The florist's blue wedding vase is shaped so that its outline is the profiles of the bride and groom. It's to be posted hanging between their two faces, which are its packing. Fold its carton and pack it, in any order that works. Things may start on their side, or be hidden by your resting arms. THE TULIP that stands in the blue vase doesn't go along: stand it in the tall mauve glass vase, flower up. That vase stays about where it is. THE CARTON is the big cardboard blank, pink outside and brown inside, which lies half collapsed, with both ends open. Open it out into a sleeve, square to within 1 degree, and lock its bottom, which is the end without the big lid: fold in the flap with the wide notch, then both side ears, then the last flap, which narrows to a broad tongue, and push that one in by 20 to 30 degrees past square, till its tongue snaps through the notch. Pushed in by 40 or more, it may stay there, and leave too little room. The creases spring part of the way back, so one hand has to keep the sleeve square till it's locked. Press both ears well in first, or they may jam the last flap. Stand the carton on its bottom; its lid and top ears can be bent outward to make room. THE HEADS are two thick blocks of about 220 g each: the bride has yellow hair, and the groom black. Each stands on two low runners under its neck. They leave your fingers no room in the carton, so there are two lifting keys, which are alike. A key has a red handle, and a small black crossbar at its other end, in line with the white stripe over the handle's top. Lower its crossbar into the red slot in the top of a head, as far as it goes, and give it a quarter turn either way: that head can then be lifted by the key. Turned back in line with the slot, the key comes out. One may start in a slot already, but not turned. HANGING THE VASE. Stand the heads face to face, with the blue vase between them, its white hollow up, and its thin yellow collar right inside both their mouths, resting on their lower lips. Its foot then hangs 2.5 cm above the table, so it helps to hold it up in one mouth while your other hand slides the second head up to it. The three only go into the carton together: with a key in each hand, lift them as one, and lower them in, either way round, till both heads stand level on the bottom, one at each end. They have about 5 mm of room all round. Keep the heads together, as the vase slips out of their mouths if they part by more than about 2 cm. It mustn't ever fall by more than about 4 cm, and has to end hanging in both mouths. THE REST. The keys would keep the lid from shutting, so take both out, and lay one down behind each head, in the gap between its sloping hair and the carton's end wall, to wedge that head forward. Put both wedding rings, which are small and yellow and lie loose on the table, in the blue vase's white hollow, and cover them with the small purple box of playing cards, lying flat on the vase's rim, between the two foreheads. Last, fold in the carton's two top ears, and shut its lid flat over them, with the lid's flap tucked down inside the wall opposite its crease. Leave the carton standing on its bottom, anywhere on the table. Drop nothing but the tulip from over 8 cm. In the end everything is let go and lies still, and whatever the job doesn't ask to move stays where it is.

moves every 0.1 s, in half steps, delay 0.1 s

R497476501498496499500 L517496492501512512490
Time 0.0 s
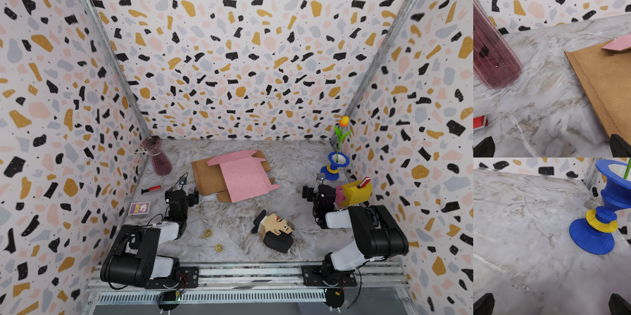C550 R601709381526539588596480481098 L438707375484536592598516510099

R495452502496494498500 L532492484503526521490
R488436508496488500500 L544490476505536531485
R482430516497482501500 L553480476510542536490
R467456518490472502484 L556478480511544538485
R455482516482464501484 L556480480511544538490
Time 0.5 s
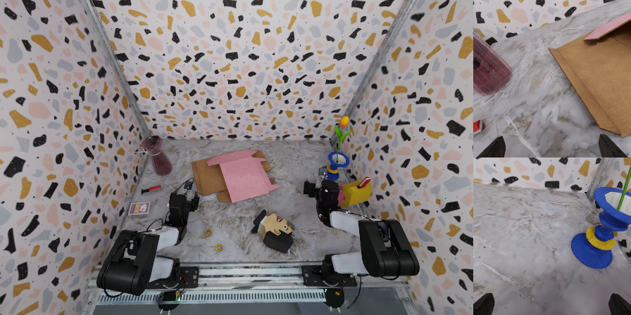C550 R599699382521538590597481485098 L442709371492536593596527498080

R442492520479456501476 L555484477510546540485
R437492521481452502485 L556486475508546539490
R436482523483448503477 L556490475508546539485
R434478522485448504484 L557496473507546541490
R434478522487446505476 L552502473506546540486
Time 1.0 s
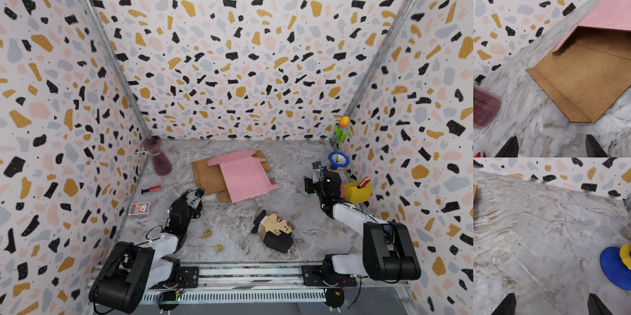C550 R590696386499547588598482510061 L451706367509531594584548476057

R433480520487446505485 L551502475506546540491
R435482516487446505477 L551494480510544540486
R436480514489444506485 L553492481511544538490
R437478513490444507478 L553492481512544536492
R439478509489444508486 L552490482514542537500
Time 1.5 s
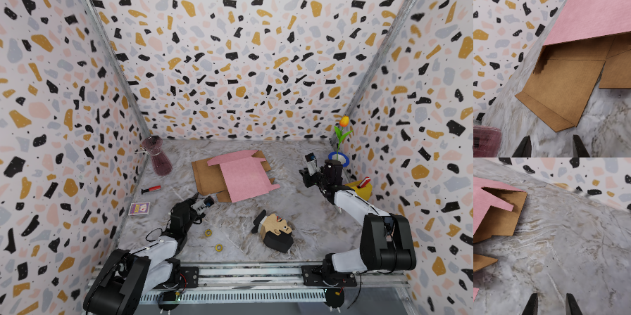C550 R578690391469552579589487544020 L461705364527531591560568458034

R436480505491444509484 L556502480509542537500
R433480502491444509491 L557516478506544538500
R433482497492444512500 L556514480508542535500
R435484496494444513500 L559508483513542535500
R434486491494444513500 L562500485514542531500
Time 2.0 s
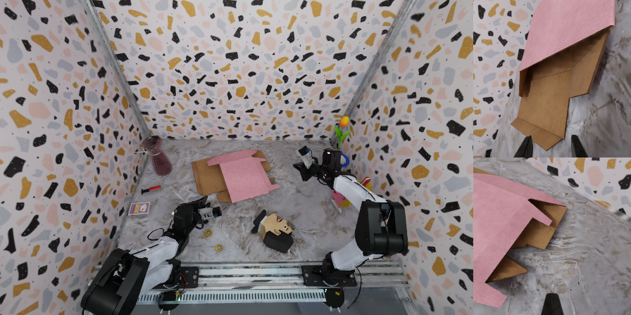C550 R569687394446553565574492567000 L469707360540535584535579450032

R433488488496448514500 L558492489517538525500
R441488486496454514500 L551484495518532519500
R446490484496458514500 L545484499517526517500
R451490486497462512500 L539482501515522511500
R459492488497468512500 L536482503514520509500
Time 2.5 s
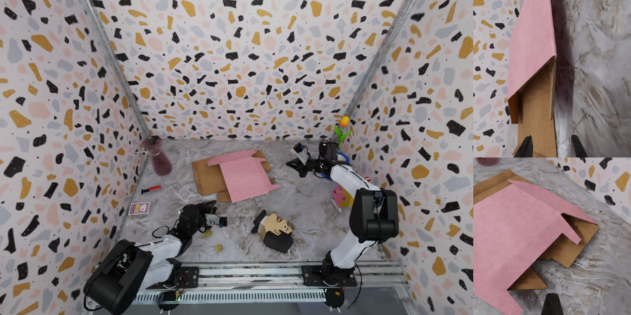C550 R560684395427550546552497585000 L479711356551541576509585448032

R464494488497470512500 L531482504513516506500
R470494488498476510500 L529480505510514502500
R476492495498480510500 L521480503509510500500
R480492500500480509500 L514480504507506499500
R482490505500480509500 L511484501505506498500
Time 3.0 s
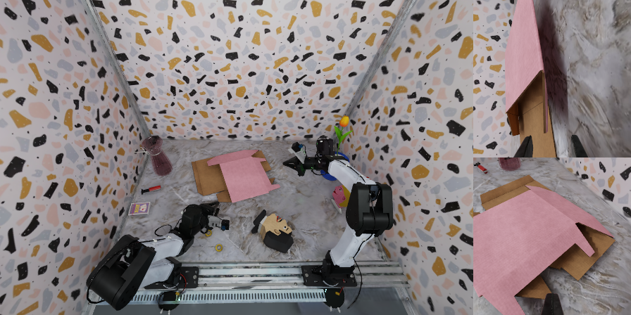C550 R557684395420547537542499591000 L481712355554542573501586449032

R486494502498484508500 L511484501505506498500
R489496495497488507500 L513484501505506498500
R491496491497492505500 L510484502505504498500
R492496494497494505500 L510484502504504497500
R494496495497496505500 L510484502504504497500
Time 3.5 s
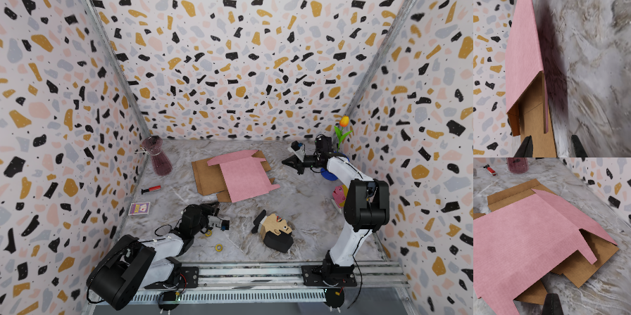C550 R555683396417545533536498593000 L482712355554542573500586450032

R494496495497496505500 L510484502504504497500
R494496495497496505500 L510484502504504497500
R494496495497496505500 L510482502504504497500
R494496495497496505500 L510484502504504497500
R493496497496496503500 L510486502
R495498497 L509486504
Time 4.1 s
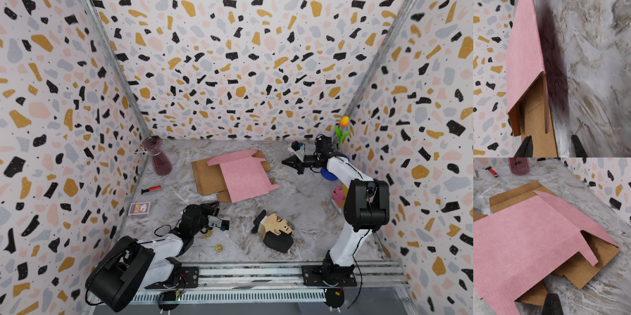C550 R555683395416544532535499594000 L482712355554542573501586450032

L509486504
L509486504
L509486504
L509486504
L507488503
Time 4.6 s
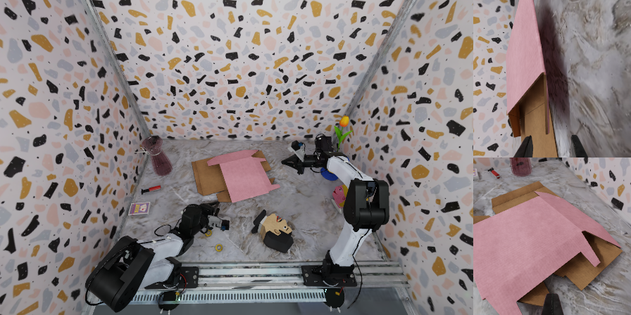C550 R555683395416544531535500594000 L482712355555542572500586450032

L508490502
L506492501
L505492503
L505492503
L505492503
L505492503
L505492503
L505492503
L505492503
L504492502
L504494502
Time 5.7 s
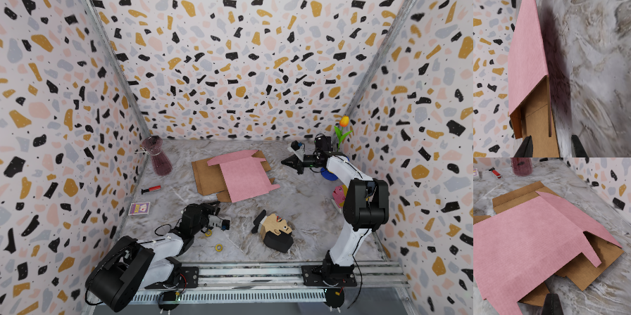C550 R554683395416545530534500594000 L483711355556541572500587450032

L502496501
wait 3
L514500526504496497500
L528504553507494494500
L527504555507492494500
L524504553507490494500
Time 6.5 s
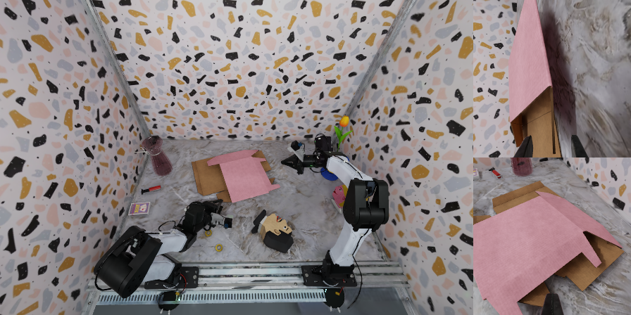C550 R554683395416545530534500594000 L486713358556542571499586450032

L526494549511492492500
L528504548507494494500
L523520541502494496500
L510512522501496498500
L503506508503498499500
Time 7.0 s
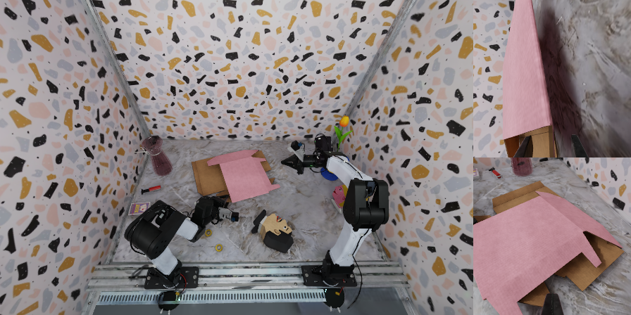C550 R554683395416545530534500594000 L492716366557541572500587451032

L497502501
L496502500
L494506499500496500467
L494508499497496501467
L494510499497496501486
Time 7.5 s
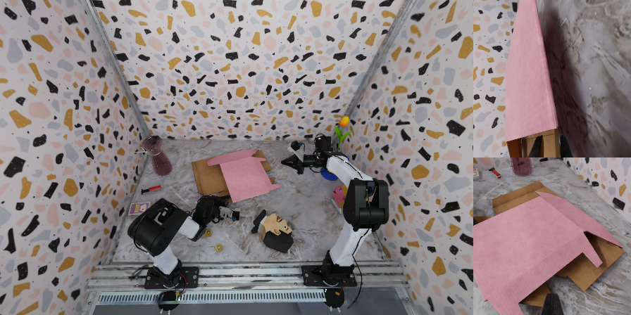C550 R554683395416545530534500594000 L493715367557539572500588452008

L492510498
L492510498
L492510498
L486504502483494494498
L479496508470492488498
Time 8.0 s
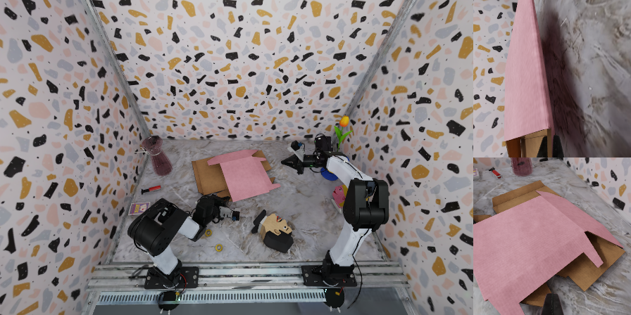C550 R554683395416545530534500594000 L493715367557539572500588452002

L481490509463492485498
L484490506461492484498
L488504497458494487498
L491514491453496487498
L491520491448496484498
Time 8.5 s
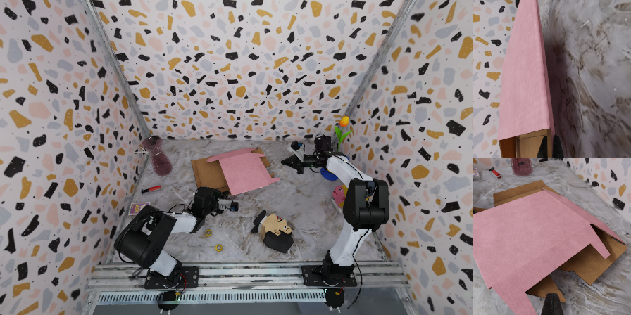C550 R554683395416545531534500594000 L492709371559543568509581442002

L490524493444494483498
L488524492442494482498
L488524492440492483498
L487520494440492483498
L488520497438492482498
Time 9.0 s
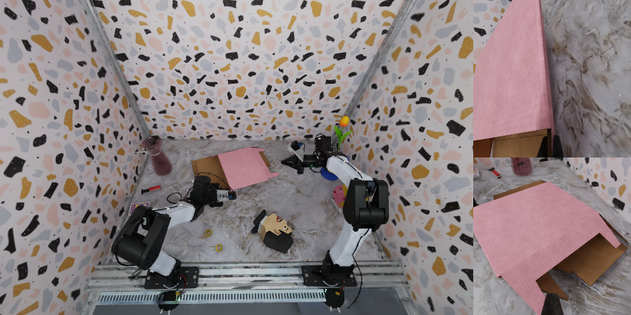C550 R554683395416545531534500594000 L492707374562552559517564425002

L486522496436492481498
L486522496434490480498
L487522494432490480498
L487524494432490480498
L485524495432490480498
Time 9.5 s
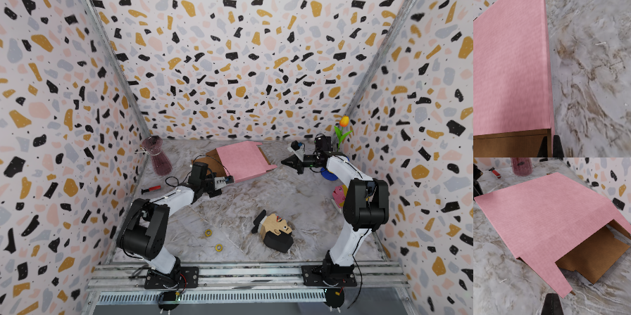C550 R554683395416545531534500594000 L490704380566559547527540412002

L485526495430490481498
L484524492435492483498
L485524491439496485498
L478528476446502488498
L475530468450508490498
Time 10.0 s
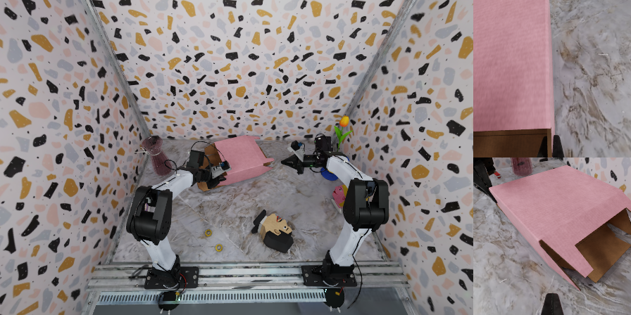C550 R554683395416545531534500594000 L489703385571562534532514406002

L469530453459516494498
L468532441466522497498
L475532435470520499498
L479532435472520498498
L482530439472518498498
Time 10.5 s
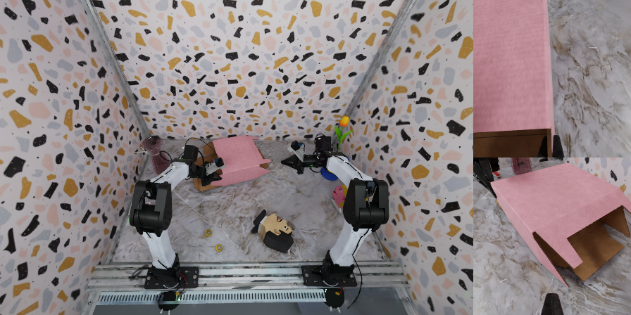C550 R554683395416545531534500594000 L484703385574563524526506404002

L481528445474516499498
L481526447474514499498
L485524451475510497498
L485522456475510497498
L482520458478510496498
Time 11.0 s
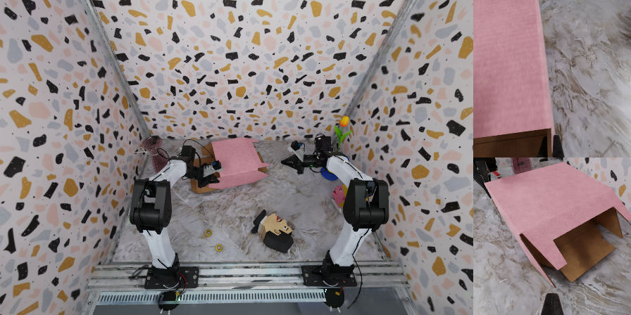C550 R554683395416545531534500594000 L481704381575564515516505401002

L483518461478508496498
L487518461478506496498
L493518464477504498498
L498518466477502498498
L497518468476500495498
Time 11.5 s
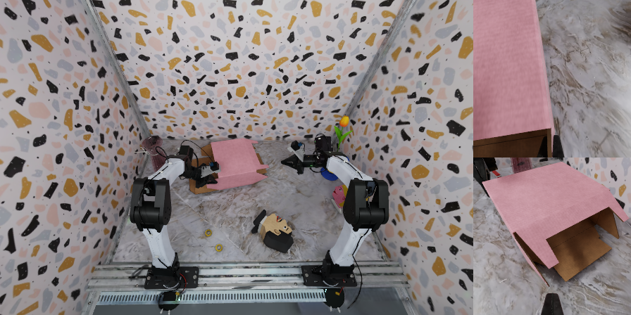C550 R554683395416545531534500594000 L479704380576564512511505401002

L497518468476498495498
L497518468476498495498
L497518468475498497498
L497518468477498498498
L497518468477498498498
L497518468475498497498
L497518468475498497498
L496518470477498498498
L497518468477498498498
L496518470475498497498
L496518470477498498498
L496518470477498498498
L497518468477498498498
L496518470477498498498
L496518470477498498498
L495518469477498498498
L496518470477498498498
L497518468477498498498
L497518468477498498498
L495518469477498498498
L495518469477498498498
L497518468477498498498
L497518468477498498498
L497518468477498498498
L496518470478498496498
L496518470478498496498
L496518470477498498498
L496520470477498498498
L496520470477498498498
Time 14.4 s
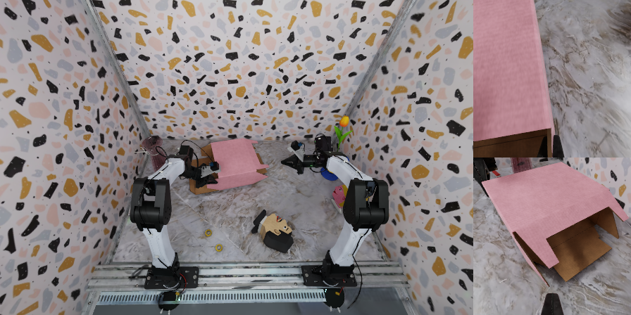C550 R554683395416545531534500594000 L479704380576564511511505401002

L496520471477498498498
L496520471478498499498
L496518471478498499498
L496518471478498499498
L496518471478498499498
R478508501501486507500 L496518471478498499498
R454516499500470513500 L496518471478498499498
R441522499500462515500 L496518471478498499498
R440524492497458516500 L495516473480498500498
R449518487497460516500 L497512479485498500498
R454512485497462516500 L497506483489498499498
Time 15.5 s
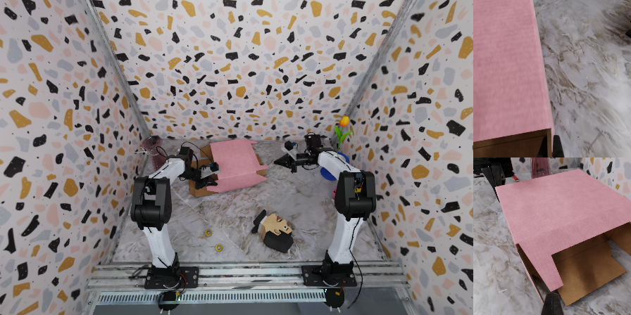C550 R546686398409539515517501599000 L479705378577564508511499401002

R458514485495466515500 L497506488491500500498
R459516483493466515500 L498506490493500501498
R466518484494470513500 L498506490495500502498
R471522487497474512500 L499506493
R481540480495480511500 L499506493
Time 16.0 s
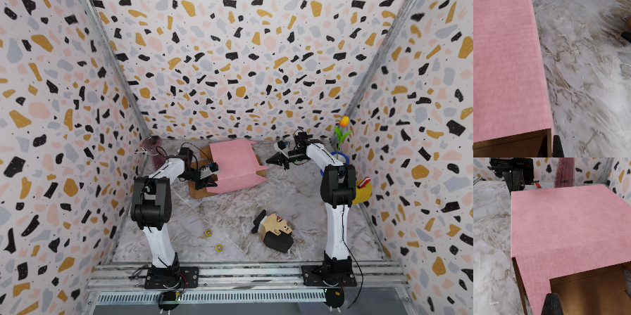C550 R537689401405532497496497600000 L479706377577563506511497401002

R485554480494486508500 L499506493
R488560479493490506500 L499506493
R488558483492492503500 L499506493
R483552483490494502500 L496506494
R476556485489496499500 L496506494
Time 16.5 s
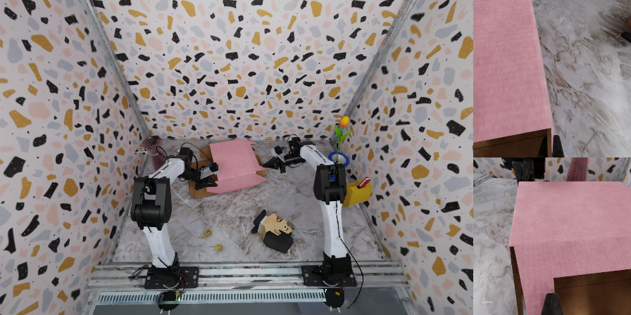C550 R535697400405528490488495599000 L479706377577563506511497401002

R468548483493496497500 L496506494
R462536482495496496500 L498504495
R457532482495496496500 L498504495
R457530482494498493500 L498506495
R456522482494500493500 L497506496
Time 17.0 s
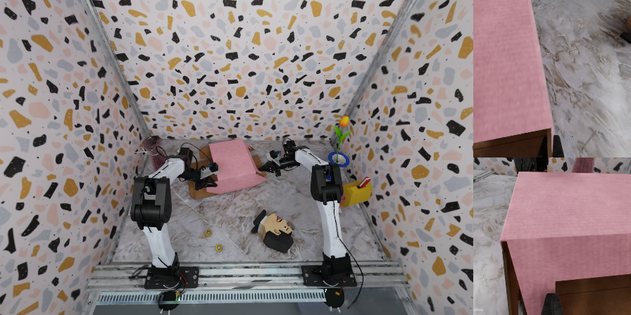C550 R530703399405527488486494599000 L479705377577563506511496401002

R457514482496502494500 L496506498
R457500482496502494500 L496506498
R457488484 L496506498
R455480483 L496506498
R454476481497500496500 L496506498
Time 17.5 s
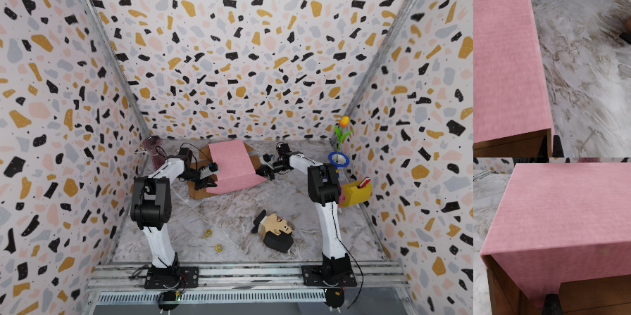C550 R522708396405528487485497599000 L478705376577563506511495401002

R456470482 L498506499
R458466481 L498504499
R463462480 L498504499
R465460480 L498504499
R472464480499498502500 L500506500
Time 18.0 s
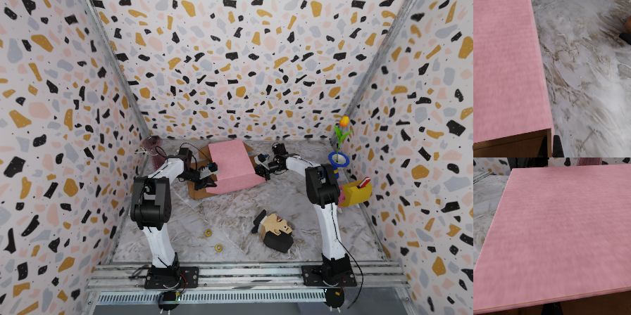C550 R517707395405529487486500599000 L478705376577563506512495401002

R476466480 L500504500
R496474489500496504500 L500504500
R514478498499498506500 L500506500
R526488497499498506500 L500506500
R536498499497498505500 L500506500
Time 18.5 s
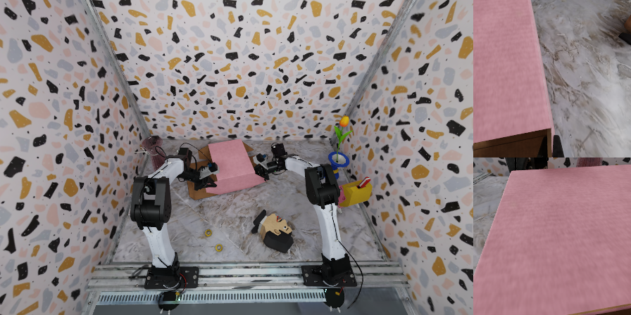C550 R516707395405529487486500599000 L478705376577563506512495401002

R543504498496496505500 L500506500
R550512501495498502500 L500506500
R552514498493498501500 L506506501508500506498
R550514492491498500500 L513506501514498509498
R548510491491498500500 L511502505520494509498
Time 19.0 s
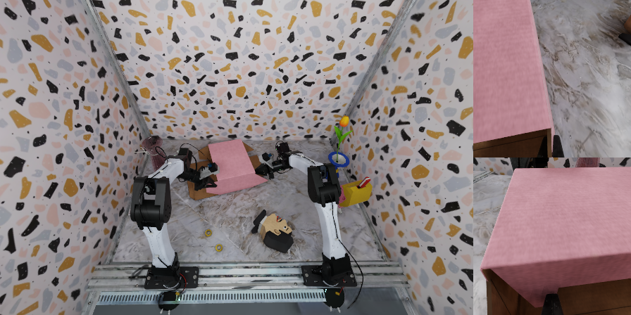C550 R522707397405528487485497599000 L479706376578563506512495401002

R548508491491498500500 L502500510526490510498
R554500498491502496500 L494498517530486512498
R561492506492506489500 L489496524533482511498
R573490514492512485500 L487496527535482510498
R582494518491516481500 L485494533535482510498
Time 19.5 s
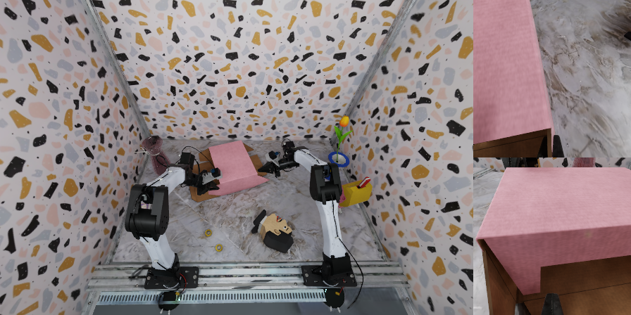C550 R531705400405529488486495599000 L481706373576563515515505401002

R564506510489514482500 L484494534529484509498
R560504508491512482500 L483496536525486507498
R551498508492512483500 L481496535523488506498
R550492510494512484500 L480496535525490507498
R542494504493510486500 L480496535523492508498
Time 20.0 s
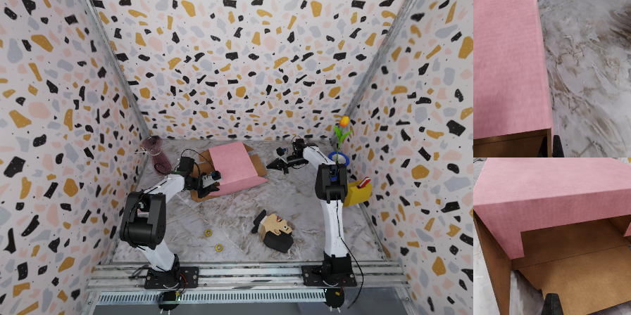C550 R542705404407536496494497600000 L481706372575562523521510403002

R541492506492510488500 L481496535523492508526
R537490506493508490500 L481496535520494509526
R533490504493508490500 L487492532519496507519
R532494502491508491500 L495480531520498500500
R531502499491508491500 L499476530520500496500
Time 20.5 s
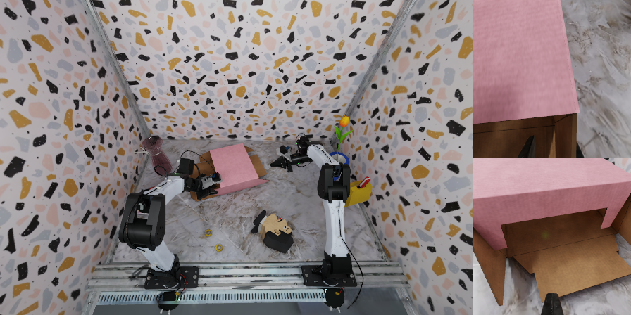C550 R547704407408540500498495600000 L479709373570566527524514404027

R528500497490506493500 L500474529518502495500
R518502495491504496500 L501470522520502494500
R511500492493502497500 L501466516522502495500
R507506490492502498500 L501468516522502495500
R508506488492502498500 L501462521522502495500
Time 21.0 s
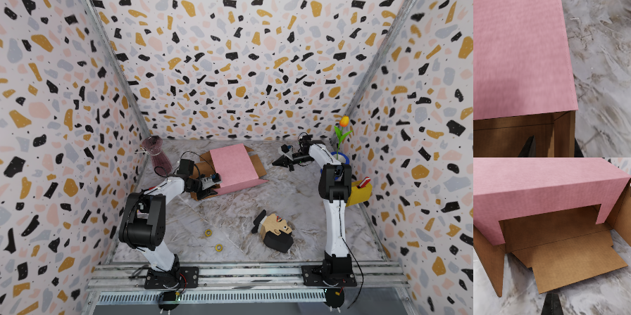C550 R549703408409541502500495600000 L478711372569567527524514404027

R510506489492502498500 L503454526523502493500
R510508489490502498500 L504452529523502493500
R508506488490502498500 L504452529523502493500
R508506488490502498500 L503452528523502493500
R510506489490502498500 L503450528523502493500
R510508489490502498500 L504450529523502493500
R510506489490502498500 L505452527523504493500
R508506488490502498500 L505450527523504493500
R508506488490502498500 L504450529524502491500
R508506488490502498500 L504450529524504491500
R510506489490502498500 L505450527524504491500
R500500500500500500500 L500500500500500500500
R500500500
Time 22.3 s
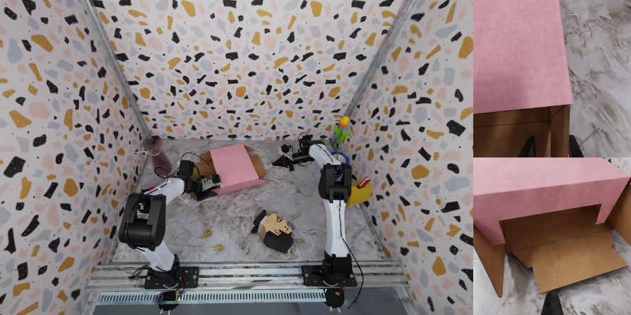C550 R549703408409541501500496600000 L478712372568568527524513404027

hold
R504500500 L500490509506500496500
R504500500 L503486512509502495500
R504500500 L504488511506502496500
R505500498 L502496505503500499500
R505500498 L501498503
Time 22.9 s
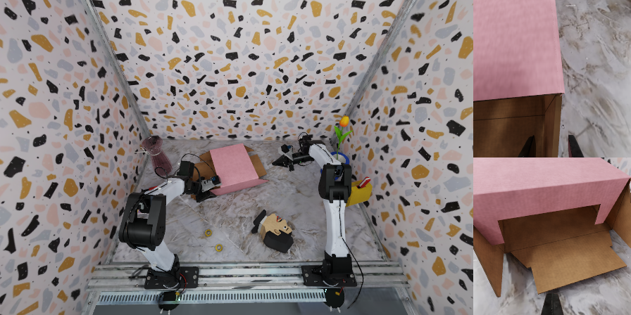C550 R549703408409541502500495600000 L477714370566571525525510404027

R504500497 L501496503
L505494504
R504500497 L505488509506502496500
R505500498 L506486511506502496500
R505500498 L506484511506502496500
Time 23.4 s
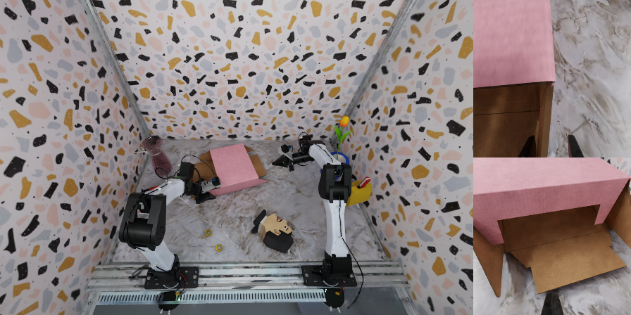C550 R549703409409541502500494600000 L476715369565572524526508404027

L507484514507502494500
L507484514509502495500
L507484514509502495500
L507484514509502495500
L507484514509502495500
L507484514509502495500
L507484514509502495500
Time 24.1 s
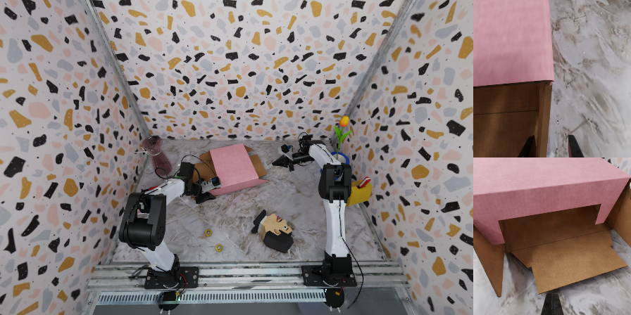C550 R549703408409541502500495600000 L476716369565572524526508404027

L506484511506502496500
L507486510506502496500
L506486507504502495500
L506486507504502495500
L506488507
L506488507
L506488507
L506488507
L506488507
L504488506
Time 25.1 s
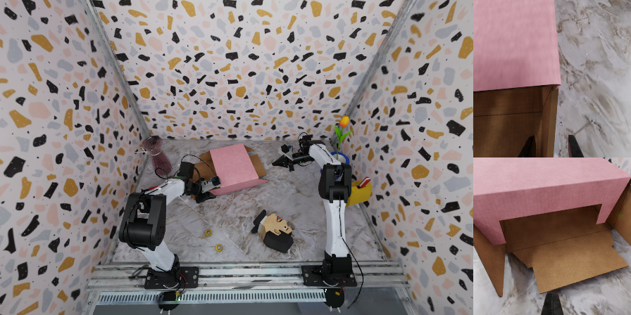C550 R549703408409541501499495600000 L476715370565572525526510404027

L504490506
L502492505
L501496503
L501496503
L499496502
L499496502
L499496502
L499496502
L499496502
L499496502
L499496502
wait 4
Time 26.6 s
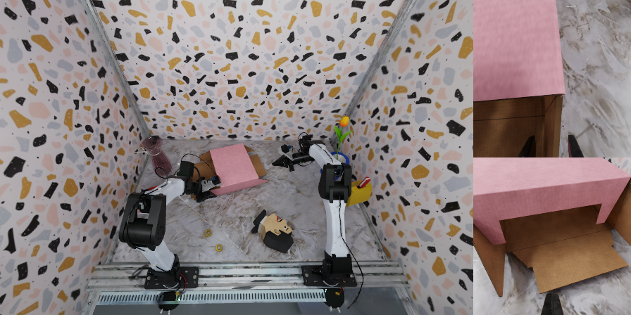C550 R549703408409541501499495600000 L477714370567570525526510404027

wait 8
L513484501512498499500
L522468504521498497500
L527462504524496496500
L526468501522494495500
L522484510515492496500
L518496517510492498500
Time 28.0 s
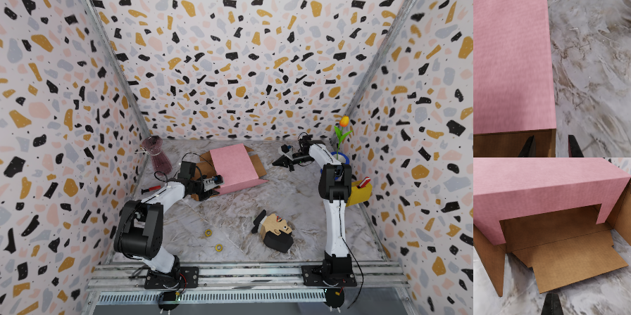C550 R549703408409541501499495600000 L481706371569564533525522406027

L516504518504492500500
L513510515501492503500
L514514513500492504500
L514516513498492504500
L514516513498492504500
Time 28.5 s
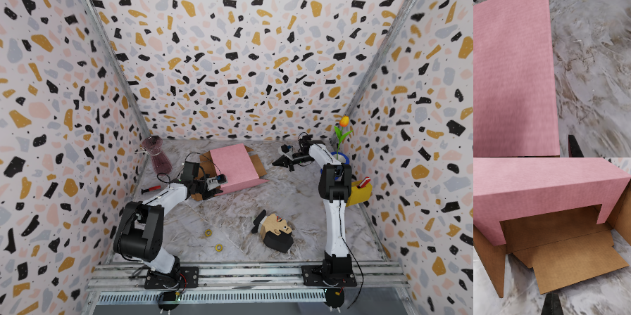C550 R549703408409541501499495600000 L485704372570562535526524406027

L515516516498492504500
L513516515499492502500
L512514517501494503500
L505512513501494503500
L499512511501494503500
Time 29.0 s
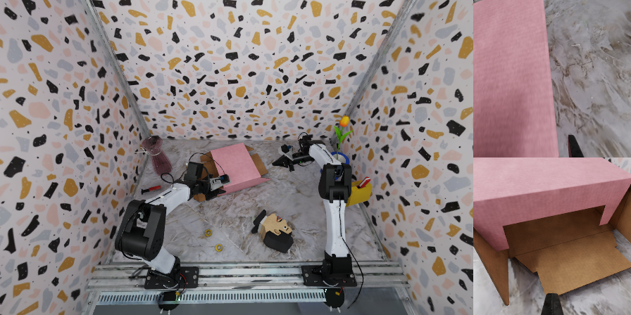C550 R549703408409541501499495600000 L488705372570562535526523406027

L498512510500494504500
L498512510500494504500
L498512510500494504500
L498512510501494503500
L498512510501494503472
L498512508499494502472
L497512505498494504489
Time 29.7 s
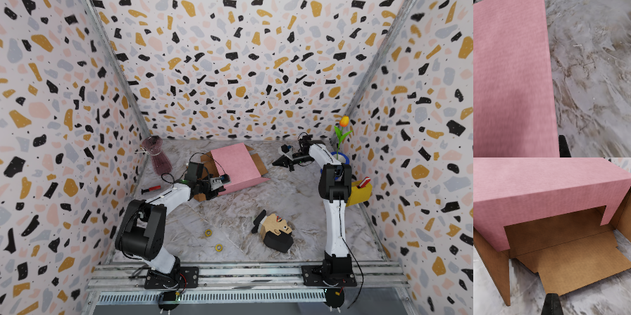C550 R549703408409541501499495600000 L488705373570562536527524407011

L498514504
L498514504
L498514504
L484514492495512502498
L470512484488526501498
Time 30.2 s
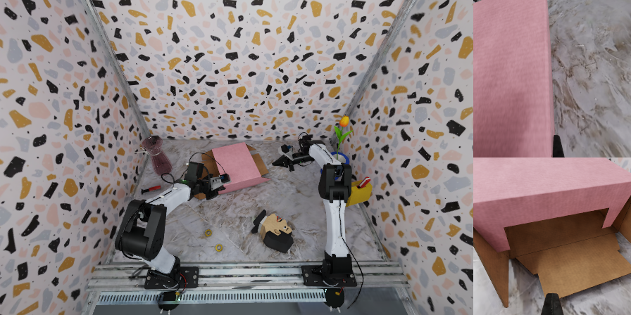C550 R549703408409541501499495600000 L488705373570562536527524407003

R506502501503502499500 L469510481487534500498
R512502499506506496500 L472508476486534498498
R517504477504508497500 L486510469481532498498
R521498455500512496500 L491510467478528496498
R523482447504514495500 L499512473469522495498
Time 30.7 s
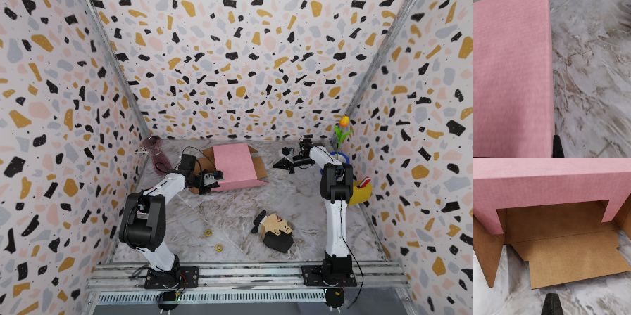C550 R550707405409541503502497600000 L482703375573563526514523404002

R522472448507514494500 L499514478463516494498
R522476453509514495500 L502516481457510493498
R521486455504514495500 L502516481454506494498
R514494469504510495500 L502518472460504495498
R513496473503510495500 L502520472464502497498
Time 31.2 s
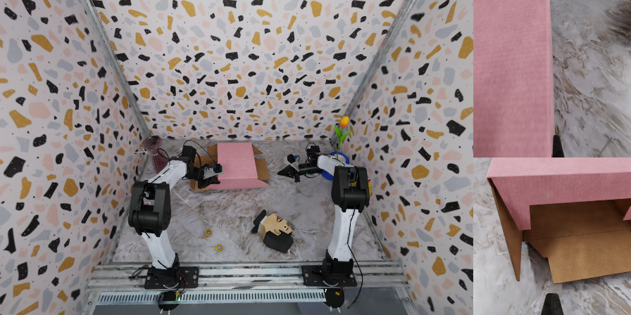C550 R554705393410542509510499600000 L482702379576564513507512401002

R512496475503508495500 L501520474469502496498
R513496468502508496500 L500520480470500497498
R513492473502508496500 L500520480472500498498
R510492478502506496500 L502520477477500498498
R507492479502506496500 L502518477478500499498
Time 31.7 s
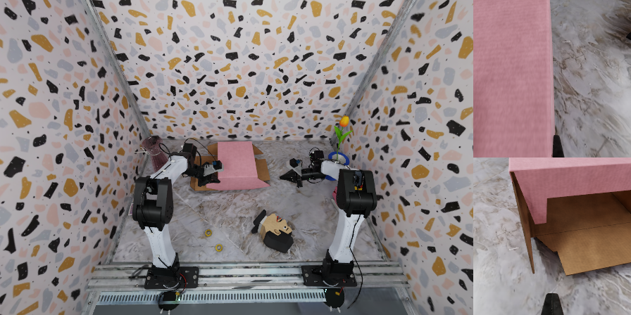C550 R556705388410543513514499599000 L482702380576565508507504400002

R506494478 L501520474481500498498
R506496477500504496500 L503520475481500498498
R506494478499504497500 L503520475481500498498
R506494483 L503520475481500498498
R504496486 L503520475481500498498
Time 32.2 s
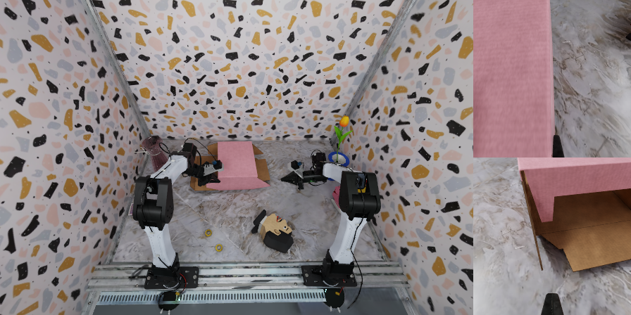C550 R557705385411543514515499599000 L482702380576565508507504400002

R502494490 L503520475481500498498
R502496492 L503522475481500498498
R502496492 L502520477483500499498
R502494492 L501516478485500500498
R502494492 L500512480487500500498
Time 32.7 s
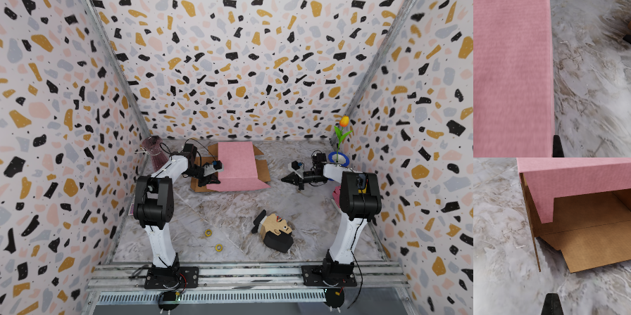C550 R557705385411543514516500599000 L483703379577564506506501400002

R502494492 L499512482488500501498
R502496490 L500512485488500501498
R502494492 L500512487490500502498
R502496492 L500512487490500502498
R503498495 L500512487490500502498
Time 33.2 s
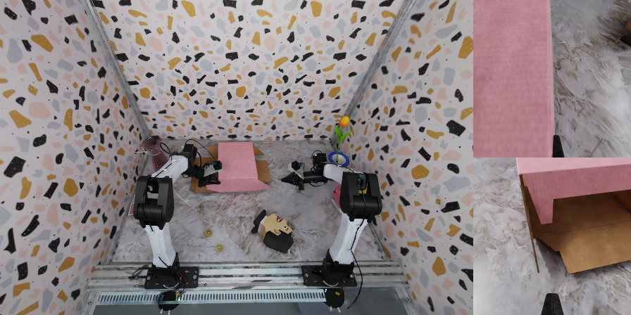C550 R557705384411543515516500599000 L483703378577564505506500400002

R503498495 L500512487490500502498
R503498495 L500512487490500502498
R501498494 L500512487490500502498
R501498494 L500512487490500502498
R501498494 L499510488493500501498
R502498496 L500506491
R502498496 L499506493
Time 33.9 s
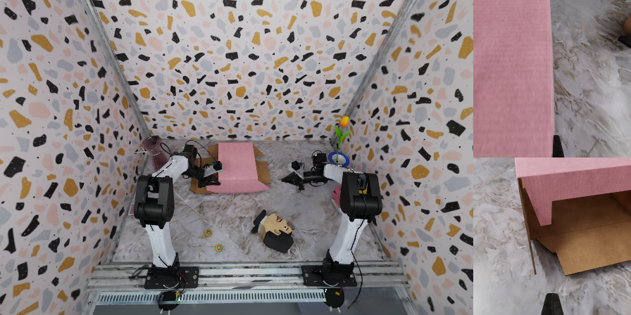C550 R557704384411543515516500599000 L483704378577564503506498400002

R502498496 L499504493
R502500496 L499504493
R500500496 L501504494
R500498496 L501506494
R502498496 L499506493
L499506493
L499506493
L499506493
L499504493
L501504494
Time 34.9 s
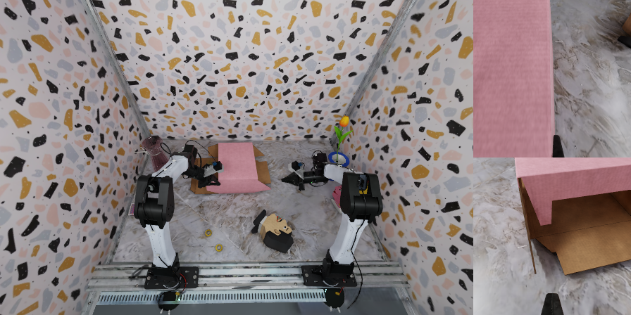C550 R558704384411543515516499599000 L483704377577564503506497400002

L501504494
L501504494
R499504497 L498504495
L501504494
L501504494
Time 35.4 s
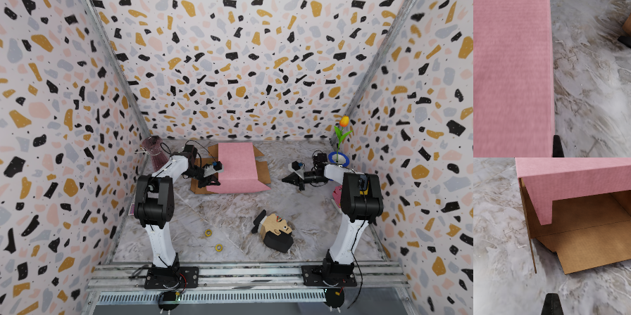C550 R558704384411544515517499599000 L483704377577564503506497400002

L498504495
L498504495
R482514481502498496500 L498504490500500500498
R468530461503494495500 L497502488504500497498
R455540444503492493500 L497500488508500497498
R458530463507492494500 L494496493511500501498
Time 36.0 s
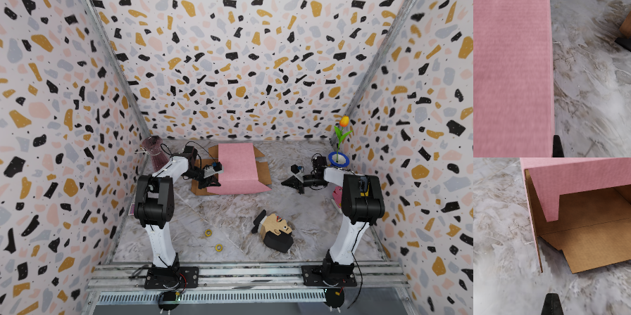C550 R556707379412545514516501599000 L483705376578563502506496400002

R457526473506496496500 L492494494513500501498
R460522481508498497500 L491496496513500501498
R447520486 L492496494513500501498
R438514495505500498500 L493498492511500501498
R435510516501502498500 L493500497506498501498
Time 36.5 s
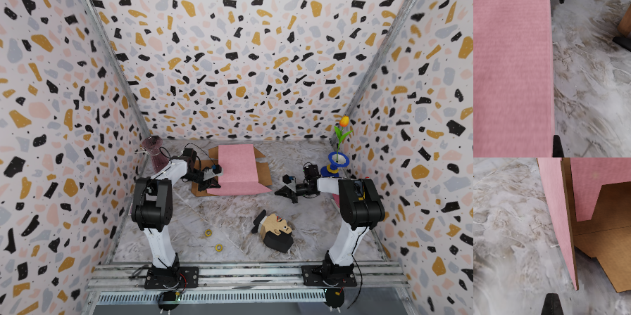C550 R549713370413547511513501599000 L483705374578562504505499400002

R438510529496502500500 L494502499
R451506557 L493502501
R462508582 L493502501
R464508596504504500500 L493502501
R458508591506504501500 L493502501
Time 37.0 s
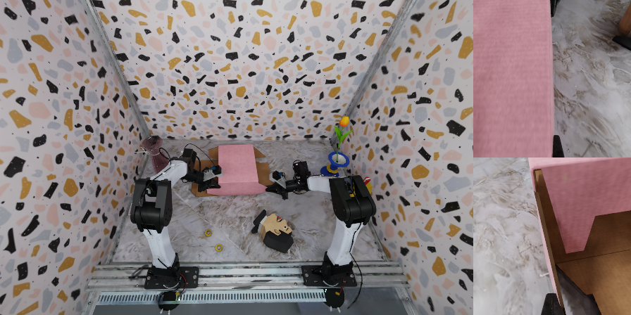C550 R538713377413548510513502599000 L483705374579562505505501400002

R463508565507502499500 L493502501
R454508556507502499500 L493502501
R445508552 L496502500
R433510544 L496502500
R426510536 L496502500
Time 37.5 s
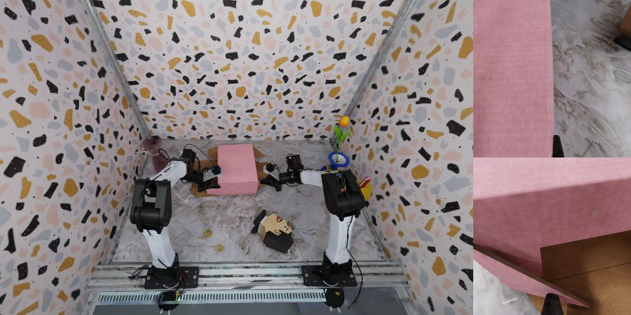C550 R531713387413548512514501599000 L483705374579561506507501400002

R431510525504500502500 L496502500
R436510519 L496502500
R454508514
R469506510
R489502504503494504500
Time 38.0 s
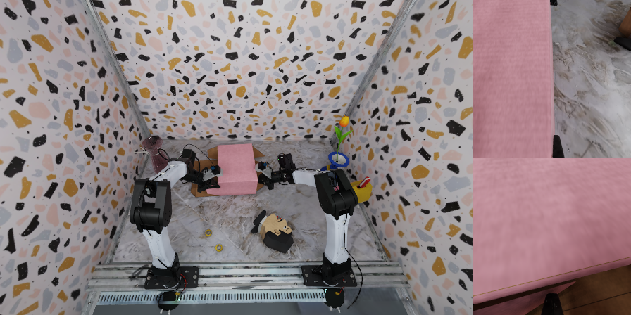C550 R523714389414549513516502599000 L483705374579561506507500400002

R504500495502492505500
R516500494502492505500
R523502493502492505500
R532494502505494504500
R535484510508494506500
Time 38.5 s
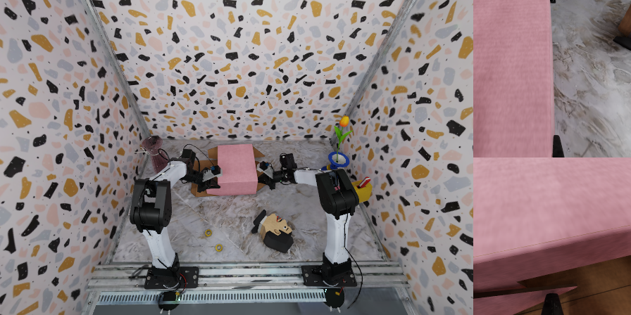C550 R526714389413548513516502599000 L483705374579561506506501400002

R546496519505498504500
R556506526501502503500
R541506526
R536508541504506502500
R531510556502510501500
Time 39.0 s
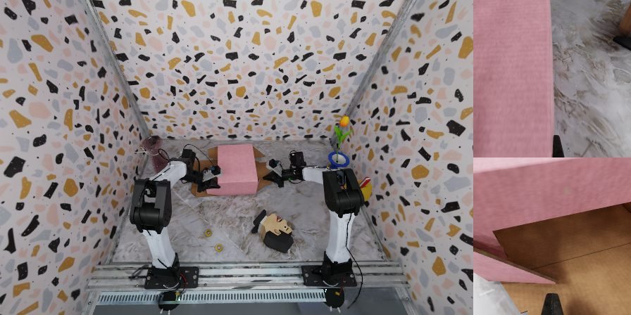C550 R537713394414548517521501598000 L483705374579561506506501400002

R535514571502514501500
R530516564500514500500
R526520572496516498500
R517522581495518497500
R512522592495518497500
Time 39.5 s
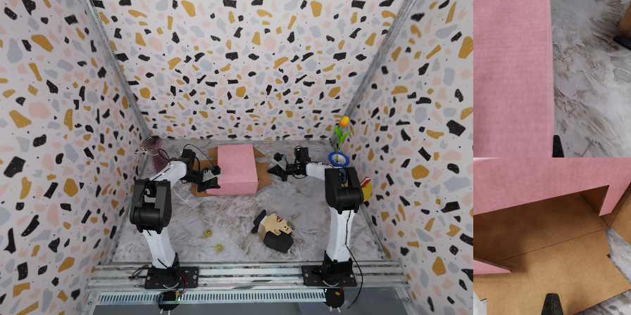C550 R543712405416548526529499596000 L483705374579561506506501400002

R512526594492520498500
R516530593491522500500
R516532593491522500500
R503532592492520498500
R487530593492518498500
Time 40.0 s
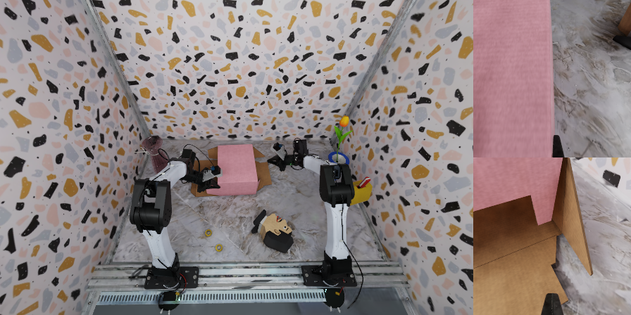C550 R545712421419548534538500592000 L483705374579561506506502400002

R478528585494516499500
R474524580498516499500
R462524577502514501500
R463522565504512500500
R453526520497498501500
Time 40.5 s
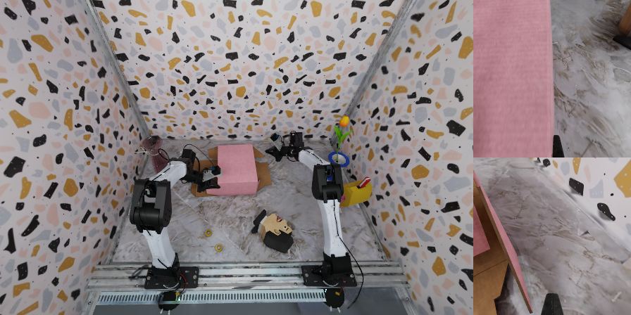C550 R542711440423547544549498587000 L483705374579561506506502400002

R443528476493484501500
R438522453499472502500
R432512442508464502500
R444514434506472501500
R457508431505482498500
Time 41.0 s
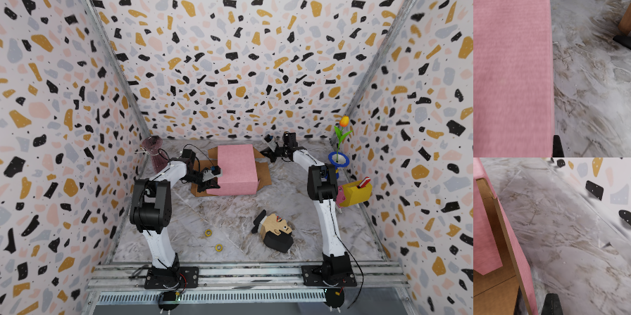C550 R534714436420548536542501591000 L483705374579561506506502400002

R448488436506488501500
R437470451513490501500
R443466471516492503500
R441474484514494504500
R443482494511494505500
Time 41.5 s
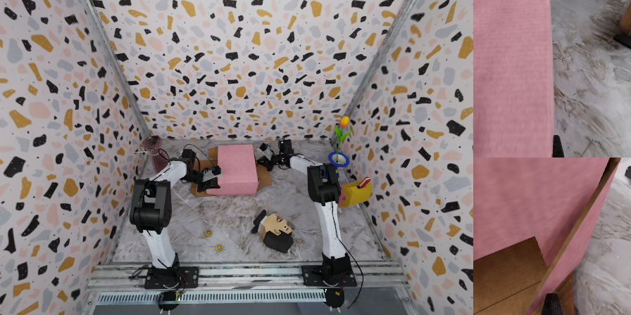C550 R529717423420551531537503593000 L483705374578562506506502400002

R442484493509494504500
R441484490509492504500
R441486490509492504500
R445486490509492504500
R447486491508492506500
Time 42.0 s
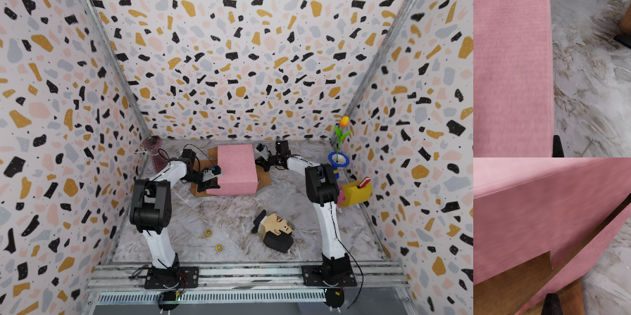C550 R525717423420551532538503592000 L482705374578562506506502400002

R446488488508492506500
R450488490508490506500
R457484489508490506500
R463482489508490506500
R465482490508490506500
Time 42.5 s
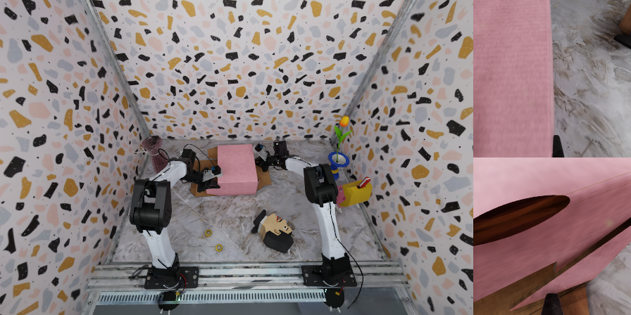C550 R523717423420551532539502592000 L482705374578562506506502400002

R465482490508490506500
R465482490508490506500
R465482490508490506500
R463482489508490506500
R465482490506490505500
R471484491505490504500
R480484495505492504500
R484484497505494504500
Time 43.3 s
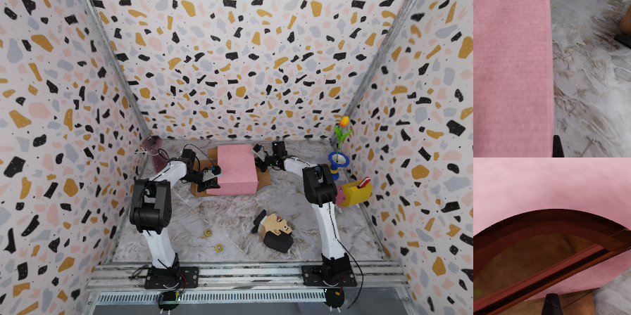C550 R520717422419550532537501593000 L482705374578562506506501400002

R484484497505494504500
R482484496505494504500
R484484497505494504500
R484486497505494504500
R484486497505494504500
R484486497505494504500
R484486497505494504500
R484486497505494504500
R484486497505494504500
R486486498505494504500
R488488497503496504500
R492490498
R494490499
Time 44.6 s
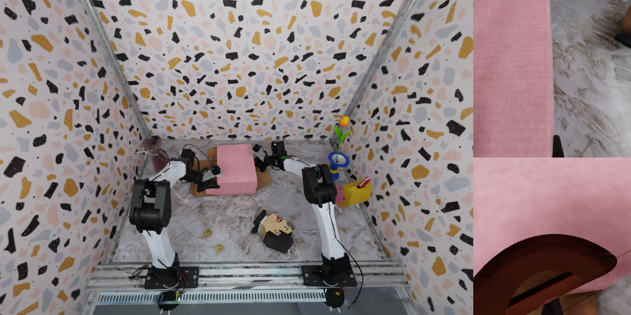C550 R519716422418549531536501593000 L482705374578562506507501400002

R494490499
R494492499
R494490499
R494492499
R494492499
R494490499
R494490499
R494492499
R494492499
R508492502502496501500
R522492501
R531490505
R540488510
R551488515502500501500
R561486522
R571488518501500498500
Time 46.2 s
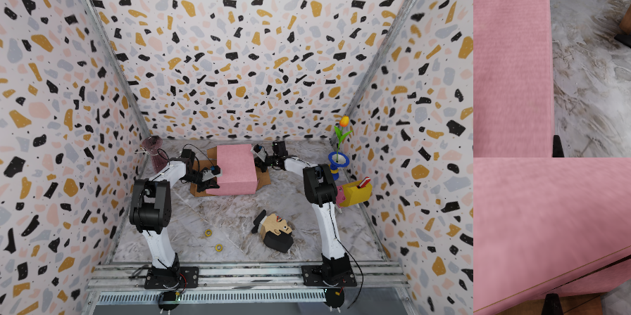C550 R519715420416546527531501595000 L482705374578562506507502400002

R582490514500500496500
R594492502500496496500
R597494490501492494500
R600502474496490494500
R602512461494488495500
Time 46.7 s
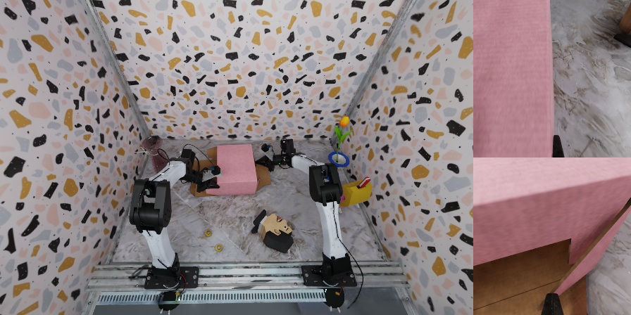C550 R530713419413544522524500597000 L482705374578562506506502400002

R602512451495490496500
R600512447495494497500
R580512456495498497500
R571510460495500497500
R563510463493500497500
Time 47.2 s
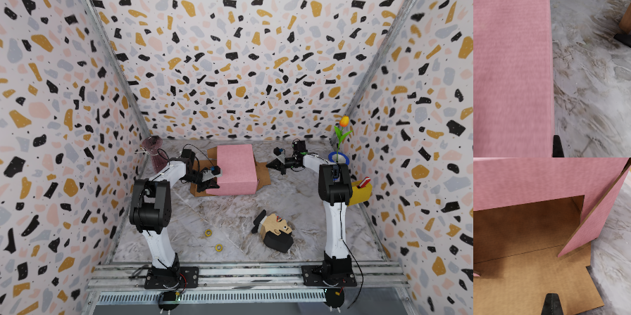C550 R542713413411543516518499598000 L482705374578562506506502400002

R563514463491502496500
R560512466491504496500
R557514472491506496500
R552514478491506496500
R549512481492506494500
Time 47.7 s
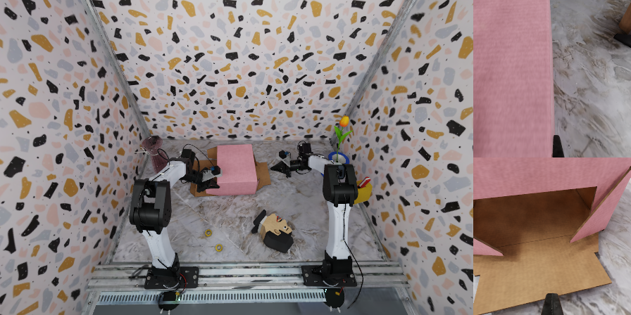C550 R548712407410542514515498599000 L482705374578562506506502400002

R548514483492506494500
R550514482491506496500
R552512482491506496500
R548514483491506496500
R543514484489508495500
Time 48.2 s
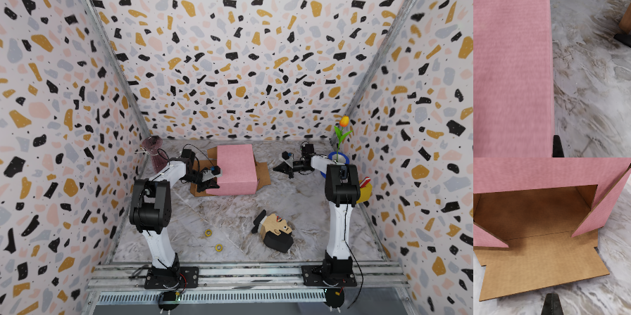C550 R551712406410541514514496599000 L482705374578562506506502400002

R535514486489508495500
R532514488489508495500
R533514491489508495500
R532514493489508495500
R532514493489508495500
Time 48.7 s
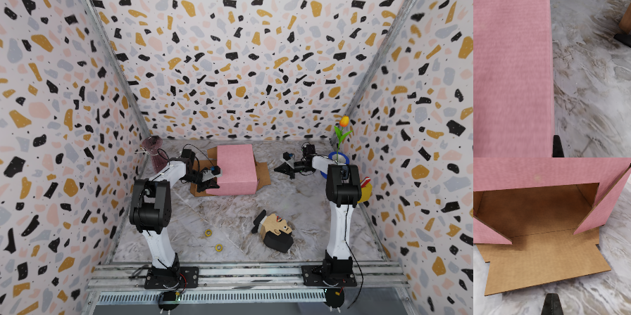C550 R552712405410542514514496599000 L482705374578562506506502400002

R532514493489508495500
R532514493489508495500
R532514493489508495500
R530514492489506495500
R522512495491504496500
R511510496495502496500
R503508499
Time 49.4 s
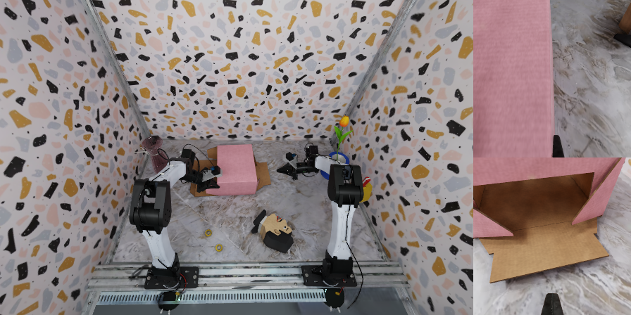C550 R556712404411542515517500599000 L482705374578562506506502400002

R502508501
R502508501
R502508501
R502508501
R502508501
R502506501
R502506501
R502506501
R502506501
R502506501
R488526492499496497500 L495506496494500495498
R474544484499492497500 L489510490490500489498
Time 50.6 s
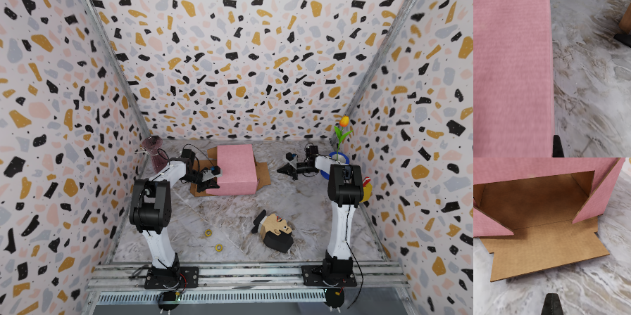C550 R556713404411543515517500599000 L482705374578562506506502400002

R475548482499492497500 L486508491492500483498
R478548481499492497500 L485504493493500481498
R484544486498494499500 L486502496497500483498
R492544489 L486500496499500484498
R500532496 L487500499498500486498
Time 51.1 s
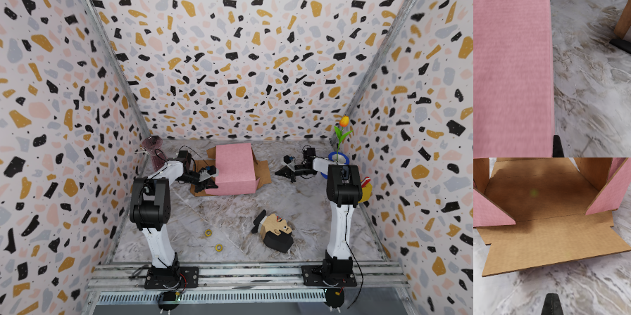C550 R553715402411543513513498599000 L480705374583555505505501400002

R507524499496502498500 L487502500499500488498
R496520503495502496500 L491500500500498491498
R487516505496504494500 L496498500
R470516504495502496500 L496498500
R456514499 L496498500
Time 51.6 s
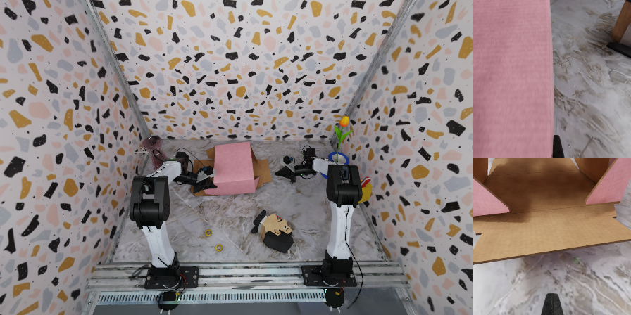C550 R553716402411544514514498599000 L479704374586551504504501400002

R445510499 L496498500
R443506500 L496498500
R448498502 L496498500
R454490505 L496498500
R461476504502502505500 L496498500
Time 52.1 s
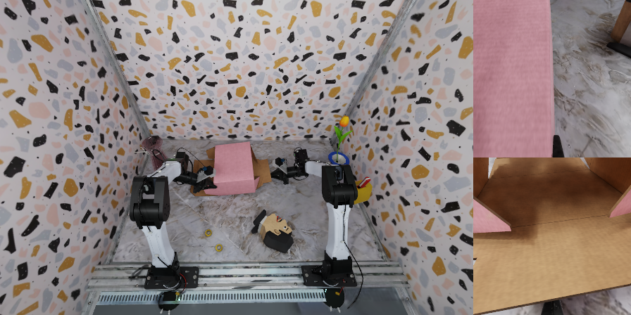C550 R543718400411545511513500599000 L479704374586551504504501400002

R466468502502500510500 L496498500
R475472502502498510500 L496498500
R472472498501496512500 L504494502501498503498
R469470496502494514500 L511490505506500507498
R465472495503494517500 L511490505506500511498
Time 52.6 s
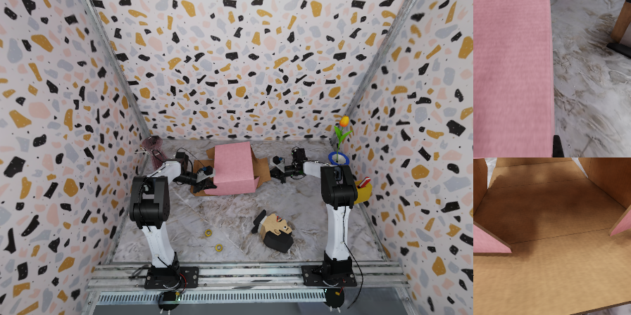C550 R540716400411543512514501599000 L479704374586551504504501400002

R464472492504492520500 L512488508505498513498
R467476491503492517500 L510490507505498513498
R468478492501492516500 L510490507505498513498
R476482495503494512500 L510490507503498512498
R482486496503494508500 L509492504502498514498
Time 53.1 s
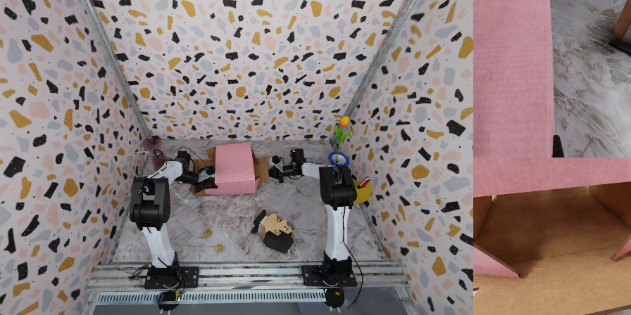C550 R537714400408538511513501599000 L480704374584554505504502400002

R485486495503494508500 L510492502502500514498
R483486494503494508500 L512492503501500516498
R480484495503494508500 L511492501501500518498
R478482494503492508500 L509494500500498520498
R476480495505492509500 L505496498501498518498
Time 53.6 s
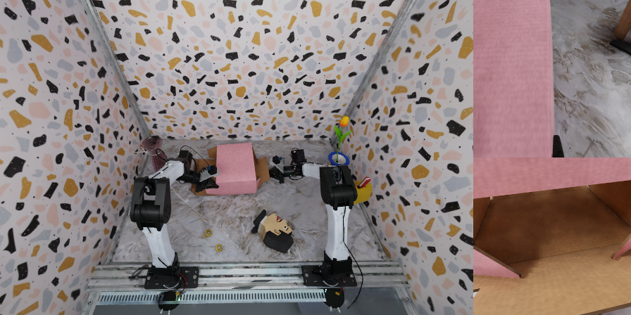C550 R538715400409539513515502599000 L481705374583556504504501400002

R474478494507490510500 L503500499499498517498
R474476494506490511500 L501500498499498517498
R472476494506490511500 L501500498500500515498
R472476494506490511500 L501500498500498515498
R472476494506490511500 L501500498500498515498
R472474494506490511500 L501500498500500515498
R472476494506490511500 L501500498500500515498
R474476494506490511500 L501500498500500515498
R474476494506490511500 L501500498500500515498
R474476494506490511500 L501500498500500515498
R474476494506490511500 L499500497500498515498
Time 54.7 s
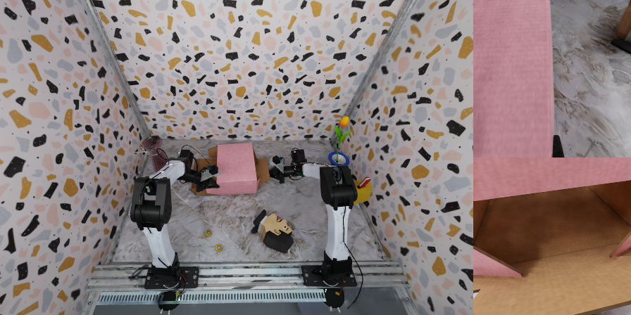C550 R538715400409539513515502599000 L482705375582557504504501400002

R476478495507490510500 L495500496499498511498
R484482497504494506500 L493500497499498506498
R491486500504496506500 L490500498
R495488502 L490500498
R495488502503496504500 L490500498
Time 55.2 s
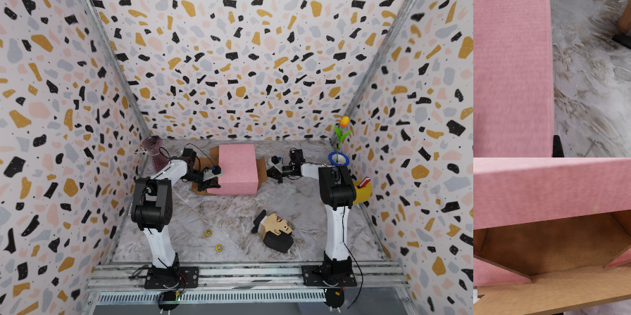C550 R536713400407536511512501599000 L483705374579561504503502400002

R496488500 L490500498
R496488500 L490500498
R496488500 L490500498
R496488500 L490500498
R496488500 L492498498
R495488502 L492500498
R496492503 L492500498
R501496503 L492500498
R501498503 L492500498
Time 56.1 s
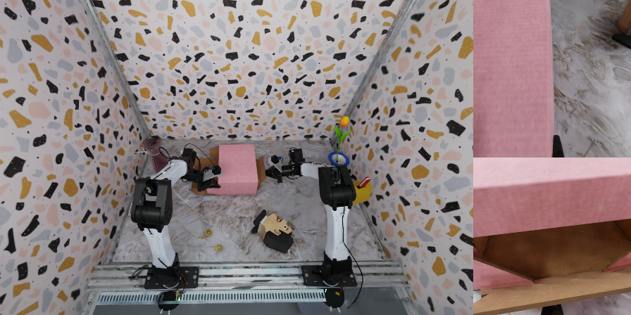C550 R535712399407535509511501599000 L483705374579561504503502400002

L492498498
L495500497
R503500504 L496500498
R503500504 L496498498
R503500504 L496500498
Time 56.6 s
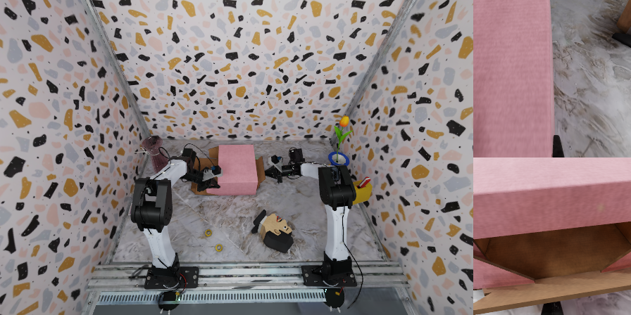C550 R535712399406534509510501600000 L482705374578562504504502400002

R503500504 L496498500
R503502504
R503500504
R503500504
R503502504
R489490499503498508500 L498504499495498497498
R474478494507494519500 L499508497492498498498
R467476491505494522500 L501504498494500499498
R467482487503494521500 L502498501498500499498
R469490490500498513500 L504498502
R472498494498502508500 L505500503
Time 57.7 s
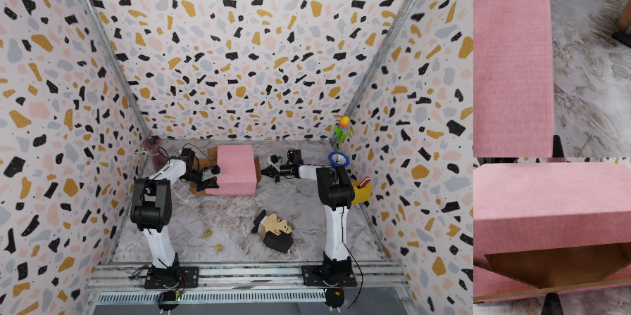C550 R531708398403525507507498600000 L481705374578563504505500400002

R469500495 L505500503
R468500494 L505500503
R466502493 L505500503
R468506494 L505500503
R470510493497506496500 L505500503
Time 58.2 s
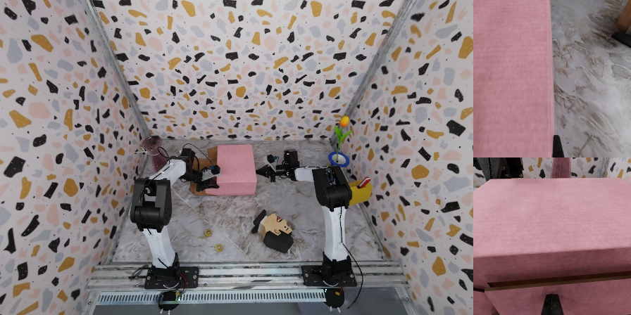C550 R524706397402520505504498600000 L481705374578563504505500400002

R474514494497508496500 L505500503
R468516492497508496500 L505500503
R460518490498506495500 L505500503
R453520487498506495500 L505500503
R450524484498504495500 L505500503
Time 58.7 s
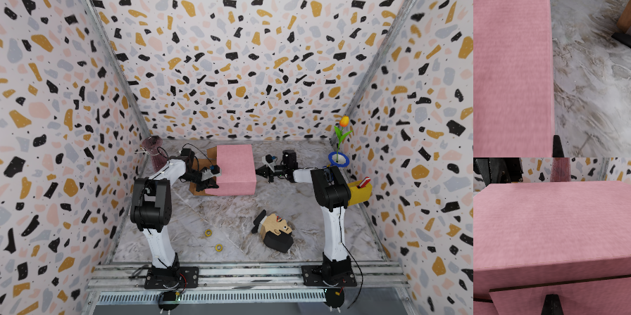C550 R523706397402519506506499600000 L481705374578563504506500400002

R449526481496504494500 L507500503
R448526478496502494500 L509500504
R445528477496502494500 L512500503505504498498
R443530476495502496500 L512500503505504498498
R451530477495502496500 L511500505505506498498
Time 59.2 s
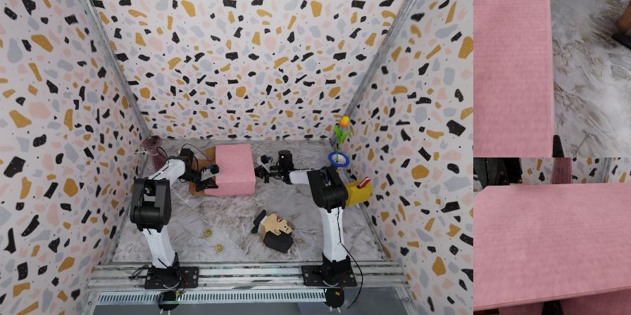C550 R516706396402520506506498600000 L480705374578563504507497400002

R451528477495502496500 L511500505507506499498
R449526476 L511500505507506499498
R448524474 L514500504507506499498
R460520477499500497500 L514500504507506499498
R471518482 L514500504507506499498
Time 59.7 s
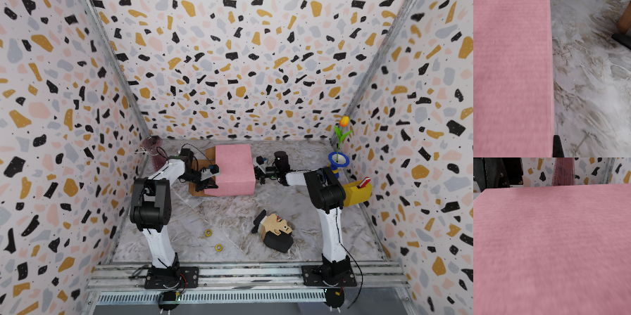C550 R511706394402520506506499600000 L480705374578563504508497400002

R494512489499500497500 L513500506507506499498
R510508493 L514500504507506499498
R520506496501500498500 L514500504507506499498
R529504498 L513500506507506499498
R536498508 L514500504507506499498
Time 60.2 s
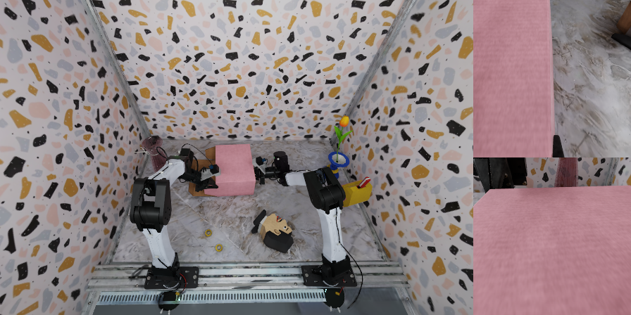C550 R512706393402520504504498600000 L480705374578563504507497400002

R543492518503504499500 L512500503507506499498
R549494523503508499500 L511500505507506499498
R552496526502510496500 L509500504505504498498
R554498525502510496500 L508502502508504497498
R556502526501512494500 L509504500508504497498
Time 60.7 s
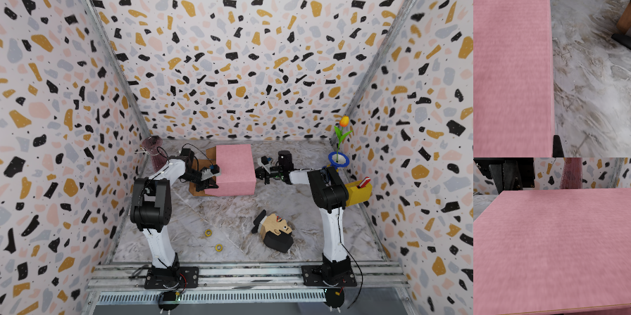C550 R517704393402518500500499600000 L481705374578563504507498400002

R561504526501512494500 L509504500508504497498
R563506525499512493500 L509502500508504497498
R573510527497514492500 L508500502507504499498
R581514529496514489500 L509498504507504499498
R581516525494516489500 L509500504507504499498
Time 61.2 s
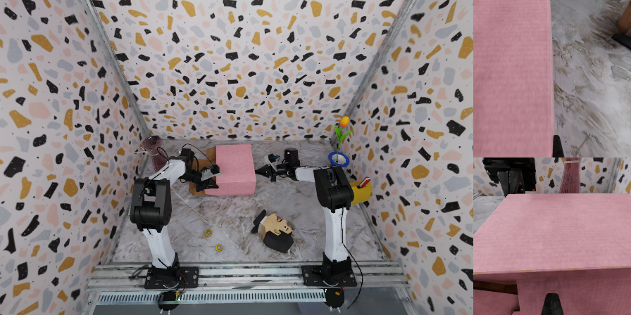C550 R525701394401516500499498600000 L481705374578563504507498400002

R577516518493516486500 L507498503507504499498
R577522514492518483500 L507498503507504499498
R577526516492520479500 L507498503507504499498
R580524513492520479500 L507498503507504499498
R583522508490520478500 L507498503507504499498
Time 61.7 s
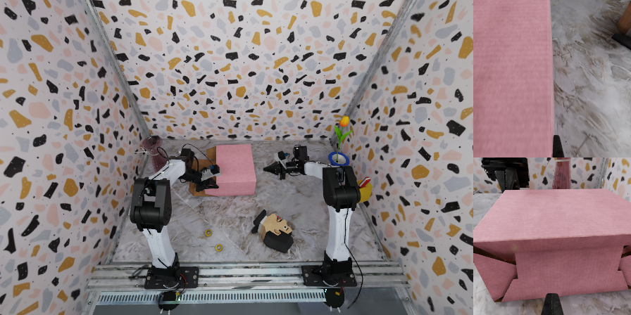C550 R537699397402519504503498600000 L481705374578563504507498400002

R586520505489522475500 L507498503505504498498
R590518502490522473500 L507500503505504498498
R570522502491518476500 L505500503505504498498
R566526500489516475500 L503500504505504498498
R563530498489516477500 L503500504505504498498
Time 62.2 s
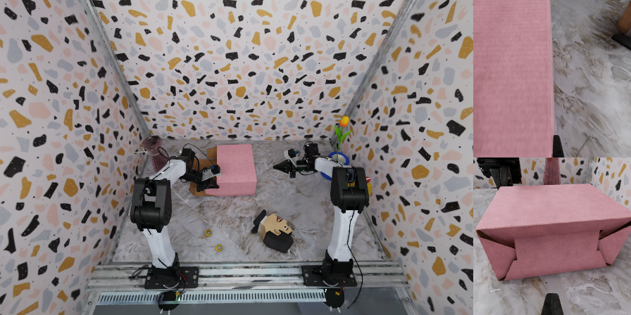C550 R548696398403523511510497599000 L481705374578563504506498400002

R563530498489516477500 L503500504505504498498
R558530498489516477500 L503500504505504498498
R555526501490514478500 L503498504505504498498
R550524501491514481500 L503500504
R547526502491512481500 L503500504
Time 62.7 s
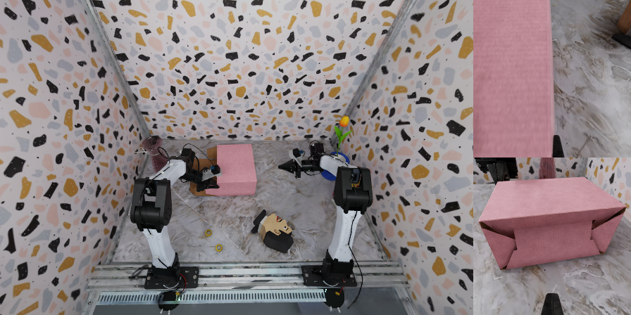C550 R554695398405526513513497599000 L481705374578563504506499400002

R547526502491514481500
R547526504491514481500
R543530502491512482500
R536530499490510484500
R529532498489510486500
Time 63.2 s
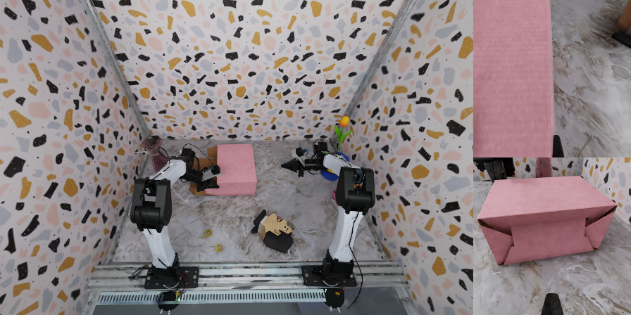C550 R557693398405528516515496599000 L481705374578563504505500400002

R526534497489510486500
R527534499489510486500
R526536497489510486500
R526536497487510485500
R526536497487510485500
R526536497487510485500
R526536497487510485500
R526536497487510485500
R524534496488508488500
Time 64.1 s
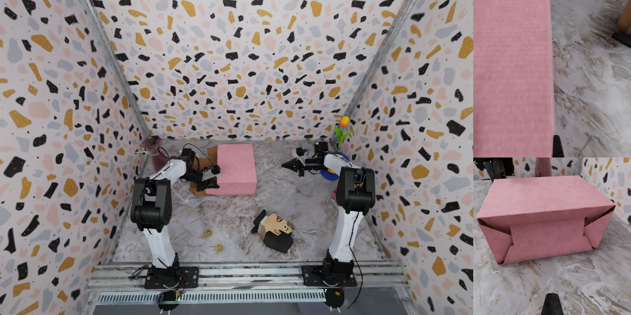C550 R558693398406529517516495599000 L482705374578563504505500400002

R520530496491506491500
R511522496493504492500
R504518497495502496500
R504518497495502496500
R504516497
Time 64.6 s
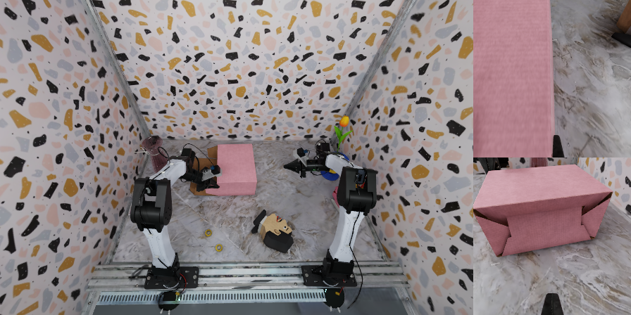C550 R561695399407532518519497598000 L482705374578563504505500400002

R504514497
R504514497
R504514497
R504512497
R503512499
R503512499
R503512499
R504512497
R504512497
R503512499
R503510499
R503508499
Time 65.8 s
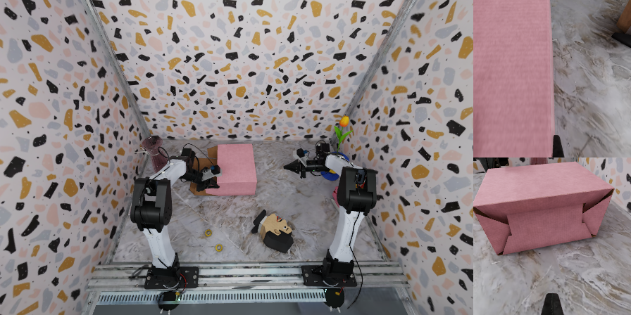C550 R561696398407533518519498598000 L482705374578563504505500400002

R501508498
R501508498
R503508499
R501508498
R501508498
R503508499
R503508499
R503508499
R503506499
R479494512497506492500
R455480525495510487500
R436466538497514483500
R442470535500512487500
R442480544496516485500
R445488556492522483500
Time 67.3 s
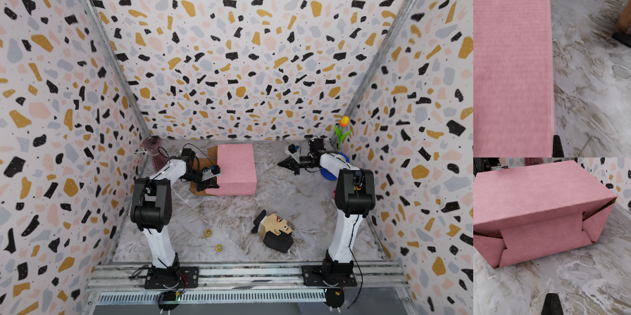C550 R552693400411540520522500597000 L482705374578563504505500400002

R437488565490526480500
R448488555496520485500
R446490554496522485500
R447496557496528485500
R447492561496528485500
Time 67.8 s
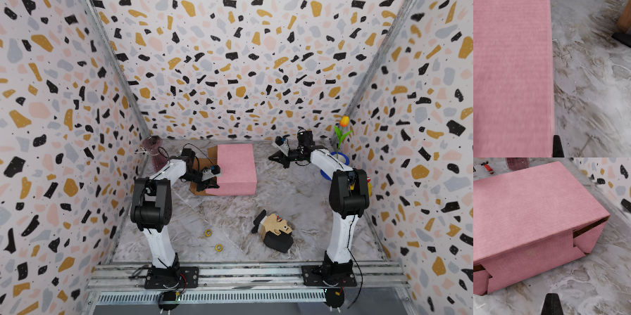C550 R541688407418550527533502595000 L482705374578563504505500400002

R431504563492532483500
R425524562486536482500
R448540551484532486500
R450544552484534486500
R449542558485536484500
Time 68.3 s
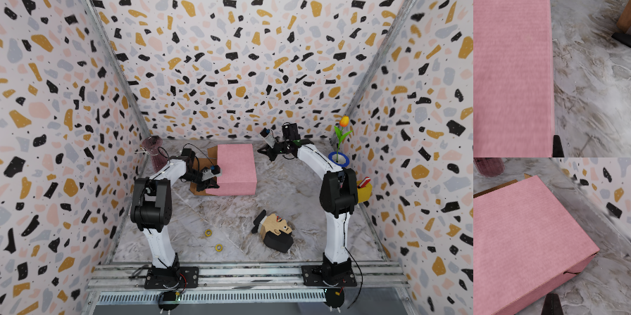C550 R528684414426556537545501589000 L482705374578563504505500400002

R456530557492532485500
R448532551495528487500
R444538545494526489500
R460548543494522489500
R473558534492518488500
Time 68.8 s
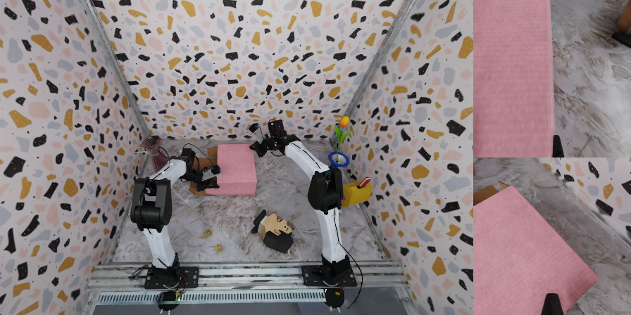C550 R517685422437563546559501581000 L482705374578563504505500400002

R505568522490512489500 L499506502504502502498
R527568523492506489500 L497510505507502503498
R529582513489504486500 L497516507506502505498
R528602506484504482500 L494520508508502506498
R520592505487504485500 L497518507508504506498
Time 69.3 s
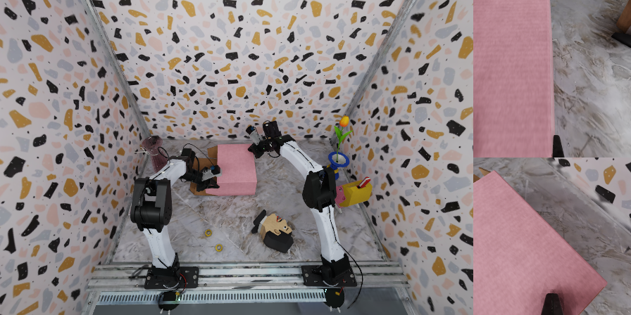C550 R516691423442568545563502578000 L482705374578563504505500400002

R504586497486502487500 L496516509508504506498
R494592489484502488500 L495514511510504507498
R494578495487502490500 L496512509508502506498
R496566500491502491500 L497510507506502505498
R496566500489502490500 L497510507506502505498
R496566500489502490500 L497510507506502505498
R496566500489502490500 L497510507506502505498
R496566500491502491500 L497510507506502505498
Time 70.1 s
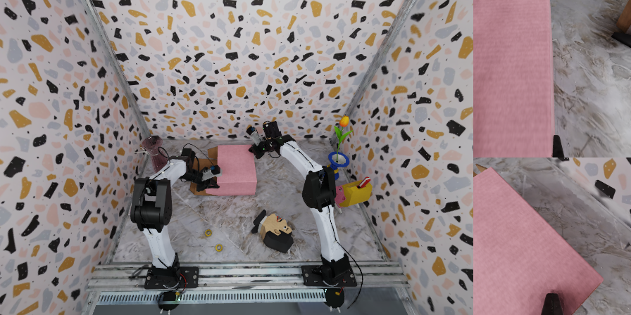C550 R517693423443570544563502578000 L482705374578563504505500400002

R496566500491502491500 L497510507506502505498
R496566500491500491500 L497510507506502505498
R496566500491500491500 L497510507506502505498
R496566500491500491500 L497510507506502505498
R496566498490500493500 L497510507506502505498
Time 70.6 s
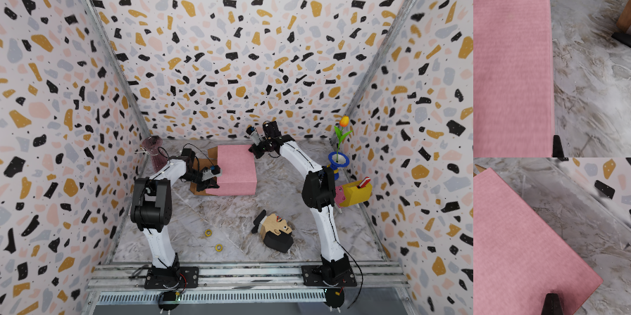C550 R517693424443570544563502578000 L482705374578563504505500400002

R496566498490502493500 L497510507506502505498
R490536502496500498500 L499506502504500502498
R483508508504496502500 L502500496498500499498
R485506504 L504496495497498496498
R486504502499496502500 L504492495
R490476511508494506500 L503496495495498497498
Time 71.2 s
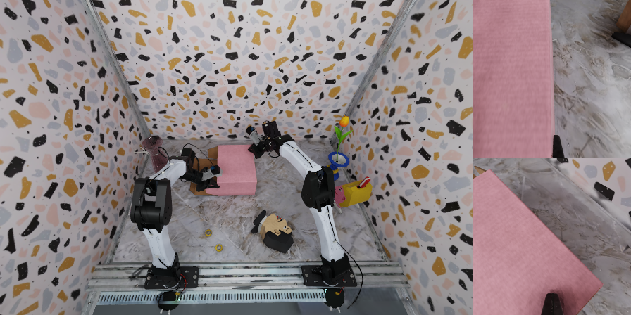C550 R517693424443569545563502578000 L482705374578563504505501400002

R495446520516492512500 L503496495495498497498
R496434522522490515500 L503496495495498497498
R501410516528482524500 L501498498498498499498
R508386511536474532500 L499500502500498500498
R535392492534470531500
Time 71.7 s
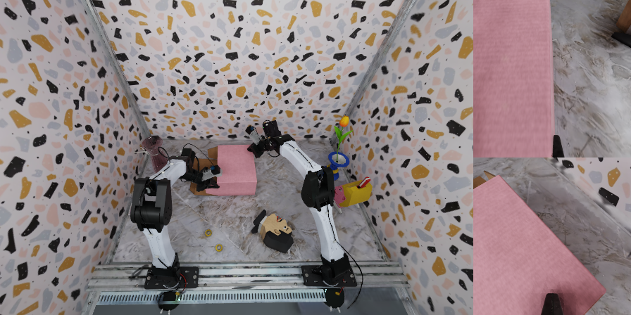C550 R516692424439567542559503580000 L482705374578563504505501400002

R556392475534466531500
R548394474534470527500
R546408468531470523500
R546428464526470519500
R553448452522470515500
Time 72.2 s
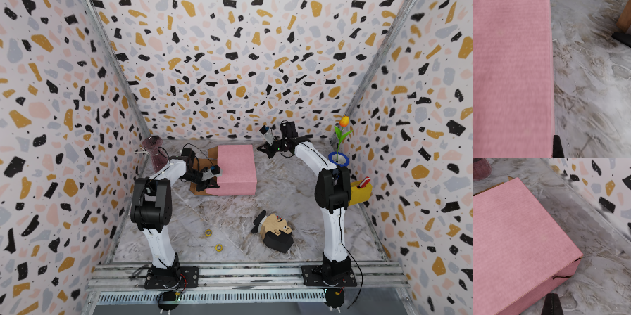C550 R528687420427557537549506587000 L482705374578563504505501400002

R544452459520474514500
R552454460520476514500
R557456458522474515500
R560462451521474516500
R561480454518476517500
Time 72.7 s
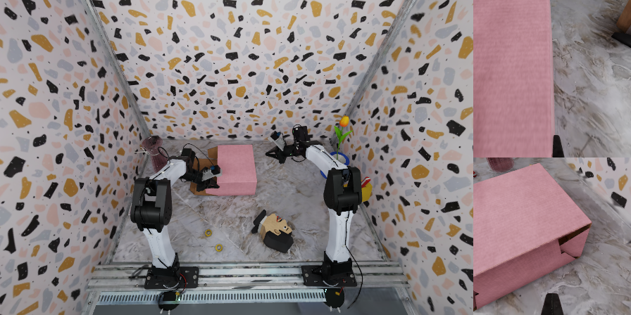C550 R538689413421553530539507592000 L482705374578563504505500400002

R554494455518476517500
R544506457516476518500
R527494466517480517500
R524492467517482517500
R524496467514484518500
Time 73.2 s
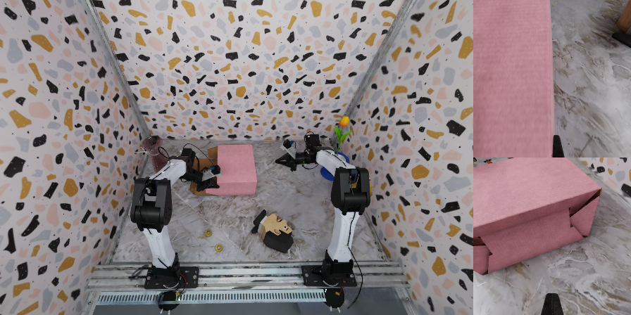C550 R551695406415547523529507595000 L482705374578563504505500400002

R525500465512484517500
R527500471512486517500
R521498474510488516500
R511498481508490512500
R509500485508492512500
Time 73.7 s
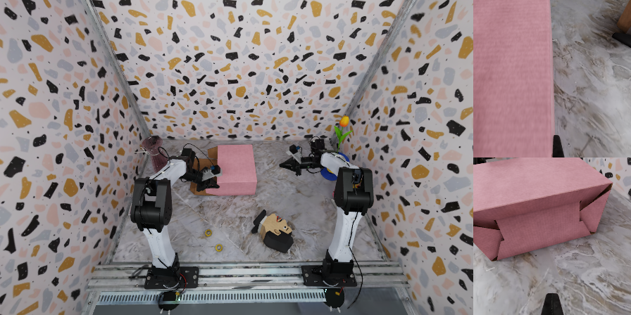C550 R556697401411541519523504597000 L482705374578563504505500400002

R510500487508494511500
R516500490508494511500
R518500491508494511500
R518500491508494511500
R515496492508494511500
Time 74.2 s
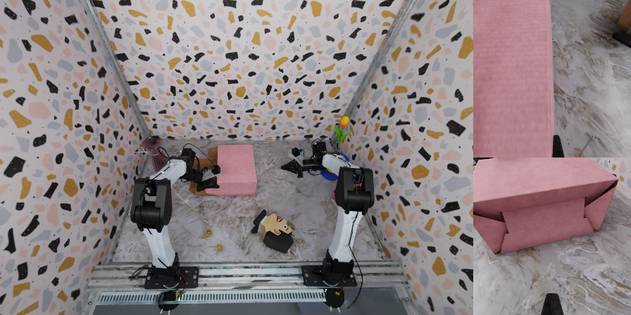C550 R558699399410540518520502598000 L482705374578563504505500400002

R511492494508496511500
R506488496507496510500
R504488497507498510500
R501488498504498511500
R501488498504498511500
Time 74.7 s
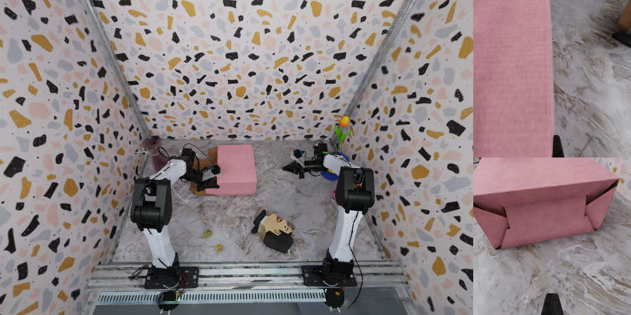C550 R560700398409538517519500598000 L482705374578563504505500400002

R502488496502498510500
R504490497503498508500
R503490499503498508500
R503490499503500508500
R504490502503500508500
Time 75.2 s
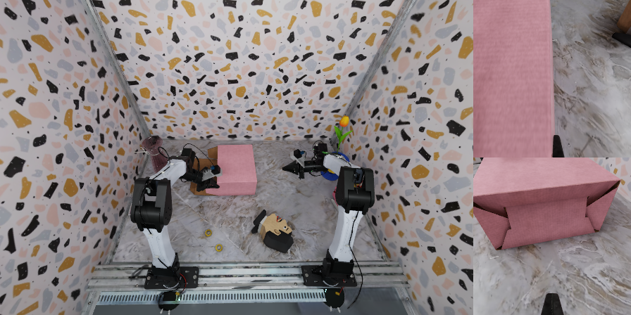C550 R560699398409538517518499598000 L482705374578563504505500400002

R502488501503500508500
R503490499502500510500
R503490499502500510500
R503488499502500510500 L501500498500500500528
R503488499501500507500 L501502498500500500528
R503488499501500507500 L501498498499500497520
R503488499501500507500 L502486501
R504488500503500508500 L504480502501500494500
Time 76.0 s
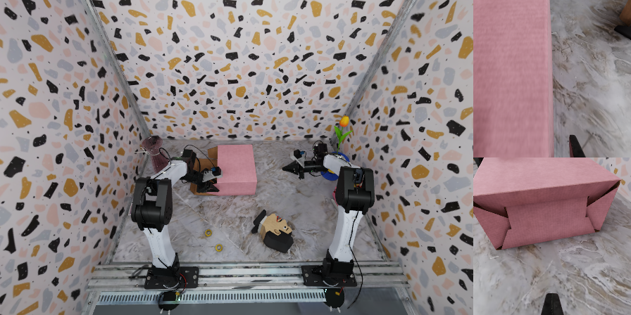C550 R560700398409538517518499598000 L481708374576565504505500400029

R504488500503500508500 L504478500501500494500
R503490499501500507500 L473448496501500489500
R503490499501500507500 L442418493501498487500
R501490498501500507500 L435406503501490483500
R501490498501500507500 L439402513502482477500
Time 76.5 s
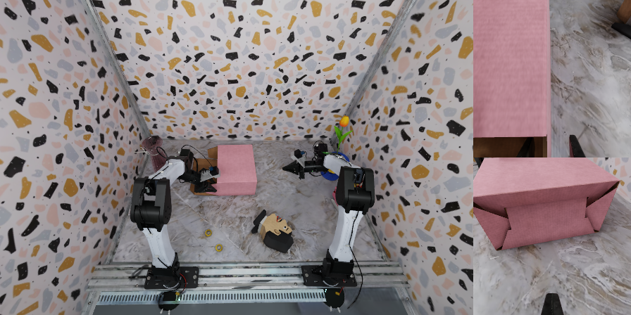C550 R560699398409537517518499598000 L476706374575566504507498400029

R501492498501500507500 L474408508501476470506
R503492499501500507500 L498404508502472463506
R502492501502500505500 L514404509501470461507
R502490501502500505500 L518408513500468458500
R502492501502500505500 L518420519495468458506
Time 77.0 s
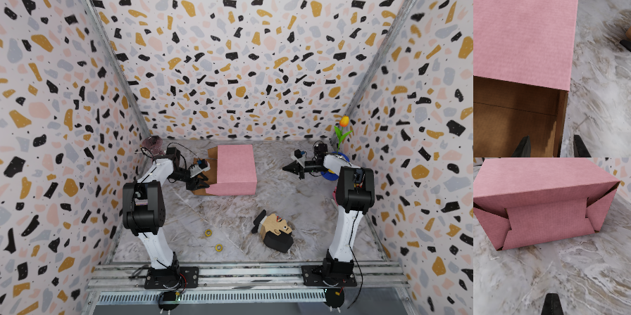C550 R560699398409537517518499598000 L470699376579559515524492403037

R502492501502500505500 L512426521493470457500
R502492501502500505500 L511430525493472457506
R502492501502500505500 L508430526495474458500
R502492501502500505500 L508432526494476460506
R502492501 L505432527494478460500
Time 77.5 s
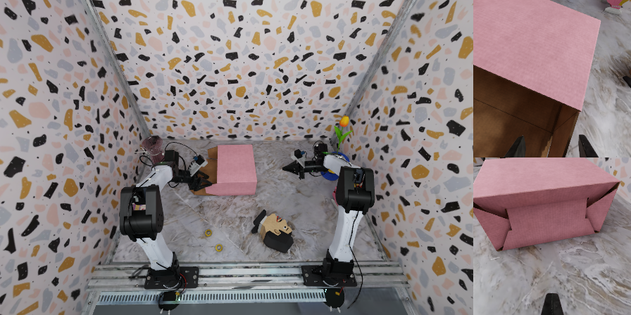C550 R560699398408537517518499598000 L472698378584549525541475412046

R502494501 L501440527492478461506
R500496500 L499450526487480461500
L497448525489482462506
L497444525490484460500
L496446522489484462506
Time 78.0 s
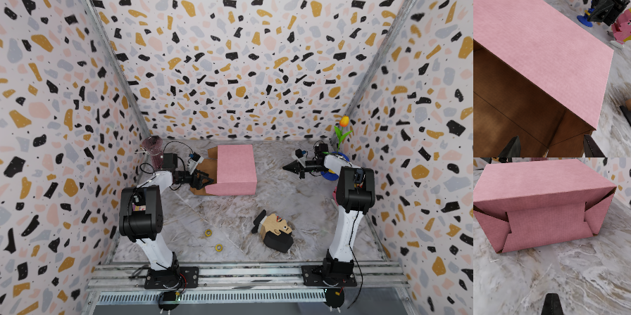C550 R560698398408535517518499598000 L472698382586539533549456425054

L497448521489486462500
L496450518488488464506
L496450518488490464505
L494452517487490465506
L492456516486490465500
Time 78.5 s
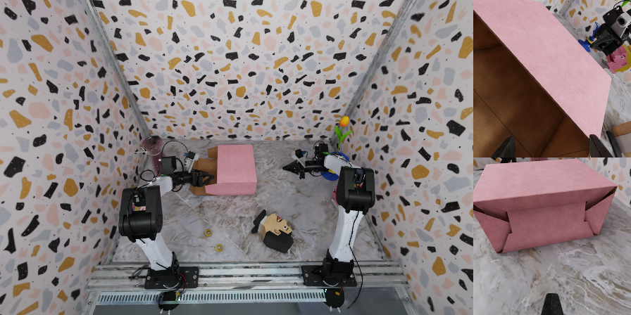C550 R560698398408534517518499598000 L472696385587531539550440438063

L491460515485488466505
L489462519487488467500
L490460517487488467500
L489458515488490468500
L490458511488490468500
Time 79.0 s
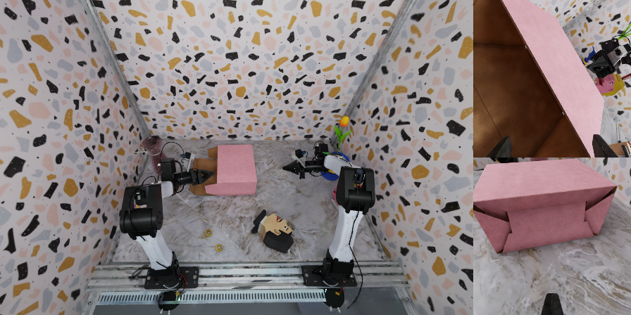C550 R560698398408534517518499598000 L471697388586522546543421457069

L493458510488492468500
L499460506488494470500
L506462505488494470500
L505462504489494471500
L498466508489490471500
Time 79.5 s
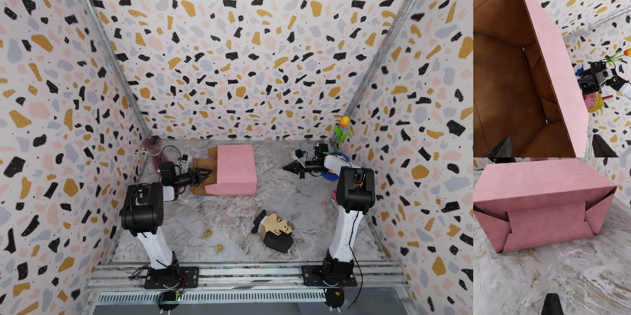C550 R560698398408534517518499598000 L471696388585515551531408475069

L498468508489490471500
L496468509489488471500
L498470508491490472500
L498470508491490472500
L499472506494492475500
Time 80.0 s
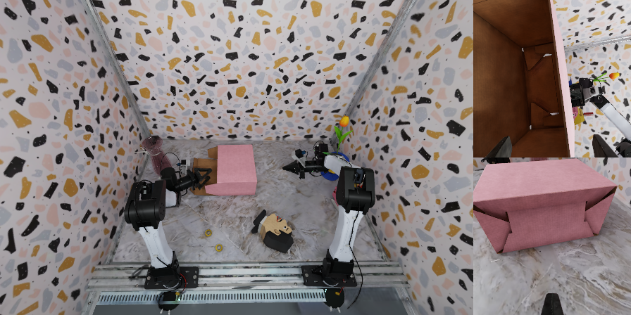C550 R560698398408534517518499598000 L471698389582509557515401493069

L499472506495492478500
L497472505499494482500
L498472504502496486500
L496472503506498492500
L494472504507498494500
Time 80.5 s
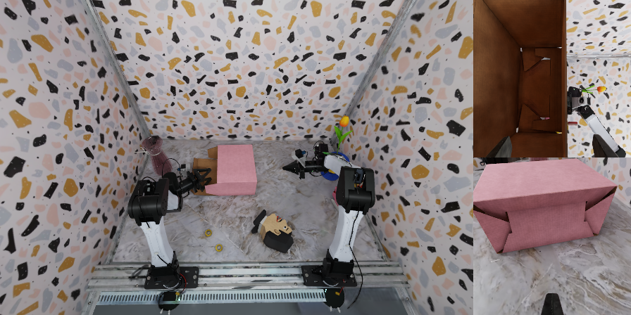C550 R560698398408534517518499598000 L472699389579504561502400504069

L494472504510500498500
L496474503512502499500
L497474501513502501500
L497476501513502501500
L497476501513502501500
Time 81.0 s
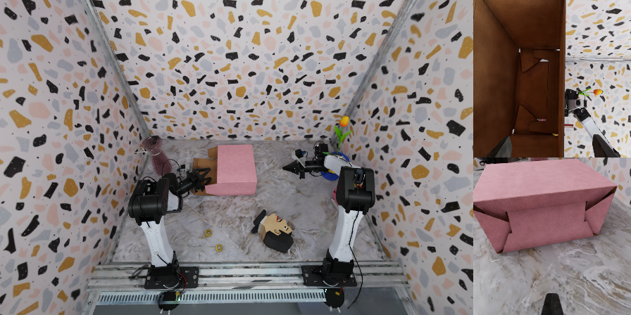C550 R560698398408534517518499598000 L471698389579503562500400506069

L497476501513504501500
L497476501513504501500
L497478501513504501500
L497476501513504501500
L497476501512504503500
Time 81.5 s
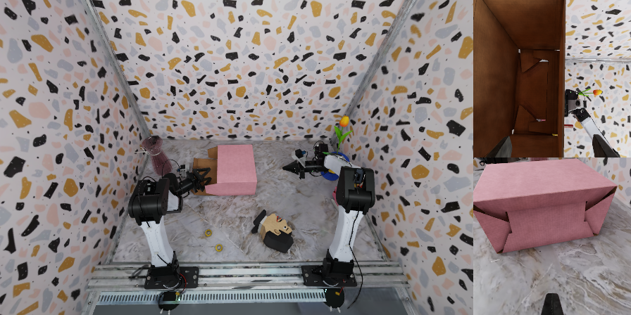C550 R560698398408534517518499598000 L471698389578503562499400506069

L497476501512502503500
L496476503512502503500
L497476501512504503500
L514474518512504503500
L530472534512502503500
L538472542512502503500
L537472544513502501500
L532476541510500502500
L532478541510500502500
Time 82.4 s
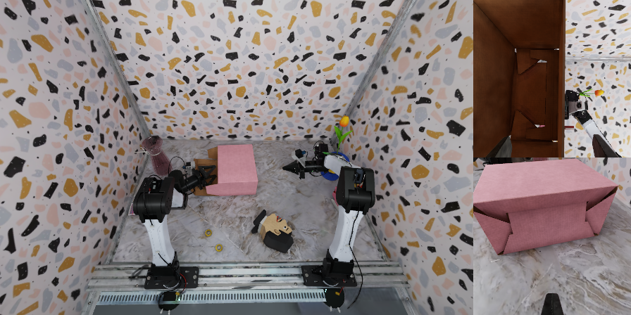C550 R560698398408534517518499598000 L478698393579503561500400505069

L521474532511500501500
L519474531511500501494
L515474529511500501494
L519472531511500501500
L517470525513502501500
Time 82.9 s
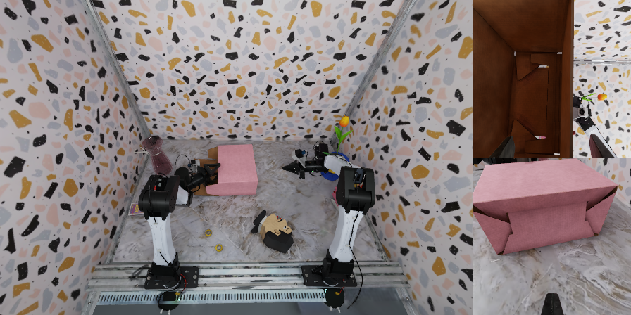C550 R560698398408535517518499598000 L483699398579504561500400506064

L512470521511502501500
L510472520511502501500
L512470521513502501500
L514470522513504501500
L508472517513504501500
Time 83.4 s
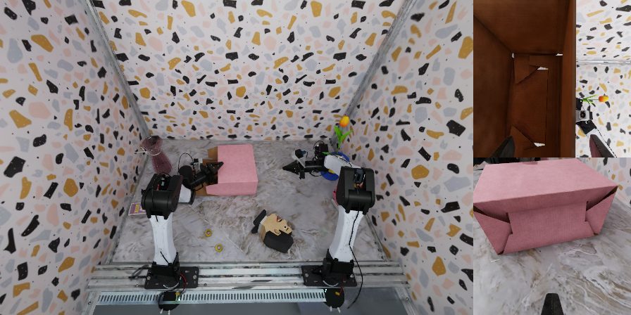C550 R560698398408535517518499598000 L486699400579504561500400506064

L501472512513502500500
L498472508513502500500
L498472508513502500500
L499468506513502500500
L498468508513502500500
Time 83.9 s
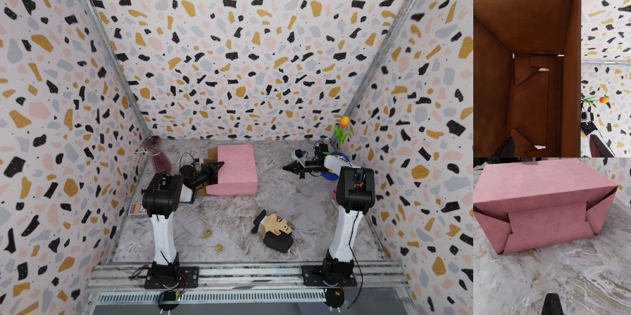C550 R560698398408535517518499598000 L487699401579505562500400507064

L499468506515502500500
L499468506515504500500
L499468506515504500500
L499468506515504500500
L499468506515504500500
L499468506515504500500
L499468506513502500500
L500474504511502501500
L500482500508502502500
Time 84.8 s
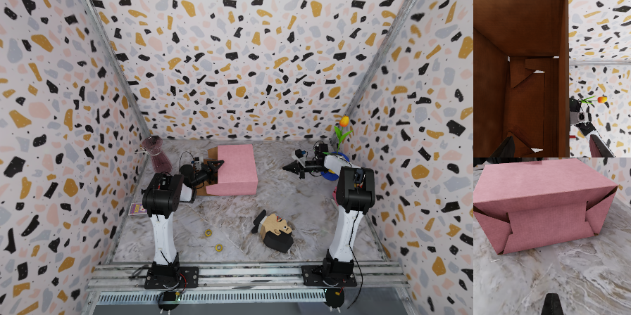C550 R560698398408535517518499598000 L487697402578502562500400504064

L500486500506502501500
L499486502506502501500
L499486502506502501500
L500486500506502501500
L500488500505502503500
L498488499
L498488499
L498488499
L500488500
L500488500
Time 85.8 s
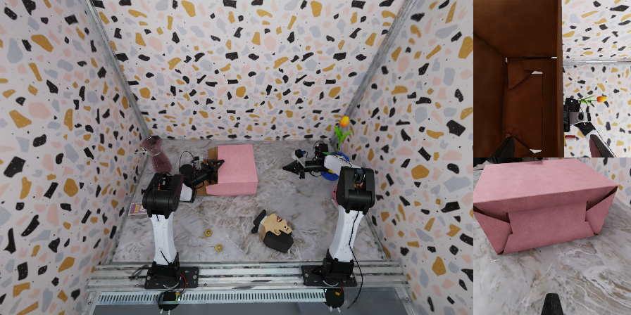C550 R560698398408535517518499598000 L487697402578502562500400502064

L500488500
L500490500
L500490500
L501490498
L501490498
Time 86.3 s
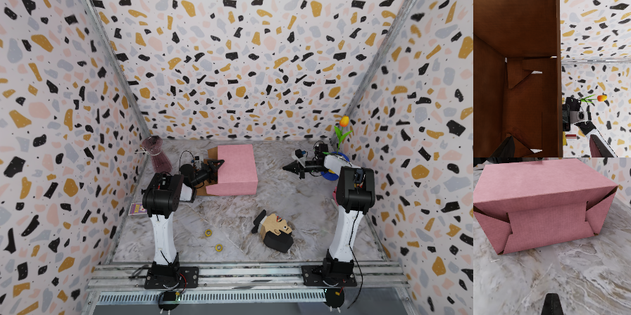C550 R560698398408535517518499598000 L487697402579502562501400502064

L501490498503502499460
L500490500503502499460
L500490500503502499460
L500490500503502499475
L501492498502500501485
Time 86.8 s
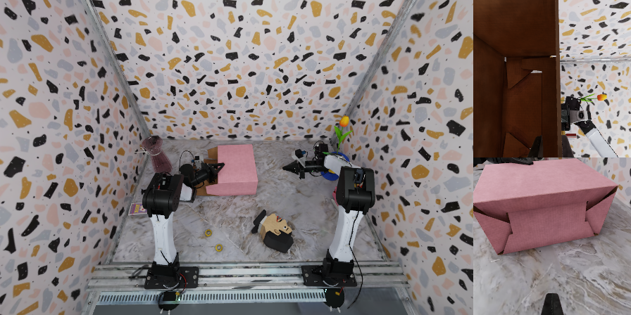C550 R560698398408535517518499598000 L487696402579501561500400500009

L499506497
L498504499
L496504498
L498474495503504508498
L498444490508510512498
L501426487512514517498
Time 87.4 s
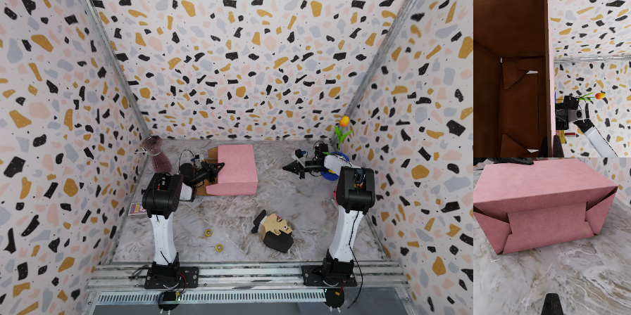C550 R560698398408535517518499598000 L487695402580501560502400500002

L507422485518518517498
L511426485524520520498
L517440482523522522498
L522448477520524523498
L523450475522524524498
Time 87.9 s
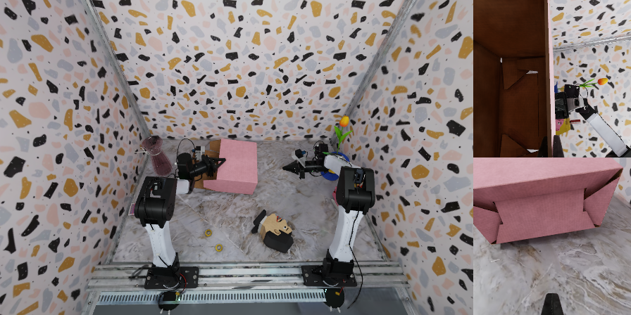C550 R560698398408535517518499598000 L489684400585506552512401491002

L518448475523524522498
L519450474524522520498
L522452473522522519498
L522452471522522519498
L522452471522524519498
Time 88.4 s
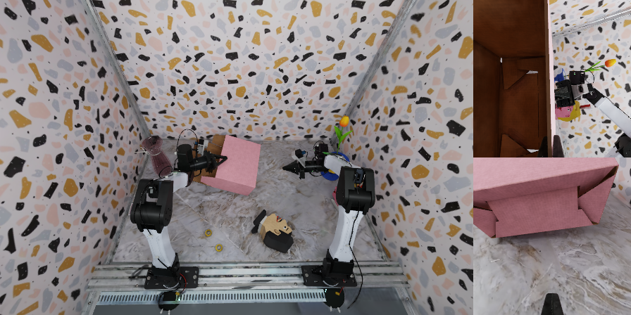C550 R560698398408535517518499598000 L491680399589512544522405480002

L520452472523522517498
L518454471523522517498
L518458471521522516498
L518460471519522516498
R505488504504506497500 L517470473517522515498
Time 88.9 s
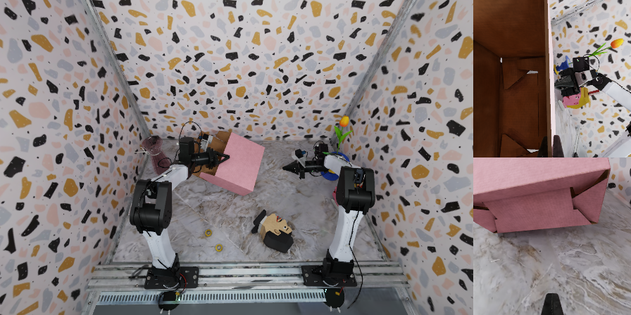C550 R560698398408535517518499598000 L494676397592520535531411468002

R508478512508512497500 L517480473515522516498
R510454498507520499500 L516478470515522516498
R510434487507528503500 L516476470517522517498
R508422477506532505500 L515480472517520517498
R509416480506534507500 L514484475516518518498
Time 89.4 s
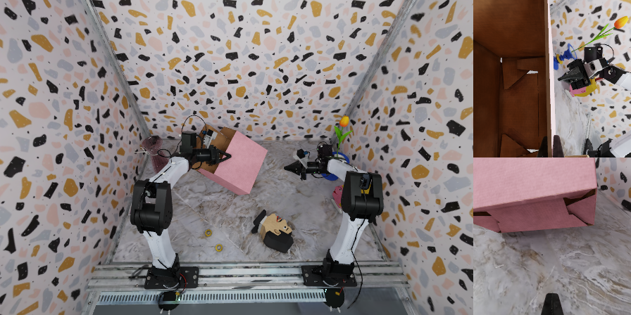C550 R560692394410535526527498596000 L496672395592527528537418457002

R500418485506532507500 L514488474516518518498
R493424481503532508500 L514488475516520518498
R494452495501522507500 L512496479511516514498
R498450495501524507500 L512500479509516513498
R505448494501528507500 L511506476510518516498
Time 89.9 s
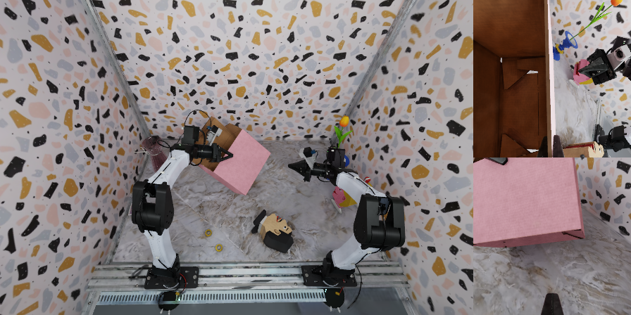C550 R560677386414530542543497590000 L498668392592533522540427445002

R508440482499536506500 L514502475513520519498
R508422482504538506500 L516498474517522521498
R501416489508542506500 L517500468518524524498
R494424495506544507500 L516504466518526524498
R477440516504542506500 L515510463520528527498
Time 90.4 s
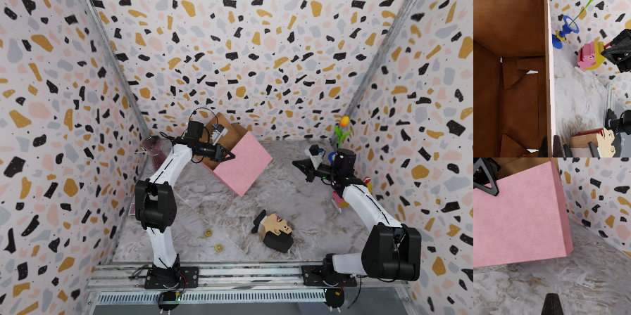C550 R561664380422527557558498581000 L500667389590541517541437434002

R466448535503540508500 L515516463521530530498
R456464548504540506500 L516520461522530532498
R450468550504540506500 L516522461524532533498
R445462552509538504500 L514528460526532534498
R442458554513538506500 L511530461528534535498
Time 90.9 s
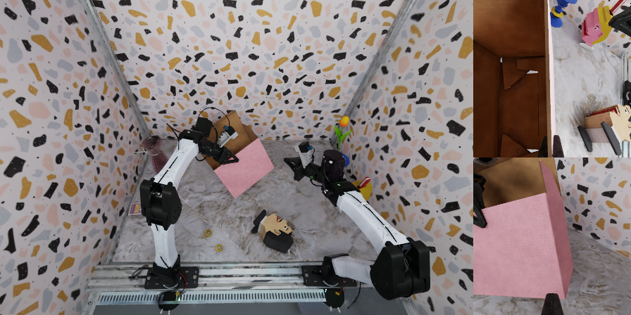C550 R548658379433527570572500569000 L504668384583555509537458418002

R440458558513538506500 L507534457527534537498
R440462558513538506500 L505534452527534537498
R442460553512532508500 L507538461530532534498
R446460545514528509500 L509536471535532534498
R470464537512522508500 L506540472536530532498
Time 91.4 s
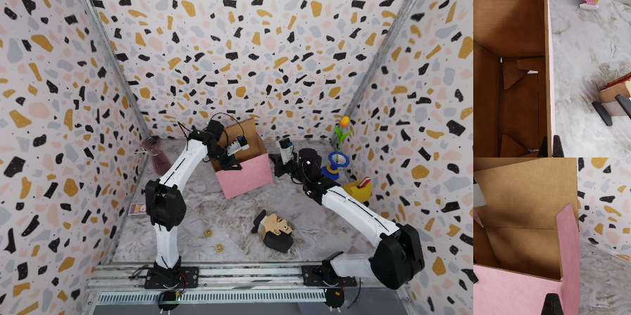C550 R533656383443527578581499559000 L507675377571570504526480405002

R493468530513518506500 L504538473534530531498
R505470527513514506500 L502534472530526525498
R502470523512510508500 L501522478526520519498
R499470522512506508500 L499508484524518511498
R497470521512506508500 L497504492519514507498
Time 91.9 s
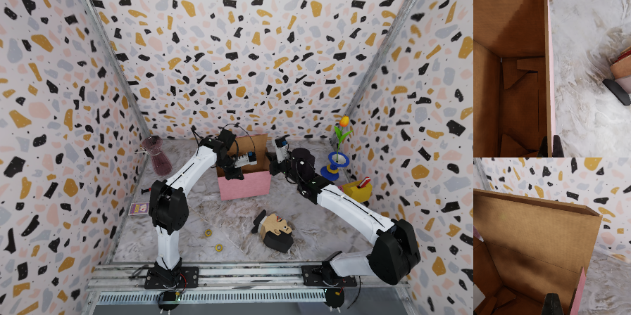C550 R531655385448527581584499554000 L509685372558581504514494401002

R497472521510506507500 L495504496514512502498
R497472521510506507500 L496506494513512501498
R498472519510504507500 L497504492511512501498
R496472518511504505500 L497508492508512502498
R496472518511504505500 L498512490505512503498
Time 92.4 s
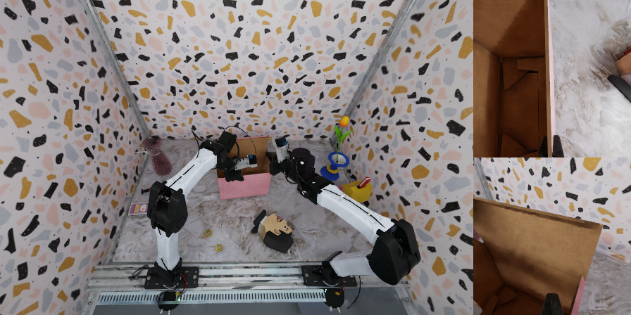C550 R531655385448526582584499554000 L509687373557582506513499401002

R496472518511504505500 L496518489504510502498
R496472518511504505500 L496520489503510504498
R496472518511504505500 L496520489503510504498
R496474518511504505500 L496518489503510504498
R496480514509504504500 L496518489503510504498
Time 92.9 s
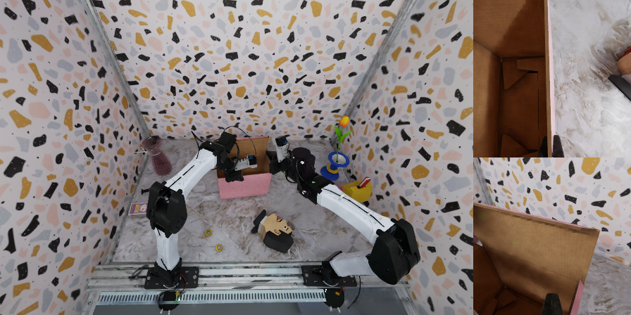C550 R531654386449525582585499553000 L509687372557582507513499401002

R498490510 L495518491501510503498
R497496505 L495518491501510503498
R496500503 L495518491501510503498
R496500503 L498518490501510503498
R496502503 L498518490501510503498
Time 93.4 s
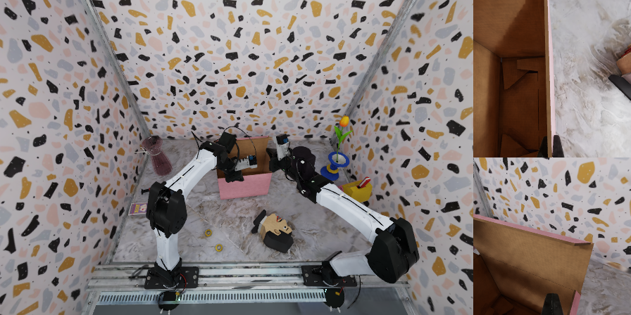C550 R532651387450521584586498552000 L509687372557582507513500401002

R496502503 L497518492501510503498
R496502503 L495518491501510503498
R496502503 L497518492501510503498
R496502503 L497516492501510503498
R496502503 L497518492501510503498
R496502503 L495518491501510503498
L497518492501510503498
L495518491501510503498
L498518490501510503498
L497518492501510503498
R489498528500494500500 L497510492501510503498
R483498556501490498500 L497504492501510503498
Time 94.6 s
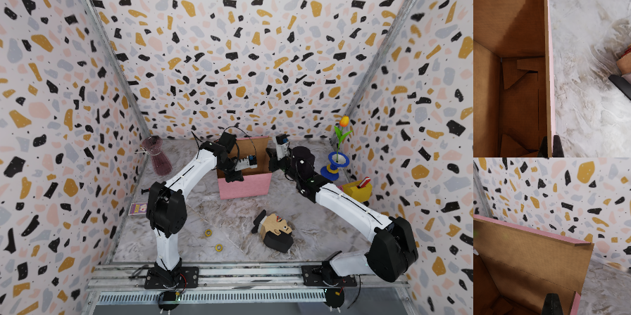C550 R531652388450521584586498551000 L509687372557582507513500401002

R480500566501490498500 L497502492500510504498
R485508566499490497500 L497502492501510503498
R483510560499490497500 L497502492501510503498
R482506562501490498500 L497502492504510502498
R484512563500492500500 L497502492504510502498
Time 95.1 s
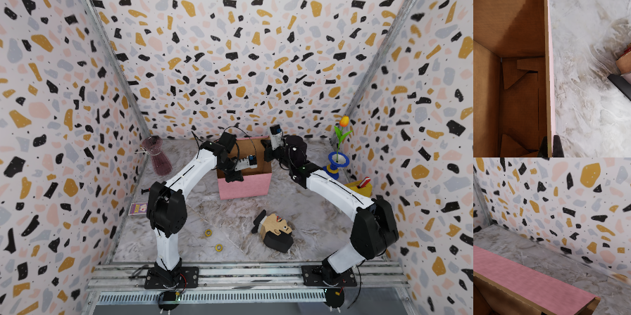C550 R527652401447521582584498555000 L509687372557582507512500401002

R489516561 L497502492501508503498
R491518562 L497502492
R495522559 L497502492
R495524557 L499502493
R496528556 L499502493
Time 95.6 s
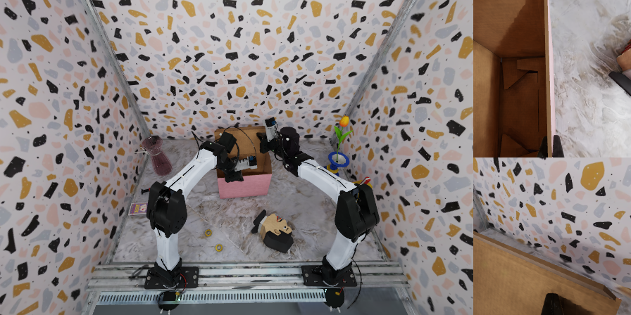C550 R523654414445521581583499556000 L508687372556582507510501400002

R497530554 L499500493
R498530547498500499500 L501500494
R498532541 L502498496
R501526527 L502498496501502498528
R506520516 L502498496501502498528
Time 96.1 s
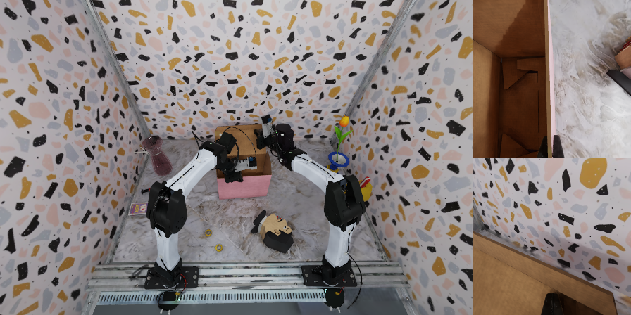C550 R521658423445520581583499557000 L508687371556583506509501400006

R508516506 L502498496499502497520
R509512504 L501498494
R509510504 L501498494
R509512504 L501500494
R513506477490506493500 L482476492496496500500
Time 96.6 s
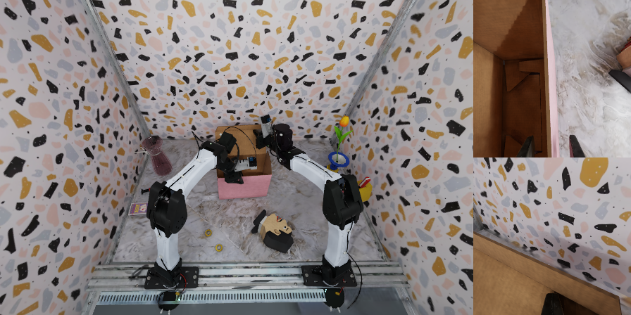C550 R521659424445520581583499557000 L508687372556582506508502400029

R516500450483510490500 L464452492494494499500
R522496424477514487500 L448432489492492498500
R519490425480512491500 L450440488492492498500
R521474422480516491500 L456446486495484497500
R526474421476522489500 L462446487499478497500
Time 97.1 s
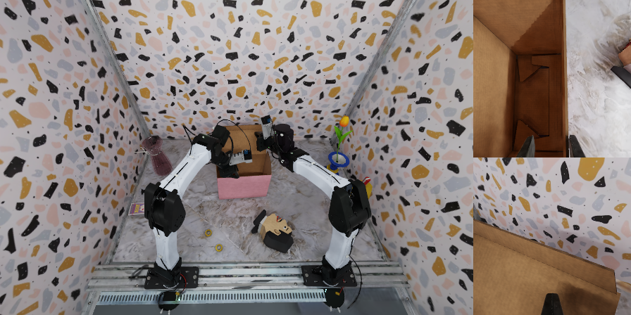C550 R522657417449527582585499553000 L503680375556582509512503401029

R530494421469526486500 L474442490503468495500
R530500426468526487500 L481442493505458494500
R530520441465528486500 L482454501503450493495
R530544450462530482500 L481472509501444494495
R529546452462528482500 L482482516501442494494
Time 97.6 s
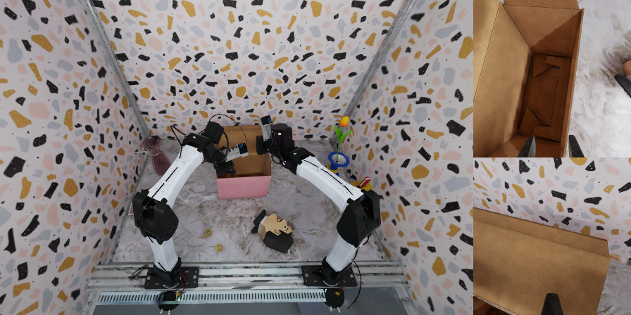C550 R523652405462541583591501541000 L498670375556580523530506405026

R528544449464528483500 L483486518501440494500
R529540452465528486500 L484482519503440493495
R529540452465530486500 L484478519506438492500
R528556454464528483500 L484476521507438490500
R528574454462528482500 L482478520507438490500
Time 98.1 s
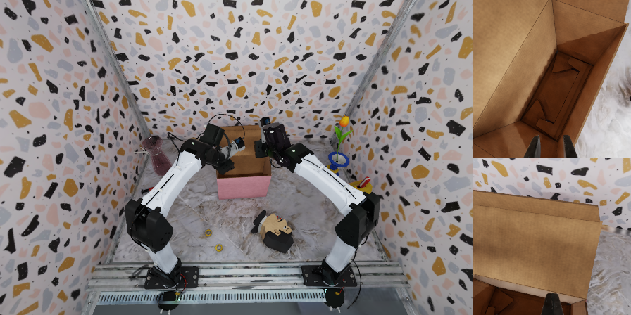C550 R524653398476555580596502527000 L496669378548578540558507419019

R532564464472524489500 L482478525509436491495
R534544478484522497500 L482478525509436491495
R535546486490516498500 L483480527509436491494
R532564484490510493500 L484482530509436491500
R522556481490506493500 L476486524505436494500
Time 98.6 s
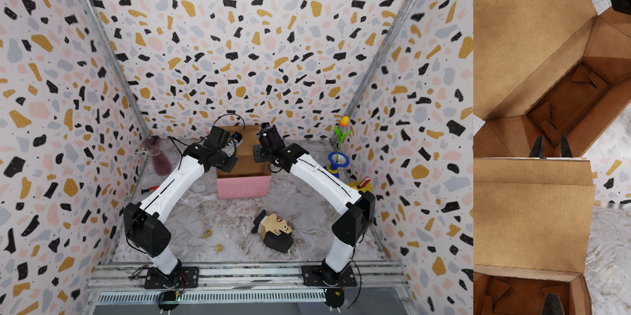C550 R526661394486564575599502517000 L495666382535575556581507441013

R512528484494504495500 L473490516504436495500
R508502488 L472486518507434494500
R508500488 L474486519507434494500
R509500491 L475488521507434494495
R511500492 L472490522507434494495
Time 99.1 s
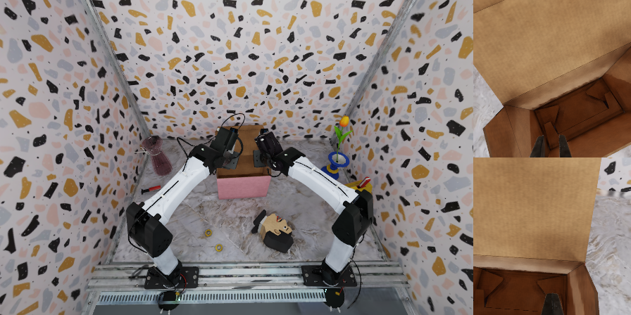C550 R527667393488567573599500515000 L493663384517572568595506471010

R511500492 L474504523509436495500
R511500492 L476514522510438493500
R511500492 L468514521512446492495
R511500492 L462506520515454492495
R520496494500500500500 L459518512510468493500
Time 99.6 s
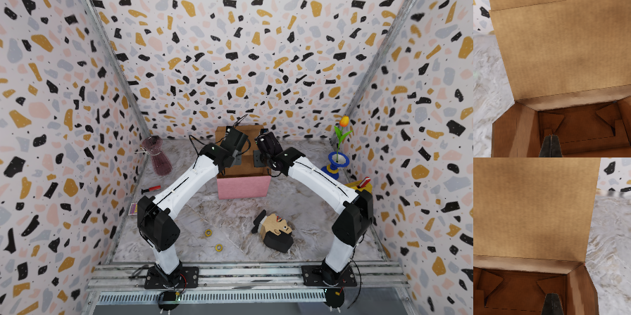C550 R527667393489567573599500515000 L491664388498569573600502501000

R528494497502498501500 L462542502504480495500
R544496501 L452536493501488498500
R550496506 L440510492506490496500
R556502508 L438484495510492493500
R552508507 L440480492511494494500
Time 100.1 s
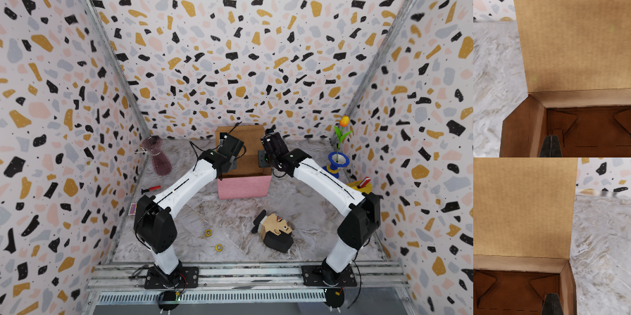C550 R533666393489566574599501514000 L484673388491570571600503509000

R550516506498494499500 L446490493509496495500
R547520504498494499500 L449506492505496498500
R531518504498494499500 L461506493
R526518501499494497500 L466508493
R522516501499494497500 L469508495
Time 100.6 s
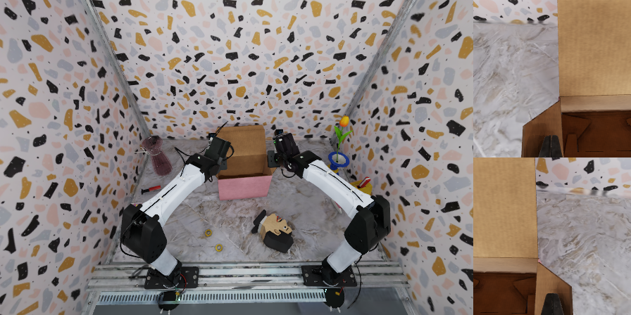C550 R542668394489566574599501514000 L476672387492568573599500511000

R526518501 L464512492
R522516499 L466510493
R522516499 L468510492500496504500
R522516499 L468510492500494504500
R525518498 L466512488500494504500
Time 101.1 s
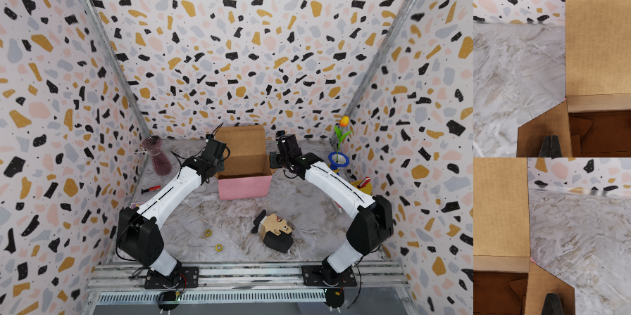C550 R544670395488565575599501515000 L474674387494567574600499509000

R528520497495500497500 L462514487500492504500
R525516498 L466512488500492504500
R517514497 L472508489500494504500
R511514494495500496500 L478508490497494505500
R510514493495500496500 L480508491498494504500
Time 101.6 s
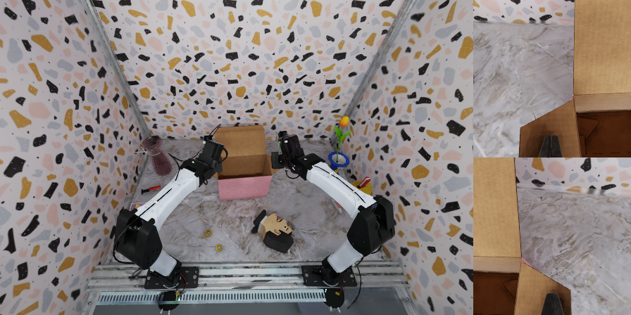C550 R546671395488566575599501515000 L472675387494566575600499509000

R510514493495500496500 L480508491498492504500
R511514494495500496500 L480508491498492504500
R511514494495500496500 L480508491498492504500
R511514494495500496500 L480508491498492504500
R511514494495500496500 L480508491498492504500
R511514494495500496500 L480508491498494504500
R510514493495500496500 L482506492498494504500
R509512495 L485502493498494504500
R507508494 L489502495
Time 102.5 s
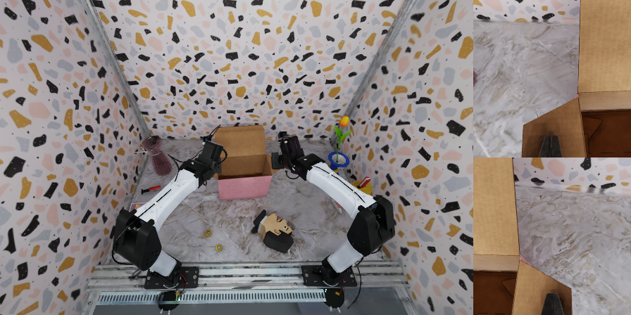C550 R546672395489566574599500515000 L470675386492567574599500510000

R506508496 L489502495
R506508496 L491502496
R506506496 L491502496
R506506496 L491502496
R506506496 L491502496
R506506496 L491502496
R506506496 L491502496
R506506496 L493502497
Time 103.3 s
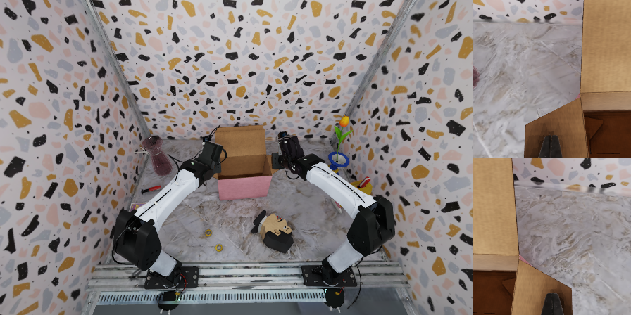C550 R546672395489566574599500515000 L470675386491566574599500511000

R506506496 L495502496
R504504495
R504502497
hold
hold
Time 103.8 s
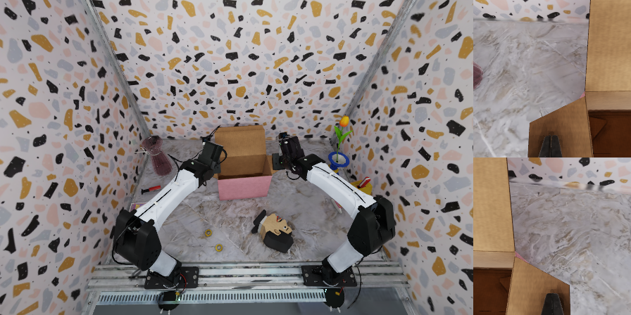C550 R547673394490567573599499515000 L469676386490567574599501513000

hold
R492464485 L510474489497500501500
R486428469498502499500 L519448478494500504500
R483420470498502499500 L524428478
R479420479499500502500 L527426484
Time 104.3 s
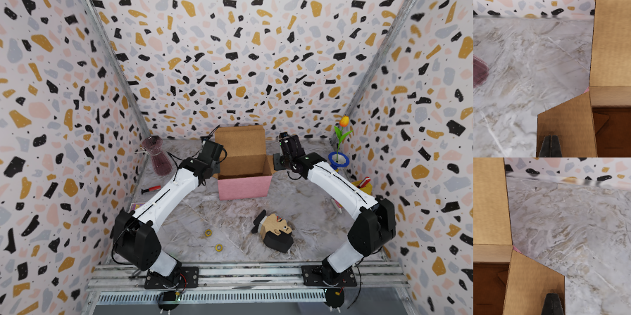C550 R548672393492570571599497514000 L468674384487568572599504514000

R481448484 L523452489
R485474491 L516482494
R484462492503500504500 L518474499498502499500
R482438496508498506500 L521458503504504495500
R481436502509498509500 L523458508507504494500
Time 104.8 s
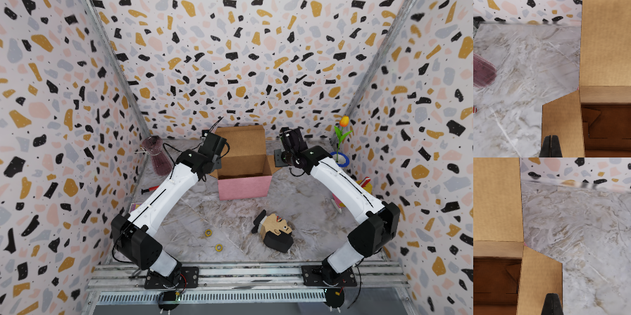C550 R548663389493571570599496514000 L470663380486569571599504515000

R480450504509498509500 L522470510507504494500
R483476503506498507500 L520486509504504495500
R483486503505498504500 L520492509503504495500
R483484503506498505500 L521490512504504495500
R482484505506498507500 L521490512504504495500
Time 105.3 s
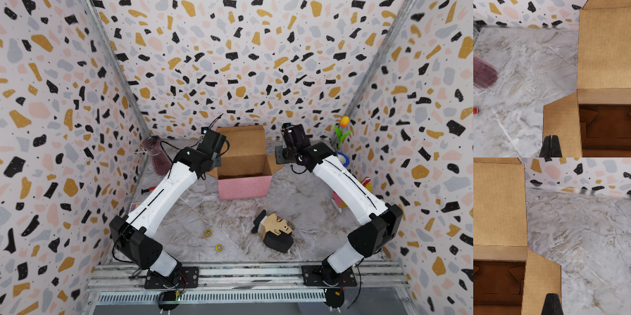C550 R547657389492569572599497514000 L470658380487568572599504514000

R482484505506498507500 L523490513504504495500
R482484505506498507500 L523490513504504495500
R482484505506498507500 L523488513504504495500
R482484505506498505500 L523488513505504494500
R482484505506498505500 L522488515505504494500
R484484506506500505500 L524488515505504494500
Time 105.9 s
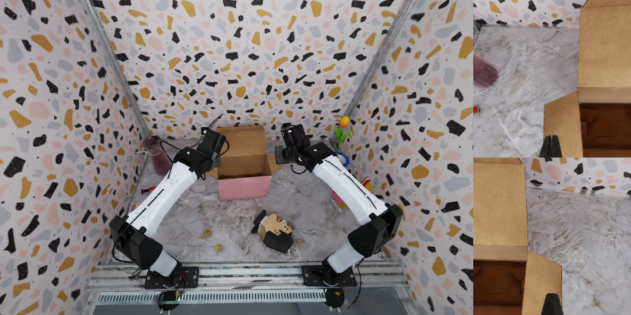C550 R547657389491569572599497514000 L470659379487568572599504514000

R486484507506500505500 L524488515505504494500
R489484506506500505500 L522488515505504494500
R488484508506500505500 L524488515505504494500
R489484506506500505500 L524488515505504494500
R488484508506500505500 L524488515505504494500
R488484508505500504500 L522488515505504494500
R490484507505500504500 L522488515505504494500
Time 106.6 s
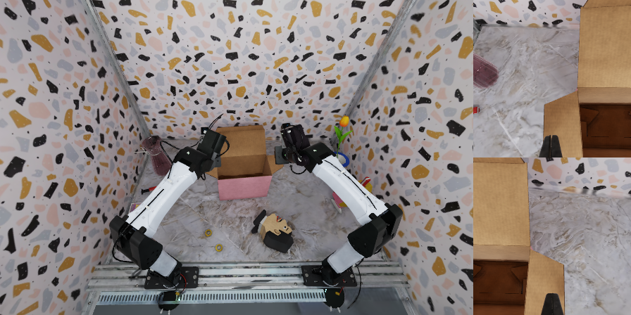C550 R547657388491569571599498514000 L470658380487568572599504515000

R490484507505500504500 L521492512504504495500
R489486506505498504500 L521494512504504495500
R489486506505498503500 L521494512504504495500
R489486506505498503500 L521494512504504495500
R489486506505498504500 L521494512504504495500
R489486506505498503500 L519494511504504495500
R489486506505498503500 L516494512504504495500
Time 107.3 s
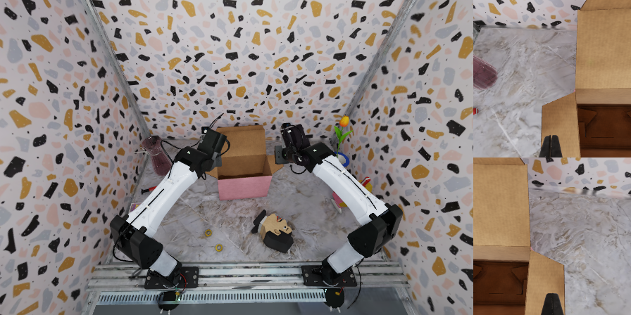C550 R547657388491569572599498514000 L471658380488568572599503514000

R489486506505498504500 L511492510
R490486507505498503500 L510494507
R489486506505498503500 L508494506
R489486506505498504500 L508494506
R489486506505498504500 L508494506
R489486506505498503500 L508496506
R490486507505498503500 L508494506
R489486506505498504500 L508496506
R489486506505498503500 L508496506
R489486506505498503500 L509496504
R490486507505498503500 L509496504
R489486506505498504500 L508496506
R513492510510500493514 L479492497503504495514
R537498515512500484509 L451488491502504492514
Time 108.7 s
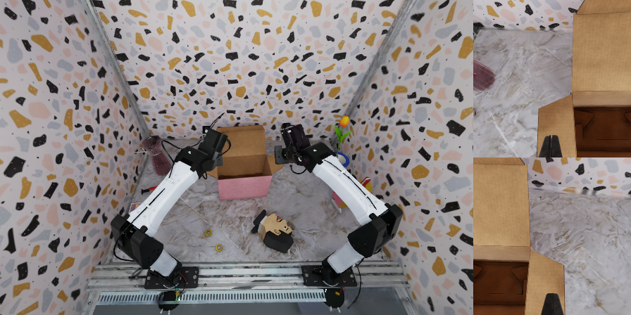C550 R547657388491569572599498514001 L471658381488567573599502514001

R558504518516500474506 L427484481503506488511
R553498518515502476500 L435482479502508490500
R554496521516502474507 L443480476507512490515
R553494524517500473507 L445484477506514492515
R562502522516500470500 L436492472506516492508
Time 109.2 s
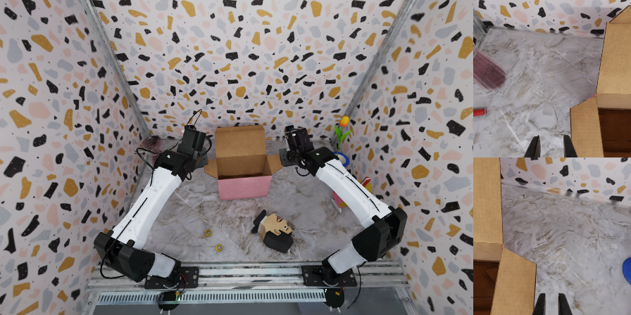C550 R555660389500567574598484514013 L458655378491566574599496515023

R554498521516502474500 L446490479507514494500
R552498522514502474508 L452486475511514496515
R549498523515502472508 L452484475514514498515
R557502524514502469500 L441486470515514496508
R550500521513502473500 L449486476514512498500
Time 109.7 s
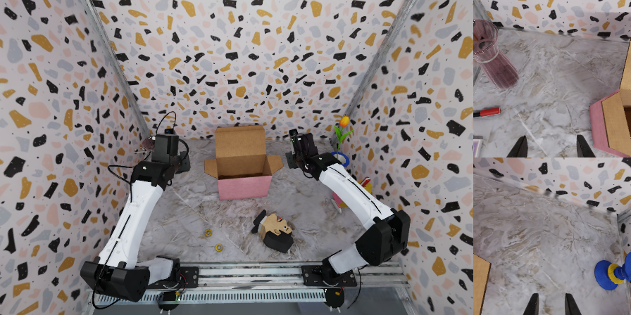C550 R566664392512563577594467512022 L443653372493564577599492515041

R548500520513502473508 L454482476517512501515
R547502522512502470508 L454484476518512504515
R554508521511504467500 L444486469518510504509
R544502520510504474500 L457484478516510503500
R544506520509504471507 L464482477519510507500
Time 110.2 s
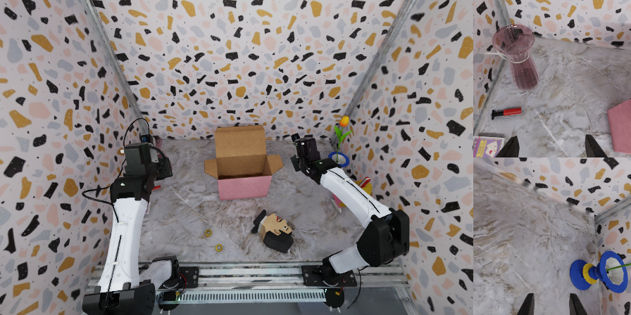C550 R574668393523559578587452511030 L429652366490559580598492518056

R547508522508506468507 L461486475518508508500
R554518521505506465500 L448490469518506508500
R558526523502508461508 L437482464521502512500
R559532525502508459508 L441478466522504515500
R552534526501508461505 L453482469519506516500
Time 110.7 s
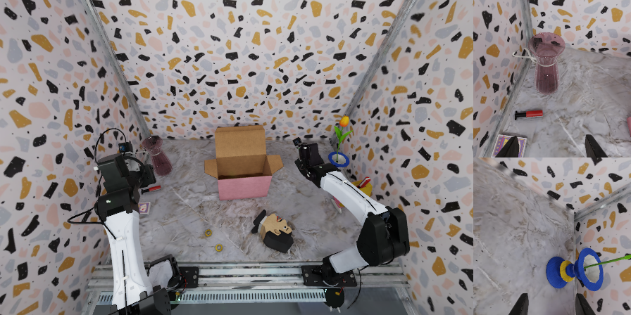C550 R585673395537552577576435508042 L413649358482551584597493525056

R556538522497510459500 L453484469517504517500
R560536519496512456500 L451488468515500516500
R548522516498510466500 L466490478512502512500
R551524515495510463500 L492490494511508510500
R554526512494512460500 L510490507507514508500
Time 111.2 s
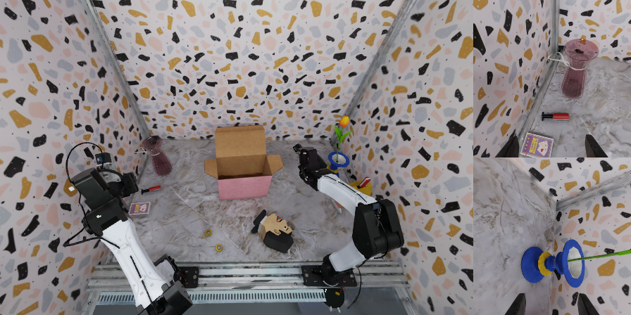C550 R594680397552545573559419508044 L400648350471544585594497533056

R564536510491514454500 L514492509506514505500
R565540508488516455500 L512494508506510505500
R549526508492514465500 L510494507506510505500
R540514508495512469500 L508494506505508504500
R536510508495512473500 L508496506505508504500
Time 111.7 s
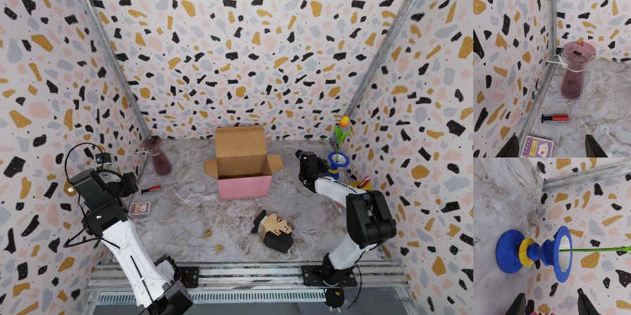C550 R605687398566536566539409511044 L400648350473543586595498531056

R535516505494512475500 L509496504505508504500
R532520502492510479500 L509496504505508504500
R529520500493508481500 L509496504505508504500
R524518500494508484500 L509496504505508504500
R523520502493508486500 L509496504505508504500
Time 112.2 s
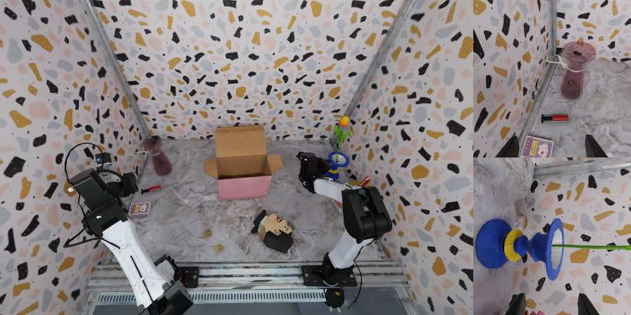C550 R610689398573530562528405513044 L401648350473543586595498531056

R522522501493508486500 L509496504505508504500
R520520500494506489500 L505496504503506504500
R515518500495506491500 L503496504
R513514500495506491500
R511514501496504494500
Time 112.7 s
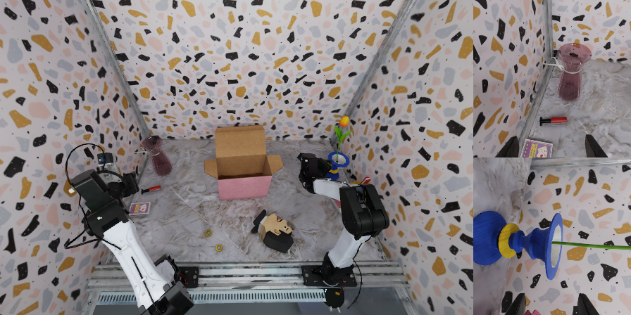C550 R612690398576527559522404515044 L402647351475541588596499528056

R510514502498504495500
R508512502
R508514502
R506514501
R506516501
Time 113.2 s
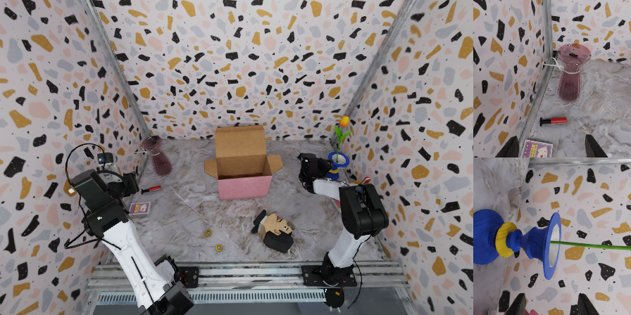C550 R613690398577526559521403516044 L402647351475541588596499528056

R506516501
R506516501
R506516501
R506516501
R506514501
R504508500
hold
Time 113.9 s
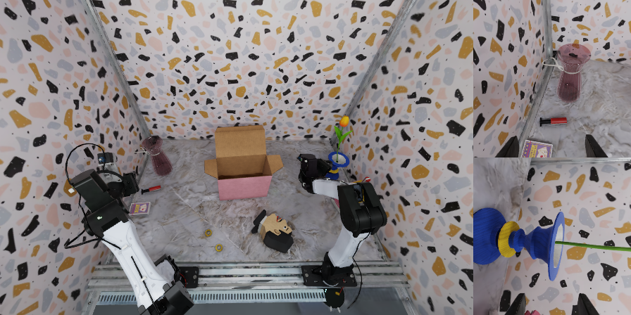C550 R613691398577526558520403516044 L402647351475541588596499528056

hold
hold
hold
hold
R511502518502496501500
R523500540505494503500
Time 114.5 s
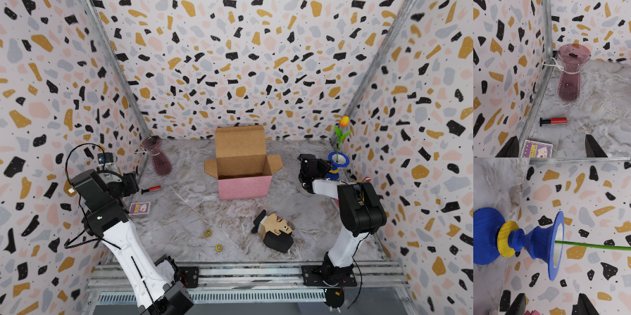C550 R614692398578525558520403516044 L402647351475541588596499528056

R520500538505494504500
R519496540505492504500
R515488540507492503500
R518490542508492502500
R522494539506494501500
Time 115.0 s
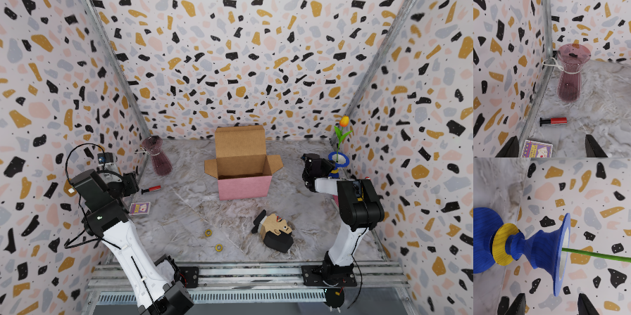C550 R620695402578526557520403517044 L402647351475541588596499528056

R517494534505494503500
R511488534505494503500
R505486531508494502500
R506488529506494501500
R506490525505494503500
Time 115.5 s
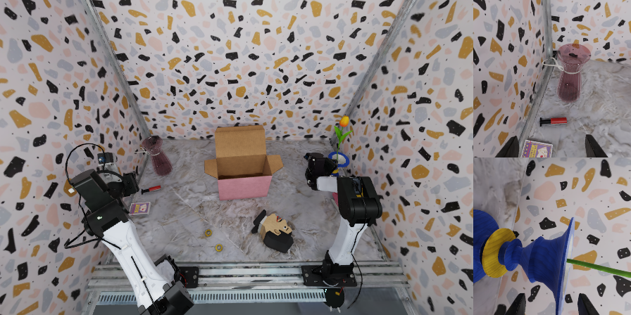C550 R624697405578526556520403517044 L402647351475541588596499528056

R502490519504496502500
R499488513
R494486513504496500500
R494486513506496501500
R494488513
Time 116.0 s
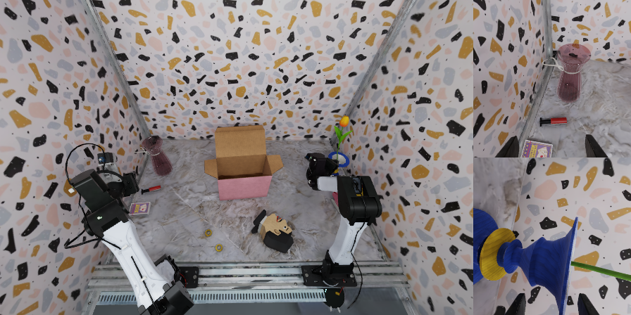C550 R626698405579526556519403518044 L402647351475541588596499528056

R494490513
R495490511
R495492511
R495492511
R495492511
R495494511
R495494511
R495492511
R495492511
R495494511
R495494511
R495494511
R495494511501496503460
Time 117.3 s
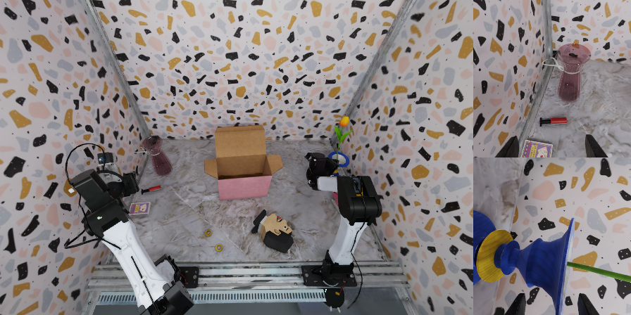C550 R626697405579525556519403517044 L402647351475541588596499528056

R495492511501496503460
R495492511502496501476
R493504506496496503494
R493504506496496503494
R493504506497496501494
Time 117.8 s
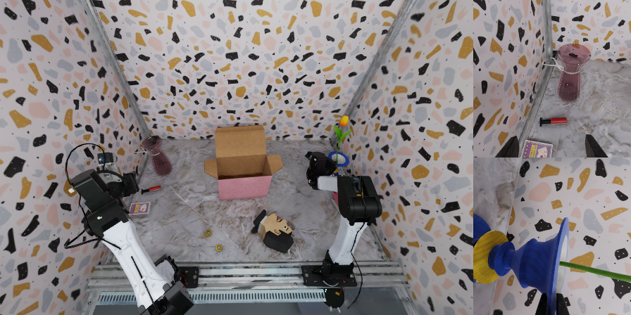C550 R626696406579524557519403515007 L402647351475541588596499528056

R479468508496492503494
R464434512495488502494
R456408508495486502494
R451386506498482504494
R435366503505478503494
R423356499510474502494
R406358498510468502494
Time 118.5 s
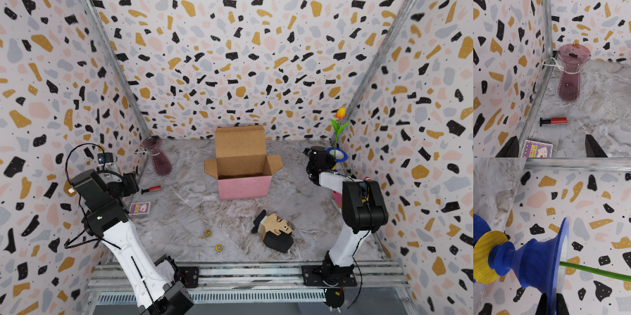C550 R619685406574529561518404523007 L402647351475541588596499528056

R396362496508464502494
R392364494508462502494
R391366489508462502494
R388368485508460502494
R385370482510460502494
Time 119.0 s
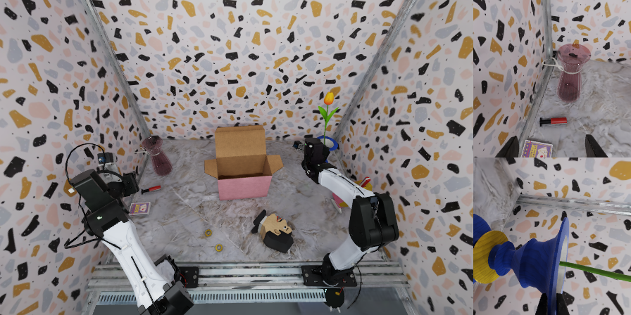C550 R600666405559528576513404526007 L402647351475541588596499528056

R383372476509458504494
R382374474509456504494
R380376468507454503494
R380378464509454504494
R387396467506458505494
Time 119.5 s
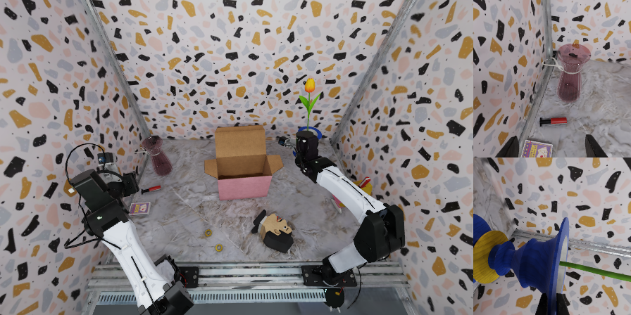C550 R577650403537529588506404529007 L402647351475541588596499527056

R396414472505460504494
R407428477503464504494
R413428473503466504494
R412424470505466504494
R409422469506464505494
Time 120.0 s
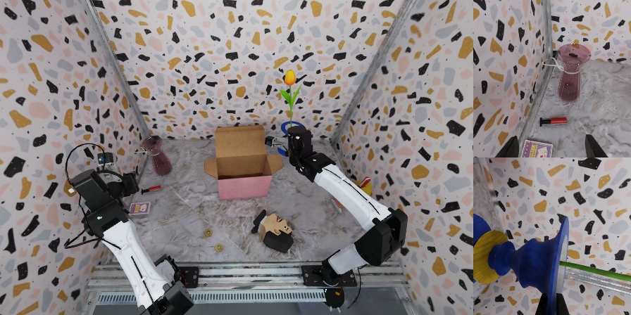C550 R558641399517530594499405531007 L402647351475541588596499527056

R433438478506474505494
R431444477506474507494
R428444475506472507494
R411436469507466508494
R429438472509472509494
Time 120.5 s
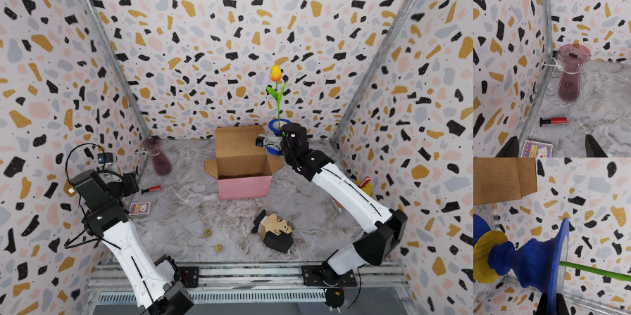C550 R545635395501531595494405531007 L402647351475541588596499527056

R429436472509472509494
R428438471507470508494
R412432466507466508494
R430438470509472509494
R428442469509472509494
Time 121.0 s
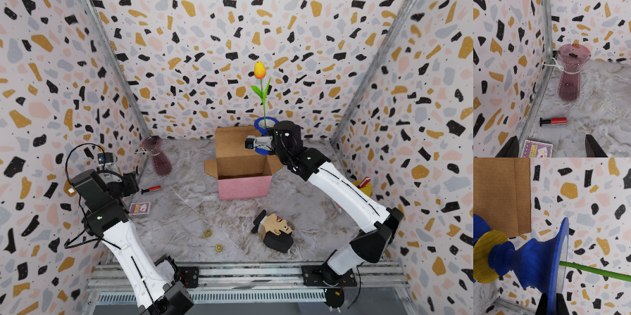C550 R531630391485531594490405529007 L402647351475541588596499527056

R427446468507472508494
R410440465509468509494
R429444467508472511494
R429446467508472511494
R427444466508472511494
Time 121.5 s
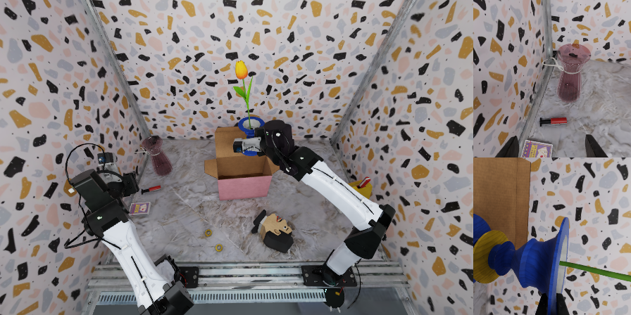C550 R517627387471531591486405527007 L402647351475541588596499527056

R409440462510468511494
R427446466510474511494
R427448466509474513494
R426446470511476514494
R410438467514472518494
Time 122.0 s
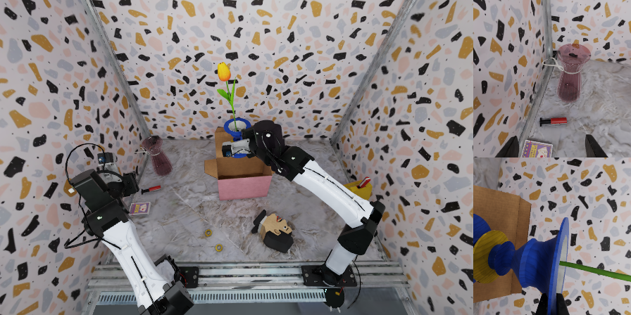C550 R504626384459530586483405525007 L402647351475541588596499527056

R429440467512476517494
R427446468512476517494
R424448469512476517494
R411448468514476518494
R404460464512474517494
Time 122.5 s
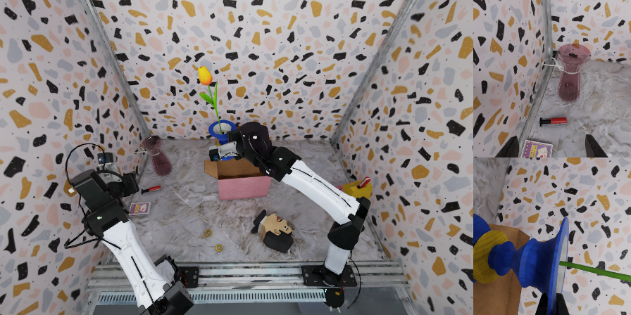C550 R490627381449529581481404522007 L402647351475541588596499527056

R403468466512476517494
R409468469511478518494
R412472475511484518494
R413474477510488520494
R422472479510490520494
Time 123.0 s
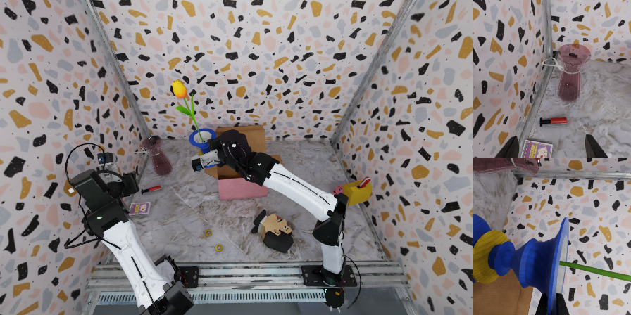C550 R473635377440530574477405520007 L402647351475541588596499527056

R425478481510492522494
R429480482509494524494
R432478484509496524494
R432482484509498524494
R431494481507498523494
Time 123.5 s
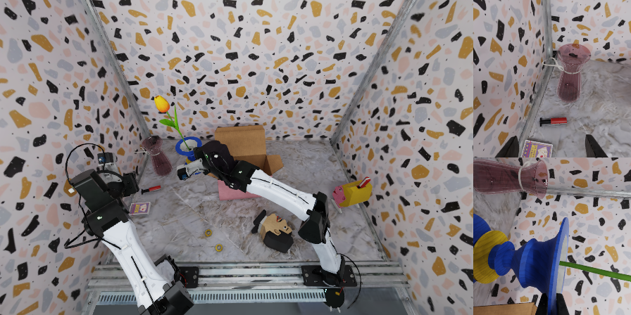C550 R459644376437529572477404519007 L402647351475541588596499527056

R440498483506500520494
R443508485504502520494
R448506489506504520494
R458486491507506523494
R458488491507508523494
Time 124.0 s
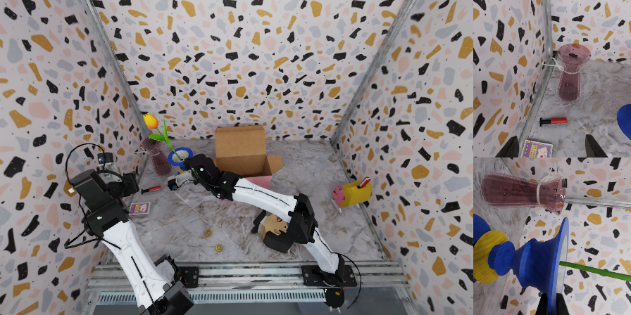C550 R449659374438531572475405520007 L402647351475541588596499527056

R458494491507510523494
R464480492507508523494
R464490492507510523494
R464496492506510520494
R468482494507510523494
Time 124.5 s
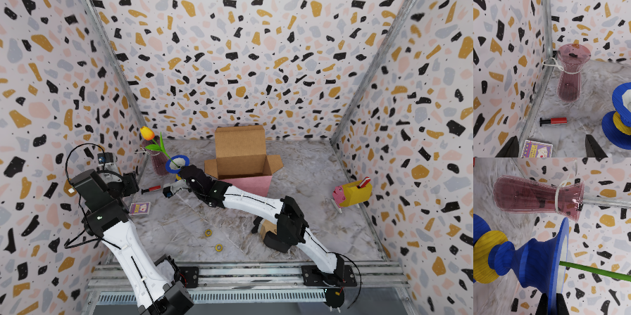C550 R443671374443532575475405521007 L402647351475541588596499527056

R466496493507510523494
R462504491505510522494
R468486494507508523494
R473490492506506520494
R480488491504504520494
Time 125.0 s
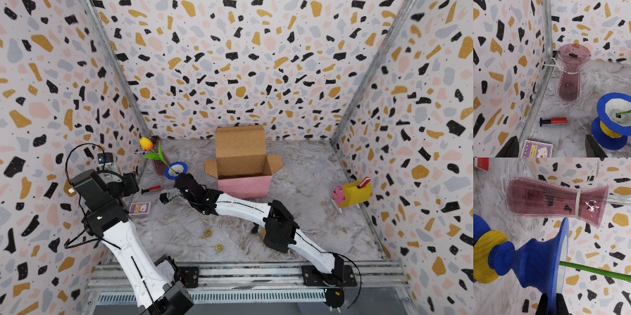C550 R439684374447532579476405522007 L402647351475541588596499527056

R481486493504504520494
R480494491503504517494
R483494490502502514494
R484494488502502514494
R485486491504500515494
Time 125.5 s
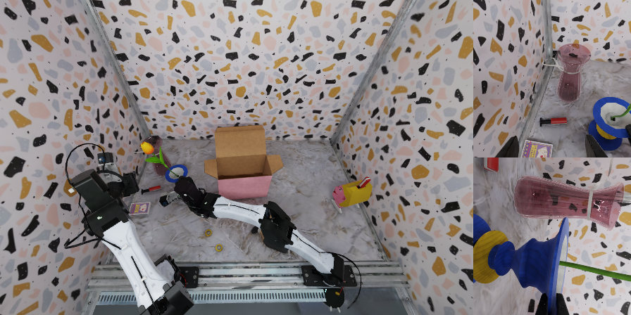C550 R438689374449531580477405522007 L402647351475541588596499527056

R486482491505500518494
R486486491504500515494
R488490492504500515494
R485486491504500515494
R484486488504498515494
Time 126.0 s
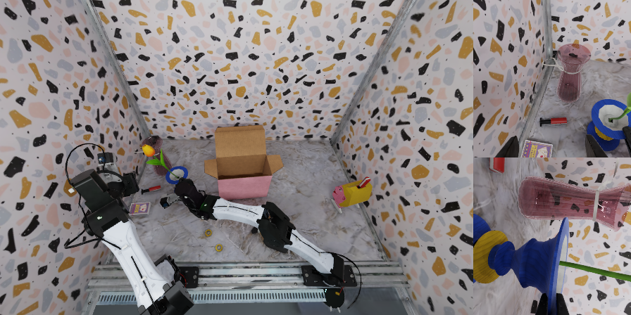C550 R437692374449530580478405522007 L402647351475541588596499527056

R482482487504498515494
R482478487504498515494
R483476485504498515494
R484474486502498514494
R486472487503498512494
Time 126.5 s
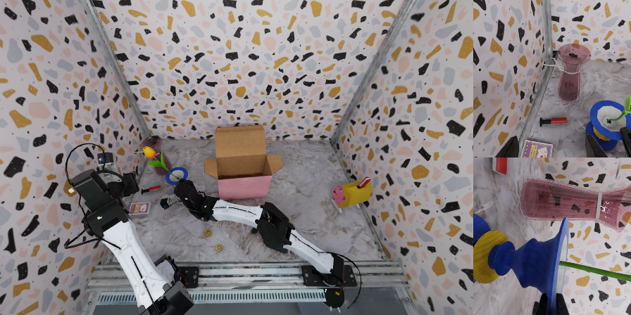C550 R437694374448529580479405521007 L402647351475541588596499527056

R485472489503498512494
R485472489503498512494
R485472489503498512494
R485472489503498512494
R486472487503498512494
R487474490503498512494
R491478491502498510494
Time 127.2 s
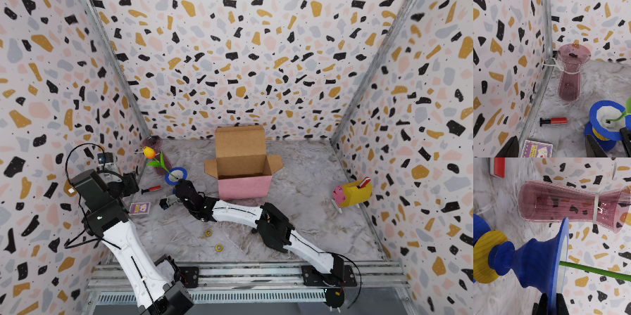C550 R436693373447528580481404521007 L402647351475541588596499527056

R495482497501500507494
R498484499501500507494
R498486499
R498486499
R498486499
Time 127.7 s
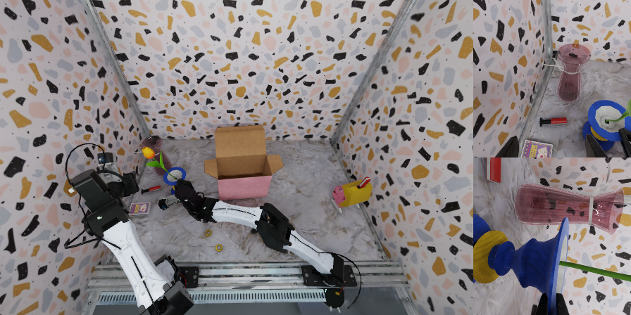C550 R435692373447526580482404520007 L402647351475541588596499527056

R498486499
R498488499
R498488499
R498488499
R498488499
R498488499
R498488499
R499490497
R499492497
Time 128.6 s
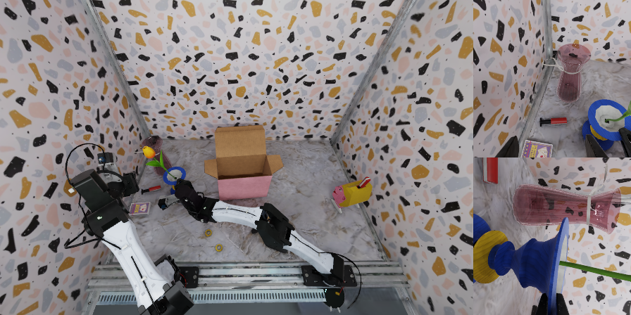C550 R435692373446526580484403520007 L402647351475541588596499527056

R499492497
R501492498
R501492498
R499492497
R499490497
R500490500
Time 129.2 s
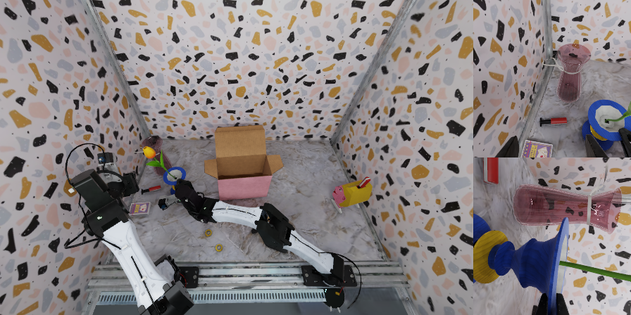C550 R435692373446526580484403520007 L402647351475541588596499527056

R499488497
R503502499503500499495
R507516499505500498494
R507526499
R504524497
R500514496
R500516496501500498495
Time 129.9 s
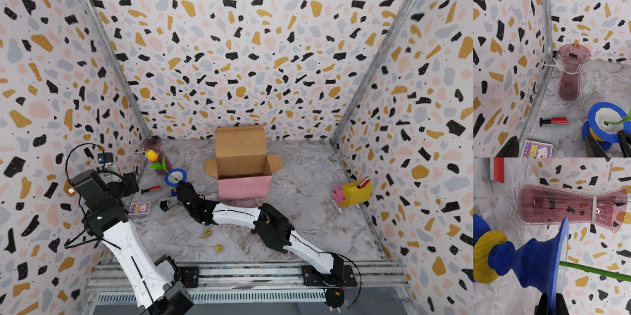C550 R436695373446524581485403519007 L402647351475541588596499527056

R500518496
R499520497
R499514497
R499508497501500498495
R499510497
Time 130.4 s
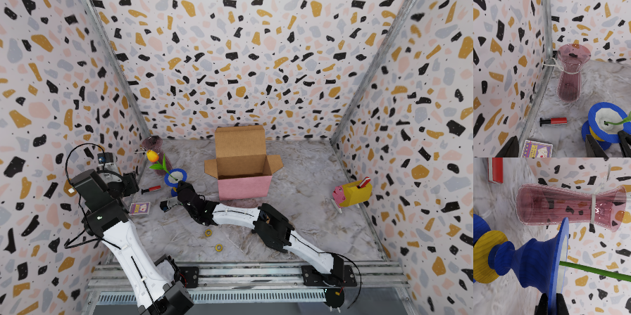C550 R436696373446523581486403518007 L402647351475541588596499527056

R497510496
R497510496501498498532
R499510497501498498533
R499512497500498496524
R502520496497498492500
R502524496498498490500
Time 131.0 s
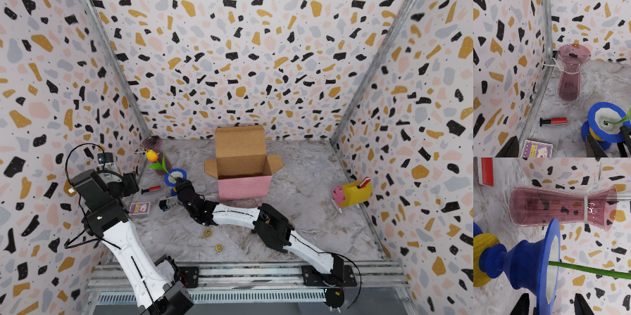C550 R435694373445520581490402517038 L402647351475541588596499527056

R502524496498498490500
R502524496498500490500
R515508478497500492500
R528490460497500496500
R540486443
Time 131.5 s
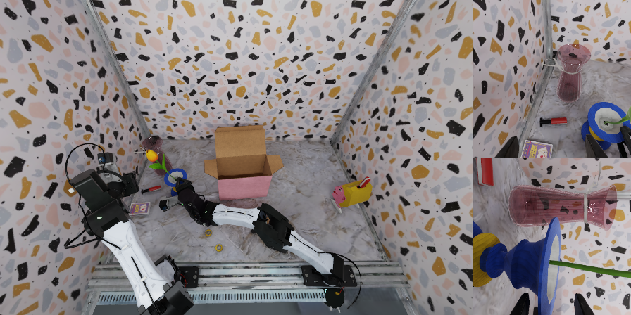C550 R435694373445519582490402516038 L402647351475541588596499527056

R539452434
R547448436496502500500
R557464438488504497500
R551476457489506495500
R563484465479508497505
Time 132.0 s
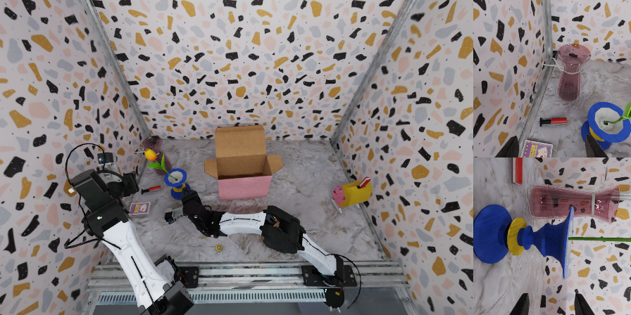C550 R443696360446524581486403520039 L402647351475541588596499527056

R577490467470508499505
R578494470468508498500
R580484466466510502506
R580486465464512505506
R583498464464512501500
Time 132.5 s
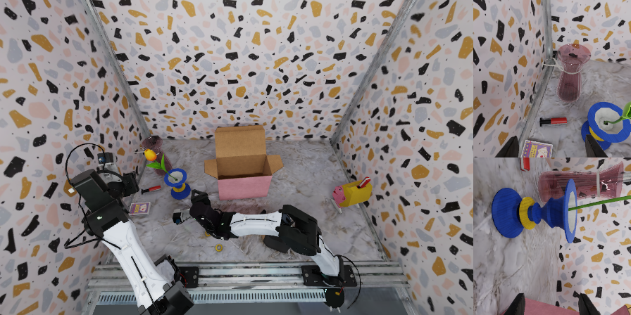C550 R456692354450534580492407535047 L402647351475541588596499527056

R587504461462512500506
R592506459462512500506
R592508459463512498500
R595506458462512500506 L501504498500494500500
R595506456460514501506 L501508498500490500500
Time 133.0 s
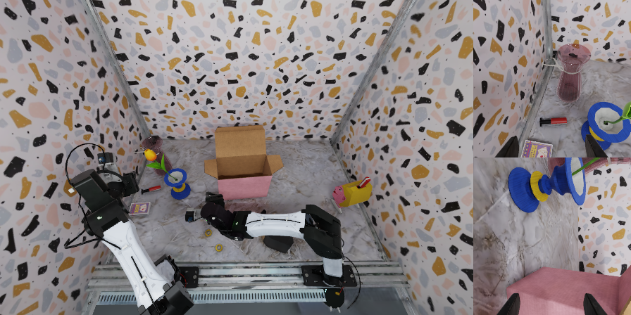C550 R471690349454546576502415552056 L402647351475541588596499528056

R597510457461514499500 L502510496500486500500
R601510459461514499506 L506524492498482499500
R605512459461516499506 L510538487498480499500
R603516460461516498500 L513546486496480498500
R604514456461516499506 L509544485499476497500
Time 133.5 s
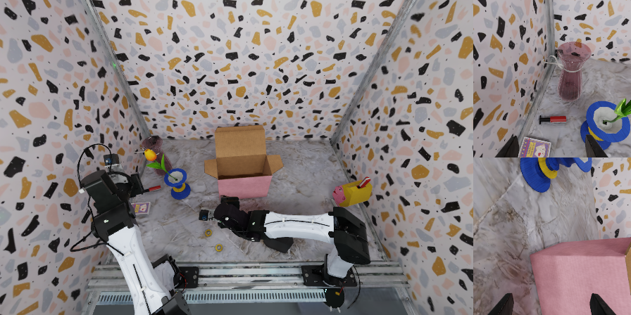C550 R486688342457557570512427567065 L405649350471541586595501532056

R609514456461518499506 L504542486501474498500
R606516457461518498500 L499540488501474498500
R605514454461518498505 L497542488501474498500
R605516450460518497505 L496540489503472499500
R605520450462516496500 L496538489503474499500
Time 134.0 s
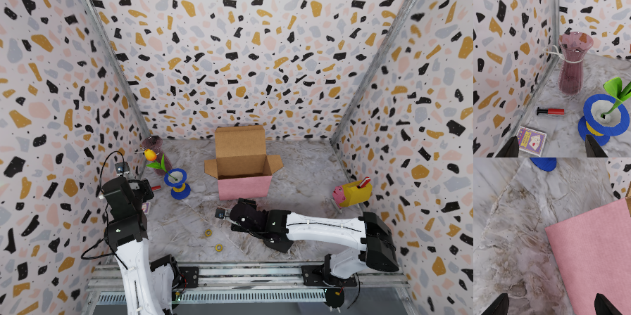C550 R499686336458565563524441577073 L410655348465541584592500539056

R609520447460516495500 L495542491503474499500
R609520445460518497500 L493540490504472500500
R605522445460518495500 L494538493506474501500
R608524444460518495500 L496544498504474500500
R611528441460518492500 L495548502503472499500
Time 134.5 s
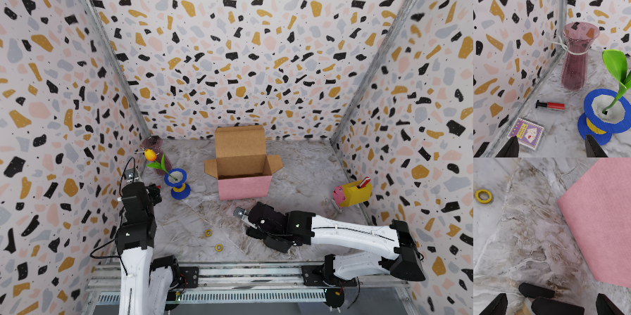C550 R514684327459574553537460584076 L413663347457540581588500547056

R610530443462518491500 L496548503503474499500
R613530442460520490500 L498544504504474502500
R614532440460520490500 L501542503505474503500
R609532445463520489500 L502536501507476503500
R610536443463520489500 L505534503509474504500
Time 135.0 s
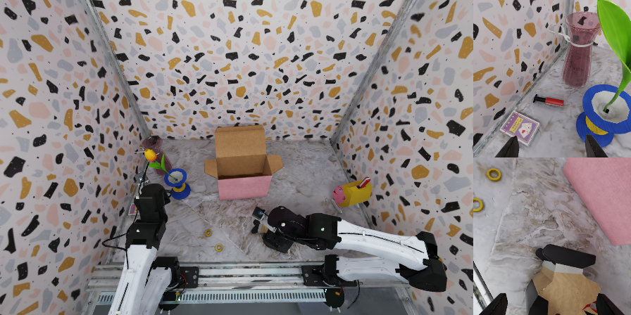C550 R529684319459580544548478585076 L417671349451540578585499553056

R613538442461522489500 L507532503513472506500
R599538449467518487500 L505526504511476505500
R597538448467516485500 L509522504512474508500
R595542447466516484500 L515514507515472511500
R596542450467516485500 L534502518520472514500
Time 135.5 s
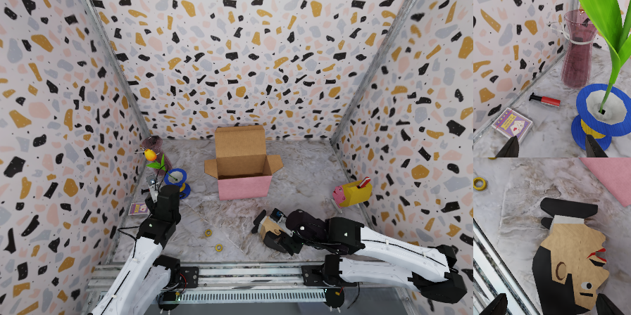C550 R542686313461585536558492581076 L422675352445535576581499559056

R589538451471516487500 L536492521525470514500
R570532460475510486500 L515486511522472510500
R555530466481506484500 L509476509524474509500
R545528475483504483500 L510468507524476509500
R540526475485502484500 L519472511522478510500
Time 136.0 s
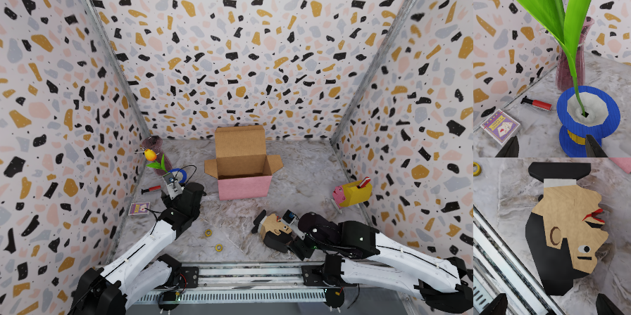C550 R551688309462587531565501576076 L431677357437526573576501565056

R539524478487500485500 L516482508515482509500
R536522479489500486500 L507484503514484509500
R536522479489500486500 L504484502512486508500
R533520480489498486500 L505486503509488509500
R533520480491498487500 L508488502509488509500
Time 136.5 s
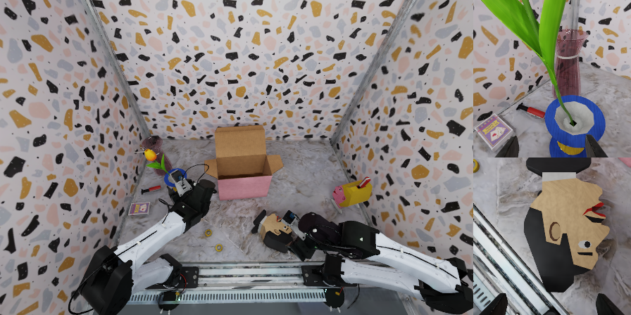C550 R551688308463588530565502576076 L436675361432519571572499569056

R533520480492498485500 L506490501507490508500
R533520480492498485500 L503490499507490508500
R533520482492498485500 L500494496505490509500
R533520482492498485500 L498498495502490510500
R533520482492498485500 L499500493501492507500
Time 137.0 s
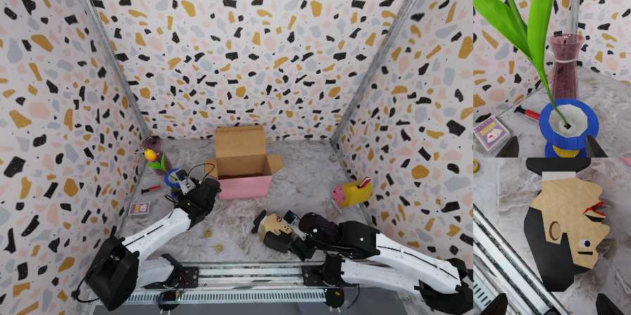C550 R551688308462588530566502575076 L438675362430516570571499571056

R533520482492498485500 L495498491501492507500
R533520482492498485500 L493498490501494507500
R533520482492498485500 L492498489500494509500
R530518483492498485500 L492498489498494508500
R524512487493498490500 L492500489498494510500
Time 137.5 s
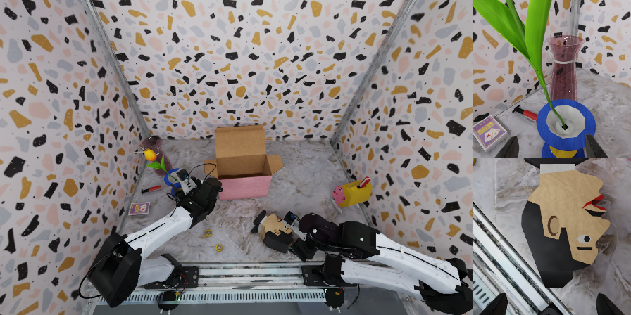C550 R553689308465589529566502575076 L439675363430515569570497571056

R516508490494498493500 L492500489498494510500
R512506492496498494500 L492500489498494510500
R510506493 L492502489498494510500
R509504495 L492502489496496509500
R508504497 L492502489496496509500
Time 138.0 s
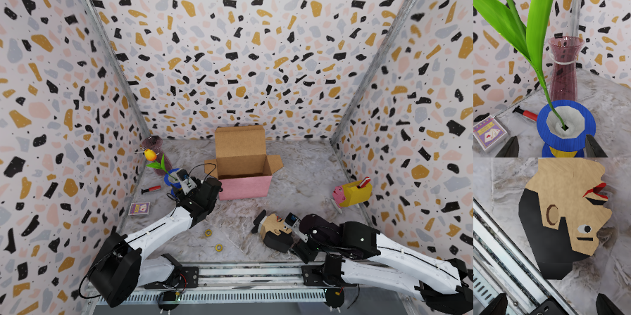C550 R555690307467590527565501576076 L439675363429514569570497572056

R508504497 L492502488496496509500
R506504496 L492502488496496509500
R506504496 L492502489496496509500
R506504496 L492502489496496509500
R508504497 L492502488496496509500
R506504496 L492502489496496509500
R506504496 L492502489496496509500
R506504496 L492502489496496509500
R508504497 L492502489497496507500
R495528506500498496500 L485508495499494506500
R482552514502496496500 L477512502504494506500
R479562517 L478514505506494505500
R478556519 L480512506507496503500
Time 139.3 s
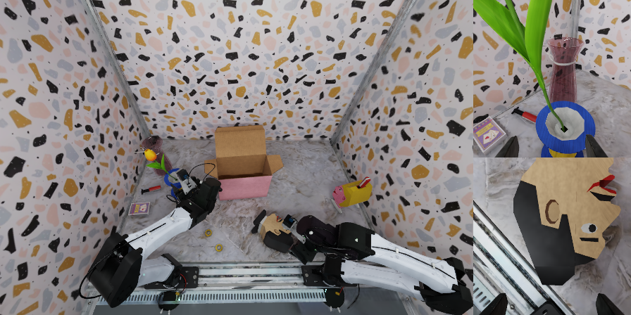C550 R554694307468591526565501576076 L438675364429514570570497572056

R478540519505500504500 L488500508511498501500
R478536514 L489500508512498499500
R480534515503500504495 L489504508512498499500
R482532516501500503495 L489506508512498499500
R485528513501500503494 L489508508512500499500
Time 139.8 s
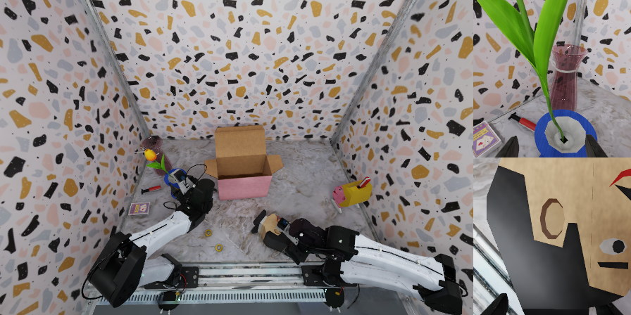C550 R552706309470592526565499576073 L436674365428508569568490573056

R489524510 L489508508512500499500
R493512506 L490506513512502497500
R496504503499500502500 L489506515512502497500
R496498503 L486500525512502497495
R497498501 L486494531514504498495
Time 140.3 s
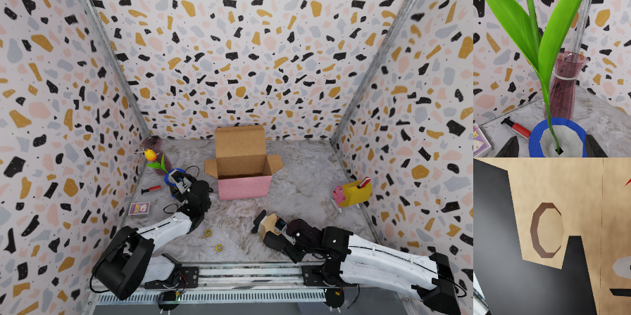C550 R551710310470592527566500575069 L433674367427503568566481572056

R497498501 L480498533509504500494
R497498501 L479502530504506500500
R497498501 L481504526
R497498501 L485506522
R497498501 L489508519499504502500
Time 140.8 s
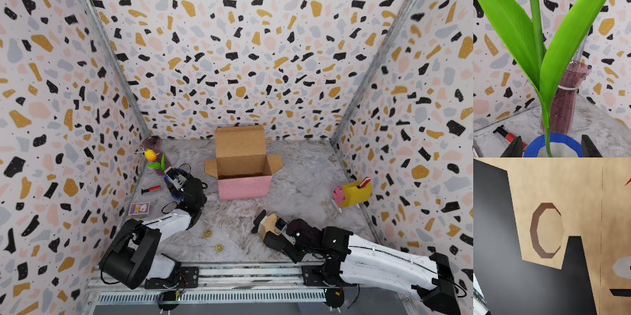C550 R551710310470592526566500575069 L428674372426501567565476572050

R497496501 L490508517
R497496501 L491508515
R497496501 L495510511496504503500
R497496501 L500512504495504502500
R497496501 L503514504495504502500
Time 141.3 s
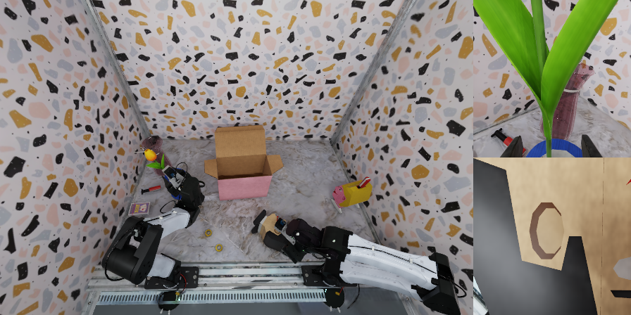C550 R551710310470592526566500575069 L426674374426500567565476572050

R497496501 L502514501495504502500
R497496501502500501460 L502514501495504502495
R497496501502500501460 L501514503495504502495
R497496501502500501460 L502514501495502502494
R496496503502500501464 L502514501495502502494
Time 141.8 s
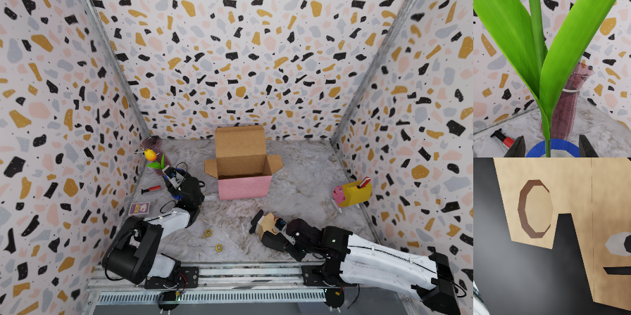C550 R551710310470592526566500575038 L426674374426500567565476572045

R496494503502500501464 L502514501495502502494
R498496504502500501464 L499514502495502502494
R498496504 L499514502495502502494
R496496503 L500512500495502502494
R496496503 L502512501495502502494
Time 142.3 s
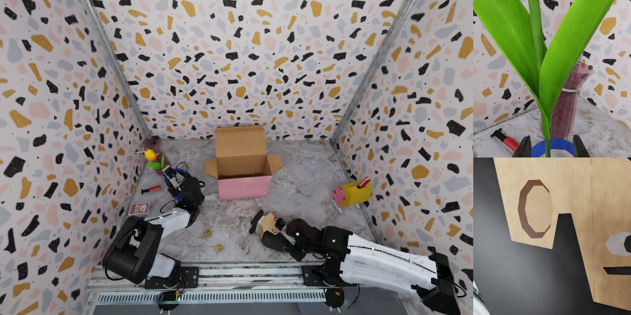C550 R551710310470592526566500575038 L426674374426501567565477572034

R496496503 L502512501495502502494
R496496503 L500512500495502502494
R496496503 L500512500495502502494
R496496503 L500512500495502502494
R496496503 L502512501495502502494
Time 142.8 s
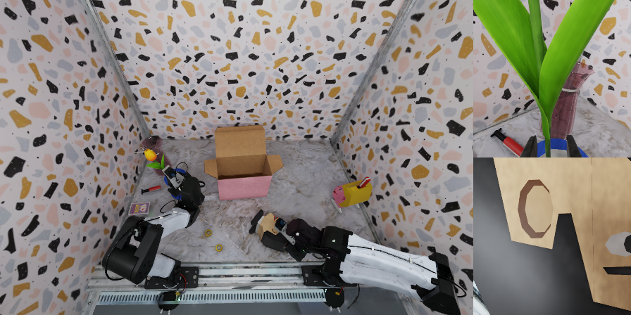C550 R551710310470592526566500575038 L426674374426501567565477572023

R496496503 L502512501495502502494
R496496503 L502512501495502502494
R496496503 L502512501495502502494
R498496504 L502512501495502502494
R496496503 L500510500495502502495
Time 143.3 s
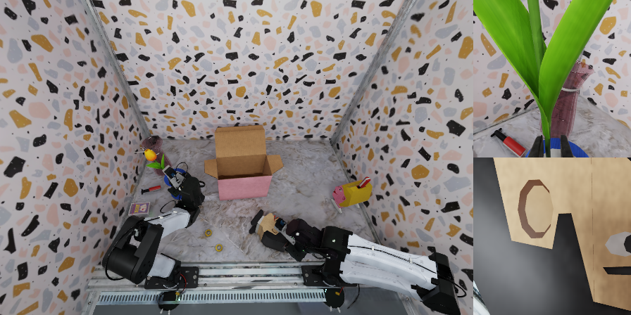C550 R551710310470592526566500575038 L426675374426501567565477572014

R496496503 L500508500497502501495
R496496503 L500506500497502501495
R498496504 L498506499500502500495
R496496503 L498504499500500500495
R496496503 L498504499
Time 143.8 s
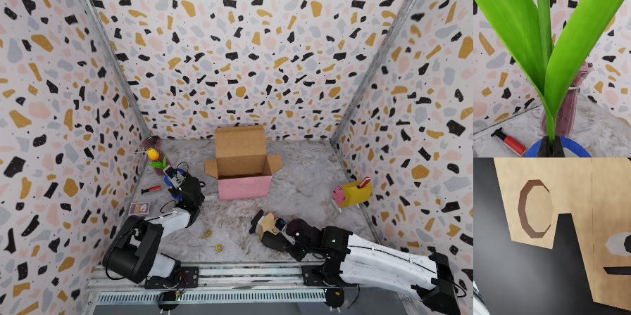C550 R551710310470592526566500575038 L426675374427501568566479572003

R496496503 L500504500
R496496503 L500504500
R496496503
R496496503 L500504500500500500507
R496496503
R496496503
R498496504
R498496504
R498496504
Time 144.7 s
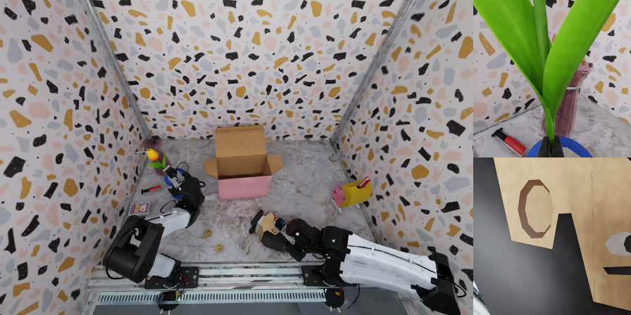C550 R551710310470592526566500575038 L426675374426501568566479572002

R498496504
R498496504
R496496503
R497496501
R497496501
R499496502
R499496502
R499496502502500501514
R499496502502500501514
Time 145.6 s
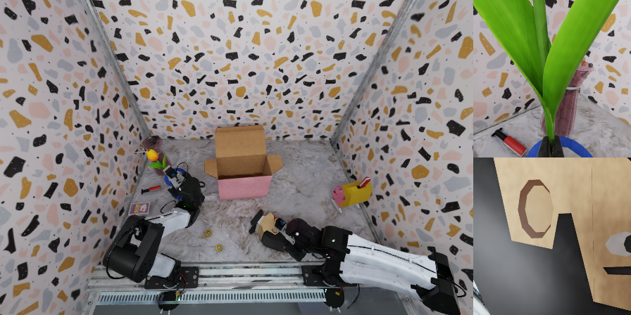C550 R551710310470592526566500575038 L426676374426501568566478572002

R499496502502500501513
hold
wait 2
R496500503500498500500
R491500505500496500500
R489498504
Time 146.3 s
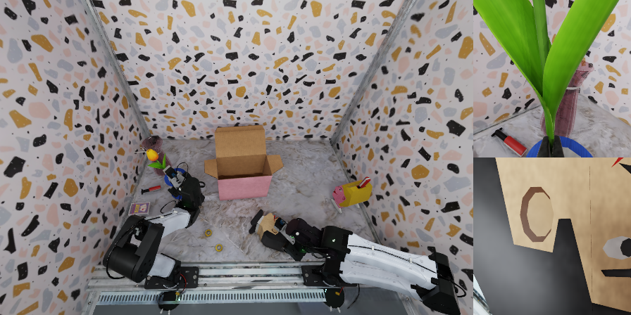C550 R551709311470592527565500576050 L426676374426501568566478572002

R490498502499496502500
R493500501499496502500
R495502502
R494504499
R496504498
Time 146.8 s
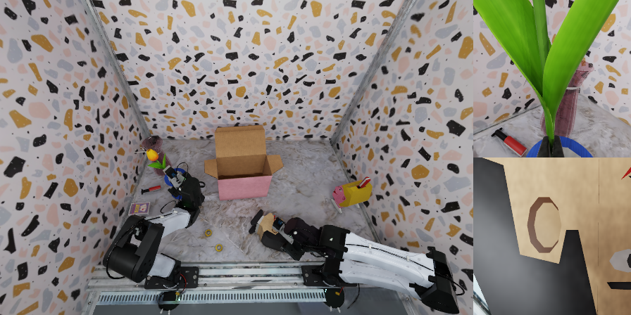C550 R550710311470592526563498577050 L426676374426501568566478572002

R498502499
R499504497
R499504497
R497504496
R497504496
R497504496496500503460
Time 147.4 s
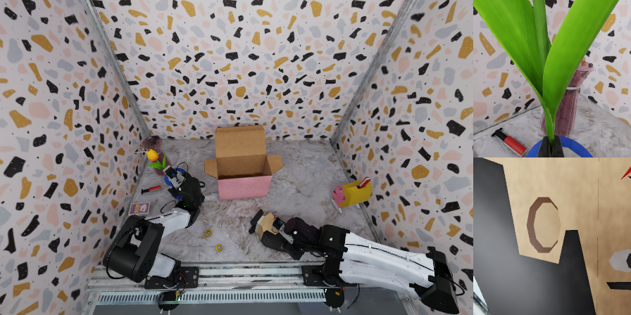C550 R550710311470592526563498577050 L426676374426501568566478572002

R499504497496500503460
R499504497496500503462
R499504497496500503462
R499504497496500503462
R497504496
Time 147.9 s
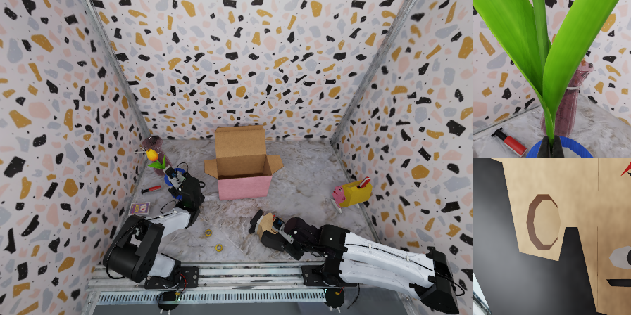C550 R550710311470592526563498578040 L426676374426501568566478572002

R497504496
R497504496
R497504496
R497504496
R497504496
R499504497
R499504497
R499504497
R499504497
R499504497
R499504497
R499504497
R501484498489504490490 L503480495
R503462499481510480490 L503458488
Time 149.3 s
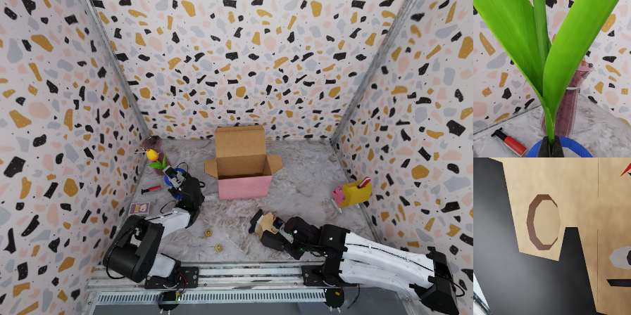C550 R549709311470592526563499577040 L426676374426501568566478572002

R501448507481518475490 L502448486
R500448513486526474490 L499440484
R506462507486534478490 L498426486504496502500
R505468504484538482490 L495412487507494499500
R505472504485542484490 L493388490512494499500
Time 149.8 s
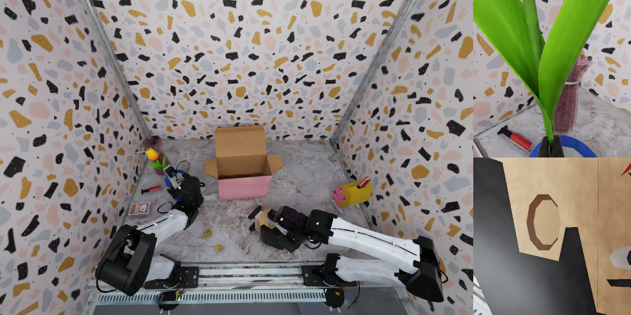C550 R547702313484597516572500570040 L427675372429505570569485571003

R503472504484544486490 L491372491514494498500
R503472504485546489490 L490370502512496497500
R503474504485548489490 L490376513509496500500
R504474502485548489490 L486378525507500499500
R505476503484546486490 L481378531507504499500
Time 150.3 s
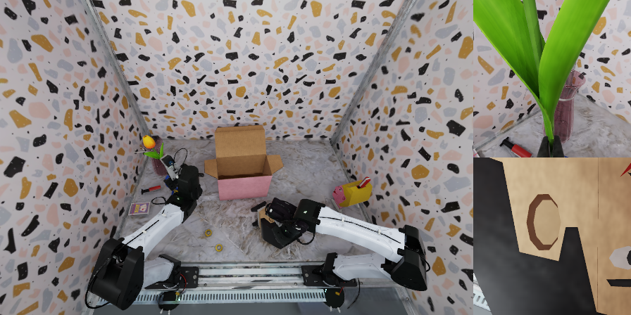C550 R544699314492599509585502552040 L427662373429506570569487571003

R505476503484546488490 L475384544505508498500
R505476503484546488490 L473392554504512500500
R506476501484546488490 L470398559502514501500
R507476499482546487490 L471398562504518502500
R505476498481546489490 L472390560505520503500
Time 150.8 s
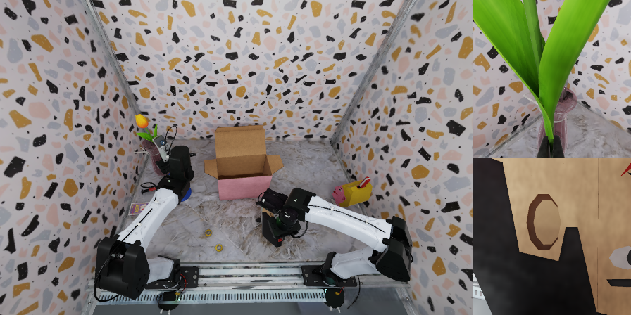C550 R541696317497600501596503527040 L423650383433512573572490568003

R508476497478546490490 L470384559507522503500
R509476495478544490490 L467384557506522505500
R507476494476544491490 L462384557507522508500
R505476494476544491490 L458390558507522510500
R506476492476544491490 L456394557508522511500
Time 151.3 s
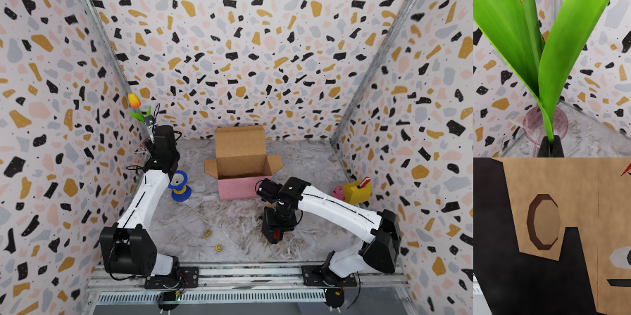C550 R538692320495599489600505497040 L414641398443520580580493559003

R506476492473542492490 L454402556509520513500
R505476489472542494490 L452406555511520514500
R505478489471542495490 L455412550513518515500
R503478488470542497490 L457416546513516515500
R501478487470540499490 L465416537517512515500
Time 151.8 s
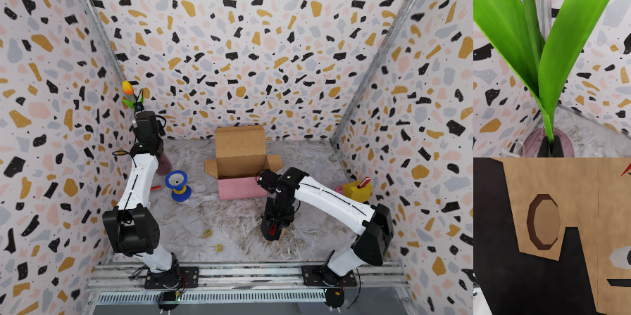C550 R536689322488597479596505471040 L404640411453527584587497550003

R501476489470540499490 L469412530519510516500
R494478493471540504490 L470412517521504516500
R488480497472540507490 L471408511523500517500
R493480490470540508490 L475404502525496518500
R493482486469538510490 L478402499525494518500
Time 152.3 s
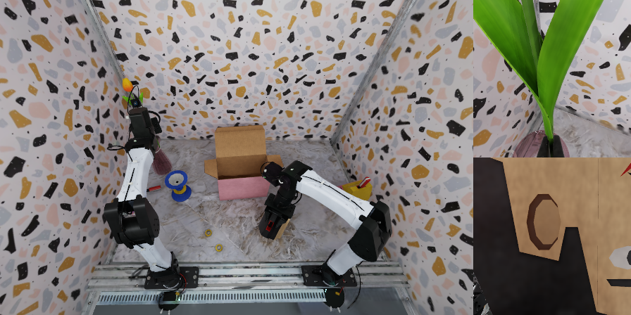C550 R534687325476593471585506448040 L402642416460530587590496542003

R493480486468538512490 L479402497525494518500
R492480485469536514490 L478400496525492518500
R492482485468536516490 L478402496525492518500
R489482486467534518490 L476400495526492519500
R487480485468532521490 L476400495526492519500
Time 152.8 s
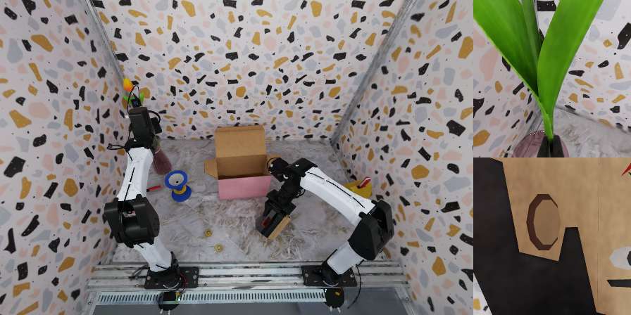C550 R532685327461586467572506431040 L402642416461531587591496542003

R483482483468530522490 L476400495526492519500
R483484483469528523490 L476400495526492519500
R483484483469526523490 L476400495526492519500
R483486485471524524490 L476400495526492519500
R484488486473522525490 L476400495526492519500
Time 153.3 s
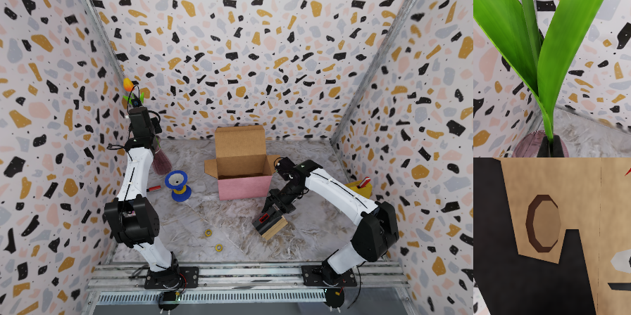C550 R530684329443575466556505417039 L402642416461531587591497541003

R484490486476518524490 L476400495526492519500
R484490486476516524490 L478406496526492516500
R484492488477514525490 L480420495523492513500
R485494491477514527490 L486440496518494508500
R486502491476512524490 L495458497515496505500
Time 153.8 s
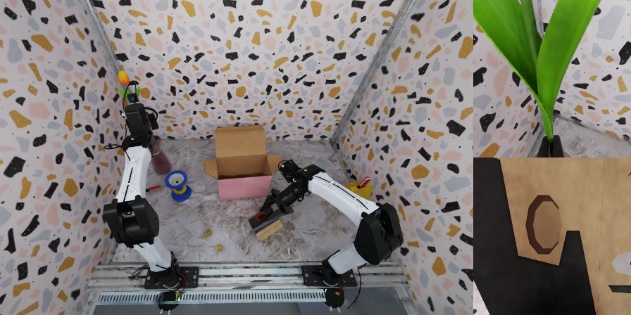C550 R527684330429562467545504411039 L399634416458523588590500543003

R487506494476510522490 L503464499514498502500
R488508492478506519490 L504466500513500501500
R490512493481506518490 L505468498513500501500
R493514492480504519490 L505468498511500501500
R496516489480504515490 L507470499511500501500
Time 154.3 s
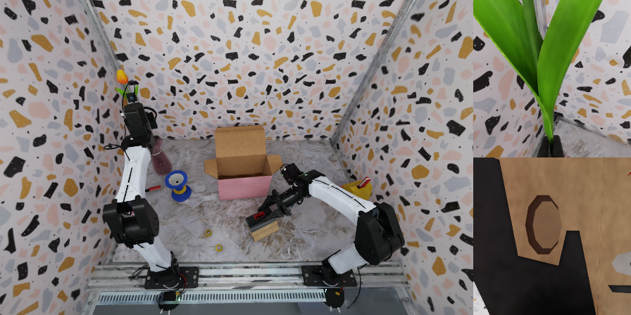C550 R525685331419549467539502408039 L398633416456522587590501544003

R499518488482502509490 L505470498511500501500
R500510487487500505490 L507470499511500501500
R501504487490500502490 L507470499511500501500
R501504487492500498490 L507470499511500501500
R501504487492498498490 L507470499511500501500
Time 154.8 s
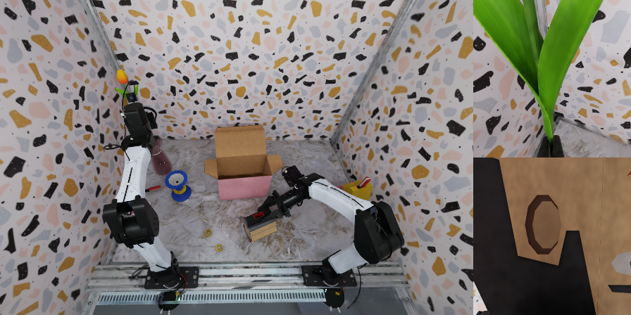C550 R525686331416543467537502407039 L398633416456522587589501545003

R501504487492498498490 L507470499511502501500
R504504486492498498490 L507470499511502501500
R503504488492498498490 L509470500512502499500
R504504486492498498490 L509470500512502499500
R502504486492498498490 L509470500512502499500
R502504486492498498490 L509470500512502499500
R502504486492498498490 L509470500512502499500
R504504486492498498490 L509470500512502499500
R503504488492498498490 L505472498511502501500
R503504488492498498490 L504478497509500500500
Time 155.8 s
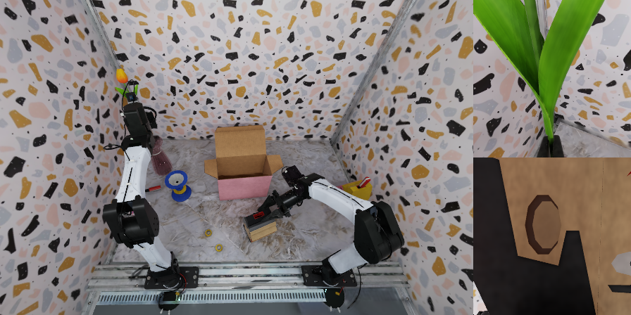C550 R525686331416543467537501407039 L398632416456520587589501545003

R501502487494498499490 L504482497507500499500
R501502487494498499490 L503486495
R502504490494498499490 L503490495
R503504488492500498490 L503490495
R503504488492500498490 L503490495
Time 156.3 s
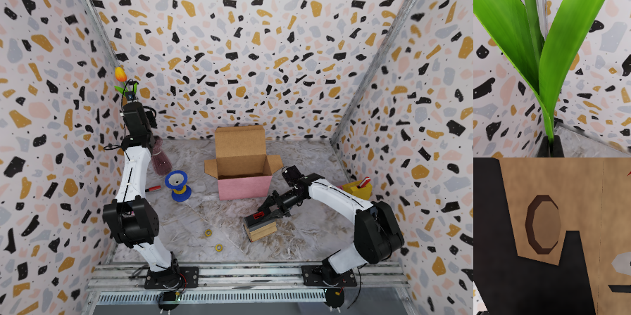C550 R525686331416543467537502407039 L398631417456518588589500545003

R503504488492498498490 L503492495
R503504488492498498490 L503492495
R503504488492498498490 L503492495
R501504487494498499490 L503492495
R501504489494498499490 L503492495
R502504490492500498490 L503492495
R503504488492500498490 L503492495
R503504488492500498490 L503494495
R503504488492498498490 L502496496
R503504488492500498490
R503504488492500498490
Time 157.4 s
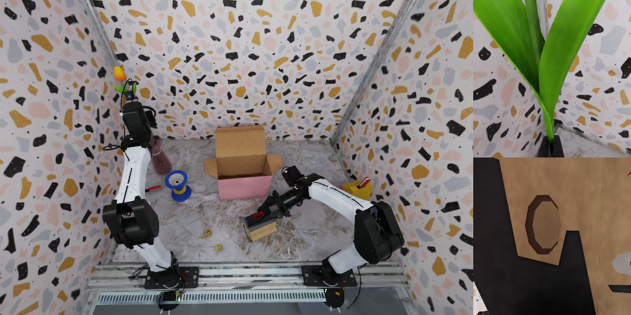C550 R525686331416542467537502407039 L398630416456517588589499545003

R501504487492498498490
R508508488491498500490 L503516495504500502500
R511512490489498504490 L504532491508500502500
R512512492491498505490 L503554493
R511512496492498507490 L502566501
R511510496495498506490 L499574511500500500500
R510510498495498506490 L499582513
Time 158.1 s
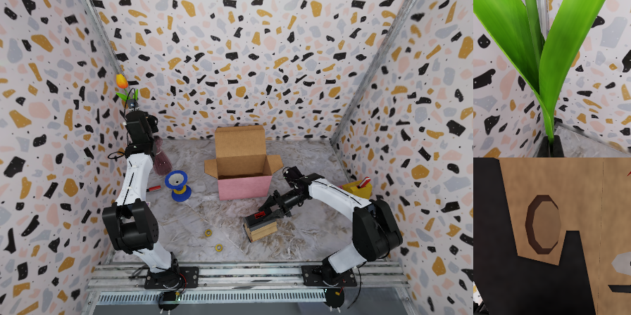C550 R526686332414539466537502407039 L398637414455515588589498545003

R510510498496498505490 L499588513497500501500
R510512498 L499594513496500500500
R508510497 L499578513
R504508497499498502490 L499576513
R504506497 L497576512
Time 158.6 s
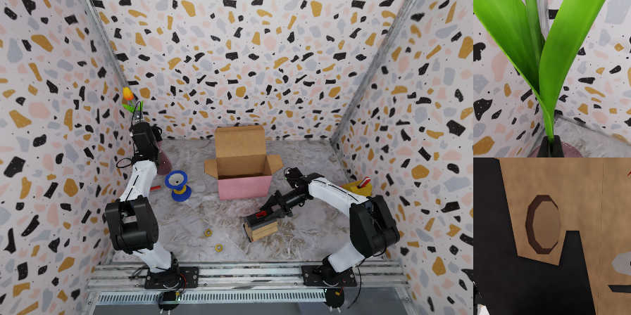C550 R527687332413536466537502407039 L399648415455515588589498545003

R503506499 L498582510494500499500
R501506498 L498582510492500498500
R503506499 L498576510489500499500
R503506499 L498572508489500499500
R502506496 L498570508489500499500
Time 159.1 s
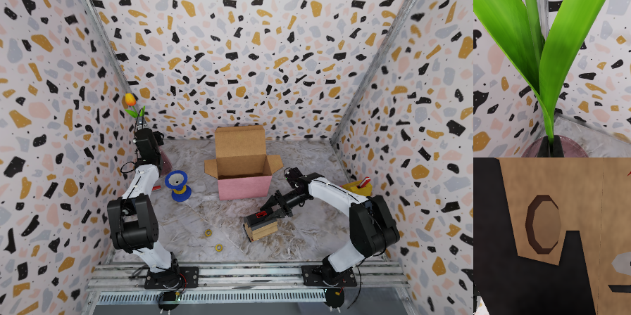C550 R527687332413535466537502407039 L399654415455513588589498545003

R502506496 L499572506487500499500
R502506496 L499568506487500499500
R502506496 L497558505487500499500
R502506496 L497548505489500499500
R502506496 L497544505489500499500
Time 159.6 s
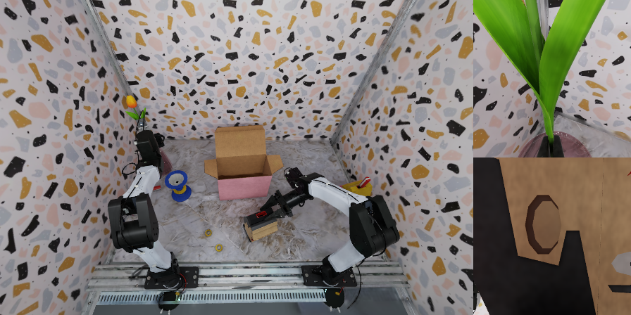C550 R527687332413535466537502407039 L399656415455513589589498545003

R501506498 L499546506489502499500
R503506499 L499544506489502499500
R503506499 L499546506489500499500
R503506499 L500546504489500499500
R503506499 L499544506489500499500
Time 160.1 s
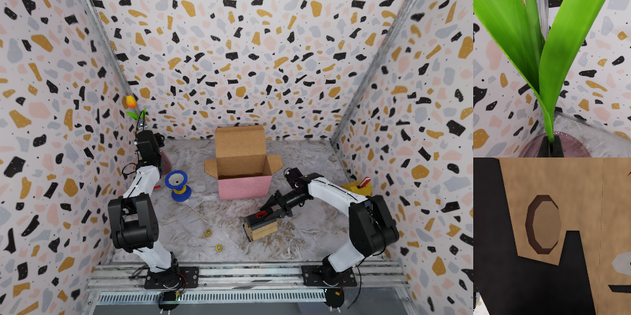C550 R527687332413535466538503407039 L399656415455513589589498545003

R503506499 L497546505489500499500
R503506499 L499544506489500499500
R500506500 L499546506489500499500
R500506500 L499546506489500499500
R500506500 L497544505489500499500
R500506500 L497544505489500499500
R500506500 L497544505489502499500
R500506500 L499544506489502499500
R500500500500500500490 L500500500500500500500
hold
hold
hold
hold
L500500500
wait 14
L501526503494500499500
L503550504488500497500
L500556504486500496500
L498560504486500496500
L498552504488500497500
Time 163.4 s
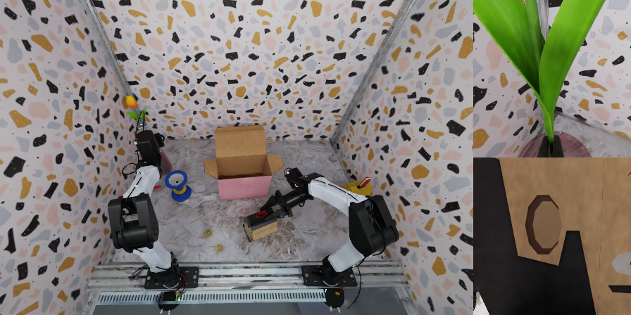C550 R527687332413534466538503407039 L399656415455513588589498545003

L498542504490500498500
L498542504490500498500
L498542504490500498500
R500500500500500500528 L500542504490500498537
R500500500500500500528 L500542504490500498537
R500500500500500500525 L500542504492500498523
R499494497 L500542504492500498500
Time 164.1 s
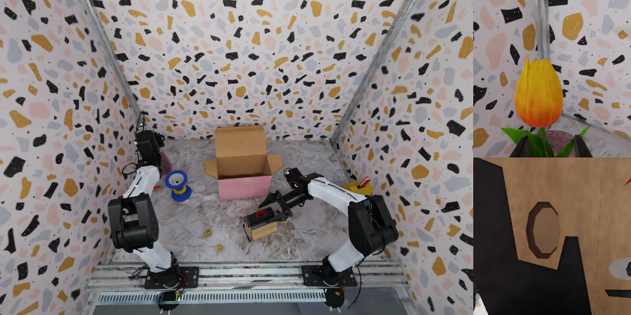C550 R527688333413536466538503408065 L399657415455514588589498545038

R499492497 L500542504492500498500
R499492497 L500542504492500498500
R499492497 L498542504492500498500
R508484502 L516532479492500498500
R516478503498500499500 L533514453494500499500
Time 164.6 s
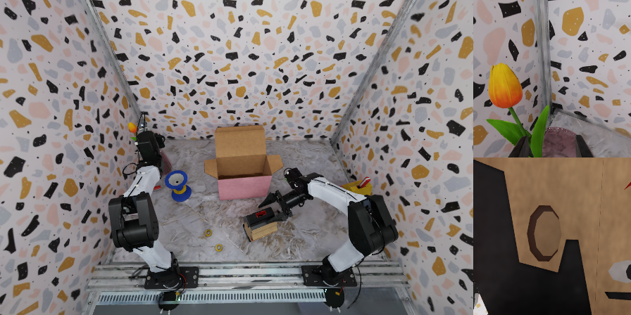C550 R528688333413536466538504408066 L399660415455516588589498545039

R524470505499498497500 L543492432
R526464506 L560468424499508502500
R528464502 L566460425498514504500
R522472495494498499500 L550478444496512503500
R524476496496498500500 L558500452488518503505
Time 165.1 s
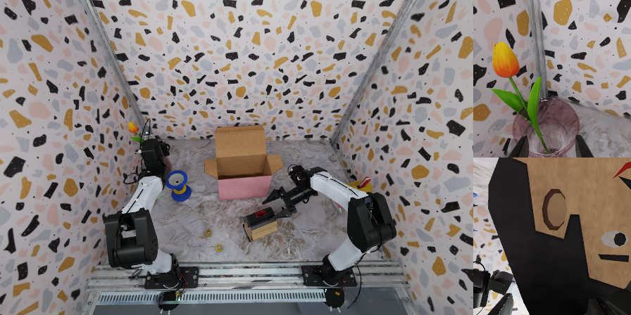C550 R532685335414538466538505408066 L408659404459518589591499542039

R527476499498498499500 L568516454481522507505
R529476505501498498500 L575520453479526508500
R535476510511500496500 L583510450481530509505
R538476513519500493500 L585506451482532511505
R540478514521500492500 L580510456482530511500
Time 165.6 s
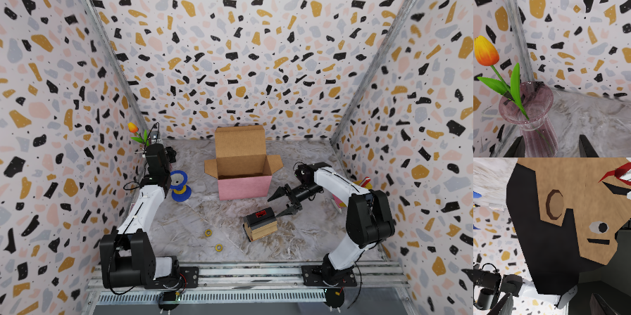C550 R537683337414540467539508408066 L420659396470524592595504530047

R539478516527500488500 L583506455482532511506
R538480513533500487500 L582498457484532510506
R534480512533500487500 L579494457486532511500
R535482514534500485500 L581496454484534510506
R538488518534502483500 L582500452483534512506
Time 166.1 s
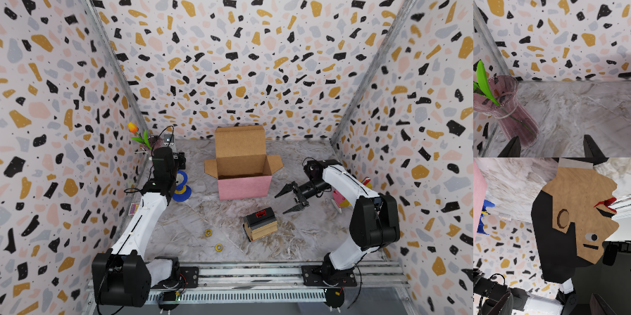C550 R545683341418552475539519410066 L436658389486530594599510511055

R536492517532502484500 L577502454484532510500
R539494516532502484500 L578498450486532511505
R540498514531500481500 L579496449486534511505
R539500511528500482500 L571492451487532509500
R541498512531500481500 L572494450487532509506
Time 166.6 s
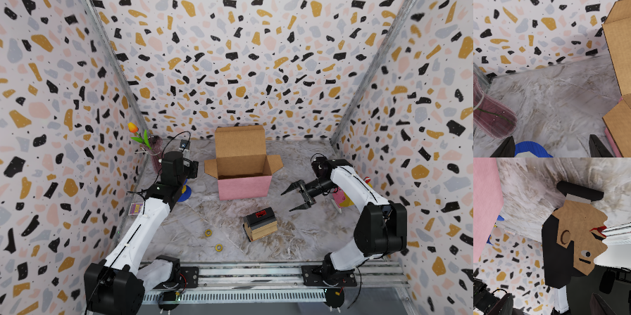C550 R552684345424564486541530414066 L452662381503540592598515490063

R543498516533500482500 L573498448485534508506
R540496514532500484500 L567500450487532509500
R541496517533500482500 L567506450484532510505
R543496518535500481500 L568510448482532511505
R541494517533500482500 L564510453482530509500
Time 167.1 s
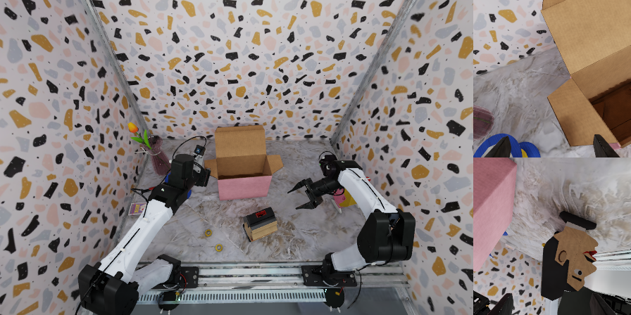C550 R560685348432573499545540420066 L466664373518550585594517470072

R544492520535500481500 L566510449482532509505
R545492521536500479500 L566514444480532510505
R540492519533500482500 L558510446482530509500
R542490519535498481500 L559506444482532509500
R544488523537498477500 L559508439482532511500
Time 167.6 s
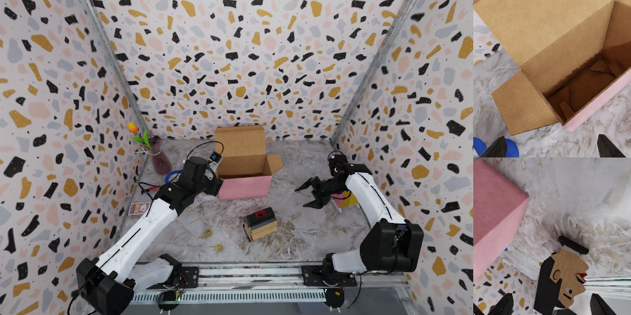C550 R568685351441580512549548427066 L479667364531560574585517451077

R541488521533498480500 L552506445482530509500
R543482522536498479500 L555508439480530510500
R546480524537498477500 L555510435478530510500
R541480521533500480500 L549506441481526509500
R543476522536500479500 L550508435479528508500
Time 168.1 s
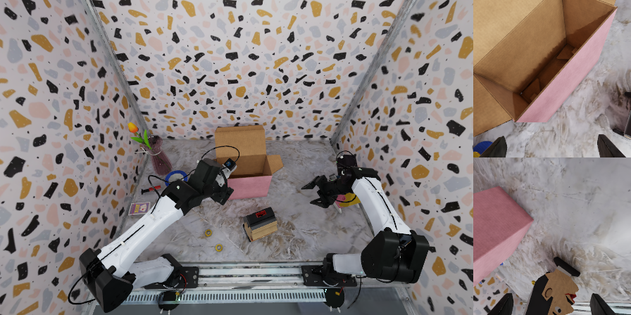C550 R575685354450583525555553435066 L490668355539568562575515436077

R544472523540498477500 L549510432478528510500
R540474523534498478500 L546506440481524509500
R542468524537498477496 L548506434478526510500
R545466526540498477500 L549506432477528511500
R540468523536500479500 L542504438480524510500
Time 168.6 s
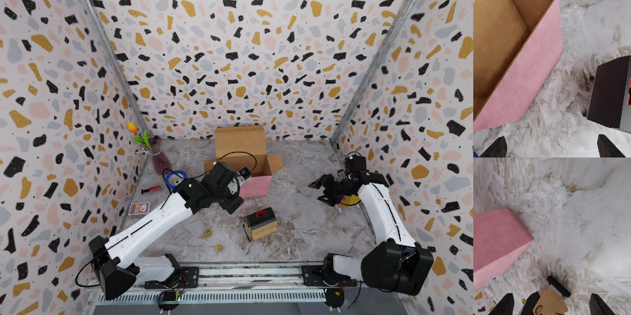C550 R583682357460583539562556445064 L501671345545576547562511423077

R545458526540500475500 L545506433478526510500
R549452527542498471500 L545506428477526511500
R540458523535500477500 L533502443481520509500
R544452525539498474500 L531500448483520508500
R546450524542498471500 L525502452485518508500
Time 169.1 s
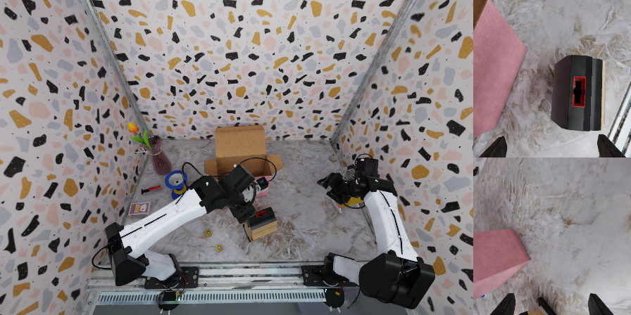C550 R592678359472579554570556455062 L512672334547583530547505412077

R557442524546500466500 L521498459488516508500
R562432524550500464500 L519498465490516507500
R557426524551496462500 L503498475494510504500
R554424525551492462500 L498494481496506503500
R556426522550492459500 L494494484496506503500
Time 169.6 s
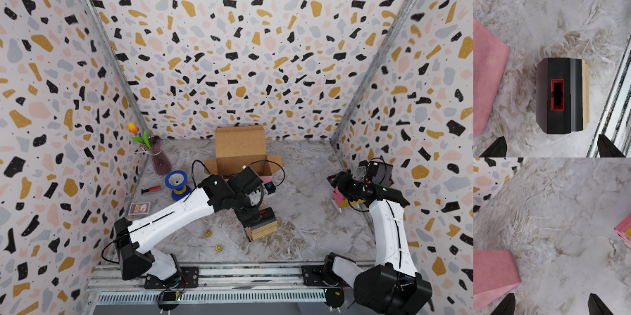C550 R603671362486569571580550467062 L517672329546586522541502409077

R559426521549492457500 L494494484497506501500
R560428517549492452500 L495494487
R561428515548492449500 L497492488
R568446514542490449500 L495492487
R572460516536490451500 L495492487
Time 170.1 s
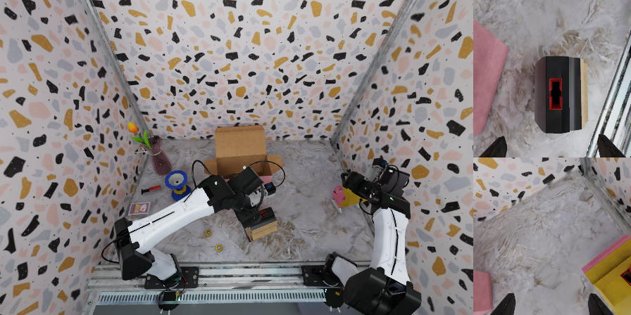C550 R614665363500557582590537475062 L517673329546586522540501409077

R552466516529490461500 L495494487
R544472514526488463500 L497492488
R538470509526490463500 L495494487
R540472505525490465500 L495492487
R529470505522492473500 L495492487
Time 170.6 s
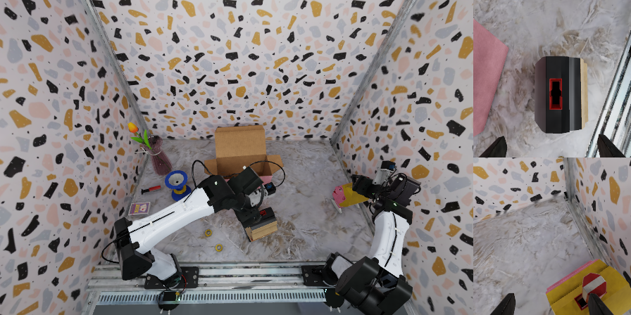C550 R627666362510546588596518480062 L517673329546586522540501409077

R522466506519492474500 L495494487
R517470506517492477500 L495492487
R516476503516494481500 L495492487
R516478503514496484500 L495494487
R514478502514496484500 L495492487
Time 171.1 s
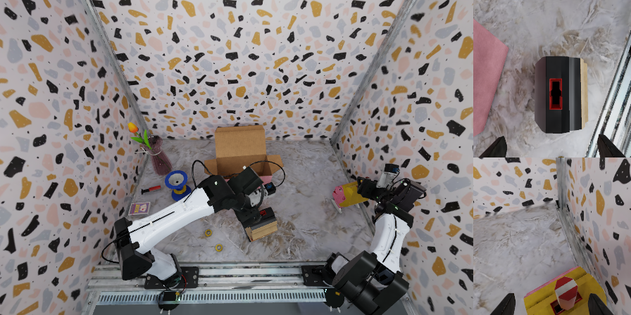C550 R633667362513542590598509481062 L517673329546586522540501409077

R509474504513496486500 L495492487
R508472502513496486500 L495492487
R509468500514498484500 L497494488
R507468499513498486500 L495492487
R502470501512498488500 L496492489
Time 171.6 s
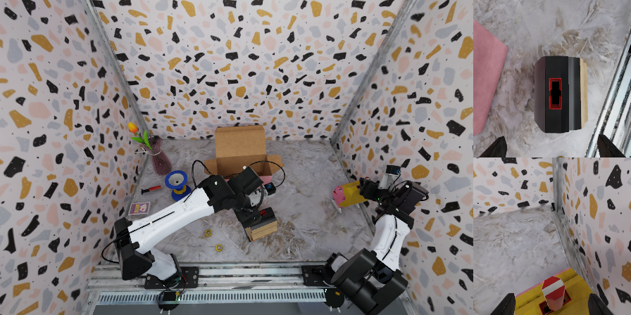C550 R635667361516540590598504481062 L516673329546586521540501408077

R498468504513496491500 L496492489
R496468503512496492500 L496492489
R496468503512496492500 L497492492
R496468503512498492500 L498492490
R496468503512498492500 L496492489
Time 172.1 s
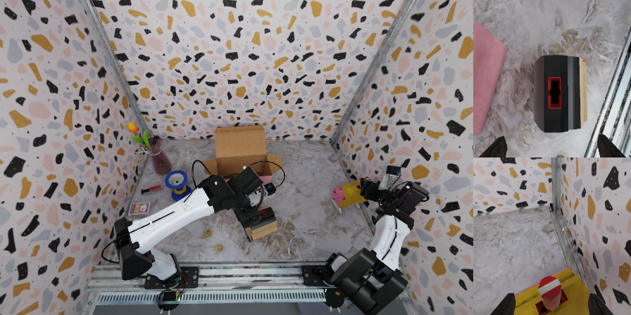C550 R636667361516539591598503481062 L516673329546586521540501408077

R496470503512498492500 L497492492
R496470503511498494500 L497492492
R496468503511498494500 L495492491
R496468503511498494500 L497492492
R496468503511498494500 L497492492
R496468503511498494500 L497492492
R496468503511498494500 L495492491
R496468503511498494500 L495492491
R496470503510498493500 L497492492
R496476503509498495500 L497490492
R499486502 L499490493
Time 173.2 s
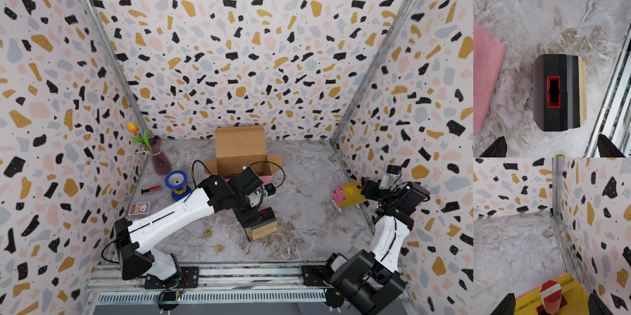C550 R636665361517536592598501482062 L516673328545587520540501408077

R499492502 L499490493
R499496502 L499490493
L498492495
L498492495
L498492495
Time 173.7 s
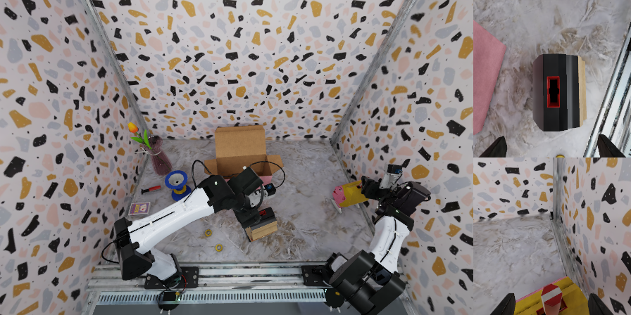C550 R635663361516534592598500483062 L516673328545587520539501408077

L498492495
R499508511499488502495 L509518500
R500516520497476501495 L522546506501506498500
R501518522496474498500 L523554508501506498500
R494528523496474498500 L523562508
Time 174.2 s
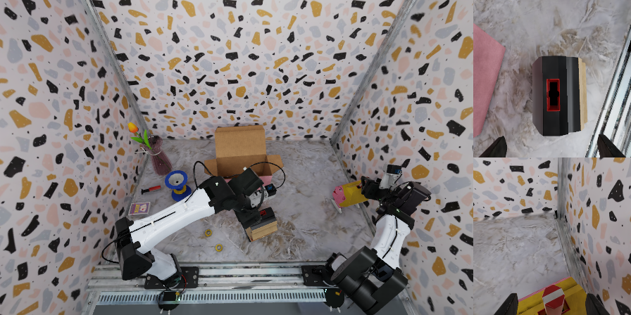C550 R636666363511536593599502487058 L517675328546587520539501408077

R482530525497472496500 L526556510
R490530522497482496494 L530556512501500498500
R502532519496492498494 L530558512
R502528514498496499495 L527552508497498501500
R498528510 L519548507
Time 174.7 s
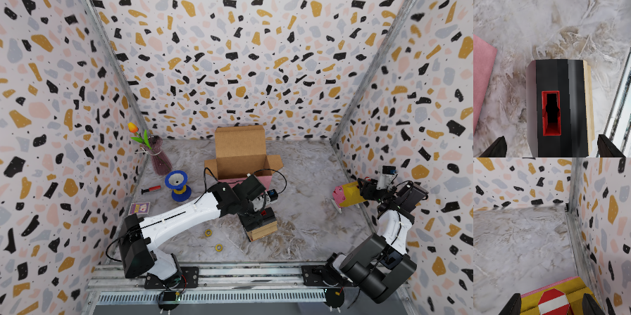C550 R636672366502538592600503496052 L521685330546586519537501407078

R500516504500496496500 L513532501497500501500
R502502501501496494500 L507520499
R504496502501496494500 L505512498
L504512497
R501498503500496496460 L504512497497500501460
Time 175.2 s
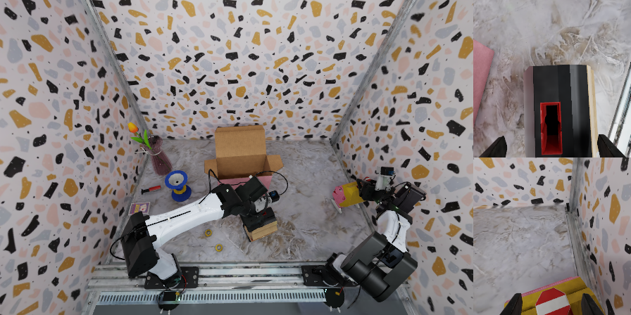C550 R636674366502538593600502498051 L522687330547586519537501407078

R501498503499498497460 L504512497497500501460
R501498503499498497468 L504512497497500501460
R499500502501498498480 L504514497499500502460
R502500501501498498481 L504514497499500502465
R502500501501498498481 L503512499499500502465
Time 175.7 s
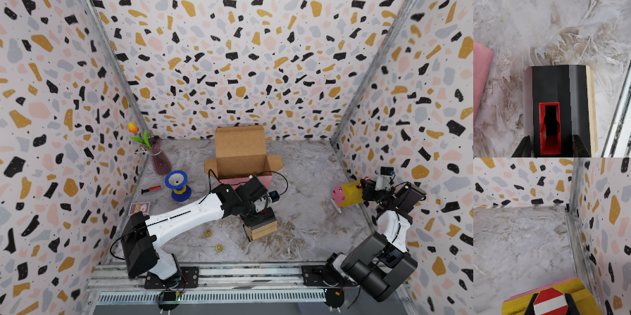C550 R636674366502537593600501498021 L522687330547586519537501407035

L503512499499500502465
R502500501498510499490 L495484502499494502490
R502500501498522499490 L487454505502488501490
R504500500499528497490 L481440507504484502490
R509496500501536498490 L478442510504476502490
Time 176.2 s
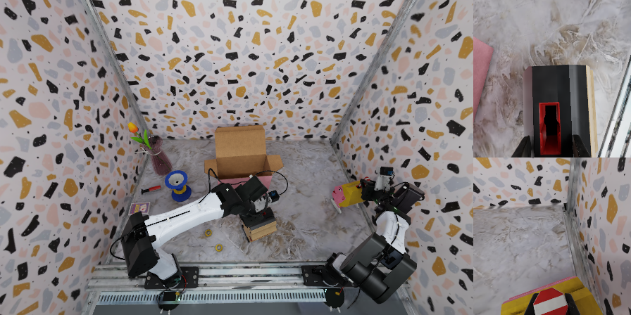C550 R635674366506537593600500494021 L521686330545587519538500408035

R514498498500542500490 L473458512504468502490
R516498499500544500490 L465470513502458501490
R517498497500544500490 L461474517503450499490
R518500495499544502490 L462468524507446494490
R519500493502544501490 L462464529508442493490
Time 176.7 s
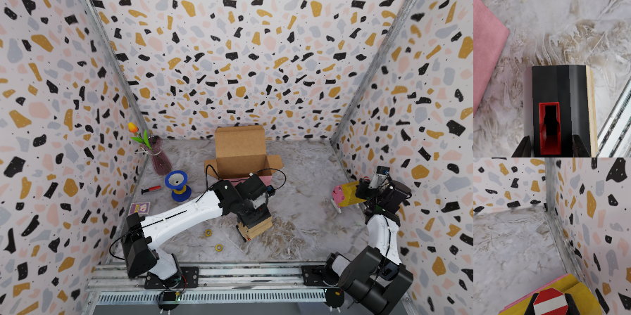C550 R635674366525538589596499473021 L516683331537590525554500416035

R519500491500544500490 L463460531509442491490
R519500491500546500490 L462460533510440489490
R520502494497546501490 L463462536511440492490
R522506495495546502490 L462464540511438492490
R521506492496546503490 L456470543511436494490
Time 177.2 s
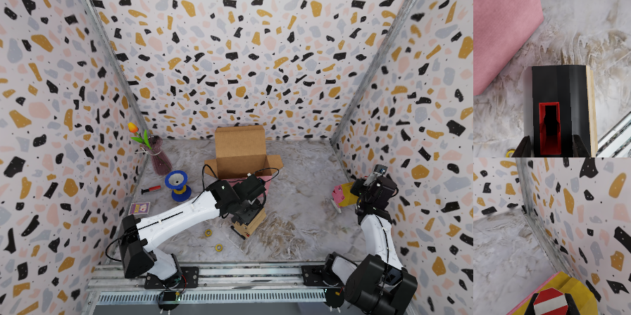C550 R636674367544538582588499453021 L511681334528589535577501437035

R519506491496546503490 L449478547511434496490
R519506487496546503490 L449480543510436498490
R518506486496548500490 L450480541510438498490
R518506484496548500490 L454482538510438498490
R519504482496548500490 L455486539510440498490
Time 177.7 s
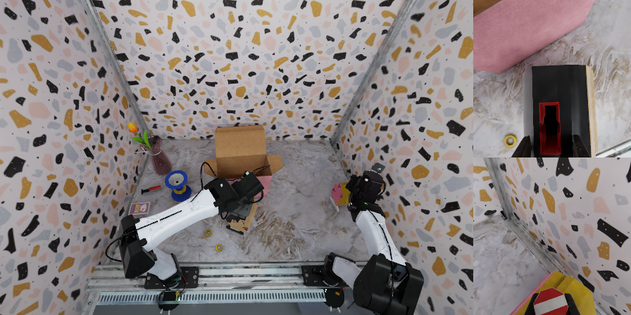C550 R636674367559538571577500436021 L504680338516589543594500465035

R521504479494548499490 L457494544511440501490
R520504476494550499490 L458496547511440501490
R517506477493548497490 L465506548511444501490
R515506476493544497490 L471512544512452499490
R515506476493538497490 L475514539513462501490
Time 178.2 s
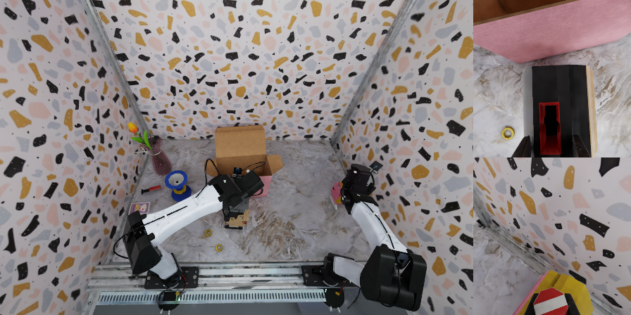C550 R637674368573538557561501421021 L499683343502589545600500495035

R514506474493540497490 L479514532513470501490
R514506474490542498490 L478518527513476501490
R512506475490536498490 L478514523510482502490
R511504476491532496490 L483510518510486502490
R507504479491528496490 L486506516513490501490
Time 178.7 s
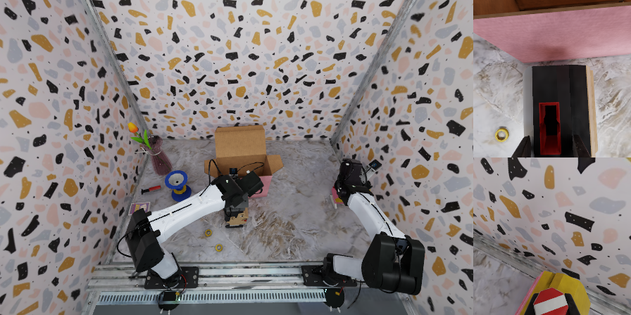C550 R638674368581539544547503412021 L498686345499589546600498506035

R508504484491524496490 L485508513510492502490
R507504481489518495490 L482512509508494506490
R507504479491512496490 L481518507503494508490
R507504481489510495490 L482520505502494510490
R507504481489510495490 L480520504502494510490
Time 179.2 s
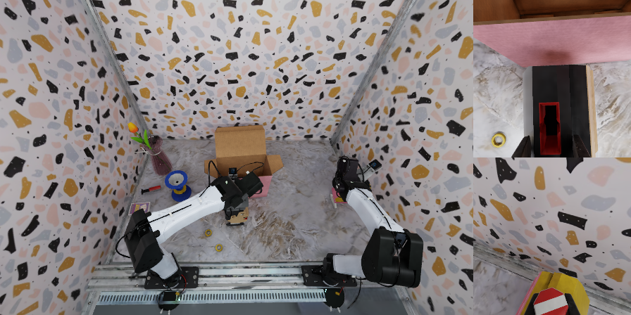C550 R638674368584539539540504409021 L498687346499587549600497508035

R507504481489510495490 L481520502500494509490
R507504481489508495490 L481520502500494509490
R506504483489508495490 L481520502500494509490
R506504483489508495490 L481520502500494509490
R506504483489508495490 L481520502500494509490
R506504483489508495490 L480520500500494509490
R506504483489508495490 L480518500500494509490
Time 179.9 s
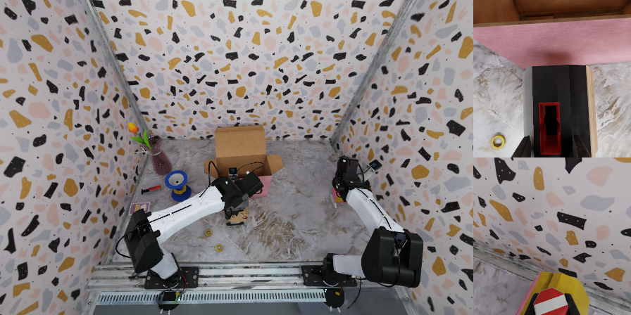C550 R638674367584538538540505408021 L498687347499587550600497508035

R506504483489508495490 L481518498498494508490
R504504486489506495490 L481518498497496507490
R502506490490504498490 L481518498496496509490
R501506494492502498490 L482516496496496509490
R502506496494502499490 L482516496496496509490
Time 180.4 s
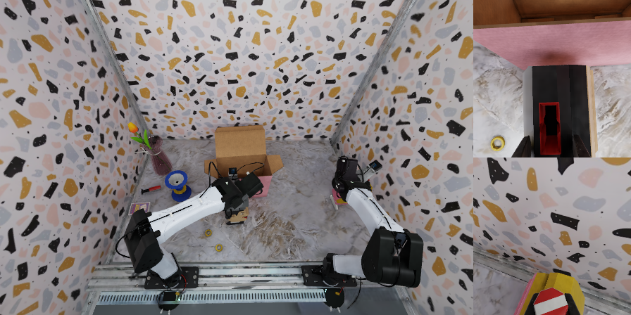C550 R638674366586538535537502407021 L498687347498586550600497508035

R502504496 L482516496496496509490
R502504496 L482516496496496509490
R502504496 L482516496496496509490
R502504496 L482516496496496509490
R501504498 L484516497497496507490
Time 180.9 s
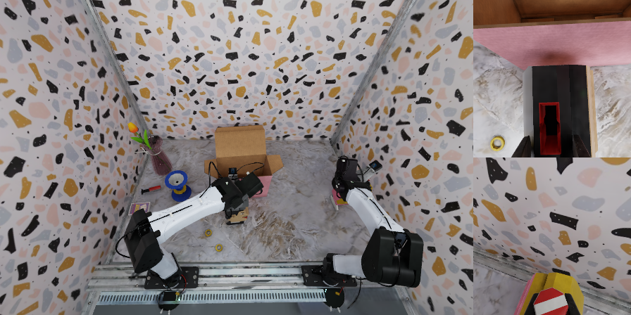C550 R638674366586538535537502407021 L498687347498586551600497509035

R501504498 L486516498497498507490
R501504498 L486516498497498507490
R501504498 L486516498497498507490
L486514498497498507490
L486516498497498507490
R501504498 L486516498497498507490
R501504498 L486516498497498507490
L486516498497498507490
L486516498497498507490
L486516498497498507490
R500504496496512498490 L494510495498500510490
R502506492494522499490 L502506490498502510490
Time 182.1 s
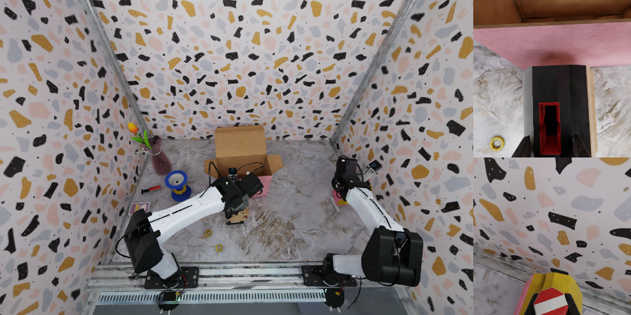C550 R639674365586538533536500407021 L498687347498586551600497509035

R501506489494528499490 L506504492498502510490
R499506488497530501490 L505502494498502510490
R497504492504524502490 L507500494498502510490
R497504496505520503490 L507498494498502508490
R498494495510514502490 L507496494499502506490
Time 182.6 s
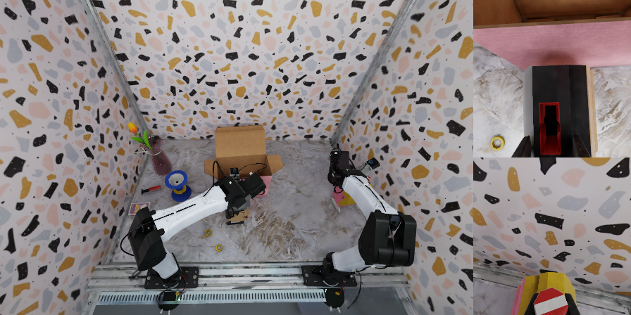C550 R639674365591538518521496402021 L499687347496586551600499510035

R499486493511508501490 L507494494
R499480493512504499490 L504494497
R500472496512504499490 L501494498
R499466497511502496490 L501494498
R501462498511502496490 L501494498
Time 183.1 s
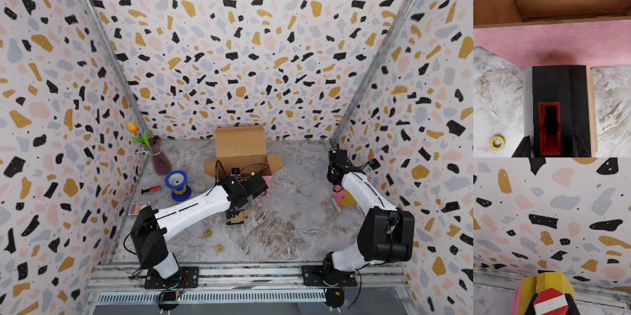C550 R639674364592538514516498401021 L499687347494586550599501510035

R502458501513502495490 L501494498499502502535
R501454503513502495490 L501494498499502502535
R499450506515502496490 L501488494498504504531
R500450509516502494490 L506476492500504500500
R495452511515502496490 L509448491
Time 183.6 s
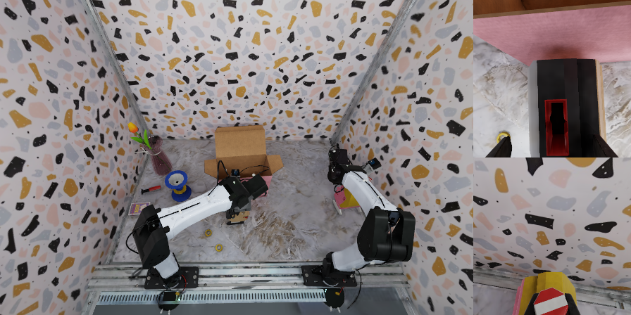C550 R639673363592538512516494401021 L498689346490587548599505510069

R491454514515502496490 L512424492504504495500
R489454515515502496490 L508412477502508492500
R487456514517500497490 L501416461498510490500
R488458512517500497490 L490436445497518488500
R488458512518500499490 L488444435499524479500
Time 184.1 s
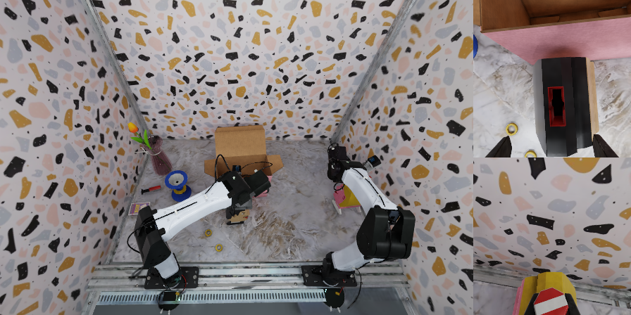C550 R638671363591539512516492402021 L498680343491588547600506507069

R487460514518500499490 L471468438499526478492
R489464515520500500490 L456498442498528481492
R489470515517498501490 L454520452497528488494
R491472514517498501490 L465532462498530486493
R491470514517498501490 L470534469500530485493
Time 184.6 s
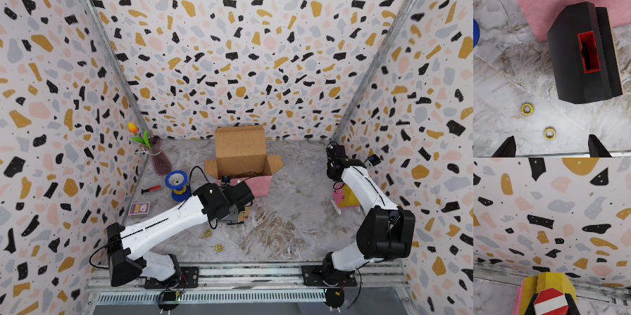C550 R636669363591540511516491402021 L487681331499590543600503494060

R492470516520500500490 L471536471503532484500
R492468516520500500490 L492514483505526485500
R495470515520500500490 L496518489506526483500
R496470514520500500490 L494526493507526485500
R496472514518500499490 L478546485506526487500
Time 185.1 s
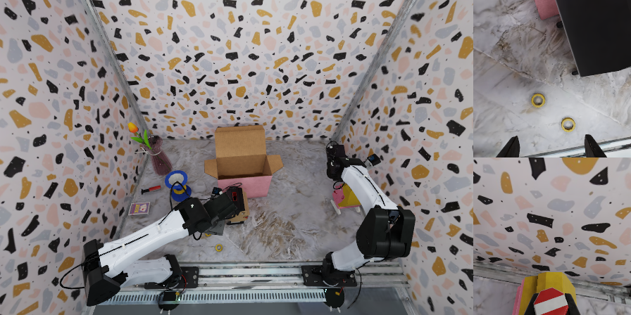C550 R636669363590541511516491402021 L478692324505592540598502482055

R496470514518500499490 L491522491507522485500
R496468514521500499490 L497518496509520485500
R495466515521500497490 L502516501509520485500
R497466516521500497490 L497526496509520486500
R497466516520500496490 L499518497508518488500
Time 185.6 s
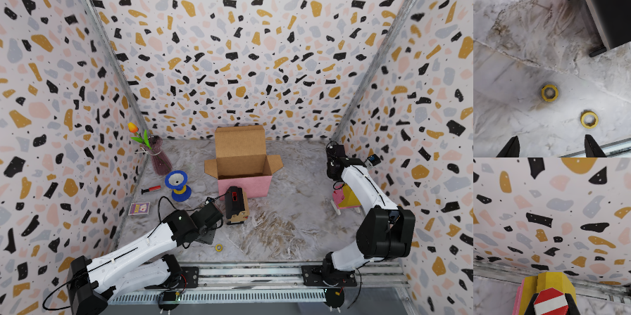C550 R636669363590541511516490402021 L470702320508592538596502473055

R497464516520500496490 L512502503510516487500
R498466514520500496490 L515498507510514487500
R498466514520500496490 L515498507510512487500
R498466514520500496490 L513500506509510486500
R498466514520500496490 L513498506509510486500
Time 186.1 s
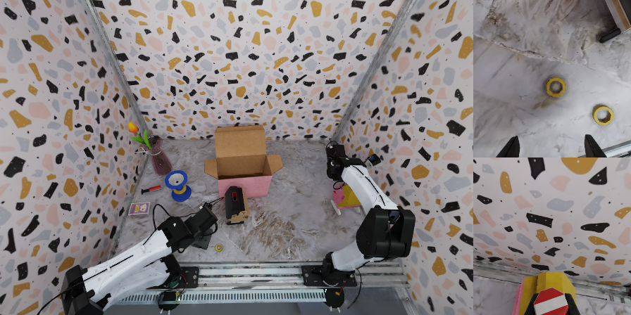C550 R636669363590541511516491402021 L467708319510592538595503468055

R498466514520500496490 L514496509509510486500
R498466514520500496490 L515492509509510486500
R498466514520500496490 L516492508510508489500
R498468514520500496490 L515492507510508489500
R498472510518500495490 L516490508510508489500
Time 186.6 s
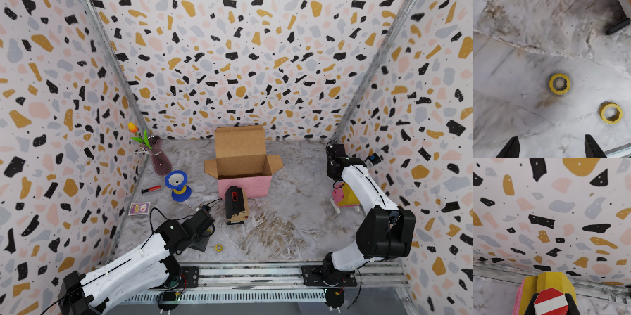C550 R635668363590541512516492402021 L465710318511592537594503467055

R501478503512502497490 L517486510510506489500
R501482498509502495490 L522482510510508489500
R502482496508502497490 L521482512510506489500
R502482496506502496490 L521482512510506489500
R502482496506502496490 L521482512510506489500
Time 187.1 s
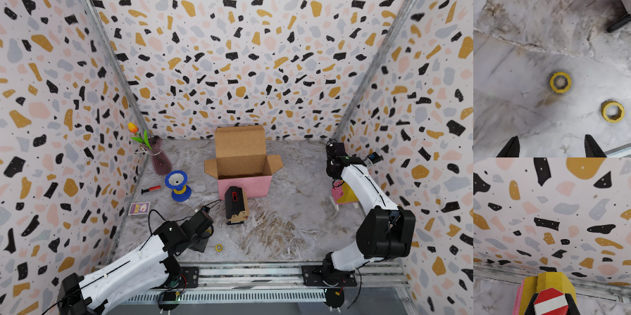C550 R635667365590540514517496402021 L464711318511592538594502466055

R502482496506502496490 L521482512510506489500
R502484496506502496490 L521482512510506489500
R503484495506502496490 L521482512510506489500
R502486496506502496490 L519484511507506490500
R502486496506500496490 L515486507506504492500
R502486496 L511490505503502493500
R502486496 L509490504
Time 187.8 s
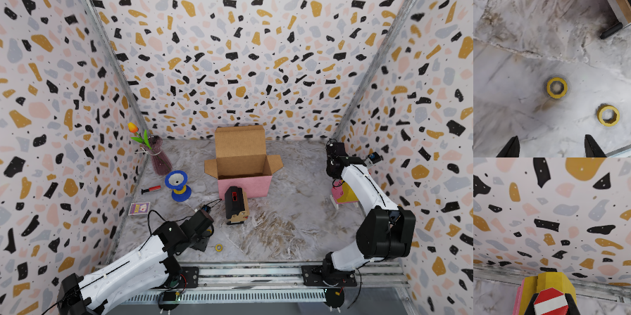C550 R635666365591540514517497401021 L466710319514591540594501465055

R503488495 L508492502
R503490495 L506494501
R503494495 L505494503
R503498495 L505494503
R502500496 L506494501
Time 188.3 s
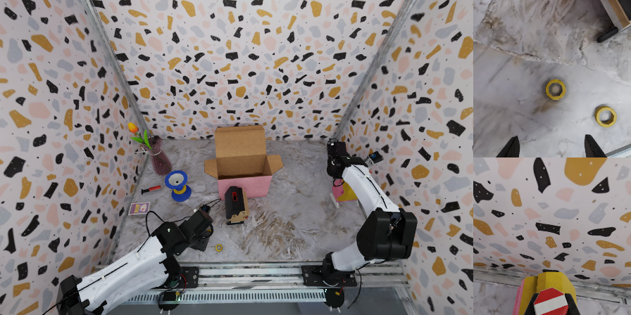C550 R635665365591539515517500401021 L466709319515590541594500465055

R501500494 L506494501
R503500495 L505494503
R503500495 L505494503
R501500494 L505494503
R501500494 L506494501
R501500494 L506494501
R503500495 L505494503
R501500494 L504494502
R501500494 L504494502
R502502496 L505494503
R502502496 L504494502
R500502496 L504494502
R500502496 L513520515
R502502496 L521544530502502496500
R502502496 L522554532
R500502496 L519554531
R500502496 L522546532505502494500
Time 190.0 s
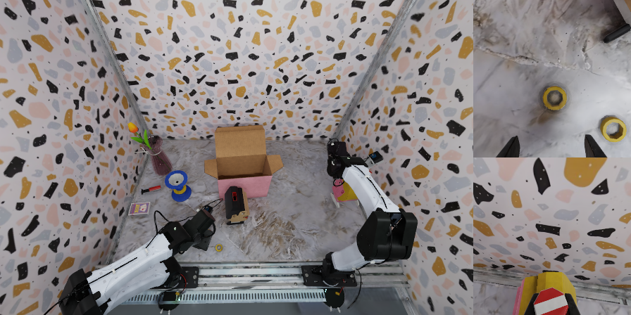C550 R635664365591539515517500401021 L467716321514591539593501464055

R502504496 L521542532505502494495
R502502496 L519538531505502494495
R500502496 L515528525504500495495
R500502496 L511524518
R502504496 L509510513
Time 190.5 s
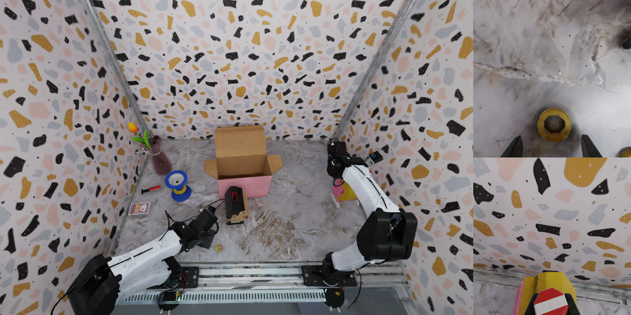C550 R635664365591539515517500401021 L469725325514591539593501464049

R502504496 L507502510
R502502496 L504498506
R500504496
R500504496 L501500503501500498460
R500502496 L501500503501500498460
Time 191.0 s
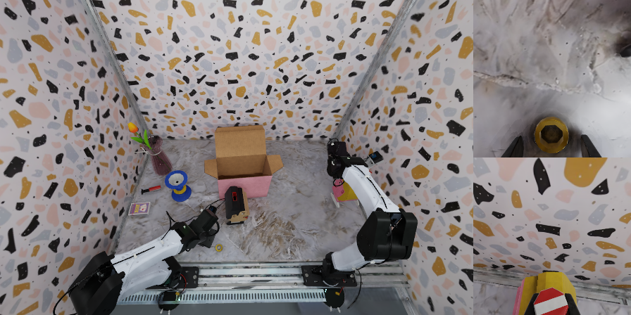C550 R635664365591538515517500401021 L470726326515590540593501463040

R500504496 L499500502501500498469
R502504496 L500502500501500498472
R500504496 L500500500501498498472
R500504496 L500500500499498497472
R480496495498488499490 L496472500
R460490495498476499490 L491442500497498501490
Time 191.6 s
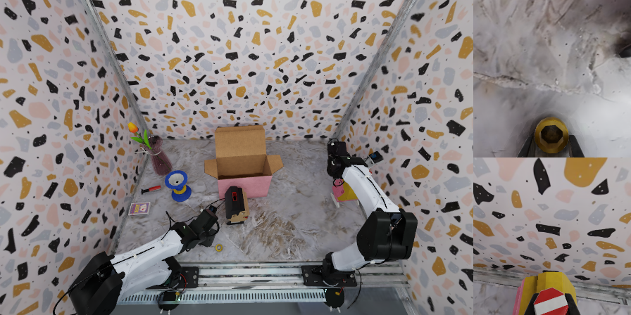C550 R635664365591538515517500401021 L470726326516590541593501463028

R452486495497470501490 L490424502
R444484498499460502490 L484416515496492503490
R437488504496454503490 L467426520489488508490
R435498507496452505490 L452434526488482512490
R439500513496454505490 L447438533489480510490
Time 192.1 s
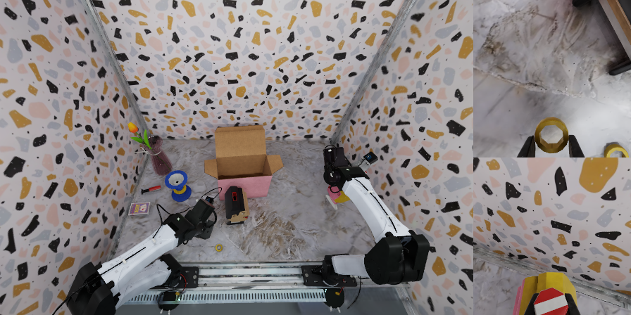C550 R626660363588536532534500406021 L469713330514590542594500467028

R446504517496458505490 L450442532489482508490
R448508518496456505490 L448444535489482506490
R445508519497456505490 L453444540489484506490
R445506519499456506490 L455446541489484504490
R442506521499454506490 L457448546488486503490
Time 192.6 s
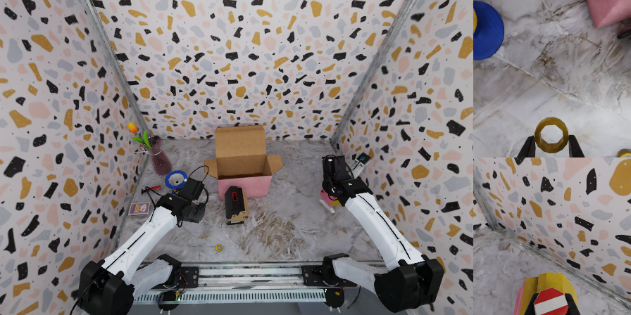C550 R615657362576536554558498419021 L457700340503592539599504485028

R442508521499454506490 L456452548486488502490
R439510522499452506490 L457454550484488501490
R439510522499452506490 L458460553485490500490
R436510523501452507490 L457464555485492500490
R436510523501452507490 L459468556484492497490
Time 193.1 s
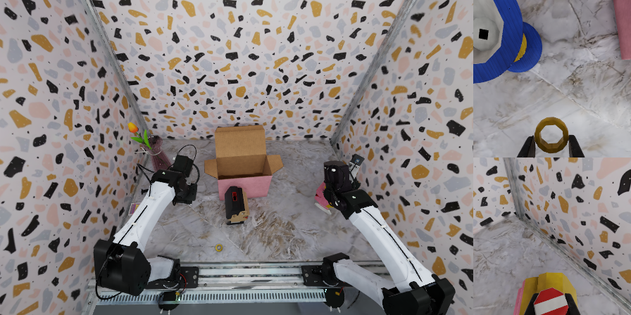C550 R607657361562537569575497434021 L447691353496595532600505496028

R434512522503452508490 L458474558484494497490
R433510522503452508490 L459478560485494495490
R434508522504452506490 L461484555485494493490
R425508523506448507490 L461486555485494493490
R417510521506444507490 L459488554486492491490
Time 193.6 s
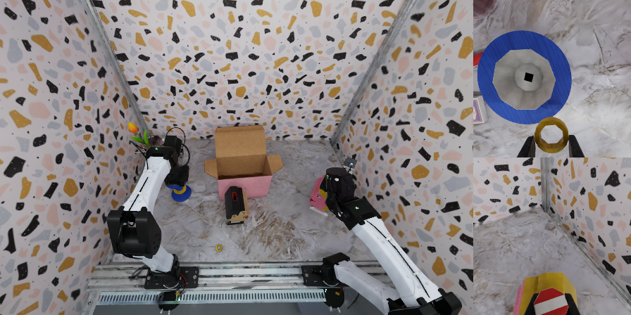C550 R599659361546539580588496452021 L438687368496597525600504503028

R428506522506452507490 L472492536490496493490
R425504520507450510490 L473496529492496494490
R418504519507446510490 L477496527492496494490
R405510515507438510490 L483494523494496493490
R398508514507434508490 L490498511495498496490
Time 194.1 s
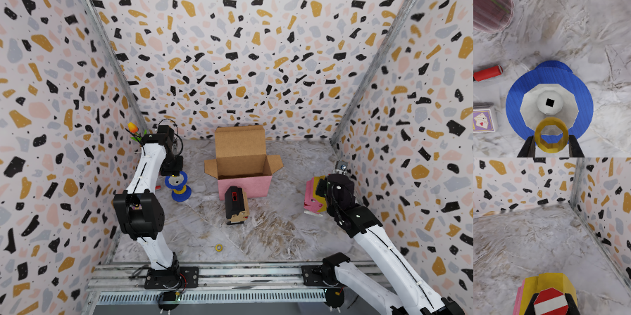C550 R590663360526540588596496474021 L431685377497597522600502507028

R415500516509446509490 L499502493495500496490
R421496514511452510490 L503500493
R427492515511456510490 L503500495
R430492514511458510490 L504500495
R439496512511464510490 L503500495
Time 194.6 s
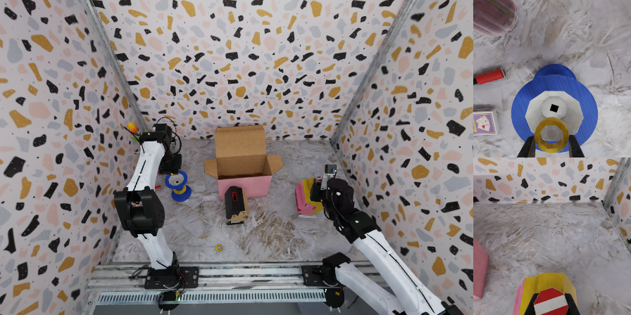C550 R581667360505542591600496496021 L430686378497598521600501508028

R448498511511470510490 L503500495
R453498511511472510490 L502500496
R457492513513476510490 L502500496
R461490513513480510490 L502500496
R465490513513482510490 L502500496
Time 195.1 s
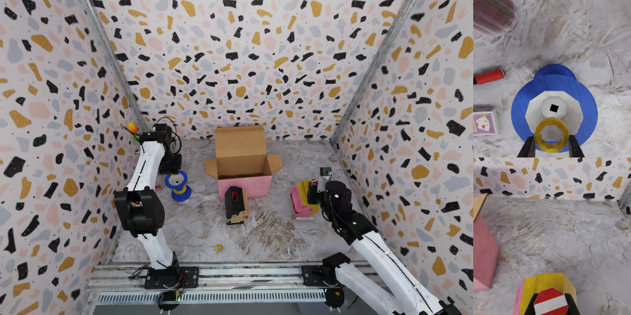C550 R578670359498543590600496505021 L430686378497598521600501507028

R468488512513482510490 L502498496
R468486512511484510490 L502500496
R468484512511484510490
R468482512511484510490
R468482512511484510490
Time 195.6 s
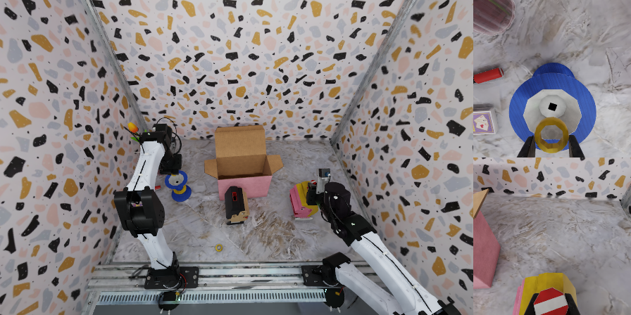C550 R577672359497543590600496506021 L431686378498598521600500507028

R468482512511484510490
R470482512511484510490
R470482512511484510490
R473482512511486510490
R475482511509488509490
R475484511509488509490
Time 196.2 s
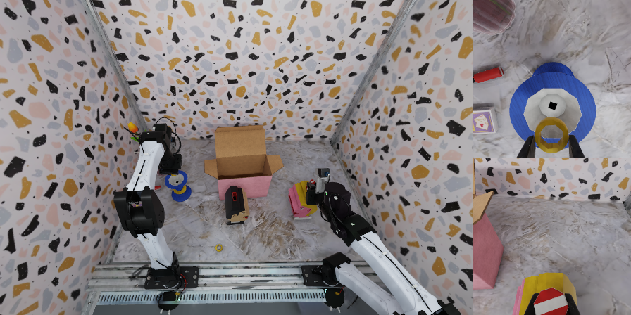C550 R576672360495542591600497507021 L431685378499598521600500507028

R478484510509488509490
R478484510509488509490
R478484510509488509490
R478484510509490509490
R480482510509490509490
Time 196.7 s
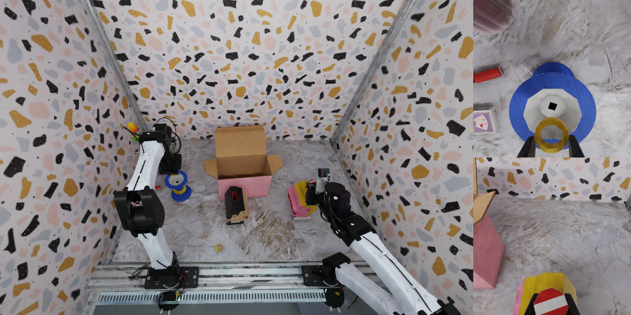C550 R576672360494542591600497508021 L431686378499598520600500507028

R480482510509490509490
R480482510509490509490
R480482510509490509490
R481482509509490509490
R481482509507490508490
R482484509508492506490
R485486508506492505490
R485486508506494505490
R486488507506494505490
R486488507506494505490
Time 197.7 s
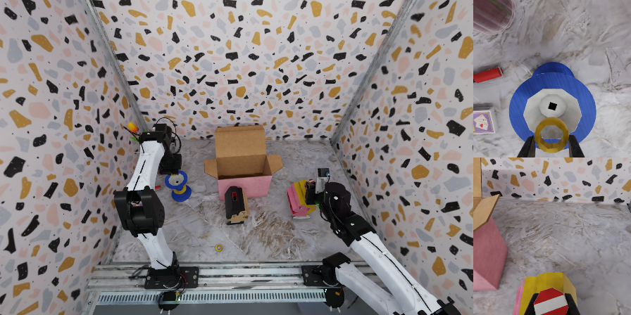C550 R575671360492541591600498510021 L431686378499598520600500507028

R486488507506494505490
R486488507506494505490
R486488507506494505490
R486490507505494504490
R489494504503494504490
R494498504
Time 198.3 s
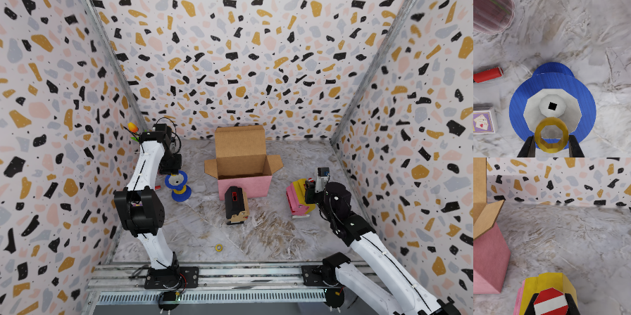C550 R574670361490539592599499511021 L431686378499598520600500507028

R496498503
R499500502
hold
hold
hold
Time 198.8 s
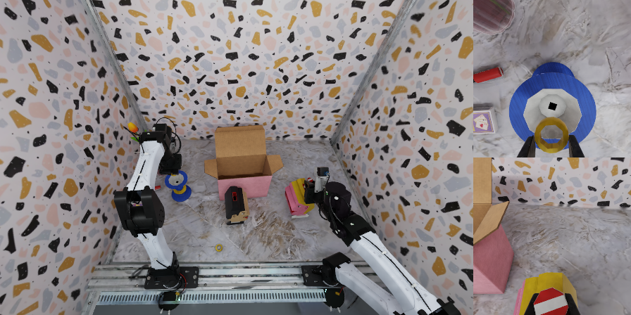C550 R573670361488538592599500513021 L431686378499598520600500507028

hold
hold
hold
hold
hold
hold
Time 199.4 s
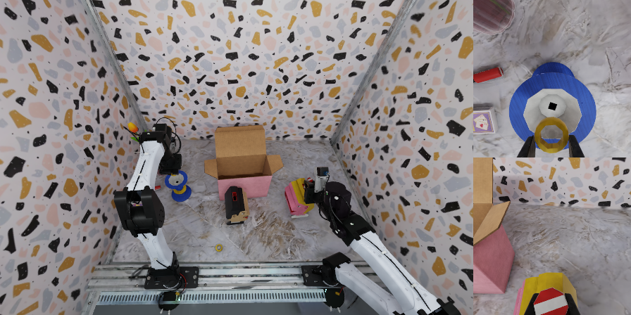C550 R573670361488538592599500513021 L431686378499598520600500507028

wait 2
L503520499503496504490
L504542497505494504490
L503550495504496502490
L500538496506498501490
L498516504508500502490
L499512502508500502490
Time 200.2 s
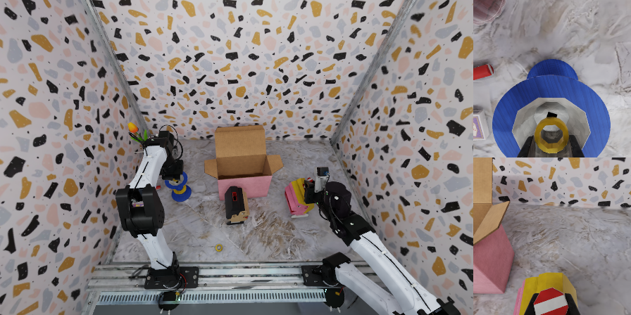C550 R573670361488538592599500513021 L431695377499598517600499509028

L501504498
L501498494
L501492494504502502514
L501490494504502502509
L501490494502500501508
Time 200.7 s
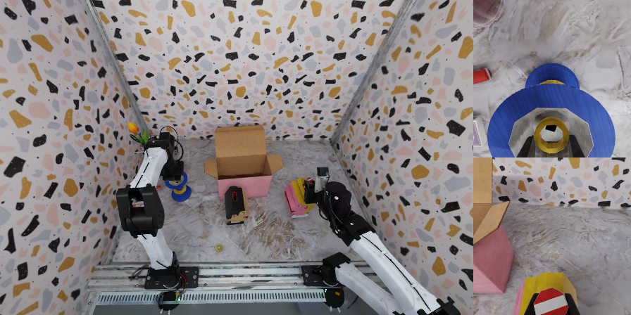C550 R573670361488538592599500513021 L431697377499598519600499509033

L501490494
L501490494
L501490494
L501490494
L501452494508508511500
L503414495516516518500
L493410492523522526500
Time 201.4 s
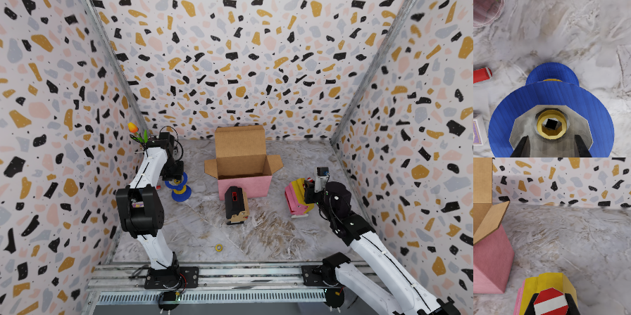C550 R573670361488538592599500513021 L431695377498598519600500508037

L487424490527526532500
L481462478525528536500
L477490478522528539500
L478502485521530541500
L478496496526530543500
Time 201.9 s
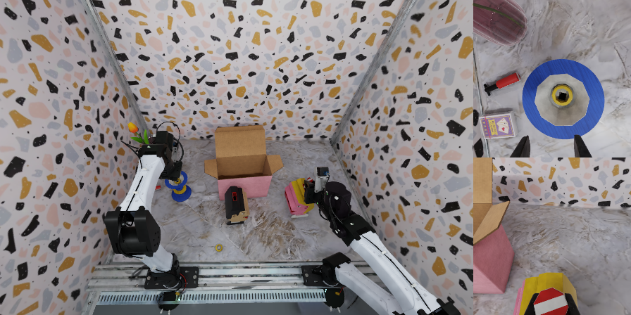C550 R573670361488538592599500513021 L429683372487592536598517494037

L480488500531530543505
L480484500531530543505
L484480501533530544505
L487482500533528544500
L492486498530528545500
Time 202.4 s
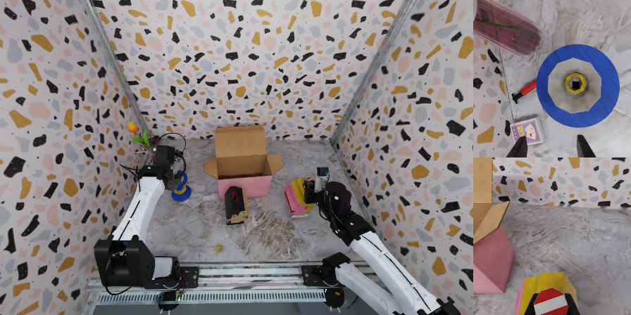C550 R573670361488538592599500513021 L427682367476583551591537482042

L493484497530528545500
L496486498532526546500
L498488495532526546500
L503490495532526546500
L504490495532526546505
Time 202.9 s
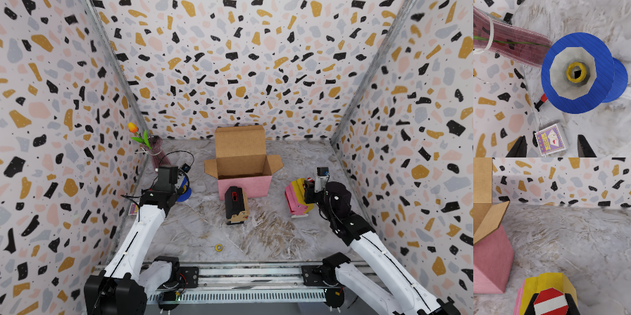C550 R573670361488538592599500513021 L427683362469565569573563473043

L507492499529526547505
L509494500529524547500
L513498501527524546500
L514500502527524546500
L522502506526528543500
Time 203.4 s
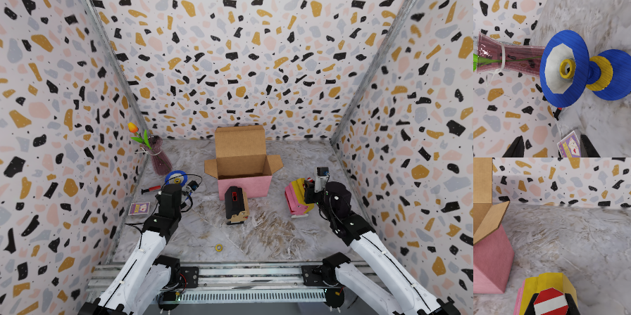C550 R573670361488538592599500513021 L430686358469547582548583470047

L528500511526532543500
L523492513521524530500
L519492516517518525500
L517494515514516522500
L516506512510516520500
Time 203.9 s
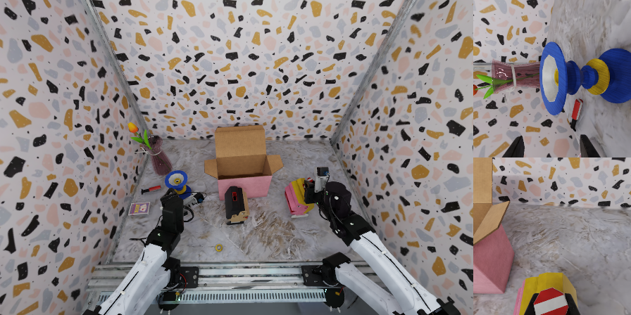C550 R573670361488538592599500513021 L433688358474534590525593472047

L515510509507514519500
L514502509508510512500
L514500509509510513500
L513508506508512515500
L511510505507510514500
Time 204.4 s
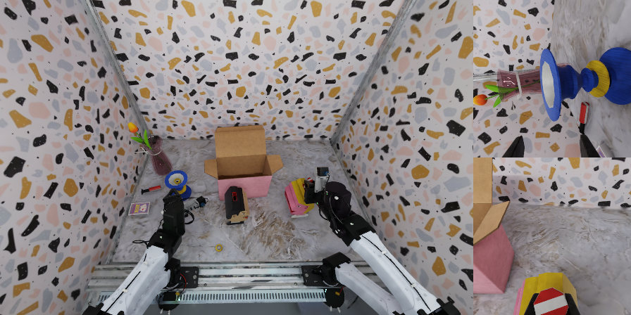C550 R573670361488538592599500513021 L434690358476530592513595472047

L509500504508508511500
L505486504512504508500
L505488504511504505500
L505492503510502502500
L505496503508502502500
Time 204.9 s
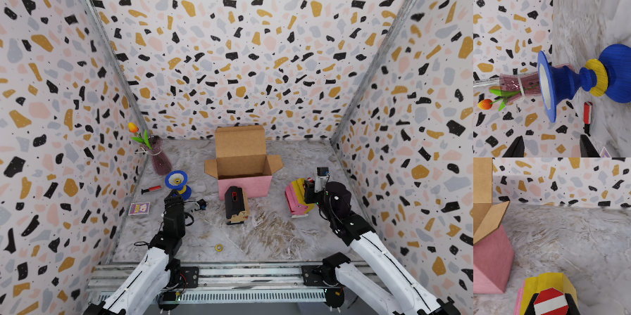C550 R573670361488538592599500513021 L435691358477528593506596473047

L505496503506502501500
L505496503506502501500
L505498503506502501500
L505498503507502499500
L504498502507502499500
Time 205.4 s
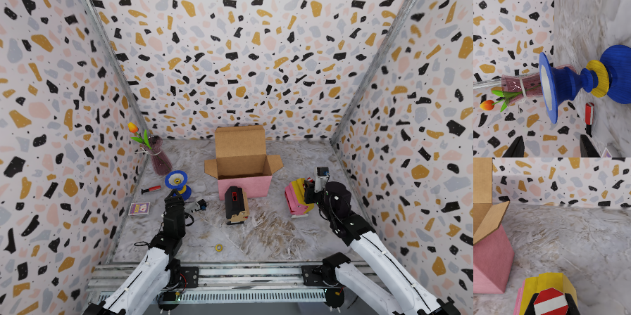C550 R573670361488538592599500513021 L435691358477527593505596473047

L504498502505502498500
L504498502
L504500502
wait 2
L497492525510500498500
L492484549512500497500
L495492559512502497496
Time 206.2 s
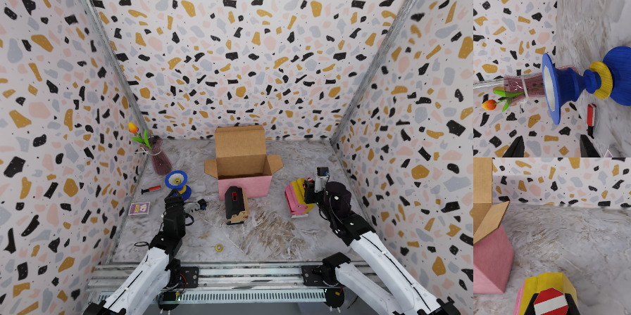C550 R573670361488538592599500513021 L435690359477526594505597475047

L498494556512504499500
L506476554517506497495
L505464551521504497500
L503466546520504496500
L502474538515504496500
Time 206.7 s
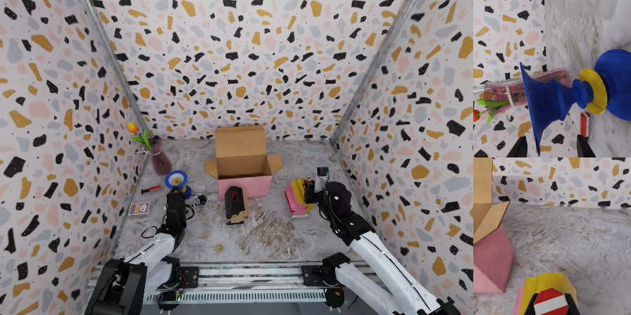C550 R573670361488538592599500513021 L433698367476530592505595470042

L504474524514504498500
L510476516512504499500
L510476511512504499500
L507480510509502500500
L505482509509502500460
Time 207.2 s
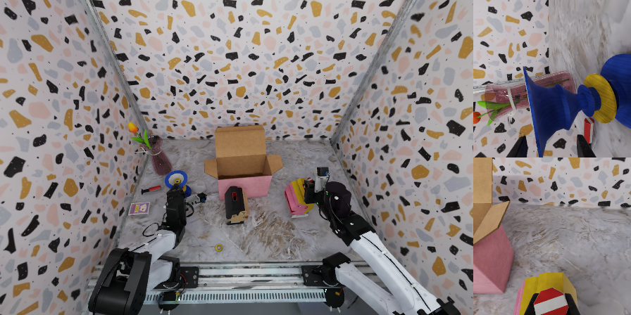C550 R573670361488538592599500513021 L433698370477528593506596472042

L505484509507502499460
L506486507507502499479
L505502503500502500493
L505500503500502500493
L505500503500502500493
L505476503
L504452500497502501493
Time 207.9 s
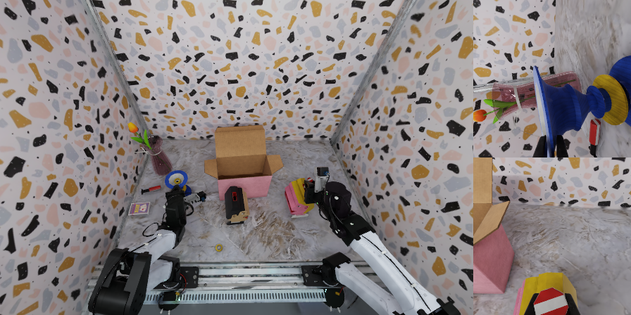C550 R573670361488538592599500513021 L433695370477526594506597475008

L504436500
L505422503
L507428510505502498493
L507438510507502499493
L507454510507502499493
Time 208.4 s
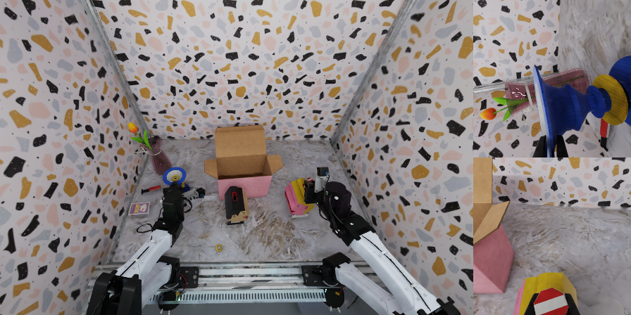C550 R573670361488538592599500513021 L432687369477529593505596472008

L507460510510502498493
L508460512512502497493
L508454512517502497493
L507450514517502497493
L507450514517502497493
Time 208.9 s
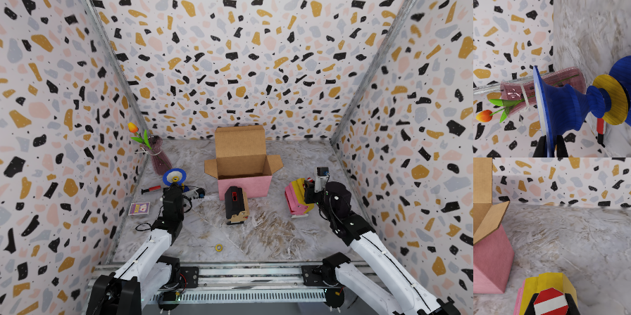C550 R573670361488538592599500513021 L432688369477532592505595468008

L507450514517502497493
L508448515519502498493
L508446517520502496493
L506446516520502496493
L506446516520502496493
L506446516520502496493
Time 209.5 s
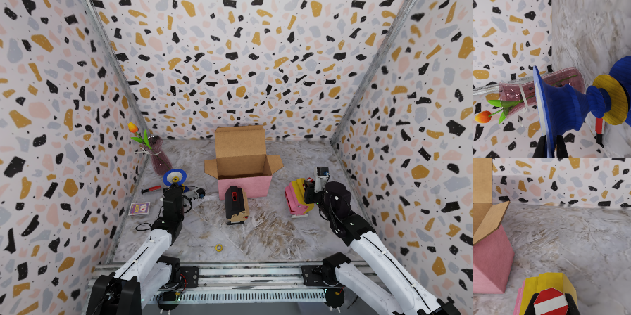C550 R573670361488538592599500513021 L433688369477533591505594467008

L506446516520500496493
L500500500500500500493
hold
hold
L502488505507500499493
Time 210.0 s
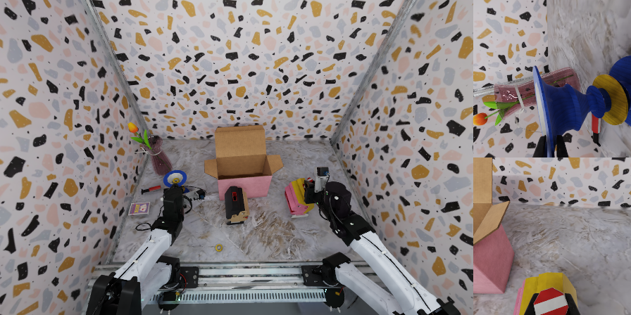C550 R573670361488538592599500513021 L433690368477536590504593464008

L503482508510500498493
L502486505507500499493
L501494503503500499493
L500498500500500500493
hold
L501492503
L500488504507500499493
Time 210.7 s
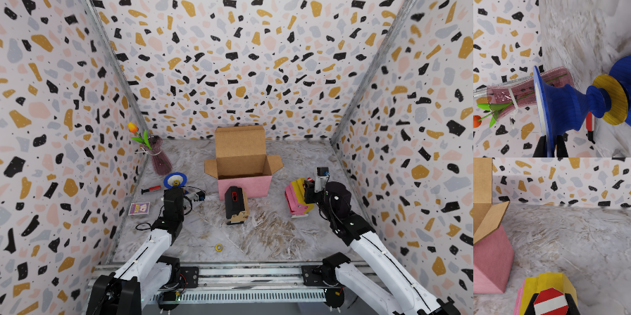C550 R573670361488538592599500513021 L432692367477539589504592461008

L501484507507500499493
L501484507507500499493
L501484507507500499493
L501484507507500499493
L501484507507500499493
L501484507507500499493
L501484507507500499493
L501484507507500499493
L501484507507500499493
L501484507507500499493
L502486505507500499493
L500490504
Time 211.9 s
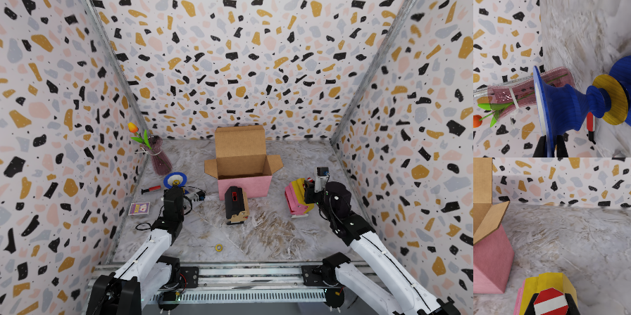C550 R573670361488538592599500513021 L432692367477538589504592461008

L501494503
hold
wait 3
L501470498508498497493
L504440497514498493493
L504438497514498493493
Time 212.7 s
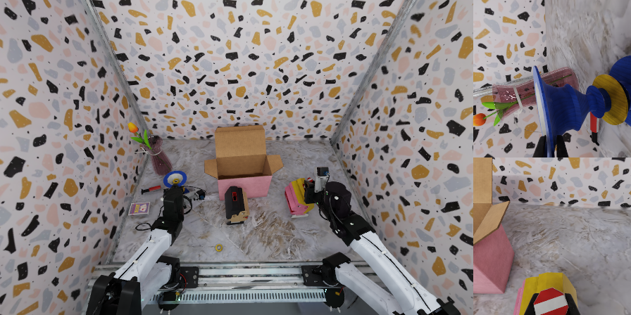C550 R573670361488538592599500513021 L433690368477536590504593464008

L504424497514496493493
L503428495511496496493
L505424489504496500493
L507416485503494499493
L504430486500494500493
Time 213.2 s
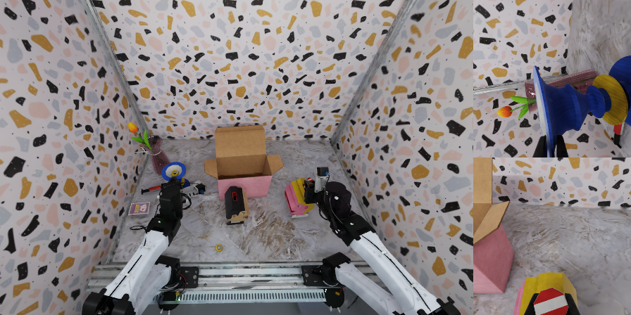C550 R573670361488538592599500513021 L435674368479527594506596474008

L509434486495494502493
L510442487489492504493
L510460489488492503493
L509454486492492503493
L508454482492492503493
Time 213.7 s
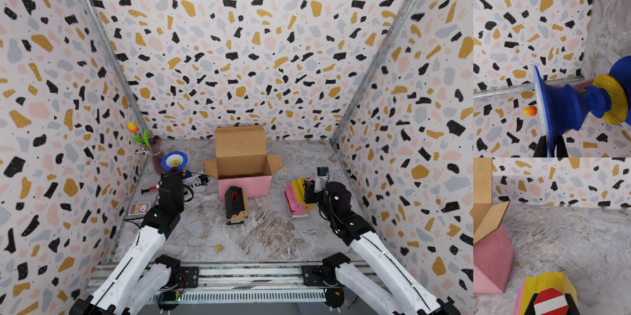C550 R573670361488538592599500513021 L439658368479524595505597476008

L512442479494492504493
L521428479496494503493
L524430478496494503493
L525438479496494503493
L534450478494496504493
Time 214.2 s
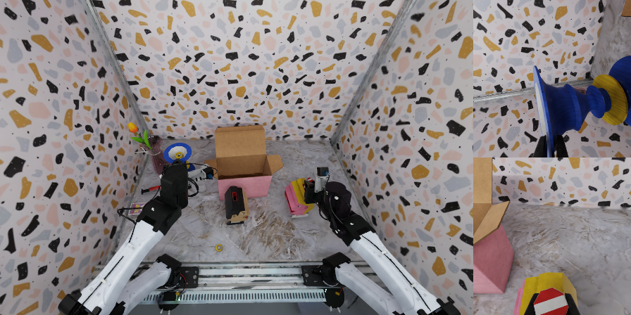C550 R573670361488538592599500513021 L446643366481523596504597478008

L541458479494496504493
L547464480494498504493
L551474480495498502493
L555480481495498502493
L557486482495498502493
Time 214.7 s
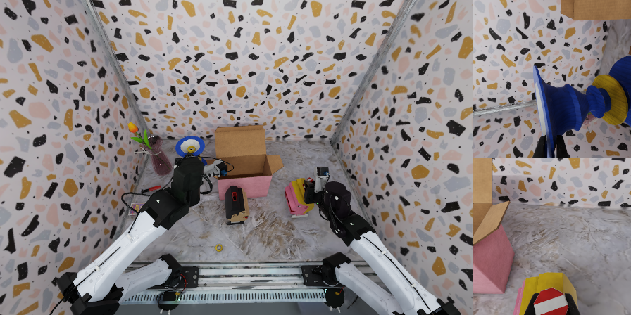C550 R573670361488538592599500513021 L461632363488523597503597478008

L559494481495500502493
L560500480496500503493
L558504479496500503493
L559508477496498503493
L559512477498498504493
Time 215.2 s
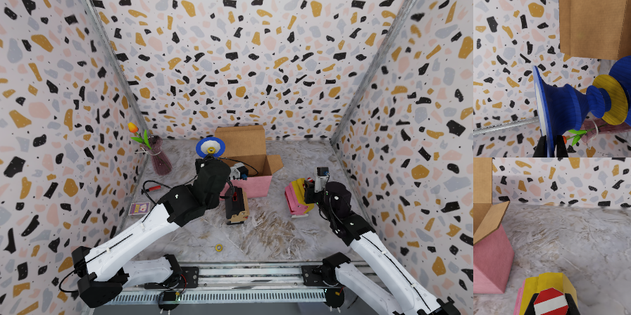C550 R573670361488538592599500513021 L477631361496524597502597476008

L557514478498498504493
L556518475498498504493
L556518475501498503493
L554518474501498503493
L555518477502496501493
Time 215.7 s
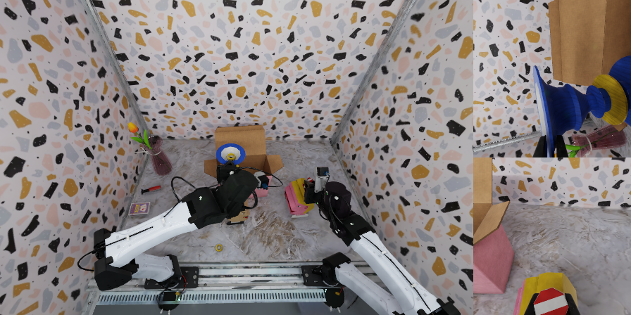C550 R573670361488538592599500513021 L496635356504526596500597474008

L558516480503496499493
L553512481505494498493
L553520481504494500493
L555524481504494500493
L544518485504492500493
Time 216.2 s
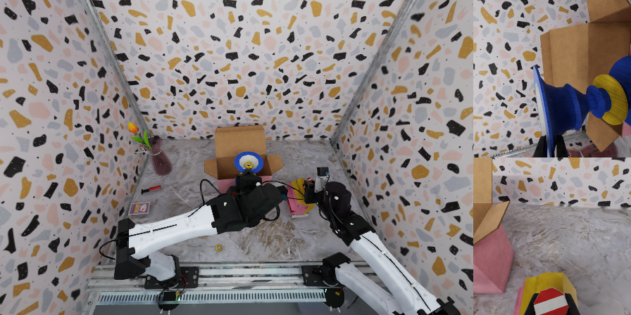C550 R573670361488538592599500513021 L512640352509527596499596473008

L544524485506492501493
L544526485506492501493
L532520488506492501493
L531534490505492503493
L526546492506490505493
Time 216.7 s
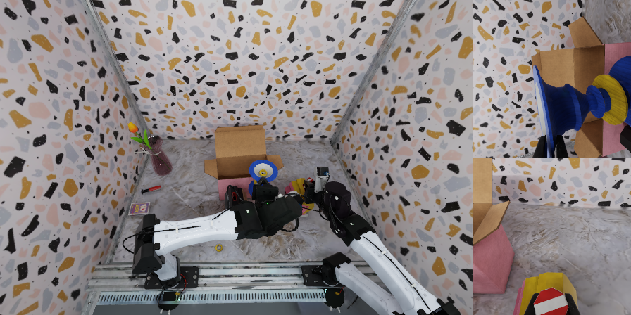C550 R573670361488538592599500513021 L524648348511527596499596473008

L520546494506490505493
L516560494506492507493
L507570494506492507493
R500494504502506501490 L495582497506490507493
R502486510503512504490 L488588501506490507493
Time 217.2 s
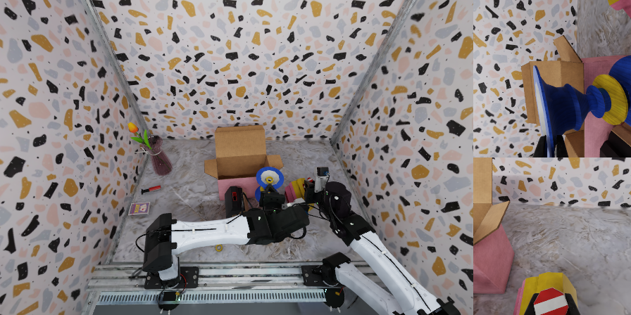C550 R573670361488538592599500513021 L531656347512527595500596473008

R488488508503510504490 L486590502506490507493
R470486504503506504490 L484586501506490505493
R458480500506502505490 L485580500506490505493
R456476499506504505490 L483578499506492505493
R461472499508506506490 L478568499507492508493
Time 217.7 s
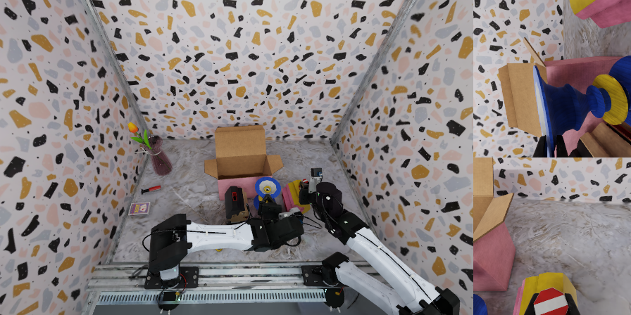C550 R568673361490541591599499512021 L531675347511528595499596472008

R462472500508506506490 L473560501507492508493
R465474499508506506490 L469538501508492506493
R467476500508506506490 L464522501508492506493
R469478501506506505490 L462518502507492508493
R471478502506506505490 L459516503507490510493
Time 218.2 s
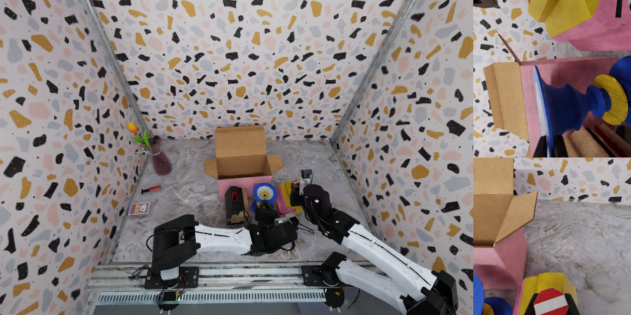C550 R560673359489541591599499513021 L529684347512527595501596472008

R483476503506506505490 L462508502507492510493
R486478502506506505490 L462506502507492510493
R487482500506504505490 L460504501507492510493
R486484502505504504490 L461500499507492510493
R484486501505502504490 L461496499505492509493
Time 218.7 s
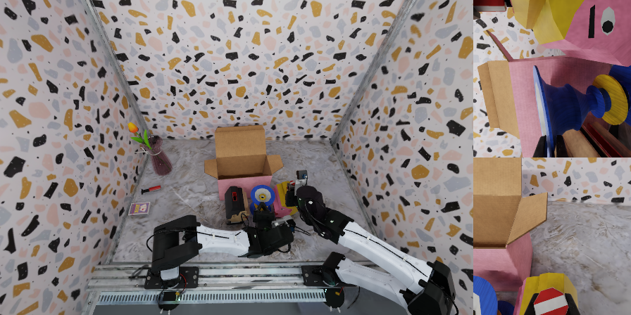C550 R556673359489540591599499512021 L528688346512527595500596473008

R485488500 L461494498506492507493
R487490499 L463494498506492507493
R490488498501502503490 L467498496505492509493
R496488498501500503490 L473502496505492509493
R498488499 L473500496505490509493
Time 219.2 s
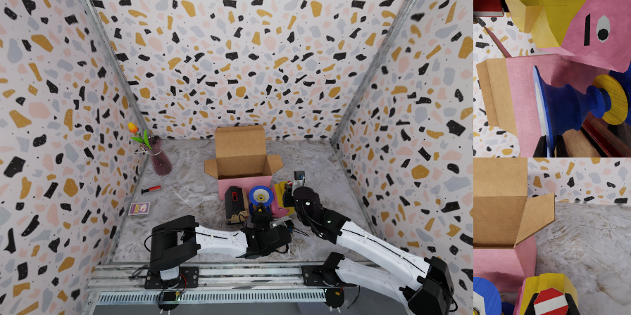C550 R553673359489539591599499513021 L526689346512527595500596473008

R498488499 L471500500505490509493
R498488499 L471500500507490510493
R498488499 L471498500506490511493
R498488499 L471500500506490511493
R498490499 L471500500506492511493
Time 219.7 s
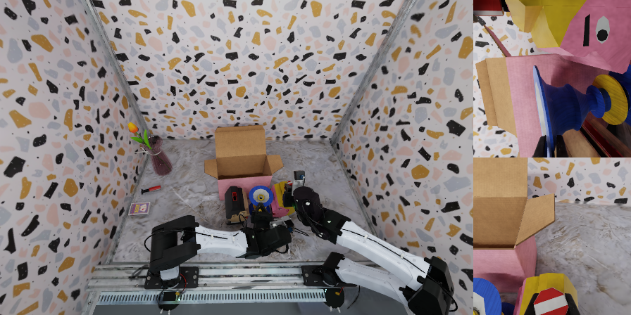C550 R553673359488539592599500513021 L526689346512527595501596473008

R498494499 L471500500506492511493
L471500500506492511493
L471500500506490511493
L471500500506490511493
L474500499506492511493
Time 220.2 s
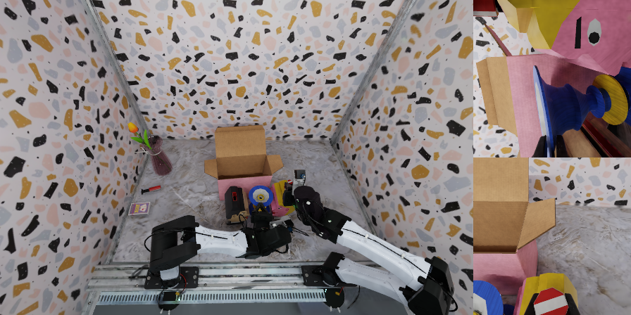C550 R553672359488538592599500513021 L526689346512527596501596473008

L477502498504494511493
L477502498504494511493
L478502499504494511493
L478502499504494511493
L478502499504494511493
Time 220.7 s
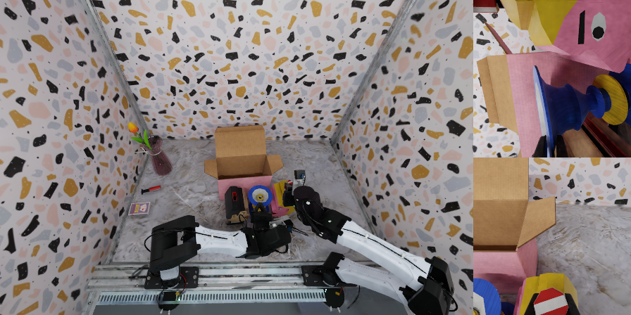C550 R553672359488539592599500513021 L525689346511526596501596474008

L478502499504494511493
L478502499502494510493
L481502498502496510493
L486500498501496507493
L489500499
L492498498
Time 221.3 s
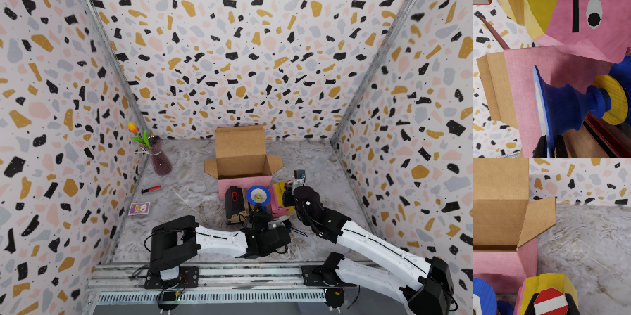C550 R553672359488539591599500513021 L524689346508526596498597474008

L492498498
L494498499
L494496499
L494496499
L494496499
L494496499
L494496499
L496496500
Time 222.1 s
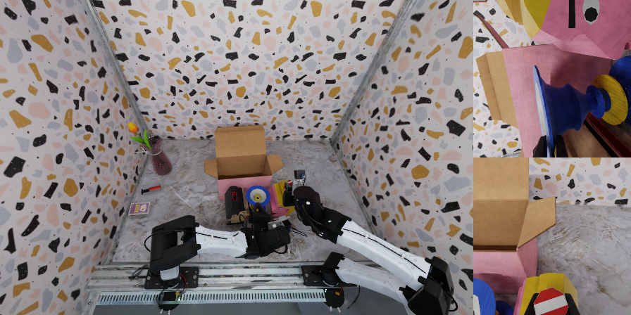C550 R553672359488539591599500513021 L523689346508526596497597474008

L496496498
L498496499
L500496500
L501496498
L500496500
L500496500
L501496498
L501496498
L501496498
L499486497502498496493
L498478495501498494493
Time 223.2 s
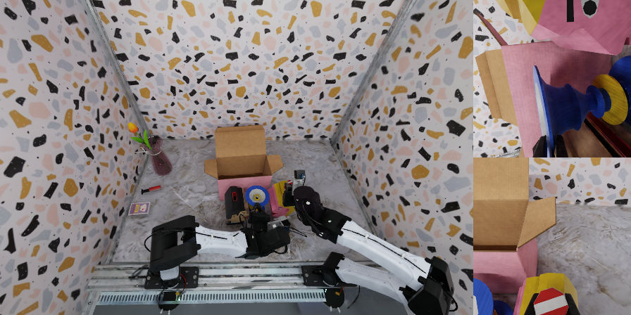C550 R553672359488539591599500513021 L522689346506526596496597475008

L496478494502496492493
L496480494502496492493
L499484497502496492493
L500488500501496494493
L502490501
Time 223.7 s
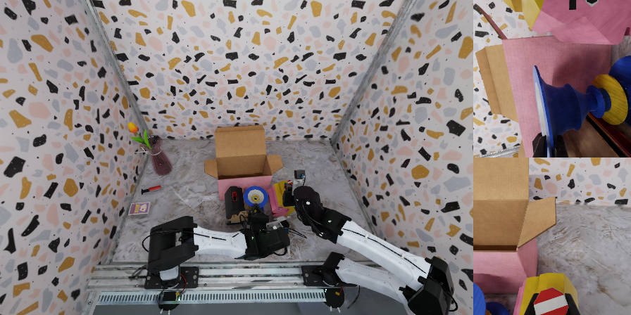C550 R553672359488539591599500513021 L521689345505526597498597474008

L504494502500500496493
R497496501502502501490 L502492501
R495494502 L497492501
R486496502 L495492502
R478498501500500500490 L490494502
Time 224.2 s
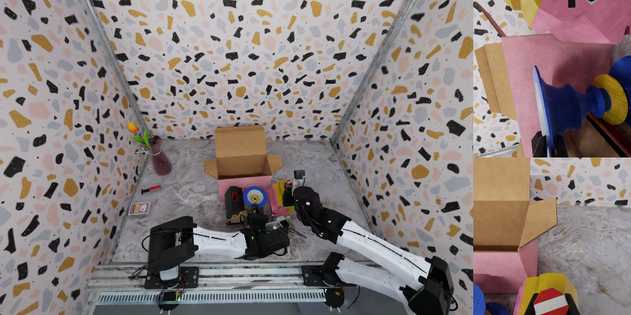C550 R553672359488538592599500513021 L520689345505526597498597474008

R471506500 L488498503
R470508499499498497490 L488500503
R473508501 L488500501
R473506501501498498490 L491500500
R472502503 L490500502
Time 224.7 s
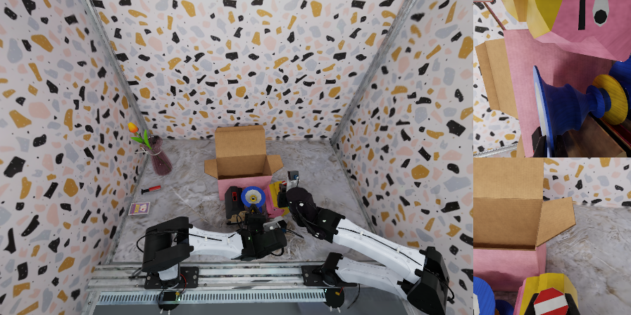C550 R547672358486539591599499516021 L518688345505525597500597475008

R471502502 L488500501
R470500504502500501490 L491500500
R472502503 L492500498
R477502502 L497500501
R479504503 L499500502
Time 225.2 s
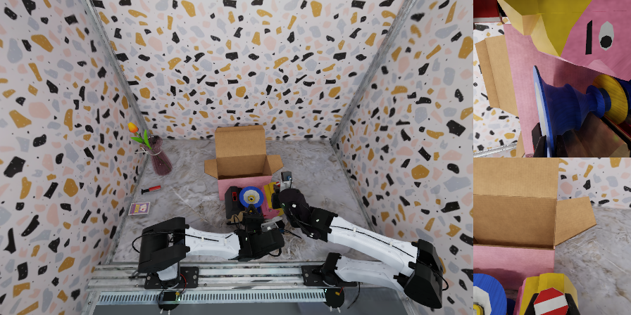C550 R541672357484539591598498518021 L516688344505525597500597475008

R480504504
R483506503500502500490
R485504504
R488502503
R488504503
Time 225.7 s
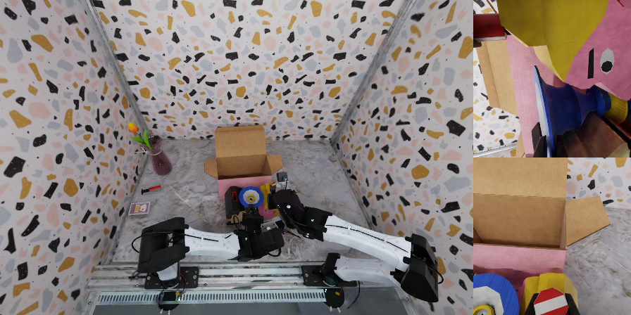C550 R537673357484539591598498518021 L516688344505525597500597475008

R488506503
R488508503
R488508503
R490506502
R490504502
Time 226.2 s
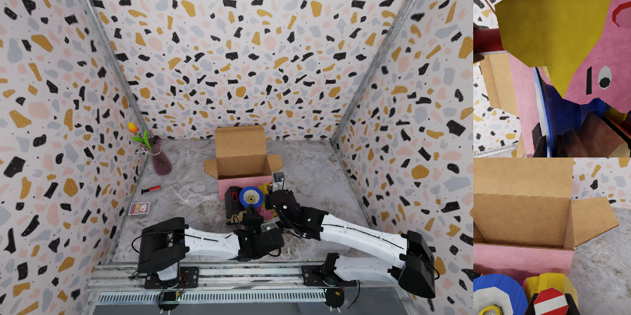C550 R535673356483539591598498519021 L516688344505525597499597475008

R494504504
R496504505
R500506504
R498506504
R498506504
R498506504
R500506504
R500506504
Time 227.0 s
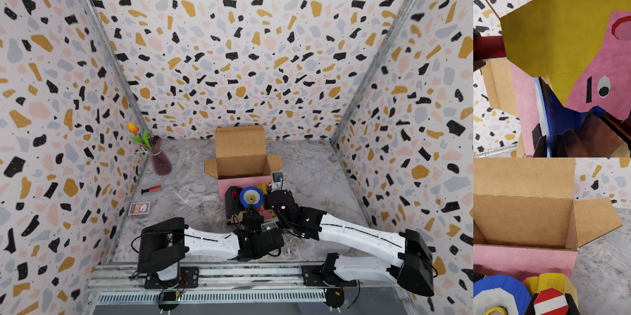C550 R534673356484539591598498518021 L516688344506525597500597475008

R501506503
R501504503
R501504503
R501504503
R499504502
R499504502
R501504503
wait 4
R502510501 L496504503
R502516501499500497490 L494508508497500501493
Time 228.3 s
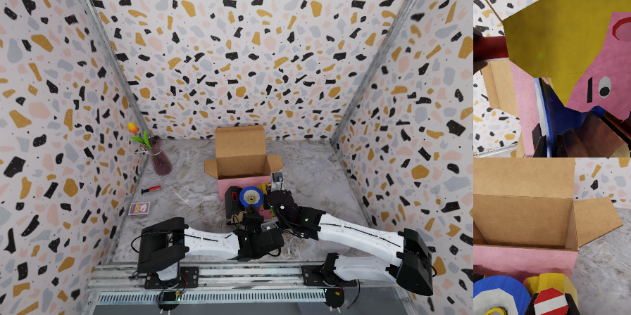C550 R533673357484538591598498518021 L516688344506525597500597475008

R503516499 L495508506
R503518499 L497508501
R503516499 L500504496
R501512498 L501502494501502503493
R501510498498500499490 L501504494
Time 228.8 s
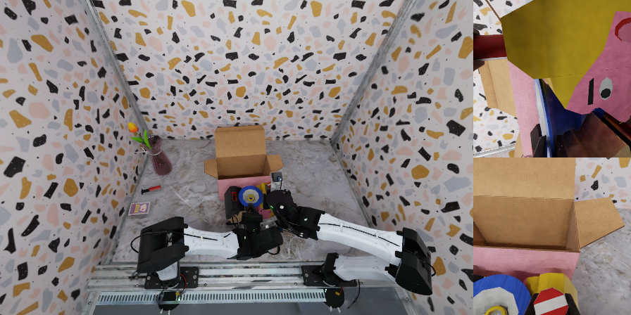C550 R533673357484538591598499518021 L515688345505526596501597474008

R499508497 L501504494
R499508497 L500504496501500503514
R501508498 L500504496
R499508497 L500504496501500503513
R501506498 L500506496
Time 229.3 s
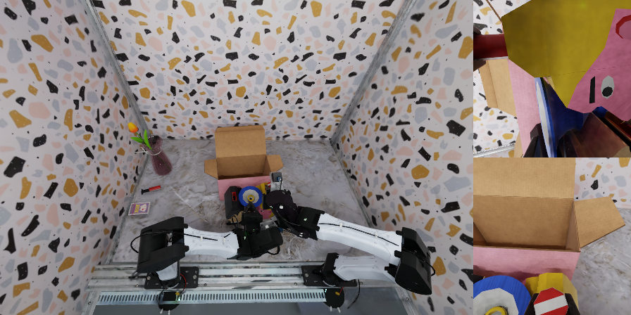C550 R533673357484538591598499517021 L515688345505526596501597474020

R501506498 L500498491
R501506498 L499490484502500501500
R501506498 L498488471
R501506498 L497490459500500504500
R501506498 L499500455500500509500
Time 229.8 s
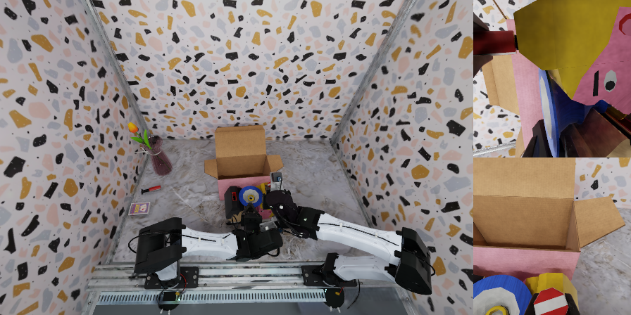C550 R533673357484538591598499517021 L515687343506525597502597475021

R501506498 L498510457500498513500
R501506498 L493510459501498512500
R501506498 L492508461501498512500
R501506498 L491508463499498511500
R501506498 L490506464499498513500
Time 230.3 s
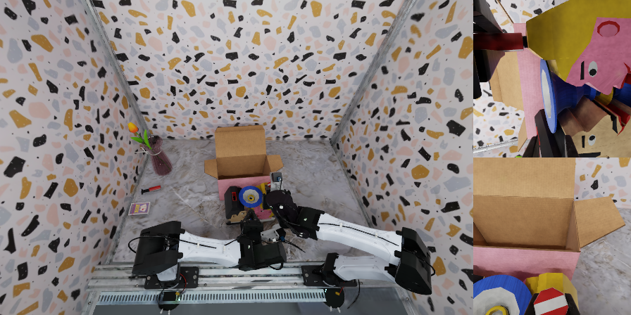C550 R533673357484538591598499517021 L515685335507525596503597474021

R501506498 L483502466495500511500
R501506498 L476500467491500509500
R501506498 L448508480483498517500
R501506498 L426512492477496525500
R501506498 L433512497478498523500
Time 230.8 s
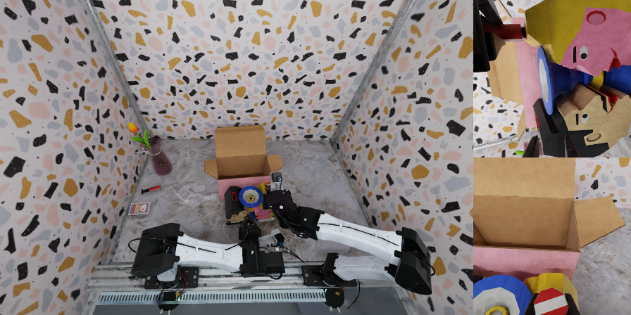C550 R533673357484538591598499517021 L512684330506529595501596470021

R501506498 L420516500474498523500
R499504497 L411520503468500525500
L403518504466500526500
L401514505464502525507
L403518504463502527507
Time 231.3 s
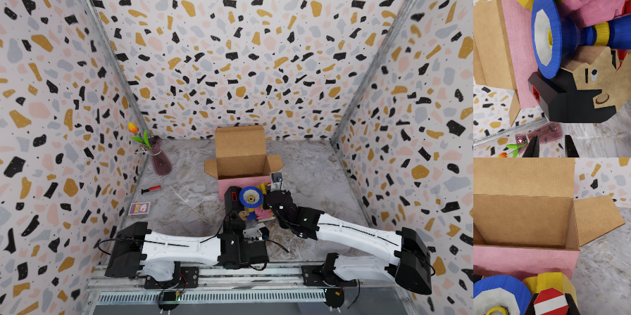C550 R533674357485538591599499517021 L497681332503542591502591458023

L405524504462502529500
L410520509463500527500
L413516512463500523500
L422512510467502520500
L426516516467500520507
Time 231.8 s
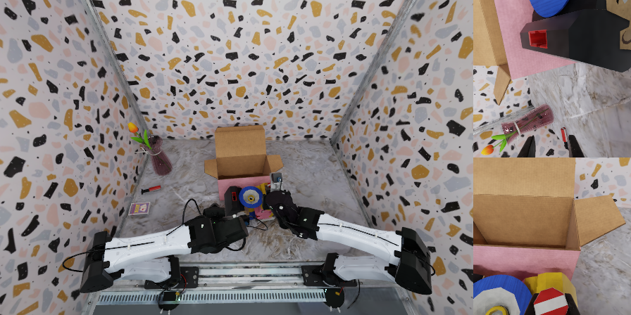C550 R533674357485538591598499517021 L478679337496556583504583444028

L431522521467500520507
L447524519471502520500
L450528521469502519500
L451532524467502520500
L458532524467502518500
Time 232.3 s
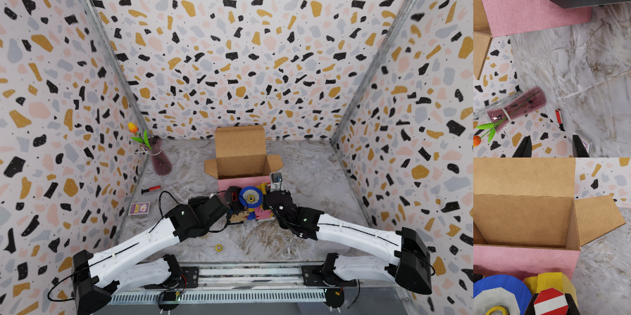C550 R533674357484538591598499517021 L462680343485566573505575434034

L458532529468502516507
L460530534468502512507
L461528537472502509500
L460532539470502508500
L461536541469504505500
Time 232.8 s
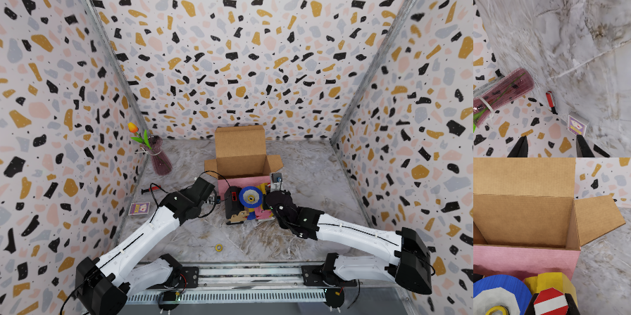C550 R533674357484538591598499517021 L449684349473574561507565424041

L457540546467502505500
L455544545469502501500
L457548544470502499500
L457550544470502497500
L477538536476506495500
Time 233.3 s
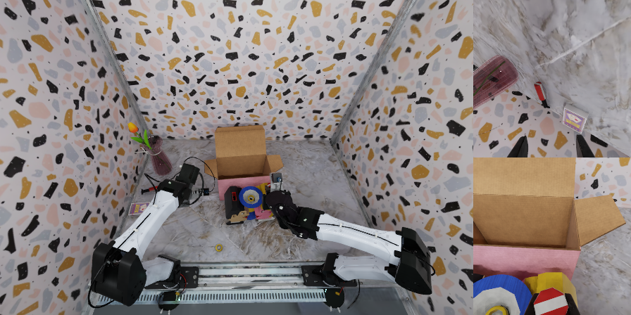C550 R533674357484538591598499517021 L434692357464582544512551415041

L475540535477506492500
L469544534478504490500
L460552539475500488500
L455558541475498488500
L456558543475500486500
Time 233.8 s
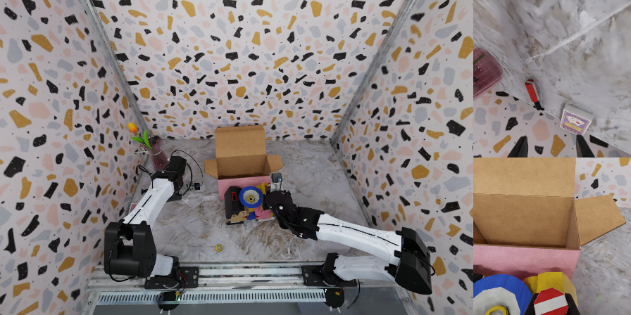C550 R533674357484538591598499517021 L423699363463587532519541411041

L471544533482502487500
L471542533484502486500
L475540530485502484500
L484536526487502485500
L483540517483500483500
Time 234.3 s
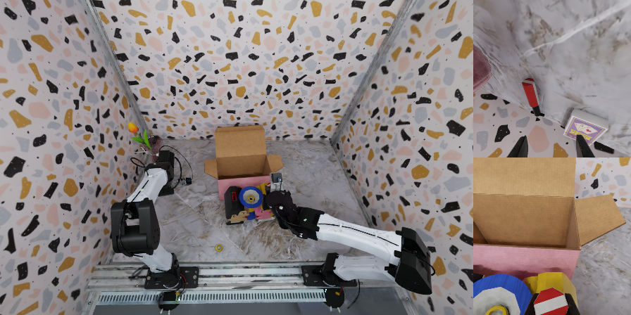C550 R533674357484538591598499517021 L412705370465591524526534410041

L489540510483502485500
L492540507481502484500
L494540504483502485500
L499536502483502485500
L503532504484504486500
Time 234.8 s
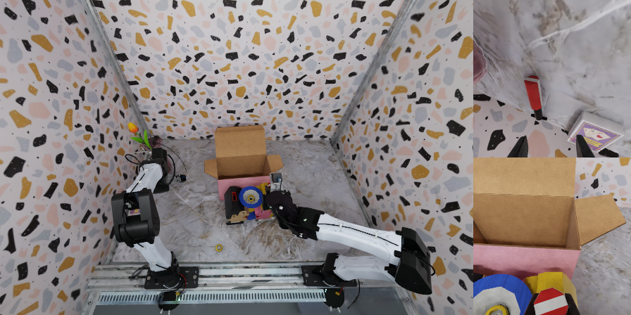C550 R533674357484539591598499517021 L406708373467592520530531410041

L503530504486504487500
L507530499486504487500
L509528500488504488500
L509526504490504489500
L511526505492504489500
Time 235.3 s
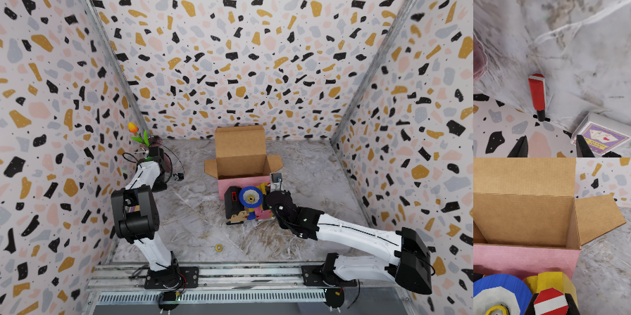C550 R533674357484539591598499517021 L403709375468593519533530410041

L513526501489506490500
L515528500489506490500
L515528500489506490500
L516526499489506490500
L516526499489506490500
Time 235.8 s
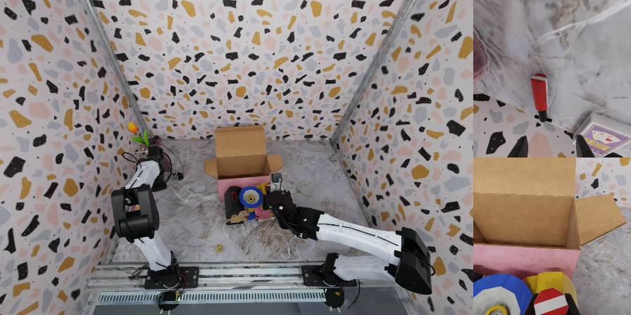C550 R533674357484539591598499517021 L403709375468593519533530410041

L516526499489506490500
L516524499491506491500
L516526499489506490500
L516526499489506490500
L516526499489506490500
L516526499489506490500
L516526499489506490500
L515522496491504491500
L511514494494504493500
L507504494
L504502495
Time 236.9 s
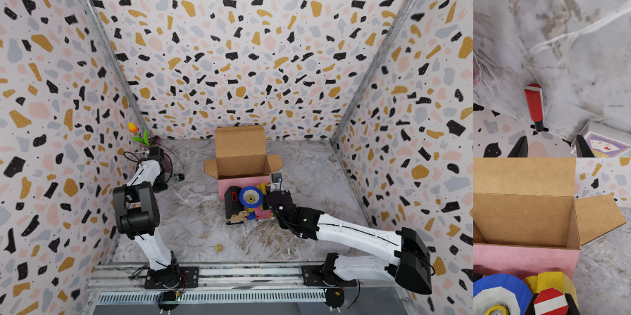C550 R533674357484539591598499517021 L404712375472594516532525409041

L504502495
L504502495
L504500495
L503500495
L503500495
L504500495
L504500495
L503500495
L503500495
L493512510499500502500
L482524525500502504500
L477532531
L476532533
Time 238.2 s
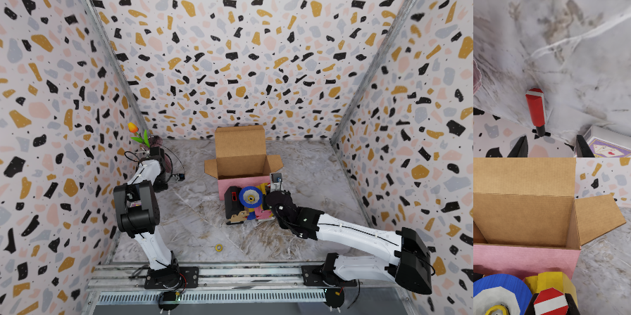C550 R533674357484539591598499517021 L404714377472595516531525408041

L478528527
L482524529503502504500
L484528519501502503500
L486534511499502502500
L489534504
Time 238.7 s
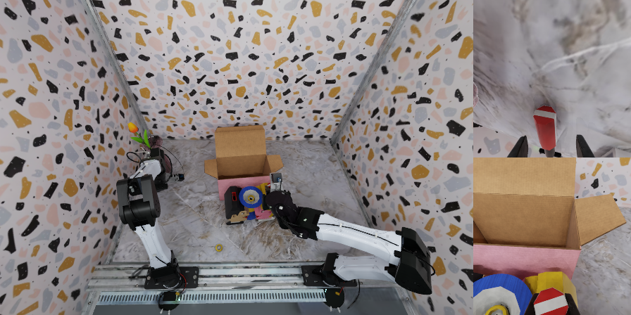C550 R533674357484539591598499517021 L401720381472595516530524408041

L491534500497500501500
L494532499497500501494
L493534497496500500494
L492530494496500500495
L493526492
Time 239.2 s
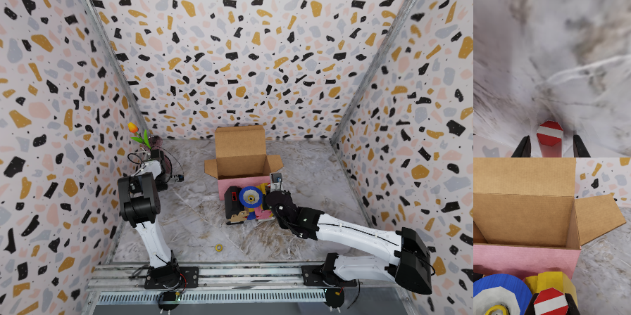C550 R533674357484539591598499517021 L400725383472594516529525408035

L493516497
L492512498500500500500
L494512499
L495512497
L497512496498500499465
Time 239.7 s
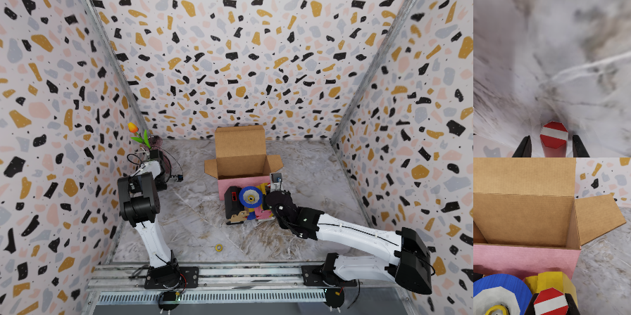C550 R533674357484539591598499517021 L398725384471594517529526408034

L500512496498500499465
L500512496498500499480
L501512494498498499480
L501512494498498499480
L517490477496498500490
L534468461493498501490
L540452443493498501490
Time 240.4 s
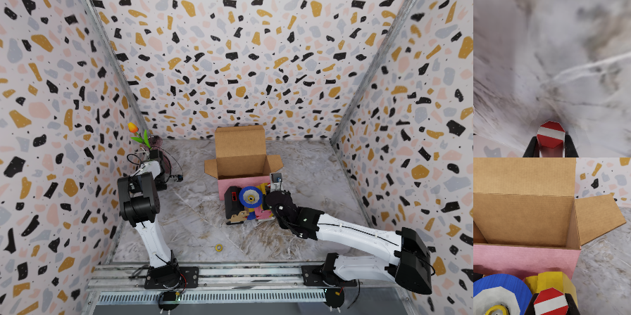C550 R533674357484539591598499517021 L399725384471594517529526408021

L543436432
L549428428503496495490
L555430424506496487490
L571436427511494476490
L586438434516494470490
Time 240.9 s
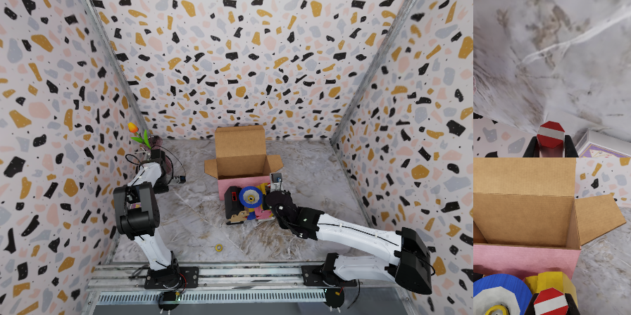C550 R533674357484539591598499517021 L407714374474595518529526408021

L595442447520494461490
L600446456522494457490
L600448469528494454490
L602450479531494453490
L602452479529496452490
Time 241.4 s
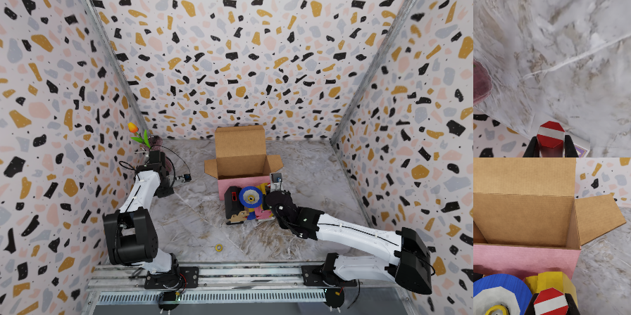C550 R533674357484539591598499517021 L422701367493594533537533413021

L601452483526496453490
L577466487520496463490
L579464486519498460490
L584462486520498456490
L596450483525500452490
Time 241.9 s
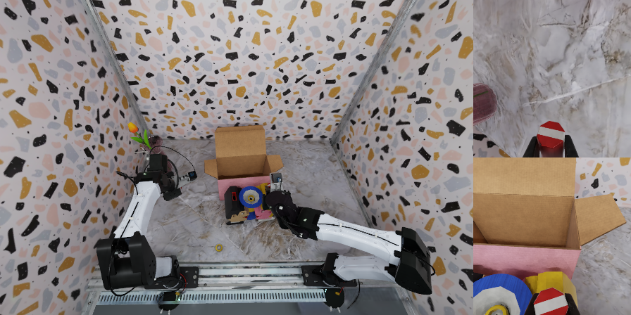C550 R533674357484539591598499517021 L437693364514588545546535418021

L601440483528502449490
L600434485527502446490
L599434486525504446490
L598434488522506444490
L598430488522508444490
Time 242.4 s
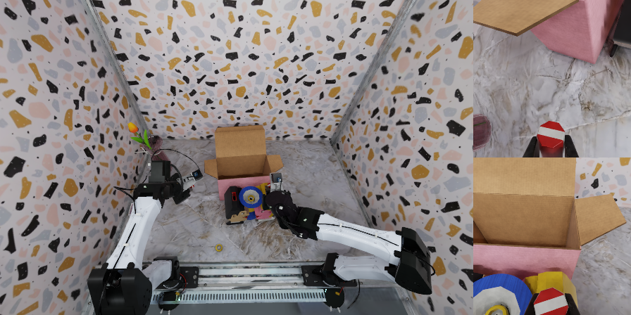C550 R533674357484539591598499517021 L454683360537574557554533422021

L599426486519512445490
L600422485519514445490
L599420486515518443490
L598422484513520444490
L598426488507524446490
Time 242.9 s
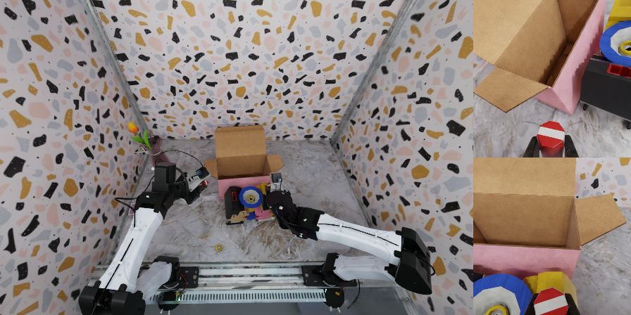C550 R533674357484539591598499517021 L471671357560554559556524421021

L600430489504526449490
L573446494503520460490
L576442493502522461490
L579432491502524461490
L579446486501526465490
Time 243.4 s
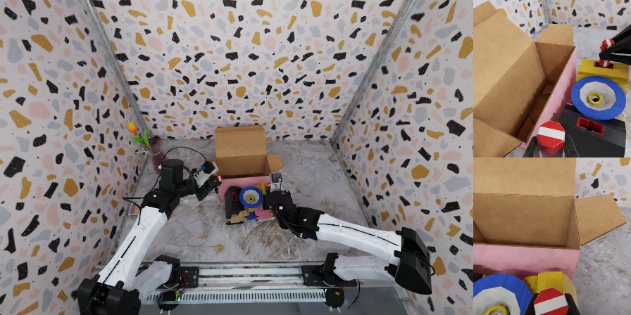C550 R533674357484539591598499517021 L487662356578537550550510414021

L563462487500522471490
L546470491502516477490
L536480490500514480490
L529488489500512485490
L525498489501510489490
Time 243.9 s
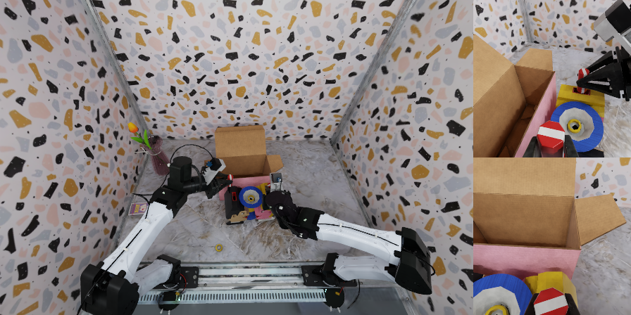C550 R533674357484539591598499517021 L497658355587528540542501409021

L522502490502508490490
L520504490502508490490
L515502492502506490490
L513498491504506491490
L510494489506506492490
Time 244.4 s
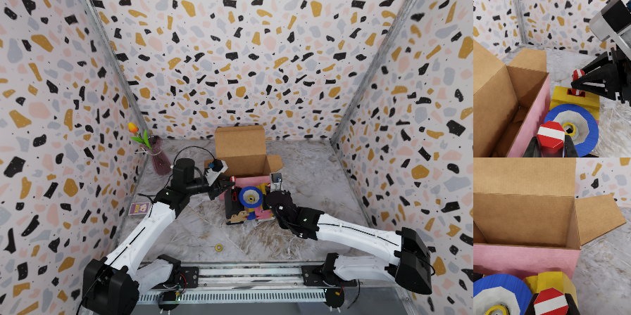C550 R533674357484539591598499517021 L499661354589527538540498408021

L510492489508506493490
L507492490507504494490
L507490490507504494490
L507488490507504494490
L507490490507504494490
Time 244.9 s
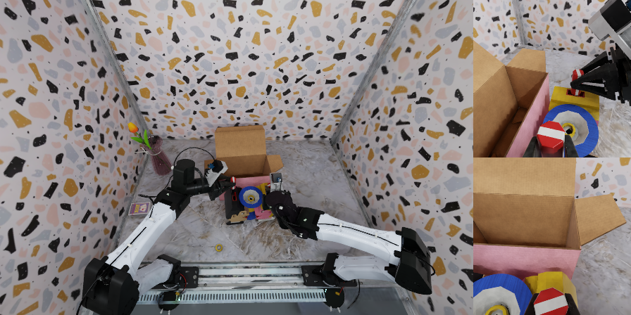C550 R533674357484539591598499517021 L499661354589526537539498408021

L507490490505504494490
L507490490505504494490
L507488490505504494490
L507490490506504496490
L507490490506504496490
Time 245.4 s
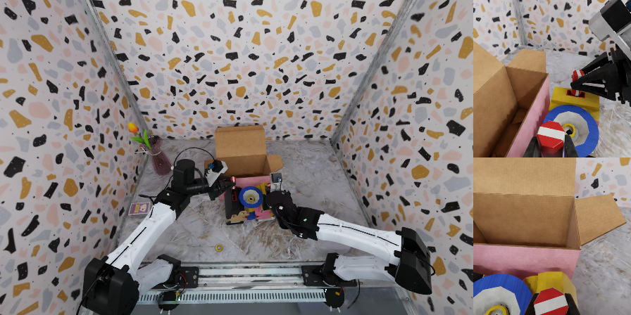C550 R533674357484539591598499517021 L500661354589526537539498408021

L507490490506504496490
L505490489506504496490
L505490489506504496490
L505490489506504496490
L505490489504504495490
L505490489504504495490
L504490491506504496490
L504490491506504496490
L504490491506504496490
L504490491506502496490
L503490493506502496490
L503490493506502496490
L503490493506502496490
L503490493506502496490
L502492490507502494490
L502492486509504495490
L500494485509504495490
L502492486509504495490
L504494486507504494490
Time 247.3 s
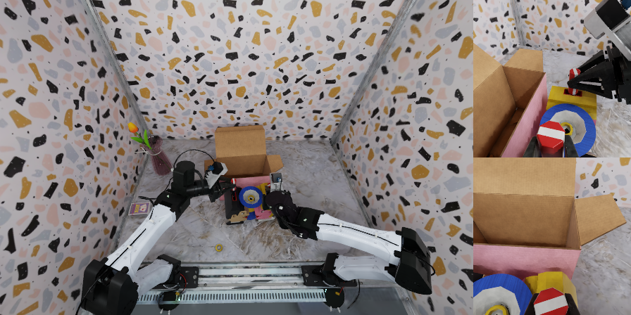C550 R533674357484539591598499517021 L500662353590525537538498408021

L503496488507504494490
L505498489507504494490
L505498489506504496490
L504494491506504496490
L505490494506504496490
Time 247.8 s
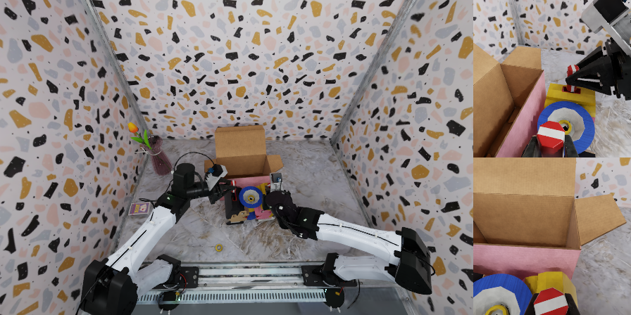C550 R533674357484539591598499517021 L500664352590525536538498407021

L505492494506504496490
L505494494506504496490
L504500495504504495490
L504506495504504495490
L504510495504504497490
L504510497
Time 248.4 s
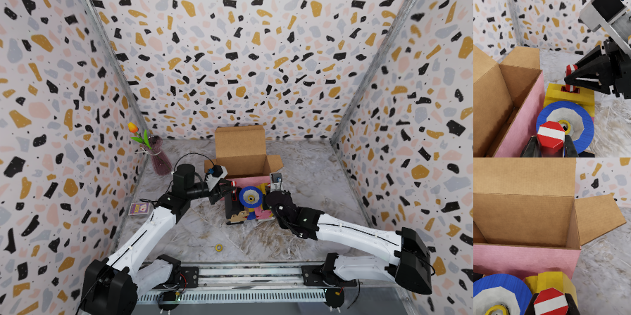C550 R533674357484539591598499517021 L500665351590524535537498407021

L504512500
L504518500
L504524502
L502528501
L500532500
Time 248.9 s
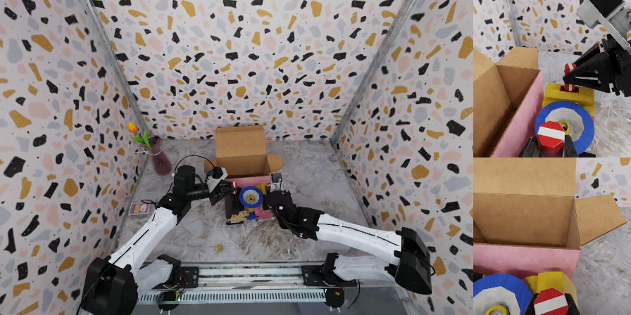C550 R533674357484539591598499518021 L500667351591523534535499407021

L500530500
L500526500
L499526502
L499520502
L500518500
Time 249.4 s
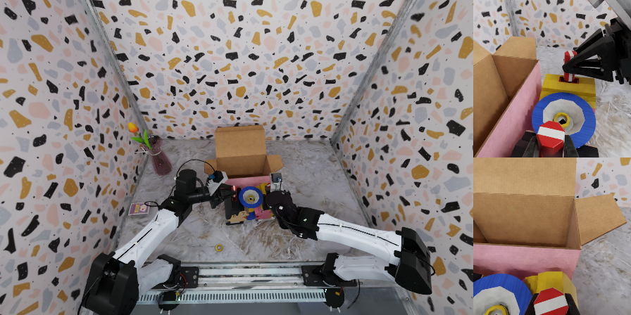C550 R533674357484539591598499518021 L500672351591524534535498407021

L500516500
L500514500
L500508500
L499506497
L499506497
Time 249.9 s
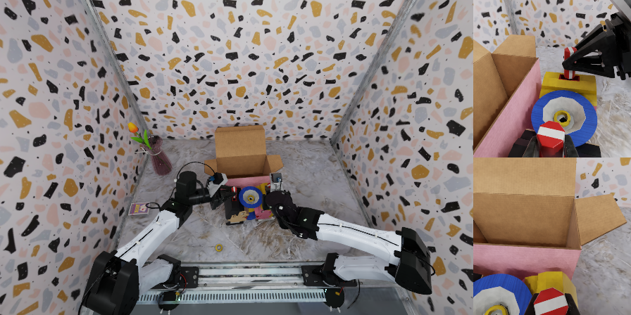C550 R533674357484539591598499518021 L500674351591523534535499406021

L499506497
L499506497
L499506497
L499506497
L498506499
L500506500
L500506500
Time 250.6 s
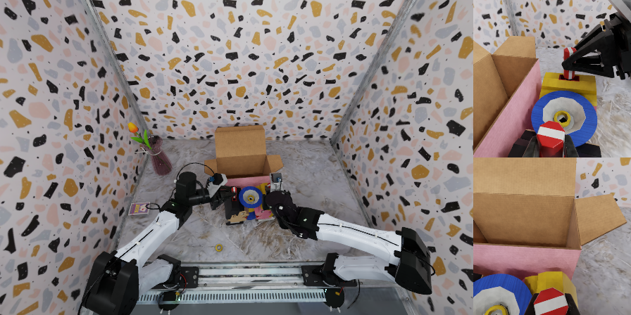C550 R533674357484539591598499518021 L500674351591522534535500406021

L500506500
L500506500
L500504500
L500506500
L500504500
L496504503500484500490
L495500506500468500490
L491498509501456498490
L487498518498446499490
L486498520496448498490
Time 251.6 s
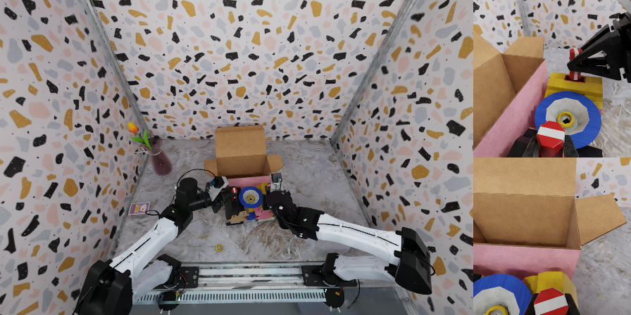C550 R533674357484539591598499518021 L500674350588521543544503410021

L486498520495450497490
L484500519495454496490
L483502517495454496490
L483504517496456498490
L485504517496456498490
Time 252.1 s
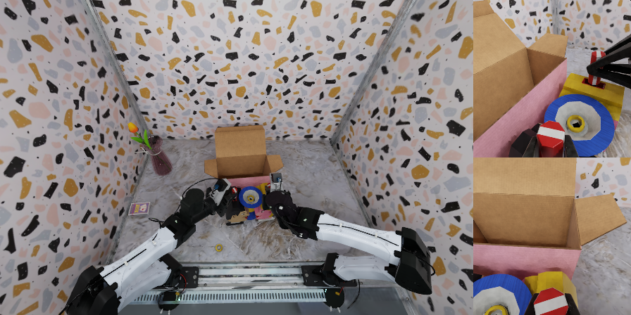C550 R533674357484539591598499518021 L500674351573521565566502425021

L486498520496456498490
L487492523497456496490
L486494520497456496490
L487494518497456496490
L484498515497454501490
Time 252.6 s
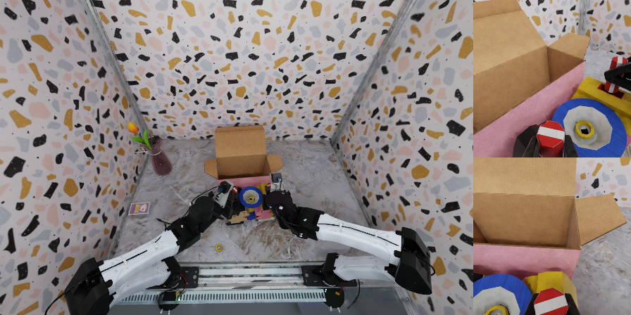C550 R533674357484539591598499518021 L500674351557521579581502441021

L483506512496456503490
L482506511496464503490
L482506511495464502490
L482506509495462502490
L486506507496460503490
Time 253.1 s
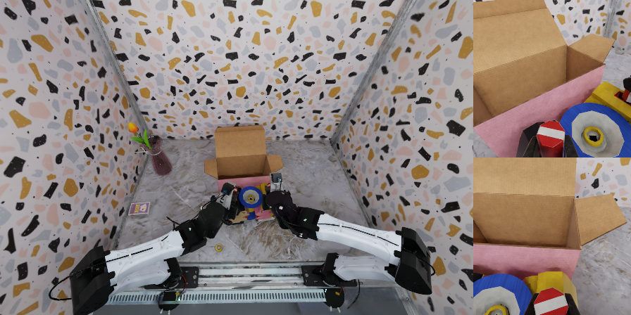C550 R533674357484539591598499518021 L500674352541521589591501458021

L486506507496458503490
L484506506496456503490
L485506504496456503490
L485506504498456504490
L486506502499458502490
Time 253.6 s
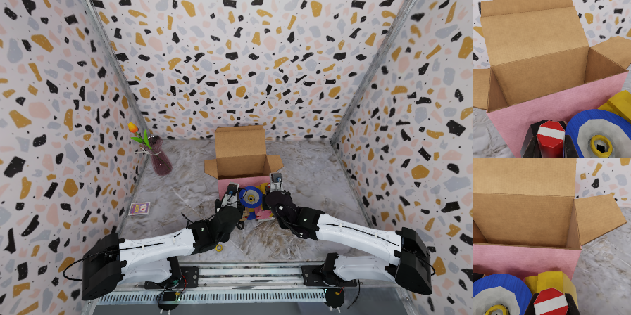C550 R533674357484539591598499518021 L499674352522521595597501477021

L488506501499464502490
L490504502497470501490
L493504501498478499490
L493504501498486499490
L496504500498490499490
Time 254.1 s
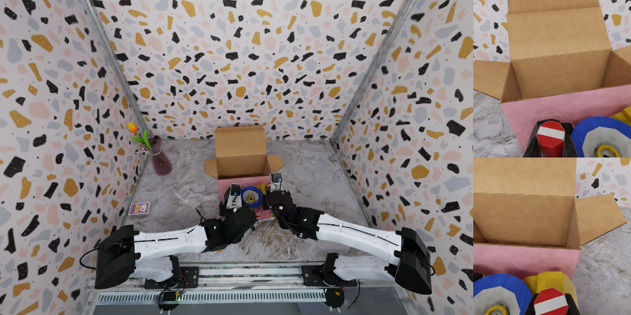C550 R533674357484539591598499518021 L499674352502520598600500497021

L497502501
hold
hold
hold
R504482502505502504490 L498482504502498501490
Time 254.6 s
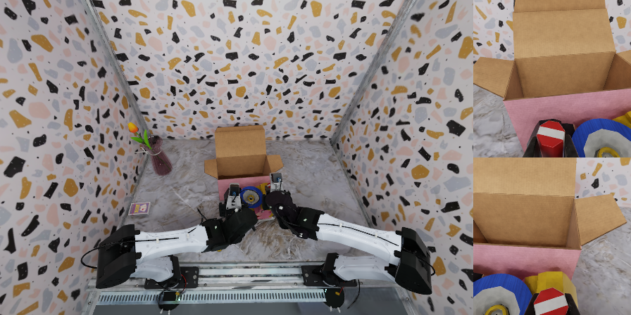C550 R533674357484539591598499518021 L498674352500520598600498500021

R505462503507504510490 L496460505505498494490
R505458503507504510490 L496456505507500490490
R505454503507504510490 L497450505509500486490
R503448504508506512490 L500448504507502485490
R503440504510506516490 L501446503508504484490
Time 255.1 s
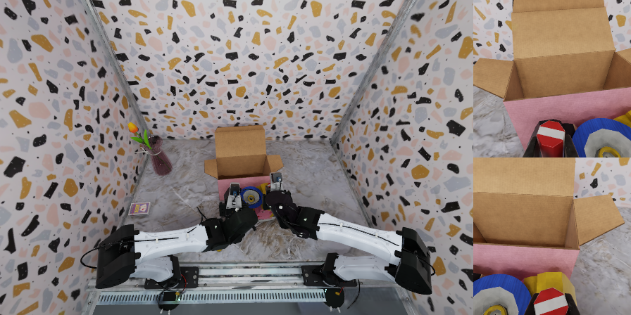C550 R533673356485539591598497517021 L498673352501521598600500499021

R501434503511506518490 L498442499508500482490
R501430503511506518490 L493436497509496480490
R502428501511506518490 L492430498511494481490
R501426498511504518490 L494424499511494481490
R501430498510504516490 L496420498512494479490
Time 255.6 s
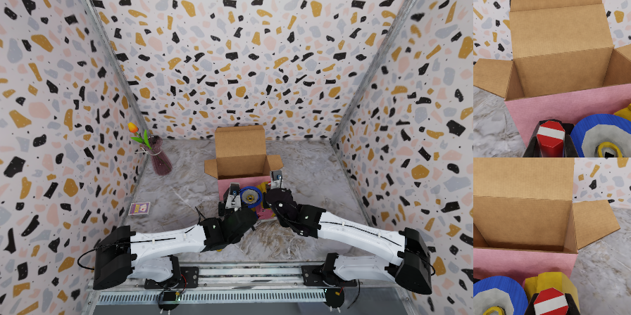C550 R533671356486540590599497517021 L498673351502523597600502497021

R500434496508504515490 L499422497509496480490
R500438496508504515490 L498426499509496480490
R500442496508504512490 L498430499508494482490
R501446498508504512490 L498434499508496482490
R501448498506502511490 L501436498508496482490
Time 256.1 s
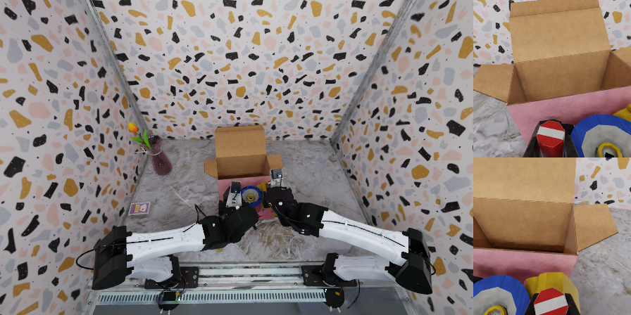C550 R533668355485542590598496518021 L498670350503524597600503497021

R501456498506502511490 L502442501508498484490
R499462497504502511490 L504446502507498485490
R501460498506502511490 L501444503509496485490
R500456500508504512490 L499442502510496483490
R499456502509504513490 L499444502511496481490
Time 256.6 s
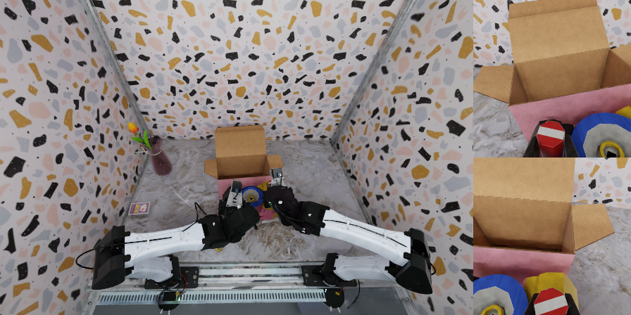C550 R533667355486543589598495518021 L498669349503526597600506496021

R499456502509504513490 L500444504511494481490
R499458502508504515490 L500442504512494479490
R499458502510504516490 L500442504512494479490
R498456504510504516490 L500442504512494479490
R498456504511504514490 L500442504512494479490
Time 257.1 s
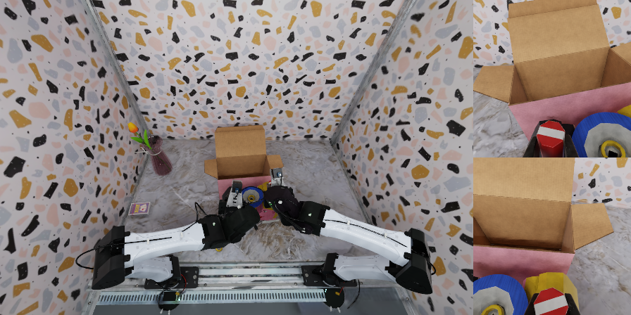C550 R533667354487544589598494518021 L498669349503526597600506495021

R498456504511504514490 L500442504512494479490
R498456504511504514490 L500442504512494479490
R498456504511504514490 L500444504512494479490
R498456504511504514490 L498448504512494479490
R498458504509504513490 L496456505510494483490
R501464503509504513490 L496456505510494483490
R499472502508502512490 L496456505510494483490
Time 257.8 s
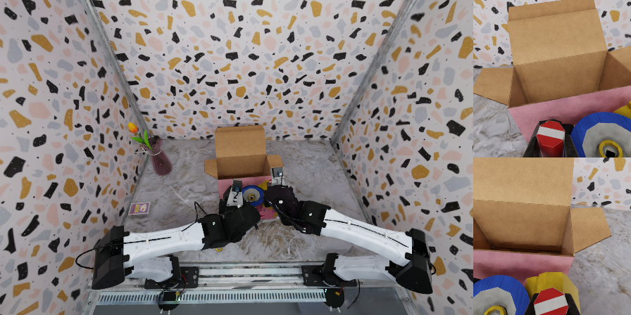C550 R533665355487542590598495517021 L499667349503525597600505495021

R497478501506500511490 L496456505510494483490
R496482500504500511490 L496456505510494483490
R496484500504500511490 L496460503510496483490
R496484500503500508490 L496464503509496485490
R496484500503500508490 L496468503509496486490
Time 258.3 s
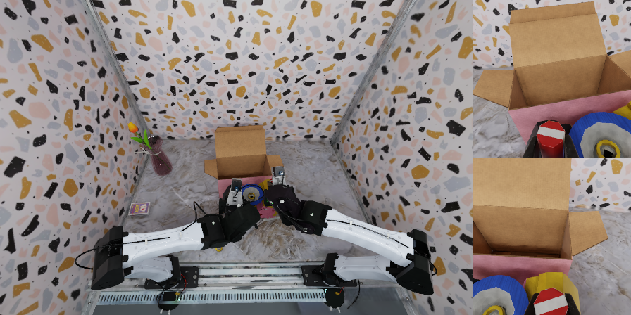C550 R534663355487541590599496516021 L499665349503524597600502496021

R497484501503500508490 L495472502508496488490
R497486501503500508490 L495474502507496490490
R497486501503500508490 L495474502507496490490
R497486501503500508490 L495474502507496490490
R497486501503500508490 L495474502506496492490
R497486501503500508490 L495474502507496490490
R497486501503500508490 L495474502507496490490
R497488501503500508490 L496474503507496490490
R495490502503500508490 L496476503506496492490
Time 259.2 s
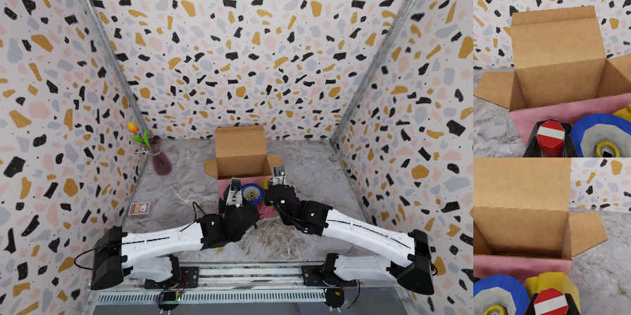C550 R534663355487541590599497516021 L499665350503523597600501496021

R495492502502500505490 L497476501506498492490
R495494502 L499476502506498492490
R495494502 L499478502504498491490
R495494502 L499478502505498489490
R495494502 L499476502504498491490
R495494502 L499478502504498491490
R495494502 L499478502504498491490
R495496502 L499478502504498491490
R495496502 L499478502504498491490
R496496500 L501478503504500491490
R497496501 L502480501504500491490
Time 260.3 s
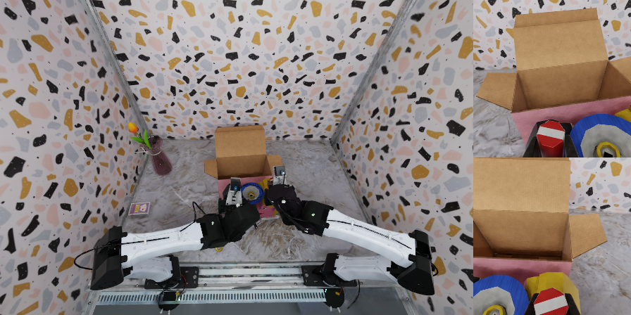C550 R534662355486540591599498516021 L498664350502522597600501498021

L502484501503500493490
L502488501503500495490
L502490501
L502490501
L502490501
L502490501
L502490501
L502490501
L502492501
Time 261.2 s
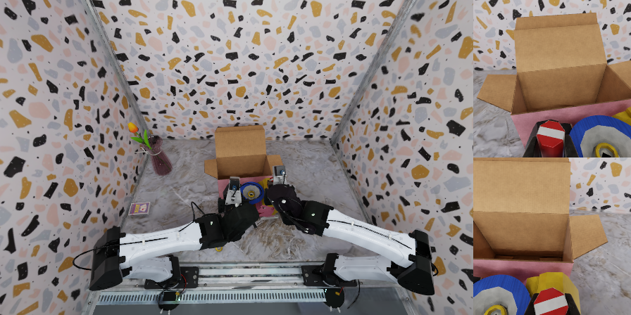C550 R533661355486539591599499516021 L498662350502521598600499498021

L502494501
L502496501
hold
hold
hold
hold
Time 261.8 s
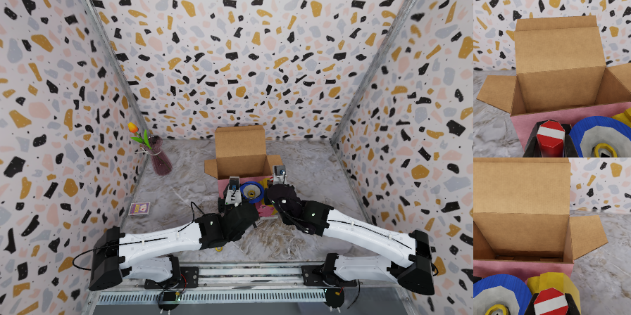C550 R533661355486539591599500516021 L498662350503521598600498498021

hold
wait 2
R505492503497498496490 L494484504499500502490
R508478506496496494490 L489470508497502505490
R506464505494496493490 L495460511496502509490
R503460504493494490490 L503460508495504511490
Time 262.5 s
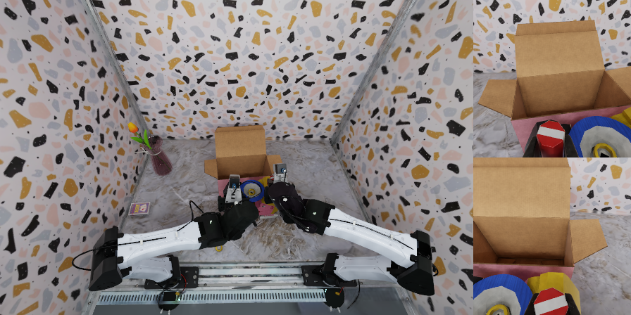C550 R533658356485538591599501516021 L498658350503520598600497498020

R503454499492494489490 L505454504494506513490
R504452497492494488490 L506452501492508512490
R502448496492494488490 L506448501491508514490
R501448498490494489490 L506446501491508514490
R499450497490494489490 L506450501491508514490
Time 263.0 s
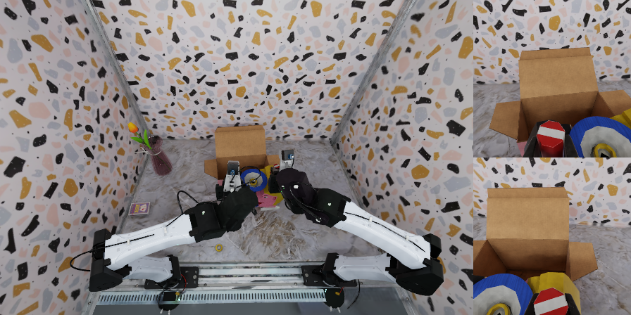C550 R534640356482536592598504518021 L498640351504518598600496497020

R498452499490494489490 L508452502490508513490
R496460498490494489490 L510458502490508513490
R497464501490494489490 L512464503490508513490
R496478500490494489490 L512478503492508512490
R493486501489494490490 L514488504492508512490
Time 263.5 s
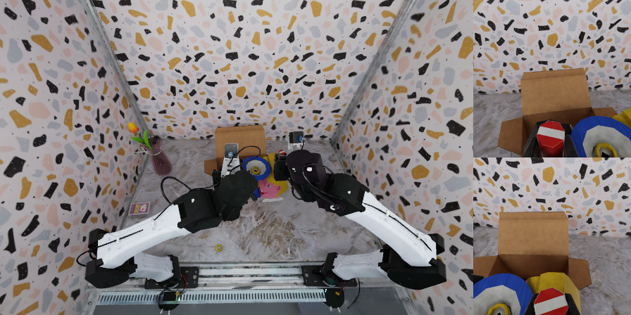C550 R535622356480535592598506519021 L498622350506517598600494495021

R490500502491494491490 L515500507492508512490
R491506505491494491490 L516506508490508511490
R486510511494496493490 L518520513491508509490
R479508517495496496490 L521528516492508507490
R476514528495496496490 L519532526494508508490
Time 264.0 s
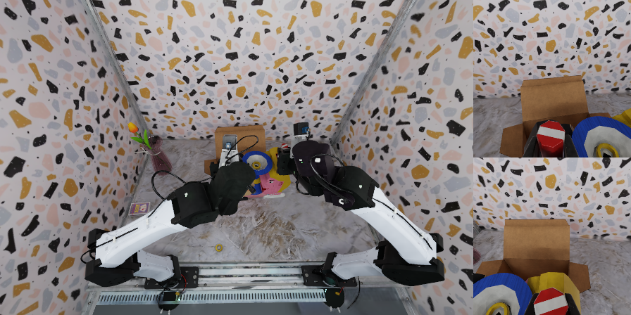C550 R535616355479535591598507520021 L497616351508517598600494493021

R475518535495496496490 L520532533494510508490
R474518547496496494490 L520532547492510507490
R471518557496496494490 L518532557492510507490
R467516571498496495490 L514522568496512505490
R467516580498496495490 L511510576498512504490
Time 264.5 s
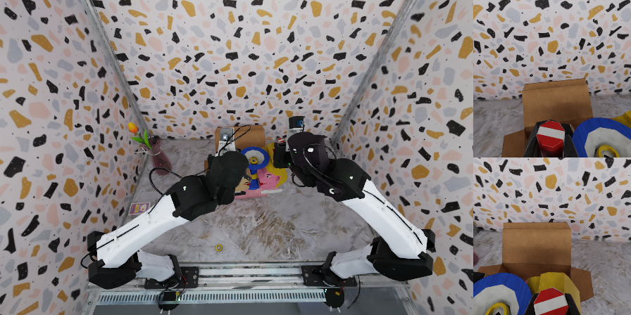C550 R533616361479536591598507520021 L495616357508518598600494493021

R467516586498496495490 L510510582498512504490
R468518589497494492490 L511514585498512504490
R469522585497494492490 L512516583498514504490
R472522575495494491490 L514514575498514504490
R477520555497494492490 L519510555499514502490
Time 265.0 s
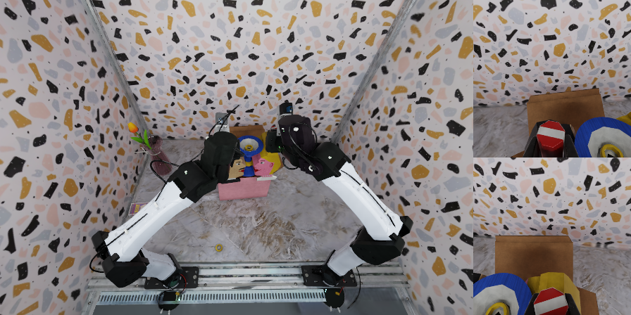C550 R530617378480537591598506519021 L490617374506519598600496495021

R479518545496494494490 L520506547499514502490
R484522539495494491490 L518506542498512499490
R486522540494496493490 L514506542498510499490
R488526530493496490490 L515510534498508499490
R489530528493496490490 L518512528499508502490
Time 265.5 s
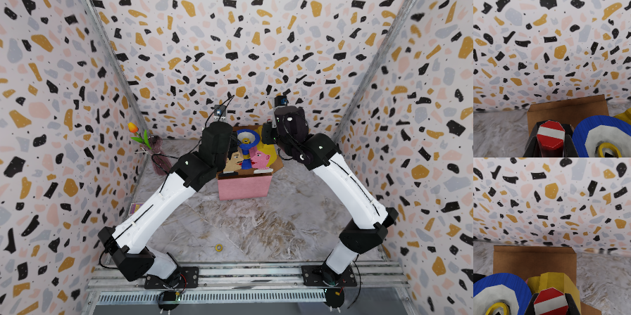C550 R527616385479537591598506520021 L489617381507520598600496493021

R491530524493496490490 L516512527499508502490
R490528526494498493490 L513510528499508502490
R491526524494498493490 L512510527498508499490
R492526523494498493490 L513510524498508499490
R492524523494498493490 L516510523498508499490
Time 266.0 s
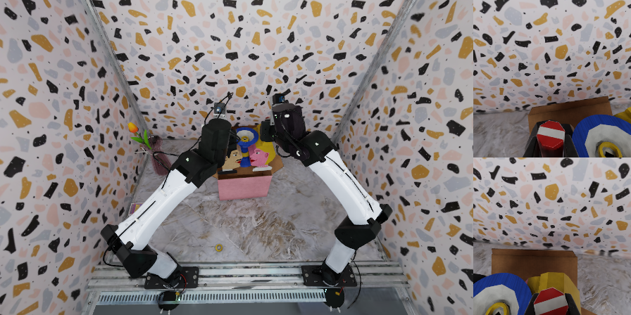C550 R526617389479537591598506520021 L488618384508520598600497493021

R493522521496498494490 L518512519498506499490
R492520516496498494490 L517514517497506501490
R493522515496498494490 L517516515497506501490
R494522513496498494490 L516514512497506501490
R494522513496498494490 L516514512497506501490
R494522513496498494490 L516514512497506501490
R494522513496498494490 L516514512497506501490
R494522513496498494490 L516514512497506501490
R494522513495498496490 L515514511497506501490
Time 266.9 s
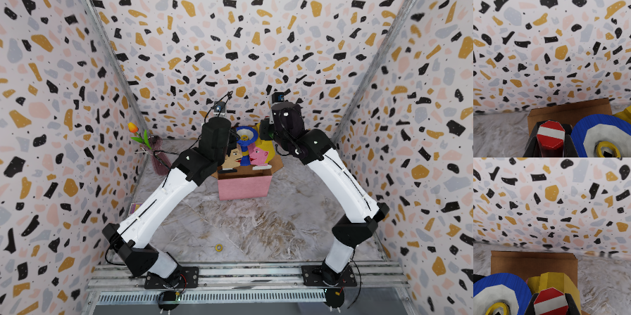C550 R526617390480537591598505520021 L489618386508521598600497493021

R492520512 L511512510
R492514507 L506506505
R494508504
R495506502
R495506502
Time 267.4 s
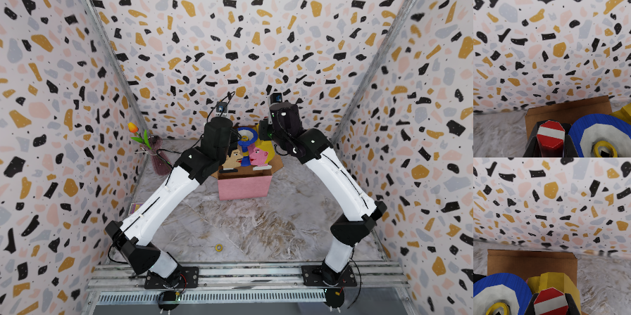C550 R526619391480538590598504519021 L490620387509522597600498492021

R495506502
R495508502
R495506502
R495508502
R495508502
R495508502
R495508502
R495508502
R493508501
R494506499
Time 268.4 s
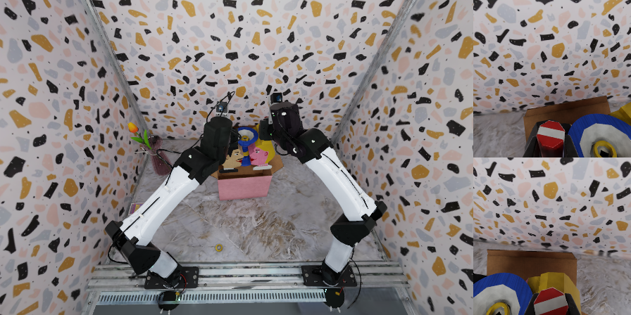C550 R526618391480538590598504520021 L490619387510522597600497491021

R496506500
R496506500
R496506500
R496506500
R497506501
R497506501
R497506501
R497506501
R497506501
R497506501
R497506501
R497506501
R497504501
R502504501501498503490 L496506498
R507504499503496504490 L495510496501500498490
R507506499504496506490 L495510497
R507494494506496507490 L495498497
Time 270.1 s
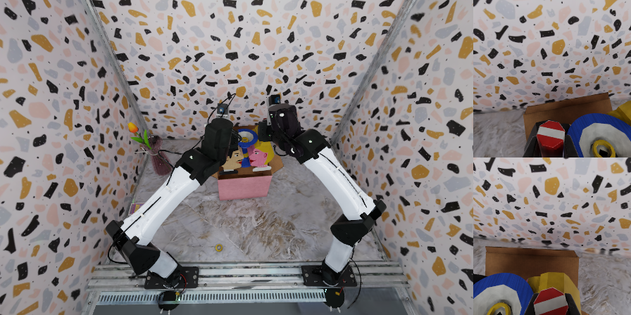C550 R525623393480541589598504521021 L490623387509524597600498491021

R509474491509496509490 L492480494508500493490
R510468489511496510490 L490470493511500490490
R510476487509498509490 L493478492511500492490
R509486486508498506490 L495488496508500493490
R509494486509500504490 L497498496507500494490
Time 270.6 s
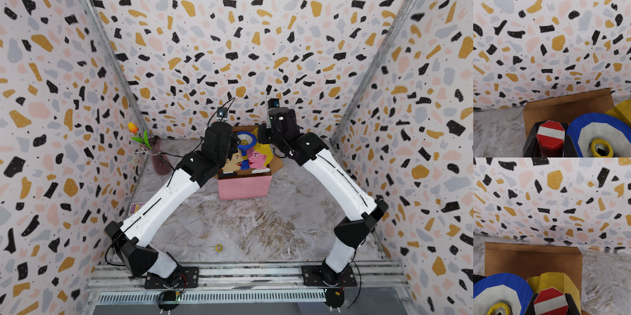C550 R525626394477541588597506523021 L490625387510524597600498491021

R508500488507500503490 L498502499507500494490
R510500489509500504490 L499504497507500494490
R509498491508500506490 L497500496510500493490
R508498488510500507490 L498502495511500492490
R506500487510500507490 L498504495511500492490
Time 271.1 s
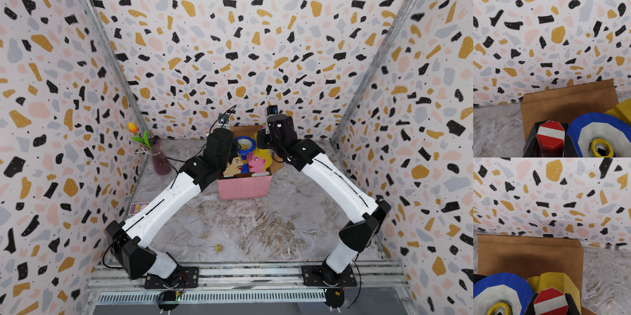C550 R525632394477541588597505522021 L490632388509525596600499491021

R504506486510500507490 L501508494511498492490
R503510484510500507490 L501514494511498492490
R500518485510500507490 L501520494511498492490
R500522485510500507490 L501526494511498492490
R500526485512500508490 L503528495511498492490
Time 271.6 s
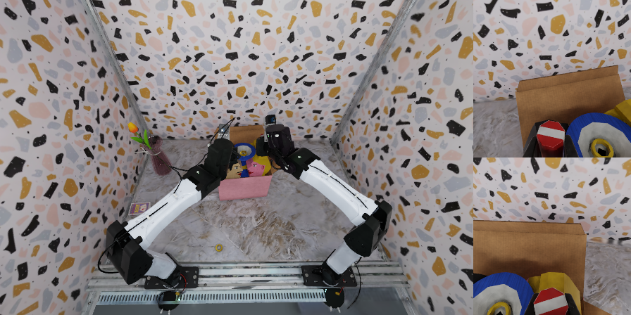C550 R525642393477542588597505523021 L490641388510524596600499490021

R500526485512502508490 L503528495511498492490
R502522486512502508490 L505534498510498493490
R501518487512502508490 L506538501508498493490
R501500489514502509490 L505522503508498493490
R501504489512502508490 L505520503508498493490
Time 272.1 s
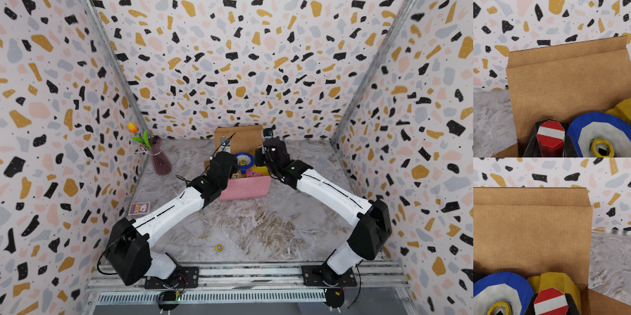C550 R525658393477543587597504523021 L491657387510526596599500490021

R502514492512502508490 L504524502508498493490
R502530492508502506490 L504530502508498493490
R501536494505502504490 L504532500507498494490
R501522494 L504518502507498494490
R503518495505502503490 L505514504507498494490
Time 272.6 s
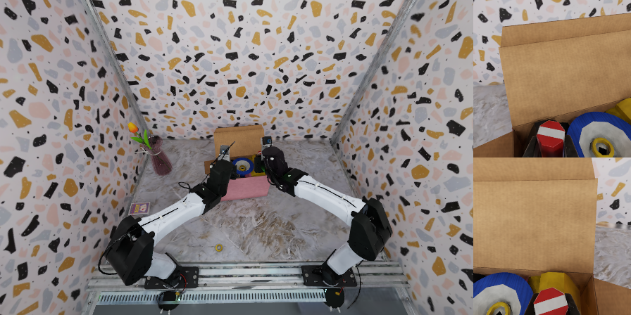C550 R525666392477542588597505523021 L490665386510525596599499490021

R503520495 L505516504507498494490
R503516495 L505514504504498495490
R503516495 L505516504
R504516495 L503514504
R504516495 L503514504
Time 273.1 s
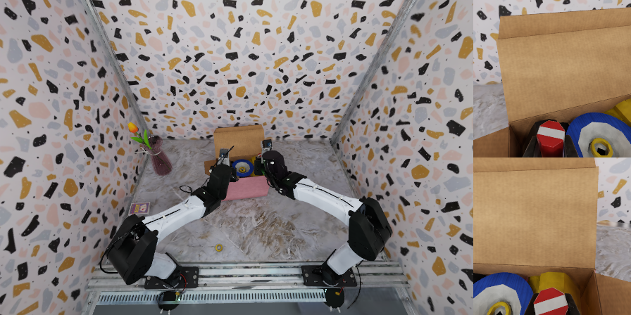C550 R525670392477540589597506523021 L490669386511523597599497490021

R505518494 L503516504
R505522494 L503520504
R505524494 L503524504
R506524492 L503524504
R505516494 L503516504
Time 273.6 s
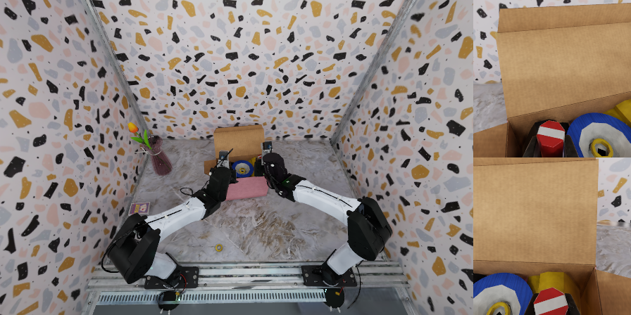C550 R525672392476539589597506523021 L490671386511521597599497490021

R505512494500500500490 L501512503
R505512494 L501512503
R505510494 L501512503
R506512492 L501512503
R506510492 L501512503
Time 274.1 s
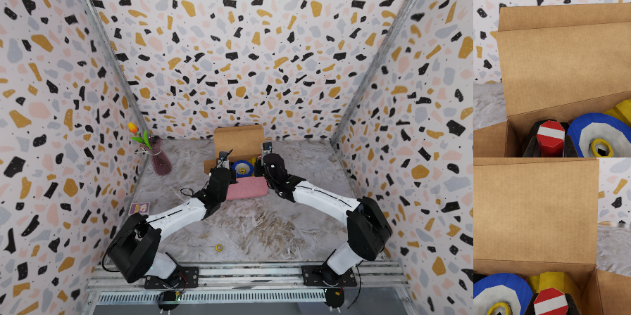C550 R525672392476538590597506523021 L490671386511521597599496490020

R506512492 L502512501
R506512492 L502510501
R506512492 L501508498
R506510492 L501508498
R506510492 L501508498
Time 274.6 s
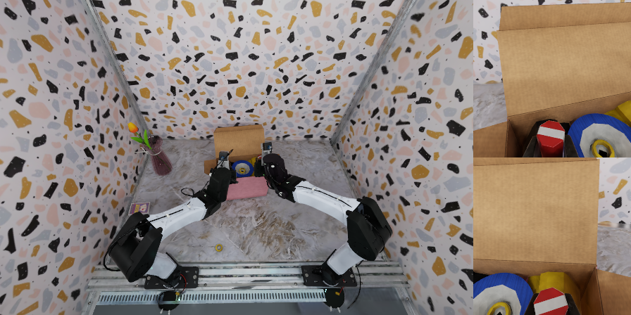C550 R525672392476537590597506523021 L490672386510520597599496491020

R506512492 L501510498
R506510492 L501510498
R506510492 L501510498
R506512492 L501508498
R506512492 L501508498
R506512492 L501508498
R501510494496502494490 L498502499500500500514
R494506493496502489490 L494496499501500498514
R494506495497500488490 L497492501497504501512
R493504497498500486490 L498498499490508507500
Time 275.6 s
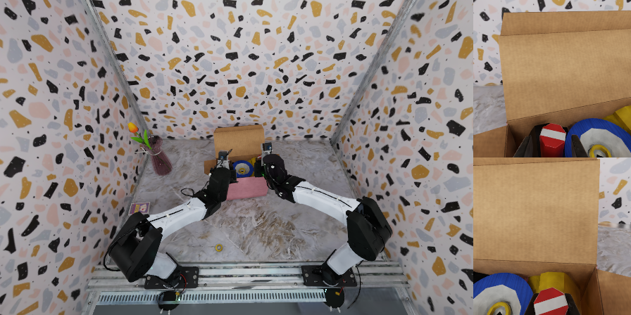C550 R525672392476537590597506523021 L490670387510518598599494490033

R494504499496500485490 L502506496482516511500
R493504501497500483490 L499506497478522514500
R494502504499500484490 L497514496473526516500
R497500505498500486490 L500526496469528519500
R500502504499500488490 L503538493465530523500
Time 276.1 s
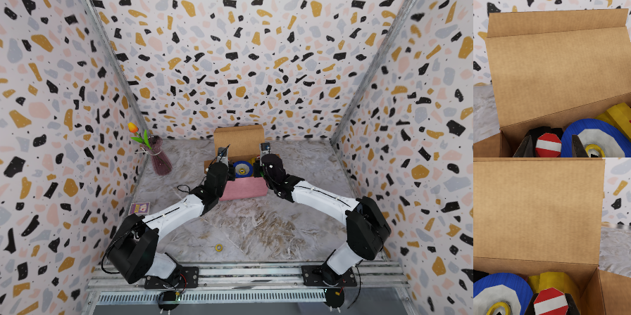C550 R524672392477538590597503524021 L491669388519524595598494482033

R500504504498500490490 L506544492462532524500
R501502503500500491490 L502536492468528522500
R501502503500500491490 L498532495473524520500
R501504503500500491490 L496532489479518517500
R501502503500502491490 L496528485484512515500
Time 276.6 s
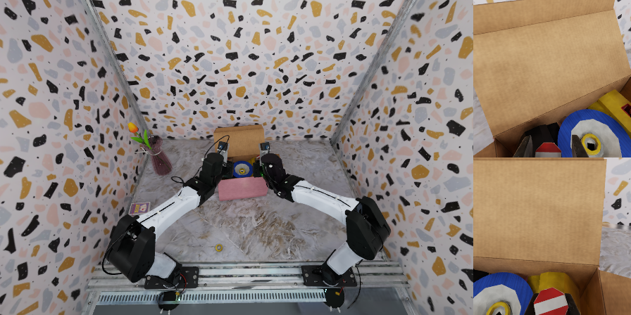C550 R524672392477539589597502524021 L492669389531536588595495469033

R501502503500502491490 L496526485487508514466
R501502503500502491490 L494522489490504513466
R501502503499502493490 L494520489490504511480
R503502504499502493490 L493520490490504511480
R501502503499502493490 L492520489490504511480
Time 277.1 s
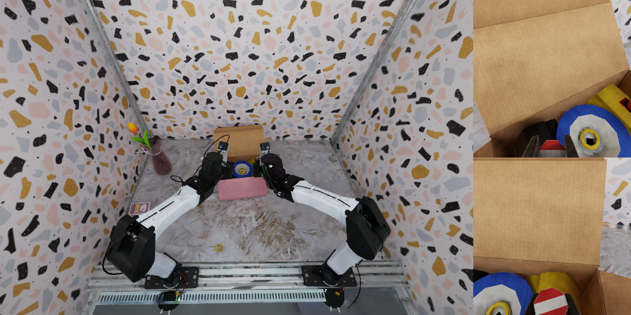C550 R524672392477539589597502524021 L492670389533538587594496466021

R501498503499486493490 L496524489490520513490
R499494502501470494490 L503526488489536515490
R496494498501458494490 L504526486489546515490
R494494493503452495490 L506528483488550516490
R492498488501452494490 L507528481488550516490
R492500488500454491490 L506528483491548515490
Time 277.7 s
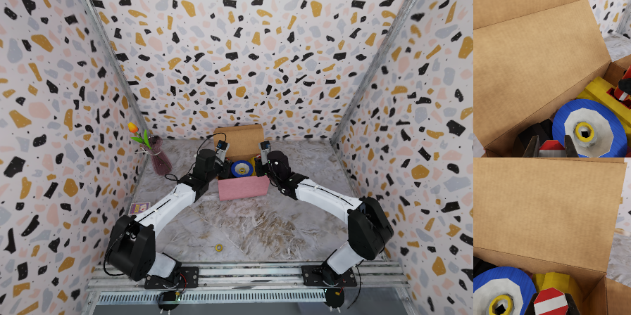C550 R524672393465539585593501538021 L493670389546538580588496452021

R490506489500454491490 L504528482491546515490
R489510490498456490490 L503528479491546514490
R490510489497456492490 L503528479491546514490
R492510489497456492490 L503526479491546514490
R492508489496454494490 L500526480490546511490
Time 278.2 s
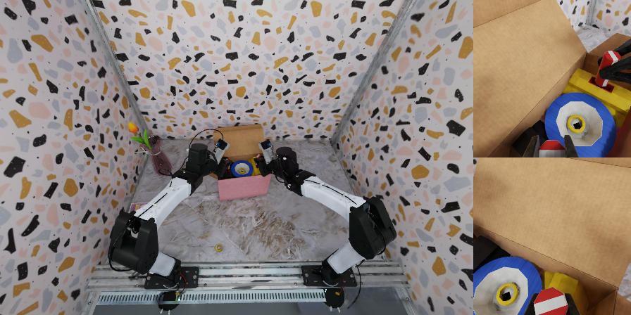C550 R523672392446540574581499559021 L494670388563539567573498432020

R490508489496454494490 L500528480490546511490
R491508487498454495490 L499528478491546509490
R492508488498456495490 L498528477491544509490
R493508486497454496490 L498526477491544509490
R493508486497454496490 L496526476489544508490
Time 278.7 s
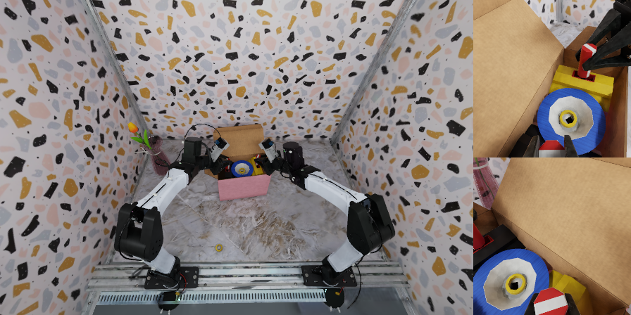C550 R523672392429540558563498578021 L495671388578541548553499415020

R493508486497454496490 L496526476490542507490
R494508484497454496490 L494526475490542507490
R497510483495454496490 L494524480495536506490
R498510481495454497490 L492522485495532506490
R499510484496460498490 L492522485495522506490
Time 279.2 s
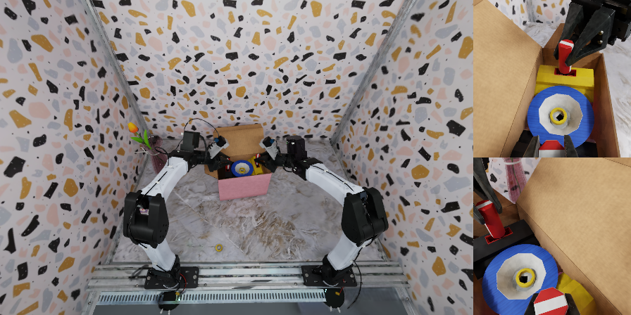C550 R522671392418541540543498590021 L495671387586541529532499405020

R501510487497466496490 L492522485495514506490
R501500483496476500490 L491510482494506504490
R500486480495484502490 L491500481493502501490
R502482481496488505490 L489494482491502500490
R504480482496490505490 L487488481492502498490
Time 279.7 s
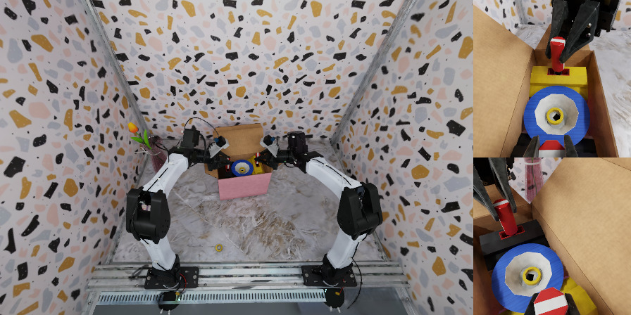C550 R522670392413540530531496595021 L496671387588541525526501404020

R504476482493492506490 L487484481490502498490
R504474482493492506490 L488480479490502498490
R504470482492492503490 L491476482487502499490
R504464482492492503490 L492476485486504498490
R503462484491492500490 L492466485487504499490
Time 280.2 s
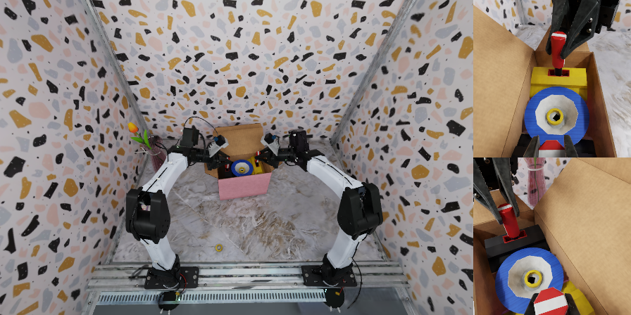C550 R522667392412538528529496596021 L495668387588541525527501404020

R505468485489494499490 L492466485488504501490
R504470486490494498490 L492468485489504499490
R507486481486494498490 L492470485491504500490
R509508480482496496490 L492484483491504500490
R510524478480496495490 L491496481488504501490
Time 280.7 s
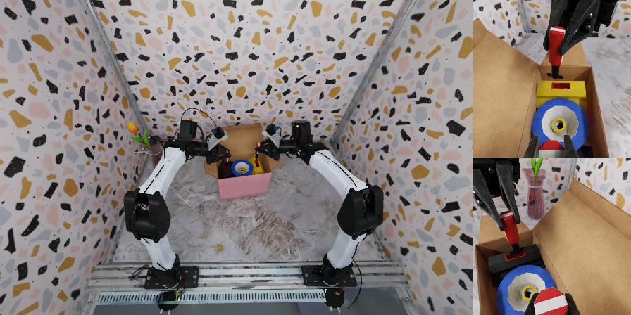C550 R521655393411535530528491595021 L495659388588540526527503404020

R510532478480496495490 L494508480487504500490
R507530479480496495490 L494510480487504500490
R507528479480496495490 L493508481488504501490
R507528479482496496490 L493508481488504501490
R507528479482496496490 L493508481488504501490
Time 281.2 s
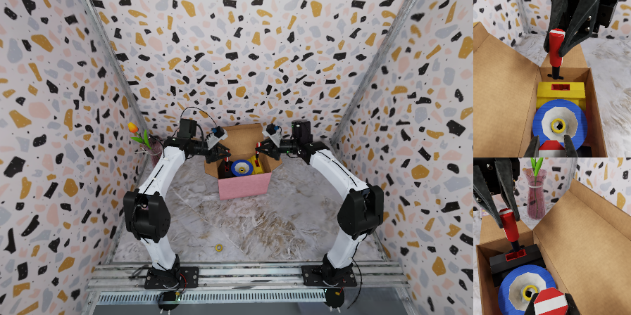C550 R522655393411535529528492596021 L495658388588540525527503404020

R509528480482496496490 L494508484489504499490
R507528479482496496490 L494506484489504499490
R507526479482496496490 L496506485489504499490
R507526479482496496490 L497506483489504499490
R507526479482496496490 L499508484489504499490
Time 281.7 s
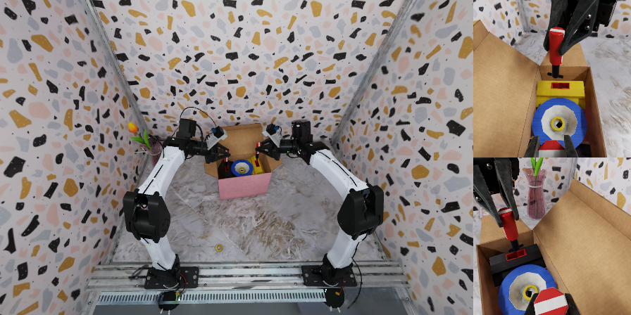C550 R522655393411535529528492596021 L494658387588540525527503404020

R507526479482496496490 L499508484489504499490
R507526479482496496490 L498508486489504499490
R507524481484496497490 L499508484489504499490
R505522485486496498490 L498508486489504499490
R503518488490498498490 L498508486489504499490
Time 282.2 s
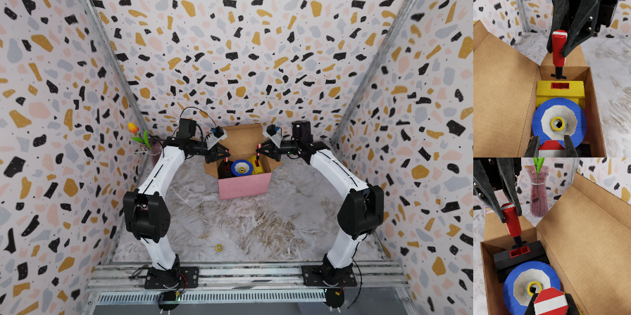C550 R522656391411537527527495596021 L494658387588541525527503404020

R502516490490498498490 L498508486489504499490
R502514492492498498490 L499508484489504499490
R502514492492498498490 L499508484489504499490
R501514494492500498490 L498508486489504499490
R503514495492500498490 L498508486489504499490
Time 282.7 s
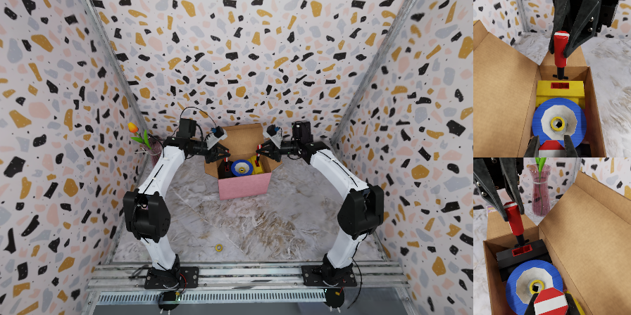C550 R522656391411537526527496596021 L494658387588541525526503404020

R503514495492500498490 L498508486489504499490
R503514495492500498490 L499508484489504499490
R503514495492500498490 L499508484489504499490
R503514495492500498490 L498506486490502498490
R501514494492500498490 L499506488492502498490
R500512496495500497490 L499506488492502498490
R500510496 L499506488492502498490
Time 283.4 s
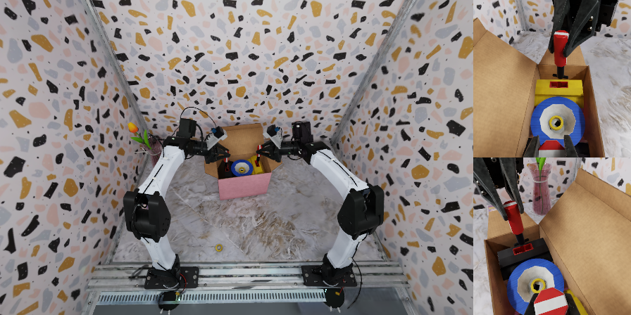C550 R523657391411538526527497596021 L494659387588541524526502403020

R499508497 L499506488492502498490
R501506498 L499506488492502498490
R499506497 L499506488492502498490
R500506500 L499506488492502498490
R500506500 L500504491494502499490
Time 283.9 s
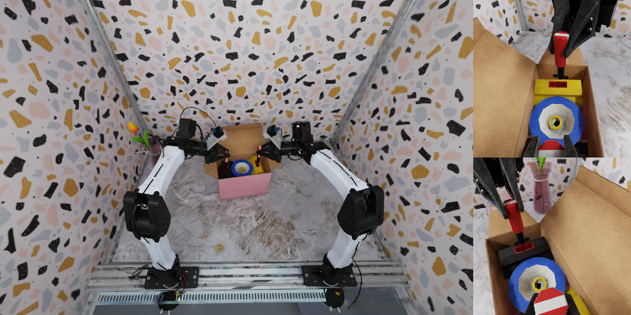C550 R523657390411538525527498596021 L494659387588541524526501403020

R498506499 L501504494
R498506499 L500504496
R500506500 L500502496
R500504500
R500504500
R498504499
R498504499
R497506501488510492490 L502494501489490506490
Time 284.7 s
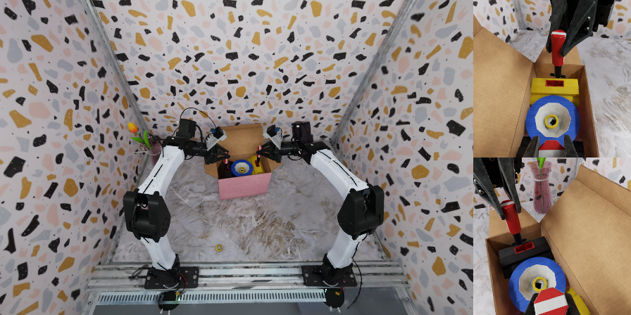C550 R523658390411538525527498596021 L494659386588541523525498403020

R496506503478520485490 L505488504478478510490
R503508508471530482490 L498488510470468512490
R508516511467534480490 L491496514465460514490
R514530509462536478490 L487510514458456514490
R519536507460540477490 L484516515458454514490
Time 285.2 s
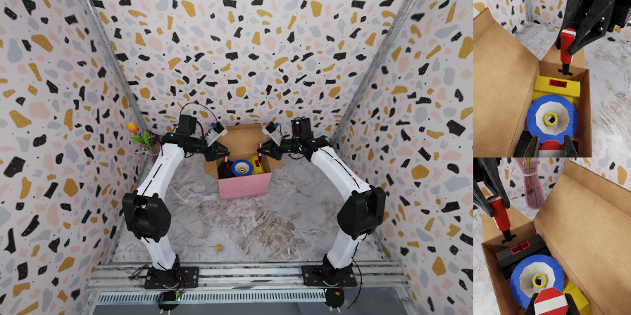C550 R524655391417546531538506592021 L493656387584547528537489408020

R517538506460540477490 L486518516459454512490
R517540501462540478490 L486520516459454512490
R518540504464540477490 L487522514459452512490
R520542505466538478490 L485524513461452513490
R518540508470534479490 L483528512464452512490
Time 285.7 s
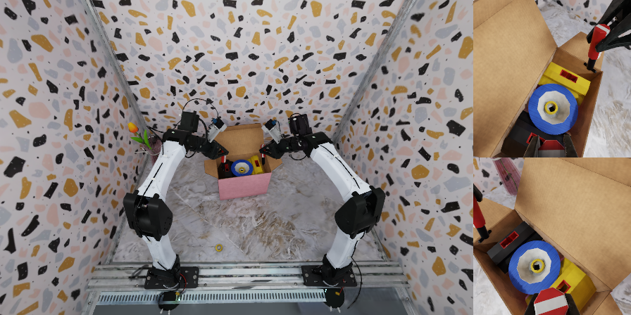C550 R527657392430561537558517580021 L491658388574558534558471424020

R516538508473530483490 L479528512465454513490
R512534508480522486490 L479528512473460512490
R509528504485516489490 L478524514480468510490
R506522505491512491490 L482522511485474508490
R504518506494508495490 L483518512489480508490
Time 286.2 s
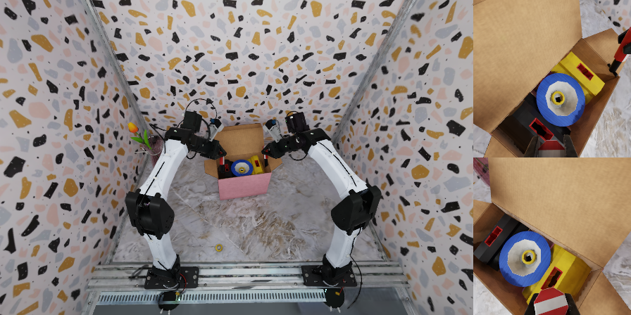C550 R530660393440570538569522569021 L488662389564568537573462443020

R499514506495506496490 L488516512492482507490
R498510504497502496490 L489514510492486507490
R497510505 L491508509496488505490
R497510505 L494502508498492504490
R497510505 L495498506500492504490
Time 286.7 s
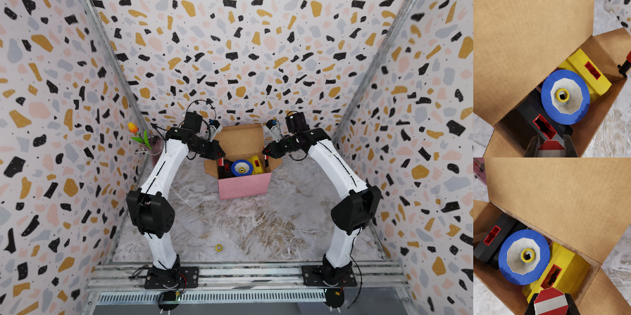C550 R530660393441571538570523567021 L487664389561570536576460449020

R497512505 L495498506500492504490
R497514505 L495498506502492505490
R497512505 L494498508502492505490
R497510505 L494498508502494505490
R497510505 L494498508502494505490
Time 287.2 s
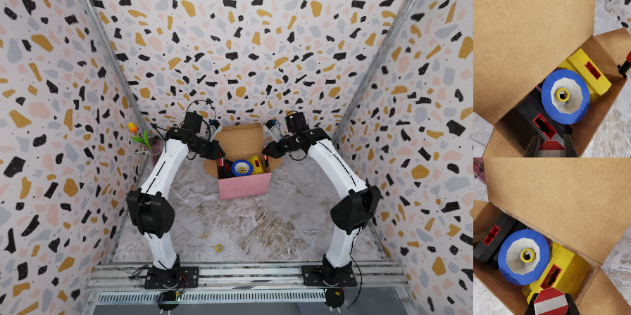C550 R530661393441571538570523567021 L487664389561570536576460449020

R496510505 L496498509502494505490
R498508504 L496500509502494505490
R498508504 L496500509502494505490
R498508504 L496502509502494505490
R498508504 L496502509502494505490
R496508503 L496502509502494505490
R496508503 L496502509502494505490
R496506503 L494502508502494505490
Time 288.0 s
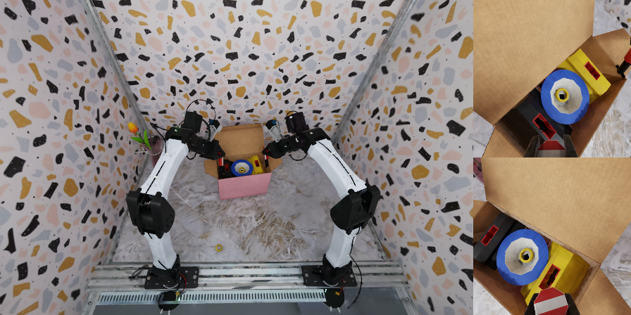C550 R530661393442572538571522567021 L486664389561570537577460449020

R496504500 L497500507501494503490
R496502500 L499500506
R496502500 L500498504
R496502500 L500498504
R496502500 L500498504
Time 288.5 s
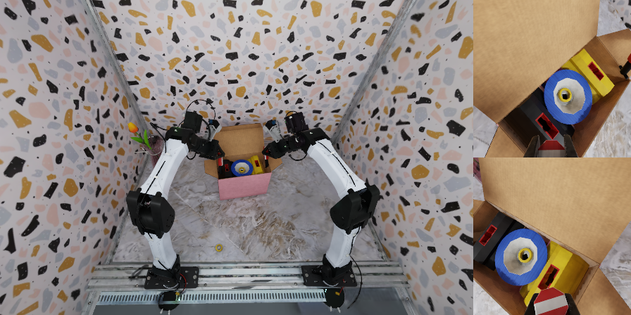C550 R531662393442572538571522567021 L486664390559571537578461451020

R496502500 L500498504
R496502500 L500498504
R496502500 L500498504
L502498505
L503498504
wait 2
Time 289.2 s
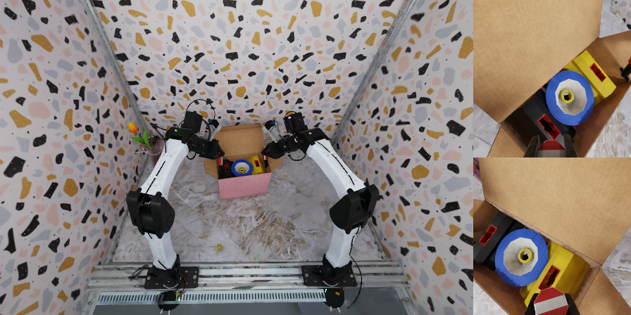C550 R530662393442572538571522567021 L485664390559571538579461452020

hold
R496514498493500501490 L501520498494502499490
R495528496487498500490 L498542495484504497490
R495538496483498499490 L498550495482504496490
R497540492483496499490 L499554493478504494490
R500534491482498501490 L501542489481504493490
R502526492484498501490 L498532490483504494490
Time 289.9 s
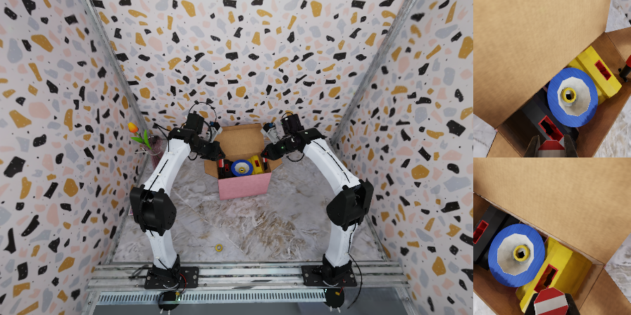C550 R530668394444576533572525565021 L486669391559573534578459453020

R503524495486498502490 L497528488483504494490
R504524495485500500490 L497530488481504493490
R505522494485500500490 L497528488483502494490
R505520494487500500490 L497524488483502494490
R505520494487500500490 L498520486485502495490
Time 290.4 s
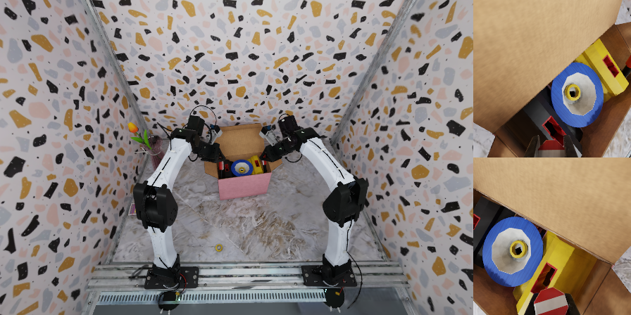C550 R529672394445579527572529563021 L486674391560574529578455456020

R506520492487500500490 L500520487483504494490
R503518493488498501490 L501520487485504493490
R502520492488498501490 L502518486485504493490
R500516491490498502490 L502514486489504495490
R499512493492498503490 L505512485489504495490
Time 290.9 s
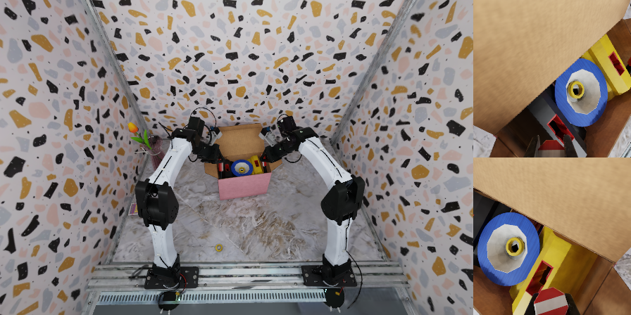C550 R530675394446581524573530562021 L486676391560576526577453458020

R499508493492498503514 L505512485491504496514
R499508493492498503511 L502510486491504496511
R499508493492498503509 L501510487491502496509
R502508492495498502500 L500510487491502496500
R502506492 L501510487491502496500
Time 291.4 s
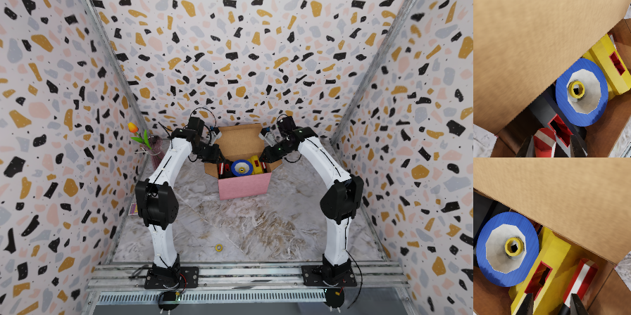C550 R529675394446581524573531562031 L486677391560576526578452458030

R502506492 L501510487491504496500
R507494494504498502500 L497488492504504497500
R513482500512498499500 L495466497515504500500
R509464491517496501500 L484456492516498503500
R503442479523494502500 L471448487516492503500
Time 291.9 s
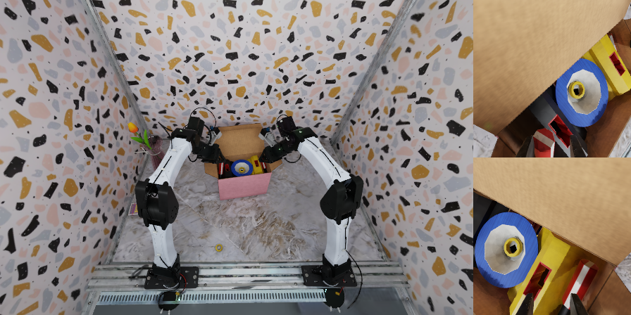C550 R529676394446581524573530562031 L486676391560575526578453458030

R500432452523492498500 L457436469513482506500
R496434432522490495500 L446434455509476509500
R484456415515488492504 L440450454502468510507
R477482412510488489500 L433468458495462511507
R476498423505490489500 L437486464491462509505
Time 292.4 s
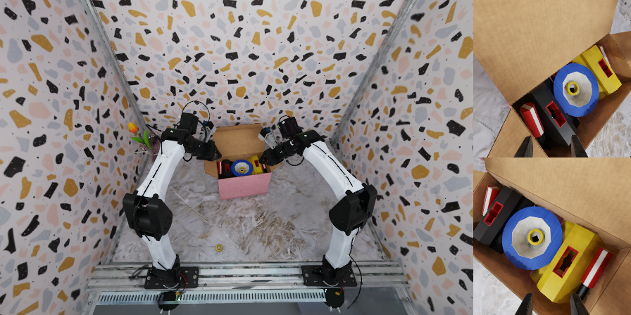C550 R527667384446579529570523568033 L480664387554574540583460461034

R474508424503488488505 L438498467489462508506
R473508426505488489500 L437500469489460508506
R475504431507488490500 L441496470492462507500
R474506428509488491500 L441496475494462508506
R476510429507488490500 L440500477495460506506
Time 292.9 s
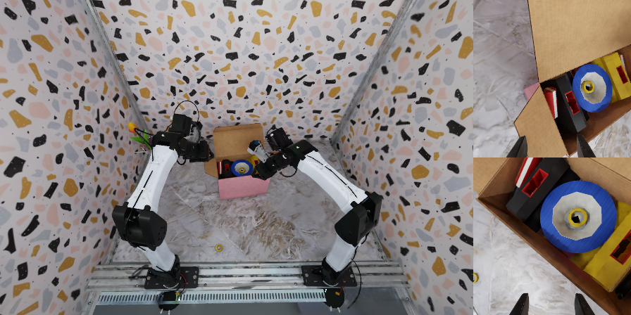C550 R519670369449583523563517576039 L471662384542577549591463481043

R476516427505488489500 L441504479495460506500
R476524429505488489508 L439512480493460506506
R477530432503488488508 L440514483493462506506
R476536434503488488500 L439518480492460507500
R474538437502488490500 L441520479492462507506
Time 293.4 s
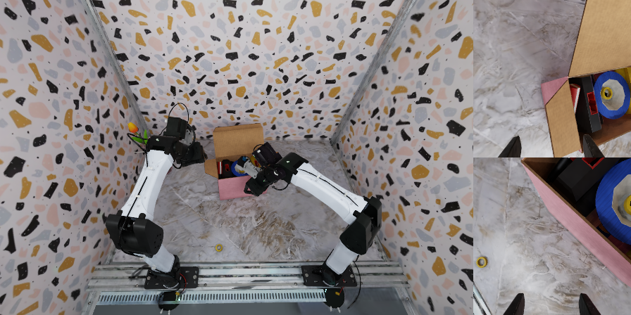C550 R511676354454587518555512583046 L462663382528580553594465503052

R475544440501488489500 L441520479494462508506
R475544440501488489500 L441520479495462506500
R484532459502492492500 L450514484497470505500
R483538457502492490506 L450518484495468506506
R480546453502492490506 L449522483495466506506
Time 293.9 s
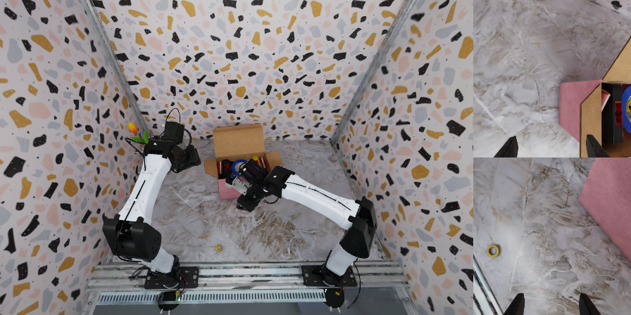C550 R504683341458590513547509588048 L455667380515583554592469522059

R476554443501488487500 L444528478494464508500
R474562437501486487500 L438532476494460508506
R473564439501488487500 L437532475494460508506
R477562445501488487500 L438530476494460508500
R477560445501488487500 L435534474493458510506
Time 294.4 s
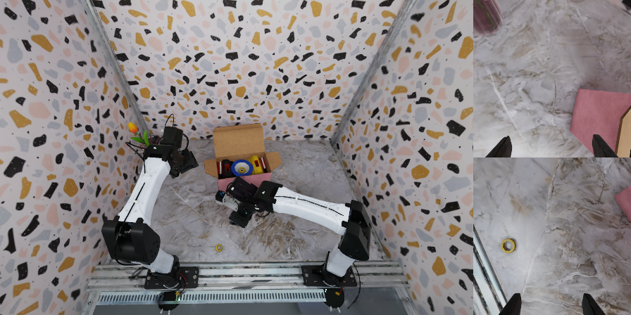C550 R497691328462592510537506593052 L447673378502586551587473541069

R478560443503488488500 L431538472492456512506
R484554453503490488500 L438534473493460510500
R483548452502490490500 L433540469492456512506
R479544455504490491500 L427546466491452514506
R478538457503490493500 L421556461489446515507
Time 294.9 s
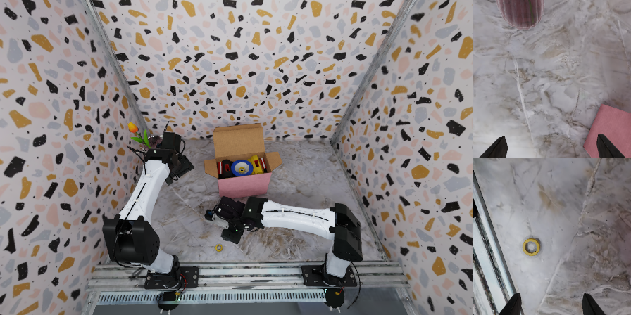C550 R490700316466594507528503596052 L438680375487588546576479561078

R480534458505492494500 L416558459489444515500
R492526474503494495500 L415554456491442515500
R500520487503498495500 L415552454490442517500
R507514499 L419550451490442517500
R510510502 L419552451490442517500
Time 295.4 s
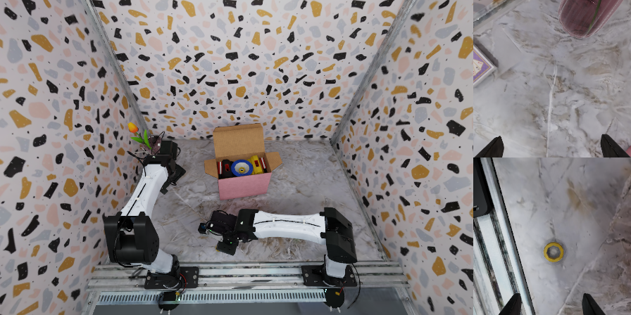C550 R487705309469595506522501598052 L425690370469589534554487583083

R511510501 L419556447489442519500
R511508501 L420556445489442519500
R511508501 L422556446488444521500
R511510501 L425554448488446521500
R511510501 L441542455488458516500
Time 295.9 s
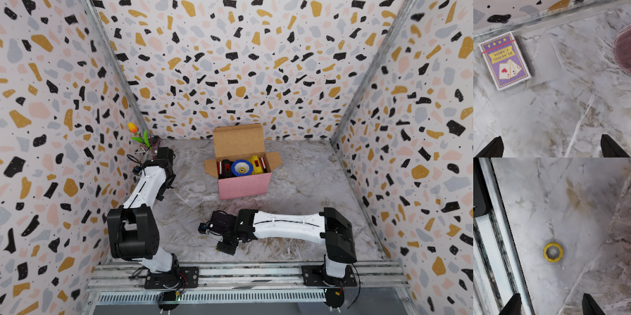C550 R487705309469595506522501598052 L412699364453586519524492597083

R511508501 L449538454489464515500
R511510501 L455532455487468514500
R511510501 L456534453487470514500
R511510501 L462532454485474513500
R511510501 L467528456484478510500
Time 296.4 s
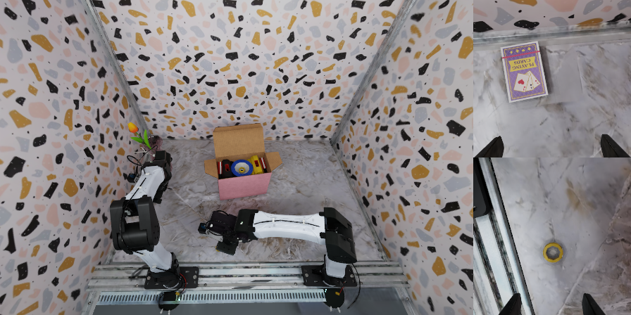C550 R487705309469595506522501598052 L405704362446584508505494600083

R511510501 L471522458484480510500
R511510501 L471522458484482510500
R511508501 L473520459485484508500
R509506500 L475516460485484508500
R504500500 L477516459485486508500
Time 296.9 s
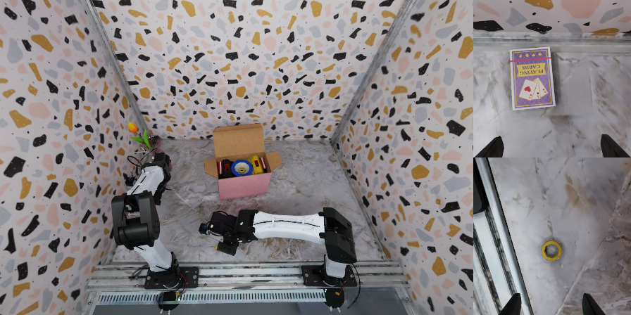C550 R488706309470595507522500597052 L402708360444583502495494600083

L479516459485488508500
L481510460486490507500
L483508461486492507500
L485510462484494506500
L488510464484496506500
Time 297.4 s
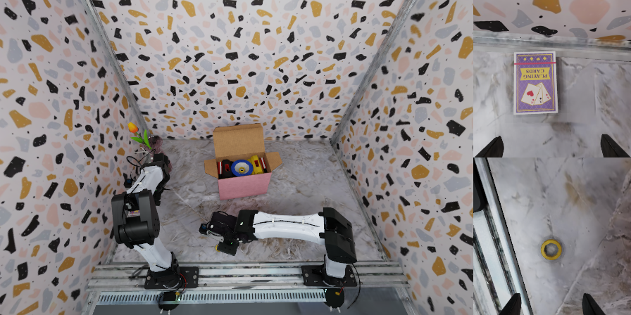C550 R488706309470595507522500597052 L400708359443582500490493599083

L488510464484498506500
L488508464484498506500
L489508462484498506500
L489510462482498505500
L489510462482498505500
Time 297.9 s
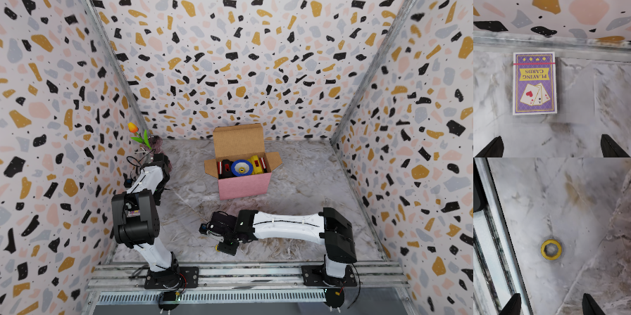C550 R488706309470595507522500597052 L400708360443582500490493599083

L489510462482498505500
L489508462482498505500
L489508462482498505500
L491508463483498503500
L494510466485498504500
L494510466485498504500
L495510469485498504500
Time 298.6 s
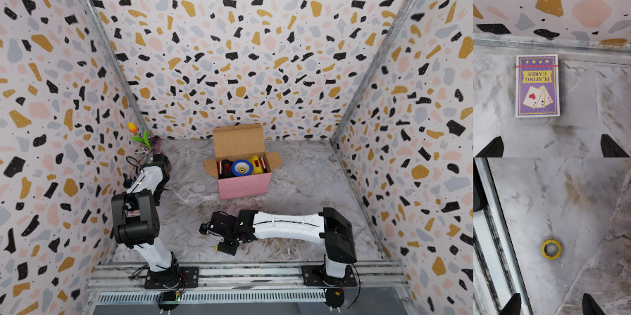C550 R488706309470595507522500597052 L399708359442582499489494599083

L494508471486498502500
L496508471486498502500
L496506471488498503500
L496506471488498503500
L496506471488498503500
L496506471488498503500
L496506471488498503500
L496506471488498503500
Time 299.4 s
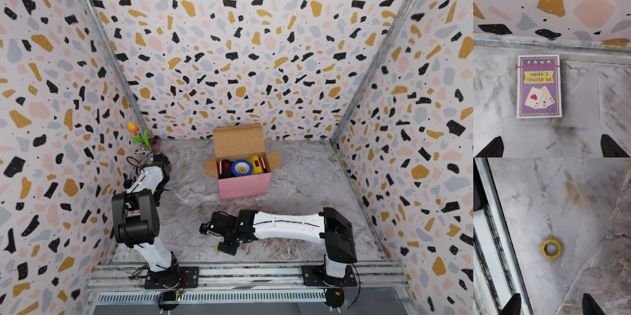C550 R488706309470595507522500597052 L399709358442581498489495599083

L497504474488500501500
L498502481491500500500
L498500490
L498500495
L497500496
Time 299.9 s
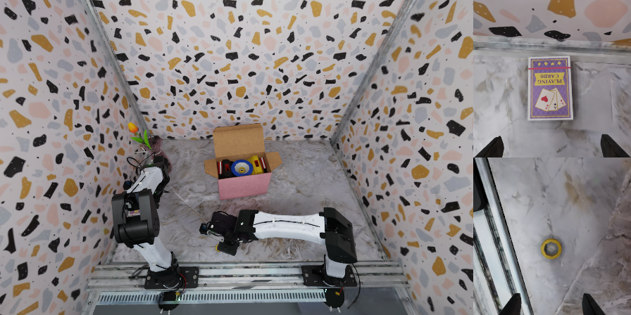C550 R488706309470595507522500597052 L399709355441581494489500599083

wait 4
R488530501 L487522500499502497500
R479558501499500502500 L473544501499506493500
R472570503 L469552505499508493500
R470584504 L469554510502508492500
R469586505 L470550517508508493500
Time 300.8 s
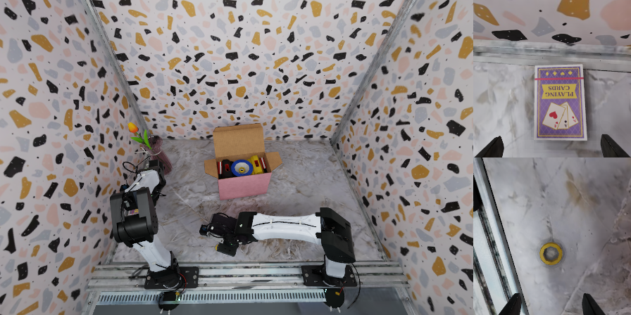C550 R488709309470595507522500597052 L395714352442581490488503599083

R469576505 L471546515507506494500
R469566505 L470542512506504496500
R474554503 L476534518508506497500
R479550501 L483530518508506497500
R487538500 L488526516508506497500
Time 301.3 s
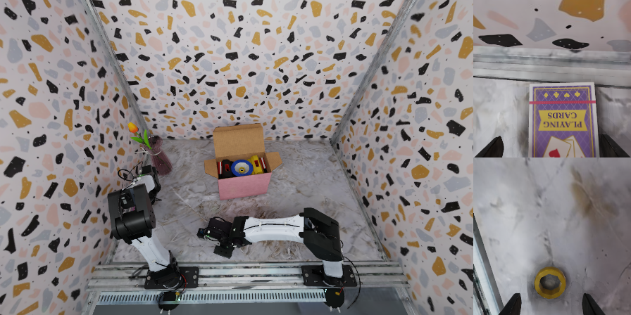C550 R484721310469595507522500597052 L387723351443581489488504599083

R489532499 L492524516506504496500
R494526499 L498516514506502496500
R495526497 L500508515508502497500
R496526498 L502506514506502496500
R496526498 L503506512506502496500
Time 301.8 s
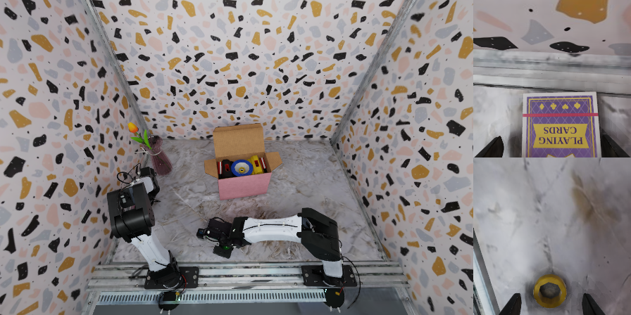C550 R483722310468595507522500597052 L385725351442581490488503599083

R496526498497500496460 L504506511506502496460
R496526498497500496460 L503504512506502496460
R496526498497500496466 L504506511504502495460
R496526498498500495487 L505506509504502495460
R496526498 L505506509504502495460
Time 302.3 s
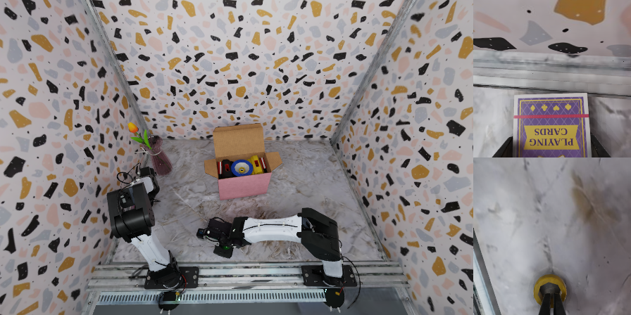C550 R483722310468595507522500597001 L385725352442581491488503599060

R496522498 L505506509504502495460
R494514499 L505506509504502495490
R495514497 L505506509504502495490
R496470498 L518466513506504496490
R497428501498500499500 L530426516506504496490
R496416500 L532416517508504497490
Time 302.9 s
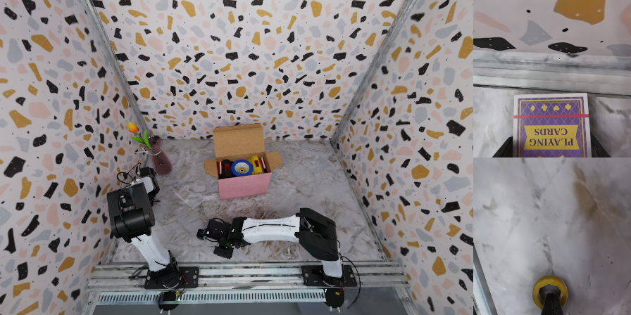C550 R483722310470595507522500597000 L386725351443581490489504599060

R494418499500500504500 L524410520511502501490
R499448497 L510436511510498502490
R501476498500500500500 L503466499504496502490
R501492498 L499482497
R496492498 L496480503
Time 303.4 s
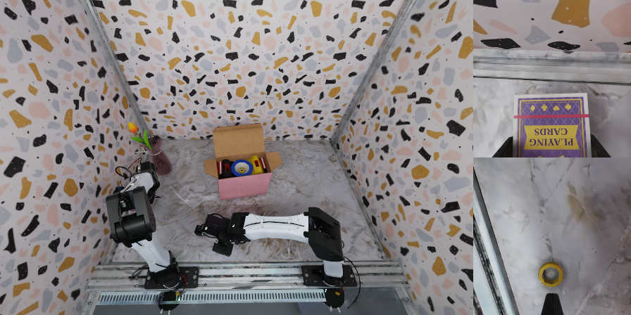C550 R483714310470595507522500597000 L389717352444582492490503599060

R494492499 L497480505505498503490
R494492499 L498480508505498503490
R494492499 L498480508505498503490
R494492499 L498480508505498503490
R494492499 L498480508505498503490
R494492499 L498480510505498503490
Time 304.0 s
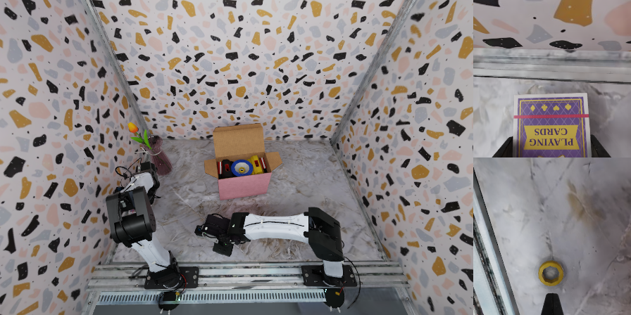C550 R483714310471595507522500597000 L389717352444583491490504599060

R494492499 L498480510507498503490
R494490499 L498480510507498503490
R494492499 L497480512507498503490
R494492499 L498480510507498503490
R496494500 L498480510507498503490
R496494500 L498480510507498503490
R496494500 L498480510507498503490
R496494500 L498480510507498503490
R496496500 L498480510507498503490
L496480509505498503490
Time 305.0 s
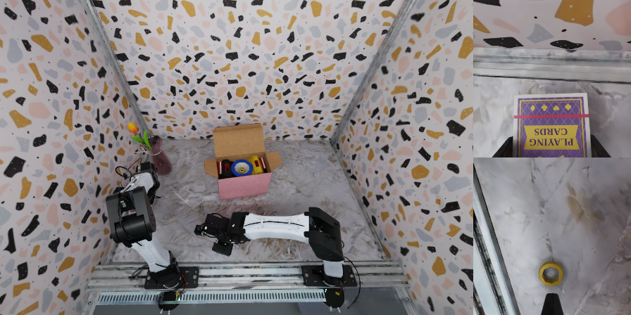C550 R483713310470595507522500597000 L389717352444583491490504599060

L496482509505498503490
L495486506
L497490501
L497492501
L499492502
L499492502
L499492502
L499492502
L499492502
L497492501
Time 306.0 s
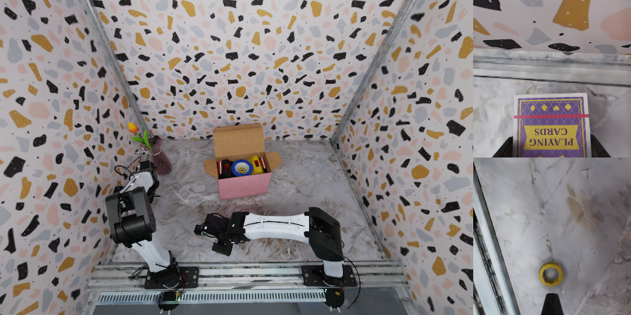C550 R483713310470595507522500597000 L389716352444583492489502599060

L497494501
L497494501
L499494502
L499494502
L499496502
L499496502
L499496502
L497496501
L497496501
L497496501
L499496502
R500516500498500499540 L499496502
R499532502499500497540
R499544502499500497534 L497496501
R502556501499500497509 L497498501
R507564499500500496505
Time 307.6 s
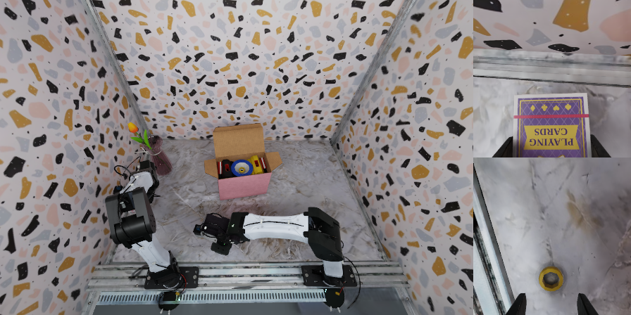C550 R481714311468595507522500597045 L389715352444582492489502599060

R511562496
R508552497
R505546498
R507544499
R510546498
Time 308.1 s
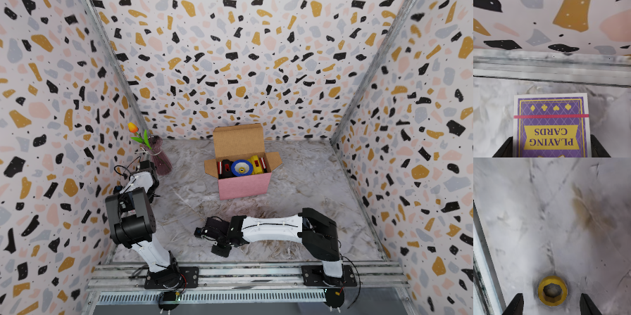C550 R481719310468594507522500598048 L389715352444582492489502599060

R512546497498500495500
R512544497496500494500
R512538497498500495500
R512532497498500495500
R512530497498500495500
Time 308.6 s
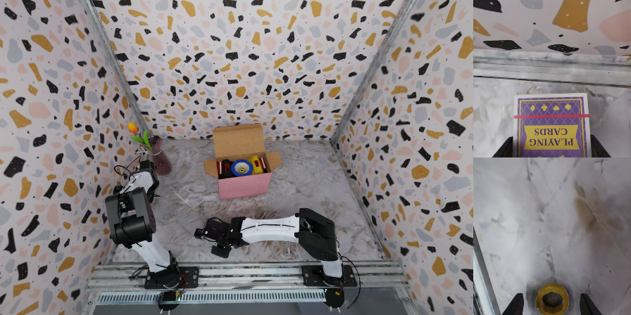C550 R481722310467594507522500598048 L389715353444582492489502599060

R512528497499500493500
R512528497499500493500
R514528498499500493500
R514528498499500493500
R514528498499500493500
R514528498499500493500
R514528498499500493500
R514528498497500492500
R512526497498500495500
R510518498
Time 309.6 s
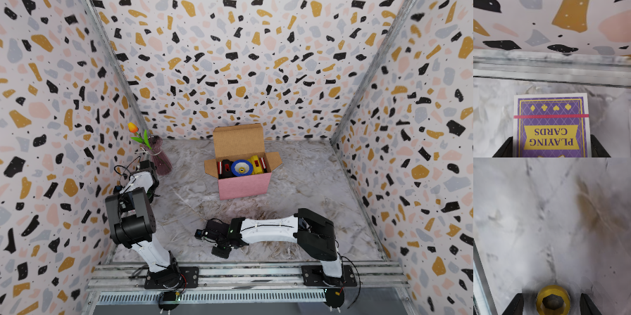C550 R481724310469595507522500598048 L389715353444582492489501599060

R507510499
R504506500
R503504499
R504504500
R503504499
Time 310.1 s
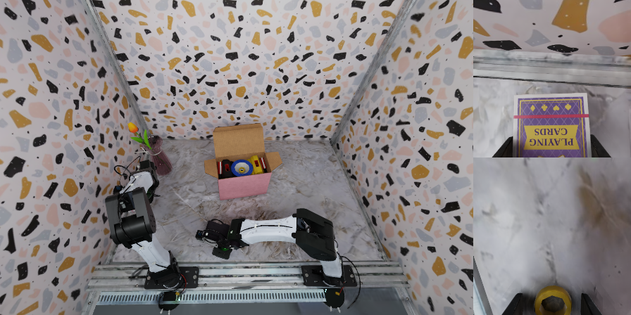C550 R482725310469595507522500598048 L389715353444582492489501599060

R503504499
R504504500
R504504500
R503504499
R504504500
R504504500
R504504500499500497495
R504504500499500497495
R504504500499500497492
R504504500499500497492
R504504500499500497492
R504504500499500497492
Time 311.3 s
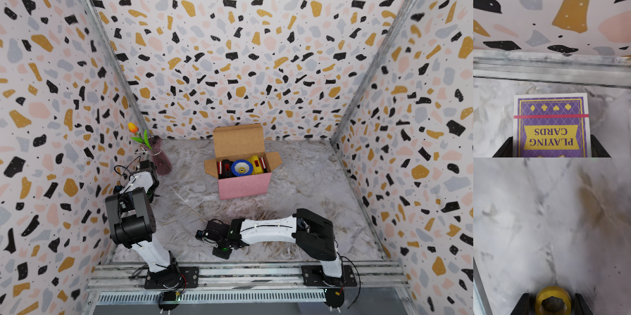C550 R482725310469595507522500598038 L388715353444582492489501599060

R504504500499500497492
R504504500499500497492
R504504500499500497492
R504504500499500497495
R504504500499500497495
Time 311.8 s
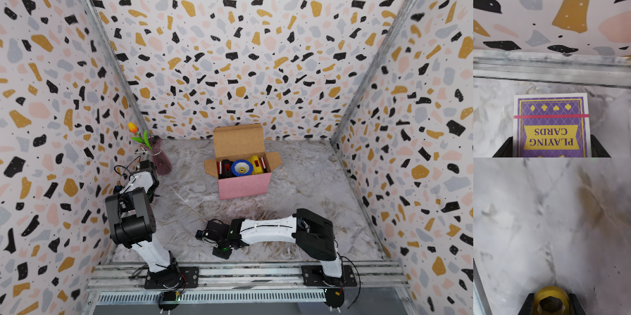C550 R482725310469595507522500598028 L388715353444582492489501599060

R504504500499500497506
R503504499
R503504499
R503502499
R503504499
R503502499
R503504499
R504504500
R503504499
R503504499
R504504500
R503502499
R503504499
R507474508
R510446516500504500500
R512418526
R502420525502504505500
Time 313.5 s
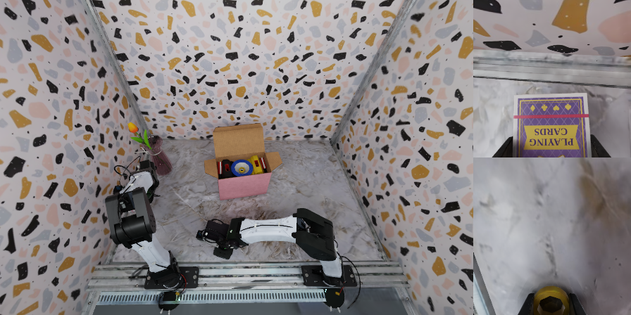C550 R484725310473596506522500597028 L388715353444582492489501599060

R498400537506506511500
R499390544507506514500
R499400539508506515500
R504400553508510515500 L513496500498508499490
R510404560508512515500 L525492498495514496490
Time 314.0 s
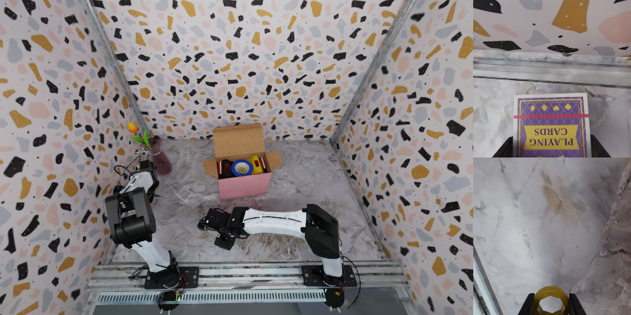C550 R486715315474596507527500596028 L388715353444582492489501599060

R513404568508514515500 L533490495494518495490
R518390584511518518500 L553466509495530496490
R521378592512520521500 L568446520497542496490
R522376590512520521500 L574442521497544496490
R521382583512518521500 L569448517495544496490
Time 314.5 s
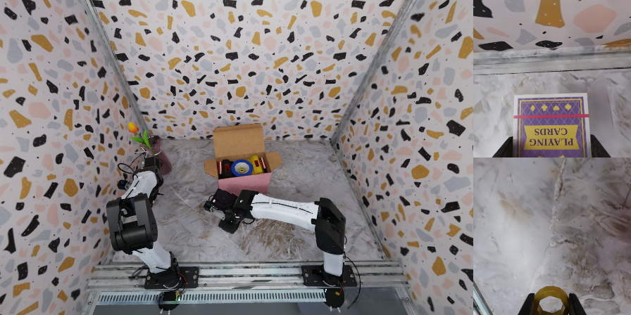C550 R490703330472595512539500592028 L395707356442581502503500600060

R521394569513516519500 L562462509494538495490
R523408568512516517500 L566470504490540493490
R524414575510516516500 L572466507490542493490
R518420570510514516500 L565468508493538492490
R517418572511516518500 L560468508494536493490
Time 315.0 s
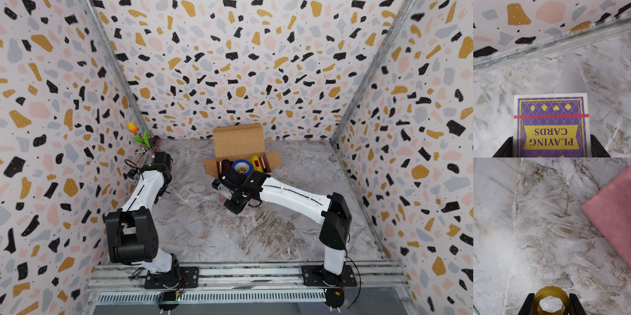C550 R495691345469593519551500586029 L407697359443581516528501596060

R517422568511514518500 L558472507494536495490
R518420570511516518500 L563470507494538495490
R518422579513518519500 L566468509494540495490
R518428585514520518500 L566464509494540493490
R518440585512520517500 L565466508494538493490
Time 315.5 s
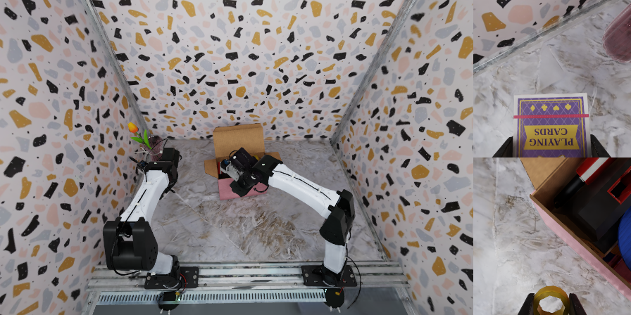C550 R499681357465590526560501580029 L416690361447581526545501589060

R512450587513520515500 L566466509494540495490
R511454591514518518500 L569466508494540495490
R506454587517518517500 L567468507494540495490
R509458586517518517500 L575470510491544496490
R508460587517518515500 L584472513488548497490
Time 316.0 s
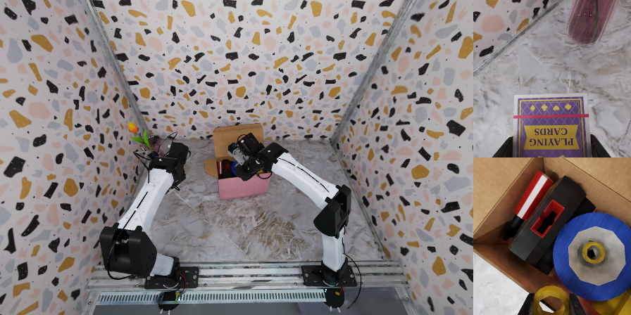C550 R503675375463586535570501571029 L428680364455581538566502575060

R504464568516512514500 L567486512489538495490
R501466560515510511500 L568484510489538495490
R501468551515510511500 L569484508488540497490
R499466546515508511500 L566484509488538497490
R503470537512506508500 L575478510491542496490
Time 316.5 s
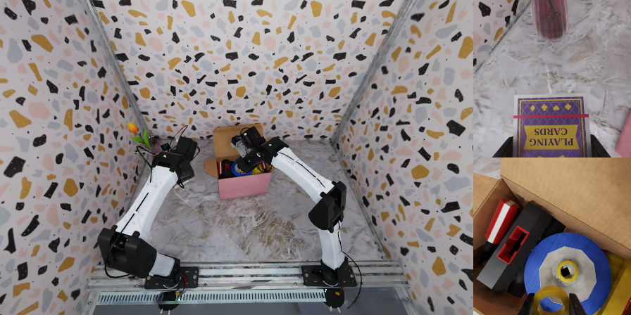C550 R505675384464584539575501566029 L440671366465581547581502558060

R502468534512506508500 L577478509490544498490
R500468529512504508500 L569488508490538498490
R500468520512502508500 L568488510491538496490
R500468515510502507500 L560494508490534498490
R498468514510502507500 L560494508490532498490
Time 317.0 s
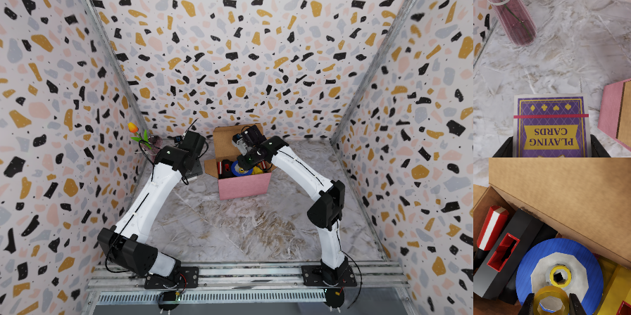C550 R506675387464584541576501565029 L450663367475581553592502540060

R498466514512502508500 L554498507491528496490
R498466514512502508500 L548502507491524496490
R498466514512502508500 L540506508493522497490
R498466514512502508500 L542506509493520497490
R498466514512502508500 L542506509494518495490
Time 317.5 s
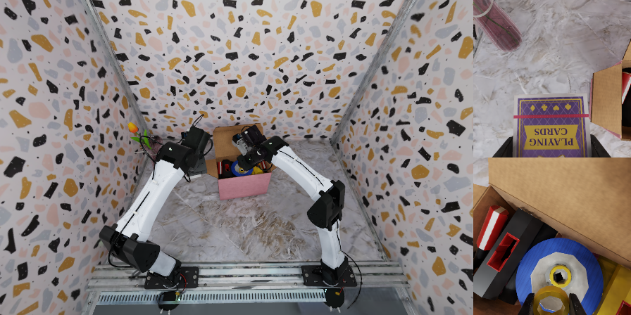C550 R506675387464584541576501565029 L456659367481581556596503528060

R499468513510502507500 L540506510495518496490
R499470511510502507500 L533510509494514495490
R501472507509502504500 L532508508495514496490
R502474505507502503500 L532502508498512495490
R503476504505502503500 L531504510498512495490
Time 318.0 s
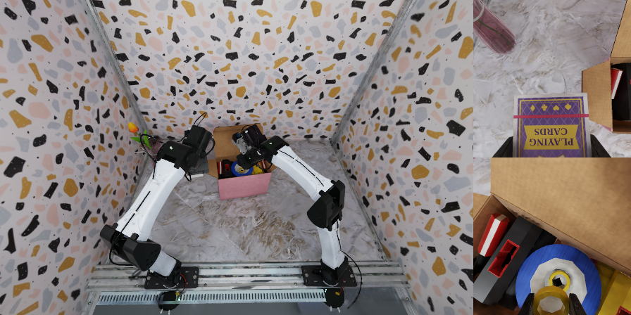C550 R505674388462582542576501565029 L458657367484581556597503523060

R503476504505502503500 L527508508495510496490
R504476502505502503500 L524510509495508496490
R504476502505502503500 L524514509495508496490
R504478502505502503500 L524516509495508496490
R504478502 L524518509495508496490
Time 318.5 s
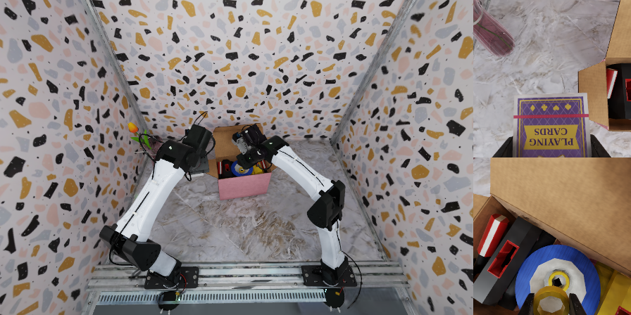C550 R505674388463582543576501565029 L459656367485580557598502522060

R504478502 L524518509495508496490
R504478502 L524518509495508496490
R504478502 L524518509495508496490
R504478502 L524518509495508496490
R504478502 L522516510495508496490
R502478501 L515514509495504496490
R502478501 L510510507
R502480501 L505504504
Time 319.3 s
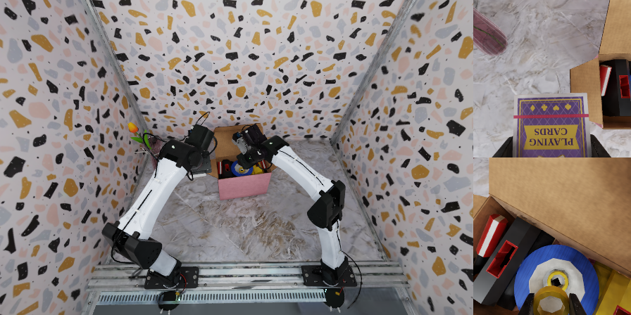C550 R505673388463582543576500565029 L461657368488582556598501519060

R500482500 L503502504
R500484500 L503502504
R500484500 L501500503
R500484500 L501500503
R500484500 L501500503
R500484500 L501500503
R499486502 L500500504
R499488502 L500500504
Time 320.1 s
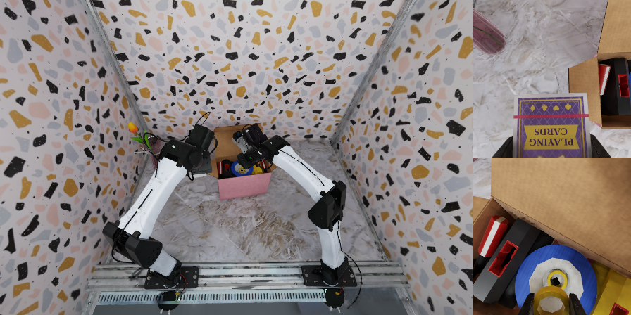C550 R505672388463582544577500564029 L462658368489582556598501518060

R499494502
hold
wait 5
R501532503495498496500
R505562504489498490500
R505572504487498490500
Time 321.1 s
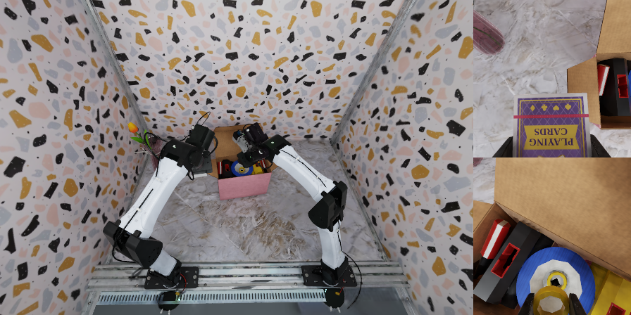C550 R505671389462581545577500564029 L462658368489582556598501518060

R504582502485498489500
R499590502484498486500
R497590501484498488500
R497590501484498488500
R498586499484498488500
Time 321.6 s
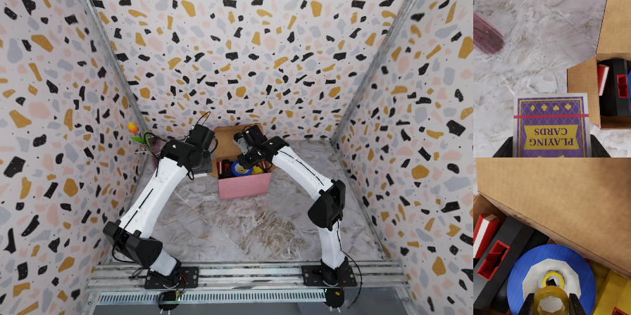C550 R506676389464583543577500564029 L462658368489582556598501518060

R499580497485498489500
R499568497487498490500
R499558497489498490500
R499552497489498490514
R499554497489498490511
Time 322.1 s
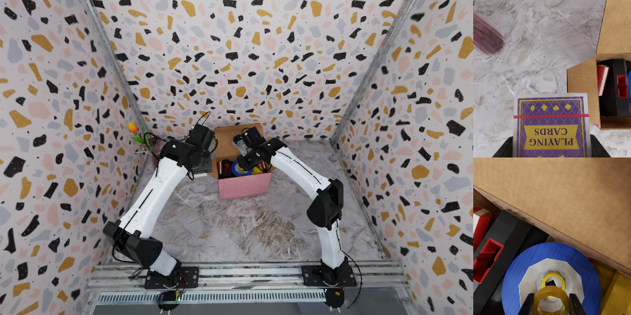C550 R506679389465584542577500564031 L462658368489582556598501518060

R499552497489498490507
R499552497489498490500
R499552497489498490500
R499552497489498490500
R501530494492498494500
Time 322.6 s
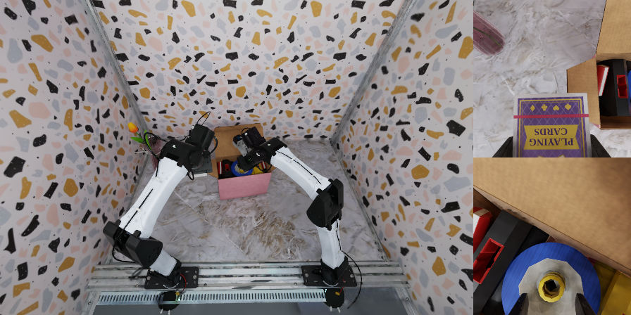C550 R506679389465584542577500564040 L462658368489582556598501518060

R502502490495498496500
R503470488502498501500
R502450492505498504500
R502440492508498506500
R502430490509498509500
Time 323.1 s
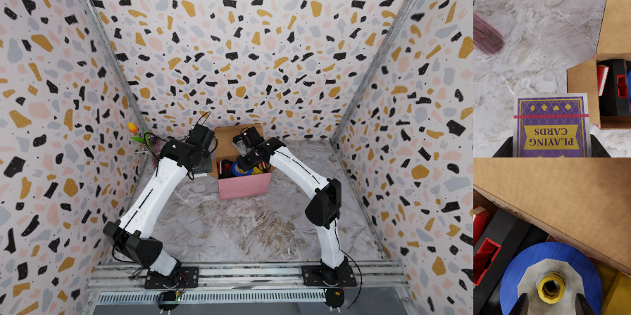C550 R506679390466585541577500563040 L462658368489582556598500518060

R511432492511496510500 L508500511506496501490
R518430495513496510500 L515498520511490501490
R545436488513498510495 L536506521511490501490
R569448479511502510495 L558514518508492502490
R571464476508502506494 L558516514507494503490
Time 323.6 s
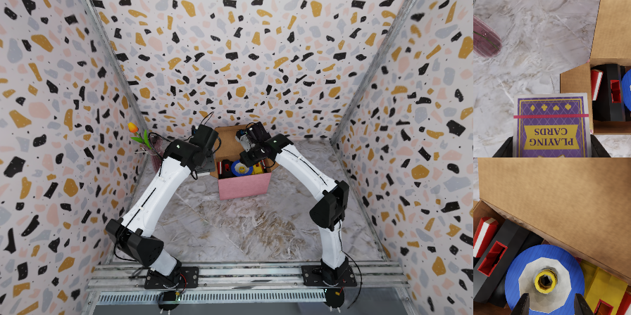C550 R510671390463581546578500563037 L466658370489581558598499519060

R570462477507502508492 L558514512507494503490
R567464480509502509492 L557512511508492502490
R561474478508502506494 L550508512508492502490
R564472477508502506492 L554512512507494503490
R566468476508502506492 L555516510506494505490
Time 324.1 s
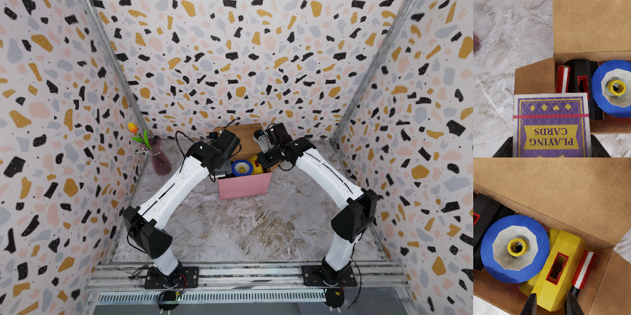C550 R527667386465579550582500558024 L481663372490580559598499518060

R559472477508500506494 L549514508506494505490
R566476476506502505492 L552518507506494507490
R568478472506502505493 L551518504506492507490
R557484473505500504495 L542514504506492507490
R549484476505500504495 L542516504503494508490
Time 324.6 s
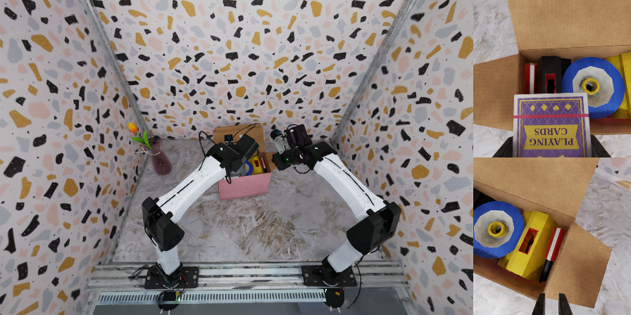C550 R541663383467577554585499553011 L494666373490579560599500517060

R535484481505498504500 L536516503503492508490
R531490481 L535514505505494509490
R521492483 L520514500505494509490
R512494484501496503496 L512512499503494508490
R505496485 L508506502503494508490
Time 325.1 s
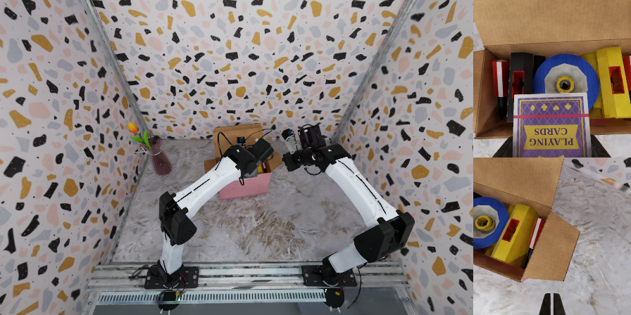C550 R549660382468576557586499550001 L504669374490578561599499517060

R505500485 L510504502503494508490
R505500485 L509508500502496510490
R506500483 L505512498502496510490
R503498484501496503506 L499510497502496510490
R502498486 L498506499503496508490
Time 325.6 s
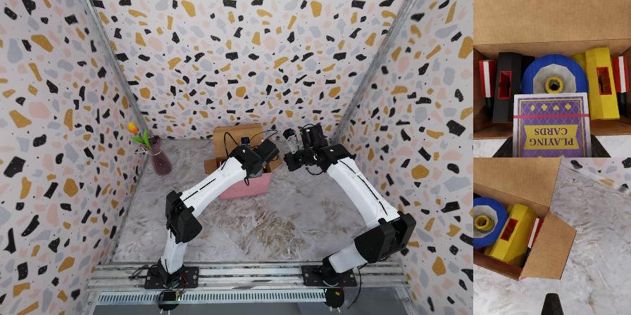C550 R551660382467575557586499550000 L509670375490578562599499517060

R500498487 L502504501503498508490
R498496490501498503500 L504504502503498508490
R498496490 L500504500503498508490
R498496490 L495506497500498509490
R498496490 L490506498500496509490
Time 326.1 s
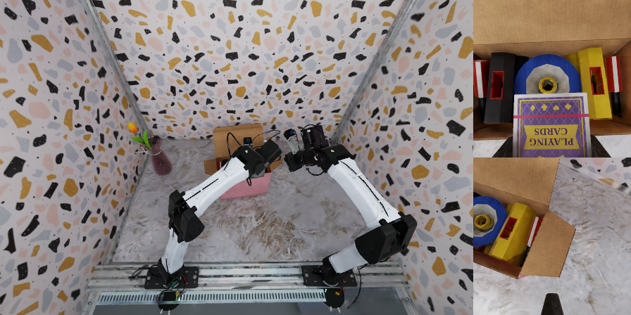C550 R551660381467575557586499550000 L511670375491578563599498516060

R498496490 L489504499500496509490
R498498490 L487506499500496509490
R496498494 L488508497500496509490
R497500496 L486508496500496509490
L486508496500496509490
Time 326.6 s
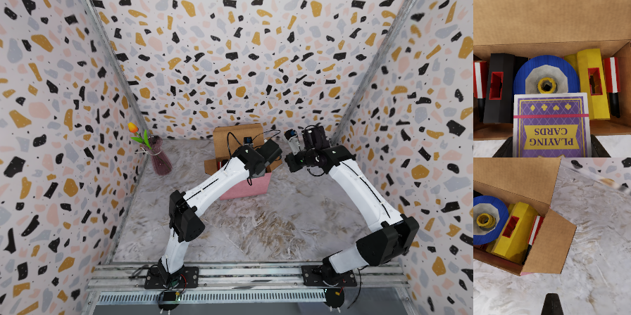C550 R551660380467575557586500551000 L511670375491577563599497517060

L486508496500498509490
L486508496500498509490
L486508496500498509490
L486508496500498509490
L486508496500498509490
L488508497500498509490
L490504498501498507490
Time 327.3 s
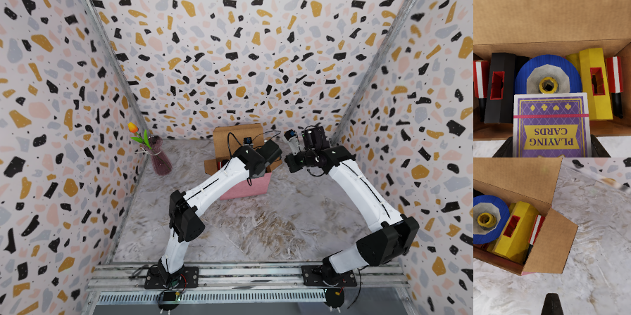C550 R551660380466575557586500551000 L511671375490577563599499517060

L493500497
L493500497
L495502496
L495502496
L495502496
L495502496
L495502496
L495502496
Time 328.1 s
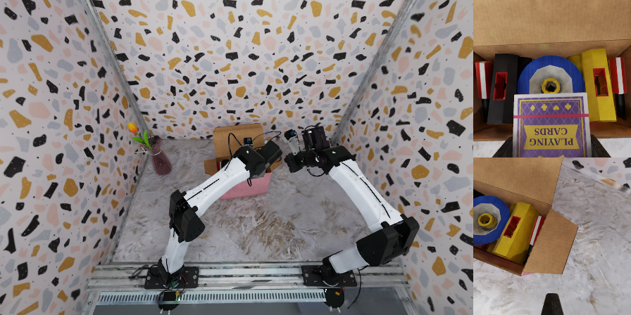C550 R551660380466575557586500551000 L510670375489577563598500517060

L496502498
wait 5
L492508527496500498490
L485516555495500497490
L487520571494502495490
L490534575491502496490
L500546562489506495490
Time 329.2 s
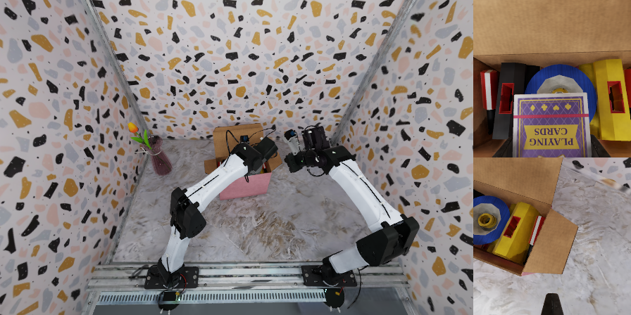C550 R551660380466575557586500551000 L506673381485578561598503521060

L512544545490508493490
L518542537491510491490
L519524526494508489490
L516510518498508486490
L515514511499506488490
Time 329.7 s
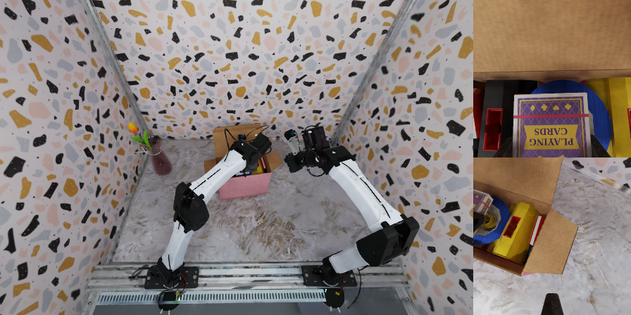C550 R551660380466575557586500551000 L505680388486581557598503520060

L517520506498506490490
L518514504499506493490
L518506504502506492490
L517504506501506494490
L515508507498504495490
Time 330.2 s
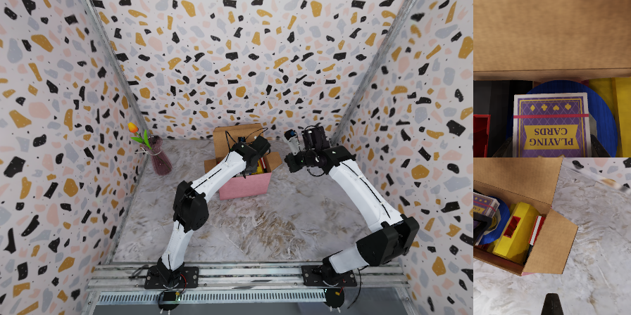C550 R551660380466575557586500551000 L505685389486582556598503520060

L515500507499504493514
L515498507499504493514
L515498507501504494513
L513500506499504493500
L513500506499504493500
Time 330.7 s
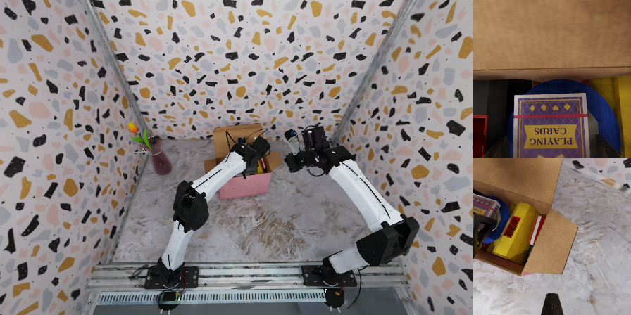C550 R551660380466575557586500551000 L505686389486582556598503520073

L513500506498504495500
L512488499501506498500
L511476494503508504500
L491456500505504503500
L470438508508498502500
L460438515509498495484
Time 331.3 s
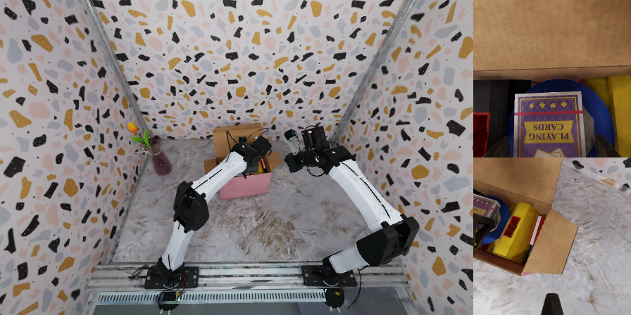C550 R551660380466575557586500551000 L505683389485581557598504519073

L460438515508498488484
L445448514505496489473
L435460507502496490482
L430478503497496492473
L433490502495496491482
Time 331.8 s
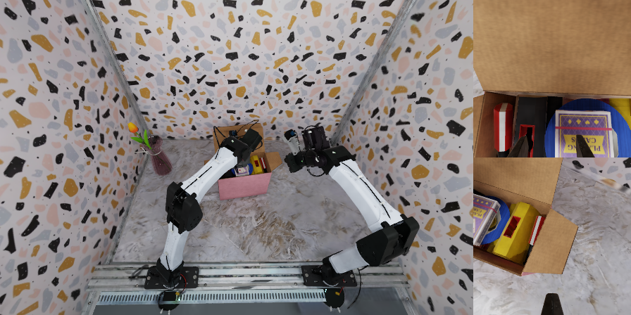C550 R551660380466575557586500551000 L494677391483579559597503525036

L442492506496498489475
L450494508498498490484
L468502507501502489484
L482510505502504490494
L500518500502506492500
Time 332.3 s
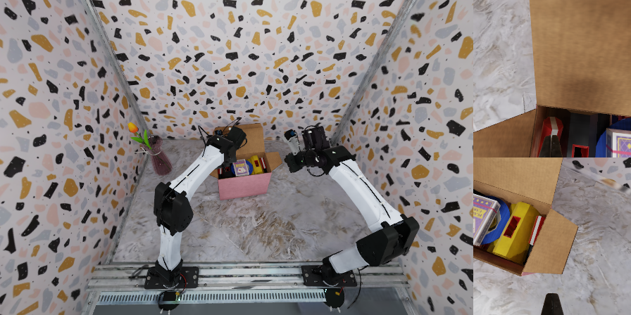C550 R551660380466575557586500551000 L481679392479581555595504532000

L510514502502506490500
L514508504504506491500
L514506504505506489500
L512502503504506491500
L510500502502506490500
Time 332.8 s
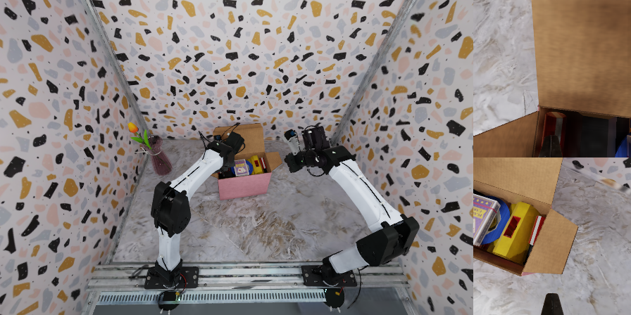C550 R551660380466575557586500551000 L480685391478581554595505532000

L513480495503504493500
L518462486507504494500
L515444478511504496500
L512426475512502497500
L506414477515502496500
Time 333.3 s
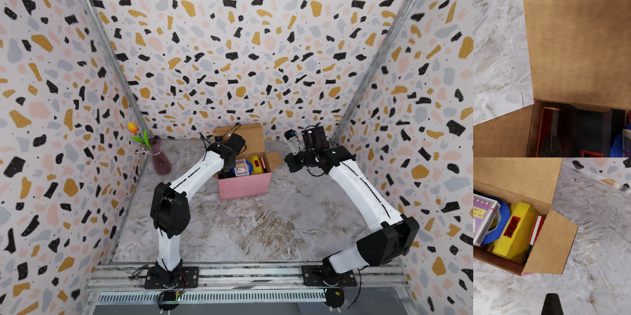C550 R551660380466575557586500551000 L481684390479581555595505530000

L501414478517500497500
L501422483515500496500
L503430484514500498500
L502448492511502496500
L497464496506502496500
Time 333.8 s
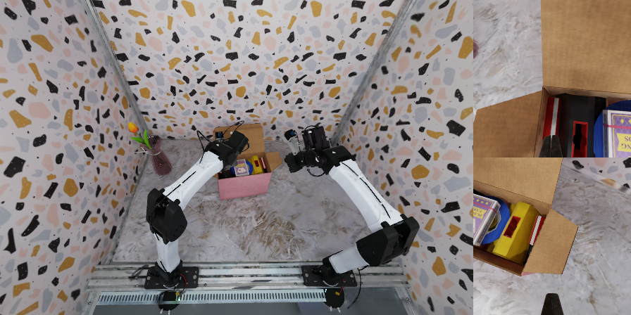C550 R551660380466575557586500551000 L482674387478576561595503530000

L496474498504502495500
L498476499504502495500
L500476500504502495500
L500476500504502495500
L498476499504502495500
L497476501504502495500
L497476501504502495500
L498476499504502495500
L500476500504502495500
L500476500504502495500
L500476500504502495500
L500476500504502495500
L498476499504502495500
L526488501501506494525
L555500501494510493525
L578510503491514491517
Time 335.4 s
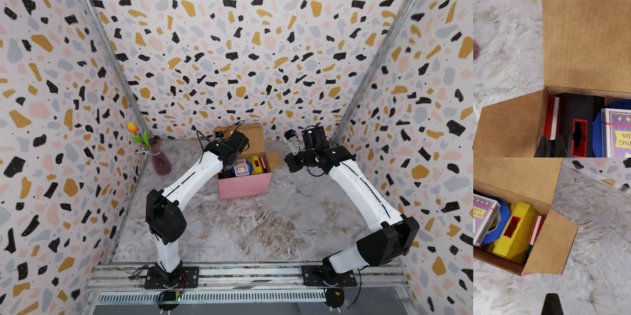C550 R551660380466575557586500551000 L483672386478576561596503529015

L592522505488516492525
L591534503485516493525
L585530507489516490535
L577520509492512488522
L560512508495510487512
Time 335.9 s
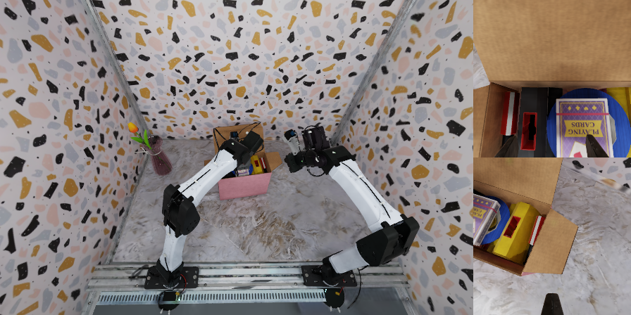C550 R551660380466575557586500551000 L497675388484578561598503522057

L545520503493508490507
L532530497490506493506
L529536496489504495500
L526540497489504495500
L524532496491504496500
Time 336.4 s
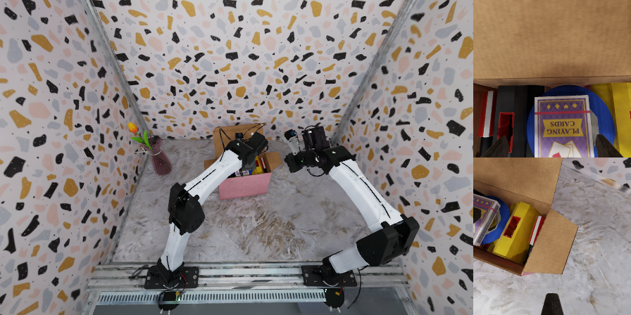C550 R551660380466575557586500551000 L503678388487579559598502519075

L521530497492504494500
L522532499492504494500
L521524499492504494500
L518512499494504495500
L516508499496504494500
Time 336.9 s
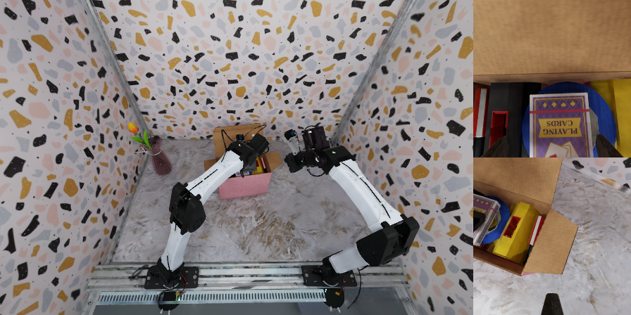C550 R551660380466575557586500551000 L503680388487580558598502519075

L516508499496504494500
L516506499496504494500
L516508499496504494500
L516508499496504494500
L516508499496504494500
L516508499496504494500
L516508499496504494500
L515506500496504494500
L513506500
L509504500
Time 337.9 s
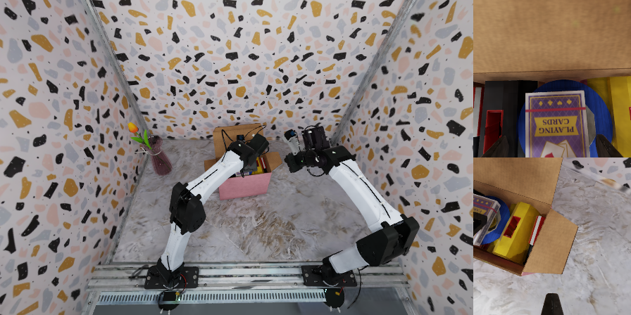C550 R551660380466575557586500551000 L504681388488581558598501518075

L505504503
L505504503
L505504503
L504504502
L504504502
L504504502
L504504502
L504504502
L504504502
L504504502
L504504502
L504508502
L504512502503500499500
L504516502
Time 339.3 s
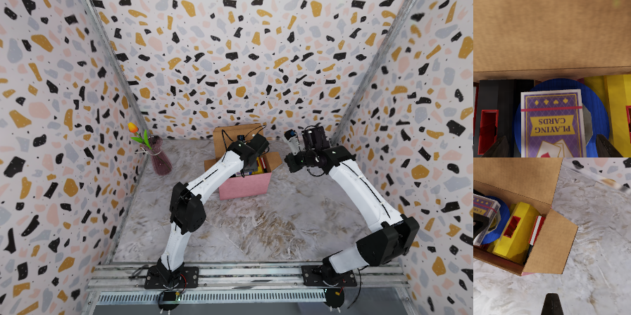C550 R551660380466575557586500551000 L505681388490581557598500518075

L500520500
L500508500
L498500499503500499500
L498496499
L498494499
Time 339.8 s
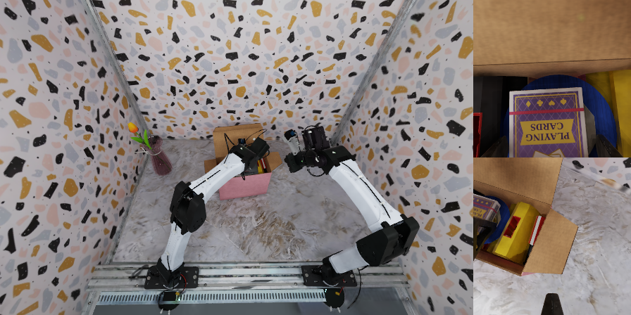C550 R551660380466575557586500551000 L506686388490582557599501517075

L496496498500500500495
L496494498500500500495
L495494497500500500494
L495494497500500500494
L495494497500500500494
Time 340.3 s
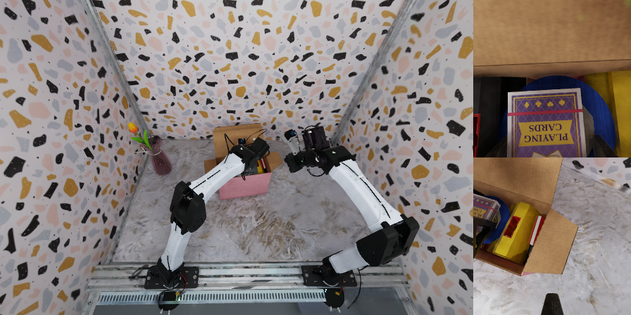C550 R551660380466575557586500551000 L506686388490582557599500517068

L495494497500500500494
L495494497500500500494
L495494497500500500494
L496494498500500500494
L496494498500498500495
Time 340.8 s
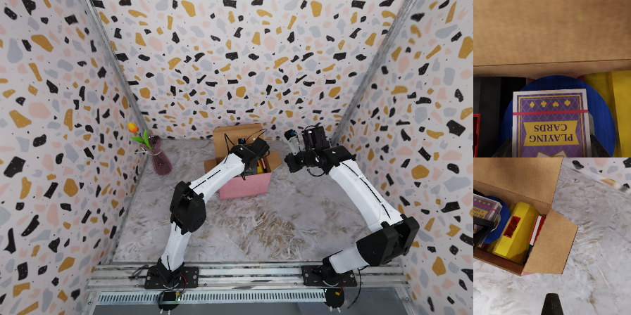C550 R551660380466575557586500551000 L506686388490582557599500517060

L496494498500498500495
L494496504499498502507
L493498510498500504500
L493496510
L500498513
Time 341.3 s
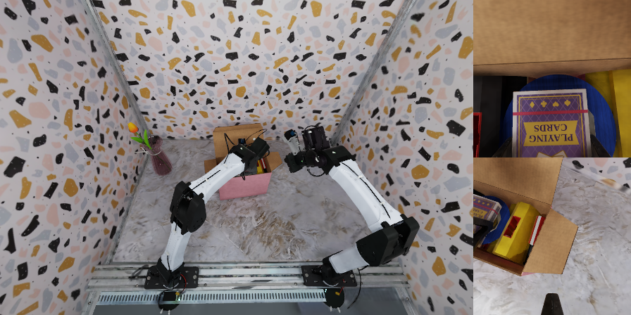C550 R551660380466575557586500551000 L506686388490582556599501517060

L502498514
L506498516
L508496517503500499500
L508496512
L505494509
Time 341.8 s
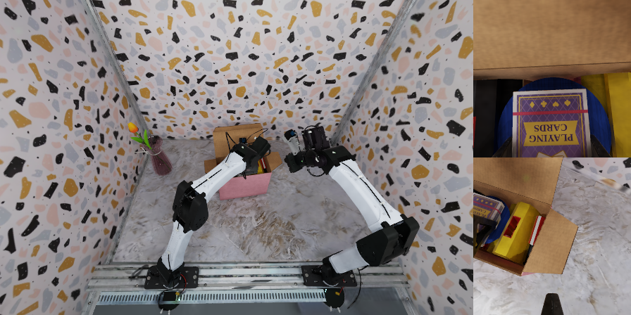C550 R551660380466575557586500551000 L507686389490582556599501517060

L505494509
L503494508
L502496510
L502496510
L502496510
L502496510
L502496510
L502496510
L501496507
L500498504
hold
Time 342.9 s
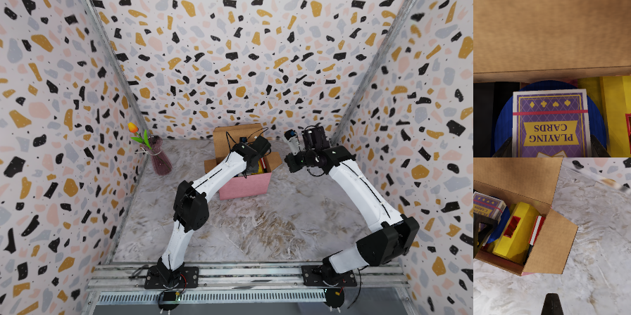C550 R551660380466575557586500551000 L508686390490582556599500517060

hold
R499500502500500500490 L499498502502500501516
L499498502502500501516
L499498502502500501510
hold
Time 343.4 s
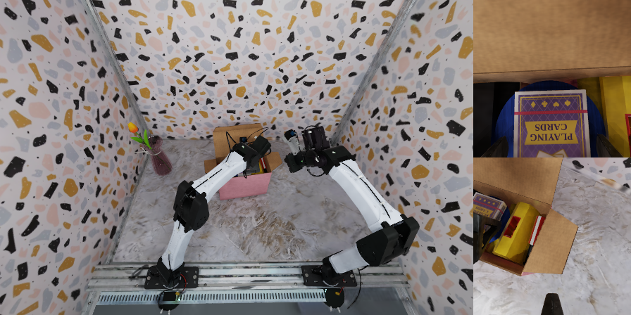C550 R551660380466575557586500551000 L508686390490582556599500517075

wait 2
L490498502498500504500
L483498503497500507500
L487478499500502509500
L491464496502502510500
L492444494510502507500
L491428496518502504500
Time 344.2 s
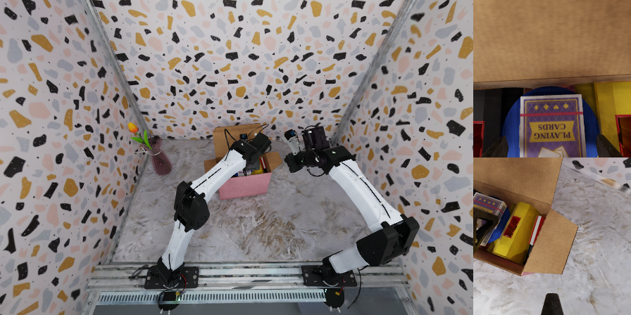C550 R551660380466575557586500551000 L508680391491580559599500516075

L490448493514502504500
L472436489518502499489
L455416488525502494489
L440424468528508493480
L440438454528514493486
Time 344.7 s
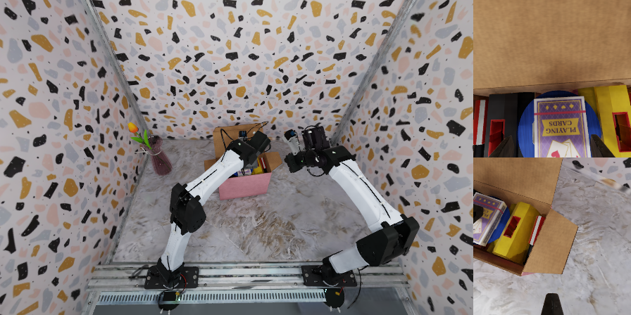C550 R551660380466575557586500551000 L505675390490577563599502514065

L436458448526518497478
L440466452526518497485
R500494504505498503500 L441470455528520497478
R498492508513498506500 L441468455529522496485
R498492508511496505500 L464468472522516495492
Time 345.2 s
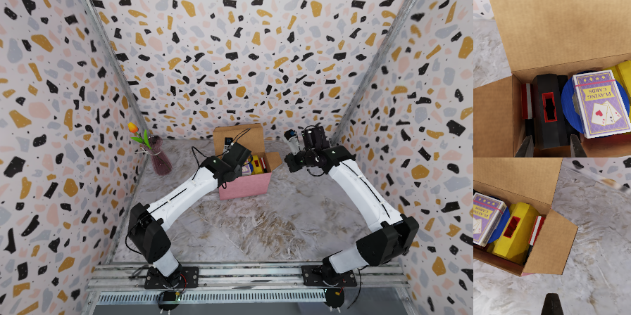C550 R551660380466574558586500551000 L490669377497568574600501504027

R506504505515498507500 L463470474523518493485
R515508500519498511500 L460482472523522493485
R515508496517498510500 L457500469518520495492
R514500498521496512500 L454496472520522494491
R510494502527494513500 L456494480524524491492
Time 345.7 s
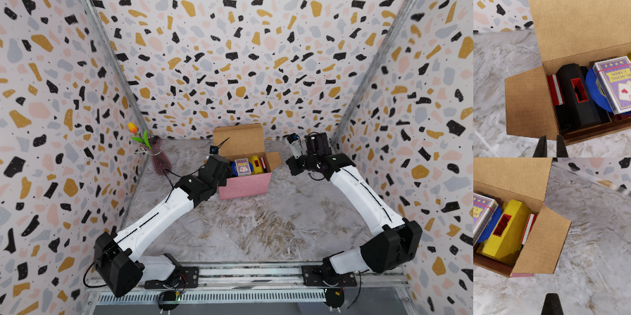C550 R554664381464571561587500550000 L478668370504559581600500495004

R511498501524496511500 L460508481520522494500
R511500501524496511500 L458514485520522494500
R511498505525496512500 L461514493523524493500
R510500502524496511500 L467516496520522494500
R509500504524496511500 L475524511518518495500
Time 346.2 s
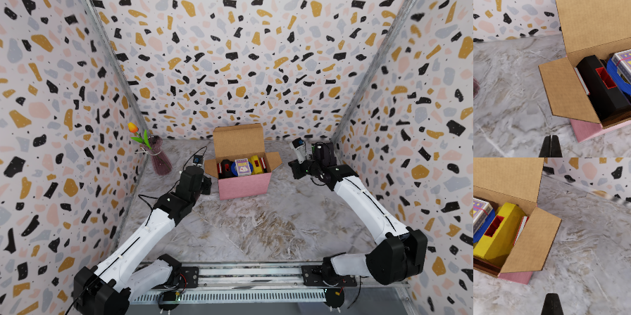C550 R557668381461563568587500550000 L464673366509551585599500489000

R508498506525496514500 L486530525515518496500
R506498505523496513500 L493530525512516497500
R504514511518498513500 L501530527508512497500
R498528519516498512500 L514524531506512496500
R485534522517498510500 L518506524509510495500
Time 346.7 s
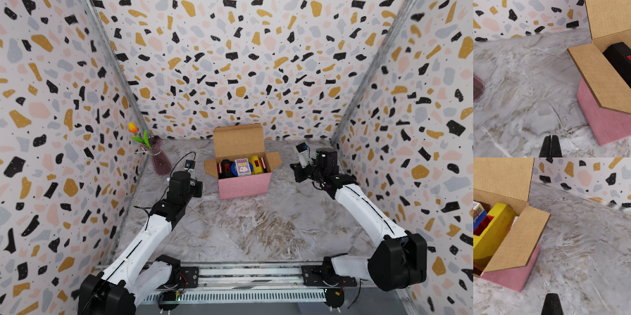C550 R560672382458555573587501549000 L458680370511549586599501487000

R476536524520496509500 L515492511511510494500
R470526530516498508500 L521472512512506492500
R470516532513502506500 L528464520513502491500
R453492531511502505500 L545470526507502494500
R443478524507502503500 L558472531502502496500
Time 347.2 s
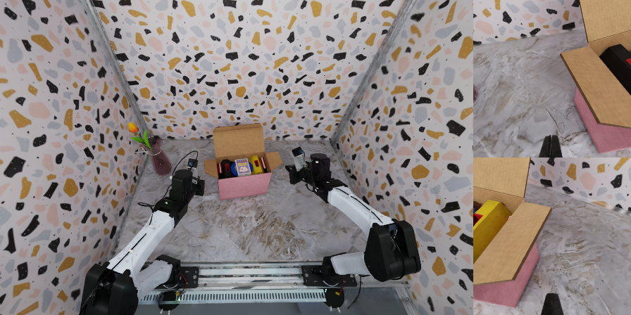C550 R556680387456550575587501550000 L460682373513548587599501484000

R434458518507502503500 L563460531
R437442513505504503500 L558452527503498495500
R440450501500506500500 L557450520498496495500
R442462493493506497500 L561450515495496497500
R439484485484506492500 L566466511487496499500
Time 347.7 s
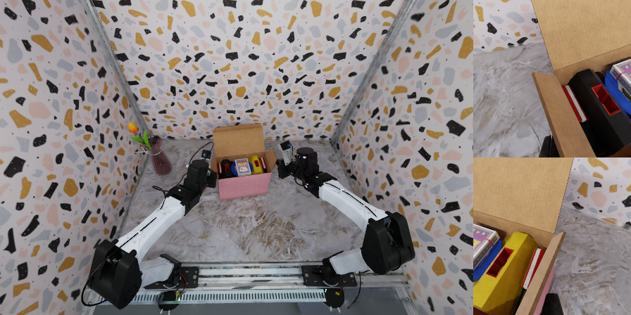C550 R543672390455547576586499551000 L473675379515550586598502482000

R439500480477506487500 L569484503480496500500
R439524478474504486500 L570512497472500498500
R445538477472502485500 L571526494471504495500
R464540477476502489500 L555528490477504494500
R480550477478502490500 L538538485478504494500
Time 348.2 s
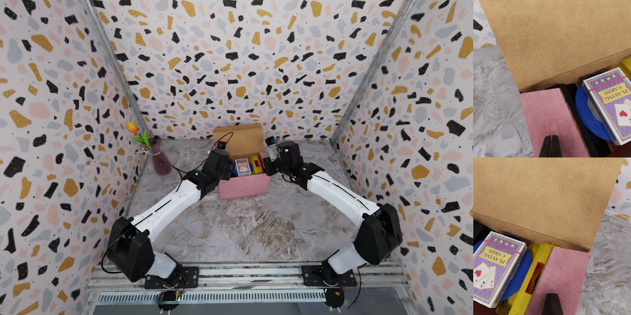C550 R530670388460557571586498550000 L486673382512559580598503483000

R489552477479500493500 L526544481480502495500
R490556478480500491500 L522546481479504497500
R490556478482500492500 L520550481479504497500
R493550477484500492500 L518544480481504498500
R496546480485498493500 L517538483484504497500
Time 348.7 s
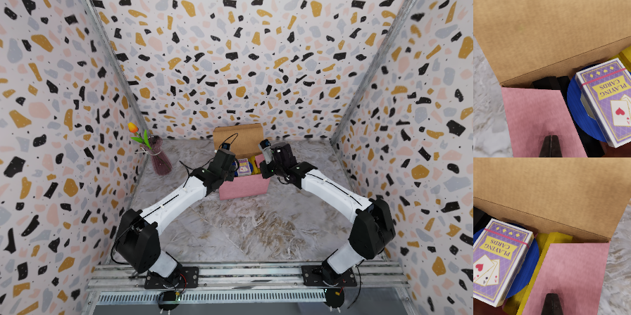C550 R527675387462564567587499550000 L488678382511564576599502484000

R496544485485498493500 L514536484486504498500
R497534488488498497500 L514522489490504498500
R495520491492498498500 L512508492493504497500
R495512491494498499500 L513508491494504495500
R497512492 L513508491494504495500
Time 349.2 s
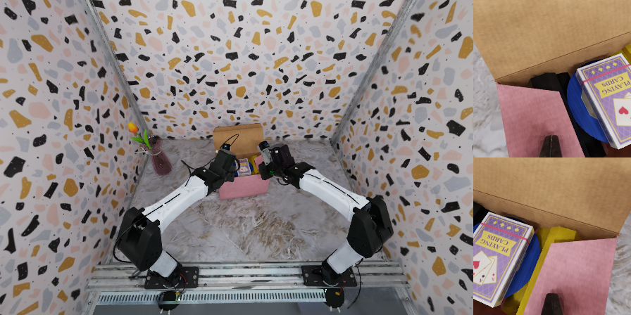C550 R527678387463566566587499550000 L489680382511566574599502484000

R497512492 L511508490495504496500
R497512492 L511508490495504496500
R497512492 L511510490495504496500
R497512492 L511510490495504496500
R497510492 L511508490495504496500
R497510492 L511508490495504496500
R497510492 L511510490494504495500
R497512492 L511510490495504496500
R497510492 L511508490495504496500
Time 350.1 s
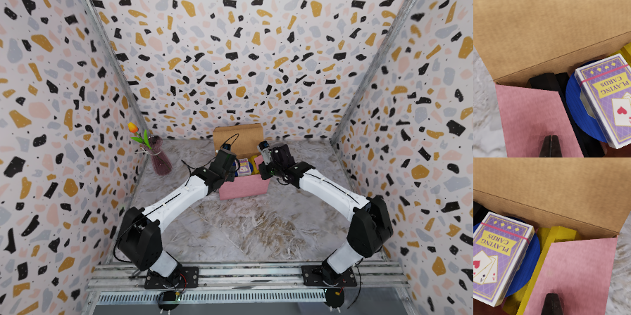C550 R527678386463566565587499550000 L489680382511566574599502484000

R499510493 L511508490495504496500
R499510493 L511508490495504496500
R494522489496496500500 L503480488504504495500
R492532488496494500500 L495450487516504494500
R491534487496494500500 L493444486518502495500
R496530489 L492426488525508489500
R500522491496498498500 L494422493529514485500
R511498496501500498500 L495438502527518480514
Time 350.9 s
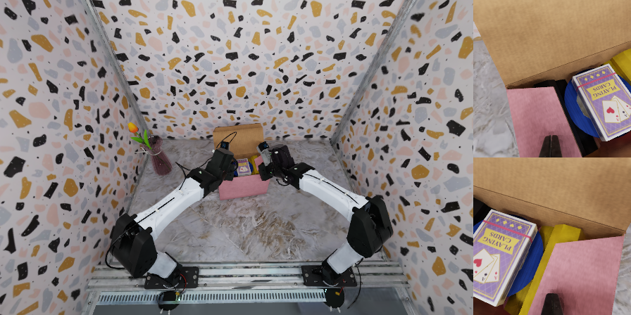C550 R526679386461566565586500551000 L488674381513561578598501483000

R521476499505500498500 L498452510525522474506
R519452498512500503500 L494464526518522466509
R517426497518498508500 L500474533513524462500
R512410484523502513500 L502468538510526459516
R510404474528504515500 L507464536511530457511
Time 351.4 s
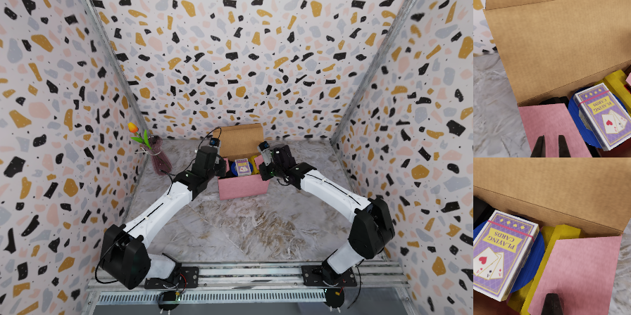C550 R527677385461565564586501552000 L484668384526551582596490476011

R515414454530508516500 L509464537511532457516
R519430440533510515500 L509468537509532456510
R519452430529514513500 L509470533508532455516
R519462427529516513500 L506466529509532458511
R515468449525516514500 L511464518510528465506
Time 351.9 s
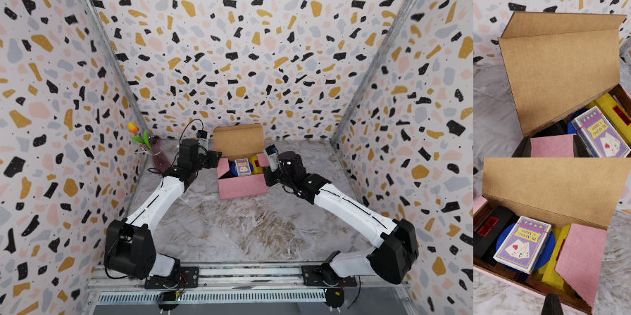C550 R529667373457554573586500551000 L480664394547539579587467464038

R515474449523520513500 L508466517509530467511
R514476447525522514500 L502466519508530464510
R513478458521520512500 L502468514507526470506
R505488460517520510500 L496468518507526470505
R496500465516522508500 L497460516509530467505
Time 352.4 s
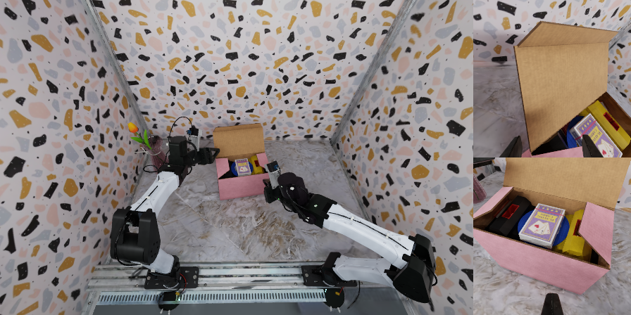C550 R528667359459547578588499548000 L477665399561531573576451457052

R496508470513518506500 L500456513511526472500
R496502470513518506500 L490462517507528470500
R499488478515518511500 L488462516505534469500
R500484485515516511500 L492462512507530475500
R504488491511514510500 L489472510506528477500
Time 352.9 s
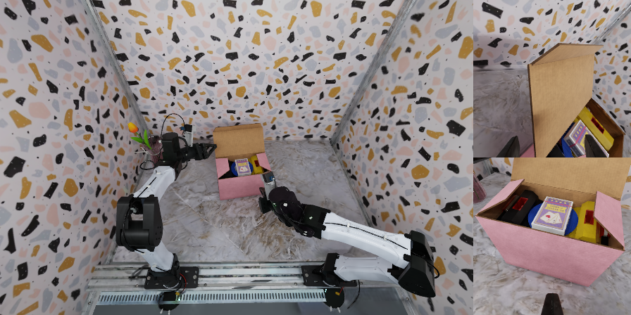C550 R524670351462545581590497544000 L475664403573521565563440450055

R513486501509514509500 L494474504506528478500
R511486501509512509500 L491472509506530478500
R509488500508508506500 L496474505506524483500
R510486502507508508500 L493476501506520487500
R513484506507508508500 L497476496505518489500
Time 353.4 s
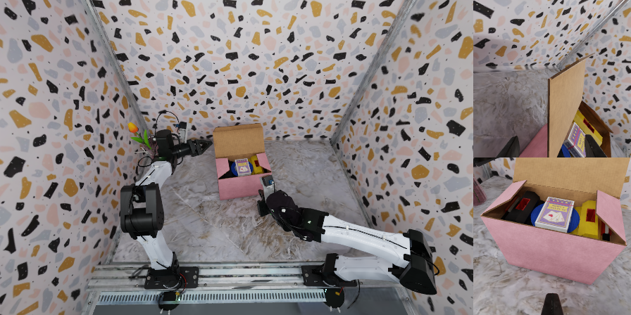C550 R523670349463543583591497542000 L471664408582512556548432445055

R513482506507506508500 L495478502507516490500
R513478506509506509500 L491484505504514491500
R513478506509506509500 L489490504503512493500
R513478506509506509500 L493490501503512493500
R513478506509506509500 L496490500503512493500
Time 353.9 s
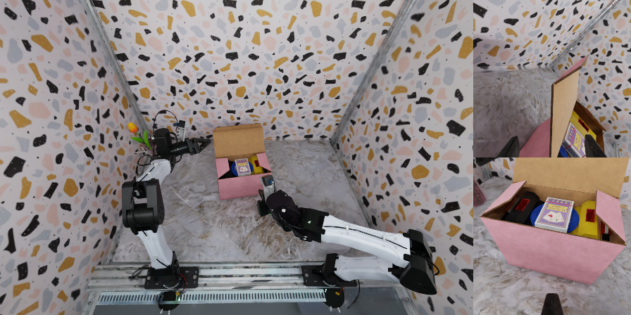C550 R523670349463543583591498541000 L470663409585509552542429443055

R513478506509506509500 L497488496504510495500
R511480505508506506500 L497488496504508495500
R507488503505504504500 L498486495505506498500
R505496504 L498486495505506498500
L498488495505506498500
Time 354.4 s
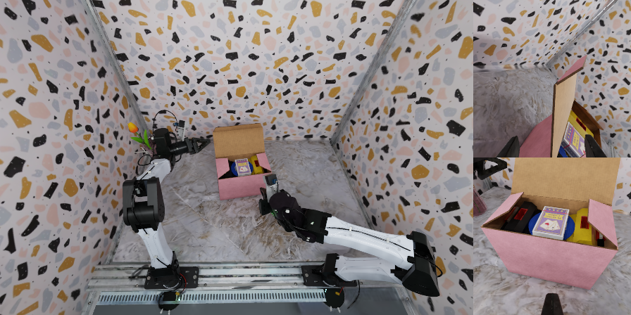C550 R524667349464538585592500539000 L469664410587507549539428443055

R504502502 L498488495505506498500
L497488496505506498500
L497488496505506498500
L497490496505504498500
L497490496504504500500
L497490496504504500500
L497492496504504500500
L497490496504504500500
L497490496504504500500
L497490496504504500500
L497490496504504500500
L497490496504504500500
L497492496
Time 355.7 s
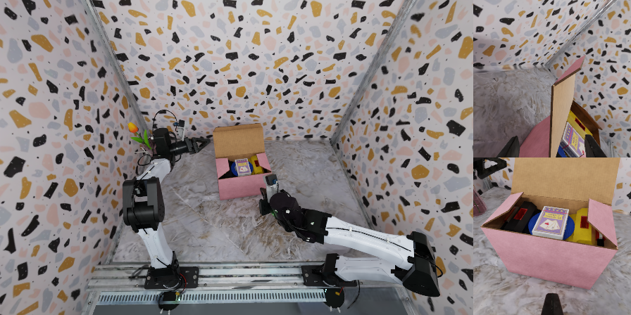C550 R524667349464538585592500539000 L469663409587507549538428442055

L499496497
hold
hold
hold
hold
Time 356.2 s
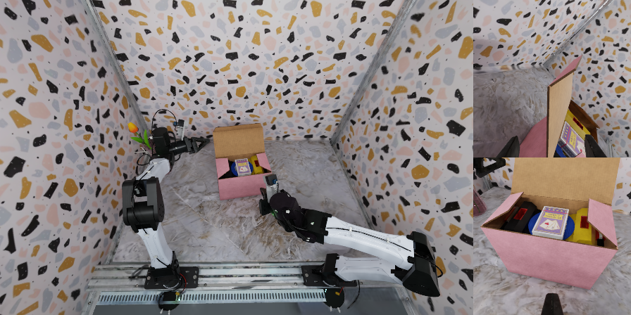C550 R524667349464538585592500539000 L469662409588506548537429441055

L527502513
L554504525
L557506529502496501500
L562512527501496503500
L554516527500494504500
L542500519509494509500
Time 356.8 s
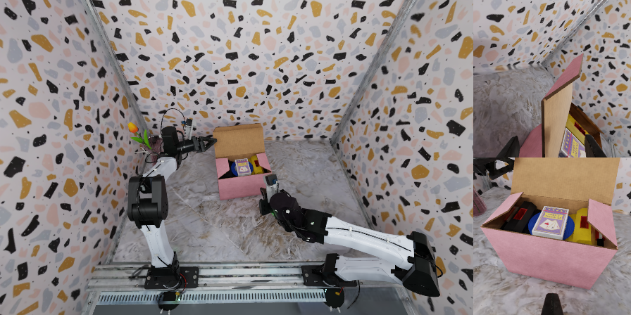C550 R524667349464538585592500539000 L478664412589506546537430439055

L538484509517496515500
L525480494526498521500
L514480484534498527500
L507484475537498530500
L504478467540500532500
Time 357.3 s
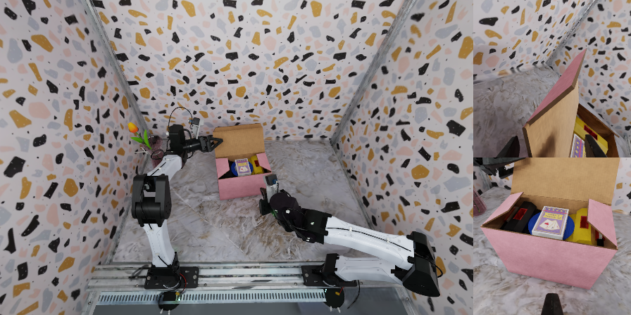C550 R524667349464538585592500539000 L483664413588510546542441431055

L508478460541502535500
L509486458539504534500
L509496458539504536500
L509498458539506536500
L509498456539506534500
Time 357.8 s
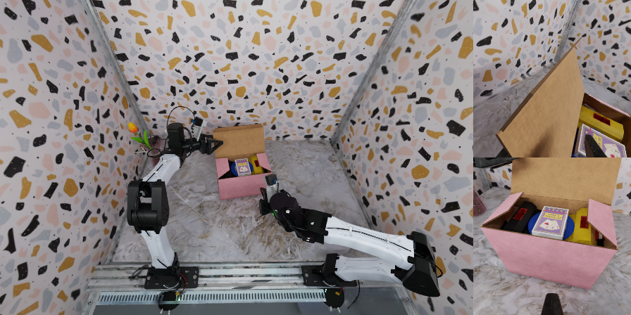C550 R524667349464538585592500539000 L483661409587515547549470418055

L510494454539508534500
L511494452542508533495
L511496452542508533495
L512496450545510532495
L514496451546510530500
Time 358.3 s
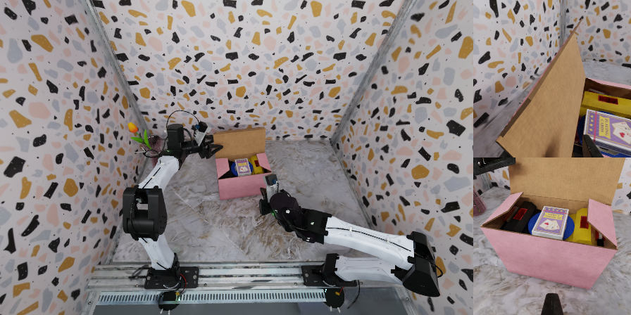C550 R524667349464538585592500539000 L483660403586519547548501412051

L516496452548510529500
L516496452551510528500
L516498452552512526494
L516500452552512526494
R490496507504500500500 L516504452550512525493
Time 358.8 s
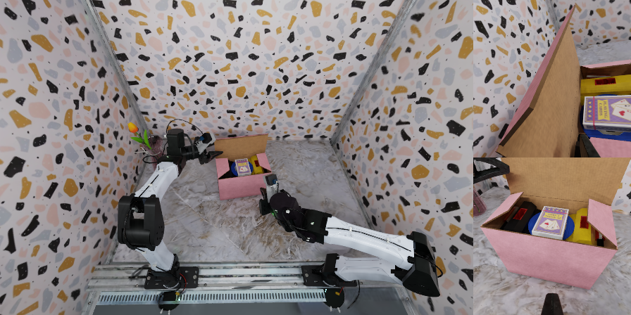C550 R524667349464538585592500539000 L484660398586521547540530414047

R482490511509502500500 L516508452550512525500
R467482524516504503500 L517510455548512525494
R453476535521508507500 L516514457547510526500
R446476541524510511500 L515514458542510524494
R444470540525512514500 L512516459538510522500
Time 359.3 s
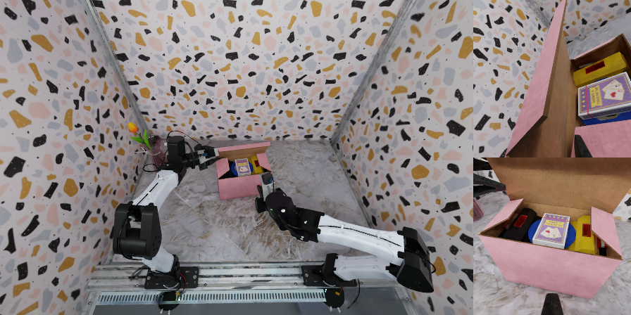C550 R520668353466533588593497537000 L485662391586520547527561425037

R444464540526512516500 L512516466535508519495
R444460540527512517500 L511516467532508517500
R445460538527510517500 L513514468531508514500
R446464536526510516500 L513512468532508513500
R451468530522508515500 L514514469531510510494
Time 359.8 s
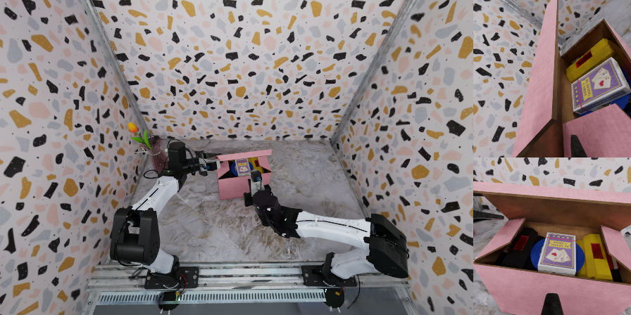C550 R512668361471521593595496530000 L486665387586520547516577439031

R453472525518506513500 L515516467530510507494
R465474514513504510500 L513520471526508506494
R472476509509502509500 L515524472522508506500
R478480505507502508500 L514524475518508504500
R482486501505500504500 L514526475512506503500
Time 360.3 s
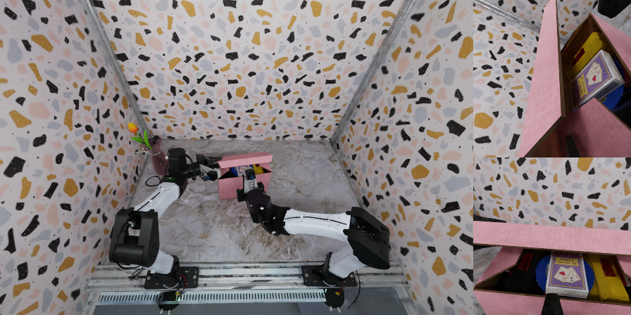C550 R507667365474513596596497527000 L487667385587516547510588453024

R483494499 L513530473507506503500
R484496497 L512532475504506502500
R484496497 L511524476499504502500
R484498497 L510516478497502501500
R484498497 L509516480496502500476
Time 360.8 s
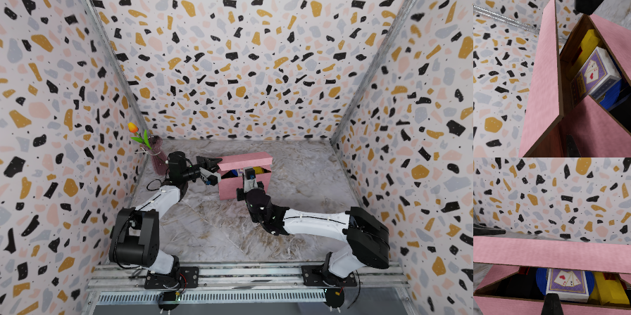C550 R507666365474511596597498526000 L487668384587512548508592462024

R484498497 L509516480495502502476
R484498497 L509520480493502501490
R484498497 L506502487
R486498498 L507500485
R491496500 L507500485
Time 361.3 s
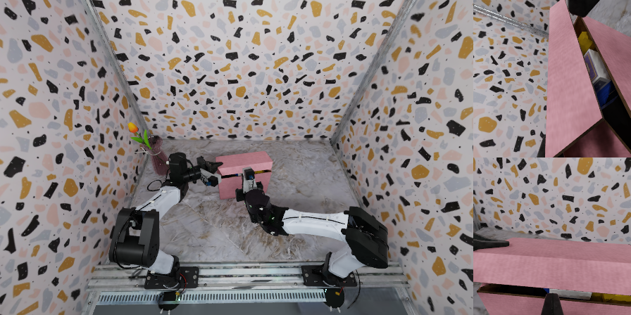C550 R506666365474511596596498527000 L487670383587514547508591459002

R496496500 L507500485
R497496501 L507500485
R497496501 L507500485
R497496501 L507500485
L507500485
L506500487
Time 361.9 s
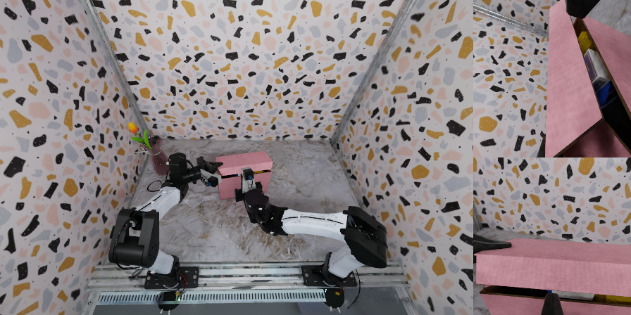C550 R505666365474511596596498527000 L487670383587514548508591460002

L507500490
L506500492
L506500492
L506500492
L506500492
L506500492
L506500492
L506500492
L506500492
L506500492
L505500494
L505500494
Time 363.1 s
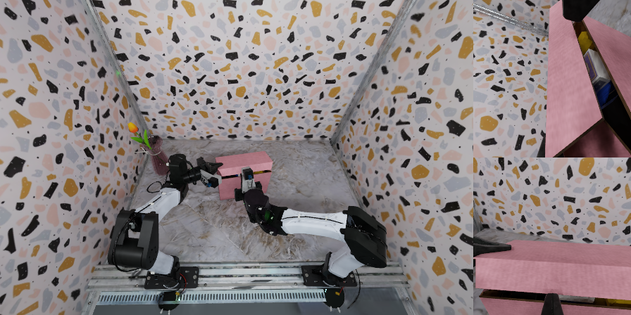C550 R505666365474511596596498527000 L487670383586514549508591460002

L505500494
L504500495
L504502495
L504500495
L504502495
L504500495
L504500495
L504500495
R500494513500498500500 L504500495
R498490528500494500500 L504502495
R498492532 L504500495
R499502530500496500500 L504500495
R500522520498496499500 L507500494
R501534512497496496500 L508498493499506497498
R503532508 L509496491499508497498
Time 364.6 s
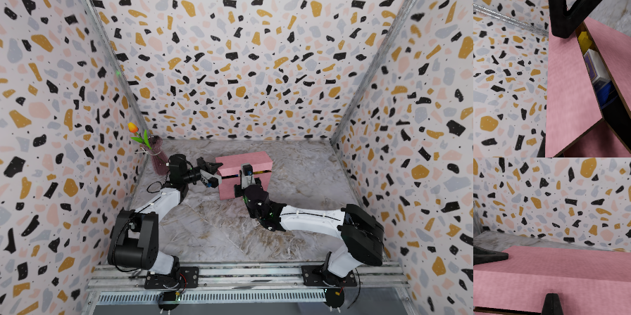C550 R504665369472510595596499528000 L487670382586514549508591460002

R506530507 L509494491501508498498
R507532508495500496500 L510494489503508499498
R509532509496500494500 L511496485504510497498
R508534511496500494500 L512496484505510498498
R510538511496500494500 L513496482507512499498
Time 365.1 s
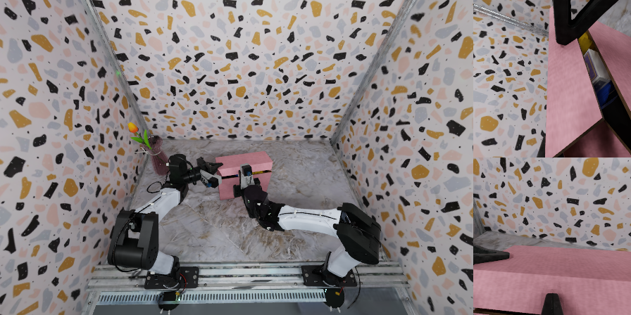C550 R503666369471509595596500529000 L487670382586514549508592461002

R509540513496500494500 L515498483507512499498
R510542511494500493500 L515502483507512499498
R510546511494500493500 L515506483507512499498
R510548511493500490500 L514510484506510501498
R510548511493500490500 L513512486506510501498
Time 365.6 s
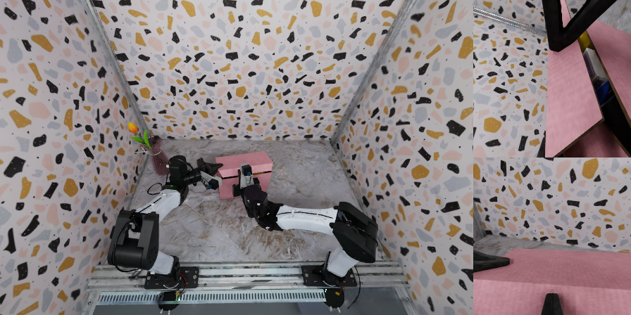C550 R502666370471507596596502529000 L487671382586512549507593464002

R511548510493500490500 L512514488504510500498
R511548510493500490500 L513514486504510500498
R512548508493500490500 L513514486504510500498
R512546508494500489500 L513510486504510500498
R514544509494500489500 L514508484504512500498
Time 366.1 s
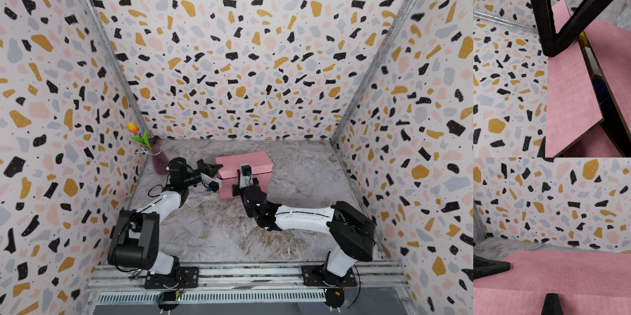C550 R502667371471506596596503529000 L487671381586511549506594468002

R514544509492500488500 L514506484503512499498
R514546509492500488500 L514504484503512499498
R515546507492500488500 L514504484501512498498
R515546507492500488500 L514504484501512498498
R515546507492500488500 L514504484501512498498
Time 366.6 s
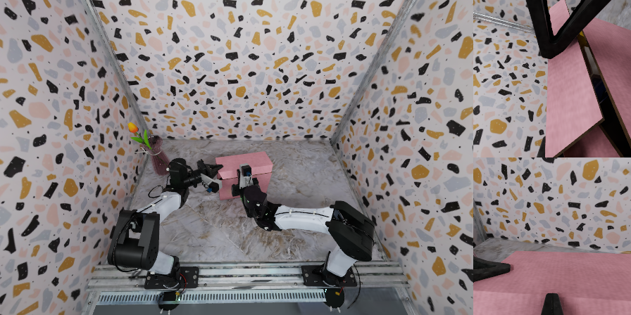C550 R502667371471505596596503529000 L487672381586511550506595469002

R515546507491502487500 L516504485501512498498
R515546507491502487500 L515504487500512500498
R514546509491500487500 L513504486498512499498
R514546509491500487500 L513504486498512499498
R515546507491502487500 L515504487498512499498
R515546507491502487500 L515504487498512499498
R515546507491500487500 L513504486498512499498
R515546507491500487500 L513504486498512499498
R514546509491502487500 L513504486498512499498
R515546507491502487500 L515504487498512499498
R515546507491502487500 L515504487498512499498
R515546507491502487500 L513504486498512499498
R500500500500500500500 L500500500500500500498
hold
hold
hold
hold
hold
L500500500
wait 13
R501490487493500497500 L500500500
R500480476485500493500 L497500501
R499482473480496491500 L499500502
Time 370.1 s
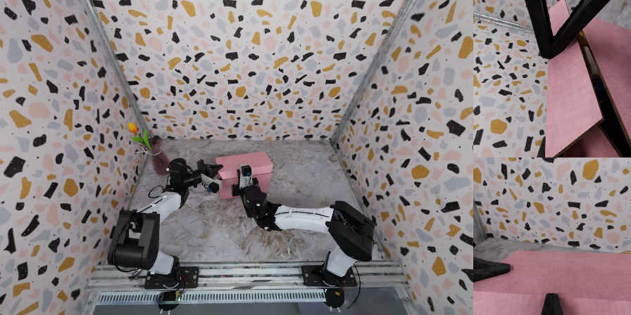C550 R502667371471507596596503528000 L487672381586511550506595470002

R500484471478494490500 L500500500
R506486478479496493500
R510488487479498493500
R511490490478498494500
R513488491478500496500
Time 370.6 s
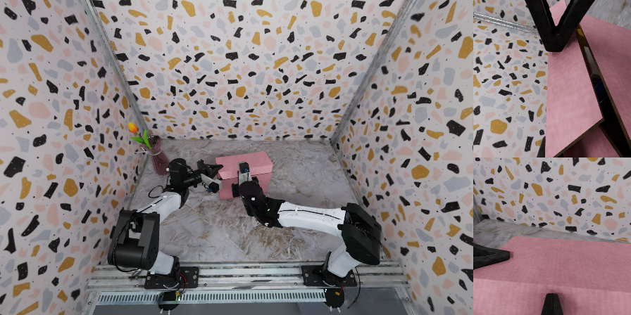C550 R502668369473522594596498528000 L487672381586511550506595470002

R511496492476500495500
R511506494475502493500
R512506492474500494500
R510506489474500494500
R506504487473500496500
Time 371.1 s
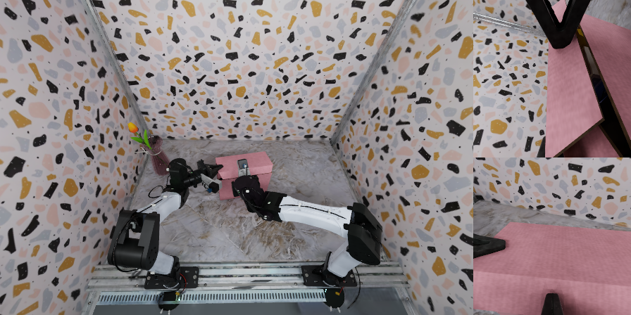C550 R503669368475536590596497528000 L487672381586510550506595470002

R504502486471500495500
R503500488475500497500
R502500490478500499500
R503510493486498498500
R502518496493498497500
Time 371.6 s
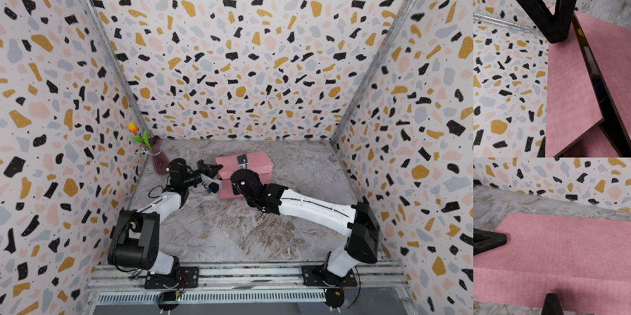C550 R503668367476548584596498528000 L487672381586510549506595470002

R501518498
R499516502
R501516503 L500500500
R500516504 L501500498
R499514506 L502500496498502499498
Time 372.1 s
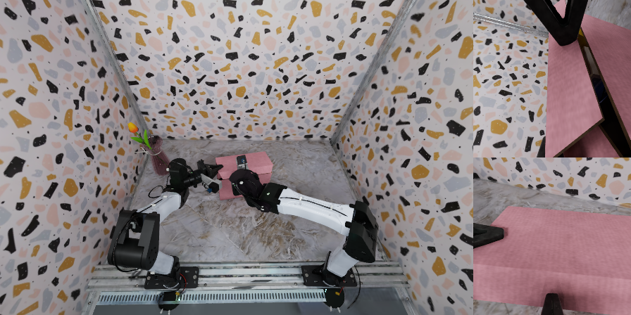C550 R503670368477550583596497528000 L487672381586510549506595470002

R499514506 L503502495
R499518506 L503502493496504498498
R500520509 L504504491496506500498
R502522510 L508504488496508500498
R502524510 L509504486494508499498
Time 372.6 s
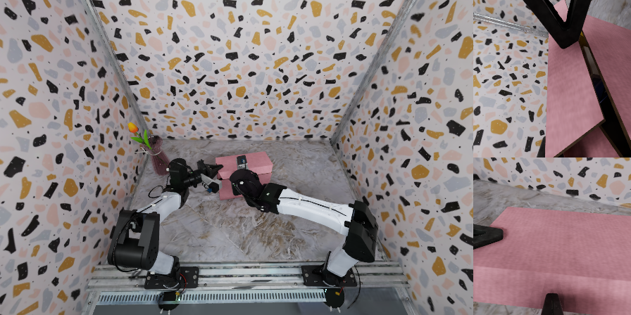C550 R503670368476549584596498528000 L487672381586510549506595470002

R501526512 L509504485495510497498
R500526513 L510504483495510497498
R500526513 L511504481495512497498
R500524515496500500500 L514504480495512497498
R500524513 L514504480495512497498
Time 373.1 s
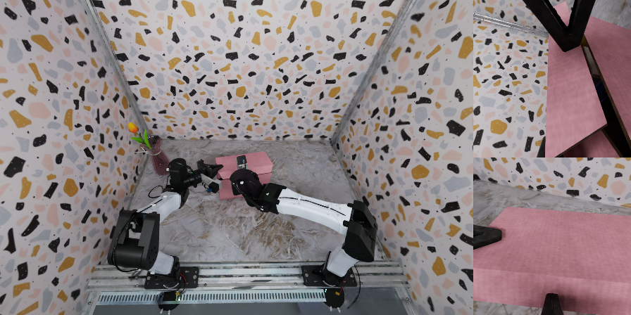C550 R503671369476549584596498528000 L487672381586511549506595470002

R501522512 L515504478495514497498
R502520510 L515502478496514498498
R503520508 L515502478496514498498
R502522510 L515502478496514498498
R503520508 L515502478496514498498
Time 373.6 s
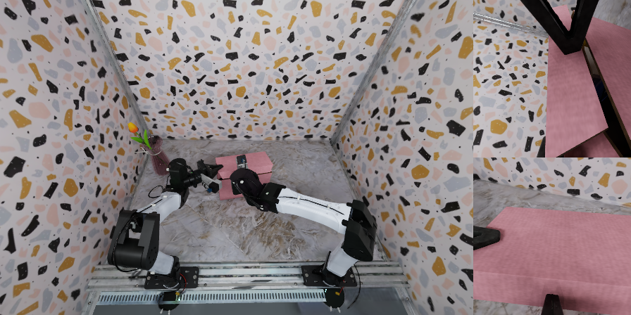C550 R502672369475550583596499529000 L487672381586511549506595470002

R504520506 L515502478496514498498
R504520506 L515502478496514498498
R503520508 L515502476496514498498
R504520506 L515502478496514498498
R504520506 L515502478496514498498
R504520506 L515502478496514498498
R504520506 L515502476496514498498
R504520506 L515502476496514498498
R504520506 L515502476496514498498
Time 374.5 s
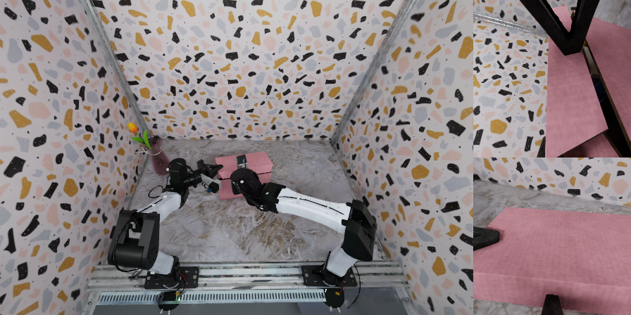C550 R502672370475550583596500529000 L487672381586511550506595470003

R504520506 L515502476496514498498
R504520506 L515502476496514498498
R504520506 L515502476496514498498
R504520506 L515500476496514498498
R505520504 L515502476496514498498
R505518504 L515502476496514498498
R503522508 L516502474499516497498
R503522512 L517504473499516497498
R503524512 L517504473499518497498
R503524512 L518504471501518498498
R503524512 L521504470501518498498
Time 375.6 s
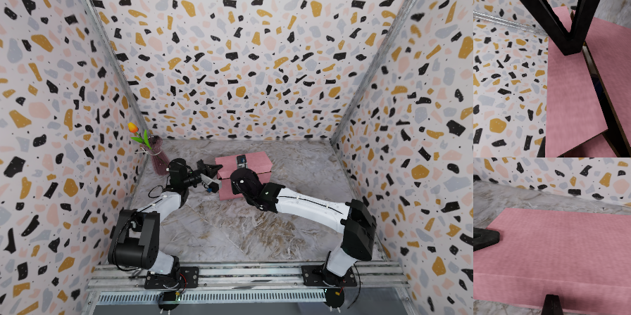C550 R502672370475549583596500529000 L487672381586511550506595469003

R502526514 L521506468503518499498
R502526514 L521506468503518499498
R502526514 L521508468503518499498
R503524512 L522508466503518499498
R503524512 L520506465503518499498
R503524512 L522506466503520499498
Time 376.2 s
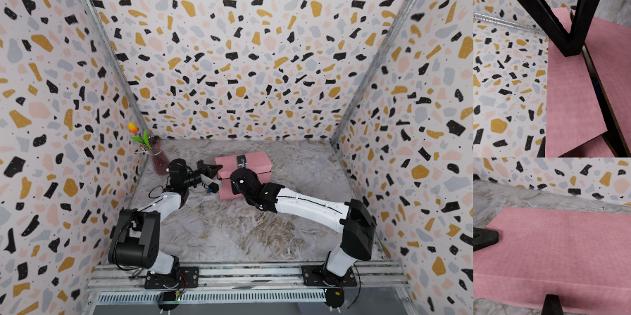C550 R502673370475550583596500529000 L487673381586510550506595471003

R502524514 L523504464501520498498
R502524514 L523504464501520498498
R502524514 L523504464501520498498
R503524512 L522504466501520498498
R503524512 L522504466501520498498
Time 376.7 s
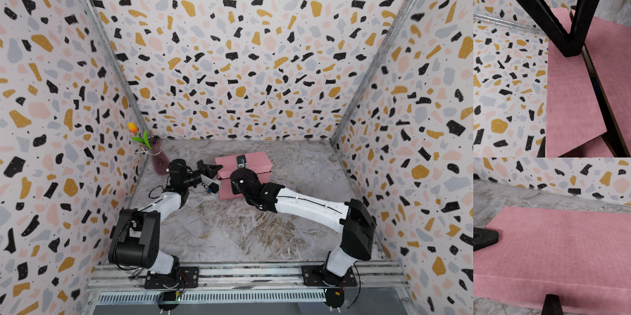C550 R502673370475550583596500529000 L487673381586510550505596471003

R503524512 L523504464501520498498
R503524512 L523504464501520498498
R503522512 L523504464501520498498
R503524512 L523504464501520498498
R503524512 L523504464501520498498
R503522512 L523504464501520498498
R503522512 L523504464501520498498
R503524512 L523504464501520498498
R503524512 L520504465501520498498
R503522512 L523504464501520498498
R503522512 L523504464501520498498
R503522517 L518504471501516498498
R501520521 L515506476503512499498
R500520520 L515504476503512499498
R500520520 L516506474503512499498
R501520521 L516506474503512499498
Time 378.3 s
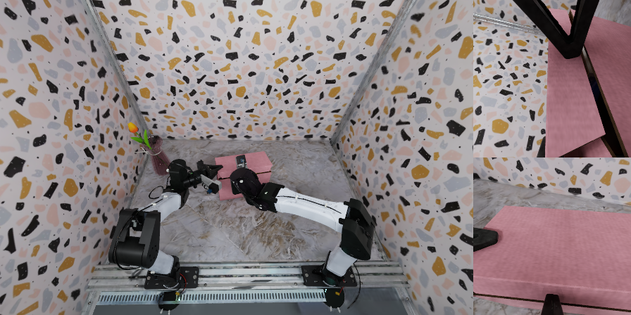C550 R502674371475550583596500529000 L487673381586510550505596472003

R502522519 L516508474503514499498
R502522519 L517506473503514499498
R502522519 L519504474503514499498
R503520517 L519502474503514499498
R502520519 L518502471503516499498
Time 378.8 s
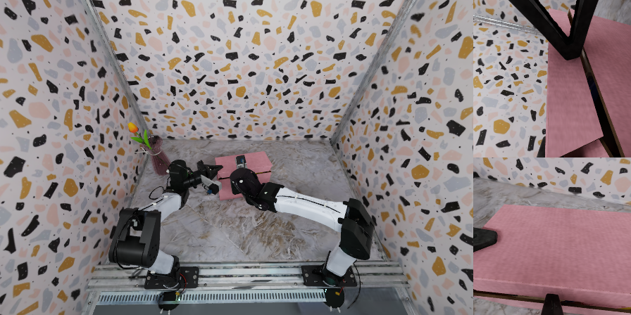C550 R502674371475550583596499529000 L487673381586509550505596473003

R502520519 L519502469501516498498
R502520519 L519502469501516498498
R502520519 L518502471501516498498
R502520519 L518502471501516498498
R505518518 L518502471501516498498
R506510516 L518502471501516498498
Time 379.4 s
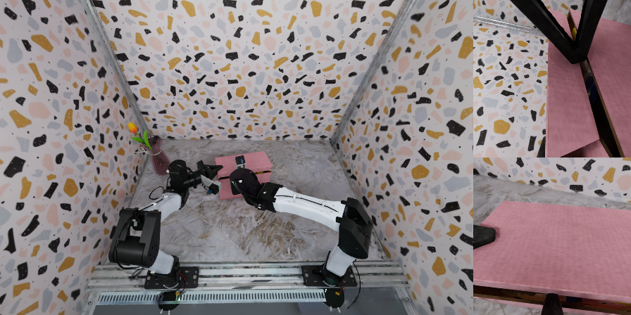C550 R501676372475552582595499530000 L487673381586509550505596474003

R508498512 L518502471501516498498
R508498512 L518502471501516498498
R508498512 L518502471501516498498
R508498512 L518502471501516498498
R508498512 L518502471501514498498
R508498512 L518502471501516498498
R508498512 L518502471501516498498
R508498512 L518502471501514498498
R508498512 L518502471501516498498
R508498512 L518502471501516498498
R507494503 L516506474502514501498
R508492497 L515508476502512501498
R510490493 L514510480504510502498
R511490492 L514512480504510502498
R511490492 L514512480504510502498
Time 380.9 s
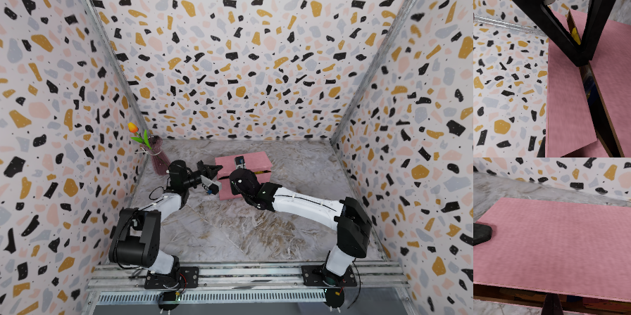C550 R501677372475552582595499530000 L487673381586509550505596474003

R511490492 L514512480505510503498
R511490490 L514512480506510501498
R511490490 L516514481508510502498
R511490494 L515514483508510502498
R510490498 L514514484507510503498
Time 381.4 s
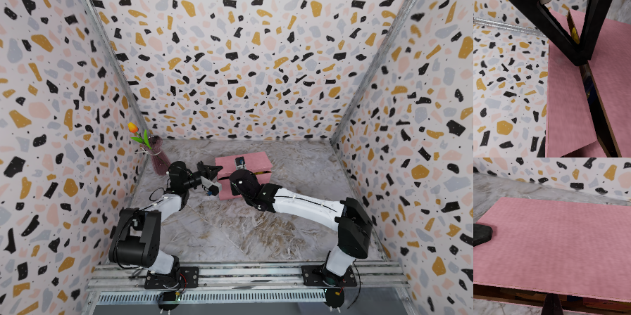C550 R501677371475552582595499530000 L487673381586508550505597476002

R511492501 L514514484507510503498
R510494502 L514514484507510503498
R510494502 L515512483510510502498
R510494502 L515510483510510502498
R509494504 L513510482510510502498
R509494504 L515508483510510502498
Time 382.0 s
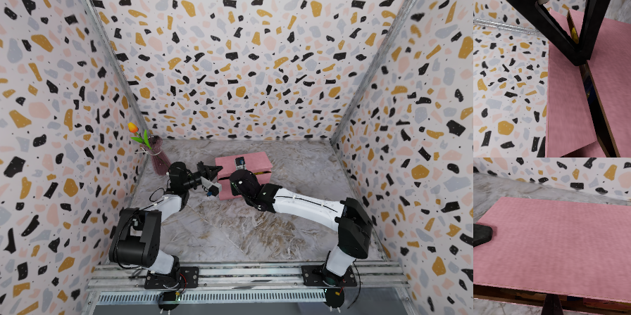C550 R501677371475552582595499530000 L487673380586507550505597477002

R509494504 L515508483510510502498
R509494504 L515508483510510502498
R509494504 L515508483510510502498
R509494504 L515508483510510502498
R509494504 L515508483510510502498
R509494504 L515508483509510504498
R509494504 L515508483507510503498
R509494504 L515508483507510503498
R509494504 L514508484507510503498
R509494504 L515510483507510503498
R509494504 L515508483507510503498
R509494504 L515508483507510503498
R509494504 L514508484509510504498
R509488504 L514508484510510502498
R508482506 L513506486510508502498
R508480506 L512506488510508502498
R508478506 L512506488510508502498
R510476507 L512508488510508502498
R510476507 L512508488512508503498
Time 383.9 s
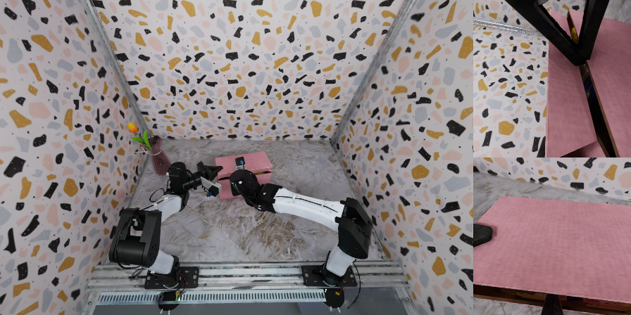C550 R501677371475552582595499530000 L487673380586507550505597478002

R509474509 L511510490512508503498
R507472508 L511510490512508503498
R507472508504504500500 L512510488512508503498
R507474508504506502500 L512508488510506502498
R507474508504506502500 L510508487510506502498
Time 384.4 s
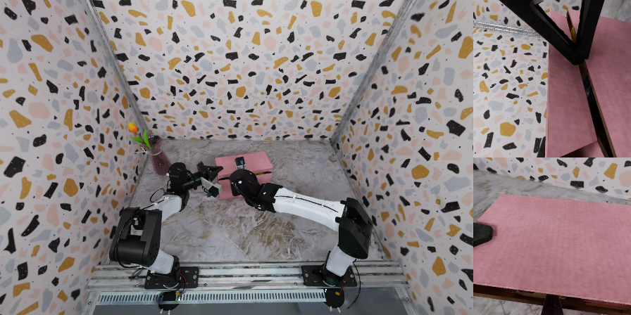C550 R501677371475553581595499530000 L487673380587507550504598479002

R507474508504506502500 L510508489509506504498
R507476510505506503500 L510510489507506503498
R507474510505506503500 L510510489507506503498
R507474510505506503500 L510510489507506503498
R507476510505506503500 L510510489507506503498
R507476510505506503500 L510510489507506503498
R507474510505506503500 L510510489507506503498
R507474510505506503500 L510510489507506503498
R507476510505506503500 L510508489507506503498
R507476510505506503500 L510510489507506503498
R507474510505506503500 L510510489507506503498
R507474510505506503500 L510510489507506503498
R506476511505506503500 L509510491507506503498
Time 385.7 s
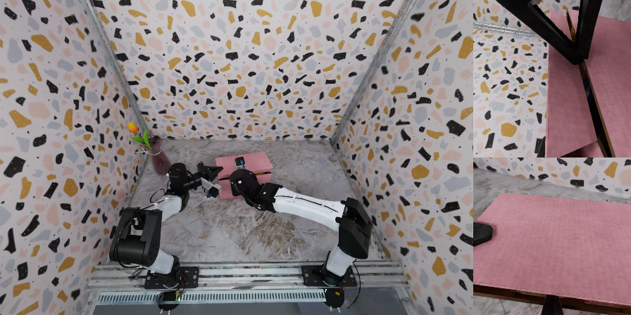C550 R502677370475553581595498530000 L487673380587506550504598480002

R506474511505506503500 L509510491505506503498
R508474512505506503500 L509510491505506503498
R508474512505506503500 L509508491505506503498
R506474511505506503500 L509508491505506503498
R508478506505506503500 L507508494507504503498
R510482502506506501500 L503510499507500503498
R510482502506506501500 L503508499507500503498
R510482502505506503500 L502508501507500503498
R510482502505506503500 L502508501507500503498
R509482500505506503500 L501508503509500504498
R509482500505506503500 L501508503509498504498
R509482500505504503500 L501508503509498504498
R510482498505504503500 L502508501507498503498
R510482498505504503500 L502510501507500503498
R510482498505504503500 L502510501507500503498
R510482498505504503500 L502510501507500503498
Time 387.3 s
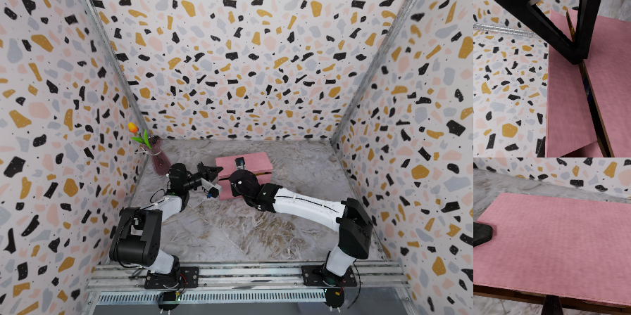C550 R502677370475553581595498530000 L487673380587506549504598481002

R509482500505504503500 L501510503507498503498
R509480500505504503500 L501510503507498503498
R508480502505504503500 L501508503507498503498
R508480502505504503500 L501508503507498503498
R508480502505504503500 L501510503505498503498
R508480502505504503500 L501510503505498503498
R508480502505504503500 L501510503505498503498
R508480502505504503500 L501508503505498503498
R508480502505504503500 L501508503505498503498
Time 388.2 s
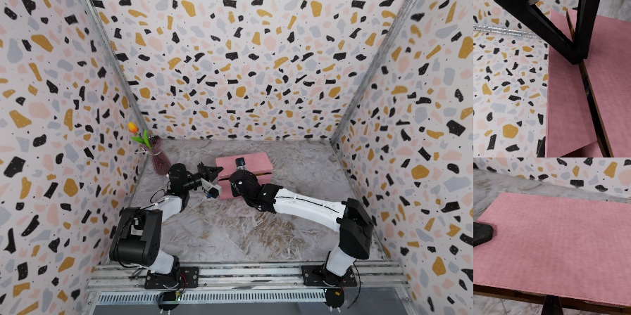C550 R502677370475553581595499530000 L487673379587506549504598482002

R507480503505504503500 L500508504
R505480504504504502500 L500508504
R505480504505504503500 L500508504
R505480504505504503500 L500508504
R505480504505504503500 L499508506
R505480504505504503500 L499508506
R505480504505504503500 L499508506
R505480504505504503500 L499508506
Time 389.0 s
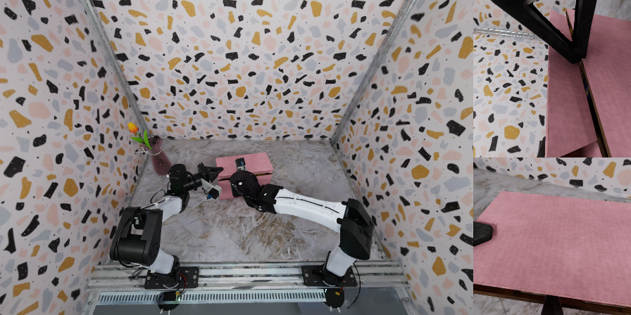C550 R502677369475553581595498530000 L488674379587505549503599483002

R504480506504504502500 L499508506
R502482505 L499508506
R502482505 L499508506
R500482504505502504500 L497508505
R500480504505502504500 L497508505
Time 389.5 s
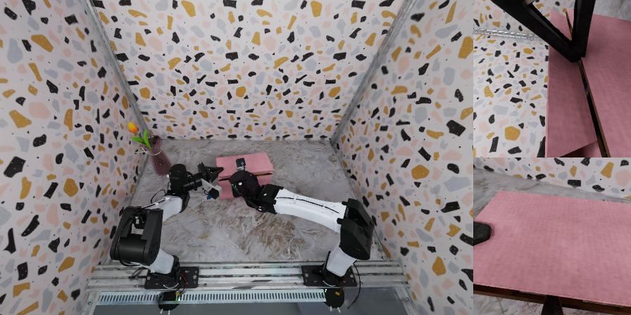C550 R503677369477553582596497529000 L488674379587505548503599484002

R501480503505502504500 L493506510501494503498
R500478500504502506500 L489506515501490503498
R500478500504502506500 L489504515501490503498
R499478497504502506500 L488506516501490503498
R499478497504502506500 L487506518501488503498
R497480496504500506500 L486506520503486504498
R495482496502500505500 L485506522503486504498
R494482493502498505500 L485506522503486504498
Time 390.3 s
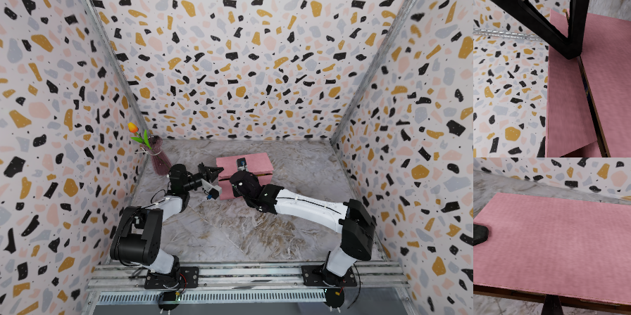C550 R504676369478552582596497528000 L488674379588505548503599484002

R494484493502498505500 L485506524503484504498
R493484492502498505500 L485508522503484504498
R493486492502498505500 L485508522503484504498
R490488493502498505500 L485508522503484504498
R491490496500496504500 L485508522503486504498
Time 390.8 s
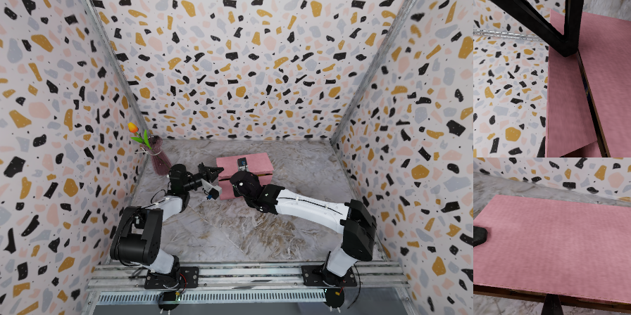C550 R504676369479552583596496527000 L488674379588505548503599485002

R489490495499496506500 L485508522503484504498
R489490495499496506500 L485508522503484504498
R489492495499496506500 L485508522503484504498
R488492497499496506500 L485508524503484504498
R488492497499496506500 L485508524503484504498
R488492497499496506500 L485508524503484504498
R488490497499496506500 L485508524503484504498
R488492497499496506500 L485508524503484504498
R488492497499496506500 L485508524501484503498
R488492497499496506500 L485508524501484503498
R488492497500496504500 L485508524503484504498
R488492497500496504500 L485508524503484504498
R488492497500496504500 L485508524501484503498
R488492497500496504500 L485508524501484503498
R488492497500496504500 L485508524501484503498
R488492497500496504500 L483508523501484503498
R490492498500496504500 L483508523501484503498
R492492498500496504500 L485508524501484503498
R492492498500496504500 L485508524501484503498
R492492498 L483508523501484503498
R492492498 L485508524501484503498
R494494499 L483508523501484503498
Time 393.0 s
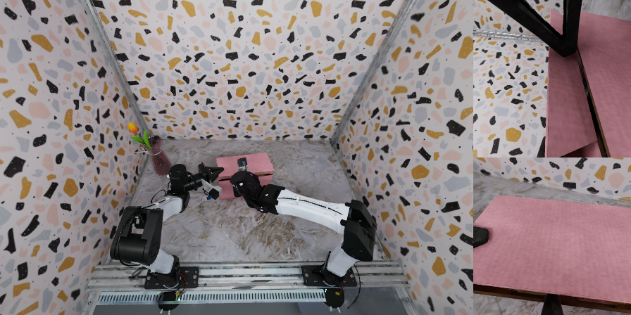C550 R504675369479552583596497527000 L488673379588504548503599485003

R494494499 L483508523501484503498
R494494499 L483508523501484503498
R494496499 L483508523501484503498
R494496499 L485508524501484503498
R496496500 L483508523501484503498
R495496502 L483508523501484503498
R495496502 L483508523501484503498
R494496499 L483508523501484503498
R494496499 L483508523501484503498
R494496499 L486498520496488500498
R495496502 L491486515492490498498
R496496500 L490486517487490499498
R496496500 L491488515486490498498
R496498500 L489488515484492497498
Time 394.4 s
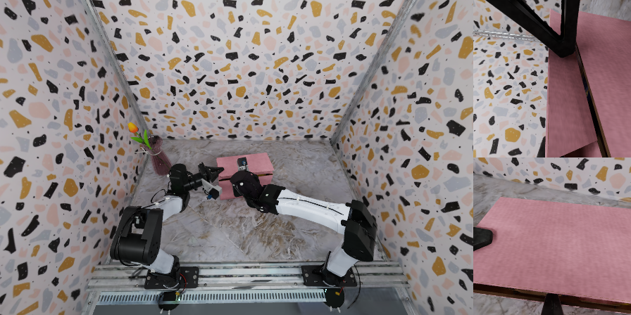C550 R504674369477551583596498527000 L488674379588505547503599484002

R496502498 L490486513484492497498
R496504498 L490486513481492498498
R499506497 L490486511481492498498
R501510498 L489486508482492496498
R502512496496500494500 L489488508482492496498
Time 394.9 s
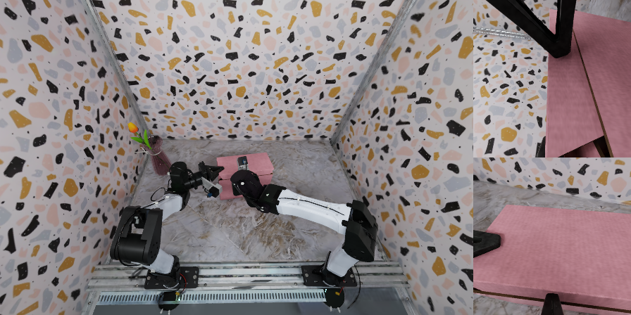C550 R503673369476549584596500528000 L488673380588507547503598481002

R503514495496500494500 L489490508482492496498
R503516495496498494500 L489492510482490496498
R505516498496500494500 L489494508484490497498
R505516498494500493500 L488494508484490497498
R506518496495500491500 L488494508484490497498
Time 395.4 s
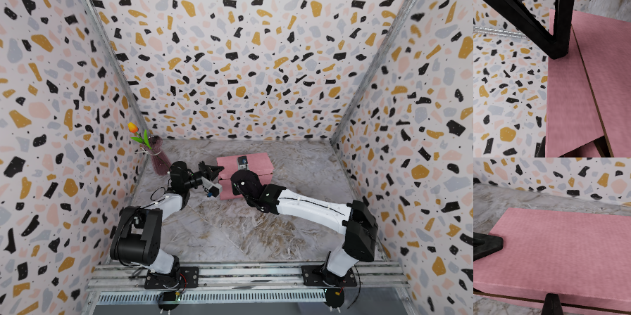C550 R503672369475548584596501528000 L488673380588507547503598480002

R505518494495500491500 L489494508484490497498
R505518494495500491500 L489494508484490497498
R506518496495500491500 L488494508484490497498
R506518496495500491500 L488494508484490497498
R506518496495500491500 L489494508484490497498
R506518496495500491500 L489494508484490497498
R506518496495500491500 L488494508484490497498
R506518496495500491500 L488494508484490497498
R506518496494500493500 L489494508484490497498
R504514497496500494500 L489494508484490497498
R503510499 L488494508484490497498
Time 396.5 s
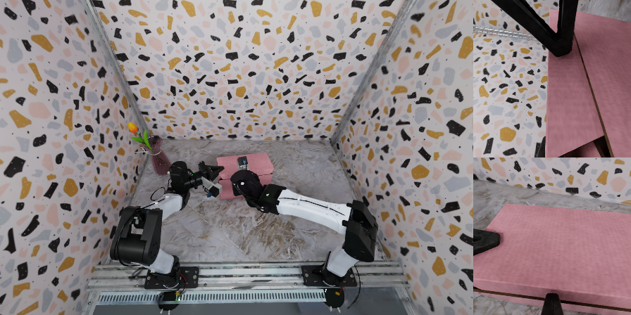C550 R503673369476550583596500527000 L488673380588507547503598480002

R500508500 L489494508484490497498
R500508500 L489494508484490497498
R500506500 L488494508484490497498
R500508500 L488494508484490497498
R500506500 L489494508484490497498
R500506500 L489494508484490497498
R500506500 L488494508484490497498
R500506500 L488494508484490497498
R500506500 L489494508484490497498
R500506500 L488494508484490497498
R499506502 L488494508484490497498
R505500503488500497500 L488508508494490499498
R514494504477502494500 L488522508503488504498
R512486499472500494500 L489522506505490503498
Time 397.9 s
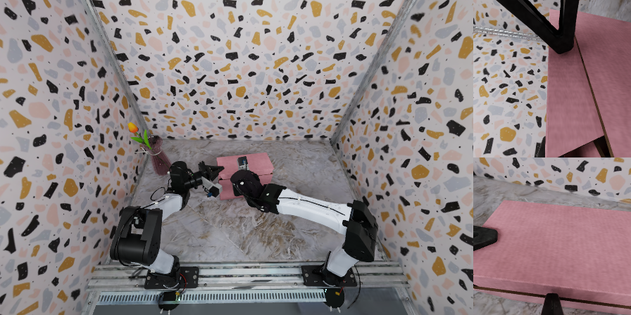C550 R504672369477552583596499527000 L488673380588507547503598481002

R515496496468500492500 L489520508505490503498
R518518491466494484500 L490518513501490503498
R517530492464490479500 L490516511496490503498
R520536500461490480500 L490506513496490500498
R520538505458492481500 L490500513496490500498
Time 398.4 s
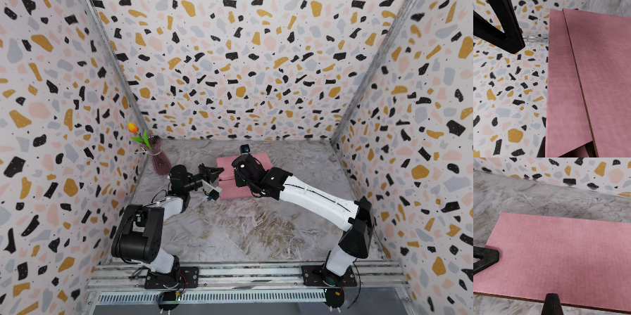C550 R506664371478562575596500527000 L488674379588504548502599488002

R520540505457492482500 L490500513494490499498
R521542503457490484500 L490502513494490499498
R519542502460490486500 L490502513494490499498
R514540504464492488500 L490502513494490499498
R507536499471492491500 L490502513494490499498
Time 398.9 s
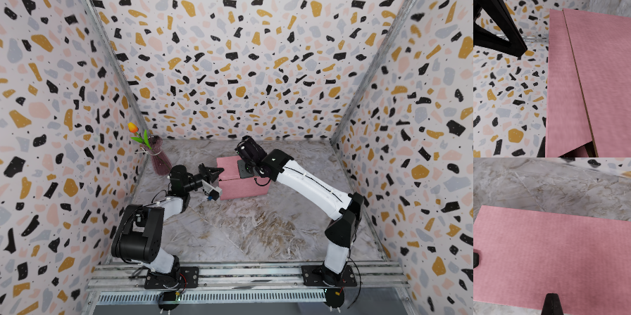C550 R510664376481576562596500528000 L488674379588504548502599488002

R503534495478492494500 L490502513494490499498
R502532492486494498500 L490502513494490499498
R498534495487496499500 L490502513494490499498
R497536496490496498500 L490502513494490499498
R498542495489496495500 L490500511494492499498
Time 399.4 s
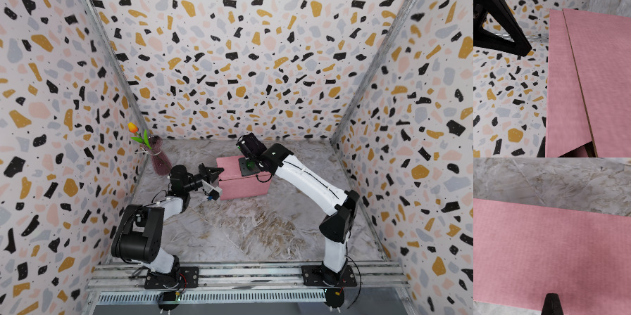C550 R511665376481580557596501530000 L488675379588504548502599488002

R498548495487498494500 L491500509496492500498
R498544495489498495500 L495496506
R497542496489498495500 L495496506
R497540496489498495500 L493496506
R497538496491498496500 L493496506
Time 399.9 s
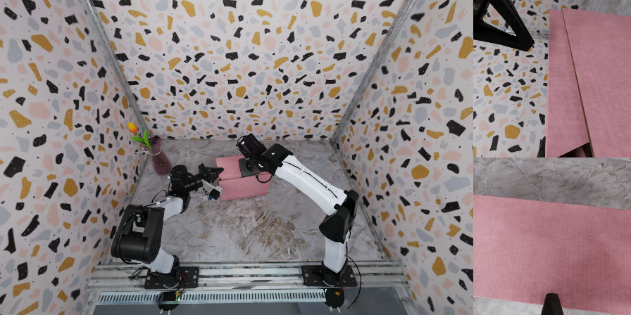C550 R511667376482581556595501530000 L488675380587505550503599485002

R497536496491498496500 L493496506
R497536496491498496500 L493496506
R497536496491498496500 L493496506
R499536497491498496500 L495496506
R497536496491498496500 L495496506
R499532497493498497500 L493498506
R498526499493498497500 L493498506
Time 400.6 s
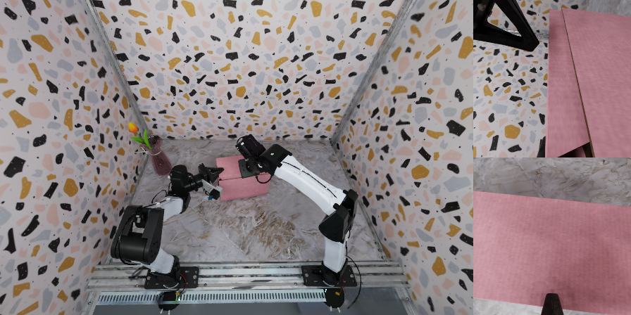C550 R511668376482582555595501530000 L488675380587505550502599485002

R498524499495498497500 L495498506
R498520499 L495498506
R498520499 L493498506
R498520499 L493498506
R497518501 L493498506
R497518501 L495498506
R497518501 L495498506
R497518501 L495498506
R497518501 L495498506
R497518501 L495498506
R497518501 L495498506
R497514501 L495498506
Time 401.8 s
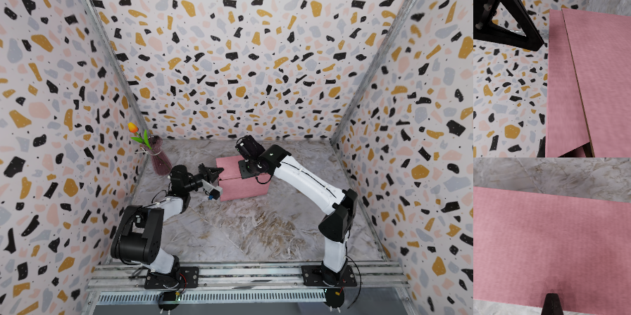C550 R511670375483583553595500530000 L488675380586505550502599485002

R497508501 L495498506
L496498505
L496498505
L496498503
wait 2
L499498502500500500514
L499498502500500500507
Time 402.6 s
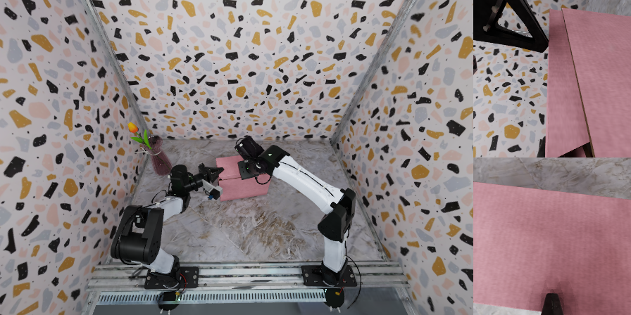C550 R511671375483584552595500531000 L488675380586506550502599485002

L499494502503500499505
hold
L499494502
L499494502
L499494502
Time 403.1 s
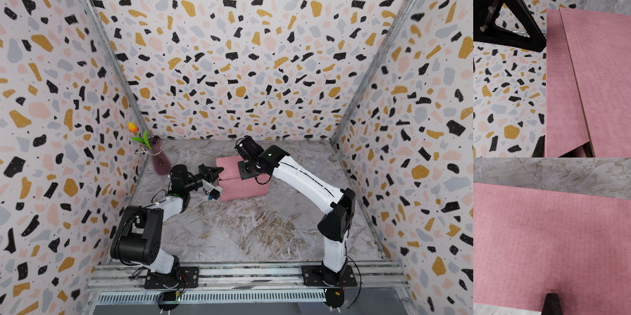C550 R511671376483584552595500531000 L488675380586507550501599485009

L491496496499500497500
L485498491
L476498485
L475496477
L477496469
L479498468499506497500
L477500465498508499500
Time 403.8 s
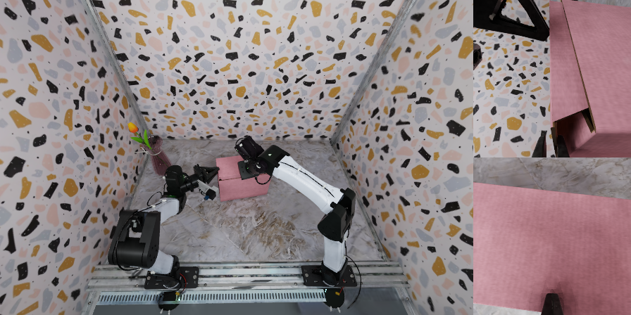C550 R511671376483584552595500531000 L483674379585506553502599486009

L472502461496510498500
R500496500501500503500 L463498456498510499515
R497494501503500504500 L457498449498510499515
R500500500 L460496453500508500520
R501506498 L466496455501508498512
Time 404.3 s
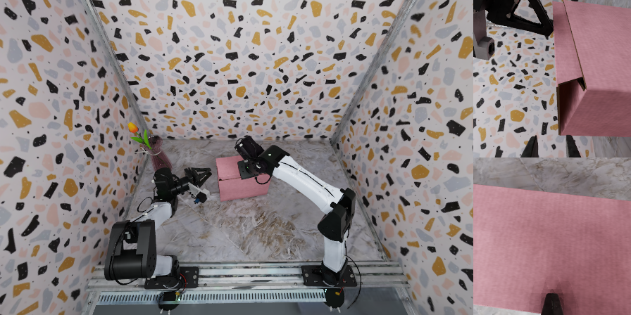C550 R510672376482583553595501531000 L473673375584506553502599485026

R504510497 L481500465501508498511
R504508495 L491506472498508499505
R506510492500500500500 L503508479498510499500
R509510491 L506510483498508499500
R510516487494500495500 L506508487498508499500
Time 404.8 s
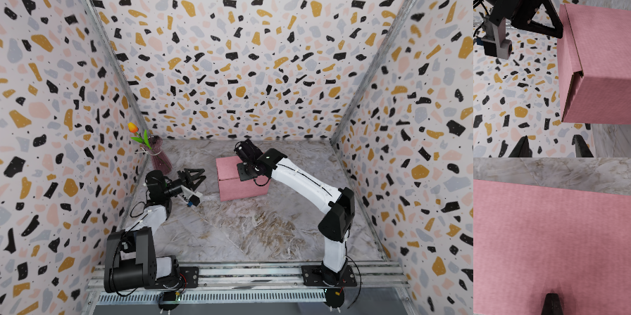C550 R510676376482583553595501531000 L469671371585505553503599486039

R515522483491500491500 L505508489
R517526482489500490500 L505508489
R517528482489500490500 L505506489
R518534480487500490500 L504506491
R517540477486500487500 L504506491
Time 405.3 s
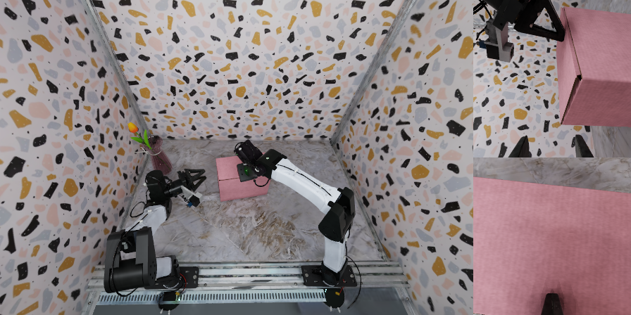C550 R510677376482583553595501531000 L469672370586505552502599486039

R517538477484500486500 L503506493
R517536477486500487500 L502506492
R519536478486500487500 L502506492
R516530479487500490500 L501506494
R516526481489500490500 L503506495
R516520481489500490500 L503506495
R516520481489500490500 L503506495
R516520481489500490500 L503506495
R516522481489500490500 L503506495
R516520481489500490500 L503506495
R515520483491500491500 L502506496
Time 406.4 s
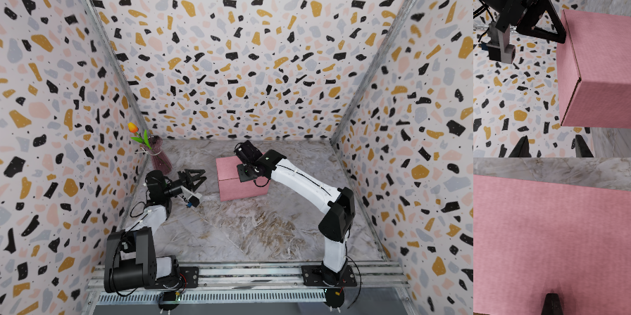C550 R510677376482583552595501531000 L470672370586505551502599486039

R515520483491500491500 L502504496
R515522483489500490500
R515522483489500490500
R515520483491500491500
R515520483491500491500
R515520483489500490500
R515522483489500490500
R515520483489500490500
R515520483491500491500
R515520483490500493500
R514492484496500494500
R513464486504502497500
R508444482505498498500
R501426483511496501500
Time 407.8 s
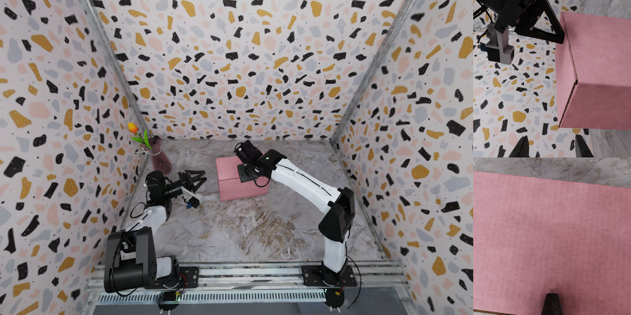C550 R511677376483584552595500531000 L470672369586505550503599485039

R500412487517496506514
R502414486523494508506
R524416467524492511517
R545412450525490512512
R536422460523492513510
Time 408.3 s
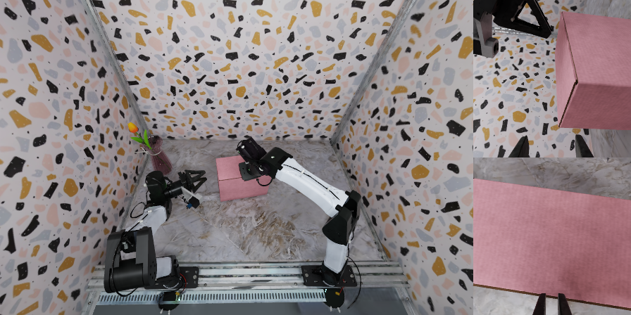C550 R513669372481582554594499534015 L470672369586505550503599485039

R534424461525492514521
R535438459525490512520
R531458462519492507511
R533450462520492509521
R526444468523494513521
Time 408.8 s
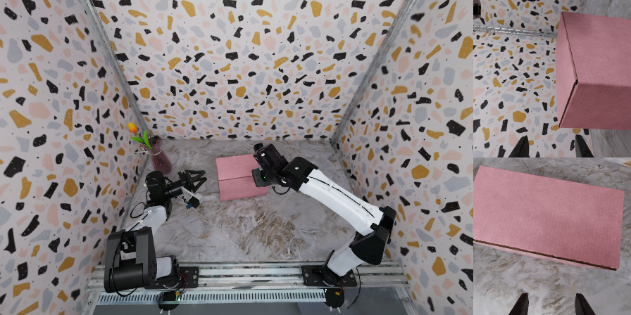C550 R522662363475577559592500539044 L470672369586505550503599485039

R529454467520494509511
R521456474518494508500
R517456482518496508515
R516464485516496508515
R518468486515498507509
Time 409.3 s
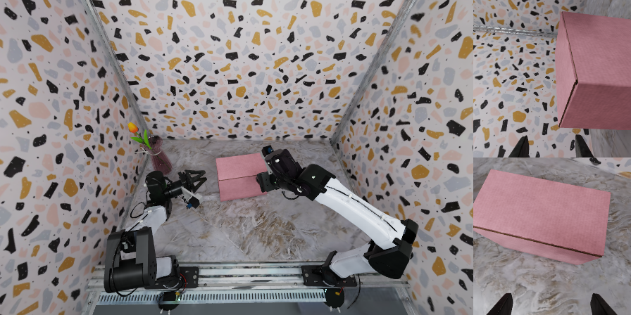C550 R527658358471573562591500542067 L470672369586505550503599485039

R515466487515498507500
R514464489514500509500
R513468491512500508500
R513468491512500508505
R511468490512500508505
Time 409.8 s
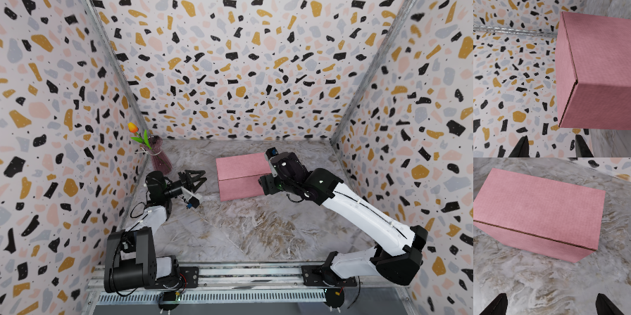C550 R530657355470571564590500543076 L470672369586505550503599485039

R510470493512500508500
R506470496510500507500
R504474497510500507500
R503474499510500507500
R503474499510500507500
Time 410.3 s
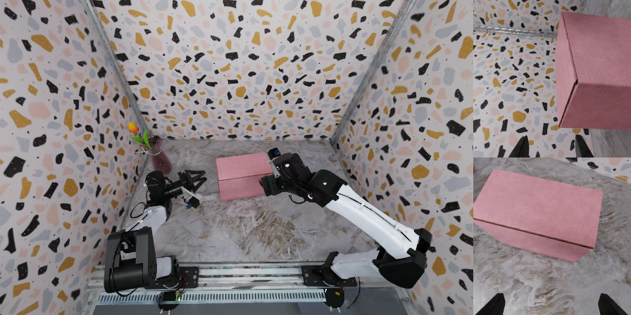C550 R531656354469570564590499544080 L470672369586505550503599485039

R503474499510500507500
R503474499510502507500
R503474499510502507500
R503476499508502506500
R500480500506500505500
R500482500506500505500
R500482500506500505500
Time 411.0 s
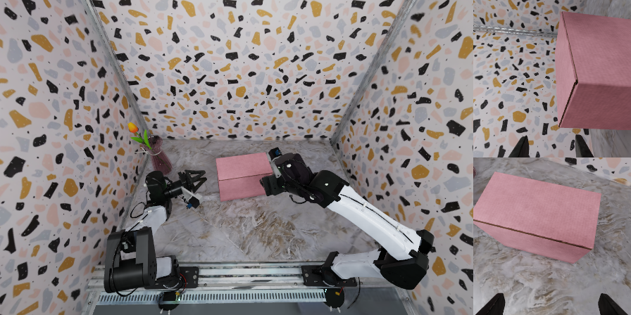C550 R531655354469569565590500544080 L470672369586505550503599485039

R500482500506500505500
R500484500506500505500
R500484500506500505500
R500484500505502504500
R500488500
R500490500
R500488500
R500488500
R500490500
R500490500
R500488500
R500488500
R500490500
R500490500
R512496512507486508490 L517512501495506497492
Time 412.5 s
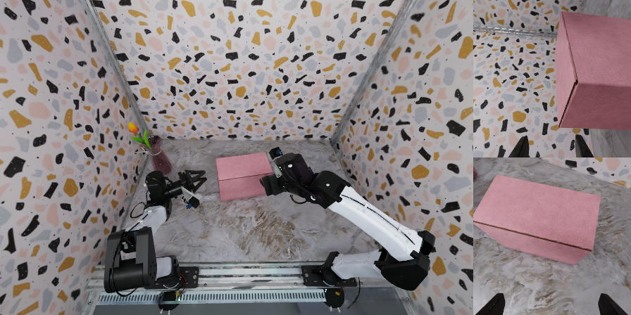C550 R531654354468568566590500544080 L470672369586505550503599485039

R521502525511472514490 L534524503489514495492
R531506532516462518483 L536530503485514493487
R519496531519454520489 L534524503487514494492
R503500528518448519483 L527510504492512494487
R495508531517446517489 L526506506494512495491
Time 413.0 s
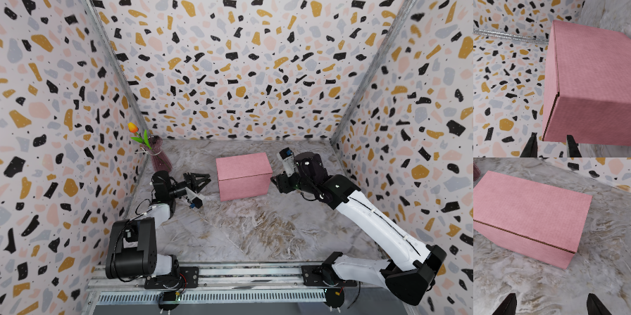C550 R541659360458564564585503553058 L474678370589507544503598478022

R499510526517448517483 L525508507492512494488
R501504521518448517489 L525508507492512494493
R504500520518448517483 L522506506494510495493
R507500519519450516489 L520506505494508495500
R508492521523448517483 L515498505497506496494
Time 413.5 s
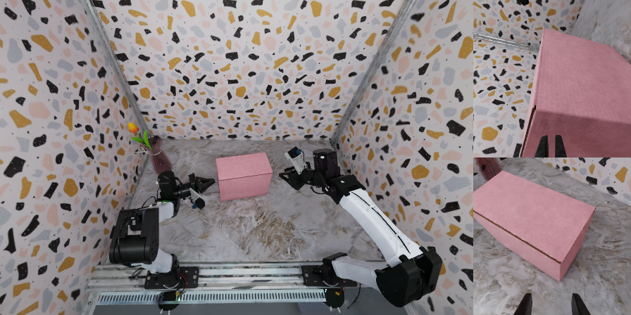C550 R546663366442557557572505569034 L478683370592507538504596471006

R508484521526448516489 L511496505
R504492524525446518485 L505490504
R502502525522446519491 L502488505
R491508529521446521488 L502488505
R483510532522446524494 L502488505
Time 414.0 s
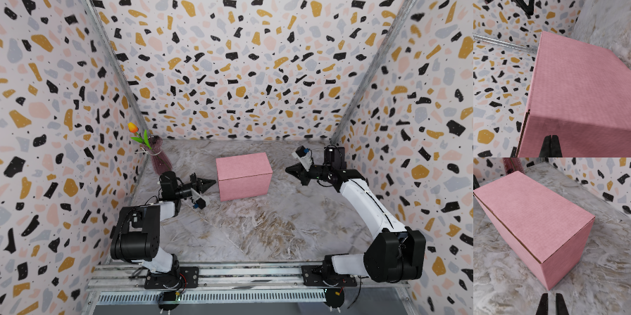C550 R553668374424547544552503585003 L480685370593507537505595469000

R466514526518448524500 L502488505
R458516518513452524500 L501488507
R464504505510464520500 L502488505
R470496508509472518500 L501488507
R471492511510476516500 L501490507
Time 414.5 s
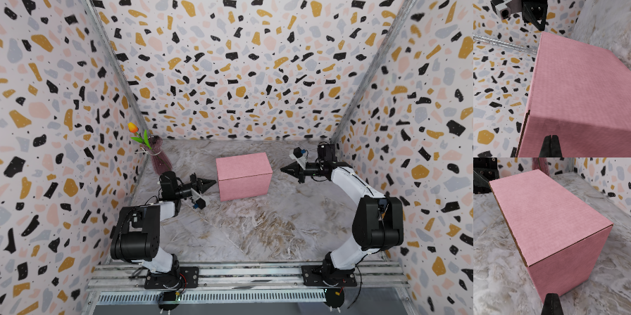C550 R550677379412538527530504595000 L480685370593507536505595469000

R468496516508478515500 L501488507
R471500511505482513500 L501488507
R471496502504486511500 L501490507
R472488498506490507500 L501488507
R473486496505492504500 L501488507
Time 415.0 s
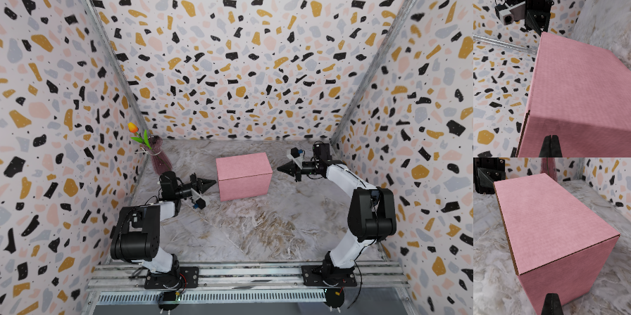C550 R547679382408534522523500597000 L480685370593507536505595469000

R472490494502494505500 L501488507
R475492493497494505500 L501490507
R480494491496496505500 L501488507
R488498492495496506500 L500490504
R493500497495496506500 L500492504
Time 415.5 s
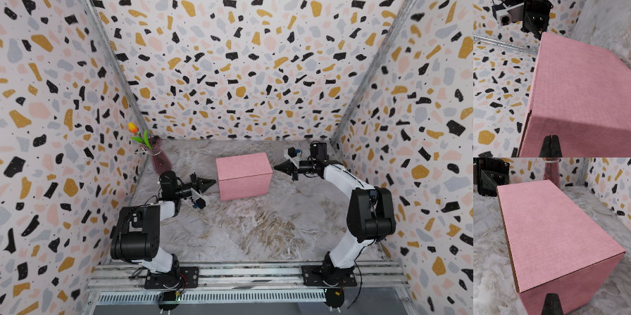C550 R544677382408532521521496598000 L480684370593507536505595470000

R495500496495496506500 L500492504
R494500493493496506500 L500492504
R494500493493496506500 L500492504
R494502493492496507500 L500492504
R494502493492496507500 L500492504
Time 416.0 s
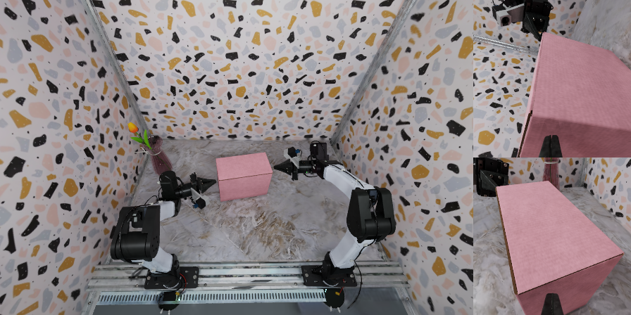C550 R543677383408532521521495598000 L480684370593507536505595470000

R494502493490496507500 L500496504
R495502491490496507500
R495504491490496507500
R493504490490496507500
R493504490490494507500
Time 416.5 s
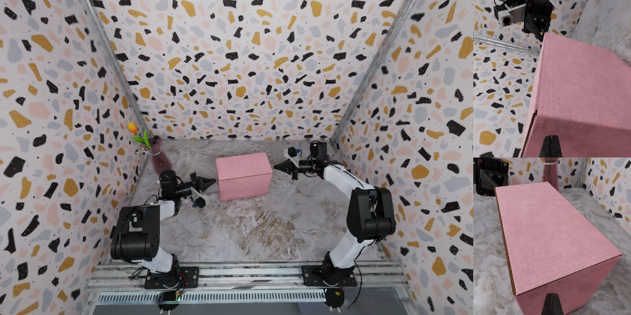C550 R543677383407531521521495598000 L480683370593506536505595470000

R496504489491494505500
R496504489491494505500
R495504491490496507500
R495502491490496507500
R495502491490496507500
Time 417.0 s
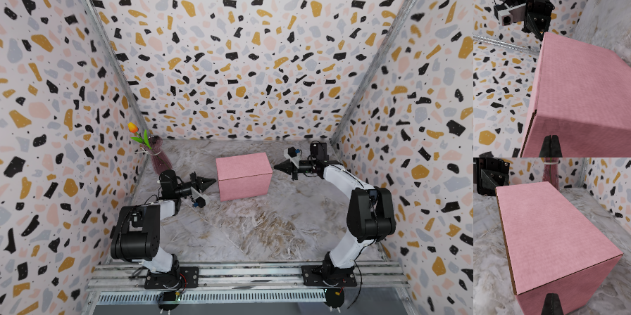C550 R543677383407531521521495598000 L480683370593507536505595470000

R495504491490496507500
R493504490491496505500
R487502485489496504500 L507496508502498501500
R480502477490496502500 L513494515502496501500
R477502478490496502500 L516498512
R476502480490496502500 L515504507497496501500
R480492482491494505500 L511504501499498502500
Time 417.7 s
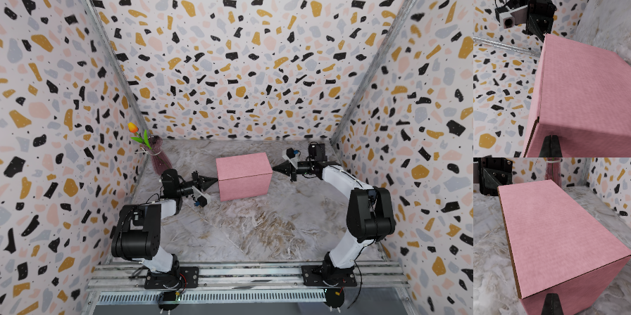C550 R542678382407532520520498598000 L482683371593506535505595470000

R482490481491492509500 L511502494499500502500
R481490478492492507500 L514504493499502502500
R480490477494490508500 L516504490499504502500
R479490475492488507500 L518502489
R475492473492488507500 L521502488500506500500
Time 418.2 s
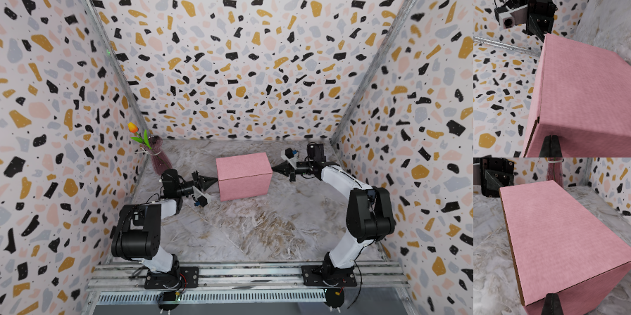C550 R541678381407532519519499598000 L482683371593506535505595470000

R473490472494488508500 L521502488500506500500
R471490471493486510500 L523504489499506502500
R475492473494488508500 L521504488
R476492476492488507500 L520504490
R476492476492488507500 L520504490
R476492476492488507500 L520504490
R476492476492488507500 L520504490
R477492474492488507500 L520504490
R476492476494488508500 L520504490
R478492476495490506500 L520504490
R478492476493490506500 L520504490
R478492476495490506500 L520504490
R476492476495488506500 L520504490
R476492476495490506500 L520504490
R478492476495490506500 L520504490
R478492476495490506500 L520504490
R476492476495488506500 L520504490
R478492476495488506500 L520504490
R478492476495488506500 L520504490
R477492474494488508500 L520504490
R476492471492488507500 L520504490
R475492473494488508500 L521504488
R475494473494488508500 L521504488
R475492473494488508500 L523504489499506502500
R473492472494488508500 L523504489500506500500
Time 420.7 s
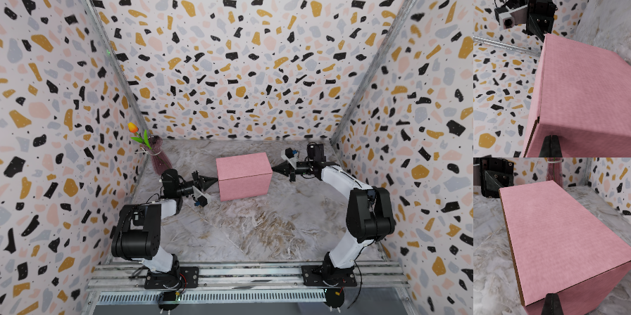C550 R541678381407532519520499598000 L482683371593506535505595470000

R473492472495486506500 L523504489500506500500
R473492472495486506500 L523504489499506502500
R473492472495486506500 L523504489499506502500
R473492472495486506500 L523504489499506502500
R473492472495486506500 L523504489499506502500
R473492472495486506500 L523504489499506502500
R473492472495486506500 L523504489499506502500
R473492472495486506500 L523504489499506502500
R473492472495486506500 L523504489499506502500
R473492472495486506500 L523504489499506502500
R473492472495488506500 L523504489499506502500
R473492472495486506500 L523504489499506502500
R473494472495486506500 L523504489499506502500
R473492472495486506500 L523504489499506502500
R473492472495488506500 L523504489499506502500
R473492472495486506500 L523504489499506502500
R473492472495486506500 L523504489499506502500
R473494472495486506500 L523504489499506502500
R473492472495488506500 L523504489499506502500
R473492472495486506500 L523504489499506502500
R473492472495486506500 L523504489499506502500
R473494472495486506500 L523504489499506502500
R473492472495488506500 L523504489499506502500
R491494482497494505500 L506504496499500502500
R503496493500498504500 L492506503500494504500
R505496494503498504500 L490506502500492504500
R507496494499496506500 L491506505499492502500
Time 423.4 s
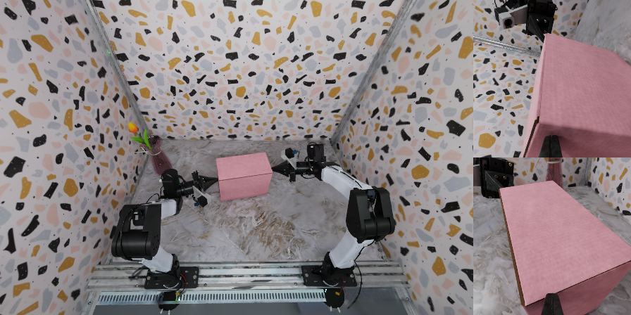C550 R541678381407532519520500598000 L482683371593506535505595470000

R510496493497494507500 L490504507499492502500
R512496492495490506500 L496502505
R515500496493488506500 L499502502500496500500
R515500500494484504500 L503502499500498500500
R513504500495484502500 L504502497
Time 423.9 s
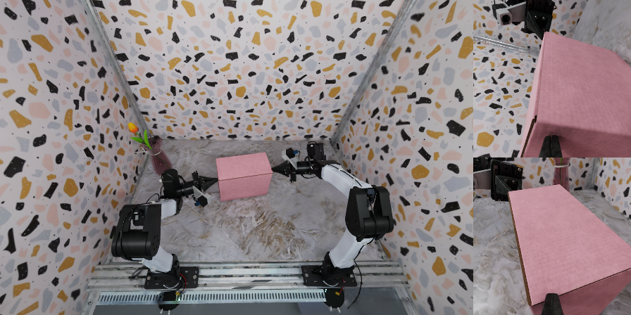C550 R541677380406530515515500599000 L482683371593507536505595469000

R505504494497484501500 L502504496
R501504489497488501500 L501504498
R498504490497490501500 L501504498
R495504491497492501500 L501504498
R496504494497494501500 L501504498
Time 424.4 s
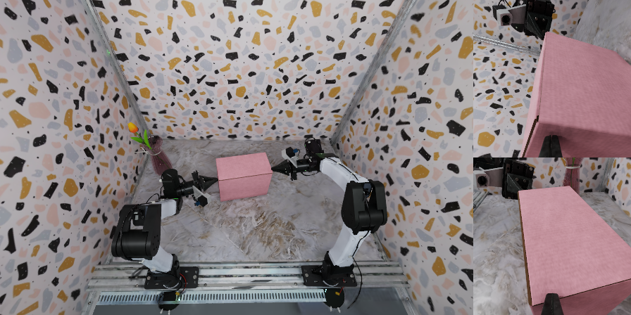C550 R540677380405530506506499600000 L482683371593507536505595469000

R496504494 L502504496
R500504500495498502500 L501504498
R505504504495500502500 L502504496
R505504504495500502500 L502504496
R505504504492500503500 L502504496
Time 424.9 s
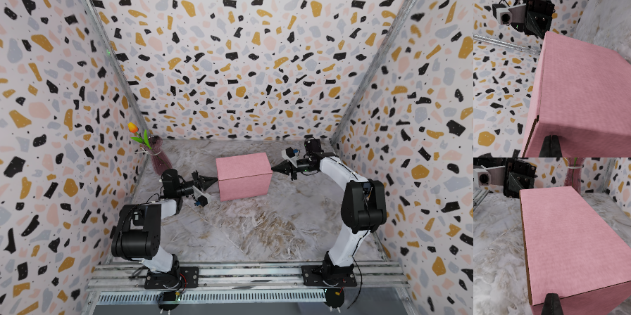C550 R540677380405530506505497600000 L482683372593507536505595469000

R505504503492500503500 L502504496
R505504503494500504500 L502504496
R505504503 L502504496
R505504503495500502500 L502504496
R505504503495500502500 L502502496
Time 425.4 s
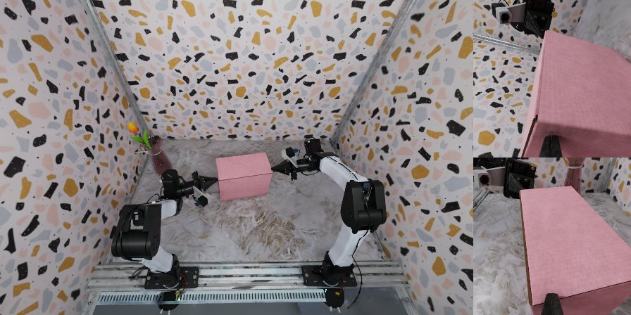C550 R540677380405530505505498600000 L482683372593507537505595469000

R505504503495500502500 L502500496
R505504503495500502500 L502500496
R505504503495500502500 L502500496
R505504503495500502500 L502500496
R505504503 L502500496
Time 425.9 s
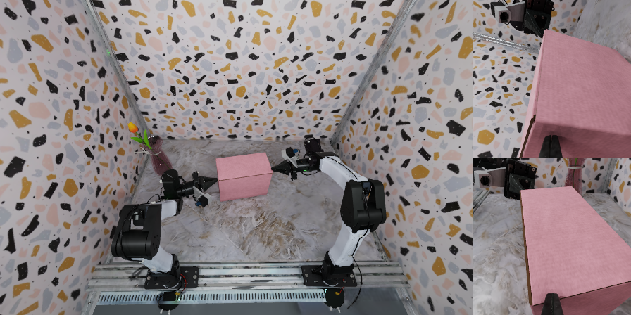C550 R540677380405530505504498600000 L482684372593507537505595469000

R505504503 L502500496
R505504503
R505504503 L502498496
R505504503
R505504503
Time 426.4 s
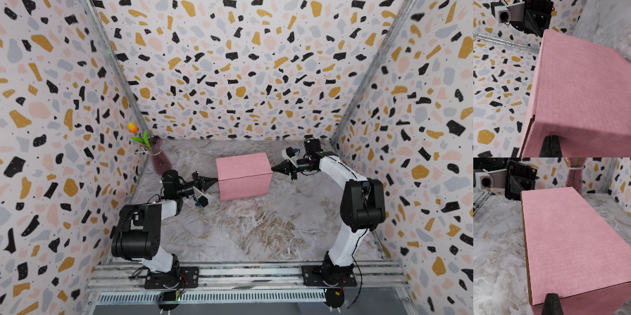C550 R540677380404529504504499600000 L482684372592507537505595469000

R503504504
R503502504
R503502504
R493500497497500501500 L511496492500508500500
R485500491495498502500 L518494484502512501500
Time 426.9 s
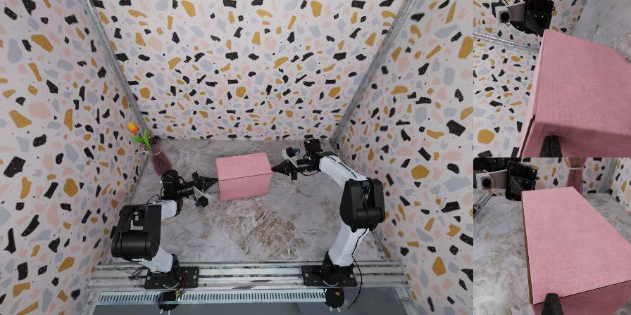C550 R541677380404529504504500600000 L482684372592507538505595469000

R482502487493496501500 L521494483503514499500
R479504484493494501500 L523494484503514499500
R474506479493492501500 L524492482504516500500
R470506475492490503500 L526492481504516500500
R467506471492490503500 L530492479505518498500
R462506469491488505500 L532492478505520498500
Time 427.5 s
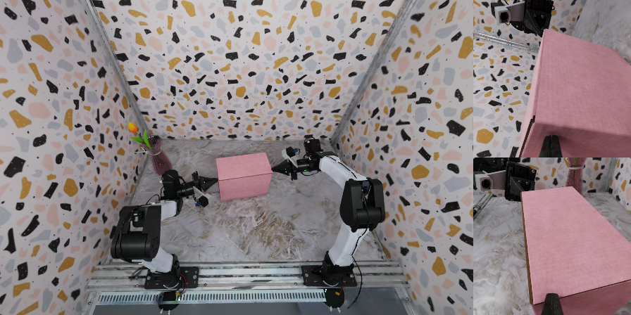C550 R541677380404529504504501600000 L482684371592508538505595468000

R459506465491486505500 L533492476505520498500
R456506462489484506500 L537492473505522498500
R452506460489484506500 L539492474504522497500
R450504461490484507500 L539492472504524497500
R452502462493484506500 L537492473505522498500
R454502465493484506500 L536492475504520497500
R464502477496490503500 L525494485503514499500
R476502489500494500500 L514496493503508499500
R483498494504496500500 L511498494503508499500
R487492499507498499500 L509500495500506500500
R496494505510500498500 L504500497500504500500
R500494509511502496500 L501500498500502500500
R502494510511502496500 L498502499
R508496512509504495500 L497500501
R511498514509504495500 L494500504502500501500
R507498510506504496500 L498498499502502501500
R500500504504502497500 L504498497502504501500
R497502501501500498500 L506498496503506499500
L506496496504506500500
L504496495504506500500
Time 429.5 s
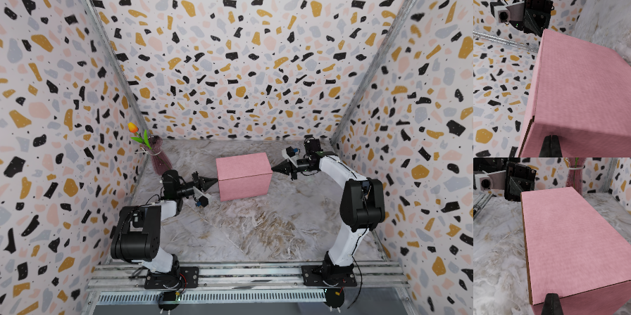C550 R541677380404529504504501600000 L482684371592508538505595468000

L504496497504506500500
L504496497504506500500
L506496496504506500500
L506496496504506500500
L504496497504506500500
L504496497504506500500
L506496496504506500500
L504496497504506500500
L504496497504506500500
L505496498504506500500
L506496496504506500500
L504496497504506500500
R490502489495496502500 L513494491504510500500
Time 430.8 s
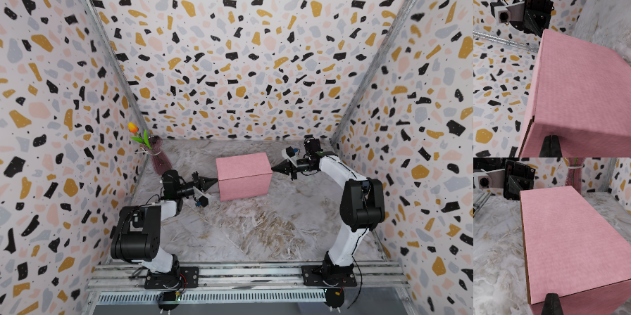C550 R541677380404529504504500600000 L482684371592508538505595468000

R480504477491494505500 L523492484505516498500
R475508473489492506500 L525490483505516498500
R469510468486490507500 L529490480507518499500
R463510461486486507500 L532488478507520499500
R457510456486484507500 L538488476507522499500
R450510450483482508500 L542488471508524497500
R442510444482478509500 L546486468508528497500
R436510439482476509500 L549486466508530497500
R429510434482474511500 L553486461508532497500
R426508430482472511500 L556486460508532497500
R423504429482470511500 L558488456506534496500
R425504430483472512500 L556488460506532496500
R427502435486472511500 L553488461506532496500
R438498449491478509500 L543490469505524498500
R449494463497482505500 L532494479505518498500
R459492470500486504500 L528496482503516499500
R468490479503488504500 L522498486503512499500
R478490485505492503500 L516498490503510499500
R485492493506494501500 L511500492502508501500
R485492493506494501500 L511500492502506501500
R492492498507498499500 L507500494
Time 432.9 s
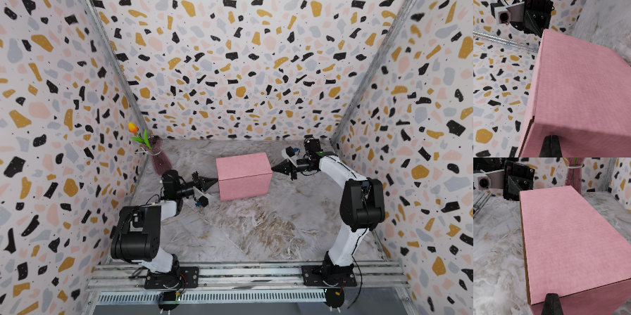C550 R540677380404529504505501600000 L482684371592508538505595468000

R499494502507500499500 L504500497502504501500
R503496504507500499500 L500500500
R504496502
R506498501503502499500 L497500501502502501500
R510500502498504499500 L496498503503500499500
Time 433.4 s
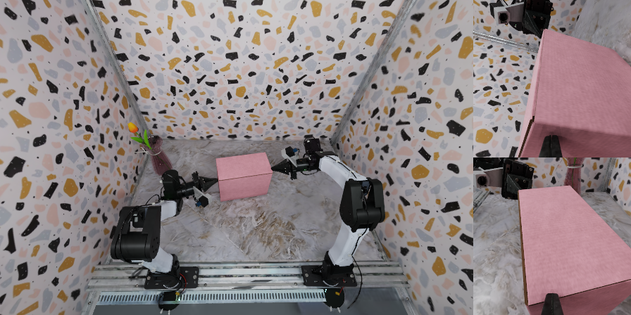C550 R540677381405530505505499600000 L482684371592508538505595468000

R505500498497502501500 L500498500503504499500
R501500494496500503500 L506496496503506499500
R501500494 L505498498503506499500
R501500494 L504498497503506499500
R502500492 L504498497503506499500
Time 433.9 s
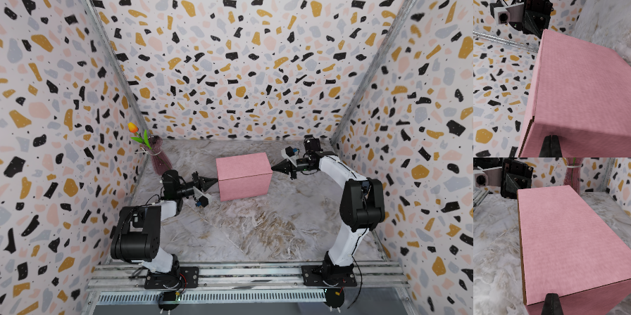C550 R540677381405530505505498600000 L482684371592508538505595468000

R502500492 L504496497504506500500
R502500492 L504496497504506500500
R502500492 L504496497503506499500
R502500492 L504498497503506499500
R502500492 L504498497503506499500
R501498494 L504496497504506500500
R501498494 L504496497504506500500
R501498494 L504496497504506500500
R501498494 L504496497503506499500
R501498494 L504496497503506499500
R501498494 L504498497503506499500
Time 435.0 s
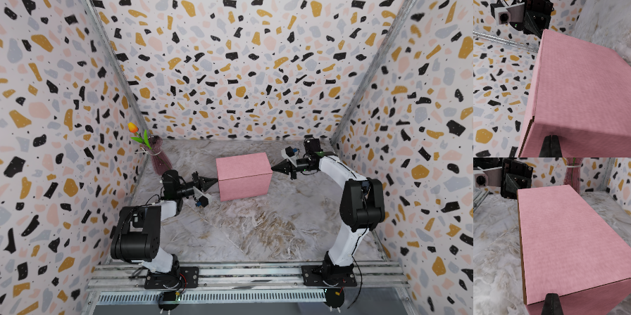C550 R540678381405530505505499600000 L482684371592508538505595468000

R501498494 L504498497503506499500
R501498494 L504498497503506499500
R500496496 L504496497504506500500
R500496496 L504496497504506500500
R500496496 L504498497503506499500
R520496494495504497500 L484490492504508500500
R542498491489508495500 L467484487507510499500
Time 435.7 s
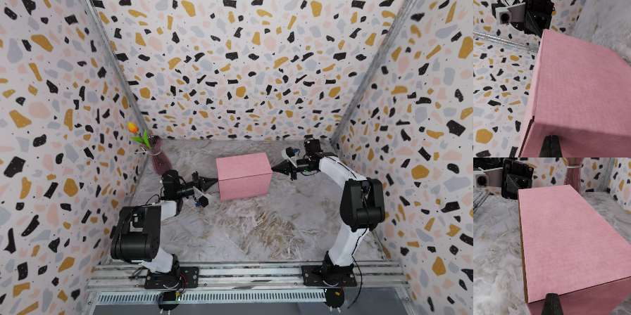C550 R541678381404529505505500600000 L482684371592508537505595468000

R554486492495516491514 L451486486507508499516
R563472498505522489511 L444486492506502501516
R559456488508528484528 L452490493504500500526
R557450478504534482519 L460494495502500501514
R540464485502526486511 L473496496502500501508
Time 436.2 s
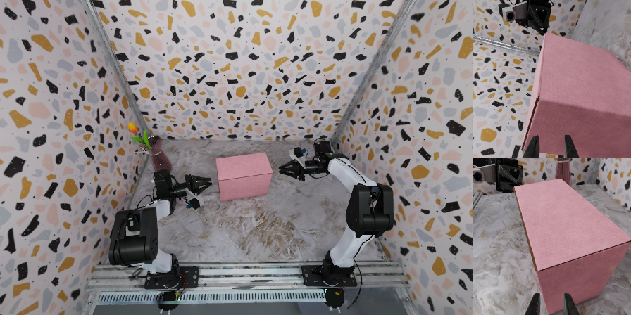C550 R550675378407533514516503599025 L474683368594507534505595469024

R538474489498526486520 L474496499502500501514
R536484493493526486520 L474496499502500501514
R539490487491526487511 L471496502502498501508
R536480488496524489516 L471496500500498500515
R532480493498520490515 L474498499500498500514
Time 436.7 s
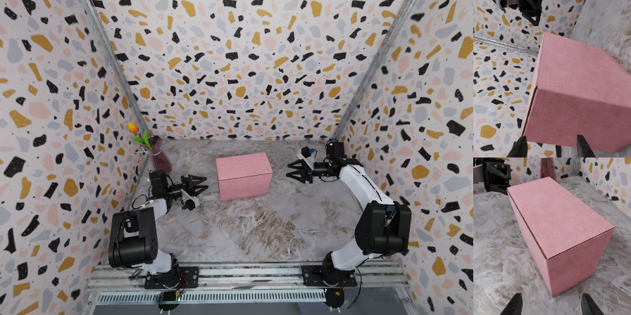C550 R555670374411538525529504596050 L471684367594507534505595468041

R526486497498518490508 L476496500500500500508
R522490499500516491500 L478496501
R521492499500514491505 L475494502502498501511
R520490500502512492505 L476498500500498500511
R518490504503510493500 L478498501501498498506
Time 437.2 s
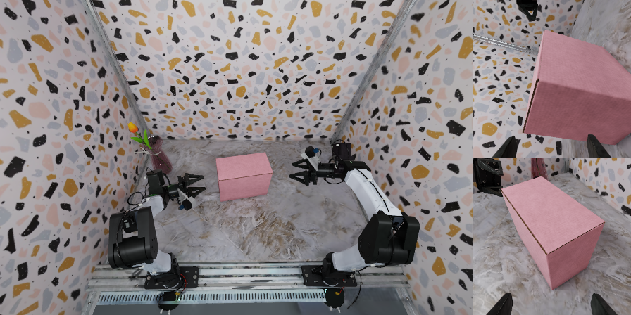C550 R558666372415541532537504593068 L467684367594507534504595468063

R515492507504506495500 L482496501
R509492509507504494500 L487498500500498500500
R509492509507504494500 L488498501
R509492509507504494500 L489496504
R509492509507504494500 L489496506
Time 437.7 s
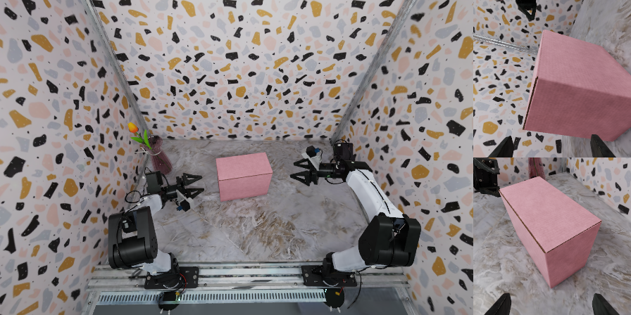C550 R559666371415541533538504592069 L466684366594508534504595469066

R509492509507504494500 L489496506
R509492509507504494500 L488494508
R507492508506502496500 L488494508
R506492507506502496500 L488494508
R504490506 L488494508
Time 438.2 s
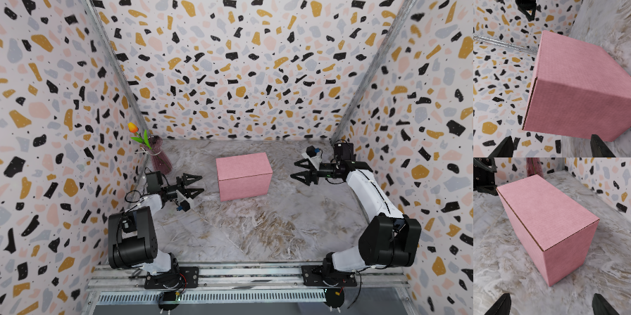C550 R560666372416542534539503592069 L466684366594508534504595468066

R502490505 L488494508
R502490505 L488494508
R502490505 L488494508
R500488504 L488496508
R502488505 L491496505
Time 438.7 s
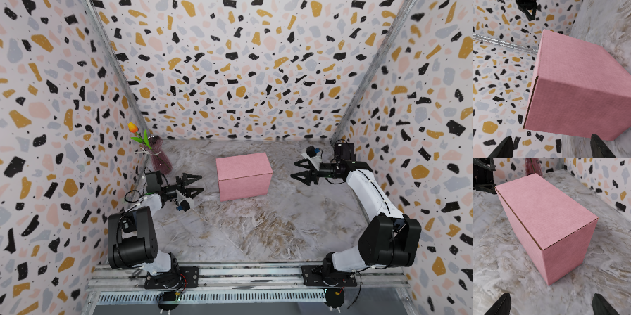C550 R560666372417543535540503592069 L466683367594508534504595469066

R502488505 L495500502
R502488505
R500488504
R500488504
R500490504
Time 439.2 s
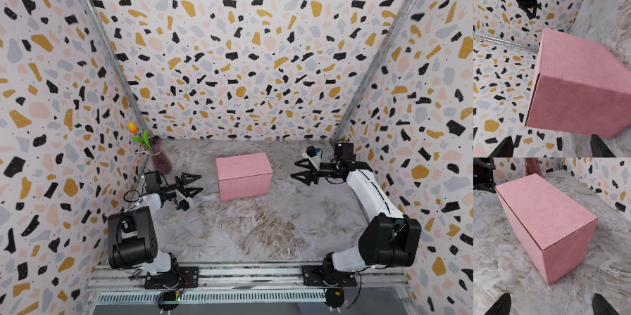C550 R560666372417543535540503592069 L465683367593508535504595469066

R501490503
R501490503
R501490503
R500490504
R500490504
R501492503
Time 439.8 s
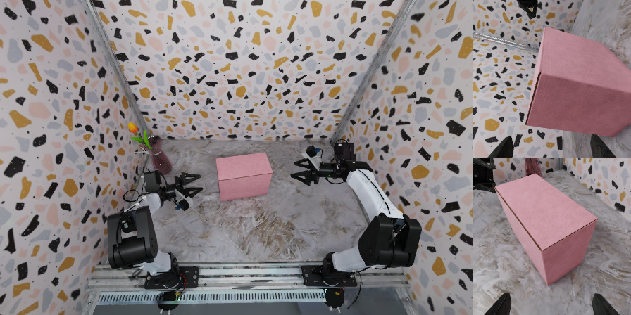C550 R560666372417543535540502592069 L465683367593508535504595469066

R501494503
R501494503
R501494503
R501494503
R501494503
R501494503
R501494503
R501496503
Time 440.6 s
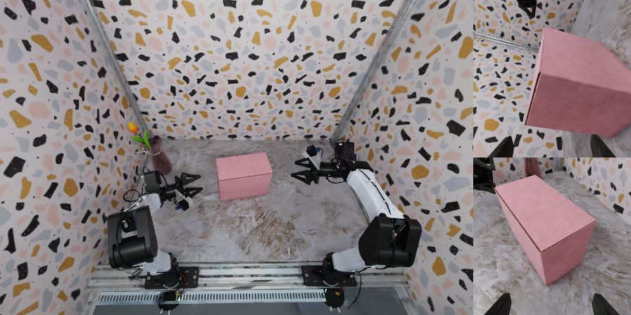C550 R560665372417543535540501592069 L465683367593507535504595469066

done
